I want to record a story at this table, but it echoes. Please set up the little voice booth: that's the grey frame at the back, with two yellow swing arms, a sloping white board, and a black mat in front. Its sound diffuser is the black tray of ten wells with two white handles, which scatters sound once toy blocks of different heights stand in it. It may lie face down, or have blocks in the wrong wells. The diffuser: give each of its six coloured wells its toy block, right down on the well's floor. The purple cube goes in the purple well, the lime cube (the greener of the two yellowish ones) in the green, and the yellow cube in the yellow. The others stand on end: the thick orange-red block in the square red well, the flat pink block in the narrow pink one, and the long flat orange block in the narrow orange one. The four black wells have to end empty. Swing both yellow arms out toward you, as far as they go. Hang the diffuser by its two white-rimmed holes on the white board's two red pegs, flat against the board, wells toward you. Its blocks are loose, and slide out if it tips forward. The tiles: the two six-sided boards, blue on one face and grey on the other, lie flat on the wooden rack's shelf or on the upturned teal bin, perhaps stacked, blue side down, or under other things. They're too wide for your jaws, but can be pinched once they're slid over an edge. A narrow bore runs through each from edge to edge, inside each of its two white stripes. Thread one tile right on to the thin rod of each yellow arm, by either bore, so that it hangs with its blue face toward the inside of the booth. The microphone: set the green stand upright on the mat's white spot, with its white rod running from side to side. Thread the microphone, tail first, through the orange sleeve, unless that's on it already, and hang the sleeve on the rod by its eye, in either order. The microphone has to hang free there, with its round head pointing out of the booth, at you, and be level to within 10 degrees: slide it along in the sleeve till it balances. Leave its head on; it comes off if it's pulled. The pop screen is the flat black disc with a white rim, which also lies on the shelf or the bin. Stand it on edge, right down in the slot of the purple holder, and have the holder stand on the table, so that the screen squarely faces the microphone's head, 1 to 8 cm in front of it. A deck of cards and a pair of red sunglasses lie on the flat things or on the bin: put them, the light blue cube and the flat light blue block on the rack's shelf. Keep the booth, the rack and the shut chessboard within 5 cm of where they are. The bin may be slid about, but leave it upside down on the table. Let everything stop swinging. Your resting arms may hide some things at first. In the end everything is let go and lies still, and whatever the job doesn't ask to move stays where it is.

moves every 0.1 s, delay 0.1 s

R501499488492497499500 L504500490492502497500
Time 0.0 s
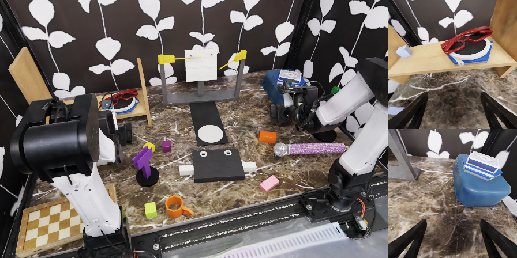C543 R594639428502551586599486506093 L433635395464538585593523529093

R502498477485495499500 L508501479485505495500
R503487473484494499500 L510489476484506494500
R503480475485494499500 L508481478485506494500
R502481473484494498500 L509481478485505495500
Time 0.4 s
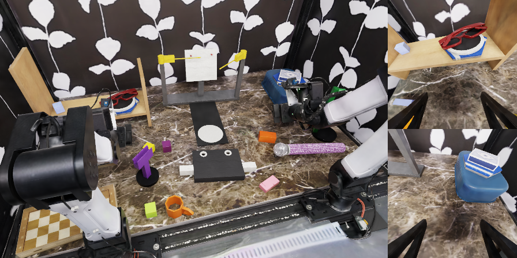C543 R595635424499558582599487510093 L435632390468547582595522524093

R500483470483494498500 L511484475483506494500
R496485464482493498500 L517488470482506494500
R492485460482493498500 L520487467481507494500
R488486456481493497500 L525489464481507494500
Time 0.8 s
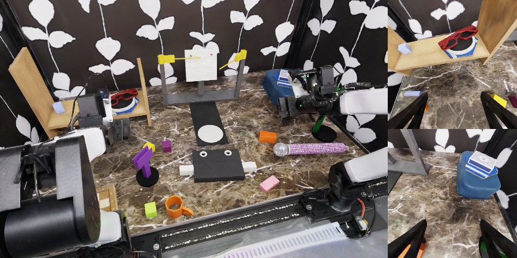C543 R595626417495566575598489516093 L438623384474557578596519518093

R485486454481493497500 L529489463481507494500
R488492462484495497500 L525495470484506495500
R489490463485497498500 L525494471485506495500
R488487463486497499500 L525491471485505495500
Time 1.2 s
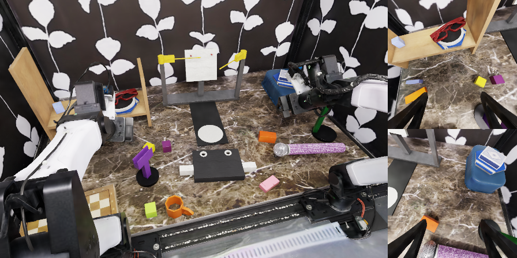C543 R589621407490575565596490526093 L445619375481569570598517509093

R488483467489497499500 L524486474488505495500
R488479467490497500500 L524481474490505495500
R487480466489497500500 L524483473489504495500
R486480466489497500500 L525483473489504495500
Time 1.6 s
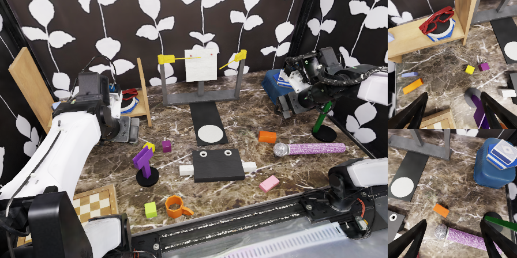C543 R583615398486581557594493534093 L452615369488577563599514501093

R493485474492499499500 L518488480491503496500
R496488478492500499500 L514490481492501496500
R498490480493500499500 L513490483493501497500
R495487482494500500500 L515488486494502497500
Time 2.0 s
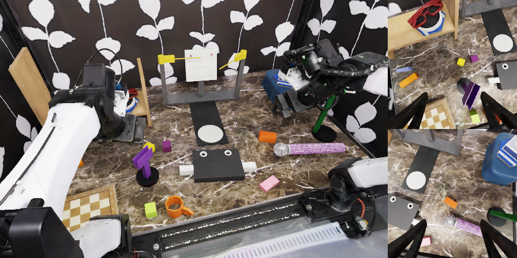C543 R578611391483585550592496539093 L458612363494582557599511495093

R495489485495500500500 L512487488496502497500
R496491487496500499500 L509490490496501497500
R497493489496500499500 L508491491497501498500
R498492490497500499500 L509491493497501498500
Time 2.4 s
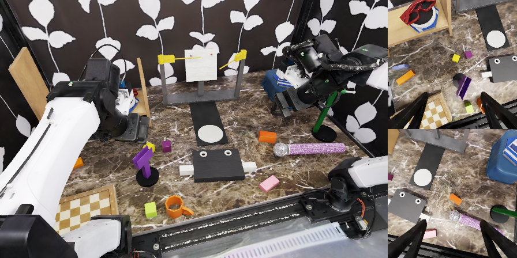C543 R575608387481587546591499541093 L462609360497585553599509492093

R499492491 L508491494498501498500
R498491491498500499500 L507491494498500498500
R499492492 L506491494
R501493495 L505492496
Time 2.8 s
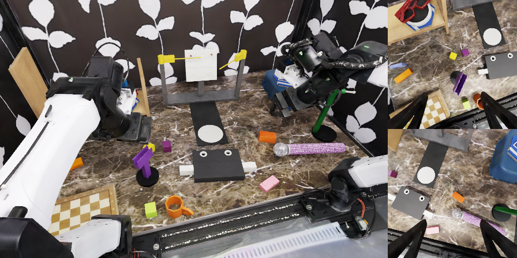C543 R573607385480588543590500543093 L464608358499586551599507490093

R502495497 L502493498
R503496498 L501493499
R503495499 L501493500
R503495499 L501493500
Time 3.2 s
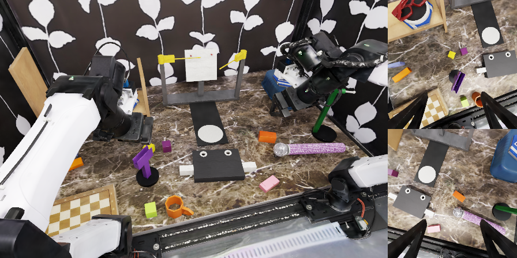C543 R573606384480588543590500543093 L465608357499587550599506490093

R502495499 L501493500
R502496499 L500495500
R501498499 L500497500
hold
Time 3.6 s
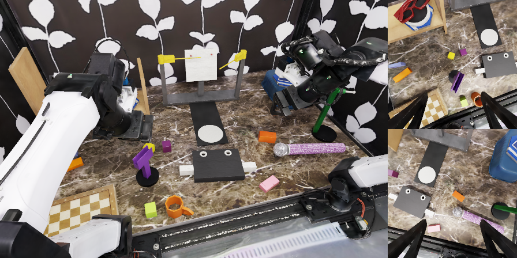C543 R573605384481588543591499542093 L465607357500586551599506491093

hold
hold
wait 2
L505496514504497495500
L509492528509494489500
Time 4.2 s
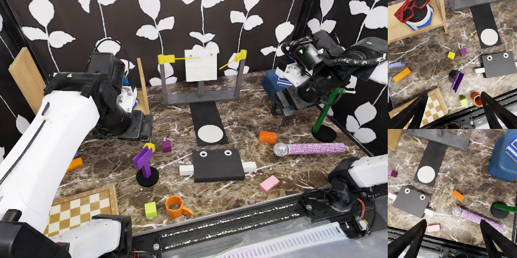C543 R574605384482588543591499542093 L465606357500586551599506491093

L509490530510494489500
L513488538513491486491
L516489542514489484491
L514490536512491486495
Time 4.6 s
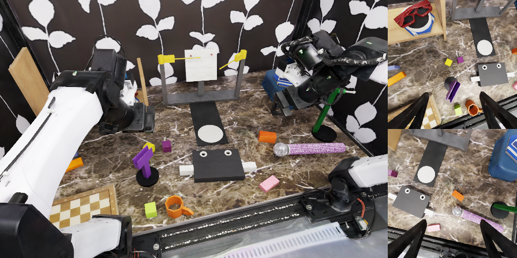C543 R574605384482588543591499542093 L468605365504583556600496499087

L515491538513490484495
L516494541512488482495
L514497534510491485500
L515496537511490484495
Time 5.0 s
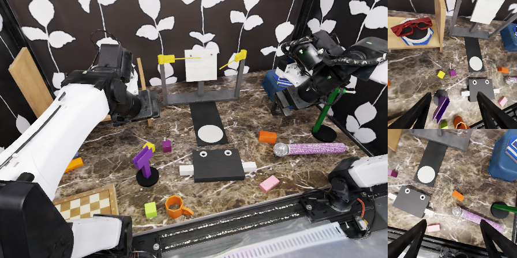C543 R574605384482588543591499542093 L472602376509576565598482508080

L516494540512488482495
L513495533510490485500
L514496536511489484495
L514494539513487482495
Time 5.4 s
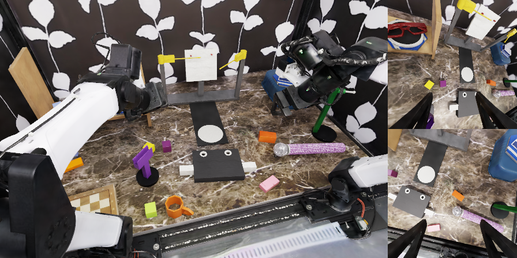C543 R574605384482588543591499542093 L477602385513569571593467515075

L512495532511490486500
L511494536511488484495
L512492539513487482495
L509493532511489486500
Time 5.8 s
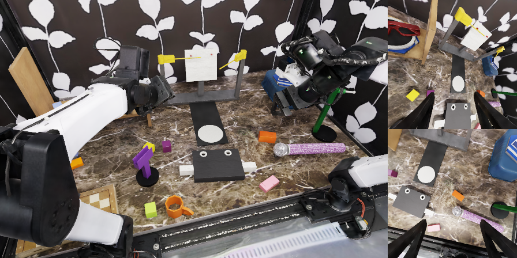C543 R574605384482588543591499542093 L481601395516562577585452521068

L510494534512488485495
L511492538513486482495
L508493531511489486500
L509495533511488484495
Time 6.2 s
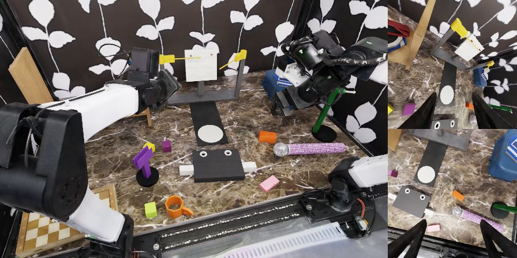C543 R574605384482588543591499542093 L486601404516553583574438525062

L510490537513486482495
L508489530512488485500
L510488534513488484495
L509481538515486482495
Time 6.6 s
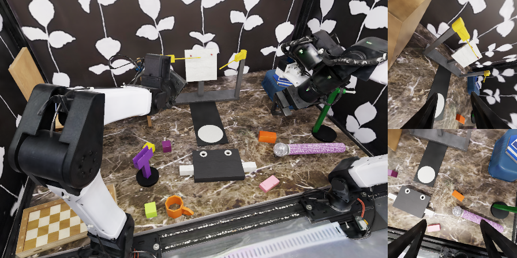C543 R573605384481588543591499542093 L490605413515548587562427530056

L507480533514488485500
L509484534513487483495
L510485536514486482495
L508484532513488484500
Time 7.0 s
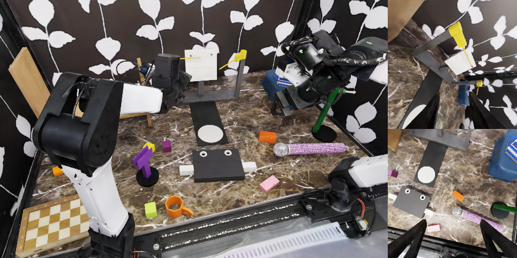C543 R573605384481588543591499542093 L494603423511539592547417529050

L510489533512487484495
L509490534512486482495
L509488533512487484500
L509493531511488484495
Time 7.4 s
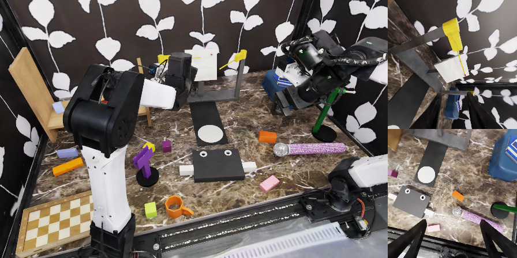C543 R573605384481588543591499542093 L499603433506530595531409527044

L507494528510488485495
L507493528510489486500
L504494519507492490500
L502496515506493491495
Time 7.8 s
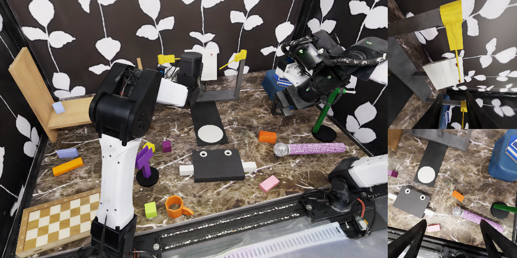C543 R573605384481588543591499542093 L503603442500523597516404523040

L501495513506493492495
L503497514506494493500
L504501512505495494500
L503502510504496495500
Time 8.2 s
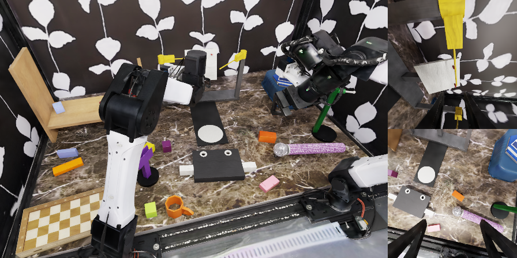C543 R573605384481588543591499542093 L505602446497519598508402519035

L502501510504496496500
L502499509504496496500
L503499509504496496500
L502501507503497496500
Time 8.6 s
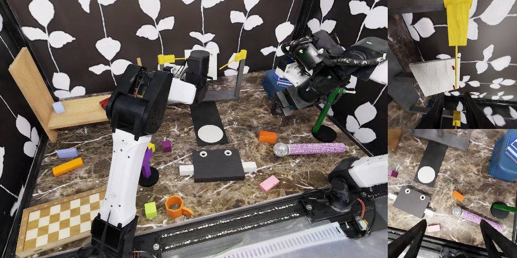C543 R573605384481588543591499542093 L506602449495517598504402517035

L500502505502497498500
L499502503502498499500
L498502502
L499503502
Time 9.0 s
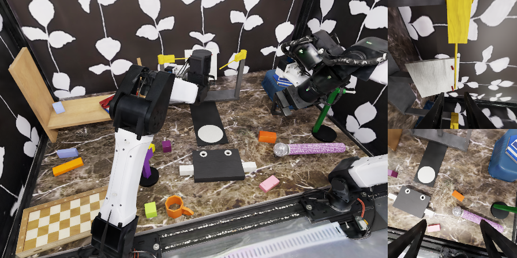C543 R573605384481588543591499542093 L507602450494516599501401516035

L499503502
L499503501
hold
hold
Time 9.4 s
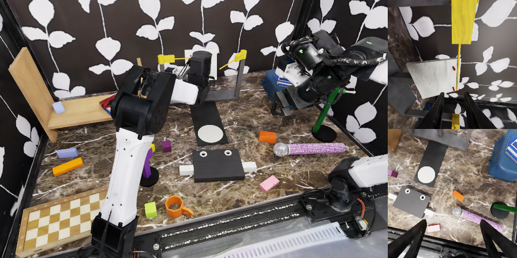C543 R573605384481588543591499542093 L507603451493516599501401516035

hold
hold
hold
hold
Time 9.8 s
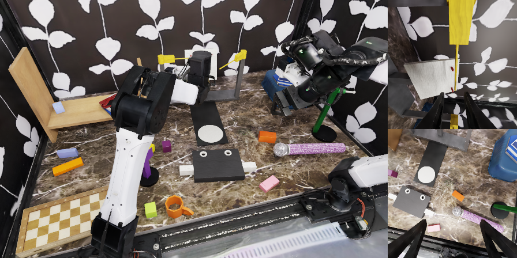C543 R573605384481588543591499542093 L507602451493514599500401514035

hold
L499503508498500501500
L498504515497501501500
L497504517497501501500
L497505515497501502500
L495506514497501502500
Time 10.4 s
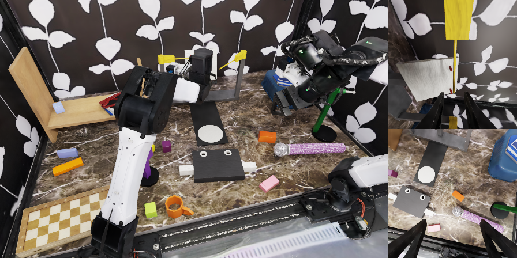C543 R573605384481588543591499542093 L508602454493514599500401514035

L494505514497500501500
L495504512497500501500
L495503511
L496502510498501501500
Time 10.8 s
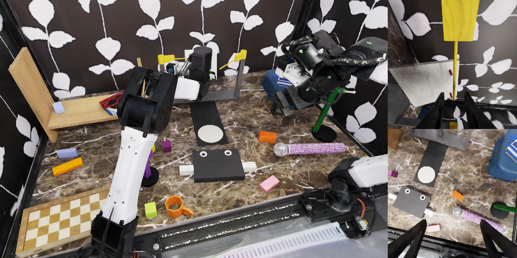C543 R573605384481588543591499542093 L508602457493514599500401514035

L495502511499500500500
L494504510
L495504508499500501495
L495505505498501501495
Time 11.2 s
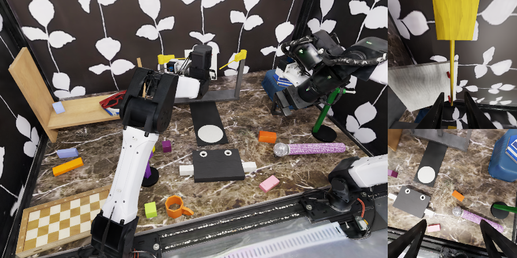C543 R573605384481588543591499542093 L508601460493514599500401514034

L495503504498501501492
L495502503498501501492
L495502503498500501492
L496502503499500501492
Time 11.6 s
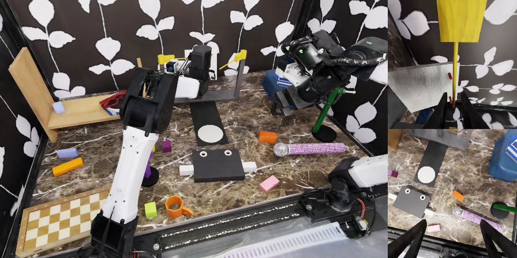C543 R573605384481588543591499542093 L507602460493514599500401514023

L499501502499500500492
L500502501499501500492
L501502500499501500494
L500502500500500500495
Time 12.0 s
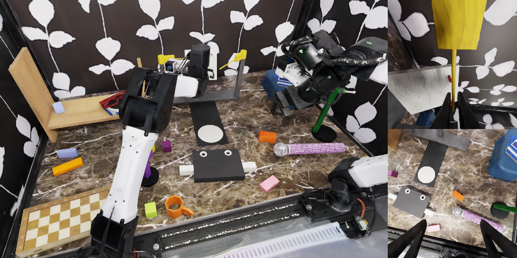C543 R573605384481588543591499542093 L506602461493515599501401515012

L500501500500500500495
L500501500500500500495
L499501500
L500500500
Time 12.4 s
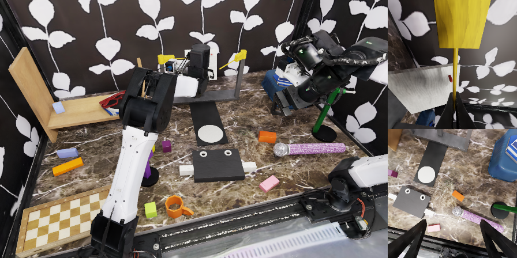C543 R573605384481588543591499542093 L506602461493515599500401515004

L499501500
L500501500500500500506
L500501500
L500501500
L499501500
L500497487502499499500
L501493475504499499500
L500494465503499499500
L495495460
L491495460500496498500
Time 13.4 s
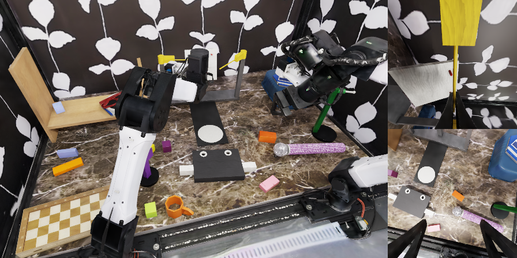C543 R573605384481588543591499542093 L507602455496512599501401512004

L488496460499496498500
L483496463499496498500
L479496464499496498500
L478496467499496498500
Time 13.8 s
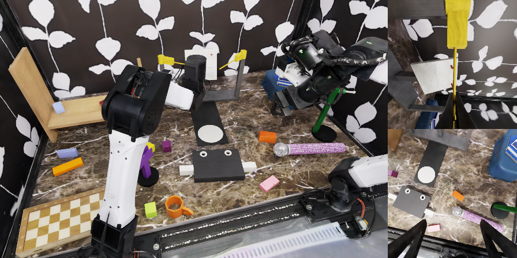C543 R573605384481588543591499542093 L504602444497512599502401513004

L479497468500497498500
L481497471500498498500
L480497473500498497500
L480497476
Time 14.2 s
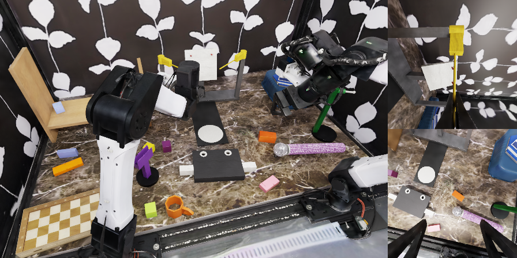C543 R573605384481588543591499542093 L498602436496512599502401513004

L479497477
L478497478499499498500
L477498479
L477498480499498498500
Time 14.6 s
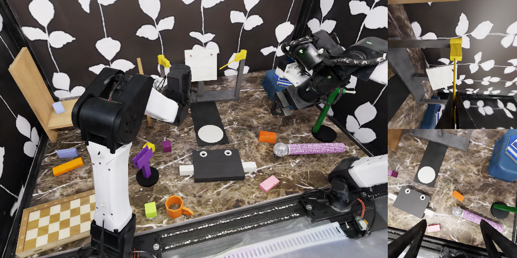C543 R573605384481588543591499542093 L493602430497513599503401513004

L476498482499497498500
L475499484498496497500
L473499485498496497500
L471499486498495497500
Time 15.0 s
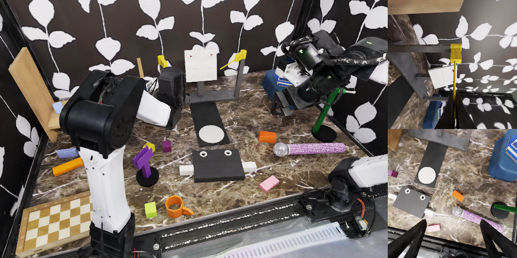C543 R573605384481588543591499542093 L489602427500513599504401513004

L469499487499494497500
L467499489499493497500
L465500489499492498500
L463500490498491498500
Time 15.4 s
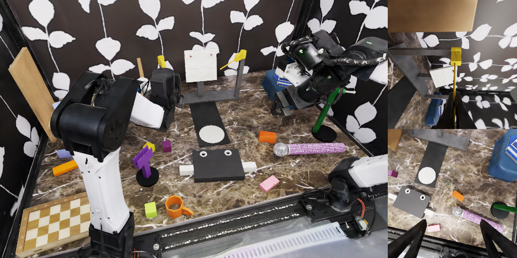C543 R573605384481588543591499542093 L486602425504513599504401513004

L462500491498490498500
L463500492498489497500
L463500492498488497500
L462500493498487497500
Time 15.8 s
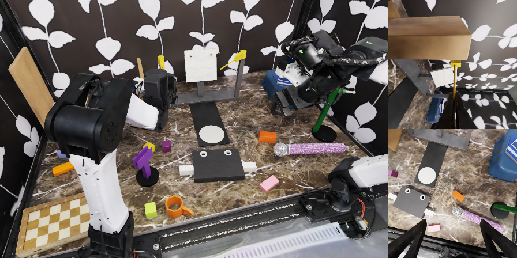C543 R573605384481588543591499542093 L483602425507513599505401513004

L461500493498486498500
L460500493498485498500
L459501493498484498500
L460501493498484497500
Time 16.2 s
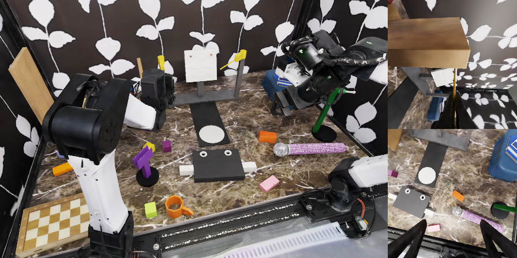C543 R573605384481588543591499542093 L482602424508513599505401513004

L461501493498484497500
L462500494498484497500
L462501494498484498500
L463501494498484498500
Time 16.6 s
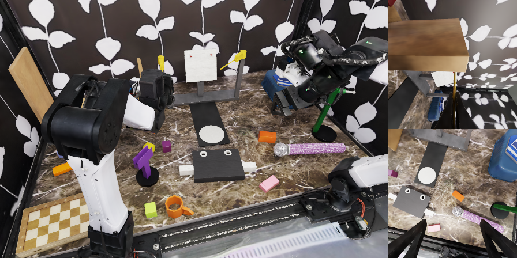C543 R573605384481588543591499542093 L481602424508513599505401513004

L463501494498484497500
L467500494498485498500
L474500496498487498500
L476501497498487498500
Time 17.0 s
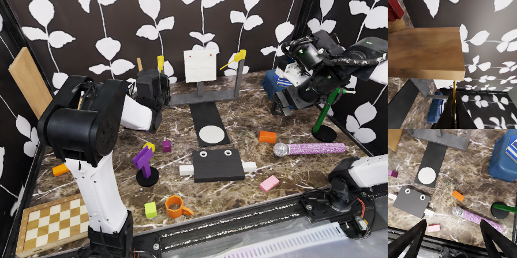C543 R573605384481588543591499542093 L478602423506514599504401513005

L477501498499487498500
L479501499499488499506
L480500499500488499500
L481500500500489500500
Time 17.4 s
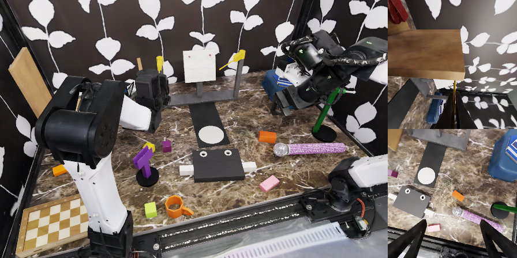C543 R573605384481588543591499542093 L477602423504515599502401515005

L484500500500491501500
L486500500500492501500
L488501500500493501500
L491501500500495501500
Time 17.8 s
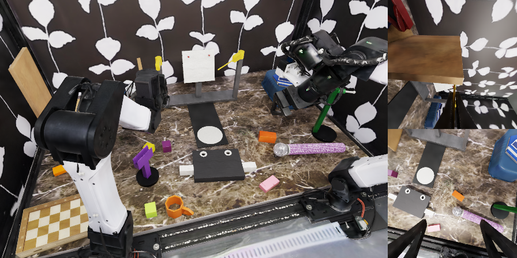C543 R573605384481588543591499542093 L474602422499515599500401515005

L494500501500497501500
L497501501
hold
hold
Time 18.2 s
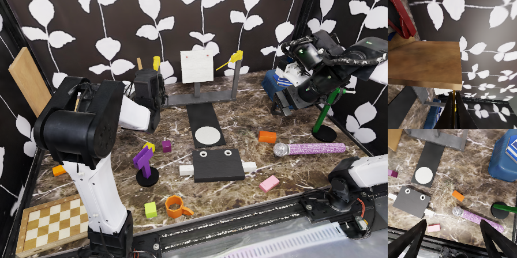C543 R573605384481588543591499542093 L472602422495515599500401515005

hold
L502500501
L502500501
L502500501
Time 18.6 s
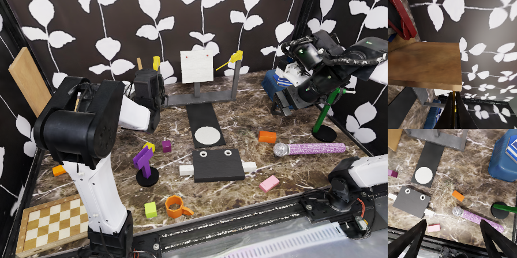C543 R573605384481588543591499542093 L471602422494515599500401515005

L503500501
L503500501
L503500501
R491498507498501509494 L503500501500501501521
R481495514497501517494 L503500501500501501521
R475495524496504524491 L515499488501506500513
R472495529496506527494 L528494476503511499500
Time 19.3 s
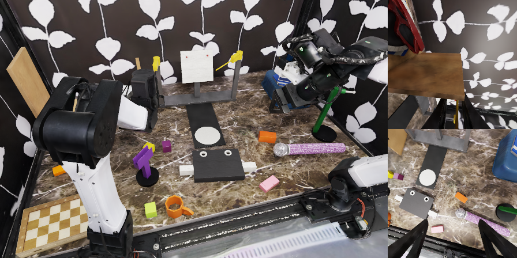C543 R571605386475587542591507541087 L464603422484517597500401517025

R470495530496506529492 L528494465503512499500
R470495529495506530494 L529495462502513499500
R470493529496506530491 L531491476503515498500
R469489529497506531494 L535489489504516498500
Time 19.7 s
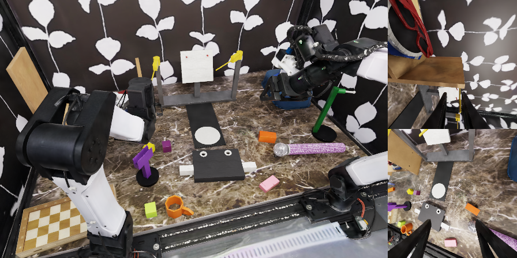C543 R564604395456580541589532532076 L461604411479518596500402518026

R469488530497506532492 L537491498503517498500
R471487531497507532494 L537494500503517498500
R473488533497507532491 L537494500503518498500
R473488533497507531494 L537494500503518498500
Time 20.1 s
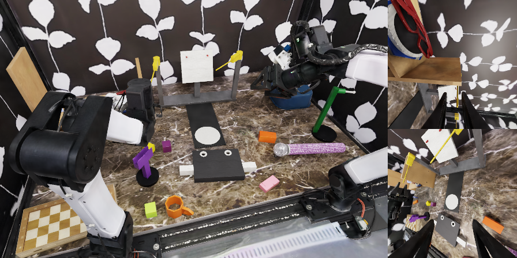C543 R557603404439567542579557524065 L461604410478517596500402517026

R474486533497508531492 L534493501503517498500
R475485533497508532494 L527492501503514498500
R476484533497508532491 L519491501503511498500
R477485533497508532494 L514494501503509499500
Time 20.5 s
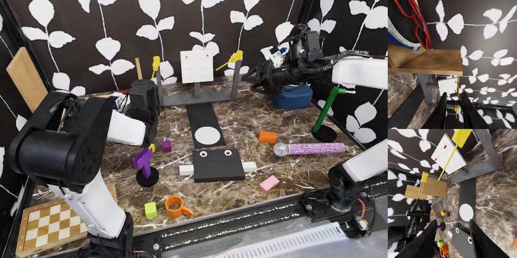C543 R549603413426550544561578515054 L467603410486516598501401517026

R478486533497509532492 L510497501502506499500
R478487532497509531495 L507500501500504499500
R486486523499507524500 L503502501
R486485520499506522494 L502502501
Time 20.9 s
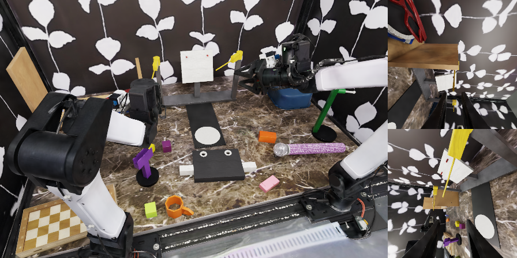C543 R543604423420533550540592504046 L470601410492514599501401514026

R488486517499505520494 L500502500
R487492517498505518500 L499502500
R490498515497505515494 L499502500
R492497512498505513494 L499502500
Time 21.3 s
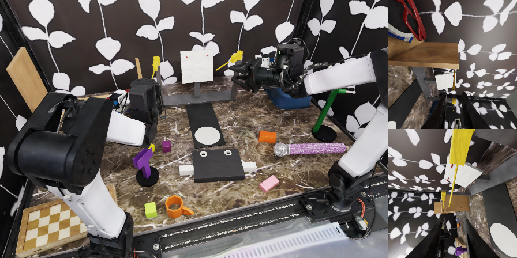C543 R538603428417520552523597499039 L470602410493514599500401514026

R494496510499504511500
R495497509499504510500
R496499509499504508500
R496501509499503508500
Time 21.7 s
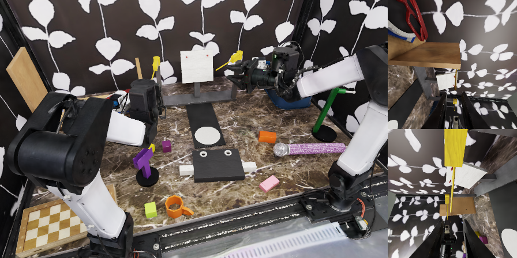C543 R536603431417514554513599495035 L470602410493516599500401516026

R496500509499503507500
R498499507500503506500 L500498501
R499496504501502504500 L500498501
R500493503502502503500 L500498501
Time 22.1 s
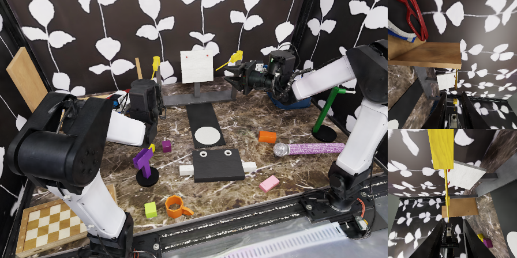C543 R534605432417511555508599492035 L470603410493516599500401516026

R501495503502502502500 L500498501
R501496503 L500498501
R501496503 L500498501
R500497502 L500498501
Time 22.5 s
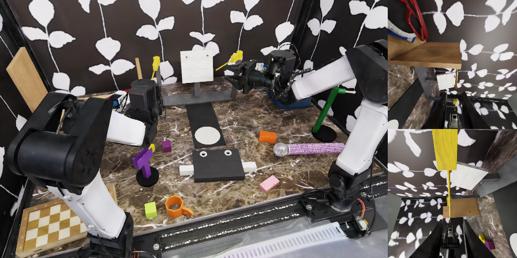C543 R534604433417510555507600493035 L470603410493516599500401516026

hold
hold
R500502501
R500502500
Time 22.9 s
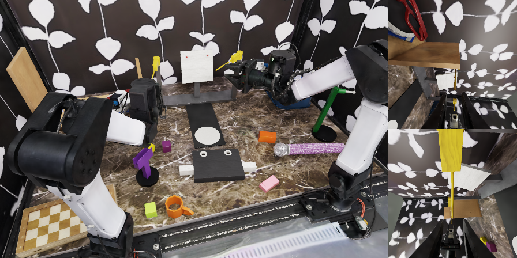C543 R534603433418508556506600494035 L470602410493515599500401515026

hold
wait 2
R494500505
R489499509501500500500
R487498510
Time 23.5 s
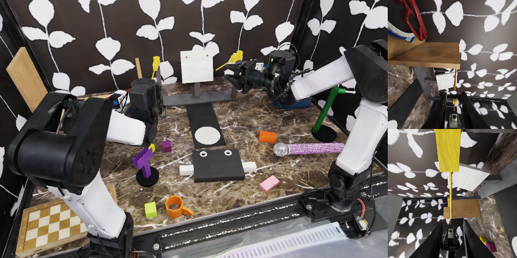C543 R534604434418509556506600494035 L470602410493515599500401515026

R488496510
R490495509
R491495508
R493497507
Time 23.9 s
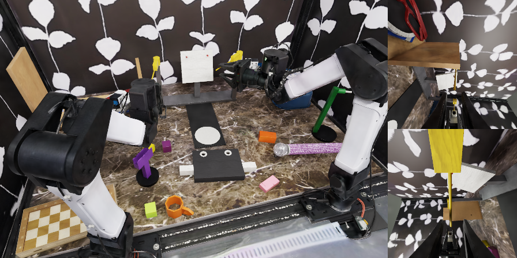C543 R530604436418508556506600494035 L470602410493515599500401515026

R493498506
R492498506
R491498506
R493498505
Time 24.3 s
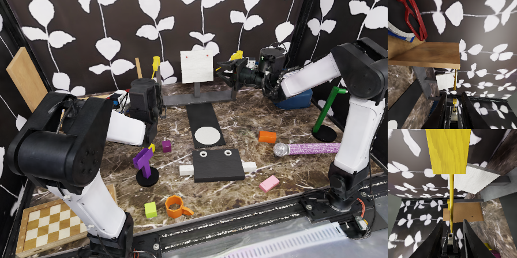C543 R527604438418508556506600495035 L470602410493515599500401515026

R496499504500500500495
R499499503500500500495
R499499502500500500492
R499499502500500500492
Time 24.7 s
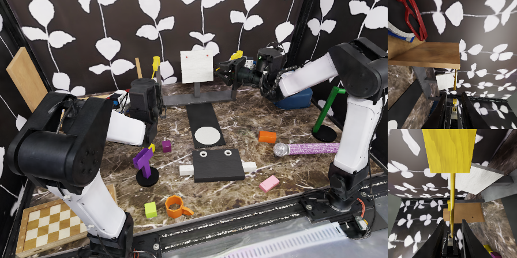C543 R526604439418507556506600495029 L470602410493515599500401515026

R499498502500500500492
R500499502500500500492
R500500501500500500492
R500501500499500499492
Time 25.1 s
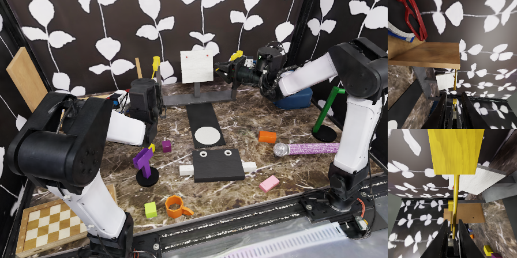C543 R526603439418507556506600496017 L470602410493515599500401515026

R500501500499500499494
R500501500500500500495
R501500500500500500495
R501500500500500500495
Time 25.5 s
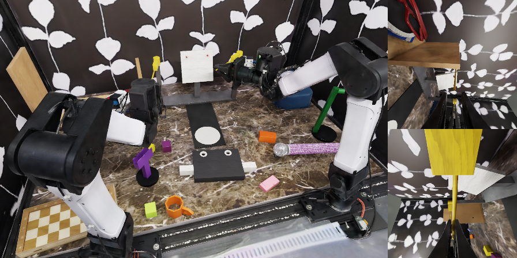C543 R526603439418508556506600495005 L470602410493515599500401515026

hold
hold
hold
R500500500500500500506
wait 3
R508498495501499500500
R516497491502498501500
R521497486
R526498482
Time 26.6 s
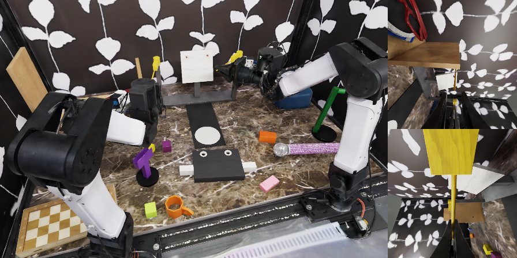C543 R527603438417507555505600496004 L470602410493515599500401515026

R526498484500499499500
R526499486
R525499488
R525500490
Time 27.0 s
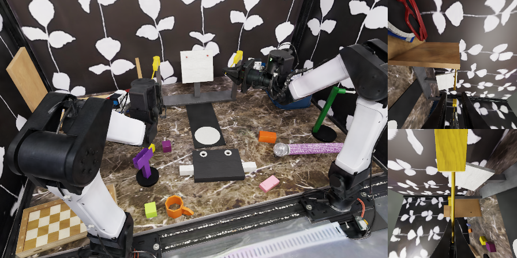C543 R534603434416507553506600496004 L470602410493515599500401515026

R524500492
R524500493
R524500494
R524500495
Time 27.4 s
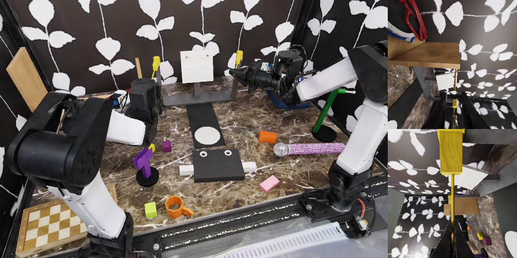C543 R539603432415507552506600496004 L470602410493515599500401515026

R524500496
R524500497
R525500498
R525500499499503499500
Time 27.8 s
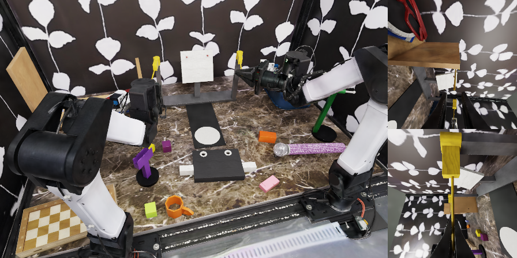C543 R544603431415507552506600497004 L470602410493515599500401515026

R526500500499503499500
R526500501498503500500
R526500502498504500500
R525500503498505500500
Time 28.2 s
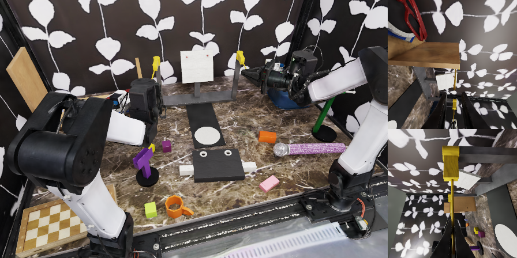C543 R549603431414507551507600497004 L470602410493515599500401515026

R523500503498505500500
R522500503498506500500
R522500504498506500500
R522500504499507500500
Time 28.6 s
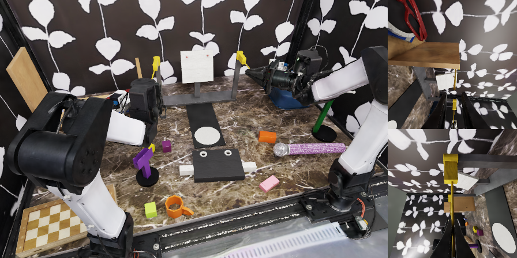C543 R553603431414507550507600497004 L470602410493515599500401515026

R522500504499507500500
R520500504499507500500
R517500503498506500500
R515500502498506500500
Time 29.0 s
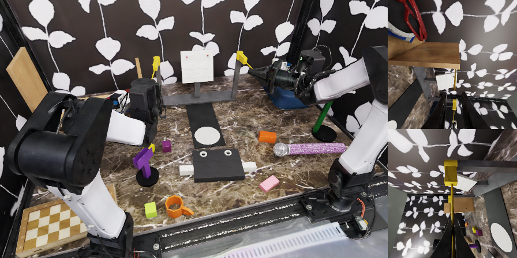C543 R555603432414507551507600497004 L470602410493515599500401515026

R514500502498506500500
R513500502498506501500
R512500502499505501500
R511500502499505500500
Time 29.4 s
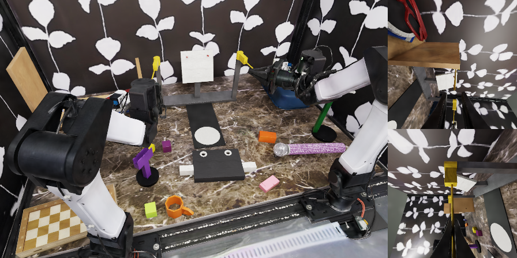C543 R556603432415507552507600497004 L470602410493515599500401515026

R510500503499505500500
R509500503499504500500
R509500503499504501500
R508500504499504500500
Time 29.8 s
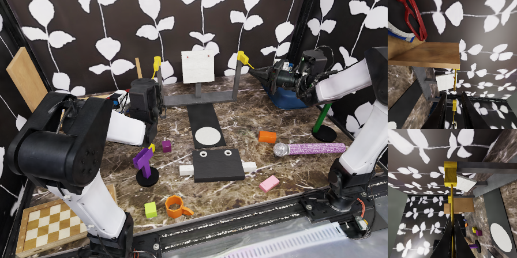C543 R557603432415508552507600497004 L470602410493515599500401515026

R508500504499504500500
R507500504499504500500
R506500504499503500500
R503500504
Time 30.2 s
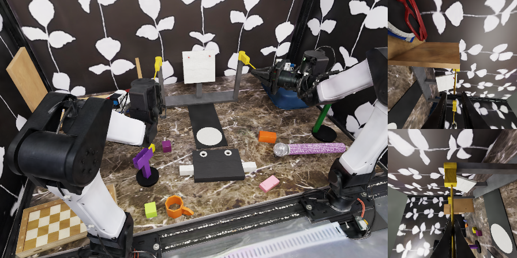C543 R558603432416508554507600496004 L470602410493515599500401515026

R502500503
R501500503
R501500503
R501500503
R501500503
R501500503
R501500503
R501500503
R501500503
R501500502
R500500502
R500499502500501500522 L499499499501506506505
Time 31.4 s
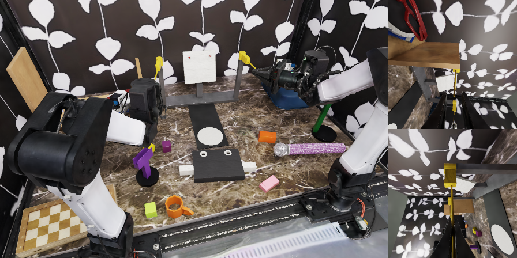C543 R559603432416508554507600496004 L470602410493515599500401515026

R500499502500501500522 L499499499501513512505
R498499484501496500514 L495500498501517518507
R489497462503488500500 L490501496501519522505
R491497449503487500500 L492503493501521524507
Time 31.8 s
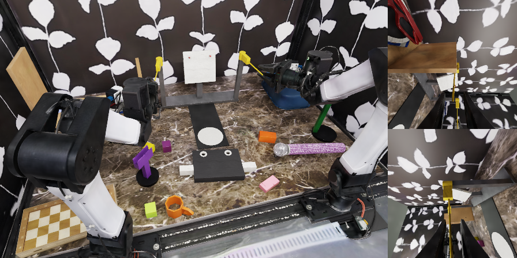C543 R566604436425510565506599492026 L467601411499514599511402514033

R493499445503487500500 L496502491501523525505
R490501457503487500500 L502503489500524525507
R486504469502486500500 L506505488500526524505
R483506478501486499500 L505506489499526524508
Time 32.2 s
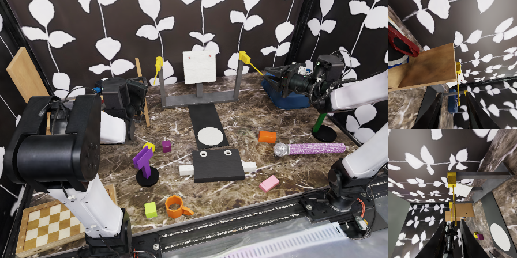C543 R568602426425508566505600494026 L462602411513515598534406510042

R482507479500486499500 L501504490500525524506
R483507479500486499500 L497503492501524525508
R483506479501486499500 L495506492501524525506
R484504481501487499500 L494512493499523524509
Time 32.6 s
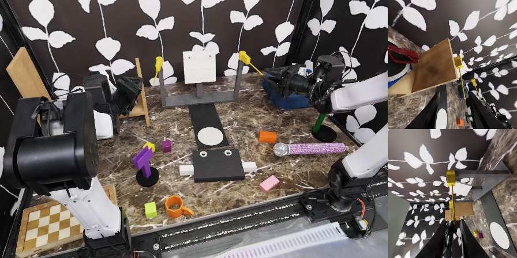C543 R567603425424508565505600493026 L459601410528518594555417499052

R487501485502489499500 L494517493498523522506
R490499489503491500500 L494520493497523521510
R492498491502493500500 L492522492497522521507
R494499494502496500500 L491523492498522520506
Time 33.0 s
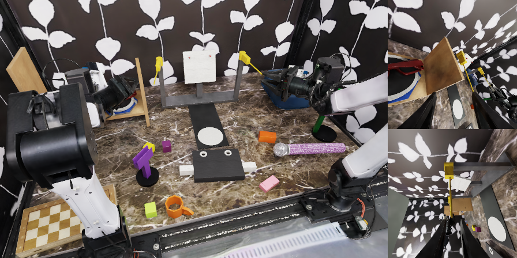C543 R565604422420508559506600494026 L454603411539525589572431487064

R496499498 L490524491498521520500
L489524492497521519500
L489523492497521519500
R502500502 L489521493497521519500
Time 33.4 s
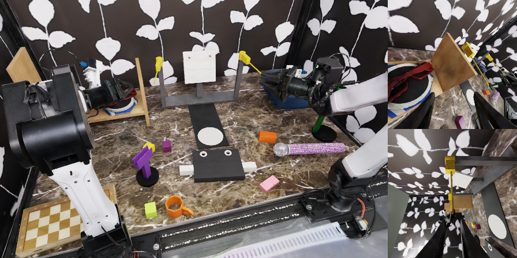C543 R564603421418507556506600496026 L448607412547534582582449474068

R501501502 L489522492497521519500
R501501502 L488523493496521519511
R501501502 L487523493496521519511
R501501502 L487521495496520518506
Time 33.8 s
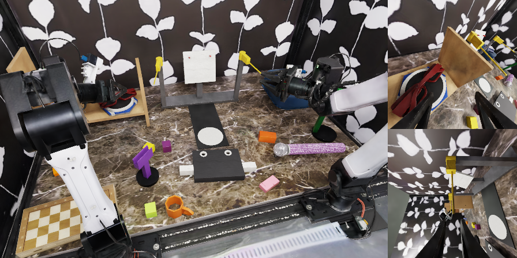C543 R564603421418507556506600496026 L441610416551545574586469459076

R501501501 L486520495496520518500
L486519496496518517500
L488518494496517515500
L491517491495514512500
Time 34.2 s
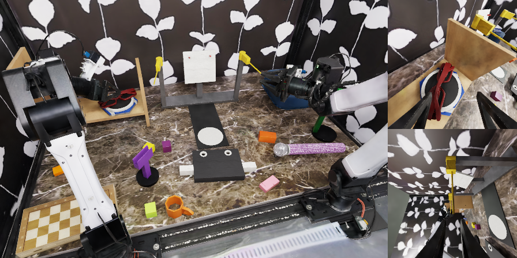C543 R564603421418507556506600496026 L435614421552554566582490444078

L494514491496511508500
L496511491496509506500
L497509492496507504500
L497508494497506502500
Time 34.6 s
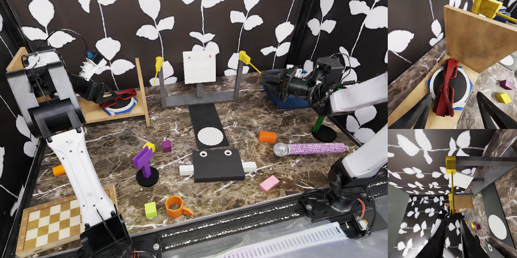C543 R564603421418507556506600496026 L432616422551560561576502435078

L497508494496505501500
L497509495496505501500
L497508495496504501500
L499508492496503499500
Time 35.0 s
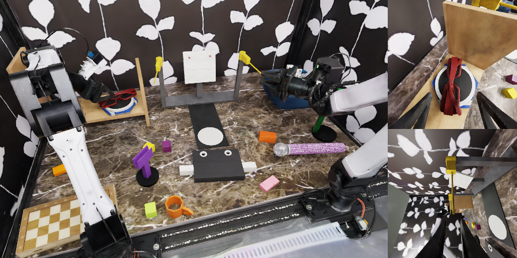C543 R564603421418507556506600496026 L429616424550562560572508431078

L502507490495502497500
L503506490495501496500
L503506491495500495500
L503506491495500495500
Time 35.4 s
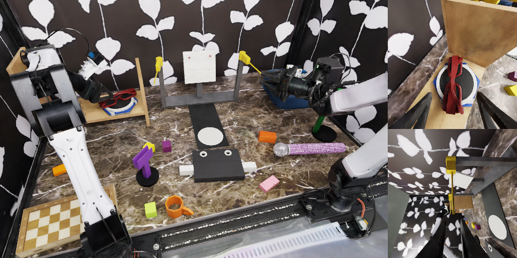C543 R564603421418507556506600496026 L429617424550564559571510430078

L503505491495500495500
L502505492496500496500
L502503495497500496500
L503501498
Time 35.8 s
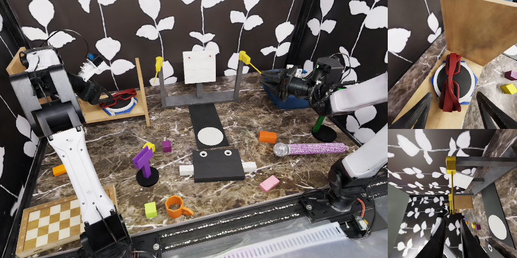C543 R564603421418507556506600496026 L429618422550565557571506430078

L503499499
L502498501
L502497501
L501497501
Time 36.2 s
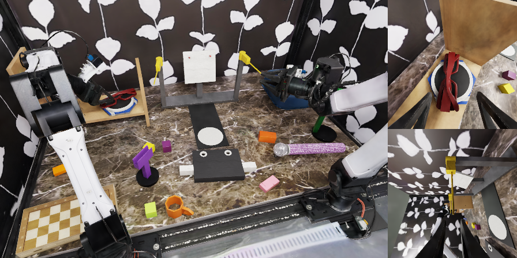C543 R564603421418507556506600496026 L429619421552565556571503430078

L501498501
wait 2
L504504509502502501500
L509510516503504502500
L511516521503505502500
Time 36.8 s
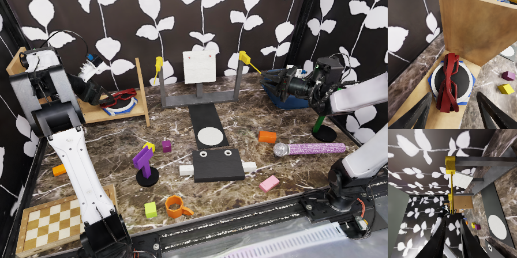C543 R564603421418507556506600496026 L429619422552564556571504430078

L513520520502505501500
L512516516501504501500
L509512513502503501500
L506508511502502501500
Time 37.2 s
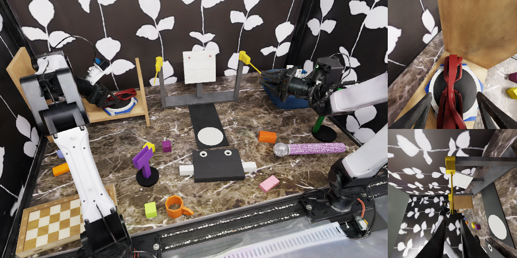C543 R564603421418507556506600496026 L433625427555564554568504427078

L506507511
L506507510
L508507508
L508507507
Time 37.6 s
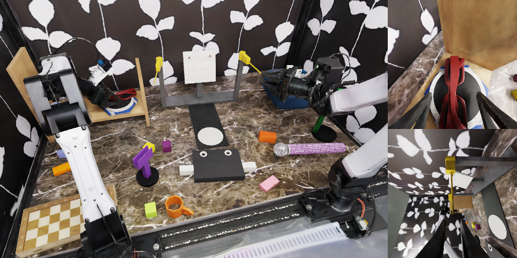C543 R564603421418507556506600496026 L434626429555563555567505426078

L509508506499500500500
L509511504
L508511502497500499500
L506511501497500499500
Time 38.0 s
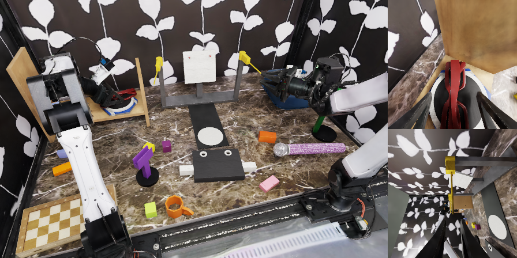C543 R564603421418507556506600496026 L435626430555563555566507426078

L504511500
L503509500
L503508500
L503507500
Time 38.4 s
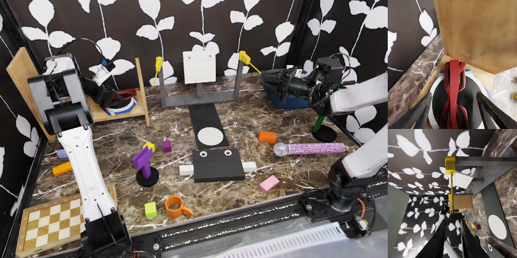C543 R564603421418507556506600496026 L436627430555563555566506426079

L503507500
L503506500
L501504500
L500503500
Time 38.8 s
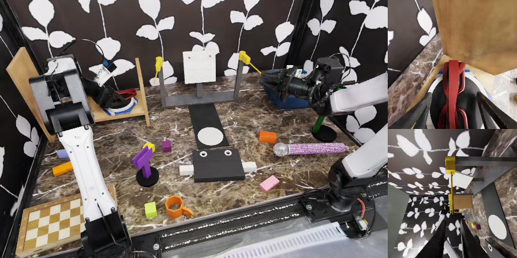C543 R564603421418507556506600496026 L437628431556563554566505425079

L499502500
hold
hold
hold
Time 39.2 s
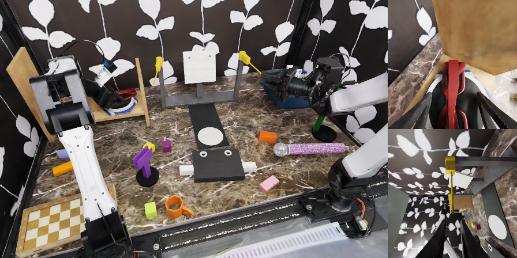C543 R564603421418507556506600496026 L437629431556563554567504425079

hold
L497500499500499501460
L495500498500499500460
L496500498500499500460
L497500497499499500461
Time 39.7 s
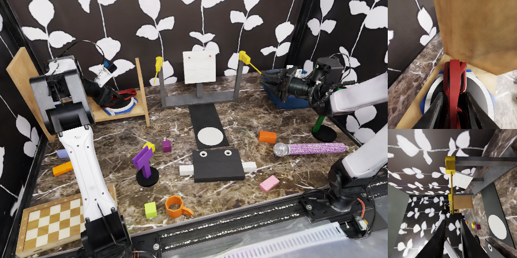C543 R564603421418507556506600496026 L437629431556563554567506426035

L499500497498499500470
L499500496498499500472
L499500496498499500472
L499500496499499500472
L499500496
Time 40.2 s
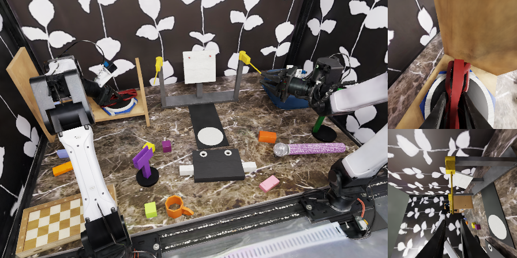C543 R564603421418507556506600496026 L437629431555563555567506426029

L500500497
L500500497
L500500497
L500500497
L500500498
L500500498
L500500498
L500500498
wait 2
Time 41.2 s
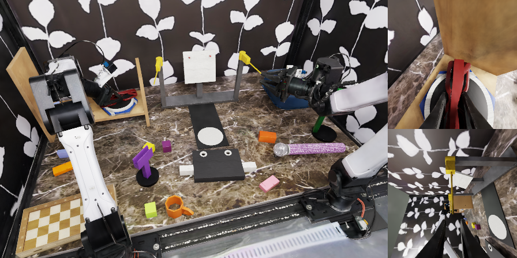C543 R564603421418507556506600496026 L437629431555563555567506426029

hold
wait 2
L499483499
L498466498499499500490
L485463502502491502490
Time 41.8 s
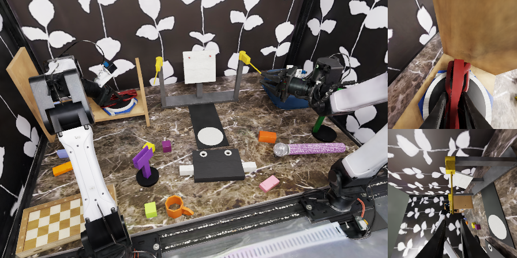C543 R564603421418507556506600496026 L437629430555565553567503426029

L472465511509484504490
L462478509510477503490
L455477512513474504490
L452474514515472505490
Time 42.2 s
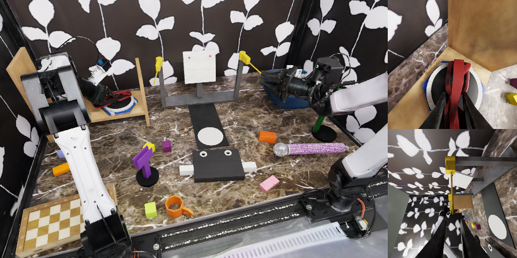C543 R564603421418507556506600496026 L431627426546569556578499437029

L452472516516472506490
L453472516515472506490
L452472516515471506490
L450474514514471505490
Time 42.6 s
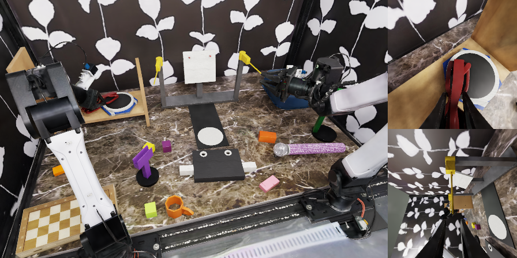C543 R564603421418507556506600496026 L420629424527570566592501461029

L450475511514470505490
L448477509513470506490
L449478508512470506490
L459477511512478506490
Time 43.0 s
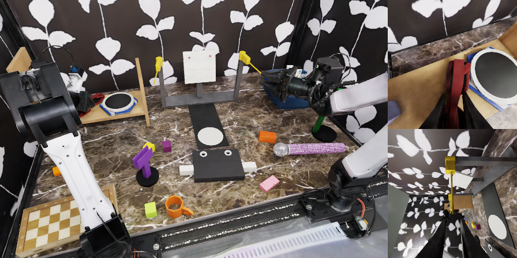C543 R564603421418507556506600496026 L408631422506570571599502490029

L466477513513483506490
L472476515514487506490
L475479515514488506490
L479479513513491505490
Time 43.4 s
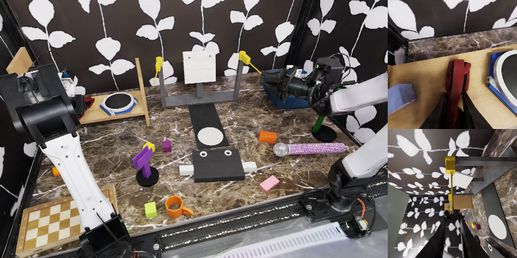C543 R564603421418507556506600496026 L401634421492570571600503507029

L483482512511495505490
L486486511509497505490
L488488510508498504490
L490491510507498504490
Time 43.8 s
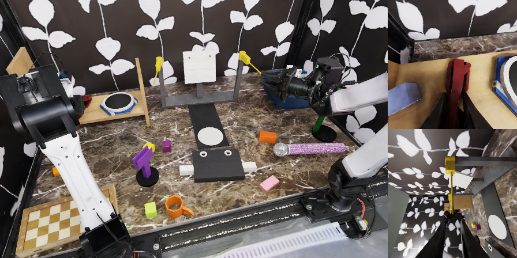C543 R564603421418507556506600496026 L399634421489568573599504512029

L491494509507499503490
L491497508506499503490
L492498508505499503490
L493498507505499502490
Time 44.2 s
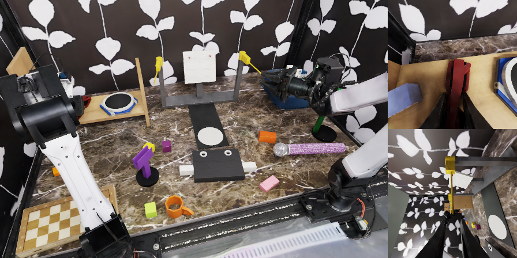C543 R564603421418507556506600496026 L398634422487566574599504513029

L493498507504499502490
L493498507504499502490
L493498507504499502490
L493498507504500502490
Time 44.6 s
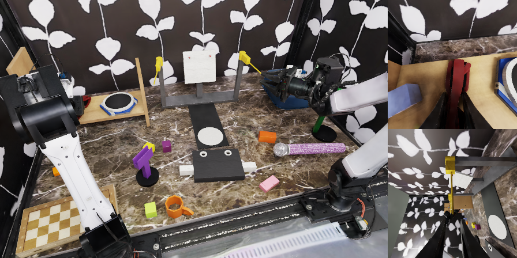C543 R564603421418507556506600496026 L398634422487566574599505513029

L493498507504500502490
L493497506504500502490
L494498506503500502490
L496498505
L499497504
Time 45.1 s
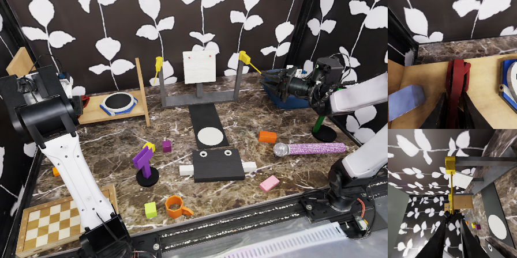C543 R564603421418507556506600496026 L396634422485564575599506514029

L500497503
L500497502
L500497502
L500497502
L501497502
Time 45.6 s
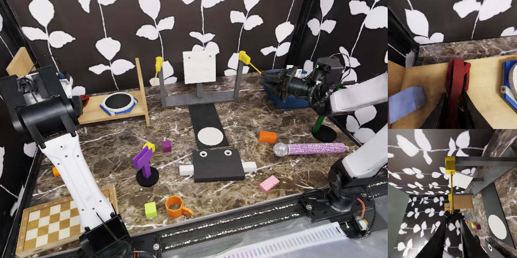C543 R564603421418507556506600496026 L396634423485564576599506514029

L501498501
L501498501
L501498501
L501498501
L501498501
L501498500
R506508499494500494505 L503497502501501500535
R511517497488501488505 L505497504501501500535
R515512497489501484508 L507491490500502499528
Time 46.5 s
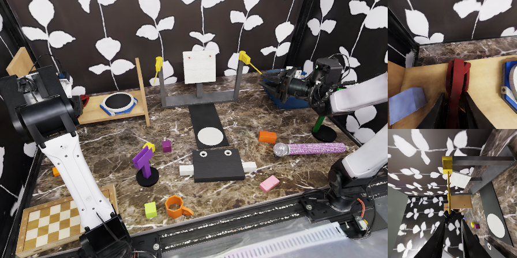C543 R564606421418512556508599491029 L396634423485564576599506514047

R519500499493502482506 L508485476499502498500
R519497499495502481509 L507470473500501499500
R519499498495501481506 L505457474501501501500
R516502496495501483500 L501452483504500503500
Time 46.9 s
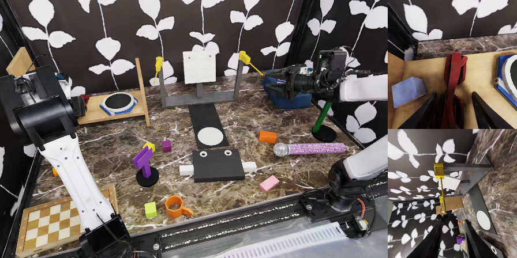C543 R570606421423528557523596483040 L397632419487566574599504514062

R519501497495501481507 L503466489503501502500
R522498497496501479507 L503480493
R528493501497501475513 L503489496
R532493502497501473510 L501488497
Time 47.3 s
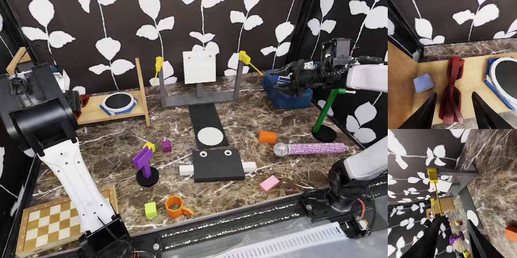C543 R576605421430544556539589478050 L397624416486565575599505514062

R535499507495501471514 L501487498503501502500
R537506510493501470510 L500486499503501502500
R538512516492502471516 L500487499503501502500
R539513519493502472511 L500488499502501502500
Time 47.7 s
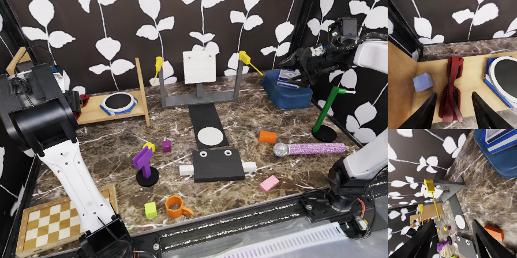C543 R586602426446562557560576474069 L397624415486565575599505514062

R532511515495501478506 L500493499
R531510518496501479505 L501498500
R532510522496501478505
R529507523497501480500 L500502500
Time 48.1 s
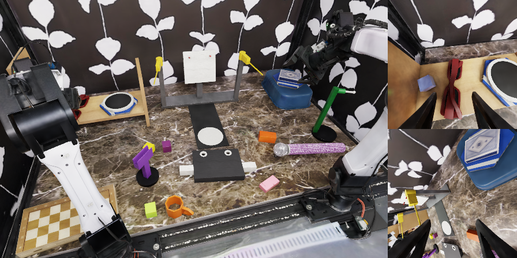C543 R595606433462575554574560469080 L397621415486563577599506513062

R527509526497501479500
R526511528496501479500 L500502500
R522509526497501481500
R520513528496501481512
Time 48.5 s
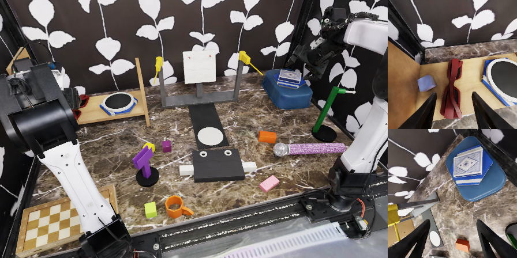C543 R603609442477583551583544466081 L397621415486563576599506513062

R518515529496501481512
R514513530496501482506
R512516531496500482500
R512517530495501482500
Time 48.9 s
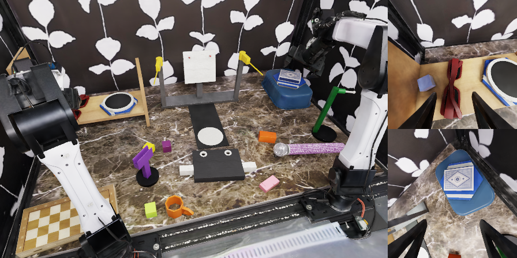C543 R608614452492587548588528462092 L397621415486563576599506513062

R512516530496501482500
R509511520497500486500
R508509515497500488500
R507504514498500490500
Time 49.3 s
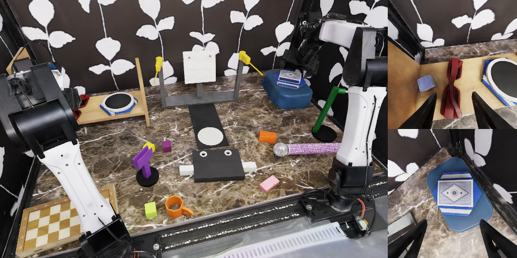C543 R611620461505589545591514461092 L397621415486563576599506513062

R506503517499500491500
R503506514498500492500
R502507510497500493500
R502506508497500493500
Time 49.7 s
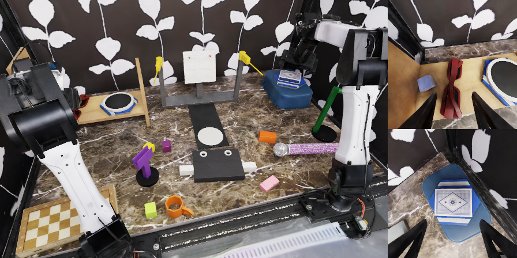C543 R613622467512589545591508460092 L397621415486563576599506513062

R502504507498499494500
R502503506498499494500
R501503507498499494500
R501503507498499495500
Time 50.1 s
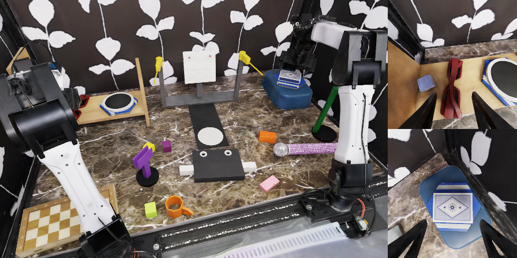C543 R614623469515589544591504460092 L397621415486563576599506513062

R500503504498499496500
R500503501498500497500
R499501499498500497500
hold
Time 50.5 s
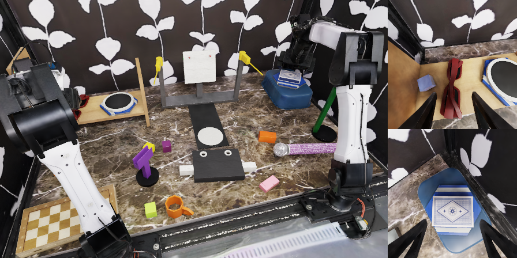C543 R614624471517589543592502460092 L397621415486563576599506513062

hold
hold
hold
hold
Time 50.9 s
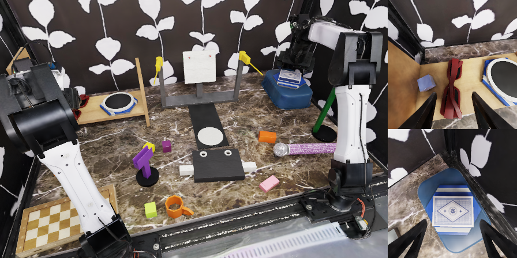C543 R614624471518588543592500460092 L397621415486563576599506513062

hold
hold
hold
hold
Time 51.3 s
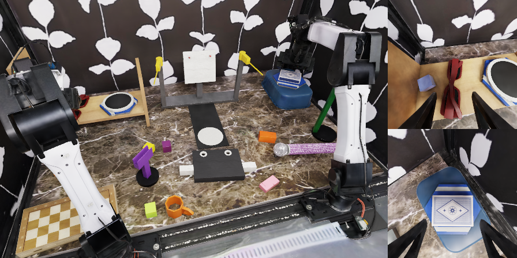C543 R614624470519589542592499460092 L397621415486563576599506513062

hold
R501500505505499508500
R503500509509498515500
R507506509509498517500
R513503507509500515500
R511500507507501511500
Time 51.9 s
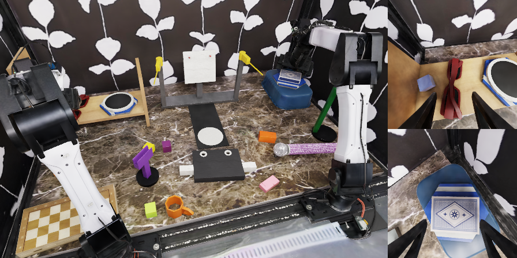C543 R614628472511589545592509461092 L397621415486563576599506513062

R505507504503500507500
R495500505503499505500
R490501504502499504500
R490502502501500503500
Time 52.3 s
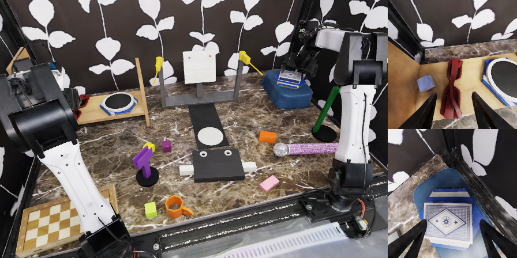C543 R618630473507588547591514460092 L397621415486563576599506513062

R490502503
R495505502499501498500
R499508501497502494500
R501508501496502491500
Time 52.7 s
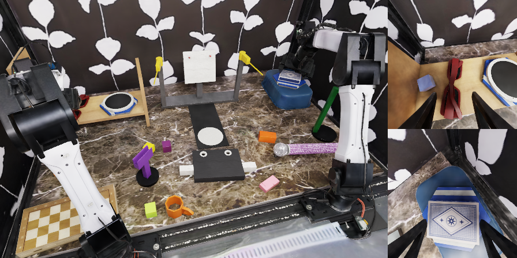C543 R616631473507588546591513461092 L397621415486563576599506513062

R501508500495502490500
R500508501496501492500
R499505502497500493500
R497504503498500495500
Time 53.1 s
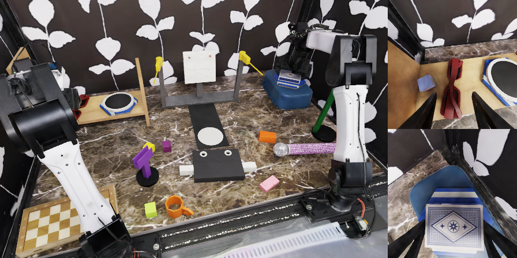C543 R615633474515589543592503460092 L397621415486563576599506513062

R498502502499500497500
R498501501
hold
hold
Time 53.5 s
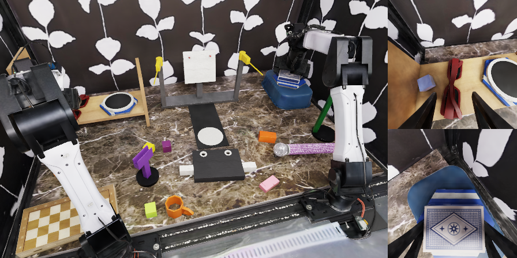C543 R615633475519589542592500460092 L397621415486563576599506513062

hold
R498501500500499501489
R497501501500499501489
R497501501500499501493
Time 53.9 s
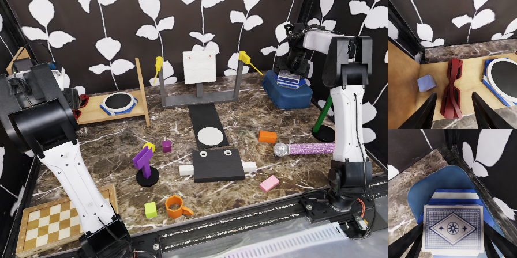C543 R615633475519589542592499460089 L397621415486563576599506513062

R497501501500499501493
R497501501500499501493
R497501500
R497501500
R498501500
R498501500
R498501500
R498501500
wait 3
R499485500
R499468499
R492459487503494501490
R487456474505488501490
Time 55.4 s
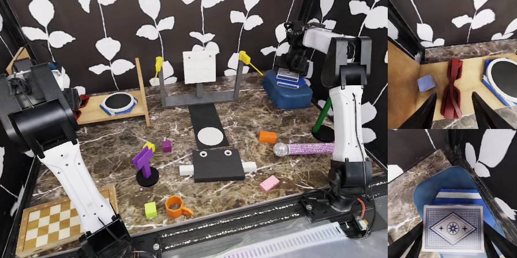C543 R613630476516589542593501462089 L397621415486563576599506513062

R485464459504486500490
R485457461507486500490
R486455467510486499490
R492462480509490499490
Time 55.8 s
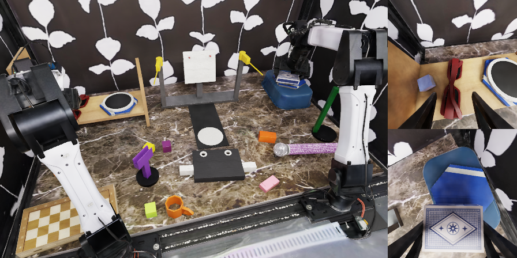C543 R607627462509591540597501476089 L397621415486563576599506513062

R494469478507490499490
R494474473506490499490
R492477461504489499490
R492473470505491499490
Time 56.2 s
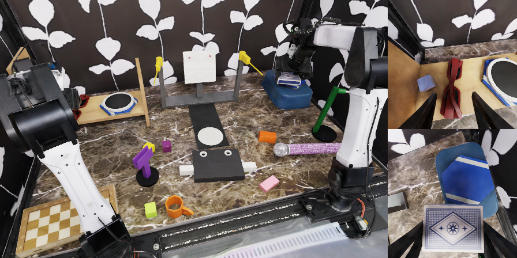C543 R603623453504591541599501487089 L397621415486563576599506513062

R491469473506490500490
R491472470506490500490
R490477460504488500490
R493478470504491500490
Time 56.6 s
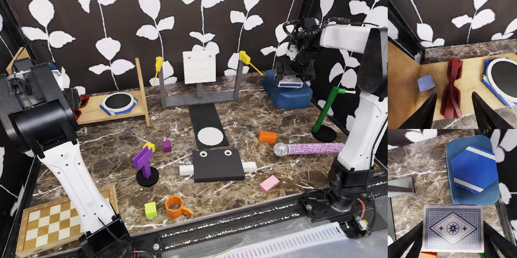C543 R599620443499591542600501499089 L397621415486563576599506513062

R490478471505490500490
R487482469504489499490
R483485460503487499490
R477483461504485500490
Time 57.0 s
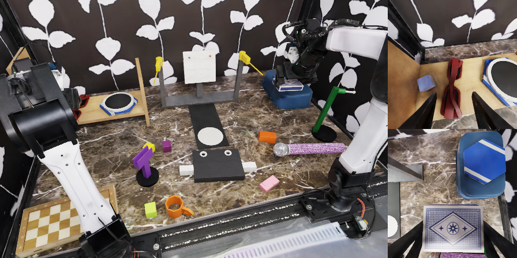C543 R593617433494591542599501511089 L397621415486563576599506513062

R475483463505485500490
R475486466505486500490
R473490469504486500490
R471493472504486500490
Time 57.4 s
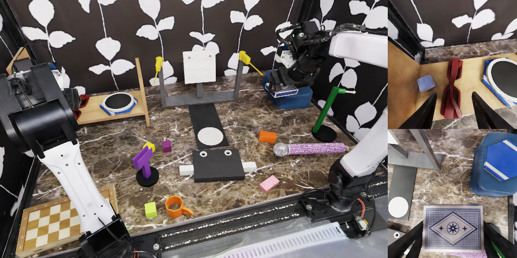C543 R583614422487590542596501528089 L397621415486563576599506513062

R470494474504486501490
R469495476504486501490
R468494478505486502490
R466494481506486502490
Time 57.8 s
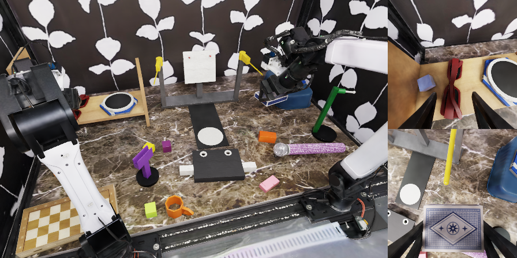C543 R571616413480590538589501545089 L397621415486563576599506513062

R464495483506487503490
R463496485506487503490
R463497487506487504490
R476496494505492503490
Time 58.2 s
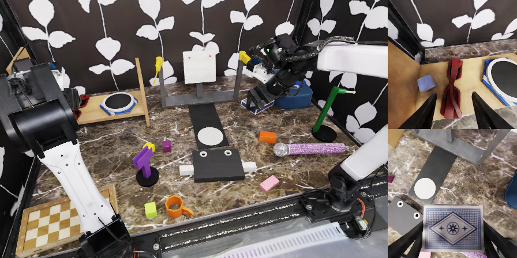C543 R557618405473589536580500560089 L397621415486563576599506513062

R475500497504492503490
R470504499503491502490
R461506497503488502490
R470501499503491503490
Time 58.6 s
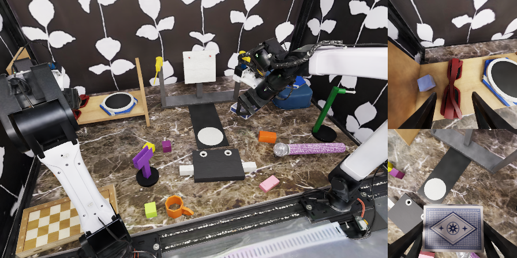C543 R547621402468589532572501569089 L397621415486563576599506513062

R469497505505492504490
R465494509506492505490
R456497510506489505490
R453501510504488505490
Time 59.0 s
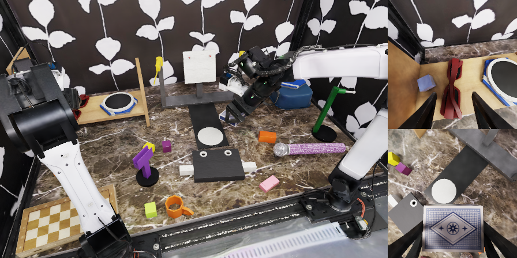C543 R537626400466590527564501577089 L397621415486563576599506513062

R454502512504489505490
R456501513504489505490
R456502512504489504490
R456503511503488504490
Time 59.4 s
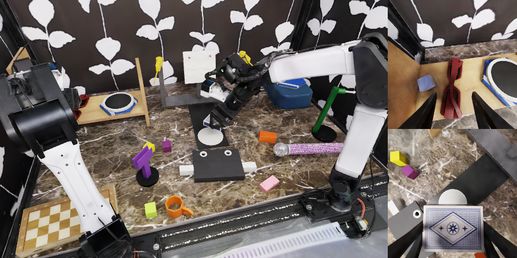C543 R523632401463590522553501585089 L397621415486563576599506513062

R457503511503489504490
R458504510503489503490
R458504510502489503490
R458504510502489503490
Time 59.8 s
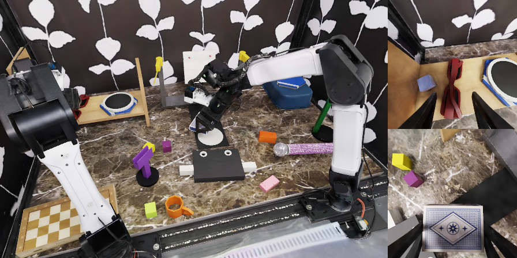C543 R510638403461591517542502591089 L397621415486563576599506513062

R458504511502489503490
R460504510502489503490
R461504509502489503490
R472500506502492503490
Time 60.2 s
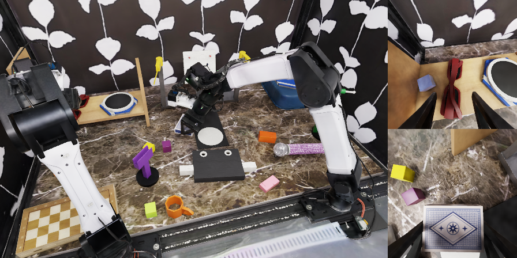C543 R496643406458590513531501595089 L397621415486563576599506513062

R479503505501494502490
R484504505501495501490
R484505507501496502490
R487505506501497502490
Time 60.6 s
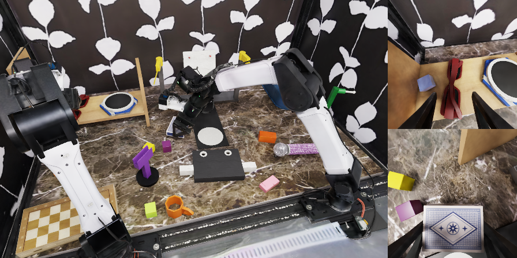C543 R488647407456589511524500597089 L397621415486563576599506513062

R489502505
R491499505
R492497505501499503490
R495497505501499503490
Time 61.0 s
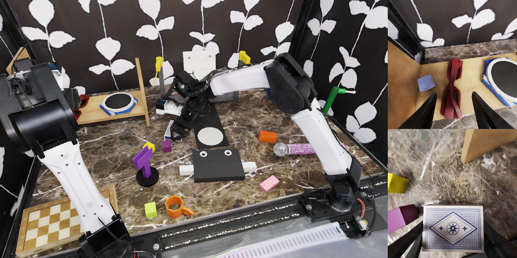C543 R487652407457590509522501598089 L397621415486563576599506513062

R495499505501500503490
R495500506501500503490
R496499506501501503490
R497498505
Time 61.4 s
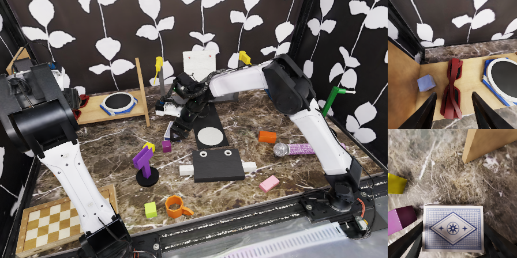C543 R486653407457590509521500598089 L397621415486563576599506513062

R498498504
R499498503
R499498503
R499498503
R500498503
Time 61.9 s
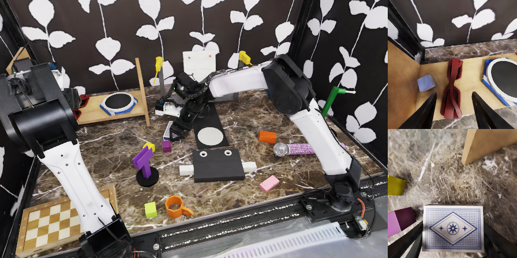C543 R485653408456589509521500598089 L397621415486563576599506513062

R500499503
R501499502
R501499502
R501500502
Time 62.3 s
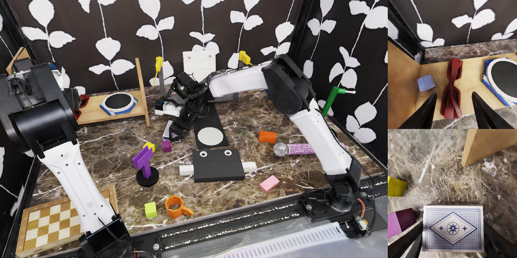C543 R485653408455589510521500598089 L397621415486563576599506513062

hold
hold
R503500503500501500514
R506500507500502499505
R516488502499501498500
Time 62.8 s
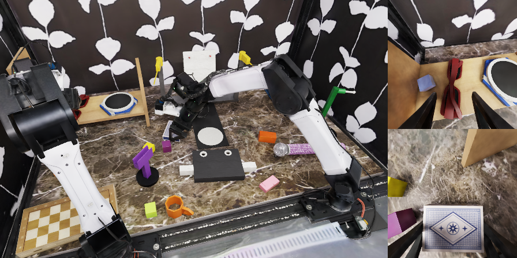C543 R485653408455589510521500598091 L397621415486563576599506513062

R527477497498501496500
R533462492499500494500
R533443489500499495500
R534449483503496494492
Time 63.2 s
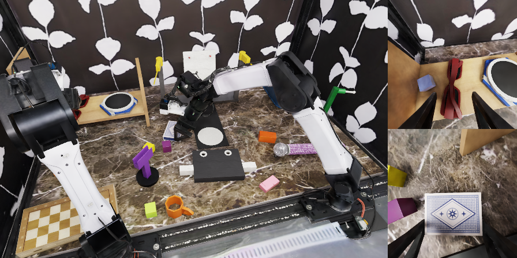C543 R491650407458590507522503597092 L397621415486563576599506513062

R540467475503494491492
R546489470502494487495
R548501470501494485493
R547501471501493485493
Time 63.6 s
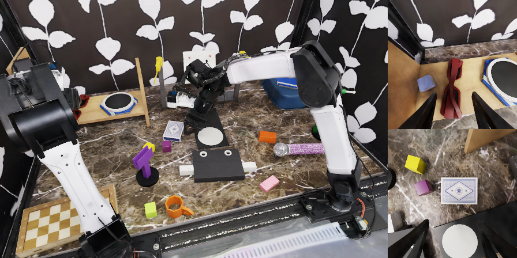C543 R500641401462592507519501598083 L397621415486563576599506513062

R545495470502492487500
R532490478503493491500
R532489478503494491493
R535491476503494490493
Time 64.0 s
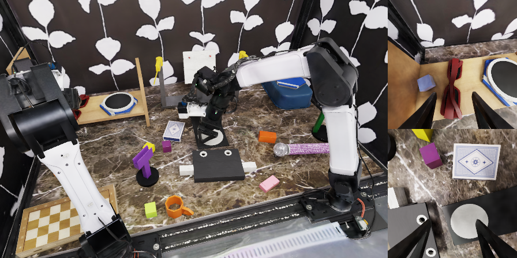C543 R511642393472596504515500599077 L397621415486563576599506513062

R543495470502493487500
R534493477502494490500
R534493478502493490493
R537494477502493490493
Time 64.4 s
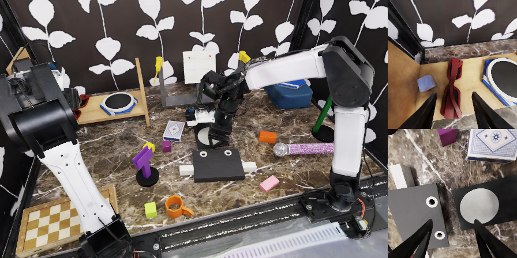C543 R520643386480598503511500599070 L397621415486563576599506513062

R544496471501493488500
R546495469501492487493
R545495469501492487493
R543496471501492488500
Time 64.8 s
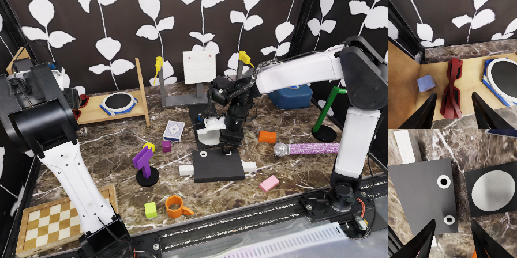C543 R530643378487599501506499600061 L397621415486563576599506513062

R536496478501494489500
R532496482501494491493
R528496484501495492493
R528496483501495492500
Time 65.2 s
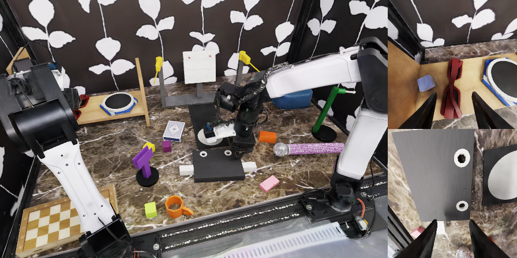C543 R538643371494600501502499600054 L397621415486563576599506513062

R525495485501495492500
R523495487501495493500
R522496489501496493500
R522497489501496493500
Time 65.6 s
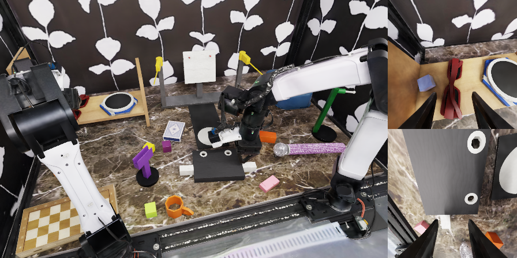C543 R541643368497600501499499600052 L397621415486563576599506513062

R521496490501496494500
R521496490501496494500
R519496491501496494500
R516496492501496494500
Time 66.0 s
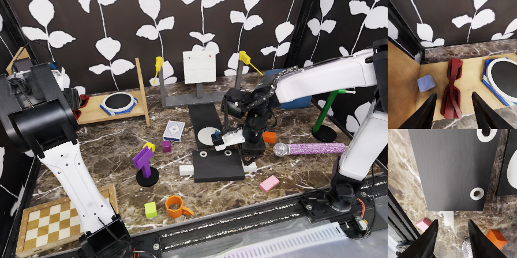C543 R544644366499600501498499600052 L397621415486563576599506513062

R515496494501496495500
R514496495500497495500
R514496496500497495500
R513495496501497495500
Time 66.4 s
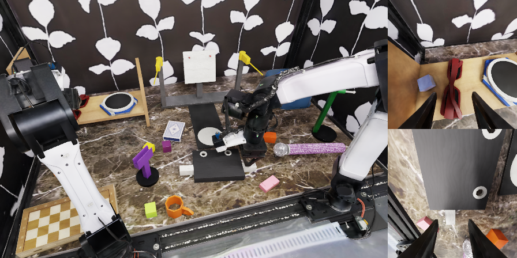C543 R545644365499600501497499600052 L397621415486563576599506513062

R513495496501497495500
R511496497501498496500
R508497497500498497500
R505500498
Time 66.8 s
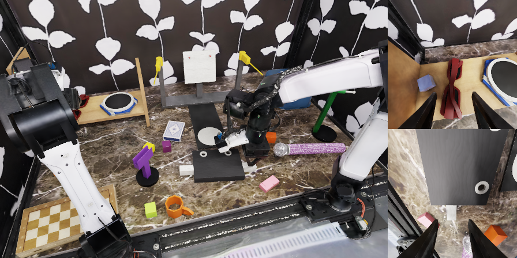C543 R547642365502600501496499600052 L397621415486563576599506513062

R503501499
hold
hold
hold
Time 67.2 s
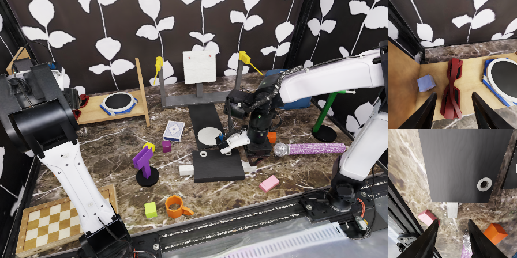C543 R548642364504600501495499600052 L397621415486563576599506513062

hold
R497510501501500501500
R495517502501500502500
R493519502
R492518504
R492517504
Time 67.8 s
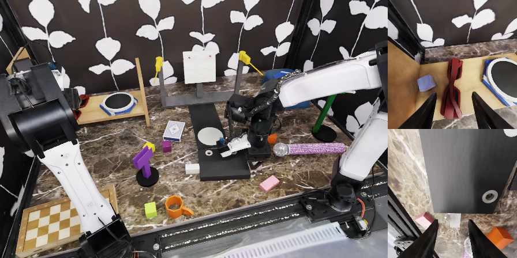C543 R549646364504600501494499600052 L397621415486563576599506513062

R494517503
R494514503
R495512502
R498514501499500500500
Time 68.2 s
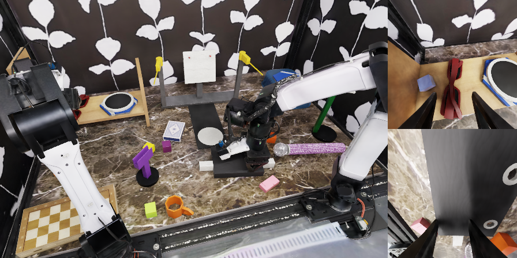C543 R548649364503600502494499600052 L397621415486563576599506513062

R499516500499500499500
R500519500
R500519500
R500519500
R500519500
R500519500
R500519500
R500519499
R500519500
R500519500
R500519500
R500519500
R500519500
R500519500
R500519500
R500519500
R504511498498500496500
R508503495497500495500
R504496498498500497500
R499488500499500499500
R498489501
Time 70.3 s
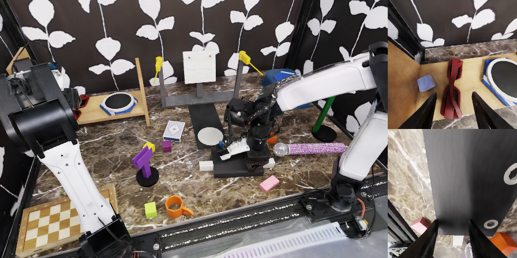C543 R549649363504600501494499600052 L397621415486563576599506513062

R494489503
R494493503
R495494502
R495494503
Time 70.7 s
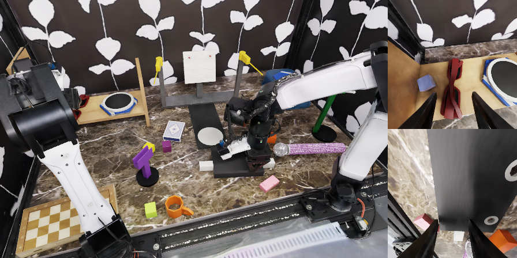C543 R549648363506600500494500600052 L397621415486563576599506513062

R494494503
R494495503
R496497502
hold
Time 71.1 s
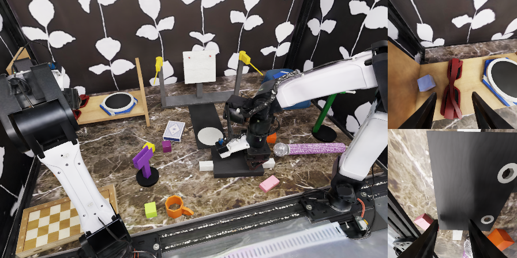C543 R548646364505600501494500600052 L397621415486563576599506513062

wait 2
R503502502
R506503505501501501500
R510505505
R514507505
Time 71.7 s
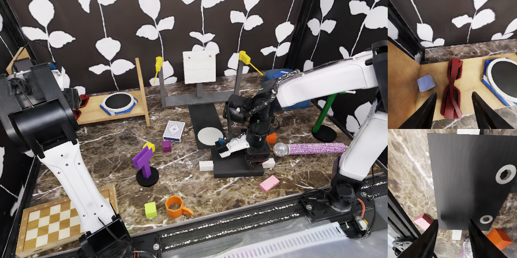C543 R548646364504600501493499600052 L397621415486563576599506513062

R516509504
R515509504
R514509504
R515509504
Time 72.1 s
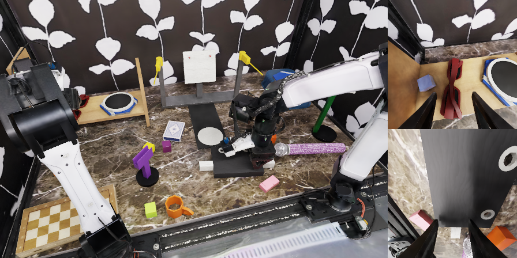C543 R552647365504600501494499600052 L397621415486563576599506513062

R515509504
R515509504
R514509504
R515509503
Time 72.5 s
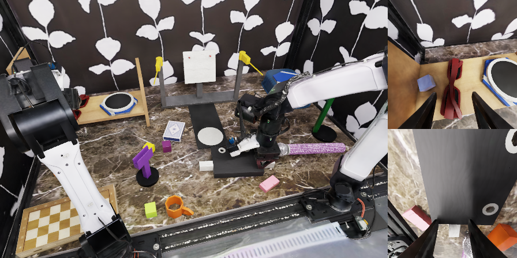C543 R557649367504600501494499600052 L397621415486563576599506513062

R515509503
R515510503
R513510501
R513512501500501498500
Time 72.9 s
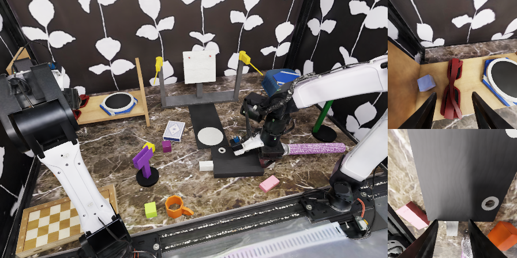C543 R559649368501600502494498600052 L397621415486563576599506513062

R515513501
R515514501500501497500
R517516500500501495500
R518519498499501493500
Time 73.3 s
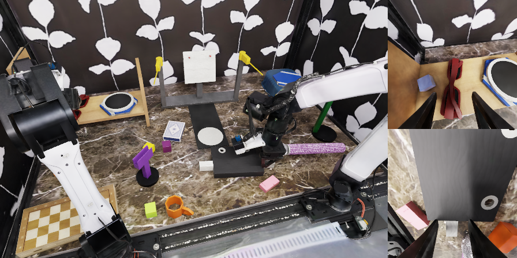C543 R559649368498600501495499600052 L397621415486563576599506513062

R518519498499501492500
R518519498499501492500
R518519498499501492500
R518519498499501492500
R518519498499501492500
R518519498499501492500
R518519498499501492500
R518519498499501492500
R518519498499501492500
R518519498499501492500
R518519498499501492500
R518519498499501492500
R518519498499501492500
R518519498499501492500
R500500500500500500500
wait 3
R506495500500500497500
R510489498500500495500
R512490499500500495500
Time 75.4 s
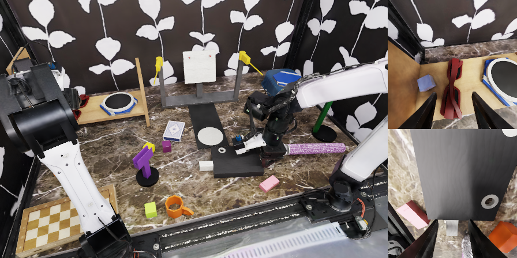C543 R560648368498600501494499600052 L397621415486563576599506513062

R513493500500501495500
R514499500500501495500
R513500501500501495500
R509500501501501496500
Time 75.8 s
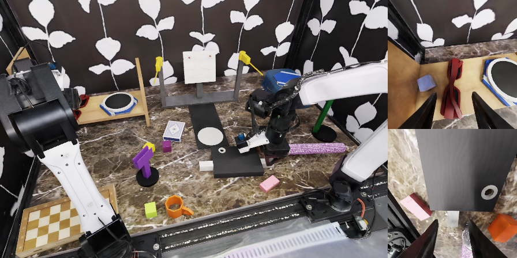C543 R563646368502600501495499600052 L397621415486563576599506513062

R507500501
R504500501
R503500500
R503500500
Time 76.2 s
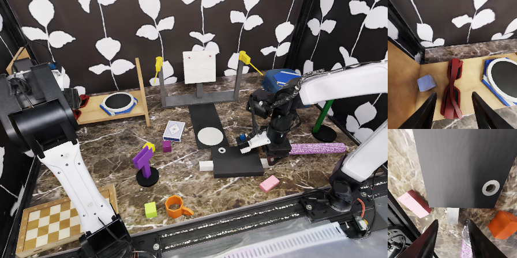C543 R564646368504600501495499600052 L397621415486563576599506513062

R502500500
R502501500
hold
hold
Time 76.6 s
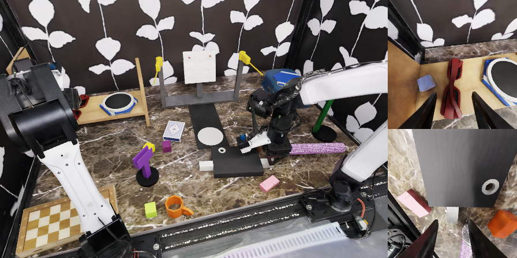C543 R564646368505600502495498600052 L397621415486563576599506513062

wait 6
R499508500499500501500
R498513501
R496516501500500502500
R493516502500500503500
R494514501
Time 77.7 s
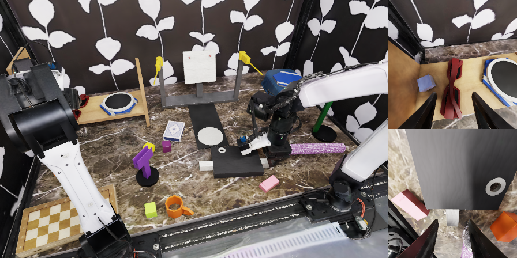C543 R565649368505600502495498600052 L397621415486563576599506513062

R495513500499499502500
R497512499
R498512498497499500500
R499511497
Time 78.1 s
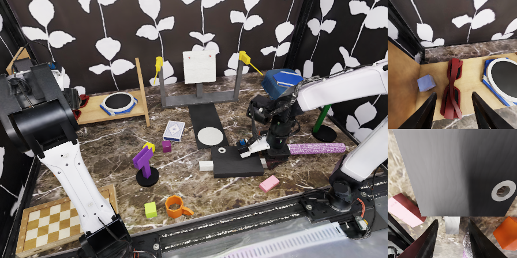C543 R565652368505600502496498600052 L397621415486563576599506513062

R498509497
R497506498
R497504498
R497504498
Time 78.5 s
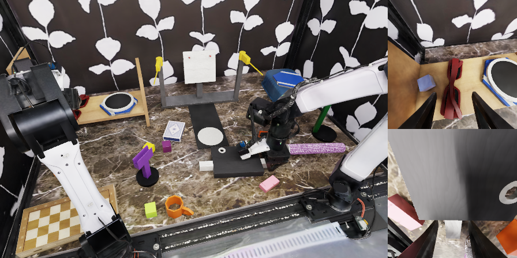C543 R565654368505600501496499600052 L397621415486563576599506513062

R497504498
R497504498
R498503498
R498502499
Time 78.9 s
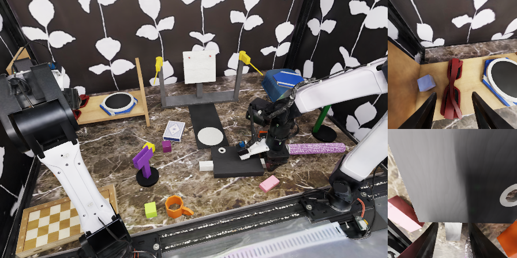C543 R565654368505600501496500600052 L397621415486563576599506513062

hold
hold
hold
hold
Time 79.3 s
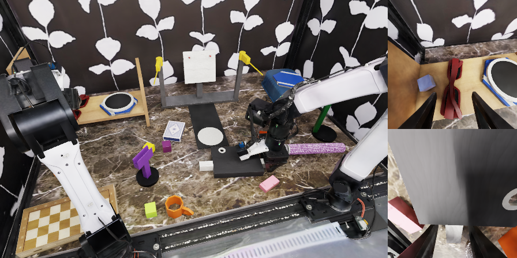C543 R564654367504600500495500600052 L397621415486563576599506513062

R501500500500500500460
R501500500500500500460
R501500500500500500473
R501500499500500499485
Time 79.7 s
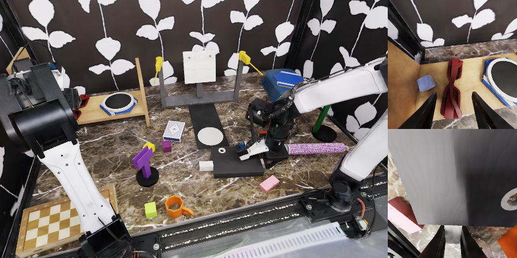C543 R564655367504600500495500600022 L397621415486563576599506513062

R501500499500500499485
R501500499500500499485
R505491497499500498490
R508483493497500496490
R508475493497500496490
R506468496498500497490
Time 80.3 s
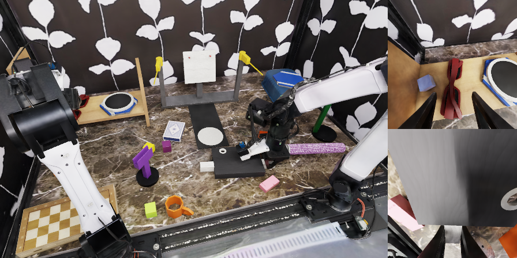C543 R566653366506600498495502600022 L397621415486563576599506513062

R497465503502500501490
R491464509505500505490
R491473508505500505490
R494482506504501503490
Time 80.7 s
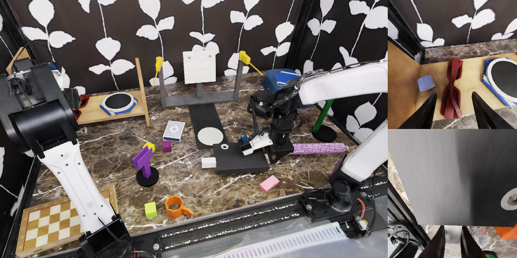C543 R566646366507600497495503600022 L397621415486563576599506513062

R496489504
R496490505502501502490
R495491506503501503490
R494491506503500503490
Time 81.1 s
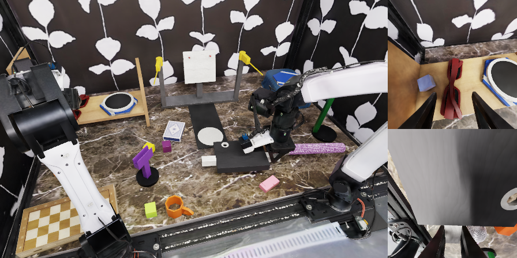C543 R566644366507600497495503600022 L397621415486563576599506513062

R494492505503500503490
R495493504502500502490
R498496503
hold
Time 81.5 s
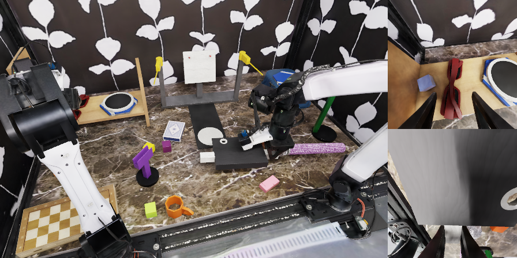C543 R565642367504600500495501600022 L397621415486563576599506513062

hold
hold
R489497499498499506490 L513494495504505499500
R478494498497498513490 L527488490508511497500
R473493498496497516490 L532484488509513497500
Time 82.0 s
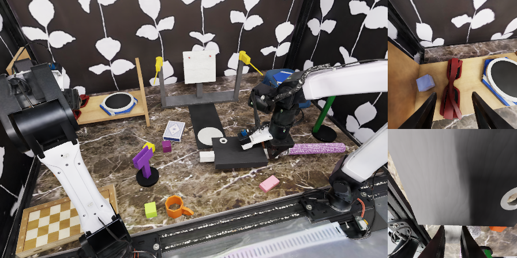C543 R564642367503600499495501600022 L399622414488563576599505512062

R468491499495496519490 L535473486512515498507
R466490500495495520490 L536467485514516499507
R464488500495495522490 L540470481514517498500
R470491500496495517490 L530476486511514498500
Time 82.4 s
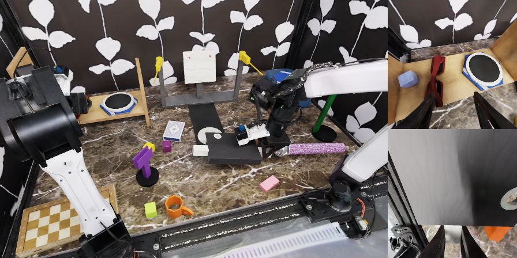C543 R557639367490599495492504600022 L410619409501558581600499500068

R470490500496495518490 L530479486511514498500
R468489500496495519490 L533480483510515497500
R466488500495495521490 L540481477510516496500
R469489500496495518490 L534480481510514498500
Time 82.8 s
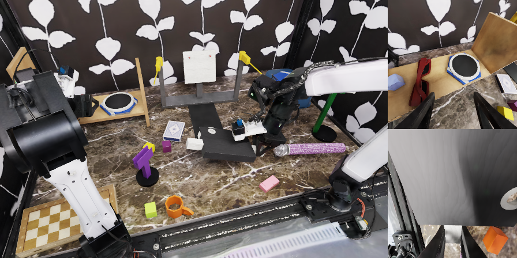C543 R551637366477597491489507599022 L419615404514551585599495487068

R468488501496495519490 L535480481510514497507
R466487501496495520490 L537481480510515497507
R464487501495494521490 L542481477510516496500
R469489501496495518490 L535482482509514497500
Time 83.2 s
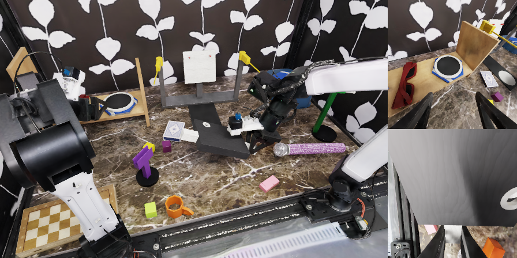C543 R545634366464592487485508599022 L429611398526544586596493475075

R468489501496495519490 L536482481510515497500
R467488501496494520490 L539484479510515496500
R464487501495494522490 L544484474510517495500
R470489500495494519490 L537483480509514497500
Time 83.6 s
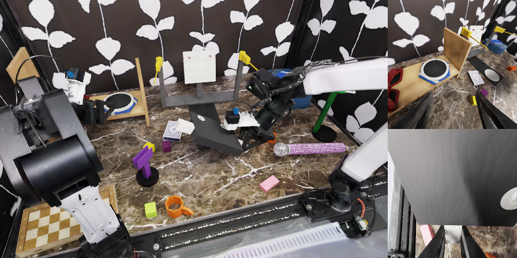C543 R538631367452586484481508598022 L439607391537537585593491464075

R468487500495494520490 L537480481510515497507
R467485499495494521490 L540483478510516497507
R463484499495493523490 L545483474511518496500
R470486499496494519490 L535485480510514498500
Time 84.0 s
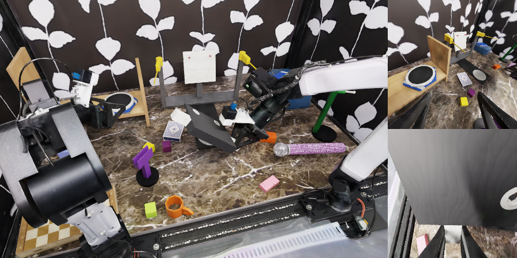C543 R531628367441578479477508597022 L449602385548528583587492452081

R469486498495494520490 L534483481510514498500
R468485497494494521490 L536484479511515497500
R465485497493494523490 L541483476511516496500
R465485496492493523490 L544482474511517496500
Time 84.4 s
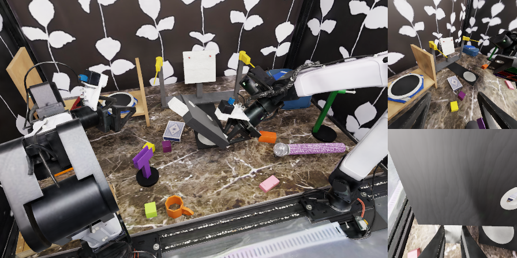C543 R524625368431568475472506596022 L459598380559520578580495441081

R464485494492492524490 L543480474511516496500
R466487492492492524490 L541482474510516495500
R466487491492492523490 L541483474509516495500
R467487491492492523490 L541483474508516495500
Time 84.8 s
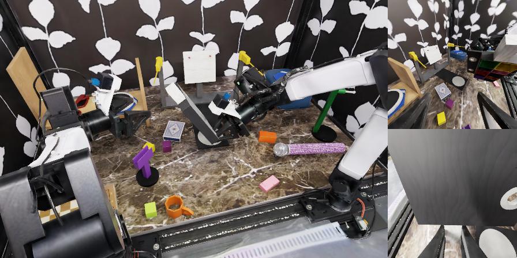C543 R515622368421553470468506595022 L472594372571510570570499429081

R473487492493492520490 L533485479507513495500
R475486492494492520490 L533487478506512495512
R477485492494492520490 L531489479504512494512
R481487491496493517490 L526490482503510495506
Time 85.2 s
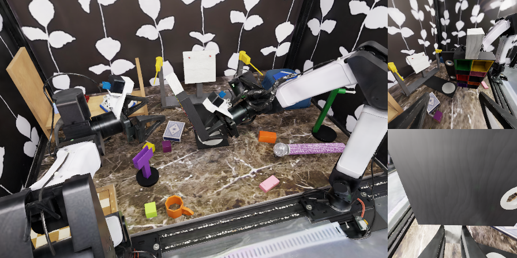C543 R507619368415538465464506593022 L483590365580503559559501420089

R481485491497492519490 L514491489502506497500
R481483492498493520490 L505494495502502498500
R484485492498493518490 L503497496
R486489492498494515490 L503499496
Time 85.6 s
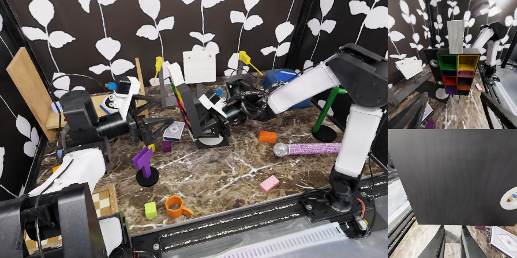C543 R501616368411524461460503592022 L487588362584499554554501416092

R487490492498494514490 L502501497
R488492492498495512490 L502501497
R489495493497495510490 L502501497
R490495494498496509490 L502500498
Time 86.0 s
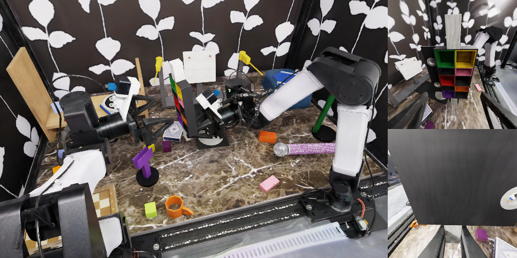C543 R497615367411514457457503590022 L488588362584498554554501416092

R490495494498496509490
R489495495498496508490
R491495495499496508490
R494494496500497506490
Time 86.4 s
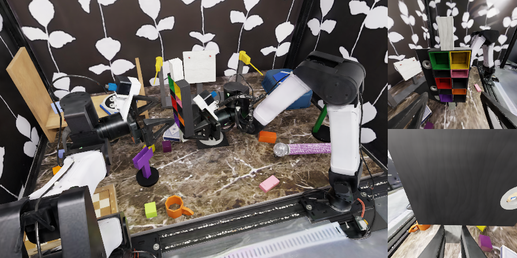C543 R495615367411508455455505589022 L488588361584498554554501416092

R497495496501498505490
R498496496502498505490
R498497496502498504490
R498498496502498504490
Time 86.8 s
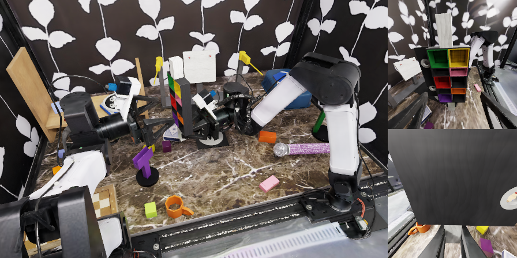C543 R494614367411506454454505589022 L488588361584498554554501416092

R498499496502499503490
R499500498
hold
hold
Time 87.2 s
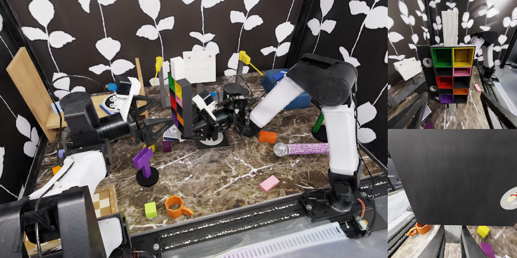C543 R494614366412504453453502588022 L488588361584498554554501416092

hold
hold
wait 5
L507501506500499500500
L512501512500498500500
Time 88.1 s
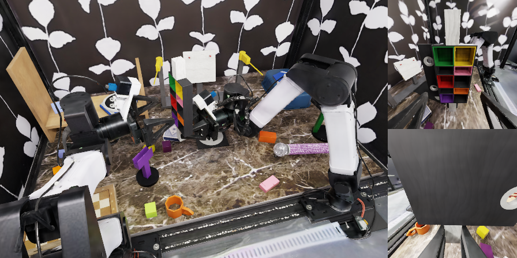C543 R494614366412504453453501588022 L489588361585498553553501415092

L511501513
L508498514501496501500
L506495513503496501500
L508492511504497501500
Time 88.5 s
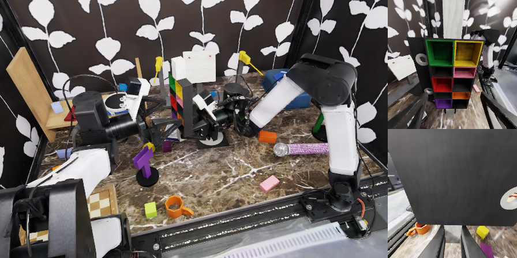C543 R494614366412504453453502588022 L493591363585499552552497415092

L506489510505497501500
L505488509505498501500
L505487509506498501500
L506488508505499501500
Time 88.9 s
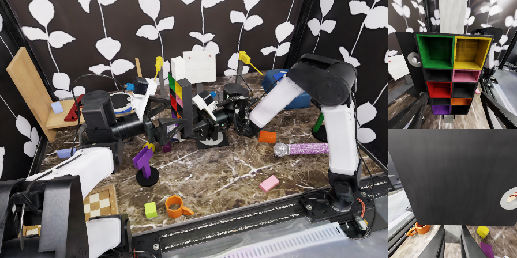C543 R494614366412504453453502588022 L496592365586500552552496415092

L506488507505499501500
L503487507506499501500
L500488506506498501500
L499488506506498501500
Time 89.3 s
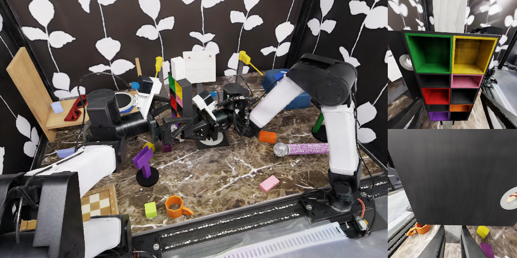C543 R494614366412504453453502588022 L499592365586501551551496414092

L499488505506498501500
L499487504506498501500
L499487504506498501500
L499489503505499501500
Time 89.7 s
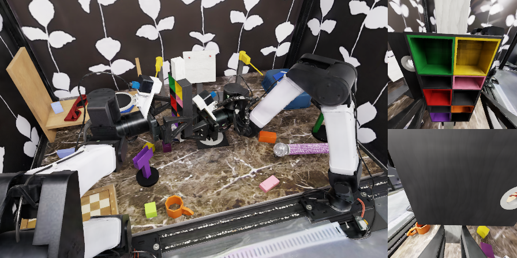C543 R494614366412504453453502588022 L499591366586501552552497415092

L499493502504500500500
L499496500
hold
hold
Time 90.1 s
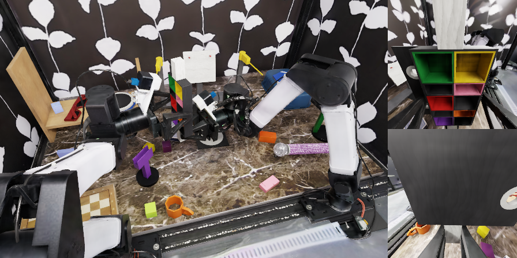C543 R494614366412504453453502588022 L499589367585499552552501415092

hold
hold
hold
L500502500
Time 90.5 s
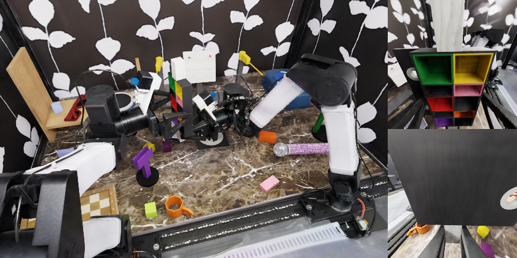C543 R494614366412504453453502588022 L499588367585498552552502415092

L501502500
L501502499
hold
L500501500499500500468
L500501500499500500468
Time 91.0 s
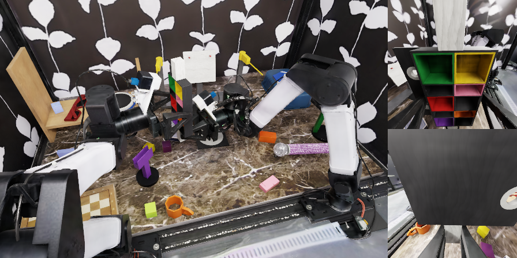C543 R494614366412504453453502588022 L499588367585498552552501415085

L500501500499500500483
L500501500499500500483
L500501500499500500483
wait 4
R500499500500500501524
R500498500501500501524
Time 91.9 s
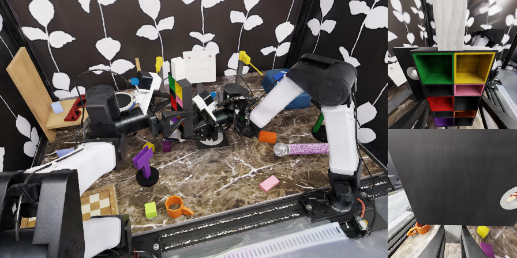C543 R494614366412504453453502588024 L499589367585498552552501415078

R514499507501499501518
R527501513 L500497500
R533500515500498500500 L500496500
R534497521499501498500 L500496500503500500490
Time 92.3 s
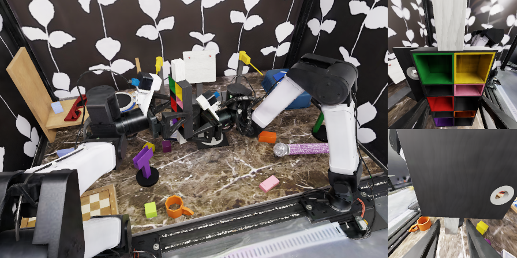C543 R498616368412504453454503588045 L499590367585500552552498415078

R531493523499504496500 L500496500
R526493520499505495500 L500496499
R521493526499510492500 L500497500
R517496531498514490500 L500498500
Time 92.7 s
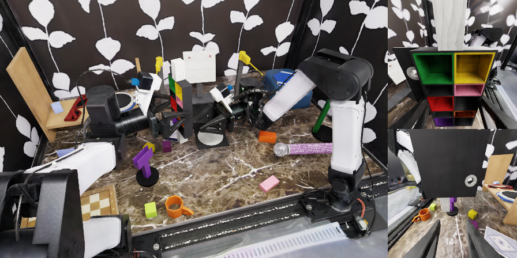C543 R507615378409507460460505592045 L499589367585499552552499415078

R512498524498512491500
R515497528499515489500 L502512499495499505490
R518495531500517488500 L504526498488499510490
R516492527502515490500 L503527499488499511490
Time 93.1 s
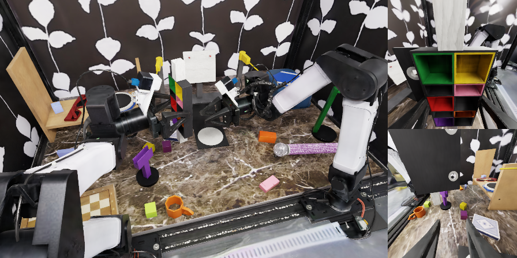C543 R512615386405515472474510596045 L499590366585501552552499415078

R522489528503515489500 L505525499489499514490
R526492525502515486500 L505525498491499516490
R534493522502515483500 L508528496491501521490
R539492520502515482500 L508532494491501524490
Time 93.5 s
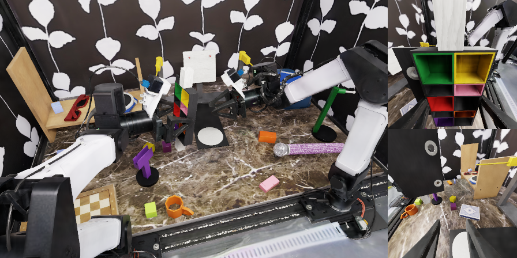C543 R519613395404526489491510599045 L501596367584516552553498415078

R542494512502514481500 L509534495490502527490
R544496506501512480500 L509537495489502528490
R546496499500511480500 L510536495490503528490
R547494495501509481500 L510533494491504527490
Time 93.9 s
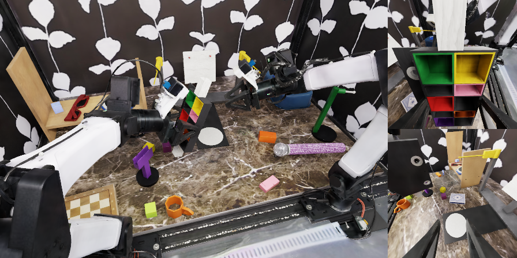C543 R532610401409542505509506599045 L506604366579539547550504413078

R549493491501508481500 L509533493490503527490
R549491489501508481500 L507533493490503527490
R536493490500505486500 L502526494492501521490
R521496489499502491500 L498527494492500522490
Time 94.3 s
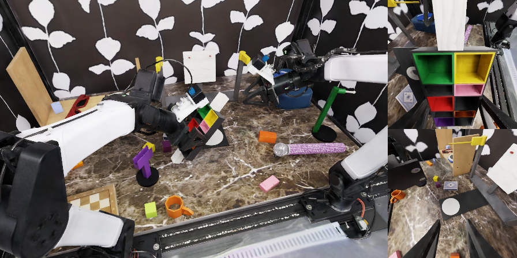C543 R546608401419556516521501598045 L511613365569561539544508410078

R509499491498499495500 L496528494491500524490
R504498493499499497500 L501530493489501527490
R503495495 L503532492488502528490
R502493496 L503533490488502529490
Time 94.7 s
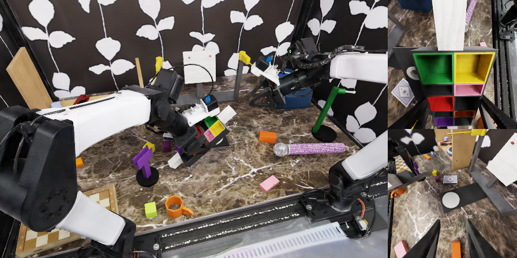C543 R549609400422561516522501598045 L514621364555577533540510409078

R501492497 L502532490487502530490
R501492498 L501531490487501530490
R500492499 L500530490487501530490
R500496499 L500530488487500529490
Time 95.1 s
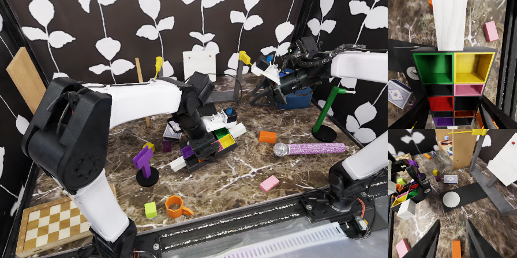C543 R550608399423562516521501598045 L519631364533592522532511406078

L501529488487501529490
L501527489489501525490
L499524490490500521490
L495520490492500517490
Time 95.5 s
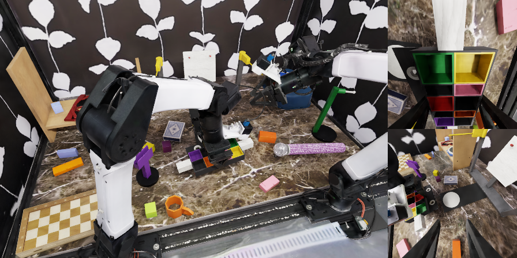C543 R550607399423561516521500598045 L525640363513598514527510404078

L493515491493500514490
L491513490494500511490
L490512490495500509490
L489512489495500508490
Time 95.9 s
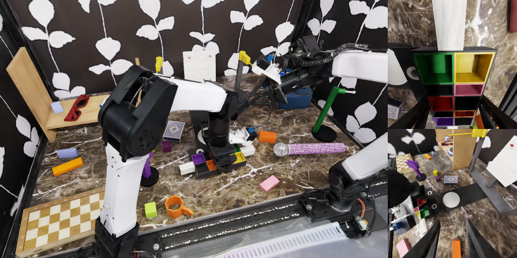C543 R550607399423561516521500598045 L526645363505599511526509404078

L489512490495500508490
L490514490495500507490
L490515489495500507490
L489514489495500507490
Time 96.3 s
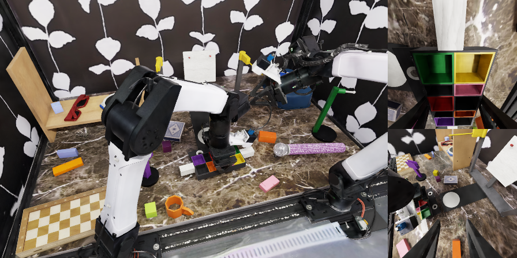C543 R550607399423561516521500598045 L527647364504599510526509404078

L488512488495500507490
L487511487495500507490
L487509487495500507490
L487509487495500507490
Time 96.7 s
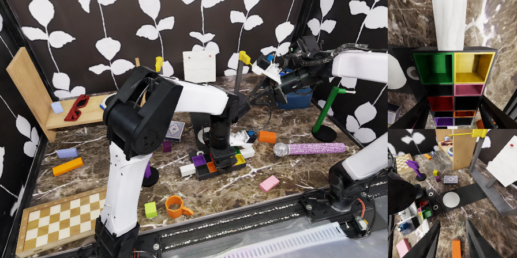C543 R550607399423561516521500598045 L527648364504599511526509404078

L488508487495500507490
L487508487495500507490
L488507488495500507490
L490505490495500506490
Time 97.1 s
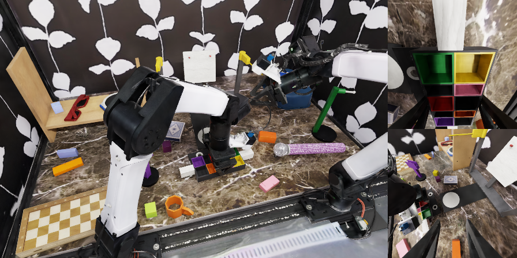C543 R550607399423561517521500598045 L526649363502600510526509404078

L493503494497500504490
L497500497
hold
hold
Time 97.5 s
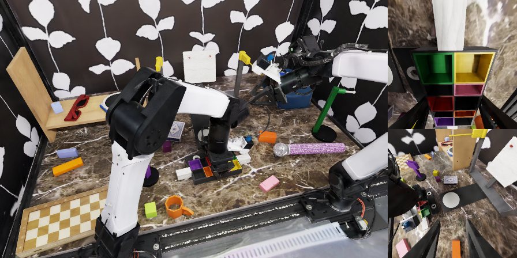C543 R550607399423561517521500598045 L524650361498600506526507404078

L501498501
L502498501
L502498501
L502498501
L501498502
L501498502
L501498502
L501498502
L502502503
L503504503502500499490
L503505503
L501508501
L499510499499500501490
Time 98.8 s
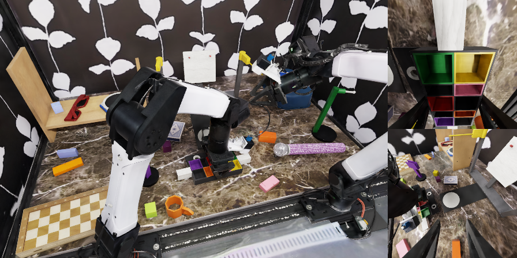C543 R550607399423561516521500598045 L524650361498600507526507404078

L496513496
L496512496
L496511496498500502516
L497509497498500501516
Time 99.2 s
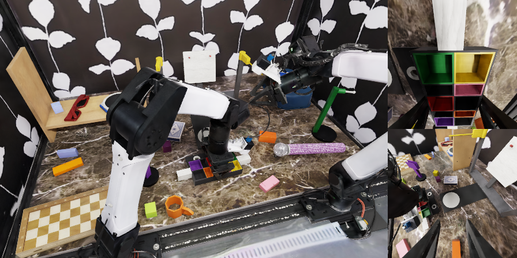C543 R550607399423561516521500598045 L524651361498600507526507404079

L498508497499500501513
L498508497
L497508497
L497508497
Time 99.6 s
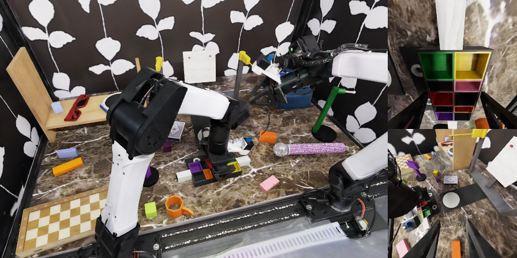C543 R550607399423561516521500598045 L524652361498600507526507404092

L498506498
L499504499
L499502499
hold
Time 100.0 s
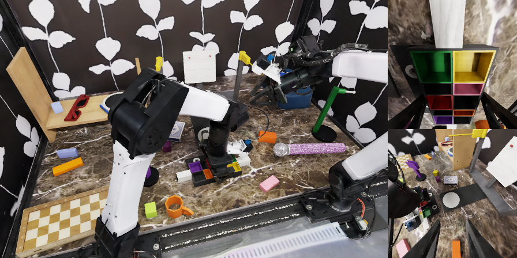C543 R550607399423561516521500598045 L523653360497600506526507404092

hold
hold
hold
L497483496498500502500
L493467492496500504500
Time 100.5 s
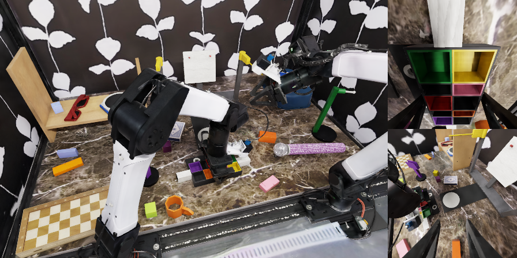C543 R550607399423561516521500598045 L523654360497600506526507404092

L490454502498501499500
L487447512502502493500
L477458520504504489490
L469470527506504486490
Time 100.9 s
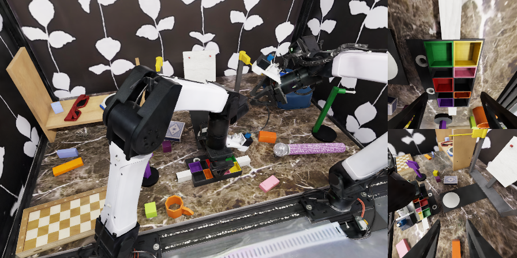C543 R550607399423561516521500598045 L521645361498600505525506403090

L467483528506505486494
L467493522504506488492
L470494522504507488492
L470492521505507488495
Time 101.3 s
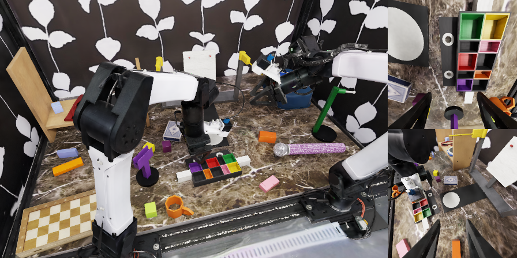C543 R550607399423561516521500598045 L508641369507599508528505404078

L479489516505507489500
L479489516505507490492
L476489517505507489492
L471491517505506489500
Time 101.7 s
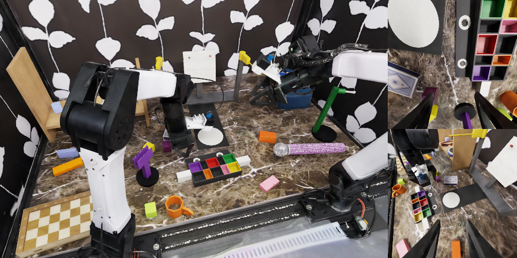C543 R550607399423561516521500598045 L498641375514599509527505404070

L475492514504505491500
L482491513505505492492
L487491512505506492492
L488492512504505492500
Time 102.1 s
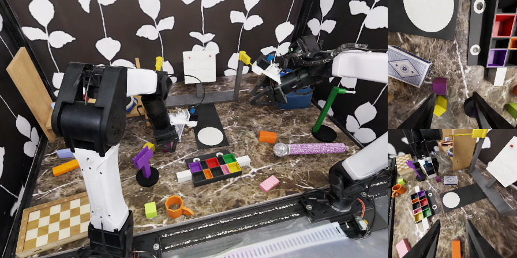C543 R550607399423561516521500598045 L488641379520597510527504404062

L488492512504504493500
L490493512504503494500
L495493511503504494500
L496493511503503495500
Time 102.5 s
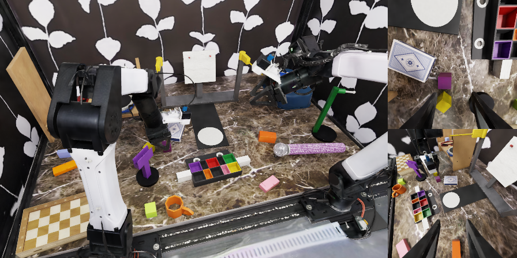C543 R550607399423561516521500598045 L483641381524597511526505404060

L496493511503503495500
L496494510503502495500
L496494510503502495500
L497494509503502495500
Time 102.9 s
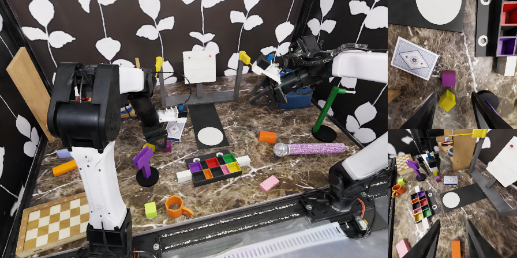C543 R550607399423561516521500598045 L481641383525596512525505403060

L500493508503502496500
L502492507503502496500
L503492507503502496500
L503492507503502496500
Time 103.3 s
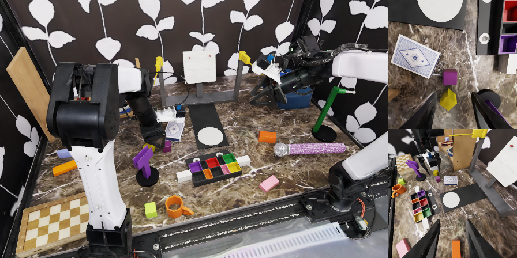C543 R550607399423561516521500598045 L480641383526596512525505403060

L503492507503502497500
L502494506502502497500
L501497503
hold
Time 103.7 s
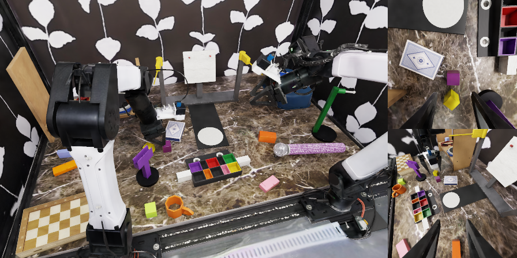C543 R550607399423561516521500598045 L480639385529595514524507403060

hold
L501500498
hold
hold
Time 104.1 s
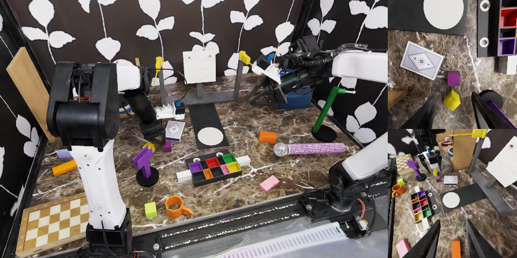C543 R550607399423561516521500598045 L480639385530594514523507403060

hold
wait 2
L503508504502499501500
L506515508
L506517509503499501500
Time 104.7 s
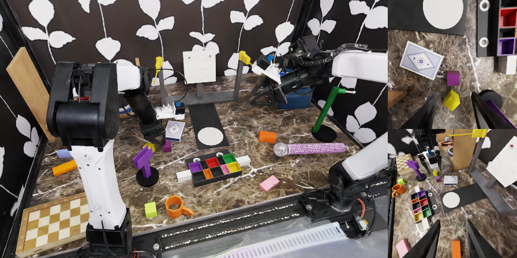C543 R550607399423561516521500598045 L480640385530594514523507403060

L506521505
L505520501
L504518501
L503515501
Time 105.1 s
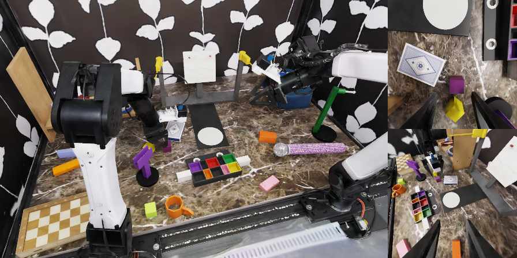C543 R550607399423561516521500598045 L482644387530594515523508403060

L502514499499498501500
L502514497
L502514496
L502515495498499502500
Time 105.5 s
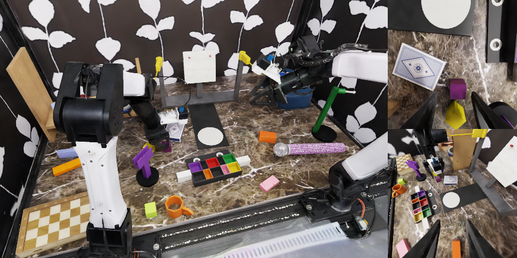C543 R550607399423561516521500598045 L483647387530594516524508403060

L502512496
L501510497
L500508497
L499507497
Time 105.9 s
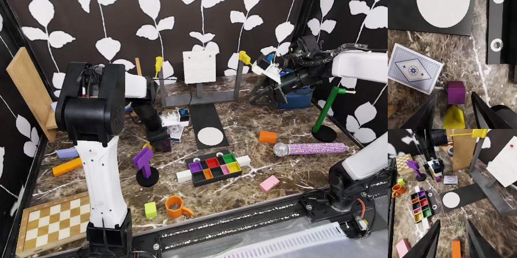C543 R550607399423561516521500598045 L484648387530594515524507403060

L499507496
L499507496
L499506497
L499503499
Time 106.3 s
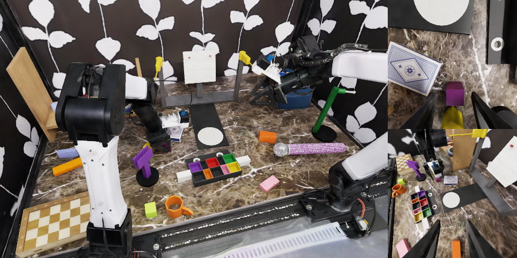C543 R550607399423561516521500598045 L484650386529595514524507403060

hold
hold
hold
hold
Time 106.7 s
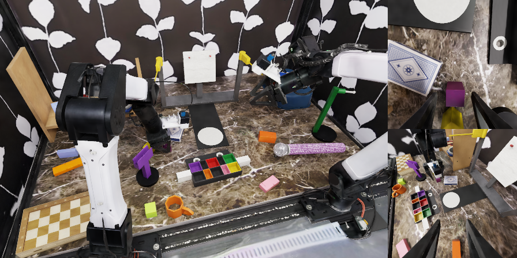C543 R550607399423561516521500598045 L483650386528595514525507403060

L500500500499500499462
L499500500499500498462
L499500500499500499480
L500499500500500499493
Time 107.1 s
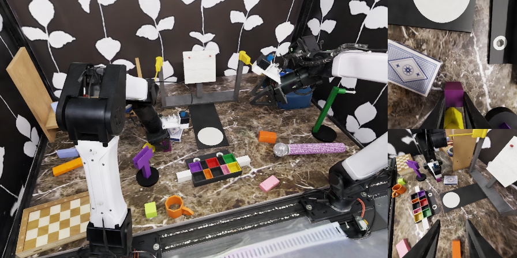C543 R550607399423561516521500598045 L483650386528595514525507403029

L501499500500500499493
L501499500500500499493
L501482499
L502465497499501499490
L511460489500499500490
L521460482502498500490
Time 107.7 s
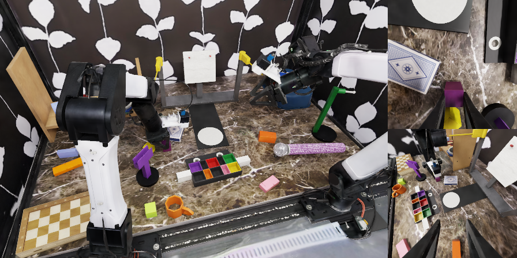C543 R550607399423561516521500598045 L483648385528595512525505403029

L523468478502497501490
L526477473501496501490
L525485472501495501490
L523489474502494501490
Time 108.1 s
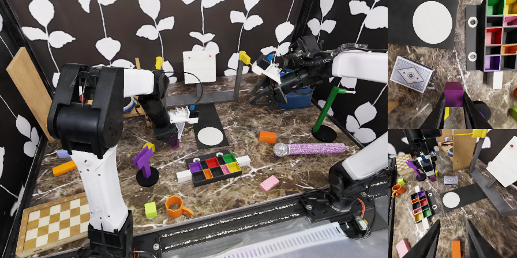C543 R550607399423561516521500598045 L492639379529595513524505403029

L525486476504495501490
L526485479505494500490
L525485480505494500490
L517488488505494500490
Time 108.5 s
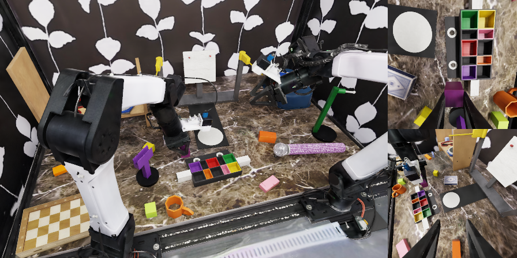C543 R550607399423561516521500598045 L501638368528595511525504403029

L513494493505495500490
L511499496506495499490
L511502496506496499490
L511498498507497498490
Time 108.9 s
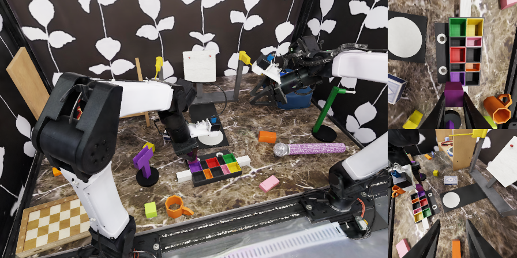C543 R550607399423561516521500598045 L506639363528595511527504404029

L507497503507497498490
L503497505507497499490
L502499505506498499490
L501500504506499499490
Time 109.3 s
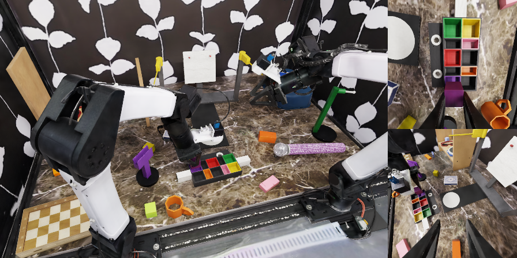C543 R550607399423561516521500598045 L508641361528595512529504404029

L501500504506499499490
L502500503506499500490
L502498504506499499490
L502495506506499499490
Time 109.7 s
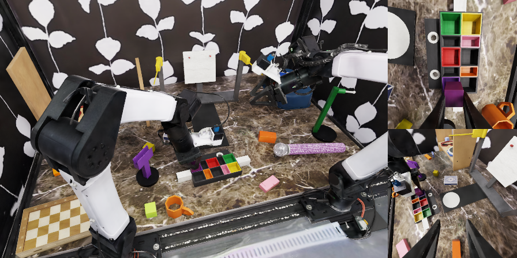C543 R550607399423561516521500598045 L508644360528595512528504404029

L501494507505499499490
L501494506505499500490
L500494506505499500490
L500494506505499500490
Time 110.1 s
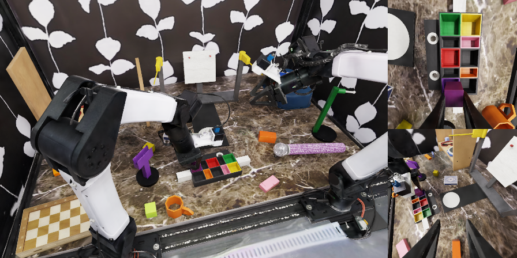C543 R550607399423561516521500598045 L508644360528595513528504404029

L500494506505499500490
L500494505504499499490
L500495503503499499490
L500497501
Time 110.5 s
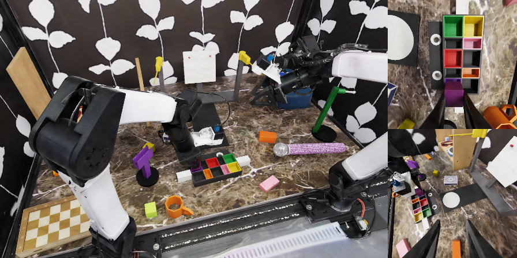C543 R550607399423561516521500598045 L508643361528595516529507405029

L500499500
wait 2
L501502499499500501490
L501505499
L501505499
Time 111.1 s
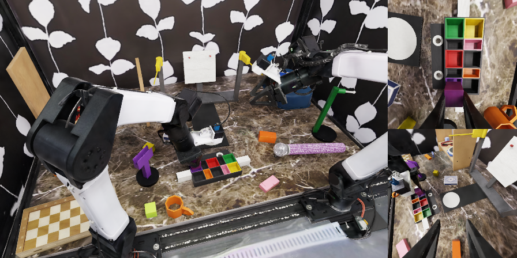C543 R550607399423561516521500598045 L508643361528594517530508405029

L500505499
L499507499497500501490
L500510500496501502490
L500510500496501502490
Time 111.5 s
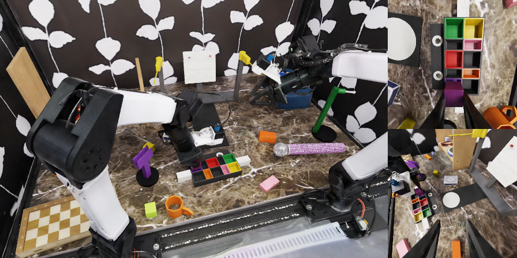C543 R550607399423561516521500598045 L508643361528594517530508405029

L500508500497501502490
L500503501
L501502501
L501502501
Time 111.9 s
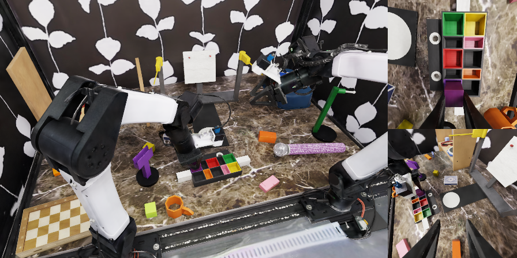C543 R550607399423561516521500598045 L508645361527595515530507405029

L500502501
L501502501
hold
hold
hold
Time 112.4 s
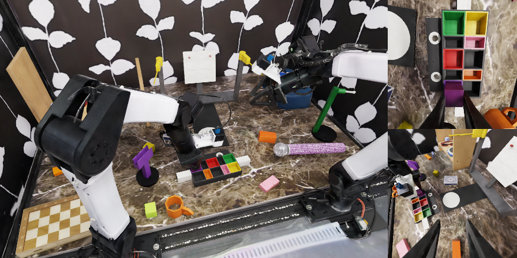C543 R550607399423561516521500598045 L508646361526595514529506405029

hold
hold
hold
hold
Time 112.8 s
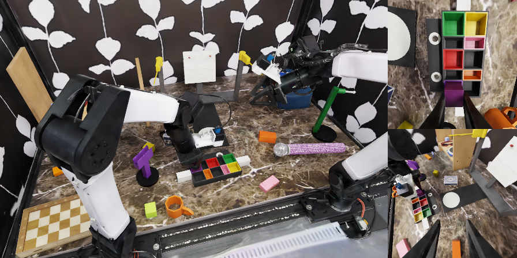C543 R550607399423561516521500598045 L508645361526595514529506404029

hold
L500503500499500500490
L501506500498500500490
L502508500497500501490
L502509500497500500490
L502506500497500500490
L502503499498500499514
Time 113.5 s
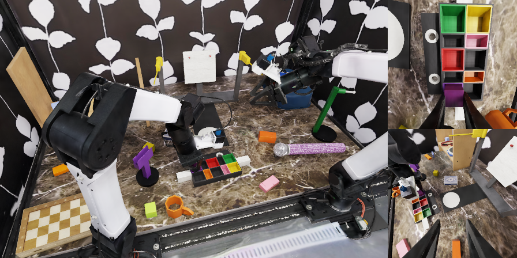C543 R550607399423561516521500598045 L508648361525596511529504404029

L502501500499500499510
L502500499499500499507
hold
hold
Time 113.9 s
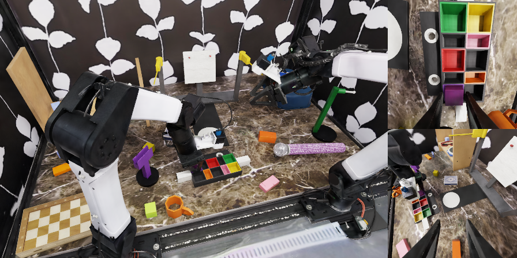C543 R550607399423561516521500598045 L509648361524596511529503404039

L501500498
hold
hold
hold
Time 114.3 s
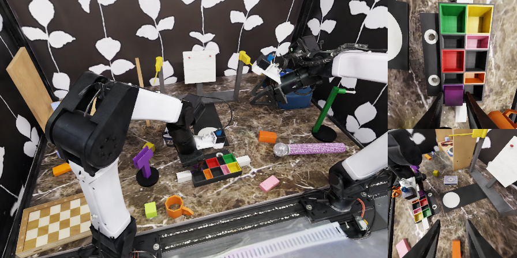C543 R550607399423561516521500598045 L509648361525596510528503404039

hold
hold
hold
R504492506501508500500 L493488495498500501500
R507485513502516500500 L486476490496500503500
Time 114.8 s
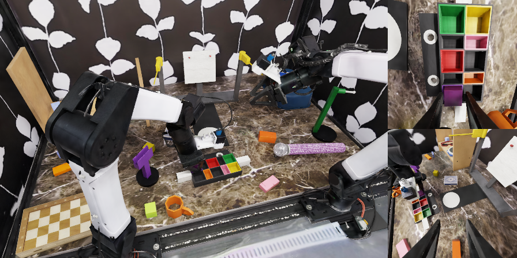C543 R550607399423561517521501598045 L509648360525596509528502404039

R507484513502516500500 L486475491496500503500
R510478516503520501500 L480471486500500504500
R513476518503524501500 L472473480501500507500
R515475518502527501500 L465481471502501509507
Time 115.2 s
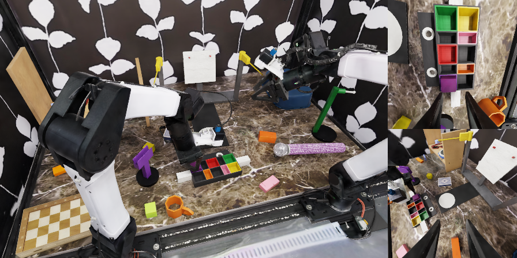C543 R552603402426561528535500594045 L506642358523597506528500404039

R515473517502528501500 L460492465501501511507
R513478515502524501500 L462502467499501511500
R511477515502523502500 L463505468499501511500
R512473517503524502500 L464505468499501510500
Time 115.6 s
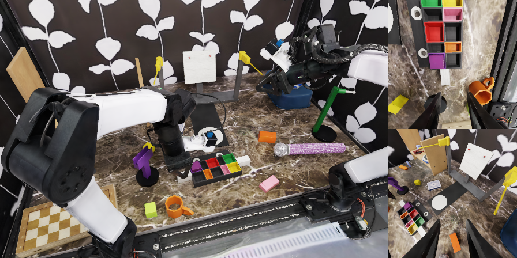C543 R557598405434561544556500583045 L498638348517598507526503403045

R511470516504522502500 L466504469500501510500
R511464517506523503500 L465502468500501510500
R511463516506522503500 L467503470500500509500
R511465514506521503500 L468504471499500509500
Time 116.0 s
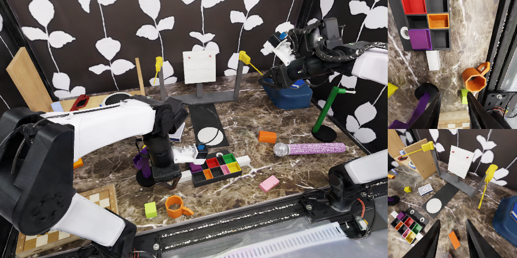C543 R560593409444561556571500571045 L490638339510599507524504403045

R510470512505517503500 L474504478499500508500
R509473510505515503500 L477504482500500507514
R507474508505513503500 L479504484500500506514
R505473507505512503500 L480504484500500506508
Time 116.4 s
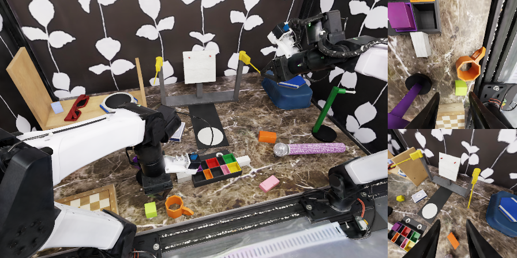C543 R563589411452560564580500560045 L484639333506600507523505403055

R505473507506510503500 L482503486500500506500
R505475507506509503500 L484504487500500505500
R504477506505509503500 L485504488500500505500
R503477505505508503500 L485504489500501505500
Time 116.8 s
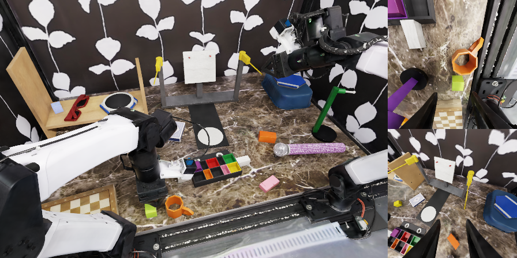C543 R564586413456559568584500554045 L481639330504600507523506403059

R503476505505508503500 L486503490500501505500
R503478506505507502500 L486504490500500504500
R502481505505506502500 L488504492500500504500
R501483504505504502500 L490504494500500504500
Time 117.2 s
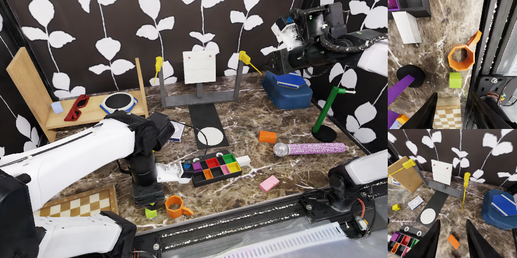C543 R564584413459558570587501550045 L479639327503600507522507403059

R501485504504503502500 L491503496500500504500
R501485504504503502500 L492503497500500503500
R501485504504503502500 L492503497500500503500
R501486503504502501500 L493503497
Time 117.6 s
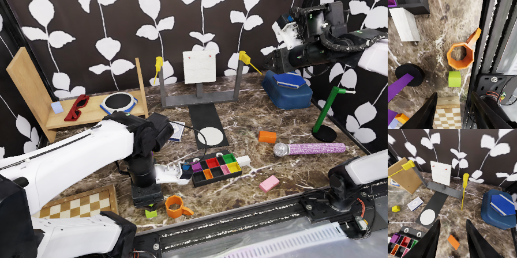C543 R564582413460557572587501549045 L478639327502600507522507403059

R500491502503501501500 L494503497
R500494501 L496502498
R499496501 L497501500
R499496501
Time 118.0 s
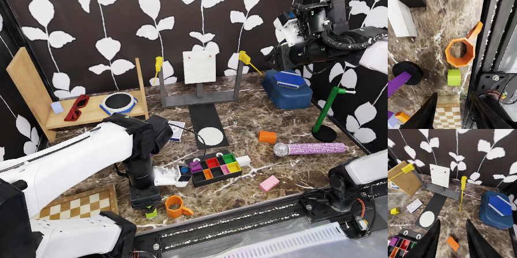C543 R565580414461556573588500547045 L477640326500600507522507403059

R499497501
R499497500
R500498500
hold
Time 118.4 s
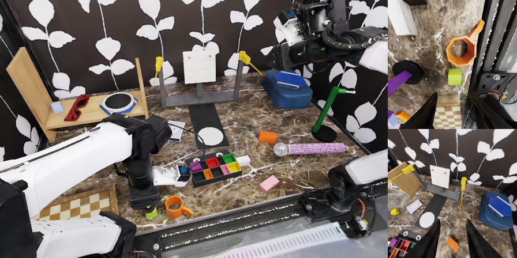C543 R565580414460555574588500547045 L476640326499600508522508403059

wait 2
L503509502501500499500
L505516504
L505517505502500498500
L506515507503499498500
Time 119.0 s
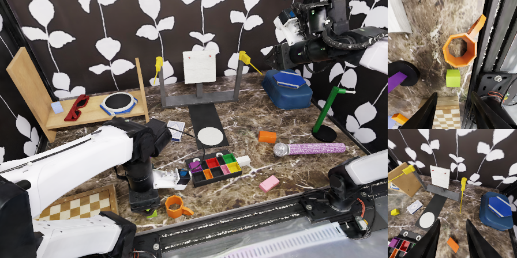C543 R565580414460554574588500547045 L476643325499600507522507403059

L505513507503499498500
L505513505
L504509505
L503508504
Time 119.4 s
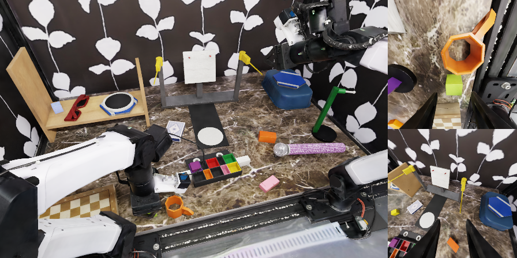C543 R565579414460554574588500547045 L476647326499600507522507403059

L502507503501499499500
L501508502
L501508501500499499500
L502506501
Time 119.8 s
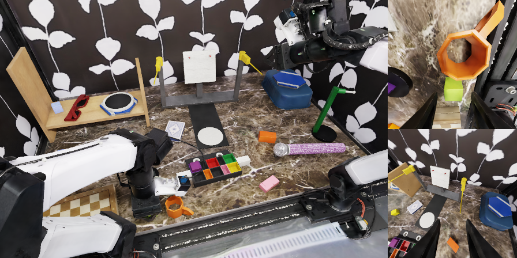C543 R565579414460554574588500547045 L476650325499600506522507403059

L502503502
L503501503
L503501503
L502501502
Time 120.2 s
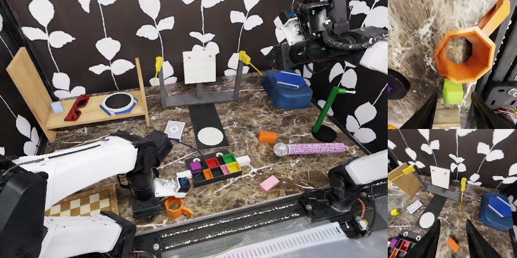C543 R565579414460554574588500547045 L476651325499600506522506403059

L502501502
L502501501
L502500501
hold
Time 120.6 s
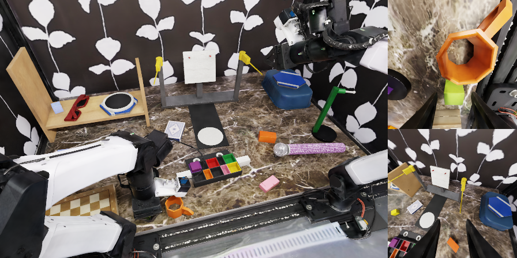C543 R565579414460554574588500547045 L476651326499600507522507403059

hold
hold
hold
L501500500500500500462
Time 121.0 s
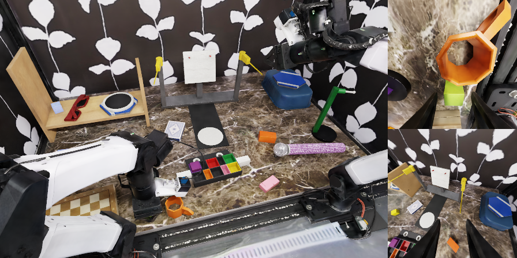C543 R565579414460554574588500547045 L476651326500600507522507403059

L501500501500500500462
L501499501500500500480
L501499501500500500493
L501499501500501500493
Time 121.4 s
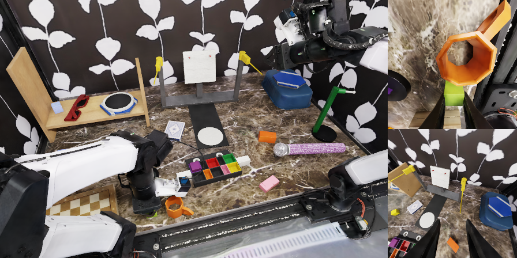C543 R565579414460554574588500547045 L476651326500600507522506403029

L501499501500501500493
hold
L501499502
L501499502
L501499502
L501498502
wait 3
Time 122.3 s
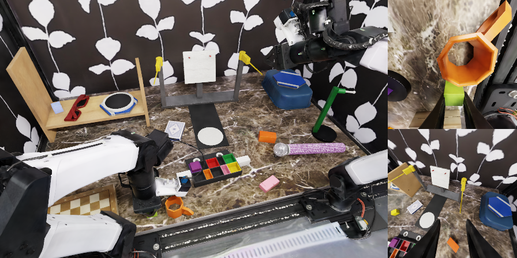C543 R565579414460554574588500547045 L476651326499600506522506403029

L499480499
L499459497499500501490
L507456507
L512466511497499502490
L516479513494498503490
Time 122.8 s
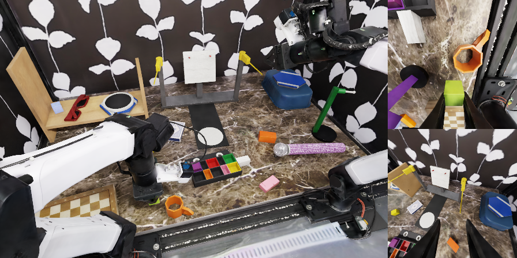C543 R565579414460554574588500547045 L479639331502599511522511403029

L510491507494497503490
L514490512497497502490
L518488517499497501490
L525485525
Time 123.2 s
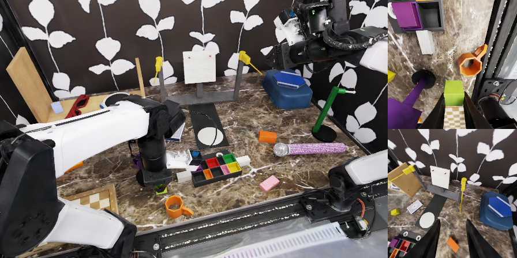C543 R565579414460554574588500547045 L485635336500600507522507403029

L518491518499497501490
L518493517499497501490
L521494518499497501490
L528493524499497501490
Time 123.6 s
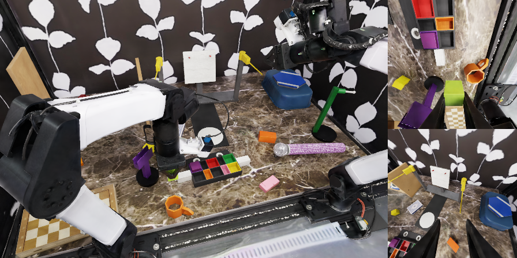C543 R565579414460554574588500547045 L492631344500600507523507403029

L521496517499497501490
L521498516498497502490
L524499517498497502490
L531500522498497502490
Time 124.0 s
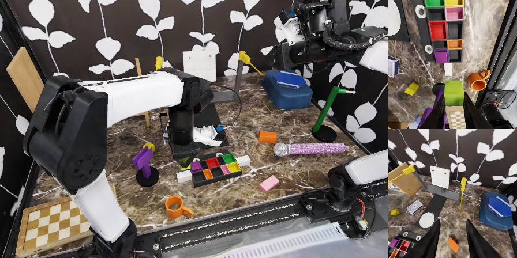C543 R565579414460554574588500547045 L501629351500600507524506403029

L522502515499498502490
L522504513499497502490
L525505514499497502490
L533506519499497502490
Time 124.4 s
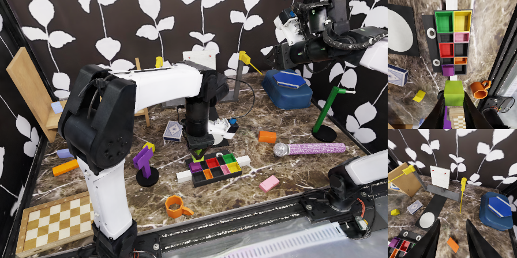C543 R565579414460554574588500547045 L510629358500600506524506403029

L524507513499497502490
L523508511499497502490
L525509512499497502490
L533511517500497501490
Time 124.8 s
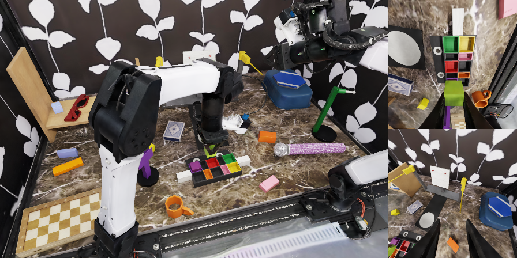C543 R565579414460554574588500547045 L520631364500600506525506403029

L527512513500497502490
L521515509500497502490
L518515507
L517515507
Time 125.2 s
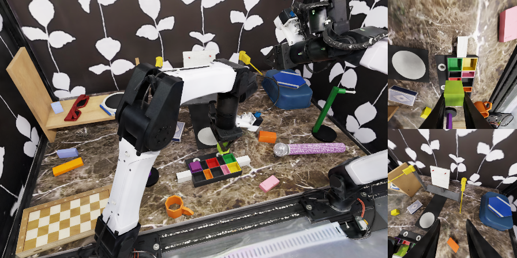C543 R565579414460554574588500547045 L530634369501600507526507404029

L515516507501498501490
L511513505
L506512502
L503512501
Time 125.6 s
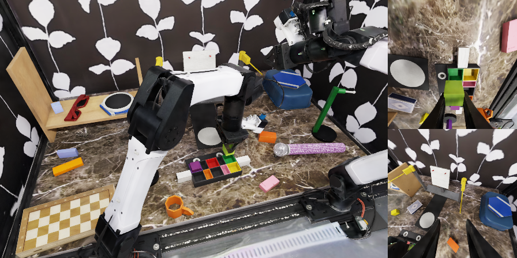C543 R565579414460554574588500547045 L535638370501600507527507404029

L502513499
L500516497
L498518495499499503490
L498518495499499503490
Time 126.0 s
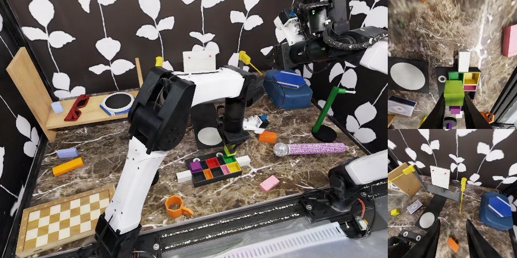C543 R565579414460554574588500547045 L536639371502600508527507404029

L498516496499499503490
L498514496499499503490
L497512497499499503490
L496512496499499504490
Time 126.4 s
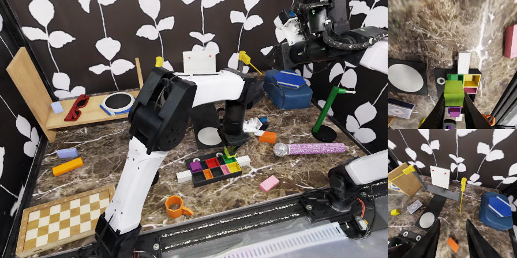C543 R565579414460554574588500547045 L536641371502600508527508404029

L496511496499499504490
L496511496499499504490
L496510497499499503490
L497506498
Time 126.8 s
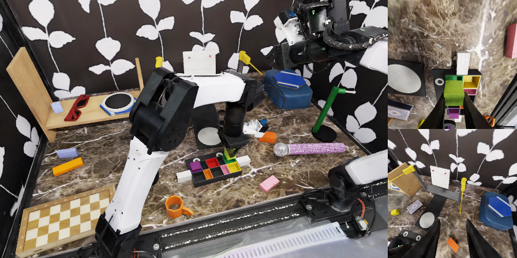C543 R565579414460554574588500547045 L536643370501600507527507404029

L498502500
hold
hold
hold
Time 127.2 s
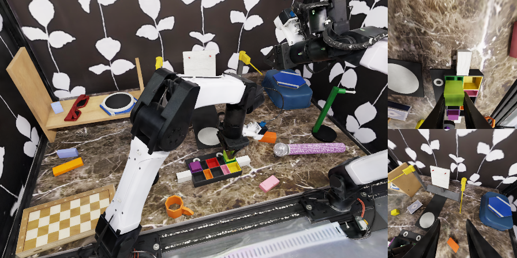C543 R565579414460554574588500547045 L535644369500600507528507404029

hold
L500501499
L501503498499501501490
L501502498
L501501499
L501503500
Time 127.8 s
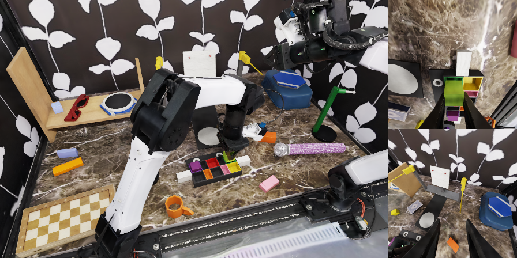C543 R565579414460554574588500547045 L535645369499600507528507404029

L501505500499500501490
L501505500
L501505501
L501505500
L501505500
L501505500
L501505500
L501505500
L501504500
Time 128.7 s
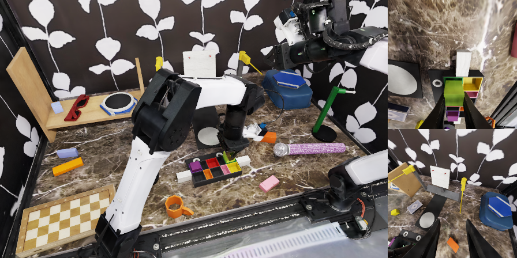C543 R565579414460554574588500547045 L535645369499600507528507404029

L501504500
L501504500
L501504500
L501504500
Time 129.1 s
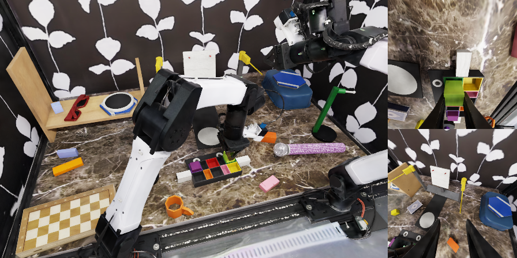C543 R565579414460554574588500547045 L535645369498600506528507404029

L501504500
L501504500
L501501500
L501498500500501499490
L502495500501501498490
L502493501
L502493501
L502493501
L502493501
L502493501
L502493501
L502493501
L502493501
L502493501
L502494501
L502494501
L501494501
L501494501
L500494501
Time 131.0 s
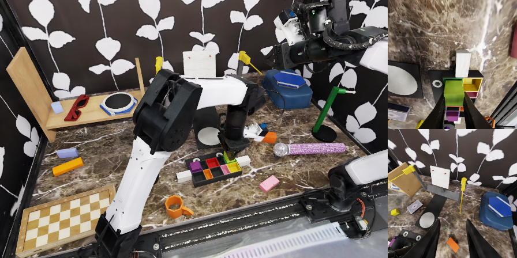C543 R565579414460554574588500547045 L536645369498600507527507404029

L500494501
L500496501
L499498500
hold
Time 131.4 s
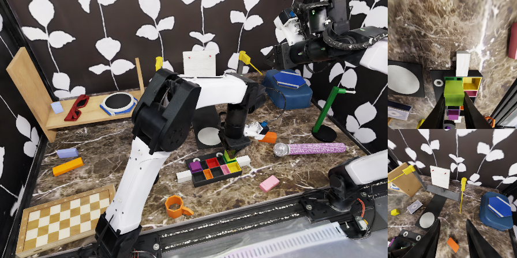C543 R565579414460554574588500547045 L536644369499600508527508404029

hold
L498501499
L498501499
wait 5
L498502500
L496503501500499501490
L497503501
L497503500
L498503500
L498503500
L498503500
L498503500
L499502501
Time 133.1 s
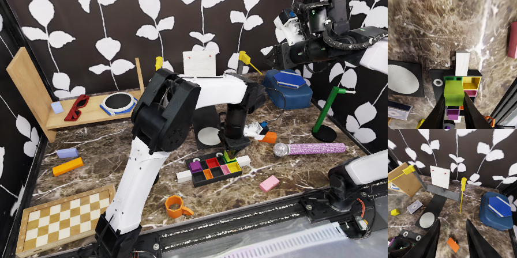C543 R565579414460554574588500547045 L536644369499600507527507404029

hold
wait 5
L500502500
L500503500
L500503500
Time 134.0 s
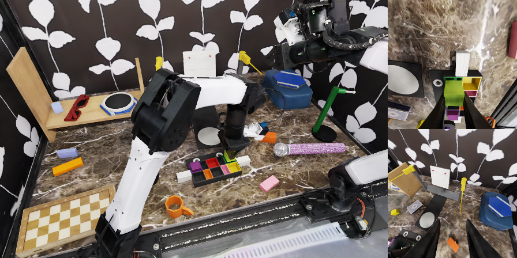C543 R565579414460554574588500547045 L536644369499600508527507404029

L499502500
L499505500498500501490
L499508500
L499508500
L499507500
L499507500
L499508500
L499507500
L499507500
L499507500
L499507500
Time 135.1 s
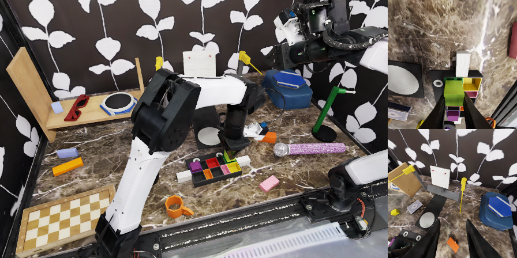C543 R565579414460554574588500547045 L536644369499600508527507404029

L500506500
L500503500
hold
L501498500
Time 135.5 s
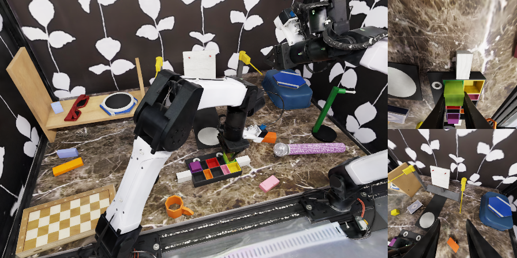C543 R565579414460554574588500547045 L536647369498600506527507404029

L501498501
L501498501
L501498500
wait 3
L500502499499500501490
L500505499
L500508499498500502490
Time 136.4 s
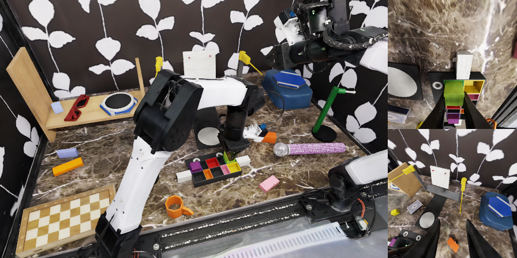C543 R565579414460554574588500547045 L536646370498600507527507404029

L499511497497500502490
L499511497497500502490
L499508497498500502514
L499505498498500501510
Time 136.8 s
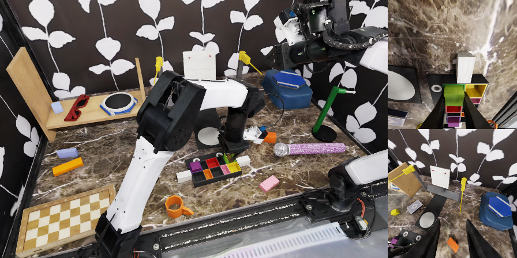C543 R565579414460554574588500547045 L536649369497600505527506404030

L499503498499500501507
L499502498
L499502498
L499502498
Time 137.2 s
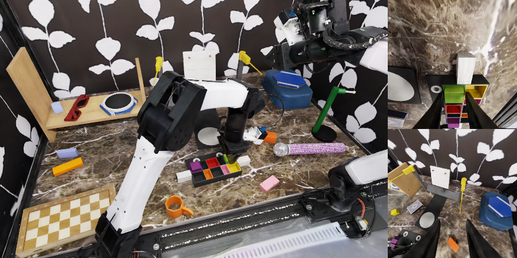C543 R565579414460554574588500547045 L536649369497600505527506404039

L499503498
L499502498
L500502498
L500501498
hold
L500484498
L500468498499500500500
L490463507501495496500
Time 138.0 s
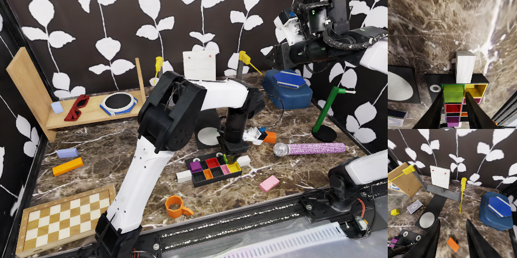C543 R565579414460554574588500547045 L536648369496600504527505404039

L478467515502491493500
L474476512502490494500
L469480517504489493507
L470484518506489491507
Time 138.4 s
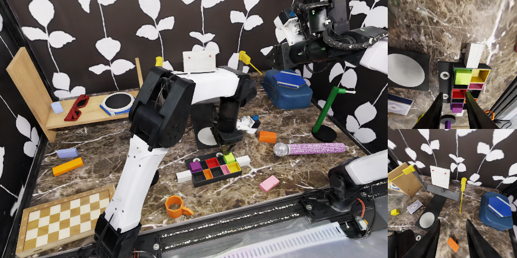C543 R565579414460554574588500547045 L529641373498600504535504406040

L468488520506488490500
L467487522508487489500
L466487523509487490500
L466487520509487490500
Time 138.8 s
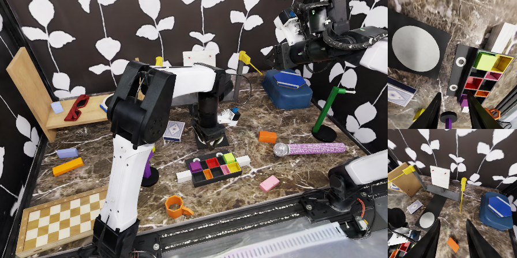C543 R565579414460554574588500547045 L517641378502600505548504412045

L466487518509488490500
L464488516510488491500
L463489514510487492500
L478488512509492493500
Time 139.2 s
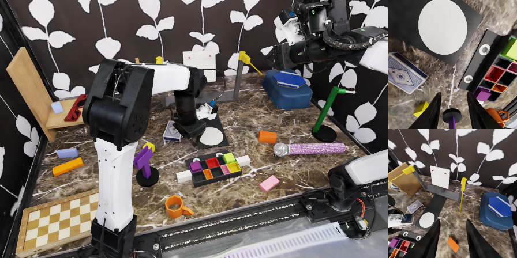C543 R565579414460554574588500547045 L503641382506599510561504421045

L478489510509492493500
L474490508510491493500
L464491504509488494500
L473488507509491495500
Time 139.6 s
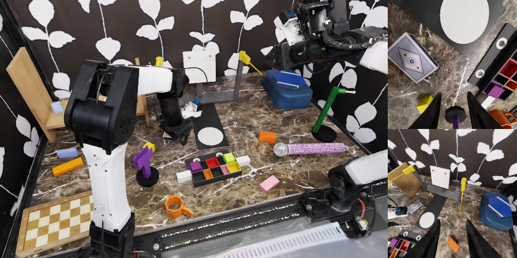C543 R565579414460554574588500547045 L493641383509599514570504428045

L474489508510491495514
L472492504510490495514
L467494499510489495508
L473491503510491496500
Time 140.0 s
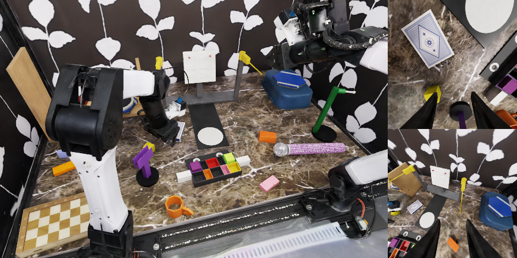C543 R565579414460554574588500547045 L482641383509598518578504438059

L480489505510493496500
L485491504509494497500
L485493501508494497500
L484492501507494497500
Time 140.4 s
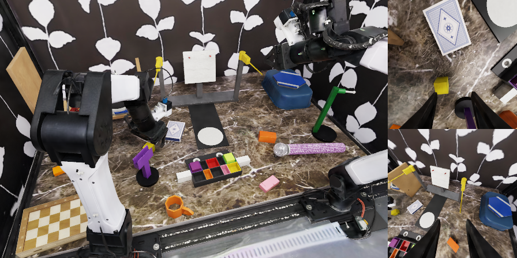C543 R565579414460554574588500547045 L473641382509597523584505446059

L487491503508495498500
L491491504508497498500
L493492503507497498500
L493492503507497498500
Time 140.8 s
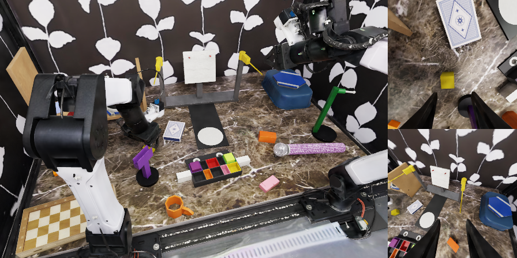C543 R565579414460554574588500547045 L469641381509596525587505450059

L491493501506497499500
L490494499505497499500
L493495499504498499500
L496495499503499499500
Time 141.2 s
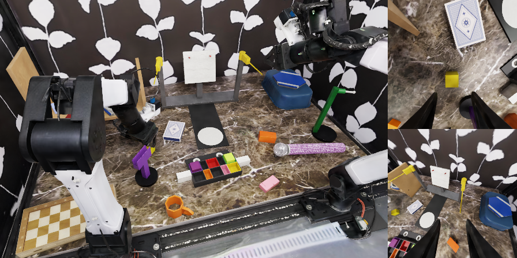C543 R565579414460554574588500547045 L466641382509596528588505453059

L499495499503500500500
L500495499503500500500
L500495499503500500500
L500495499503500500500
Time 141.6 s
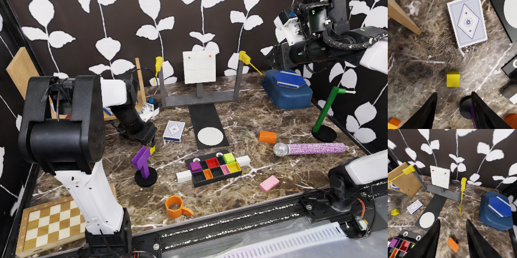C543 R565579414460554574588500547045 L466641382509595528589505454059

L500496499
L500497499
hold
hold
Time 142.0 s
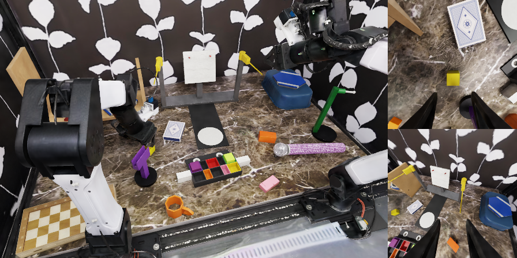C543 R565579414460554574588500547045 L466640381509595530589506454059

hold
hold
L501507506502500500500
L502513511503499500500
L503515511
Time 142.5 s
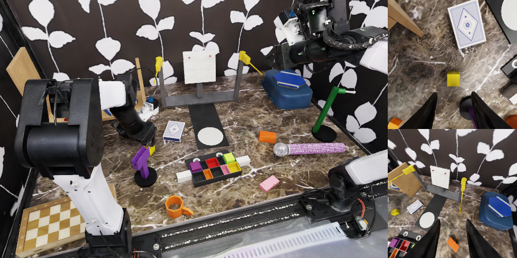C543 R565579414460554574588500547045 L466640382509594532589507454059

L503518511
L502518510
L502518510
L502514509
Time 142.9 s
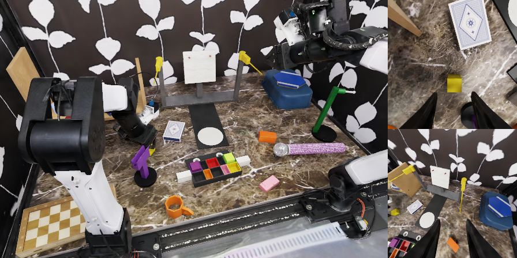C543 R565579414460554574588500547045 L466644383509594532589507455059

L502513507500498501500
L503513506
L503514505499499501500
L503515504498499501500
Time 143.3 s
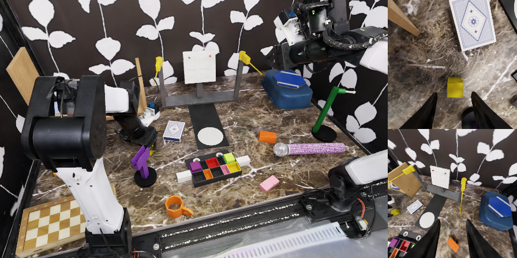C543 R565579414460554574588500547045 L466647384509594533589507455059

L502512504
L501509504
L501507505
L501507505
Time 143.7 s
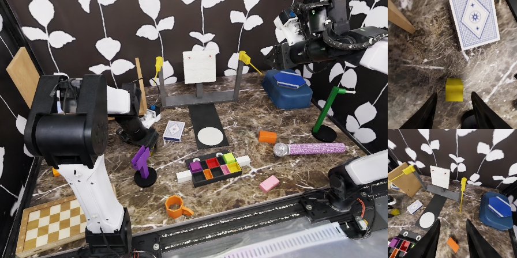C543 R565579414460554574588500547045 L467648384509595531589507455059

L501507504
L501506504
L501505503
L501502503
L500500502
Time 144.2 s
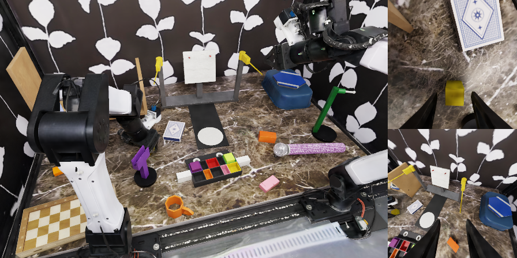C543 R565579414460554574588500547045 L467650384508595531589507456059

hold
hold
hold
hold
L500500501500500499462
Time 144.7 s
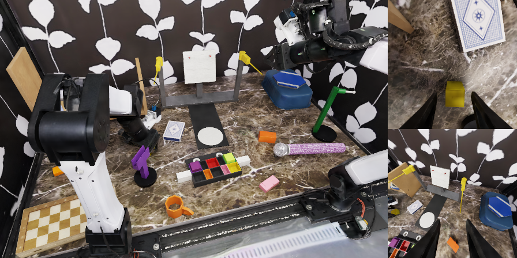C543 R565579414460554574588500547045 L467650384507595531590507456059

L500500501500500499462
L500500501500500499480
L500500500500500499493
L500500500500500499493
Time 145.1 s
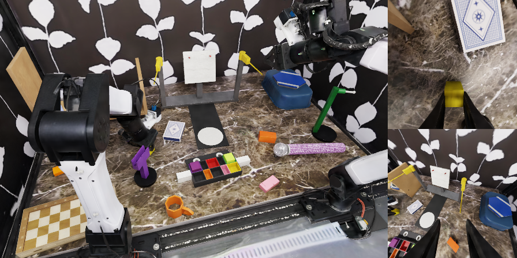C543 R565579414460554574588500547045 L467650385508595531590507456029

L500500500500500499493
L502481498499501499490
L504463495498501499490
L517460491499493501490
L529463487500485502490
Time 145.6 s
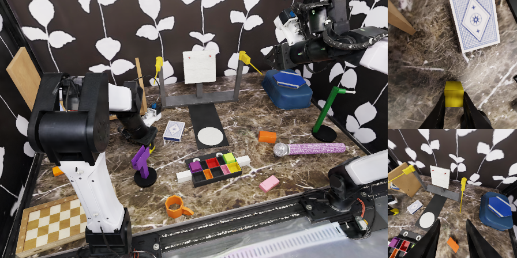C543 R565579414460554574588500547045 L467646385508595530590506456029

L527477484499485502490
L526486485499482502490
L524490487500479502490
L529488487502478502490
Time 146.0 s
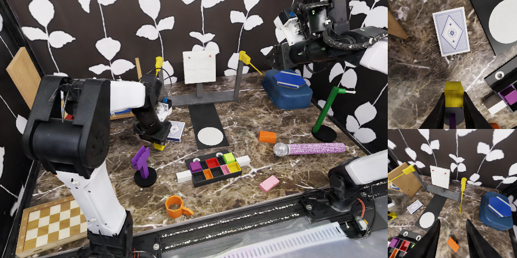C543 R565579414460554574588500547045 L479640381504595529594506465029

L525487489502482502490
L522488489502481502490
L523488490502480502490
L530487490503480502490
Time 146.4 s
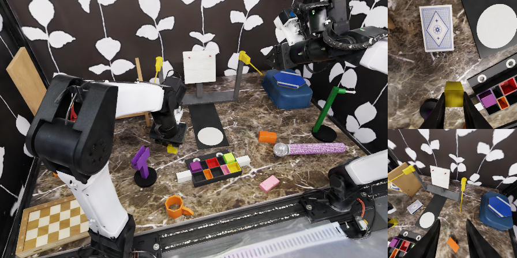C543 R565579414460554574588500547045 L490639377500596529597507478029

L522489493503484502490
L520492493502483502490
L521495492501482503490
L528494490501482503490
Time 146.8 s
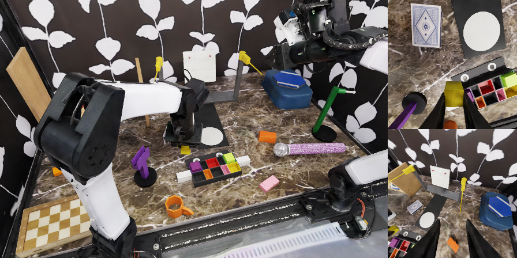C543 R565579414460554574588500547045 L500637373496595530599507491029

L521494492501486503490
L519494492502485503490
L521494492502484503490
L529494491502483503490
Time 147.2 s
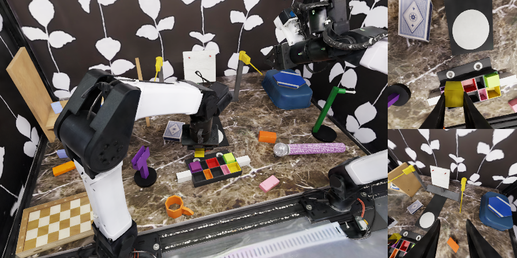C543 R565579414460554574588500547045 L511637370493596529600507502029

L522495492502487503490
L519495493502486503490
L520494494502485503490
L528493495503484503490
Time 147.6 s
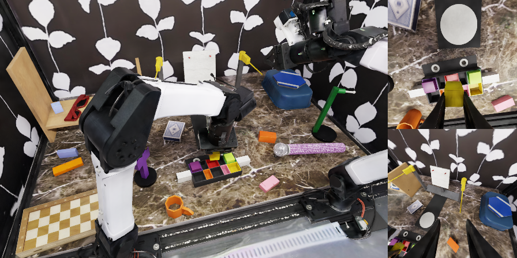C543 R565579414460554574588500547045 L522636367491596528599506512029

L523495493503487503490
L516500492502488503490
L509503494502489503490
L509504496502491503490
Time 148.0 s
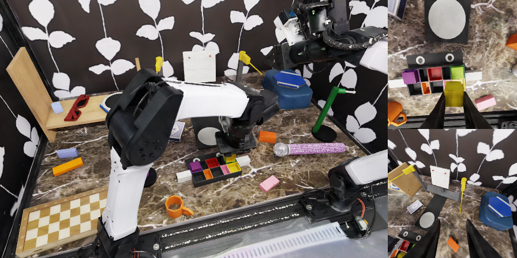C543 R565579414460554574588500547045 L533636365490596527597504522029

L508504497503492503490
L505501498503494504490
L500502500503496504490
L496503501503497504490
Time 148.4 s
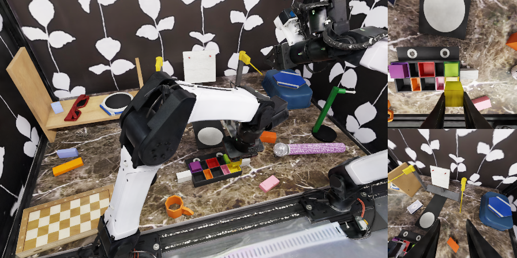C543 R565579414460554574588500547045 L538639363489596526596504528029

L494505501503498504504
L494507500503499504490
L493510500503499504493
L493512499503499504493
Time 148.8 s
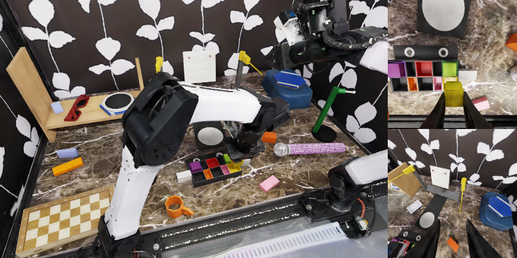C543 R565579414460554574588500547045 L539640363489596527596503529029

L493509500503499504493
L494506501503500504490
L493503501503500505490
L492503501502500505490
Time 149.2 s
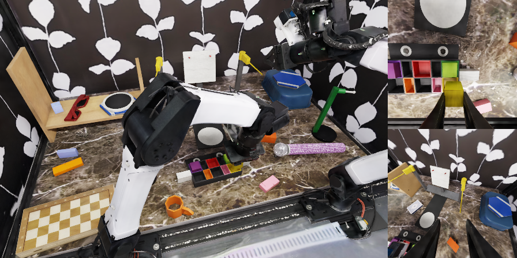C543 R565579414460554574588500547045 L539642363490596527595502530029

L491503500502500505490
L491502500502500505504
L492502500502500505500
L495500500501500503490
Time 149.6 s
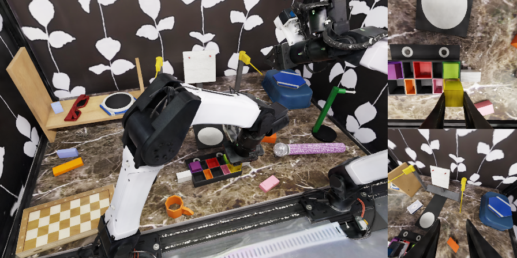C543 R565579414460554574588500547045 L538642363488595528595503530029

L496500500
L497501499
L498501499
hold
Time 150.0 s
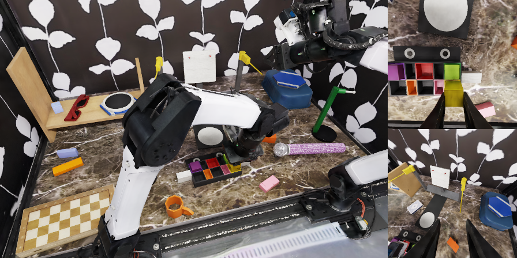C543 R565579414460554574588500547045 L537642363487595529595504530029

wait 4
L500501499
L500502498500500501490
L499503498
L500503498499500501490
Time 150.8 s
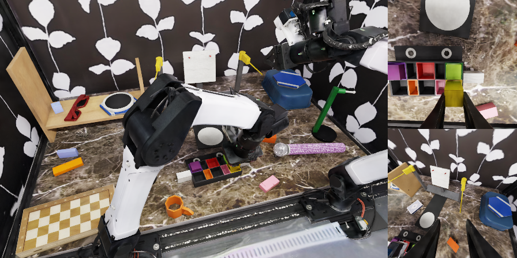C543 R565579414460554574588500547045 L537643363485595529595506530029

L500502498
hold
L502502499
L502504500500500501490
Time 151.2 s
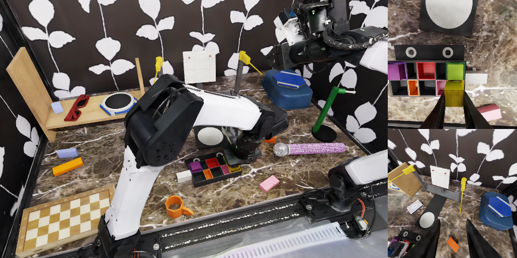C543 R565579414460554574588500547045 L536644362484595528595507529029

L502504500
L502504500
L502504500
L502504500
L502504500
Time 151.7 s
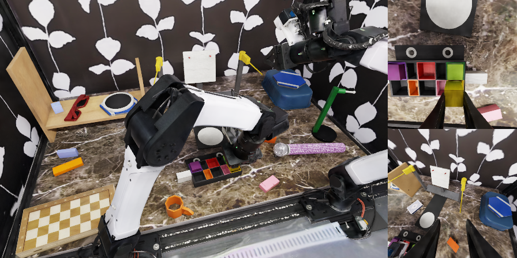C543 R565579414460554574588500547045 L536644362484594529595508529029

L501504499
L501504499
L501503499
L501503499
L501503499
L500503499
L501503499
L501503499
L501500499499500498490
L502496499500500498490
L504494499500500497490
L506492499501501496490
L506492499501501496490
L506492499501501496490
L506492499501501496490
L506492499501501496490
L506492499501501496490
L505492499501501496490
L505493499500500497490
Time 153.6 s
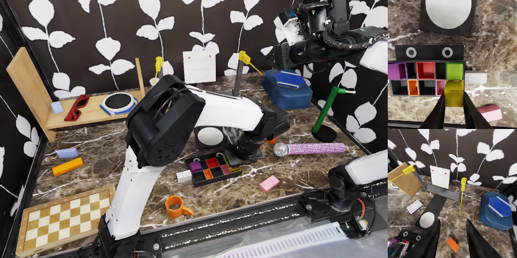C543 R565580414460554574588500547045 L537644362484594529595508529029

L501493500
L500492501
L499493501
L499493502
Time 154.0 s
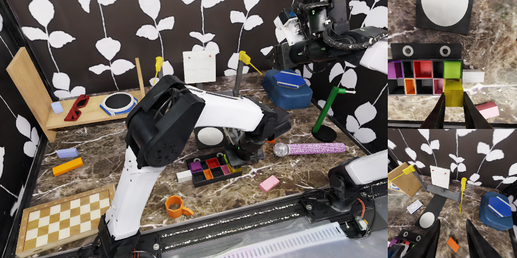C543 R565580414460554574588500547045 L538644361486595528596506528029

L499495502
L499498502
L498499502
L498500502
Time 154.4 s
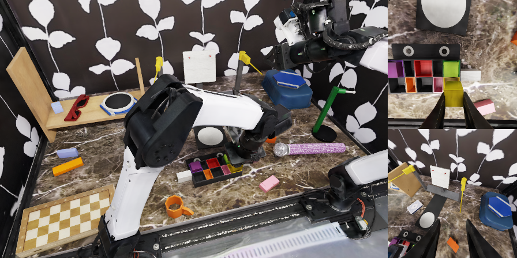C543 R565580414460554574588500547045 L539642361487595529596505529029

L499500502
hold
hold
L499502501
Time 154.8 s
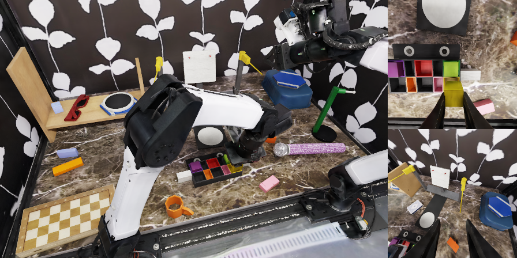C543 R565580414460554574588500547045 L539642362487595529596505529029

L499502501
L499502501
L499502500
hold
L497503502
L495504505500499501490
L495504505
L495504503
L496504502
L497504501
L497504501
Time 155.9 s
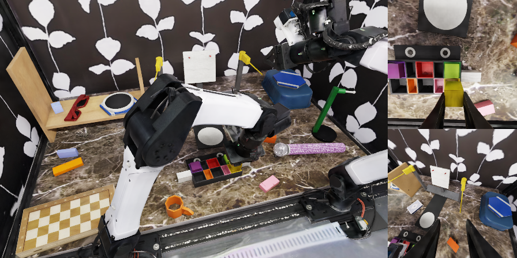C543 R565580414460554574588500547045 L538642362486595529595505529029

L497504501
L497504501
L497504500
L498504500
L499503499
hold
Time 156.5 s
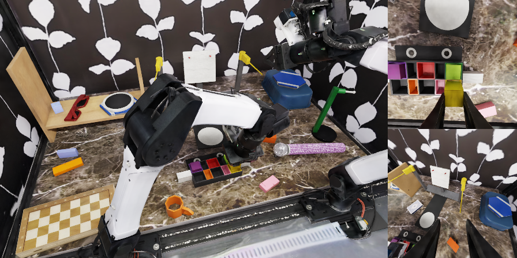C543 R565580414460554574588500547045 L537642362486595529595505530029

hold
L501502498
L502502495
L502502495
L501501496
L501501498
L501501498
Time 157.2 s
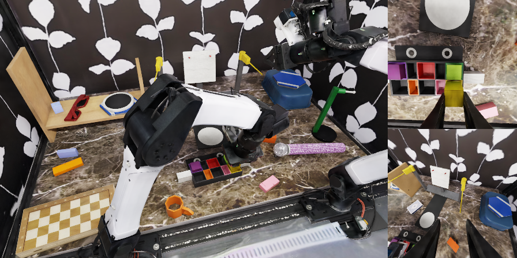C543 R565580414460554574588500547045 L537643362485595529595506530029

L501500498
L501500498
L501500498
L501500498
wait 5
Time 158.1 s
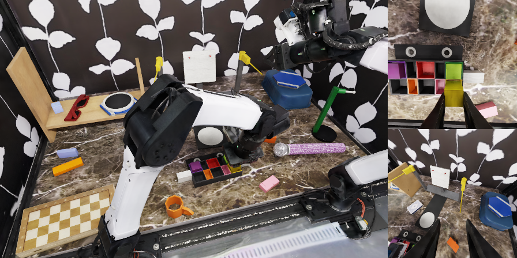C543 R565580414460554574588500547045 L537643362485595529595506530029

hold
L500500500500501501490
L500501499
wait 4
L500502500
L500503500
L500503499
L500503499
L500504499499501501490
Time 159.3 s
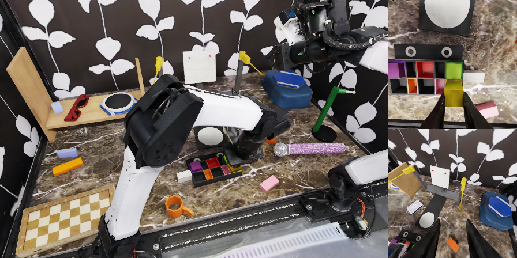C543 R565580414460554574588500547045 L537643362485595529595506530029

L500505500
L500506500
L501505500499501501490
L501504500
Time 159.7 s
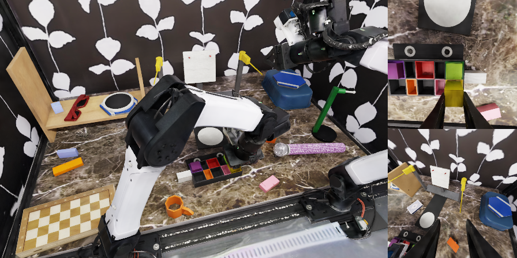C543 R565580414460554574588500547045 L537644362484595528595507529029

L501503500
hold
hold
L502499501
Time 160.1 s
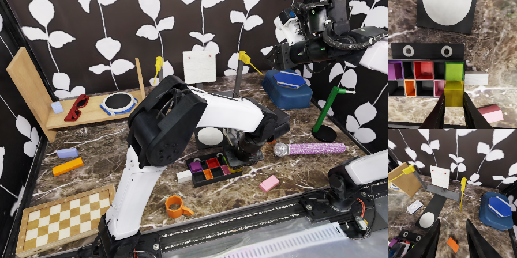C543 R565580414460554574588500547045 L537645362484595528595508529029

L502499501
hold
hold
L501499501
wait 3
L500502500499499500490
L500505499499499501490
L500508499498499502490
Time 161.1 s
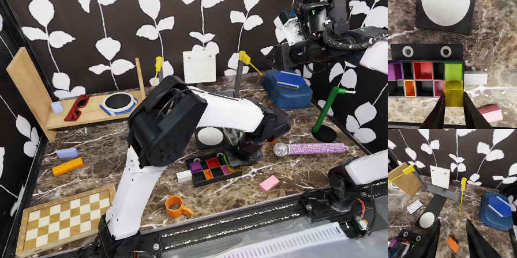C543 R565580414460554574588500547045 L538645362484595528596508528029

L499510498498499502490
L499509498498499502490
L498505498498499501514
L499502498499499500510
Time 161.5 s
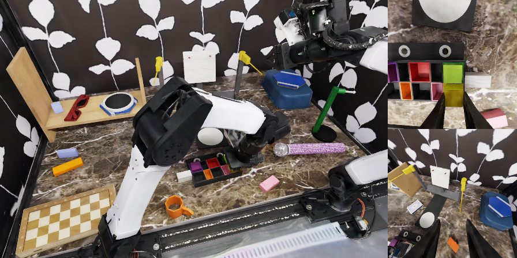C543 R565580414460554574588500547045 L538648362482595527595510528030

L499501498499499500507
L499501498
L499501498
L499501498
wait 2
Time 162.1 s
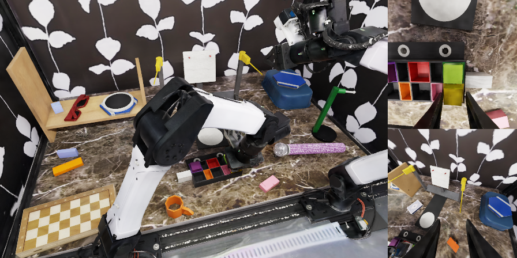C543 R565580414460554574588500547045 L538648362482595526595511528039

hold
hold
L495483493498500503500
L491467487497500506500
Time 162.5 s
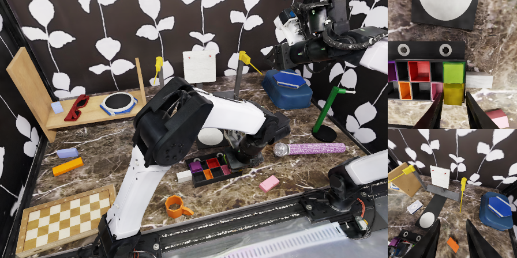C543 R565580414460554574588500547045 L538648361481595526595511529039

L478455487494507505500
L466451489491513504500
L455455491489517503500
L451461494489518503500
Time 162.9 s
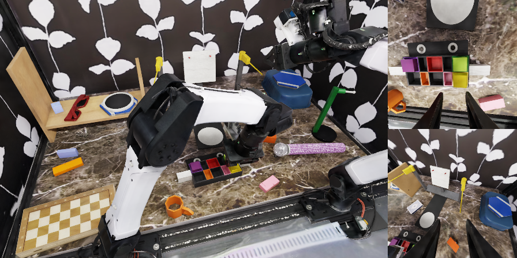C543 R565580414460554574588500547045 L534637359480596521596515523039

L450470493489518504500
L466483491491515504500
L468484490492516503500
L466482491492516503500
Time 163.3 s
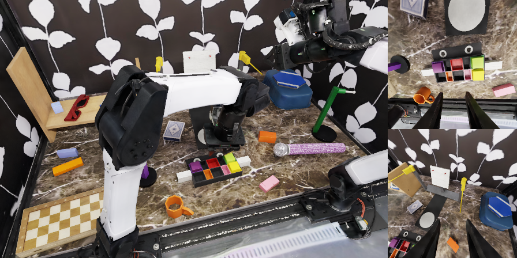C543 R565580414460554574588500547045 L521628359480597515598519510039

L459476492491517503500
L467479495494513501500
L467479494493515501500
L466479493493516502500
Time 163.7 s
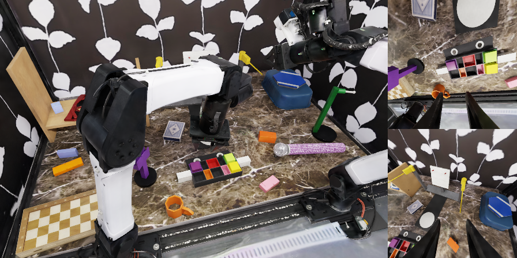C543 R565580414460554574588500547045 L511623358479597510598521497039

L460477493492518502500
L455476497493518502500
L455476500493519501500
L457479501494519501500
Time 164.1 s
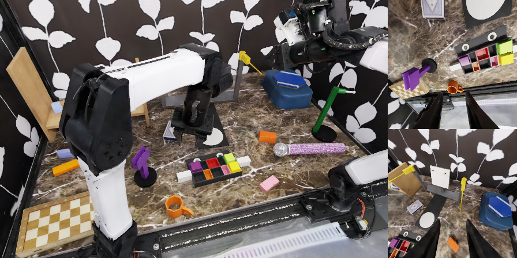C543 R565580414460554574588500547045 L499618358478597505596523484039

L458484504495519500500
L458487506496519500500
L457490508497519500500
L458496510498518501500
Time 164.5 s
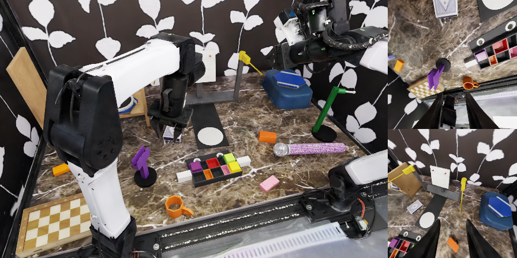C543 R565580414460554574588500547045 L486615361477597501593522471039

L458501512499517501500
L458505514499516502500
L470503512501513501500
L471505512501513502500
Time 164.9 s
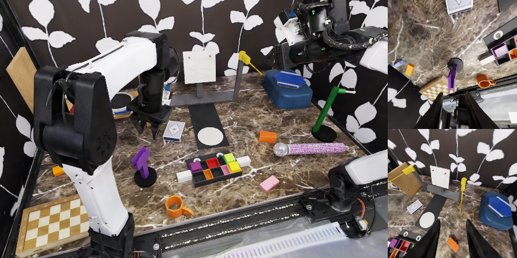C543 R565580414460554574588500547045 L472616365477597499590521461039

L468509513500513502500
L461513514498513503500
L468510512499510503500
L469513512498511503500
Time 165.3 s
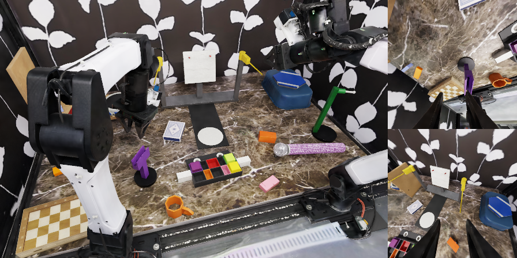C543 R565580414460554574588500547045 L462618367476597499586521454039

L467514512497512503500
L461516513496513503500
L468513510498510503500
L469514509497512504500
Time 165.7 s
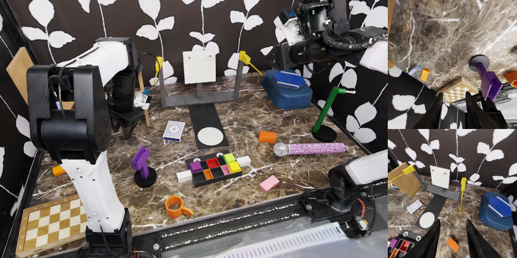C543 R565580414460554574588500547045 L452622371474597497583520447039

L467515509496514504500
L461519509494514504500
L467516507496511503500
L468516506496513504500
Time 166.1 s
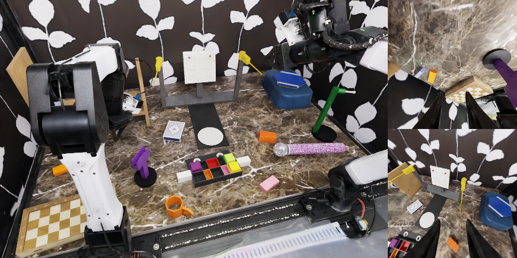C543 R565580414460554574588500547045 L442626373472596494577519439039

L467517505495515504500
L461522504493516504500
L469518502494512503500
L469518501493513504508
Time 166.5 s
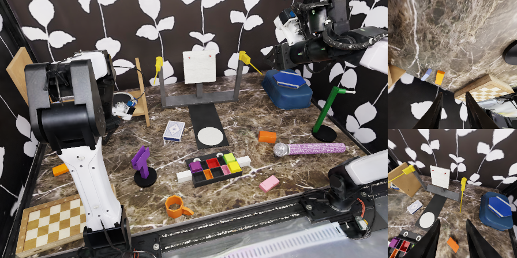C543 R565580414460554574588500547045 L432631374469595492570517431039

L470518501493515504508
L467521500492515504500
L472518499493512503500
L476515499494512502500
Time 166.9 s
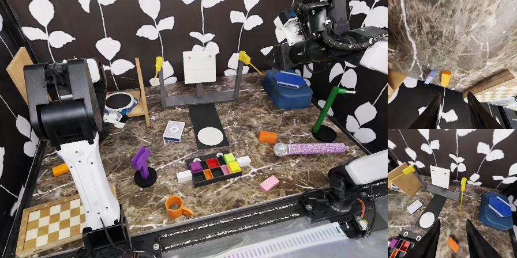C543 R565580414460554574588500547045 L423637373465593488562513423046

L481512499495511502500
L482512498495510501500
L483512497495508501500
L486511497496507501500
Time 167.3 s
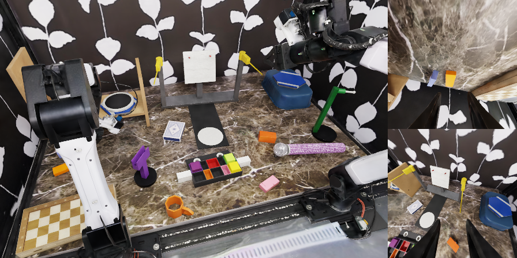C543 R565580414460554574588500547045 L417640373464592487555510417046

L488510497496507501500
L489509497497506501500
L489509497497506501500
L490509496496505501500
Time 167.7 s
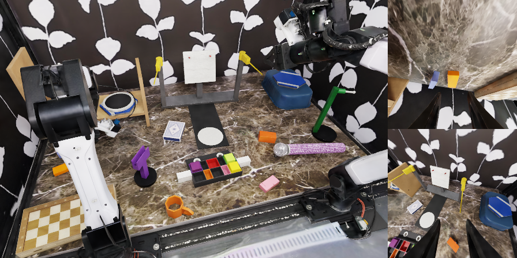C543 R565580414460554574588500547045 L414642373463592486551508414046

L491508497497505501500
L494506498497503501500
L496504498498503501500
L497503498
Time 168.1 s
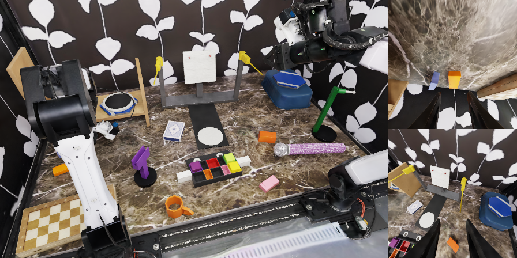C543 R565580414460554574588500547045 L413644372462591485549506413046

L497503498
L497503498
L498503498
L498502498
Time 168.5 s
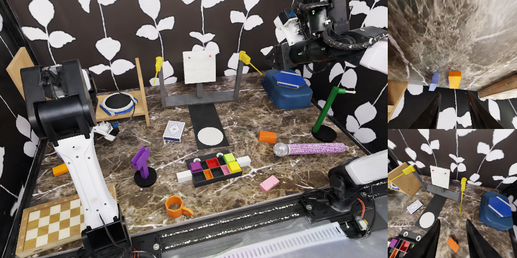C543 R565580414460554574588500547045 L412644372461591485547506412046

hold
hold
hold
hold
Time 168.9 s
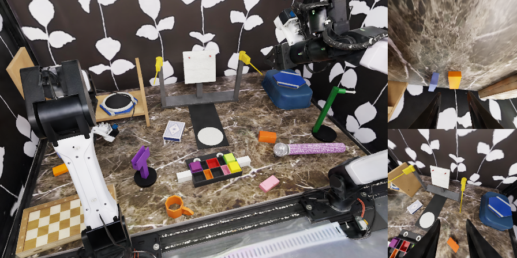C543 R565580414460554574588500547045 L412645372461591485547506412046

hold
L495507500502499500500
L491514500
L490515500503500501500
L492515501
L494513502502501501500
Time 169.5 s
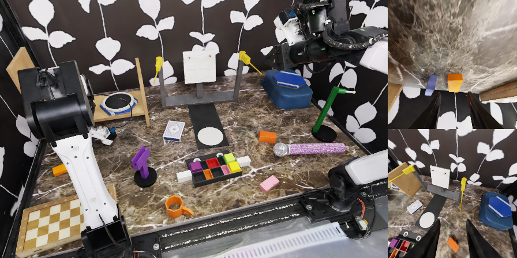C543 R565580414460554574588500547045 L409648370461591485548506412046

L495511503
L495508503
L496508500500500500500
L497507498
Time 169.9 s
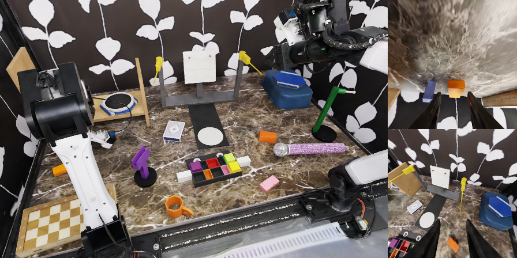C543 R565580414460554574588500547045 L408652370460591486547507412046

L498508497499500499500
L498509496
L499507498
L499504499
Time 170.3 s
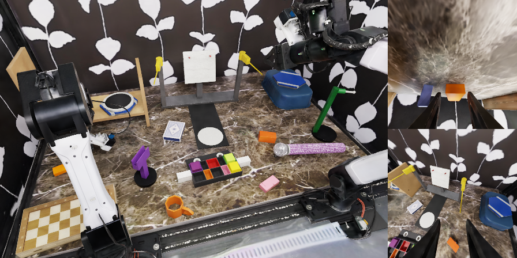C543 R565580414460554574588500547045 L407654369461591485548506412046

L500502501
hold
hold
hold
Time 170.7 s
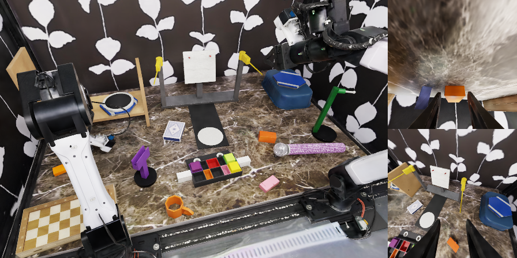C543 R565580414460554574588500547045 L407654369461591485547506412046

hold
L501501500499500499474
L501501500499500499474
L500500501499500500486
L501499501500500500493
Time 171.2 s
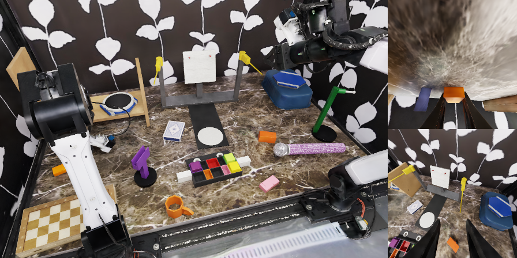C543 R565580414460554574588500547045 L407655369461591485547506412028

L500499501500500500493
L500499501500500500493
hold
hold
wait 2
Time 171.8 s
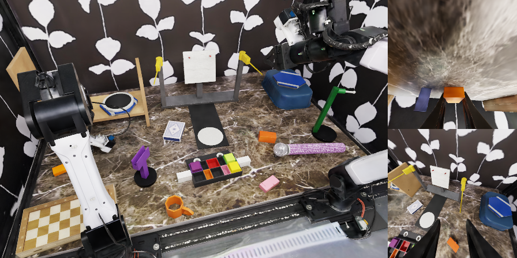C543 R565580414460554574588500547045 L407655369461591485547506412028

L501480500500500499490
L503461499
L516460506506499495490
L530465510511499491490
L535474510513499490490
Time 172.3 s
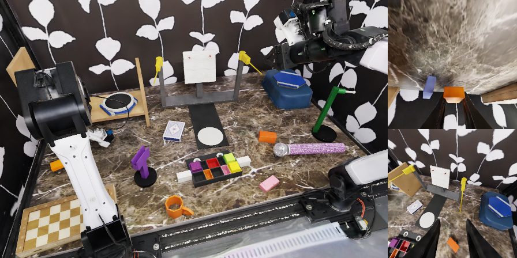C543 R565580414460554574588500547045 L408648370463592485548505412028

L540479517517499489490
L542482520519499489490
L537485518518498490490
L538485519519498489490
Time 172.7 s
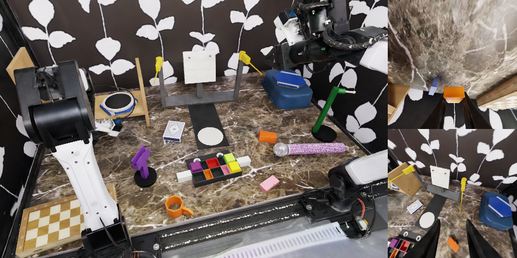C543 R565580414460554574588500547045 L419643374473596497548511413028

L540484521520498489490
L540485520520498489504
L543483520521499488490
L545482520521499487493
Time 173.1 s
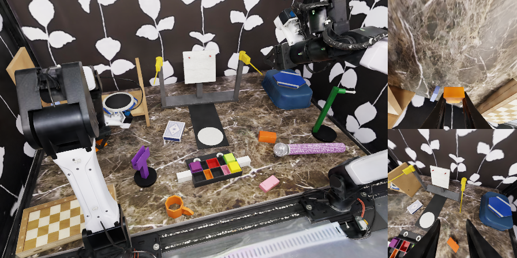C543 R565580414460554574588500547045 L431640378483598510550518415028

L543482519520499487493
L546481518520500485493
L547481516520500484490
L547481515519500484490
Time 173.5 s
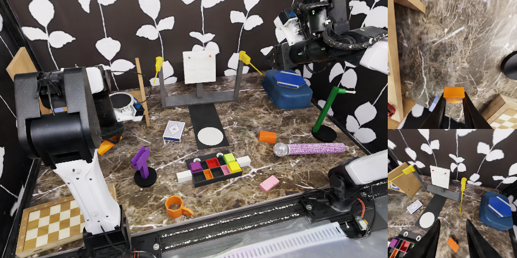C543 R565580414460554574588500547045 L443636381495597524552523418028

L549479514518501483490
L550479513518502482504
L549479511517502482500
L550478508517503481490
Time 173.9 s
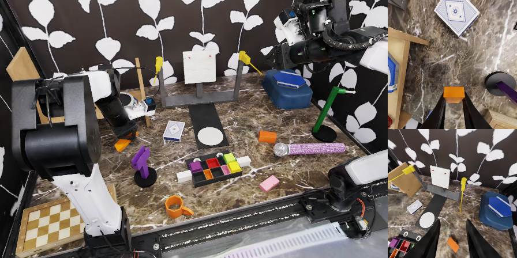C543 R565580414460554574588500547045 L457633382509593535554525420028

L551477507517504481490
L548477506516504481490
L549477503515505480504
L549477501514505479500
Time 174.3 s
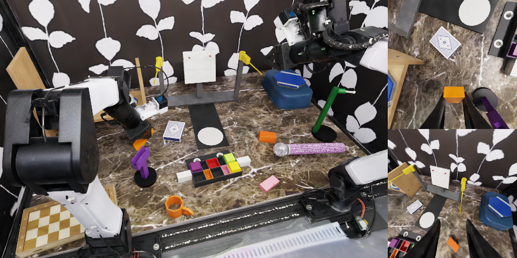C543 R565580414460554574588500547045 L471630381525587543555524420028

L546478500513506480490
L546477497513507480490
L547477494513508479490
L543478492512508480490
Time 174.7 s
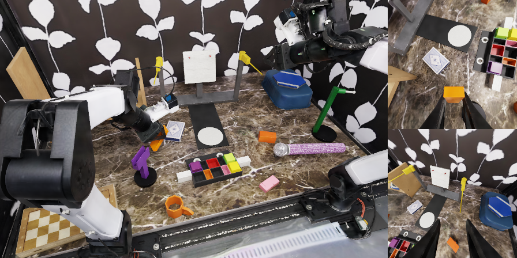C543 R565580414460554574588500547045 L483628378540579546554520418028

L543477489511509479490
L544477487511510478504
L539478487510510480500
L540478484509511480490
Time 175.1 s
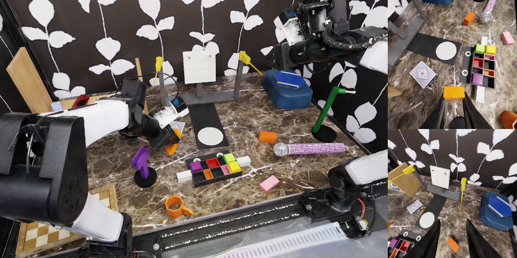C543 R565580414460554574588500547045 L495626372556570544550514415028

L540478481509511479490
L535480482509510481490
L536480480509511481504
L537478481510511480500
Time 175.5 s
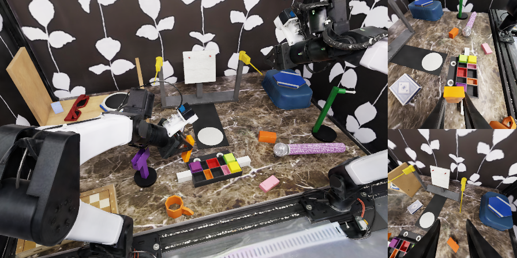C543 R565580414460554574588500547045 L504625365569560539544508411028

L533479483509510482490
L529484485509509483490
L524487489510507485490
L522492489510506487504
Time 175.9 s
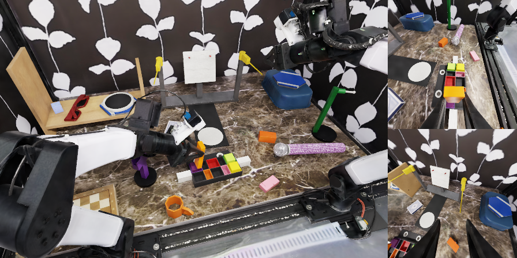C543 R565580414460554574588500547045 L513625358579551534538503407028

L517488494509505489500
L512488499509503491490
L508490500508502493490
L507496498506502494490
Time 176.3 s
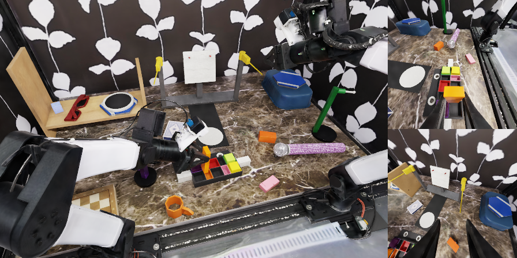C543 R565580414460554574588500547045 L516627356583545533536503407028

L506498497506502495490
L506497498506502496504
L505496498506502496500
L505496499506502496490
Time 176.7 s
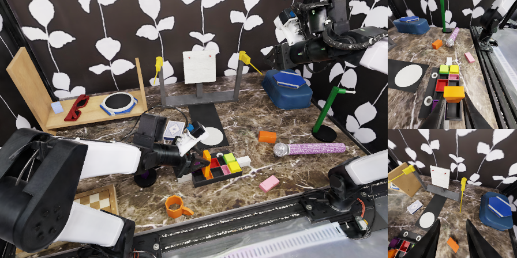C543 R565580414460554574588500547045 L516630354583545532535502406028

L504496499506502496490
L505494499505502496490
L505492500506502496490
L504492499505502496490
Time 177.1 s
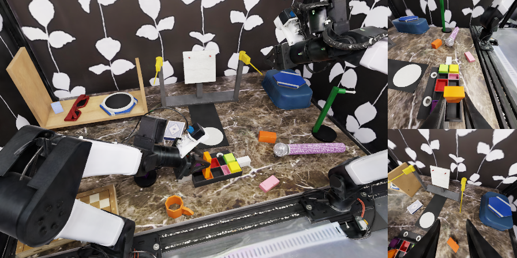C543 R565580414460554574588500547045 L517631354583545532535503406028

L504492499505502496490
L504492498505502496490
L504491498505502496490
L504491499504501497490
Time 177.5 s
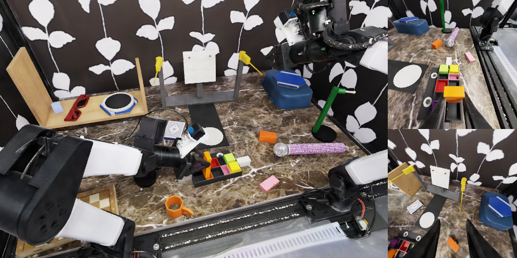C543 R565580414460554574588500547045 L517631354584544533535503406028

L503492499504501497490
L502493500503501498490
L501495501
L500497501
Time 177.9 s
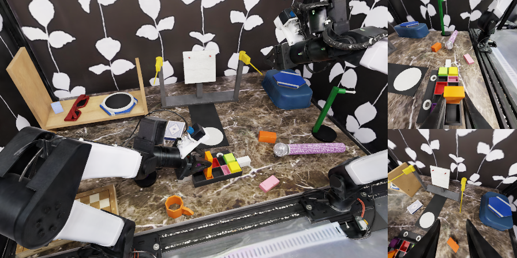C543 R565580414460554574588500547045 L518630354585541533534505406028

L500498501
L500498502
L500499502
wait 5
L501502502499500501490
L501506501498500501490
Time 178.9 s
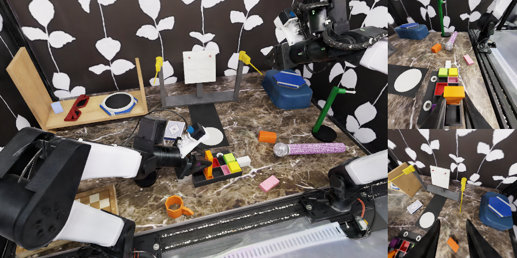C543 R565580414460554574588500547045 L518629354585540533533505406028

L501507501
L500506500
L500504500498500501490
L501504501
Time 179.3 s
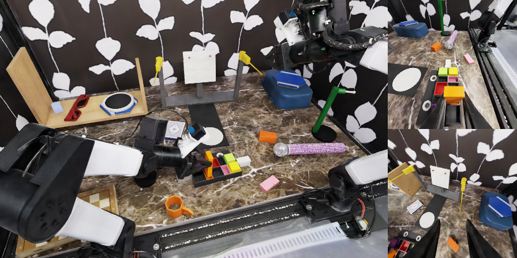C543 R565580414460554574588500547045 L518630354585541532533504406028

L501506501
L501508501497500501490
L500505501
L500503501
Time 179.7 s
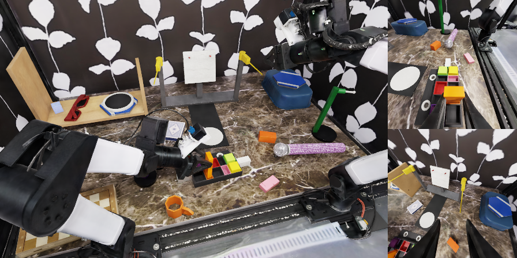C543 R565580414460554574588500547045 L518632354585543531533502406028

hold
L501501500
hold
L501504501499500501490
L502506502498500501490
L502508503497500501490
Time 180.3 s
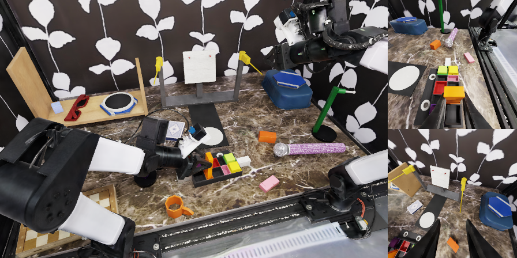C543 R565580414460554574588500547045 L518632355585543531533501406028

L502508503497500501490
L502505502498500501514
L502502501499500500510
L501500501500500500507
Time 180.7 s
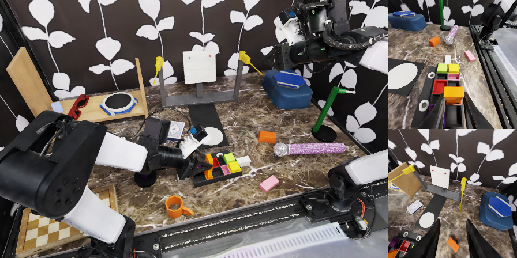C543 R565580414460554574588500547045 L518635355584545529533499406035

hold
hold
hold
L501502499
hold
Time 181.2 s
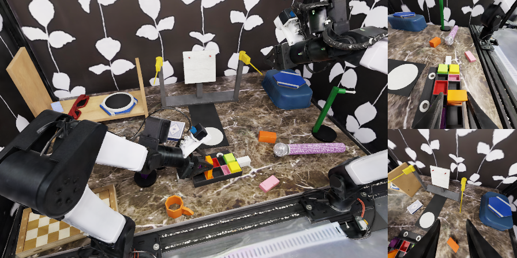C543 R565580414460554574588500547045 L519634356584545529533499406038

hold
hold
hold
R500511495495496494500 L488499491496501501500
R500523490491492488500 L476497482492502501500
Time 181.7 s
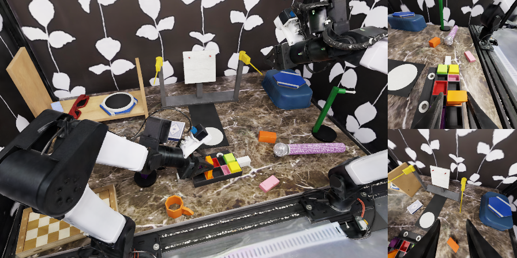C543 R565580414460555574588500547045 L519635355584545529533498406038

R501531488487489484500 L475482486496502501500
R503534488486488481500 L479470494502501500500
R503527489489490485500 L489472496503502500500
R503527488488489484500 L493486494
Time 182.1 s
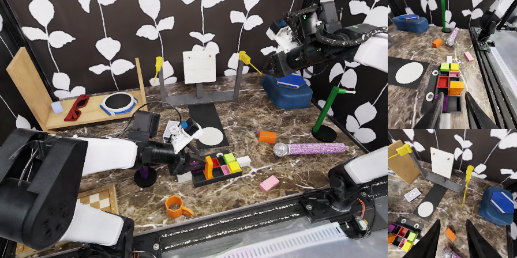C543 R564588412463568564583494555045 L513627355584545531534500406038

R502528487487487483500 L496500492497502501500
R502531489486486480500 L497504493496501501500
R504534488486486479500 L497502495
R505534487486486479500 L498501496
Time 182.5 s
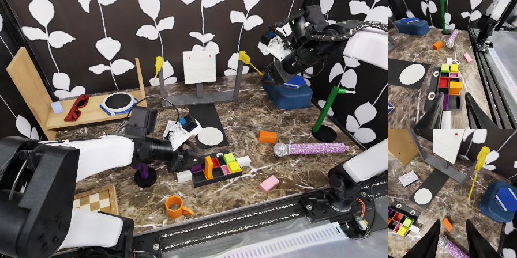C543 R564597410470580551576488564045 L512625354584545530534499406038

R506532486486487479500 L498501497
R505531486486486479500 L498500498
R505531486486486479500 L499499498
R506532486486486479500
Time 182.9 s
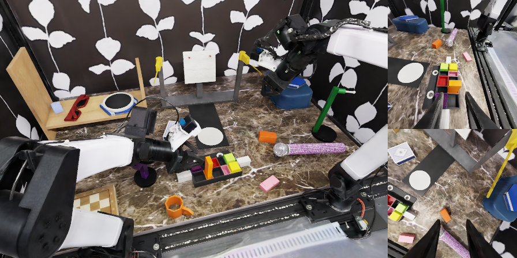C543 R564608408480591537565484574045 L511626354584546529533498406038

R506531485486486479500
R506531485486486479500
R507530486485486479500
R507530486485486479500
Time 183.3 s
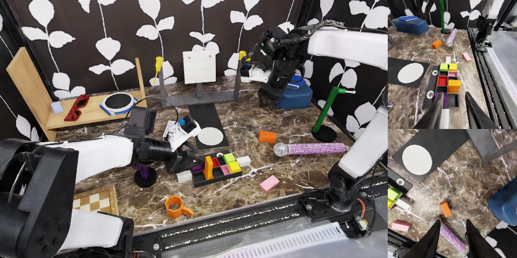C543 R564618406494597523552484584045 L511626353584546529533498406038

R508529486485486478500
R507529485485486478500
R508529485484486478500
R508527485485487480500
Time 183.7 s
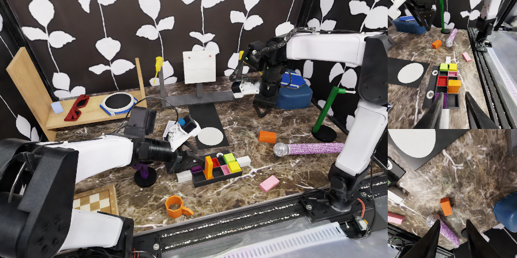C543 R564628404510599511538486592045 L511626353584546529533498406038

R509524485486488481500
R509518486487490484500
R508514487489491486514
R508510488490493488514
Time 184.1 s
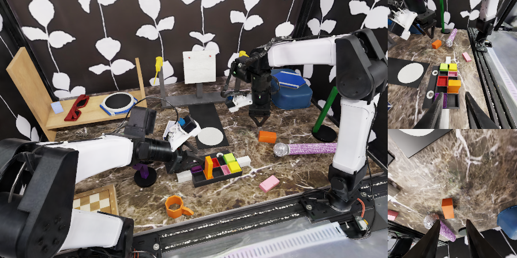C543 R563637403523597502527491596048 L511626353584546529533498406038

R508509488491494489507
R507508488491494490500
R507508488491494490500
R507508488491494490500
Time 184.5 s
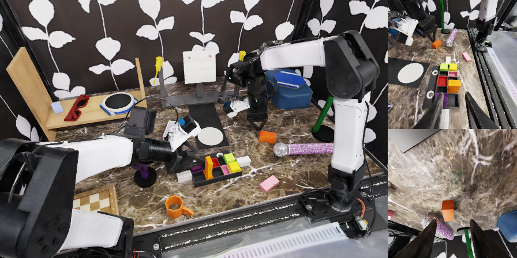C543 R563641402529596500523493597058 L511626353584546529533498406038

R507507488491495491500
R508504488492496492500
R508501488493497493500
R508499488493497493500
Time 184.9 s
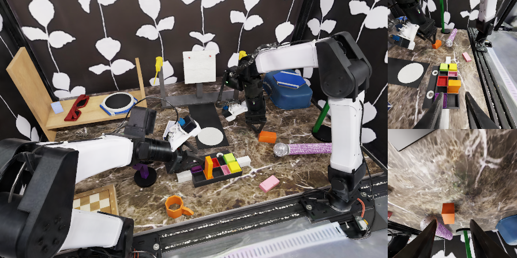C543 R563643402532595498520495598058 L511626353584546529533498406038

R508499488493497494500
R508499489493498494500
R509499488493498494500
R508499489494498494500
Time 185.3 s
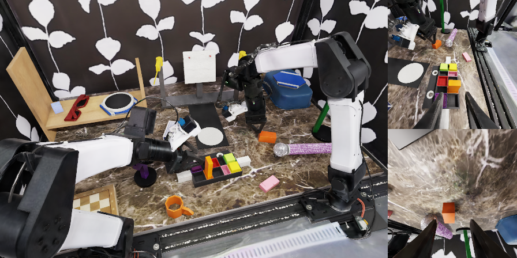C543 R563643402533594497519496598058 L511626353584546529533498406038

R507499491496498496500
R504499495497499497500
R503499498
R501500499
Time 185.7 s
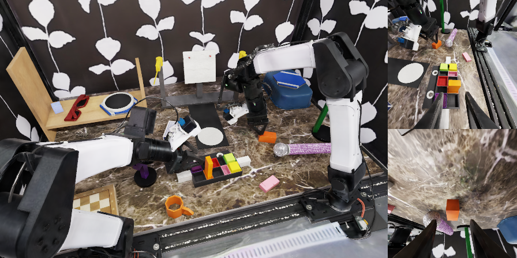C543 R565643399537593494517500598058 L511625353584546529533498406038

hold
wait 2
R503509503502501501500
R505516505503502501500
R506519505503502502500
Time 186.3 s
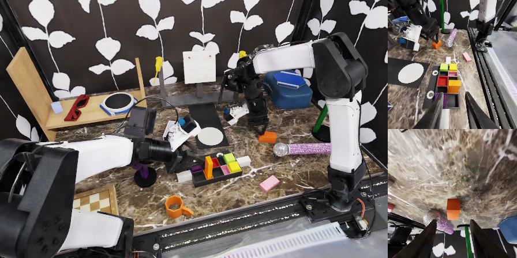C543 R565643399538592493517500598058 L511625354584545529533498406038

R506519503502501502500
R505517504
R505515503
R504512503
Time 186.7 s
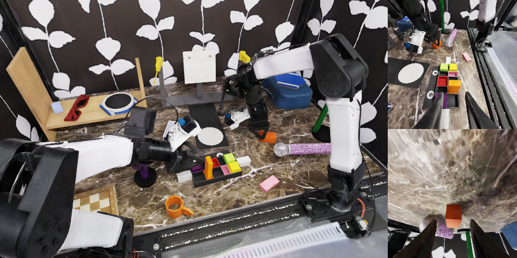C543 R566648399537593494518500598058 L511625354584545529533498406038

R505511502501501500500
R506511501
R507511499
R508512497499501499500
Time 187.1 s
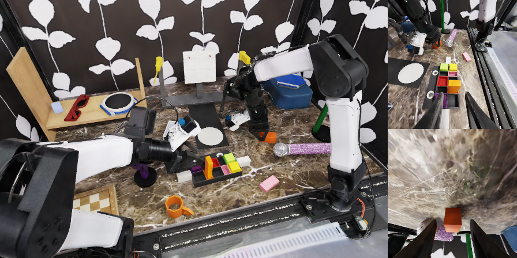C543 R567650399537593494517499598058 L511625354584545529533498406038

R506510499
R504507501
R504506501
R504505501
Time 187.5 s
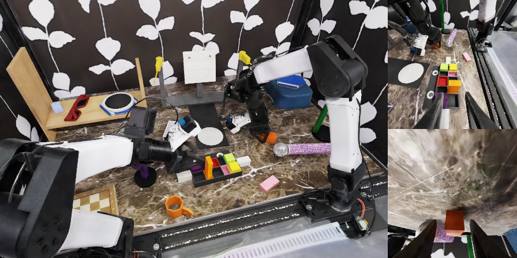C543 R568652398538592494517500598058 L511625354584545529533498406038

R504505500
R504505500
R503504500
R502502501
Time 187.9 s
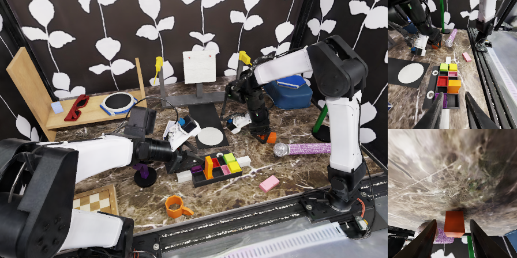C543 R569653398538592493518500598058 L511625354584545529533498406038

hold
hold
hold
hold
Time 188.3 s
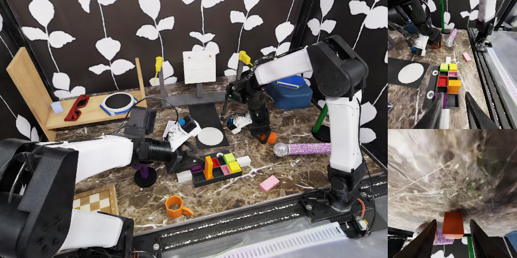C543 R569653398538592493518500598058 L511625354584545529533498406038

R500500499500500500462
R500500500500500500463
R500500500500501500480
R500499500500501500493
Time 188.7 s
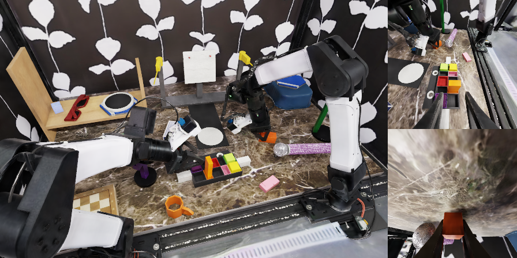C543 R569653398538592493518500598028 L511625354584545529533498406038

R500499500500501500493
R500499500500501500493
R499485499500501501490 L494498507501494501500
R498470498499501502490 L489496513501488501500
R497460498 L487496516501484502500
R485459494500499511490 L482495520499479502500
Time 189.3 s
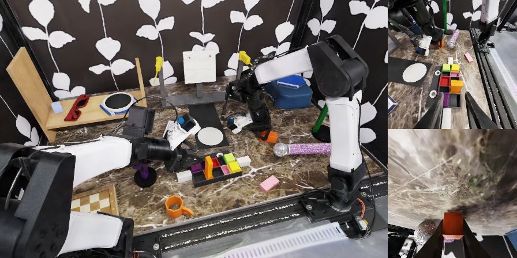C543 R569651398539592492518500598028 L510624355583545534538501407038

R476462487499497519490 L478495523498474502500
R469466480498495525490 L474493526498471502500
R465470478498493528490 L472492527498469502500
R463474475498492530490 L471492530498468502500
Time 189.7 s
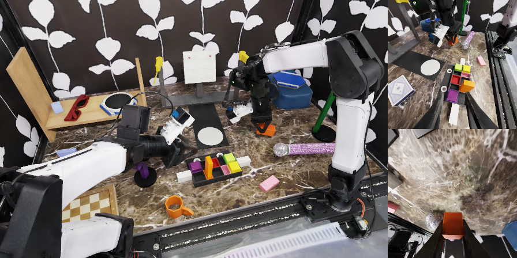C543 R564641396524597493517502598028 L505621361572546551557502418038

R460476476498491531490 L470493531499467501500
R458476477499491533490 L470492534500467501500
R457476478500491533490 L470488536501467500500
R457477476500491534490 L472488538501467500500
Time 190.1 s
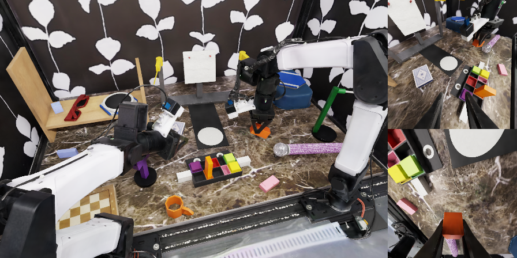C543 R556635389499600492510508599028 L497620369553549569579503438038

R456478476501490535490 L473486541502468500500
R456479476501490535490 L476487542502469500500
R455478478501490536490 L477488541502471499500
R453476482502490536490 L483488530503479499500
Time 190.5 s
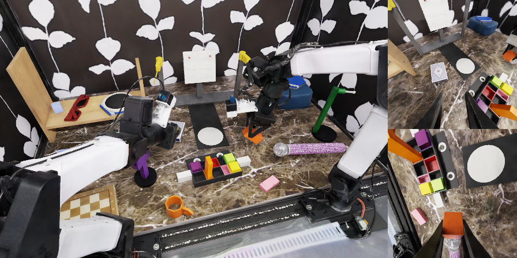C543 R548632381473596489501511599028 L490620379531552580592503462038

R452475485503491537490 L488488520504486499500
R453474487503490538490 L493488512504492499500
R454474488504490538490 L497488509504495499500
R455473489504490538490 L499489508503496499500
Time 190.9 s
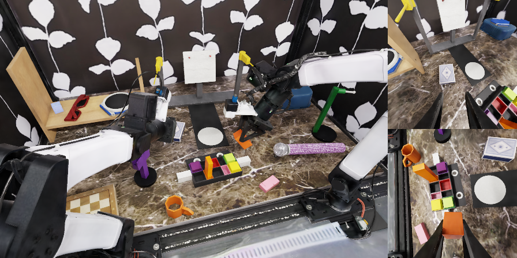C543 R539630376449585486492511599028 L487620384521552583596504473038

R455473489504490539490 L500489508503497499500
R456472489504490539490 L500491507503498500500
R457472489504490540490 L499496504
R459473489504490539490
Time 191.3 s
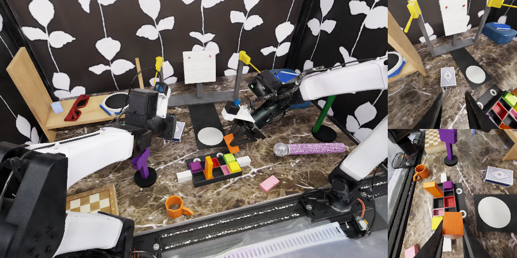C543 R530630372429568483483508598028 L487617386519549585597504476038

R461475489504490538490
R467484490503492531490
R474490491502493524490
R480489493502495519490
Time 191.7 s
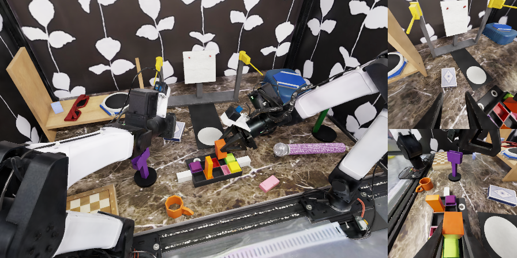C543 R523632368416549478477504597028 L486617386518549585597504477038

R484488495503496515490
R488489495503496512490
R491490495503496510490
R493492494502496508490
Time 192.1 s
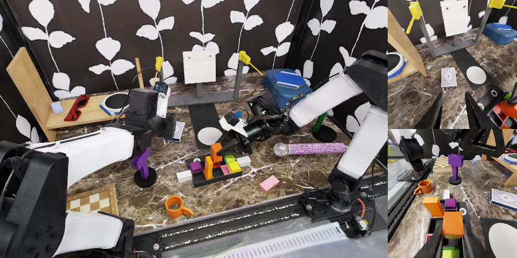C543 R520634367412543478476502597028 L486617386518549585597504477038

R493494493501496507490
R493495492501496506490
R494496492501496506490
R495494493501497506490
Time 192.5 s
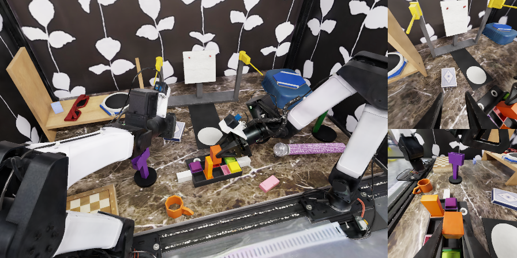C543 R520636367412542477476501597028 L486617386518549585597504477038

R495492494501497506490
R495492494501497505490
R495492494500497504490
R495492494500497504490
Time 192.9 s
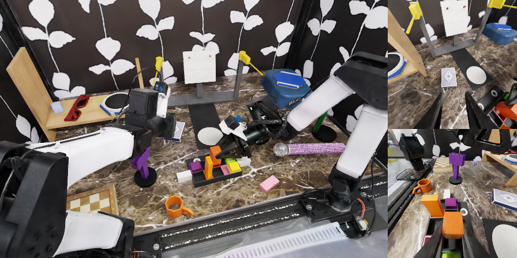C543 R520637366412541478476500597028 L486617386518549585597504477038

R495492495500497504490
R496493496501497504490
R498493498501498504490
R498495498501499503490
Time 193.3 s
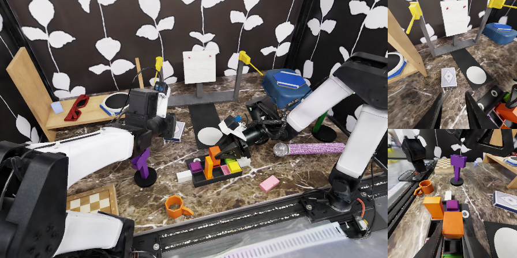C543 R519636365411539476474500597028 L486617386518549585597504477038

R499497499
hold
hold
hold
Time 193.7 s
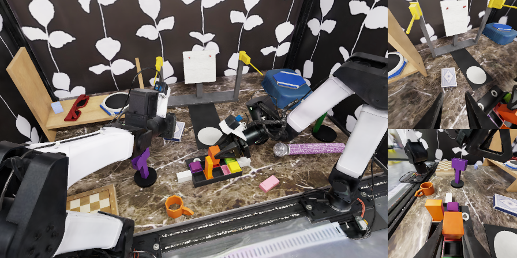C543 R519635365411537475473499596028 L486617386518549585597504477038

hold
R501502500499500499490
R501504500
R501506499498500498490
R501508499498500498490
R501506499
R501504499
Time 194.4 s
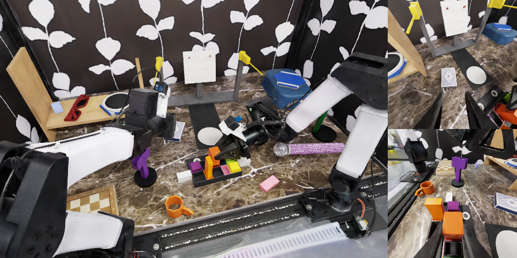C543 R519636365411538475473500596028 L486617386518549585597504477038

R500505500499500498490
R499507500498500498490
R499507501
R499505501
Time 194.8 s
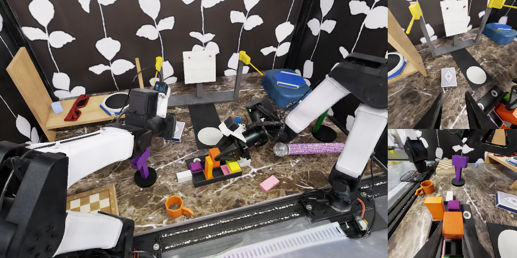C543 R519637364411538474473501596028 L486617386518549585597504477038

R500505501
R500505501499501497490
R500505501499501497490
R500505501499501497490
R500505501499501497490
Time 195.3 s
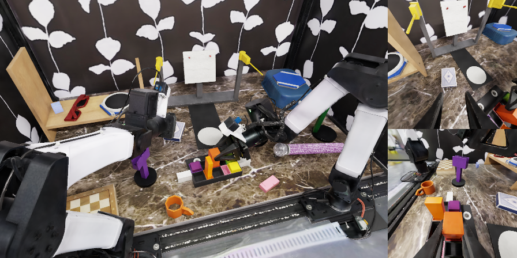C543 R519637364411538474472501596028 L486617386518549585597504477038

R500505501
R500505501
R501505501
R501505501
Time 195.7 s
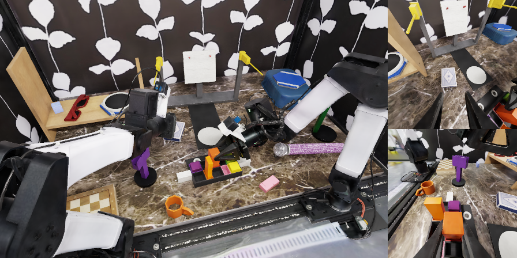C543 R518637364411538473472502596028 L486617386518549585597504477038

R501505501
R501505501
R501504500
R501504500
R502504500
R502504500
R501504500
R501503500
R501503500
R501503500
R501503500
R501503500
R501503500
R501506502
R501509503500501498490
R502511505499501497490
R502509504
R499497503
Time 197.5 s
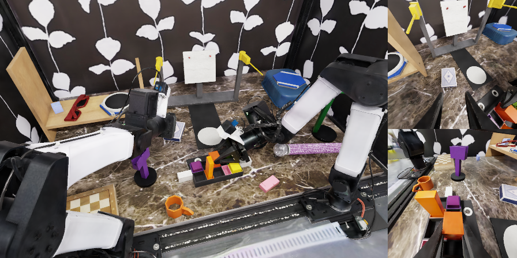C543 R519641365413542474474506596028 L486617386518549585597504477038

R499499504500499501490
R499501504
R500500504500500501514
R501500503500501500510
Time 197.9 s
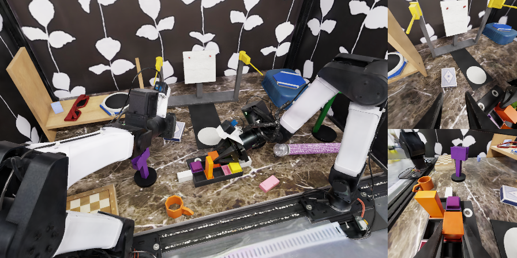C543 R518642365413542473473505596030 L486617386518549585597504477038

R501499503500501501506
R500492502501499503500
R500492502501499503500
R500492502501499503500
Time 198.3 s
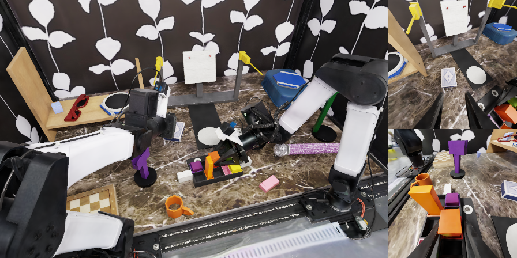C543 R519644366414544474474507596038 L486617386518549585597504477038

R499492501501499503500
R499492500501499503500
R499492500501499503500
R499493500501499503500
R499493500501499503500
R499493500501499503500
R499493500501499503500
R499494500501499503500
R499496500
R499497500
R499498500
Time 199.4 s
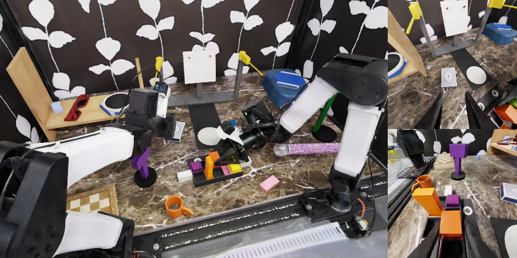C543 R519643365413542473473507596038 L486617386518549585597504477038

hold
hold
hold
hold
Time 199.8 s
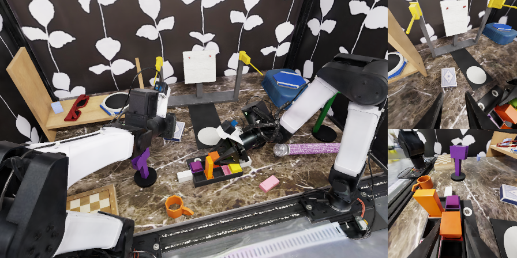C543 R518642366413542473473505596038 L486617386518549585597504477038

hold
hold
R515497499497499497500
R529494499494499495500
R531494498493498494500
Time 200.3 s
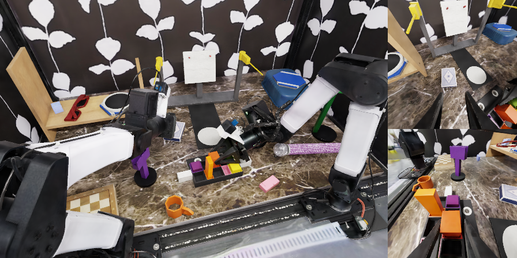C543 R520641366413542474474506596038 L486617386518549585597504477038

R526492491494498491500
R521492485495498487500
R518494480498498481504
R517498480501498475500
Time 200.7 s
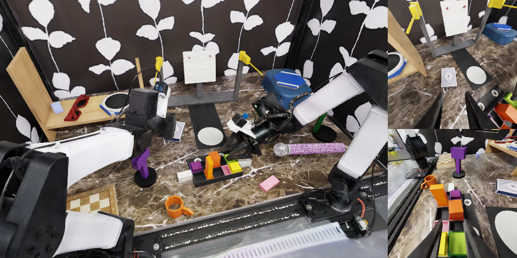C543 R528636366415546473475510596038 L486617386518549585597504477038

R517507476503498470506
R521512473503498467500
R524514474504498467500
R524514477506498467500
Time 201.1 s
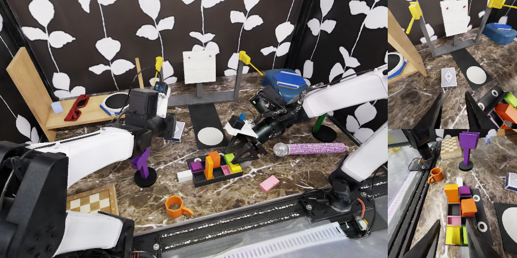C543 R530634358428564472474512596044 L486617386518549585597504477038

R525515480508497468500
R525516481510496469500
R527516483511495470500
R528515485512495471500
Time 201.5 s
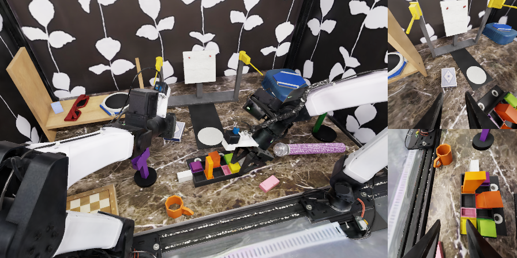C543 R535638350449582474470512595044 L486617386518549585597504477038

R530513490513495472500
R531510493514494472500
R532507498515493473500
R532506500516492473500
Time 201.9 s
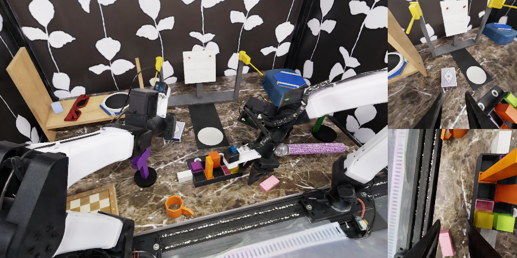C543 R541641345471594481464507593044 L486617386518549585597504477038

R533505502517491473514
R533503503516491475514
R527501505513493480507
R524500506511494482500
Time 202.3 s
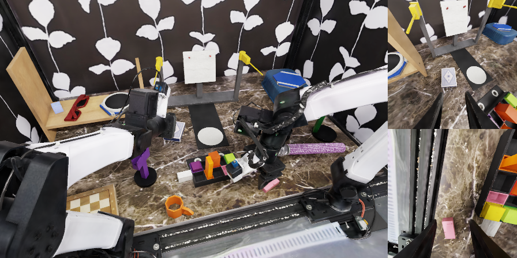C543 R547643343491599493456502590058 L486617386518549585597504477038

R522500505511494484500
R520499504510493484500
R518498504509494486500
R517498504509494486500
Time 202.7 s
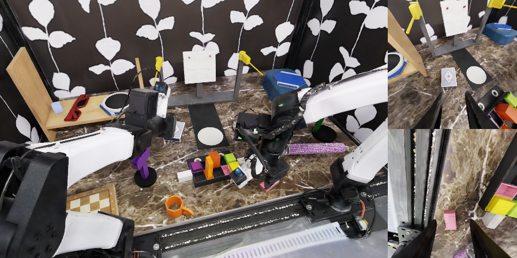C543 R551643343502600501451500587058 L486617386518549585597504477038

R517498502510493486500
R517498501510493485500
R514498502508495488500
R511497504506498491500
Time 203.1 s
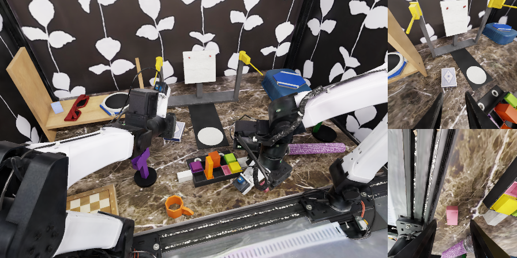C543 R554644342510599508445499583058 L486617386518549585597504477038

R510497505504499493500
R508497504504500493500
R508497503503499493500
R508497503503499494500
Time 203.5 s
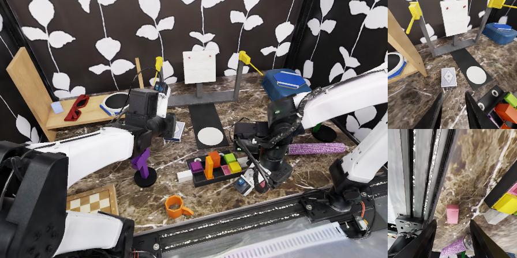C543 R555644343512599510444498583058 L486617386518549585597504477038

R507498502502499495500
R506498501502500496500
R503499501
hold
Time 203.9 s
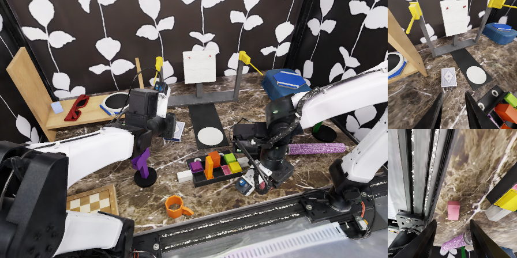C543 R556643343516598512443499582058 L486617386518549585597504477038

hold
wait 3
R498509502500500502500
R496517504
R496519505500501503500
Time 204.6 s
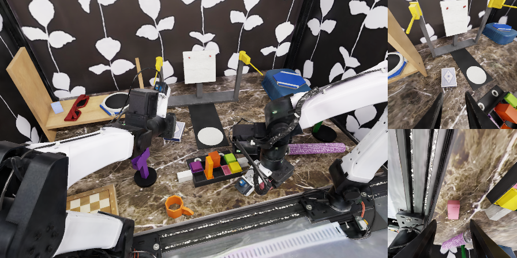C543 R556644344517598513444499583058 L486617386518549585597504477038

R499521504
R501519504
R501518503
R501515503
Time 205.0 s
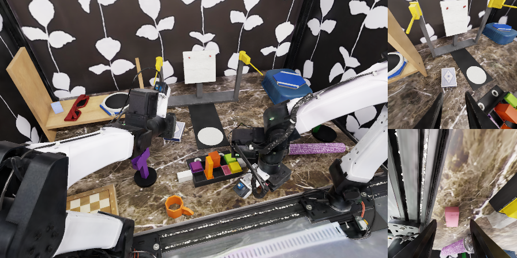C543 R556649344516598513445498583058 L486617386518549585597504477038

R502513503500499500500
R504512502499498499500
R506512502
R508512501499498498500
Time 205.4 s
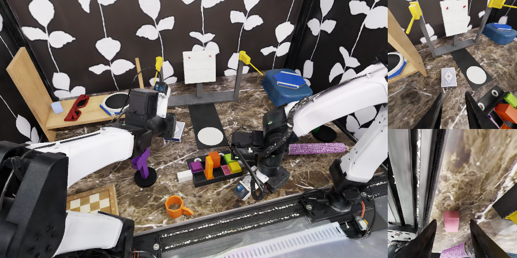C543 R556651345516598513445498583058 L486617386518549585597504477038

R506510501
R505508501
R503507501
R503506501
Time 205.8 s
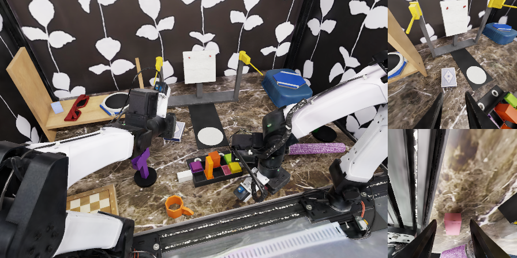C543 R557653345517598512445499583058 L486617386518549585597504477038

R504505501
R504505501
R504504501
R501502501
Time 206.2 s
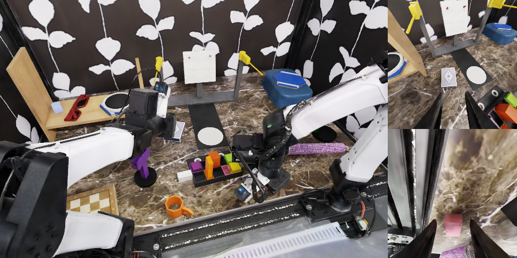C543 R558654345517598512444500583058 L486617386518549585597504477038

hold
hold
hold
hold
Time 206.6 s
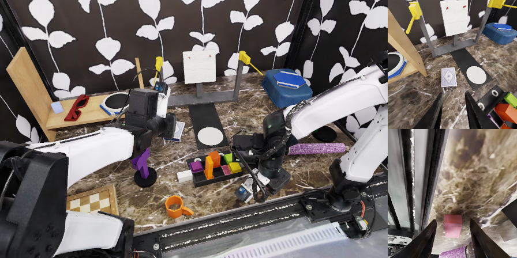C543 R558654345517598512443500582058 L486617386518549585597504477038

hold
R501500499500501500462
R501501498501501500462
R500501498501501500480
R500500499501501500493
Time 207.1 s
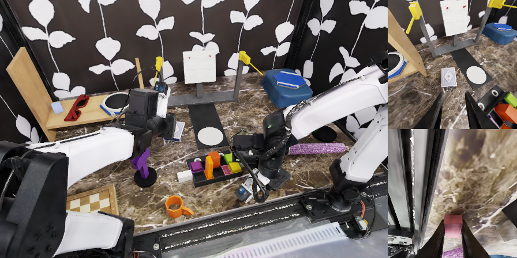C543 R558654345517598512443500582027 L486617386518549585597504477038

R501500499500501500493
R501500499500501500493
R500481499
R499461499
R487454498495502508490
R475456496491503517490
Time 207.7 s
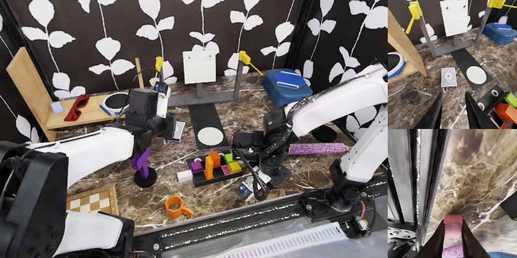C543 R557650345517598512444499583027 L486617386518549585597504477038

R472466494488503520490
R469471493486502522490
R463471494486501525490
R457469495486501529490
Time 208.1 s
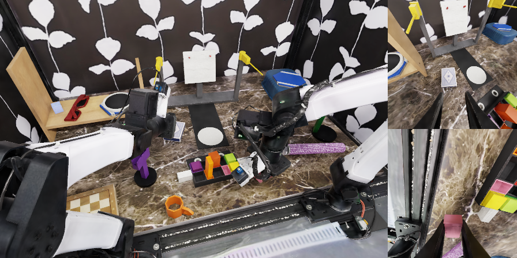C543 R551640345500600503449497586027 L486617386518549585597504477038

R456468496487501531490
R455468497487500533490
R458469497488500533490
R462471497488500533490
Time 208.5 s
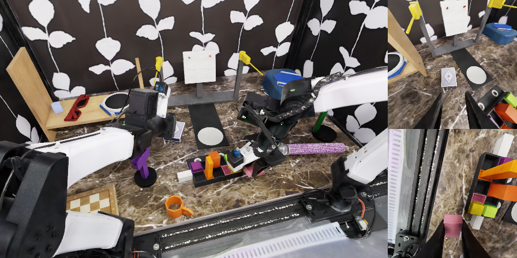C543 R542634346476597492454496589027 L486617386518549585597504477038

R467474497488499533490
R469474498488499533490
R470473500489499535490
R470471501489499536490
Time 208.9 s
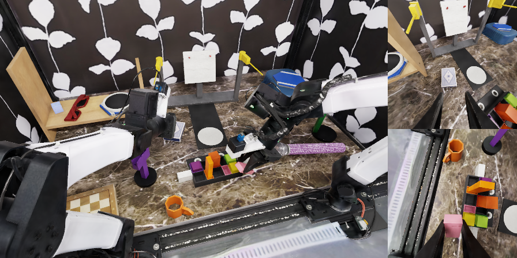C543 R536630346452586483460495591027 L486617386518549585597504477038

R472470503490499536490
R473468506490499537490
R477469509491499538490
R480469511491499538490
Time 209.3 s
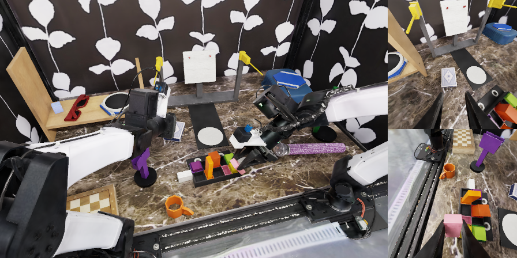C543 R532629349431568477465496594027 L486617386518549585597504477038

R483470511493499537490
R484470512494499536490
R486472511496498531490
R488472511498498528504
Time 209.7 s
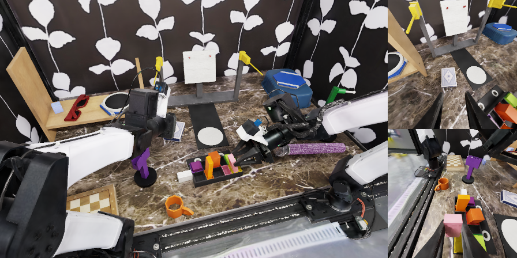C543 R531629353414546476472498596027 L486617386518549585597504477038

R490471509500497526490
R492474508501498524493
R495484507501498519493
R496491506501498515493
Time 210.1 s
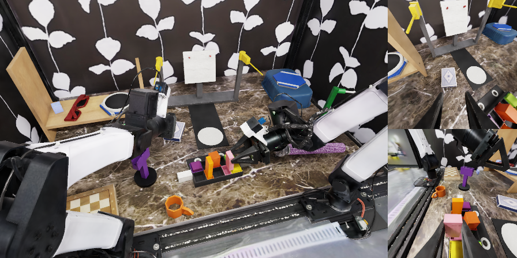C543 R530628356408530475474501597027 L486617386518549585597504477038

R497491505502498513490
R498492504503498510490
R498491503505498509490
R498493503505498508490
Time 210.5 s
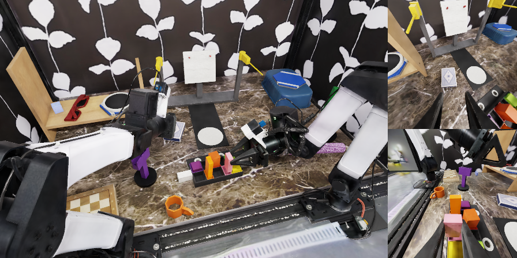C543 R530632357406524475475503597027 L486617386518549585597504477038

R499496502504498506490
R499497501503498505490
R499496501503498505490
R500498501503498505490
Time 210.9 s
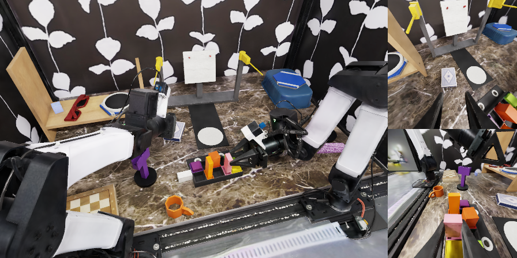C543 R530634358406523476475502597027 L486617386518549585597504477038

R500498501503498504490
R499494501503498505490
R499492501503498505490
R499492501503498504490
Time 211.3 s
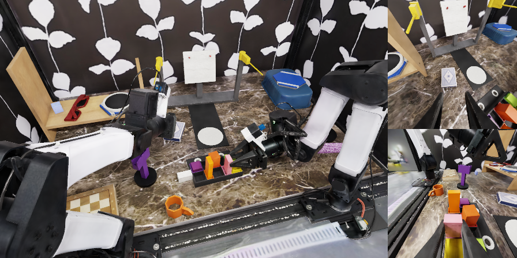C543 R530635358406523475475502597027 L486617386518549585597504477038

R499492500503498504490
R499492500503498504490
R499492500503498504504
R499492500502499503490
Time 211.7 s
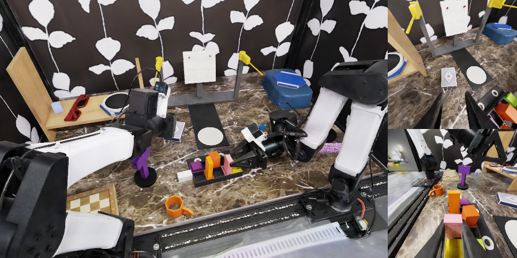C543 R530635358406522475475501597027 L486617386518549585597504477038

R499494500502499503493
R499495501501500502493
R499496501501500501493
hold
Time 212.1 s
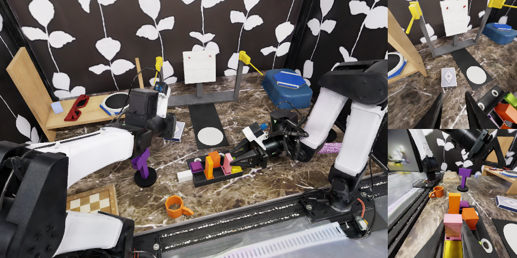C543 R530633358405520474474499596027 L486617386518549585597504477038

hold
hold
hold
hold
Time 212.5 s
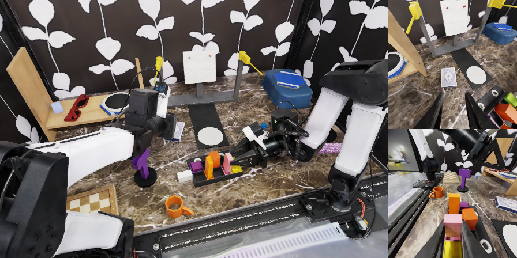C543 R530633358405520474474498596027 L486617386518549585597504477038

hold
hold
hold
hold
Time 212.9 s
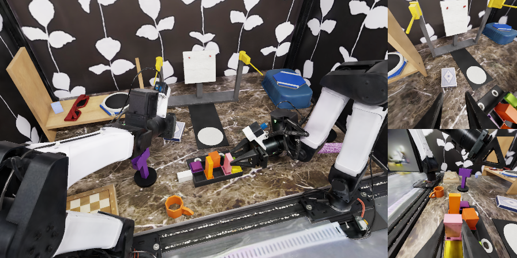C543 R530633358406520474474500596027 L486617386518549585597504477038

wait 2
R500502501
R500505501499500499490
R500506501
R500508501498500498490
R501508500
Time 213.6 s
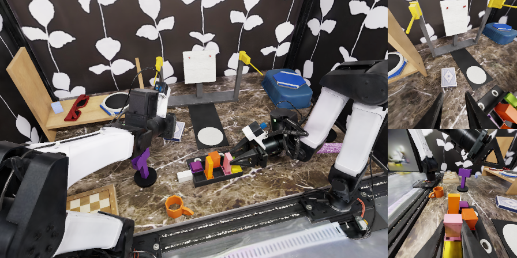C543 R530633358405520474474500596028 L486617386518549585597504477038

R501506500
R501507500
R501509500498500498490
R500510500497500498490
R500510500497500498490
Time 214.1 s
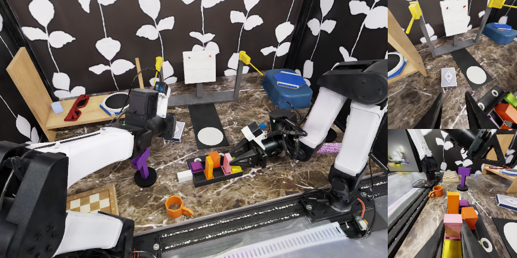C543 R530635358406521474474501597028 L486617386518549585597504477038

R500507500
R500504500
R500503500
R500503500
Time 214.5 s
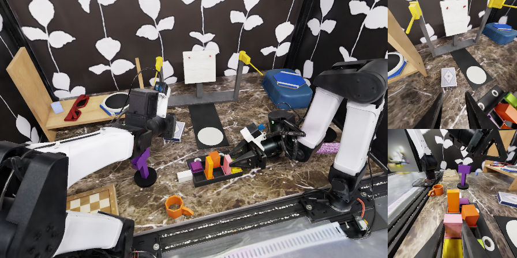C543 R530636358406522474474503597028 L486617386518549585597504477038

R500502500
R500501500
hold
hold
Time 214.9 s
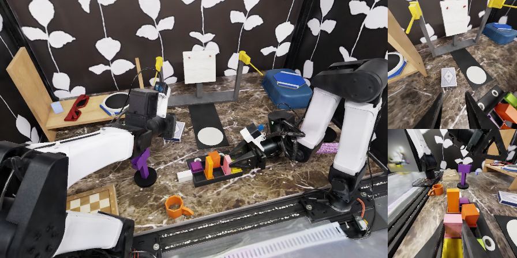C543 R530637359406522474474503597028 L486617386518549585597504477038

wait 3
R500503500499500499490
R500506500
R499508501498500498490
R499509502498500497490
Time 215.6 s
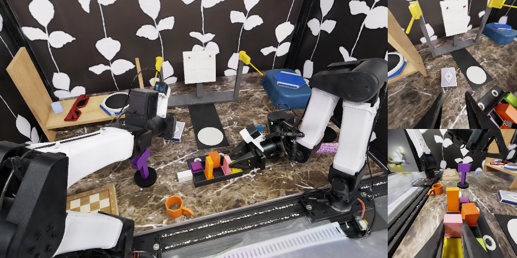C543 R530638359406522474474505597028 L486617386518549585597504477038

R499507502
R500506501499500498514
R501506499499500498510
R501503500500500499507
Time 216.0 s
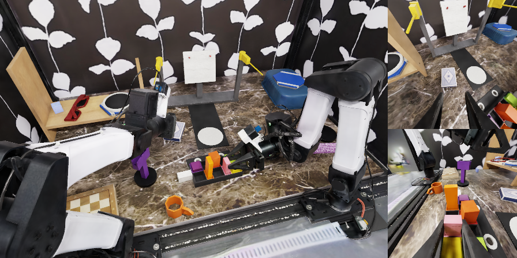C543 R529639359406523474474506596034 L486617386518549585597504477038

R501503499
R501503499
R501503499
R501502499
R501502499
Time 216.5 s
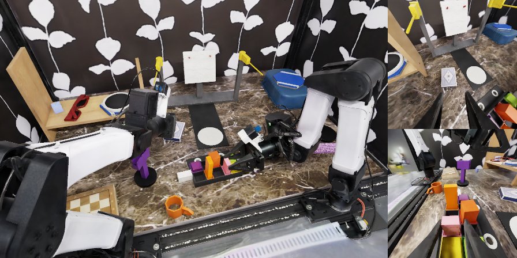C543 R529640359406523474474507596038 L486617386518549585597504477038

hold
hold
hold
hold
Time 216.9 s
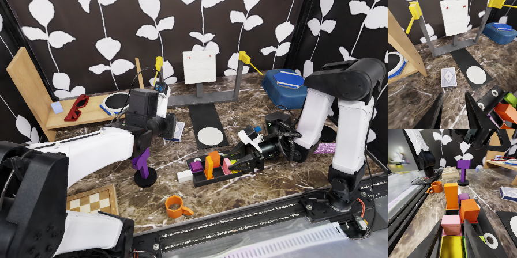C543 R529640359407524473474506596038 L486617386518549585597504477038

R508499500499500499500 L485500502500495500500
R516498501498500498500 L470500504500490500500
R523496501497499499500 L458500506500487500500
R520496497497497499500 L462499505500488500500
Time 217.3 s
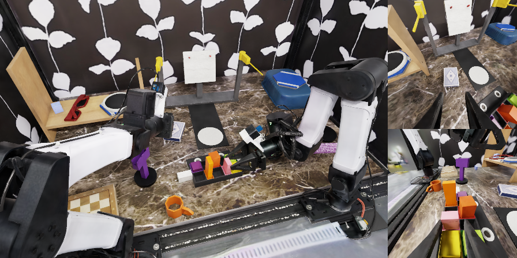C543 R532640361406525475476507597038 L482617387514550586598504481038

R515494493496496499500 L463497504501488500500
R512491491497496499500 L461497504501488500500
R510485494498497499500 L454496505501486500500
R508488495498498499500 L465496504501489500500
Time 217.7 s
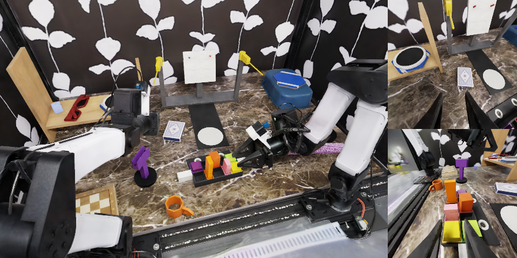C543 R536638362407526475476509597038 L469618389502550587600504495038

R509493492496498494500 L482496502501494500500
R511498490494498488500 L494496502
R511495491497498487507 L497496502
R511495491500498486507 L498497502
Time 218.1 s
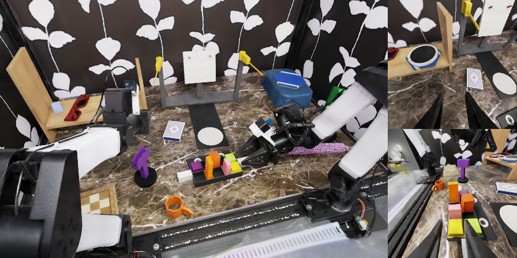C543 R539634361408530474476510596039 L463618389496550587600504502038

R513499489500498484508 L498496502
R514501489500499483500 L497496502
R515499489501499481508 L498497502
R517497490502499480506 L498496502
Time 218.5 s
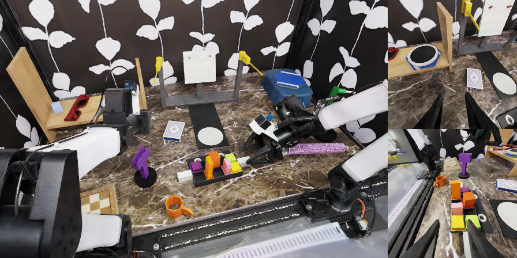C543 R541632359413542474476510597049 L463618389496550587600504502038

R517494491504499477511 L498497501
R518493491506498475508 L498497501
R514494492507498473513 L498496501
R512495495508499472510 L498497501
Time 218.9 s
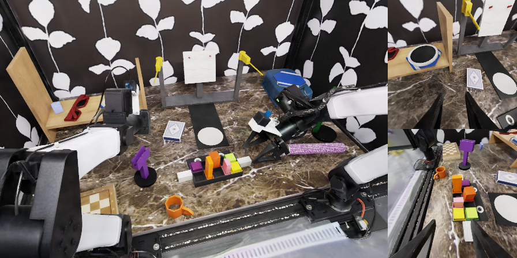C543 R544629359423560478477507597063 L463618389496550587600504502038

R506498496508500472515 L499497501
R503499499509501472510 L500497501
R498502501508503472507 L500497501
R496504504508504472500 L500497501
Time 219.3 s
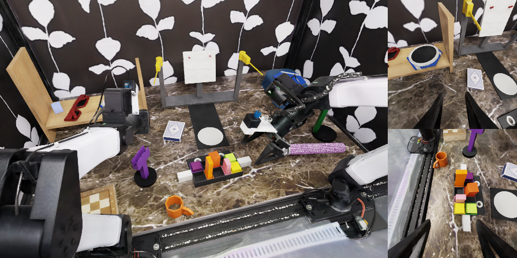C543 R543627357441579482473502596080 L462617390496550587600505502038

R493507506508504472500
R491507507509504473500
R488510508509504474511
R486512509509504475511
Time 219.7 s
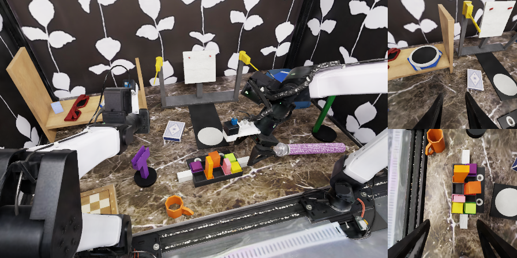C543 R538630358465593488471502596084 L462617390496549587600505503038

R485513509509504476506
R486512508508503478500
R491508506507503482500
R494505505506503486500
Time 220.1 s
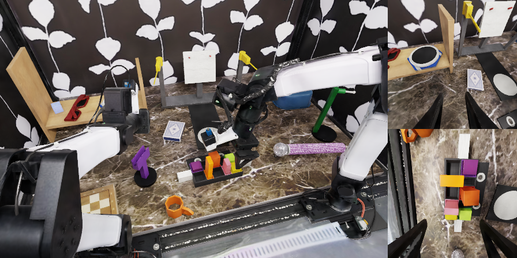C543 R530635360486599495471501596092 L462617390496549587600505503038

R496502503505503489500
R496501502503503491500
R496501501503502493500
R496501500502502493500
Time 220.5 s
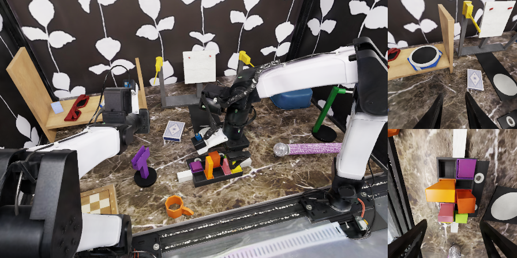C543 R527637362496600499471500596092 L462617390496549587600505503038

R496501499502501493500
R495501499502501494500
R497501499502502494500
R500500499501502495500
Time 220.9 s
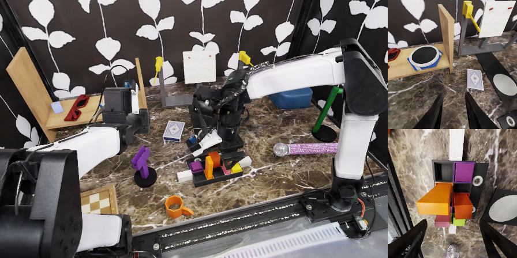C543 R525639362500600501471499596092 L462617390496549587600505503038

R501498498501502497500
R502498498501501497500
R502498497
R502497497
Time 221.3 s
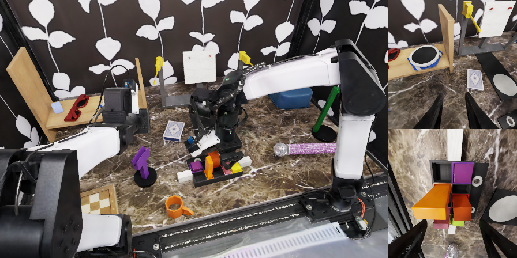C543 R524639363502600501471499596092 L462617390496549587600505503038

R502497497
R501498498
hold
hold
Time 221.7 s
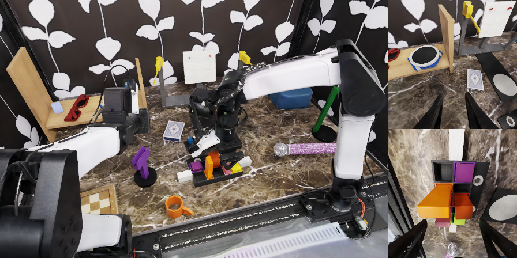C543 R525638362504600502472499596092 L462617390496549587600505503038

hold
hold
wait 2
R496511501500500502500
R494520502501501503500
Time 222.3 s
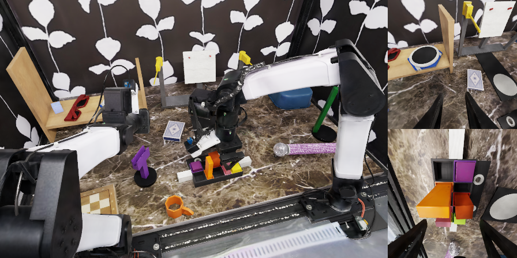C543 R525639362504600502472499596092 L462617390496549587600505503038

R494522502501501503500
R498524500
R498521500
R499520500
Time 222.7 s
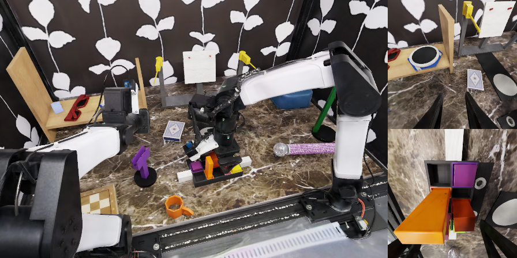C543 R524644362503600503473498596092 L462617390496549587600505503038

R500518500
R501516499499500500500
R502514499
R503514499
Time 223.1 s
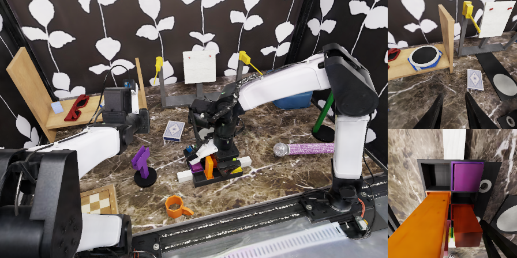C543 R524648362503600503473498596092 L462617390496549587600505503038

R505514498499500499500
R505514498
R504511498
R504509498
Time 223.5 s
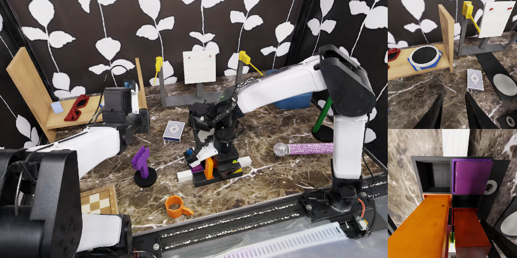C543 R524650362503600502473499596092 L462617390496549587600505503038

R503507499
R503506499
R503506499
R504506498
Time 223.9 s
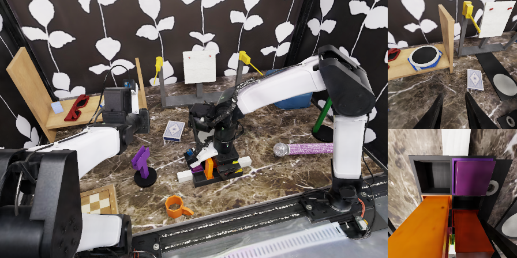C543 R524651362503600502473498596092 L462617390496549587600505503038

R503504499
R501502499
hold
hold
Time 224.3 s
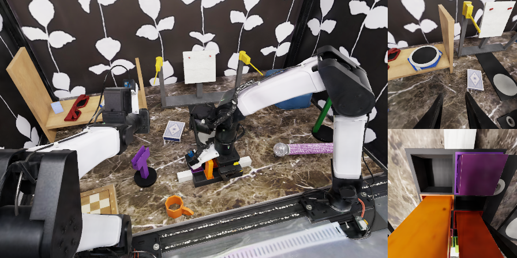C543 R525652362504600502473499596092 L462617390496549587600505503038

hold
hold
R501500499499500499465
R501500500499500499465
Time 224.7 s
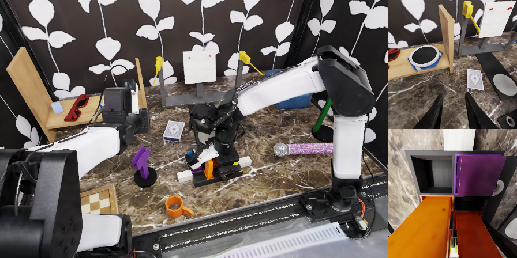C543 R525652362503600502473499596085 L462617390496549587600505503038

R501500500499500499481
R501500500499500499480
R501500499499500499480
hold
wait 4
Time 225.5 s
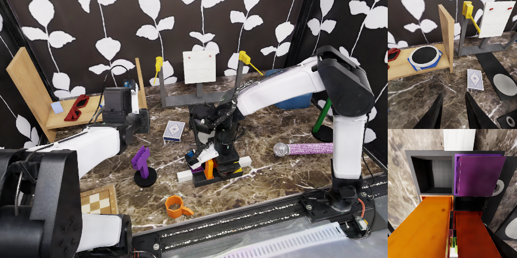C543 R525652362504600502473499596078 L462617390496549587600505503038

hold
R501489502501500500490 L505485498502507498500
R502476504 L509470496504514497500
R501470517507501501490 L509458496507516497500
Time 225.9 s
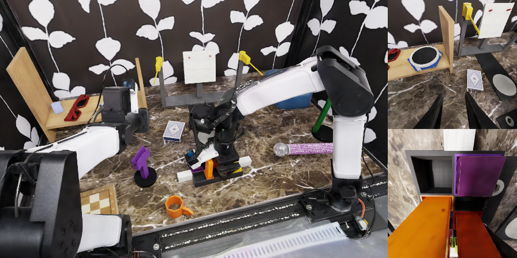C543 R525652362505600501473500596078 L462614390497548588600503501038

R497465531515501503490 L511456496508516498500
R495467537518500505490 L511471495504514499500
R491465544522500508490 L510475495503514499500
R487463549524500510490 L508473495504514499500
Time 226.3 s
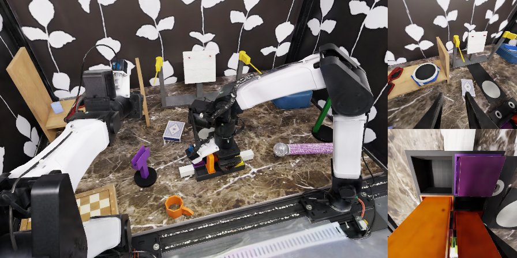C543 R527648366509599506474496597078 L463598390509537593600501490038

R484462547523500512490 L508473496504512499500
R481460549525500514490 L506469497506510500500
R481458549525500514490 L503467499507509501500
R481457548525500513490 L498468500507507501500
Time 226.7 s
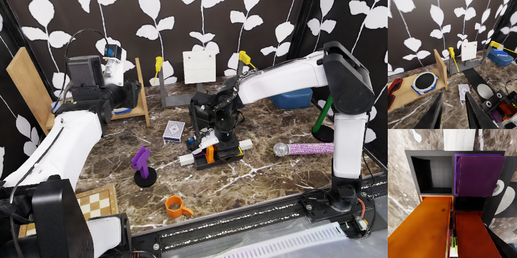C543 R526645376507598519475483595078 L463586390517529594598501482038

R481455553527500513490 L500480499504505501500
R481451557529501514490 L504495499500504500500
R482454550527501514490 L506506499498504500500
R482449553528501514490 L505507499497503500500
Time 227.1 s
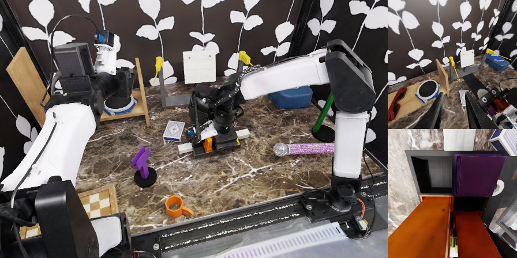C543 R525642386504594533475469592078 L461578390519523595598503480038

R482446555530501515490 L504506499498503500500
R483449549527501514490 L503506500498502501500
R484446552529502514490 L503505500
R484444554530503514490 L502505500
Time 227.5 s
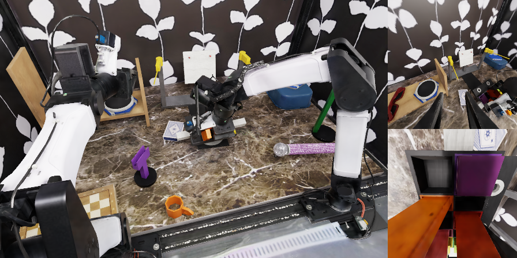C543 R523638396499589546476455586078 L462578390521524595598503478038

R486446548528503514490 L501504501
R487444552529503514490 L500503501
R487442554531504514490 L500503501
R489445547528504514490
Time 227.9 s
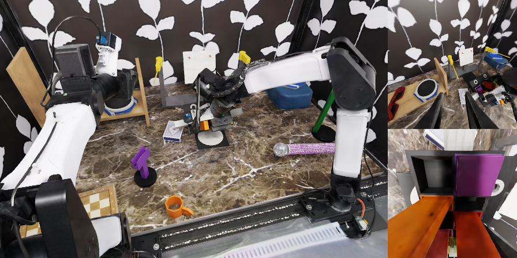C543 R521633406495581558478442578078 L462579390521525595597503478038

R491444550530504514490
R491443552531505514490
R492445545528505513490
R492442549530506514490
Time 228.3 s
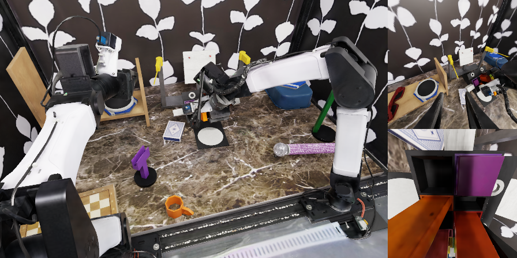C543 R519628416492571570480430569078 L462579390521525595597503478038

R492443552531506513490
R494450543527505512490
R496452546527506511490
R496451545527506511490
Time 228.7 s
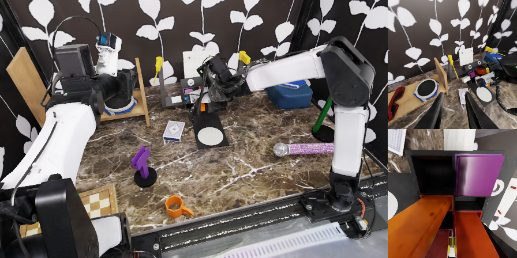C543 R518623427489559580484420557078 L462579390521525595597503478038

R495452540525505512490
R496454539523506512490
R496453537521505512490
R495454535520505512490
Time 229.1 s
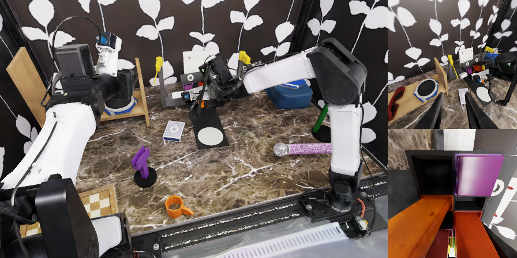C543 R518623435489551585483415549078 L462579390521525595597503478038

R495453532519505512490
R493449529518505513490
R492447527518505513490
R492447526517505514490
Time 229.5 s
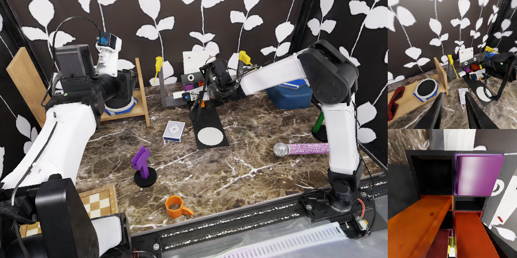C543 R518626440490549586482414547078 L462580390521525595597503478038

R493450525516505513490
R495452524515505513490
R495453524515504513490
R495452521515504513490
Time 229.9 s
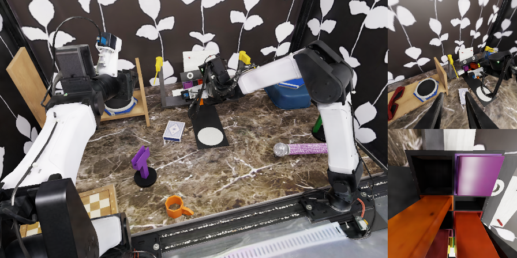C543 R518626443490548587482413546078 L462580390521525594597503478038

R494450519515504513490
R493449517515504513490
R493448516515504513490
R494449515515504513490
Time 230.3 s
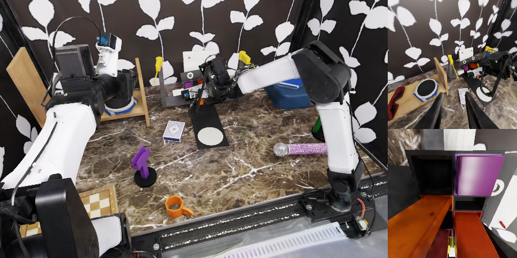C543 R518626444490548587482413546078 L462580390521525595597503478038

R495450515515504512490
R496452514515504512490
R497458512513504511490
R498465509510503509490
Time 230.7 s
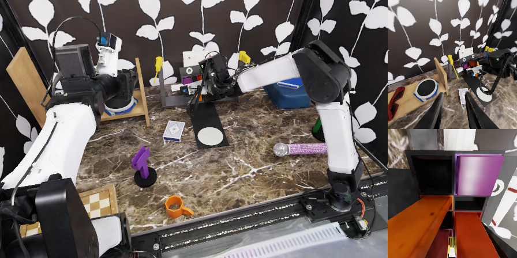C543 R516622446490543590486410542078 L462580390521525595597503478038

R499471506508502508490
R499477504506501506490
R499482502504501505490
R499489500502500503490
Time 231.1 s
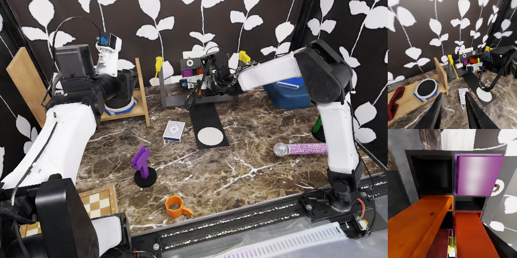C543 R516616448490537593492407536078 L462580390521525595597503478038

R499497499
R499502499
R499504499
R499504499
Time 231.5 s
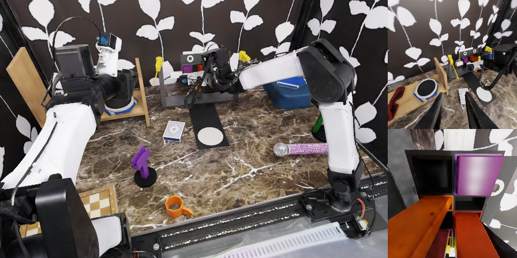C543 R516613449489534593494406534078 L462580390521525595597503478038

R499504499
R499504499
R499504499
R499504499
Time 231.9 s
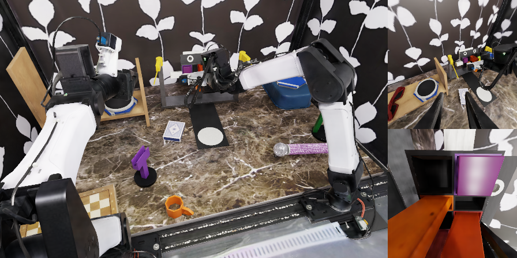C543 R516613449489534593494406534078 L462580390521525595597503478038

R499504499
R499504499
R499503502
R499502504500500501490
R499502507
R500504509
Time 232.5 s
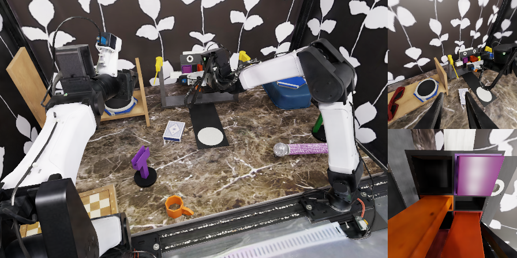C543 R516613449489535593494406534078 L462580390521525595597503478038

R500505508
R499508506
R498510504
R498510503
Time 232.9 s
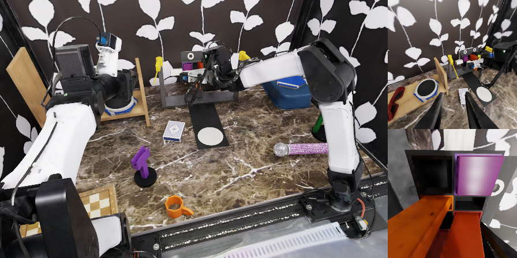C543 R517611450489534593496406533078 L462580390521525595597503478038

R498510503
R498510503
R498510503
R499509502
R500506502
hold
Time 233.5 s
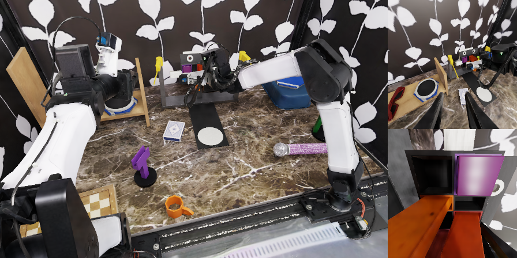C543 R516614450489535593495406534078 L462580390521525595597503478038

hold
hold
hold
hold
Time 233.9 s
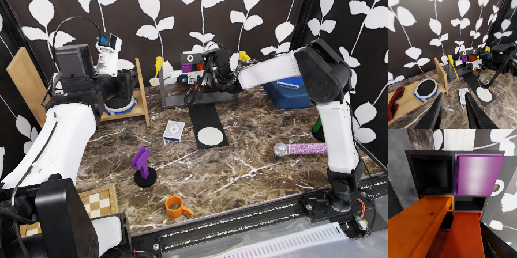C543 R516614451489534593495406534078 L462580390521525595597503478038

hold
R499502502
R497503504
R497503505
R498503506
R500502506
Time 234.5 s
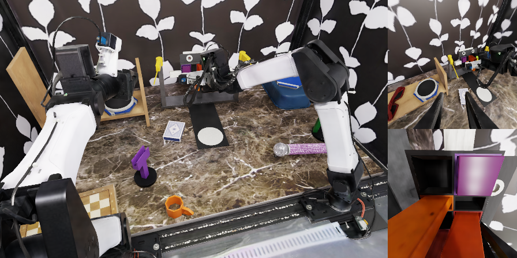C543 R515614452489534593495406534078 L462580390521525595597503478038

R500502507
R500502507
R499502505
R499501502
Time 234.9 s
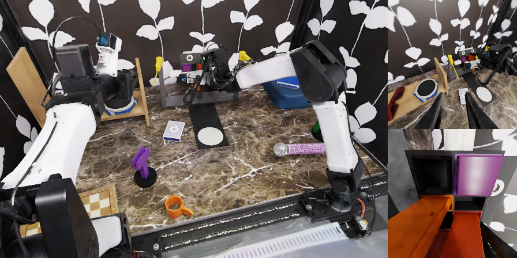C543 R516615454489534593496406534078 L462580390521525595597503478038

hold
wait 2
R499500502
R498501504
R499502506
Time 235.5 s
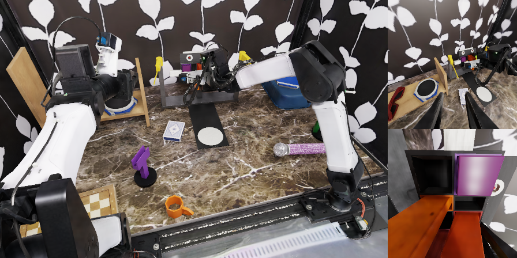C543 R515615454489534593496406534078 L462580390521525595597503478038

R500504506
R501504504
R500503502
hold
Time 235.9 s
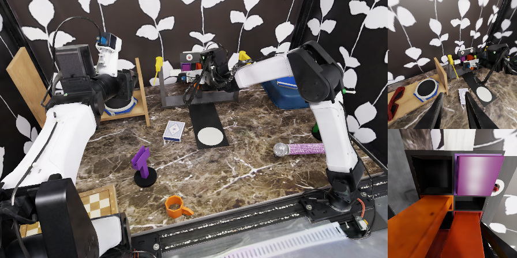C543 R515615456489534593496406534078 L462580390521525595597503478038

hold
hold
hold
hold
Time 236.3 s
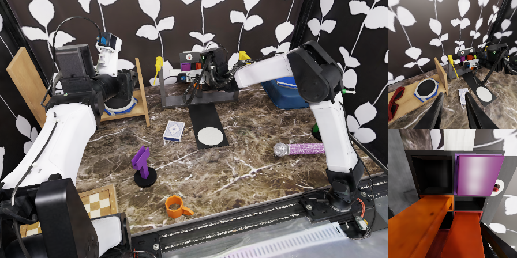C543 R515615456489534593496406534078 L462580390521525595597503478038

R501504501
R501506501498501499490
R501505501
R501503501
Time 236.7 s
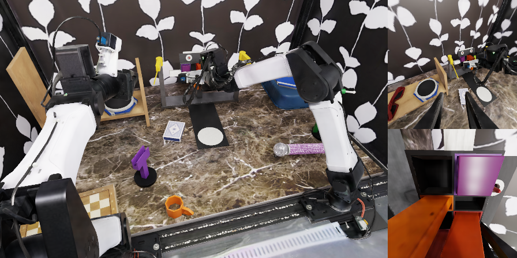C543 R515616457489534593495406534078 L462580390521525595597503478038

R502503500499501500516
R502503500499501500516
R502503500499501500513
R503507498
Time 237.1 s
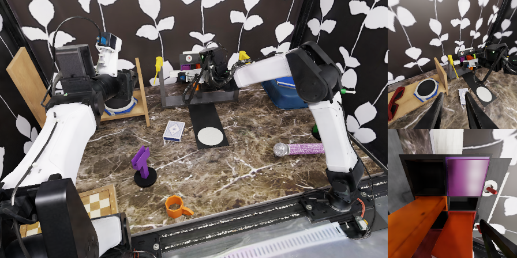C543 R514615457489533594496406533092 L462580390521525595597503478038

R503507498
R503507498
R503507498
R503507498
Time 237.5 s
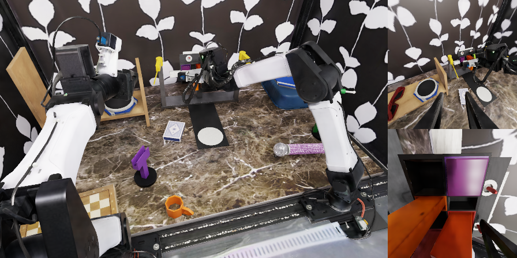C543 R514615457489533594497406533092 L462580390521525595597503478038

R503507499
R502506498
R502506498
R502506498
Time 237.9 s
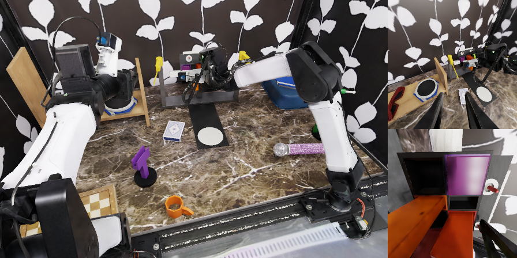C543 R515615457489534593497406534092 L462580390521525595597503478038

R501505499
R501504499
R501504499
R501503499
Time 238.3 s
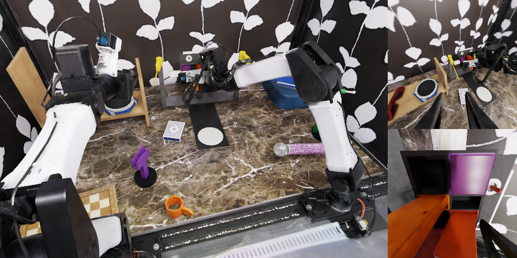C543 R515616457490535593496406534092 L462580390521525595597503478038

R500502499
hold
hold
hold
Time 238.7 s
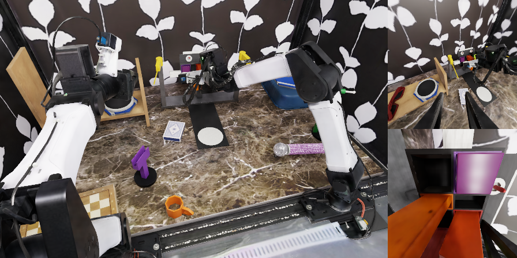C543 R515617457490535593496406535092 L462580390521525595597503478038

R501495490
R503492480501501500500
R506486468501501500500
R508479459500502500500
R503481464
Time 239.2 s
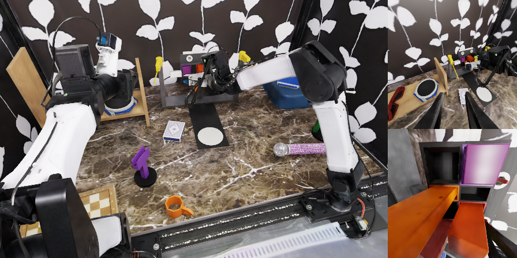C543 R518617452492536593495407536093 L462580390521525595597503478038

R506475466499502503500
R514471469498504506500
R516472474499504506500
R525464492499508512492
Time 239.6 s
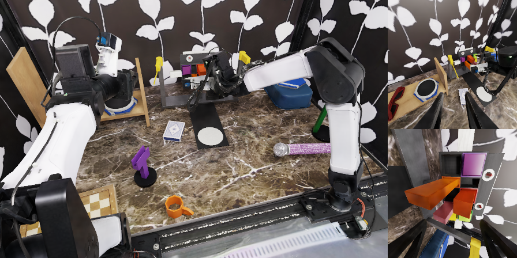C543 R521613442493538592495408538093 L462580390521525595597503478038

R534461509498513516492
R543458519496517519489
R548450526497519521493
R545444525499519524490
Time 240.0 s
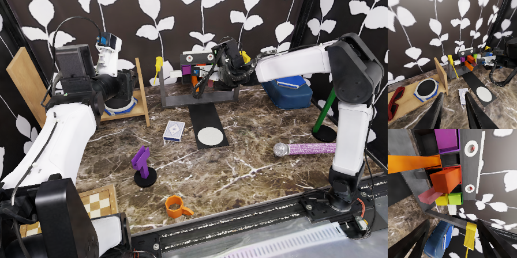C543 R532605444501541591511409540081 L462580390521525595597503478038

R542444521499517525494
R538455518499515524491
R536464516499514523493
R527474511499511519500
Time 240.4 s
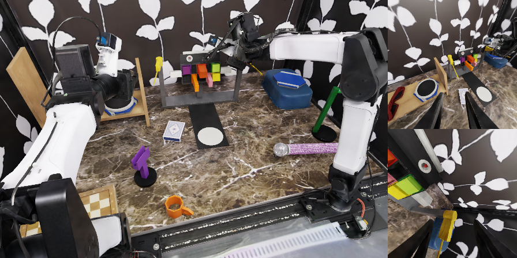C543 R547591454511542590538415535069 L462580390521525595597503478038

R526478512499511519493
R527479515500512520494
R523483514500510517500
R526492516500511518493
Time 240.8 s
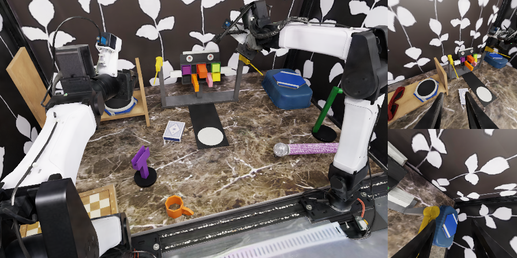C543 R559585459517545588556423529061 L462580390521525595597503478038

R527502517498511518493
R521505516498509516500
R524507519498510516494
R524508519499511518494
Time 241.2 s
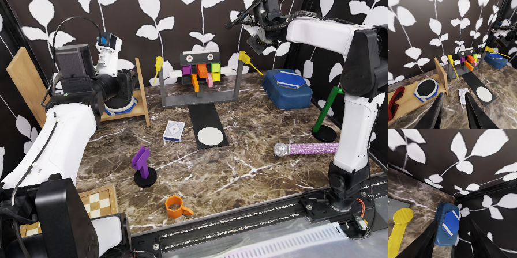C543 R570586464522549585570432521053 L462580390521525595597503478038

R521507518499510517500
R525510519499511517495
R525512520500511517495
R522512519500510516500
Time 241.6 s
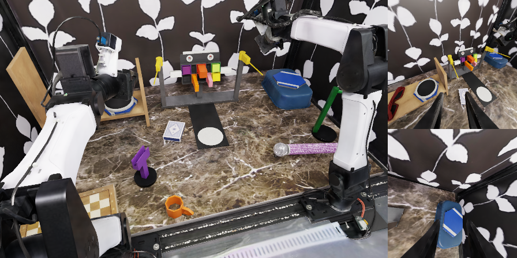C543 R581590469525553581581443512046 L462580390521525595597503478038

R523515520500510517500
R523516521500510517500
R522515521501510517500
R522519521500510517500
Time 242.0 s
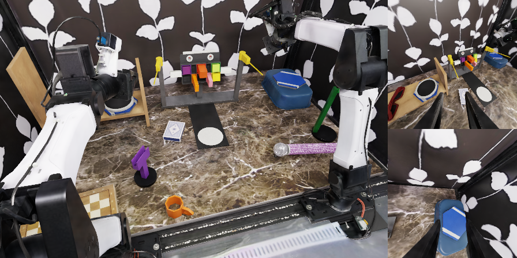C543 R591596475528558576589455502044 L462580390521525595597503478038

R521522521500510516500
R521524522500510516500
R512516516500507512500
R513517515500507512500
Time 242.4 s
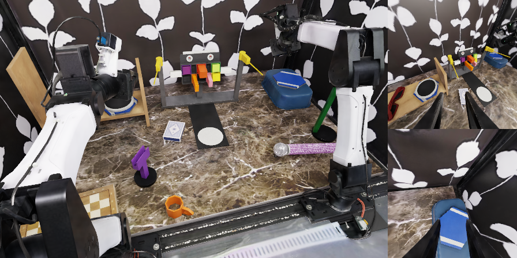C543 R601605480529563572594467490044 L462580390521525595597503478038

R514518516500508513500
R520522520500509514500
R517520516500508511500
R518523515499508511500
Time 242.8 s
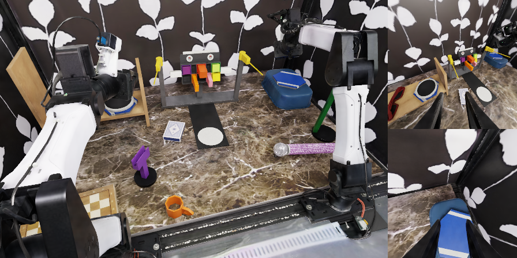C543 R608612485529567569596477482044 L462580390521525595597503478038

R517522516499508512500
R518522520500509513500
R514519515500507511500
R514519512499506509500
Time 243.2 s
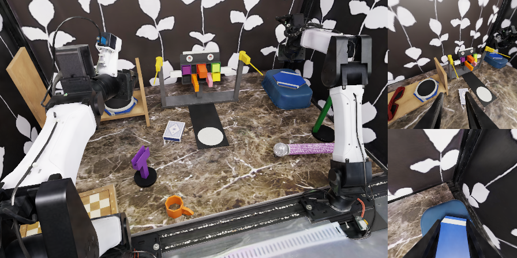C543 R615619489529570565595486472044 L462580390521525595597503478038

R511515511500505508500
R508510514501505508500
R508510512501504507500
R506509509500503506500
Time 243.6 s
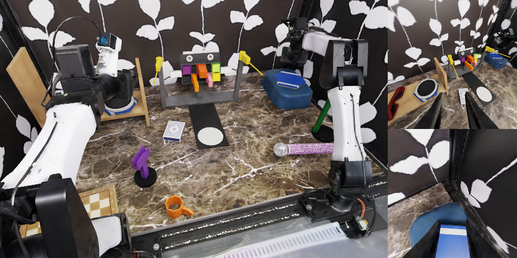C543 R621624492529572563594492466044 L462580390521525595597503478038

R505509507500502505500
R503507507500502505500
R503506507500502504500
R503506507500502504500
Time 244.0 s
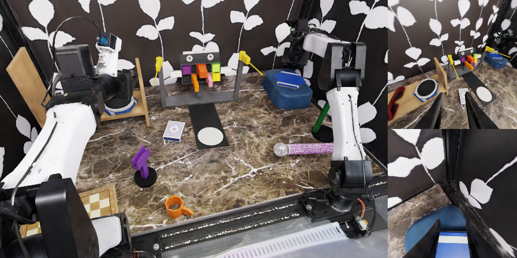C543 R623627494529573562593495462044 L462580390521525595597503478038

R504507506500502504500
R502507505500501504500
R501505504
R499503503
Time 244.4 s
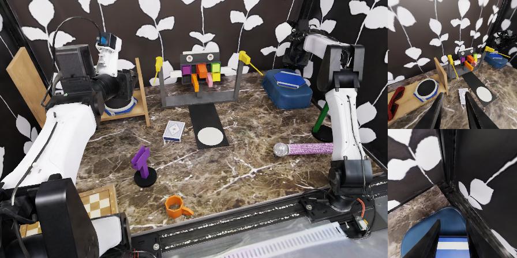C543 R625628495528574561592498460044 L462580390521525595597503478038

R498501503
R497500503
R498500503
R498501503
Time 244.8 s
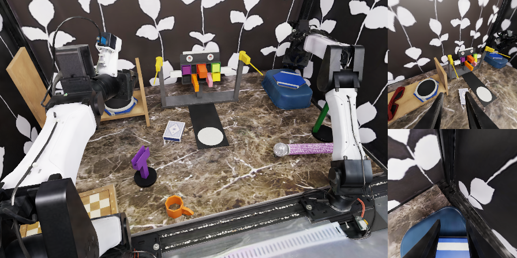C543 R625628495528574561592499460044 L462580390521525595597503478038

R499502502
R500502500
R500501500
hold
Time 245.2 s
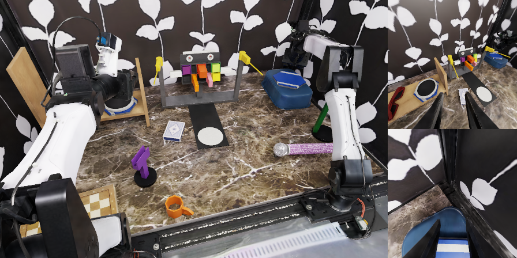C543 R624629496526575561592500461044 L462580390521525595597503478038

hold
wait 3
R500505502502500499500
R500509505503500499500
R500514504
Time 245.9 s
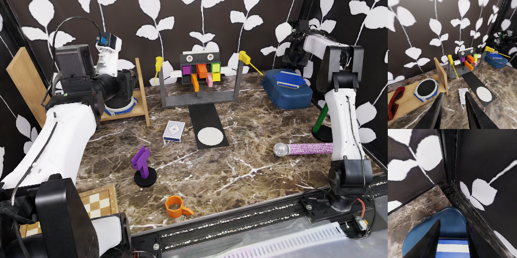C543 R624629496526574561592500461044 L462580390521525595597503478038

R500515502
R500517499500500499500
R500516497499500499500
R500509499
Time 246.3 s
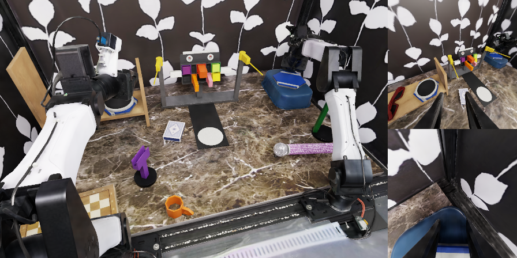C543 R625634496526575561592500461044 L462580390521525595597503478038

R500506499
R496504496
R493504493500499499500
R489504485497497500500
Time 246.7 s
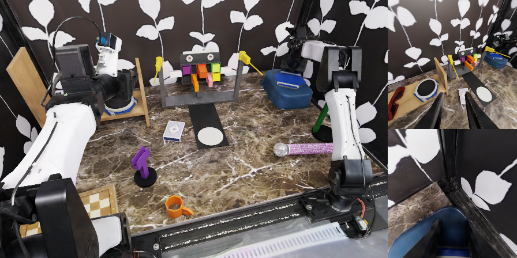C543 R625636496526574562592500461044 L462580390521525595597503478038

R487505476493495501500
R485505470490494502500
R483506467488493502500
R481506466488493502500
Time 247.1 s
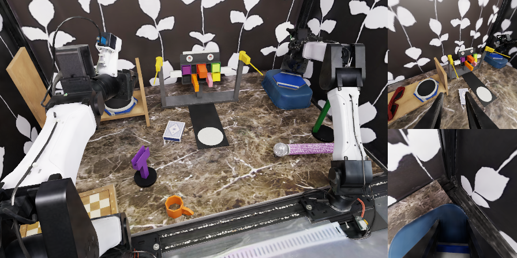C543 R624636493525574562592501461044 L462580390521525595597503478038

R480506465488492502500
R479505464487491502500
R477506464487491502500
R477506464487490501500
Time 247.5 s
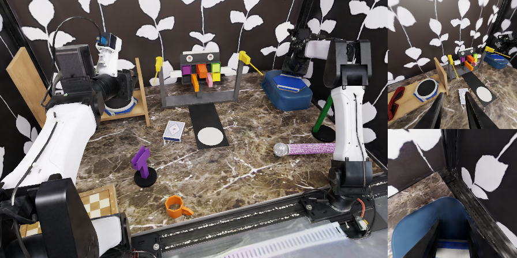C543 R622636487521578558593501464044 L462580390521525595597503478038

R477505464488490501500
R480505469489492501500
R481505471489492501500
R483505472490492500500
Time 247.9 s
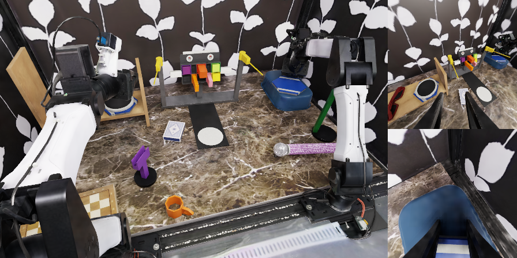C543 R619636482518582555595501468044 L462580390521525595597503478038

R483505471490492500500
R483505473491493500500
R484505474491493500500
R484504474491493500500
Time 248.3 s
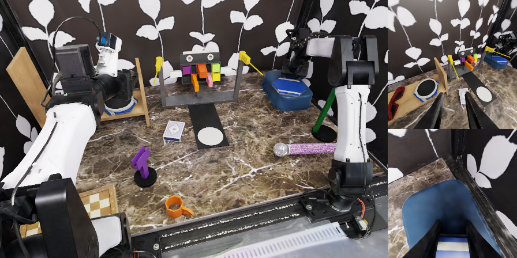C543 R617636479516583553595501470044 L462580390521525595597503478038

R484504473491493500500
R484504474491493500500
R485504476492494500500
R487504479493494500500
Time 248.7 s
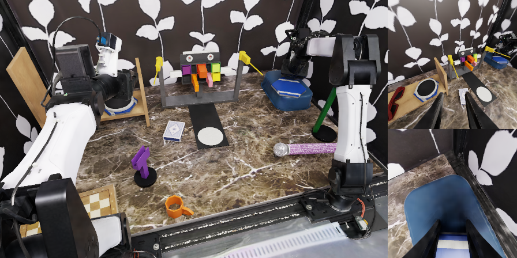C543 R616636477515584552596500472044 L462580390521525595597503478038

R488504480493494500500
R488504481493495500500
R488504482493495500500
R488504482493495500500
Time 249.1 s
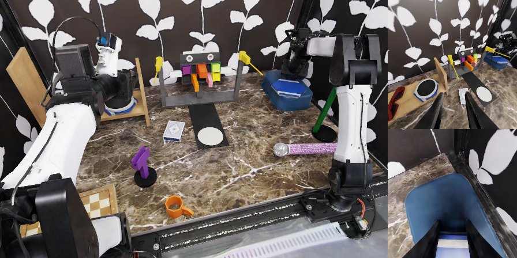C543 R615635476514585551596501473044 L462580390521525595597503478038

R490504484494495500500
R493504488496497500500
R497505493497498500500
R499505497
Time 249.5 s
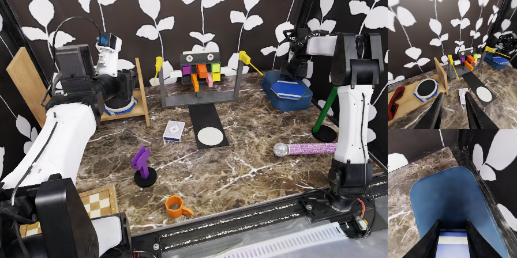C543 R613635473512586549597500476044 L462580390521525595597503478038

R500505498
R500505498
R500505498
R500505498
R500504498
R500505498
R500504498
R500504498
R500504498
R500504498
R498504496
R497505494499501501500
R496506490
R495507485497501501500
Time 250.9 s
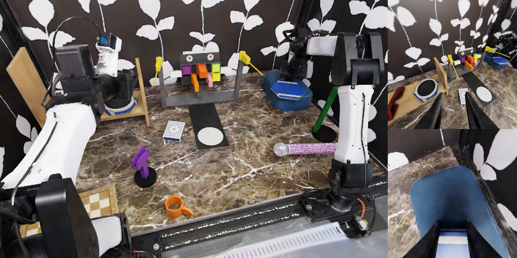C543 R612635472512586549597500477044 L462580390521525595597503478038

R496507487497501501500
R497507491497501501500
R498507493497501501500
R499507494498501501500
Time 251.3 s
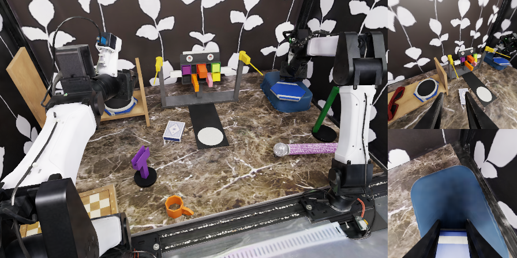C543 R611635470511586549597500478044 L462580390521525595597503478038

R501501492495502501500
R504494490493502501500
R504484496495502501500
R506474508501502500500
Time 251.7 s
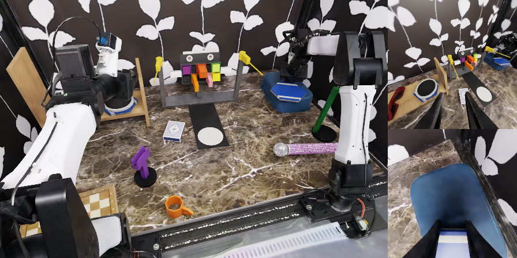C543 R611635468510589545598500478044 L462580390521525595597503478038

R507475515505503500500
R507476520509503499500
R507476522511503499500
R507477523512503499500
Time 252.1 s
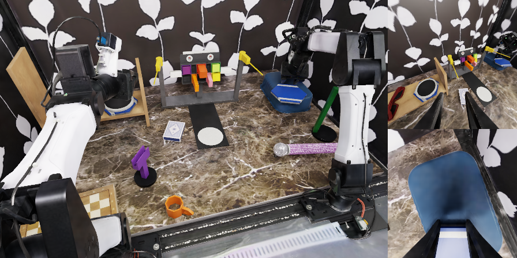C543 R610635465509592537598499479044 L462580390521525595597503478038

R507477524512503499500
R507477524512503499500
R507478523512503499500
R506481520511503499500
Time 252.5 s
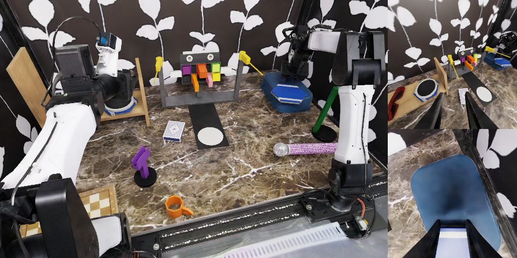C543 R610633466509592539598499479044 L462580390521525595597503478038

R505487516509502499500
R504490511506502499500
R502492508504501500500
R502494504
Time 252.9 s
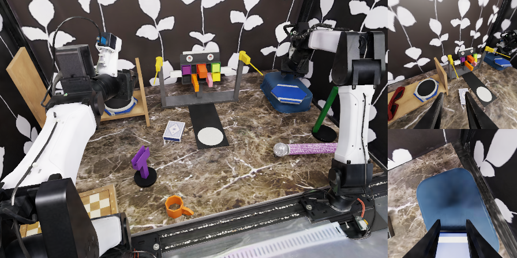C543 R611630470510589545598500478044 L462580390521525595597503478038

R501498501
hold
R501501498
R501501498
R501501498
R500501498
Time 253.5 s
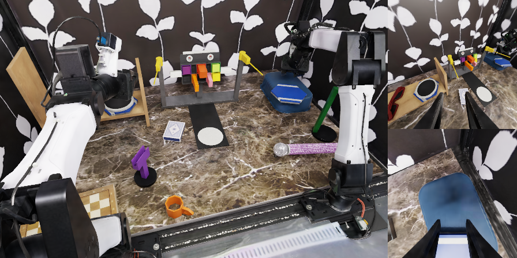C543 R611629471511588547597500477044 L462580390521525595597503478038

R500502498
R499501498
R499501498
R499501498
R497482490506504503500
R495462482513509506500
R493447465518513509500
R493429460525516510500
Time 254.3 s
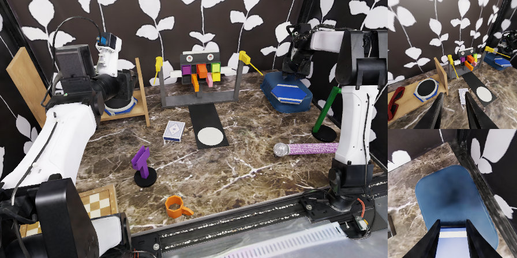C543 R612629465510588546596503472044 L462580390521525595597503478038

R493428455526518511500
R491436453525519512500
R491446453523519513500
R492452452522519513500
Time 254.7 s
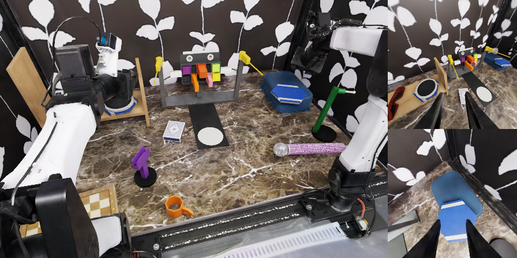C543 R610609447511577563589520459044 L462580390521525595597503478038

R494459460522519513500
R496465468523519513500
R498476475523519513500
R499484478523519513500
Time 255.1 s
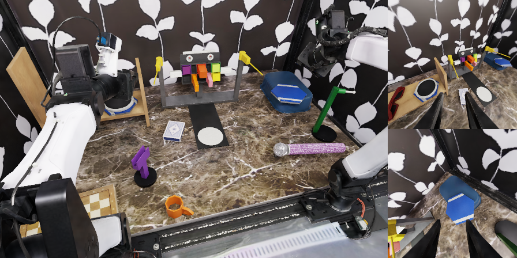C543 R608598432514565575578540451044 L462580390521525595597503478038

R500488481523519514500
R501488483525520514500
R502489485526521515500
R502491485526521515500
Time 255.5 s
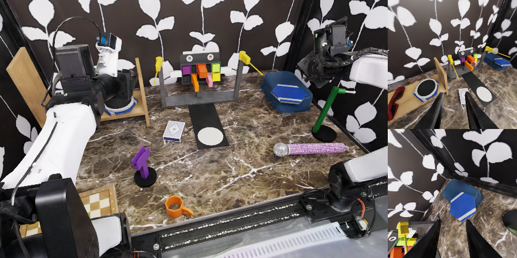C543 R606599424520553582563557448044 L462580390521525595597503478038

R503493486526521515500
R504494486526521515500
R504496486526521516500
R504497486527521516500
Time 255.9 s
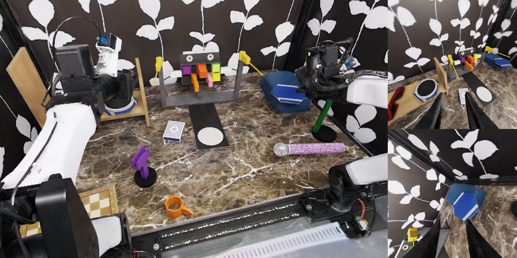C543 R605602418529540587546574451044 L462580390521525595597503478038

R504499485527521516500
R504501485527522516500
R504504486527522517500
R504507487526522517500
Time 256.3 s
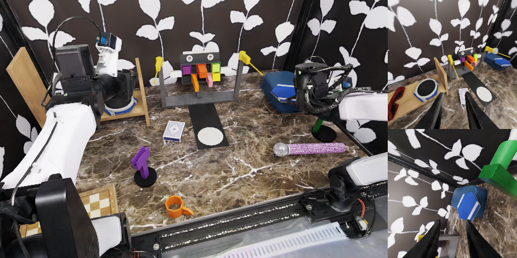C543 R604606414539526588528588462044 L462580390521525595597503478038

R503510488526521518500
R501510489527521519500
R496517496525518519500
R492522502524516519500
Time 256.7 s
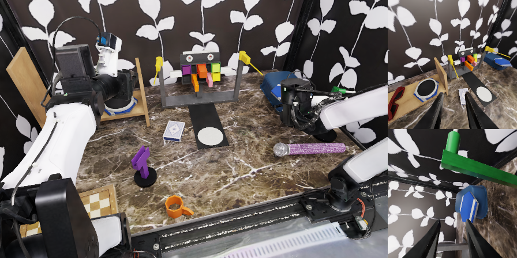C543 R602614412552515584511597476044 L462580390521525595597503478038

R493520504520513517500
R492517511516510513514
R491512519513508510514
R489517524509506506508
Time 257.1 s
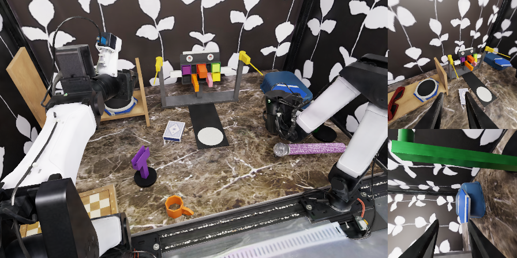C543 R599624415560510580498599489054 L462580390521525595597503478038

R493515519506504503500
R495512517504503502500
R497508515503503501500
R495508515
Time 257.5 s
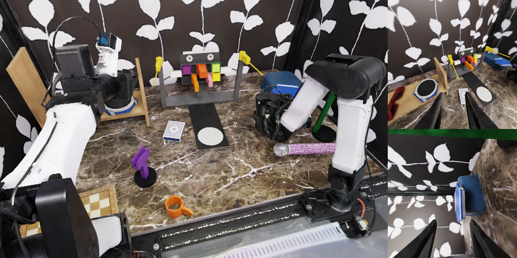C543 R595631422561509578494600494058 L462580390521525595597503478038

R496510513
R497509510
R498507508498500498500
R497506507498500497500
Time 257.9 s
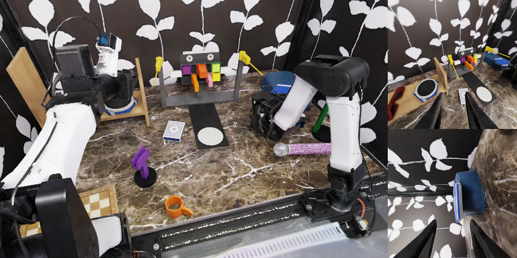C543 R594634426563508578492600496058 L462580390521525595597503478038

R497507507497499497500
R497509507497499497500
R498508507497499497500
R498506505497499497500
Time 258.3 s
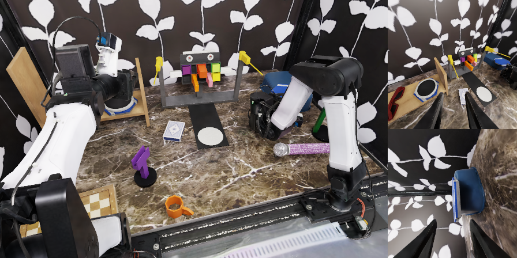C543 R593635428563508577493600496058 L462580390521525595597503478038

R498505503497499497500
R499503501497499497500
R499503501497499497500
R499503501497499497500
R499503501497499497500
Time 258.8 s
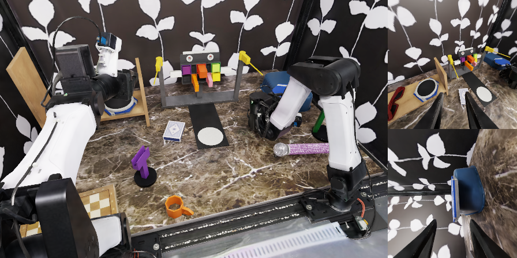C543 R593636429563508578493600495058 L462580390521525595597503478038

R499503500498500498500
hold
hold
hold
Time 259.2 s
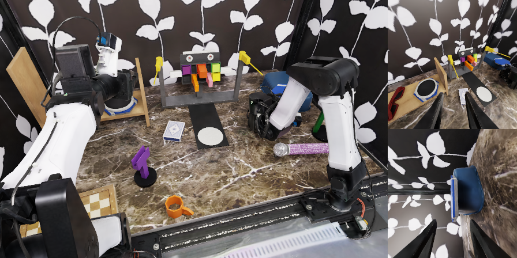C543 R593636429562508578495600494058 L462580390521525595597503478038

hold
R503501506500499500500
R506502512501497501500
R510503515501497500500
R510501515
R507498513501498500500
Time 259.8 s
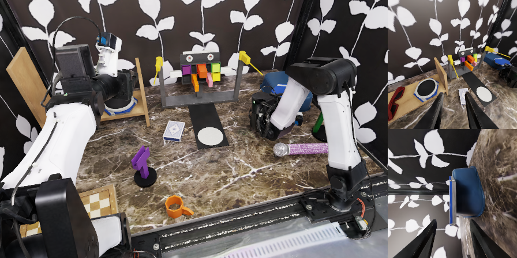C543 R596638432562509578496600492058 L462580390521525595597503478038

R504496511
R504495509
R504496507
R505496507501500501500
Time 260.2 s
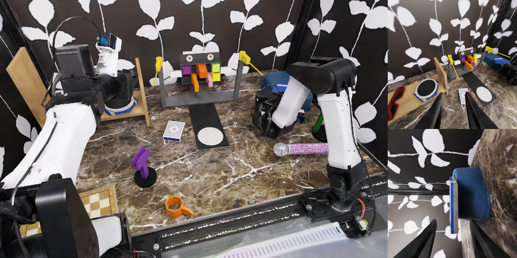C543 R598638435562508578496600493058 L462580390521525595597503478038

R505494507
R504494506
R503496503
R501497502
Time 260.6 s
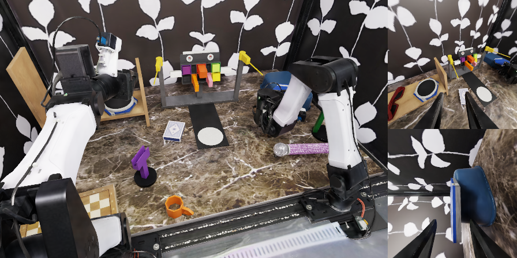C543 R600637437562508578496600493058 L462580390521525595597503478038

R500497501
R500496501
R500496501
R500496501
R500496501
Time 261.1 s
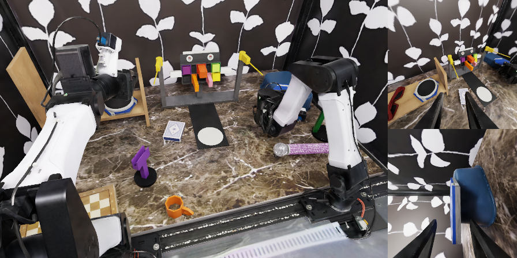C543 R600637437562508578496600493058 L462580390521525595597503478038

R500496500
R500496500
R500496500
R500497500
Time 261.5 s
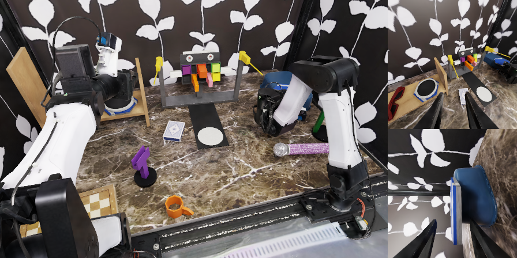C543 R600637437562508578495600493058 L462580390521525595597503478038

hold
hold
hold
hold
R500501500500500500460
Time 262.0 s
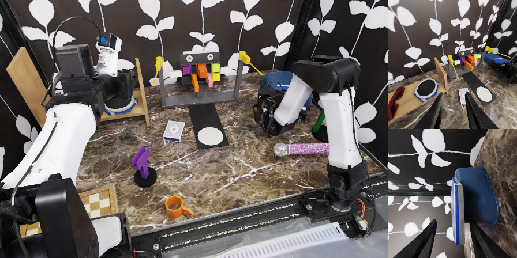C543 R600636437562508578495600493058 L462580390521525595597503478038

R500501500500500500460
R500501500500500500461
R500501500500500500481
R500500500500500500490
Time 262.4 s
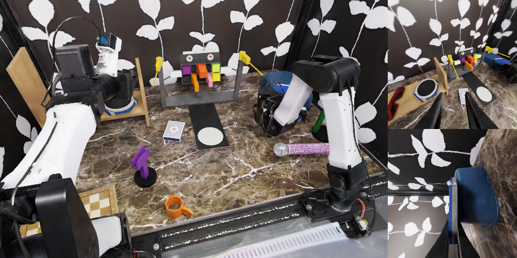C543 R600636437562508578495600493011 L462580390521525595597503478038

R500500500500500500490
R500501500500500500490
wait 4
R497492498499499499490 L506511492498506500500
R495483496498497498490 L511523483496512501500
R493477494497496497490 L516532477495516501500
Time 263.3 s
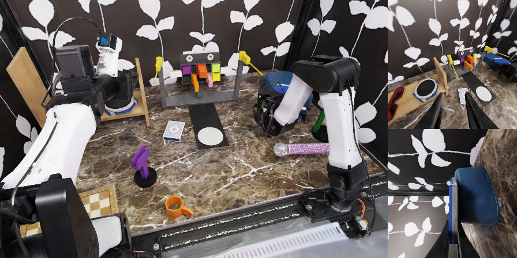C543 R600636437562508578496600493011 L463581389523526594597503476038

R492477492496493495490 L516537474495518502500
R490484492494490492490 L517538473495519503500
R488492490491487489490 L517539472495519503500
R485495490489484487490 L514527479497515503500
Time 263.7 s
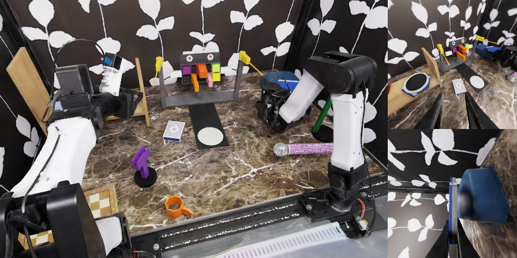C543 R599629435557509581500599489011 L466592382535531588593502462038

R483492491488481486490 L511514486499510502500
R482491490487480485490 L507504492500507501500
R483493489486479484490 L505502494500504500500
R484495487485479483490 L504503494499503499500
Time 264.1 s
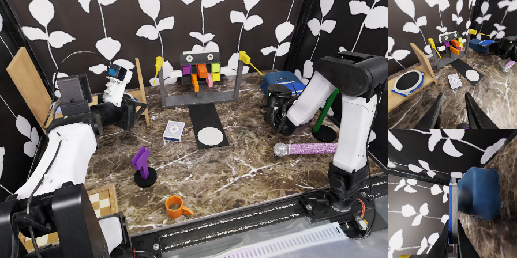C543 R597627432545513588516596478011 L468596379542533585589504455038

R485497486485479482490 L503503495
R485497486485479482490 L502503496
R485498485484479482490 L501502497
R486499484484479482490 L501502499
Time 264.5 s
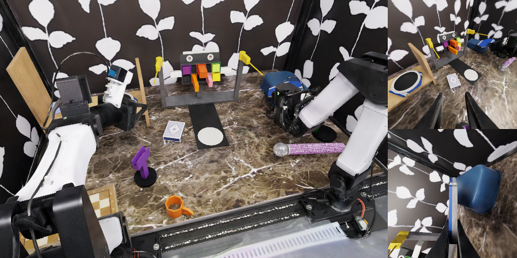C543 R594625427530520593535588469011 L469597378544533584588503453038

R487500483483478482490
R488502482483478481490
R488503481483478481490
R489504480483478481490
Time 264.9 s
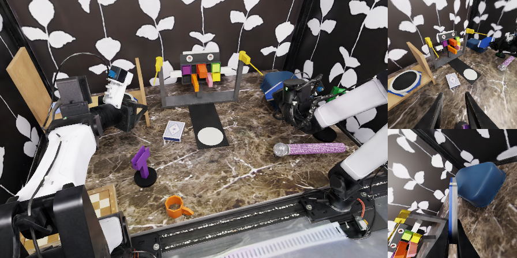C543 R590621423514530594555577468011 L469597378544533583588503452038

R489504480482478481490
R489502480483478481490
R488496482484478482490
R487490483485478483490
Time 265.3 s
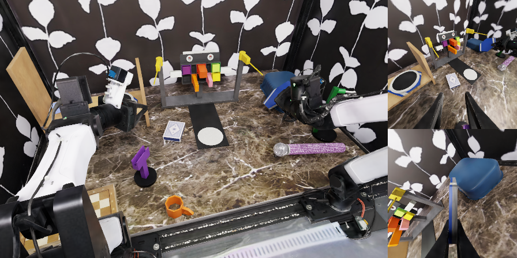C543 R588621417501544590574560469011 L469597378544533583588503452038

R487488483486478484490
R488488482486478484490
R489490481486478483490
R490489481486478483490
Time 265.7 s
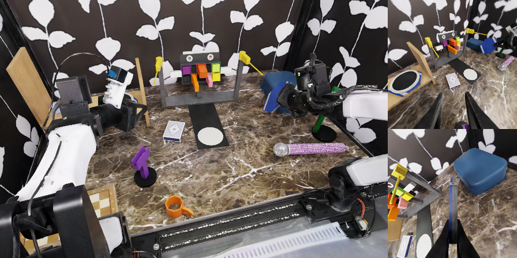C543 R584617412491558581587544479011 L469597378544533583588503452038

R491487481487478484490
R491485481487477484490
R490485480487477485490
R490486480487477484490
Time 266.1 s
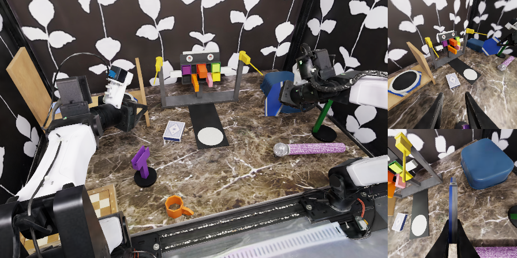C543 R581614408485571569596527493011 L469597378544533583588503452038

R490489480487478484490
R491491480486478483490
R491490480486478483490
R488486486489479486490
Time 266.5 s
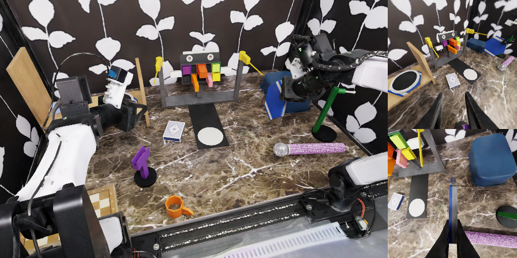C543 R579609403484582556599512510011 L469597378544533583588503452038

R487485491492482488490
R489487494495485492490
R491491500497490494490
R493494504498494497490
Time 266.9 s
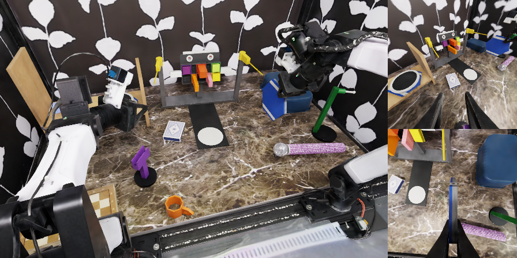C543 R576606401486588546597502526011 L469597378544533583588503452038

R492495508499496498490
R492494510501497499490
R492492511502497500490
R492491511502498500490
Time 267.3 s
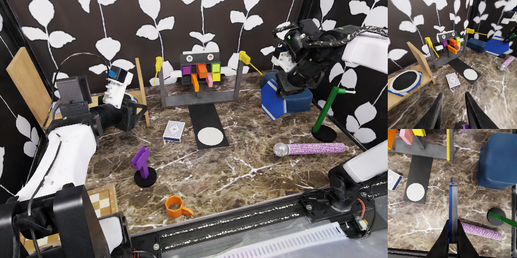C543 R575606403487590542596500529011 L469597378544533583588503453038

R493491511
R494492509
R496493506
R496493505
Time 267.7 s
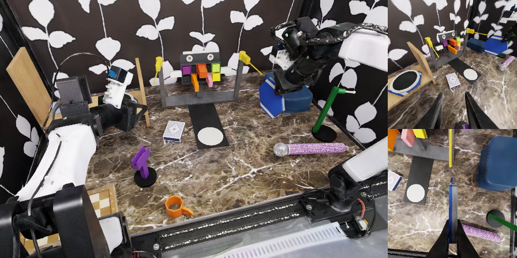C543 R574606404487590542595499530011 L469597378544533583588503453038

R496493504
R495493505
R496493505
R497494504
R497497503
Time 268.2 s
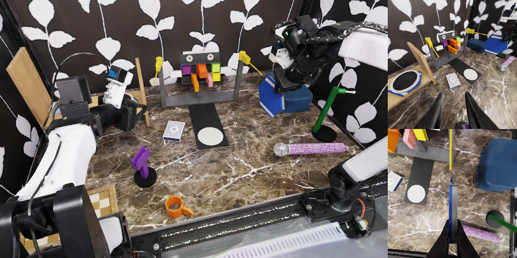C543 R573605405487589543595499530011 L469597378544533583588503453038

R498499502
R498499501
R498499501
R499499501
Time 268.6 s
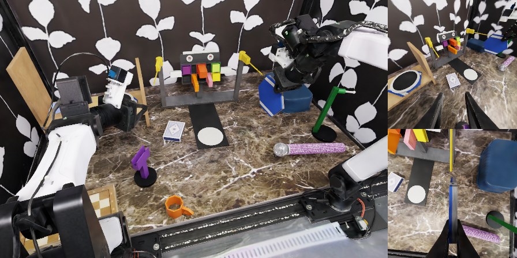C543 R573604405487589543595499530011 L469597378544533583588503453038

R499499501
R499499501
hold
hold
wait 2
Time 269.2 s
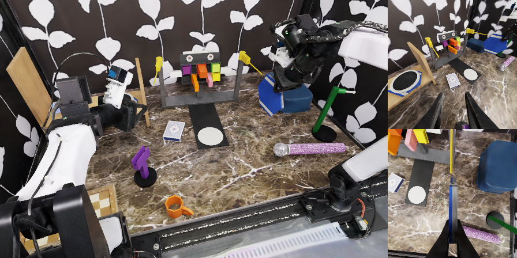C543 R573604406487589544595499531011 L469597378544533583588503453038

hold
R498499501
R496499504499499500490
R494499506
R495500506
R497501502
hold
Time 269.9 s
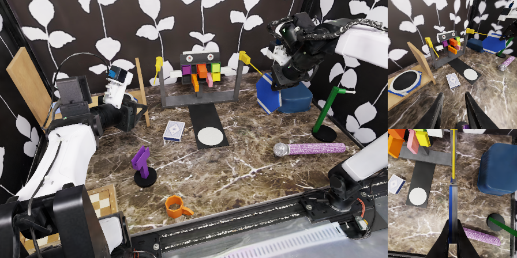C543 R572604408486589544595499531011 L469597378544533583588503453038

hold
hold
hold
hold
R500502499
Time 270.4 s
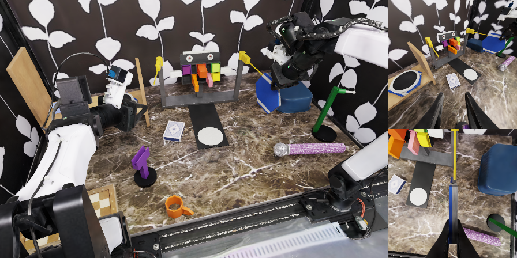C543 R571603408486589544595500531011 L469597378544533583588503453038

R501502499
R501501499
R501501499
hold
hold
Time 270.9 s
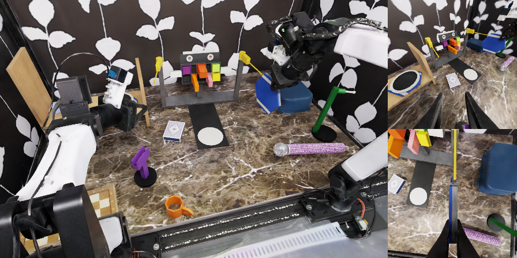C543 R571604408486589543595500531011 L469597378544533583588503453038

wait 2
R502500497
R504500495
R505500493
R507500491501500499490
R506500492
R506501493
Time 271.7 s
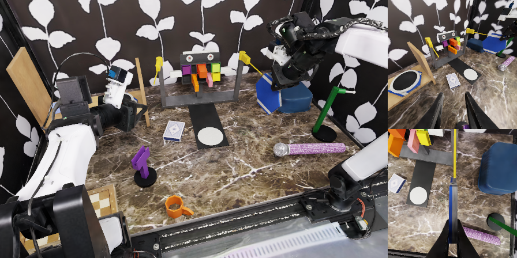C543 R571603407486589543595500531011 L469597378544533583588503453038

R505503495
R505505495
R504504495
R504504495
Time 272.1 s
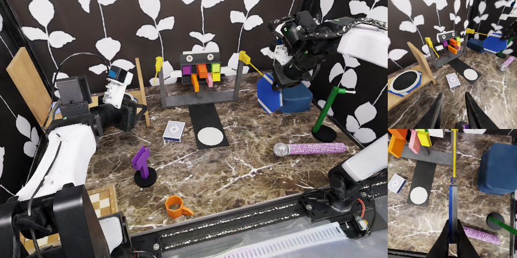C543 R572603406486589543595500531011 L469597378544533583588503453038

R504503497
R503501498
hold
hold
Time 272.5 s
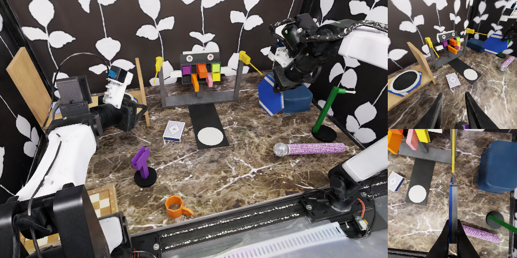C543 R573604405487589543595499531011 L469597378544533583588503453038

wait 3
R498499504
R497499506500500502490
R497498507
R496499509
R495499511500500501490
R495499510
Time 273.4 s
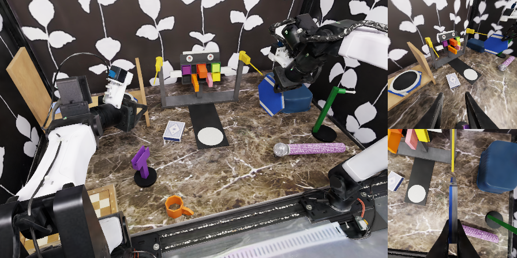C543 R573604405487589543595498532011 L469597378544533583588503453038

R495497509
R496494509
R496494508
R496494508
R496494508
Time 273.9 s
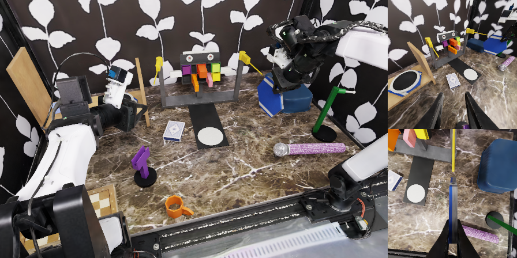C543 R573605406488590542595498532011 L469597378544533583588503453038

R496495507
R497497505
R499499502
hold
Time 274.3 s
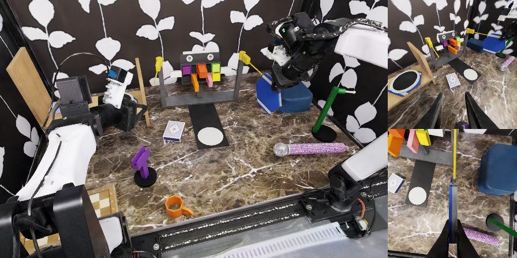C543 R571604408486589543595499532011 L469597378544533583588503453038

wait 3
R500500502
R499500505
R499500506500501500490
R498500506
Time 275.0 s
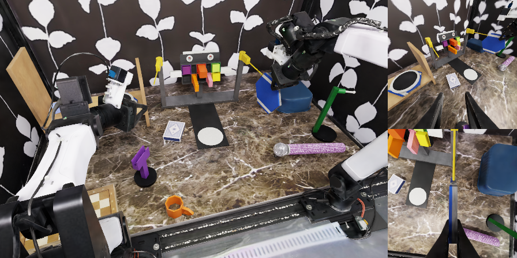C543 R571603409486589543595499532011 L469597378544533583588503453038

R498500506
R498500506
R498499505
R499498504
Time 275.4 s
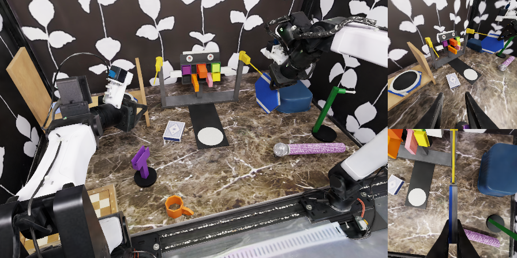C543 R571604410487590542595499531011 L469597378544533583588503453038

R499498502
R499498502
R499498502
R499498502
R499498502
R499498502
R499498502
R499498502
R500498502
R500498502
R500498502
R498498504
R497498507
R496498509502500501490
R497499510
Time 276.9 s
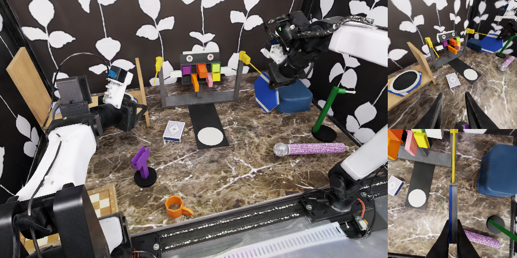C543 R570604411487590542595499531011 L469597378544533583588503453038

R498500509501500500490
R499500507
R500500505
hold
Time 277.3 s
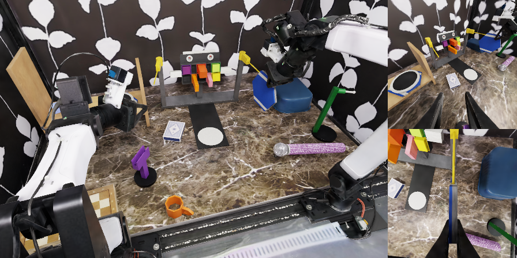C543 R569604414487589543595499531011 L469597378544533583588503453038

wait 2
R499500507
R497500511
R495500514501500501490
R496500510
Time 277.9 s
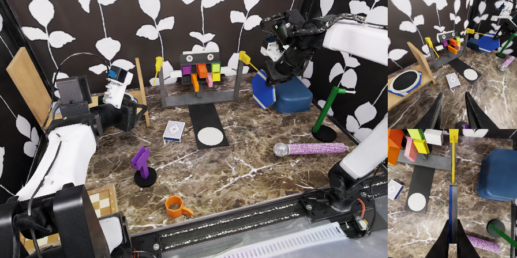C543 R569604416487589543595499531011 L469597378544533583588503453038

R497501508
R497501507500500500490
R496502509
R497502509
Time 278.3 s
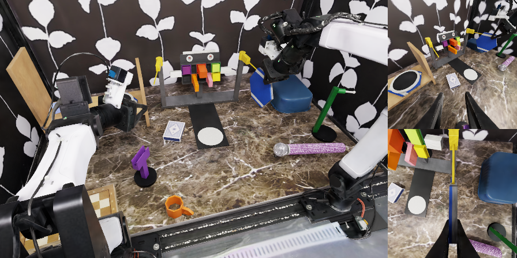C543 R568604419486589544595499531011 L469597378544533583588503453038

R497502508
R498502504
R499502501
R500502499
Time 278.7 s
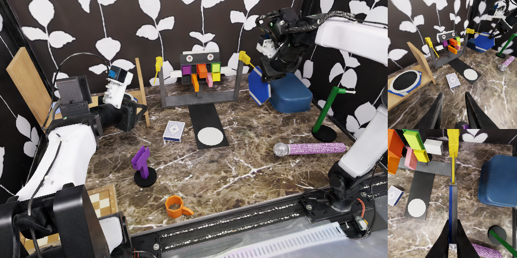C543 R567605422486589544595499531011 L469597378544533583588503453038

R500502498
R500502498
R500502498
R500502498
R500502498
R500502498
R500502498
R500502498
R501502499
R501502499
R498502505
R495502512498500499490
R494502518
R494502518
R498501511
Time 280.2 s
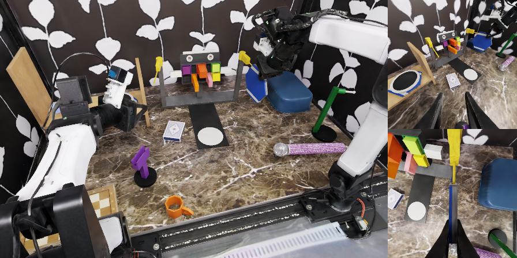C543 R565605426487589544595499531011 L469597378544533583588503453038

R499501508
R499502506
R499502506
R499502506
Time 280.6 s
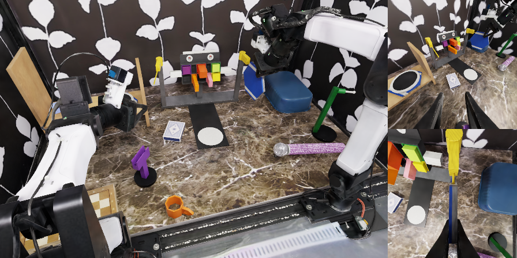C543 R564605430487589545595499530011 L469597378544533583588503453038

R499502506
R500502503
R501502500
R502502499
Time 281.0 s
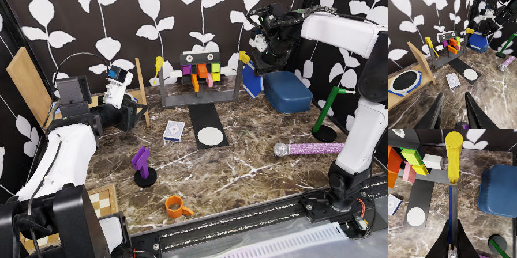C543 R563605432487589544595499530011 L469597378544533583588503453038

R503501499499499500490
R504501500499498500490
R503501499
R503501499
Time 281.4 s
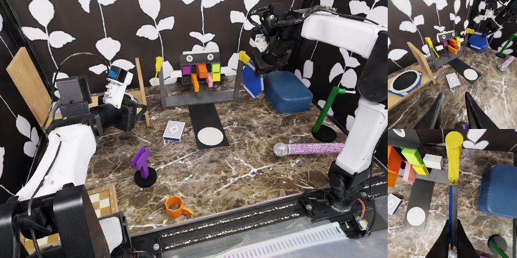C543 R563605433486589544595499531011 L469597378544533583588503453038

R502501499
R502501499
R502501499
R502501499
R502501499
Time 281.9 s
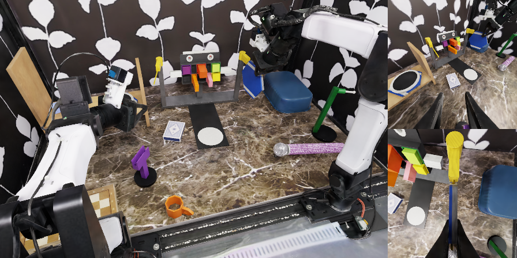C543 R563605433486589544595499532011 L469597378544533583588503453038

R502501499
R502501499
R502501499
R502501499
R502501499
R502501499
R502501499499500499524
R502501499499500499524
R504487491499500499518
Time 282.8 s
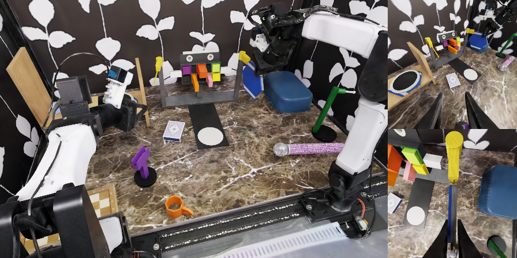C543 R564605433486589544595499532024 L469597378544533583588503453038

R504472482
R516469478506504500500
R528471475511509501500
R530481477512511501500
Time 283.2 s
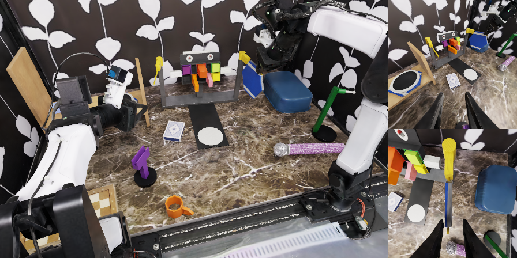C543 R567599429488588545595498531034 L469597378544533583588503453038

R531491481511512502500
R530501485510513503500
R533508481510513503500
R523503487509510503500
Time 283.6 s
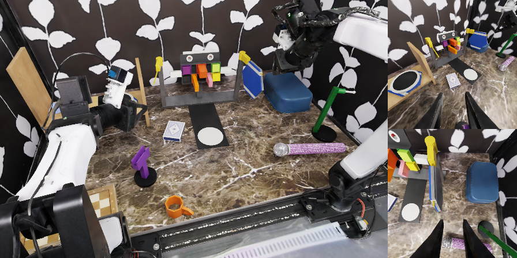C543 R579597420493584555598495520034 L469597378544533583588503453038

R522500487509509503500
R523502487509509504500
R530510480508510504500
R521506486506507503500
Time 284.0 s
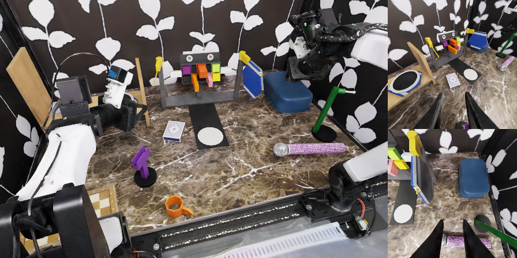C543 R588599413497579561599495511034 L469597378544533583588503453038

R520504488507507503500
R522507488508507503500
R530515481507508502500
R520508487506505502500
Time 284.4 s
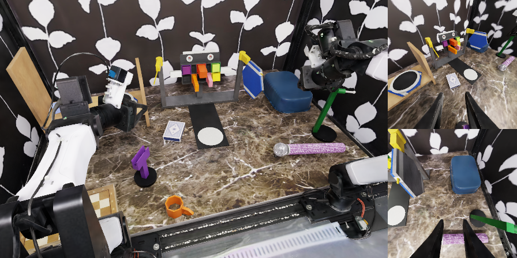C543 R598601407502576565600496502034 L469597378544533583588503453038

R518506491508504502500
R520511492508504502500
R527517487508506502500
R518509492507504501500
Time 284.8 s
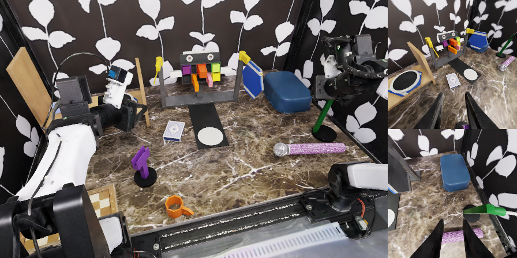C543 R608605401508572569600497491034 L469597378544533583588503453038

R512506496507502501512
R510506498506501501512
R512511497504502501506
R511509497504501501500
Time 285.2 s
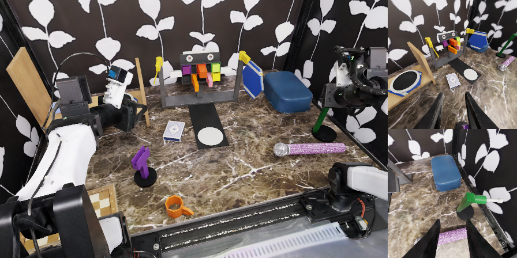C543 R615607397514568572599497484045 L469597378544533583588503453038

R506506499505500501500
R503505500504499501500
R501504501504498501500
R502505502503499501500
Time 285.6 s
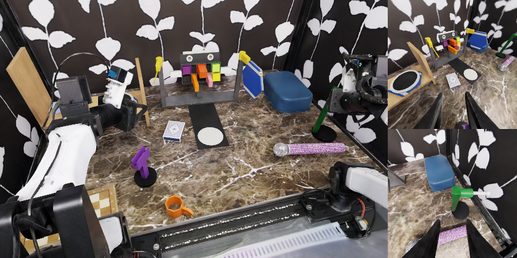C543 R620609395517565574598498479045 L469597378544533583588503453038

R502505501503499501500
R502504501503499501500
R500503502503499501500
R498502503503498501500
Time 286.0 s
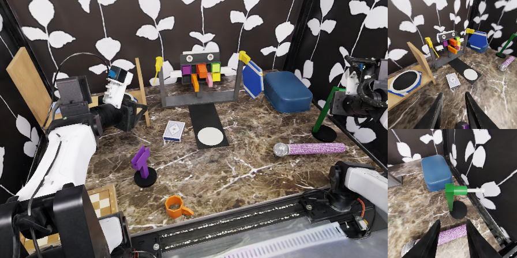C543 R622610393519564574597498476045 L469597378544533583588503453038

R496502504502497501500
R496501504502497501500
R495501504502497501500
R495501504502497501500
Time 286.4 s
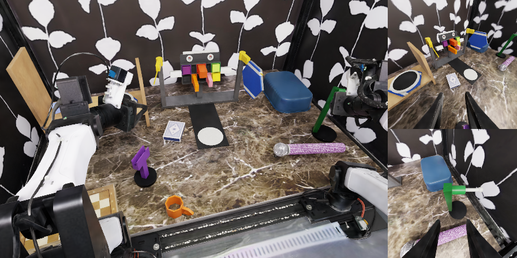C543 R622610393519564574597498477045 L469597378544533583588503453038

R496501503
R497500502
R498499501
hold
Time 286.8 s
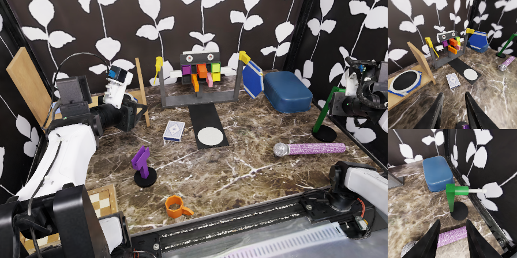C543 R622611394517563576598499478045 L469597378544533583588503453038

hold
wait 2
R500503512502499500500
R500505523504498499500
R501512529503498499500
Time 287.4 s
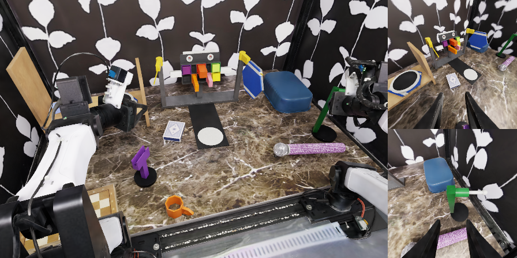C543 R622611396517562576598499479045 L469597378544533583588503453038

R501514528502498500500
R501507521503499500500
R502502518504499499500
R502502516504500499500
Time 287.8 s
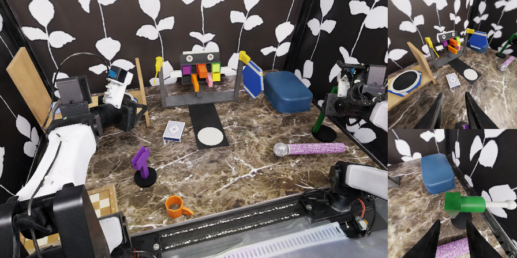C543 R622618402516564575598499480045 L469597378544533583588503453038

R503503514
R502503511
R502504509500500500500
R502505507
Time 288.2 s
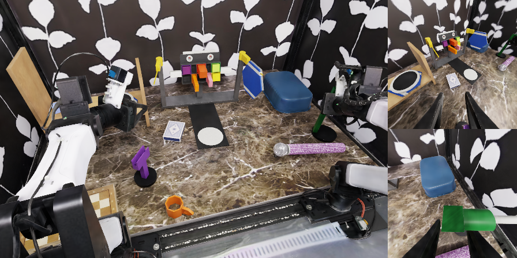C543 R623619406516562576598499480045 L469597378544533583588503453038

R501506506
R501506506499500500500
R501507505
R501505503
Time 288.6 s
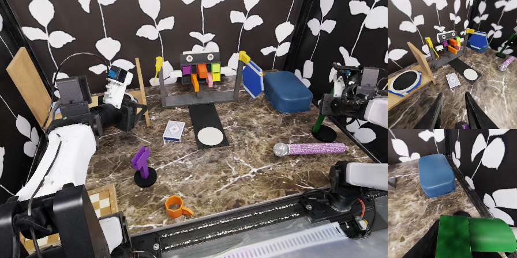C543 R623621407516563576598499480045 L469597378544533583588503453038

R501502502
hold
hold
hold
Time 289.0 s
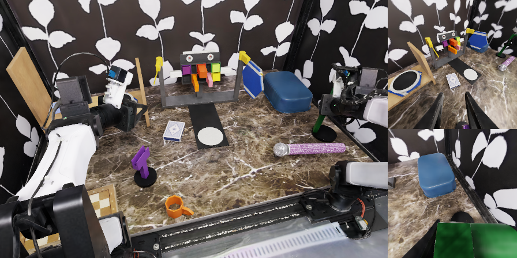C543 R624622408516563576598499480045 L469597378544533583588503453038

hold
hold
hold
hold
hold
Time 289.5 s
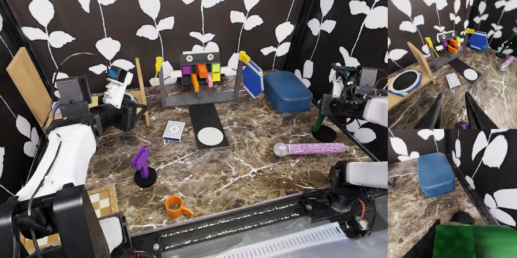C543 R624622408516564575598499480045 L469597378544533583588503453038

hold
R500498500500500500460
R500497500500500500460
R500497500500500500476
R500497500500500500487
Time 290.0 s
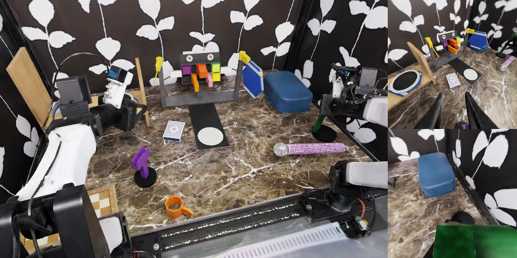C543 R623622408516564575598499480014 L469597378544533583588503453038

R501497500500500500487
R500498500500500500487
R500497500
R499498500
R500498500
R500498500
R500498500
R500498500
R500498500
R500498501
R500498501
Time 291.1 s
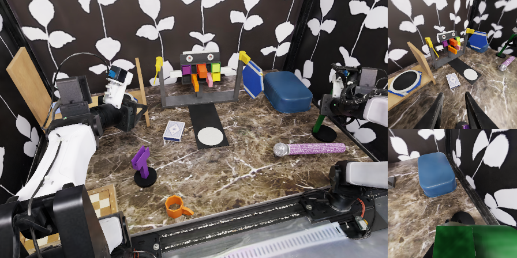C543 R623622408515564575598499480014 L469597378544533583588503453038

R500491497498500500490
R500484493496501501490
R499473494497501500490
R499461498
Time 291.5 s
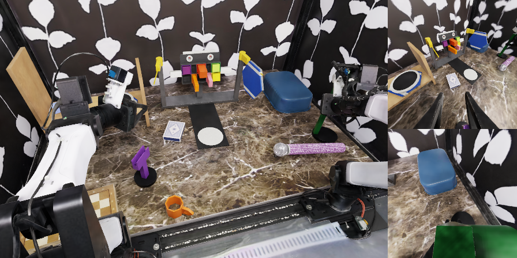C543 R623622406514569571598500481014 L469597378544533583588503453038

R487457503505502497490
R476452507511504495490
R477455511514504495490
R478457512516506498490
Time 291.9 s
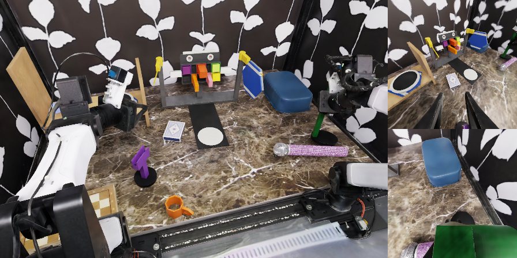C543 R615619402512575565599497486014 L469597378544533583588503453038

R480459513516508498490
R477459514516508497490
R469459515517505500490
R469460516517506501490
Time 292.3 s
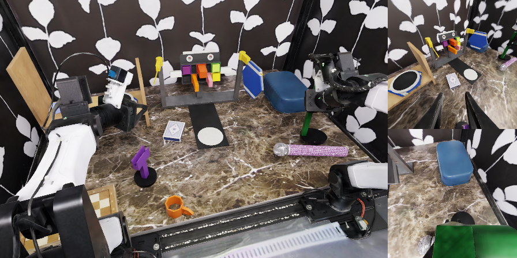C543 R603615401510574566599494491014 L469597378544533583588503453038

R469462516517506501490
R483465516516508502490
R482466516515509503490
R477467515515508503490
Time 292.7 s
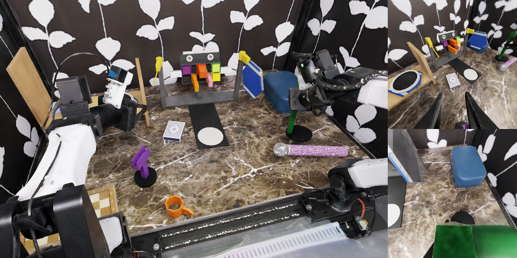C543 R590613401506573568600495497014 L469597378544533583588503453038

R468467514515506502490
R475469514515506504490
R476469514515507505490
R474470514515507504490
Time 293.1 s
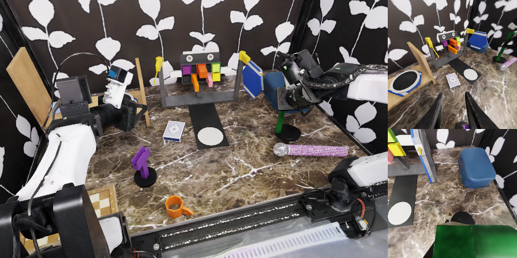C543 R579612400503573568600495500014 L469597378544533583588503453038

R466471514515506503490
R473471514514506504490
R473471514514506506490
R472471515515506506490
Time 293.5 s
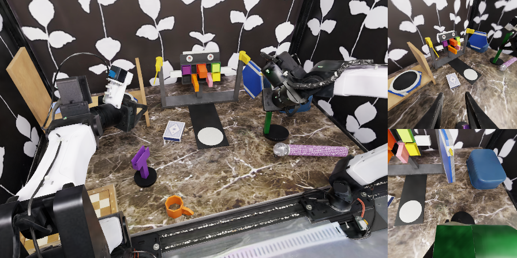C543 R568612400501573568600495504014 L469597378544533583588503453038

R464473514515505505490
R470474513514505505490
R469474514514506506490
R467474515514506506490
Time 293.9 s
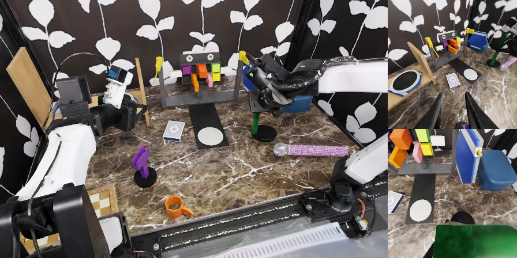C543 R557612399498573568600495508014 L469597378544533583588503453038

R460475515514505505490
R470476514513505506490
R471477514513505506490
R469477514513505505490
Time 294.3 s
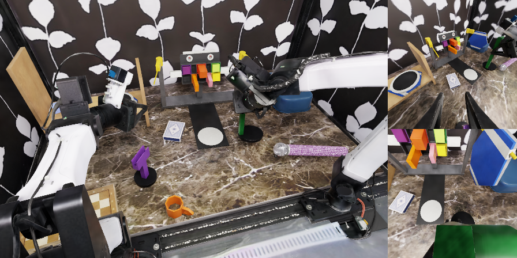C543 R546613399496573568599496510014 L469597378544533583588503453038

R459479514513503505490
R469479513513504505490
R470479513513504506490
R468478514512504505490
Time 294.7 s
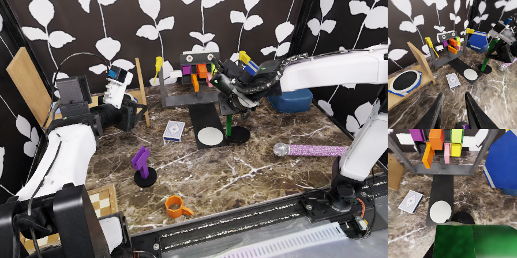C543 R535615399493573568599496514014 L469597378544533583588503453038

R458479514512503505490
R456482513512503506490
R463483512512504506490
R471482513512505505490
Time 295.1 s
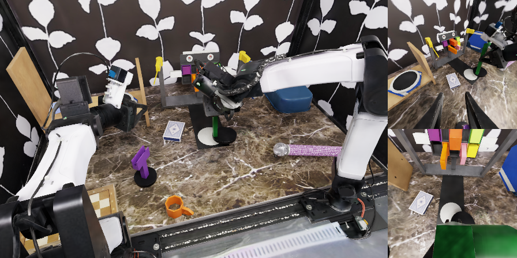C543 R522617400490573568598496518014 L469597378544533583588503453038

R477480514512505505490
R481478514513505506490
R488481513513505505490
R493483513513506505490
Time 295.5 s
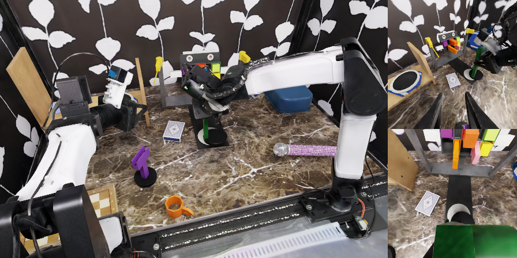C543 R515619400489573568598497519014 L469597378544533583588503453038

R495484513512506505490
R496484513512506505490
R497486513512506505490
R497489512512506505490
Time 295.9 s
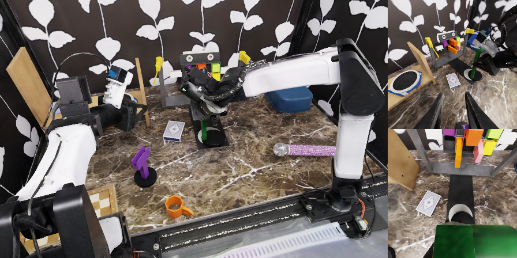C543 R514620400489573568598497519014 L469597378544533583588503453038

R498490512512506504490
R500489511512506503490
R501487511512506503490
R501486511511506503490
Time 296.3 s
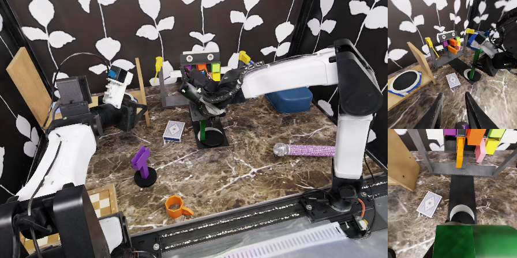C543 R513621400488572568598498519014 L469597378544533583588503453038

R502486511511506503490
R502486511511506503490
R502486510511506503490
R502486509509506502490
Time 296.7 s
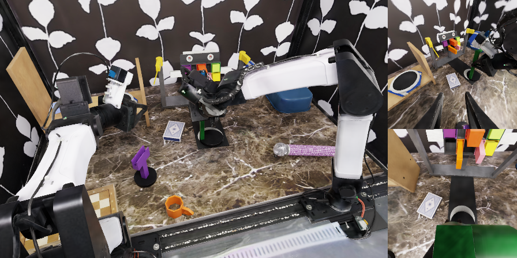C543 R513621401488570570598499519014 L469597378544533583588503453038

R502487508508505502490
R503490507506504501490
R503492505504502500490
R502495503
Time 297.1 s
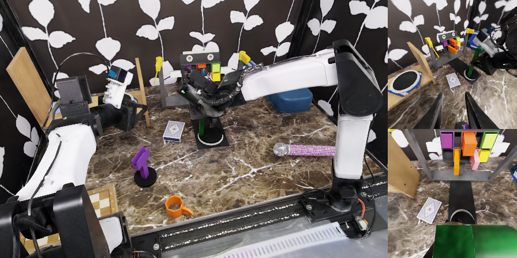C543 R513618402489566575599499515014 L469597378544533583588503453038

R502497501
R501498501
hold
hold
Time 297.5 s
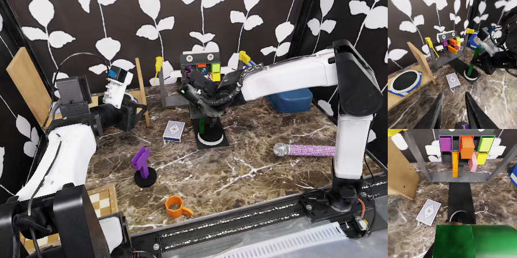C543 R513618403490565576599499514014 L469597378544533583588503453038

hold
hold
hold
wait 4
R498502501500500502490
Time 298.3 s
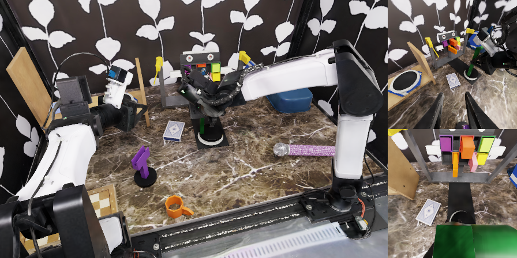C543 R513618403490565576599498514014 L469597378544533583588503453038

R497504502501501503490
R497504502501501503490
R498508501
R500512500500500500490
R502514499
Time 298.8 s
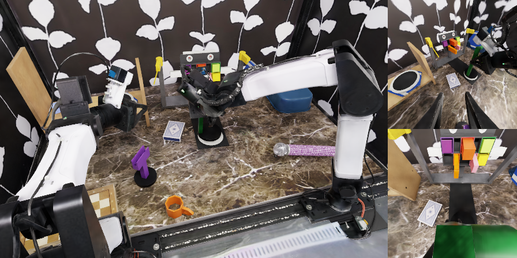C543 R513618403489564576599500514014 L469597378544533583588503453038

R502514499
R501511500
R500508500
R499506500
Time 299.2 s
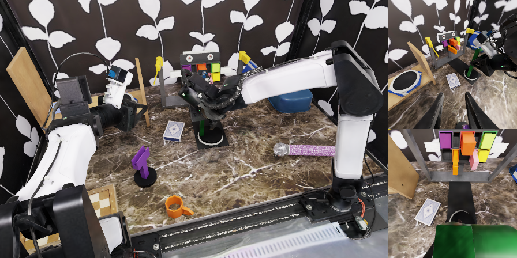C543 R514620403489564576599499515014 L469597378544533583588503453038

R499505500
R500506500
R500506500
R500506500
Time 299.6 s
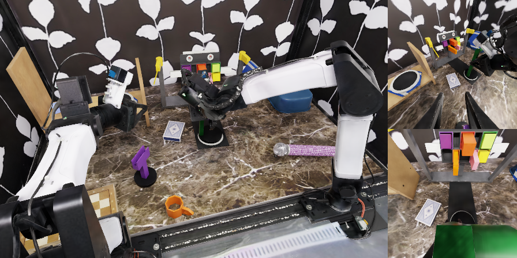C543 R513620403489564576599500515014 L469597378544533583588503453038

R500504500
R499503500
R499503500
R499503500
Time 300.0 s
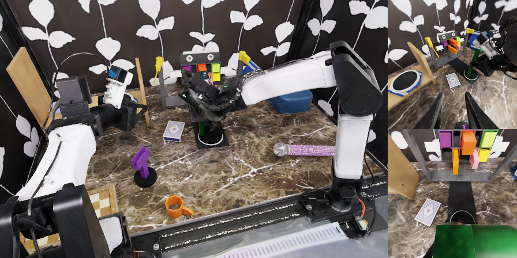C543 R513621403489564576599500515014 L469597378544533583588503453038

R500503500
R500503500
R500503500
R500503500
R500502500
hold
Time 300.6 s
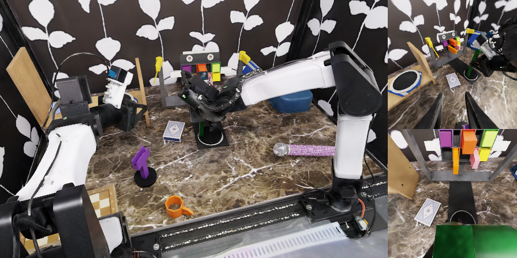C543 R513621403489564576599500515014 L469597378544533583588503453038

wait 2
R500500500499501500518 L504511490496504506500
R500500500499501500518 L508522481491509512500
R507494488499501497515 L511527475489512518500
R514495472495499493500 L511525472490514522500
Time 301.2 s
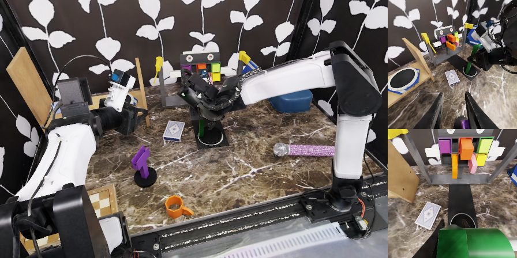C543 R513619404490561579599501512031 L470601375545539580586505449038

R513486468494498494500 L512523473491515523506
R507473468494496499500 L510523473491515523506
R504474477494497501500 L507518478493512519500
R512476485495490501500 L506518477493512519500
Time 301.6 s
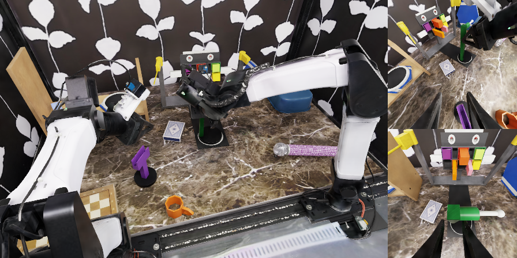C543 R514610398489559580599500513031 L474607369546554570575518437043

R519480490495481500500 L507520476493513521500
R528482492496475497500 L508519475493514522500
R529482493496471497500 L506517476493513521500
R519491493496474496500 L502513480494510518500
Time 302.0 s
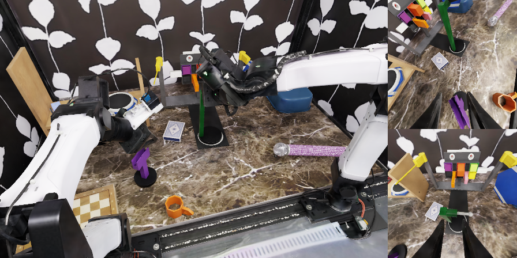C543 R522597398478556580597505524031 L477612362544567560561527426043

R515497489495471494500 L501513481494509517506
R515500487495469493500 L503513480494510518506
R515503486495471493500 L503512482494509516500
R517498485496470495500 L502511481494509516500
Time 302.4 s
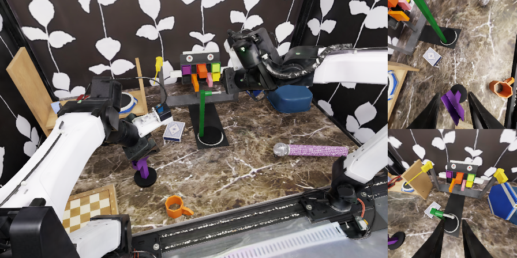C543 R531588400465554576592503540031 L480617357539576552547532418049

R516496483495468496500 L501512481494509517500
R512504483494471495500 L501511483495508515500
R512504486495475495500 L501511483495508515505
R511504489496479495500 L500511484495507515505
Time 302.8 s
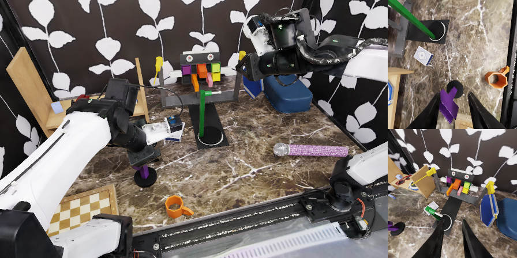C543 R541579402453550573584501554031 L482620352533583545534534412050

R513500493497481496500 L501512483494508516500
R507503491496484498500 L502514481493509518500
R496504486495485499500 L503515479492510520500
R489509483494486499500 L504516477492511522500
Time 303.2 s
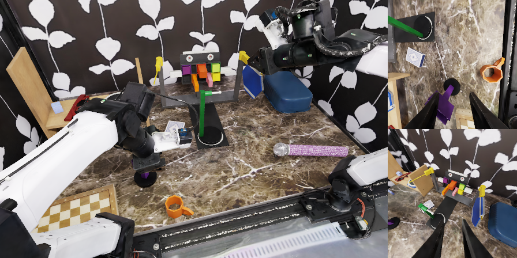C543 R548576405451550571581497558031 L485624347525589539517535408053

R487511483493487499500 L503516477492511522500
R489511485493489500500 L501516477493510522500
R489511485493490500500 L501515477493509522500
R490509487494491500500 L501514477494510522500
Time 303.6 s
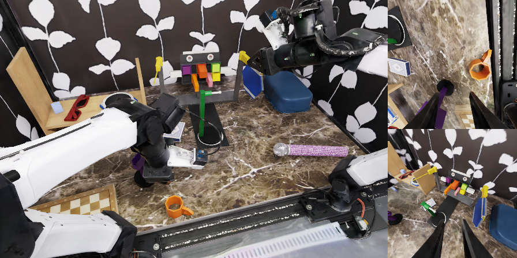C543 R547577403448551568578496562031 L489630340512595528494529404053

R492507490495493500500 L502514477493510522500
R493504493497495501500 L501514479493509521500
R495502496498497501500 L500511481494507519500
R497501498 L498508484496506517500
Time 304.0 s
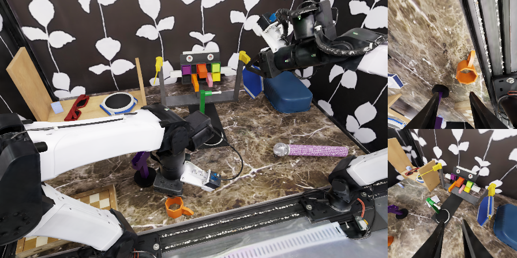C543 R546578401444554563575499567031 L493636333497598520474519405053

R498501499 L495503490498503512500
L494502491498502510512
L494502492498501509512
L495503491497503510506
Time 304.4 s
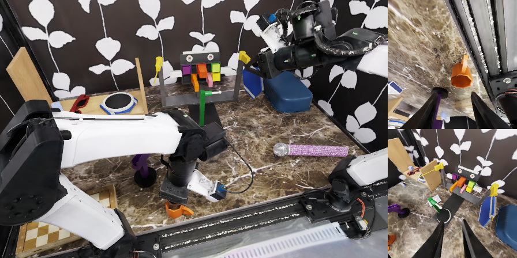C543 R545579400443554562574500568031 L495639330490598519467515407062

L496503491497503510500
L495502491497503510500
L495502491498503510500
L494501492498502509500
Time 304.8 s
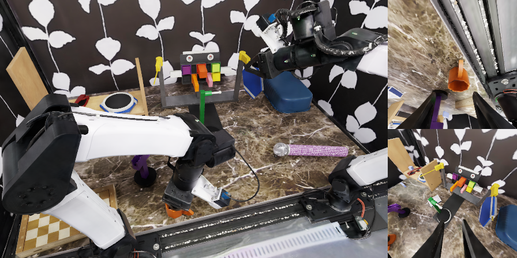C543 R545579400443554562573500568031 L497641328486597517462511408065

L492500494498501508500
L491498496499500507500
L490497497499500506500
L490497496499500506500
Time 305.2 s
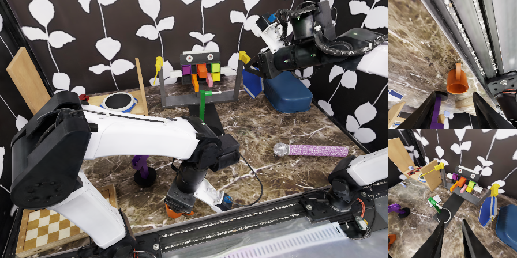C543 R545579400443554562573500568031 L498642327484597517460509409065

L490497496499499506500
L490497496499499506500
L491497497499500505500
L493498498499500504500
L496499499
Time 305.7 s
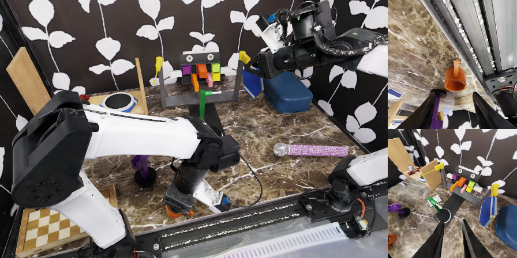C543 R545579400443554562573500568031 L496641326480597517460507409065

hold
hold
hold
hold
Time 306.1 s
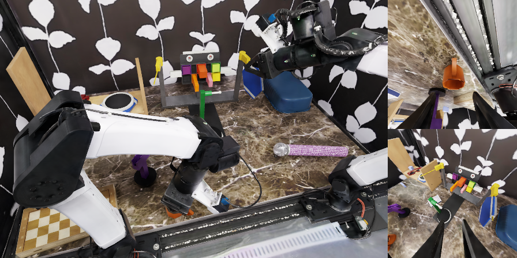C543 R545579400443554562574500568031 L495641326478596516460506408065

hold
L501509503501500498500
L500516506502500497500
L500519507502500497500
L497520505
L497518505500501499500
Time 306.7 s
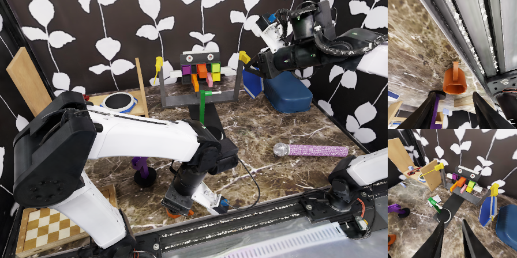C543 R545579400443554562574500568031 L495644327479596517461508408065

L496517504
L496514503
L495513501
L494512500499501501500
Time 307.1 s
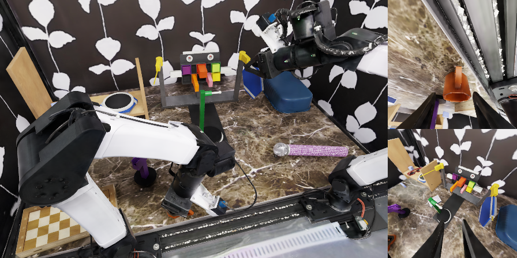C543 R545579400443554562574500568031 L494647327480596517461508408065

L493512499
L492512500
L493511499499501501500
L494508500
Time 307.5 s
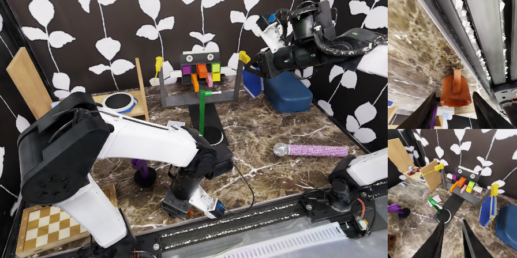C543 R545579400443554562574500568031 L493650327479596517461507408065

L497506500
L496505500
L496505500
L496505500
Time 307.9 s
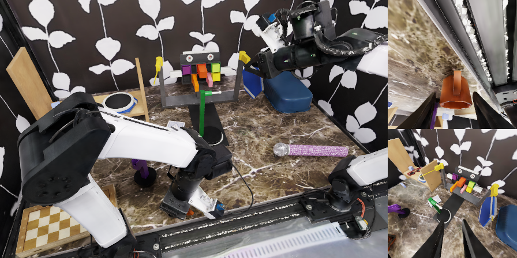C543 R545579400443554562574500568031 L493650327479596517460507409065

L496504500
L498503500
hold
hold
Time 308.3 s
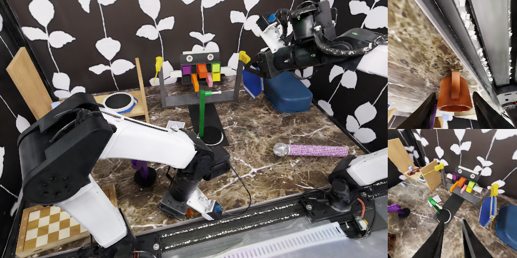C543 R545579400443554562574500568031 L492651327479596516460506409065

hold
hold
hold
L500500499500500501474
L500500498500500501474
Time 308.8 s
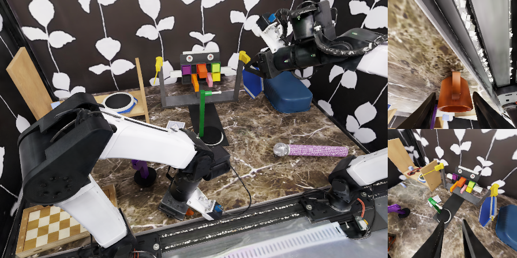C543 R545579400443554562574500568031 L492652327479596516459507409059

L500499498500500500487
L500499499500500500493
L500499499500500500493
L500499498500500500493
L500499498
L500483499
L499467499
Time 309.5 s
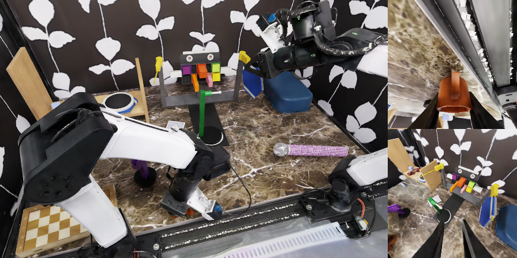C543 R545579400443554562574500568031 L492651327478596516459506409047

L511463506499498492490
L524467513498496483490
L530481518497495477490
L534489522497495474490
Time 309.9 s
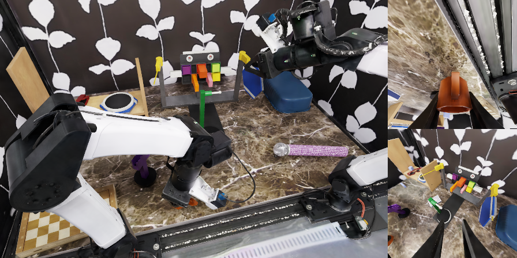C543 R545579400443554562574500568031 L495643330486598516463510408047

L541492526498496470490
L547491531500496468490
L550489534502496466490
L551489536502496465490
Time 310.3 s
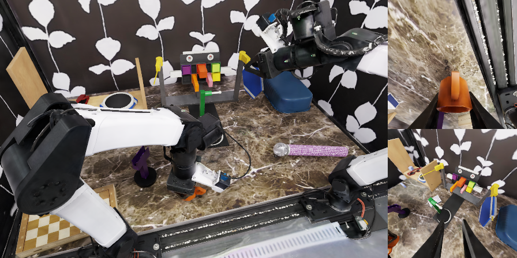C543 R545579400443554562574500568031 L502642336506599512474513404047

L551489536502496465504
L551489536502496465490
L550488536502497465493
L549488535502497465493
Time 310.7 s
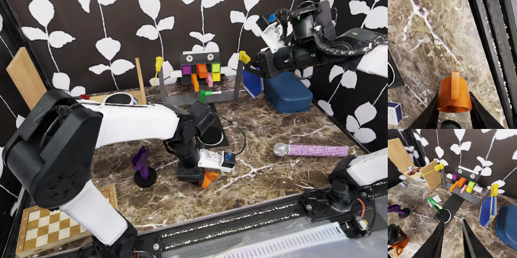C543 R545579400443554562574500568031 L513642346532594513487518403047

L547488534502496465493
L546486534502495465490
L545483535503495465490
L545480536504495465490
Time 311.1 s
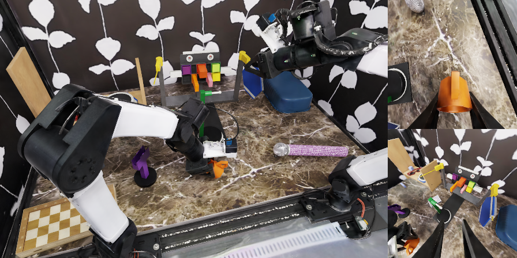C543 R545579400443554562574500568031 L523642355555582515499519402047

L544479536504495465490
L543477536504495465490
L541476535504495465490
L538474534505496466504
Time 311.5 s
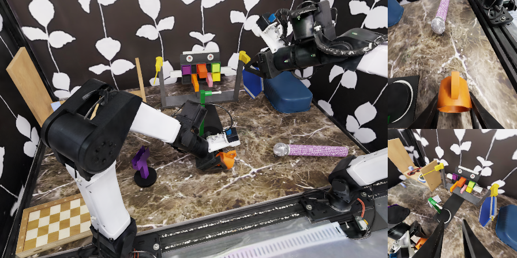C543 R545579400443554562574500568031 L532643363572566519512516402047

L537474531505496467490
L536473528506497468493
L534475527505497470493
L532476526505497471493
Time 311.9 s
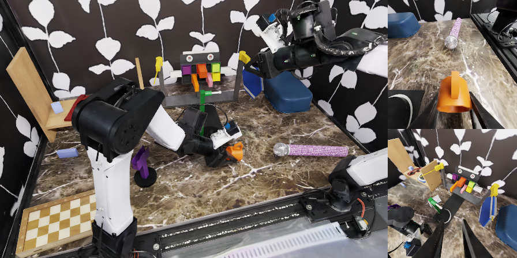C543 R545579400443554562574500568031 L541644371584548524523509403047

L526482521505497476490
L522485518505499480490
L520485514506500483490
L518483511507501486490
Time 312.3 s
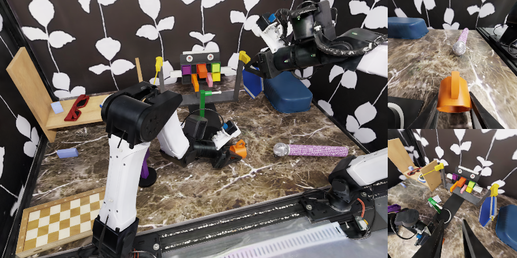C543 R545579400443554562574500568031 L545648376588537529530501405047

L515483508507502489490
L512486505506503491490
L510489504506503493490
L509492503505503494490
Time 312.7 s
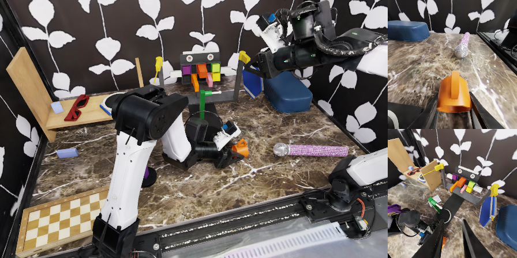C543 R545579400443554562574500568031 L547648378590532530531500405047

L508494502504503495490
L507497502504502496490
L507498501503502496490
L506498501503502497490
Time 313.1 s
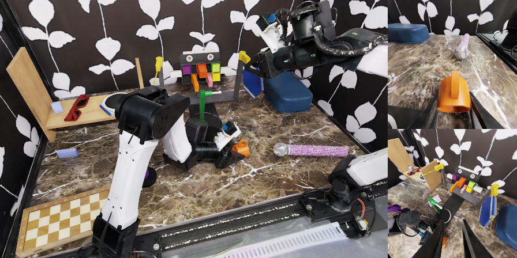C543 R545579400443554562574500568031 L547648378591529530531501405047

L506498501502502497490
L505498501502502498490
L505498500501502498490
L505498500
L505498500
L505498500
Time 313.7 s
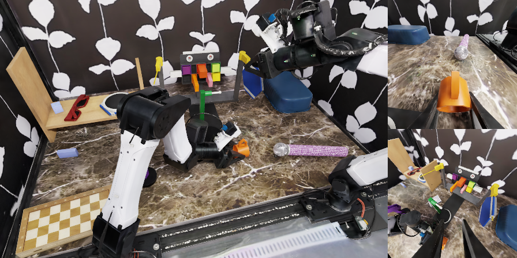C543 R545579400443554562574500568031 L548648378591528529530502405047

L503498500
L502498499
L502498499
L502498499
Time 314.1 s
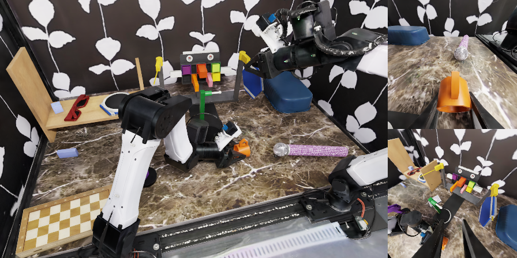C543 R545579400443554562574500568031 L549648378592527529529502404047

L501498499
L501498500
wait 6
R514505505495504497500 L500498501501499499514
R528509509491508494500 L501498501502499499508
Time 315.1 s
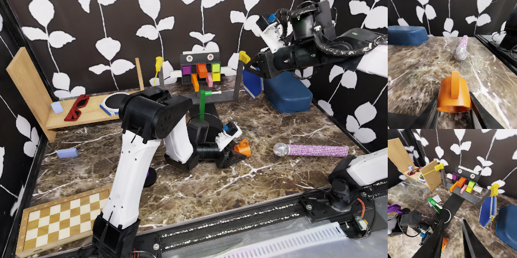C543 R545579400443554562574500568031 L549648378592527528529501404048

R532510509489509493500 L501498502502499499505
R536504512489512494500 L489497498
R537500513489512495500 L476495496500500500500
R536498514490512496500 L470494493
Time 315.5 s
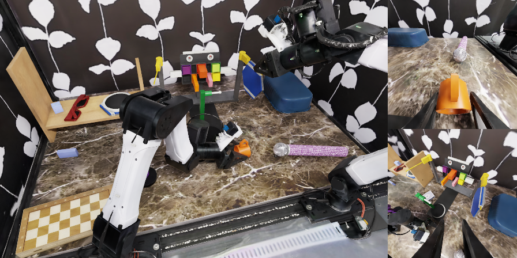C543 R555582405454563563581500559031 L549648377592526528528502404055

R537498515490513496500 L473483494499501502500
R537499515490513496500 L481472495499501504500
R532499513491511497500 L488473493499502504500
R534498514491512497500 L501479493498502507500
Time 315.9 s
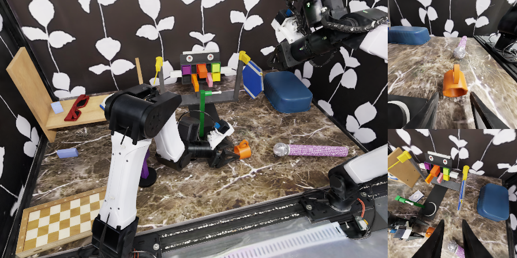C543 R567581411467569564589500546031 L542643376592527528529501404055

R535498514491512496500 L511490495497502510500
R533497514492511497500 L515494498497502511500
R534497515493512497500 L522488500499503512500
R536496516492512496500 L523487501499503513500
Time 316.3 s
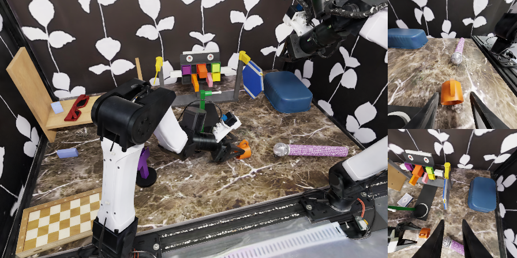C543 R578581418478575563594500533031 L546638376591533524525501403055

R533495515493511496500 L519488501499502512500
R522497508495507497500 L522495499496503517500
R511500499496503498500 L525503497494503522500
R506499496 L532504498495504522500
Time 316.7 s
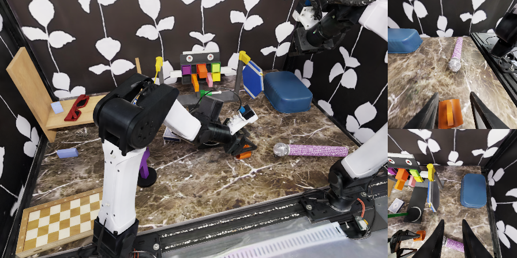C543 R586580423486578561597500523031 L557633377588542520520503402055

R504498497 L532514497496505522500
R504496498 L524526496494504521500
R504496499 L522532498495504521510
R503497499 L523529499496504519510
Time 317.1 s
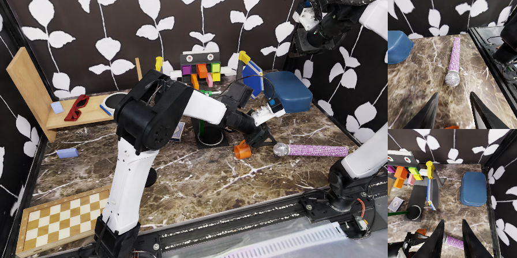C543 R587580422486579559597500523031 L571632378583554514513505401057

R502499500 L523525500498505516506
L516521498498504514500
L510520498498503512500
L507517499499502510500
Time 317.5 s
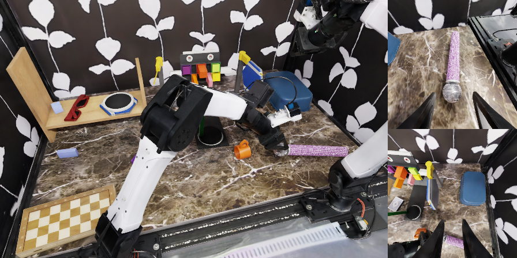C543 R587580422487580559597500523031 L582637378577563509507505400064

L507515500499502509500
L506514499500502508500
L504512499500502507500
L502511499500502506500
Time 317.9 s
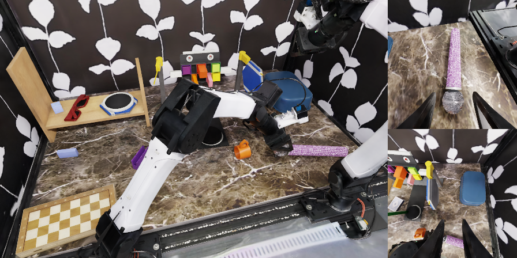C543 R587580422487580559597500522031 L586640379574567507505505400064

L502510499500502506500
L502510500500502505500
L503510499500502506500
L501509498499502505500
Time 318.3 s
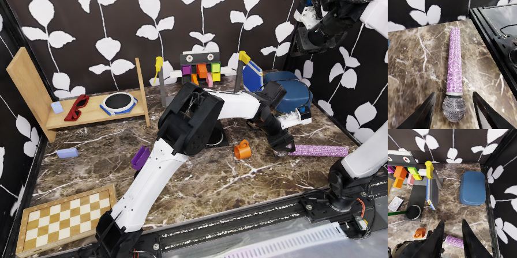C543 R587580422487580559597499522031 L589641380573569506503506400064

L498508498499501505500
L495507497499501504500
L495506498500501504500
L496505499500501503500
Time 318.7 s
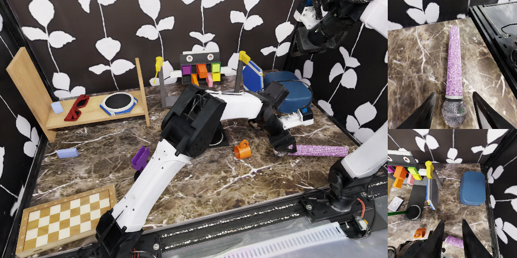C543 R587580422487580559597499523031 L590642379572570506503505400064

L496505499500500503500
L496505499
L497504499
L498503499
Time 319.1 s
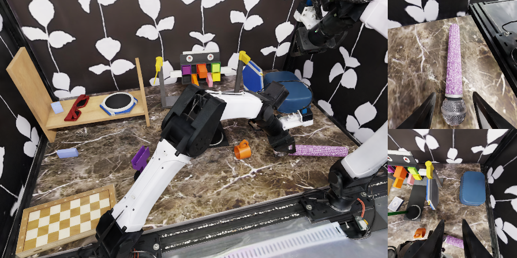C543 R587580422487580559597499523031 L589643379570571505502505400064

L499502499
L499502499
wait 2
L505506500500501500500
L510510500500502499500
L510510500
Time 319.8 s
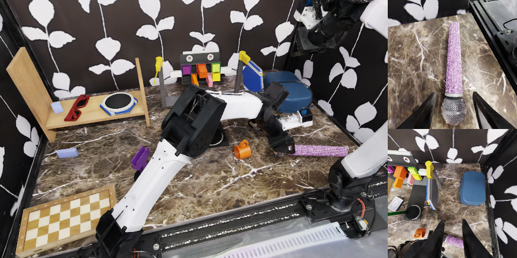C543 R587580422487580559597499523031 L589644379570572505502505400064

L511508500
L511501502
L512498504502501497500
L510497504502500497500
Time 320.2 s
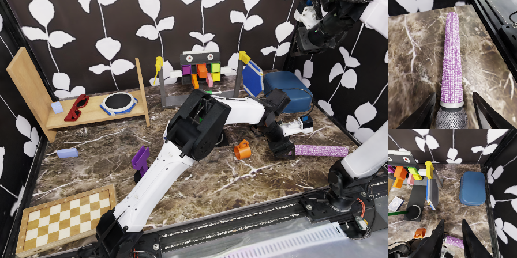C543 R587580422487580559597499523031 L591649378568573503501504400064

L509498504
L510499504
L511500504
L510499504
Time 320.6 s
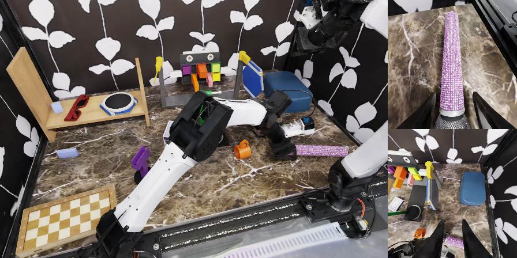C543 R587580422487580559597499523031 L593651378568573503500504400064

L508497504
L507493505501499497500
L507491506501499497500
L506491506501499497500
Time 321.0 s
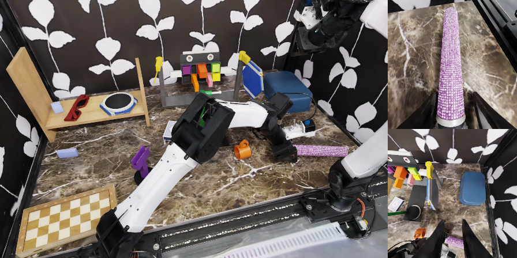C543 R587580422487580559597499523031 L594652378568573503500504400064

L505493504
L503496503
L502497502
L502498502
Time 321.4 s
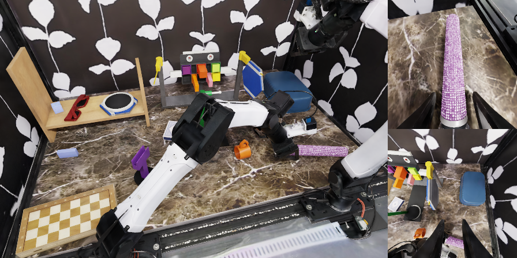C543 R587580422487580559597499523031 L595651379569572504500505400064

hold
hold
hold
hold
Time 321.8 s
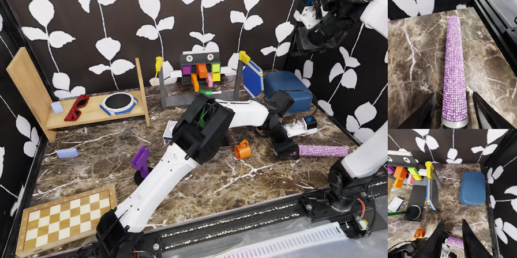C543 R587580422487580559597499523031 L595651379570572504501505400064

hold
L499499502500500500461
L497499504500499500461
L497499503500499500480
L498500501500500500489
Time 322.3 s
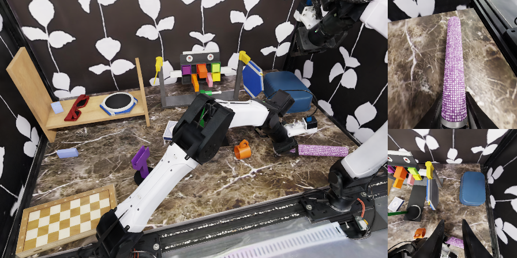C543 R587580422487580559597499523031 L595650379570571504501505400038

L499500500500500500489
L499500500500500500489
L496487497498500502490
L492475494497500504490
L491460494496499503490
L490450494495497501490
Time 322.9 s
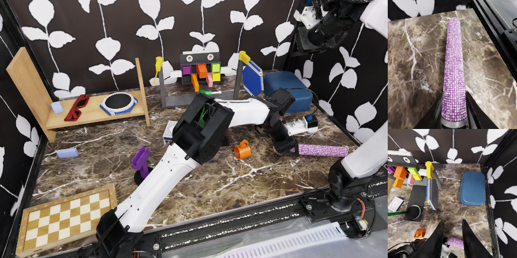C543 R587580422487580559597499523031 L595649379568573503501504400038

L491445495496496498490
L488435494495494496490
L487425496496492494490
L484420496495491493490
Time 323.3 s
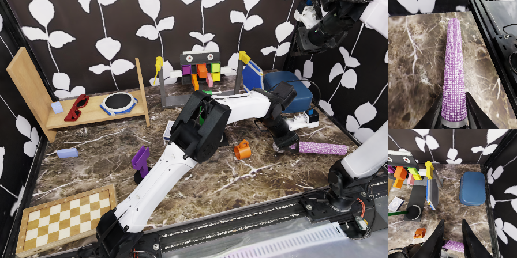C543 R587580422487580559597499523031 L592642377566575501505497400038

L486437497496493494490
L483445495494493496490
L481450492492492497490
L478447490491491498490
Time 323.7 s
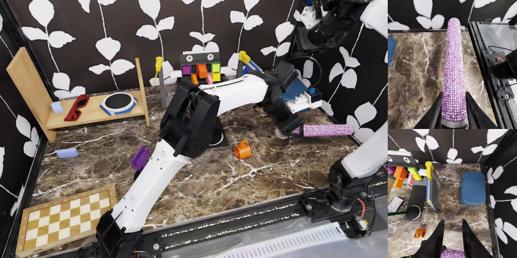C543 R587580422487580559597499523031 L590626378569572504513493401038

L482450491494493497490
L482443492495493496490
L481440492495493495490
L479436492494492495490
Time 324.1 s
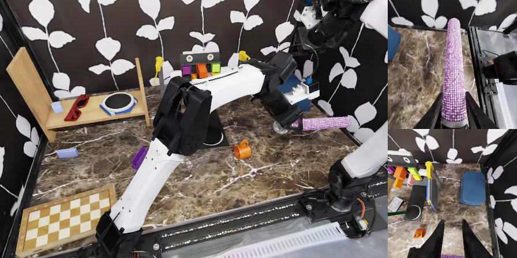C543 R587580422487580559597499523031 L586618376568573504521486403038

L483442494496494495490
L482437493497493494490
L479436491496493494490
L475434489495492494490
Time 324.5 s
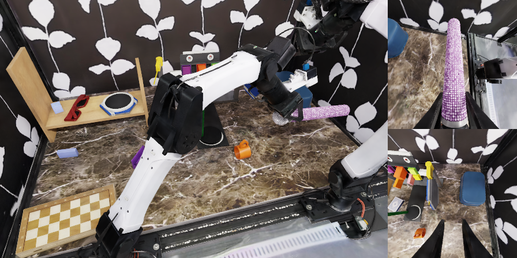C543 R587580422487580559597499523031 L582607376568573506529480406038

L479442491497494494490
L476442490497494494490
L473442489497494494490
L469440488496493494490
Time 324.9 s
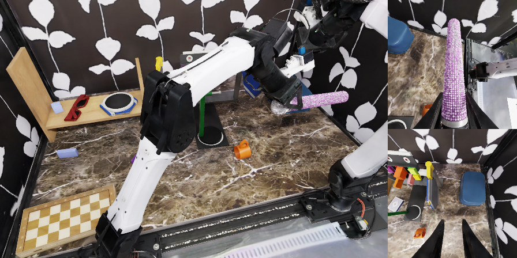C543 R587580422487580559597499523031 L577596375569572507535475410038

L474446490498495494490
L471446488498495493490
L467447487498495493490
L462447485497495494490
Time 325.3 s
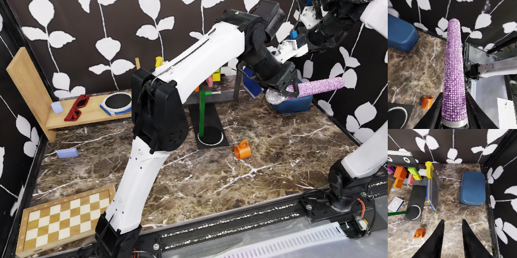C543 R587580422487580559597499523031 L571586375571570509540470413038

L469457487498496495490
L467460486497497496490
L465461484497497496490
L458457483496496495490
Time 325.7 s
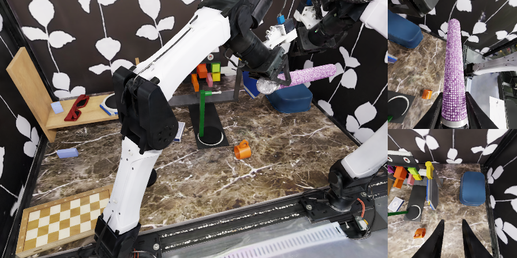C543 R587580422487580559597499523031 L562577374572569510544466417038

L465460484498497495490
L464457481499497494490
L464459480498497495490
L459458479497497495490
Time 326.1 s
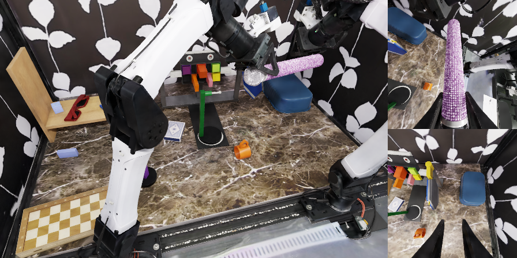C543 R587580422487580559597499523031 L553570373573568511548461422038

L466464482498497496490
L466463483500497494490
L465461483501497493490
L460456487503495491490
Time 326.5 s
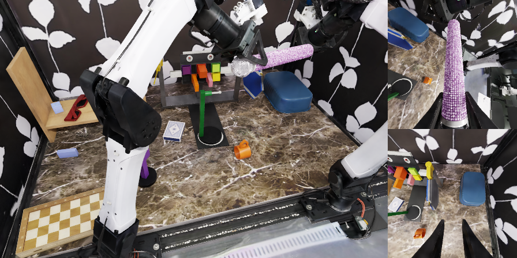C543 R587580422487580559597499523031 L544563372574566512551457425038

L469461487503497492490
L467470482503496492490
L463477479503496491490
L468482480503496492490
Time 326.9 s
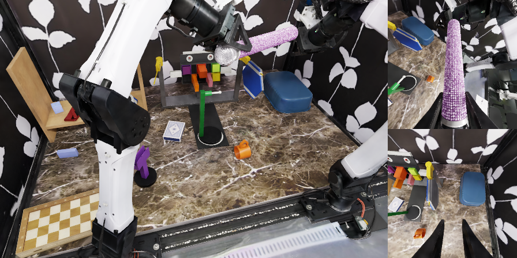C543 R587580422487580559597499523031 L533557372576563517554454430038

L471486485506495491490
L478498486506496491490
R493510492502501500500 L480516484503497493490
R485518484504503500500 L483520486504496492490
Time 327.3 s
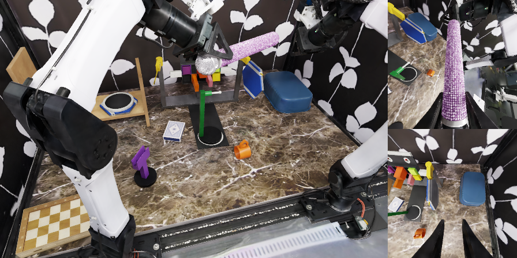C543 R587580422487579559597499522031 L523560367576561521558450436038

R483522481504504500500 L488513488506497492490
R480521480504504502508 L490513488506498492490
R482521484504506502508 L490514488507498492490
R481528480502505502500 L488521486505498493490
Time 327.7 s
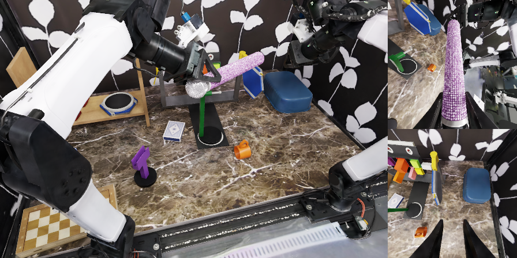C543 R582587415488579561597498523036 L517571363577560523560446440038

R487520486501505502500 L492511489505499494490
R488519486501505502500 L493510490505499494490
R487520485502505502500 L492514489505498494490
R481528478501504502500 L488525484503498494490
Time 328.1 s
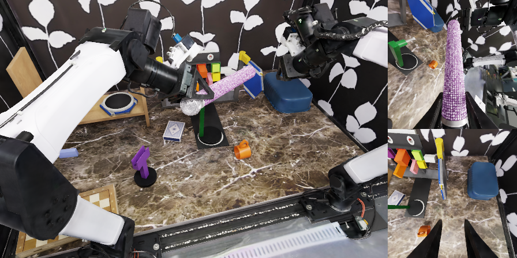C543 R576594409488579561598498522038 L514580360577558525560444444038

R487523482501504502500 L490517487503498495490
R488522484501505502508 L492515488504499494490
R486522483501505502508 L492519488503499494490
R482528477500503501505 L489527484502498495490
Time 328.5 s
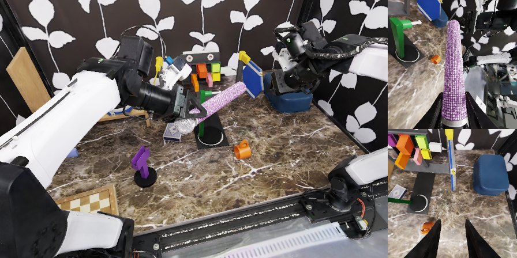C543 R570602402487579560597499522044 L510591356578557526561441448038

R487524482500503501500 L491519487502498496490
R489524483500504501500 L492518487503499495490
R487524482501505502500 L491521488503499495490
R483528476500504502500 L489530485502498495490
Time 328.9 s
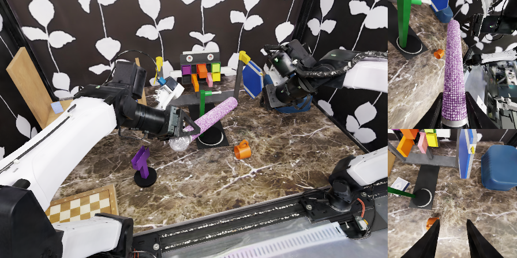C543 R564609395486580559597499524047 L506601352577557528563438453038

R488524481500504501500 L492522487503499496490
R489524483501505501500 L493521487503499496490
R488526483501505500500 L492522488503499496490
R486532479500504499500 L490529486502498496490
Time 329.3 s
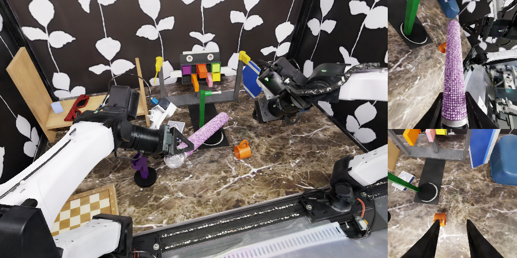C543 R558616387484580558597501525047 L502612348577557529564435459038

R490528483500505499500 L492524487502499497490
R493524486500505500511 L497511492505501497490
R495521488501505500511 L501499496507503497490
R496521488500504499506 L502494498507504497490
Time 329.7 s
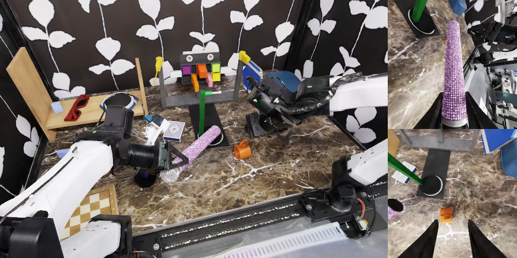C543 R553623381484581557597501526054 L499620345576557530565433465038

R498520489500504498500 L502495497506503498490
R500517491501504498500 L502496497505503498490
R501515493501503498500 L502496497505503498490
R503515494501503497500 L501497497504503498490
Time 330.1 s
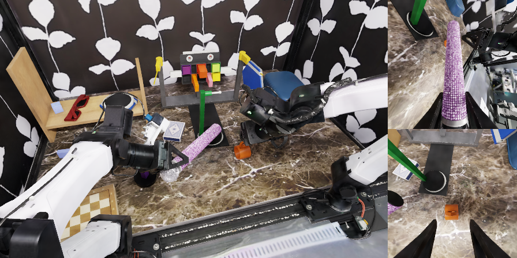C543 R550627377484581556597502525057 L499620346577556531564433462038

R503514495501503497500 L501499497
R503515494501502496500
R504515494501502496500
R505513496501502496500
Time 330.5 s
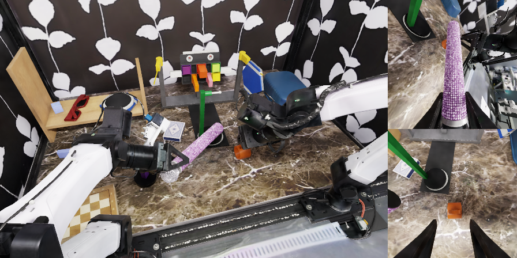C543 R548629375484581556597502525057 L499619345579554531562433458038

R507511498501502497500
R508509499501502497500
R508509499501502496500
R508508499501502496500
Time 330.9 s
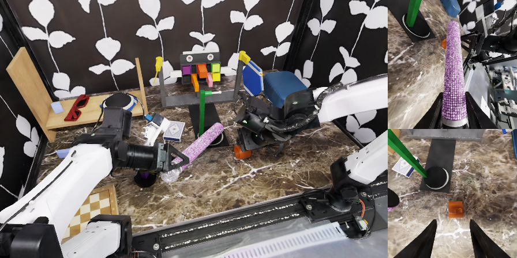C543 R548630375484582556597502524057 L499619345579553531562433458038

R508508499501502496500
R508507499501502497500
R506505499501501497500
R504502500
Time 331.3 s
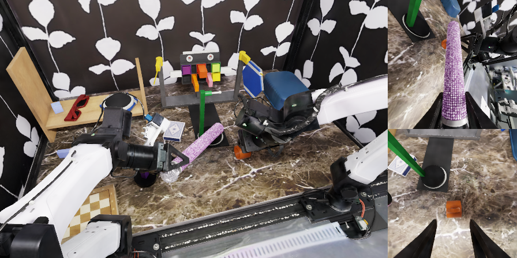C543 R549631375486581556597501523057 L499619345579553531562433458038

hold
hold
hold
hold
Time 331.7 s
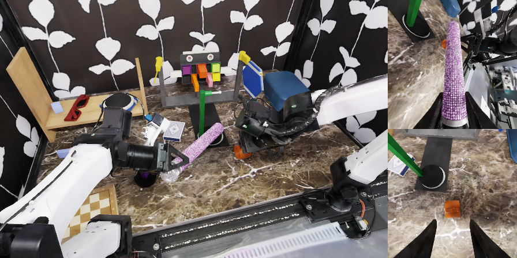C543 R550632375487581557597499522057 L499619345579553531562433458038

hold
hold
R494507505500497502500
R490511509500496504500
R488512510500495504500
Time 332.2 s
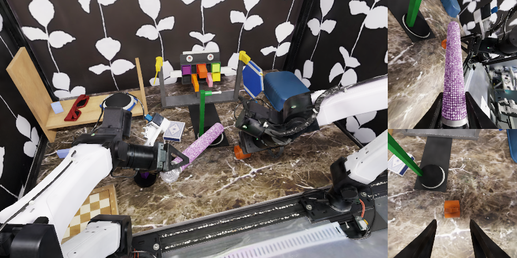C543 R550633375487581557597499523057 L499619345579553531562433458038

R487511510499495504500
R487508509499495504500
R490508508499496503500
R491506506499496503500
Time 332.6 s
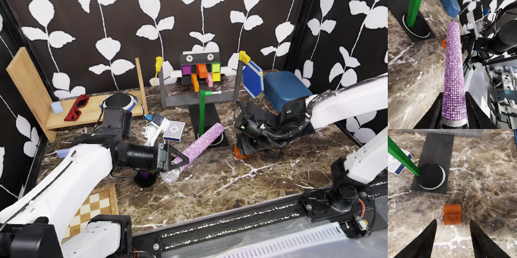C543 R549637378486581557597499525057 L499619345579553531562433458038

R493506505499496502500
R494506504499497502500
R496507505499498501500
R496507505
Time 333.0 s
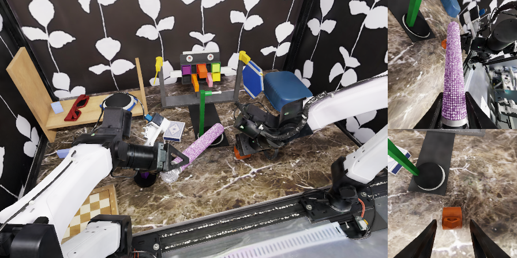C543 R548639379486581557597499526057 L499619345579553531562433458038

R496505504499498501500
R495503502
R494501501499498502500
R495500501499498502500
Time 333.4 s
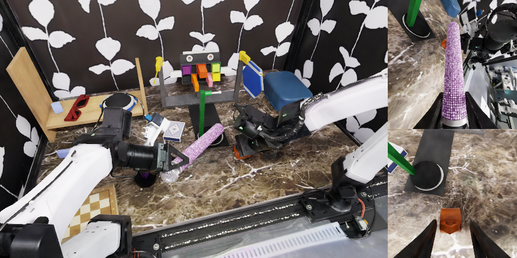C543 R549641380487581557597498526057 L499619345579553531562433458038

R495500501
R495500501
R496500501
R497500500
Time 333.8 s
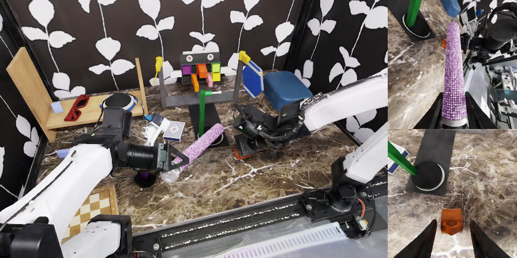C543 R548641380485581557596499527057 L499619345579553531562433458038

hold
hold
hold
hold
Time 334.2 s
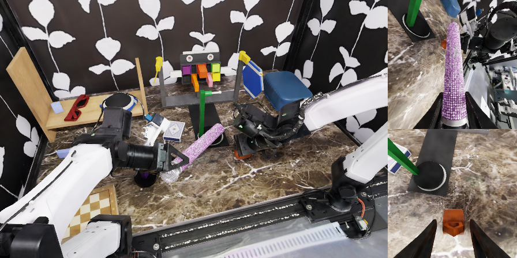C543 R547641380484581556596500528057 L499619345579553531562433458038

hold
R501500501500500500462
R501500501500500500462
R501500501500500500479
R500500500500500500492
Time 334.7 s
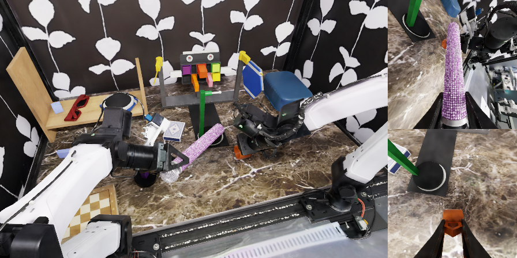C543 R547641380484581556596500528028 L499619345579553531562433458038

R500500500500500500492
R500500500500500500492
R506487497499500496490 L500501500
R512473494498500493490 L501502499499500501490
R511459496498498494490
R506448500499496498490
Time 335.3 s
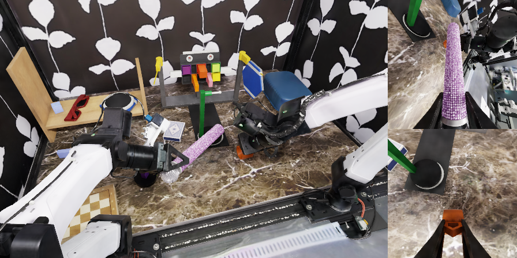C543 R549638380487583554596496528028 L499619345578554531562433459038

R504454501499495500490
R505457503499493500490 L506497500502504499490
R504457504499491500490 L512494500504508498490
R502453506500490502490 L516490501505510496490
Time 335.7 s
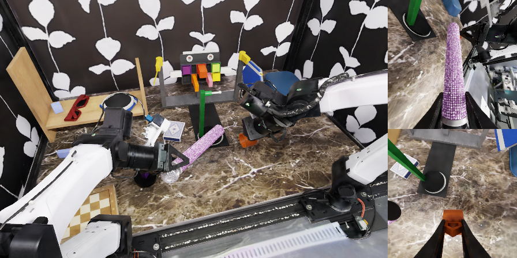C543 R550625381484583554595497532028 L500619344579554530562433458038

R499457504501491503490 L515488503506509496490
R499466499501485502490 L518485503507512495490
R499474494500478501490 L523482502507515494490
R499481494500482501490 L519481503508513495490
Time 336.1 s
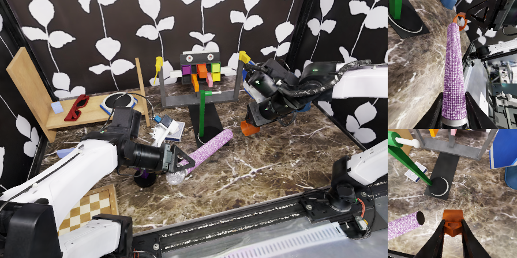C543 R550614383478582552591499541028 L505621344581554522557432454038

R497478496501481501490 L512482503508508495490
R497477497501480501490 L505484503507504496490
R497478499501484502490 L504485503506503496490
R493480495502489503490 L503486502505503496490
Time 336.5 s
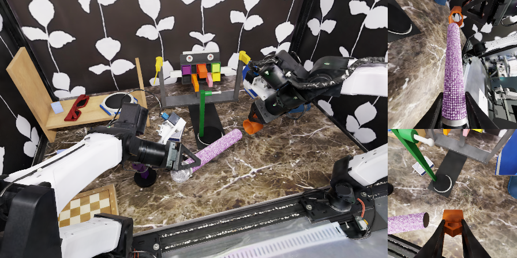C543 R551612383471583547584498555028 L508619344584552518553432449038

R488483491502492503490 L503486502505503497490
R487486491502495503490 L503488502505503497490
R487486492502497504490 L502492501503502498490
R488487494502499504490 L501497500
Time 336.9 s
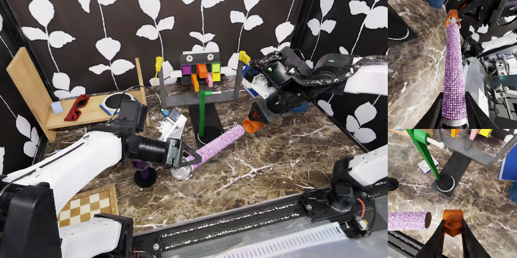C543 R549610381468583545579498561028 L508617344585549518550433445038

R488487495502500504490
R489487497502501503490
R491486500502502504490
R494486502502502504490
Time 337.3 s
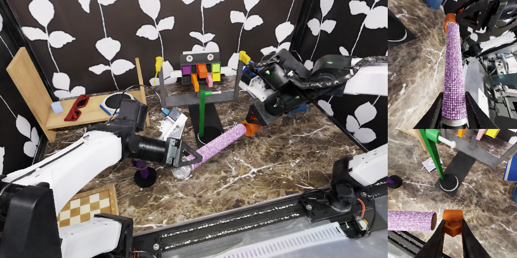C543 R547610379467583544577498563028 L509616344586548517549433444038

R495487502502502504490
R495487502502502504490
R495487502502502504490
R496489501501502503490
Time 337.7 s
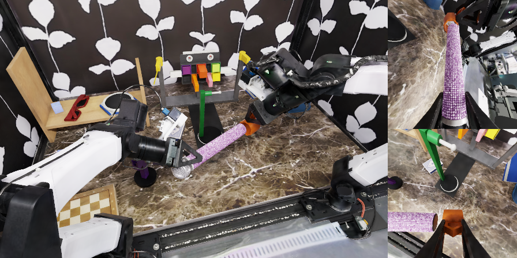C543 R546609379466583545578498563028 L509616344586548517549433444038

R498493500
R499497500
hold
hold
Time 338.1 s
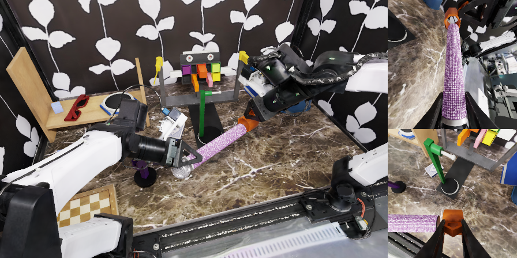C543 R546607380465581546579499561028 L509616344586548517549433444038

hold
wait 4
R500501497
R500502494501500500490
R500503492501501500490
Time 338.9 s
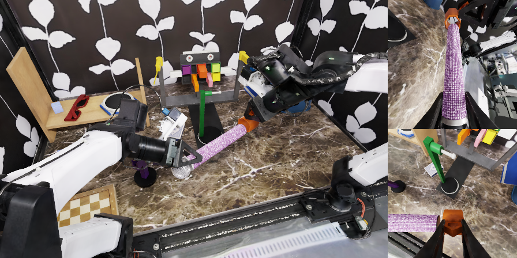C543 R545607379465582546579499562028 L509616344586548517549433444038

R502503494
R504503498
R506504500
R506504500
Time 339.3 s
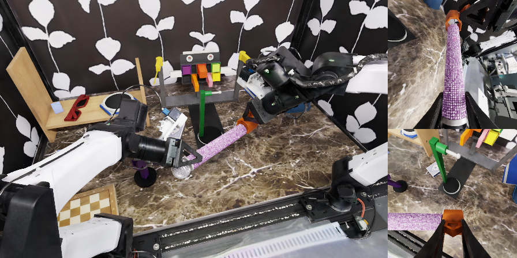C543 R544607377465581547579499562028 L509616344586548517549433444038

R505504499
R505504499
R505505499
R504504499
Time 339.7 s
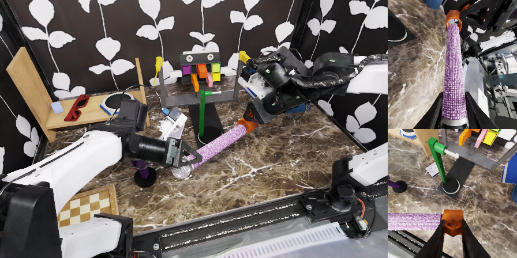C543 R545607377465581547579499561028 L509616344586548517549433444038

R502503500
hold
hold
hold
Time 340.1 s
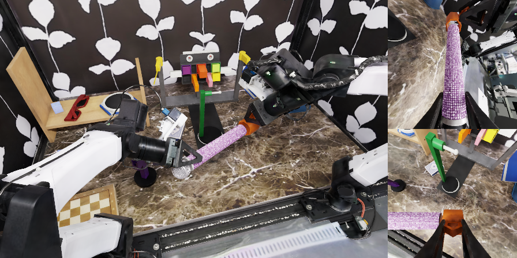C543 R546608377466581547579499561028 L509616344586548517549433444038

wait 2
R498499499501501500490
R496500497
R494500495
R491500494
R490501493
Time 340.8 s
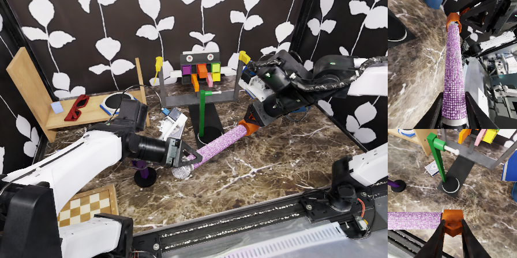C543 R545608376466581548580498560028 L509616344586548517549433444038

R488501493500502499490
R483500489
R479497487
R476495484
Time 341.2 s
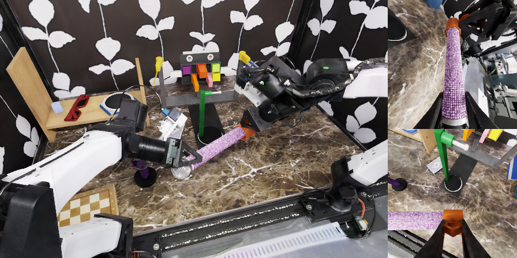C543 R541609373467581548580497560028 L509616344586548517549433445038

R476494484
R476495484
R475495484
R475496484
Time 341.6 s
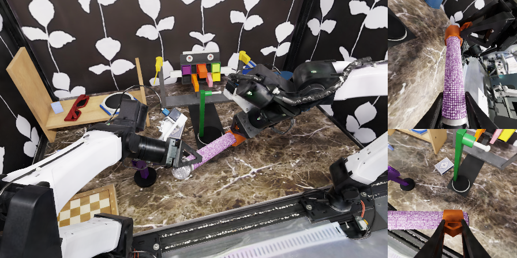C543 R534609367466581547579497561028 L509616344586548517549433445038

R475496484
R483496490
R485495491501502500490
R486495492
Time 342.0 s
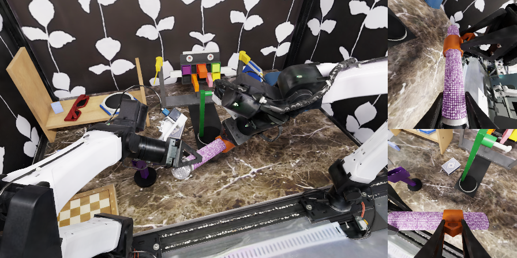C543 R527609361466581547580498561028 L509616344586548517549433445038

R484495490
R488497492
R490497494500500500490
R492497496
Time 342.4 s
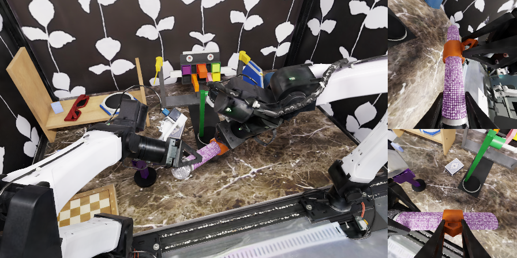C543 R523609359466581547580498560028 L509616344586548517549433445038

R490496495
R489497494
R488497493
R489497494
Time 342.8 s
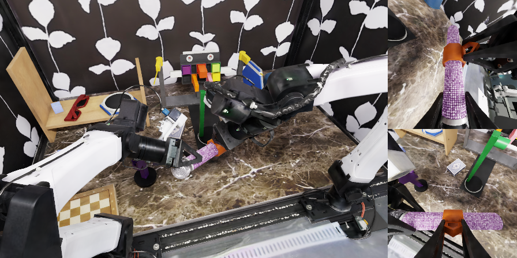C543 R521608357465581547580499560028 L509616344586548517549433445038

R492497496
R495497498
R497497500
R497497500
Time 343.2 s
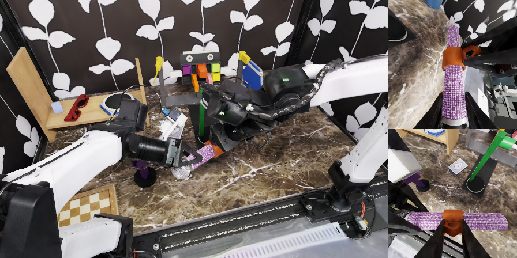C543 R519608356465581546580499560028 L509616344586548517549433444038

R497497500
R497497500
R497498500
R497498500
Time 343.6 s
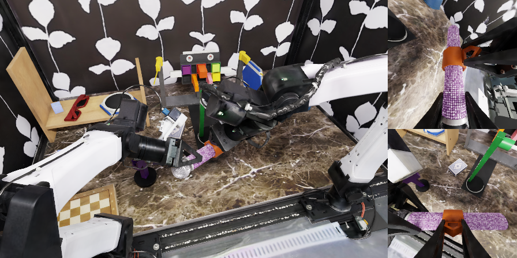C543 R519608356466582547580498560028 L509616344586548517549433444038

R498498500
R498498500
hold
hold
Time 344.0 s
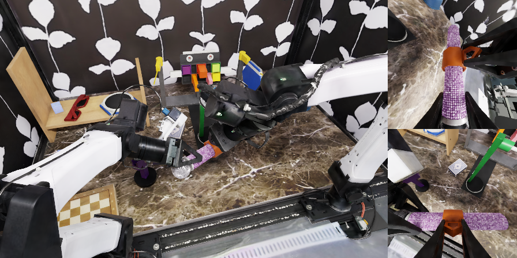C543 R519608356467581547580498560028 L509616344586548517549433444038

hold
R498498500
R498498499500499502490
R498498499
R498498499
R498498500
R498498500
R498499500
R499499500
hold
R497499499
R496498498499498501490
R497498498
R497498498
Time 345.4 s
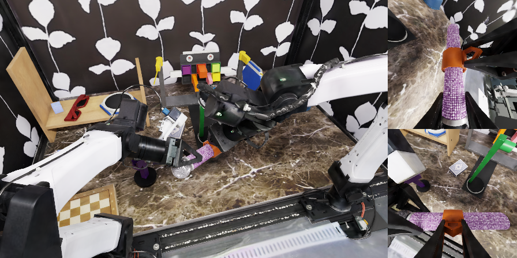C543 R518608356466581547579498561028 L509616344586548517549433444038

R497498498
R497498498
R497498498
R498498498
R498498499
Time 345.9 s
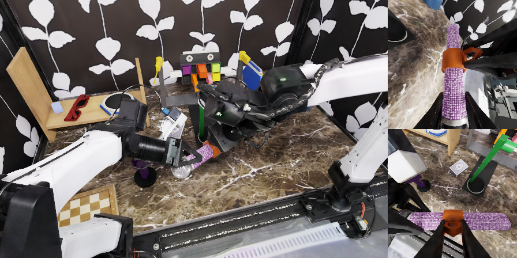C543 R518608356466581547579498562028 L509616344586548517549433444038

R498498499
R499498500
hold
hold
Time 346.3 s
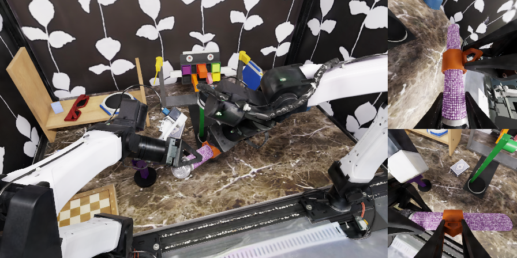C543 R517608355465581546578499562028 L509616344586548517549433444038

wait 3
R502498503
R503498505501502500490
R504498506
R503498505
R503498504
R503498504
R503498504
R503498504
R503498504
R503498504
R503499503
R503499503
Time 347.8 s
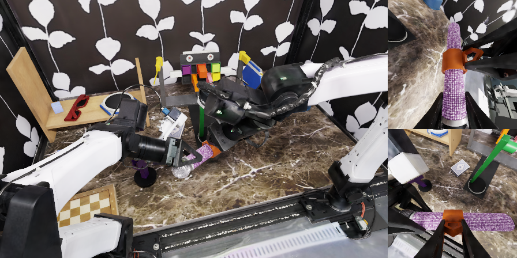C543 R517607355464581546578499562028 L509616345586548517549433444037

R503500502
R503500502
R502500502
R502501502
R502501502
R502501502
R502501502
R502501502
R502501502
R502501501
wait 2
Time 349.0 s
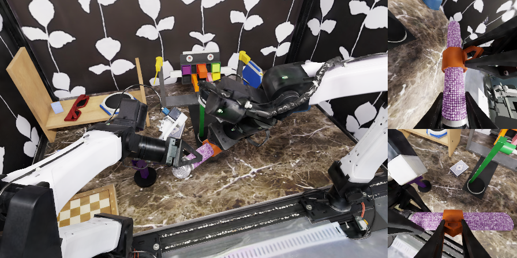C543 R518607356465581546579499562028 L509616344586548517549433444037

hold
hold
L498501501500499501522
L497501502500498501522
R500503498 L488496493497500500515
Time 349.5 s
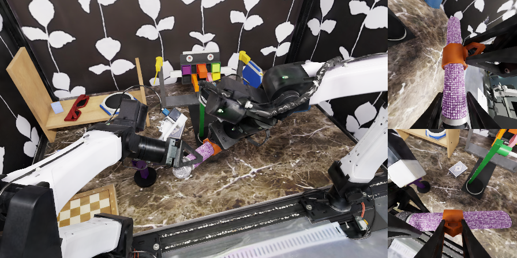C543 R518606357465580549579498561028 L509616344586549516549432446050

R499506495497498499490 L479491485496502499500
R498508494497498499490 L473483487498502499500
R499507494497498499490 L474479490501503499500
R498506494497498499490 L472483496503500506500
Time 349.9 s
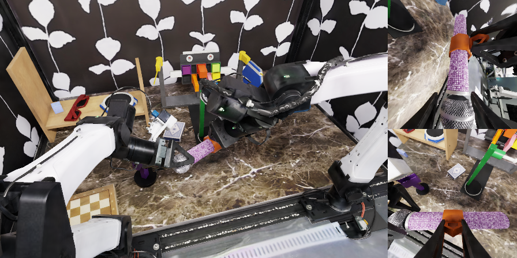C543 R519606358465579550580498560028 L501615342584552516553429453058

R498505495497498499490 L469487501505497513500
R498504496 L469490505504494519500
R499503497 L469493507502491523500
R498501504498491501490 L469494508500489525500
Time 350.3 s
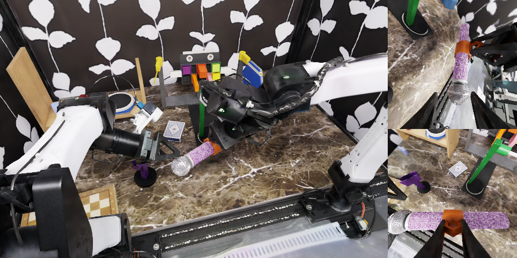C543 R518606357464581547579499561028 L492610343577561521563436455058

R498499511498483502490 L467494509500486526500
R502496521499476502490 L465494511499484526500
R504489525500471504490 L464494512498483526500
R505487527501467504490 L464493513498482526500
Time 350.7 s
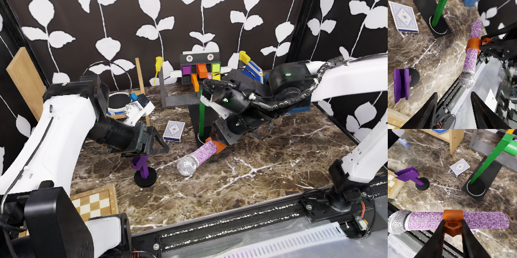C543 R520609362461583540572500570028 L483608345557577528581454463058

R506490526501465503490 L463492514499482526500
R507492527501464502490 L466492513499483525500
R508494526501463502490 L467491513500484524500
R504493516501468503490 L474493512500487519500
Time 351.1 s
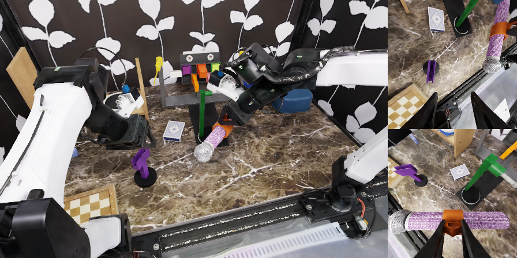C543 R526608376452583529553502585028 L474606347532589532594474477058

R503492515502469503490 L473491513501486518500
R502492518501470502490 L473490514501486519500
R499492513500476503490 L478490514503489515500
R502491517501476503490 L479488515504489515500
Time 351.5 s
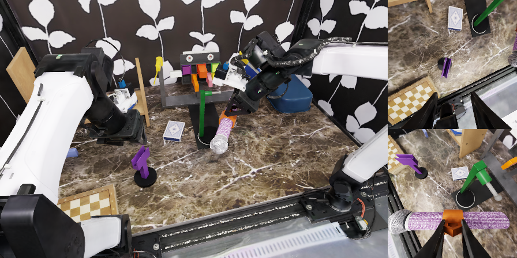C543 R529608385447583518534501594028 L467605349513594532599491487058

R504491516500472503490 L478488517504488516500
R505489521498469503490 L483488516504490513500
R509491525498469503490 L487491514505492508500
R505493509497474503490 L491493510505494505500
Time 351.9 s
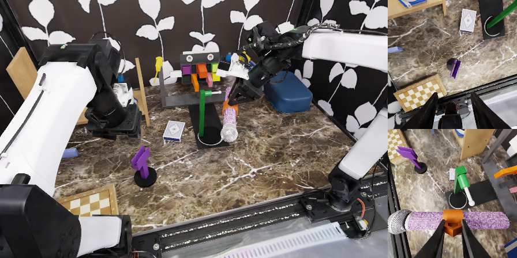C543 R532606396445583509515500599028 L463603351499595531600503494058

R499494501498477504490 L494493509505496503500
R496494500498481504490 L495493509505497502500
R493492505498484505490 L496493509505498502500
R494494507498487504490 L497493509505499502500
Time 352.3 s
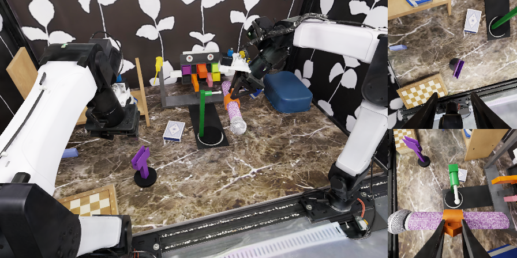C543 R533606402444583500497498600028 L462603351496595531600505497058

R496495503497490504490 L498495508504499501500
R493495495496492503490 L499496507503500500500
R490496490496494503490 L500498504
R488496489495495503490 L501499503
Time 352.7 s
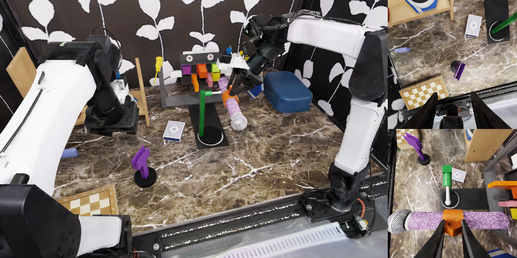C543 R532606405444583498490496599028 L461602353494594535600506499058

R487497490495496503490
R485497489495496503490
R485497489495497503490
R488496491496497504490
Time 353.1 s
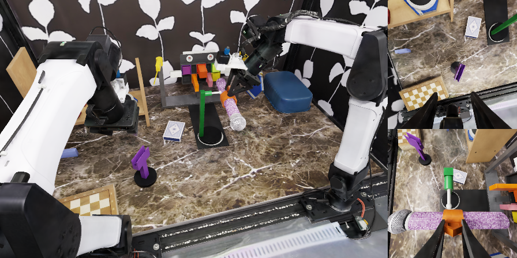C543 R531606405445583496488496599028 L461601354494594535600506499058

R490496494496498504490
R492496495496499504490
R492496494496499503490
R493496494495499503490
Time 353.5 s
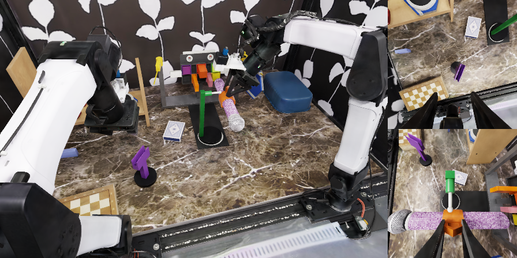C543 R530606404444583496487496599028 L461601354494593535600506499058

R493496493495499503490
R494496493495499503490
R496497494496499502490
R498498495497499501490
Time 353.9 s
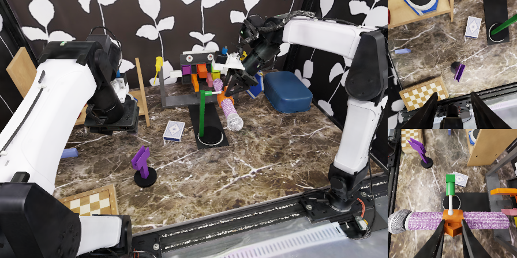C543 R528606404443582494487498599028 L461601354494593535600506499058

R499499497
hold
hold
hold
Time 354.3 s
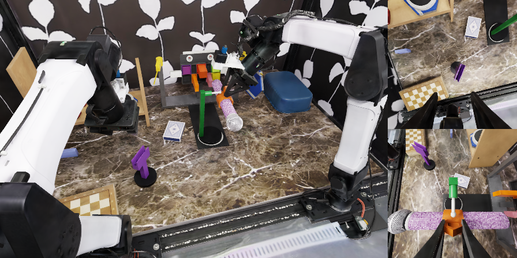C543 R528605403442581492486500599028 L461601354494593535600506499058

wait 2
R496500502502500500490
R491500502502499501490
R488500502
R487501503
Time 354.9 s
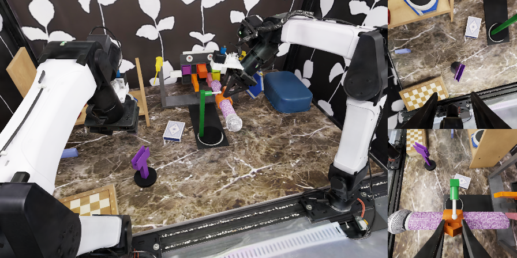C543 R526605402442581491485500599028 L461601354495593535600506499058

R488500503
R489499503
R491499504503501500490
R492500504
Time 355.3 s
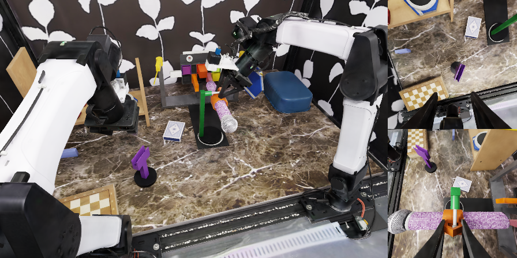C543 R523605401442581490484501599028 L461601354495593535600506499058

R492502503502501499490
R493503503
R496503504
R499502505503502499490
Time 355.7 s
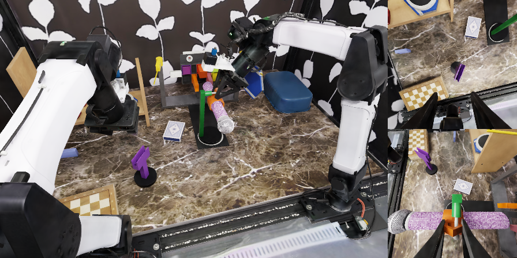C543 R520606400442580489484501599028 L461601354495593535600506499058

R501502506503502499490
R501502506503502499490
R501502506503502499490
R501502506503501499490
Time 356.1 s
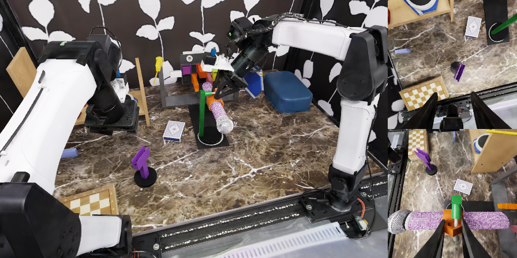C543 R520606400441580490484501599028 L461601354494594535600506499058

R501502504
R501502503
R501501502
hold
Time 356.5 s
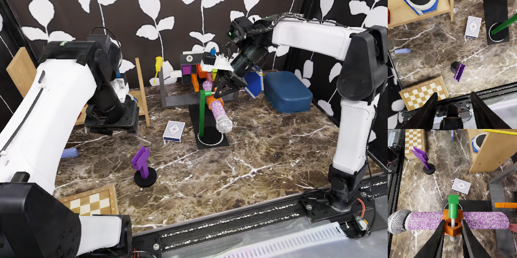C543 R520606401442581492485499599028 L461601354494594535600506499058

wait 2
R500504499
R498506499
R498507499
R498505499
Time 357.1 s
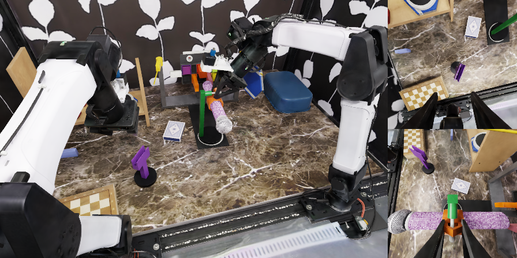C543 R520607402442581492485499599028 L461601354494594535600506499058

R499503499
R499503498
R499503498
R499503498
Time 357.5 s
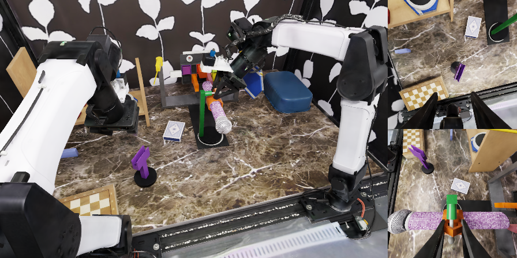C543 R519607402442581493485498599028 L461601354494594535600506499058

R500502498
R500502499
hold
hold
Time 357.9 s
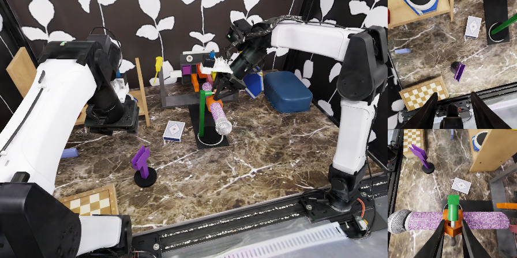C543 R519608401442581492485499599028 L461601354494594535600506499058

hold
R500499500500500500514
R500500500500500500507
hold
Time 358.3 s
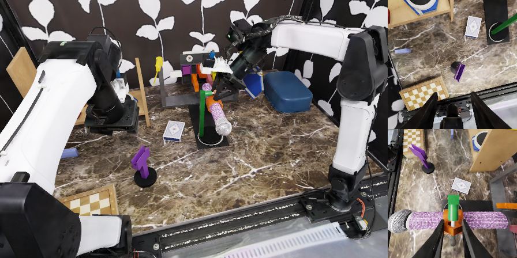C543 R519608401442581492485499599034 L461601354494594535600506499058

hold
hold
hold
hold
R501500499499500500515
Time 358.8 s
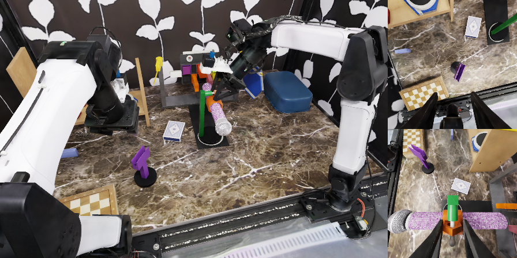C543 R519608402442581492485498599035 L461601354494594535600506499058

R501500499499500500515
R500500499499500500509
hold
hold
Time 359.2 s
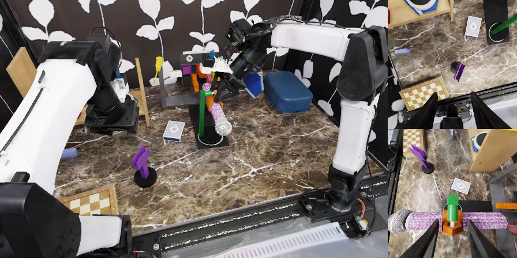C543 R519608402442581492485498599050 L461601354494594535600506499058

hold
R506491497498500498500
R512482495496500497500
R510470500499501499500
R507465505502500502500
R505477505
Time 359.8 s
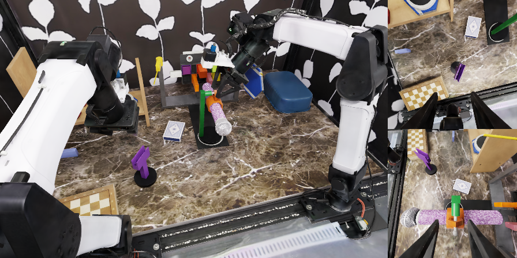C543 R520601400443581491485500599050 L461601354495594535600506499058

R505490504
R504501502
R503502502
R502500503
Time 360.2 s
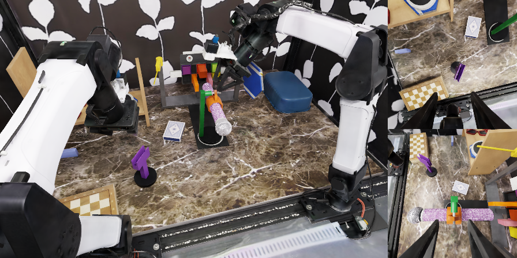C543 R521597401442581492485500599050 L461601354495594535600506499058

R502498503
R501497502
R500498501
R499498501
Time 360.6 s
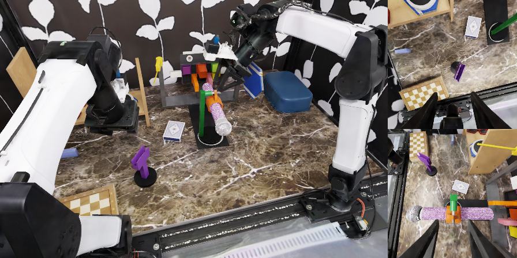C543 R521598401442581492485499599050 L461601354495594535600506499058

hold
hold
hold
hold
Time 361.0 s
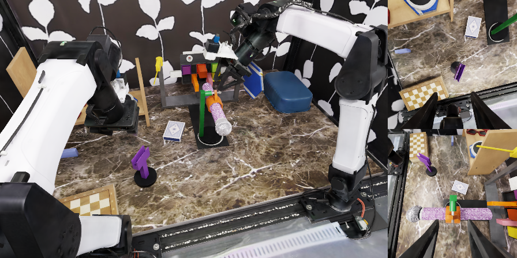C543 R521597402442581492484499599050 L461601354495594535600506499058

hold
R506496500502507505500 L503506504504507499500
R511492500504513510500 L507512508509514498500
R524490493505520513500 L510522507511522497495
R530479490507525516500 L511527506512525497495
R519477496507519513500 L509518508510520498500
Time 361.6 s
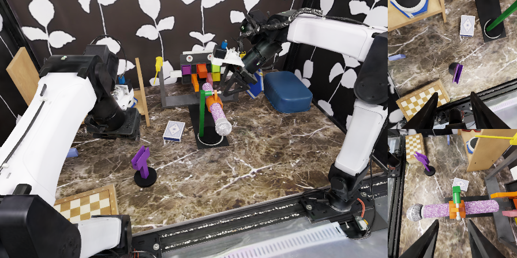C543 R528600399438578498496499600050 L463606353501592539599505486055

R518480497506519512500 L509519508510521499500
R521490497504521511500 L509522508511523499500
R532499489501524511500 L508531502509524499495
R534491489503526513500 L508532500509524499495
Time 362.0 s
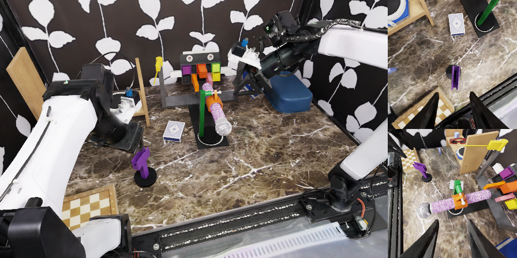C543 R536597394430571512514497599050 L465615353511589543595504468053

R530485494505525513500 L507520503508518499500
R525487497505523512500 L506509505507512499500
R521492500503521510500 L505500506506508499500
R514496504502516507500 L504499504504504499500
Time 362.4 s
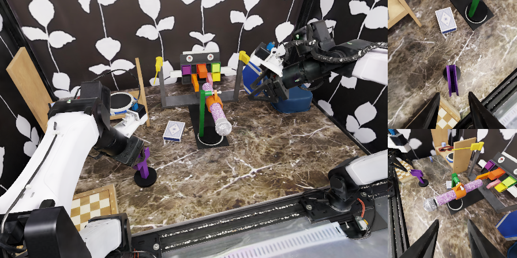C543 R546594388427562528534497594050 L466621352518588545588506454049

R513497504502513505500 L503501502503503499500
R512497504502512505500 L502502501
R513498501502511504500 L501502500
R512497500503510504500
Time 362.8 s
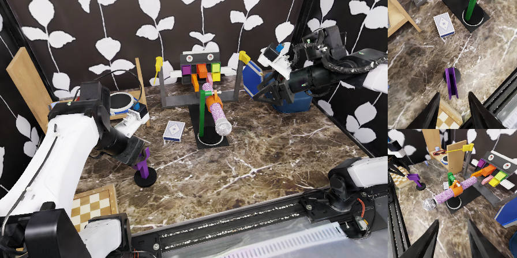C543 R550594387427559535543499590050 L467621353520586547587507451049

R511496502503510504500
R510498502502510504500
R510499502502510504500
R509498503502509504500
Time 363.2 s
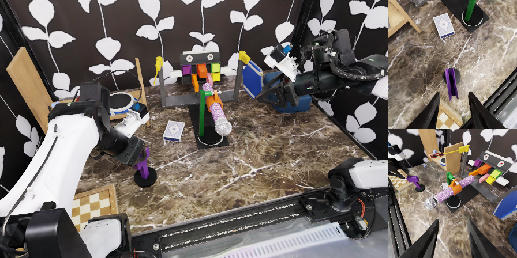C543 R552593385427557539547500588050 L467621353520586547587507450049

R507498504502507503500
R505498506503506502500
R504499507503505501500
R503499506503505501500
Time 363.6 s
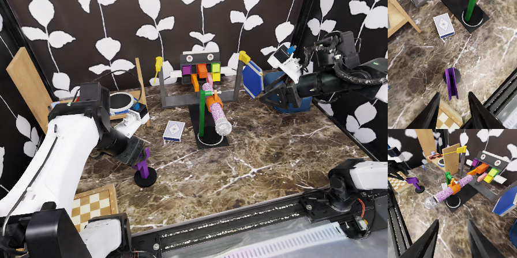C543 R554593384428556541550501587050 L467621353520586547587507450049

R503498506503505501500
R503498506503505501500
R502498505502504501500
R501498503502502501500
R501499502
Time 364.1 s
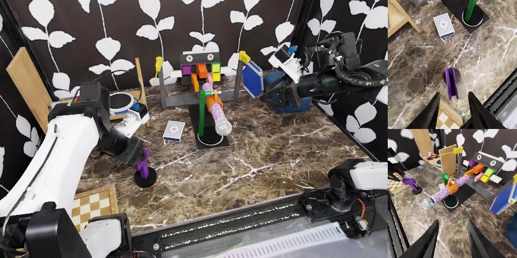C543 R555593386429555545553500585050 L467621353520586547587507450049

hold
hold
hold
hold
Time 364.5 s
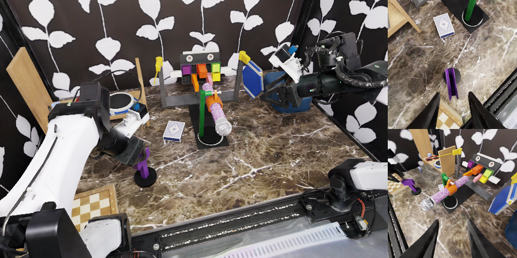C543 R555592386429554546554499584050 L467621353520586547587507450049

hold
L499507507501492500500
L498512512502486501500
L497511515503485501500
L499508516504488501500
L499505516504490500500
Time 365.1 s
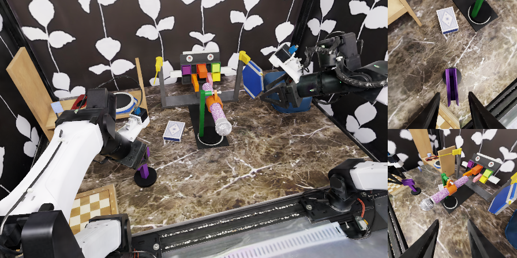C543 R555592386429554546554499584050 L467626354516587548591506459049

L501507513503493500500
L501505511503495500500
L501505509502496500500
L501505508
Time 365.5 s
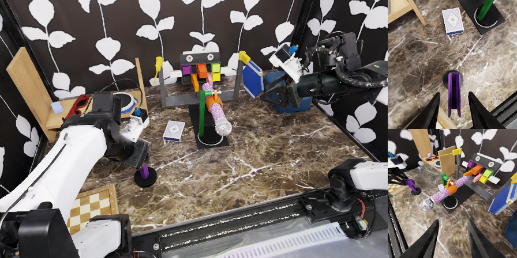C543 R555592386429554546554499584050 L467628356513586550593506465049

L501506507500499501500
L502507506
L502505506
L501503505
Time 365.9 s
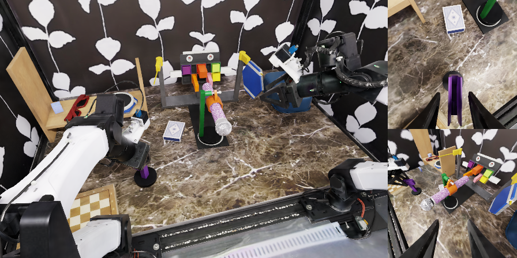C543 R555592386429554545553500585050 L468631356513587548594506465049

L500499505
L500498505
L500499505
L500499505
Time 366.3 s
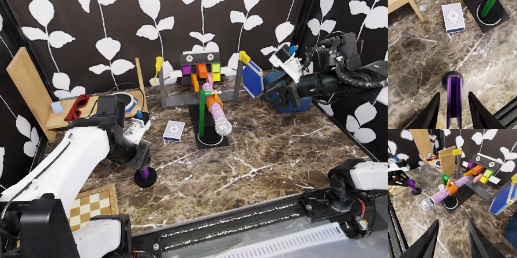C543 R555592386429554545553500585050 L468631357512587549594506465049

L500499504
L500499502
hold
hold
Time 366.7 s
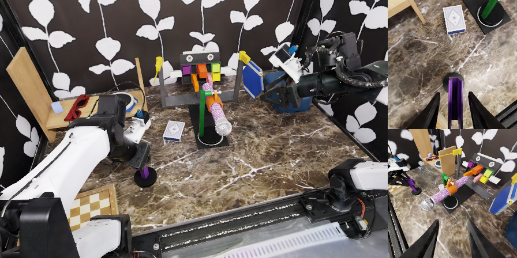C543 R555592386429554545553500585050 L468631358512586550594507466049

hold
L501500500500500499461
L502499500500501499461
L502500500500501499480
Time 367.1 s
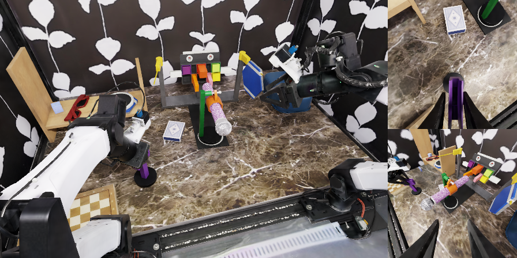C543 R555593386429554545553500585050 L468631358512586550594507466025

L501500500500500499492
L501500500500500499492
L501500500500500499492
L501485498499500499490
L501470496498500500490
L515466499499507500490
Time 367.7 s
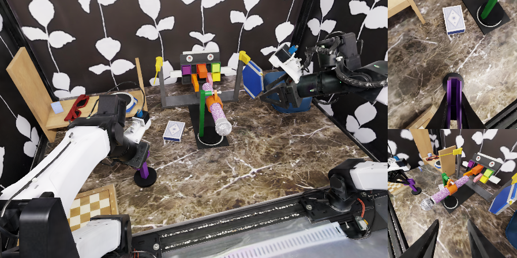C543 R555593386429554545553500585050 L468631357512587548594506466019

L530465505503514500490
L528474508505513499490
L531480509506513498490
L535482512507514498490
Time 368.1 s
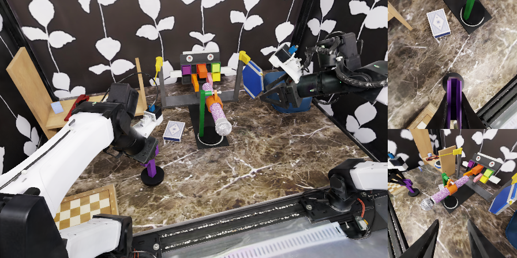C543 R555593386429554545553500585050 L476626355517589543588505453019

L533481514508514498490
L539479516509516496490
L542477517510517495490
L540477517511516495490
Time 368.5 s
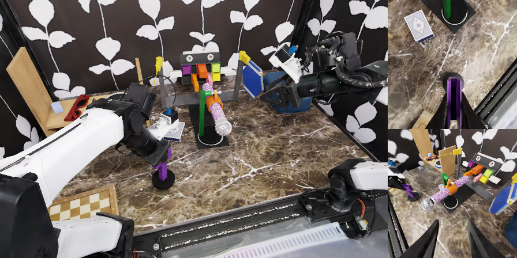C543 R555593386429554545553500585050 L486627354523590537580504440019

L544477516510518494490
L546478516510519494490
L541478516509517494490
L546478514509519493490
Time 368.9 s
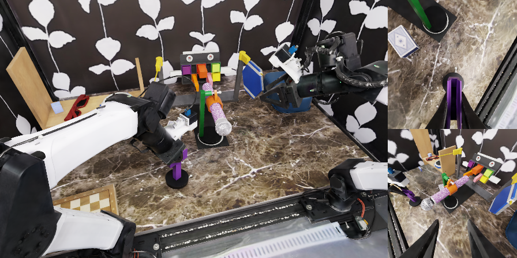C543 R555593386429554545553500585050 L497627354529590533568504427019

L548477513509520493490
L543477513509518493490
L546479511507520493490
L548480510506521493490
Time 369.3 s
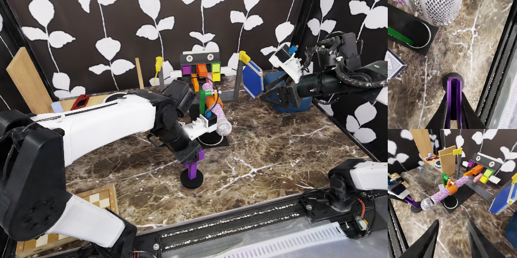C543 R555593386429554545553500585050 L508628354535590527554504416019

L542480509506518494490
L545480507506520493490
L545480508506519492490
L543480509506518492490
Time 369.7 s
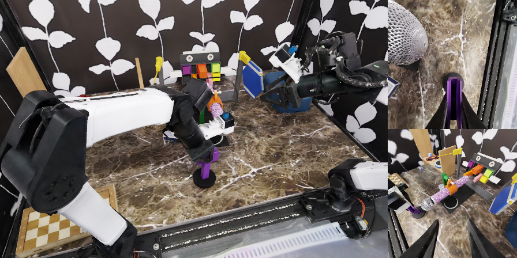C543 R555593386429554545553500585050 L519628354539590520539503408019

L539485509506516492490
L533488509506513492490
L530489510507511492490
L528488510507510491490
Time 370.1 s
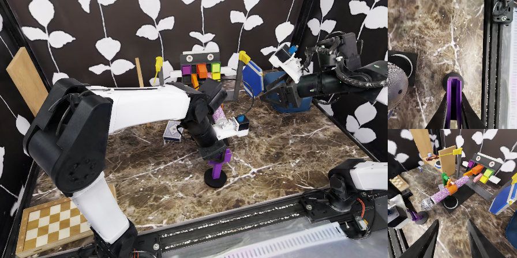C543 R555593386429554545553500585050 L527630354541590515527503404019

L523487510506508491490
L518490509505506492490
L514492506504504494490
L512495505503503495490
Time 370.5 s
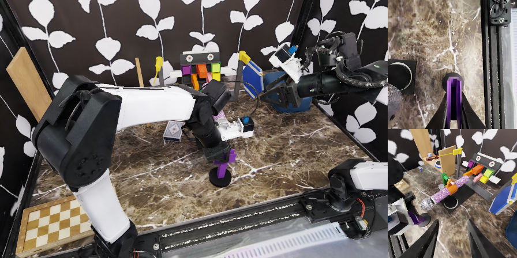C543 R555593386429554545553500585050 L530631355544588515522505403019

L510498503502503495490
L509500502502503496490
L508500501501503496490
L506500501501503497490
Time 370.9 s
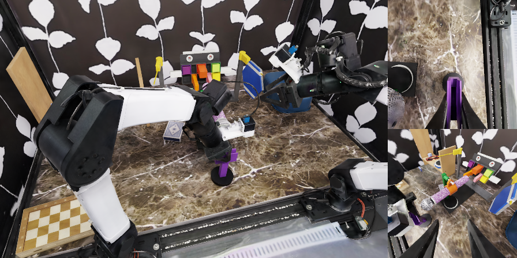C543 R555593386429554545553500585050 L531631356546587516522506403019

L506499500501503497490
L505499500500503497490
L505499500500503497490
L505499499500503498490
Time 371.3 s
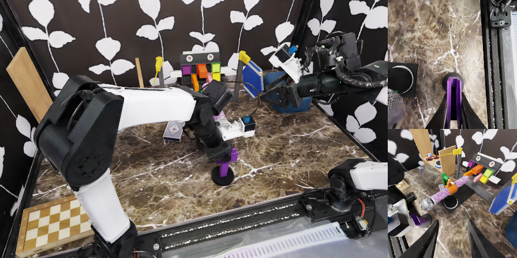C543 R555593386429554545553500585050 L532631356546587516522506403019

L504499500500502498490
L503499500
L503499499
L502499499
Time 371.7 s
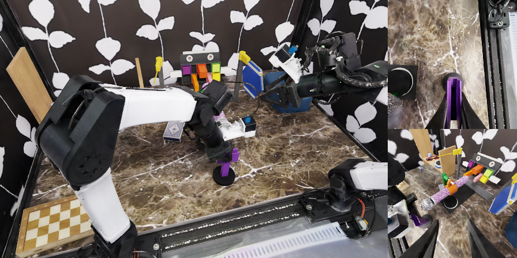C543 R555593386429554545553500585050 L532631356548587515520506402019

hold
hold
hold
L501499500500500499514
L502498500500500499511
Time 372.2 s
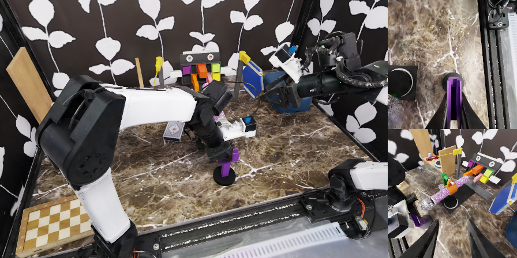C543 R555593386429554545553500585050 L533631356548586515520506402020

L489488494498500501508
L473479489495499505500
L467462492497496505500
L467445498500494503500
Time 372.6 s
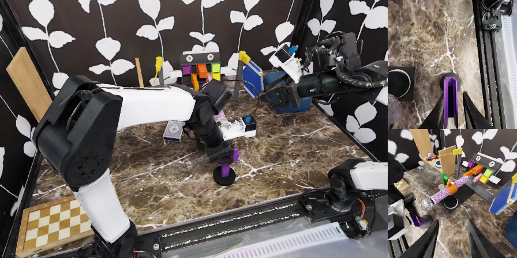C543 R555593386429554545553500585050 L532628355550586512519503402030

L461454502501488503500
L452470505499483505500
L453490503497483507500
L452494504496480507500
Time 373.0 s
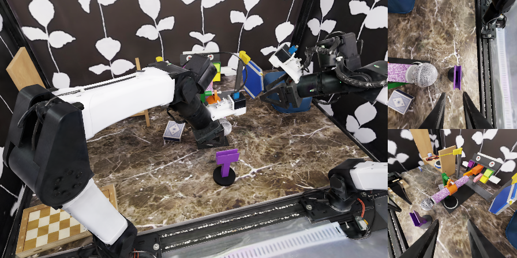C543 R555593386429554545553500585050 L523613358551584520528506404030

L451492505497478506500
L452492505498479505500
L450492506498478505500
L449494506497478505500
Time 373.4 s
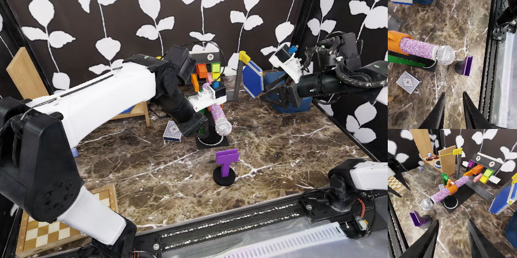C543 R555593386429554545553500585050 L512608361547584529545506411030

L453497505497480506500
L453497509498479505500
L454495512499479504500
L454494514500480504500
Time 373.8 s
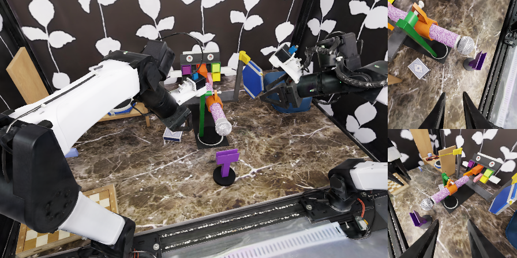C543 R555593386429554545553500585050 L501606366541584536561505421030

L454495517500480504500
L455494519501481504500
L453494522501480503500
L464497517500485504500
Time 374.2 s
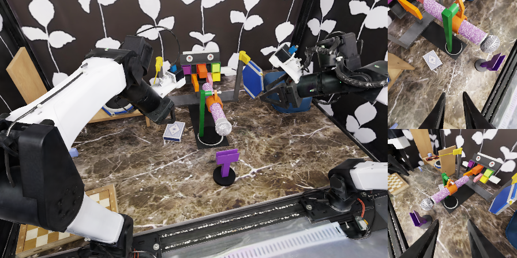C543 R555593386429554545553500585050 L488605372534583544574505433030

L466500519500485504500
L464502523501485504500
L457502528501482504500
L463500523501485504500
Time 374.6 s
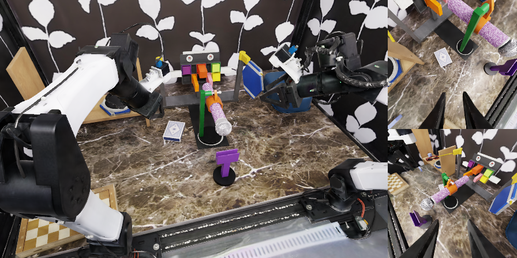C543 R555593386429554545553500585050 L479606379528583548582505443030

L465500524501485504500
L463501525501484504500
L456503530501481504500
L463503523501484504500
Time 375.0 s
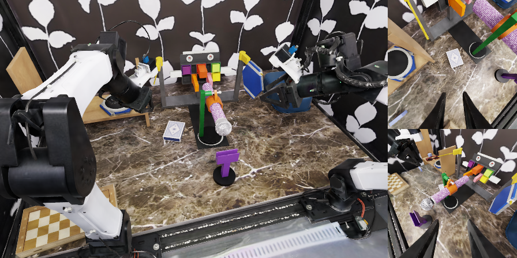C543 R555593386429554545553500585050 L470607387522583551588505453030

L465503524501484504500
L465503527501484504500
L459504533500481504500
L466504524500484504500
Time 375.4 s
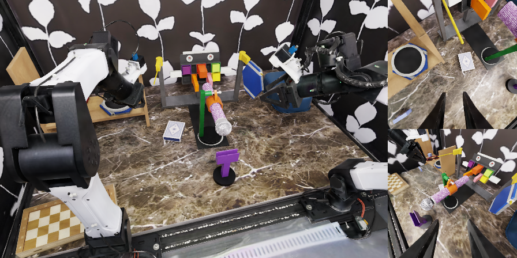C543 R555593386429554545553500585050 L462609395515583554593506464030

L467504524499484503500
L467504527500483503500
L462506534500481503500
L461512536498480503511
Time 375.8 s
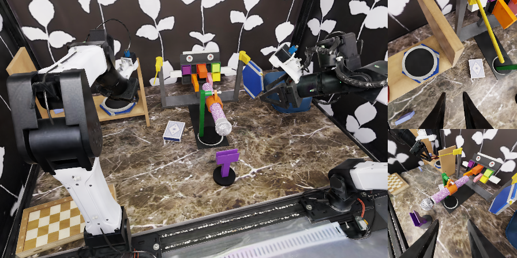C543 R555593386429554545553500585050 L456611405509583555597505475030

L462513535497480503511
L464512533497480503506
L465511532498480503500
L464511533498480503500
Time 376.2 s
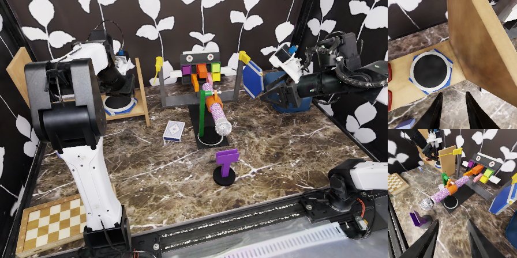C543 R555593386429554545553500585050 L448616417502584554599504489040

L464510534498480503500
L463512534498480503500
L464514530497480503500
L466515524495481503500
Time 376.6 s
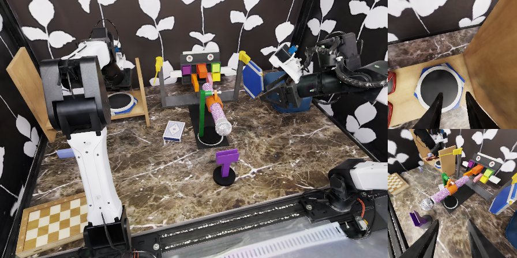C543 R555593386429554545553500585050 L442620431496583555600503503040

L471512514494484503500
L474510509495486503500
L476509505495487503500
L476508505496488503500
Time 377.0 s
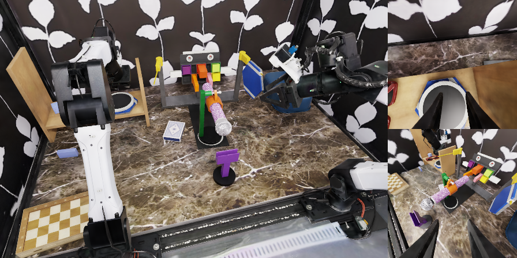C543 R555593386429554545553500585050 L437622440491583554599503512040

L477509504496489503500
L478510501495490503500
L479509500495490503500
L480509499495491503500
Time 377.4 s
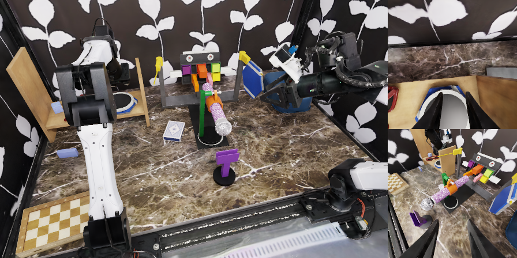C543 R555593386429554545553500585050 L435623444489583555599502517040

L480509498495491503500
L480510498495491503500
L480509497495492504500
L482509494495492504500
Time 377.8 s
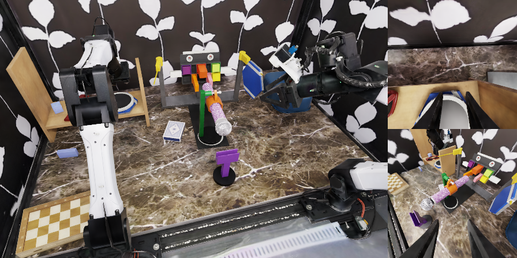C543 R555593386429554545553500585050 L434623447488583555598502520040

L483509492495493504500
L484507491495493503500
L484508491495494503500
L484507491495494503500
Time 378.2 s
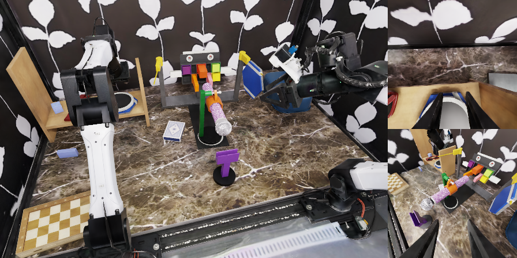C543 R555593386429554545553500585050 L433623447487583554598502521040

L486506493496494503500
L490505495497496503500
L496503497498498502500
hold
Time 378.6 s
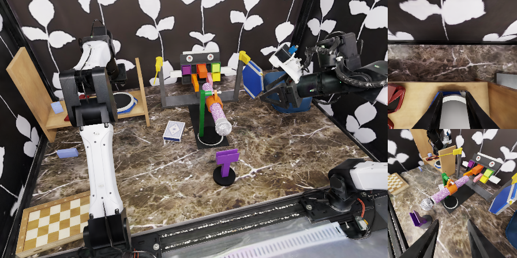C543 R555593386429554545553500585050 L429625445482584550597506526040

hold
L501499501
L502499502
L502499502
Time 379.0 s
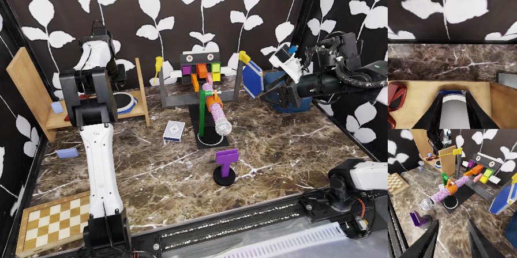C543 R555593386429554545553500585050 L429625445481585550596507526040

hold
hold
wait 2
L501504502502500499500
L500508504503501499500
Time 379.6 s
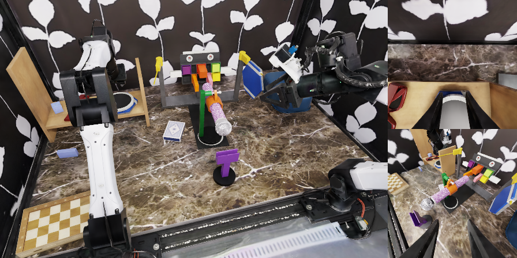C543 R555593386429554545553500585050 L429625445481585550596507526040

L501511504
L501506504503501500500
L500499505504500500500
L501498503504500500500
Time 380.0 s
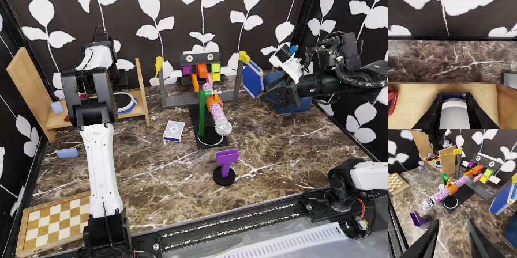C543 R555593386429554545553500585050 L429631445481585548596507526040

L502500500502501500500
L502501498
L502496497
L502496496
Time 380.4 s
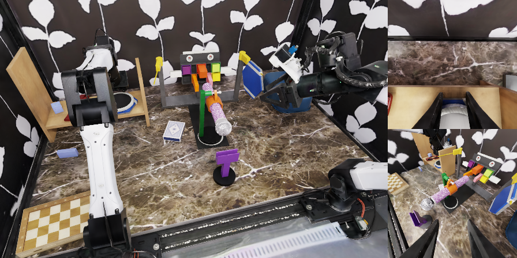C543 R555593386429554545553500585050 L429633446481585550596506526040

L502494494
L502494493
L502494493
L502494493
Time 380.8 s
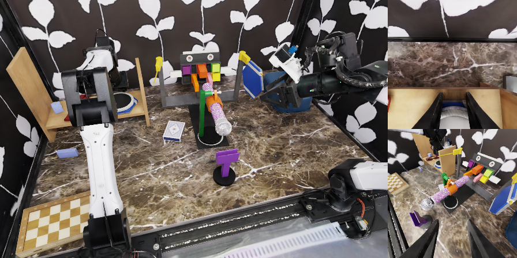C543 R555593386429554545553500585050 L429633447481584551596506526040

L502494494
L502494496
L501495498
L501495499
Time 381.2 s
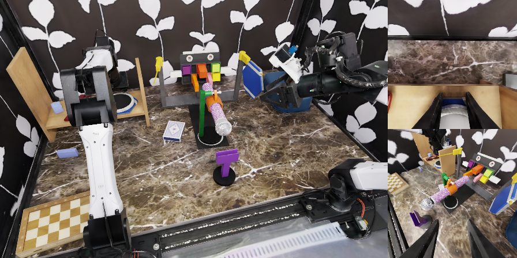C543 R555593386429554545553500585050 L429633445481585550596506526040

L500496500
L500497501
L500497501
L500497502
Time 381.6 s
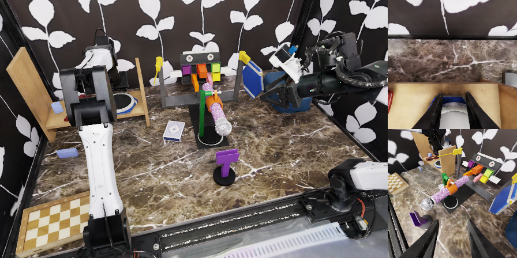C543 R555593386429554545553500585050 L429632445482585549596506526040

L500497502
L500498502
L499498502
L499498502
L500498502
L500498502
L500497499500500500500
L501497495498500500500
L503497494
L506497492497501499500
L506499490496500499500
L504502488494500499500
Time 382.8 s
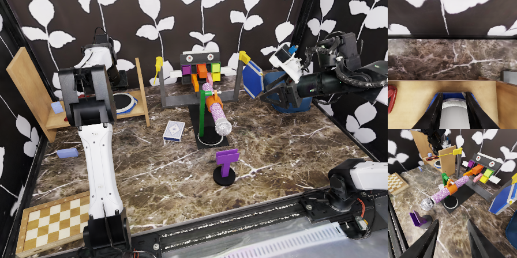C543 R555593386429554545553500585050 L430631443482585549597506525040

L503505488494500498500
L503506488493500498500
L503504489494500498500
L504504490494500498500
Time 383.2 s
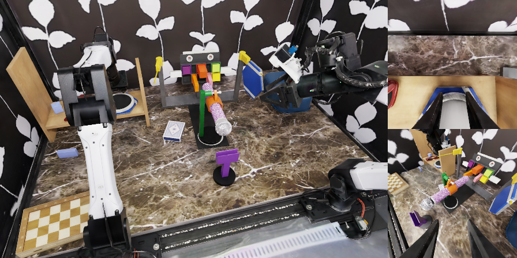C543 R555593386429554545553500585050 L430630441482587546597506525040

L503503491495500499500
L503501492496499499500
L502501493497499499500
L502501495497499499500
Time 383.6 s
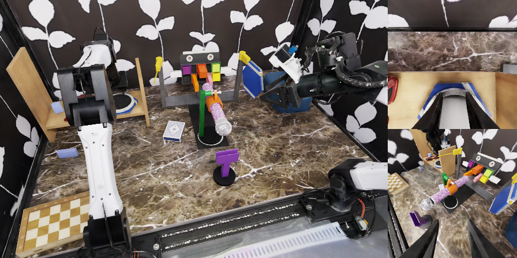C543 R555593386429554545553500585050 L431631439483589543597506525040

L501501496
L501501497
L501501498
L501501498
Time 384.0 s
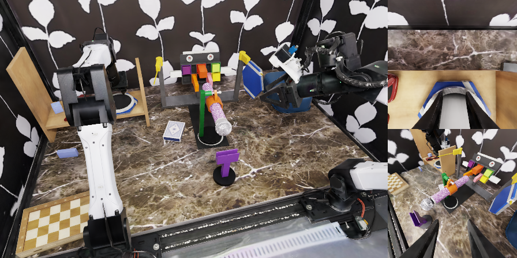C543 R555593386429554545553500585050 L431631438483589542597506525040

hold
hold
hold
L500502502
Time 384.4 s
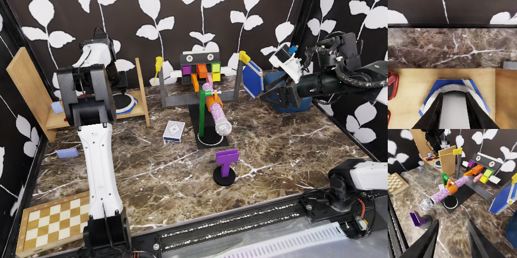C543 R555593386429554545553500585050 L431630438484590541597506525040

L500503502
L501503501
L501505501
L501505500
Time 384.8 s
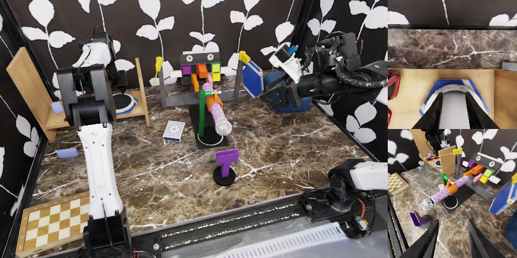C543 R555593386429554545553500585050 L431629438483589542597506525040

L501507499500500500500
L501510498501500501500
L501509498
L501505498
L501505497501500500500
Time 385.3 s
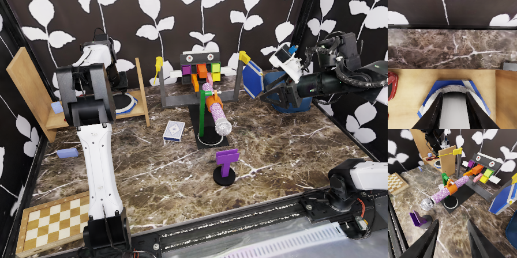C543 R555593386429554545553500585050 L431631438483589543596506525040

L502503496
L503504493
L503504490
L503504489
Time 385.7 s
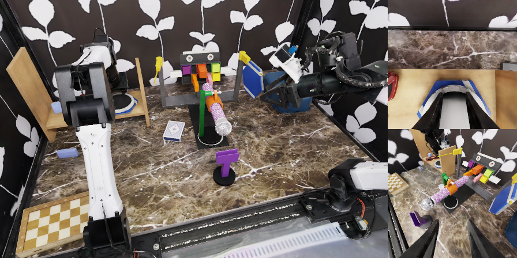C543 R555593386429554545553500585050 L431630438482587545596506526040

L504505487
L504506486497500499500
L504506484496500499500
L504506485496500499500
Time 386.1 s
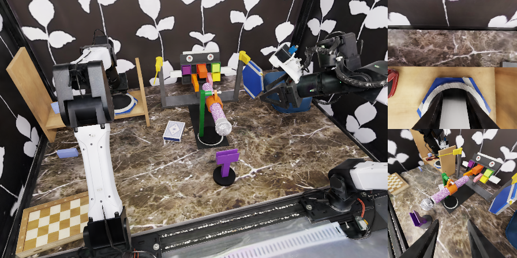C543 R555593386429554545553500585050 L432630436482587546596506526040

L503506487496500499500
L503506489496501499500
L503506490496501499500
L502506490496500500500
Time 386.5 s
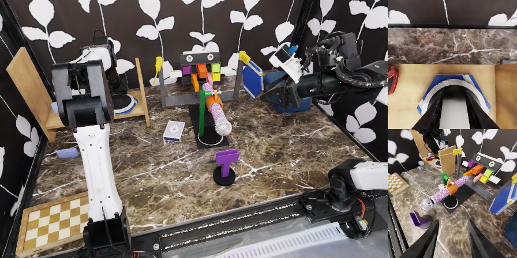C543 R555593386429554545553500585050 L432630435482587546596506526040

L502506490496500500500
L502506491496500500500
L502506493497501499500
L502506494497501499500
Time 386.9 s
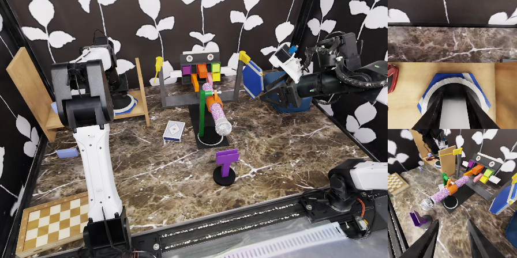C543 R555593386429554545553500585050 L432630434482587545596506526040

L501506495497500499500
L501505496
L501505496
L501505497
L500504497
L500504497
L500504498
L500504498
L500504498
L500504498
L500504498
L500504498
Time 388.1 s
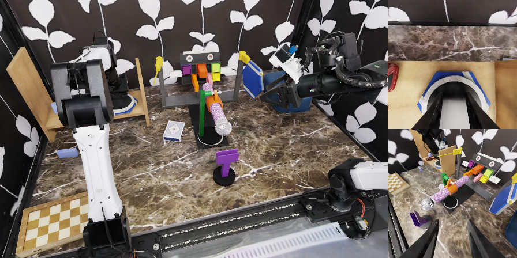C543 R555593386429554545553500585050 L432631433483588545596506526040

L500504498
L500503499
L500503499
L500503499
L500503500
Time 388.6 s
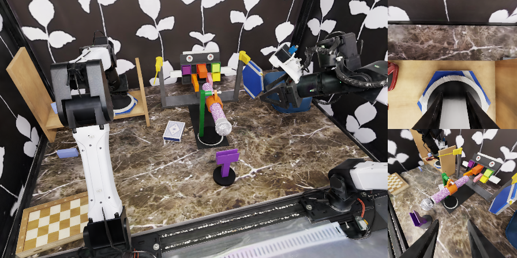C543 R555593386429554545553500585050 L432631433483588544596506526040

L500503500
L500503500
L500503500
L500503500
L500503500
L500503500
L499499503
L499495506
L496493515503500501500
L494491523507500502500
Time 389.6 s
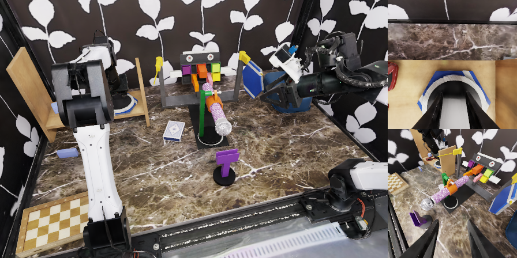C543 R555593386429554545553500585050 L432631433483589542597506525040

L491492529509500502500
L488493535511500503500
L489497532510500503500
L492502526507501502500
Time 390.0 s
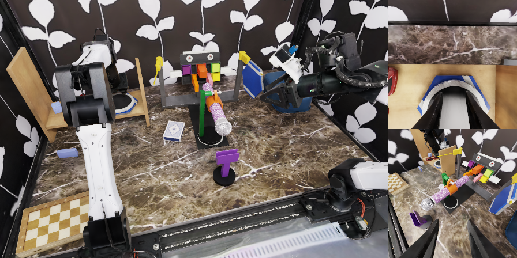C543 R555593386429554545553500585050 L432631436483589542596506526040

L494504522506501502500
L494506522506501502500
L495506520506501502500
L495506519507501502500
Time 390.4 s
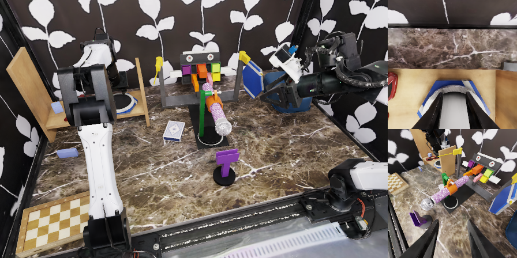C543 R555593386429554545553500585050 L431631438483589541596507526040

L497508513504501501500
L498511508501501500500
L498511508
L499511504499501500500
L500512501498501499500
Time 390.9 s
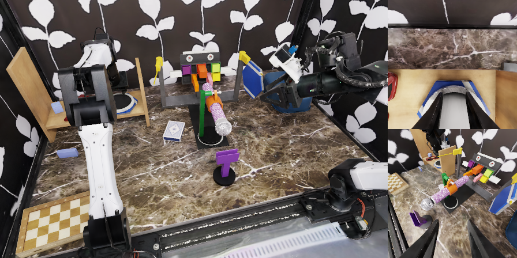C543 R555593386429554545553500585050 L431631438483589541596507526040

L500512500
L500511498496501499500
L501511495495501499500
L502511494494501498500
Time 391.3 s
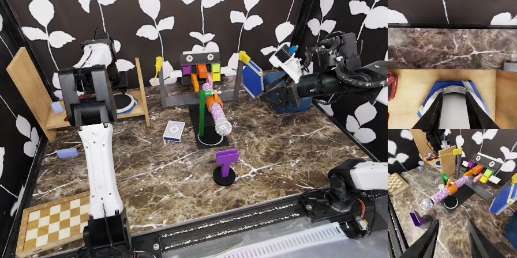C543 R555593386429554545553500585050 L431631438483590541596507526040

L502510492494501498500
L502509491494501498500
L502509491495501498500
L502509492495501499500
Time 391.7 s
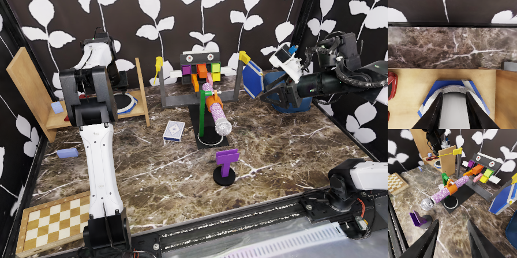C543 R555593386429554545553500585050 L431631438483590539597507525040

L502509493495501499500
L502509493495501499500
L502509493496501499500
L502509494496501499500
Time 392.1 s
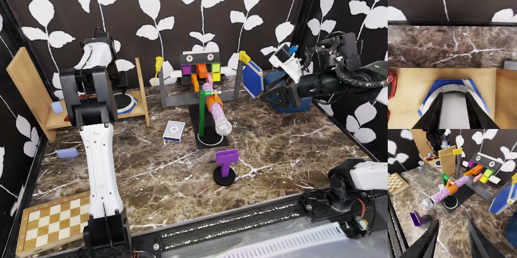C543 R555593386429554545553500585050 L431631438484591538597507525040

L502509494496501499500
L502509494496501499500
L502509494496501499500
L502509494496501499500
L501509494496500499500
L502509494496500499500
L502509494497500499500
L502509494496500499500
L500502498500500500500
L499494502503500500500
L499490506505500501511
L498486510508500501511
L496487512508500502535
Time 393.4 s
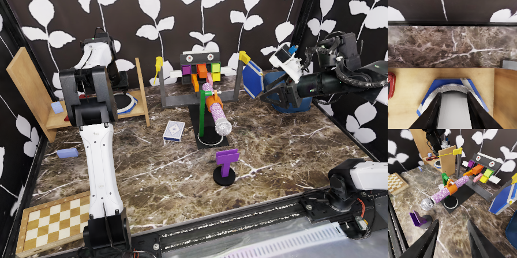C543 R555593386429554545553500585050 L432631438485591539597505524047

L492488514509499503530
L488490516509498504516
L483490514509497505500
L483490514509497505500
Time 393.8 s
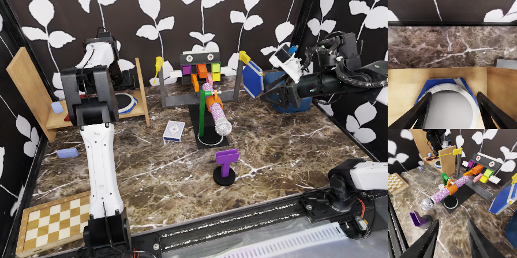C543 R555593386429554545553500585050 L435630438488591540597503522079

L483490514509497505500
L483490514509497505500
L483490514508497505500
L483490514508497505500
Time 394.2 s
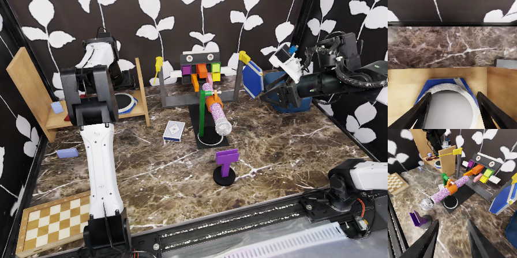C543 R555593386429554545553500585050 L435630438488591541597503522079

L483490514508497505500
L483490514508497505500
L483490514508497505500
L483490514508497505500
L483490514508497505500
L483490514508497505500
L483490514508497505500
L483490514508497505500
L500500500500500500500
hold
L499499502
L498499502
L496491506504498503500
L494482510507496506500
L491483511508496506500
L487484512508496505500
L484485513509496505500
L484485515509497504500
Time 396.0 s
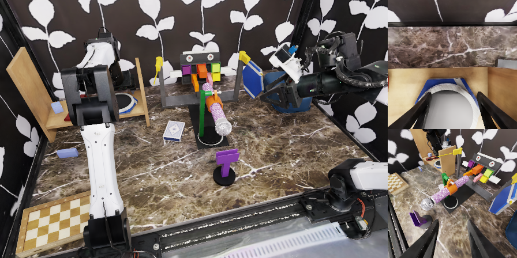C543 R555593386429554545553500585050 L435631438486591540597505523080

L482486515509497504500
L481486516510497504500
L481486516510497504500
L481486516510497504500
L481486516510497504500
L481486516510497504500
L482486516509497504500
L484487516509498504500
L485486516509498504500
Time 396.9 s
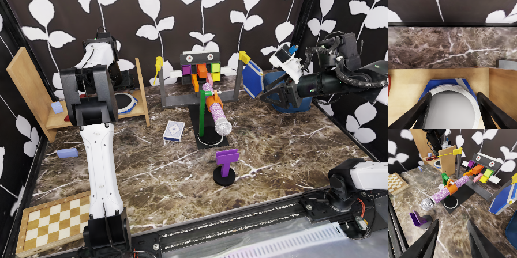C543 R555593386429554545553500585050 L434630438486590541597505523080

L488487515509498504500
L492487514508499504500
L497486513507500503500
L502486510506501502500
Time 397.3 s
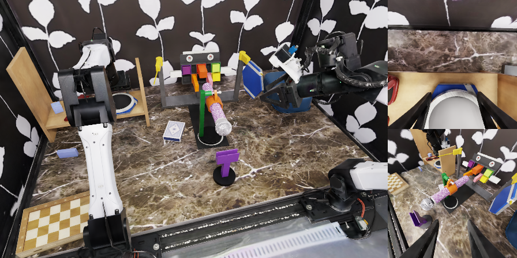C543 R555593386429554545553500585050 L429631440483589542596506527080

L504486508505501502500
L505486507505502501500
L504487505504502501500
L503488503503501500500
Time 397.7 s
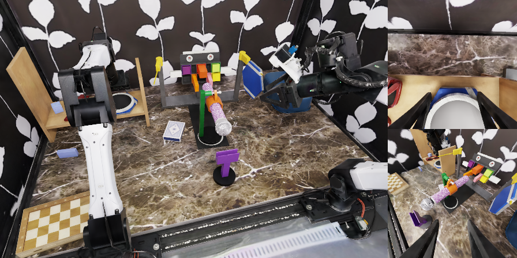C543 R555593386429554545553500585050 L428630441481588544596507527080

L503489501
L503490501
L503491500
L503491500
L503492500
L503492500
L502494500
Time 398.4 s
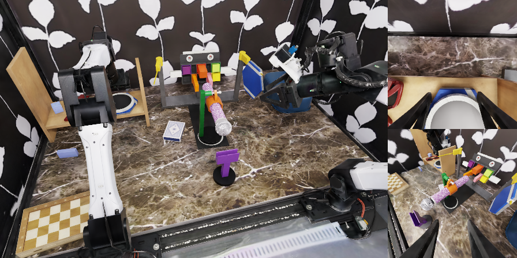C543 R555593386429554545553500585050 L429629442481587546596507527080

L501496499
hold
hold
L500503499
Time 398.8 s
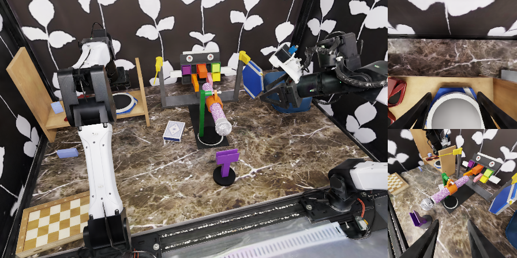C543 R555593386429554545553500585050 L429627442481586547596507527080

L500503499
L500503499
L500503499
L499503499
L500503499
L500503499
L499502499
L503505503501501500500
L507507505502502500500
L507507506
L506507505
L503505505
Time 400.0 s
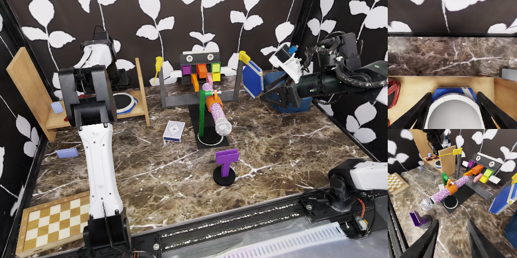C543 R555593386429554545553500585050 L430629442482587547596506526080

L501506504
L501505502501500500500
L501503501
L501506500500500500500
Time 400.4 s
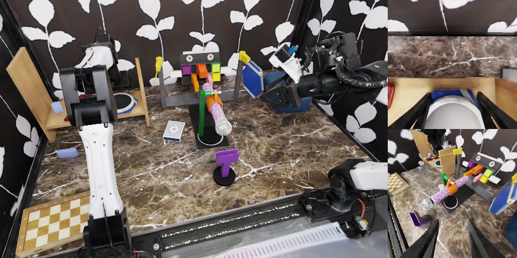C543 R555593386429554545553500585050 L431631442482587547597506525080

L501505499
hold
hold
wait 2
L497501499
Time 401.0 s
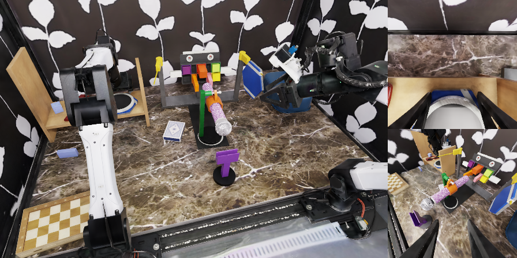C543 R555593386429554545553500585050 L431632442482587546597506525080

L494501497501499500500
L495502493
L498503489499499499500
L501503487497500499500
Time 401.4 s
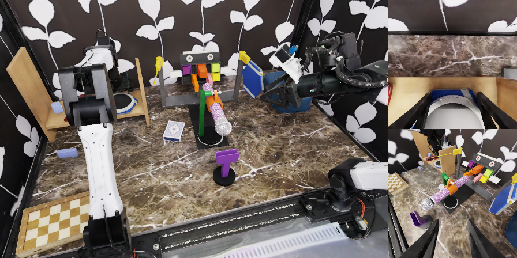C543 R555593386429554545553500585050 L431632441482586548597506525080

L501504486496500499500
L503505486496500499500
L504506485495500499500
L504506486495500499500
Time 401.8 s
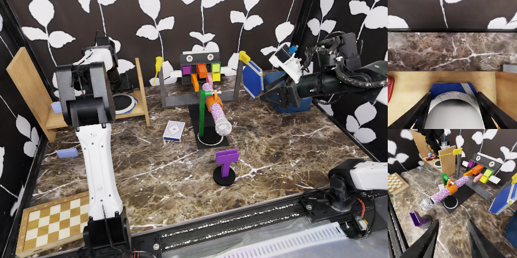C543 R555593386429554545553500585050 L432632439482586547597506525080

L502507486495500499500
L502508485495500499500
L502508485495500499500
L501508487495499499500
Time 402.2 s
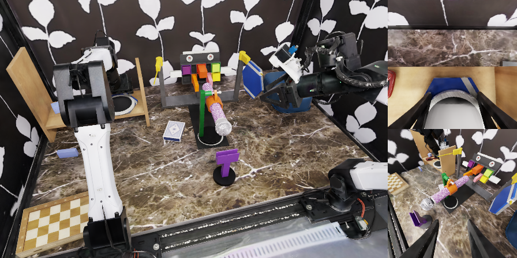C543 R555593386429554545553500585050 L432631436483587546597506525080

L500509490495499499500
L500509492495499499500
L500509492495500499500
L500509492495500499500
L500509492495500499500
L500509492495499499500
L500509492495500499500
L500508492496500499500
L501508494496500499500
L501507494496500499500
L501507494496500499500
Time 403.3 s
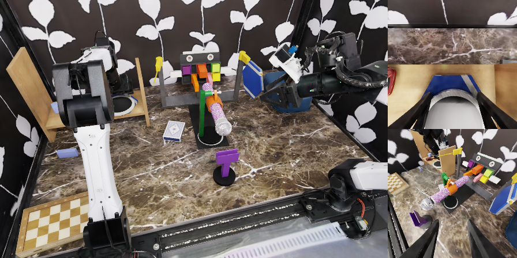C543 R555593386429554545553500585050 L432631435483587546597506525080

L501507495497500499500
L501507497
L501507497
L501507497
L501507497
L501506497
L501506497
L501506497
L501506497
L501506497
L501506498
L501506498
L501506498
L500508493494500499500
L499510489491499498500
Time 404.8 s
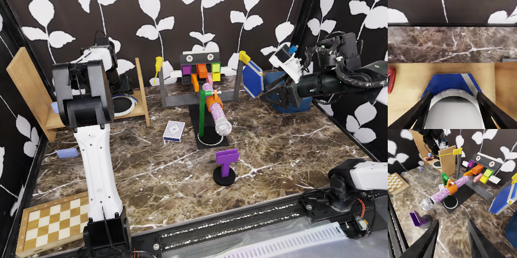C543 R555593386429554545553500585050 L433631435483588545597506525080

L499512487489499497500
L498513489490499498500
L497512491489499498500
L497512492489499497500
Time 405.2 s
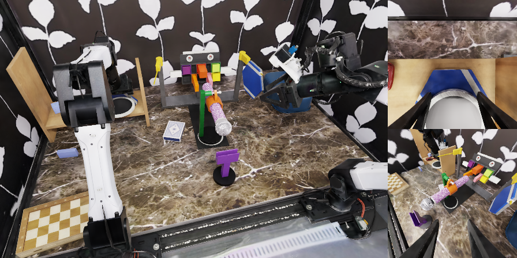C543 R555593386429554545553500585050 L433631433484591539597506524080

L497511495489499498500
L496510497490499498500
L497509495492499498500
L497509493493499499500
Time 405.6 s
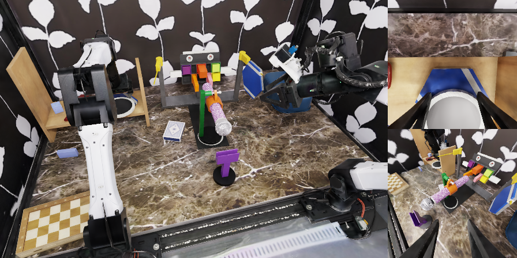C543 R555593386429554545553500585050 L433632432486594532597506523080

L497508493495499499500
L497507494496499499500
L496507497497499500500
L496506499
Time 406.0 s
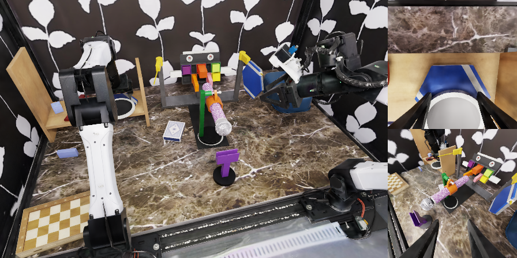C543 R555593386429554545553500585050 L434632431487595529597506523080

L496506499
L496506500
L496506501
L496506501
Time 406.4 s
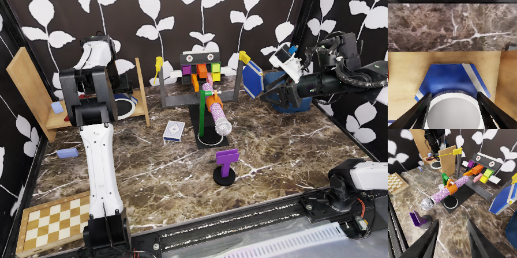C543 R555593386429554545553500585050 L434632430488595528597506523080

L496505501
L497505501
L497505501
L497505501
L497505501
L497505501
L497505501
L496499502
L496492502500498501500
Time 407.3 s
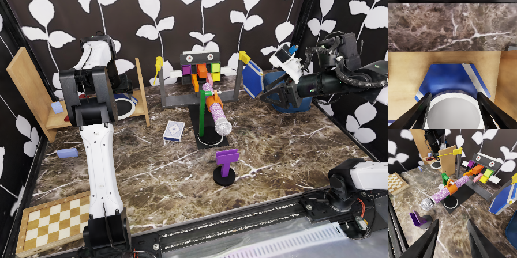C543 R555593386429554545553500585050 L434632430488595527597506523080

L496482503503498502500
L495471505506498503500
L495472506507499503500
L494472511509499504500
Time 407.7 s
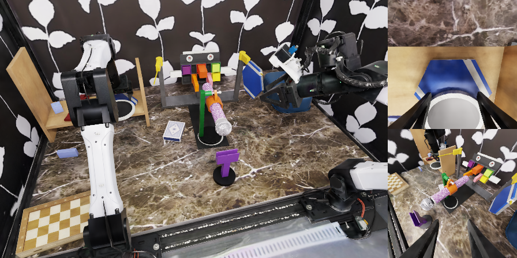C543 R555593386429554545553500585050 L434633428489597522597506523080

L493473517512499504500
L493473519513499504500
L493473520513499504500
L493473520513499504500
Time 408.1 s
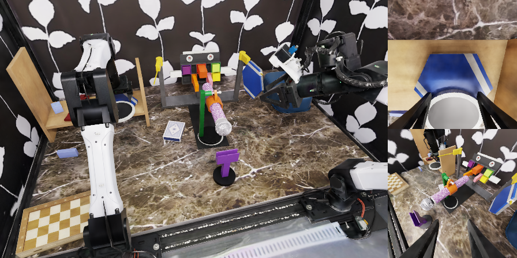C543 R555593386429554545553500585050 L434633426489598520597506523080

L493473519513499504500
L494476518512499504500
L495480515510499503500
L497481512509499502500
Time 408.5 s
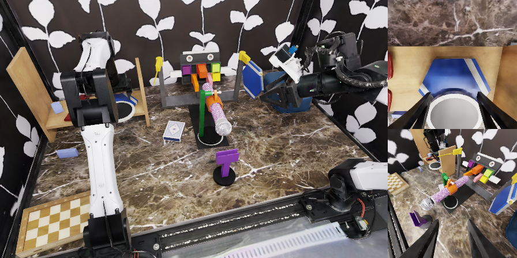C543 R555593386429554545553500585050 L433631428487596524597507524080

L498483508507500502500
L499487504505500501500
L500493501
L501502499
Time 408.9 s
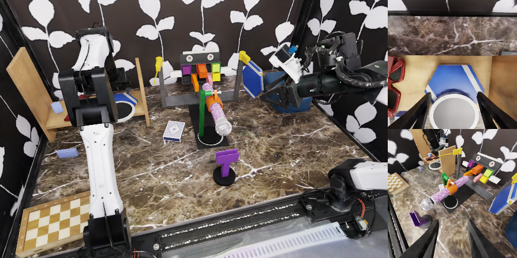C543 R555593386429554545553500585050 L432625432485594532597507525080

L501508497
L501510497497500499500
L501508497497500499500
L501507498
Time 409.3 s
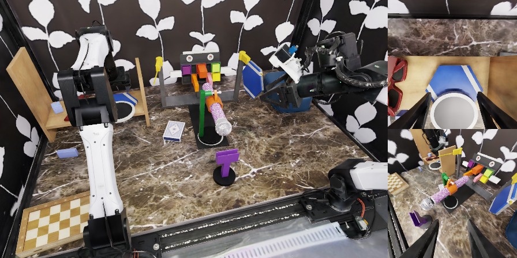C543 R555593386429554545553500585050 L432624431485594532597507525080

L501505499
L501505499
L501505499
L500504500
L500504501
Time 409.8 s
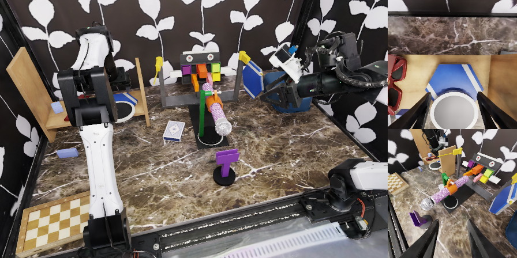C543 R555593386429554545553500585050 L432625431485594531597507525080

L500504501
L500503501
L500502500
hold
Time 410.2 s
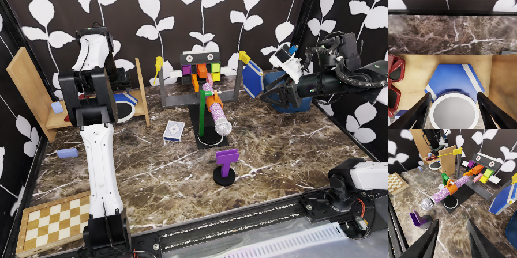C543 R555593386429554545553500585050 L432626431486594530597507525080

hold
hold
L502487500508496499500
L503475499515492497500
L504457490521487496500
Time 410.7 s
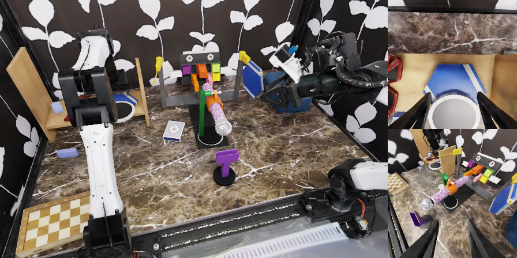C543 R555593386429554545553500585050 L433629429486595528596506526080

L502433490530484496500
L501426486533481496494
L500431484533480495494
L504448486530480494500
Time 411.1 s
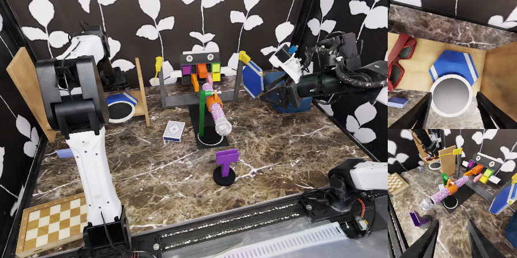C543 R555593386429554545553500585050 L434617420485589542591496542076

L509462488528481493500
L511472491527482491500
L511476492528482489500
L509477494528483488500
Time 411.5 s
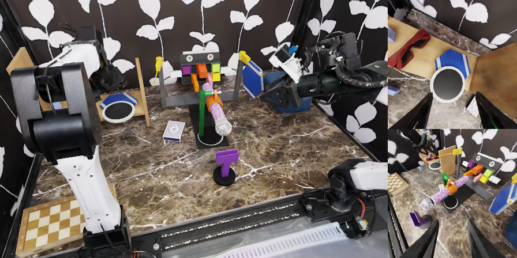C543 R555593386429554545553500585050 L435610411482581556580478556075

L507477495529484486500
L505478496529485485500
L504479495529486485500
L506479494529486484500
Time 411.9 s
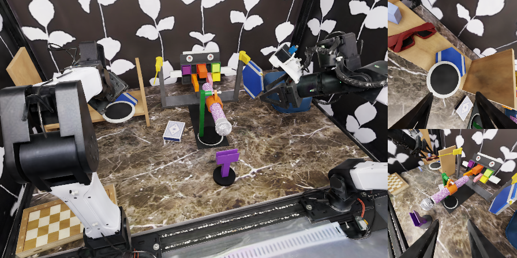C543 R555593386429554545553500585050 L438611405482571568565457563075

L507479493529487484500
L506478493530486484500
L504478492530486485500
L503477492530486485500
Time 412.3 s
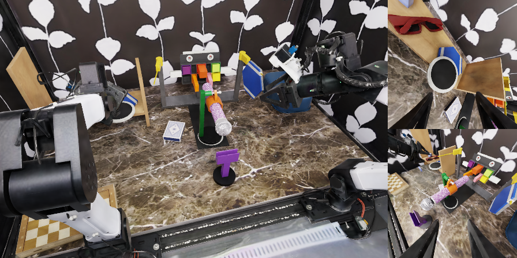C543 R555593386429554545553500585050 L439613399482560578546436561075

L502476492530486486500
L502476492531486486500
L502477492531487486500
L502483493532488485500
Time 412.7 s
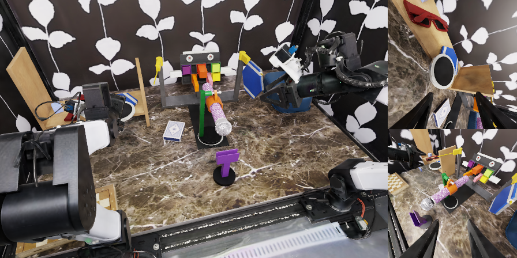C543 R555593386429554545553500585050 L440615394479547585526419552075

L503486494533489484500
L503492497530492486500
L502497501527494489500
L500496504524495492500
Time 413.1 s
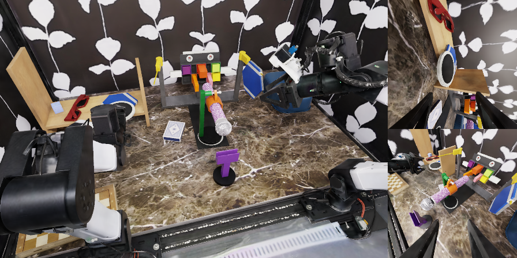C543 R555593386429554545553500585050 L441622391476535590508408538075

L501493504522496494500
L501484504520497496500
L501481503518498498500
L501483502514499499500
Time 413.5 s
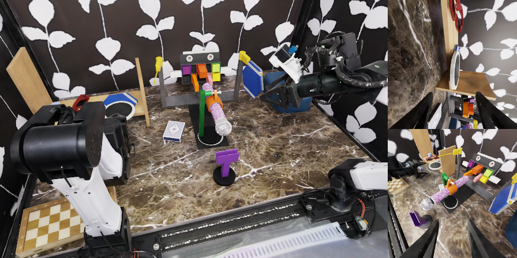C543 R555593386429554545553500585050 L440629391475529592499404529075

L502489500511499499500
L502493499508499499500
L502494499507499499500
L503495499506500500500
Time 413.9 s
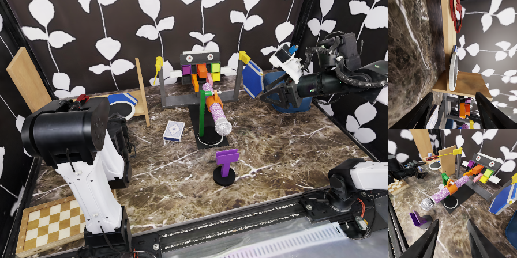C543 R555593386429554545553500585050 L440630392474524593497403524075

L503496499506500500500
L503497498505500500500
L503494498505500500500
L503490498505500501500
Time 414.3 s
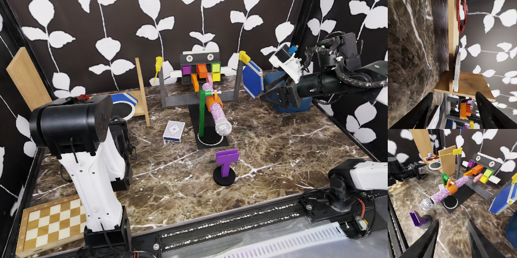C543 R555593386429554545553500585050 L440633392474524593495403524075

L503489499505500501500
L503491499504500501500
L503491498504500501500
L503491498504500501500
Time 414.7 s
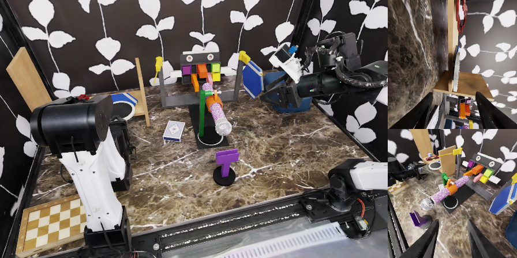C543 R555593386429554545553500585050 L440632392474523594495403523075

L502493499503500501500
L501494500
L500496500
L500497500
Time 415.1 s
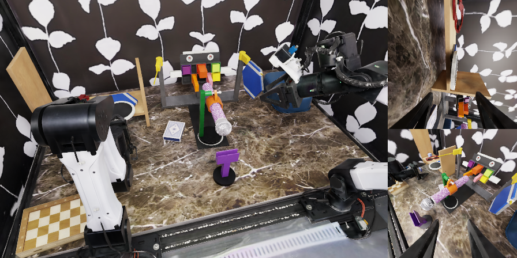C543 R555593386429554545553500585050 L441631392474521594495402520075

hold
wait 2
L499502506
L497506513500501501500
L495509521499501501500
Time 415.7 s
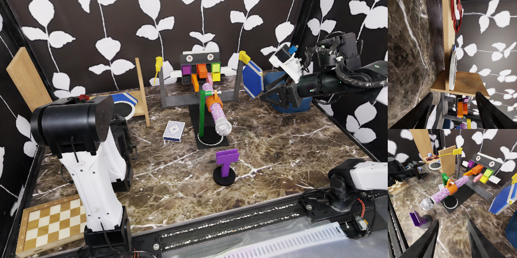C543 R555593386429554545553500585050 L441630392474520594495402520075

L493511526498501501500
L496507520
L495506517
L494509515496501500500
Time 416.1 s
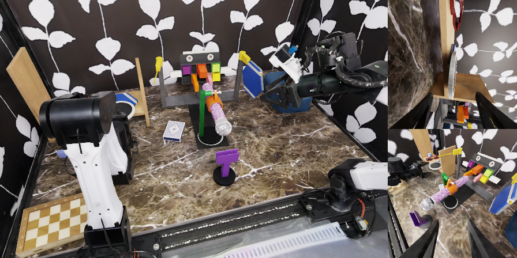C543 R555593386429554545553500585050 L440631399474519595496402518075

L493509516496501500500
L495511513496501500500
L495508514496501500500
L495503516497500500500
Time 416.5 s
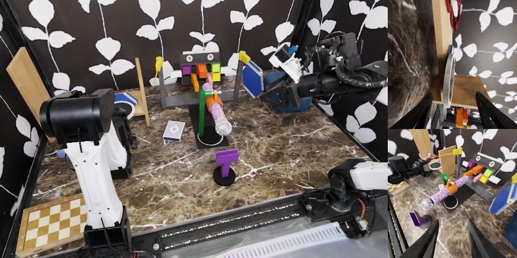C543 R555593386429554545553500585050 L439630403474518595496402518075

L495502513
L495505508
L497508503497501500500
L497507503
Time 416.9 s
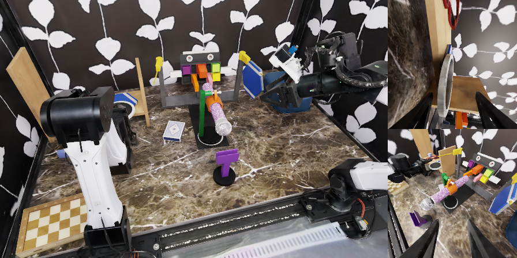C543 R555593386429554545553500585050 L438629406474518595496402517075

L497506503
L497506503
L498506503
L499506502
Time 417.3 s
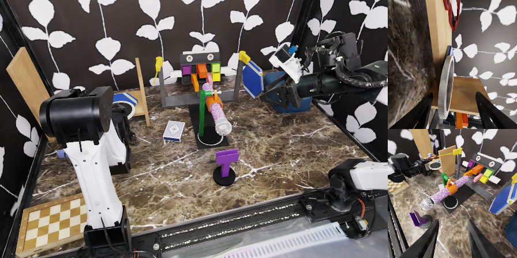C543 R555593386429554545553500585050 L438629406474518595496402518075

L500505501
L500502500
hold
hold
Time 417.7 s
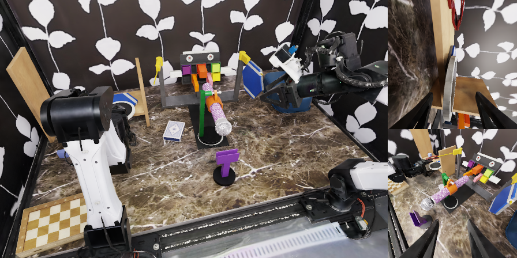C543 R555593386429554545553500585050 L438631406475520595496402520075

hold
L501499501500499500460
L502499501500500500460
L502499501500500500460
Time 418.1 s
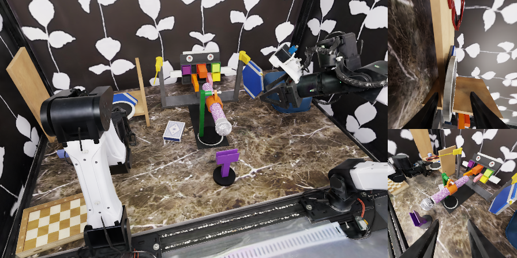C543 R555593386429554545553500585050 L438631406475520595496402520046

L502499500500500500465
L503499500500500500475
L503499500500500500493
L502504499498500500493
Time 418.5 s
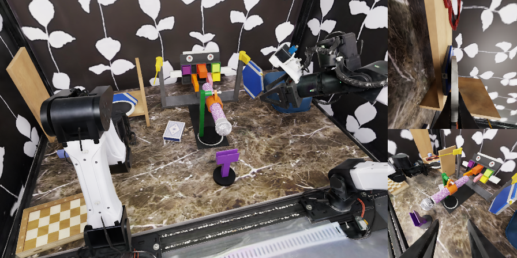C543 R555593386429554545553500585050 L438630407475519595496402518008

L501504498498499500493
L500504498
L500504498
L500504498
L500504498
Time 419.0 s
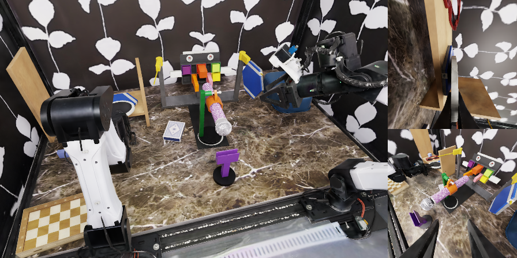C543 R555593386429554545553500585050 L438630407475519595496402518008

L500504498
L500504498
L500504498
L500504498
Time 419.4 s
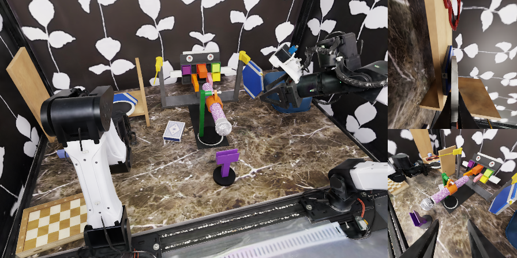C543 R555593386429554545553500585050 L438630407474519595496402518008

L501497495497501500493
L502489491494502500493
L510483484495509505493
L518479481497516510493
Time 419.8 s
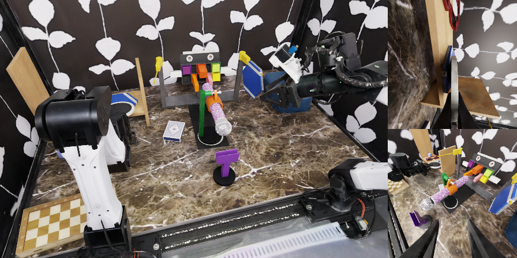C543 R555593386429554545553500585050 L438629404474523594497403523008

L525477479500522514493
L526472478502525516493
L528469475503527518493
L529467474504528518493
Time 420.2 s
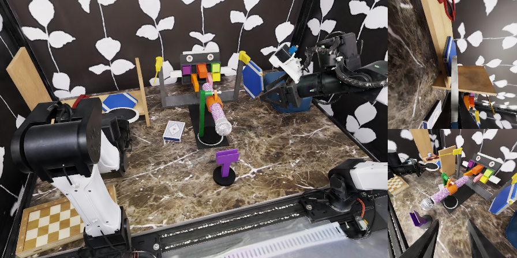C543 R555593386429554545553500585050 L443626395488529595511405530008

L530467472504529519493
L531470471504529519493
L532472470504529519493
L533473469504529519493
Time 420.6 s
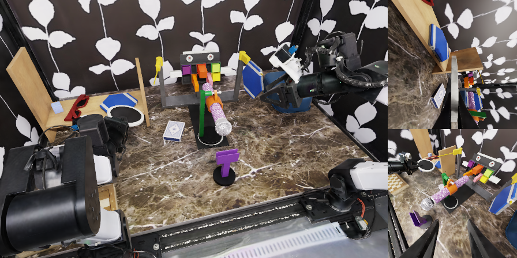C543 R555593386429554545553500585050 L450617386505527596534409524008

L534474469504529519493
L535473469506529519493
L536471472508528519493
L536467474511528519493
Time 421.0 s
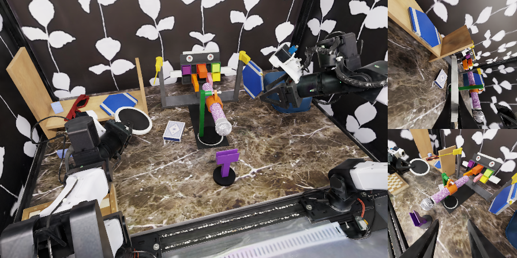C543 R555593386429554545553500585050 L459613375524530593553416514008

L538466476513527519493
L538466477515526519493
L540467479517525519493
L541467480518525519493
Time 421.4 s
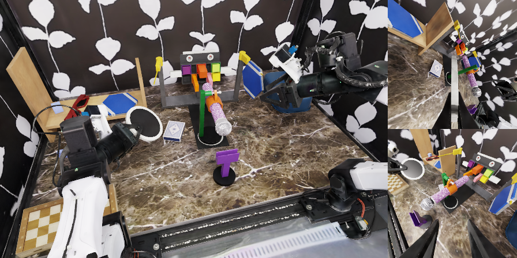C543 R555593386429554545553500585050 L469608367539529587567426495008

L542467482521525518493
L540464484524524517493
L540464486526524515493
L540462489527523514493
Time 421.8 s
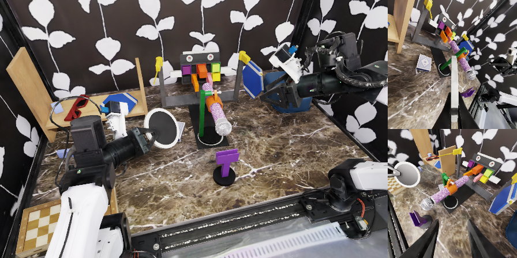C543 R555593386429554545553500585050 L482606360555528579573438471008

L540462491528523513493
L539460494530523511493
L536460498531522509493
L536459500532522507493
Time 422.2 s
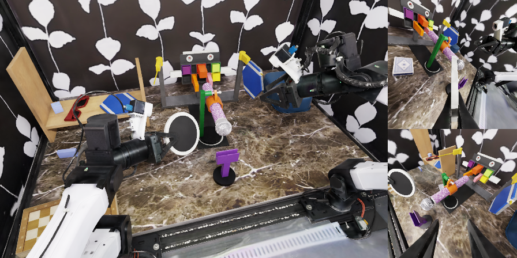C543 R555593386429554545553500585050 L495606355570527566569451446008

L537459500533523506493
L538457501534525504493
L539458502534526503493
L540460503534526502493
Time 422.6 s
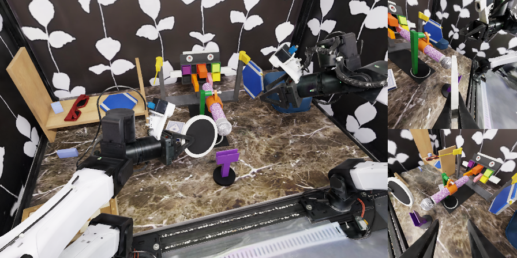C543 R555593386429554545553500585050 L506606354581525552558465426008

L541461502534527501493
L540461503535526500493
L528461503530520498493
L524466503528517497493
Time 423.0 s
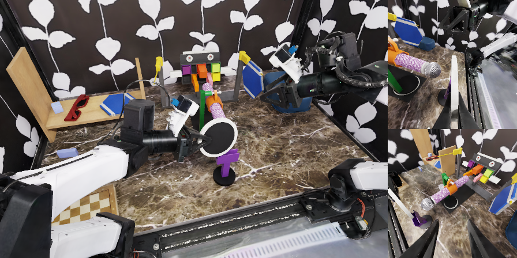C543 R555593386429554545553500585050 L518607354590525535540480411008

L521471504525515496493
L523476504523515496493
L517479504519511495493
L511478503517508494493
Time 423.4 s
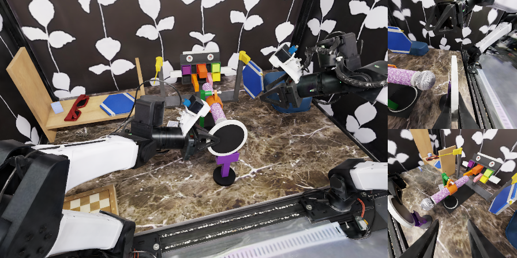C543 R555593386429554545553500585050 L523608354593524527530491405008

L507481501513506494493
L506484501511505494493
L506486500510505494493
L505489499509505495493
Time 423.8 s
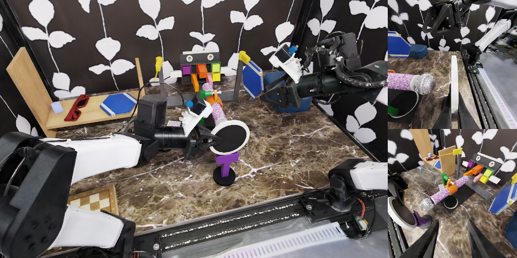C543 R555593386429554545553500585050 L524609355594523526528495404008

L505489499509505495493
L505487498508505495493
L505486498508505495493
L505484499508505494493
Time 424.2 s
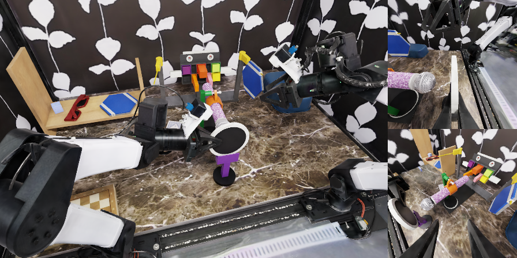C543 R555593386429554545553500585050 L524610355594523526528496404008

L505483499508505494493
L505483499507505494493
L505481499508505494493
L505482499507504495493
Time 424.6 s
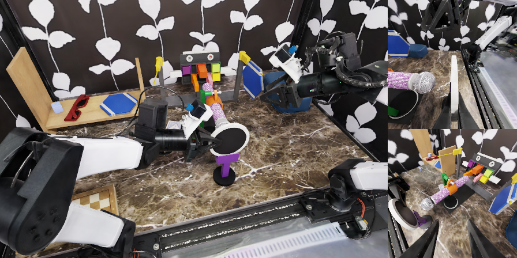C543 R555593386429554545553500585050 L524610355594522525527497404008

L504484499506503496493
L503487500505502497493
L502490501503501498493
L501493502
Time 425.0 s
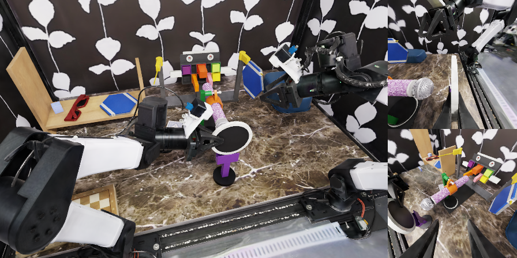C543 R555593386429554545553500585050 L525608354596518523523500403008

L500495503
L500496503
L500498503
L499499502
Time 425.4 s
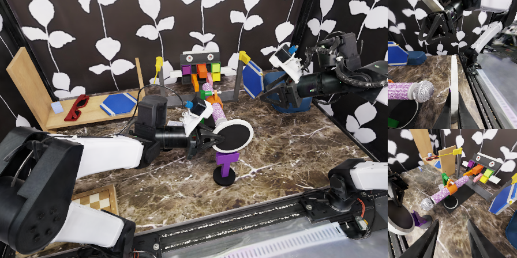C543 R555593386429554545553500585050 L525606354596516522522501403008

hold
hold
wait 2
L499502501
L499502501
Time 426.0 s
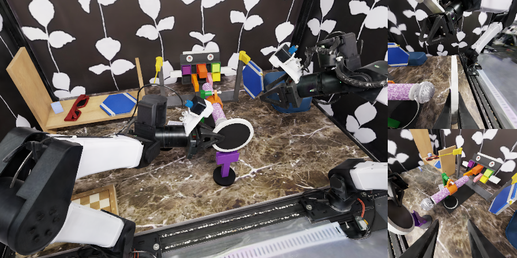C543 R555593386429554545553500585050 L525606354596516523523502403008

L500502500
hold
hold
hold
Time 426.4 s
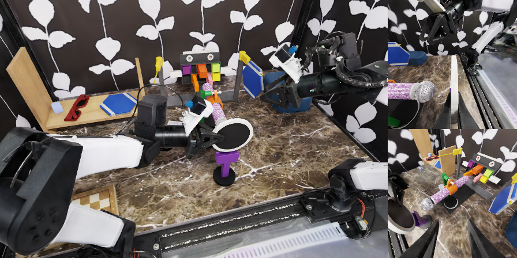C543 R555593386429554545553500585050 L525606355596517523523501403008

hold
L499502501502500499493
L497503502504500499493
L497507502505500499493
L497512499504501499493
L496518499503501500493
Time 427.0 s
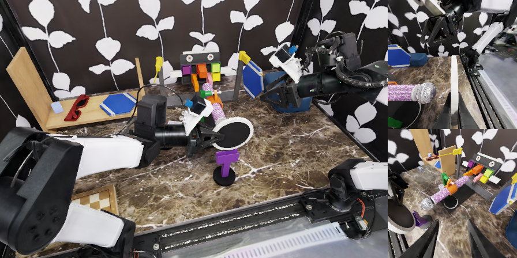C543 R555593386429554545553500585050 L525606355596515524524504403008

L496518499
L497513499503501500493
L498513498
L497514498501500501493
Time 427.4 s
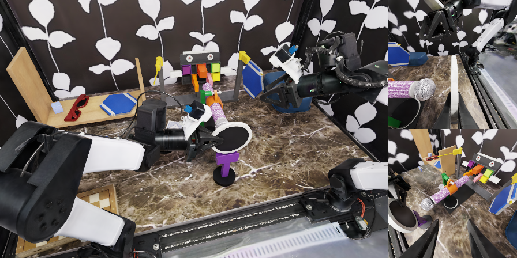C543 R555593386429554545553500585050 L525609355596515523523505403008

L497517499
L497518499499499502493
L497518500
L497515500
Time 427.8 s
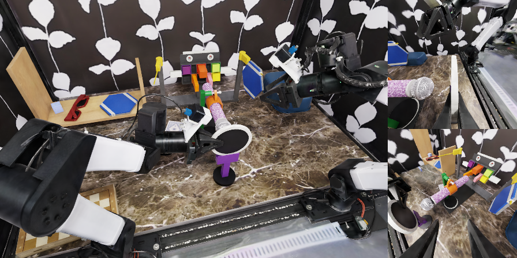C543 R555593386429554545553500585050 L525611354596515523522505403008

L497511500
L497509500
L497508500
L497508500
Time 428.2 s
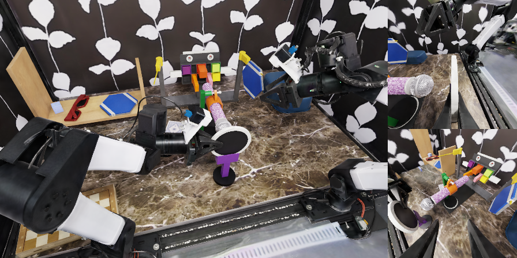C543 R555593386429554545553500585050 L525612354596516523523504403008

L498507500
L499504500
hold
hold
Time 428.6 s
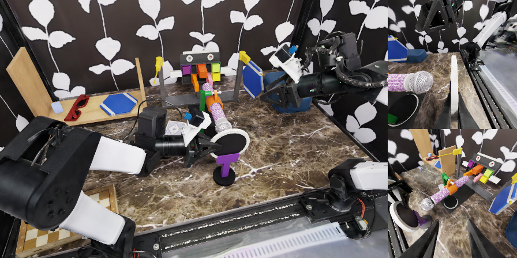C543 R555593386429554545553500585050 L524614354596516524523504403008

hold
L500500500500500500522
L500500500500500500522
L487502492496502501517
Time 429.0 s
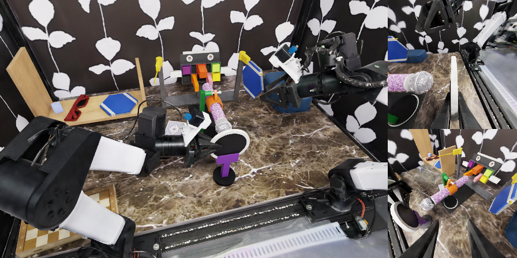C543 R555593386429554545553500585050 L524614354596516524523505403020

L474506484492504501500
L474506481491505501500
L472504484489502502500
L469504491487498503500
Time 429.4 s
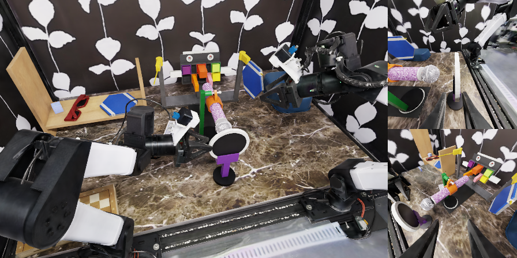C543 R555593386429554545553500585050 L517614354595517526526505403028

L475502494489497503500
L477496503489493503500
L478494510488490504500
L481493511490490504500
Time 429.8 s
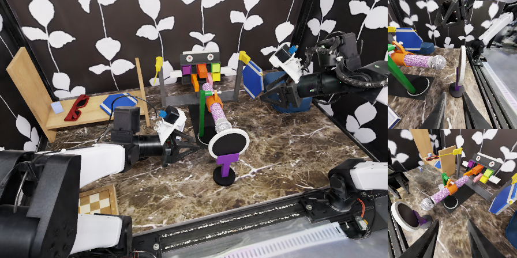C543 R555593386429554545553500585050 L507614356592522533534499406028

L477492516490487505500
L474492517489485505500
L476493516489486505500
L474492517489485505500
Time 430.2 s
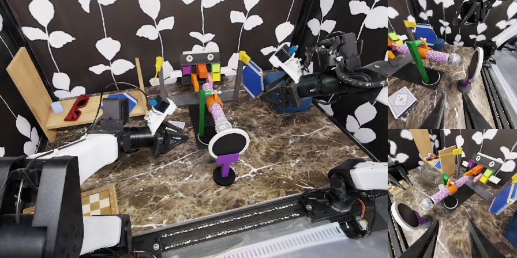C543 R555593386429554545553500585050 L499611363585528545548495412028

L473492518488484505500
L476494515489486504500
L475496518489485504500
L473499520487484504500
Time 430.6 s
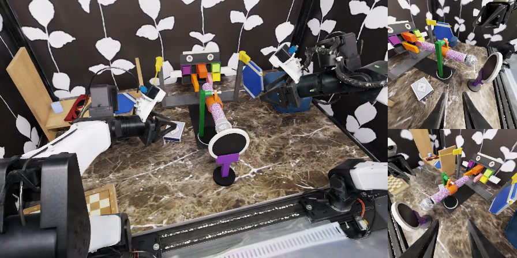C543 R555593386429554545553500585050 L491607371575535556561495421028

L474499519488485503500
L472498521489484503500
L471500522488484503500
L472500522489484502500
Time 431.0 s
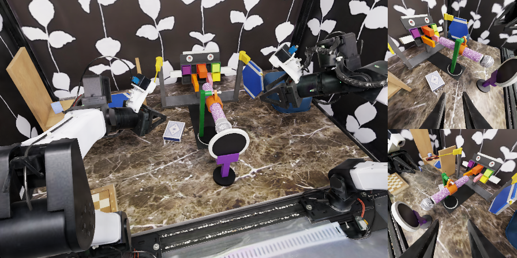C543 R555593386429554545553500585050 L482607379564543564573493432028

L470501524489484502500
L469504524489484502500
L468504527489483503500
L467506528489483503500
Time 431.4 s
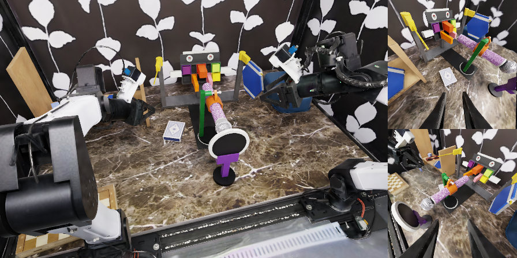C543 R555593386429554545553500585050 L472608388551551569583492445028

L467506528490483503500
L466507528490482503500
L467508528489482502500
L468509530489482502500
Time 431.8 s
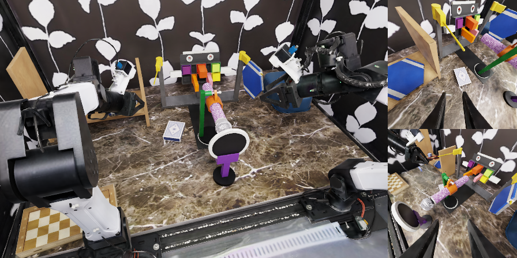C543 R555593386429554545553500585050 L462611398537558572591492460028

L469509529489482502500
L471511530489481502500
L472513530489481503500
L475512530489482502500
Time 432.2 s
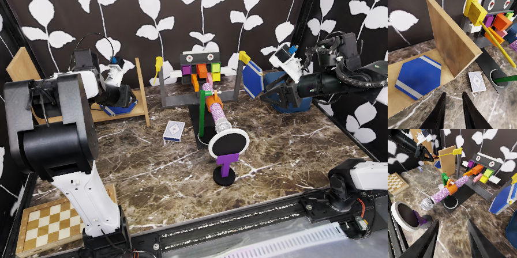C543 R555593386429554545553500585050 L452614410522565572597494476028

L477514530489482502512
L478514531489482502512
L481514530489483502506
L483515530489484502500
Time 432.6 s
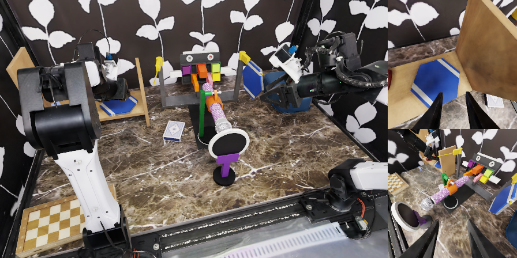C543 R555593386429554545553500585050 L443618422507571570600497493040

L483516530489484502500
L483516529489484502500
L484517528489484502500
L486517525489485501500
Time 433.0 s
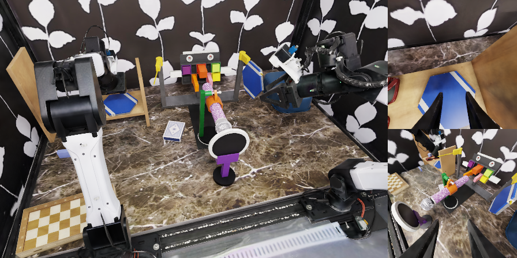C543 R555593386429554545553500585050 L436622434495576565600501507040

L489516520490486501500
L493514512490489500500
L496512508491491500500
L498510507493492500500
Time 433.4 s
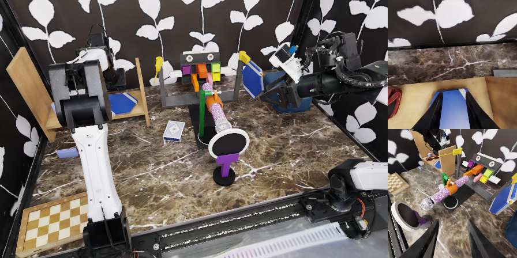C543 R555593386429554545553500585050 L431626444486579560598504518040

L500509506494493500500
L501509504494494499500
L502508503495495499500
L502508502495496499500
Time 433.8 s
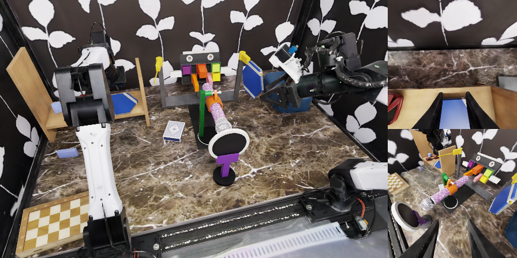C543 R555593386429554545553500585050 L428626448482579558597505523040

L503508502495496499500
L503508503495496500500
L504509501495496499500
L505509498495497499500
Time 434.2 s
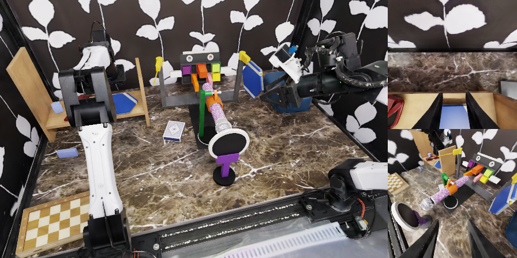C543 R555593386429554545553500585050 L427626450480579557597506526040

L506508496495498499500
L506507495496498499500
L506506496496499499500
L507506496496499499500
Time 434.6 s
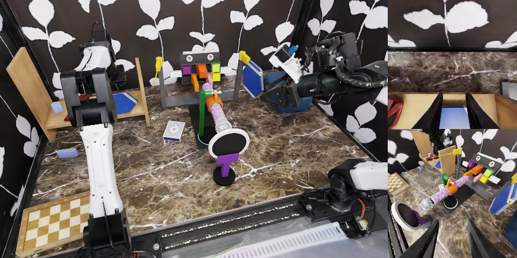C543 R555593386429554545553500585050 L427627450480580556596506526040

L507506496497499499500
L506505497497499499500
L504504498
L501504498
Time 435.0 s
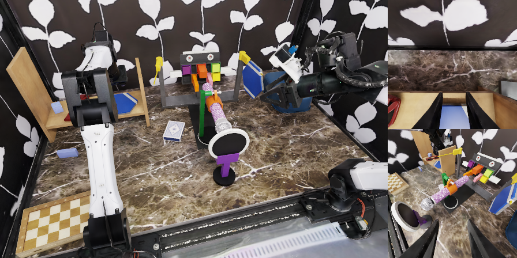C543 R555593386429554545553500585050 L428628450480581555596506527040

L499502499
hold
hold
L499498501
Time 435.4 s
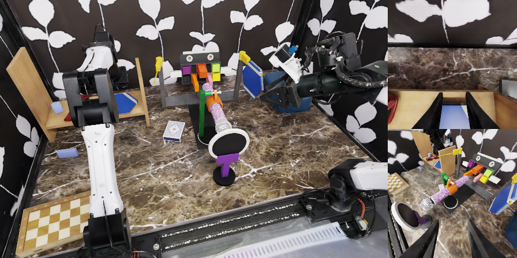C543 R555593386429554545553500585050 L429629449480582553596506527040

L499498501
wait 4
L496503502502499501500
L493506504505498501500
L494512504504498501500
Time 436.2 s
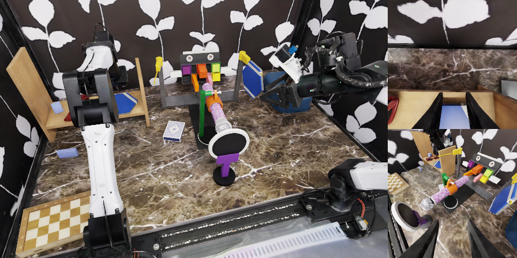C543 R555593386429554545553500585050 L428629450480582554596506527040

L497512502503499500500
L498502502504499501500
L499505499502499500500
L499504496
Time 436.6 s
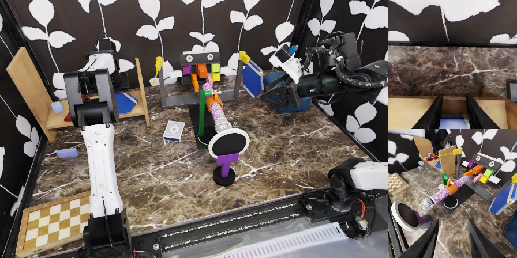C543 R555593386429554545553500585050 L428635451479581555596506528040

L501501492
L503499490499500499500
L505497489500500500500
L504497482500496500500
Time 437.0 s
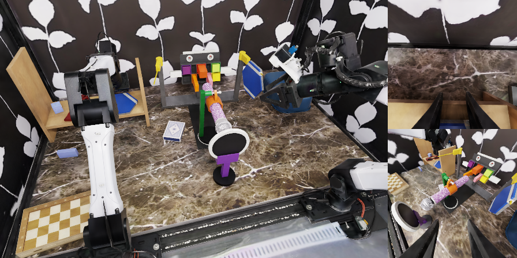C543 R555593386429554545553500585050 L428636452478579557596506528040

L502497474499493500500
L500498468497490499500
L500501465496489499500
L501502468496489499500
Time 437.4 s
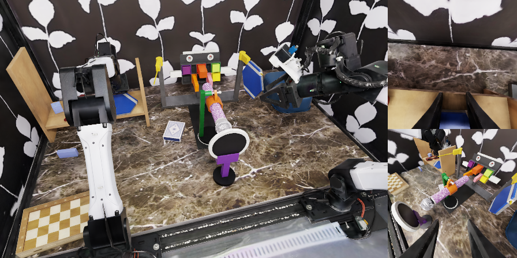C543 R555593386429554545553500585050 L427634447474578557594506534040

L502503468496489498500
L504506466495490497500
L506509463494490497500
L506510469494493497500
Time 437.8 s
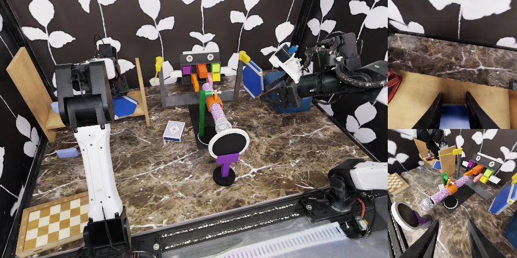C543 R555593386429554545553500585050 L427633440469578555590506543040

L505511476494496498500
L504511482494498498500
L505511483493499498500
L505506481491499497500
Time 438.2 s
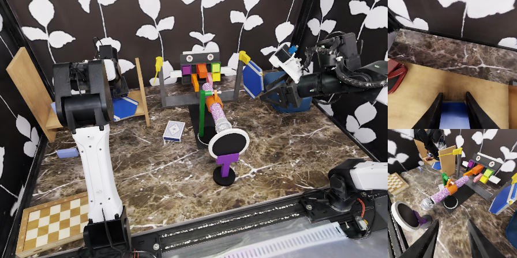C543 R555593386429554545553500585050 L427633438468578554589505546040

L505500479489499497500
L504489486491499498500
L502479494495500499500
L501481499
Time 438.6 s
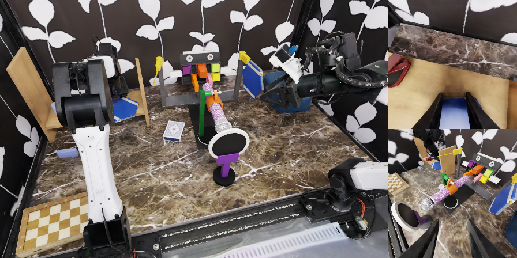C543 R555593386429554545553500585050 L427632435468581549588506547040

L501487502
L501496500
L501496502
L501495504
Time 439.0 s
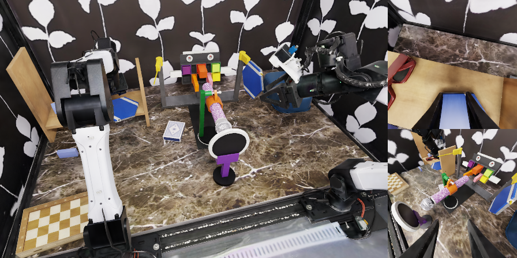C543 R555593386429554545553500585050 L427629434469583547588507547040

L500494505
L500494505
L500496504
L501498502
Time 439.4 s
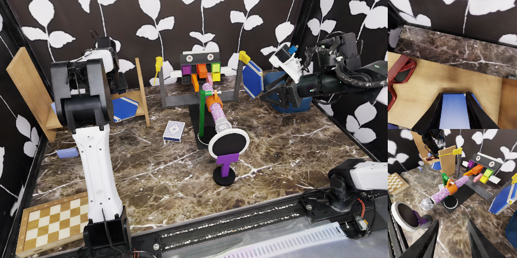C543 R555593386429554545553500585050 L427628435469582548588507547040

L501499502
hold
hold
hold
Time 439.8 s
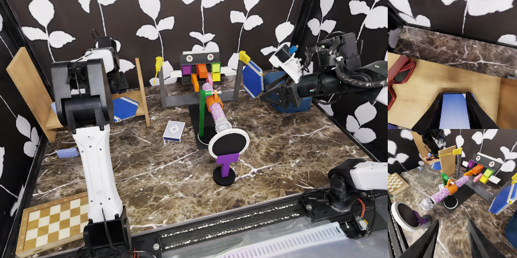C543 R555593386429554545553500585050 L428628435469582548588506547040

hold
hold
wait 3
L501489499507497494500
L503477498513495489500
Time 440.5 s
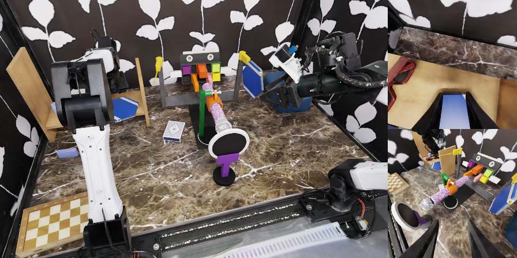C543 R555593386429554545553500585050 L428628436469581549588506547040

L506472492518493484505
L508464488522492482505
L506459486525490481506
L506460486526489480500
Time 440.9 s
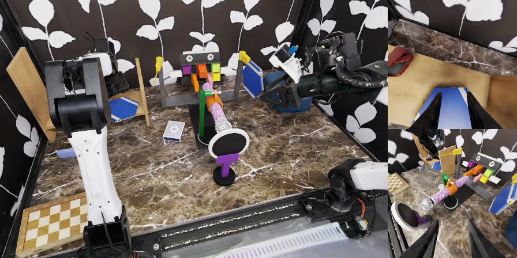C543 R555593386429554545553500585050 L430625432475579556585490552045

L507466486525490479500
L508470485524490479500
L507471485524490479506
L507471484524490479506
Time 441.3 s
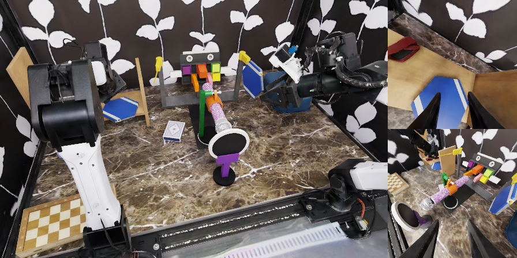C543 R555593386429554545553500585050 L432619426482571568575465557049

L507471482525490480506
L506472481525490480500
L506474479526490480500
L505475479526490481500
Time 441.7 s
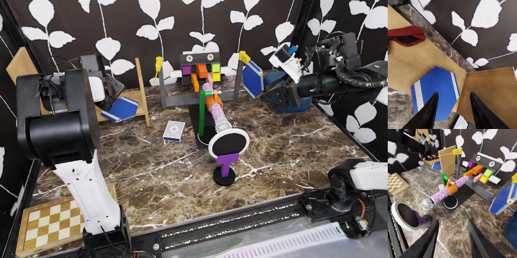C543 R555593386429554545553500585050 L434616418485561578559443556056

L505478476526490480500
L505479475526491480500
L506481473527491481500
L506483472527490481500
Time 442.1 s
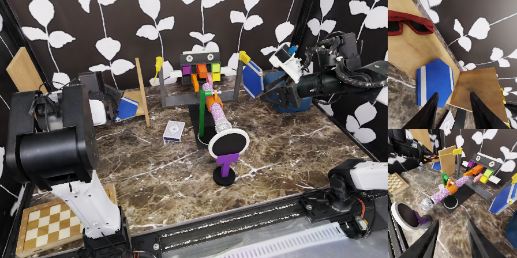C543 R555593386429554545553500585050 L435616409485548586541423550056

L506483471528490481500
L506482471528490481500
L505484475528490483500
L506488479527491484500
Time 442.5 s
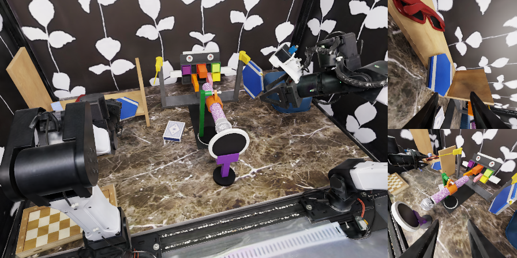C543 R555593386429554545553500585050 L437619399482534592520410538056

L506499490522493486515
L504508497516495488515
L502505501512497491508
L502501501511498493500
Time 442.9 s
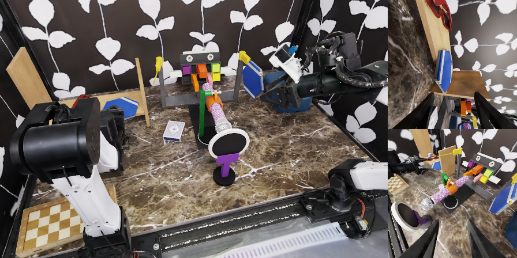C543 R555593386429554545553500585050 L439625397479525595506404527070

L502498502509498495500
L503503501506499496500
L503504501505499497500
L502502501505500497500
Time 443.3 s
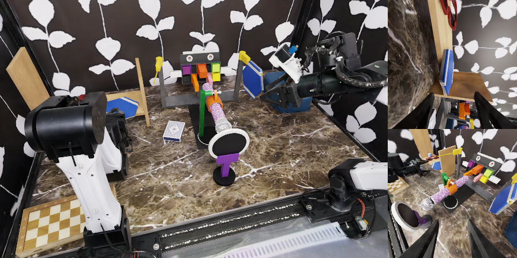C543 R555593386429554545553500585050 L439628398478522595500403522070

L503501501504500498500
L502499501504500498500
L503499502504500498500
L502501502503500498500
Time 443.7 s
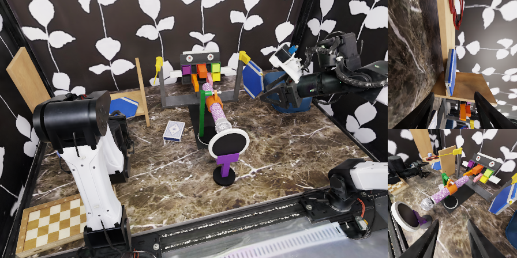C543 R555593386429554545553500585050 L439631399478521595498402522070

L502500501503501498500
L502497500503501499500
L502495499503501499500
L502495499
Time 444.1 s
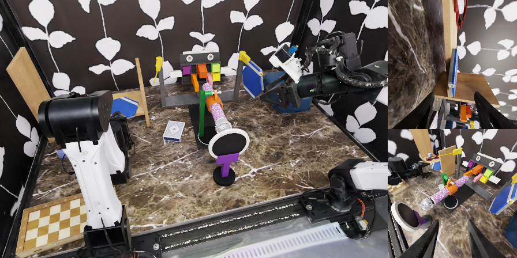C543 R555593386429554545553500585050 L439633399478521595497402521070

L502496499
L502496499
L502497499
L502498499
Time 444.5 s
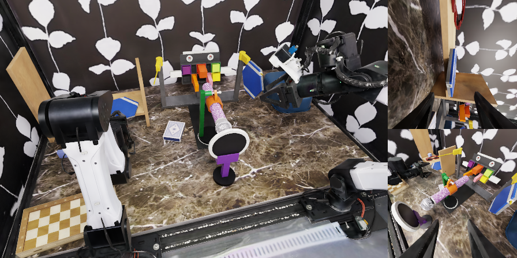C543 R555593386429554545553500585050 L439632399478520595497402519070

L502499499
L502500499
L501500498
L501500498
hold
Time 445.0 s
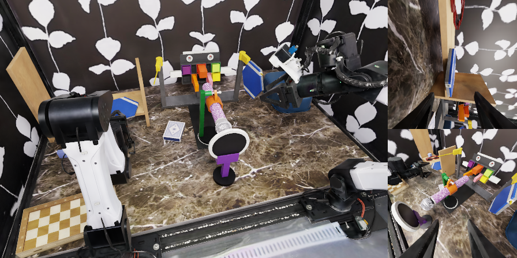C543 R555593386429554545553500585050 L439632399478519596497402519070

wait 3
L501501507500499500500
L502504513500497500500
L499506519499497500500
L494509520497496500500
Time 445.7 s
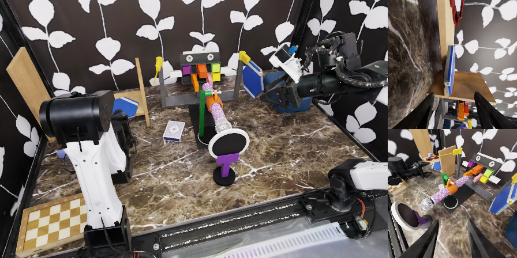C543 R555593386429554545553500585050 L441631401479518596497402518070

L489512516496496500500
L490513511495496500500
L491510512496497500500
L492504515497498500500
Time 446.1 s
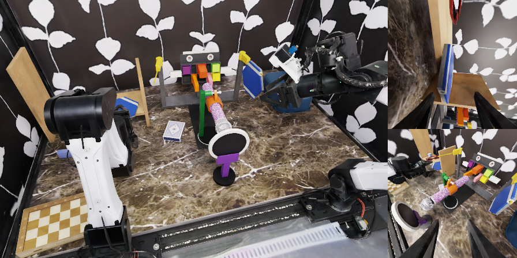C543 R555593386429554545553500585050 L441630406478517596497402517070

L492503513498498500500
L494507508497498500500
L494511503496498500500
L494511502496498500500
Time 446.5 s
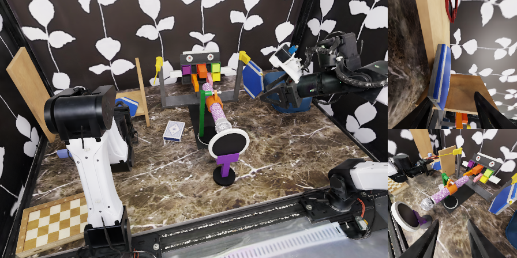C543 R555593386429554545553500585050 L440629409478516596497401516070

L494510502497498500500
L494509502497498500500
L495508502497498500500
L496505501
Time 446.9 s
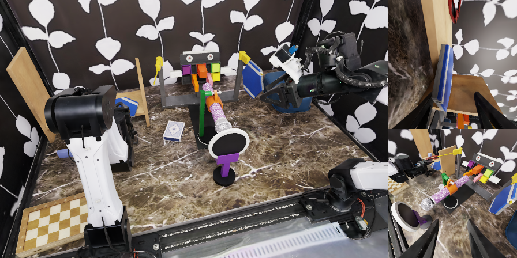C543 R555593386429554545553500585050 L440630409478518596497402518070

L497503500
L498502500
hold
hold
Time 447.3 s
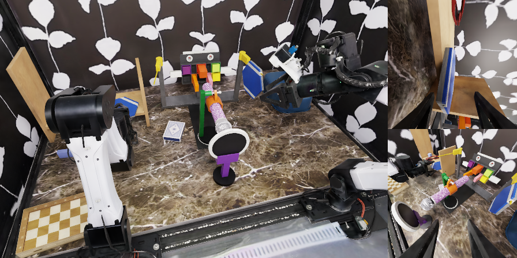C543 R555593386429554545553500585050 L439632409477520595496402519070

hold
hold
L499499500500499500460
L498499500500499500460
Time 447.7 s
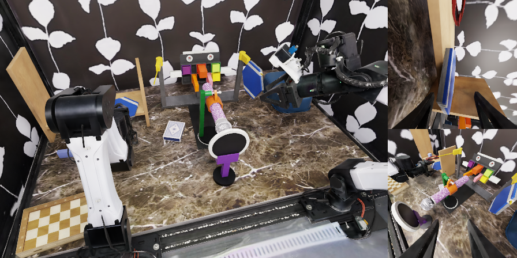C543 R555593386429554545553500585050 L439632409476520595496402519061

L498499500500499500460
L499498500501499500469
L499497500501499500479
L499500499500500500490
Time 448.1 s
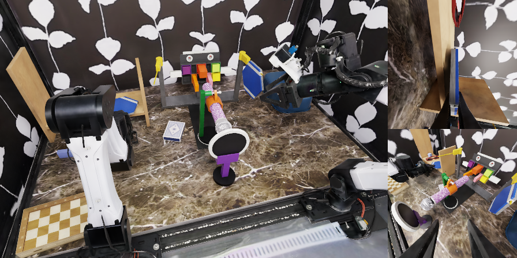C543 R555593386429554545553500585050 L438631410475519595496402519011

L499501499500500500490
L500501499500500500490
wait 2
L502495493496501501490
L505490488493503501490
L510489474490506506490
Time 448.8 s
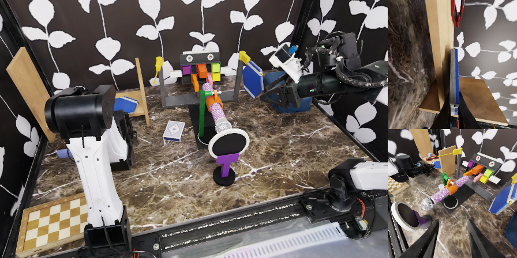C543 R555593386429554545553500585050 L438631409475520595496402520011

L514491464490510510490
L516494463491512512490
L517496463492513513490
L518496462492514513490
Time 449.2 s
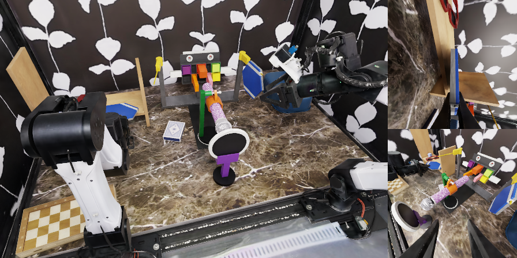C543 R555593386429554545553500585050 L440628398479528594505405530011

L518497459491514513490
L515499471493511510490
L515498471492512512490
L516498468490514514490
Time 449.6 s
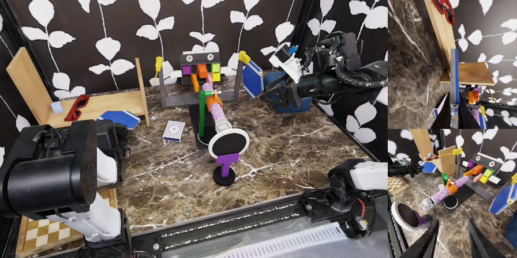C543 R555593386429554545553500585050 L443626386484532593519408535011

L513498472492512512490
L514495475492514514490
L515501477489515515490
L515499476487517517490
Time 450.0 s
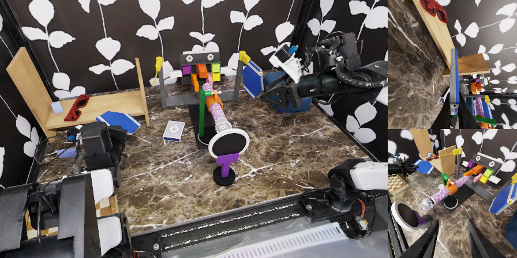C543 R555593386429554545553500585050 L446623378489536593534414537011

L515486479490518520490
L514480484491519521490
L514480486491520522490
L512482487490519523490
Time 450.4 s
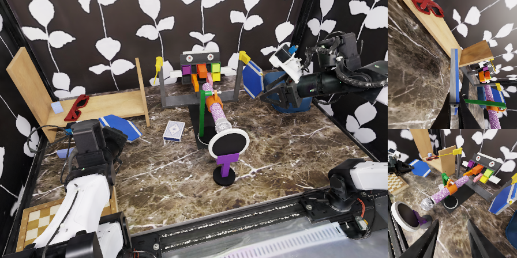C543 R555593386429554545553500585050 L448619372494543590554426540011

L511481488490519523490
L513481489490519523490
L513479490491520523490
L511479491491519524490
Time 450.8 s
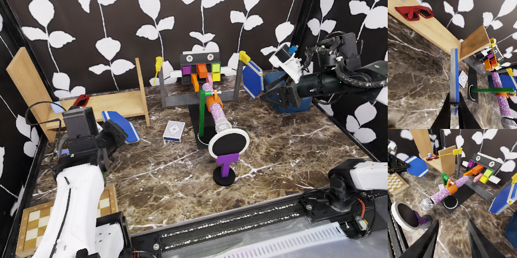C543 R555593386429554545553500585050 L450614369497552585574444537011

L509480492491518524490
L509481492491518524490
L508481492491517524490
L508480494491517524490
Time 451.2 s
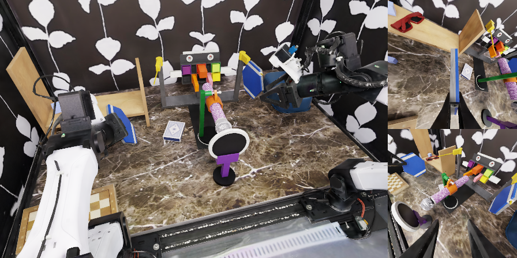C543 R555593386429554545553500585050 L452609367498560580589465529011

L508479496491516525490
L510477503494515525490
L511475508496514524490
L517481517499511519490
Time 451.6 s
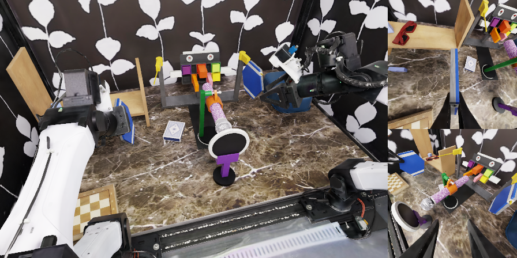C543 R555593386429554545553500585050 L455604367496568573598489515011

L523485524501509514490
L527490528502507510490
L525491531504504506490
L522490532507501503490
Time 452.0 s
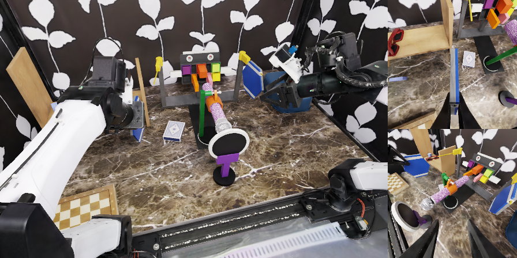C543 R555593386429554545553500585050 L464607373496574567600505502011

L519485530510499500490
L517483528510498498490
L515482525510498497490
L512480520510498497490
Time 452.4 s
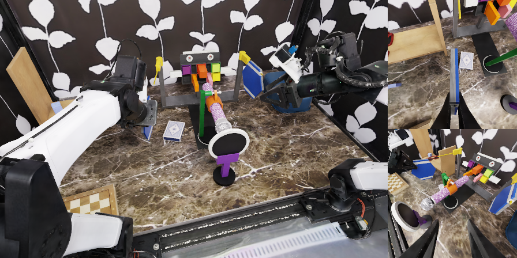C543 R555593386429554545553500585050 L470610380495575566600508499011

L508480519509498497490
L506480518508498497490
L504481519508499497490
L504482518507499497490
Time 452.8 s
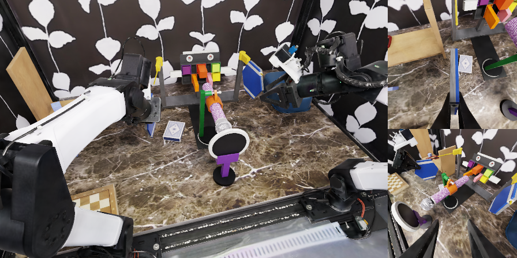C543 R555593386429554545553500585050 L472610383494574567600508500011

L504482517507499497490
L505481518507500497490
L505481515507500497490
L504481512507500497490
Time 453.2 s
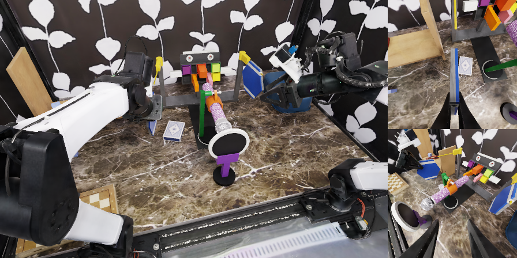C543 R555593386429554545553500585050 L472611386494574567600508500011

L504481510507500497490
L504481509507500497490
L504481509507500497490
L504482509507500497490
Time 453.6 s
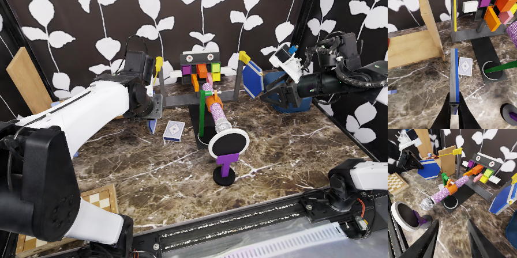C543 R555593386429554545553500585050 L472611387494574567600508500011

L503484508507500497490
L503489505505500498490
L502493502503500499490
L501495500
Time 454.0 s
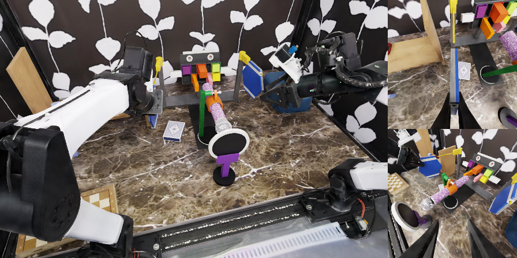C543 R555593386429554545553500585050 L473607389495571570600506501011

L501496499
L500497499
hold
hold
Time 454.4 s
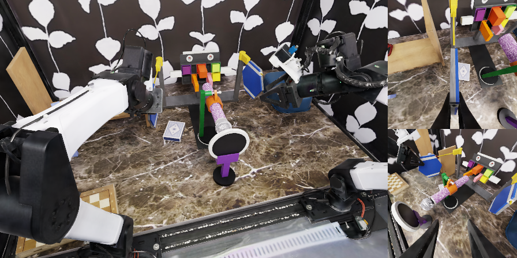C543 R555593386429554545553500585050 L473606389496570571600505501011

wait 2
L501498504502499500490
L501495508504499501490
L501497509503499501490
L500500508
L500503506
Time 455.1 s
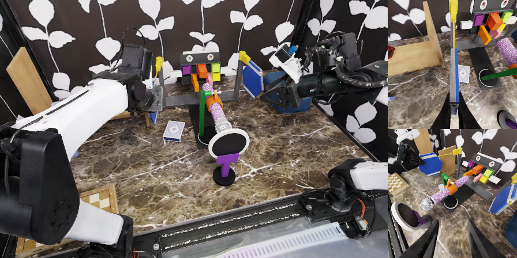C543 R555593386429554545553500585050 L473605390496568573600505501011

L500503505
L500503505
L500503504
L500503504
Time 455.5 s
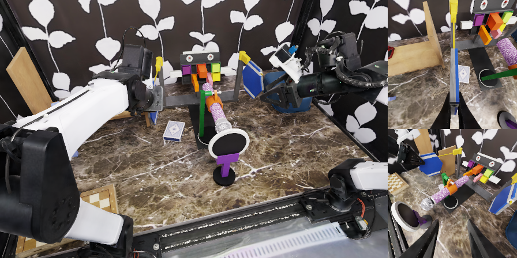C543 R555593386429554545553500585050 L473605390495568573600505502011

L500502504
L500500503
L500499502
L500498501
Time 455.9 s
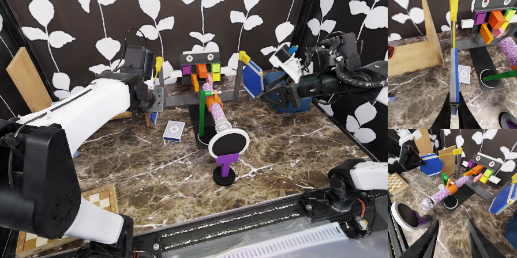C543 R555593386429554545553500585050 L473606391494568573600506502011

L500498501
L500498501
L500498501
L500498501
L500498501
L500498501
L500498501
L499497504
L498497507501499500490
L498497507
L499497508
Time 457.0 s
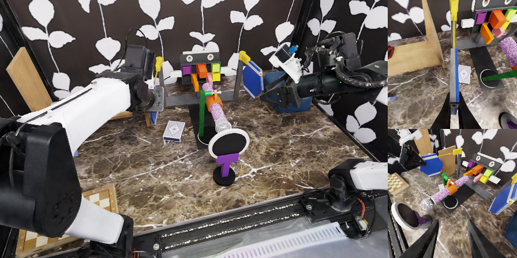C543 R555593386429554545553500585050 L473606391494569572600506502011

L500496509503500499490
L500495509
L500495509502500499490
L501495506
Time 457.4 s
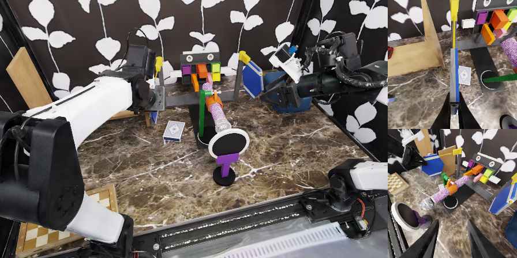C543 R555593386429554545553500585050 L473607393493569572600507503011

L501495505
L500495502
L500495502
L500495502
L500495502
L500495502
L500495502
L500495502
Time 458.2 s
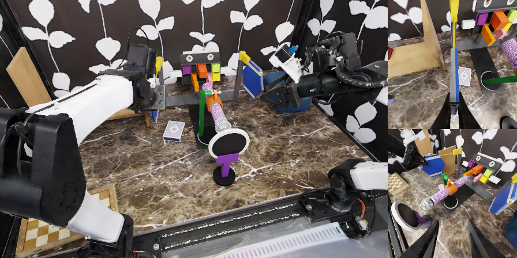C543 R555593386429554545553500585050 L474607394494569572600506503011

L500496502
L500496502
L500496502
L500496501
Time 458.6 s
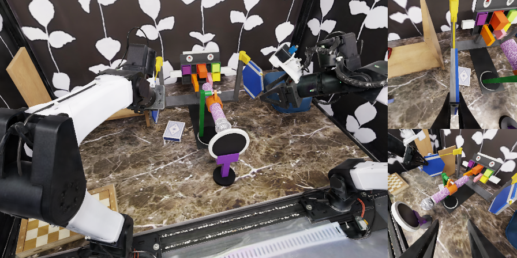C543 R555593386429554545553500585050 L473607394494569572600506503011

L500495505
L500495508
L500494510503500500490
L500494509504500500490
L500496509503500501490
L500497511
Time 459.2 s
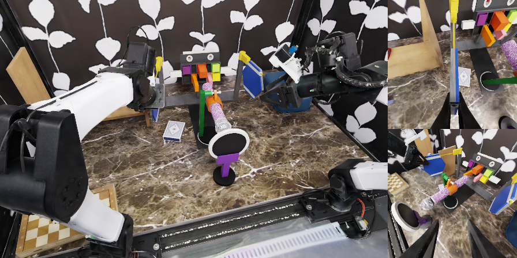C543 R555593386429554545553500585050 L474607395494570572600506502011

L500497511
L499497509
L499497506
L499497505
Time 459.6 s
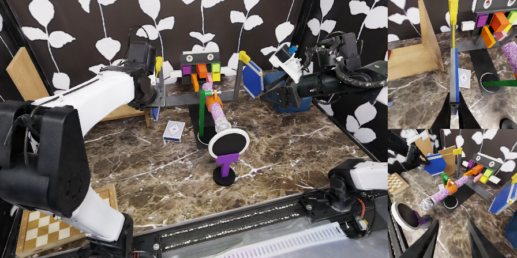C543 R555593386429554545553500585050 L474607397494569572600506502011

L499497505
L499497505
L499497505
L499497504
L499497503
L499497502
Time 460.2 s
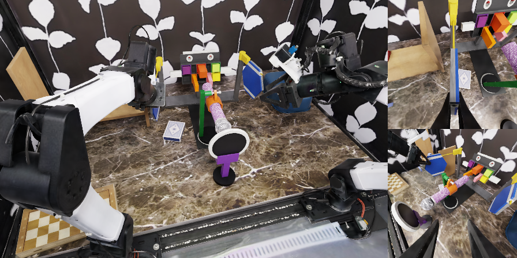C543 R555593386429554545553500585050 L474607398494569572600506502011

L500497502
L500497502
L499497502
L500497502
L500498502
L500498502
L499498502
L499498502
L501499501
L503500500502498500490
L503500500
L502499499
hold
L502499499
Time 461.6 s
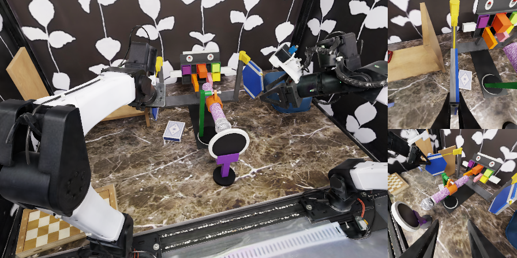C543 R555593386429554545553500585050 L473607398493568573600507503011

L501498506501499498490
L501498511
L501497512
L503497513
L502497512
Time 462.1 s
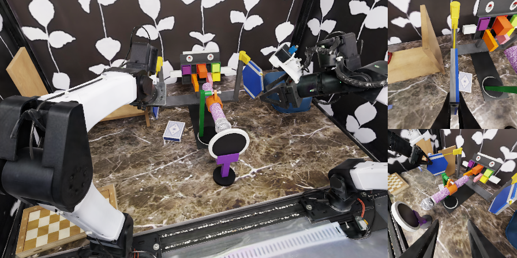C543 R555593386429554545553500585050 L474607400492567574600507504011

L502497512
L501497508
L500498507
L500498507
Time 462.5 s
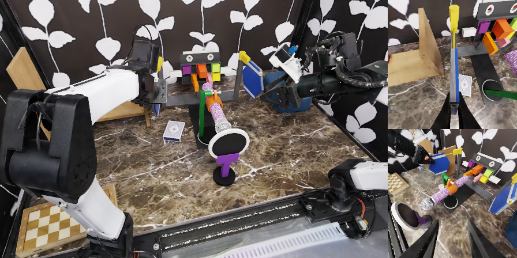C543 R555593386429554545553500585050 L474607403493567574600507504011

L500498510
L500498509
L500498506
L500498503
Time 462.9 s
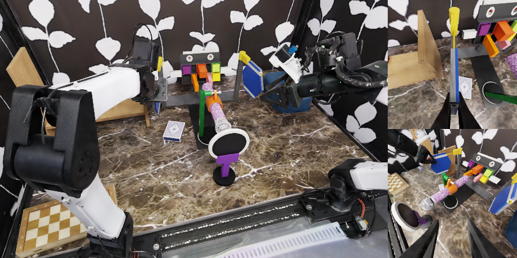C543 R555593386429554545553500585050 L474607406493567574600506504011

L500498501
L500498501
L500498501
L500498500
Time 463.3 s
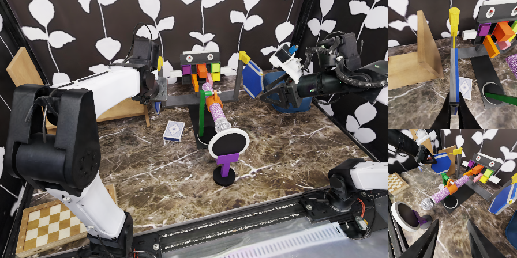C543 R555593386429554545553500585050 L474607406493567574600506504011

hold
hold
hold
hold
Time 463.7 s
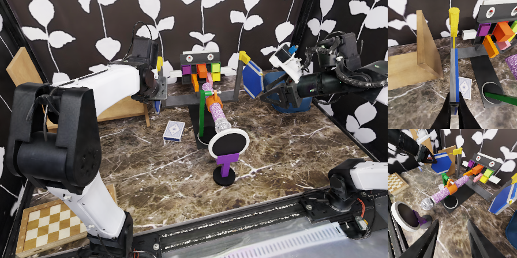C543 R555593386429554545553500585050 L474607407494568573600506504011

hold
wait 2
L500499506
L501499514
L500499520
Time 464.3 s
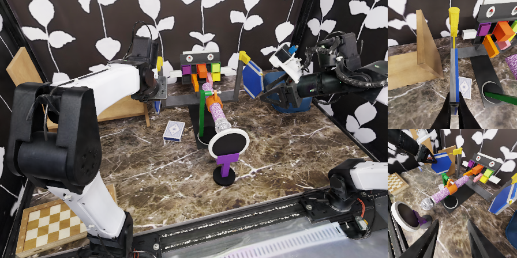C543 R555593386429554545553500585050 L474607407494568573600506503011

L501499523
L501499519
L501499516
L501499515
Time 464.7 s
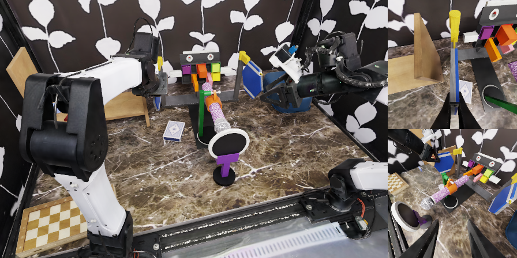C543 R555593386429554545553500585050 L474607412493569572600506504011

L501499515
L501499516
L501499515
L501499512
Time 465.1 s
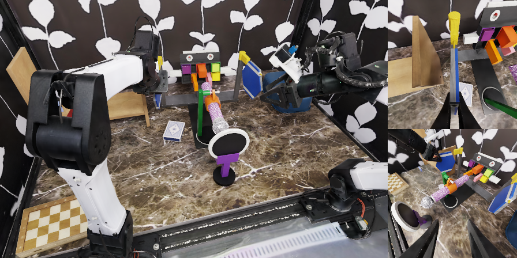C543 R555593386429554545553500585050 L474607415493570572600506504011

L501499509
L499499507502503500490
L497499507502504500490
L498499506502504500490
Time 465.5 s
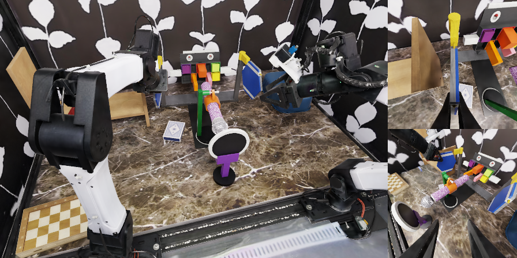C543 R555593386429554545553500585050 L473607416494569572600506503011

L499499505502503500490
L500499505502502500490
L501499505
L501499505
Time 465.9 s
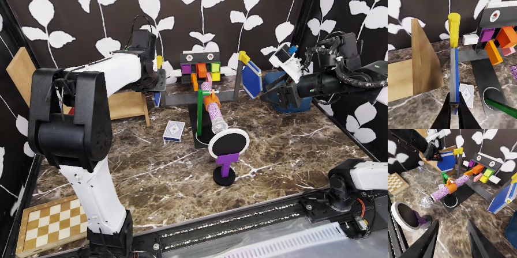C543 R555593386429554545553500585050 L473607416495570572600506501011

L501499505
L501499505
L501499503
L502499502
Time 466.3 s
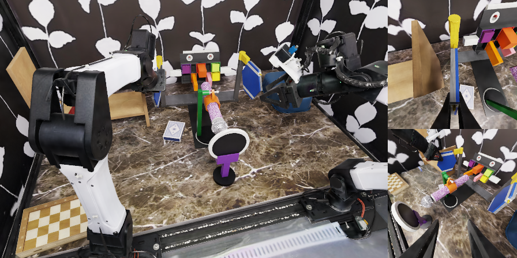C543 R555593386429554545553500585050 L473607417495569572600506501011

L502499500
hold
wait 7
L503499501501501500525
L505499501501501500525
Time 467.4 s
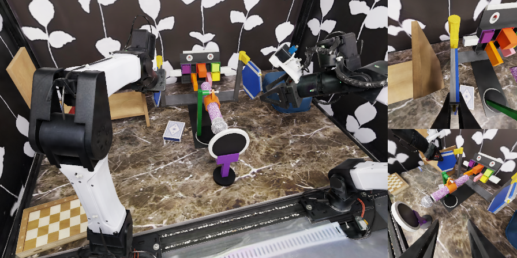C543 R555593386429554545553500585050 L473607418496568573600506501013

L503495485498501500520
L498513456486500502500
L497531451479500503500
L500548441475501503508
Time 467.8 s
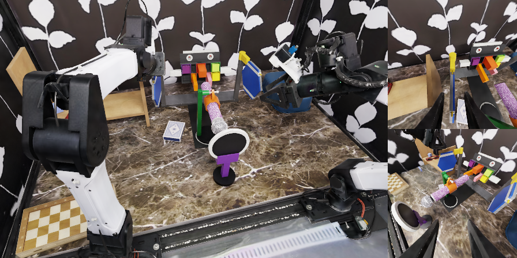C543 R555593386429554545553500585050 L473589421497550586600503502035

L500567449471501504508
L499577455469500504500
L498573465470500504500
L497571467471500504500
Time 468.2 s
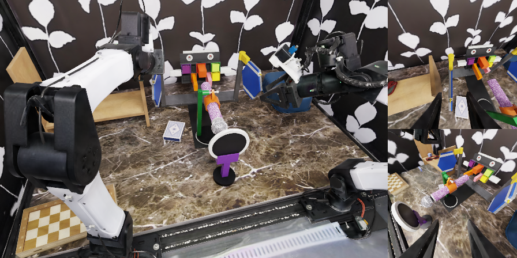C543 R555593386429554545553500585050 L474585416499549587600502500043

L497569467471500504500
L497569467471500504500
L499564454473500504500
L500552452476501503500
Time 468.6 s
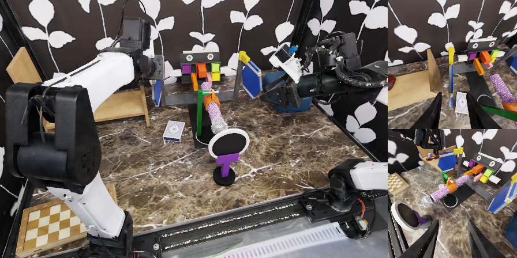C543 R555593386429554545553500585050 L474592414498554584600503500043

L506551455480503502521
L510548463483504501521
L510548471484504501511
L511553478484504502519
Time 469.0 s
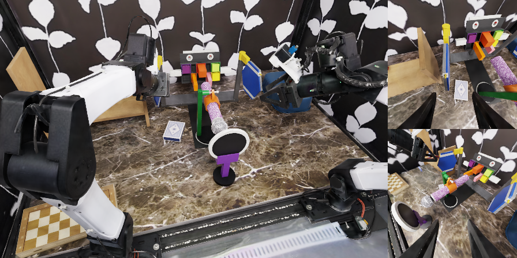C543 R555593386429554545553500585050 L477602405500562578600505496063

L511554484485504502519
L512560486484505502510
L512567488482505503500
L511567488482504503500
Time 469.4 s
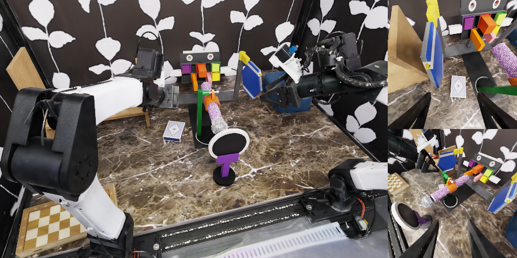C543 R555593386429554545553500585050 L481613404503565576600505492082

L511563489483504503500
L507551487484503503500
L504545487485503503511
L502542487485503503511
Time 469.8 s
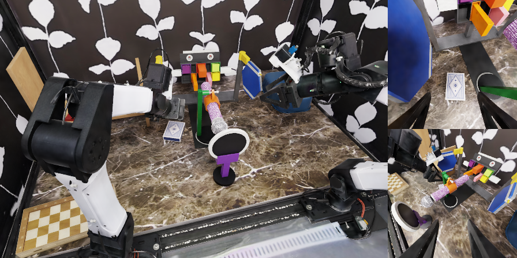C543 R555593386429554545553500585050 L485626406505570571599505488084

L502543486485503503506
L502544484484503504500
L501539483484503504500
L500536482485503504500
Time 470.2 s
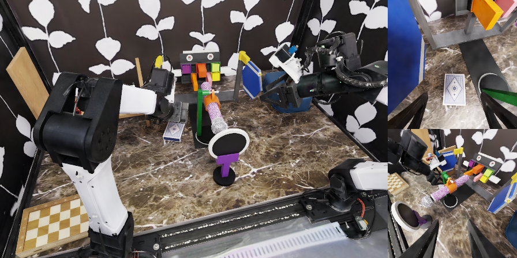C543 R555593386429554545553500585050 L487631408506571570599505487092

L499534482485502504500
L499533482485502504500
L499533482485502504500
L499532483485502504500
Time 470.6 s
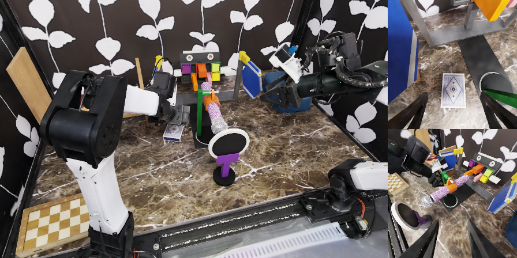C543 R555593386429554545553500585050 L488635408506573568599505486092

L498528483486502503500
L498524482487502503500
L498521483488502503500
L497520482488502503500
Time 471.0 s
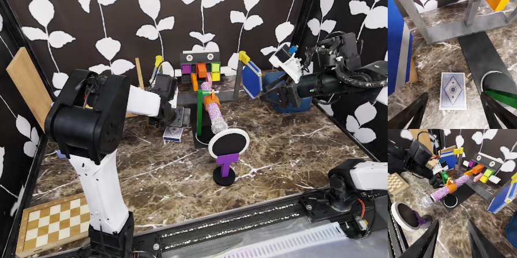C543 R555593386429554545553500585050 L488637408506574567599505486092

L497521482487502503500
L497522481487502504500
L496521481487501504500
L496518482488501503500
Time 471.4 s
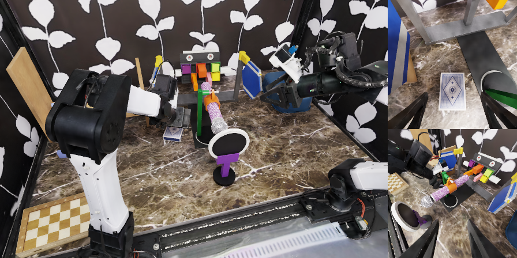C543 R555593386429554545553500585050 L488638408506575566599505485092

L496514484490501503500
L497510488492500502500
L497508490494500502500
L498506493496500501500
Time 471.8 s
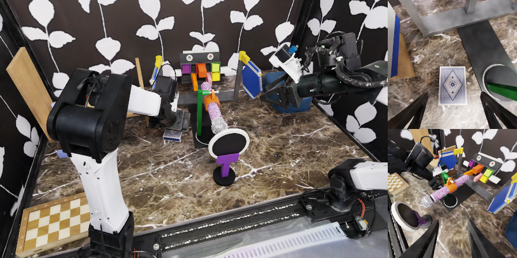C543 R555593386429554545553500585050 L488641405505579561598506483092

L499504495
L499502498
hold
hold
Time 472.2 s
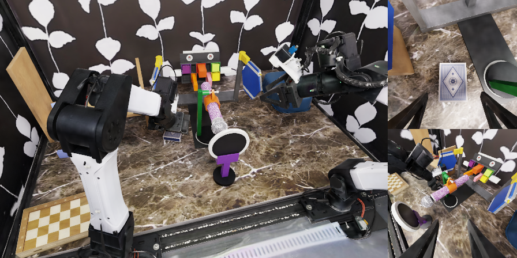C543 R555593386429554545553500585050 L487642404505581559598506483092

hold
L499508507501499499500
L498514512502498499500
L499515513502498499500
L500512513503498499500
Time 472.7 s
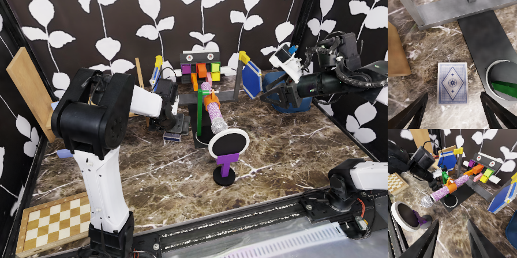C543 R555593386429554545553500585050 L488646405505582557598506483092

L500507514504498499500
L500505514504498499500
L500505513503498499500
L500503512503498499500
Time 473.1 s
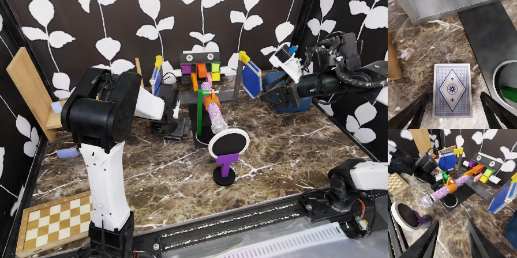C543 R555593386429554545553500585050 L488651406505582557598506483092

L500501512503498499500
L499501512503498499500
L499502511502498499500
L499501510
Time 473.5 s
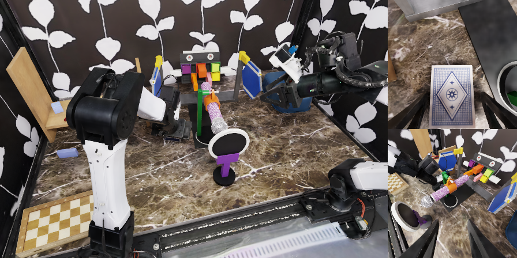C543 R555593386429554545553500585050 L488654407504583556598506483092

L499498509502498499500
L498498507
L498498506
L498498506
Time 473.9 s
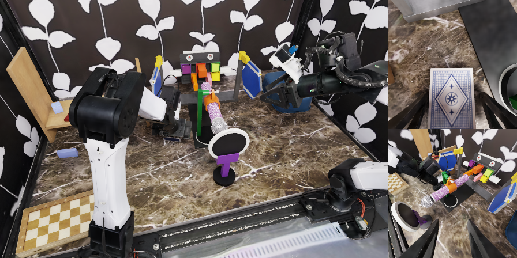C543 R555593386429554545553500585050 L489654408505582556598506483092

L497498506
L497498505
L498498504
L499498503
L500499502
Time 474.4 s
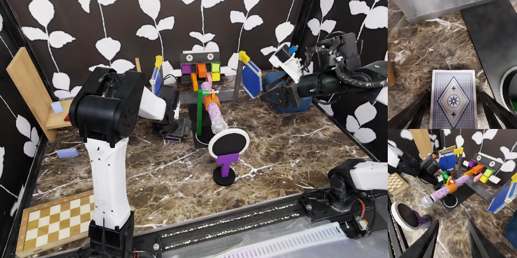C543 R555593386429554545553500585050 L488654409504582557599506484092

hold
hold
hold
hold
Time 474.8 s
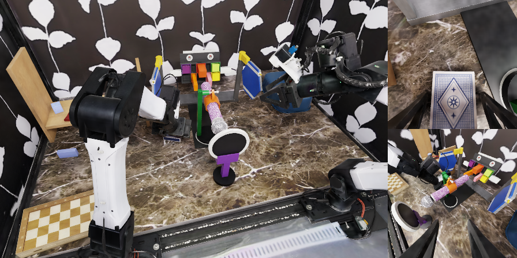C543 R555593386429554545553500585050 L488654410504582558599506484092

L499500500500500500466
L498499500501500501466
L499499500501500501482
L499499500501500500494
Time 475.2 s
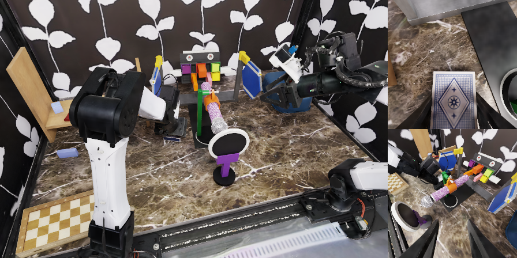C543 R555593386429554545553500585050 L488654410504582558599506485065

L499500500500500500493
L500499500500500500493
L499491489499500501490
L498483479497501501504
L495477466497500502500
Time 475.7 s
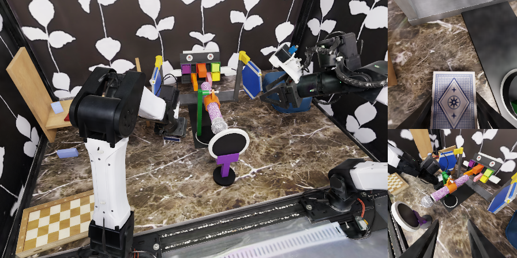C543 R555593386429554545553500585050 L488653409504582557599506485065

L492472457497500502500
L492474459498499502490
L485471455497497501490
L480469448495495502504
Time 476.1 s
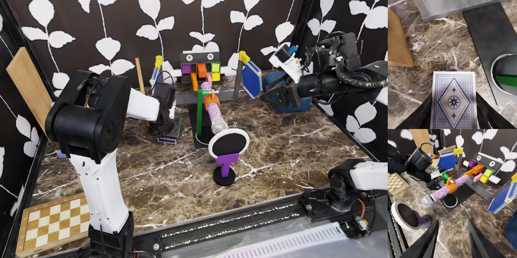C543 R555593386429554545553500585050 L484645399502582557599507486065

L475463442495494502500
L474459441495493501500
L473460442495492501490
L472464442494492501490
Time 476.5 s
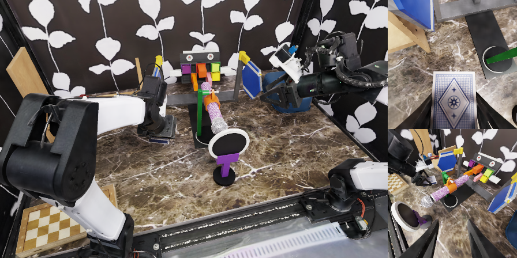C543 R555593386429554545553500585050 L479630386500581558599507491065

L466466460496491500504
L459464479499490499500
L458472501500490499500
L465478513501492499490
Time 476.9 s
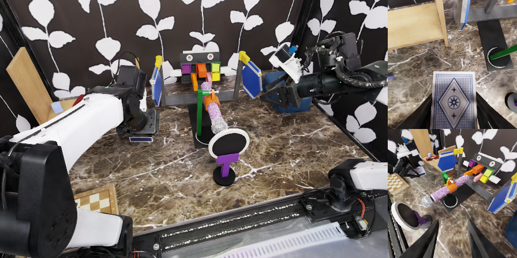C543 R555593386429554545553500585050 L466618377493581558600506504065

L471486519500495500490
L482493514499498500504
L486496520501499500500
L487497527502500500500
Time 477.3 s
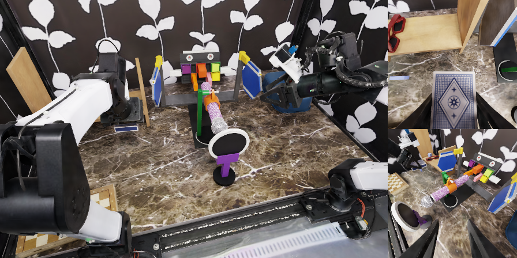C543 R555593386429554545553500585050 L455615383487581557599506515065

L484497538504499500490
L488494532505500501490
L490495533505500501504
L490496536505500500500
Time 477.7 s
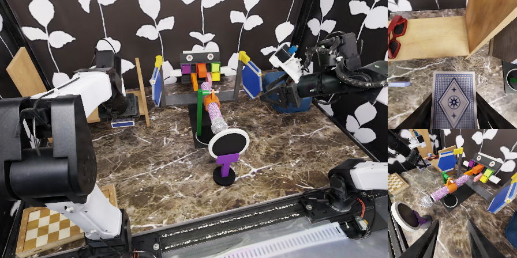C543 R555593386429554545553500585050 L450618392485582555598506518065

L487499542504499500500
L484504542502498500490
L485504541502498500490
L485503539502498500504
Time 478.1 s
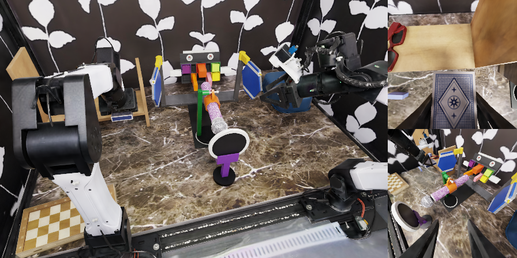C543 R555593386429554545553500585050 L445622404483583554598506521065

L485502540502498501500
L485502541503497501500
L485501540503497501490
L489499527503498501490
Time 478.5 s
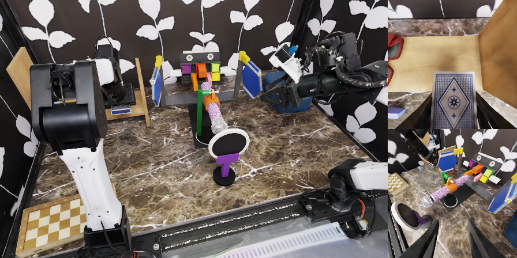C543 R555593386429554545553500585050 L441626416482583553597507523065

L490501522503498500504
L492502519503498500500
L492503522504498500490
L493504520504498500490
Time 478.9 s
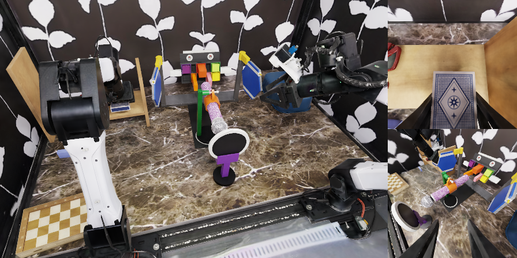C543 R555593386429554545553500585050 L438629423481583553597507525065

L495501515503499501504
L497499510503499501500
L498498507503499501500
L498500504502500500490
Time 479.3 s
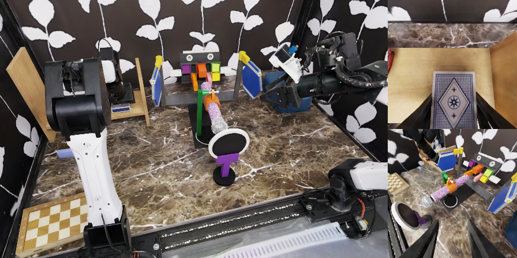C543 R555593386429554545553500585050 L437632426480582553596507526065

L499503502
L500507501500500500504
L500510499
L501510498
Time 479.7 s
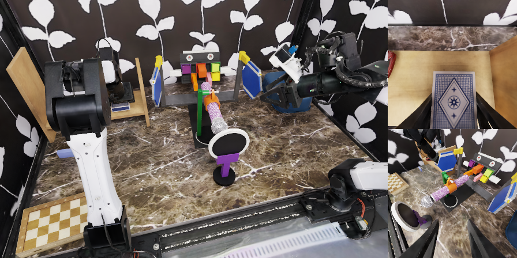C543 R555593386429554545553500585050 L436632428480581555596506526065

L501508498499500500490
L501505499
L501503499500500500504
L501503499
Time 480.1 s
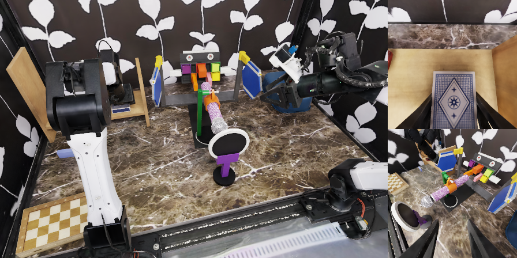C543 R555593386429554545553500585050 L436634427480582554596506526065

L501503499500500500490
L501503498
L501502499499500500504
hold
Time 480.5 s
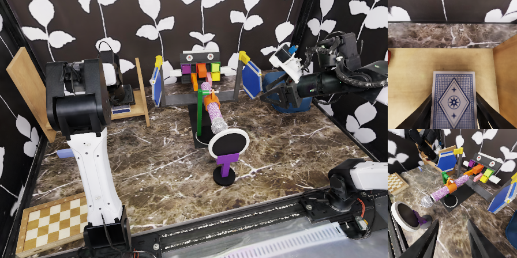C543 R555593386429554545553500585050 L436634427480582554596506526065

L500499500500500500490
hold
L501499500500500499514
L501498500500500499514
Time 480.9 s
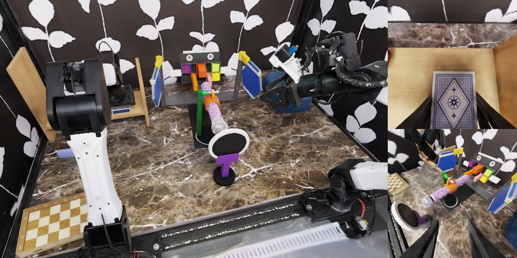C543 R555593386429554545553500585050 L436635427480582554596506526067

L505490488498501499511
L509481476495501499500
L507463474498501499500
L502446475501501499500
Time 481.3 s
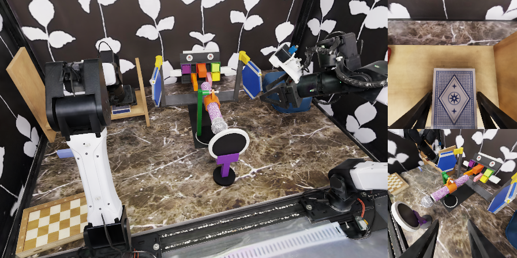C543 R555593386429554545553500585050 L436633425480583552596507526078

L489459472503503499500
L481480468502505499500
L479498470501505499500
L479509469499506500500
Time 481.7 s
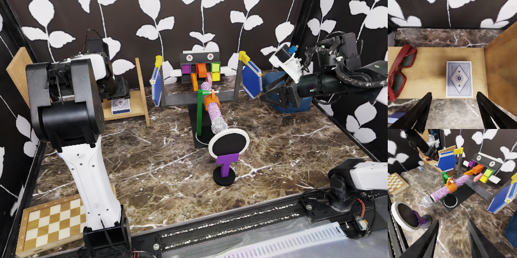C543 R555593386429554545553500585050 L432622417480581555596505527078

L483508473500508500500
L483504472501508500500
L479501472502507500500
L478501471502507501500
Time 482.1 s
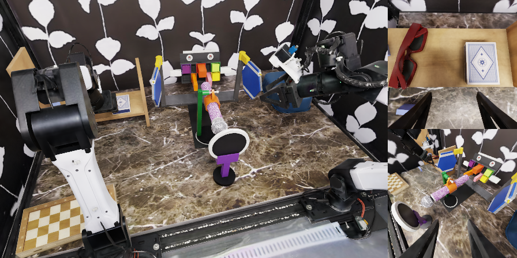C543 R555593386429554545553500585050 L424629407482584552597505525078

L480503472501507501500
L481506471500507501500
L481506470500507500500
L481507469500507500500
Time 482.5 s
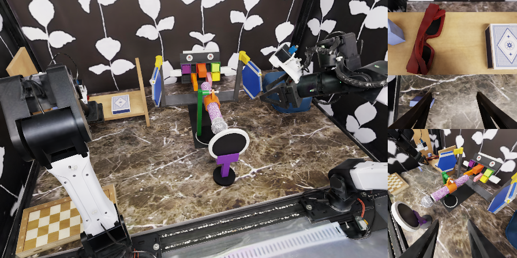C543 R555593386429554545553500585050 L415632397482585550597506524078

L480506469501507500500
L481506470501507500500
L483505473501507501500
L491501482502507501500
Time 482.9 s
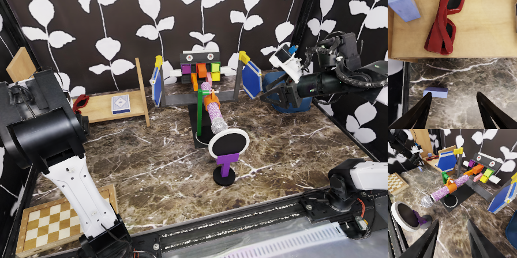C543 R555593386429554545553500585050 L406637386483586548597506524078

L494500486502507501511
L496499488502506500511
L494499486501505500506
L495500487501505499500
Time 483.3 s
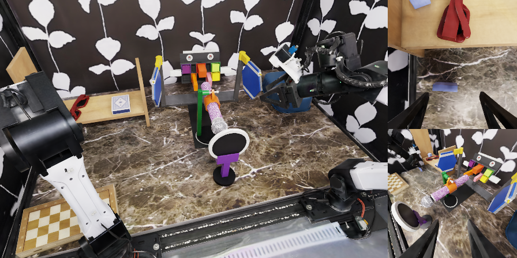C543 R555593386429554545553500585050 L401639381483586548597507521089

L499501489501505499500
L501502490501505498500
L503503491500504498500
L503504491500504498500
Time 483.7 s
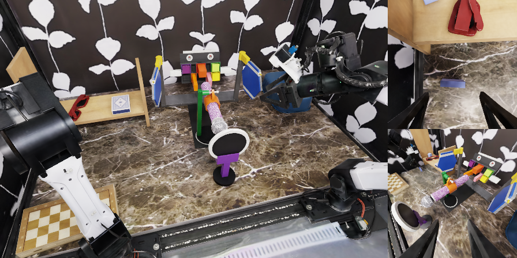C543 R555593386429554545553500585050 L398639378482586548597508521089

L503504491500504498500
L503505491500503497500
L504504494500503497500
L507503496500503497500
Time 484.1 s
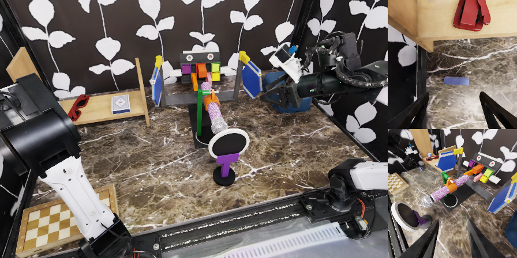C543 R555593386429554545553500585050 L396639376482586548597509520089

L508504497500504497500
L509504498500503497500
L509503498500503497500
L508503498500503496500
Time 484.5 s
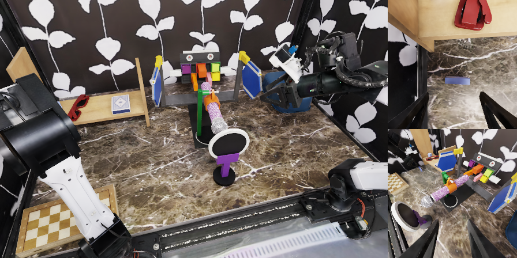C543 R555593386429554545553500585050 L396639376482586548598509520089

L507503498500503497500
L506502498500502498500
L504502498
L502501498
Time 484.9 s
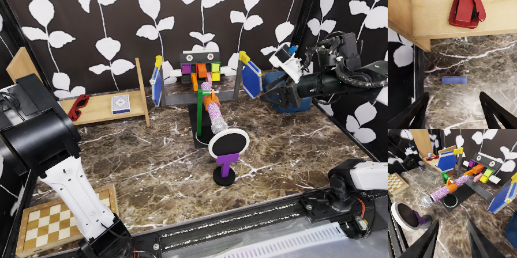C543 R555593386429554545553500585050 L397640376485586549598507518089

hold
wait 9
L497505506501500501500
L495511511502500502500
L494512513502500503500
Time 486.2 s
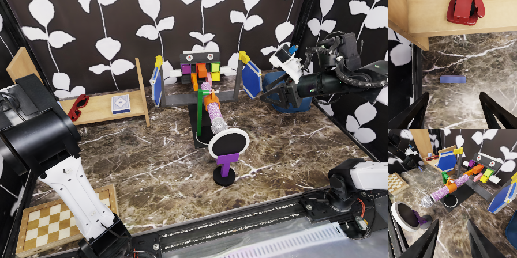C543 R555593386429554545553500585050 L398640376486586549598507517089

L496517513
L497519511
L499518511499500500500
L499515509
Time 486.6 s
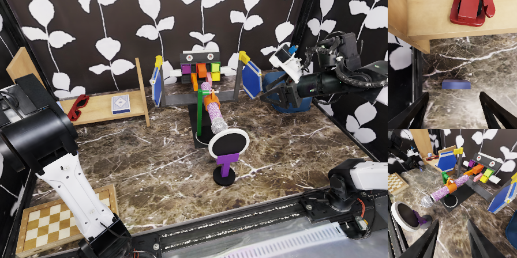C543 R555593386429554545553500585050 L396644378484585550598508517089

L500514508
L499512508
L500512508499499500500
L501515507
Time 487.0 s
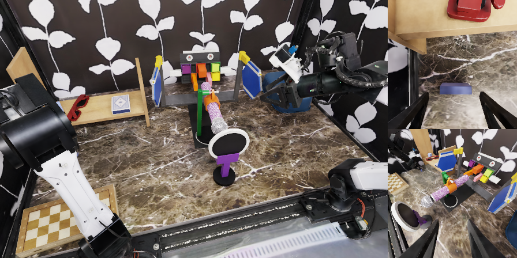C543 R555593386429554545553500585050 L396646379485585550598507517089

L501513505
L500510504
L500508504
L500508503
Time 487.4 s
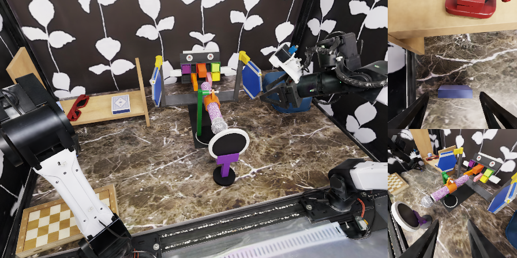C543 R555593386429554545553500585050 L396648380485585550598507517089

L501508503
L501507502
L501505501
L500502500
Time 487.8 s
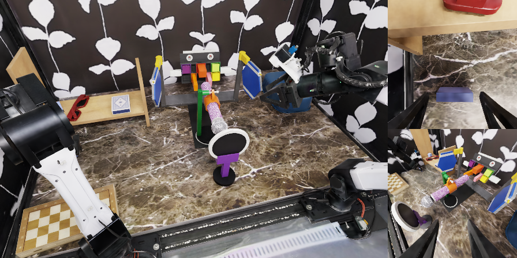C543 R555593386429554545553500585050 L397650381485586549598507517089

hold
hold
hold
L500500500500500499463
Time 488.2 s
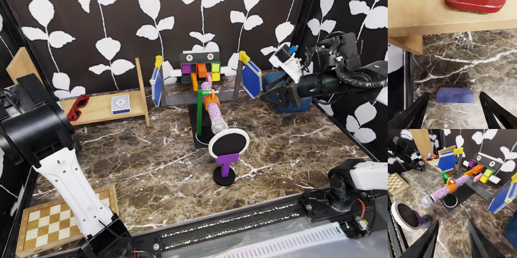C543 R555593386429554545553500585050 L396650381485586549598507518089

L499500499500500498463
L499500499500500499480
L500500500500500499493
L500500500500501499493
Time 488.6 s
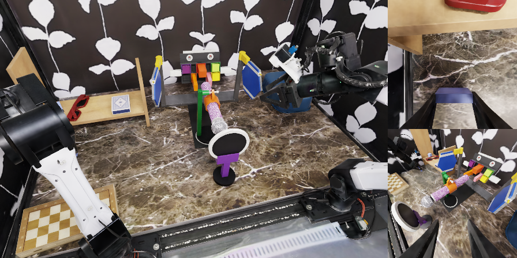C543 R555593386429554545553500585050 L396650381485586549598507518059

L500500500500500499493
L504487496498500497490
L510473493496501495490
L512457502495494496504
L512442513497488500500
L514433525499482502490
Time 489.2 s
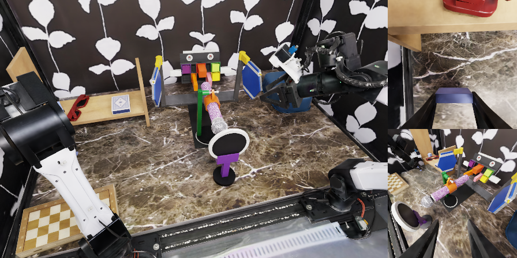C543 R555593386429554545553500585050 L398645381488589544598504519059

L516433528499479503490
L516441531500476502504
L516448534500474502500
L515463534500475501500
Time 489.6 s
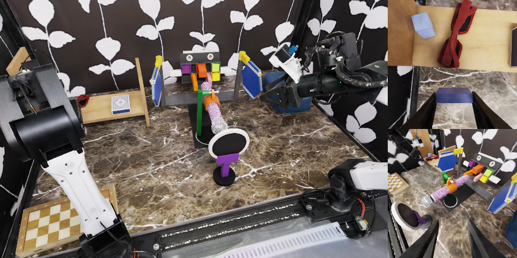C543 R555593386429554545553500585050 L404626394478587543594507533059

L512479533499476501490
L510493528498478500490
L504497516498482500504
L501498519500483501500
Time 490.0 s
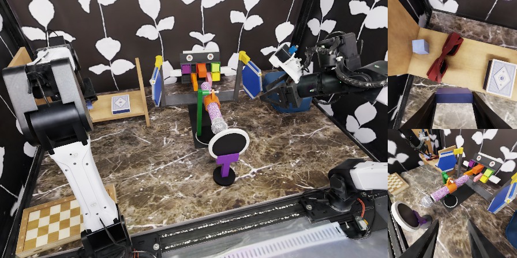C543 R555593386429554545553500585050 L411620408471587539587507549059

L500498526502482502500
L500500534504482503490
L501501525503486503490
L500504517502488502504
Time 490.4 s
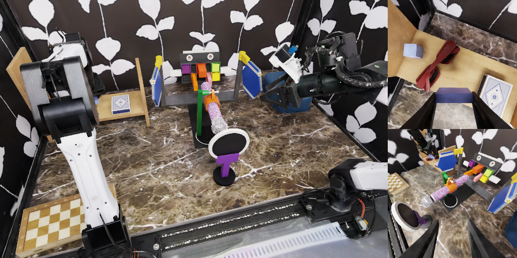C543 R555593386429554545553500585050 L413622417466587536579506560059

L496503513502489502500
L495503514503491502490
L495504512503492503490
L496502511503494503504
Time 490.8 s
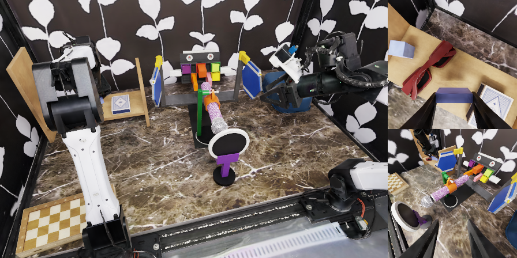C543 R555593386429554545553500585050 L413627421464587532574506567059

L497499509503495503500
L496497507503497503490
L494497505503497504490
L494499503502498504504
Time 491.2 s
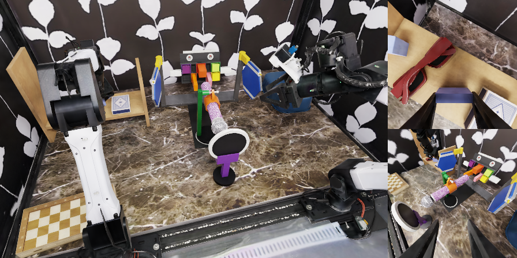C543 R555593386429554545553500585050 L414630423464588531572505569059

L495502501501498503500
L496505500500498503490
L496503500500498503490
L496502500500498503504
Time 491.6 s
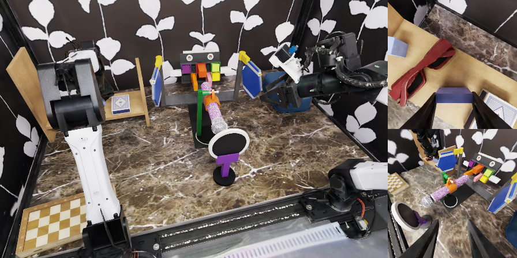C543 R555593386429554545553500585050 L414631423463587532572505569059

L496501500500499503500
L496501499500499503490
L497500499500499503490
L497501499499499503504
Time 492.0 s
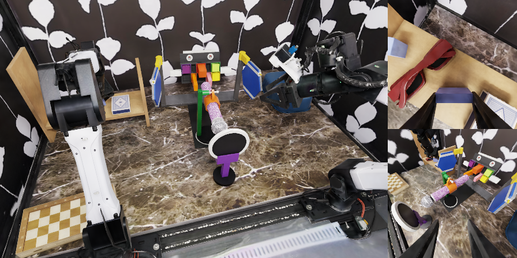C543 R555593386429554545553500585050 L413631424462587533572505570059

L498501498
L498500498499499501490
L499500498
L499500499500500500504
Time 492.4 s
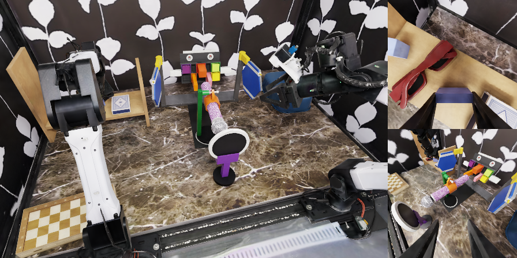C543 R555593386429554545553500585050 L413631423461586532571506570059

hold
L500500499500500500490
L498500498500499500518
L496499497500499499518
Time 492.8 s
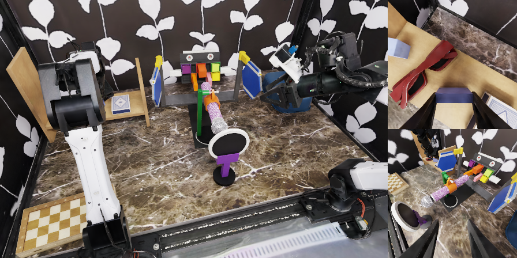C543 R555593386429554545553500585050 L413631423460586532571507570061

L504487488498499499513
L514473481497500498500
L520454481500504499500
L520434484506508499500
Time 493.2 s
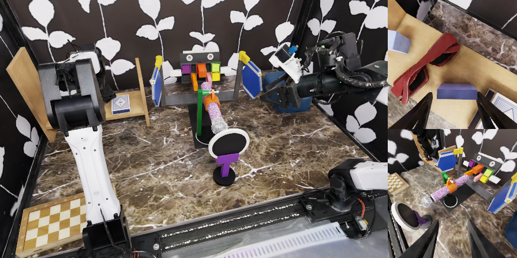C543 R555593386429554545553500585050 L414632420461588528571509570076

L520432487514514501500
L518443487518519501500
L521460480518524502500
L523467481518527502500
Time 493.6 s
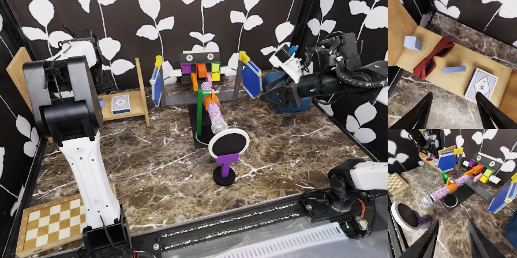C543 R555593386429554545553500585050 L420617413465585539578504562076

L523466480519528502500
L522462481520529503500
L516465491518523503500
L518467490517523502500
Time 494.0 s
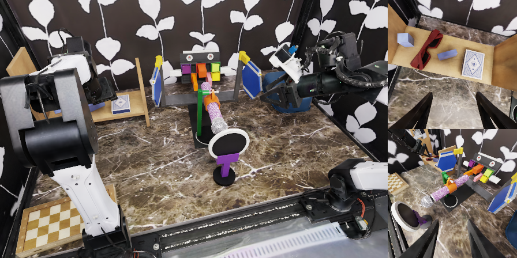C543 R555593386429554545553500585050 L427613402476580554590498543076

L521471485516525502500
L519476485513521501500
L521471481515523502500
L524468480517526502500
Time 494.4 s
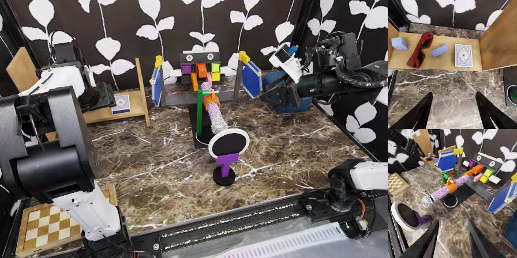C543 R555593386429554545553500585050 L432610395487575565597495526076

L520475483514521502500
L523473481514523502500
L526475477514525501500
L523480478512522500500
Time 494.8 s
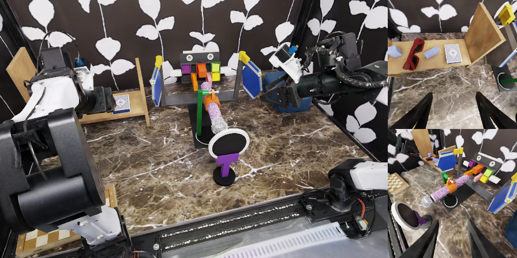C543 R555593386429554545553500585050 L437606388499569573600494508076

L525477473513524501500
L528476472514526501500
L525480475512522501500
L525480476512522501500
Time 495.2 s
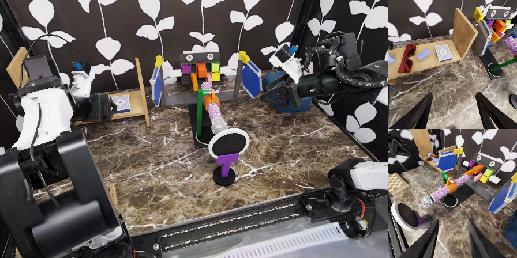C543 R555593386429554545553500585050 L441602379511562578599495490076

L524481479512521500500
L522483478511519500500
L520484482510516500500
L519483485510515501500
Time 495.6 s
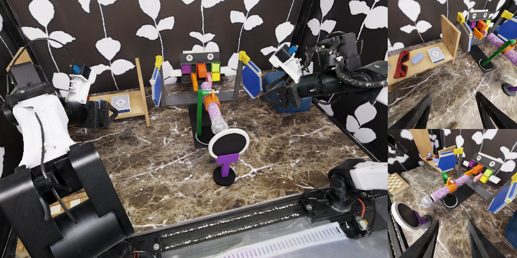C543 R555593386429554545553500585050 L444599373521556580597497476076

L517484487509514501500
L515485487509513501500
L514484488509512501500
L513482489510511501500
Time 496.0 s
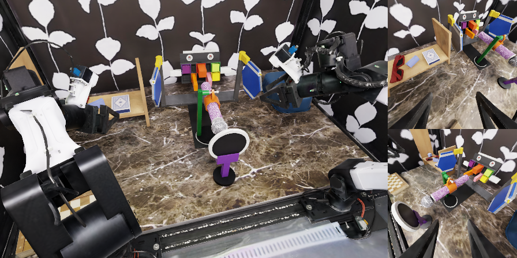C543 R555593386429554545553500585050 L447598369528554580595499467076

L513481489510511501500
L513480490510510501500
L512481493509508500500
L510481496508507500500
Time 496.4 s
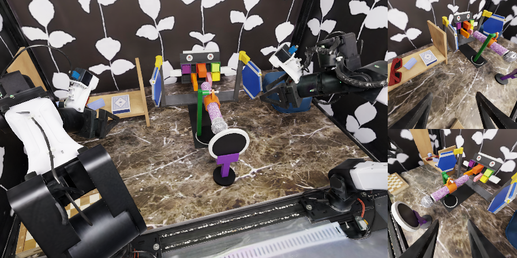C543 R555593386429554545553500585050 L448597367532552579592501462076

L509481497507506500500
L507482498507505500500
L506482499507504500500
L506482500507503499500
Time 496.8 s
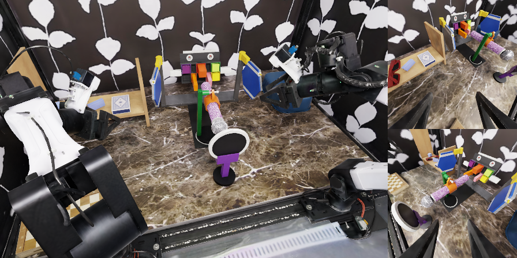C543 R555593386429554545553500585050 L449597366534551579591502459076

L505484500506503499500
L505488500505502500500
L503493500
L501498500
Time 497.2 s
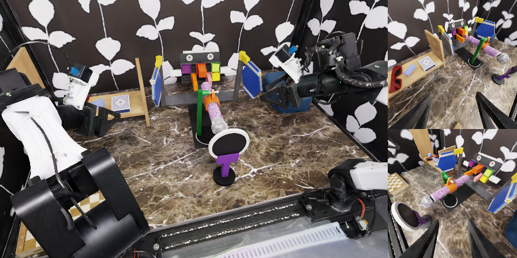C543 R555593386429554545553500585050 L450593366536546581590504457076

hold
L499502501
L499502501
L499502500
L499502500
L499502500
L499502500
L499502500
L499502500
L496501514501493502491
L493501528503486505491
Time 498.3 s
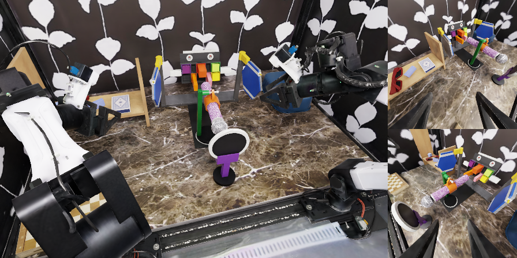C543 R555593386429554545553500585050 L450592366536545582590505458074

L500503538504481504482
L504501542505478503487
L505501544505475500479
L504500545505473498486
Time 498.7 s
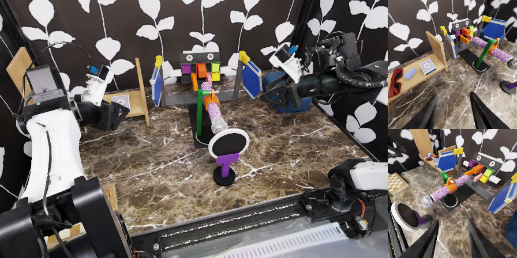C543 R555593386429554545553500585050 L456596375527546584593508465052

L496497535505477498492
L496499534505478498484
L500502534504479498485
L506504531503483498492
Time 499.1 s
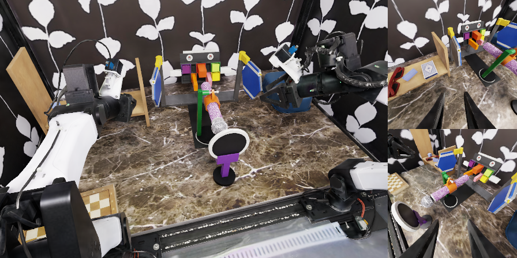C543 R555593386429554545553500585050 L460598385514546588598507480030

L511506531503484498483
L509505532503483498483
L510506532503484498492
L506501524504487498500
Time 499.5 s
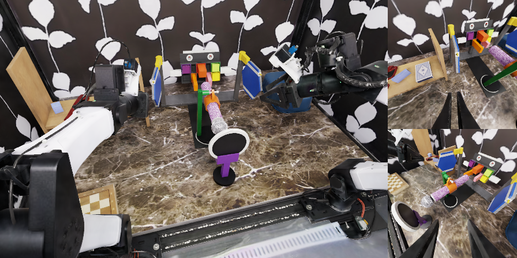C543 R555593386429554545553500585050 L468604393507548587599505489009

L501492524506488499492
L500486524507490499491
L503487525506492499500
L504489522505493499500
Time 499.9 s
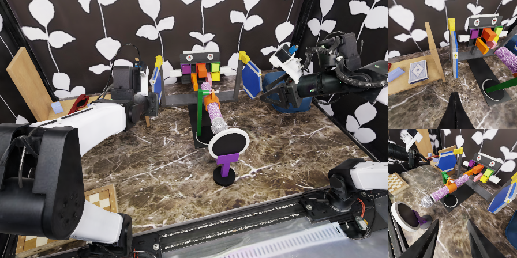C543 R555593386429554545553500585050 L471608399502550587600504495000

L503488519505494499500
L501487515505495500500
L499487514505495500500
L497487514505496500500
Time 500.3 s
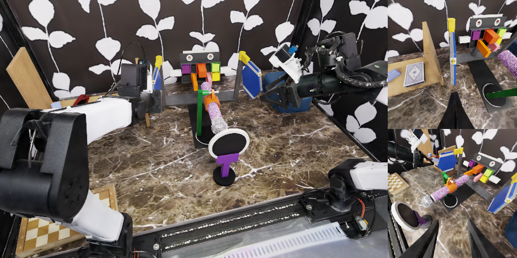C543 R555593386429554545553500585050 L472609403500550587600504498000

L497488515504496500500
L497488516504497500500
L497488515504497500500
L497489512504497500500
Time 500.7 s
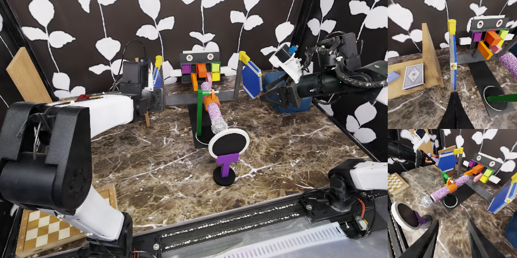C543 R555593386429554545553500585050 L472609405499550587600504499000

L499488509504497500500
L499488507504497500500
L498488507504497500500
L497489507504497500500
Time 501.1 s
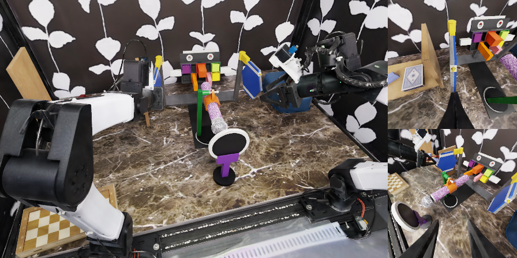C543 R555593386429554545553500585050 L472609406499550587600504499000

L497489507504497500500
L497490506504497500500
L498493504503498500500
L498497502
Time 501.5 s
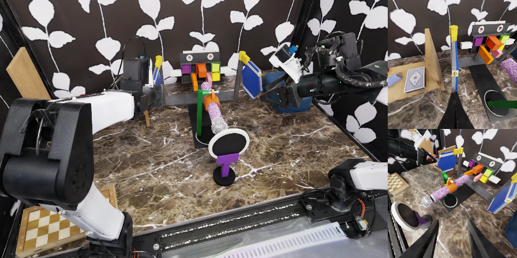C543 R555593386429554545553500585050 L472607408497548588600504501000

hold
hold
hold
hold
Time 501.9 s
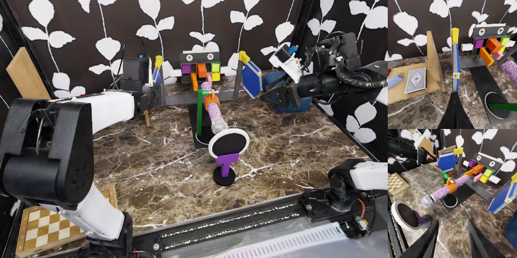C543 R555593386429554545553500585050 L471606408497546589600504502000

L503499503
L505498506501501500500
L505499506
L503501506
L501501506
L500500506
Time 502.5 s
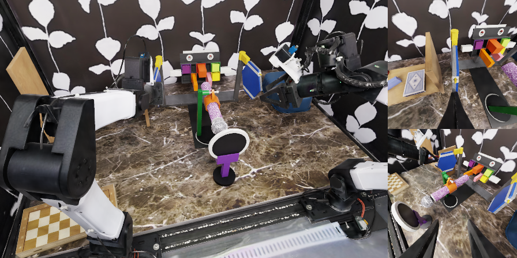C543 R555593386429554545553500585050 L472606410497546589600504502000

L500500505
L502499505
L502500505499501500500
L502500506
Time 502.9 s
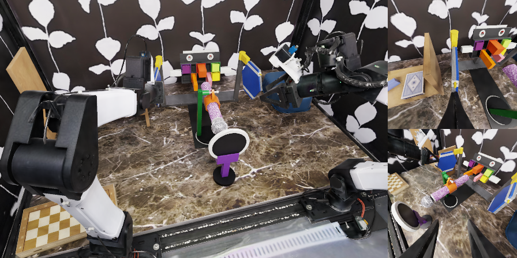C543 R555593386429554545553500585050 L472606412497546589600504502000

L501501503
L501504500
L501505498
L502505498
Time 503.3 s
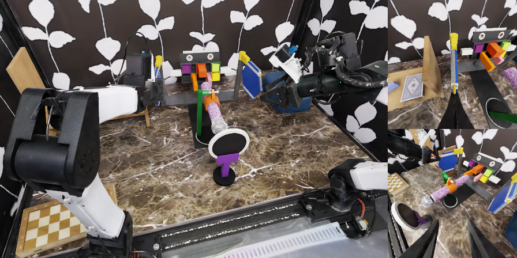C543 R555593386429554545553500585050 L472605414497545589600503502000

L502505498
L501505498
L501505498
L501504498
L501505498
L501504499
L500504499
L500503499
L500503499
L500503499
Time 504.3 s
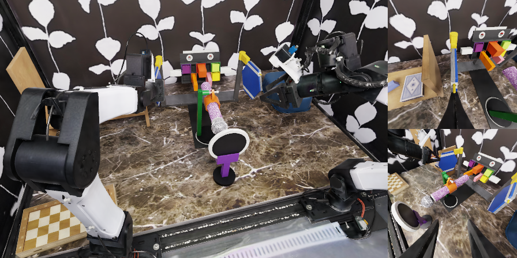C543 R555593386429554545553500585050 L472606413497546589600503502000

L500502500
hold
L500503491
L500505482498500501500
L500506473498500501514
L498501468499500501505
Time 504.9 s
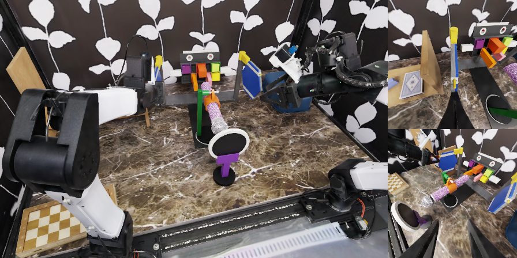C543 R555593386429554545553500585050 L472609411497549587600504501001

L497490462501505500511
L497486458501509499507
L498488464501510499507
L493488465501510500519
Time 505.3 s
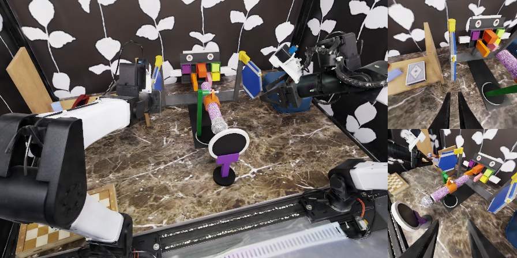C543 R555593386429554545553500585050 L471607400501550587600503497014

L492491466500511500519
L492491465500511500510
L497492474501509500500
L500494478501508501518
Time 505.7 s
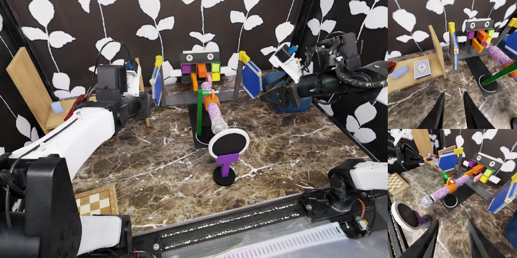C543 R555593386429554545553500585050 L467602390508548587599502490032

L499497481500507501518
L496496481501505501510
L496493483502504501500
L498494486502504501500
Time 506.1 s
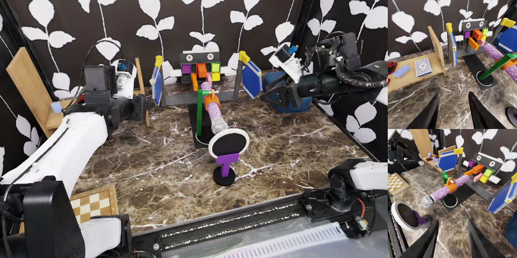C543 R555593386429554545553500585050 L466601385512548587599502485050

L499495488502504501500
L498496489502504501500
L498494489502503501500
L498493490503503501500
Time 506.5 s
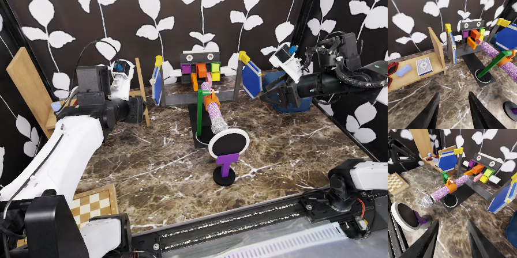C543 R555593386429554545553500585050 L464599382514548586598503483050

L500494492503503501500
L500495494503502501500
L501496496502502501500
L501496497
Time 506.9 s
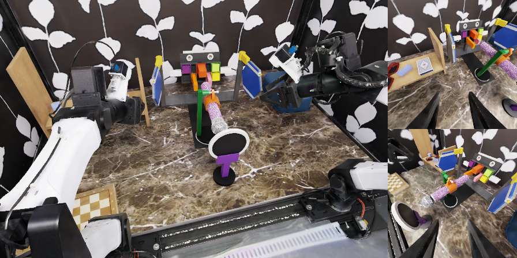C543 R555593386429554545553500585050 L464599381515548586598503481050

L500496497
L500495498503500501500
L500495499503500500500
L500497499
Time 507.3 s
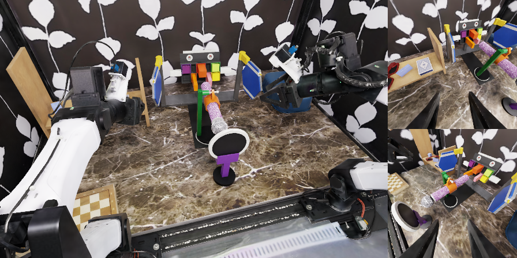C543 R555593386429554545553500585050 L464598380516548587598504480050

hold
hold
hold
L500498502
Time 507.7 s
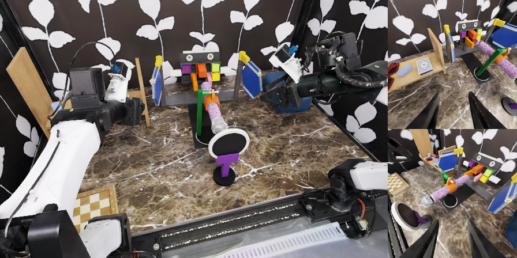C543 R555593386429554545553500585050 L464598379516547587598503480050

L500498501
hold
hold
hold
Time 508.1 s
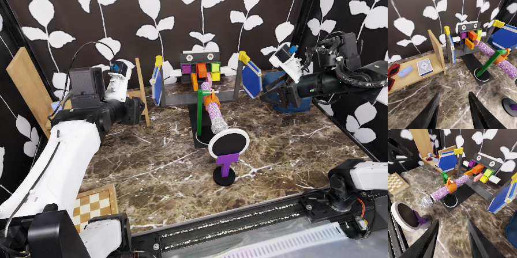C543 R555593386429554545553500585050 L464598380516546587598504480050

R493497514501505501493
R487494527502509501493
R482490540504513502500
R484488537504512502500
R483484539505513503493
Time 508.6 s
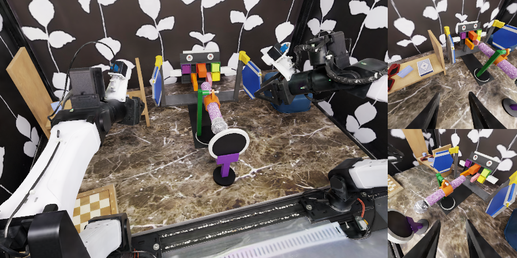C543 R551595392433556549558499581044 L464598380516546587598504480050

R482482539505514503493
R478482541504513503500
R478489542502514502492
R479491543501515502492
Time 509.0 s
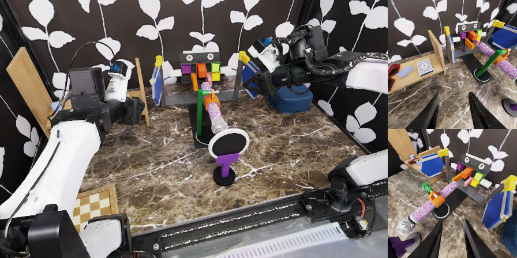C543 R545594403439556556566498575035 L464598380516546587598504480050

R480490540501514502500
R479490540501514502493
R479491541501514502493
R479491539501514502500
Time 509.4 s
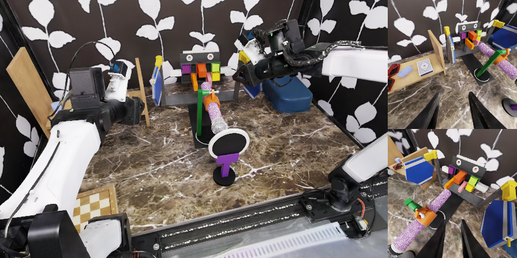C543 R539594415446558561574498567025 L464598380516546587598504480050

R479494539500514501492
R479496540499514500493
R481497536499513499500
R482500535498514499493
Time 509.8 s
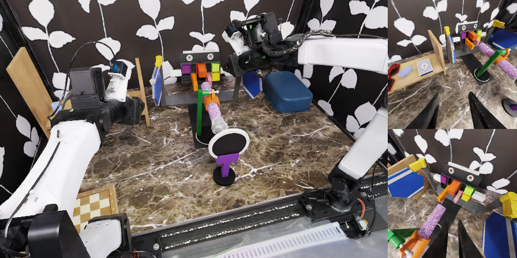C543 R531593428454559567582499558016 L464598380516546587598504480050

R482503534497514498493
R482502533498513498500
R481503534498512498500
R481503533498512499500
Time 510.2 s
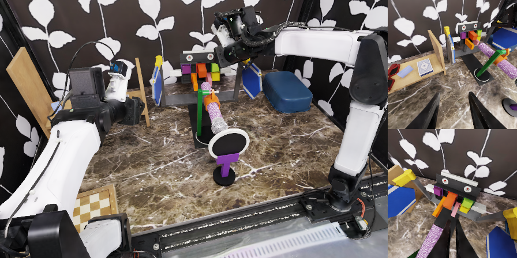C543 R524593440462560571587498549009 L464598380516546587598504480050

R479502534498512499500
R482507532499510500491
R487512528499508500491
R493515521499507499500
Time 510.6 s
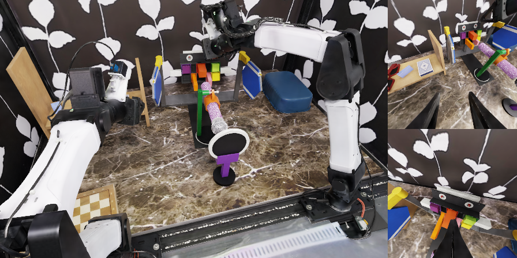C543 R517592451467559574591500541000 L464598380516546587598504480050

R495514519499505499500
R496512517500504500500
R497511515
R498509510
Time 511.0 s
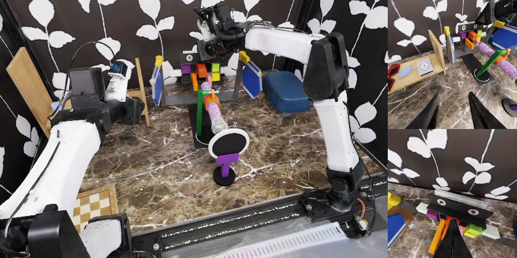C543 R514596455469559574592499539000 L464598380516546587598504480050

R498508510
R499507511
R499507512
R499508513
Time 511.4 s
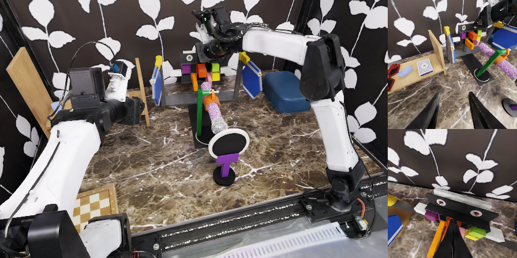C543 R513598456469560574592499539000 L464598380516546587598504480050

R499508513500502500500
R499506513
R499504510
R501505506
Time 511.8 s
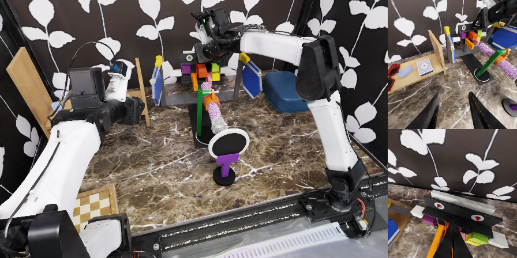C543 R513600459470560574592499538000 L464598380516546587598504480050

R500506505
R500506504
R501506504
R502505502
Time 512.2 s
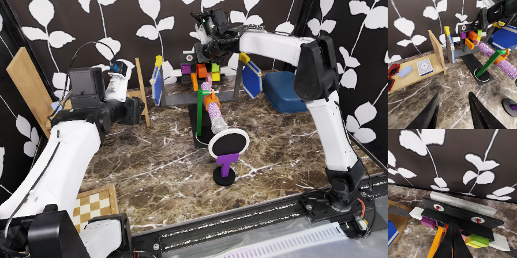C543 R513600460470560574592499538000 L464598380516546587598504480050

R501502501
hold
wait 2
R501500503
R502501505500502500500
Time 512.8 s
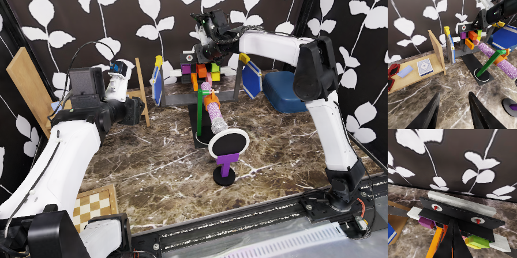C543 R513601460470560574593499538000 L464598380516546587598504480050

R501502507
R501503508
R501503507
R502503507
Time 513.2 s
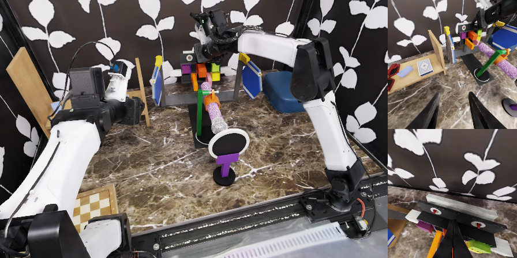C543 R512601462471560574593499537000 L464598380516546587598504480050

R502503505
R501502505
R501502505501500500500
R501501506
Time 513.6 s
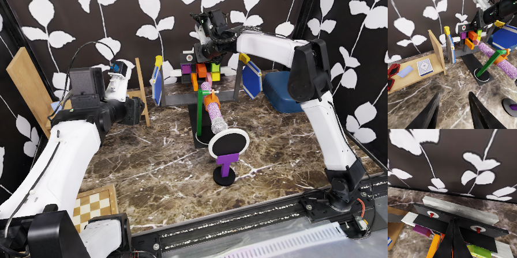C543 R513602464471560575593499536000 L464598380516546587598504480050

R501501505
R501501504
R501501504
R501500503
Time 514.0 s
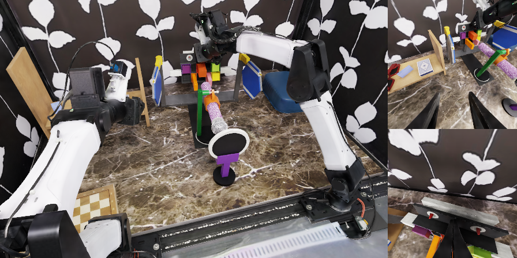C543 R513602464471560575593500536000 L464598380516546587598504480050

R501500503
R501500503
R500500503
hold
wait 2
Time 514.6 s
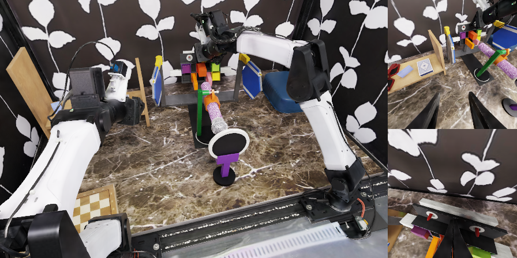C543 R513602465471560575593500536000 L464598380516546587598504480050

hold
R500495492
R500491485
R503481473
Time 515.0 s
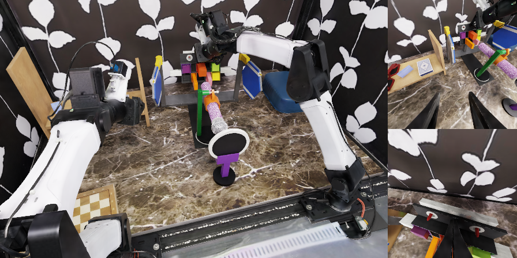C543 R513602465471559575593499536000 L464598380516546587598504480050

R509470463
R513453452502497503514
R514439444505494505506
R519446445506490507507
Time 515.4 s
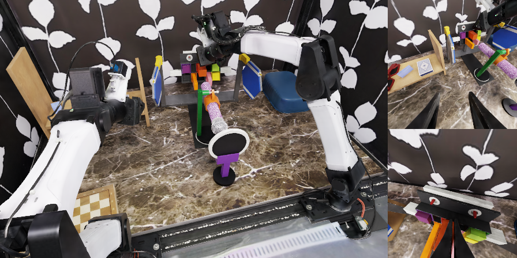C543 R516601457472562573593498537006 L464598380516546587598504480050

R519459450506487508500
R517476455505485506505
R516487457503485504509
R516490457503485503508
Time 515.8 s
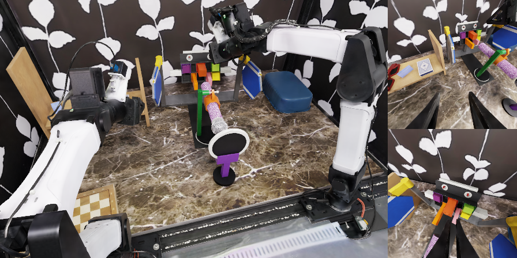C543 R522592441462559571588500547012 L464598380516546587598504480050

R520490456502486503500
R515486465503489503500
R516486465503489503509
R517490463502488503509
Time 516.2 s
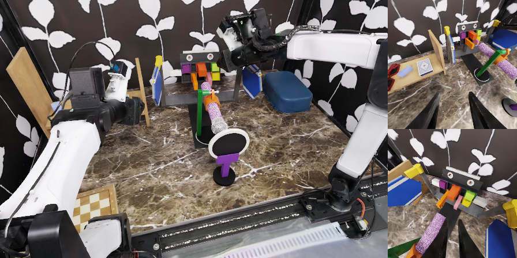C543 R528592431454558567582500557020 L464598380516546587598504480050

R523497456501487502505
R518494464501489502500
R516493463501489502508
R518496461501489502508
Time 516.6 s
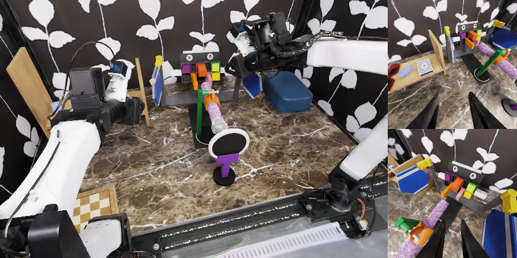C543 R535592421447557563577501564028 L464598380516546587598504480050

R523503454499488500500
R519501462499490500500
R518499461500489501505
R520504459499488501505
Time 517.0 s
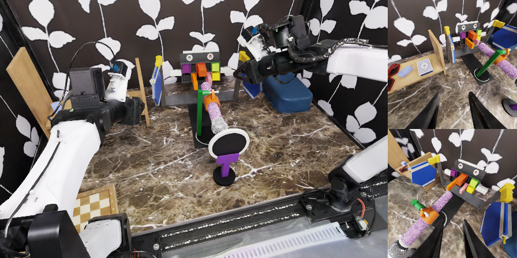C543 R540591412442556559571500570035 L464598380516546587598504480050

R523508455498488500500
R518504462499489500500
R513503466499490500512
R512506469499491500512
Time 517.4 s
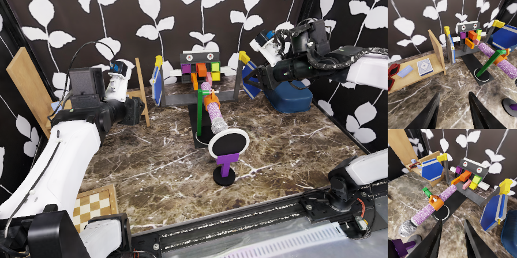C543 R547590403436554555565500576041 L464598380516546587598504480050

R512509471498492499506
R511507473498493500500
R509506476498494500500
R508507478498494500500
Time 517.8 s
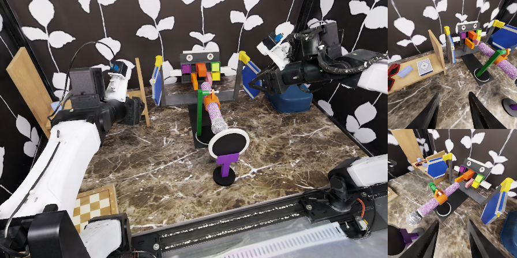C543 R550590398433553553561499579050 L464598380516546587598504480050

R507507479498495499500
R507507480498495500500
R507507480498495500500
R507508482498495500500
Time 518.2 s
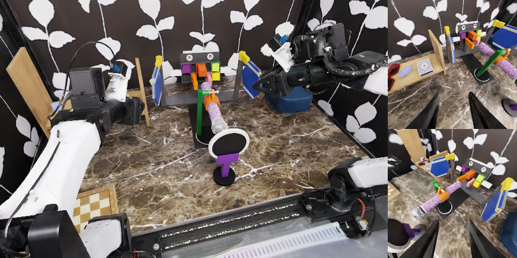C543 R552589395432552551559498581050 L464598380516546587598504480050

R504508484498496500500
R502508486497496500500
R501508487497497499500
R501507488497497499500
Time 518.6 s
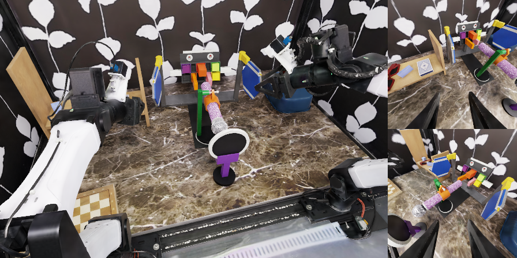C543 R553589393431552550558498582050 L464598380516546587598504480050

R502507488497498500500
R501506490
R501504493
R500501497
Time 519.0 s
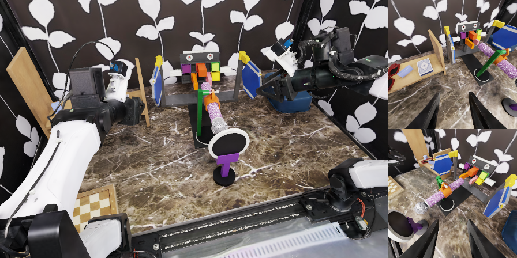C543 R553591391431553548557499582050 L464598380516546587598504480050

hold
hold
hold
hold
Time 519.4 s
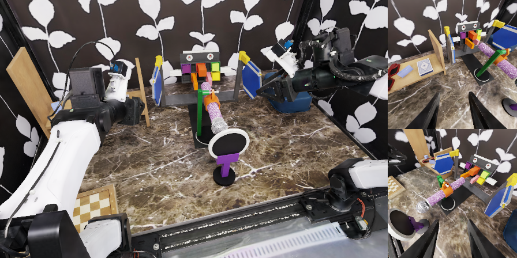C543 R553591391430554548556500583050 L464598380516546587598504480050

hold
hold
hold
hold
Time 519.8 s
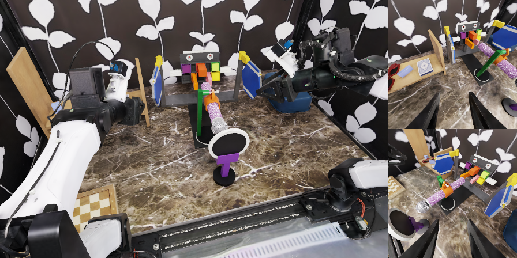C543 R553591391430554548556500583050 L464598380516546587598504480050

hold
hold
hold
hold
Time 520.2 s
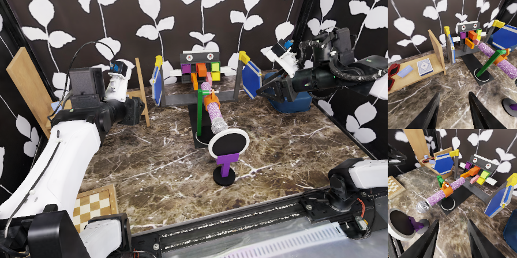C543 R553591391430554548556500583050 L464598380516546587598504480050

hold
hold
hold
hold
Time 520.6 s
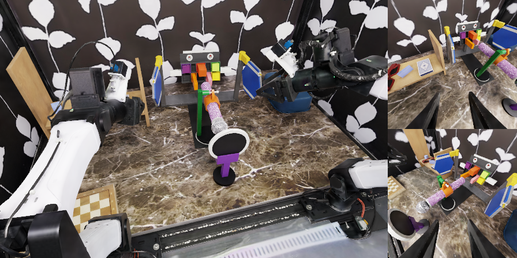C543 R553591391430554548556500583050 L464598380516546587598504480050

done
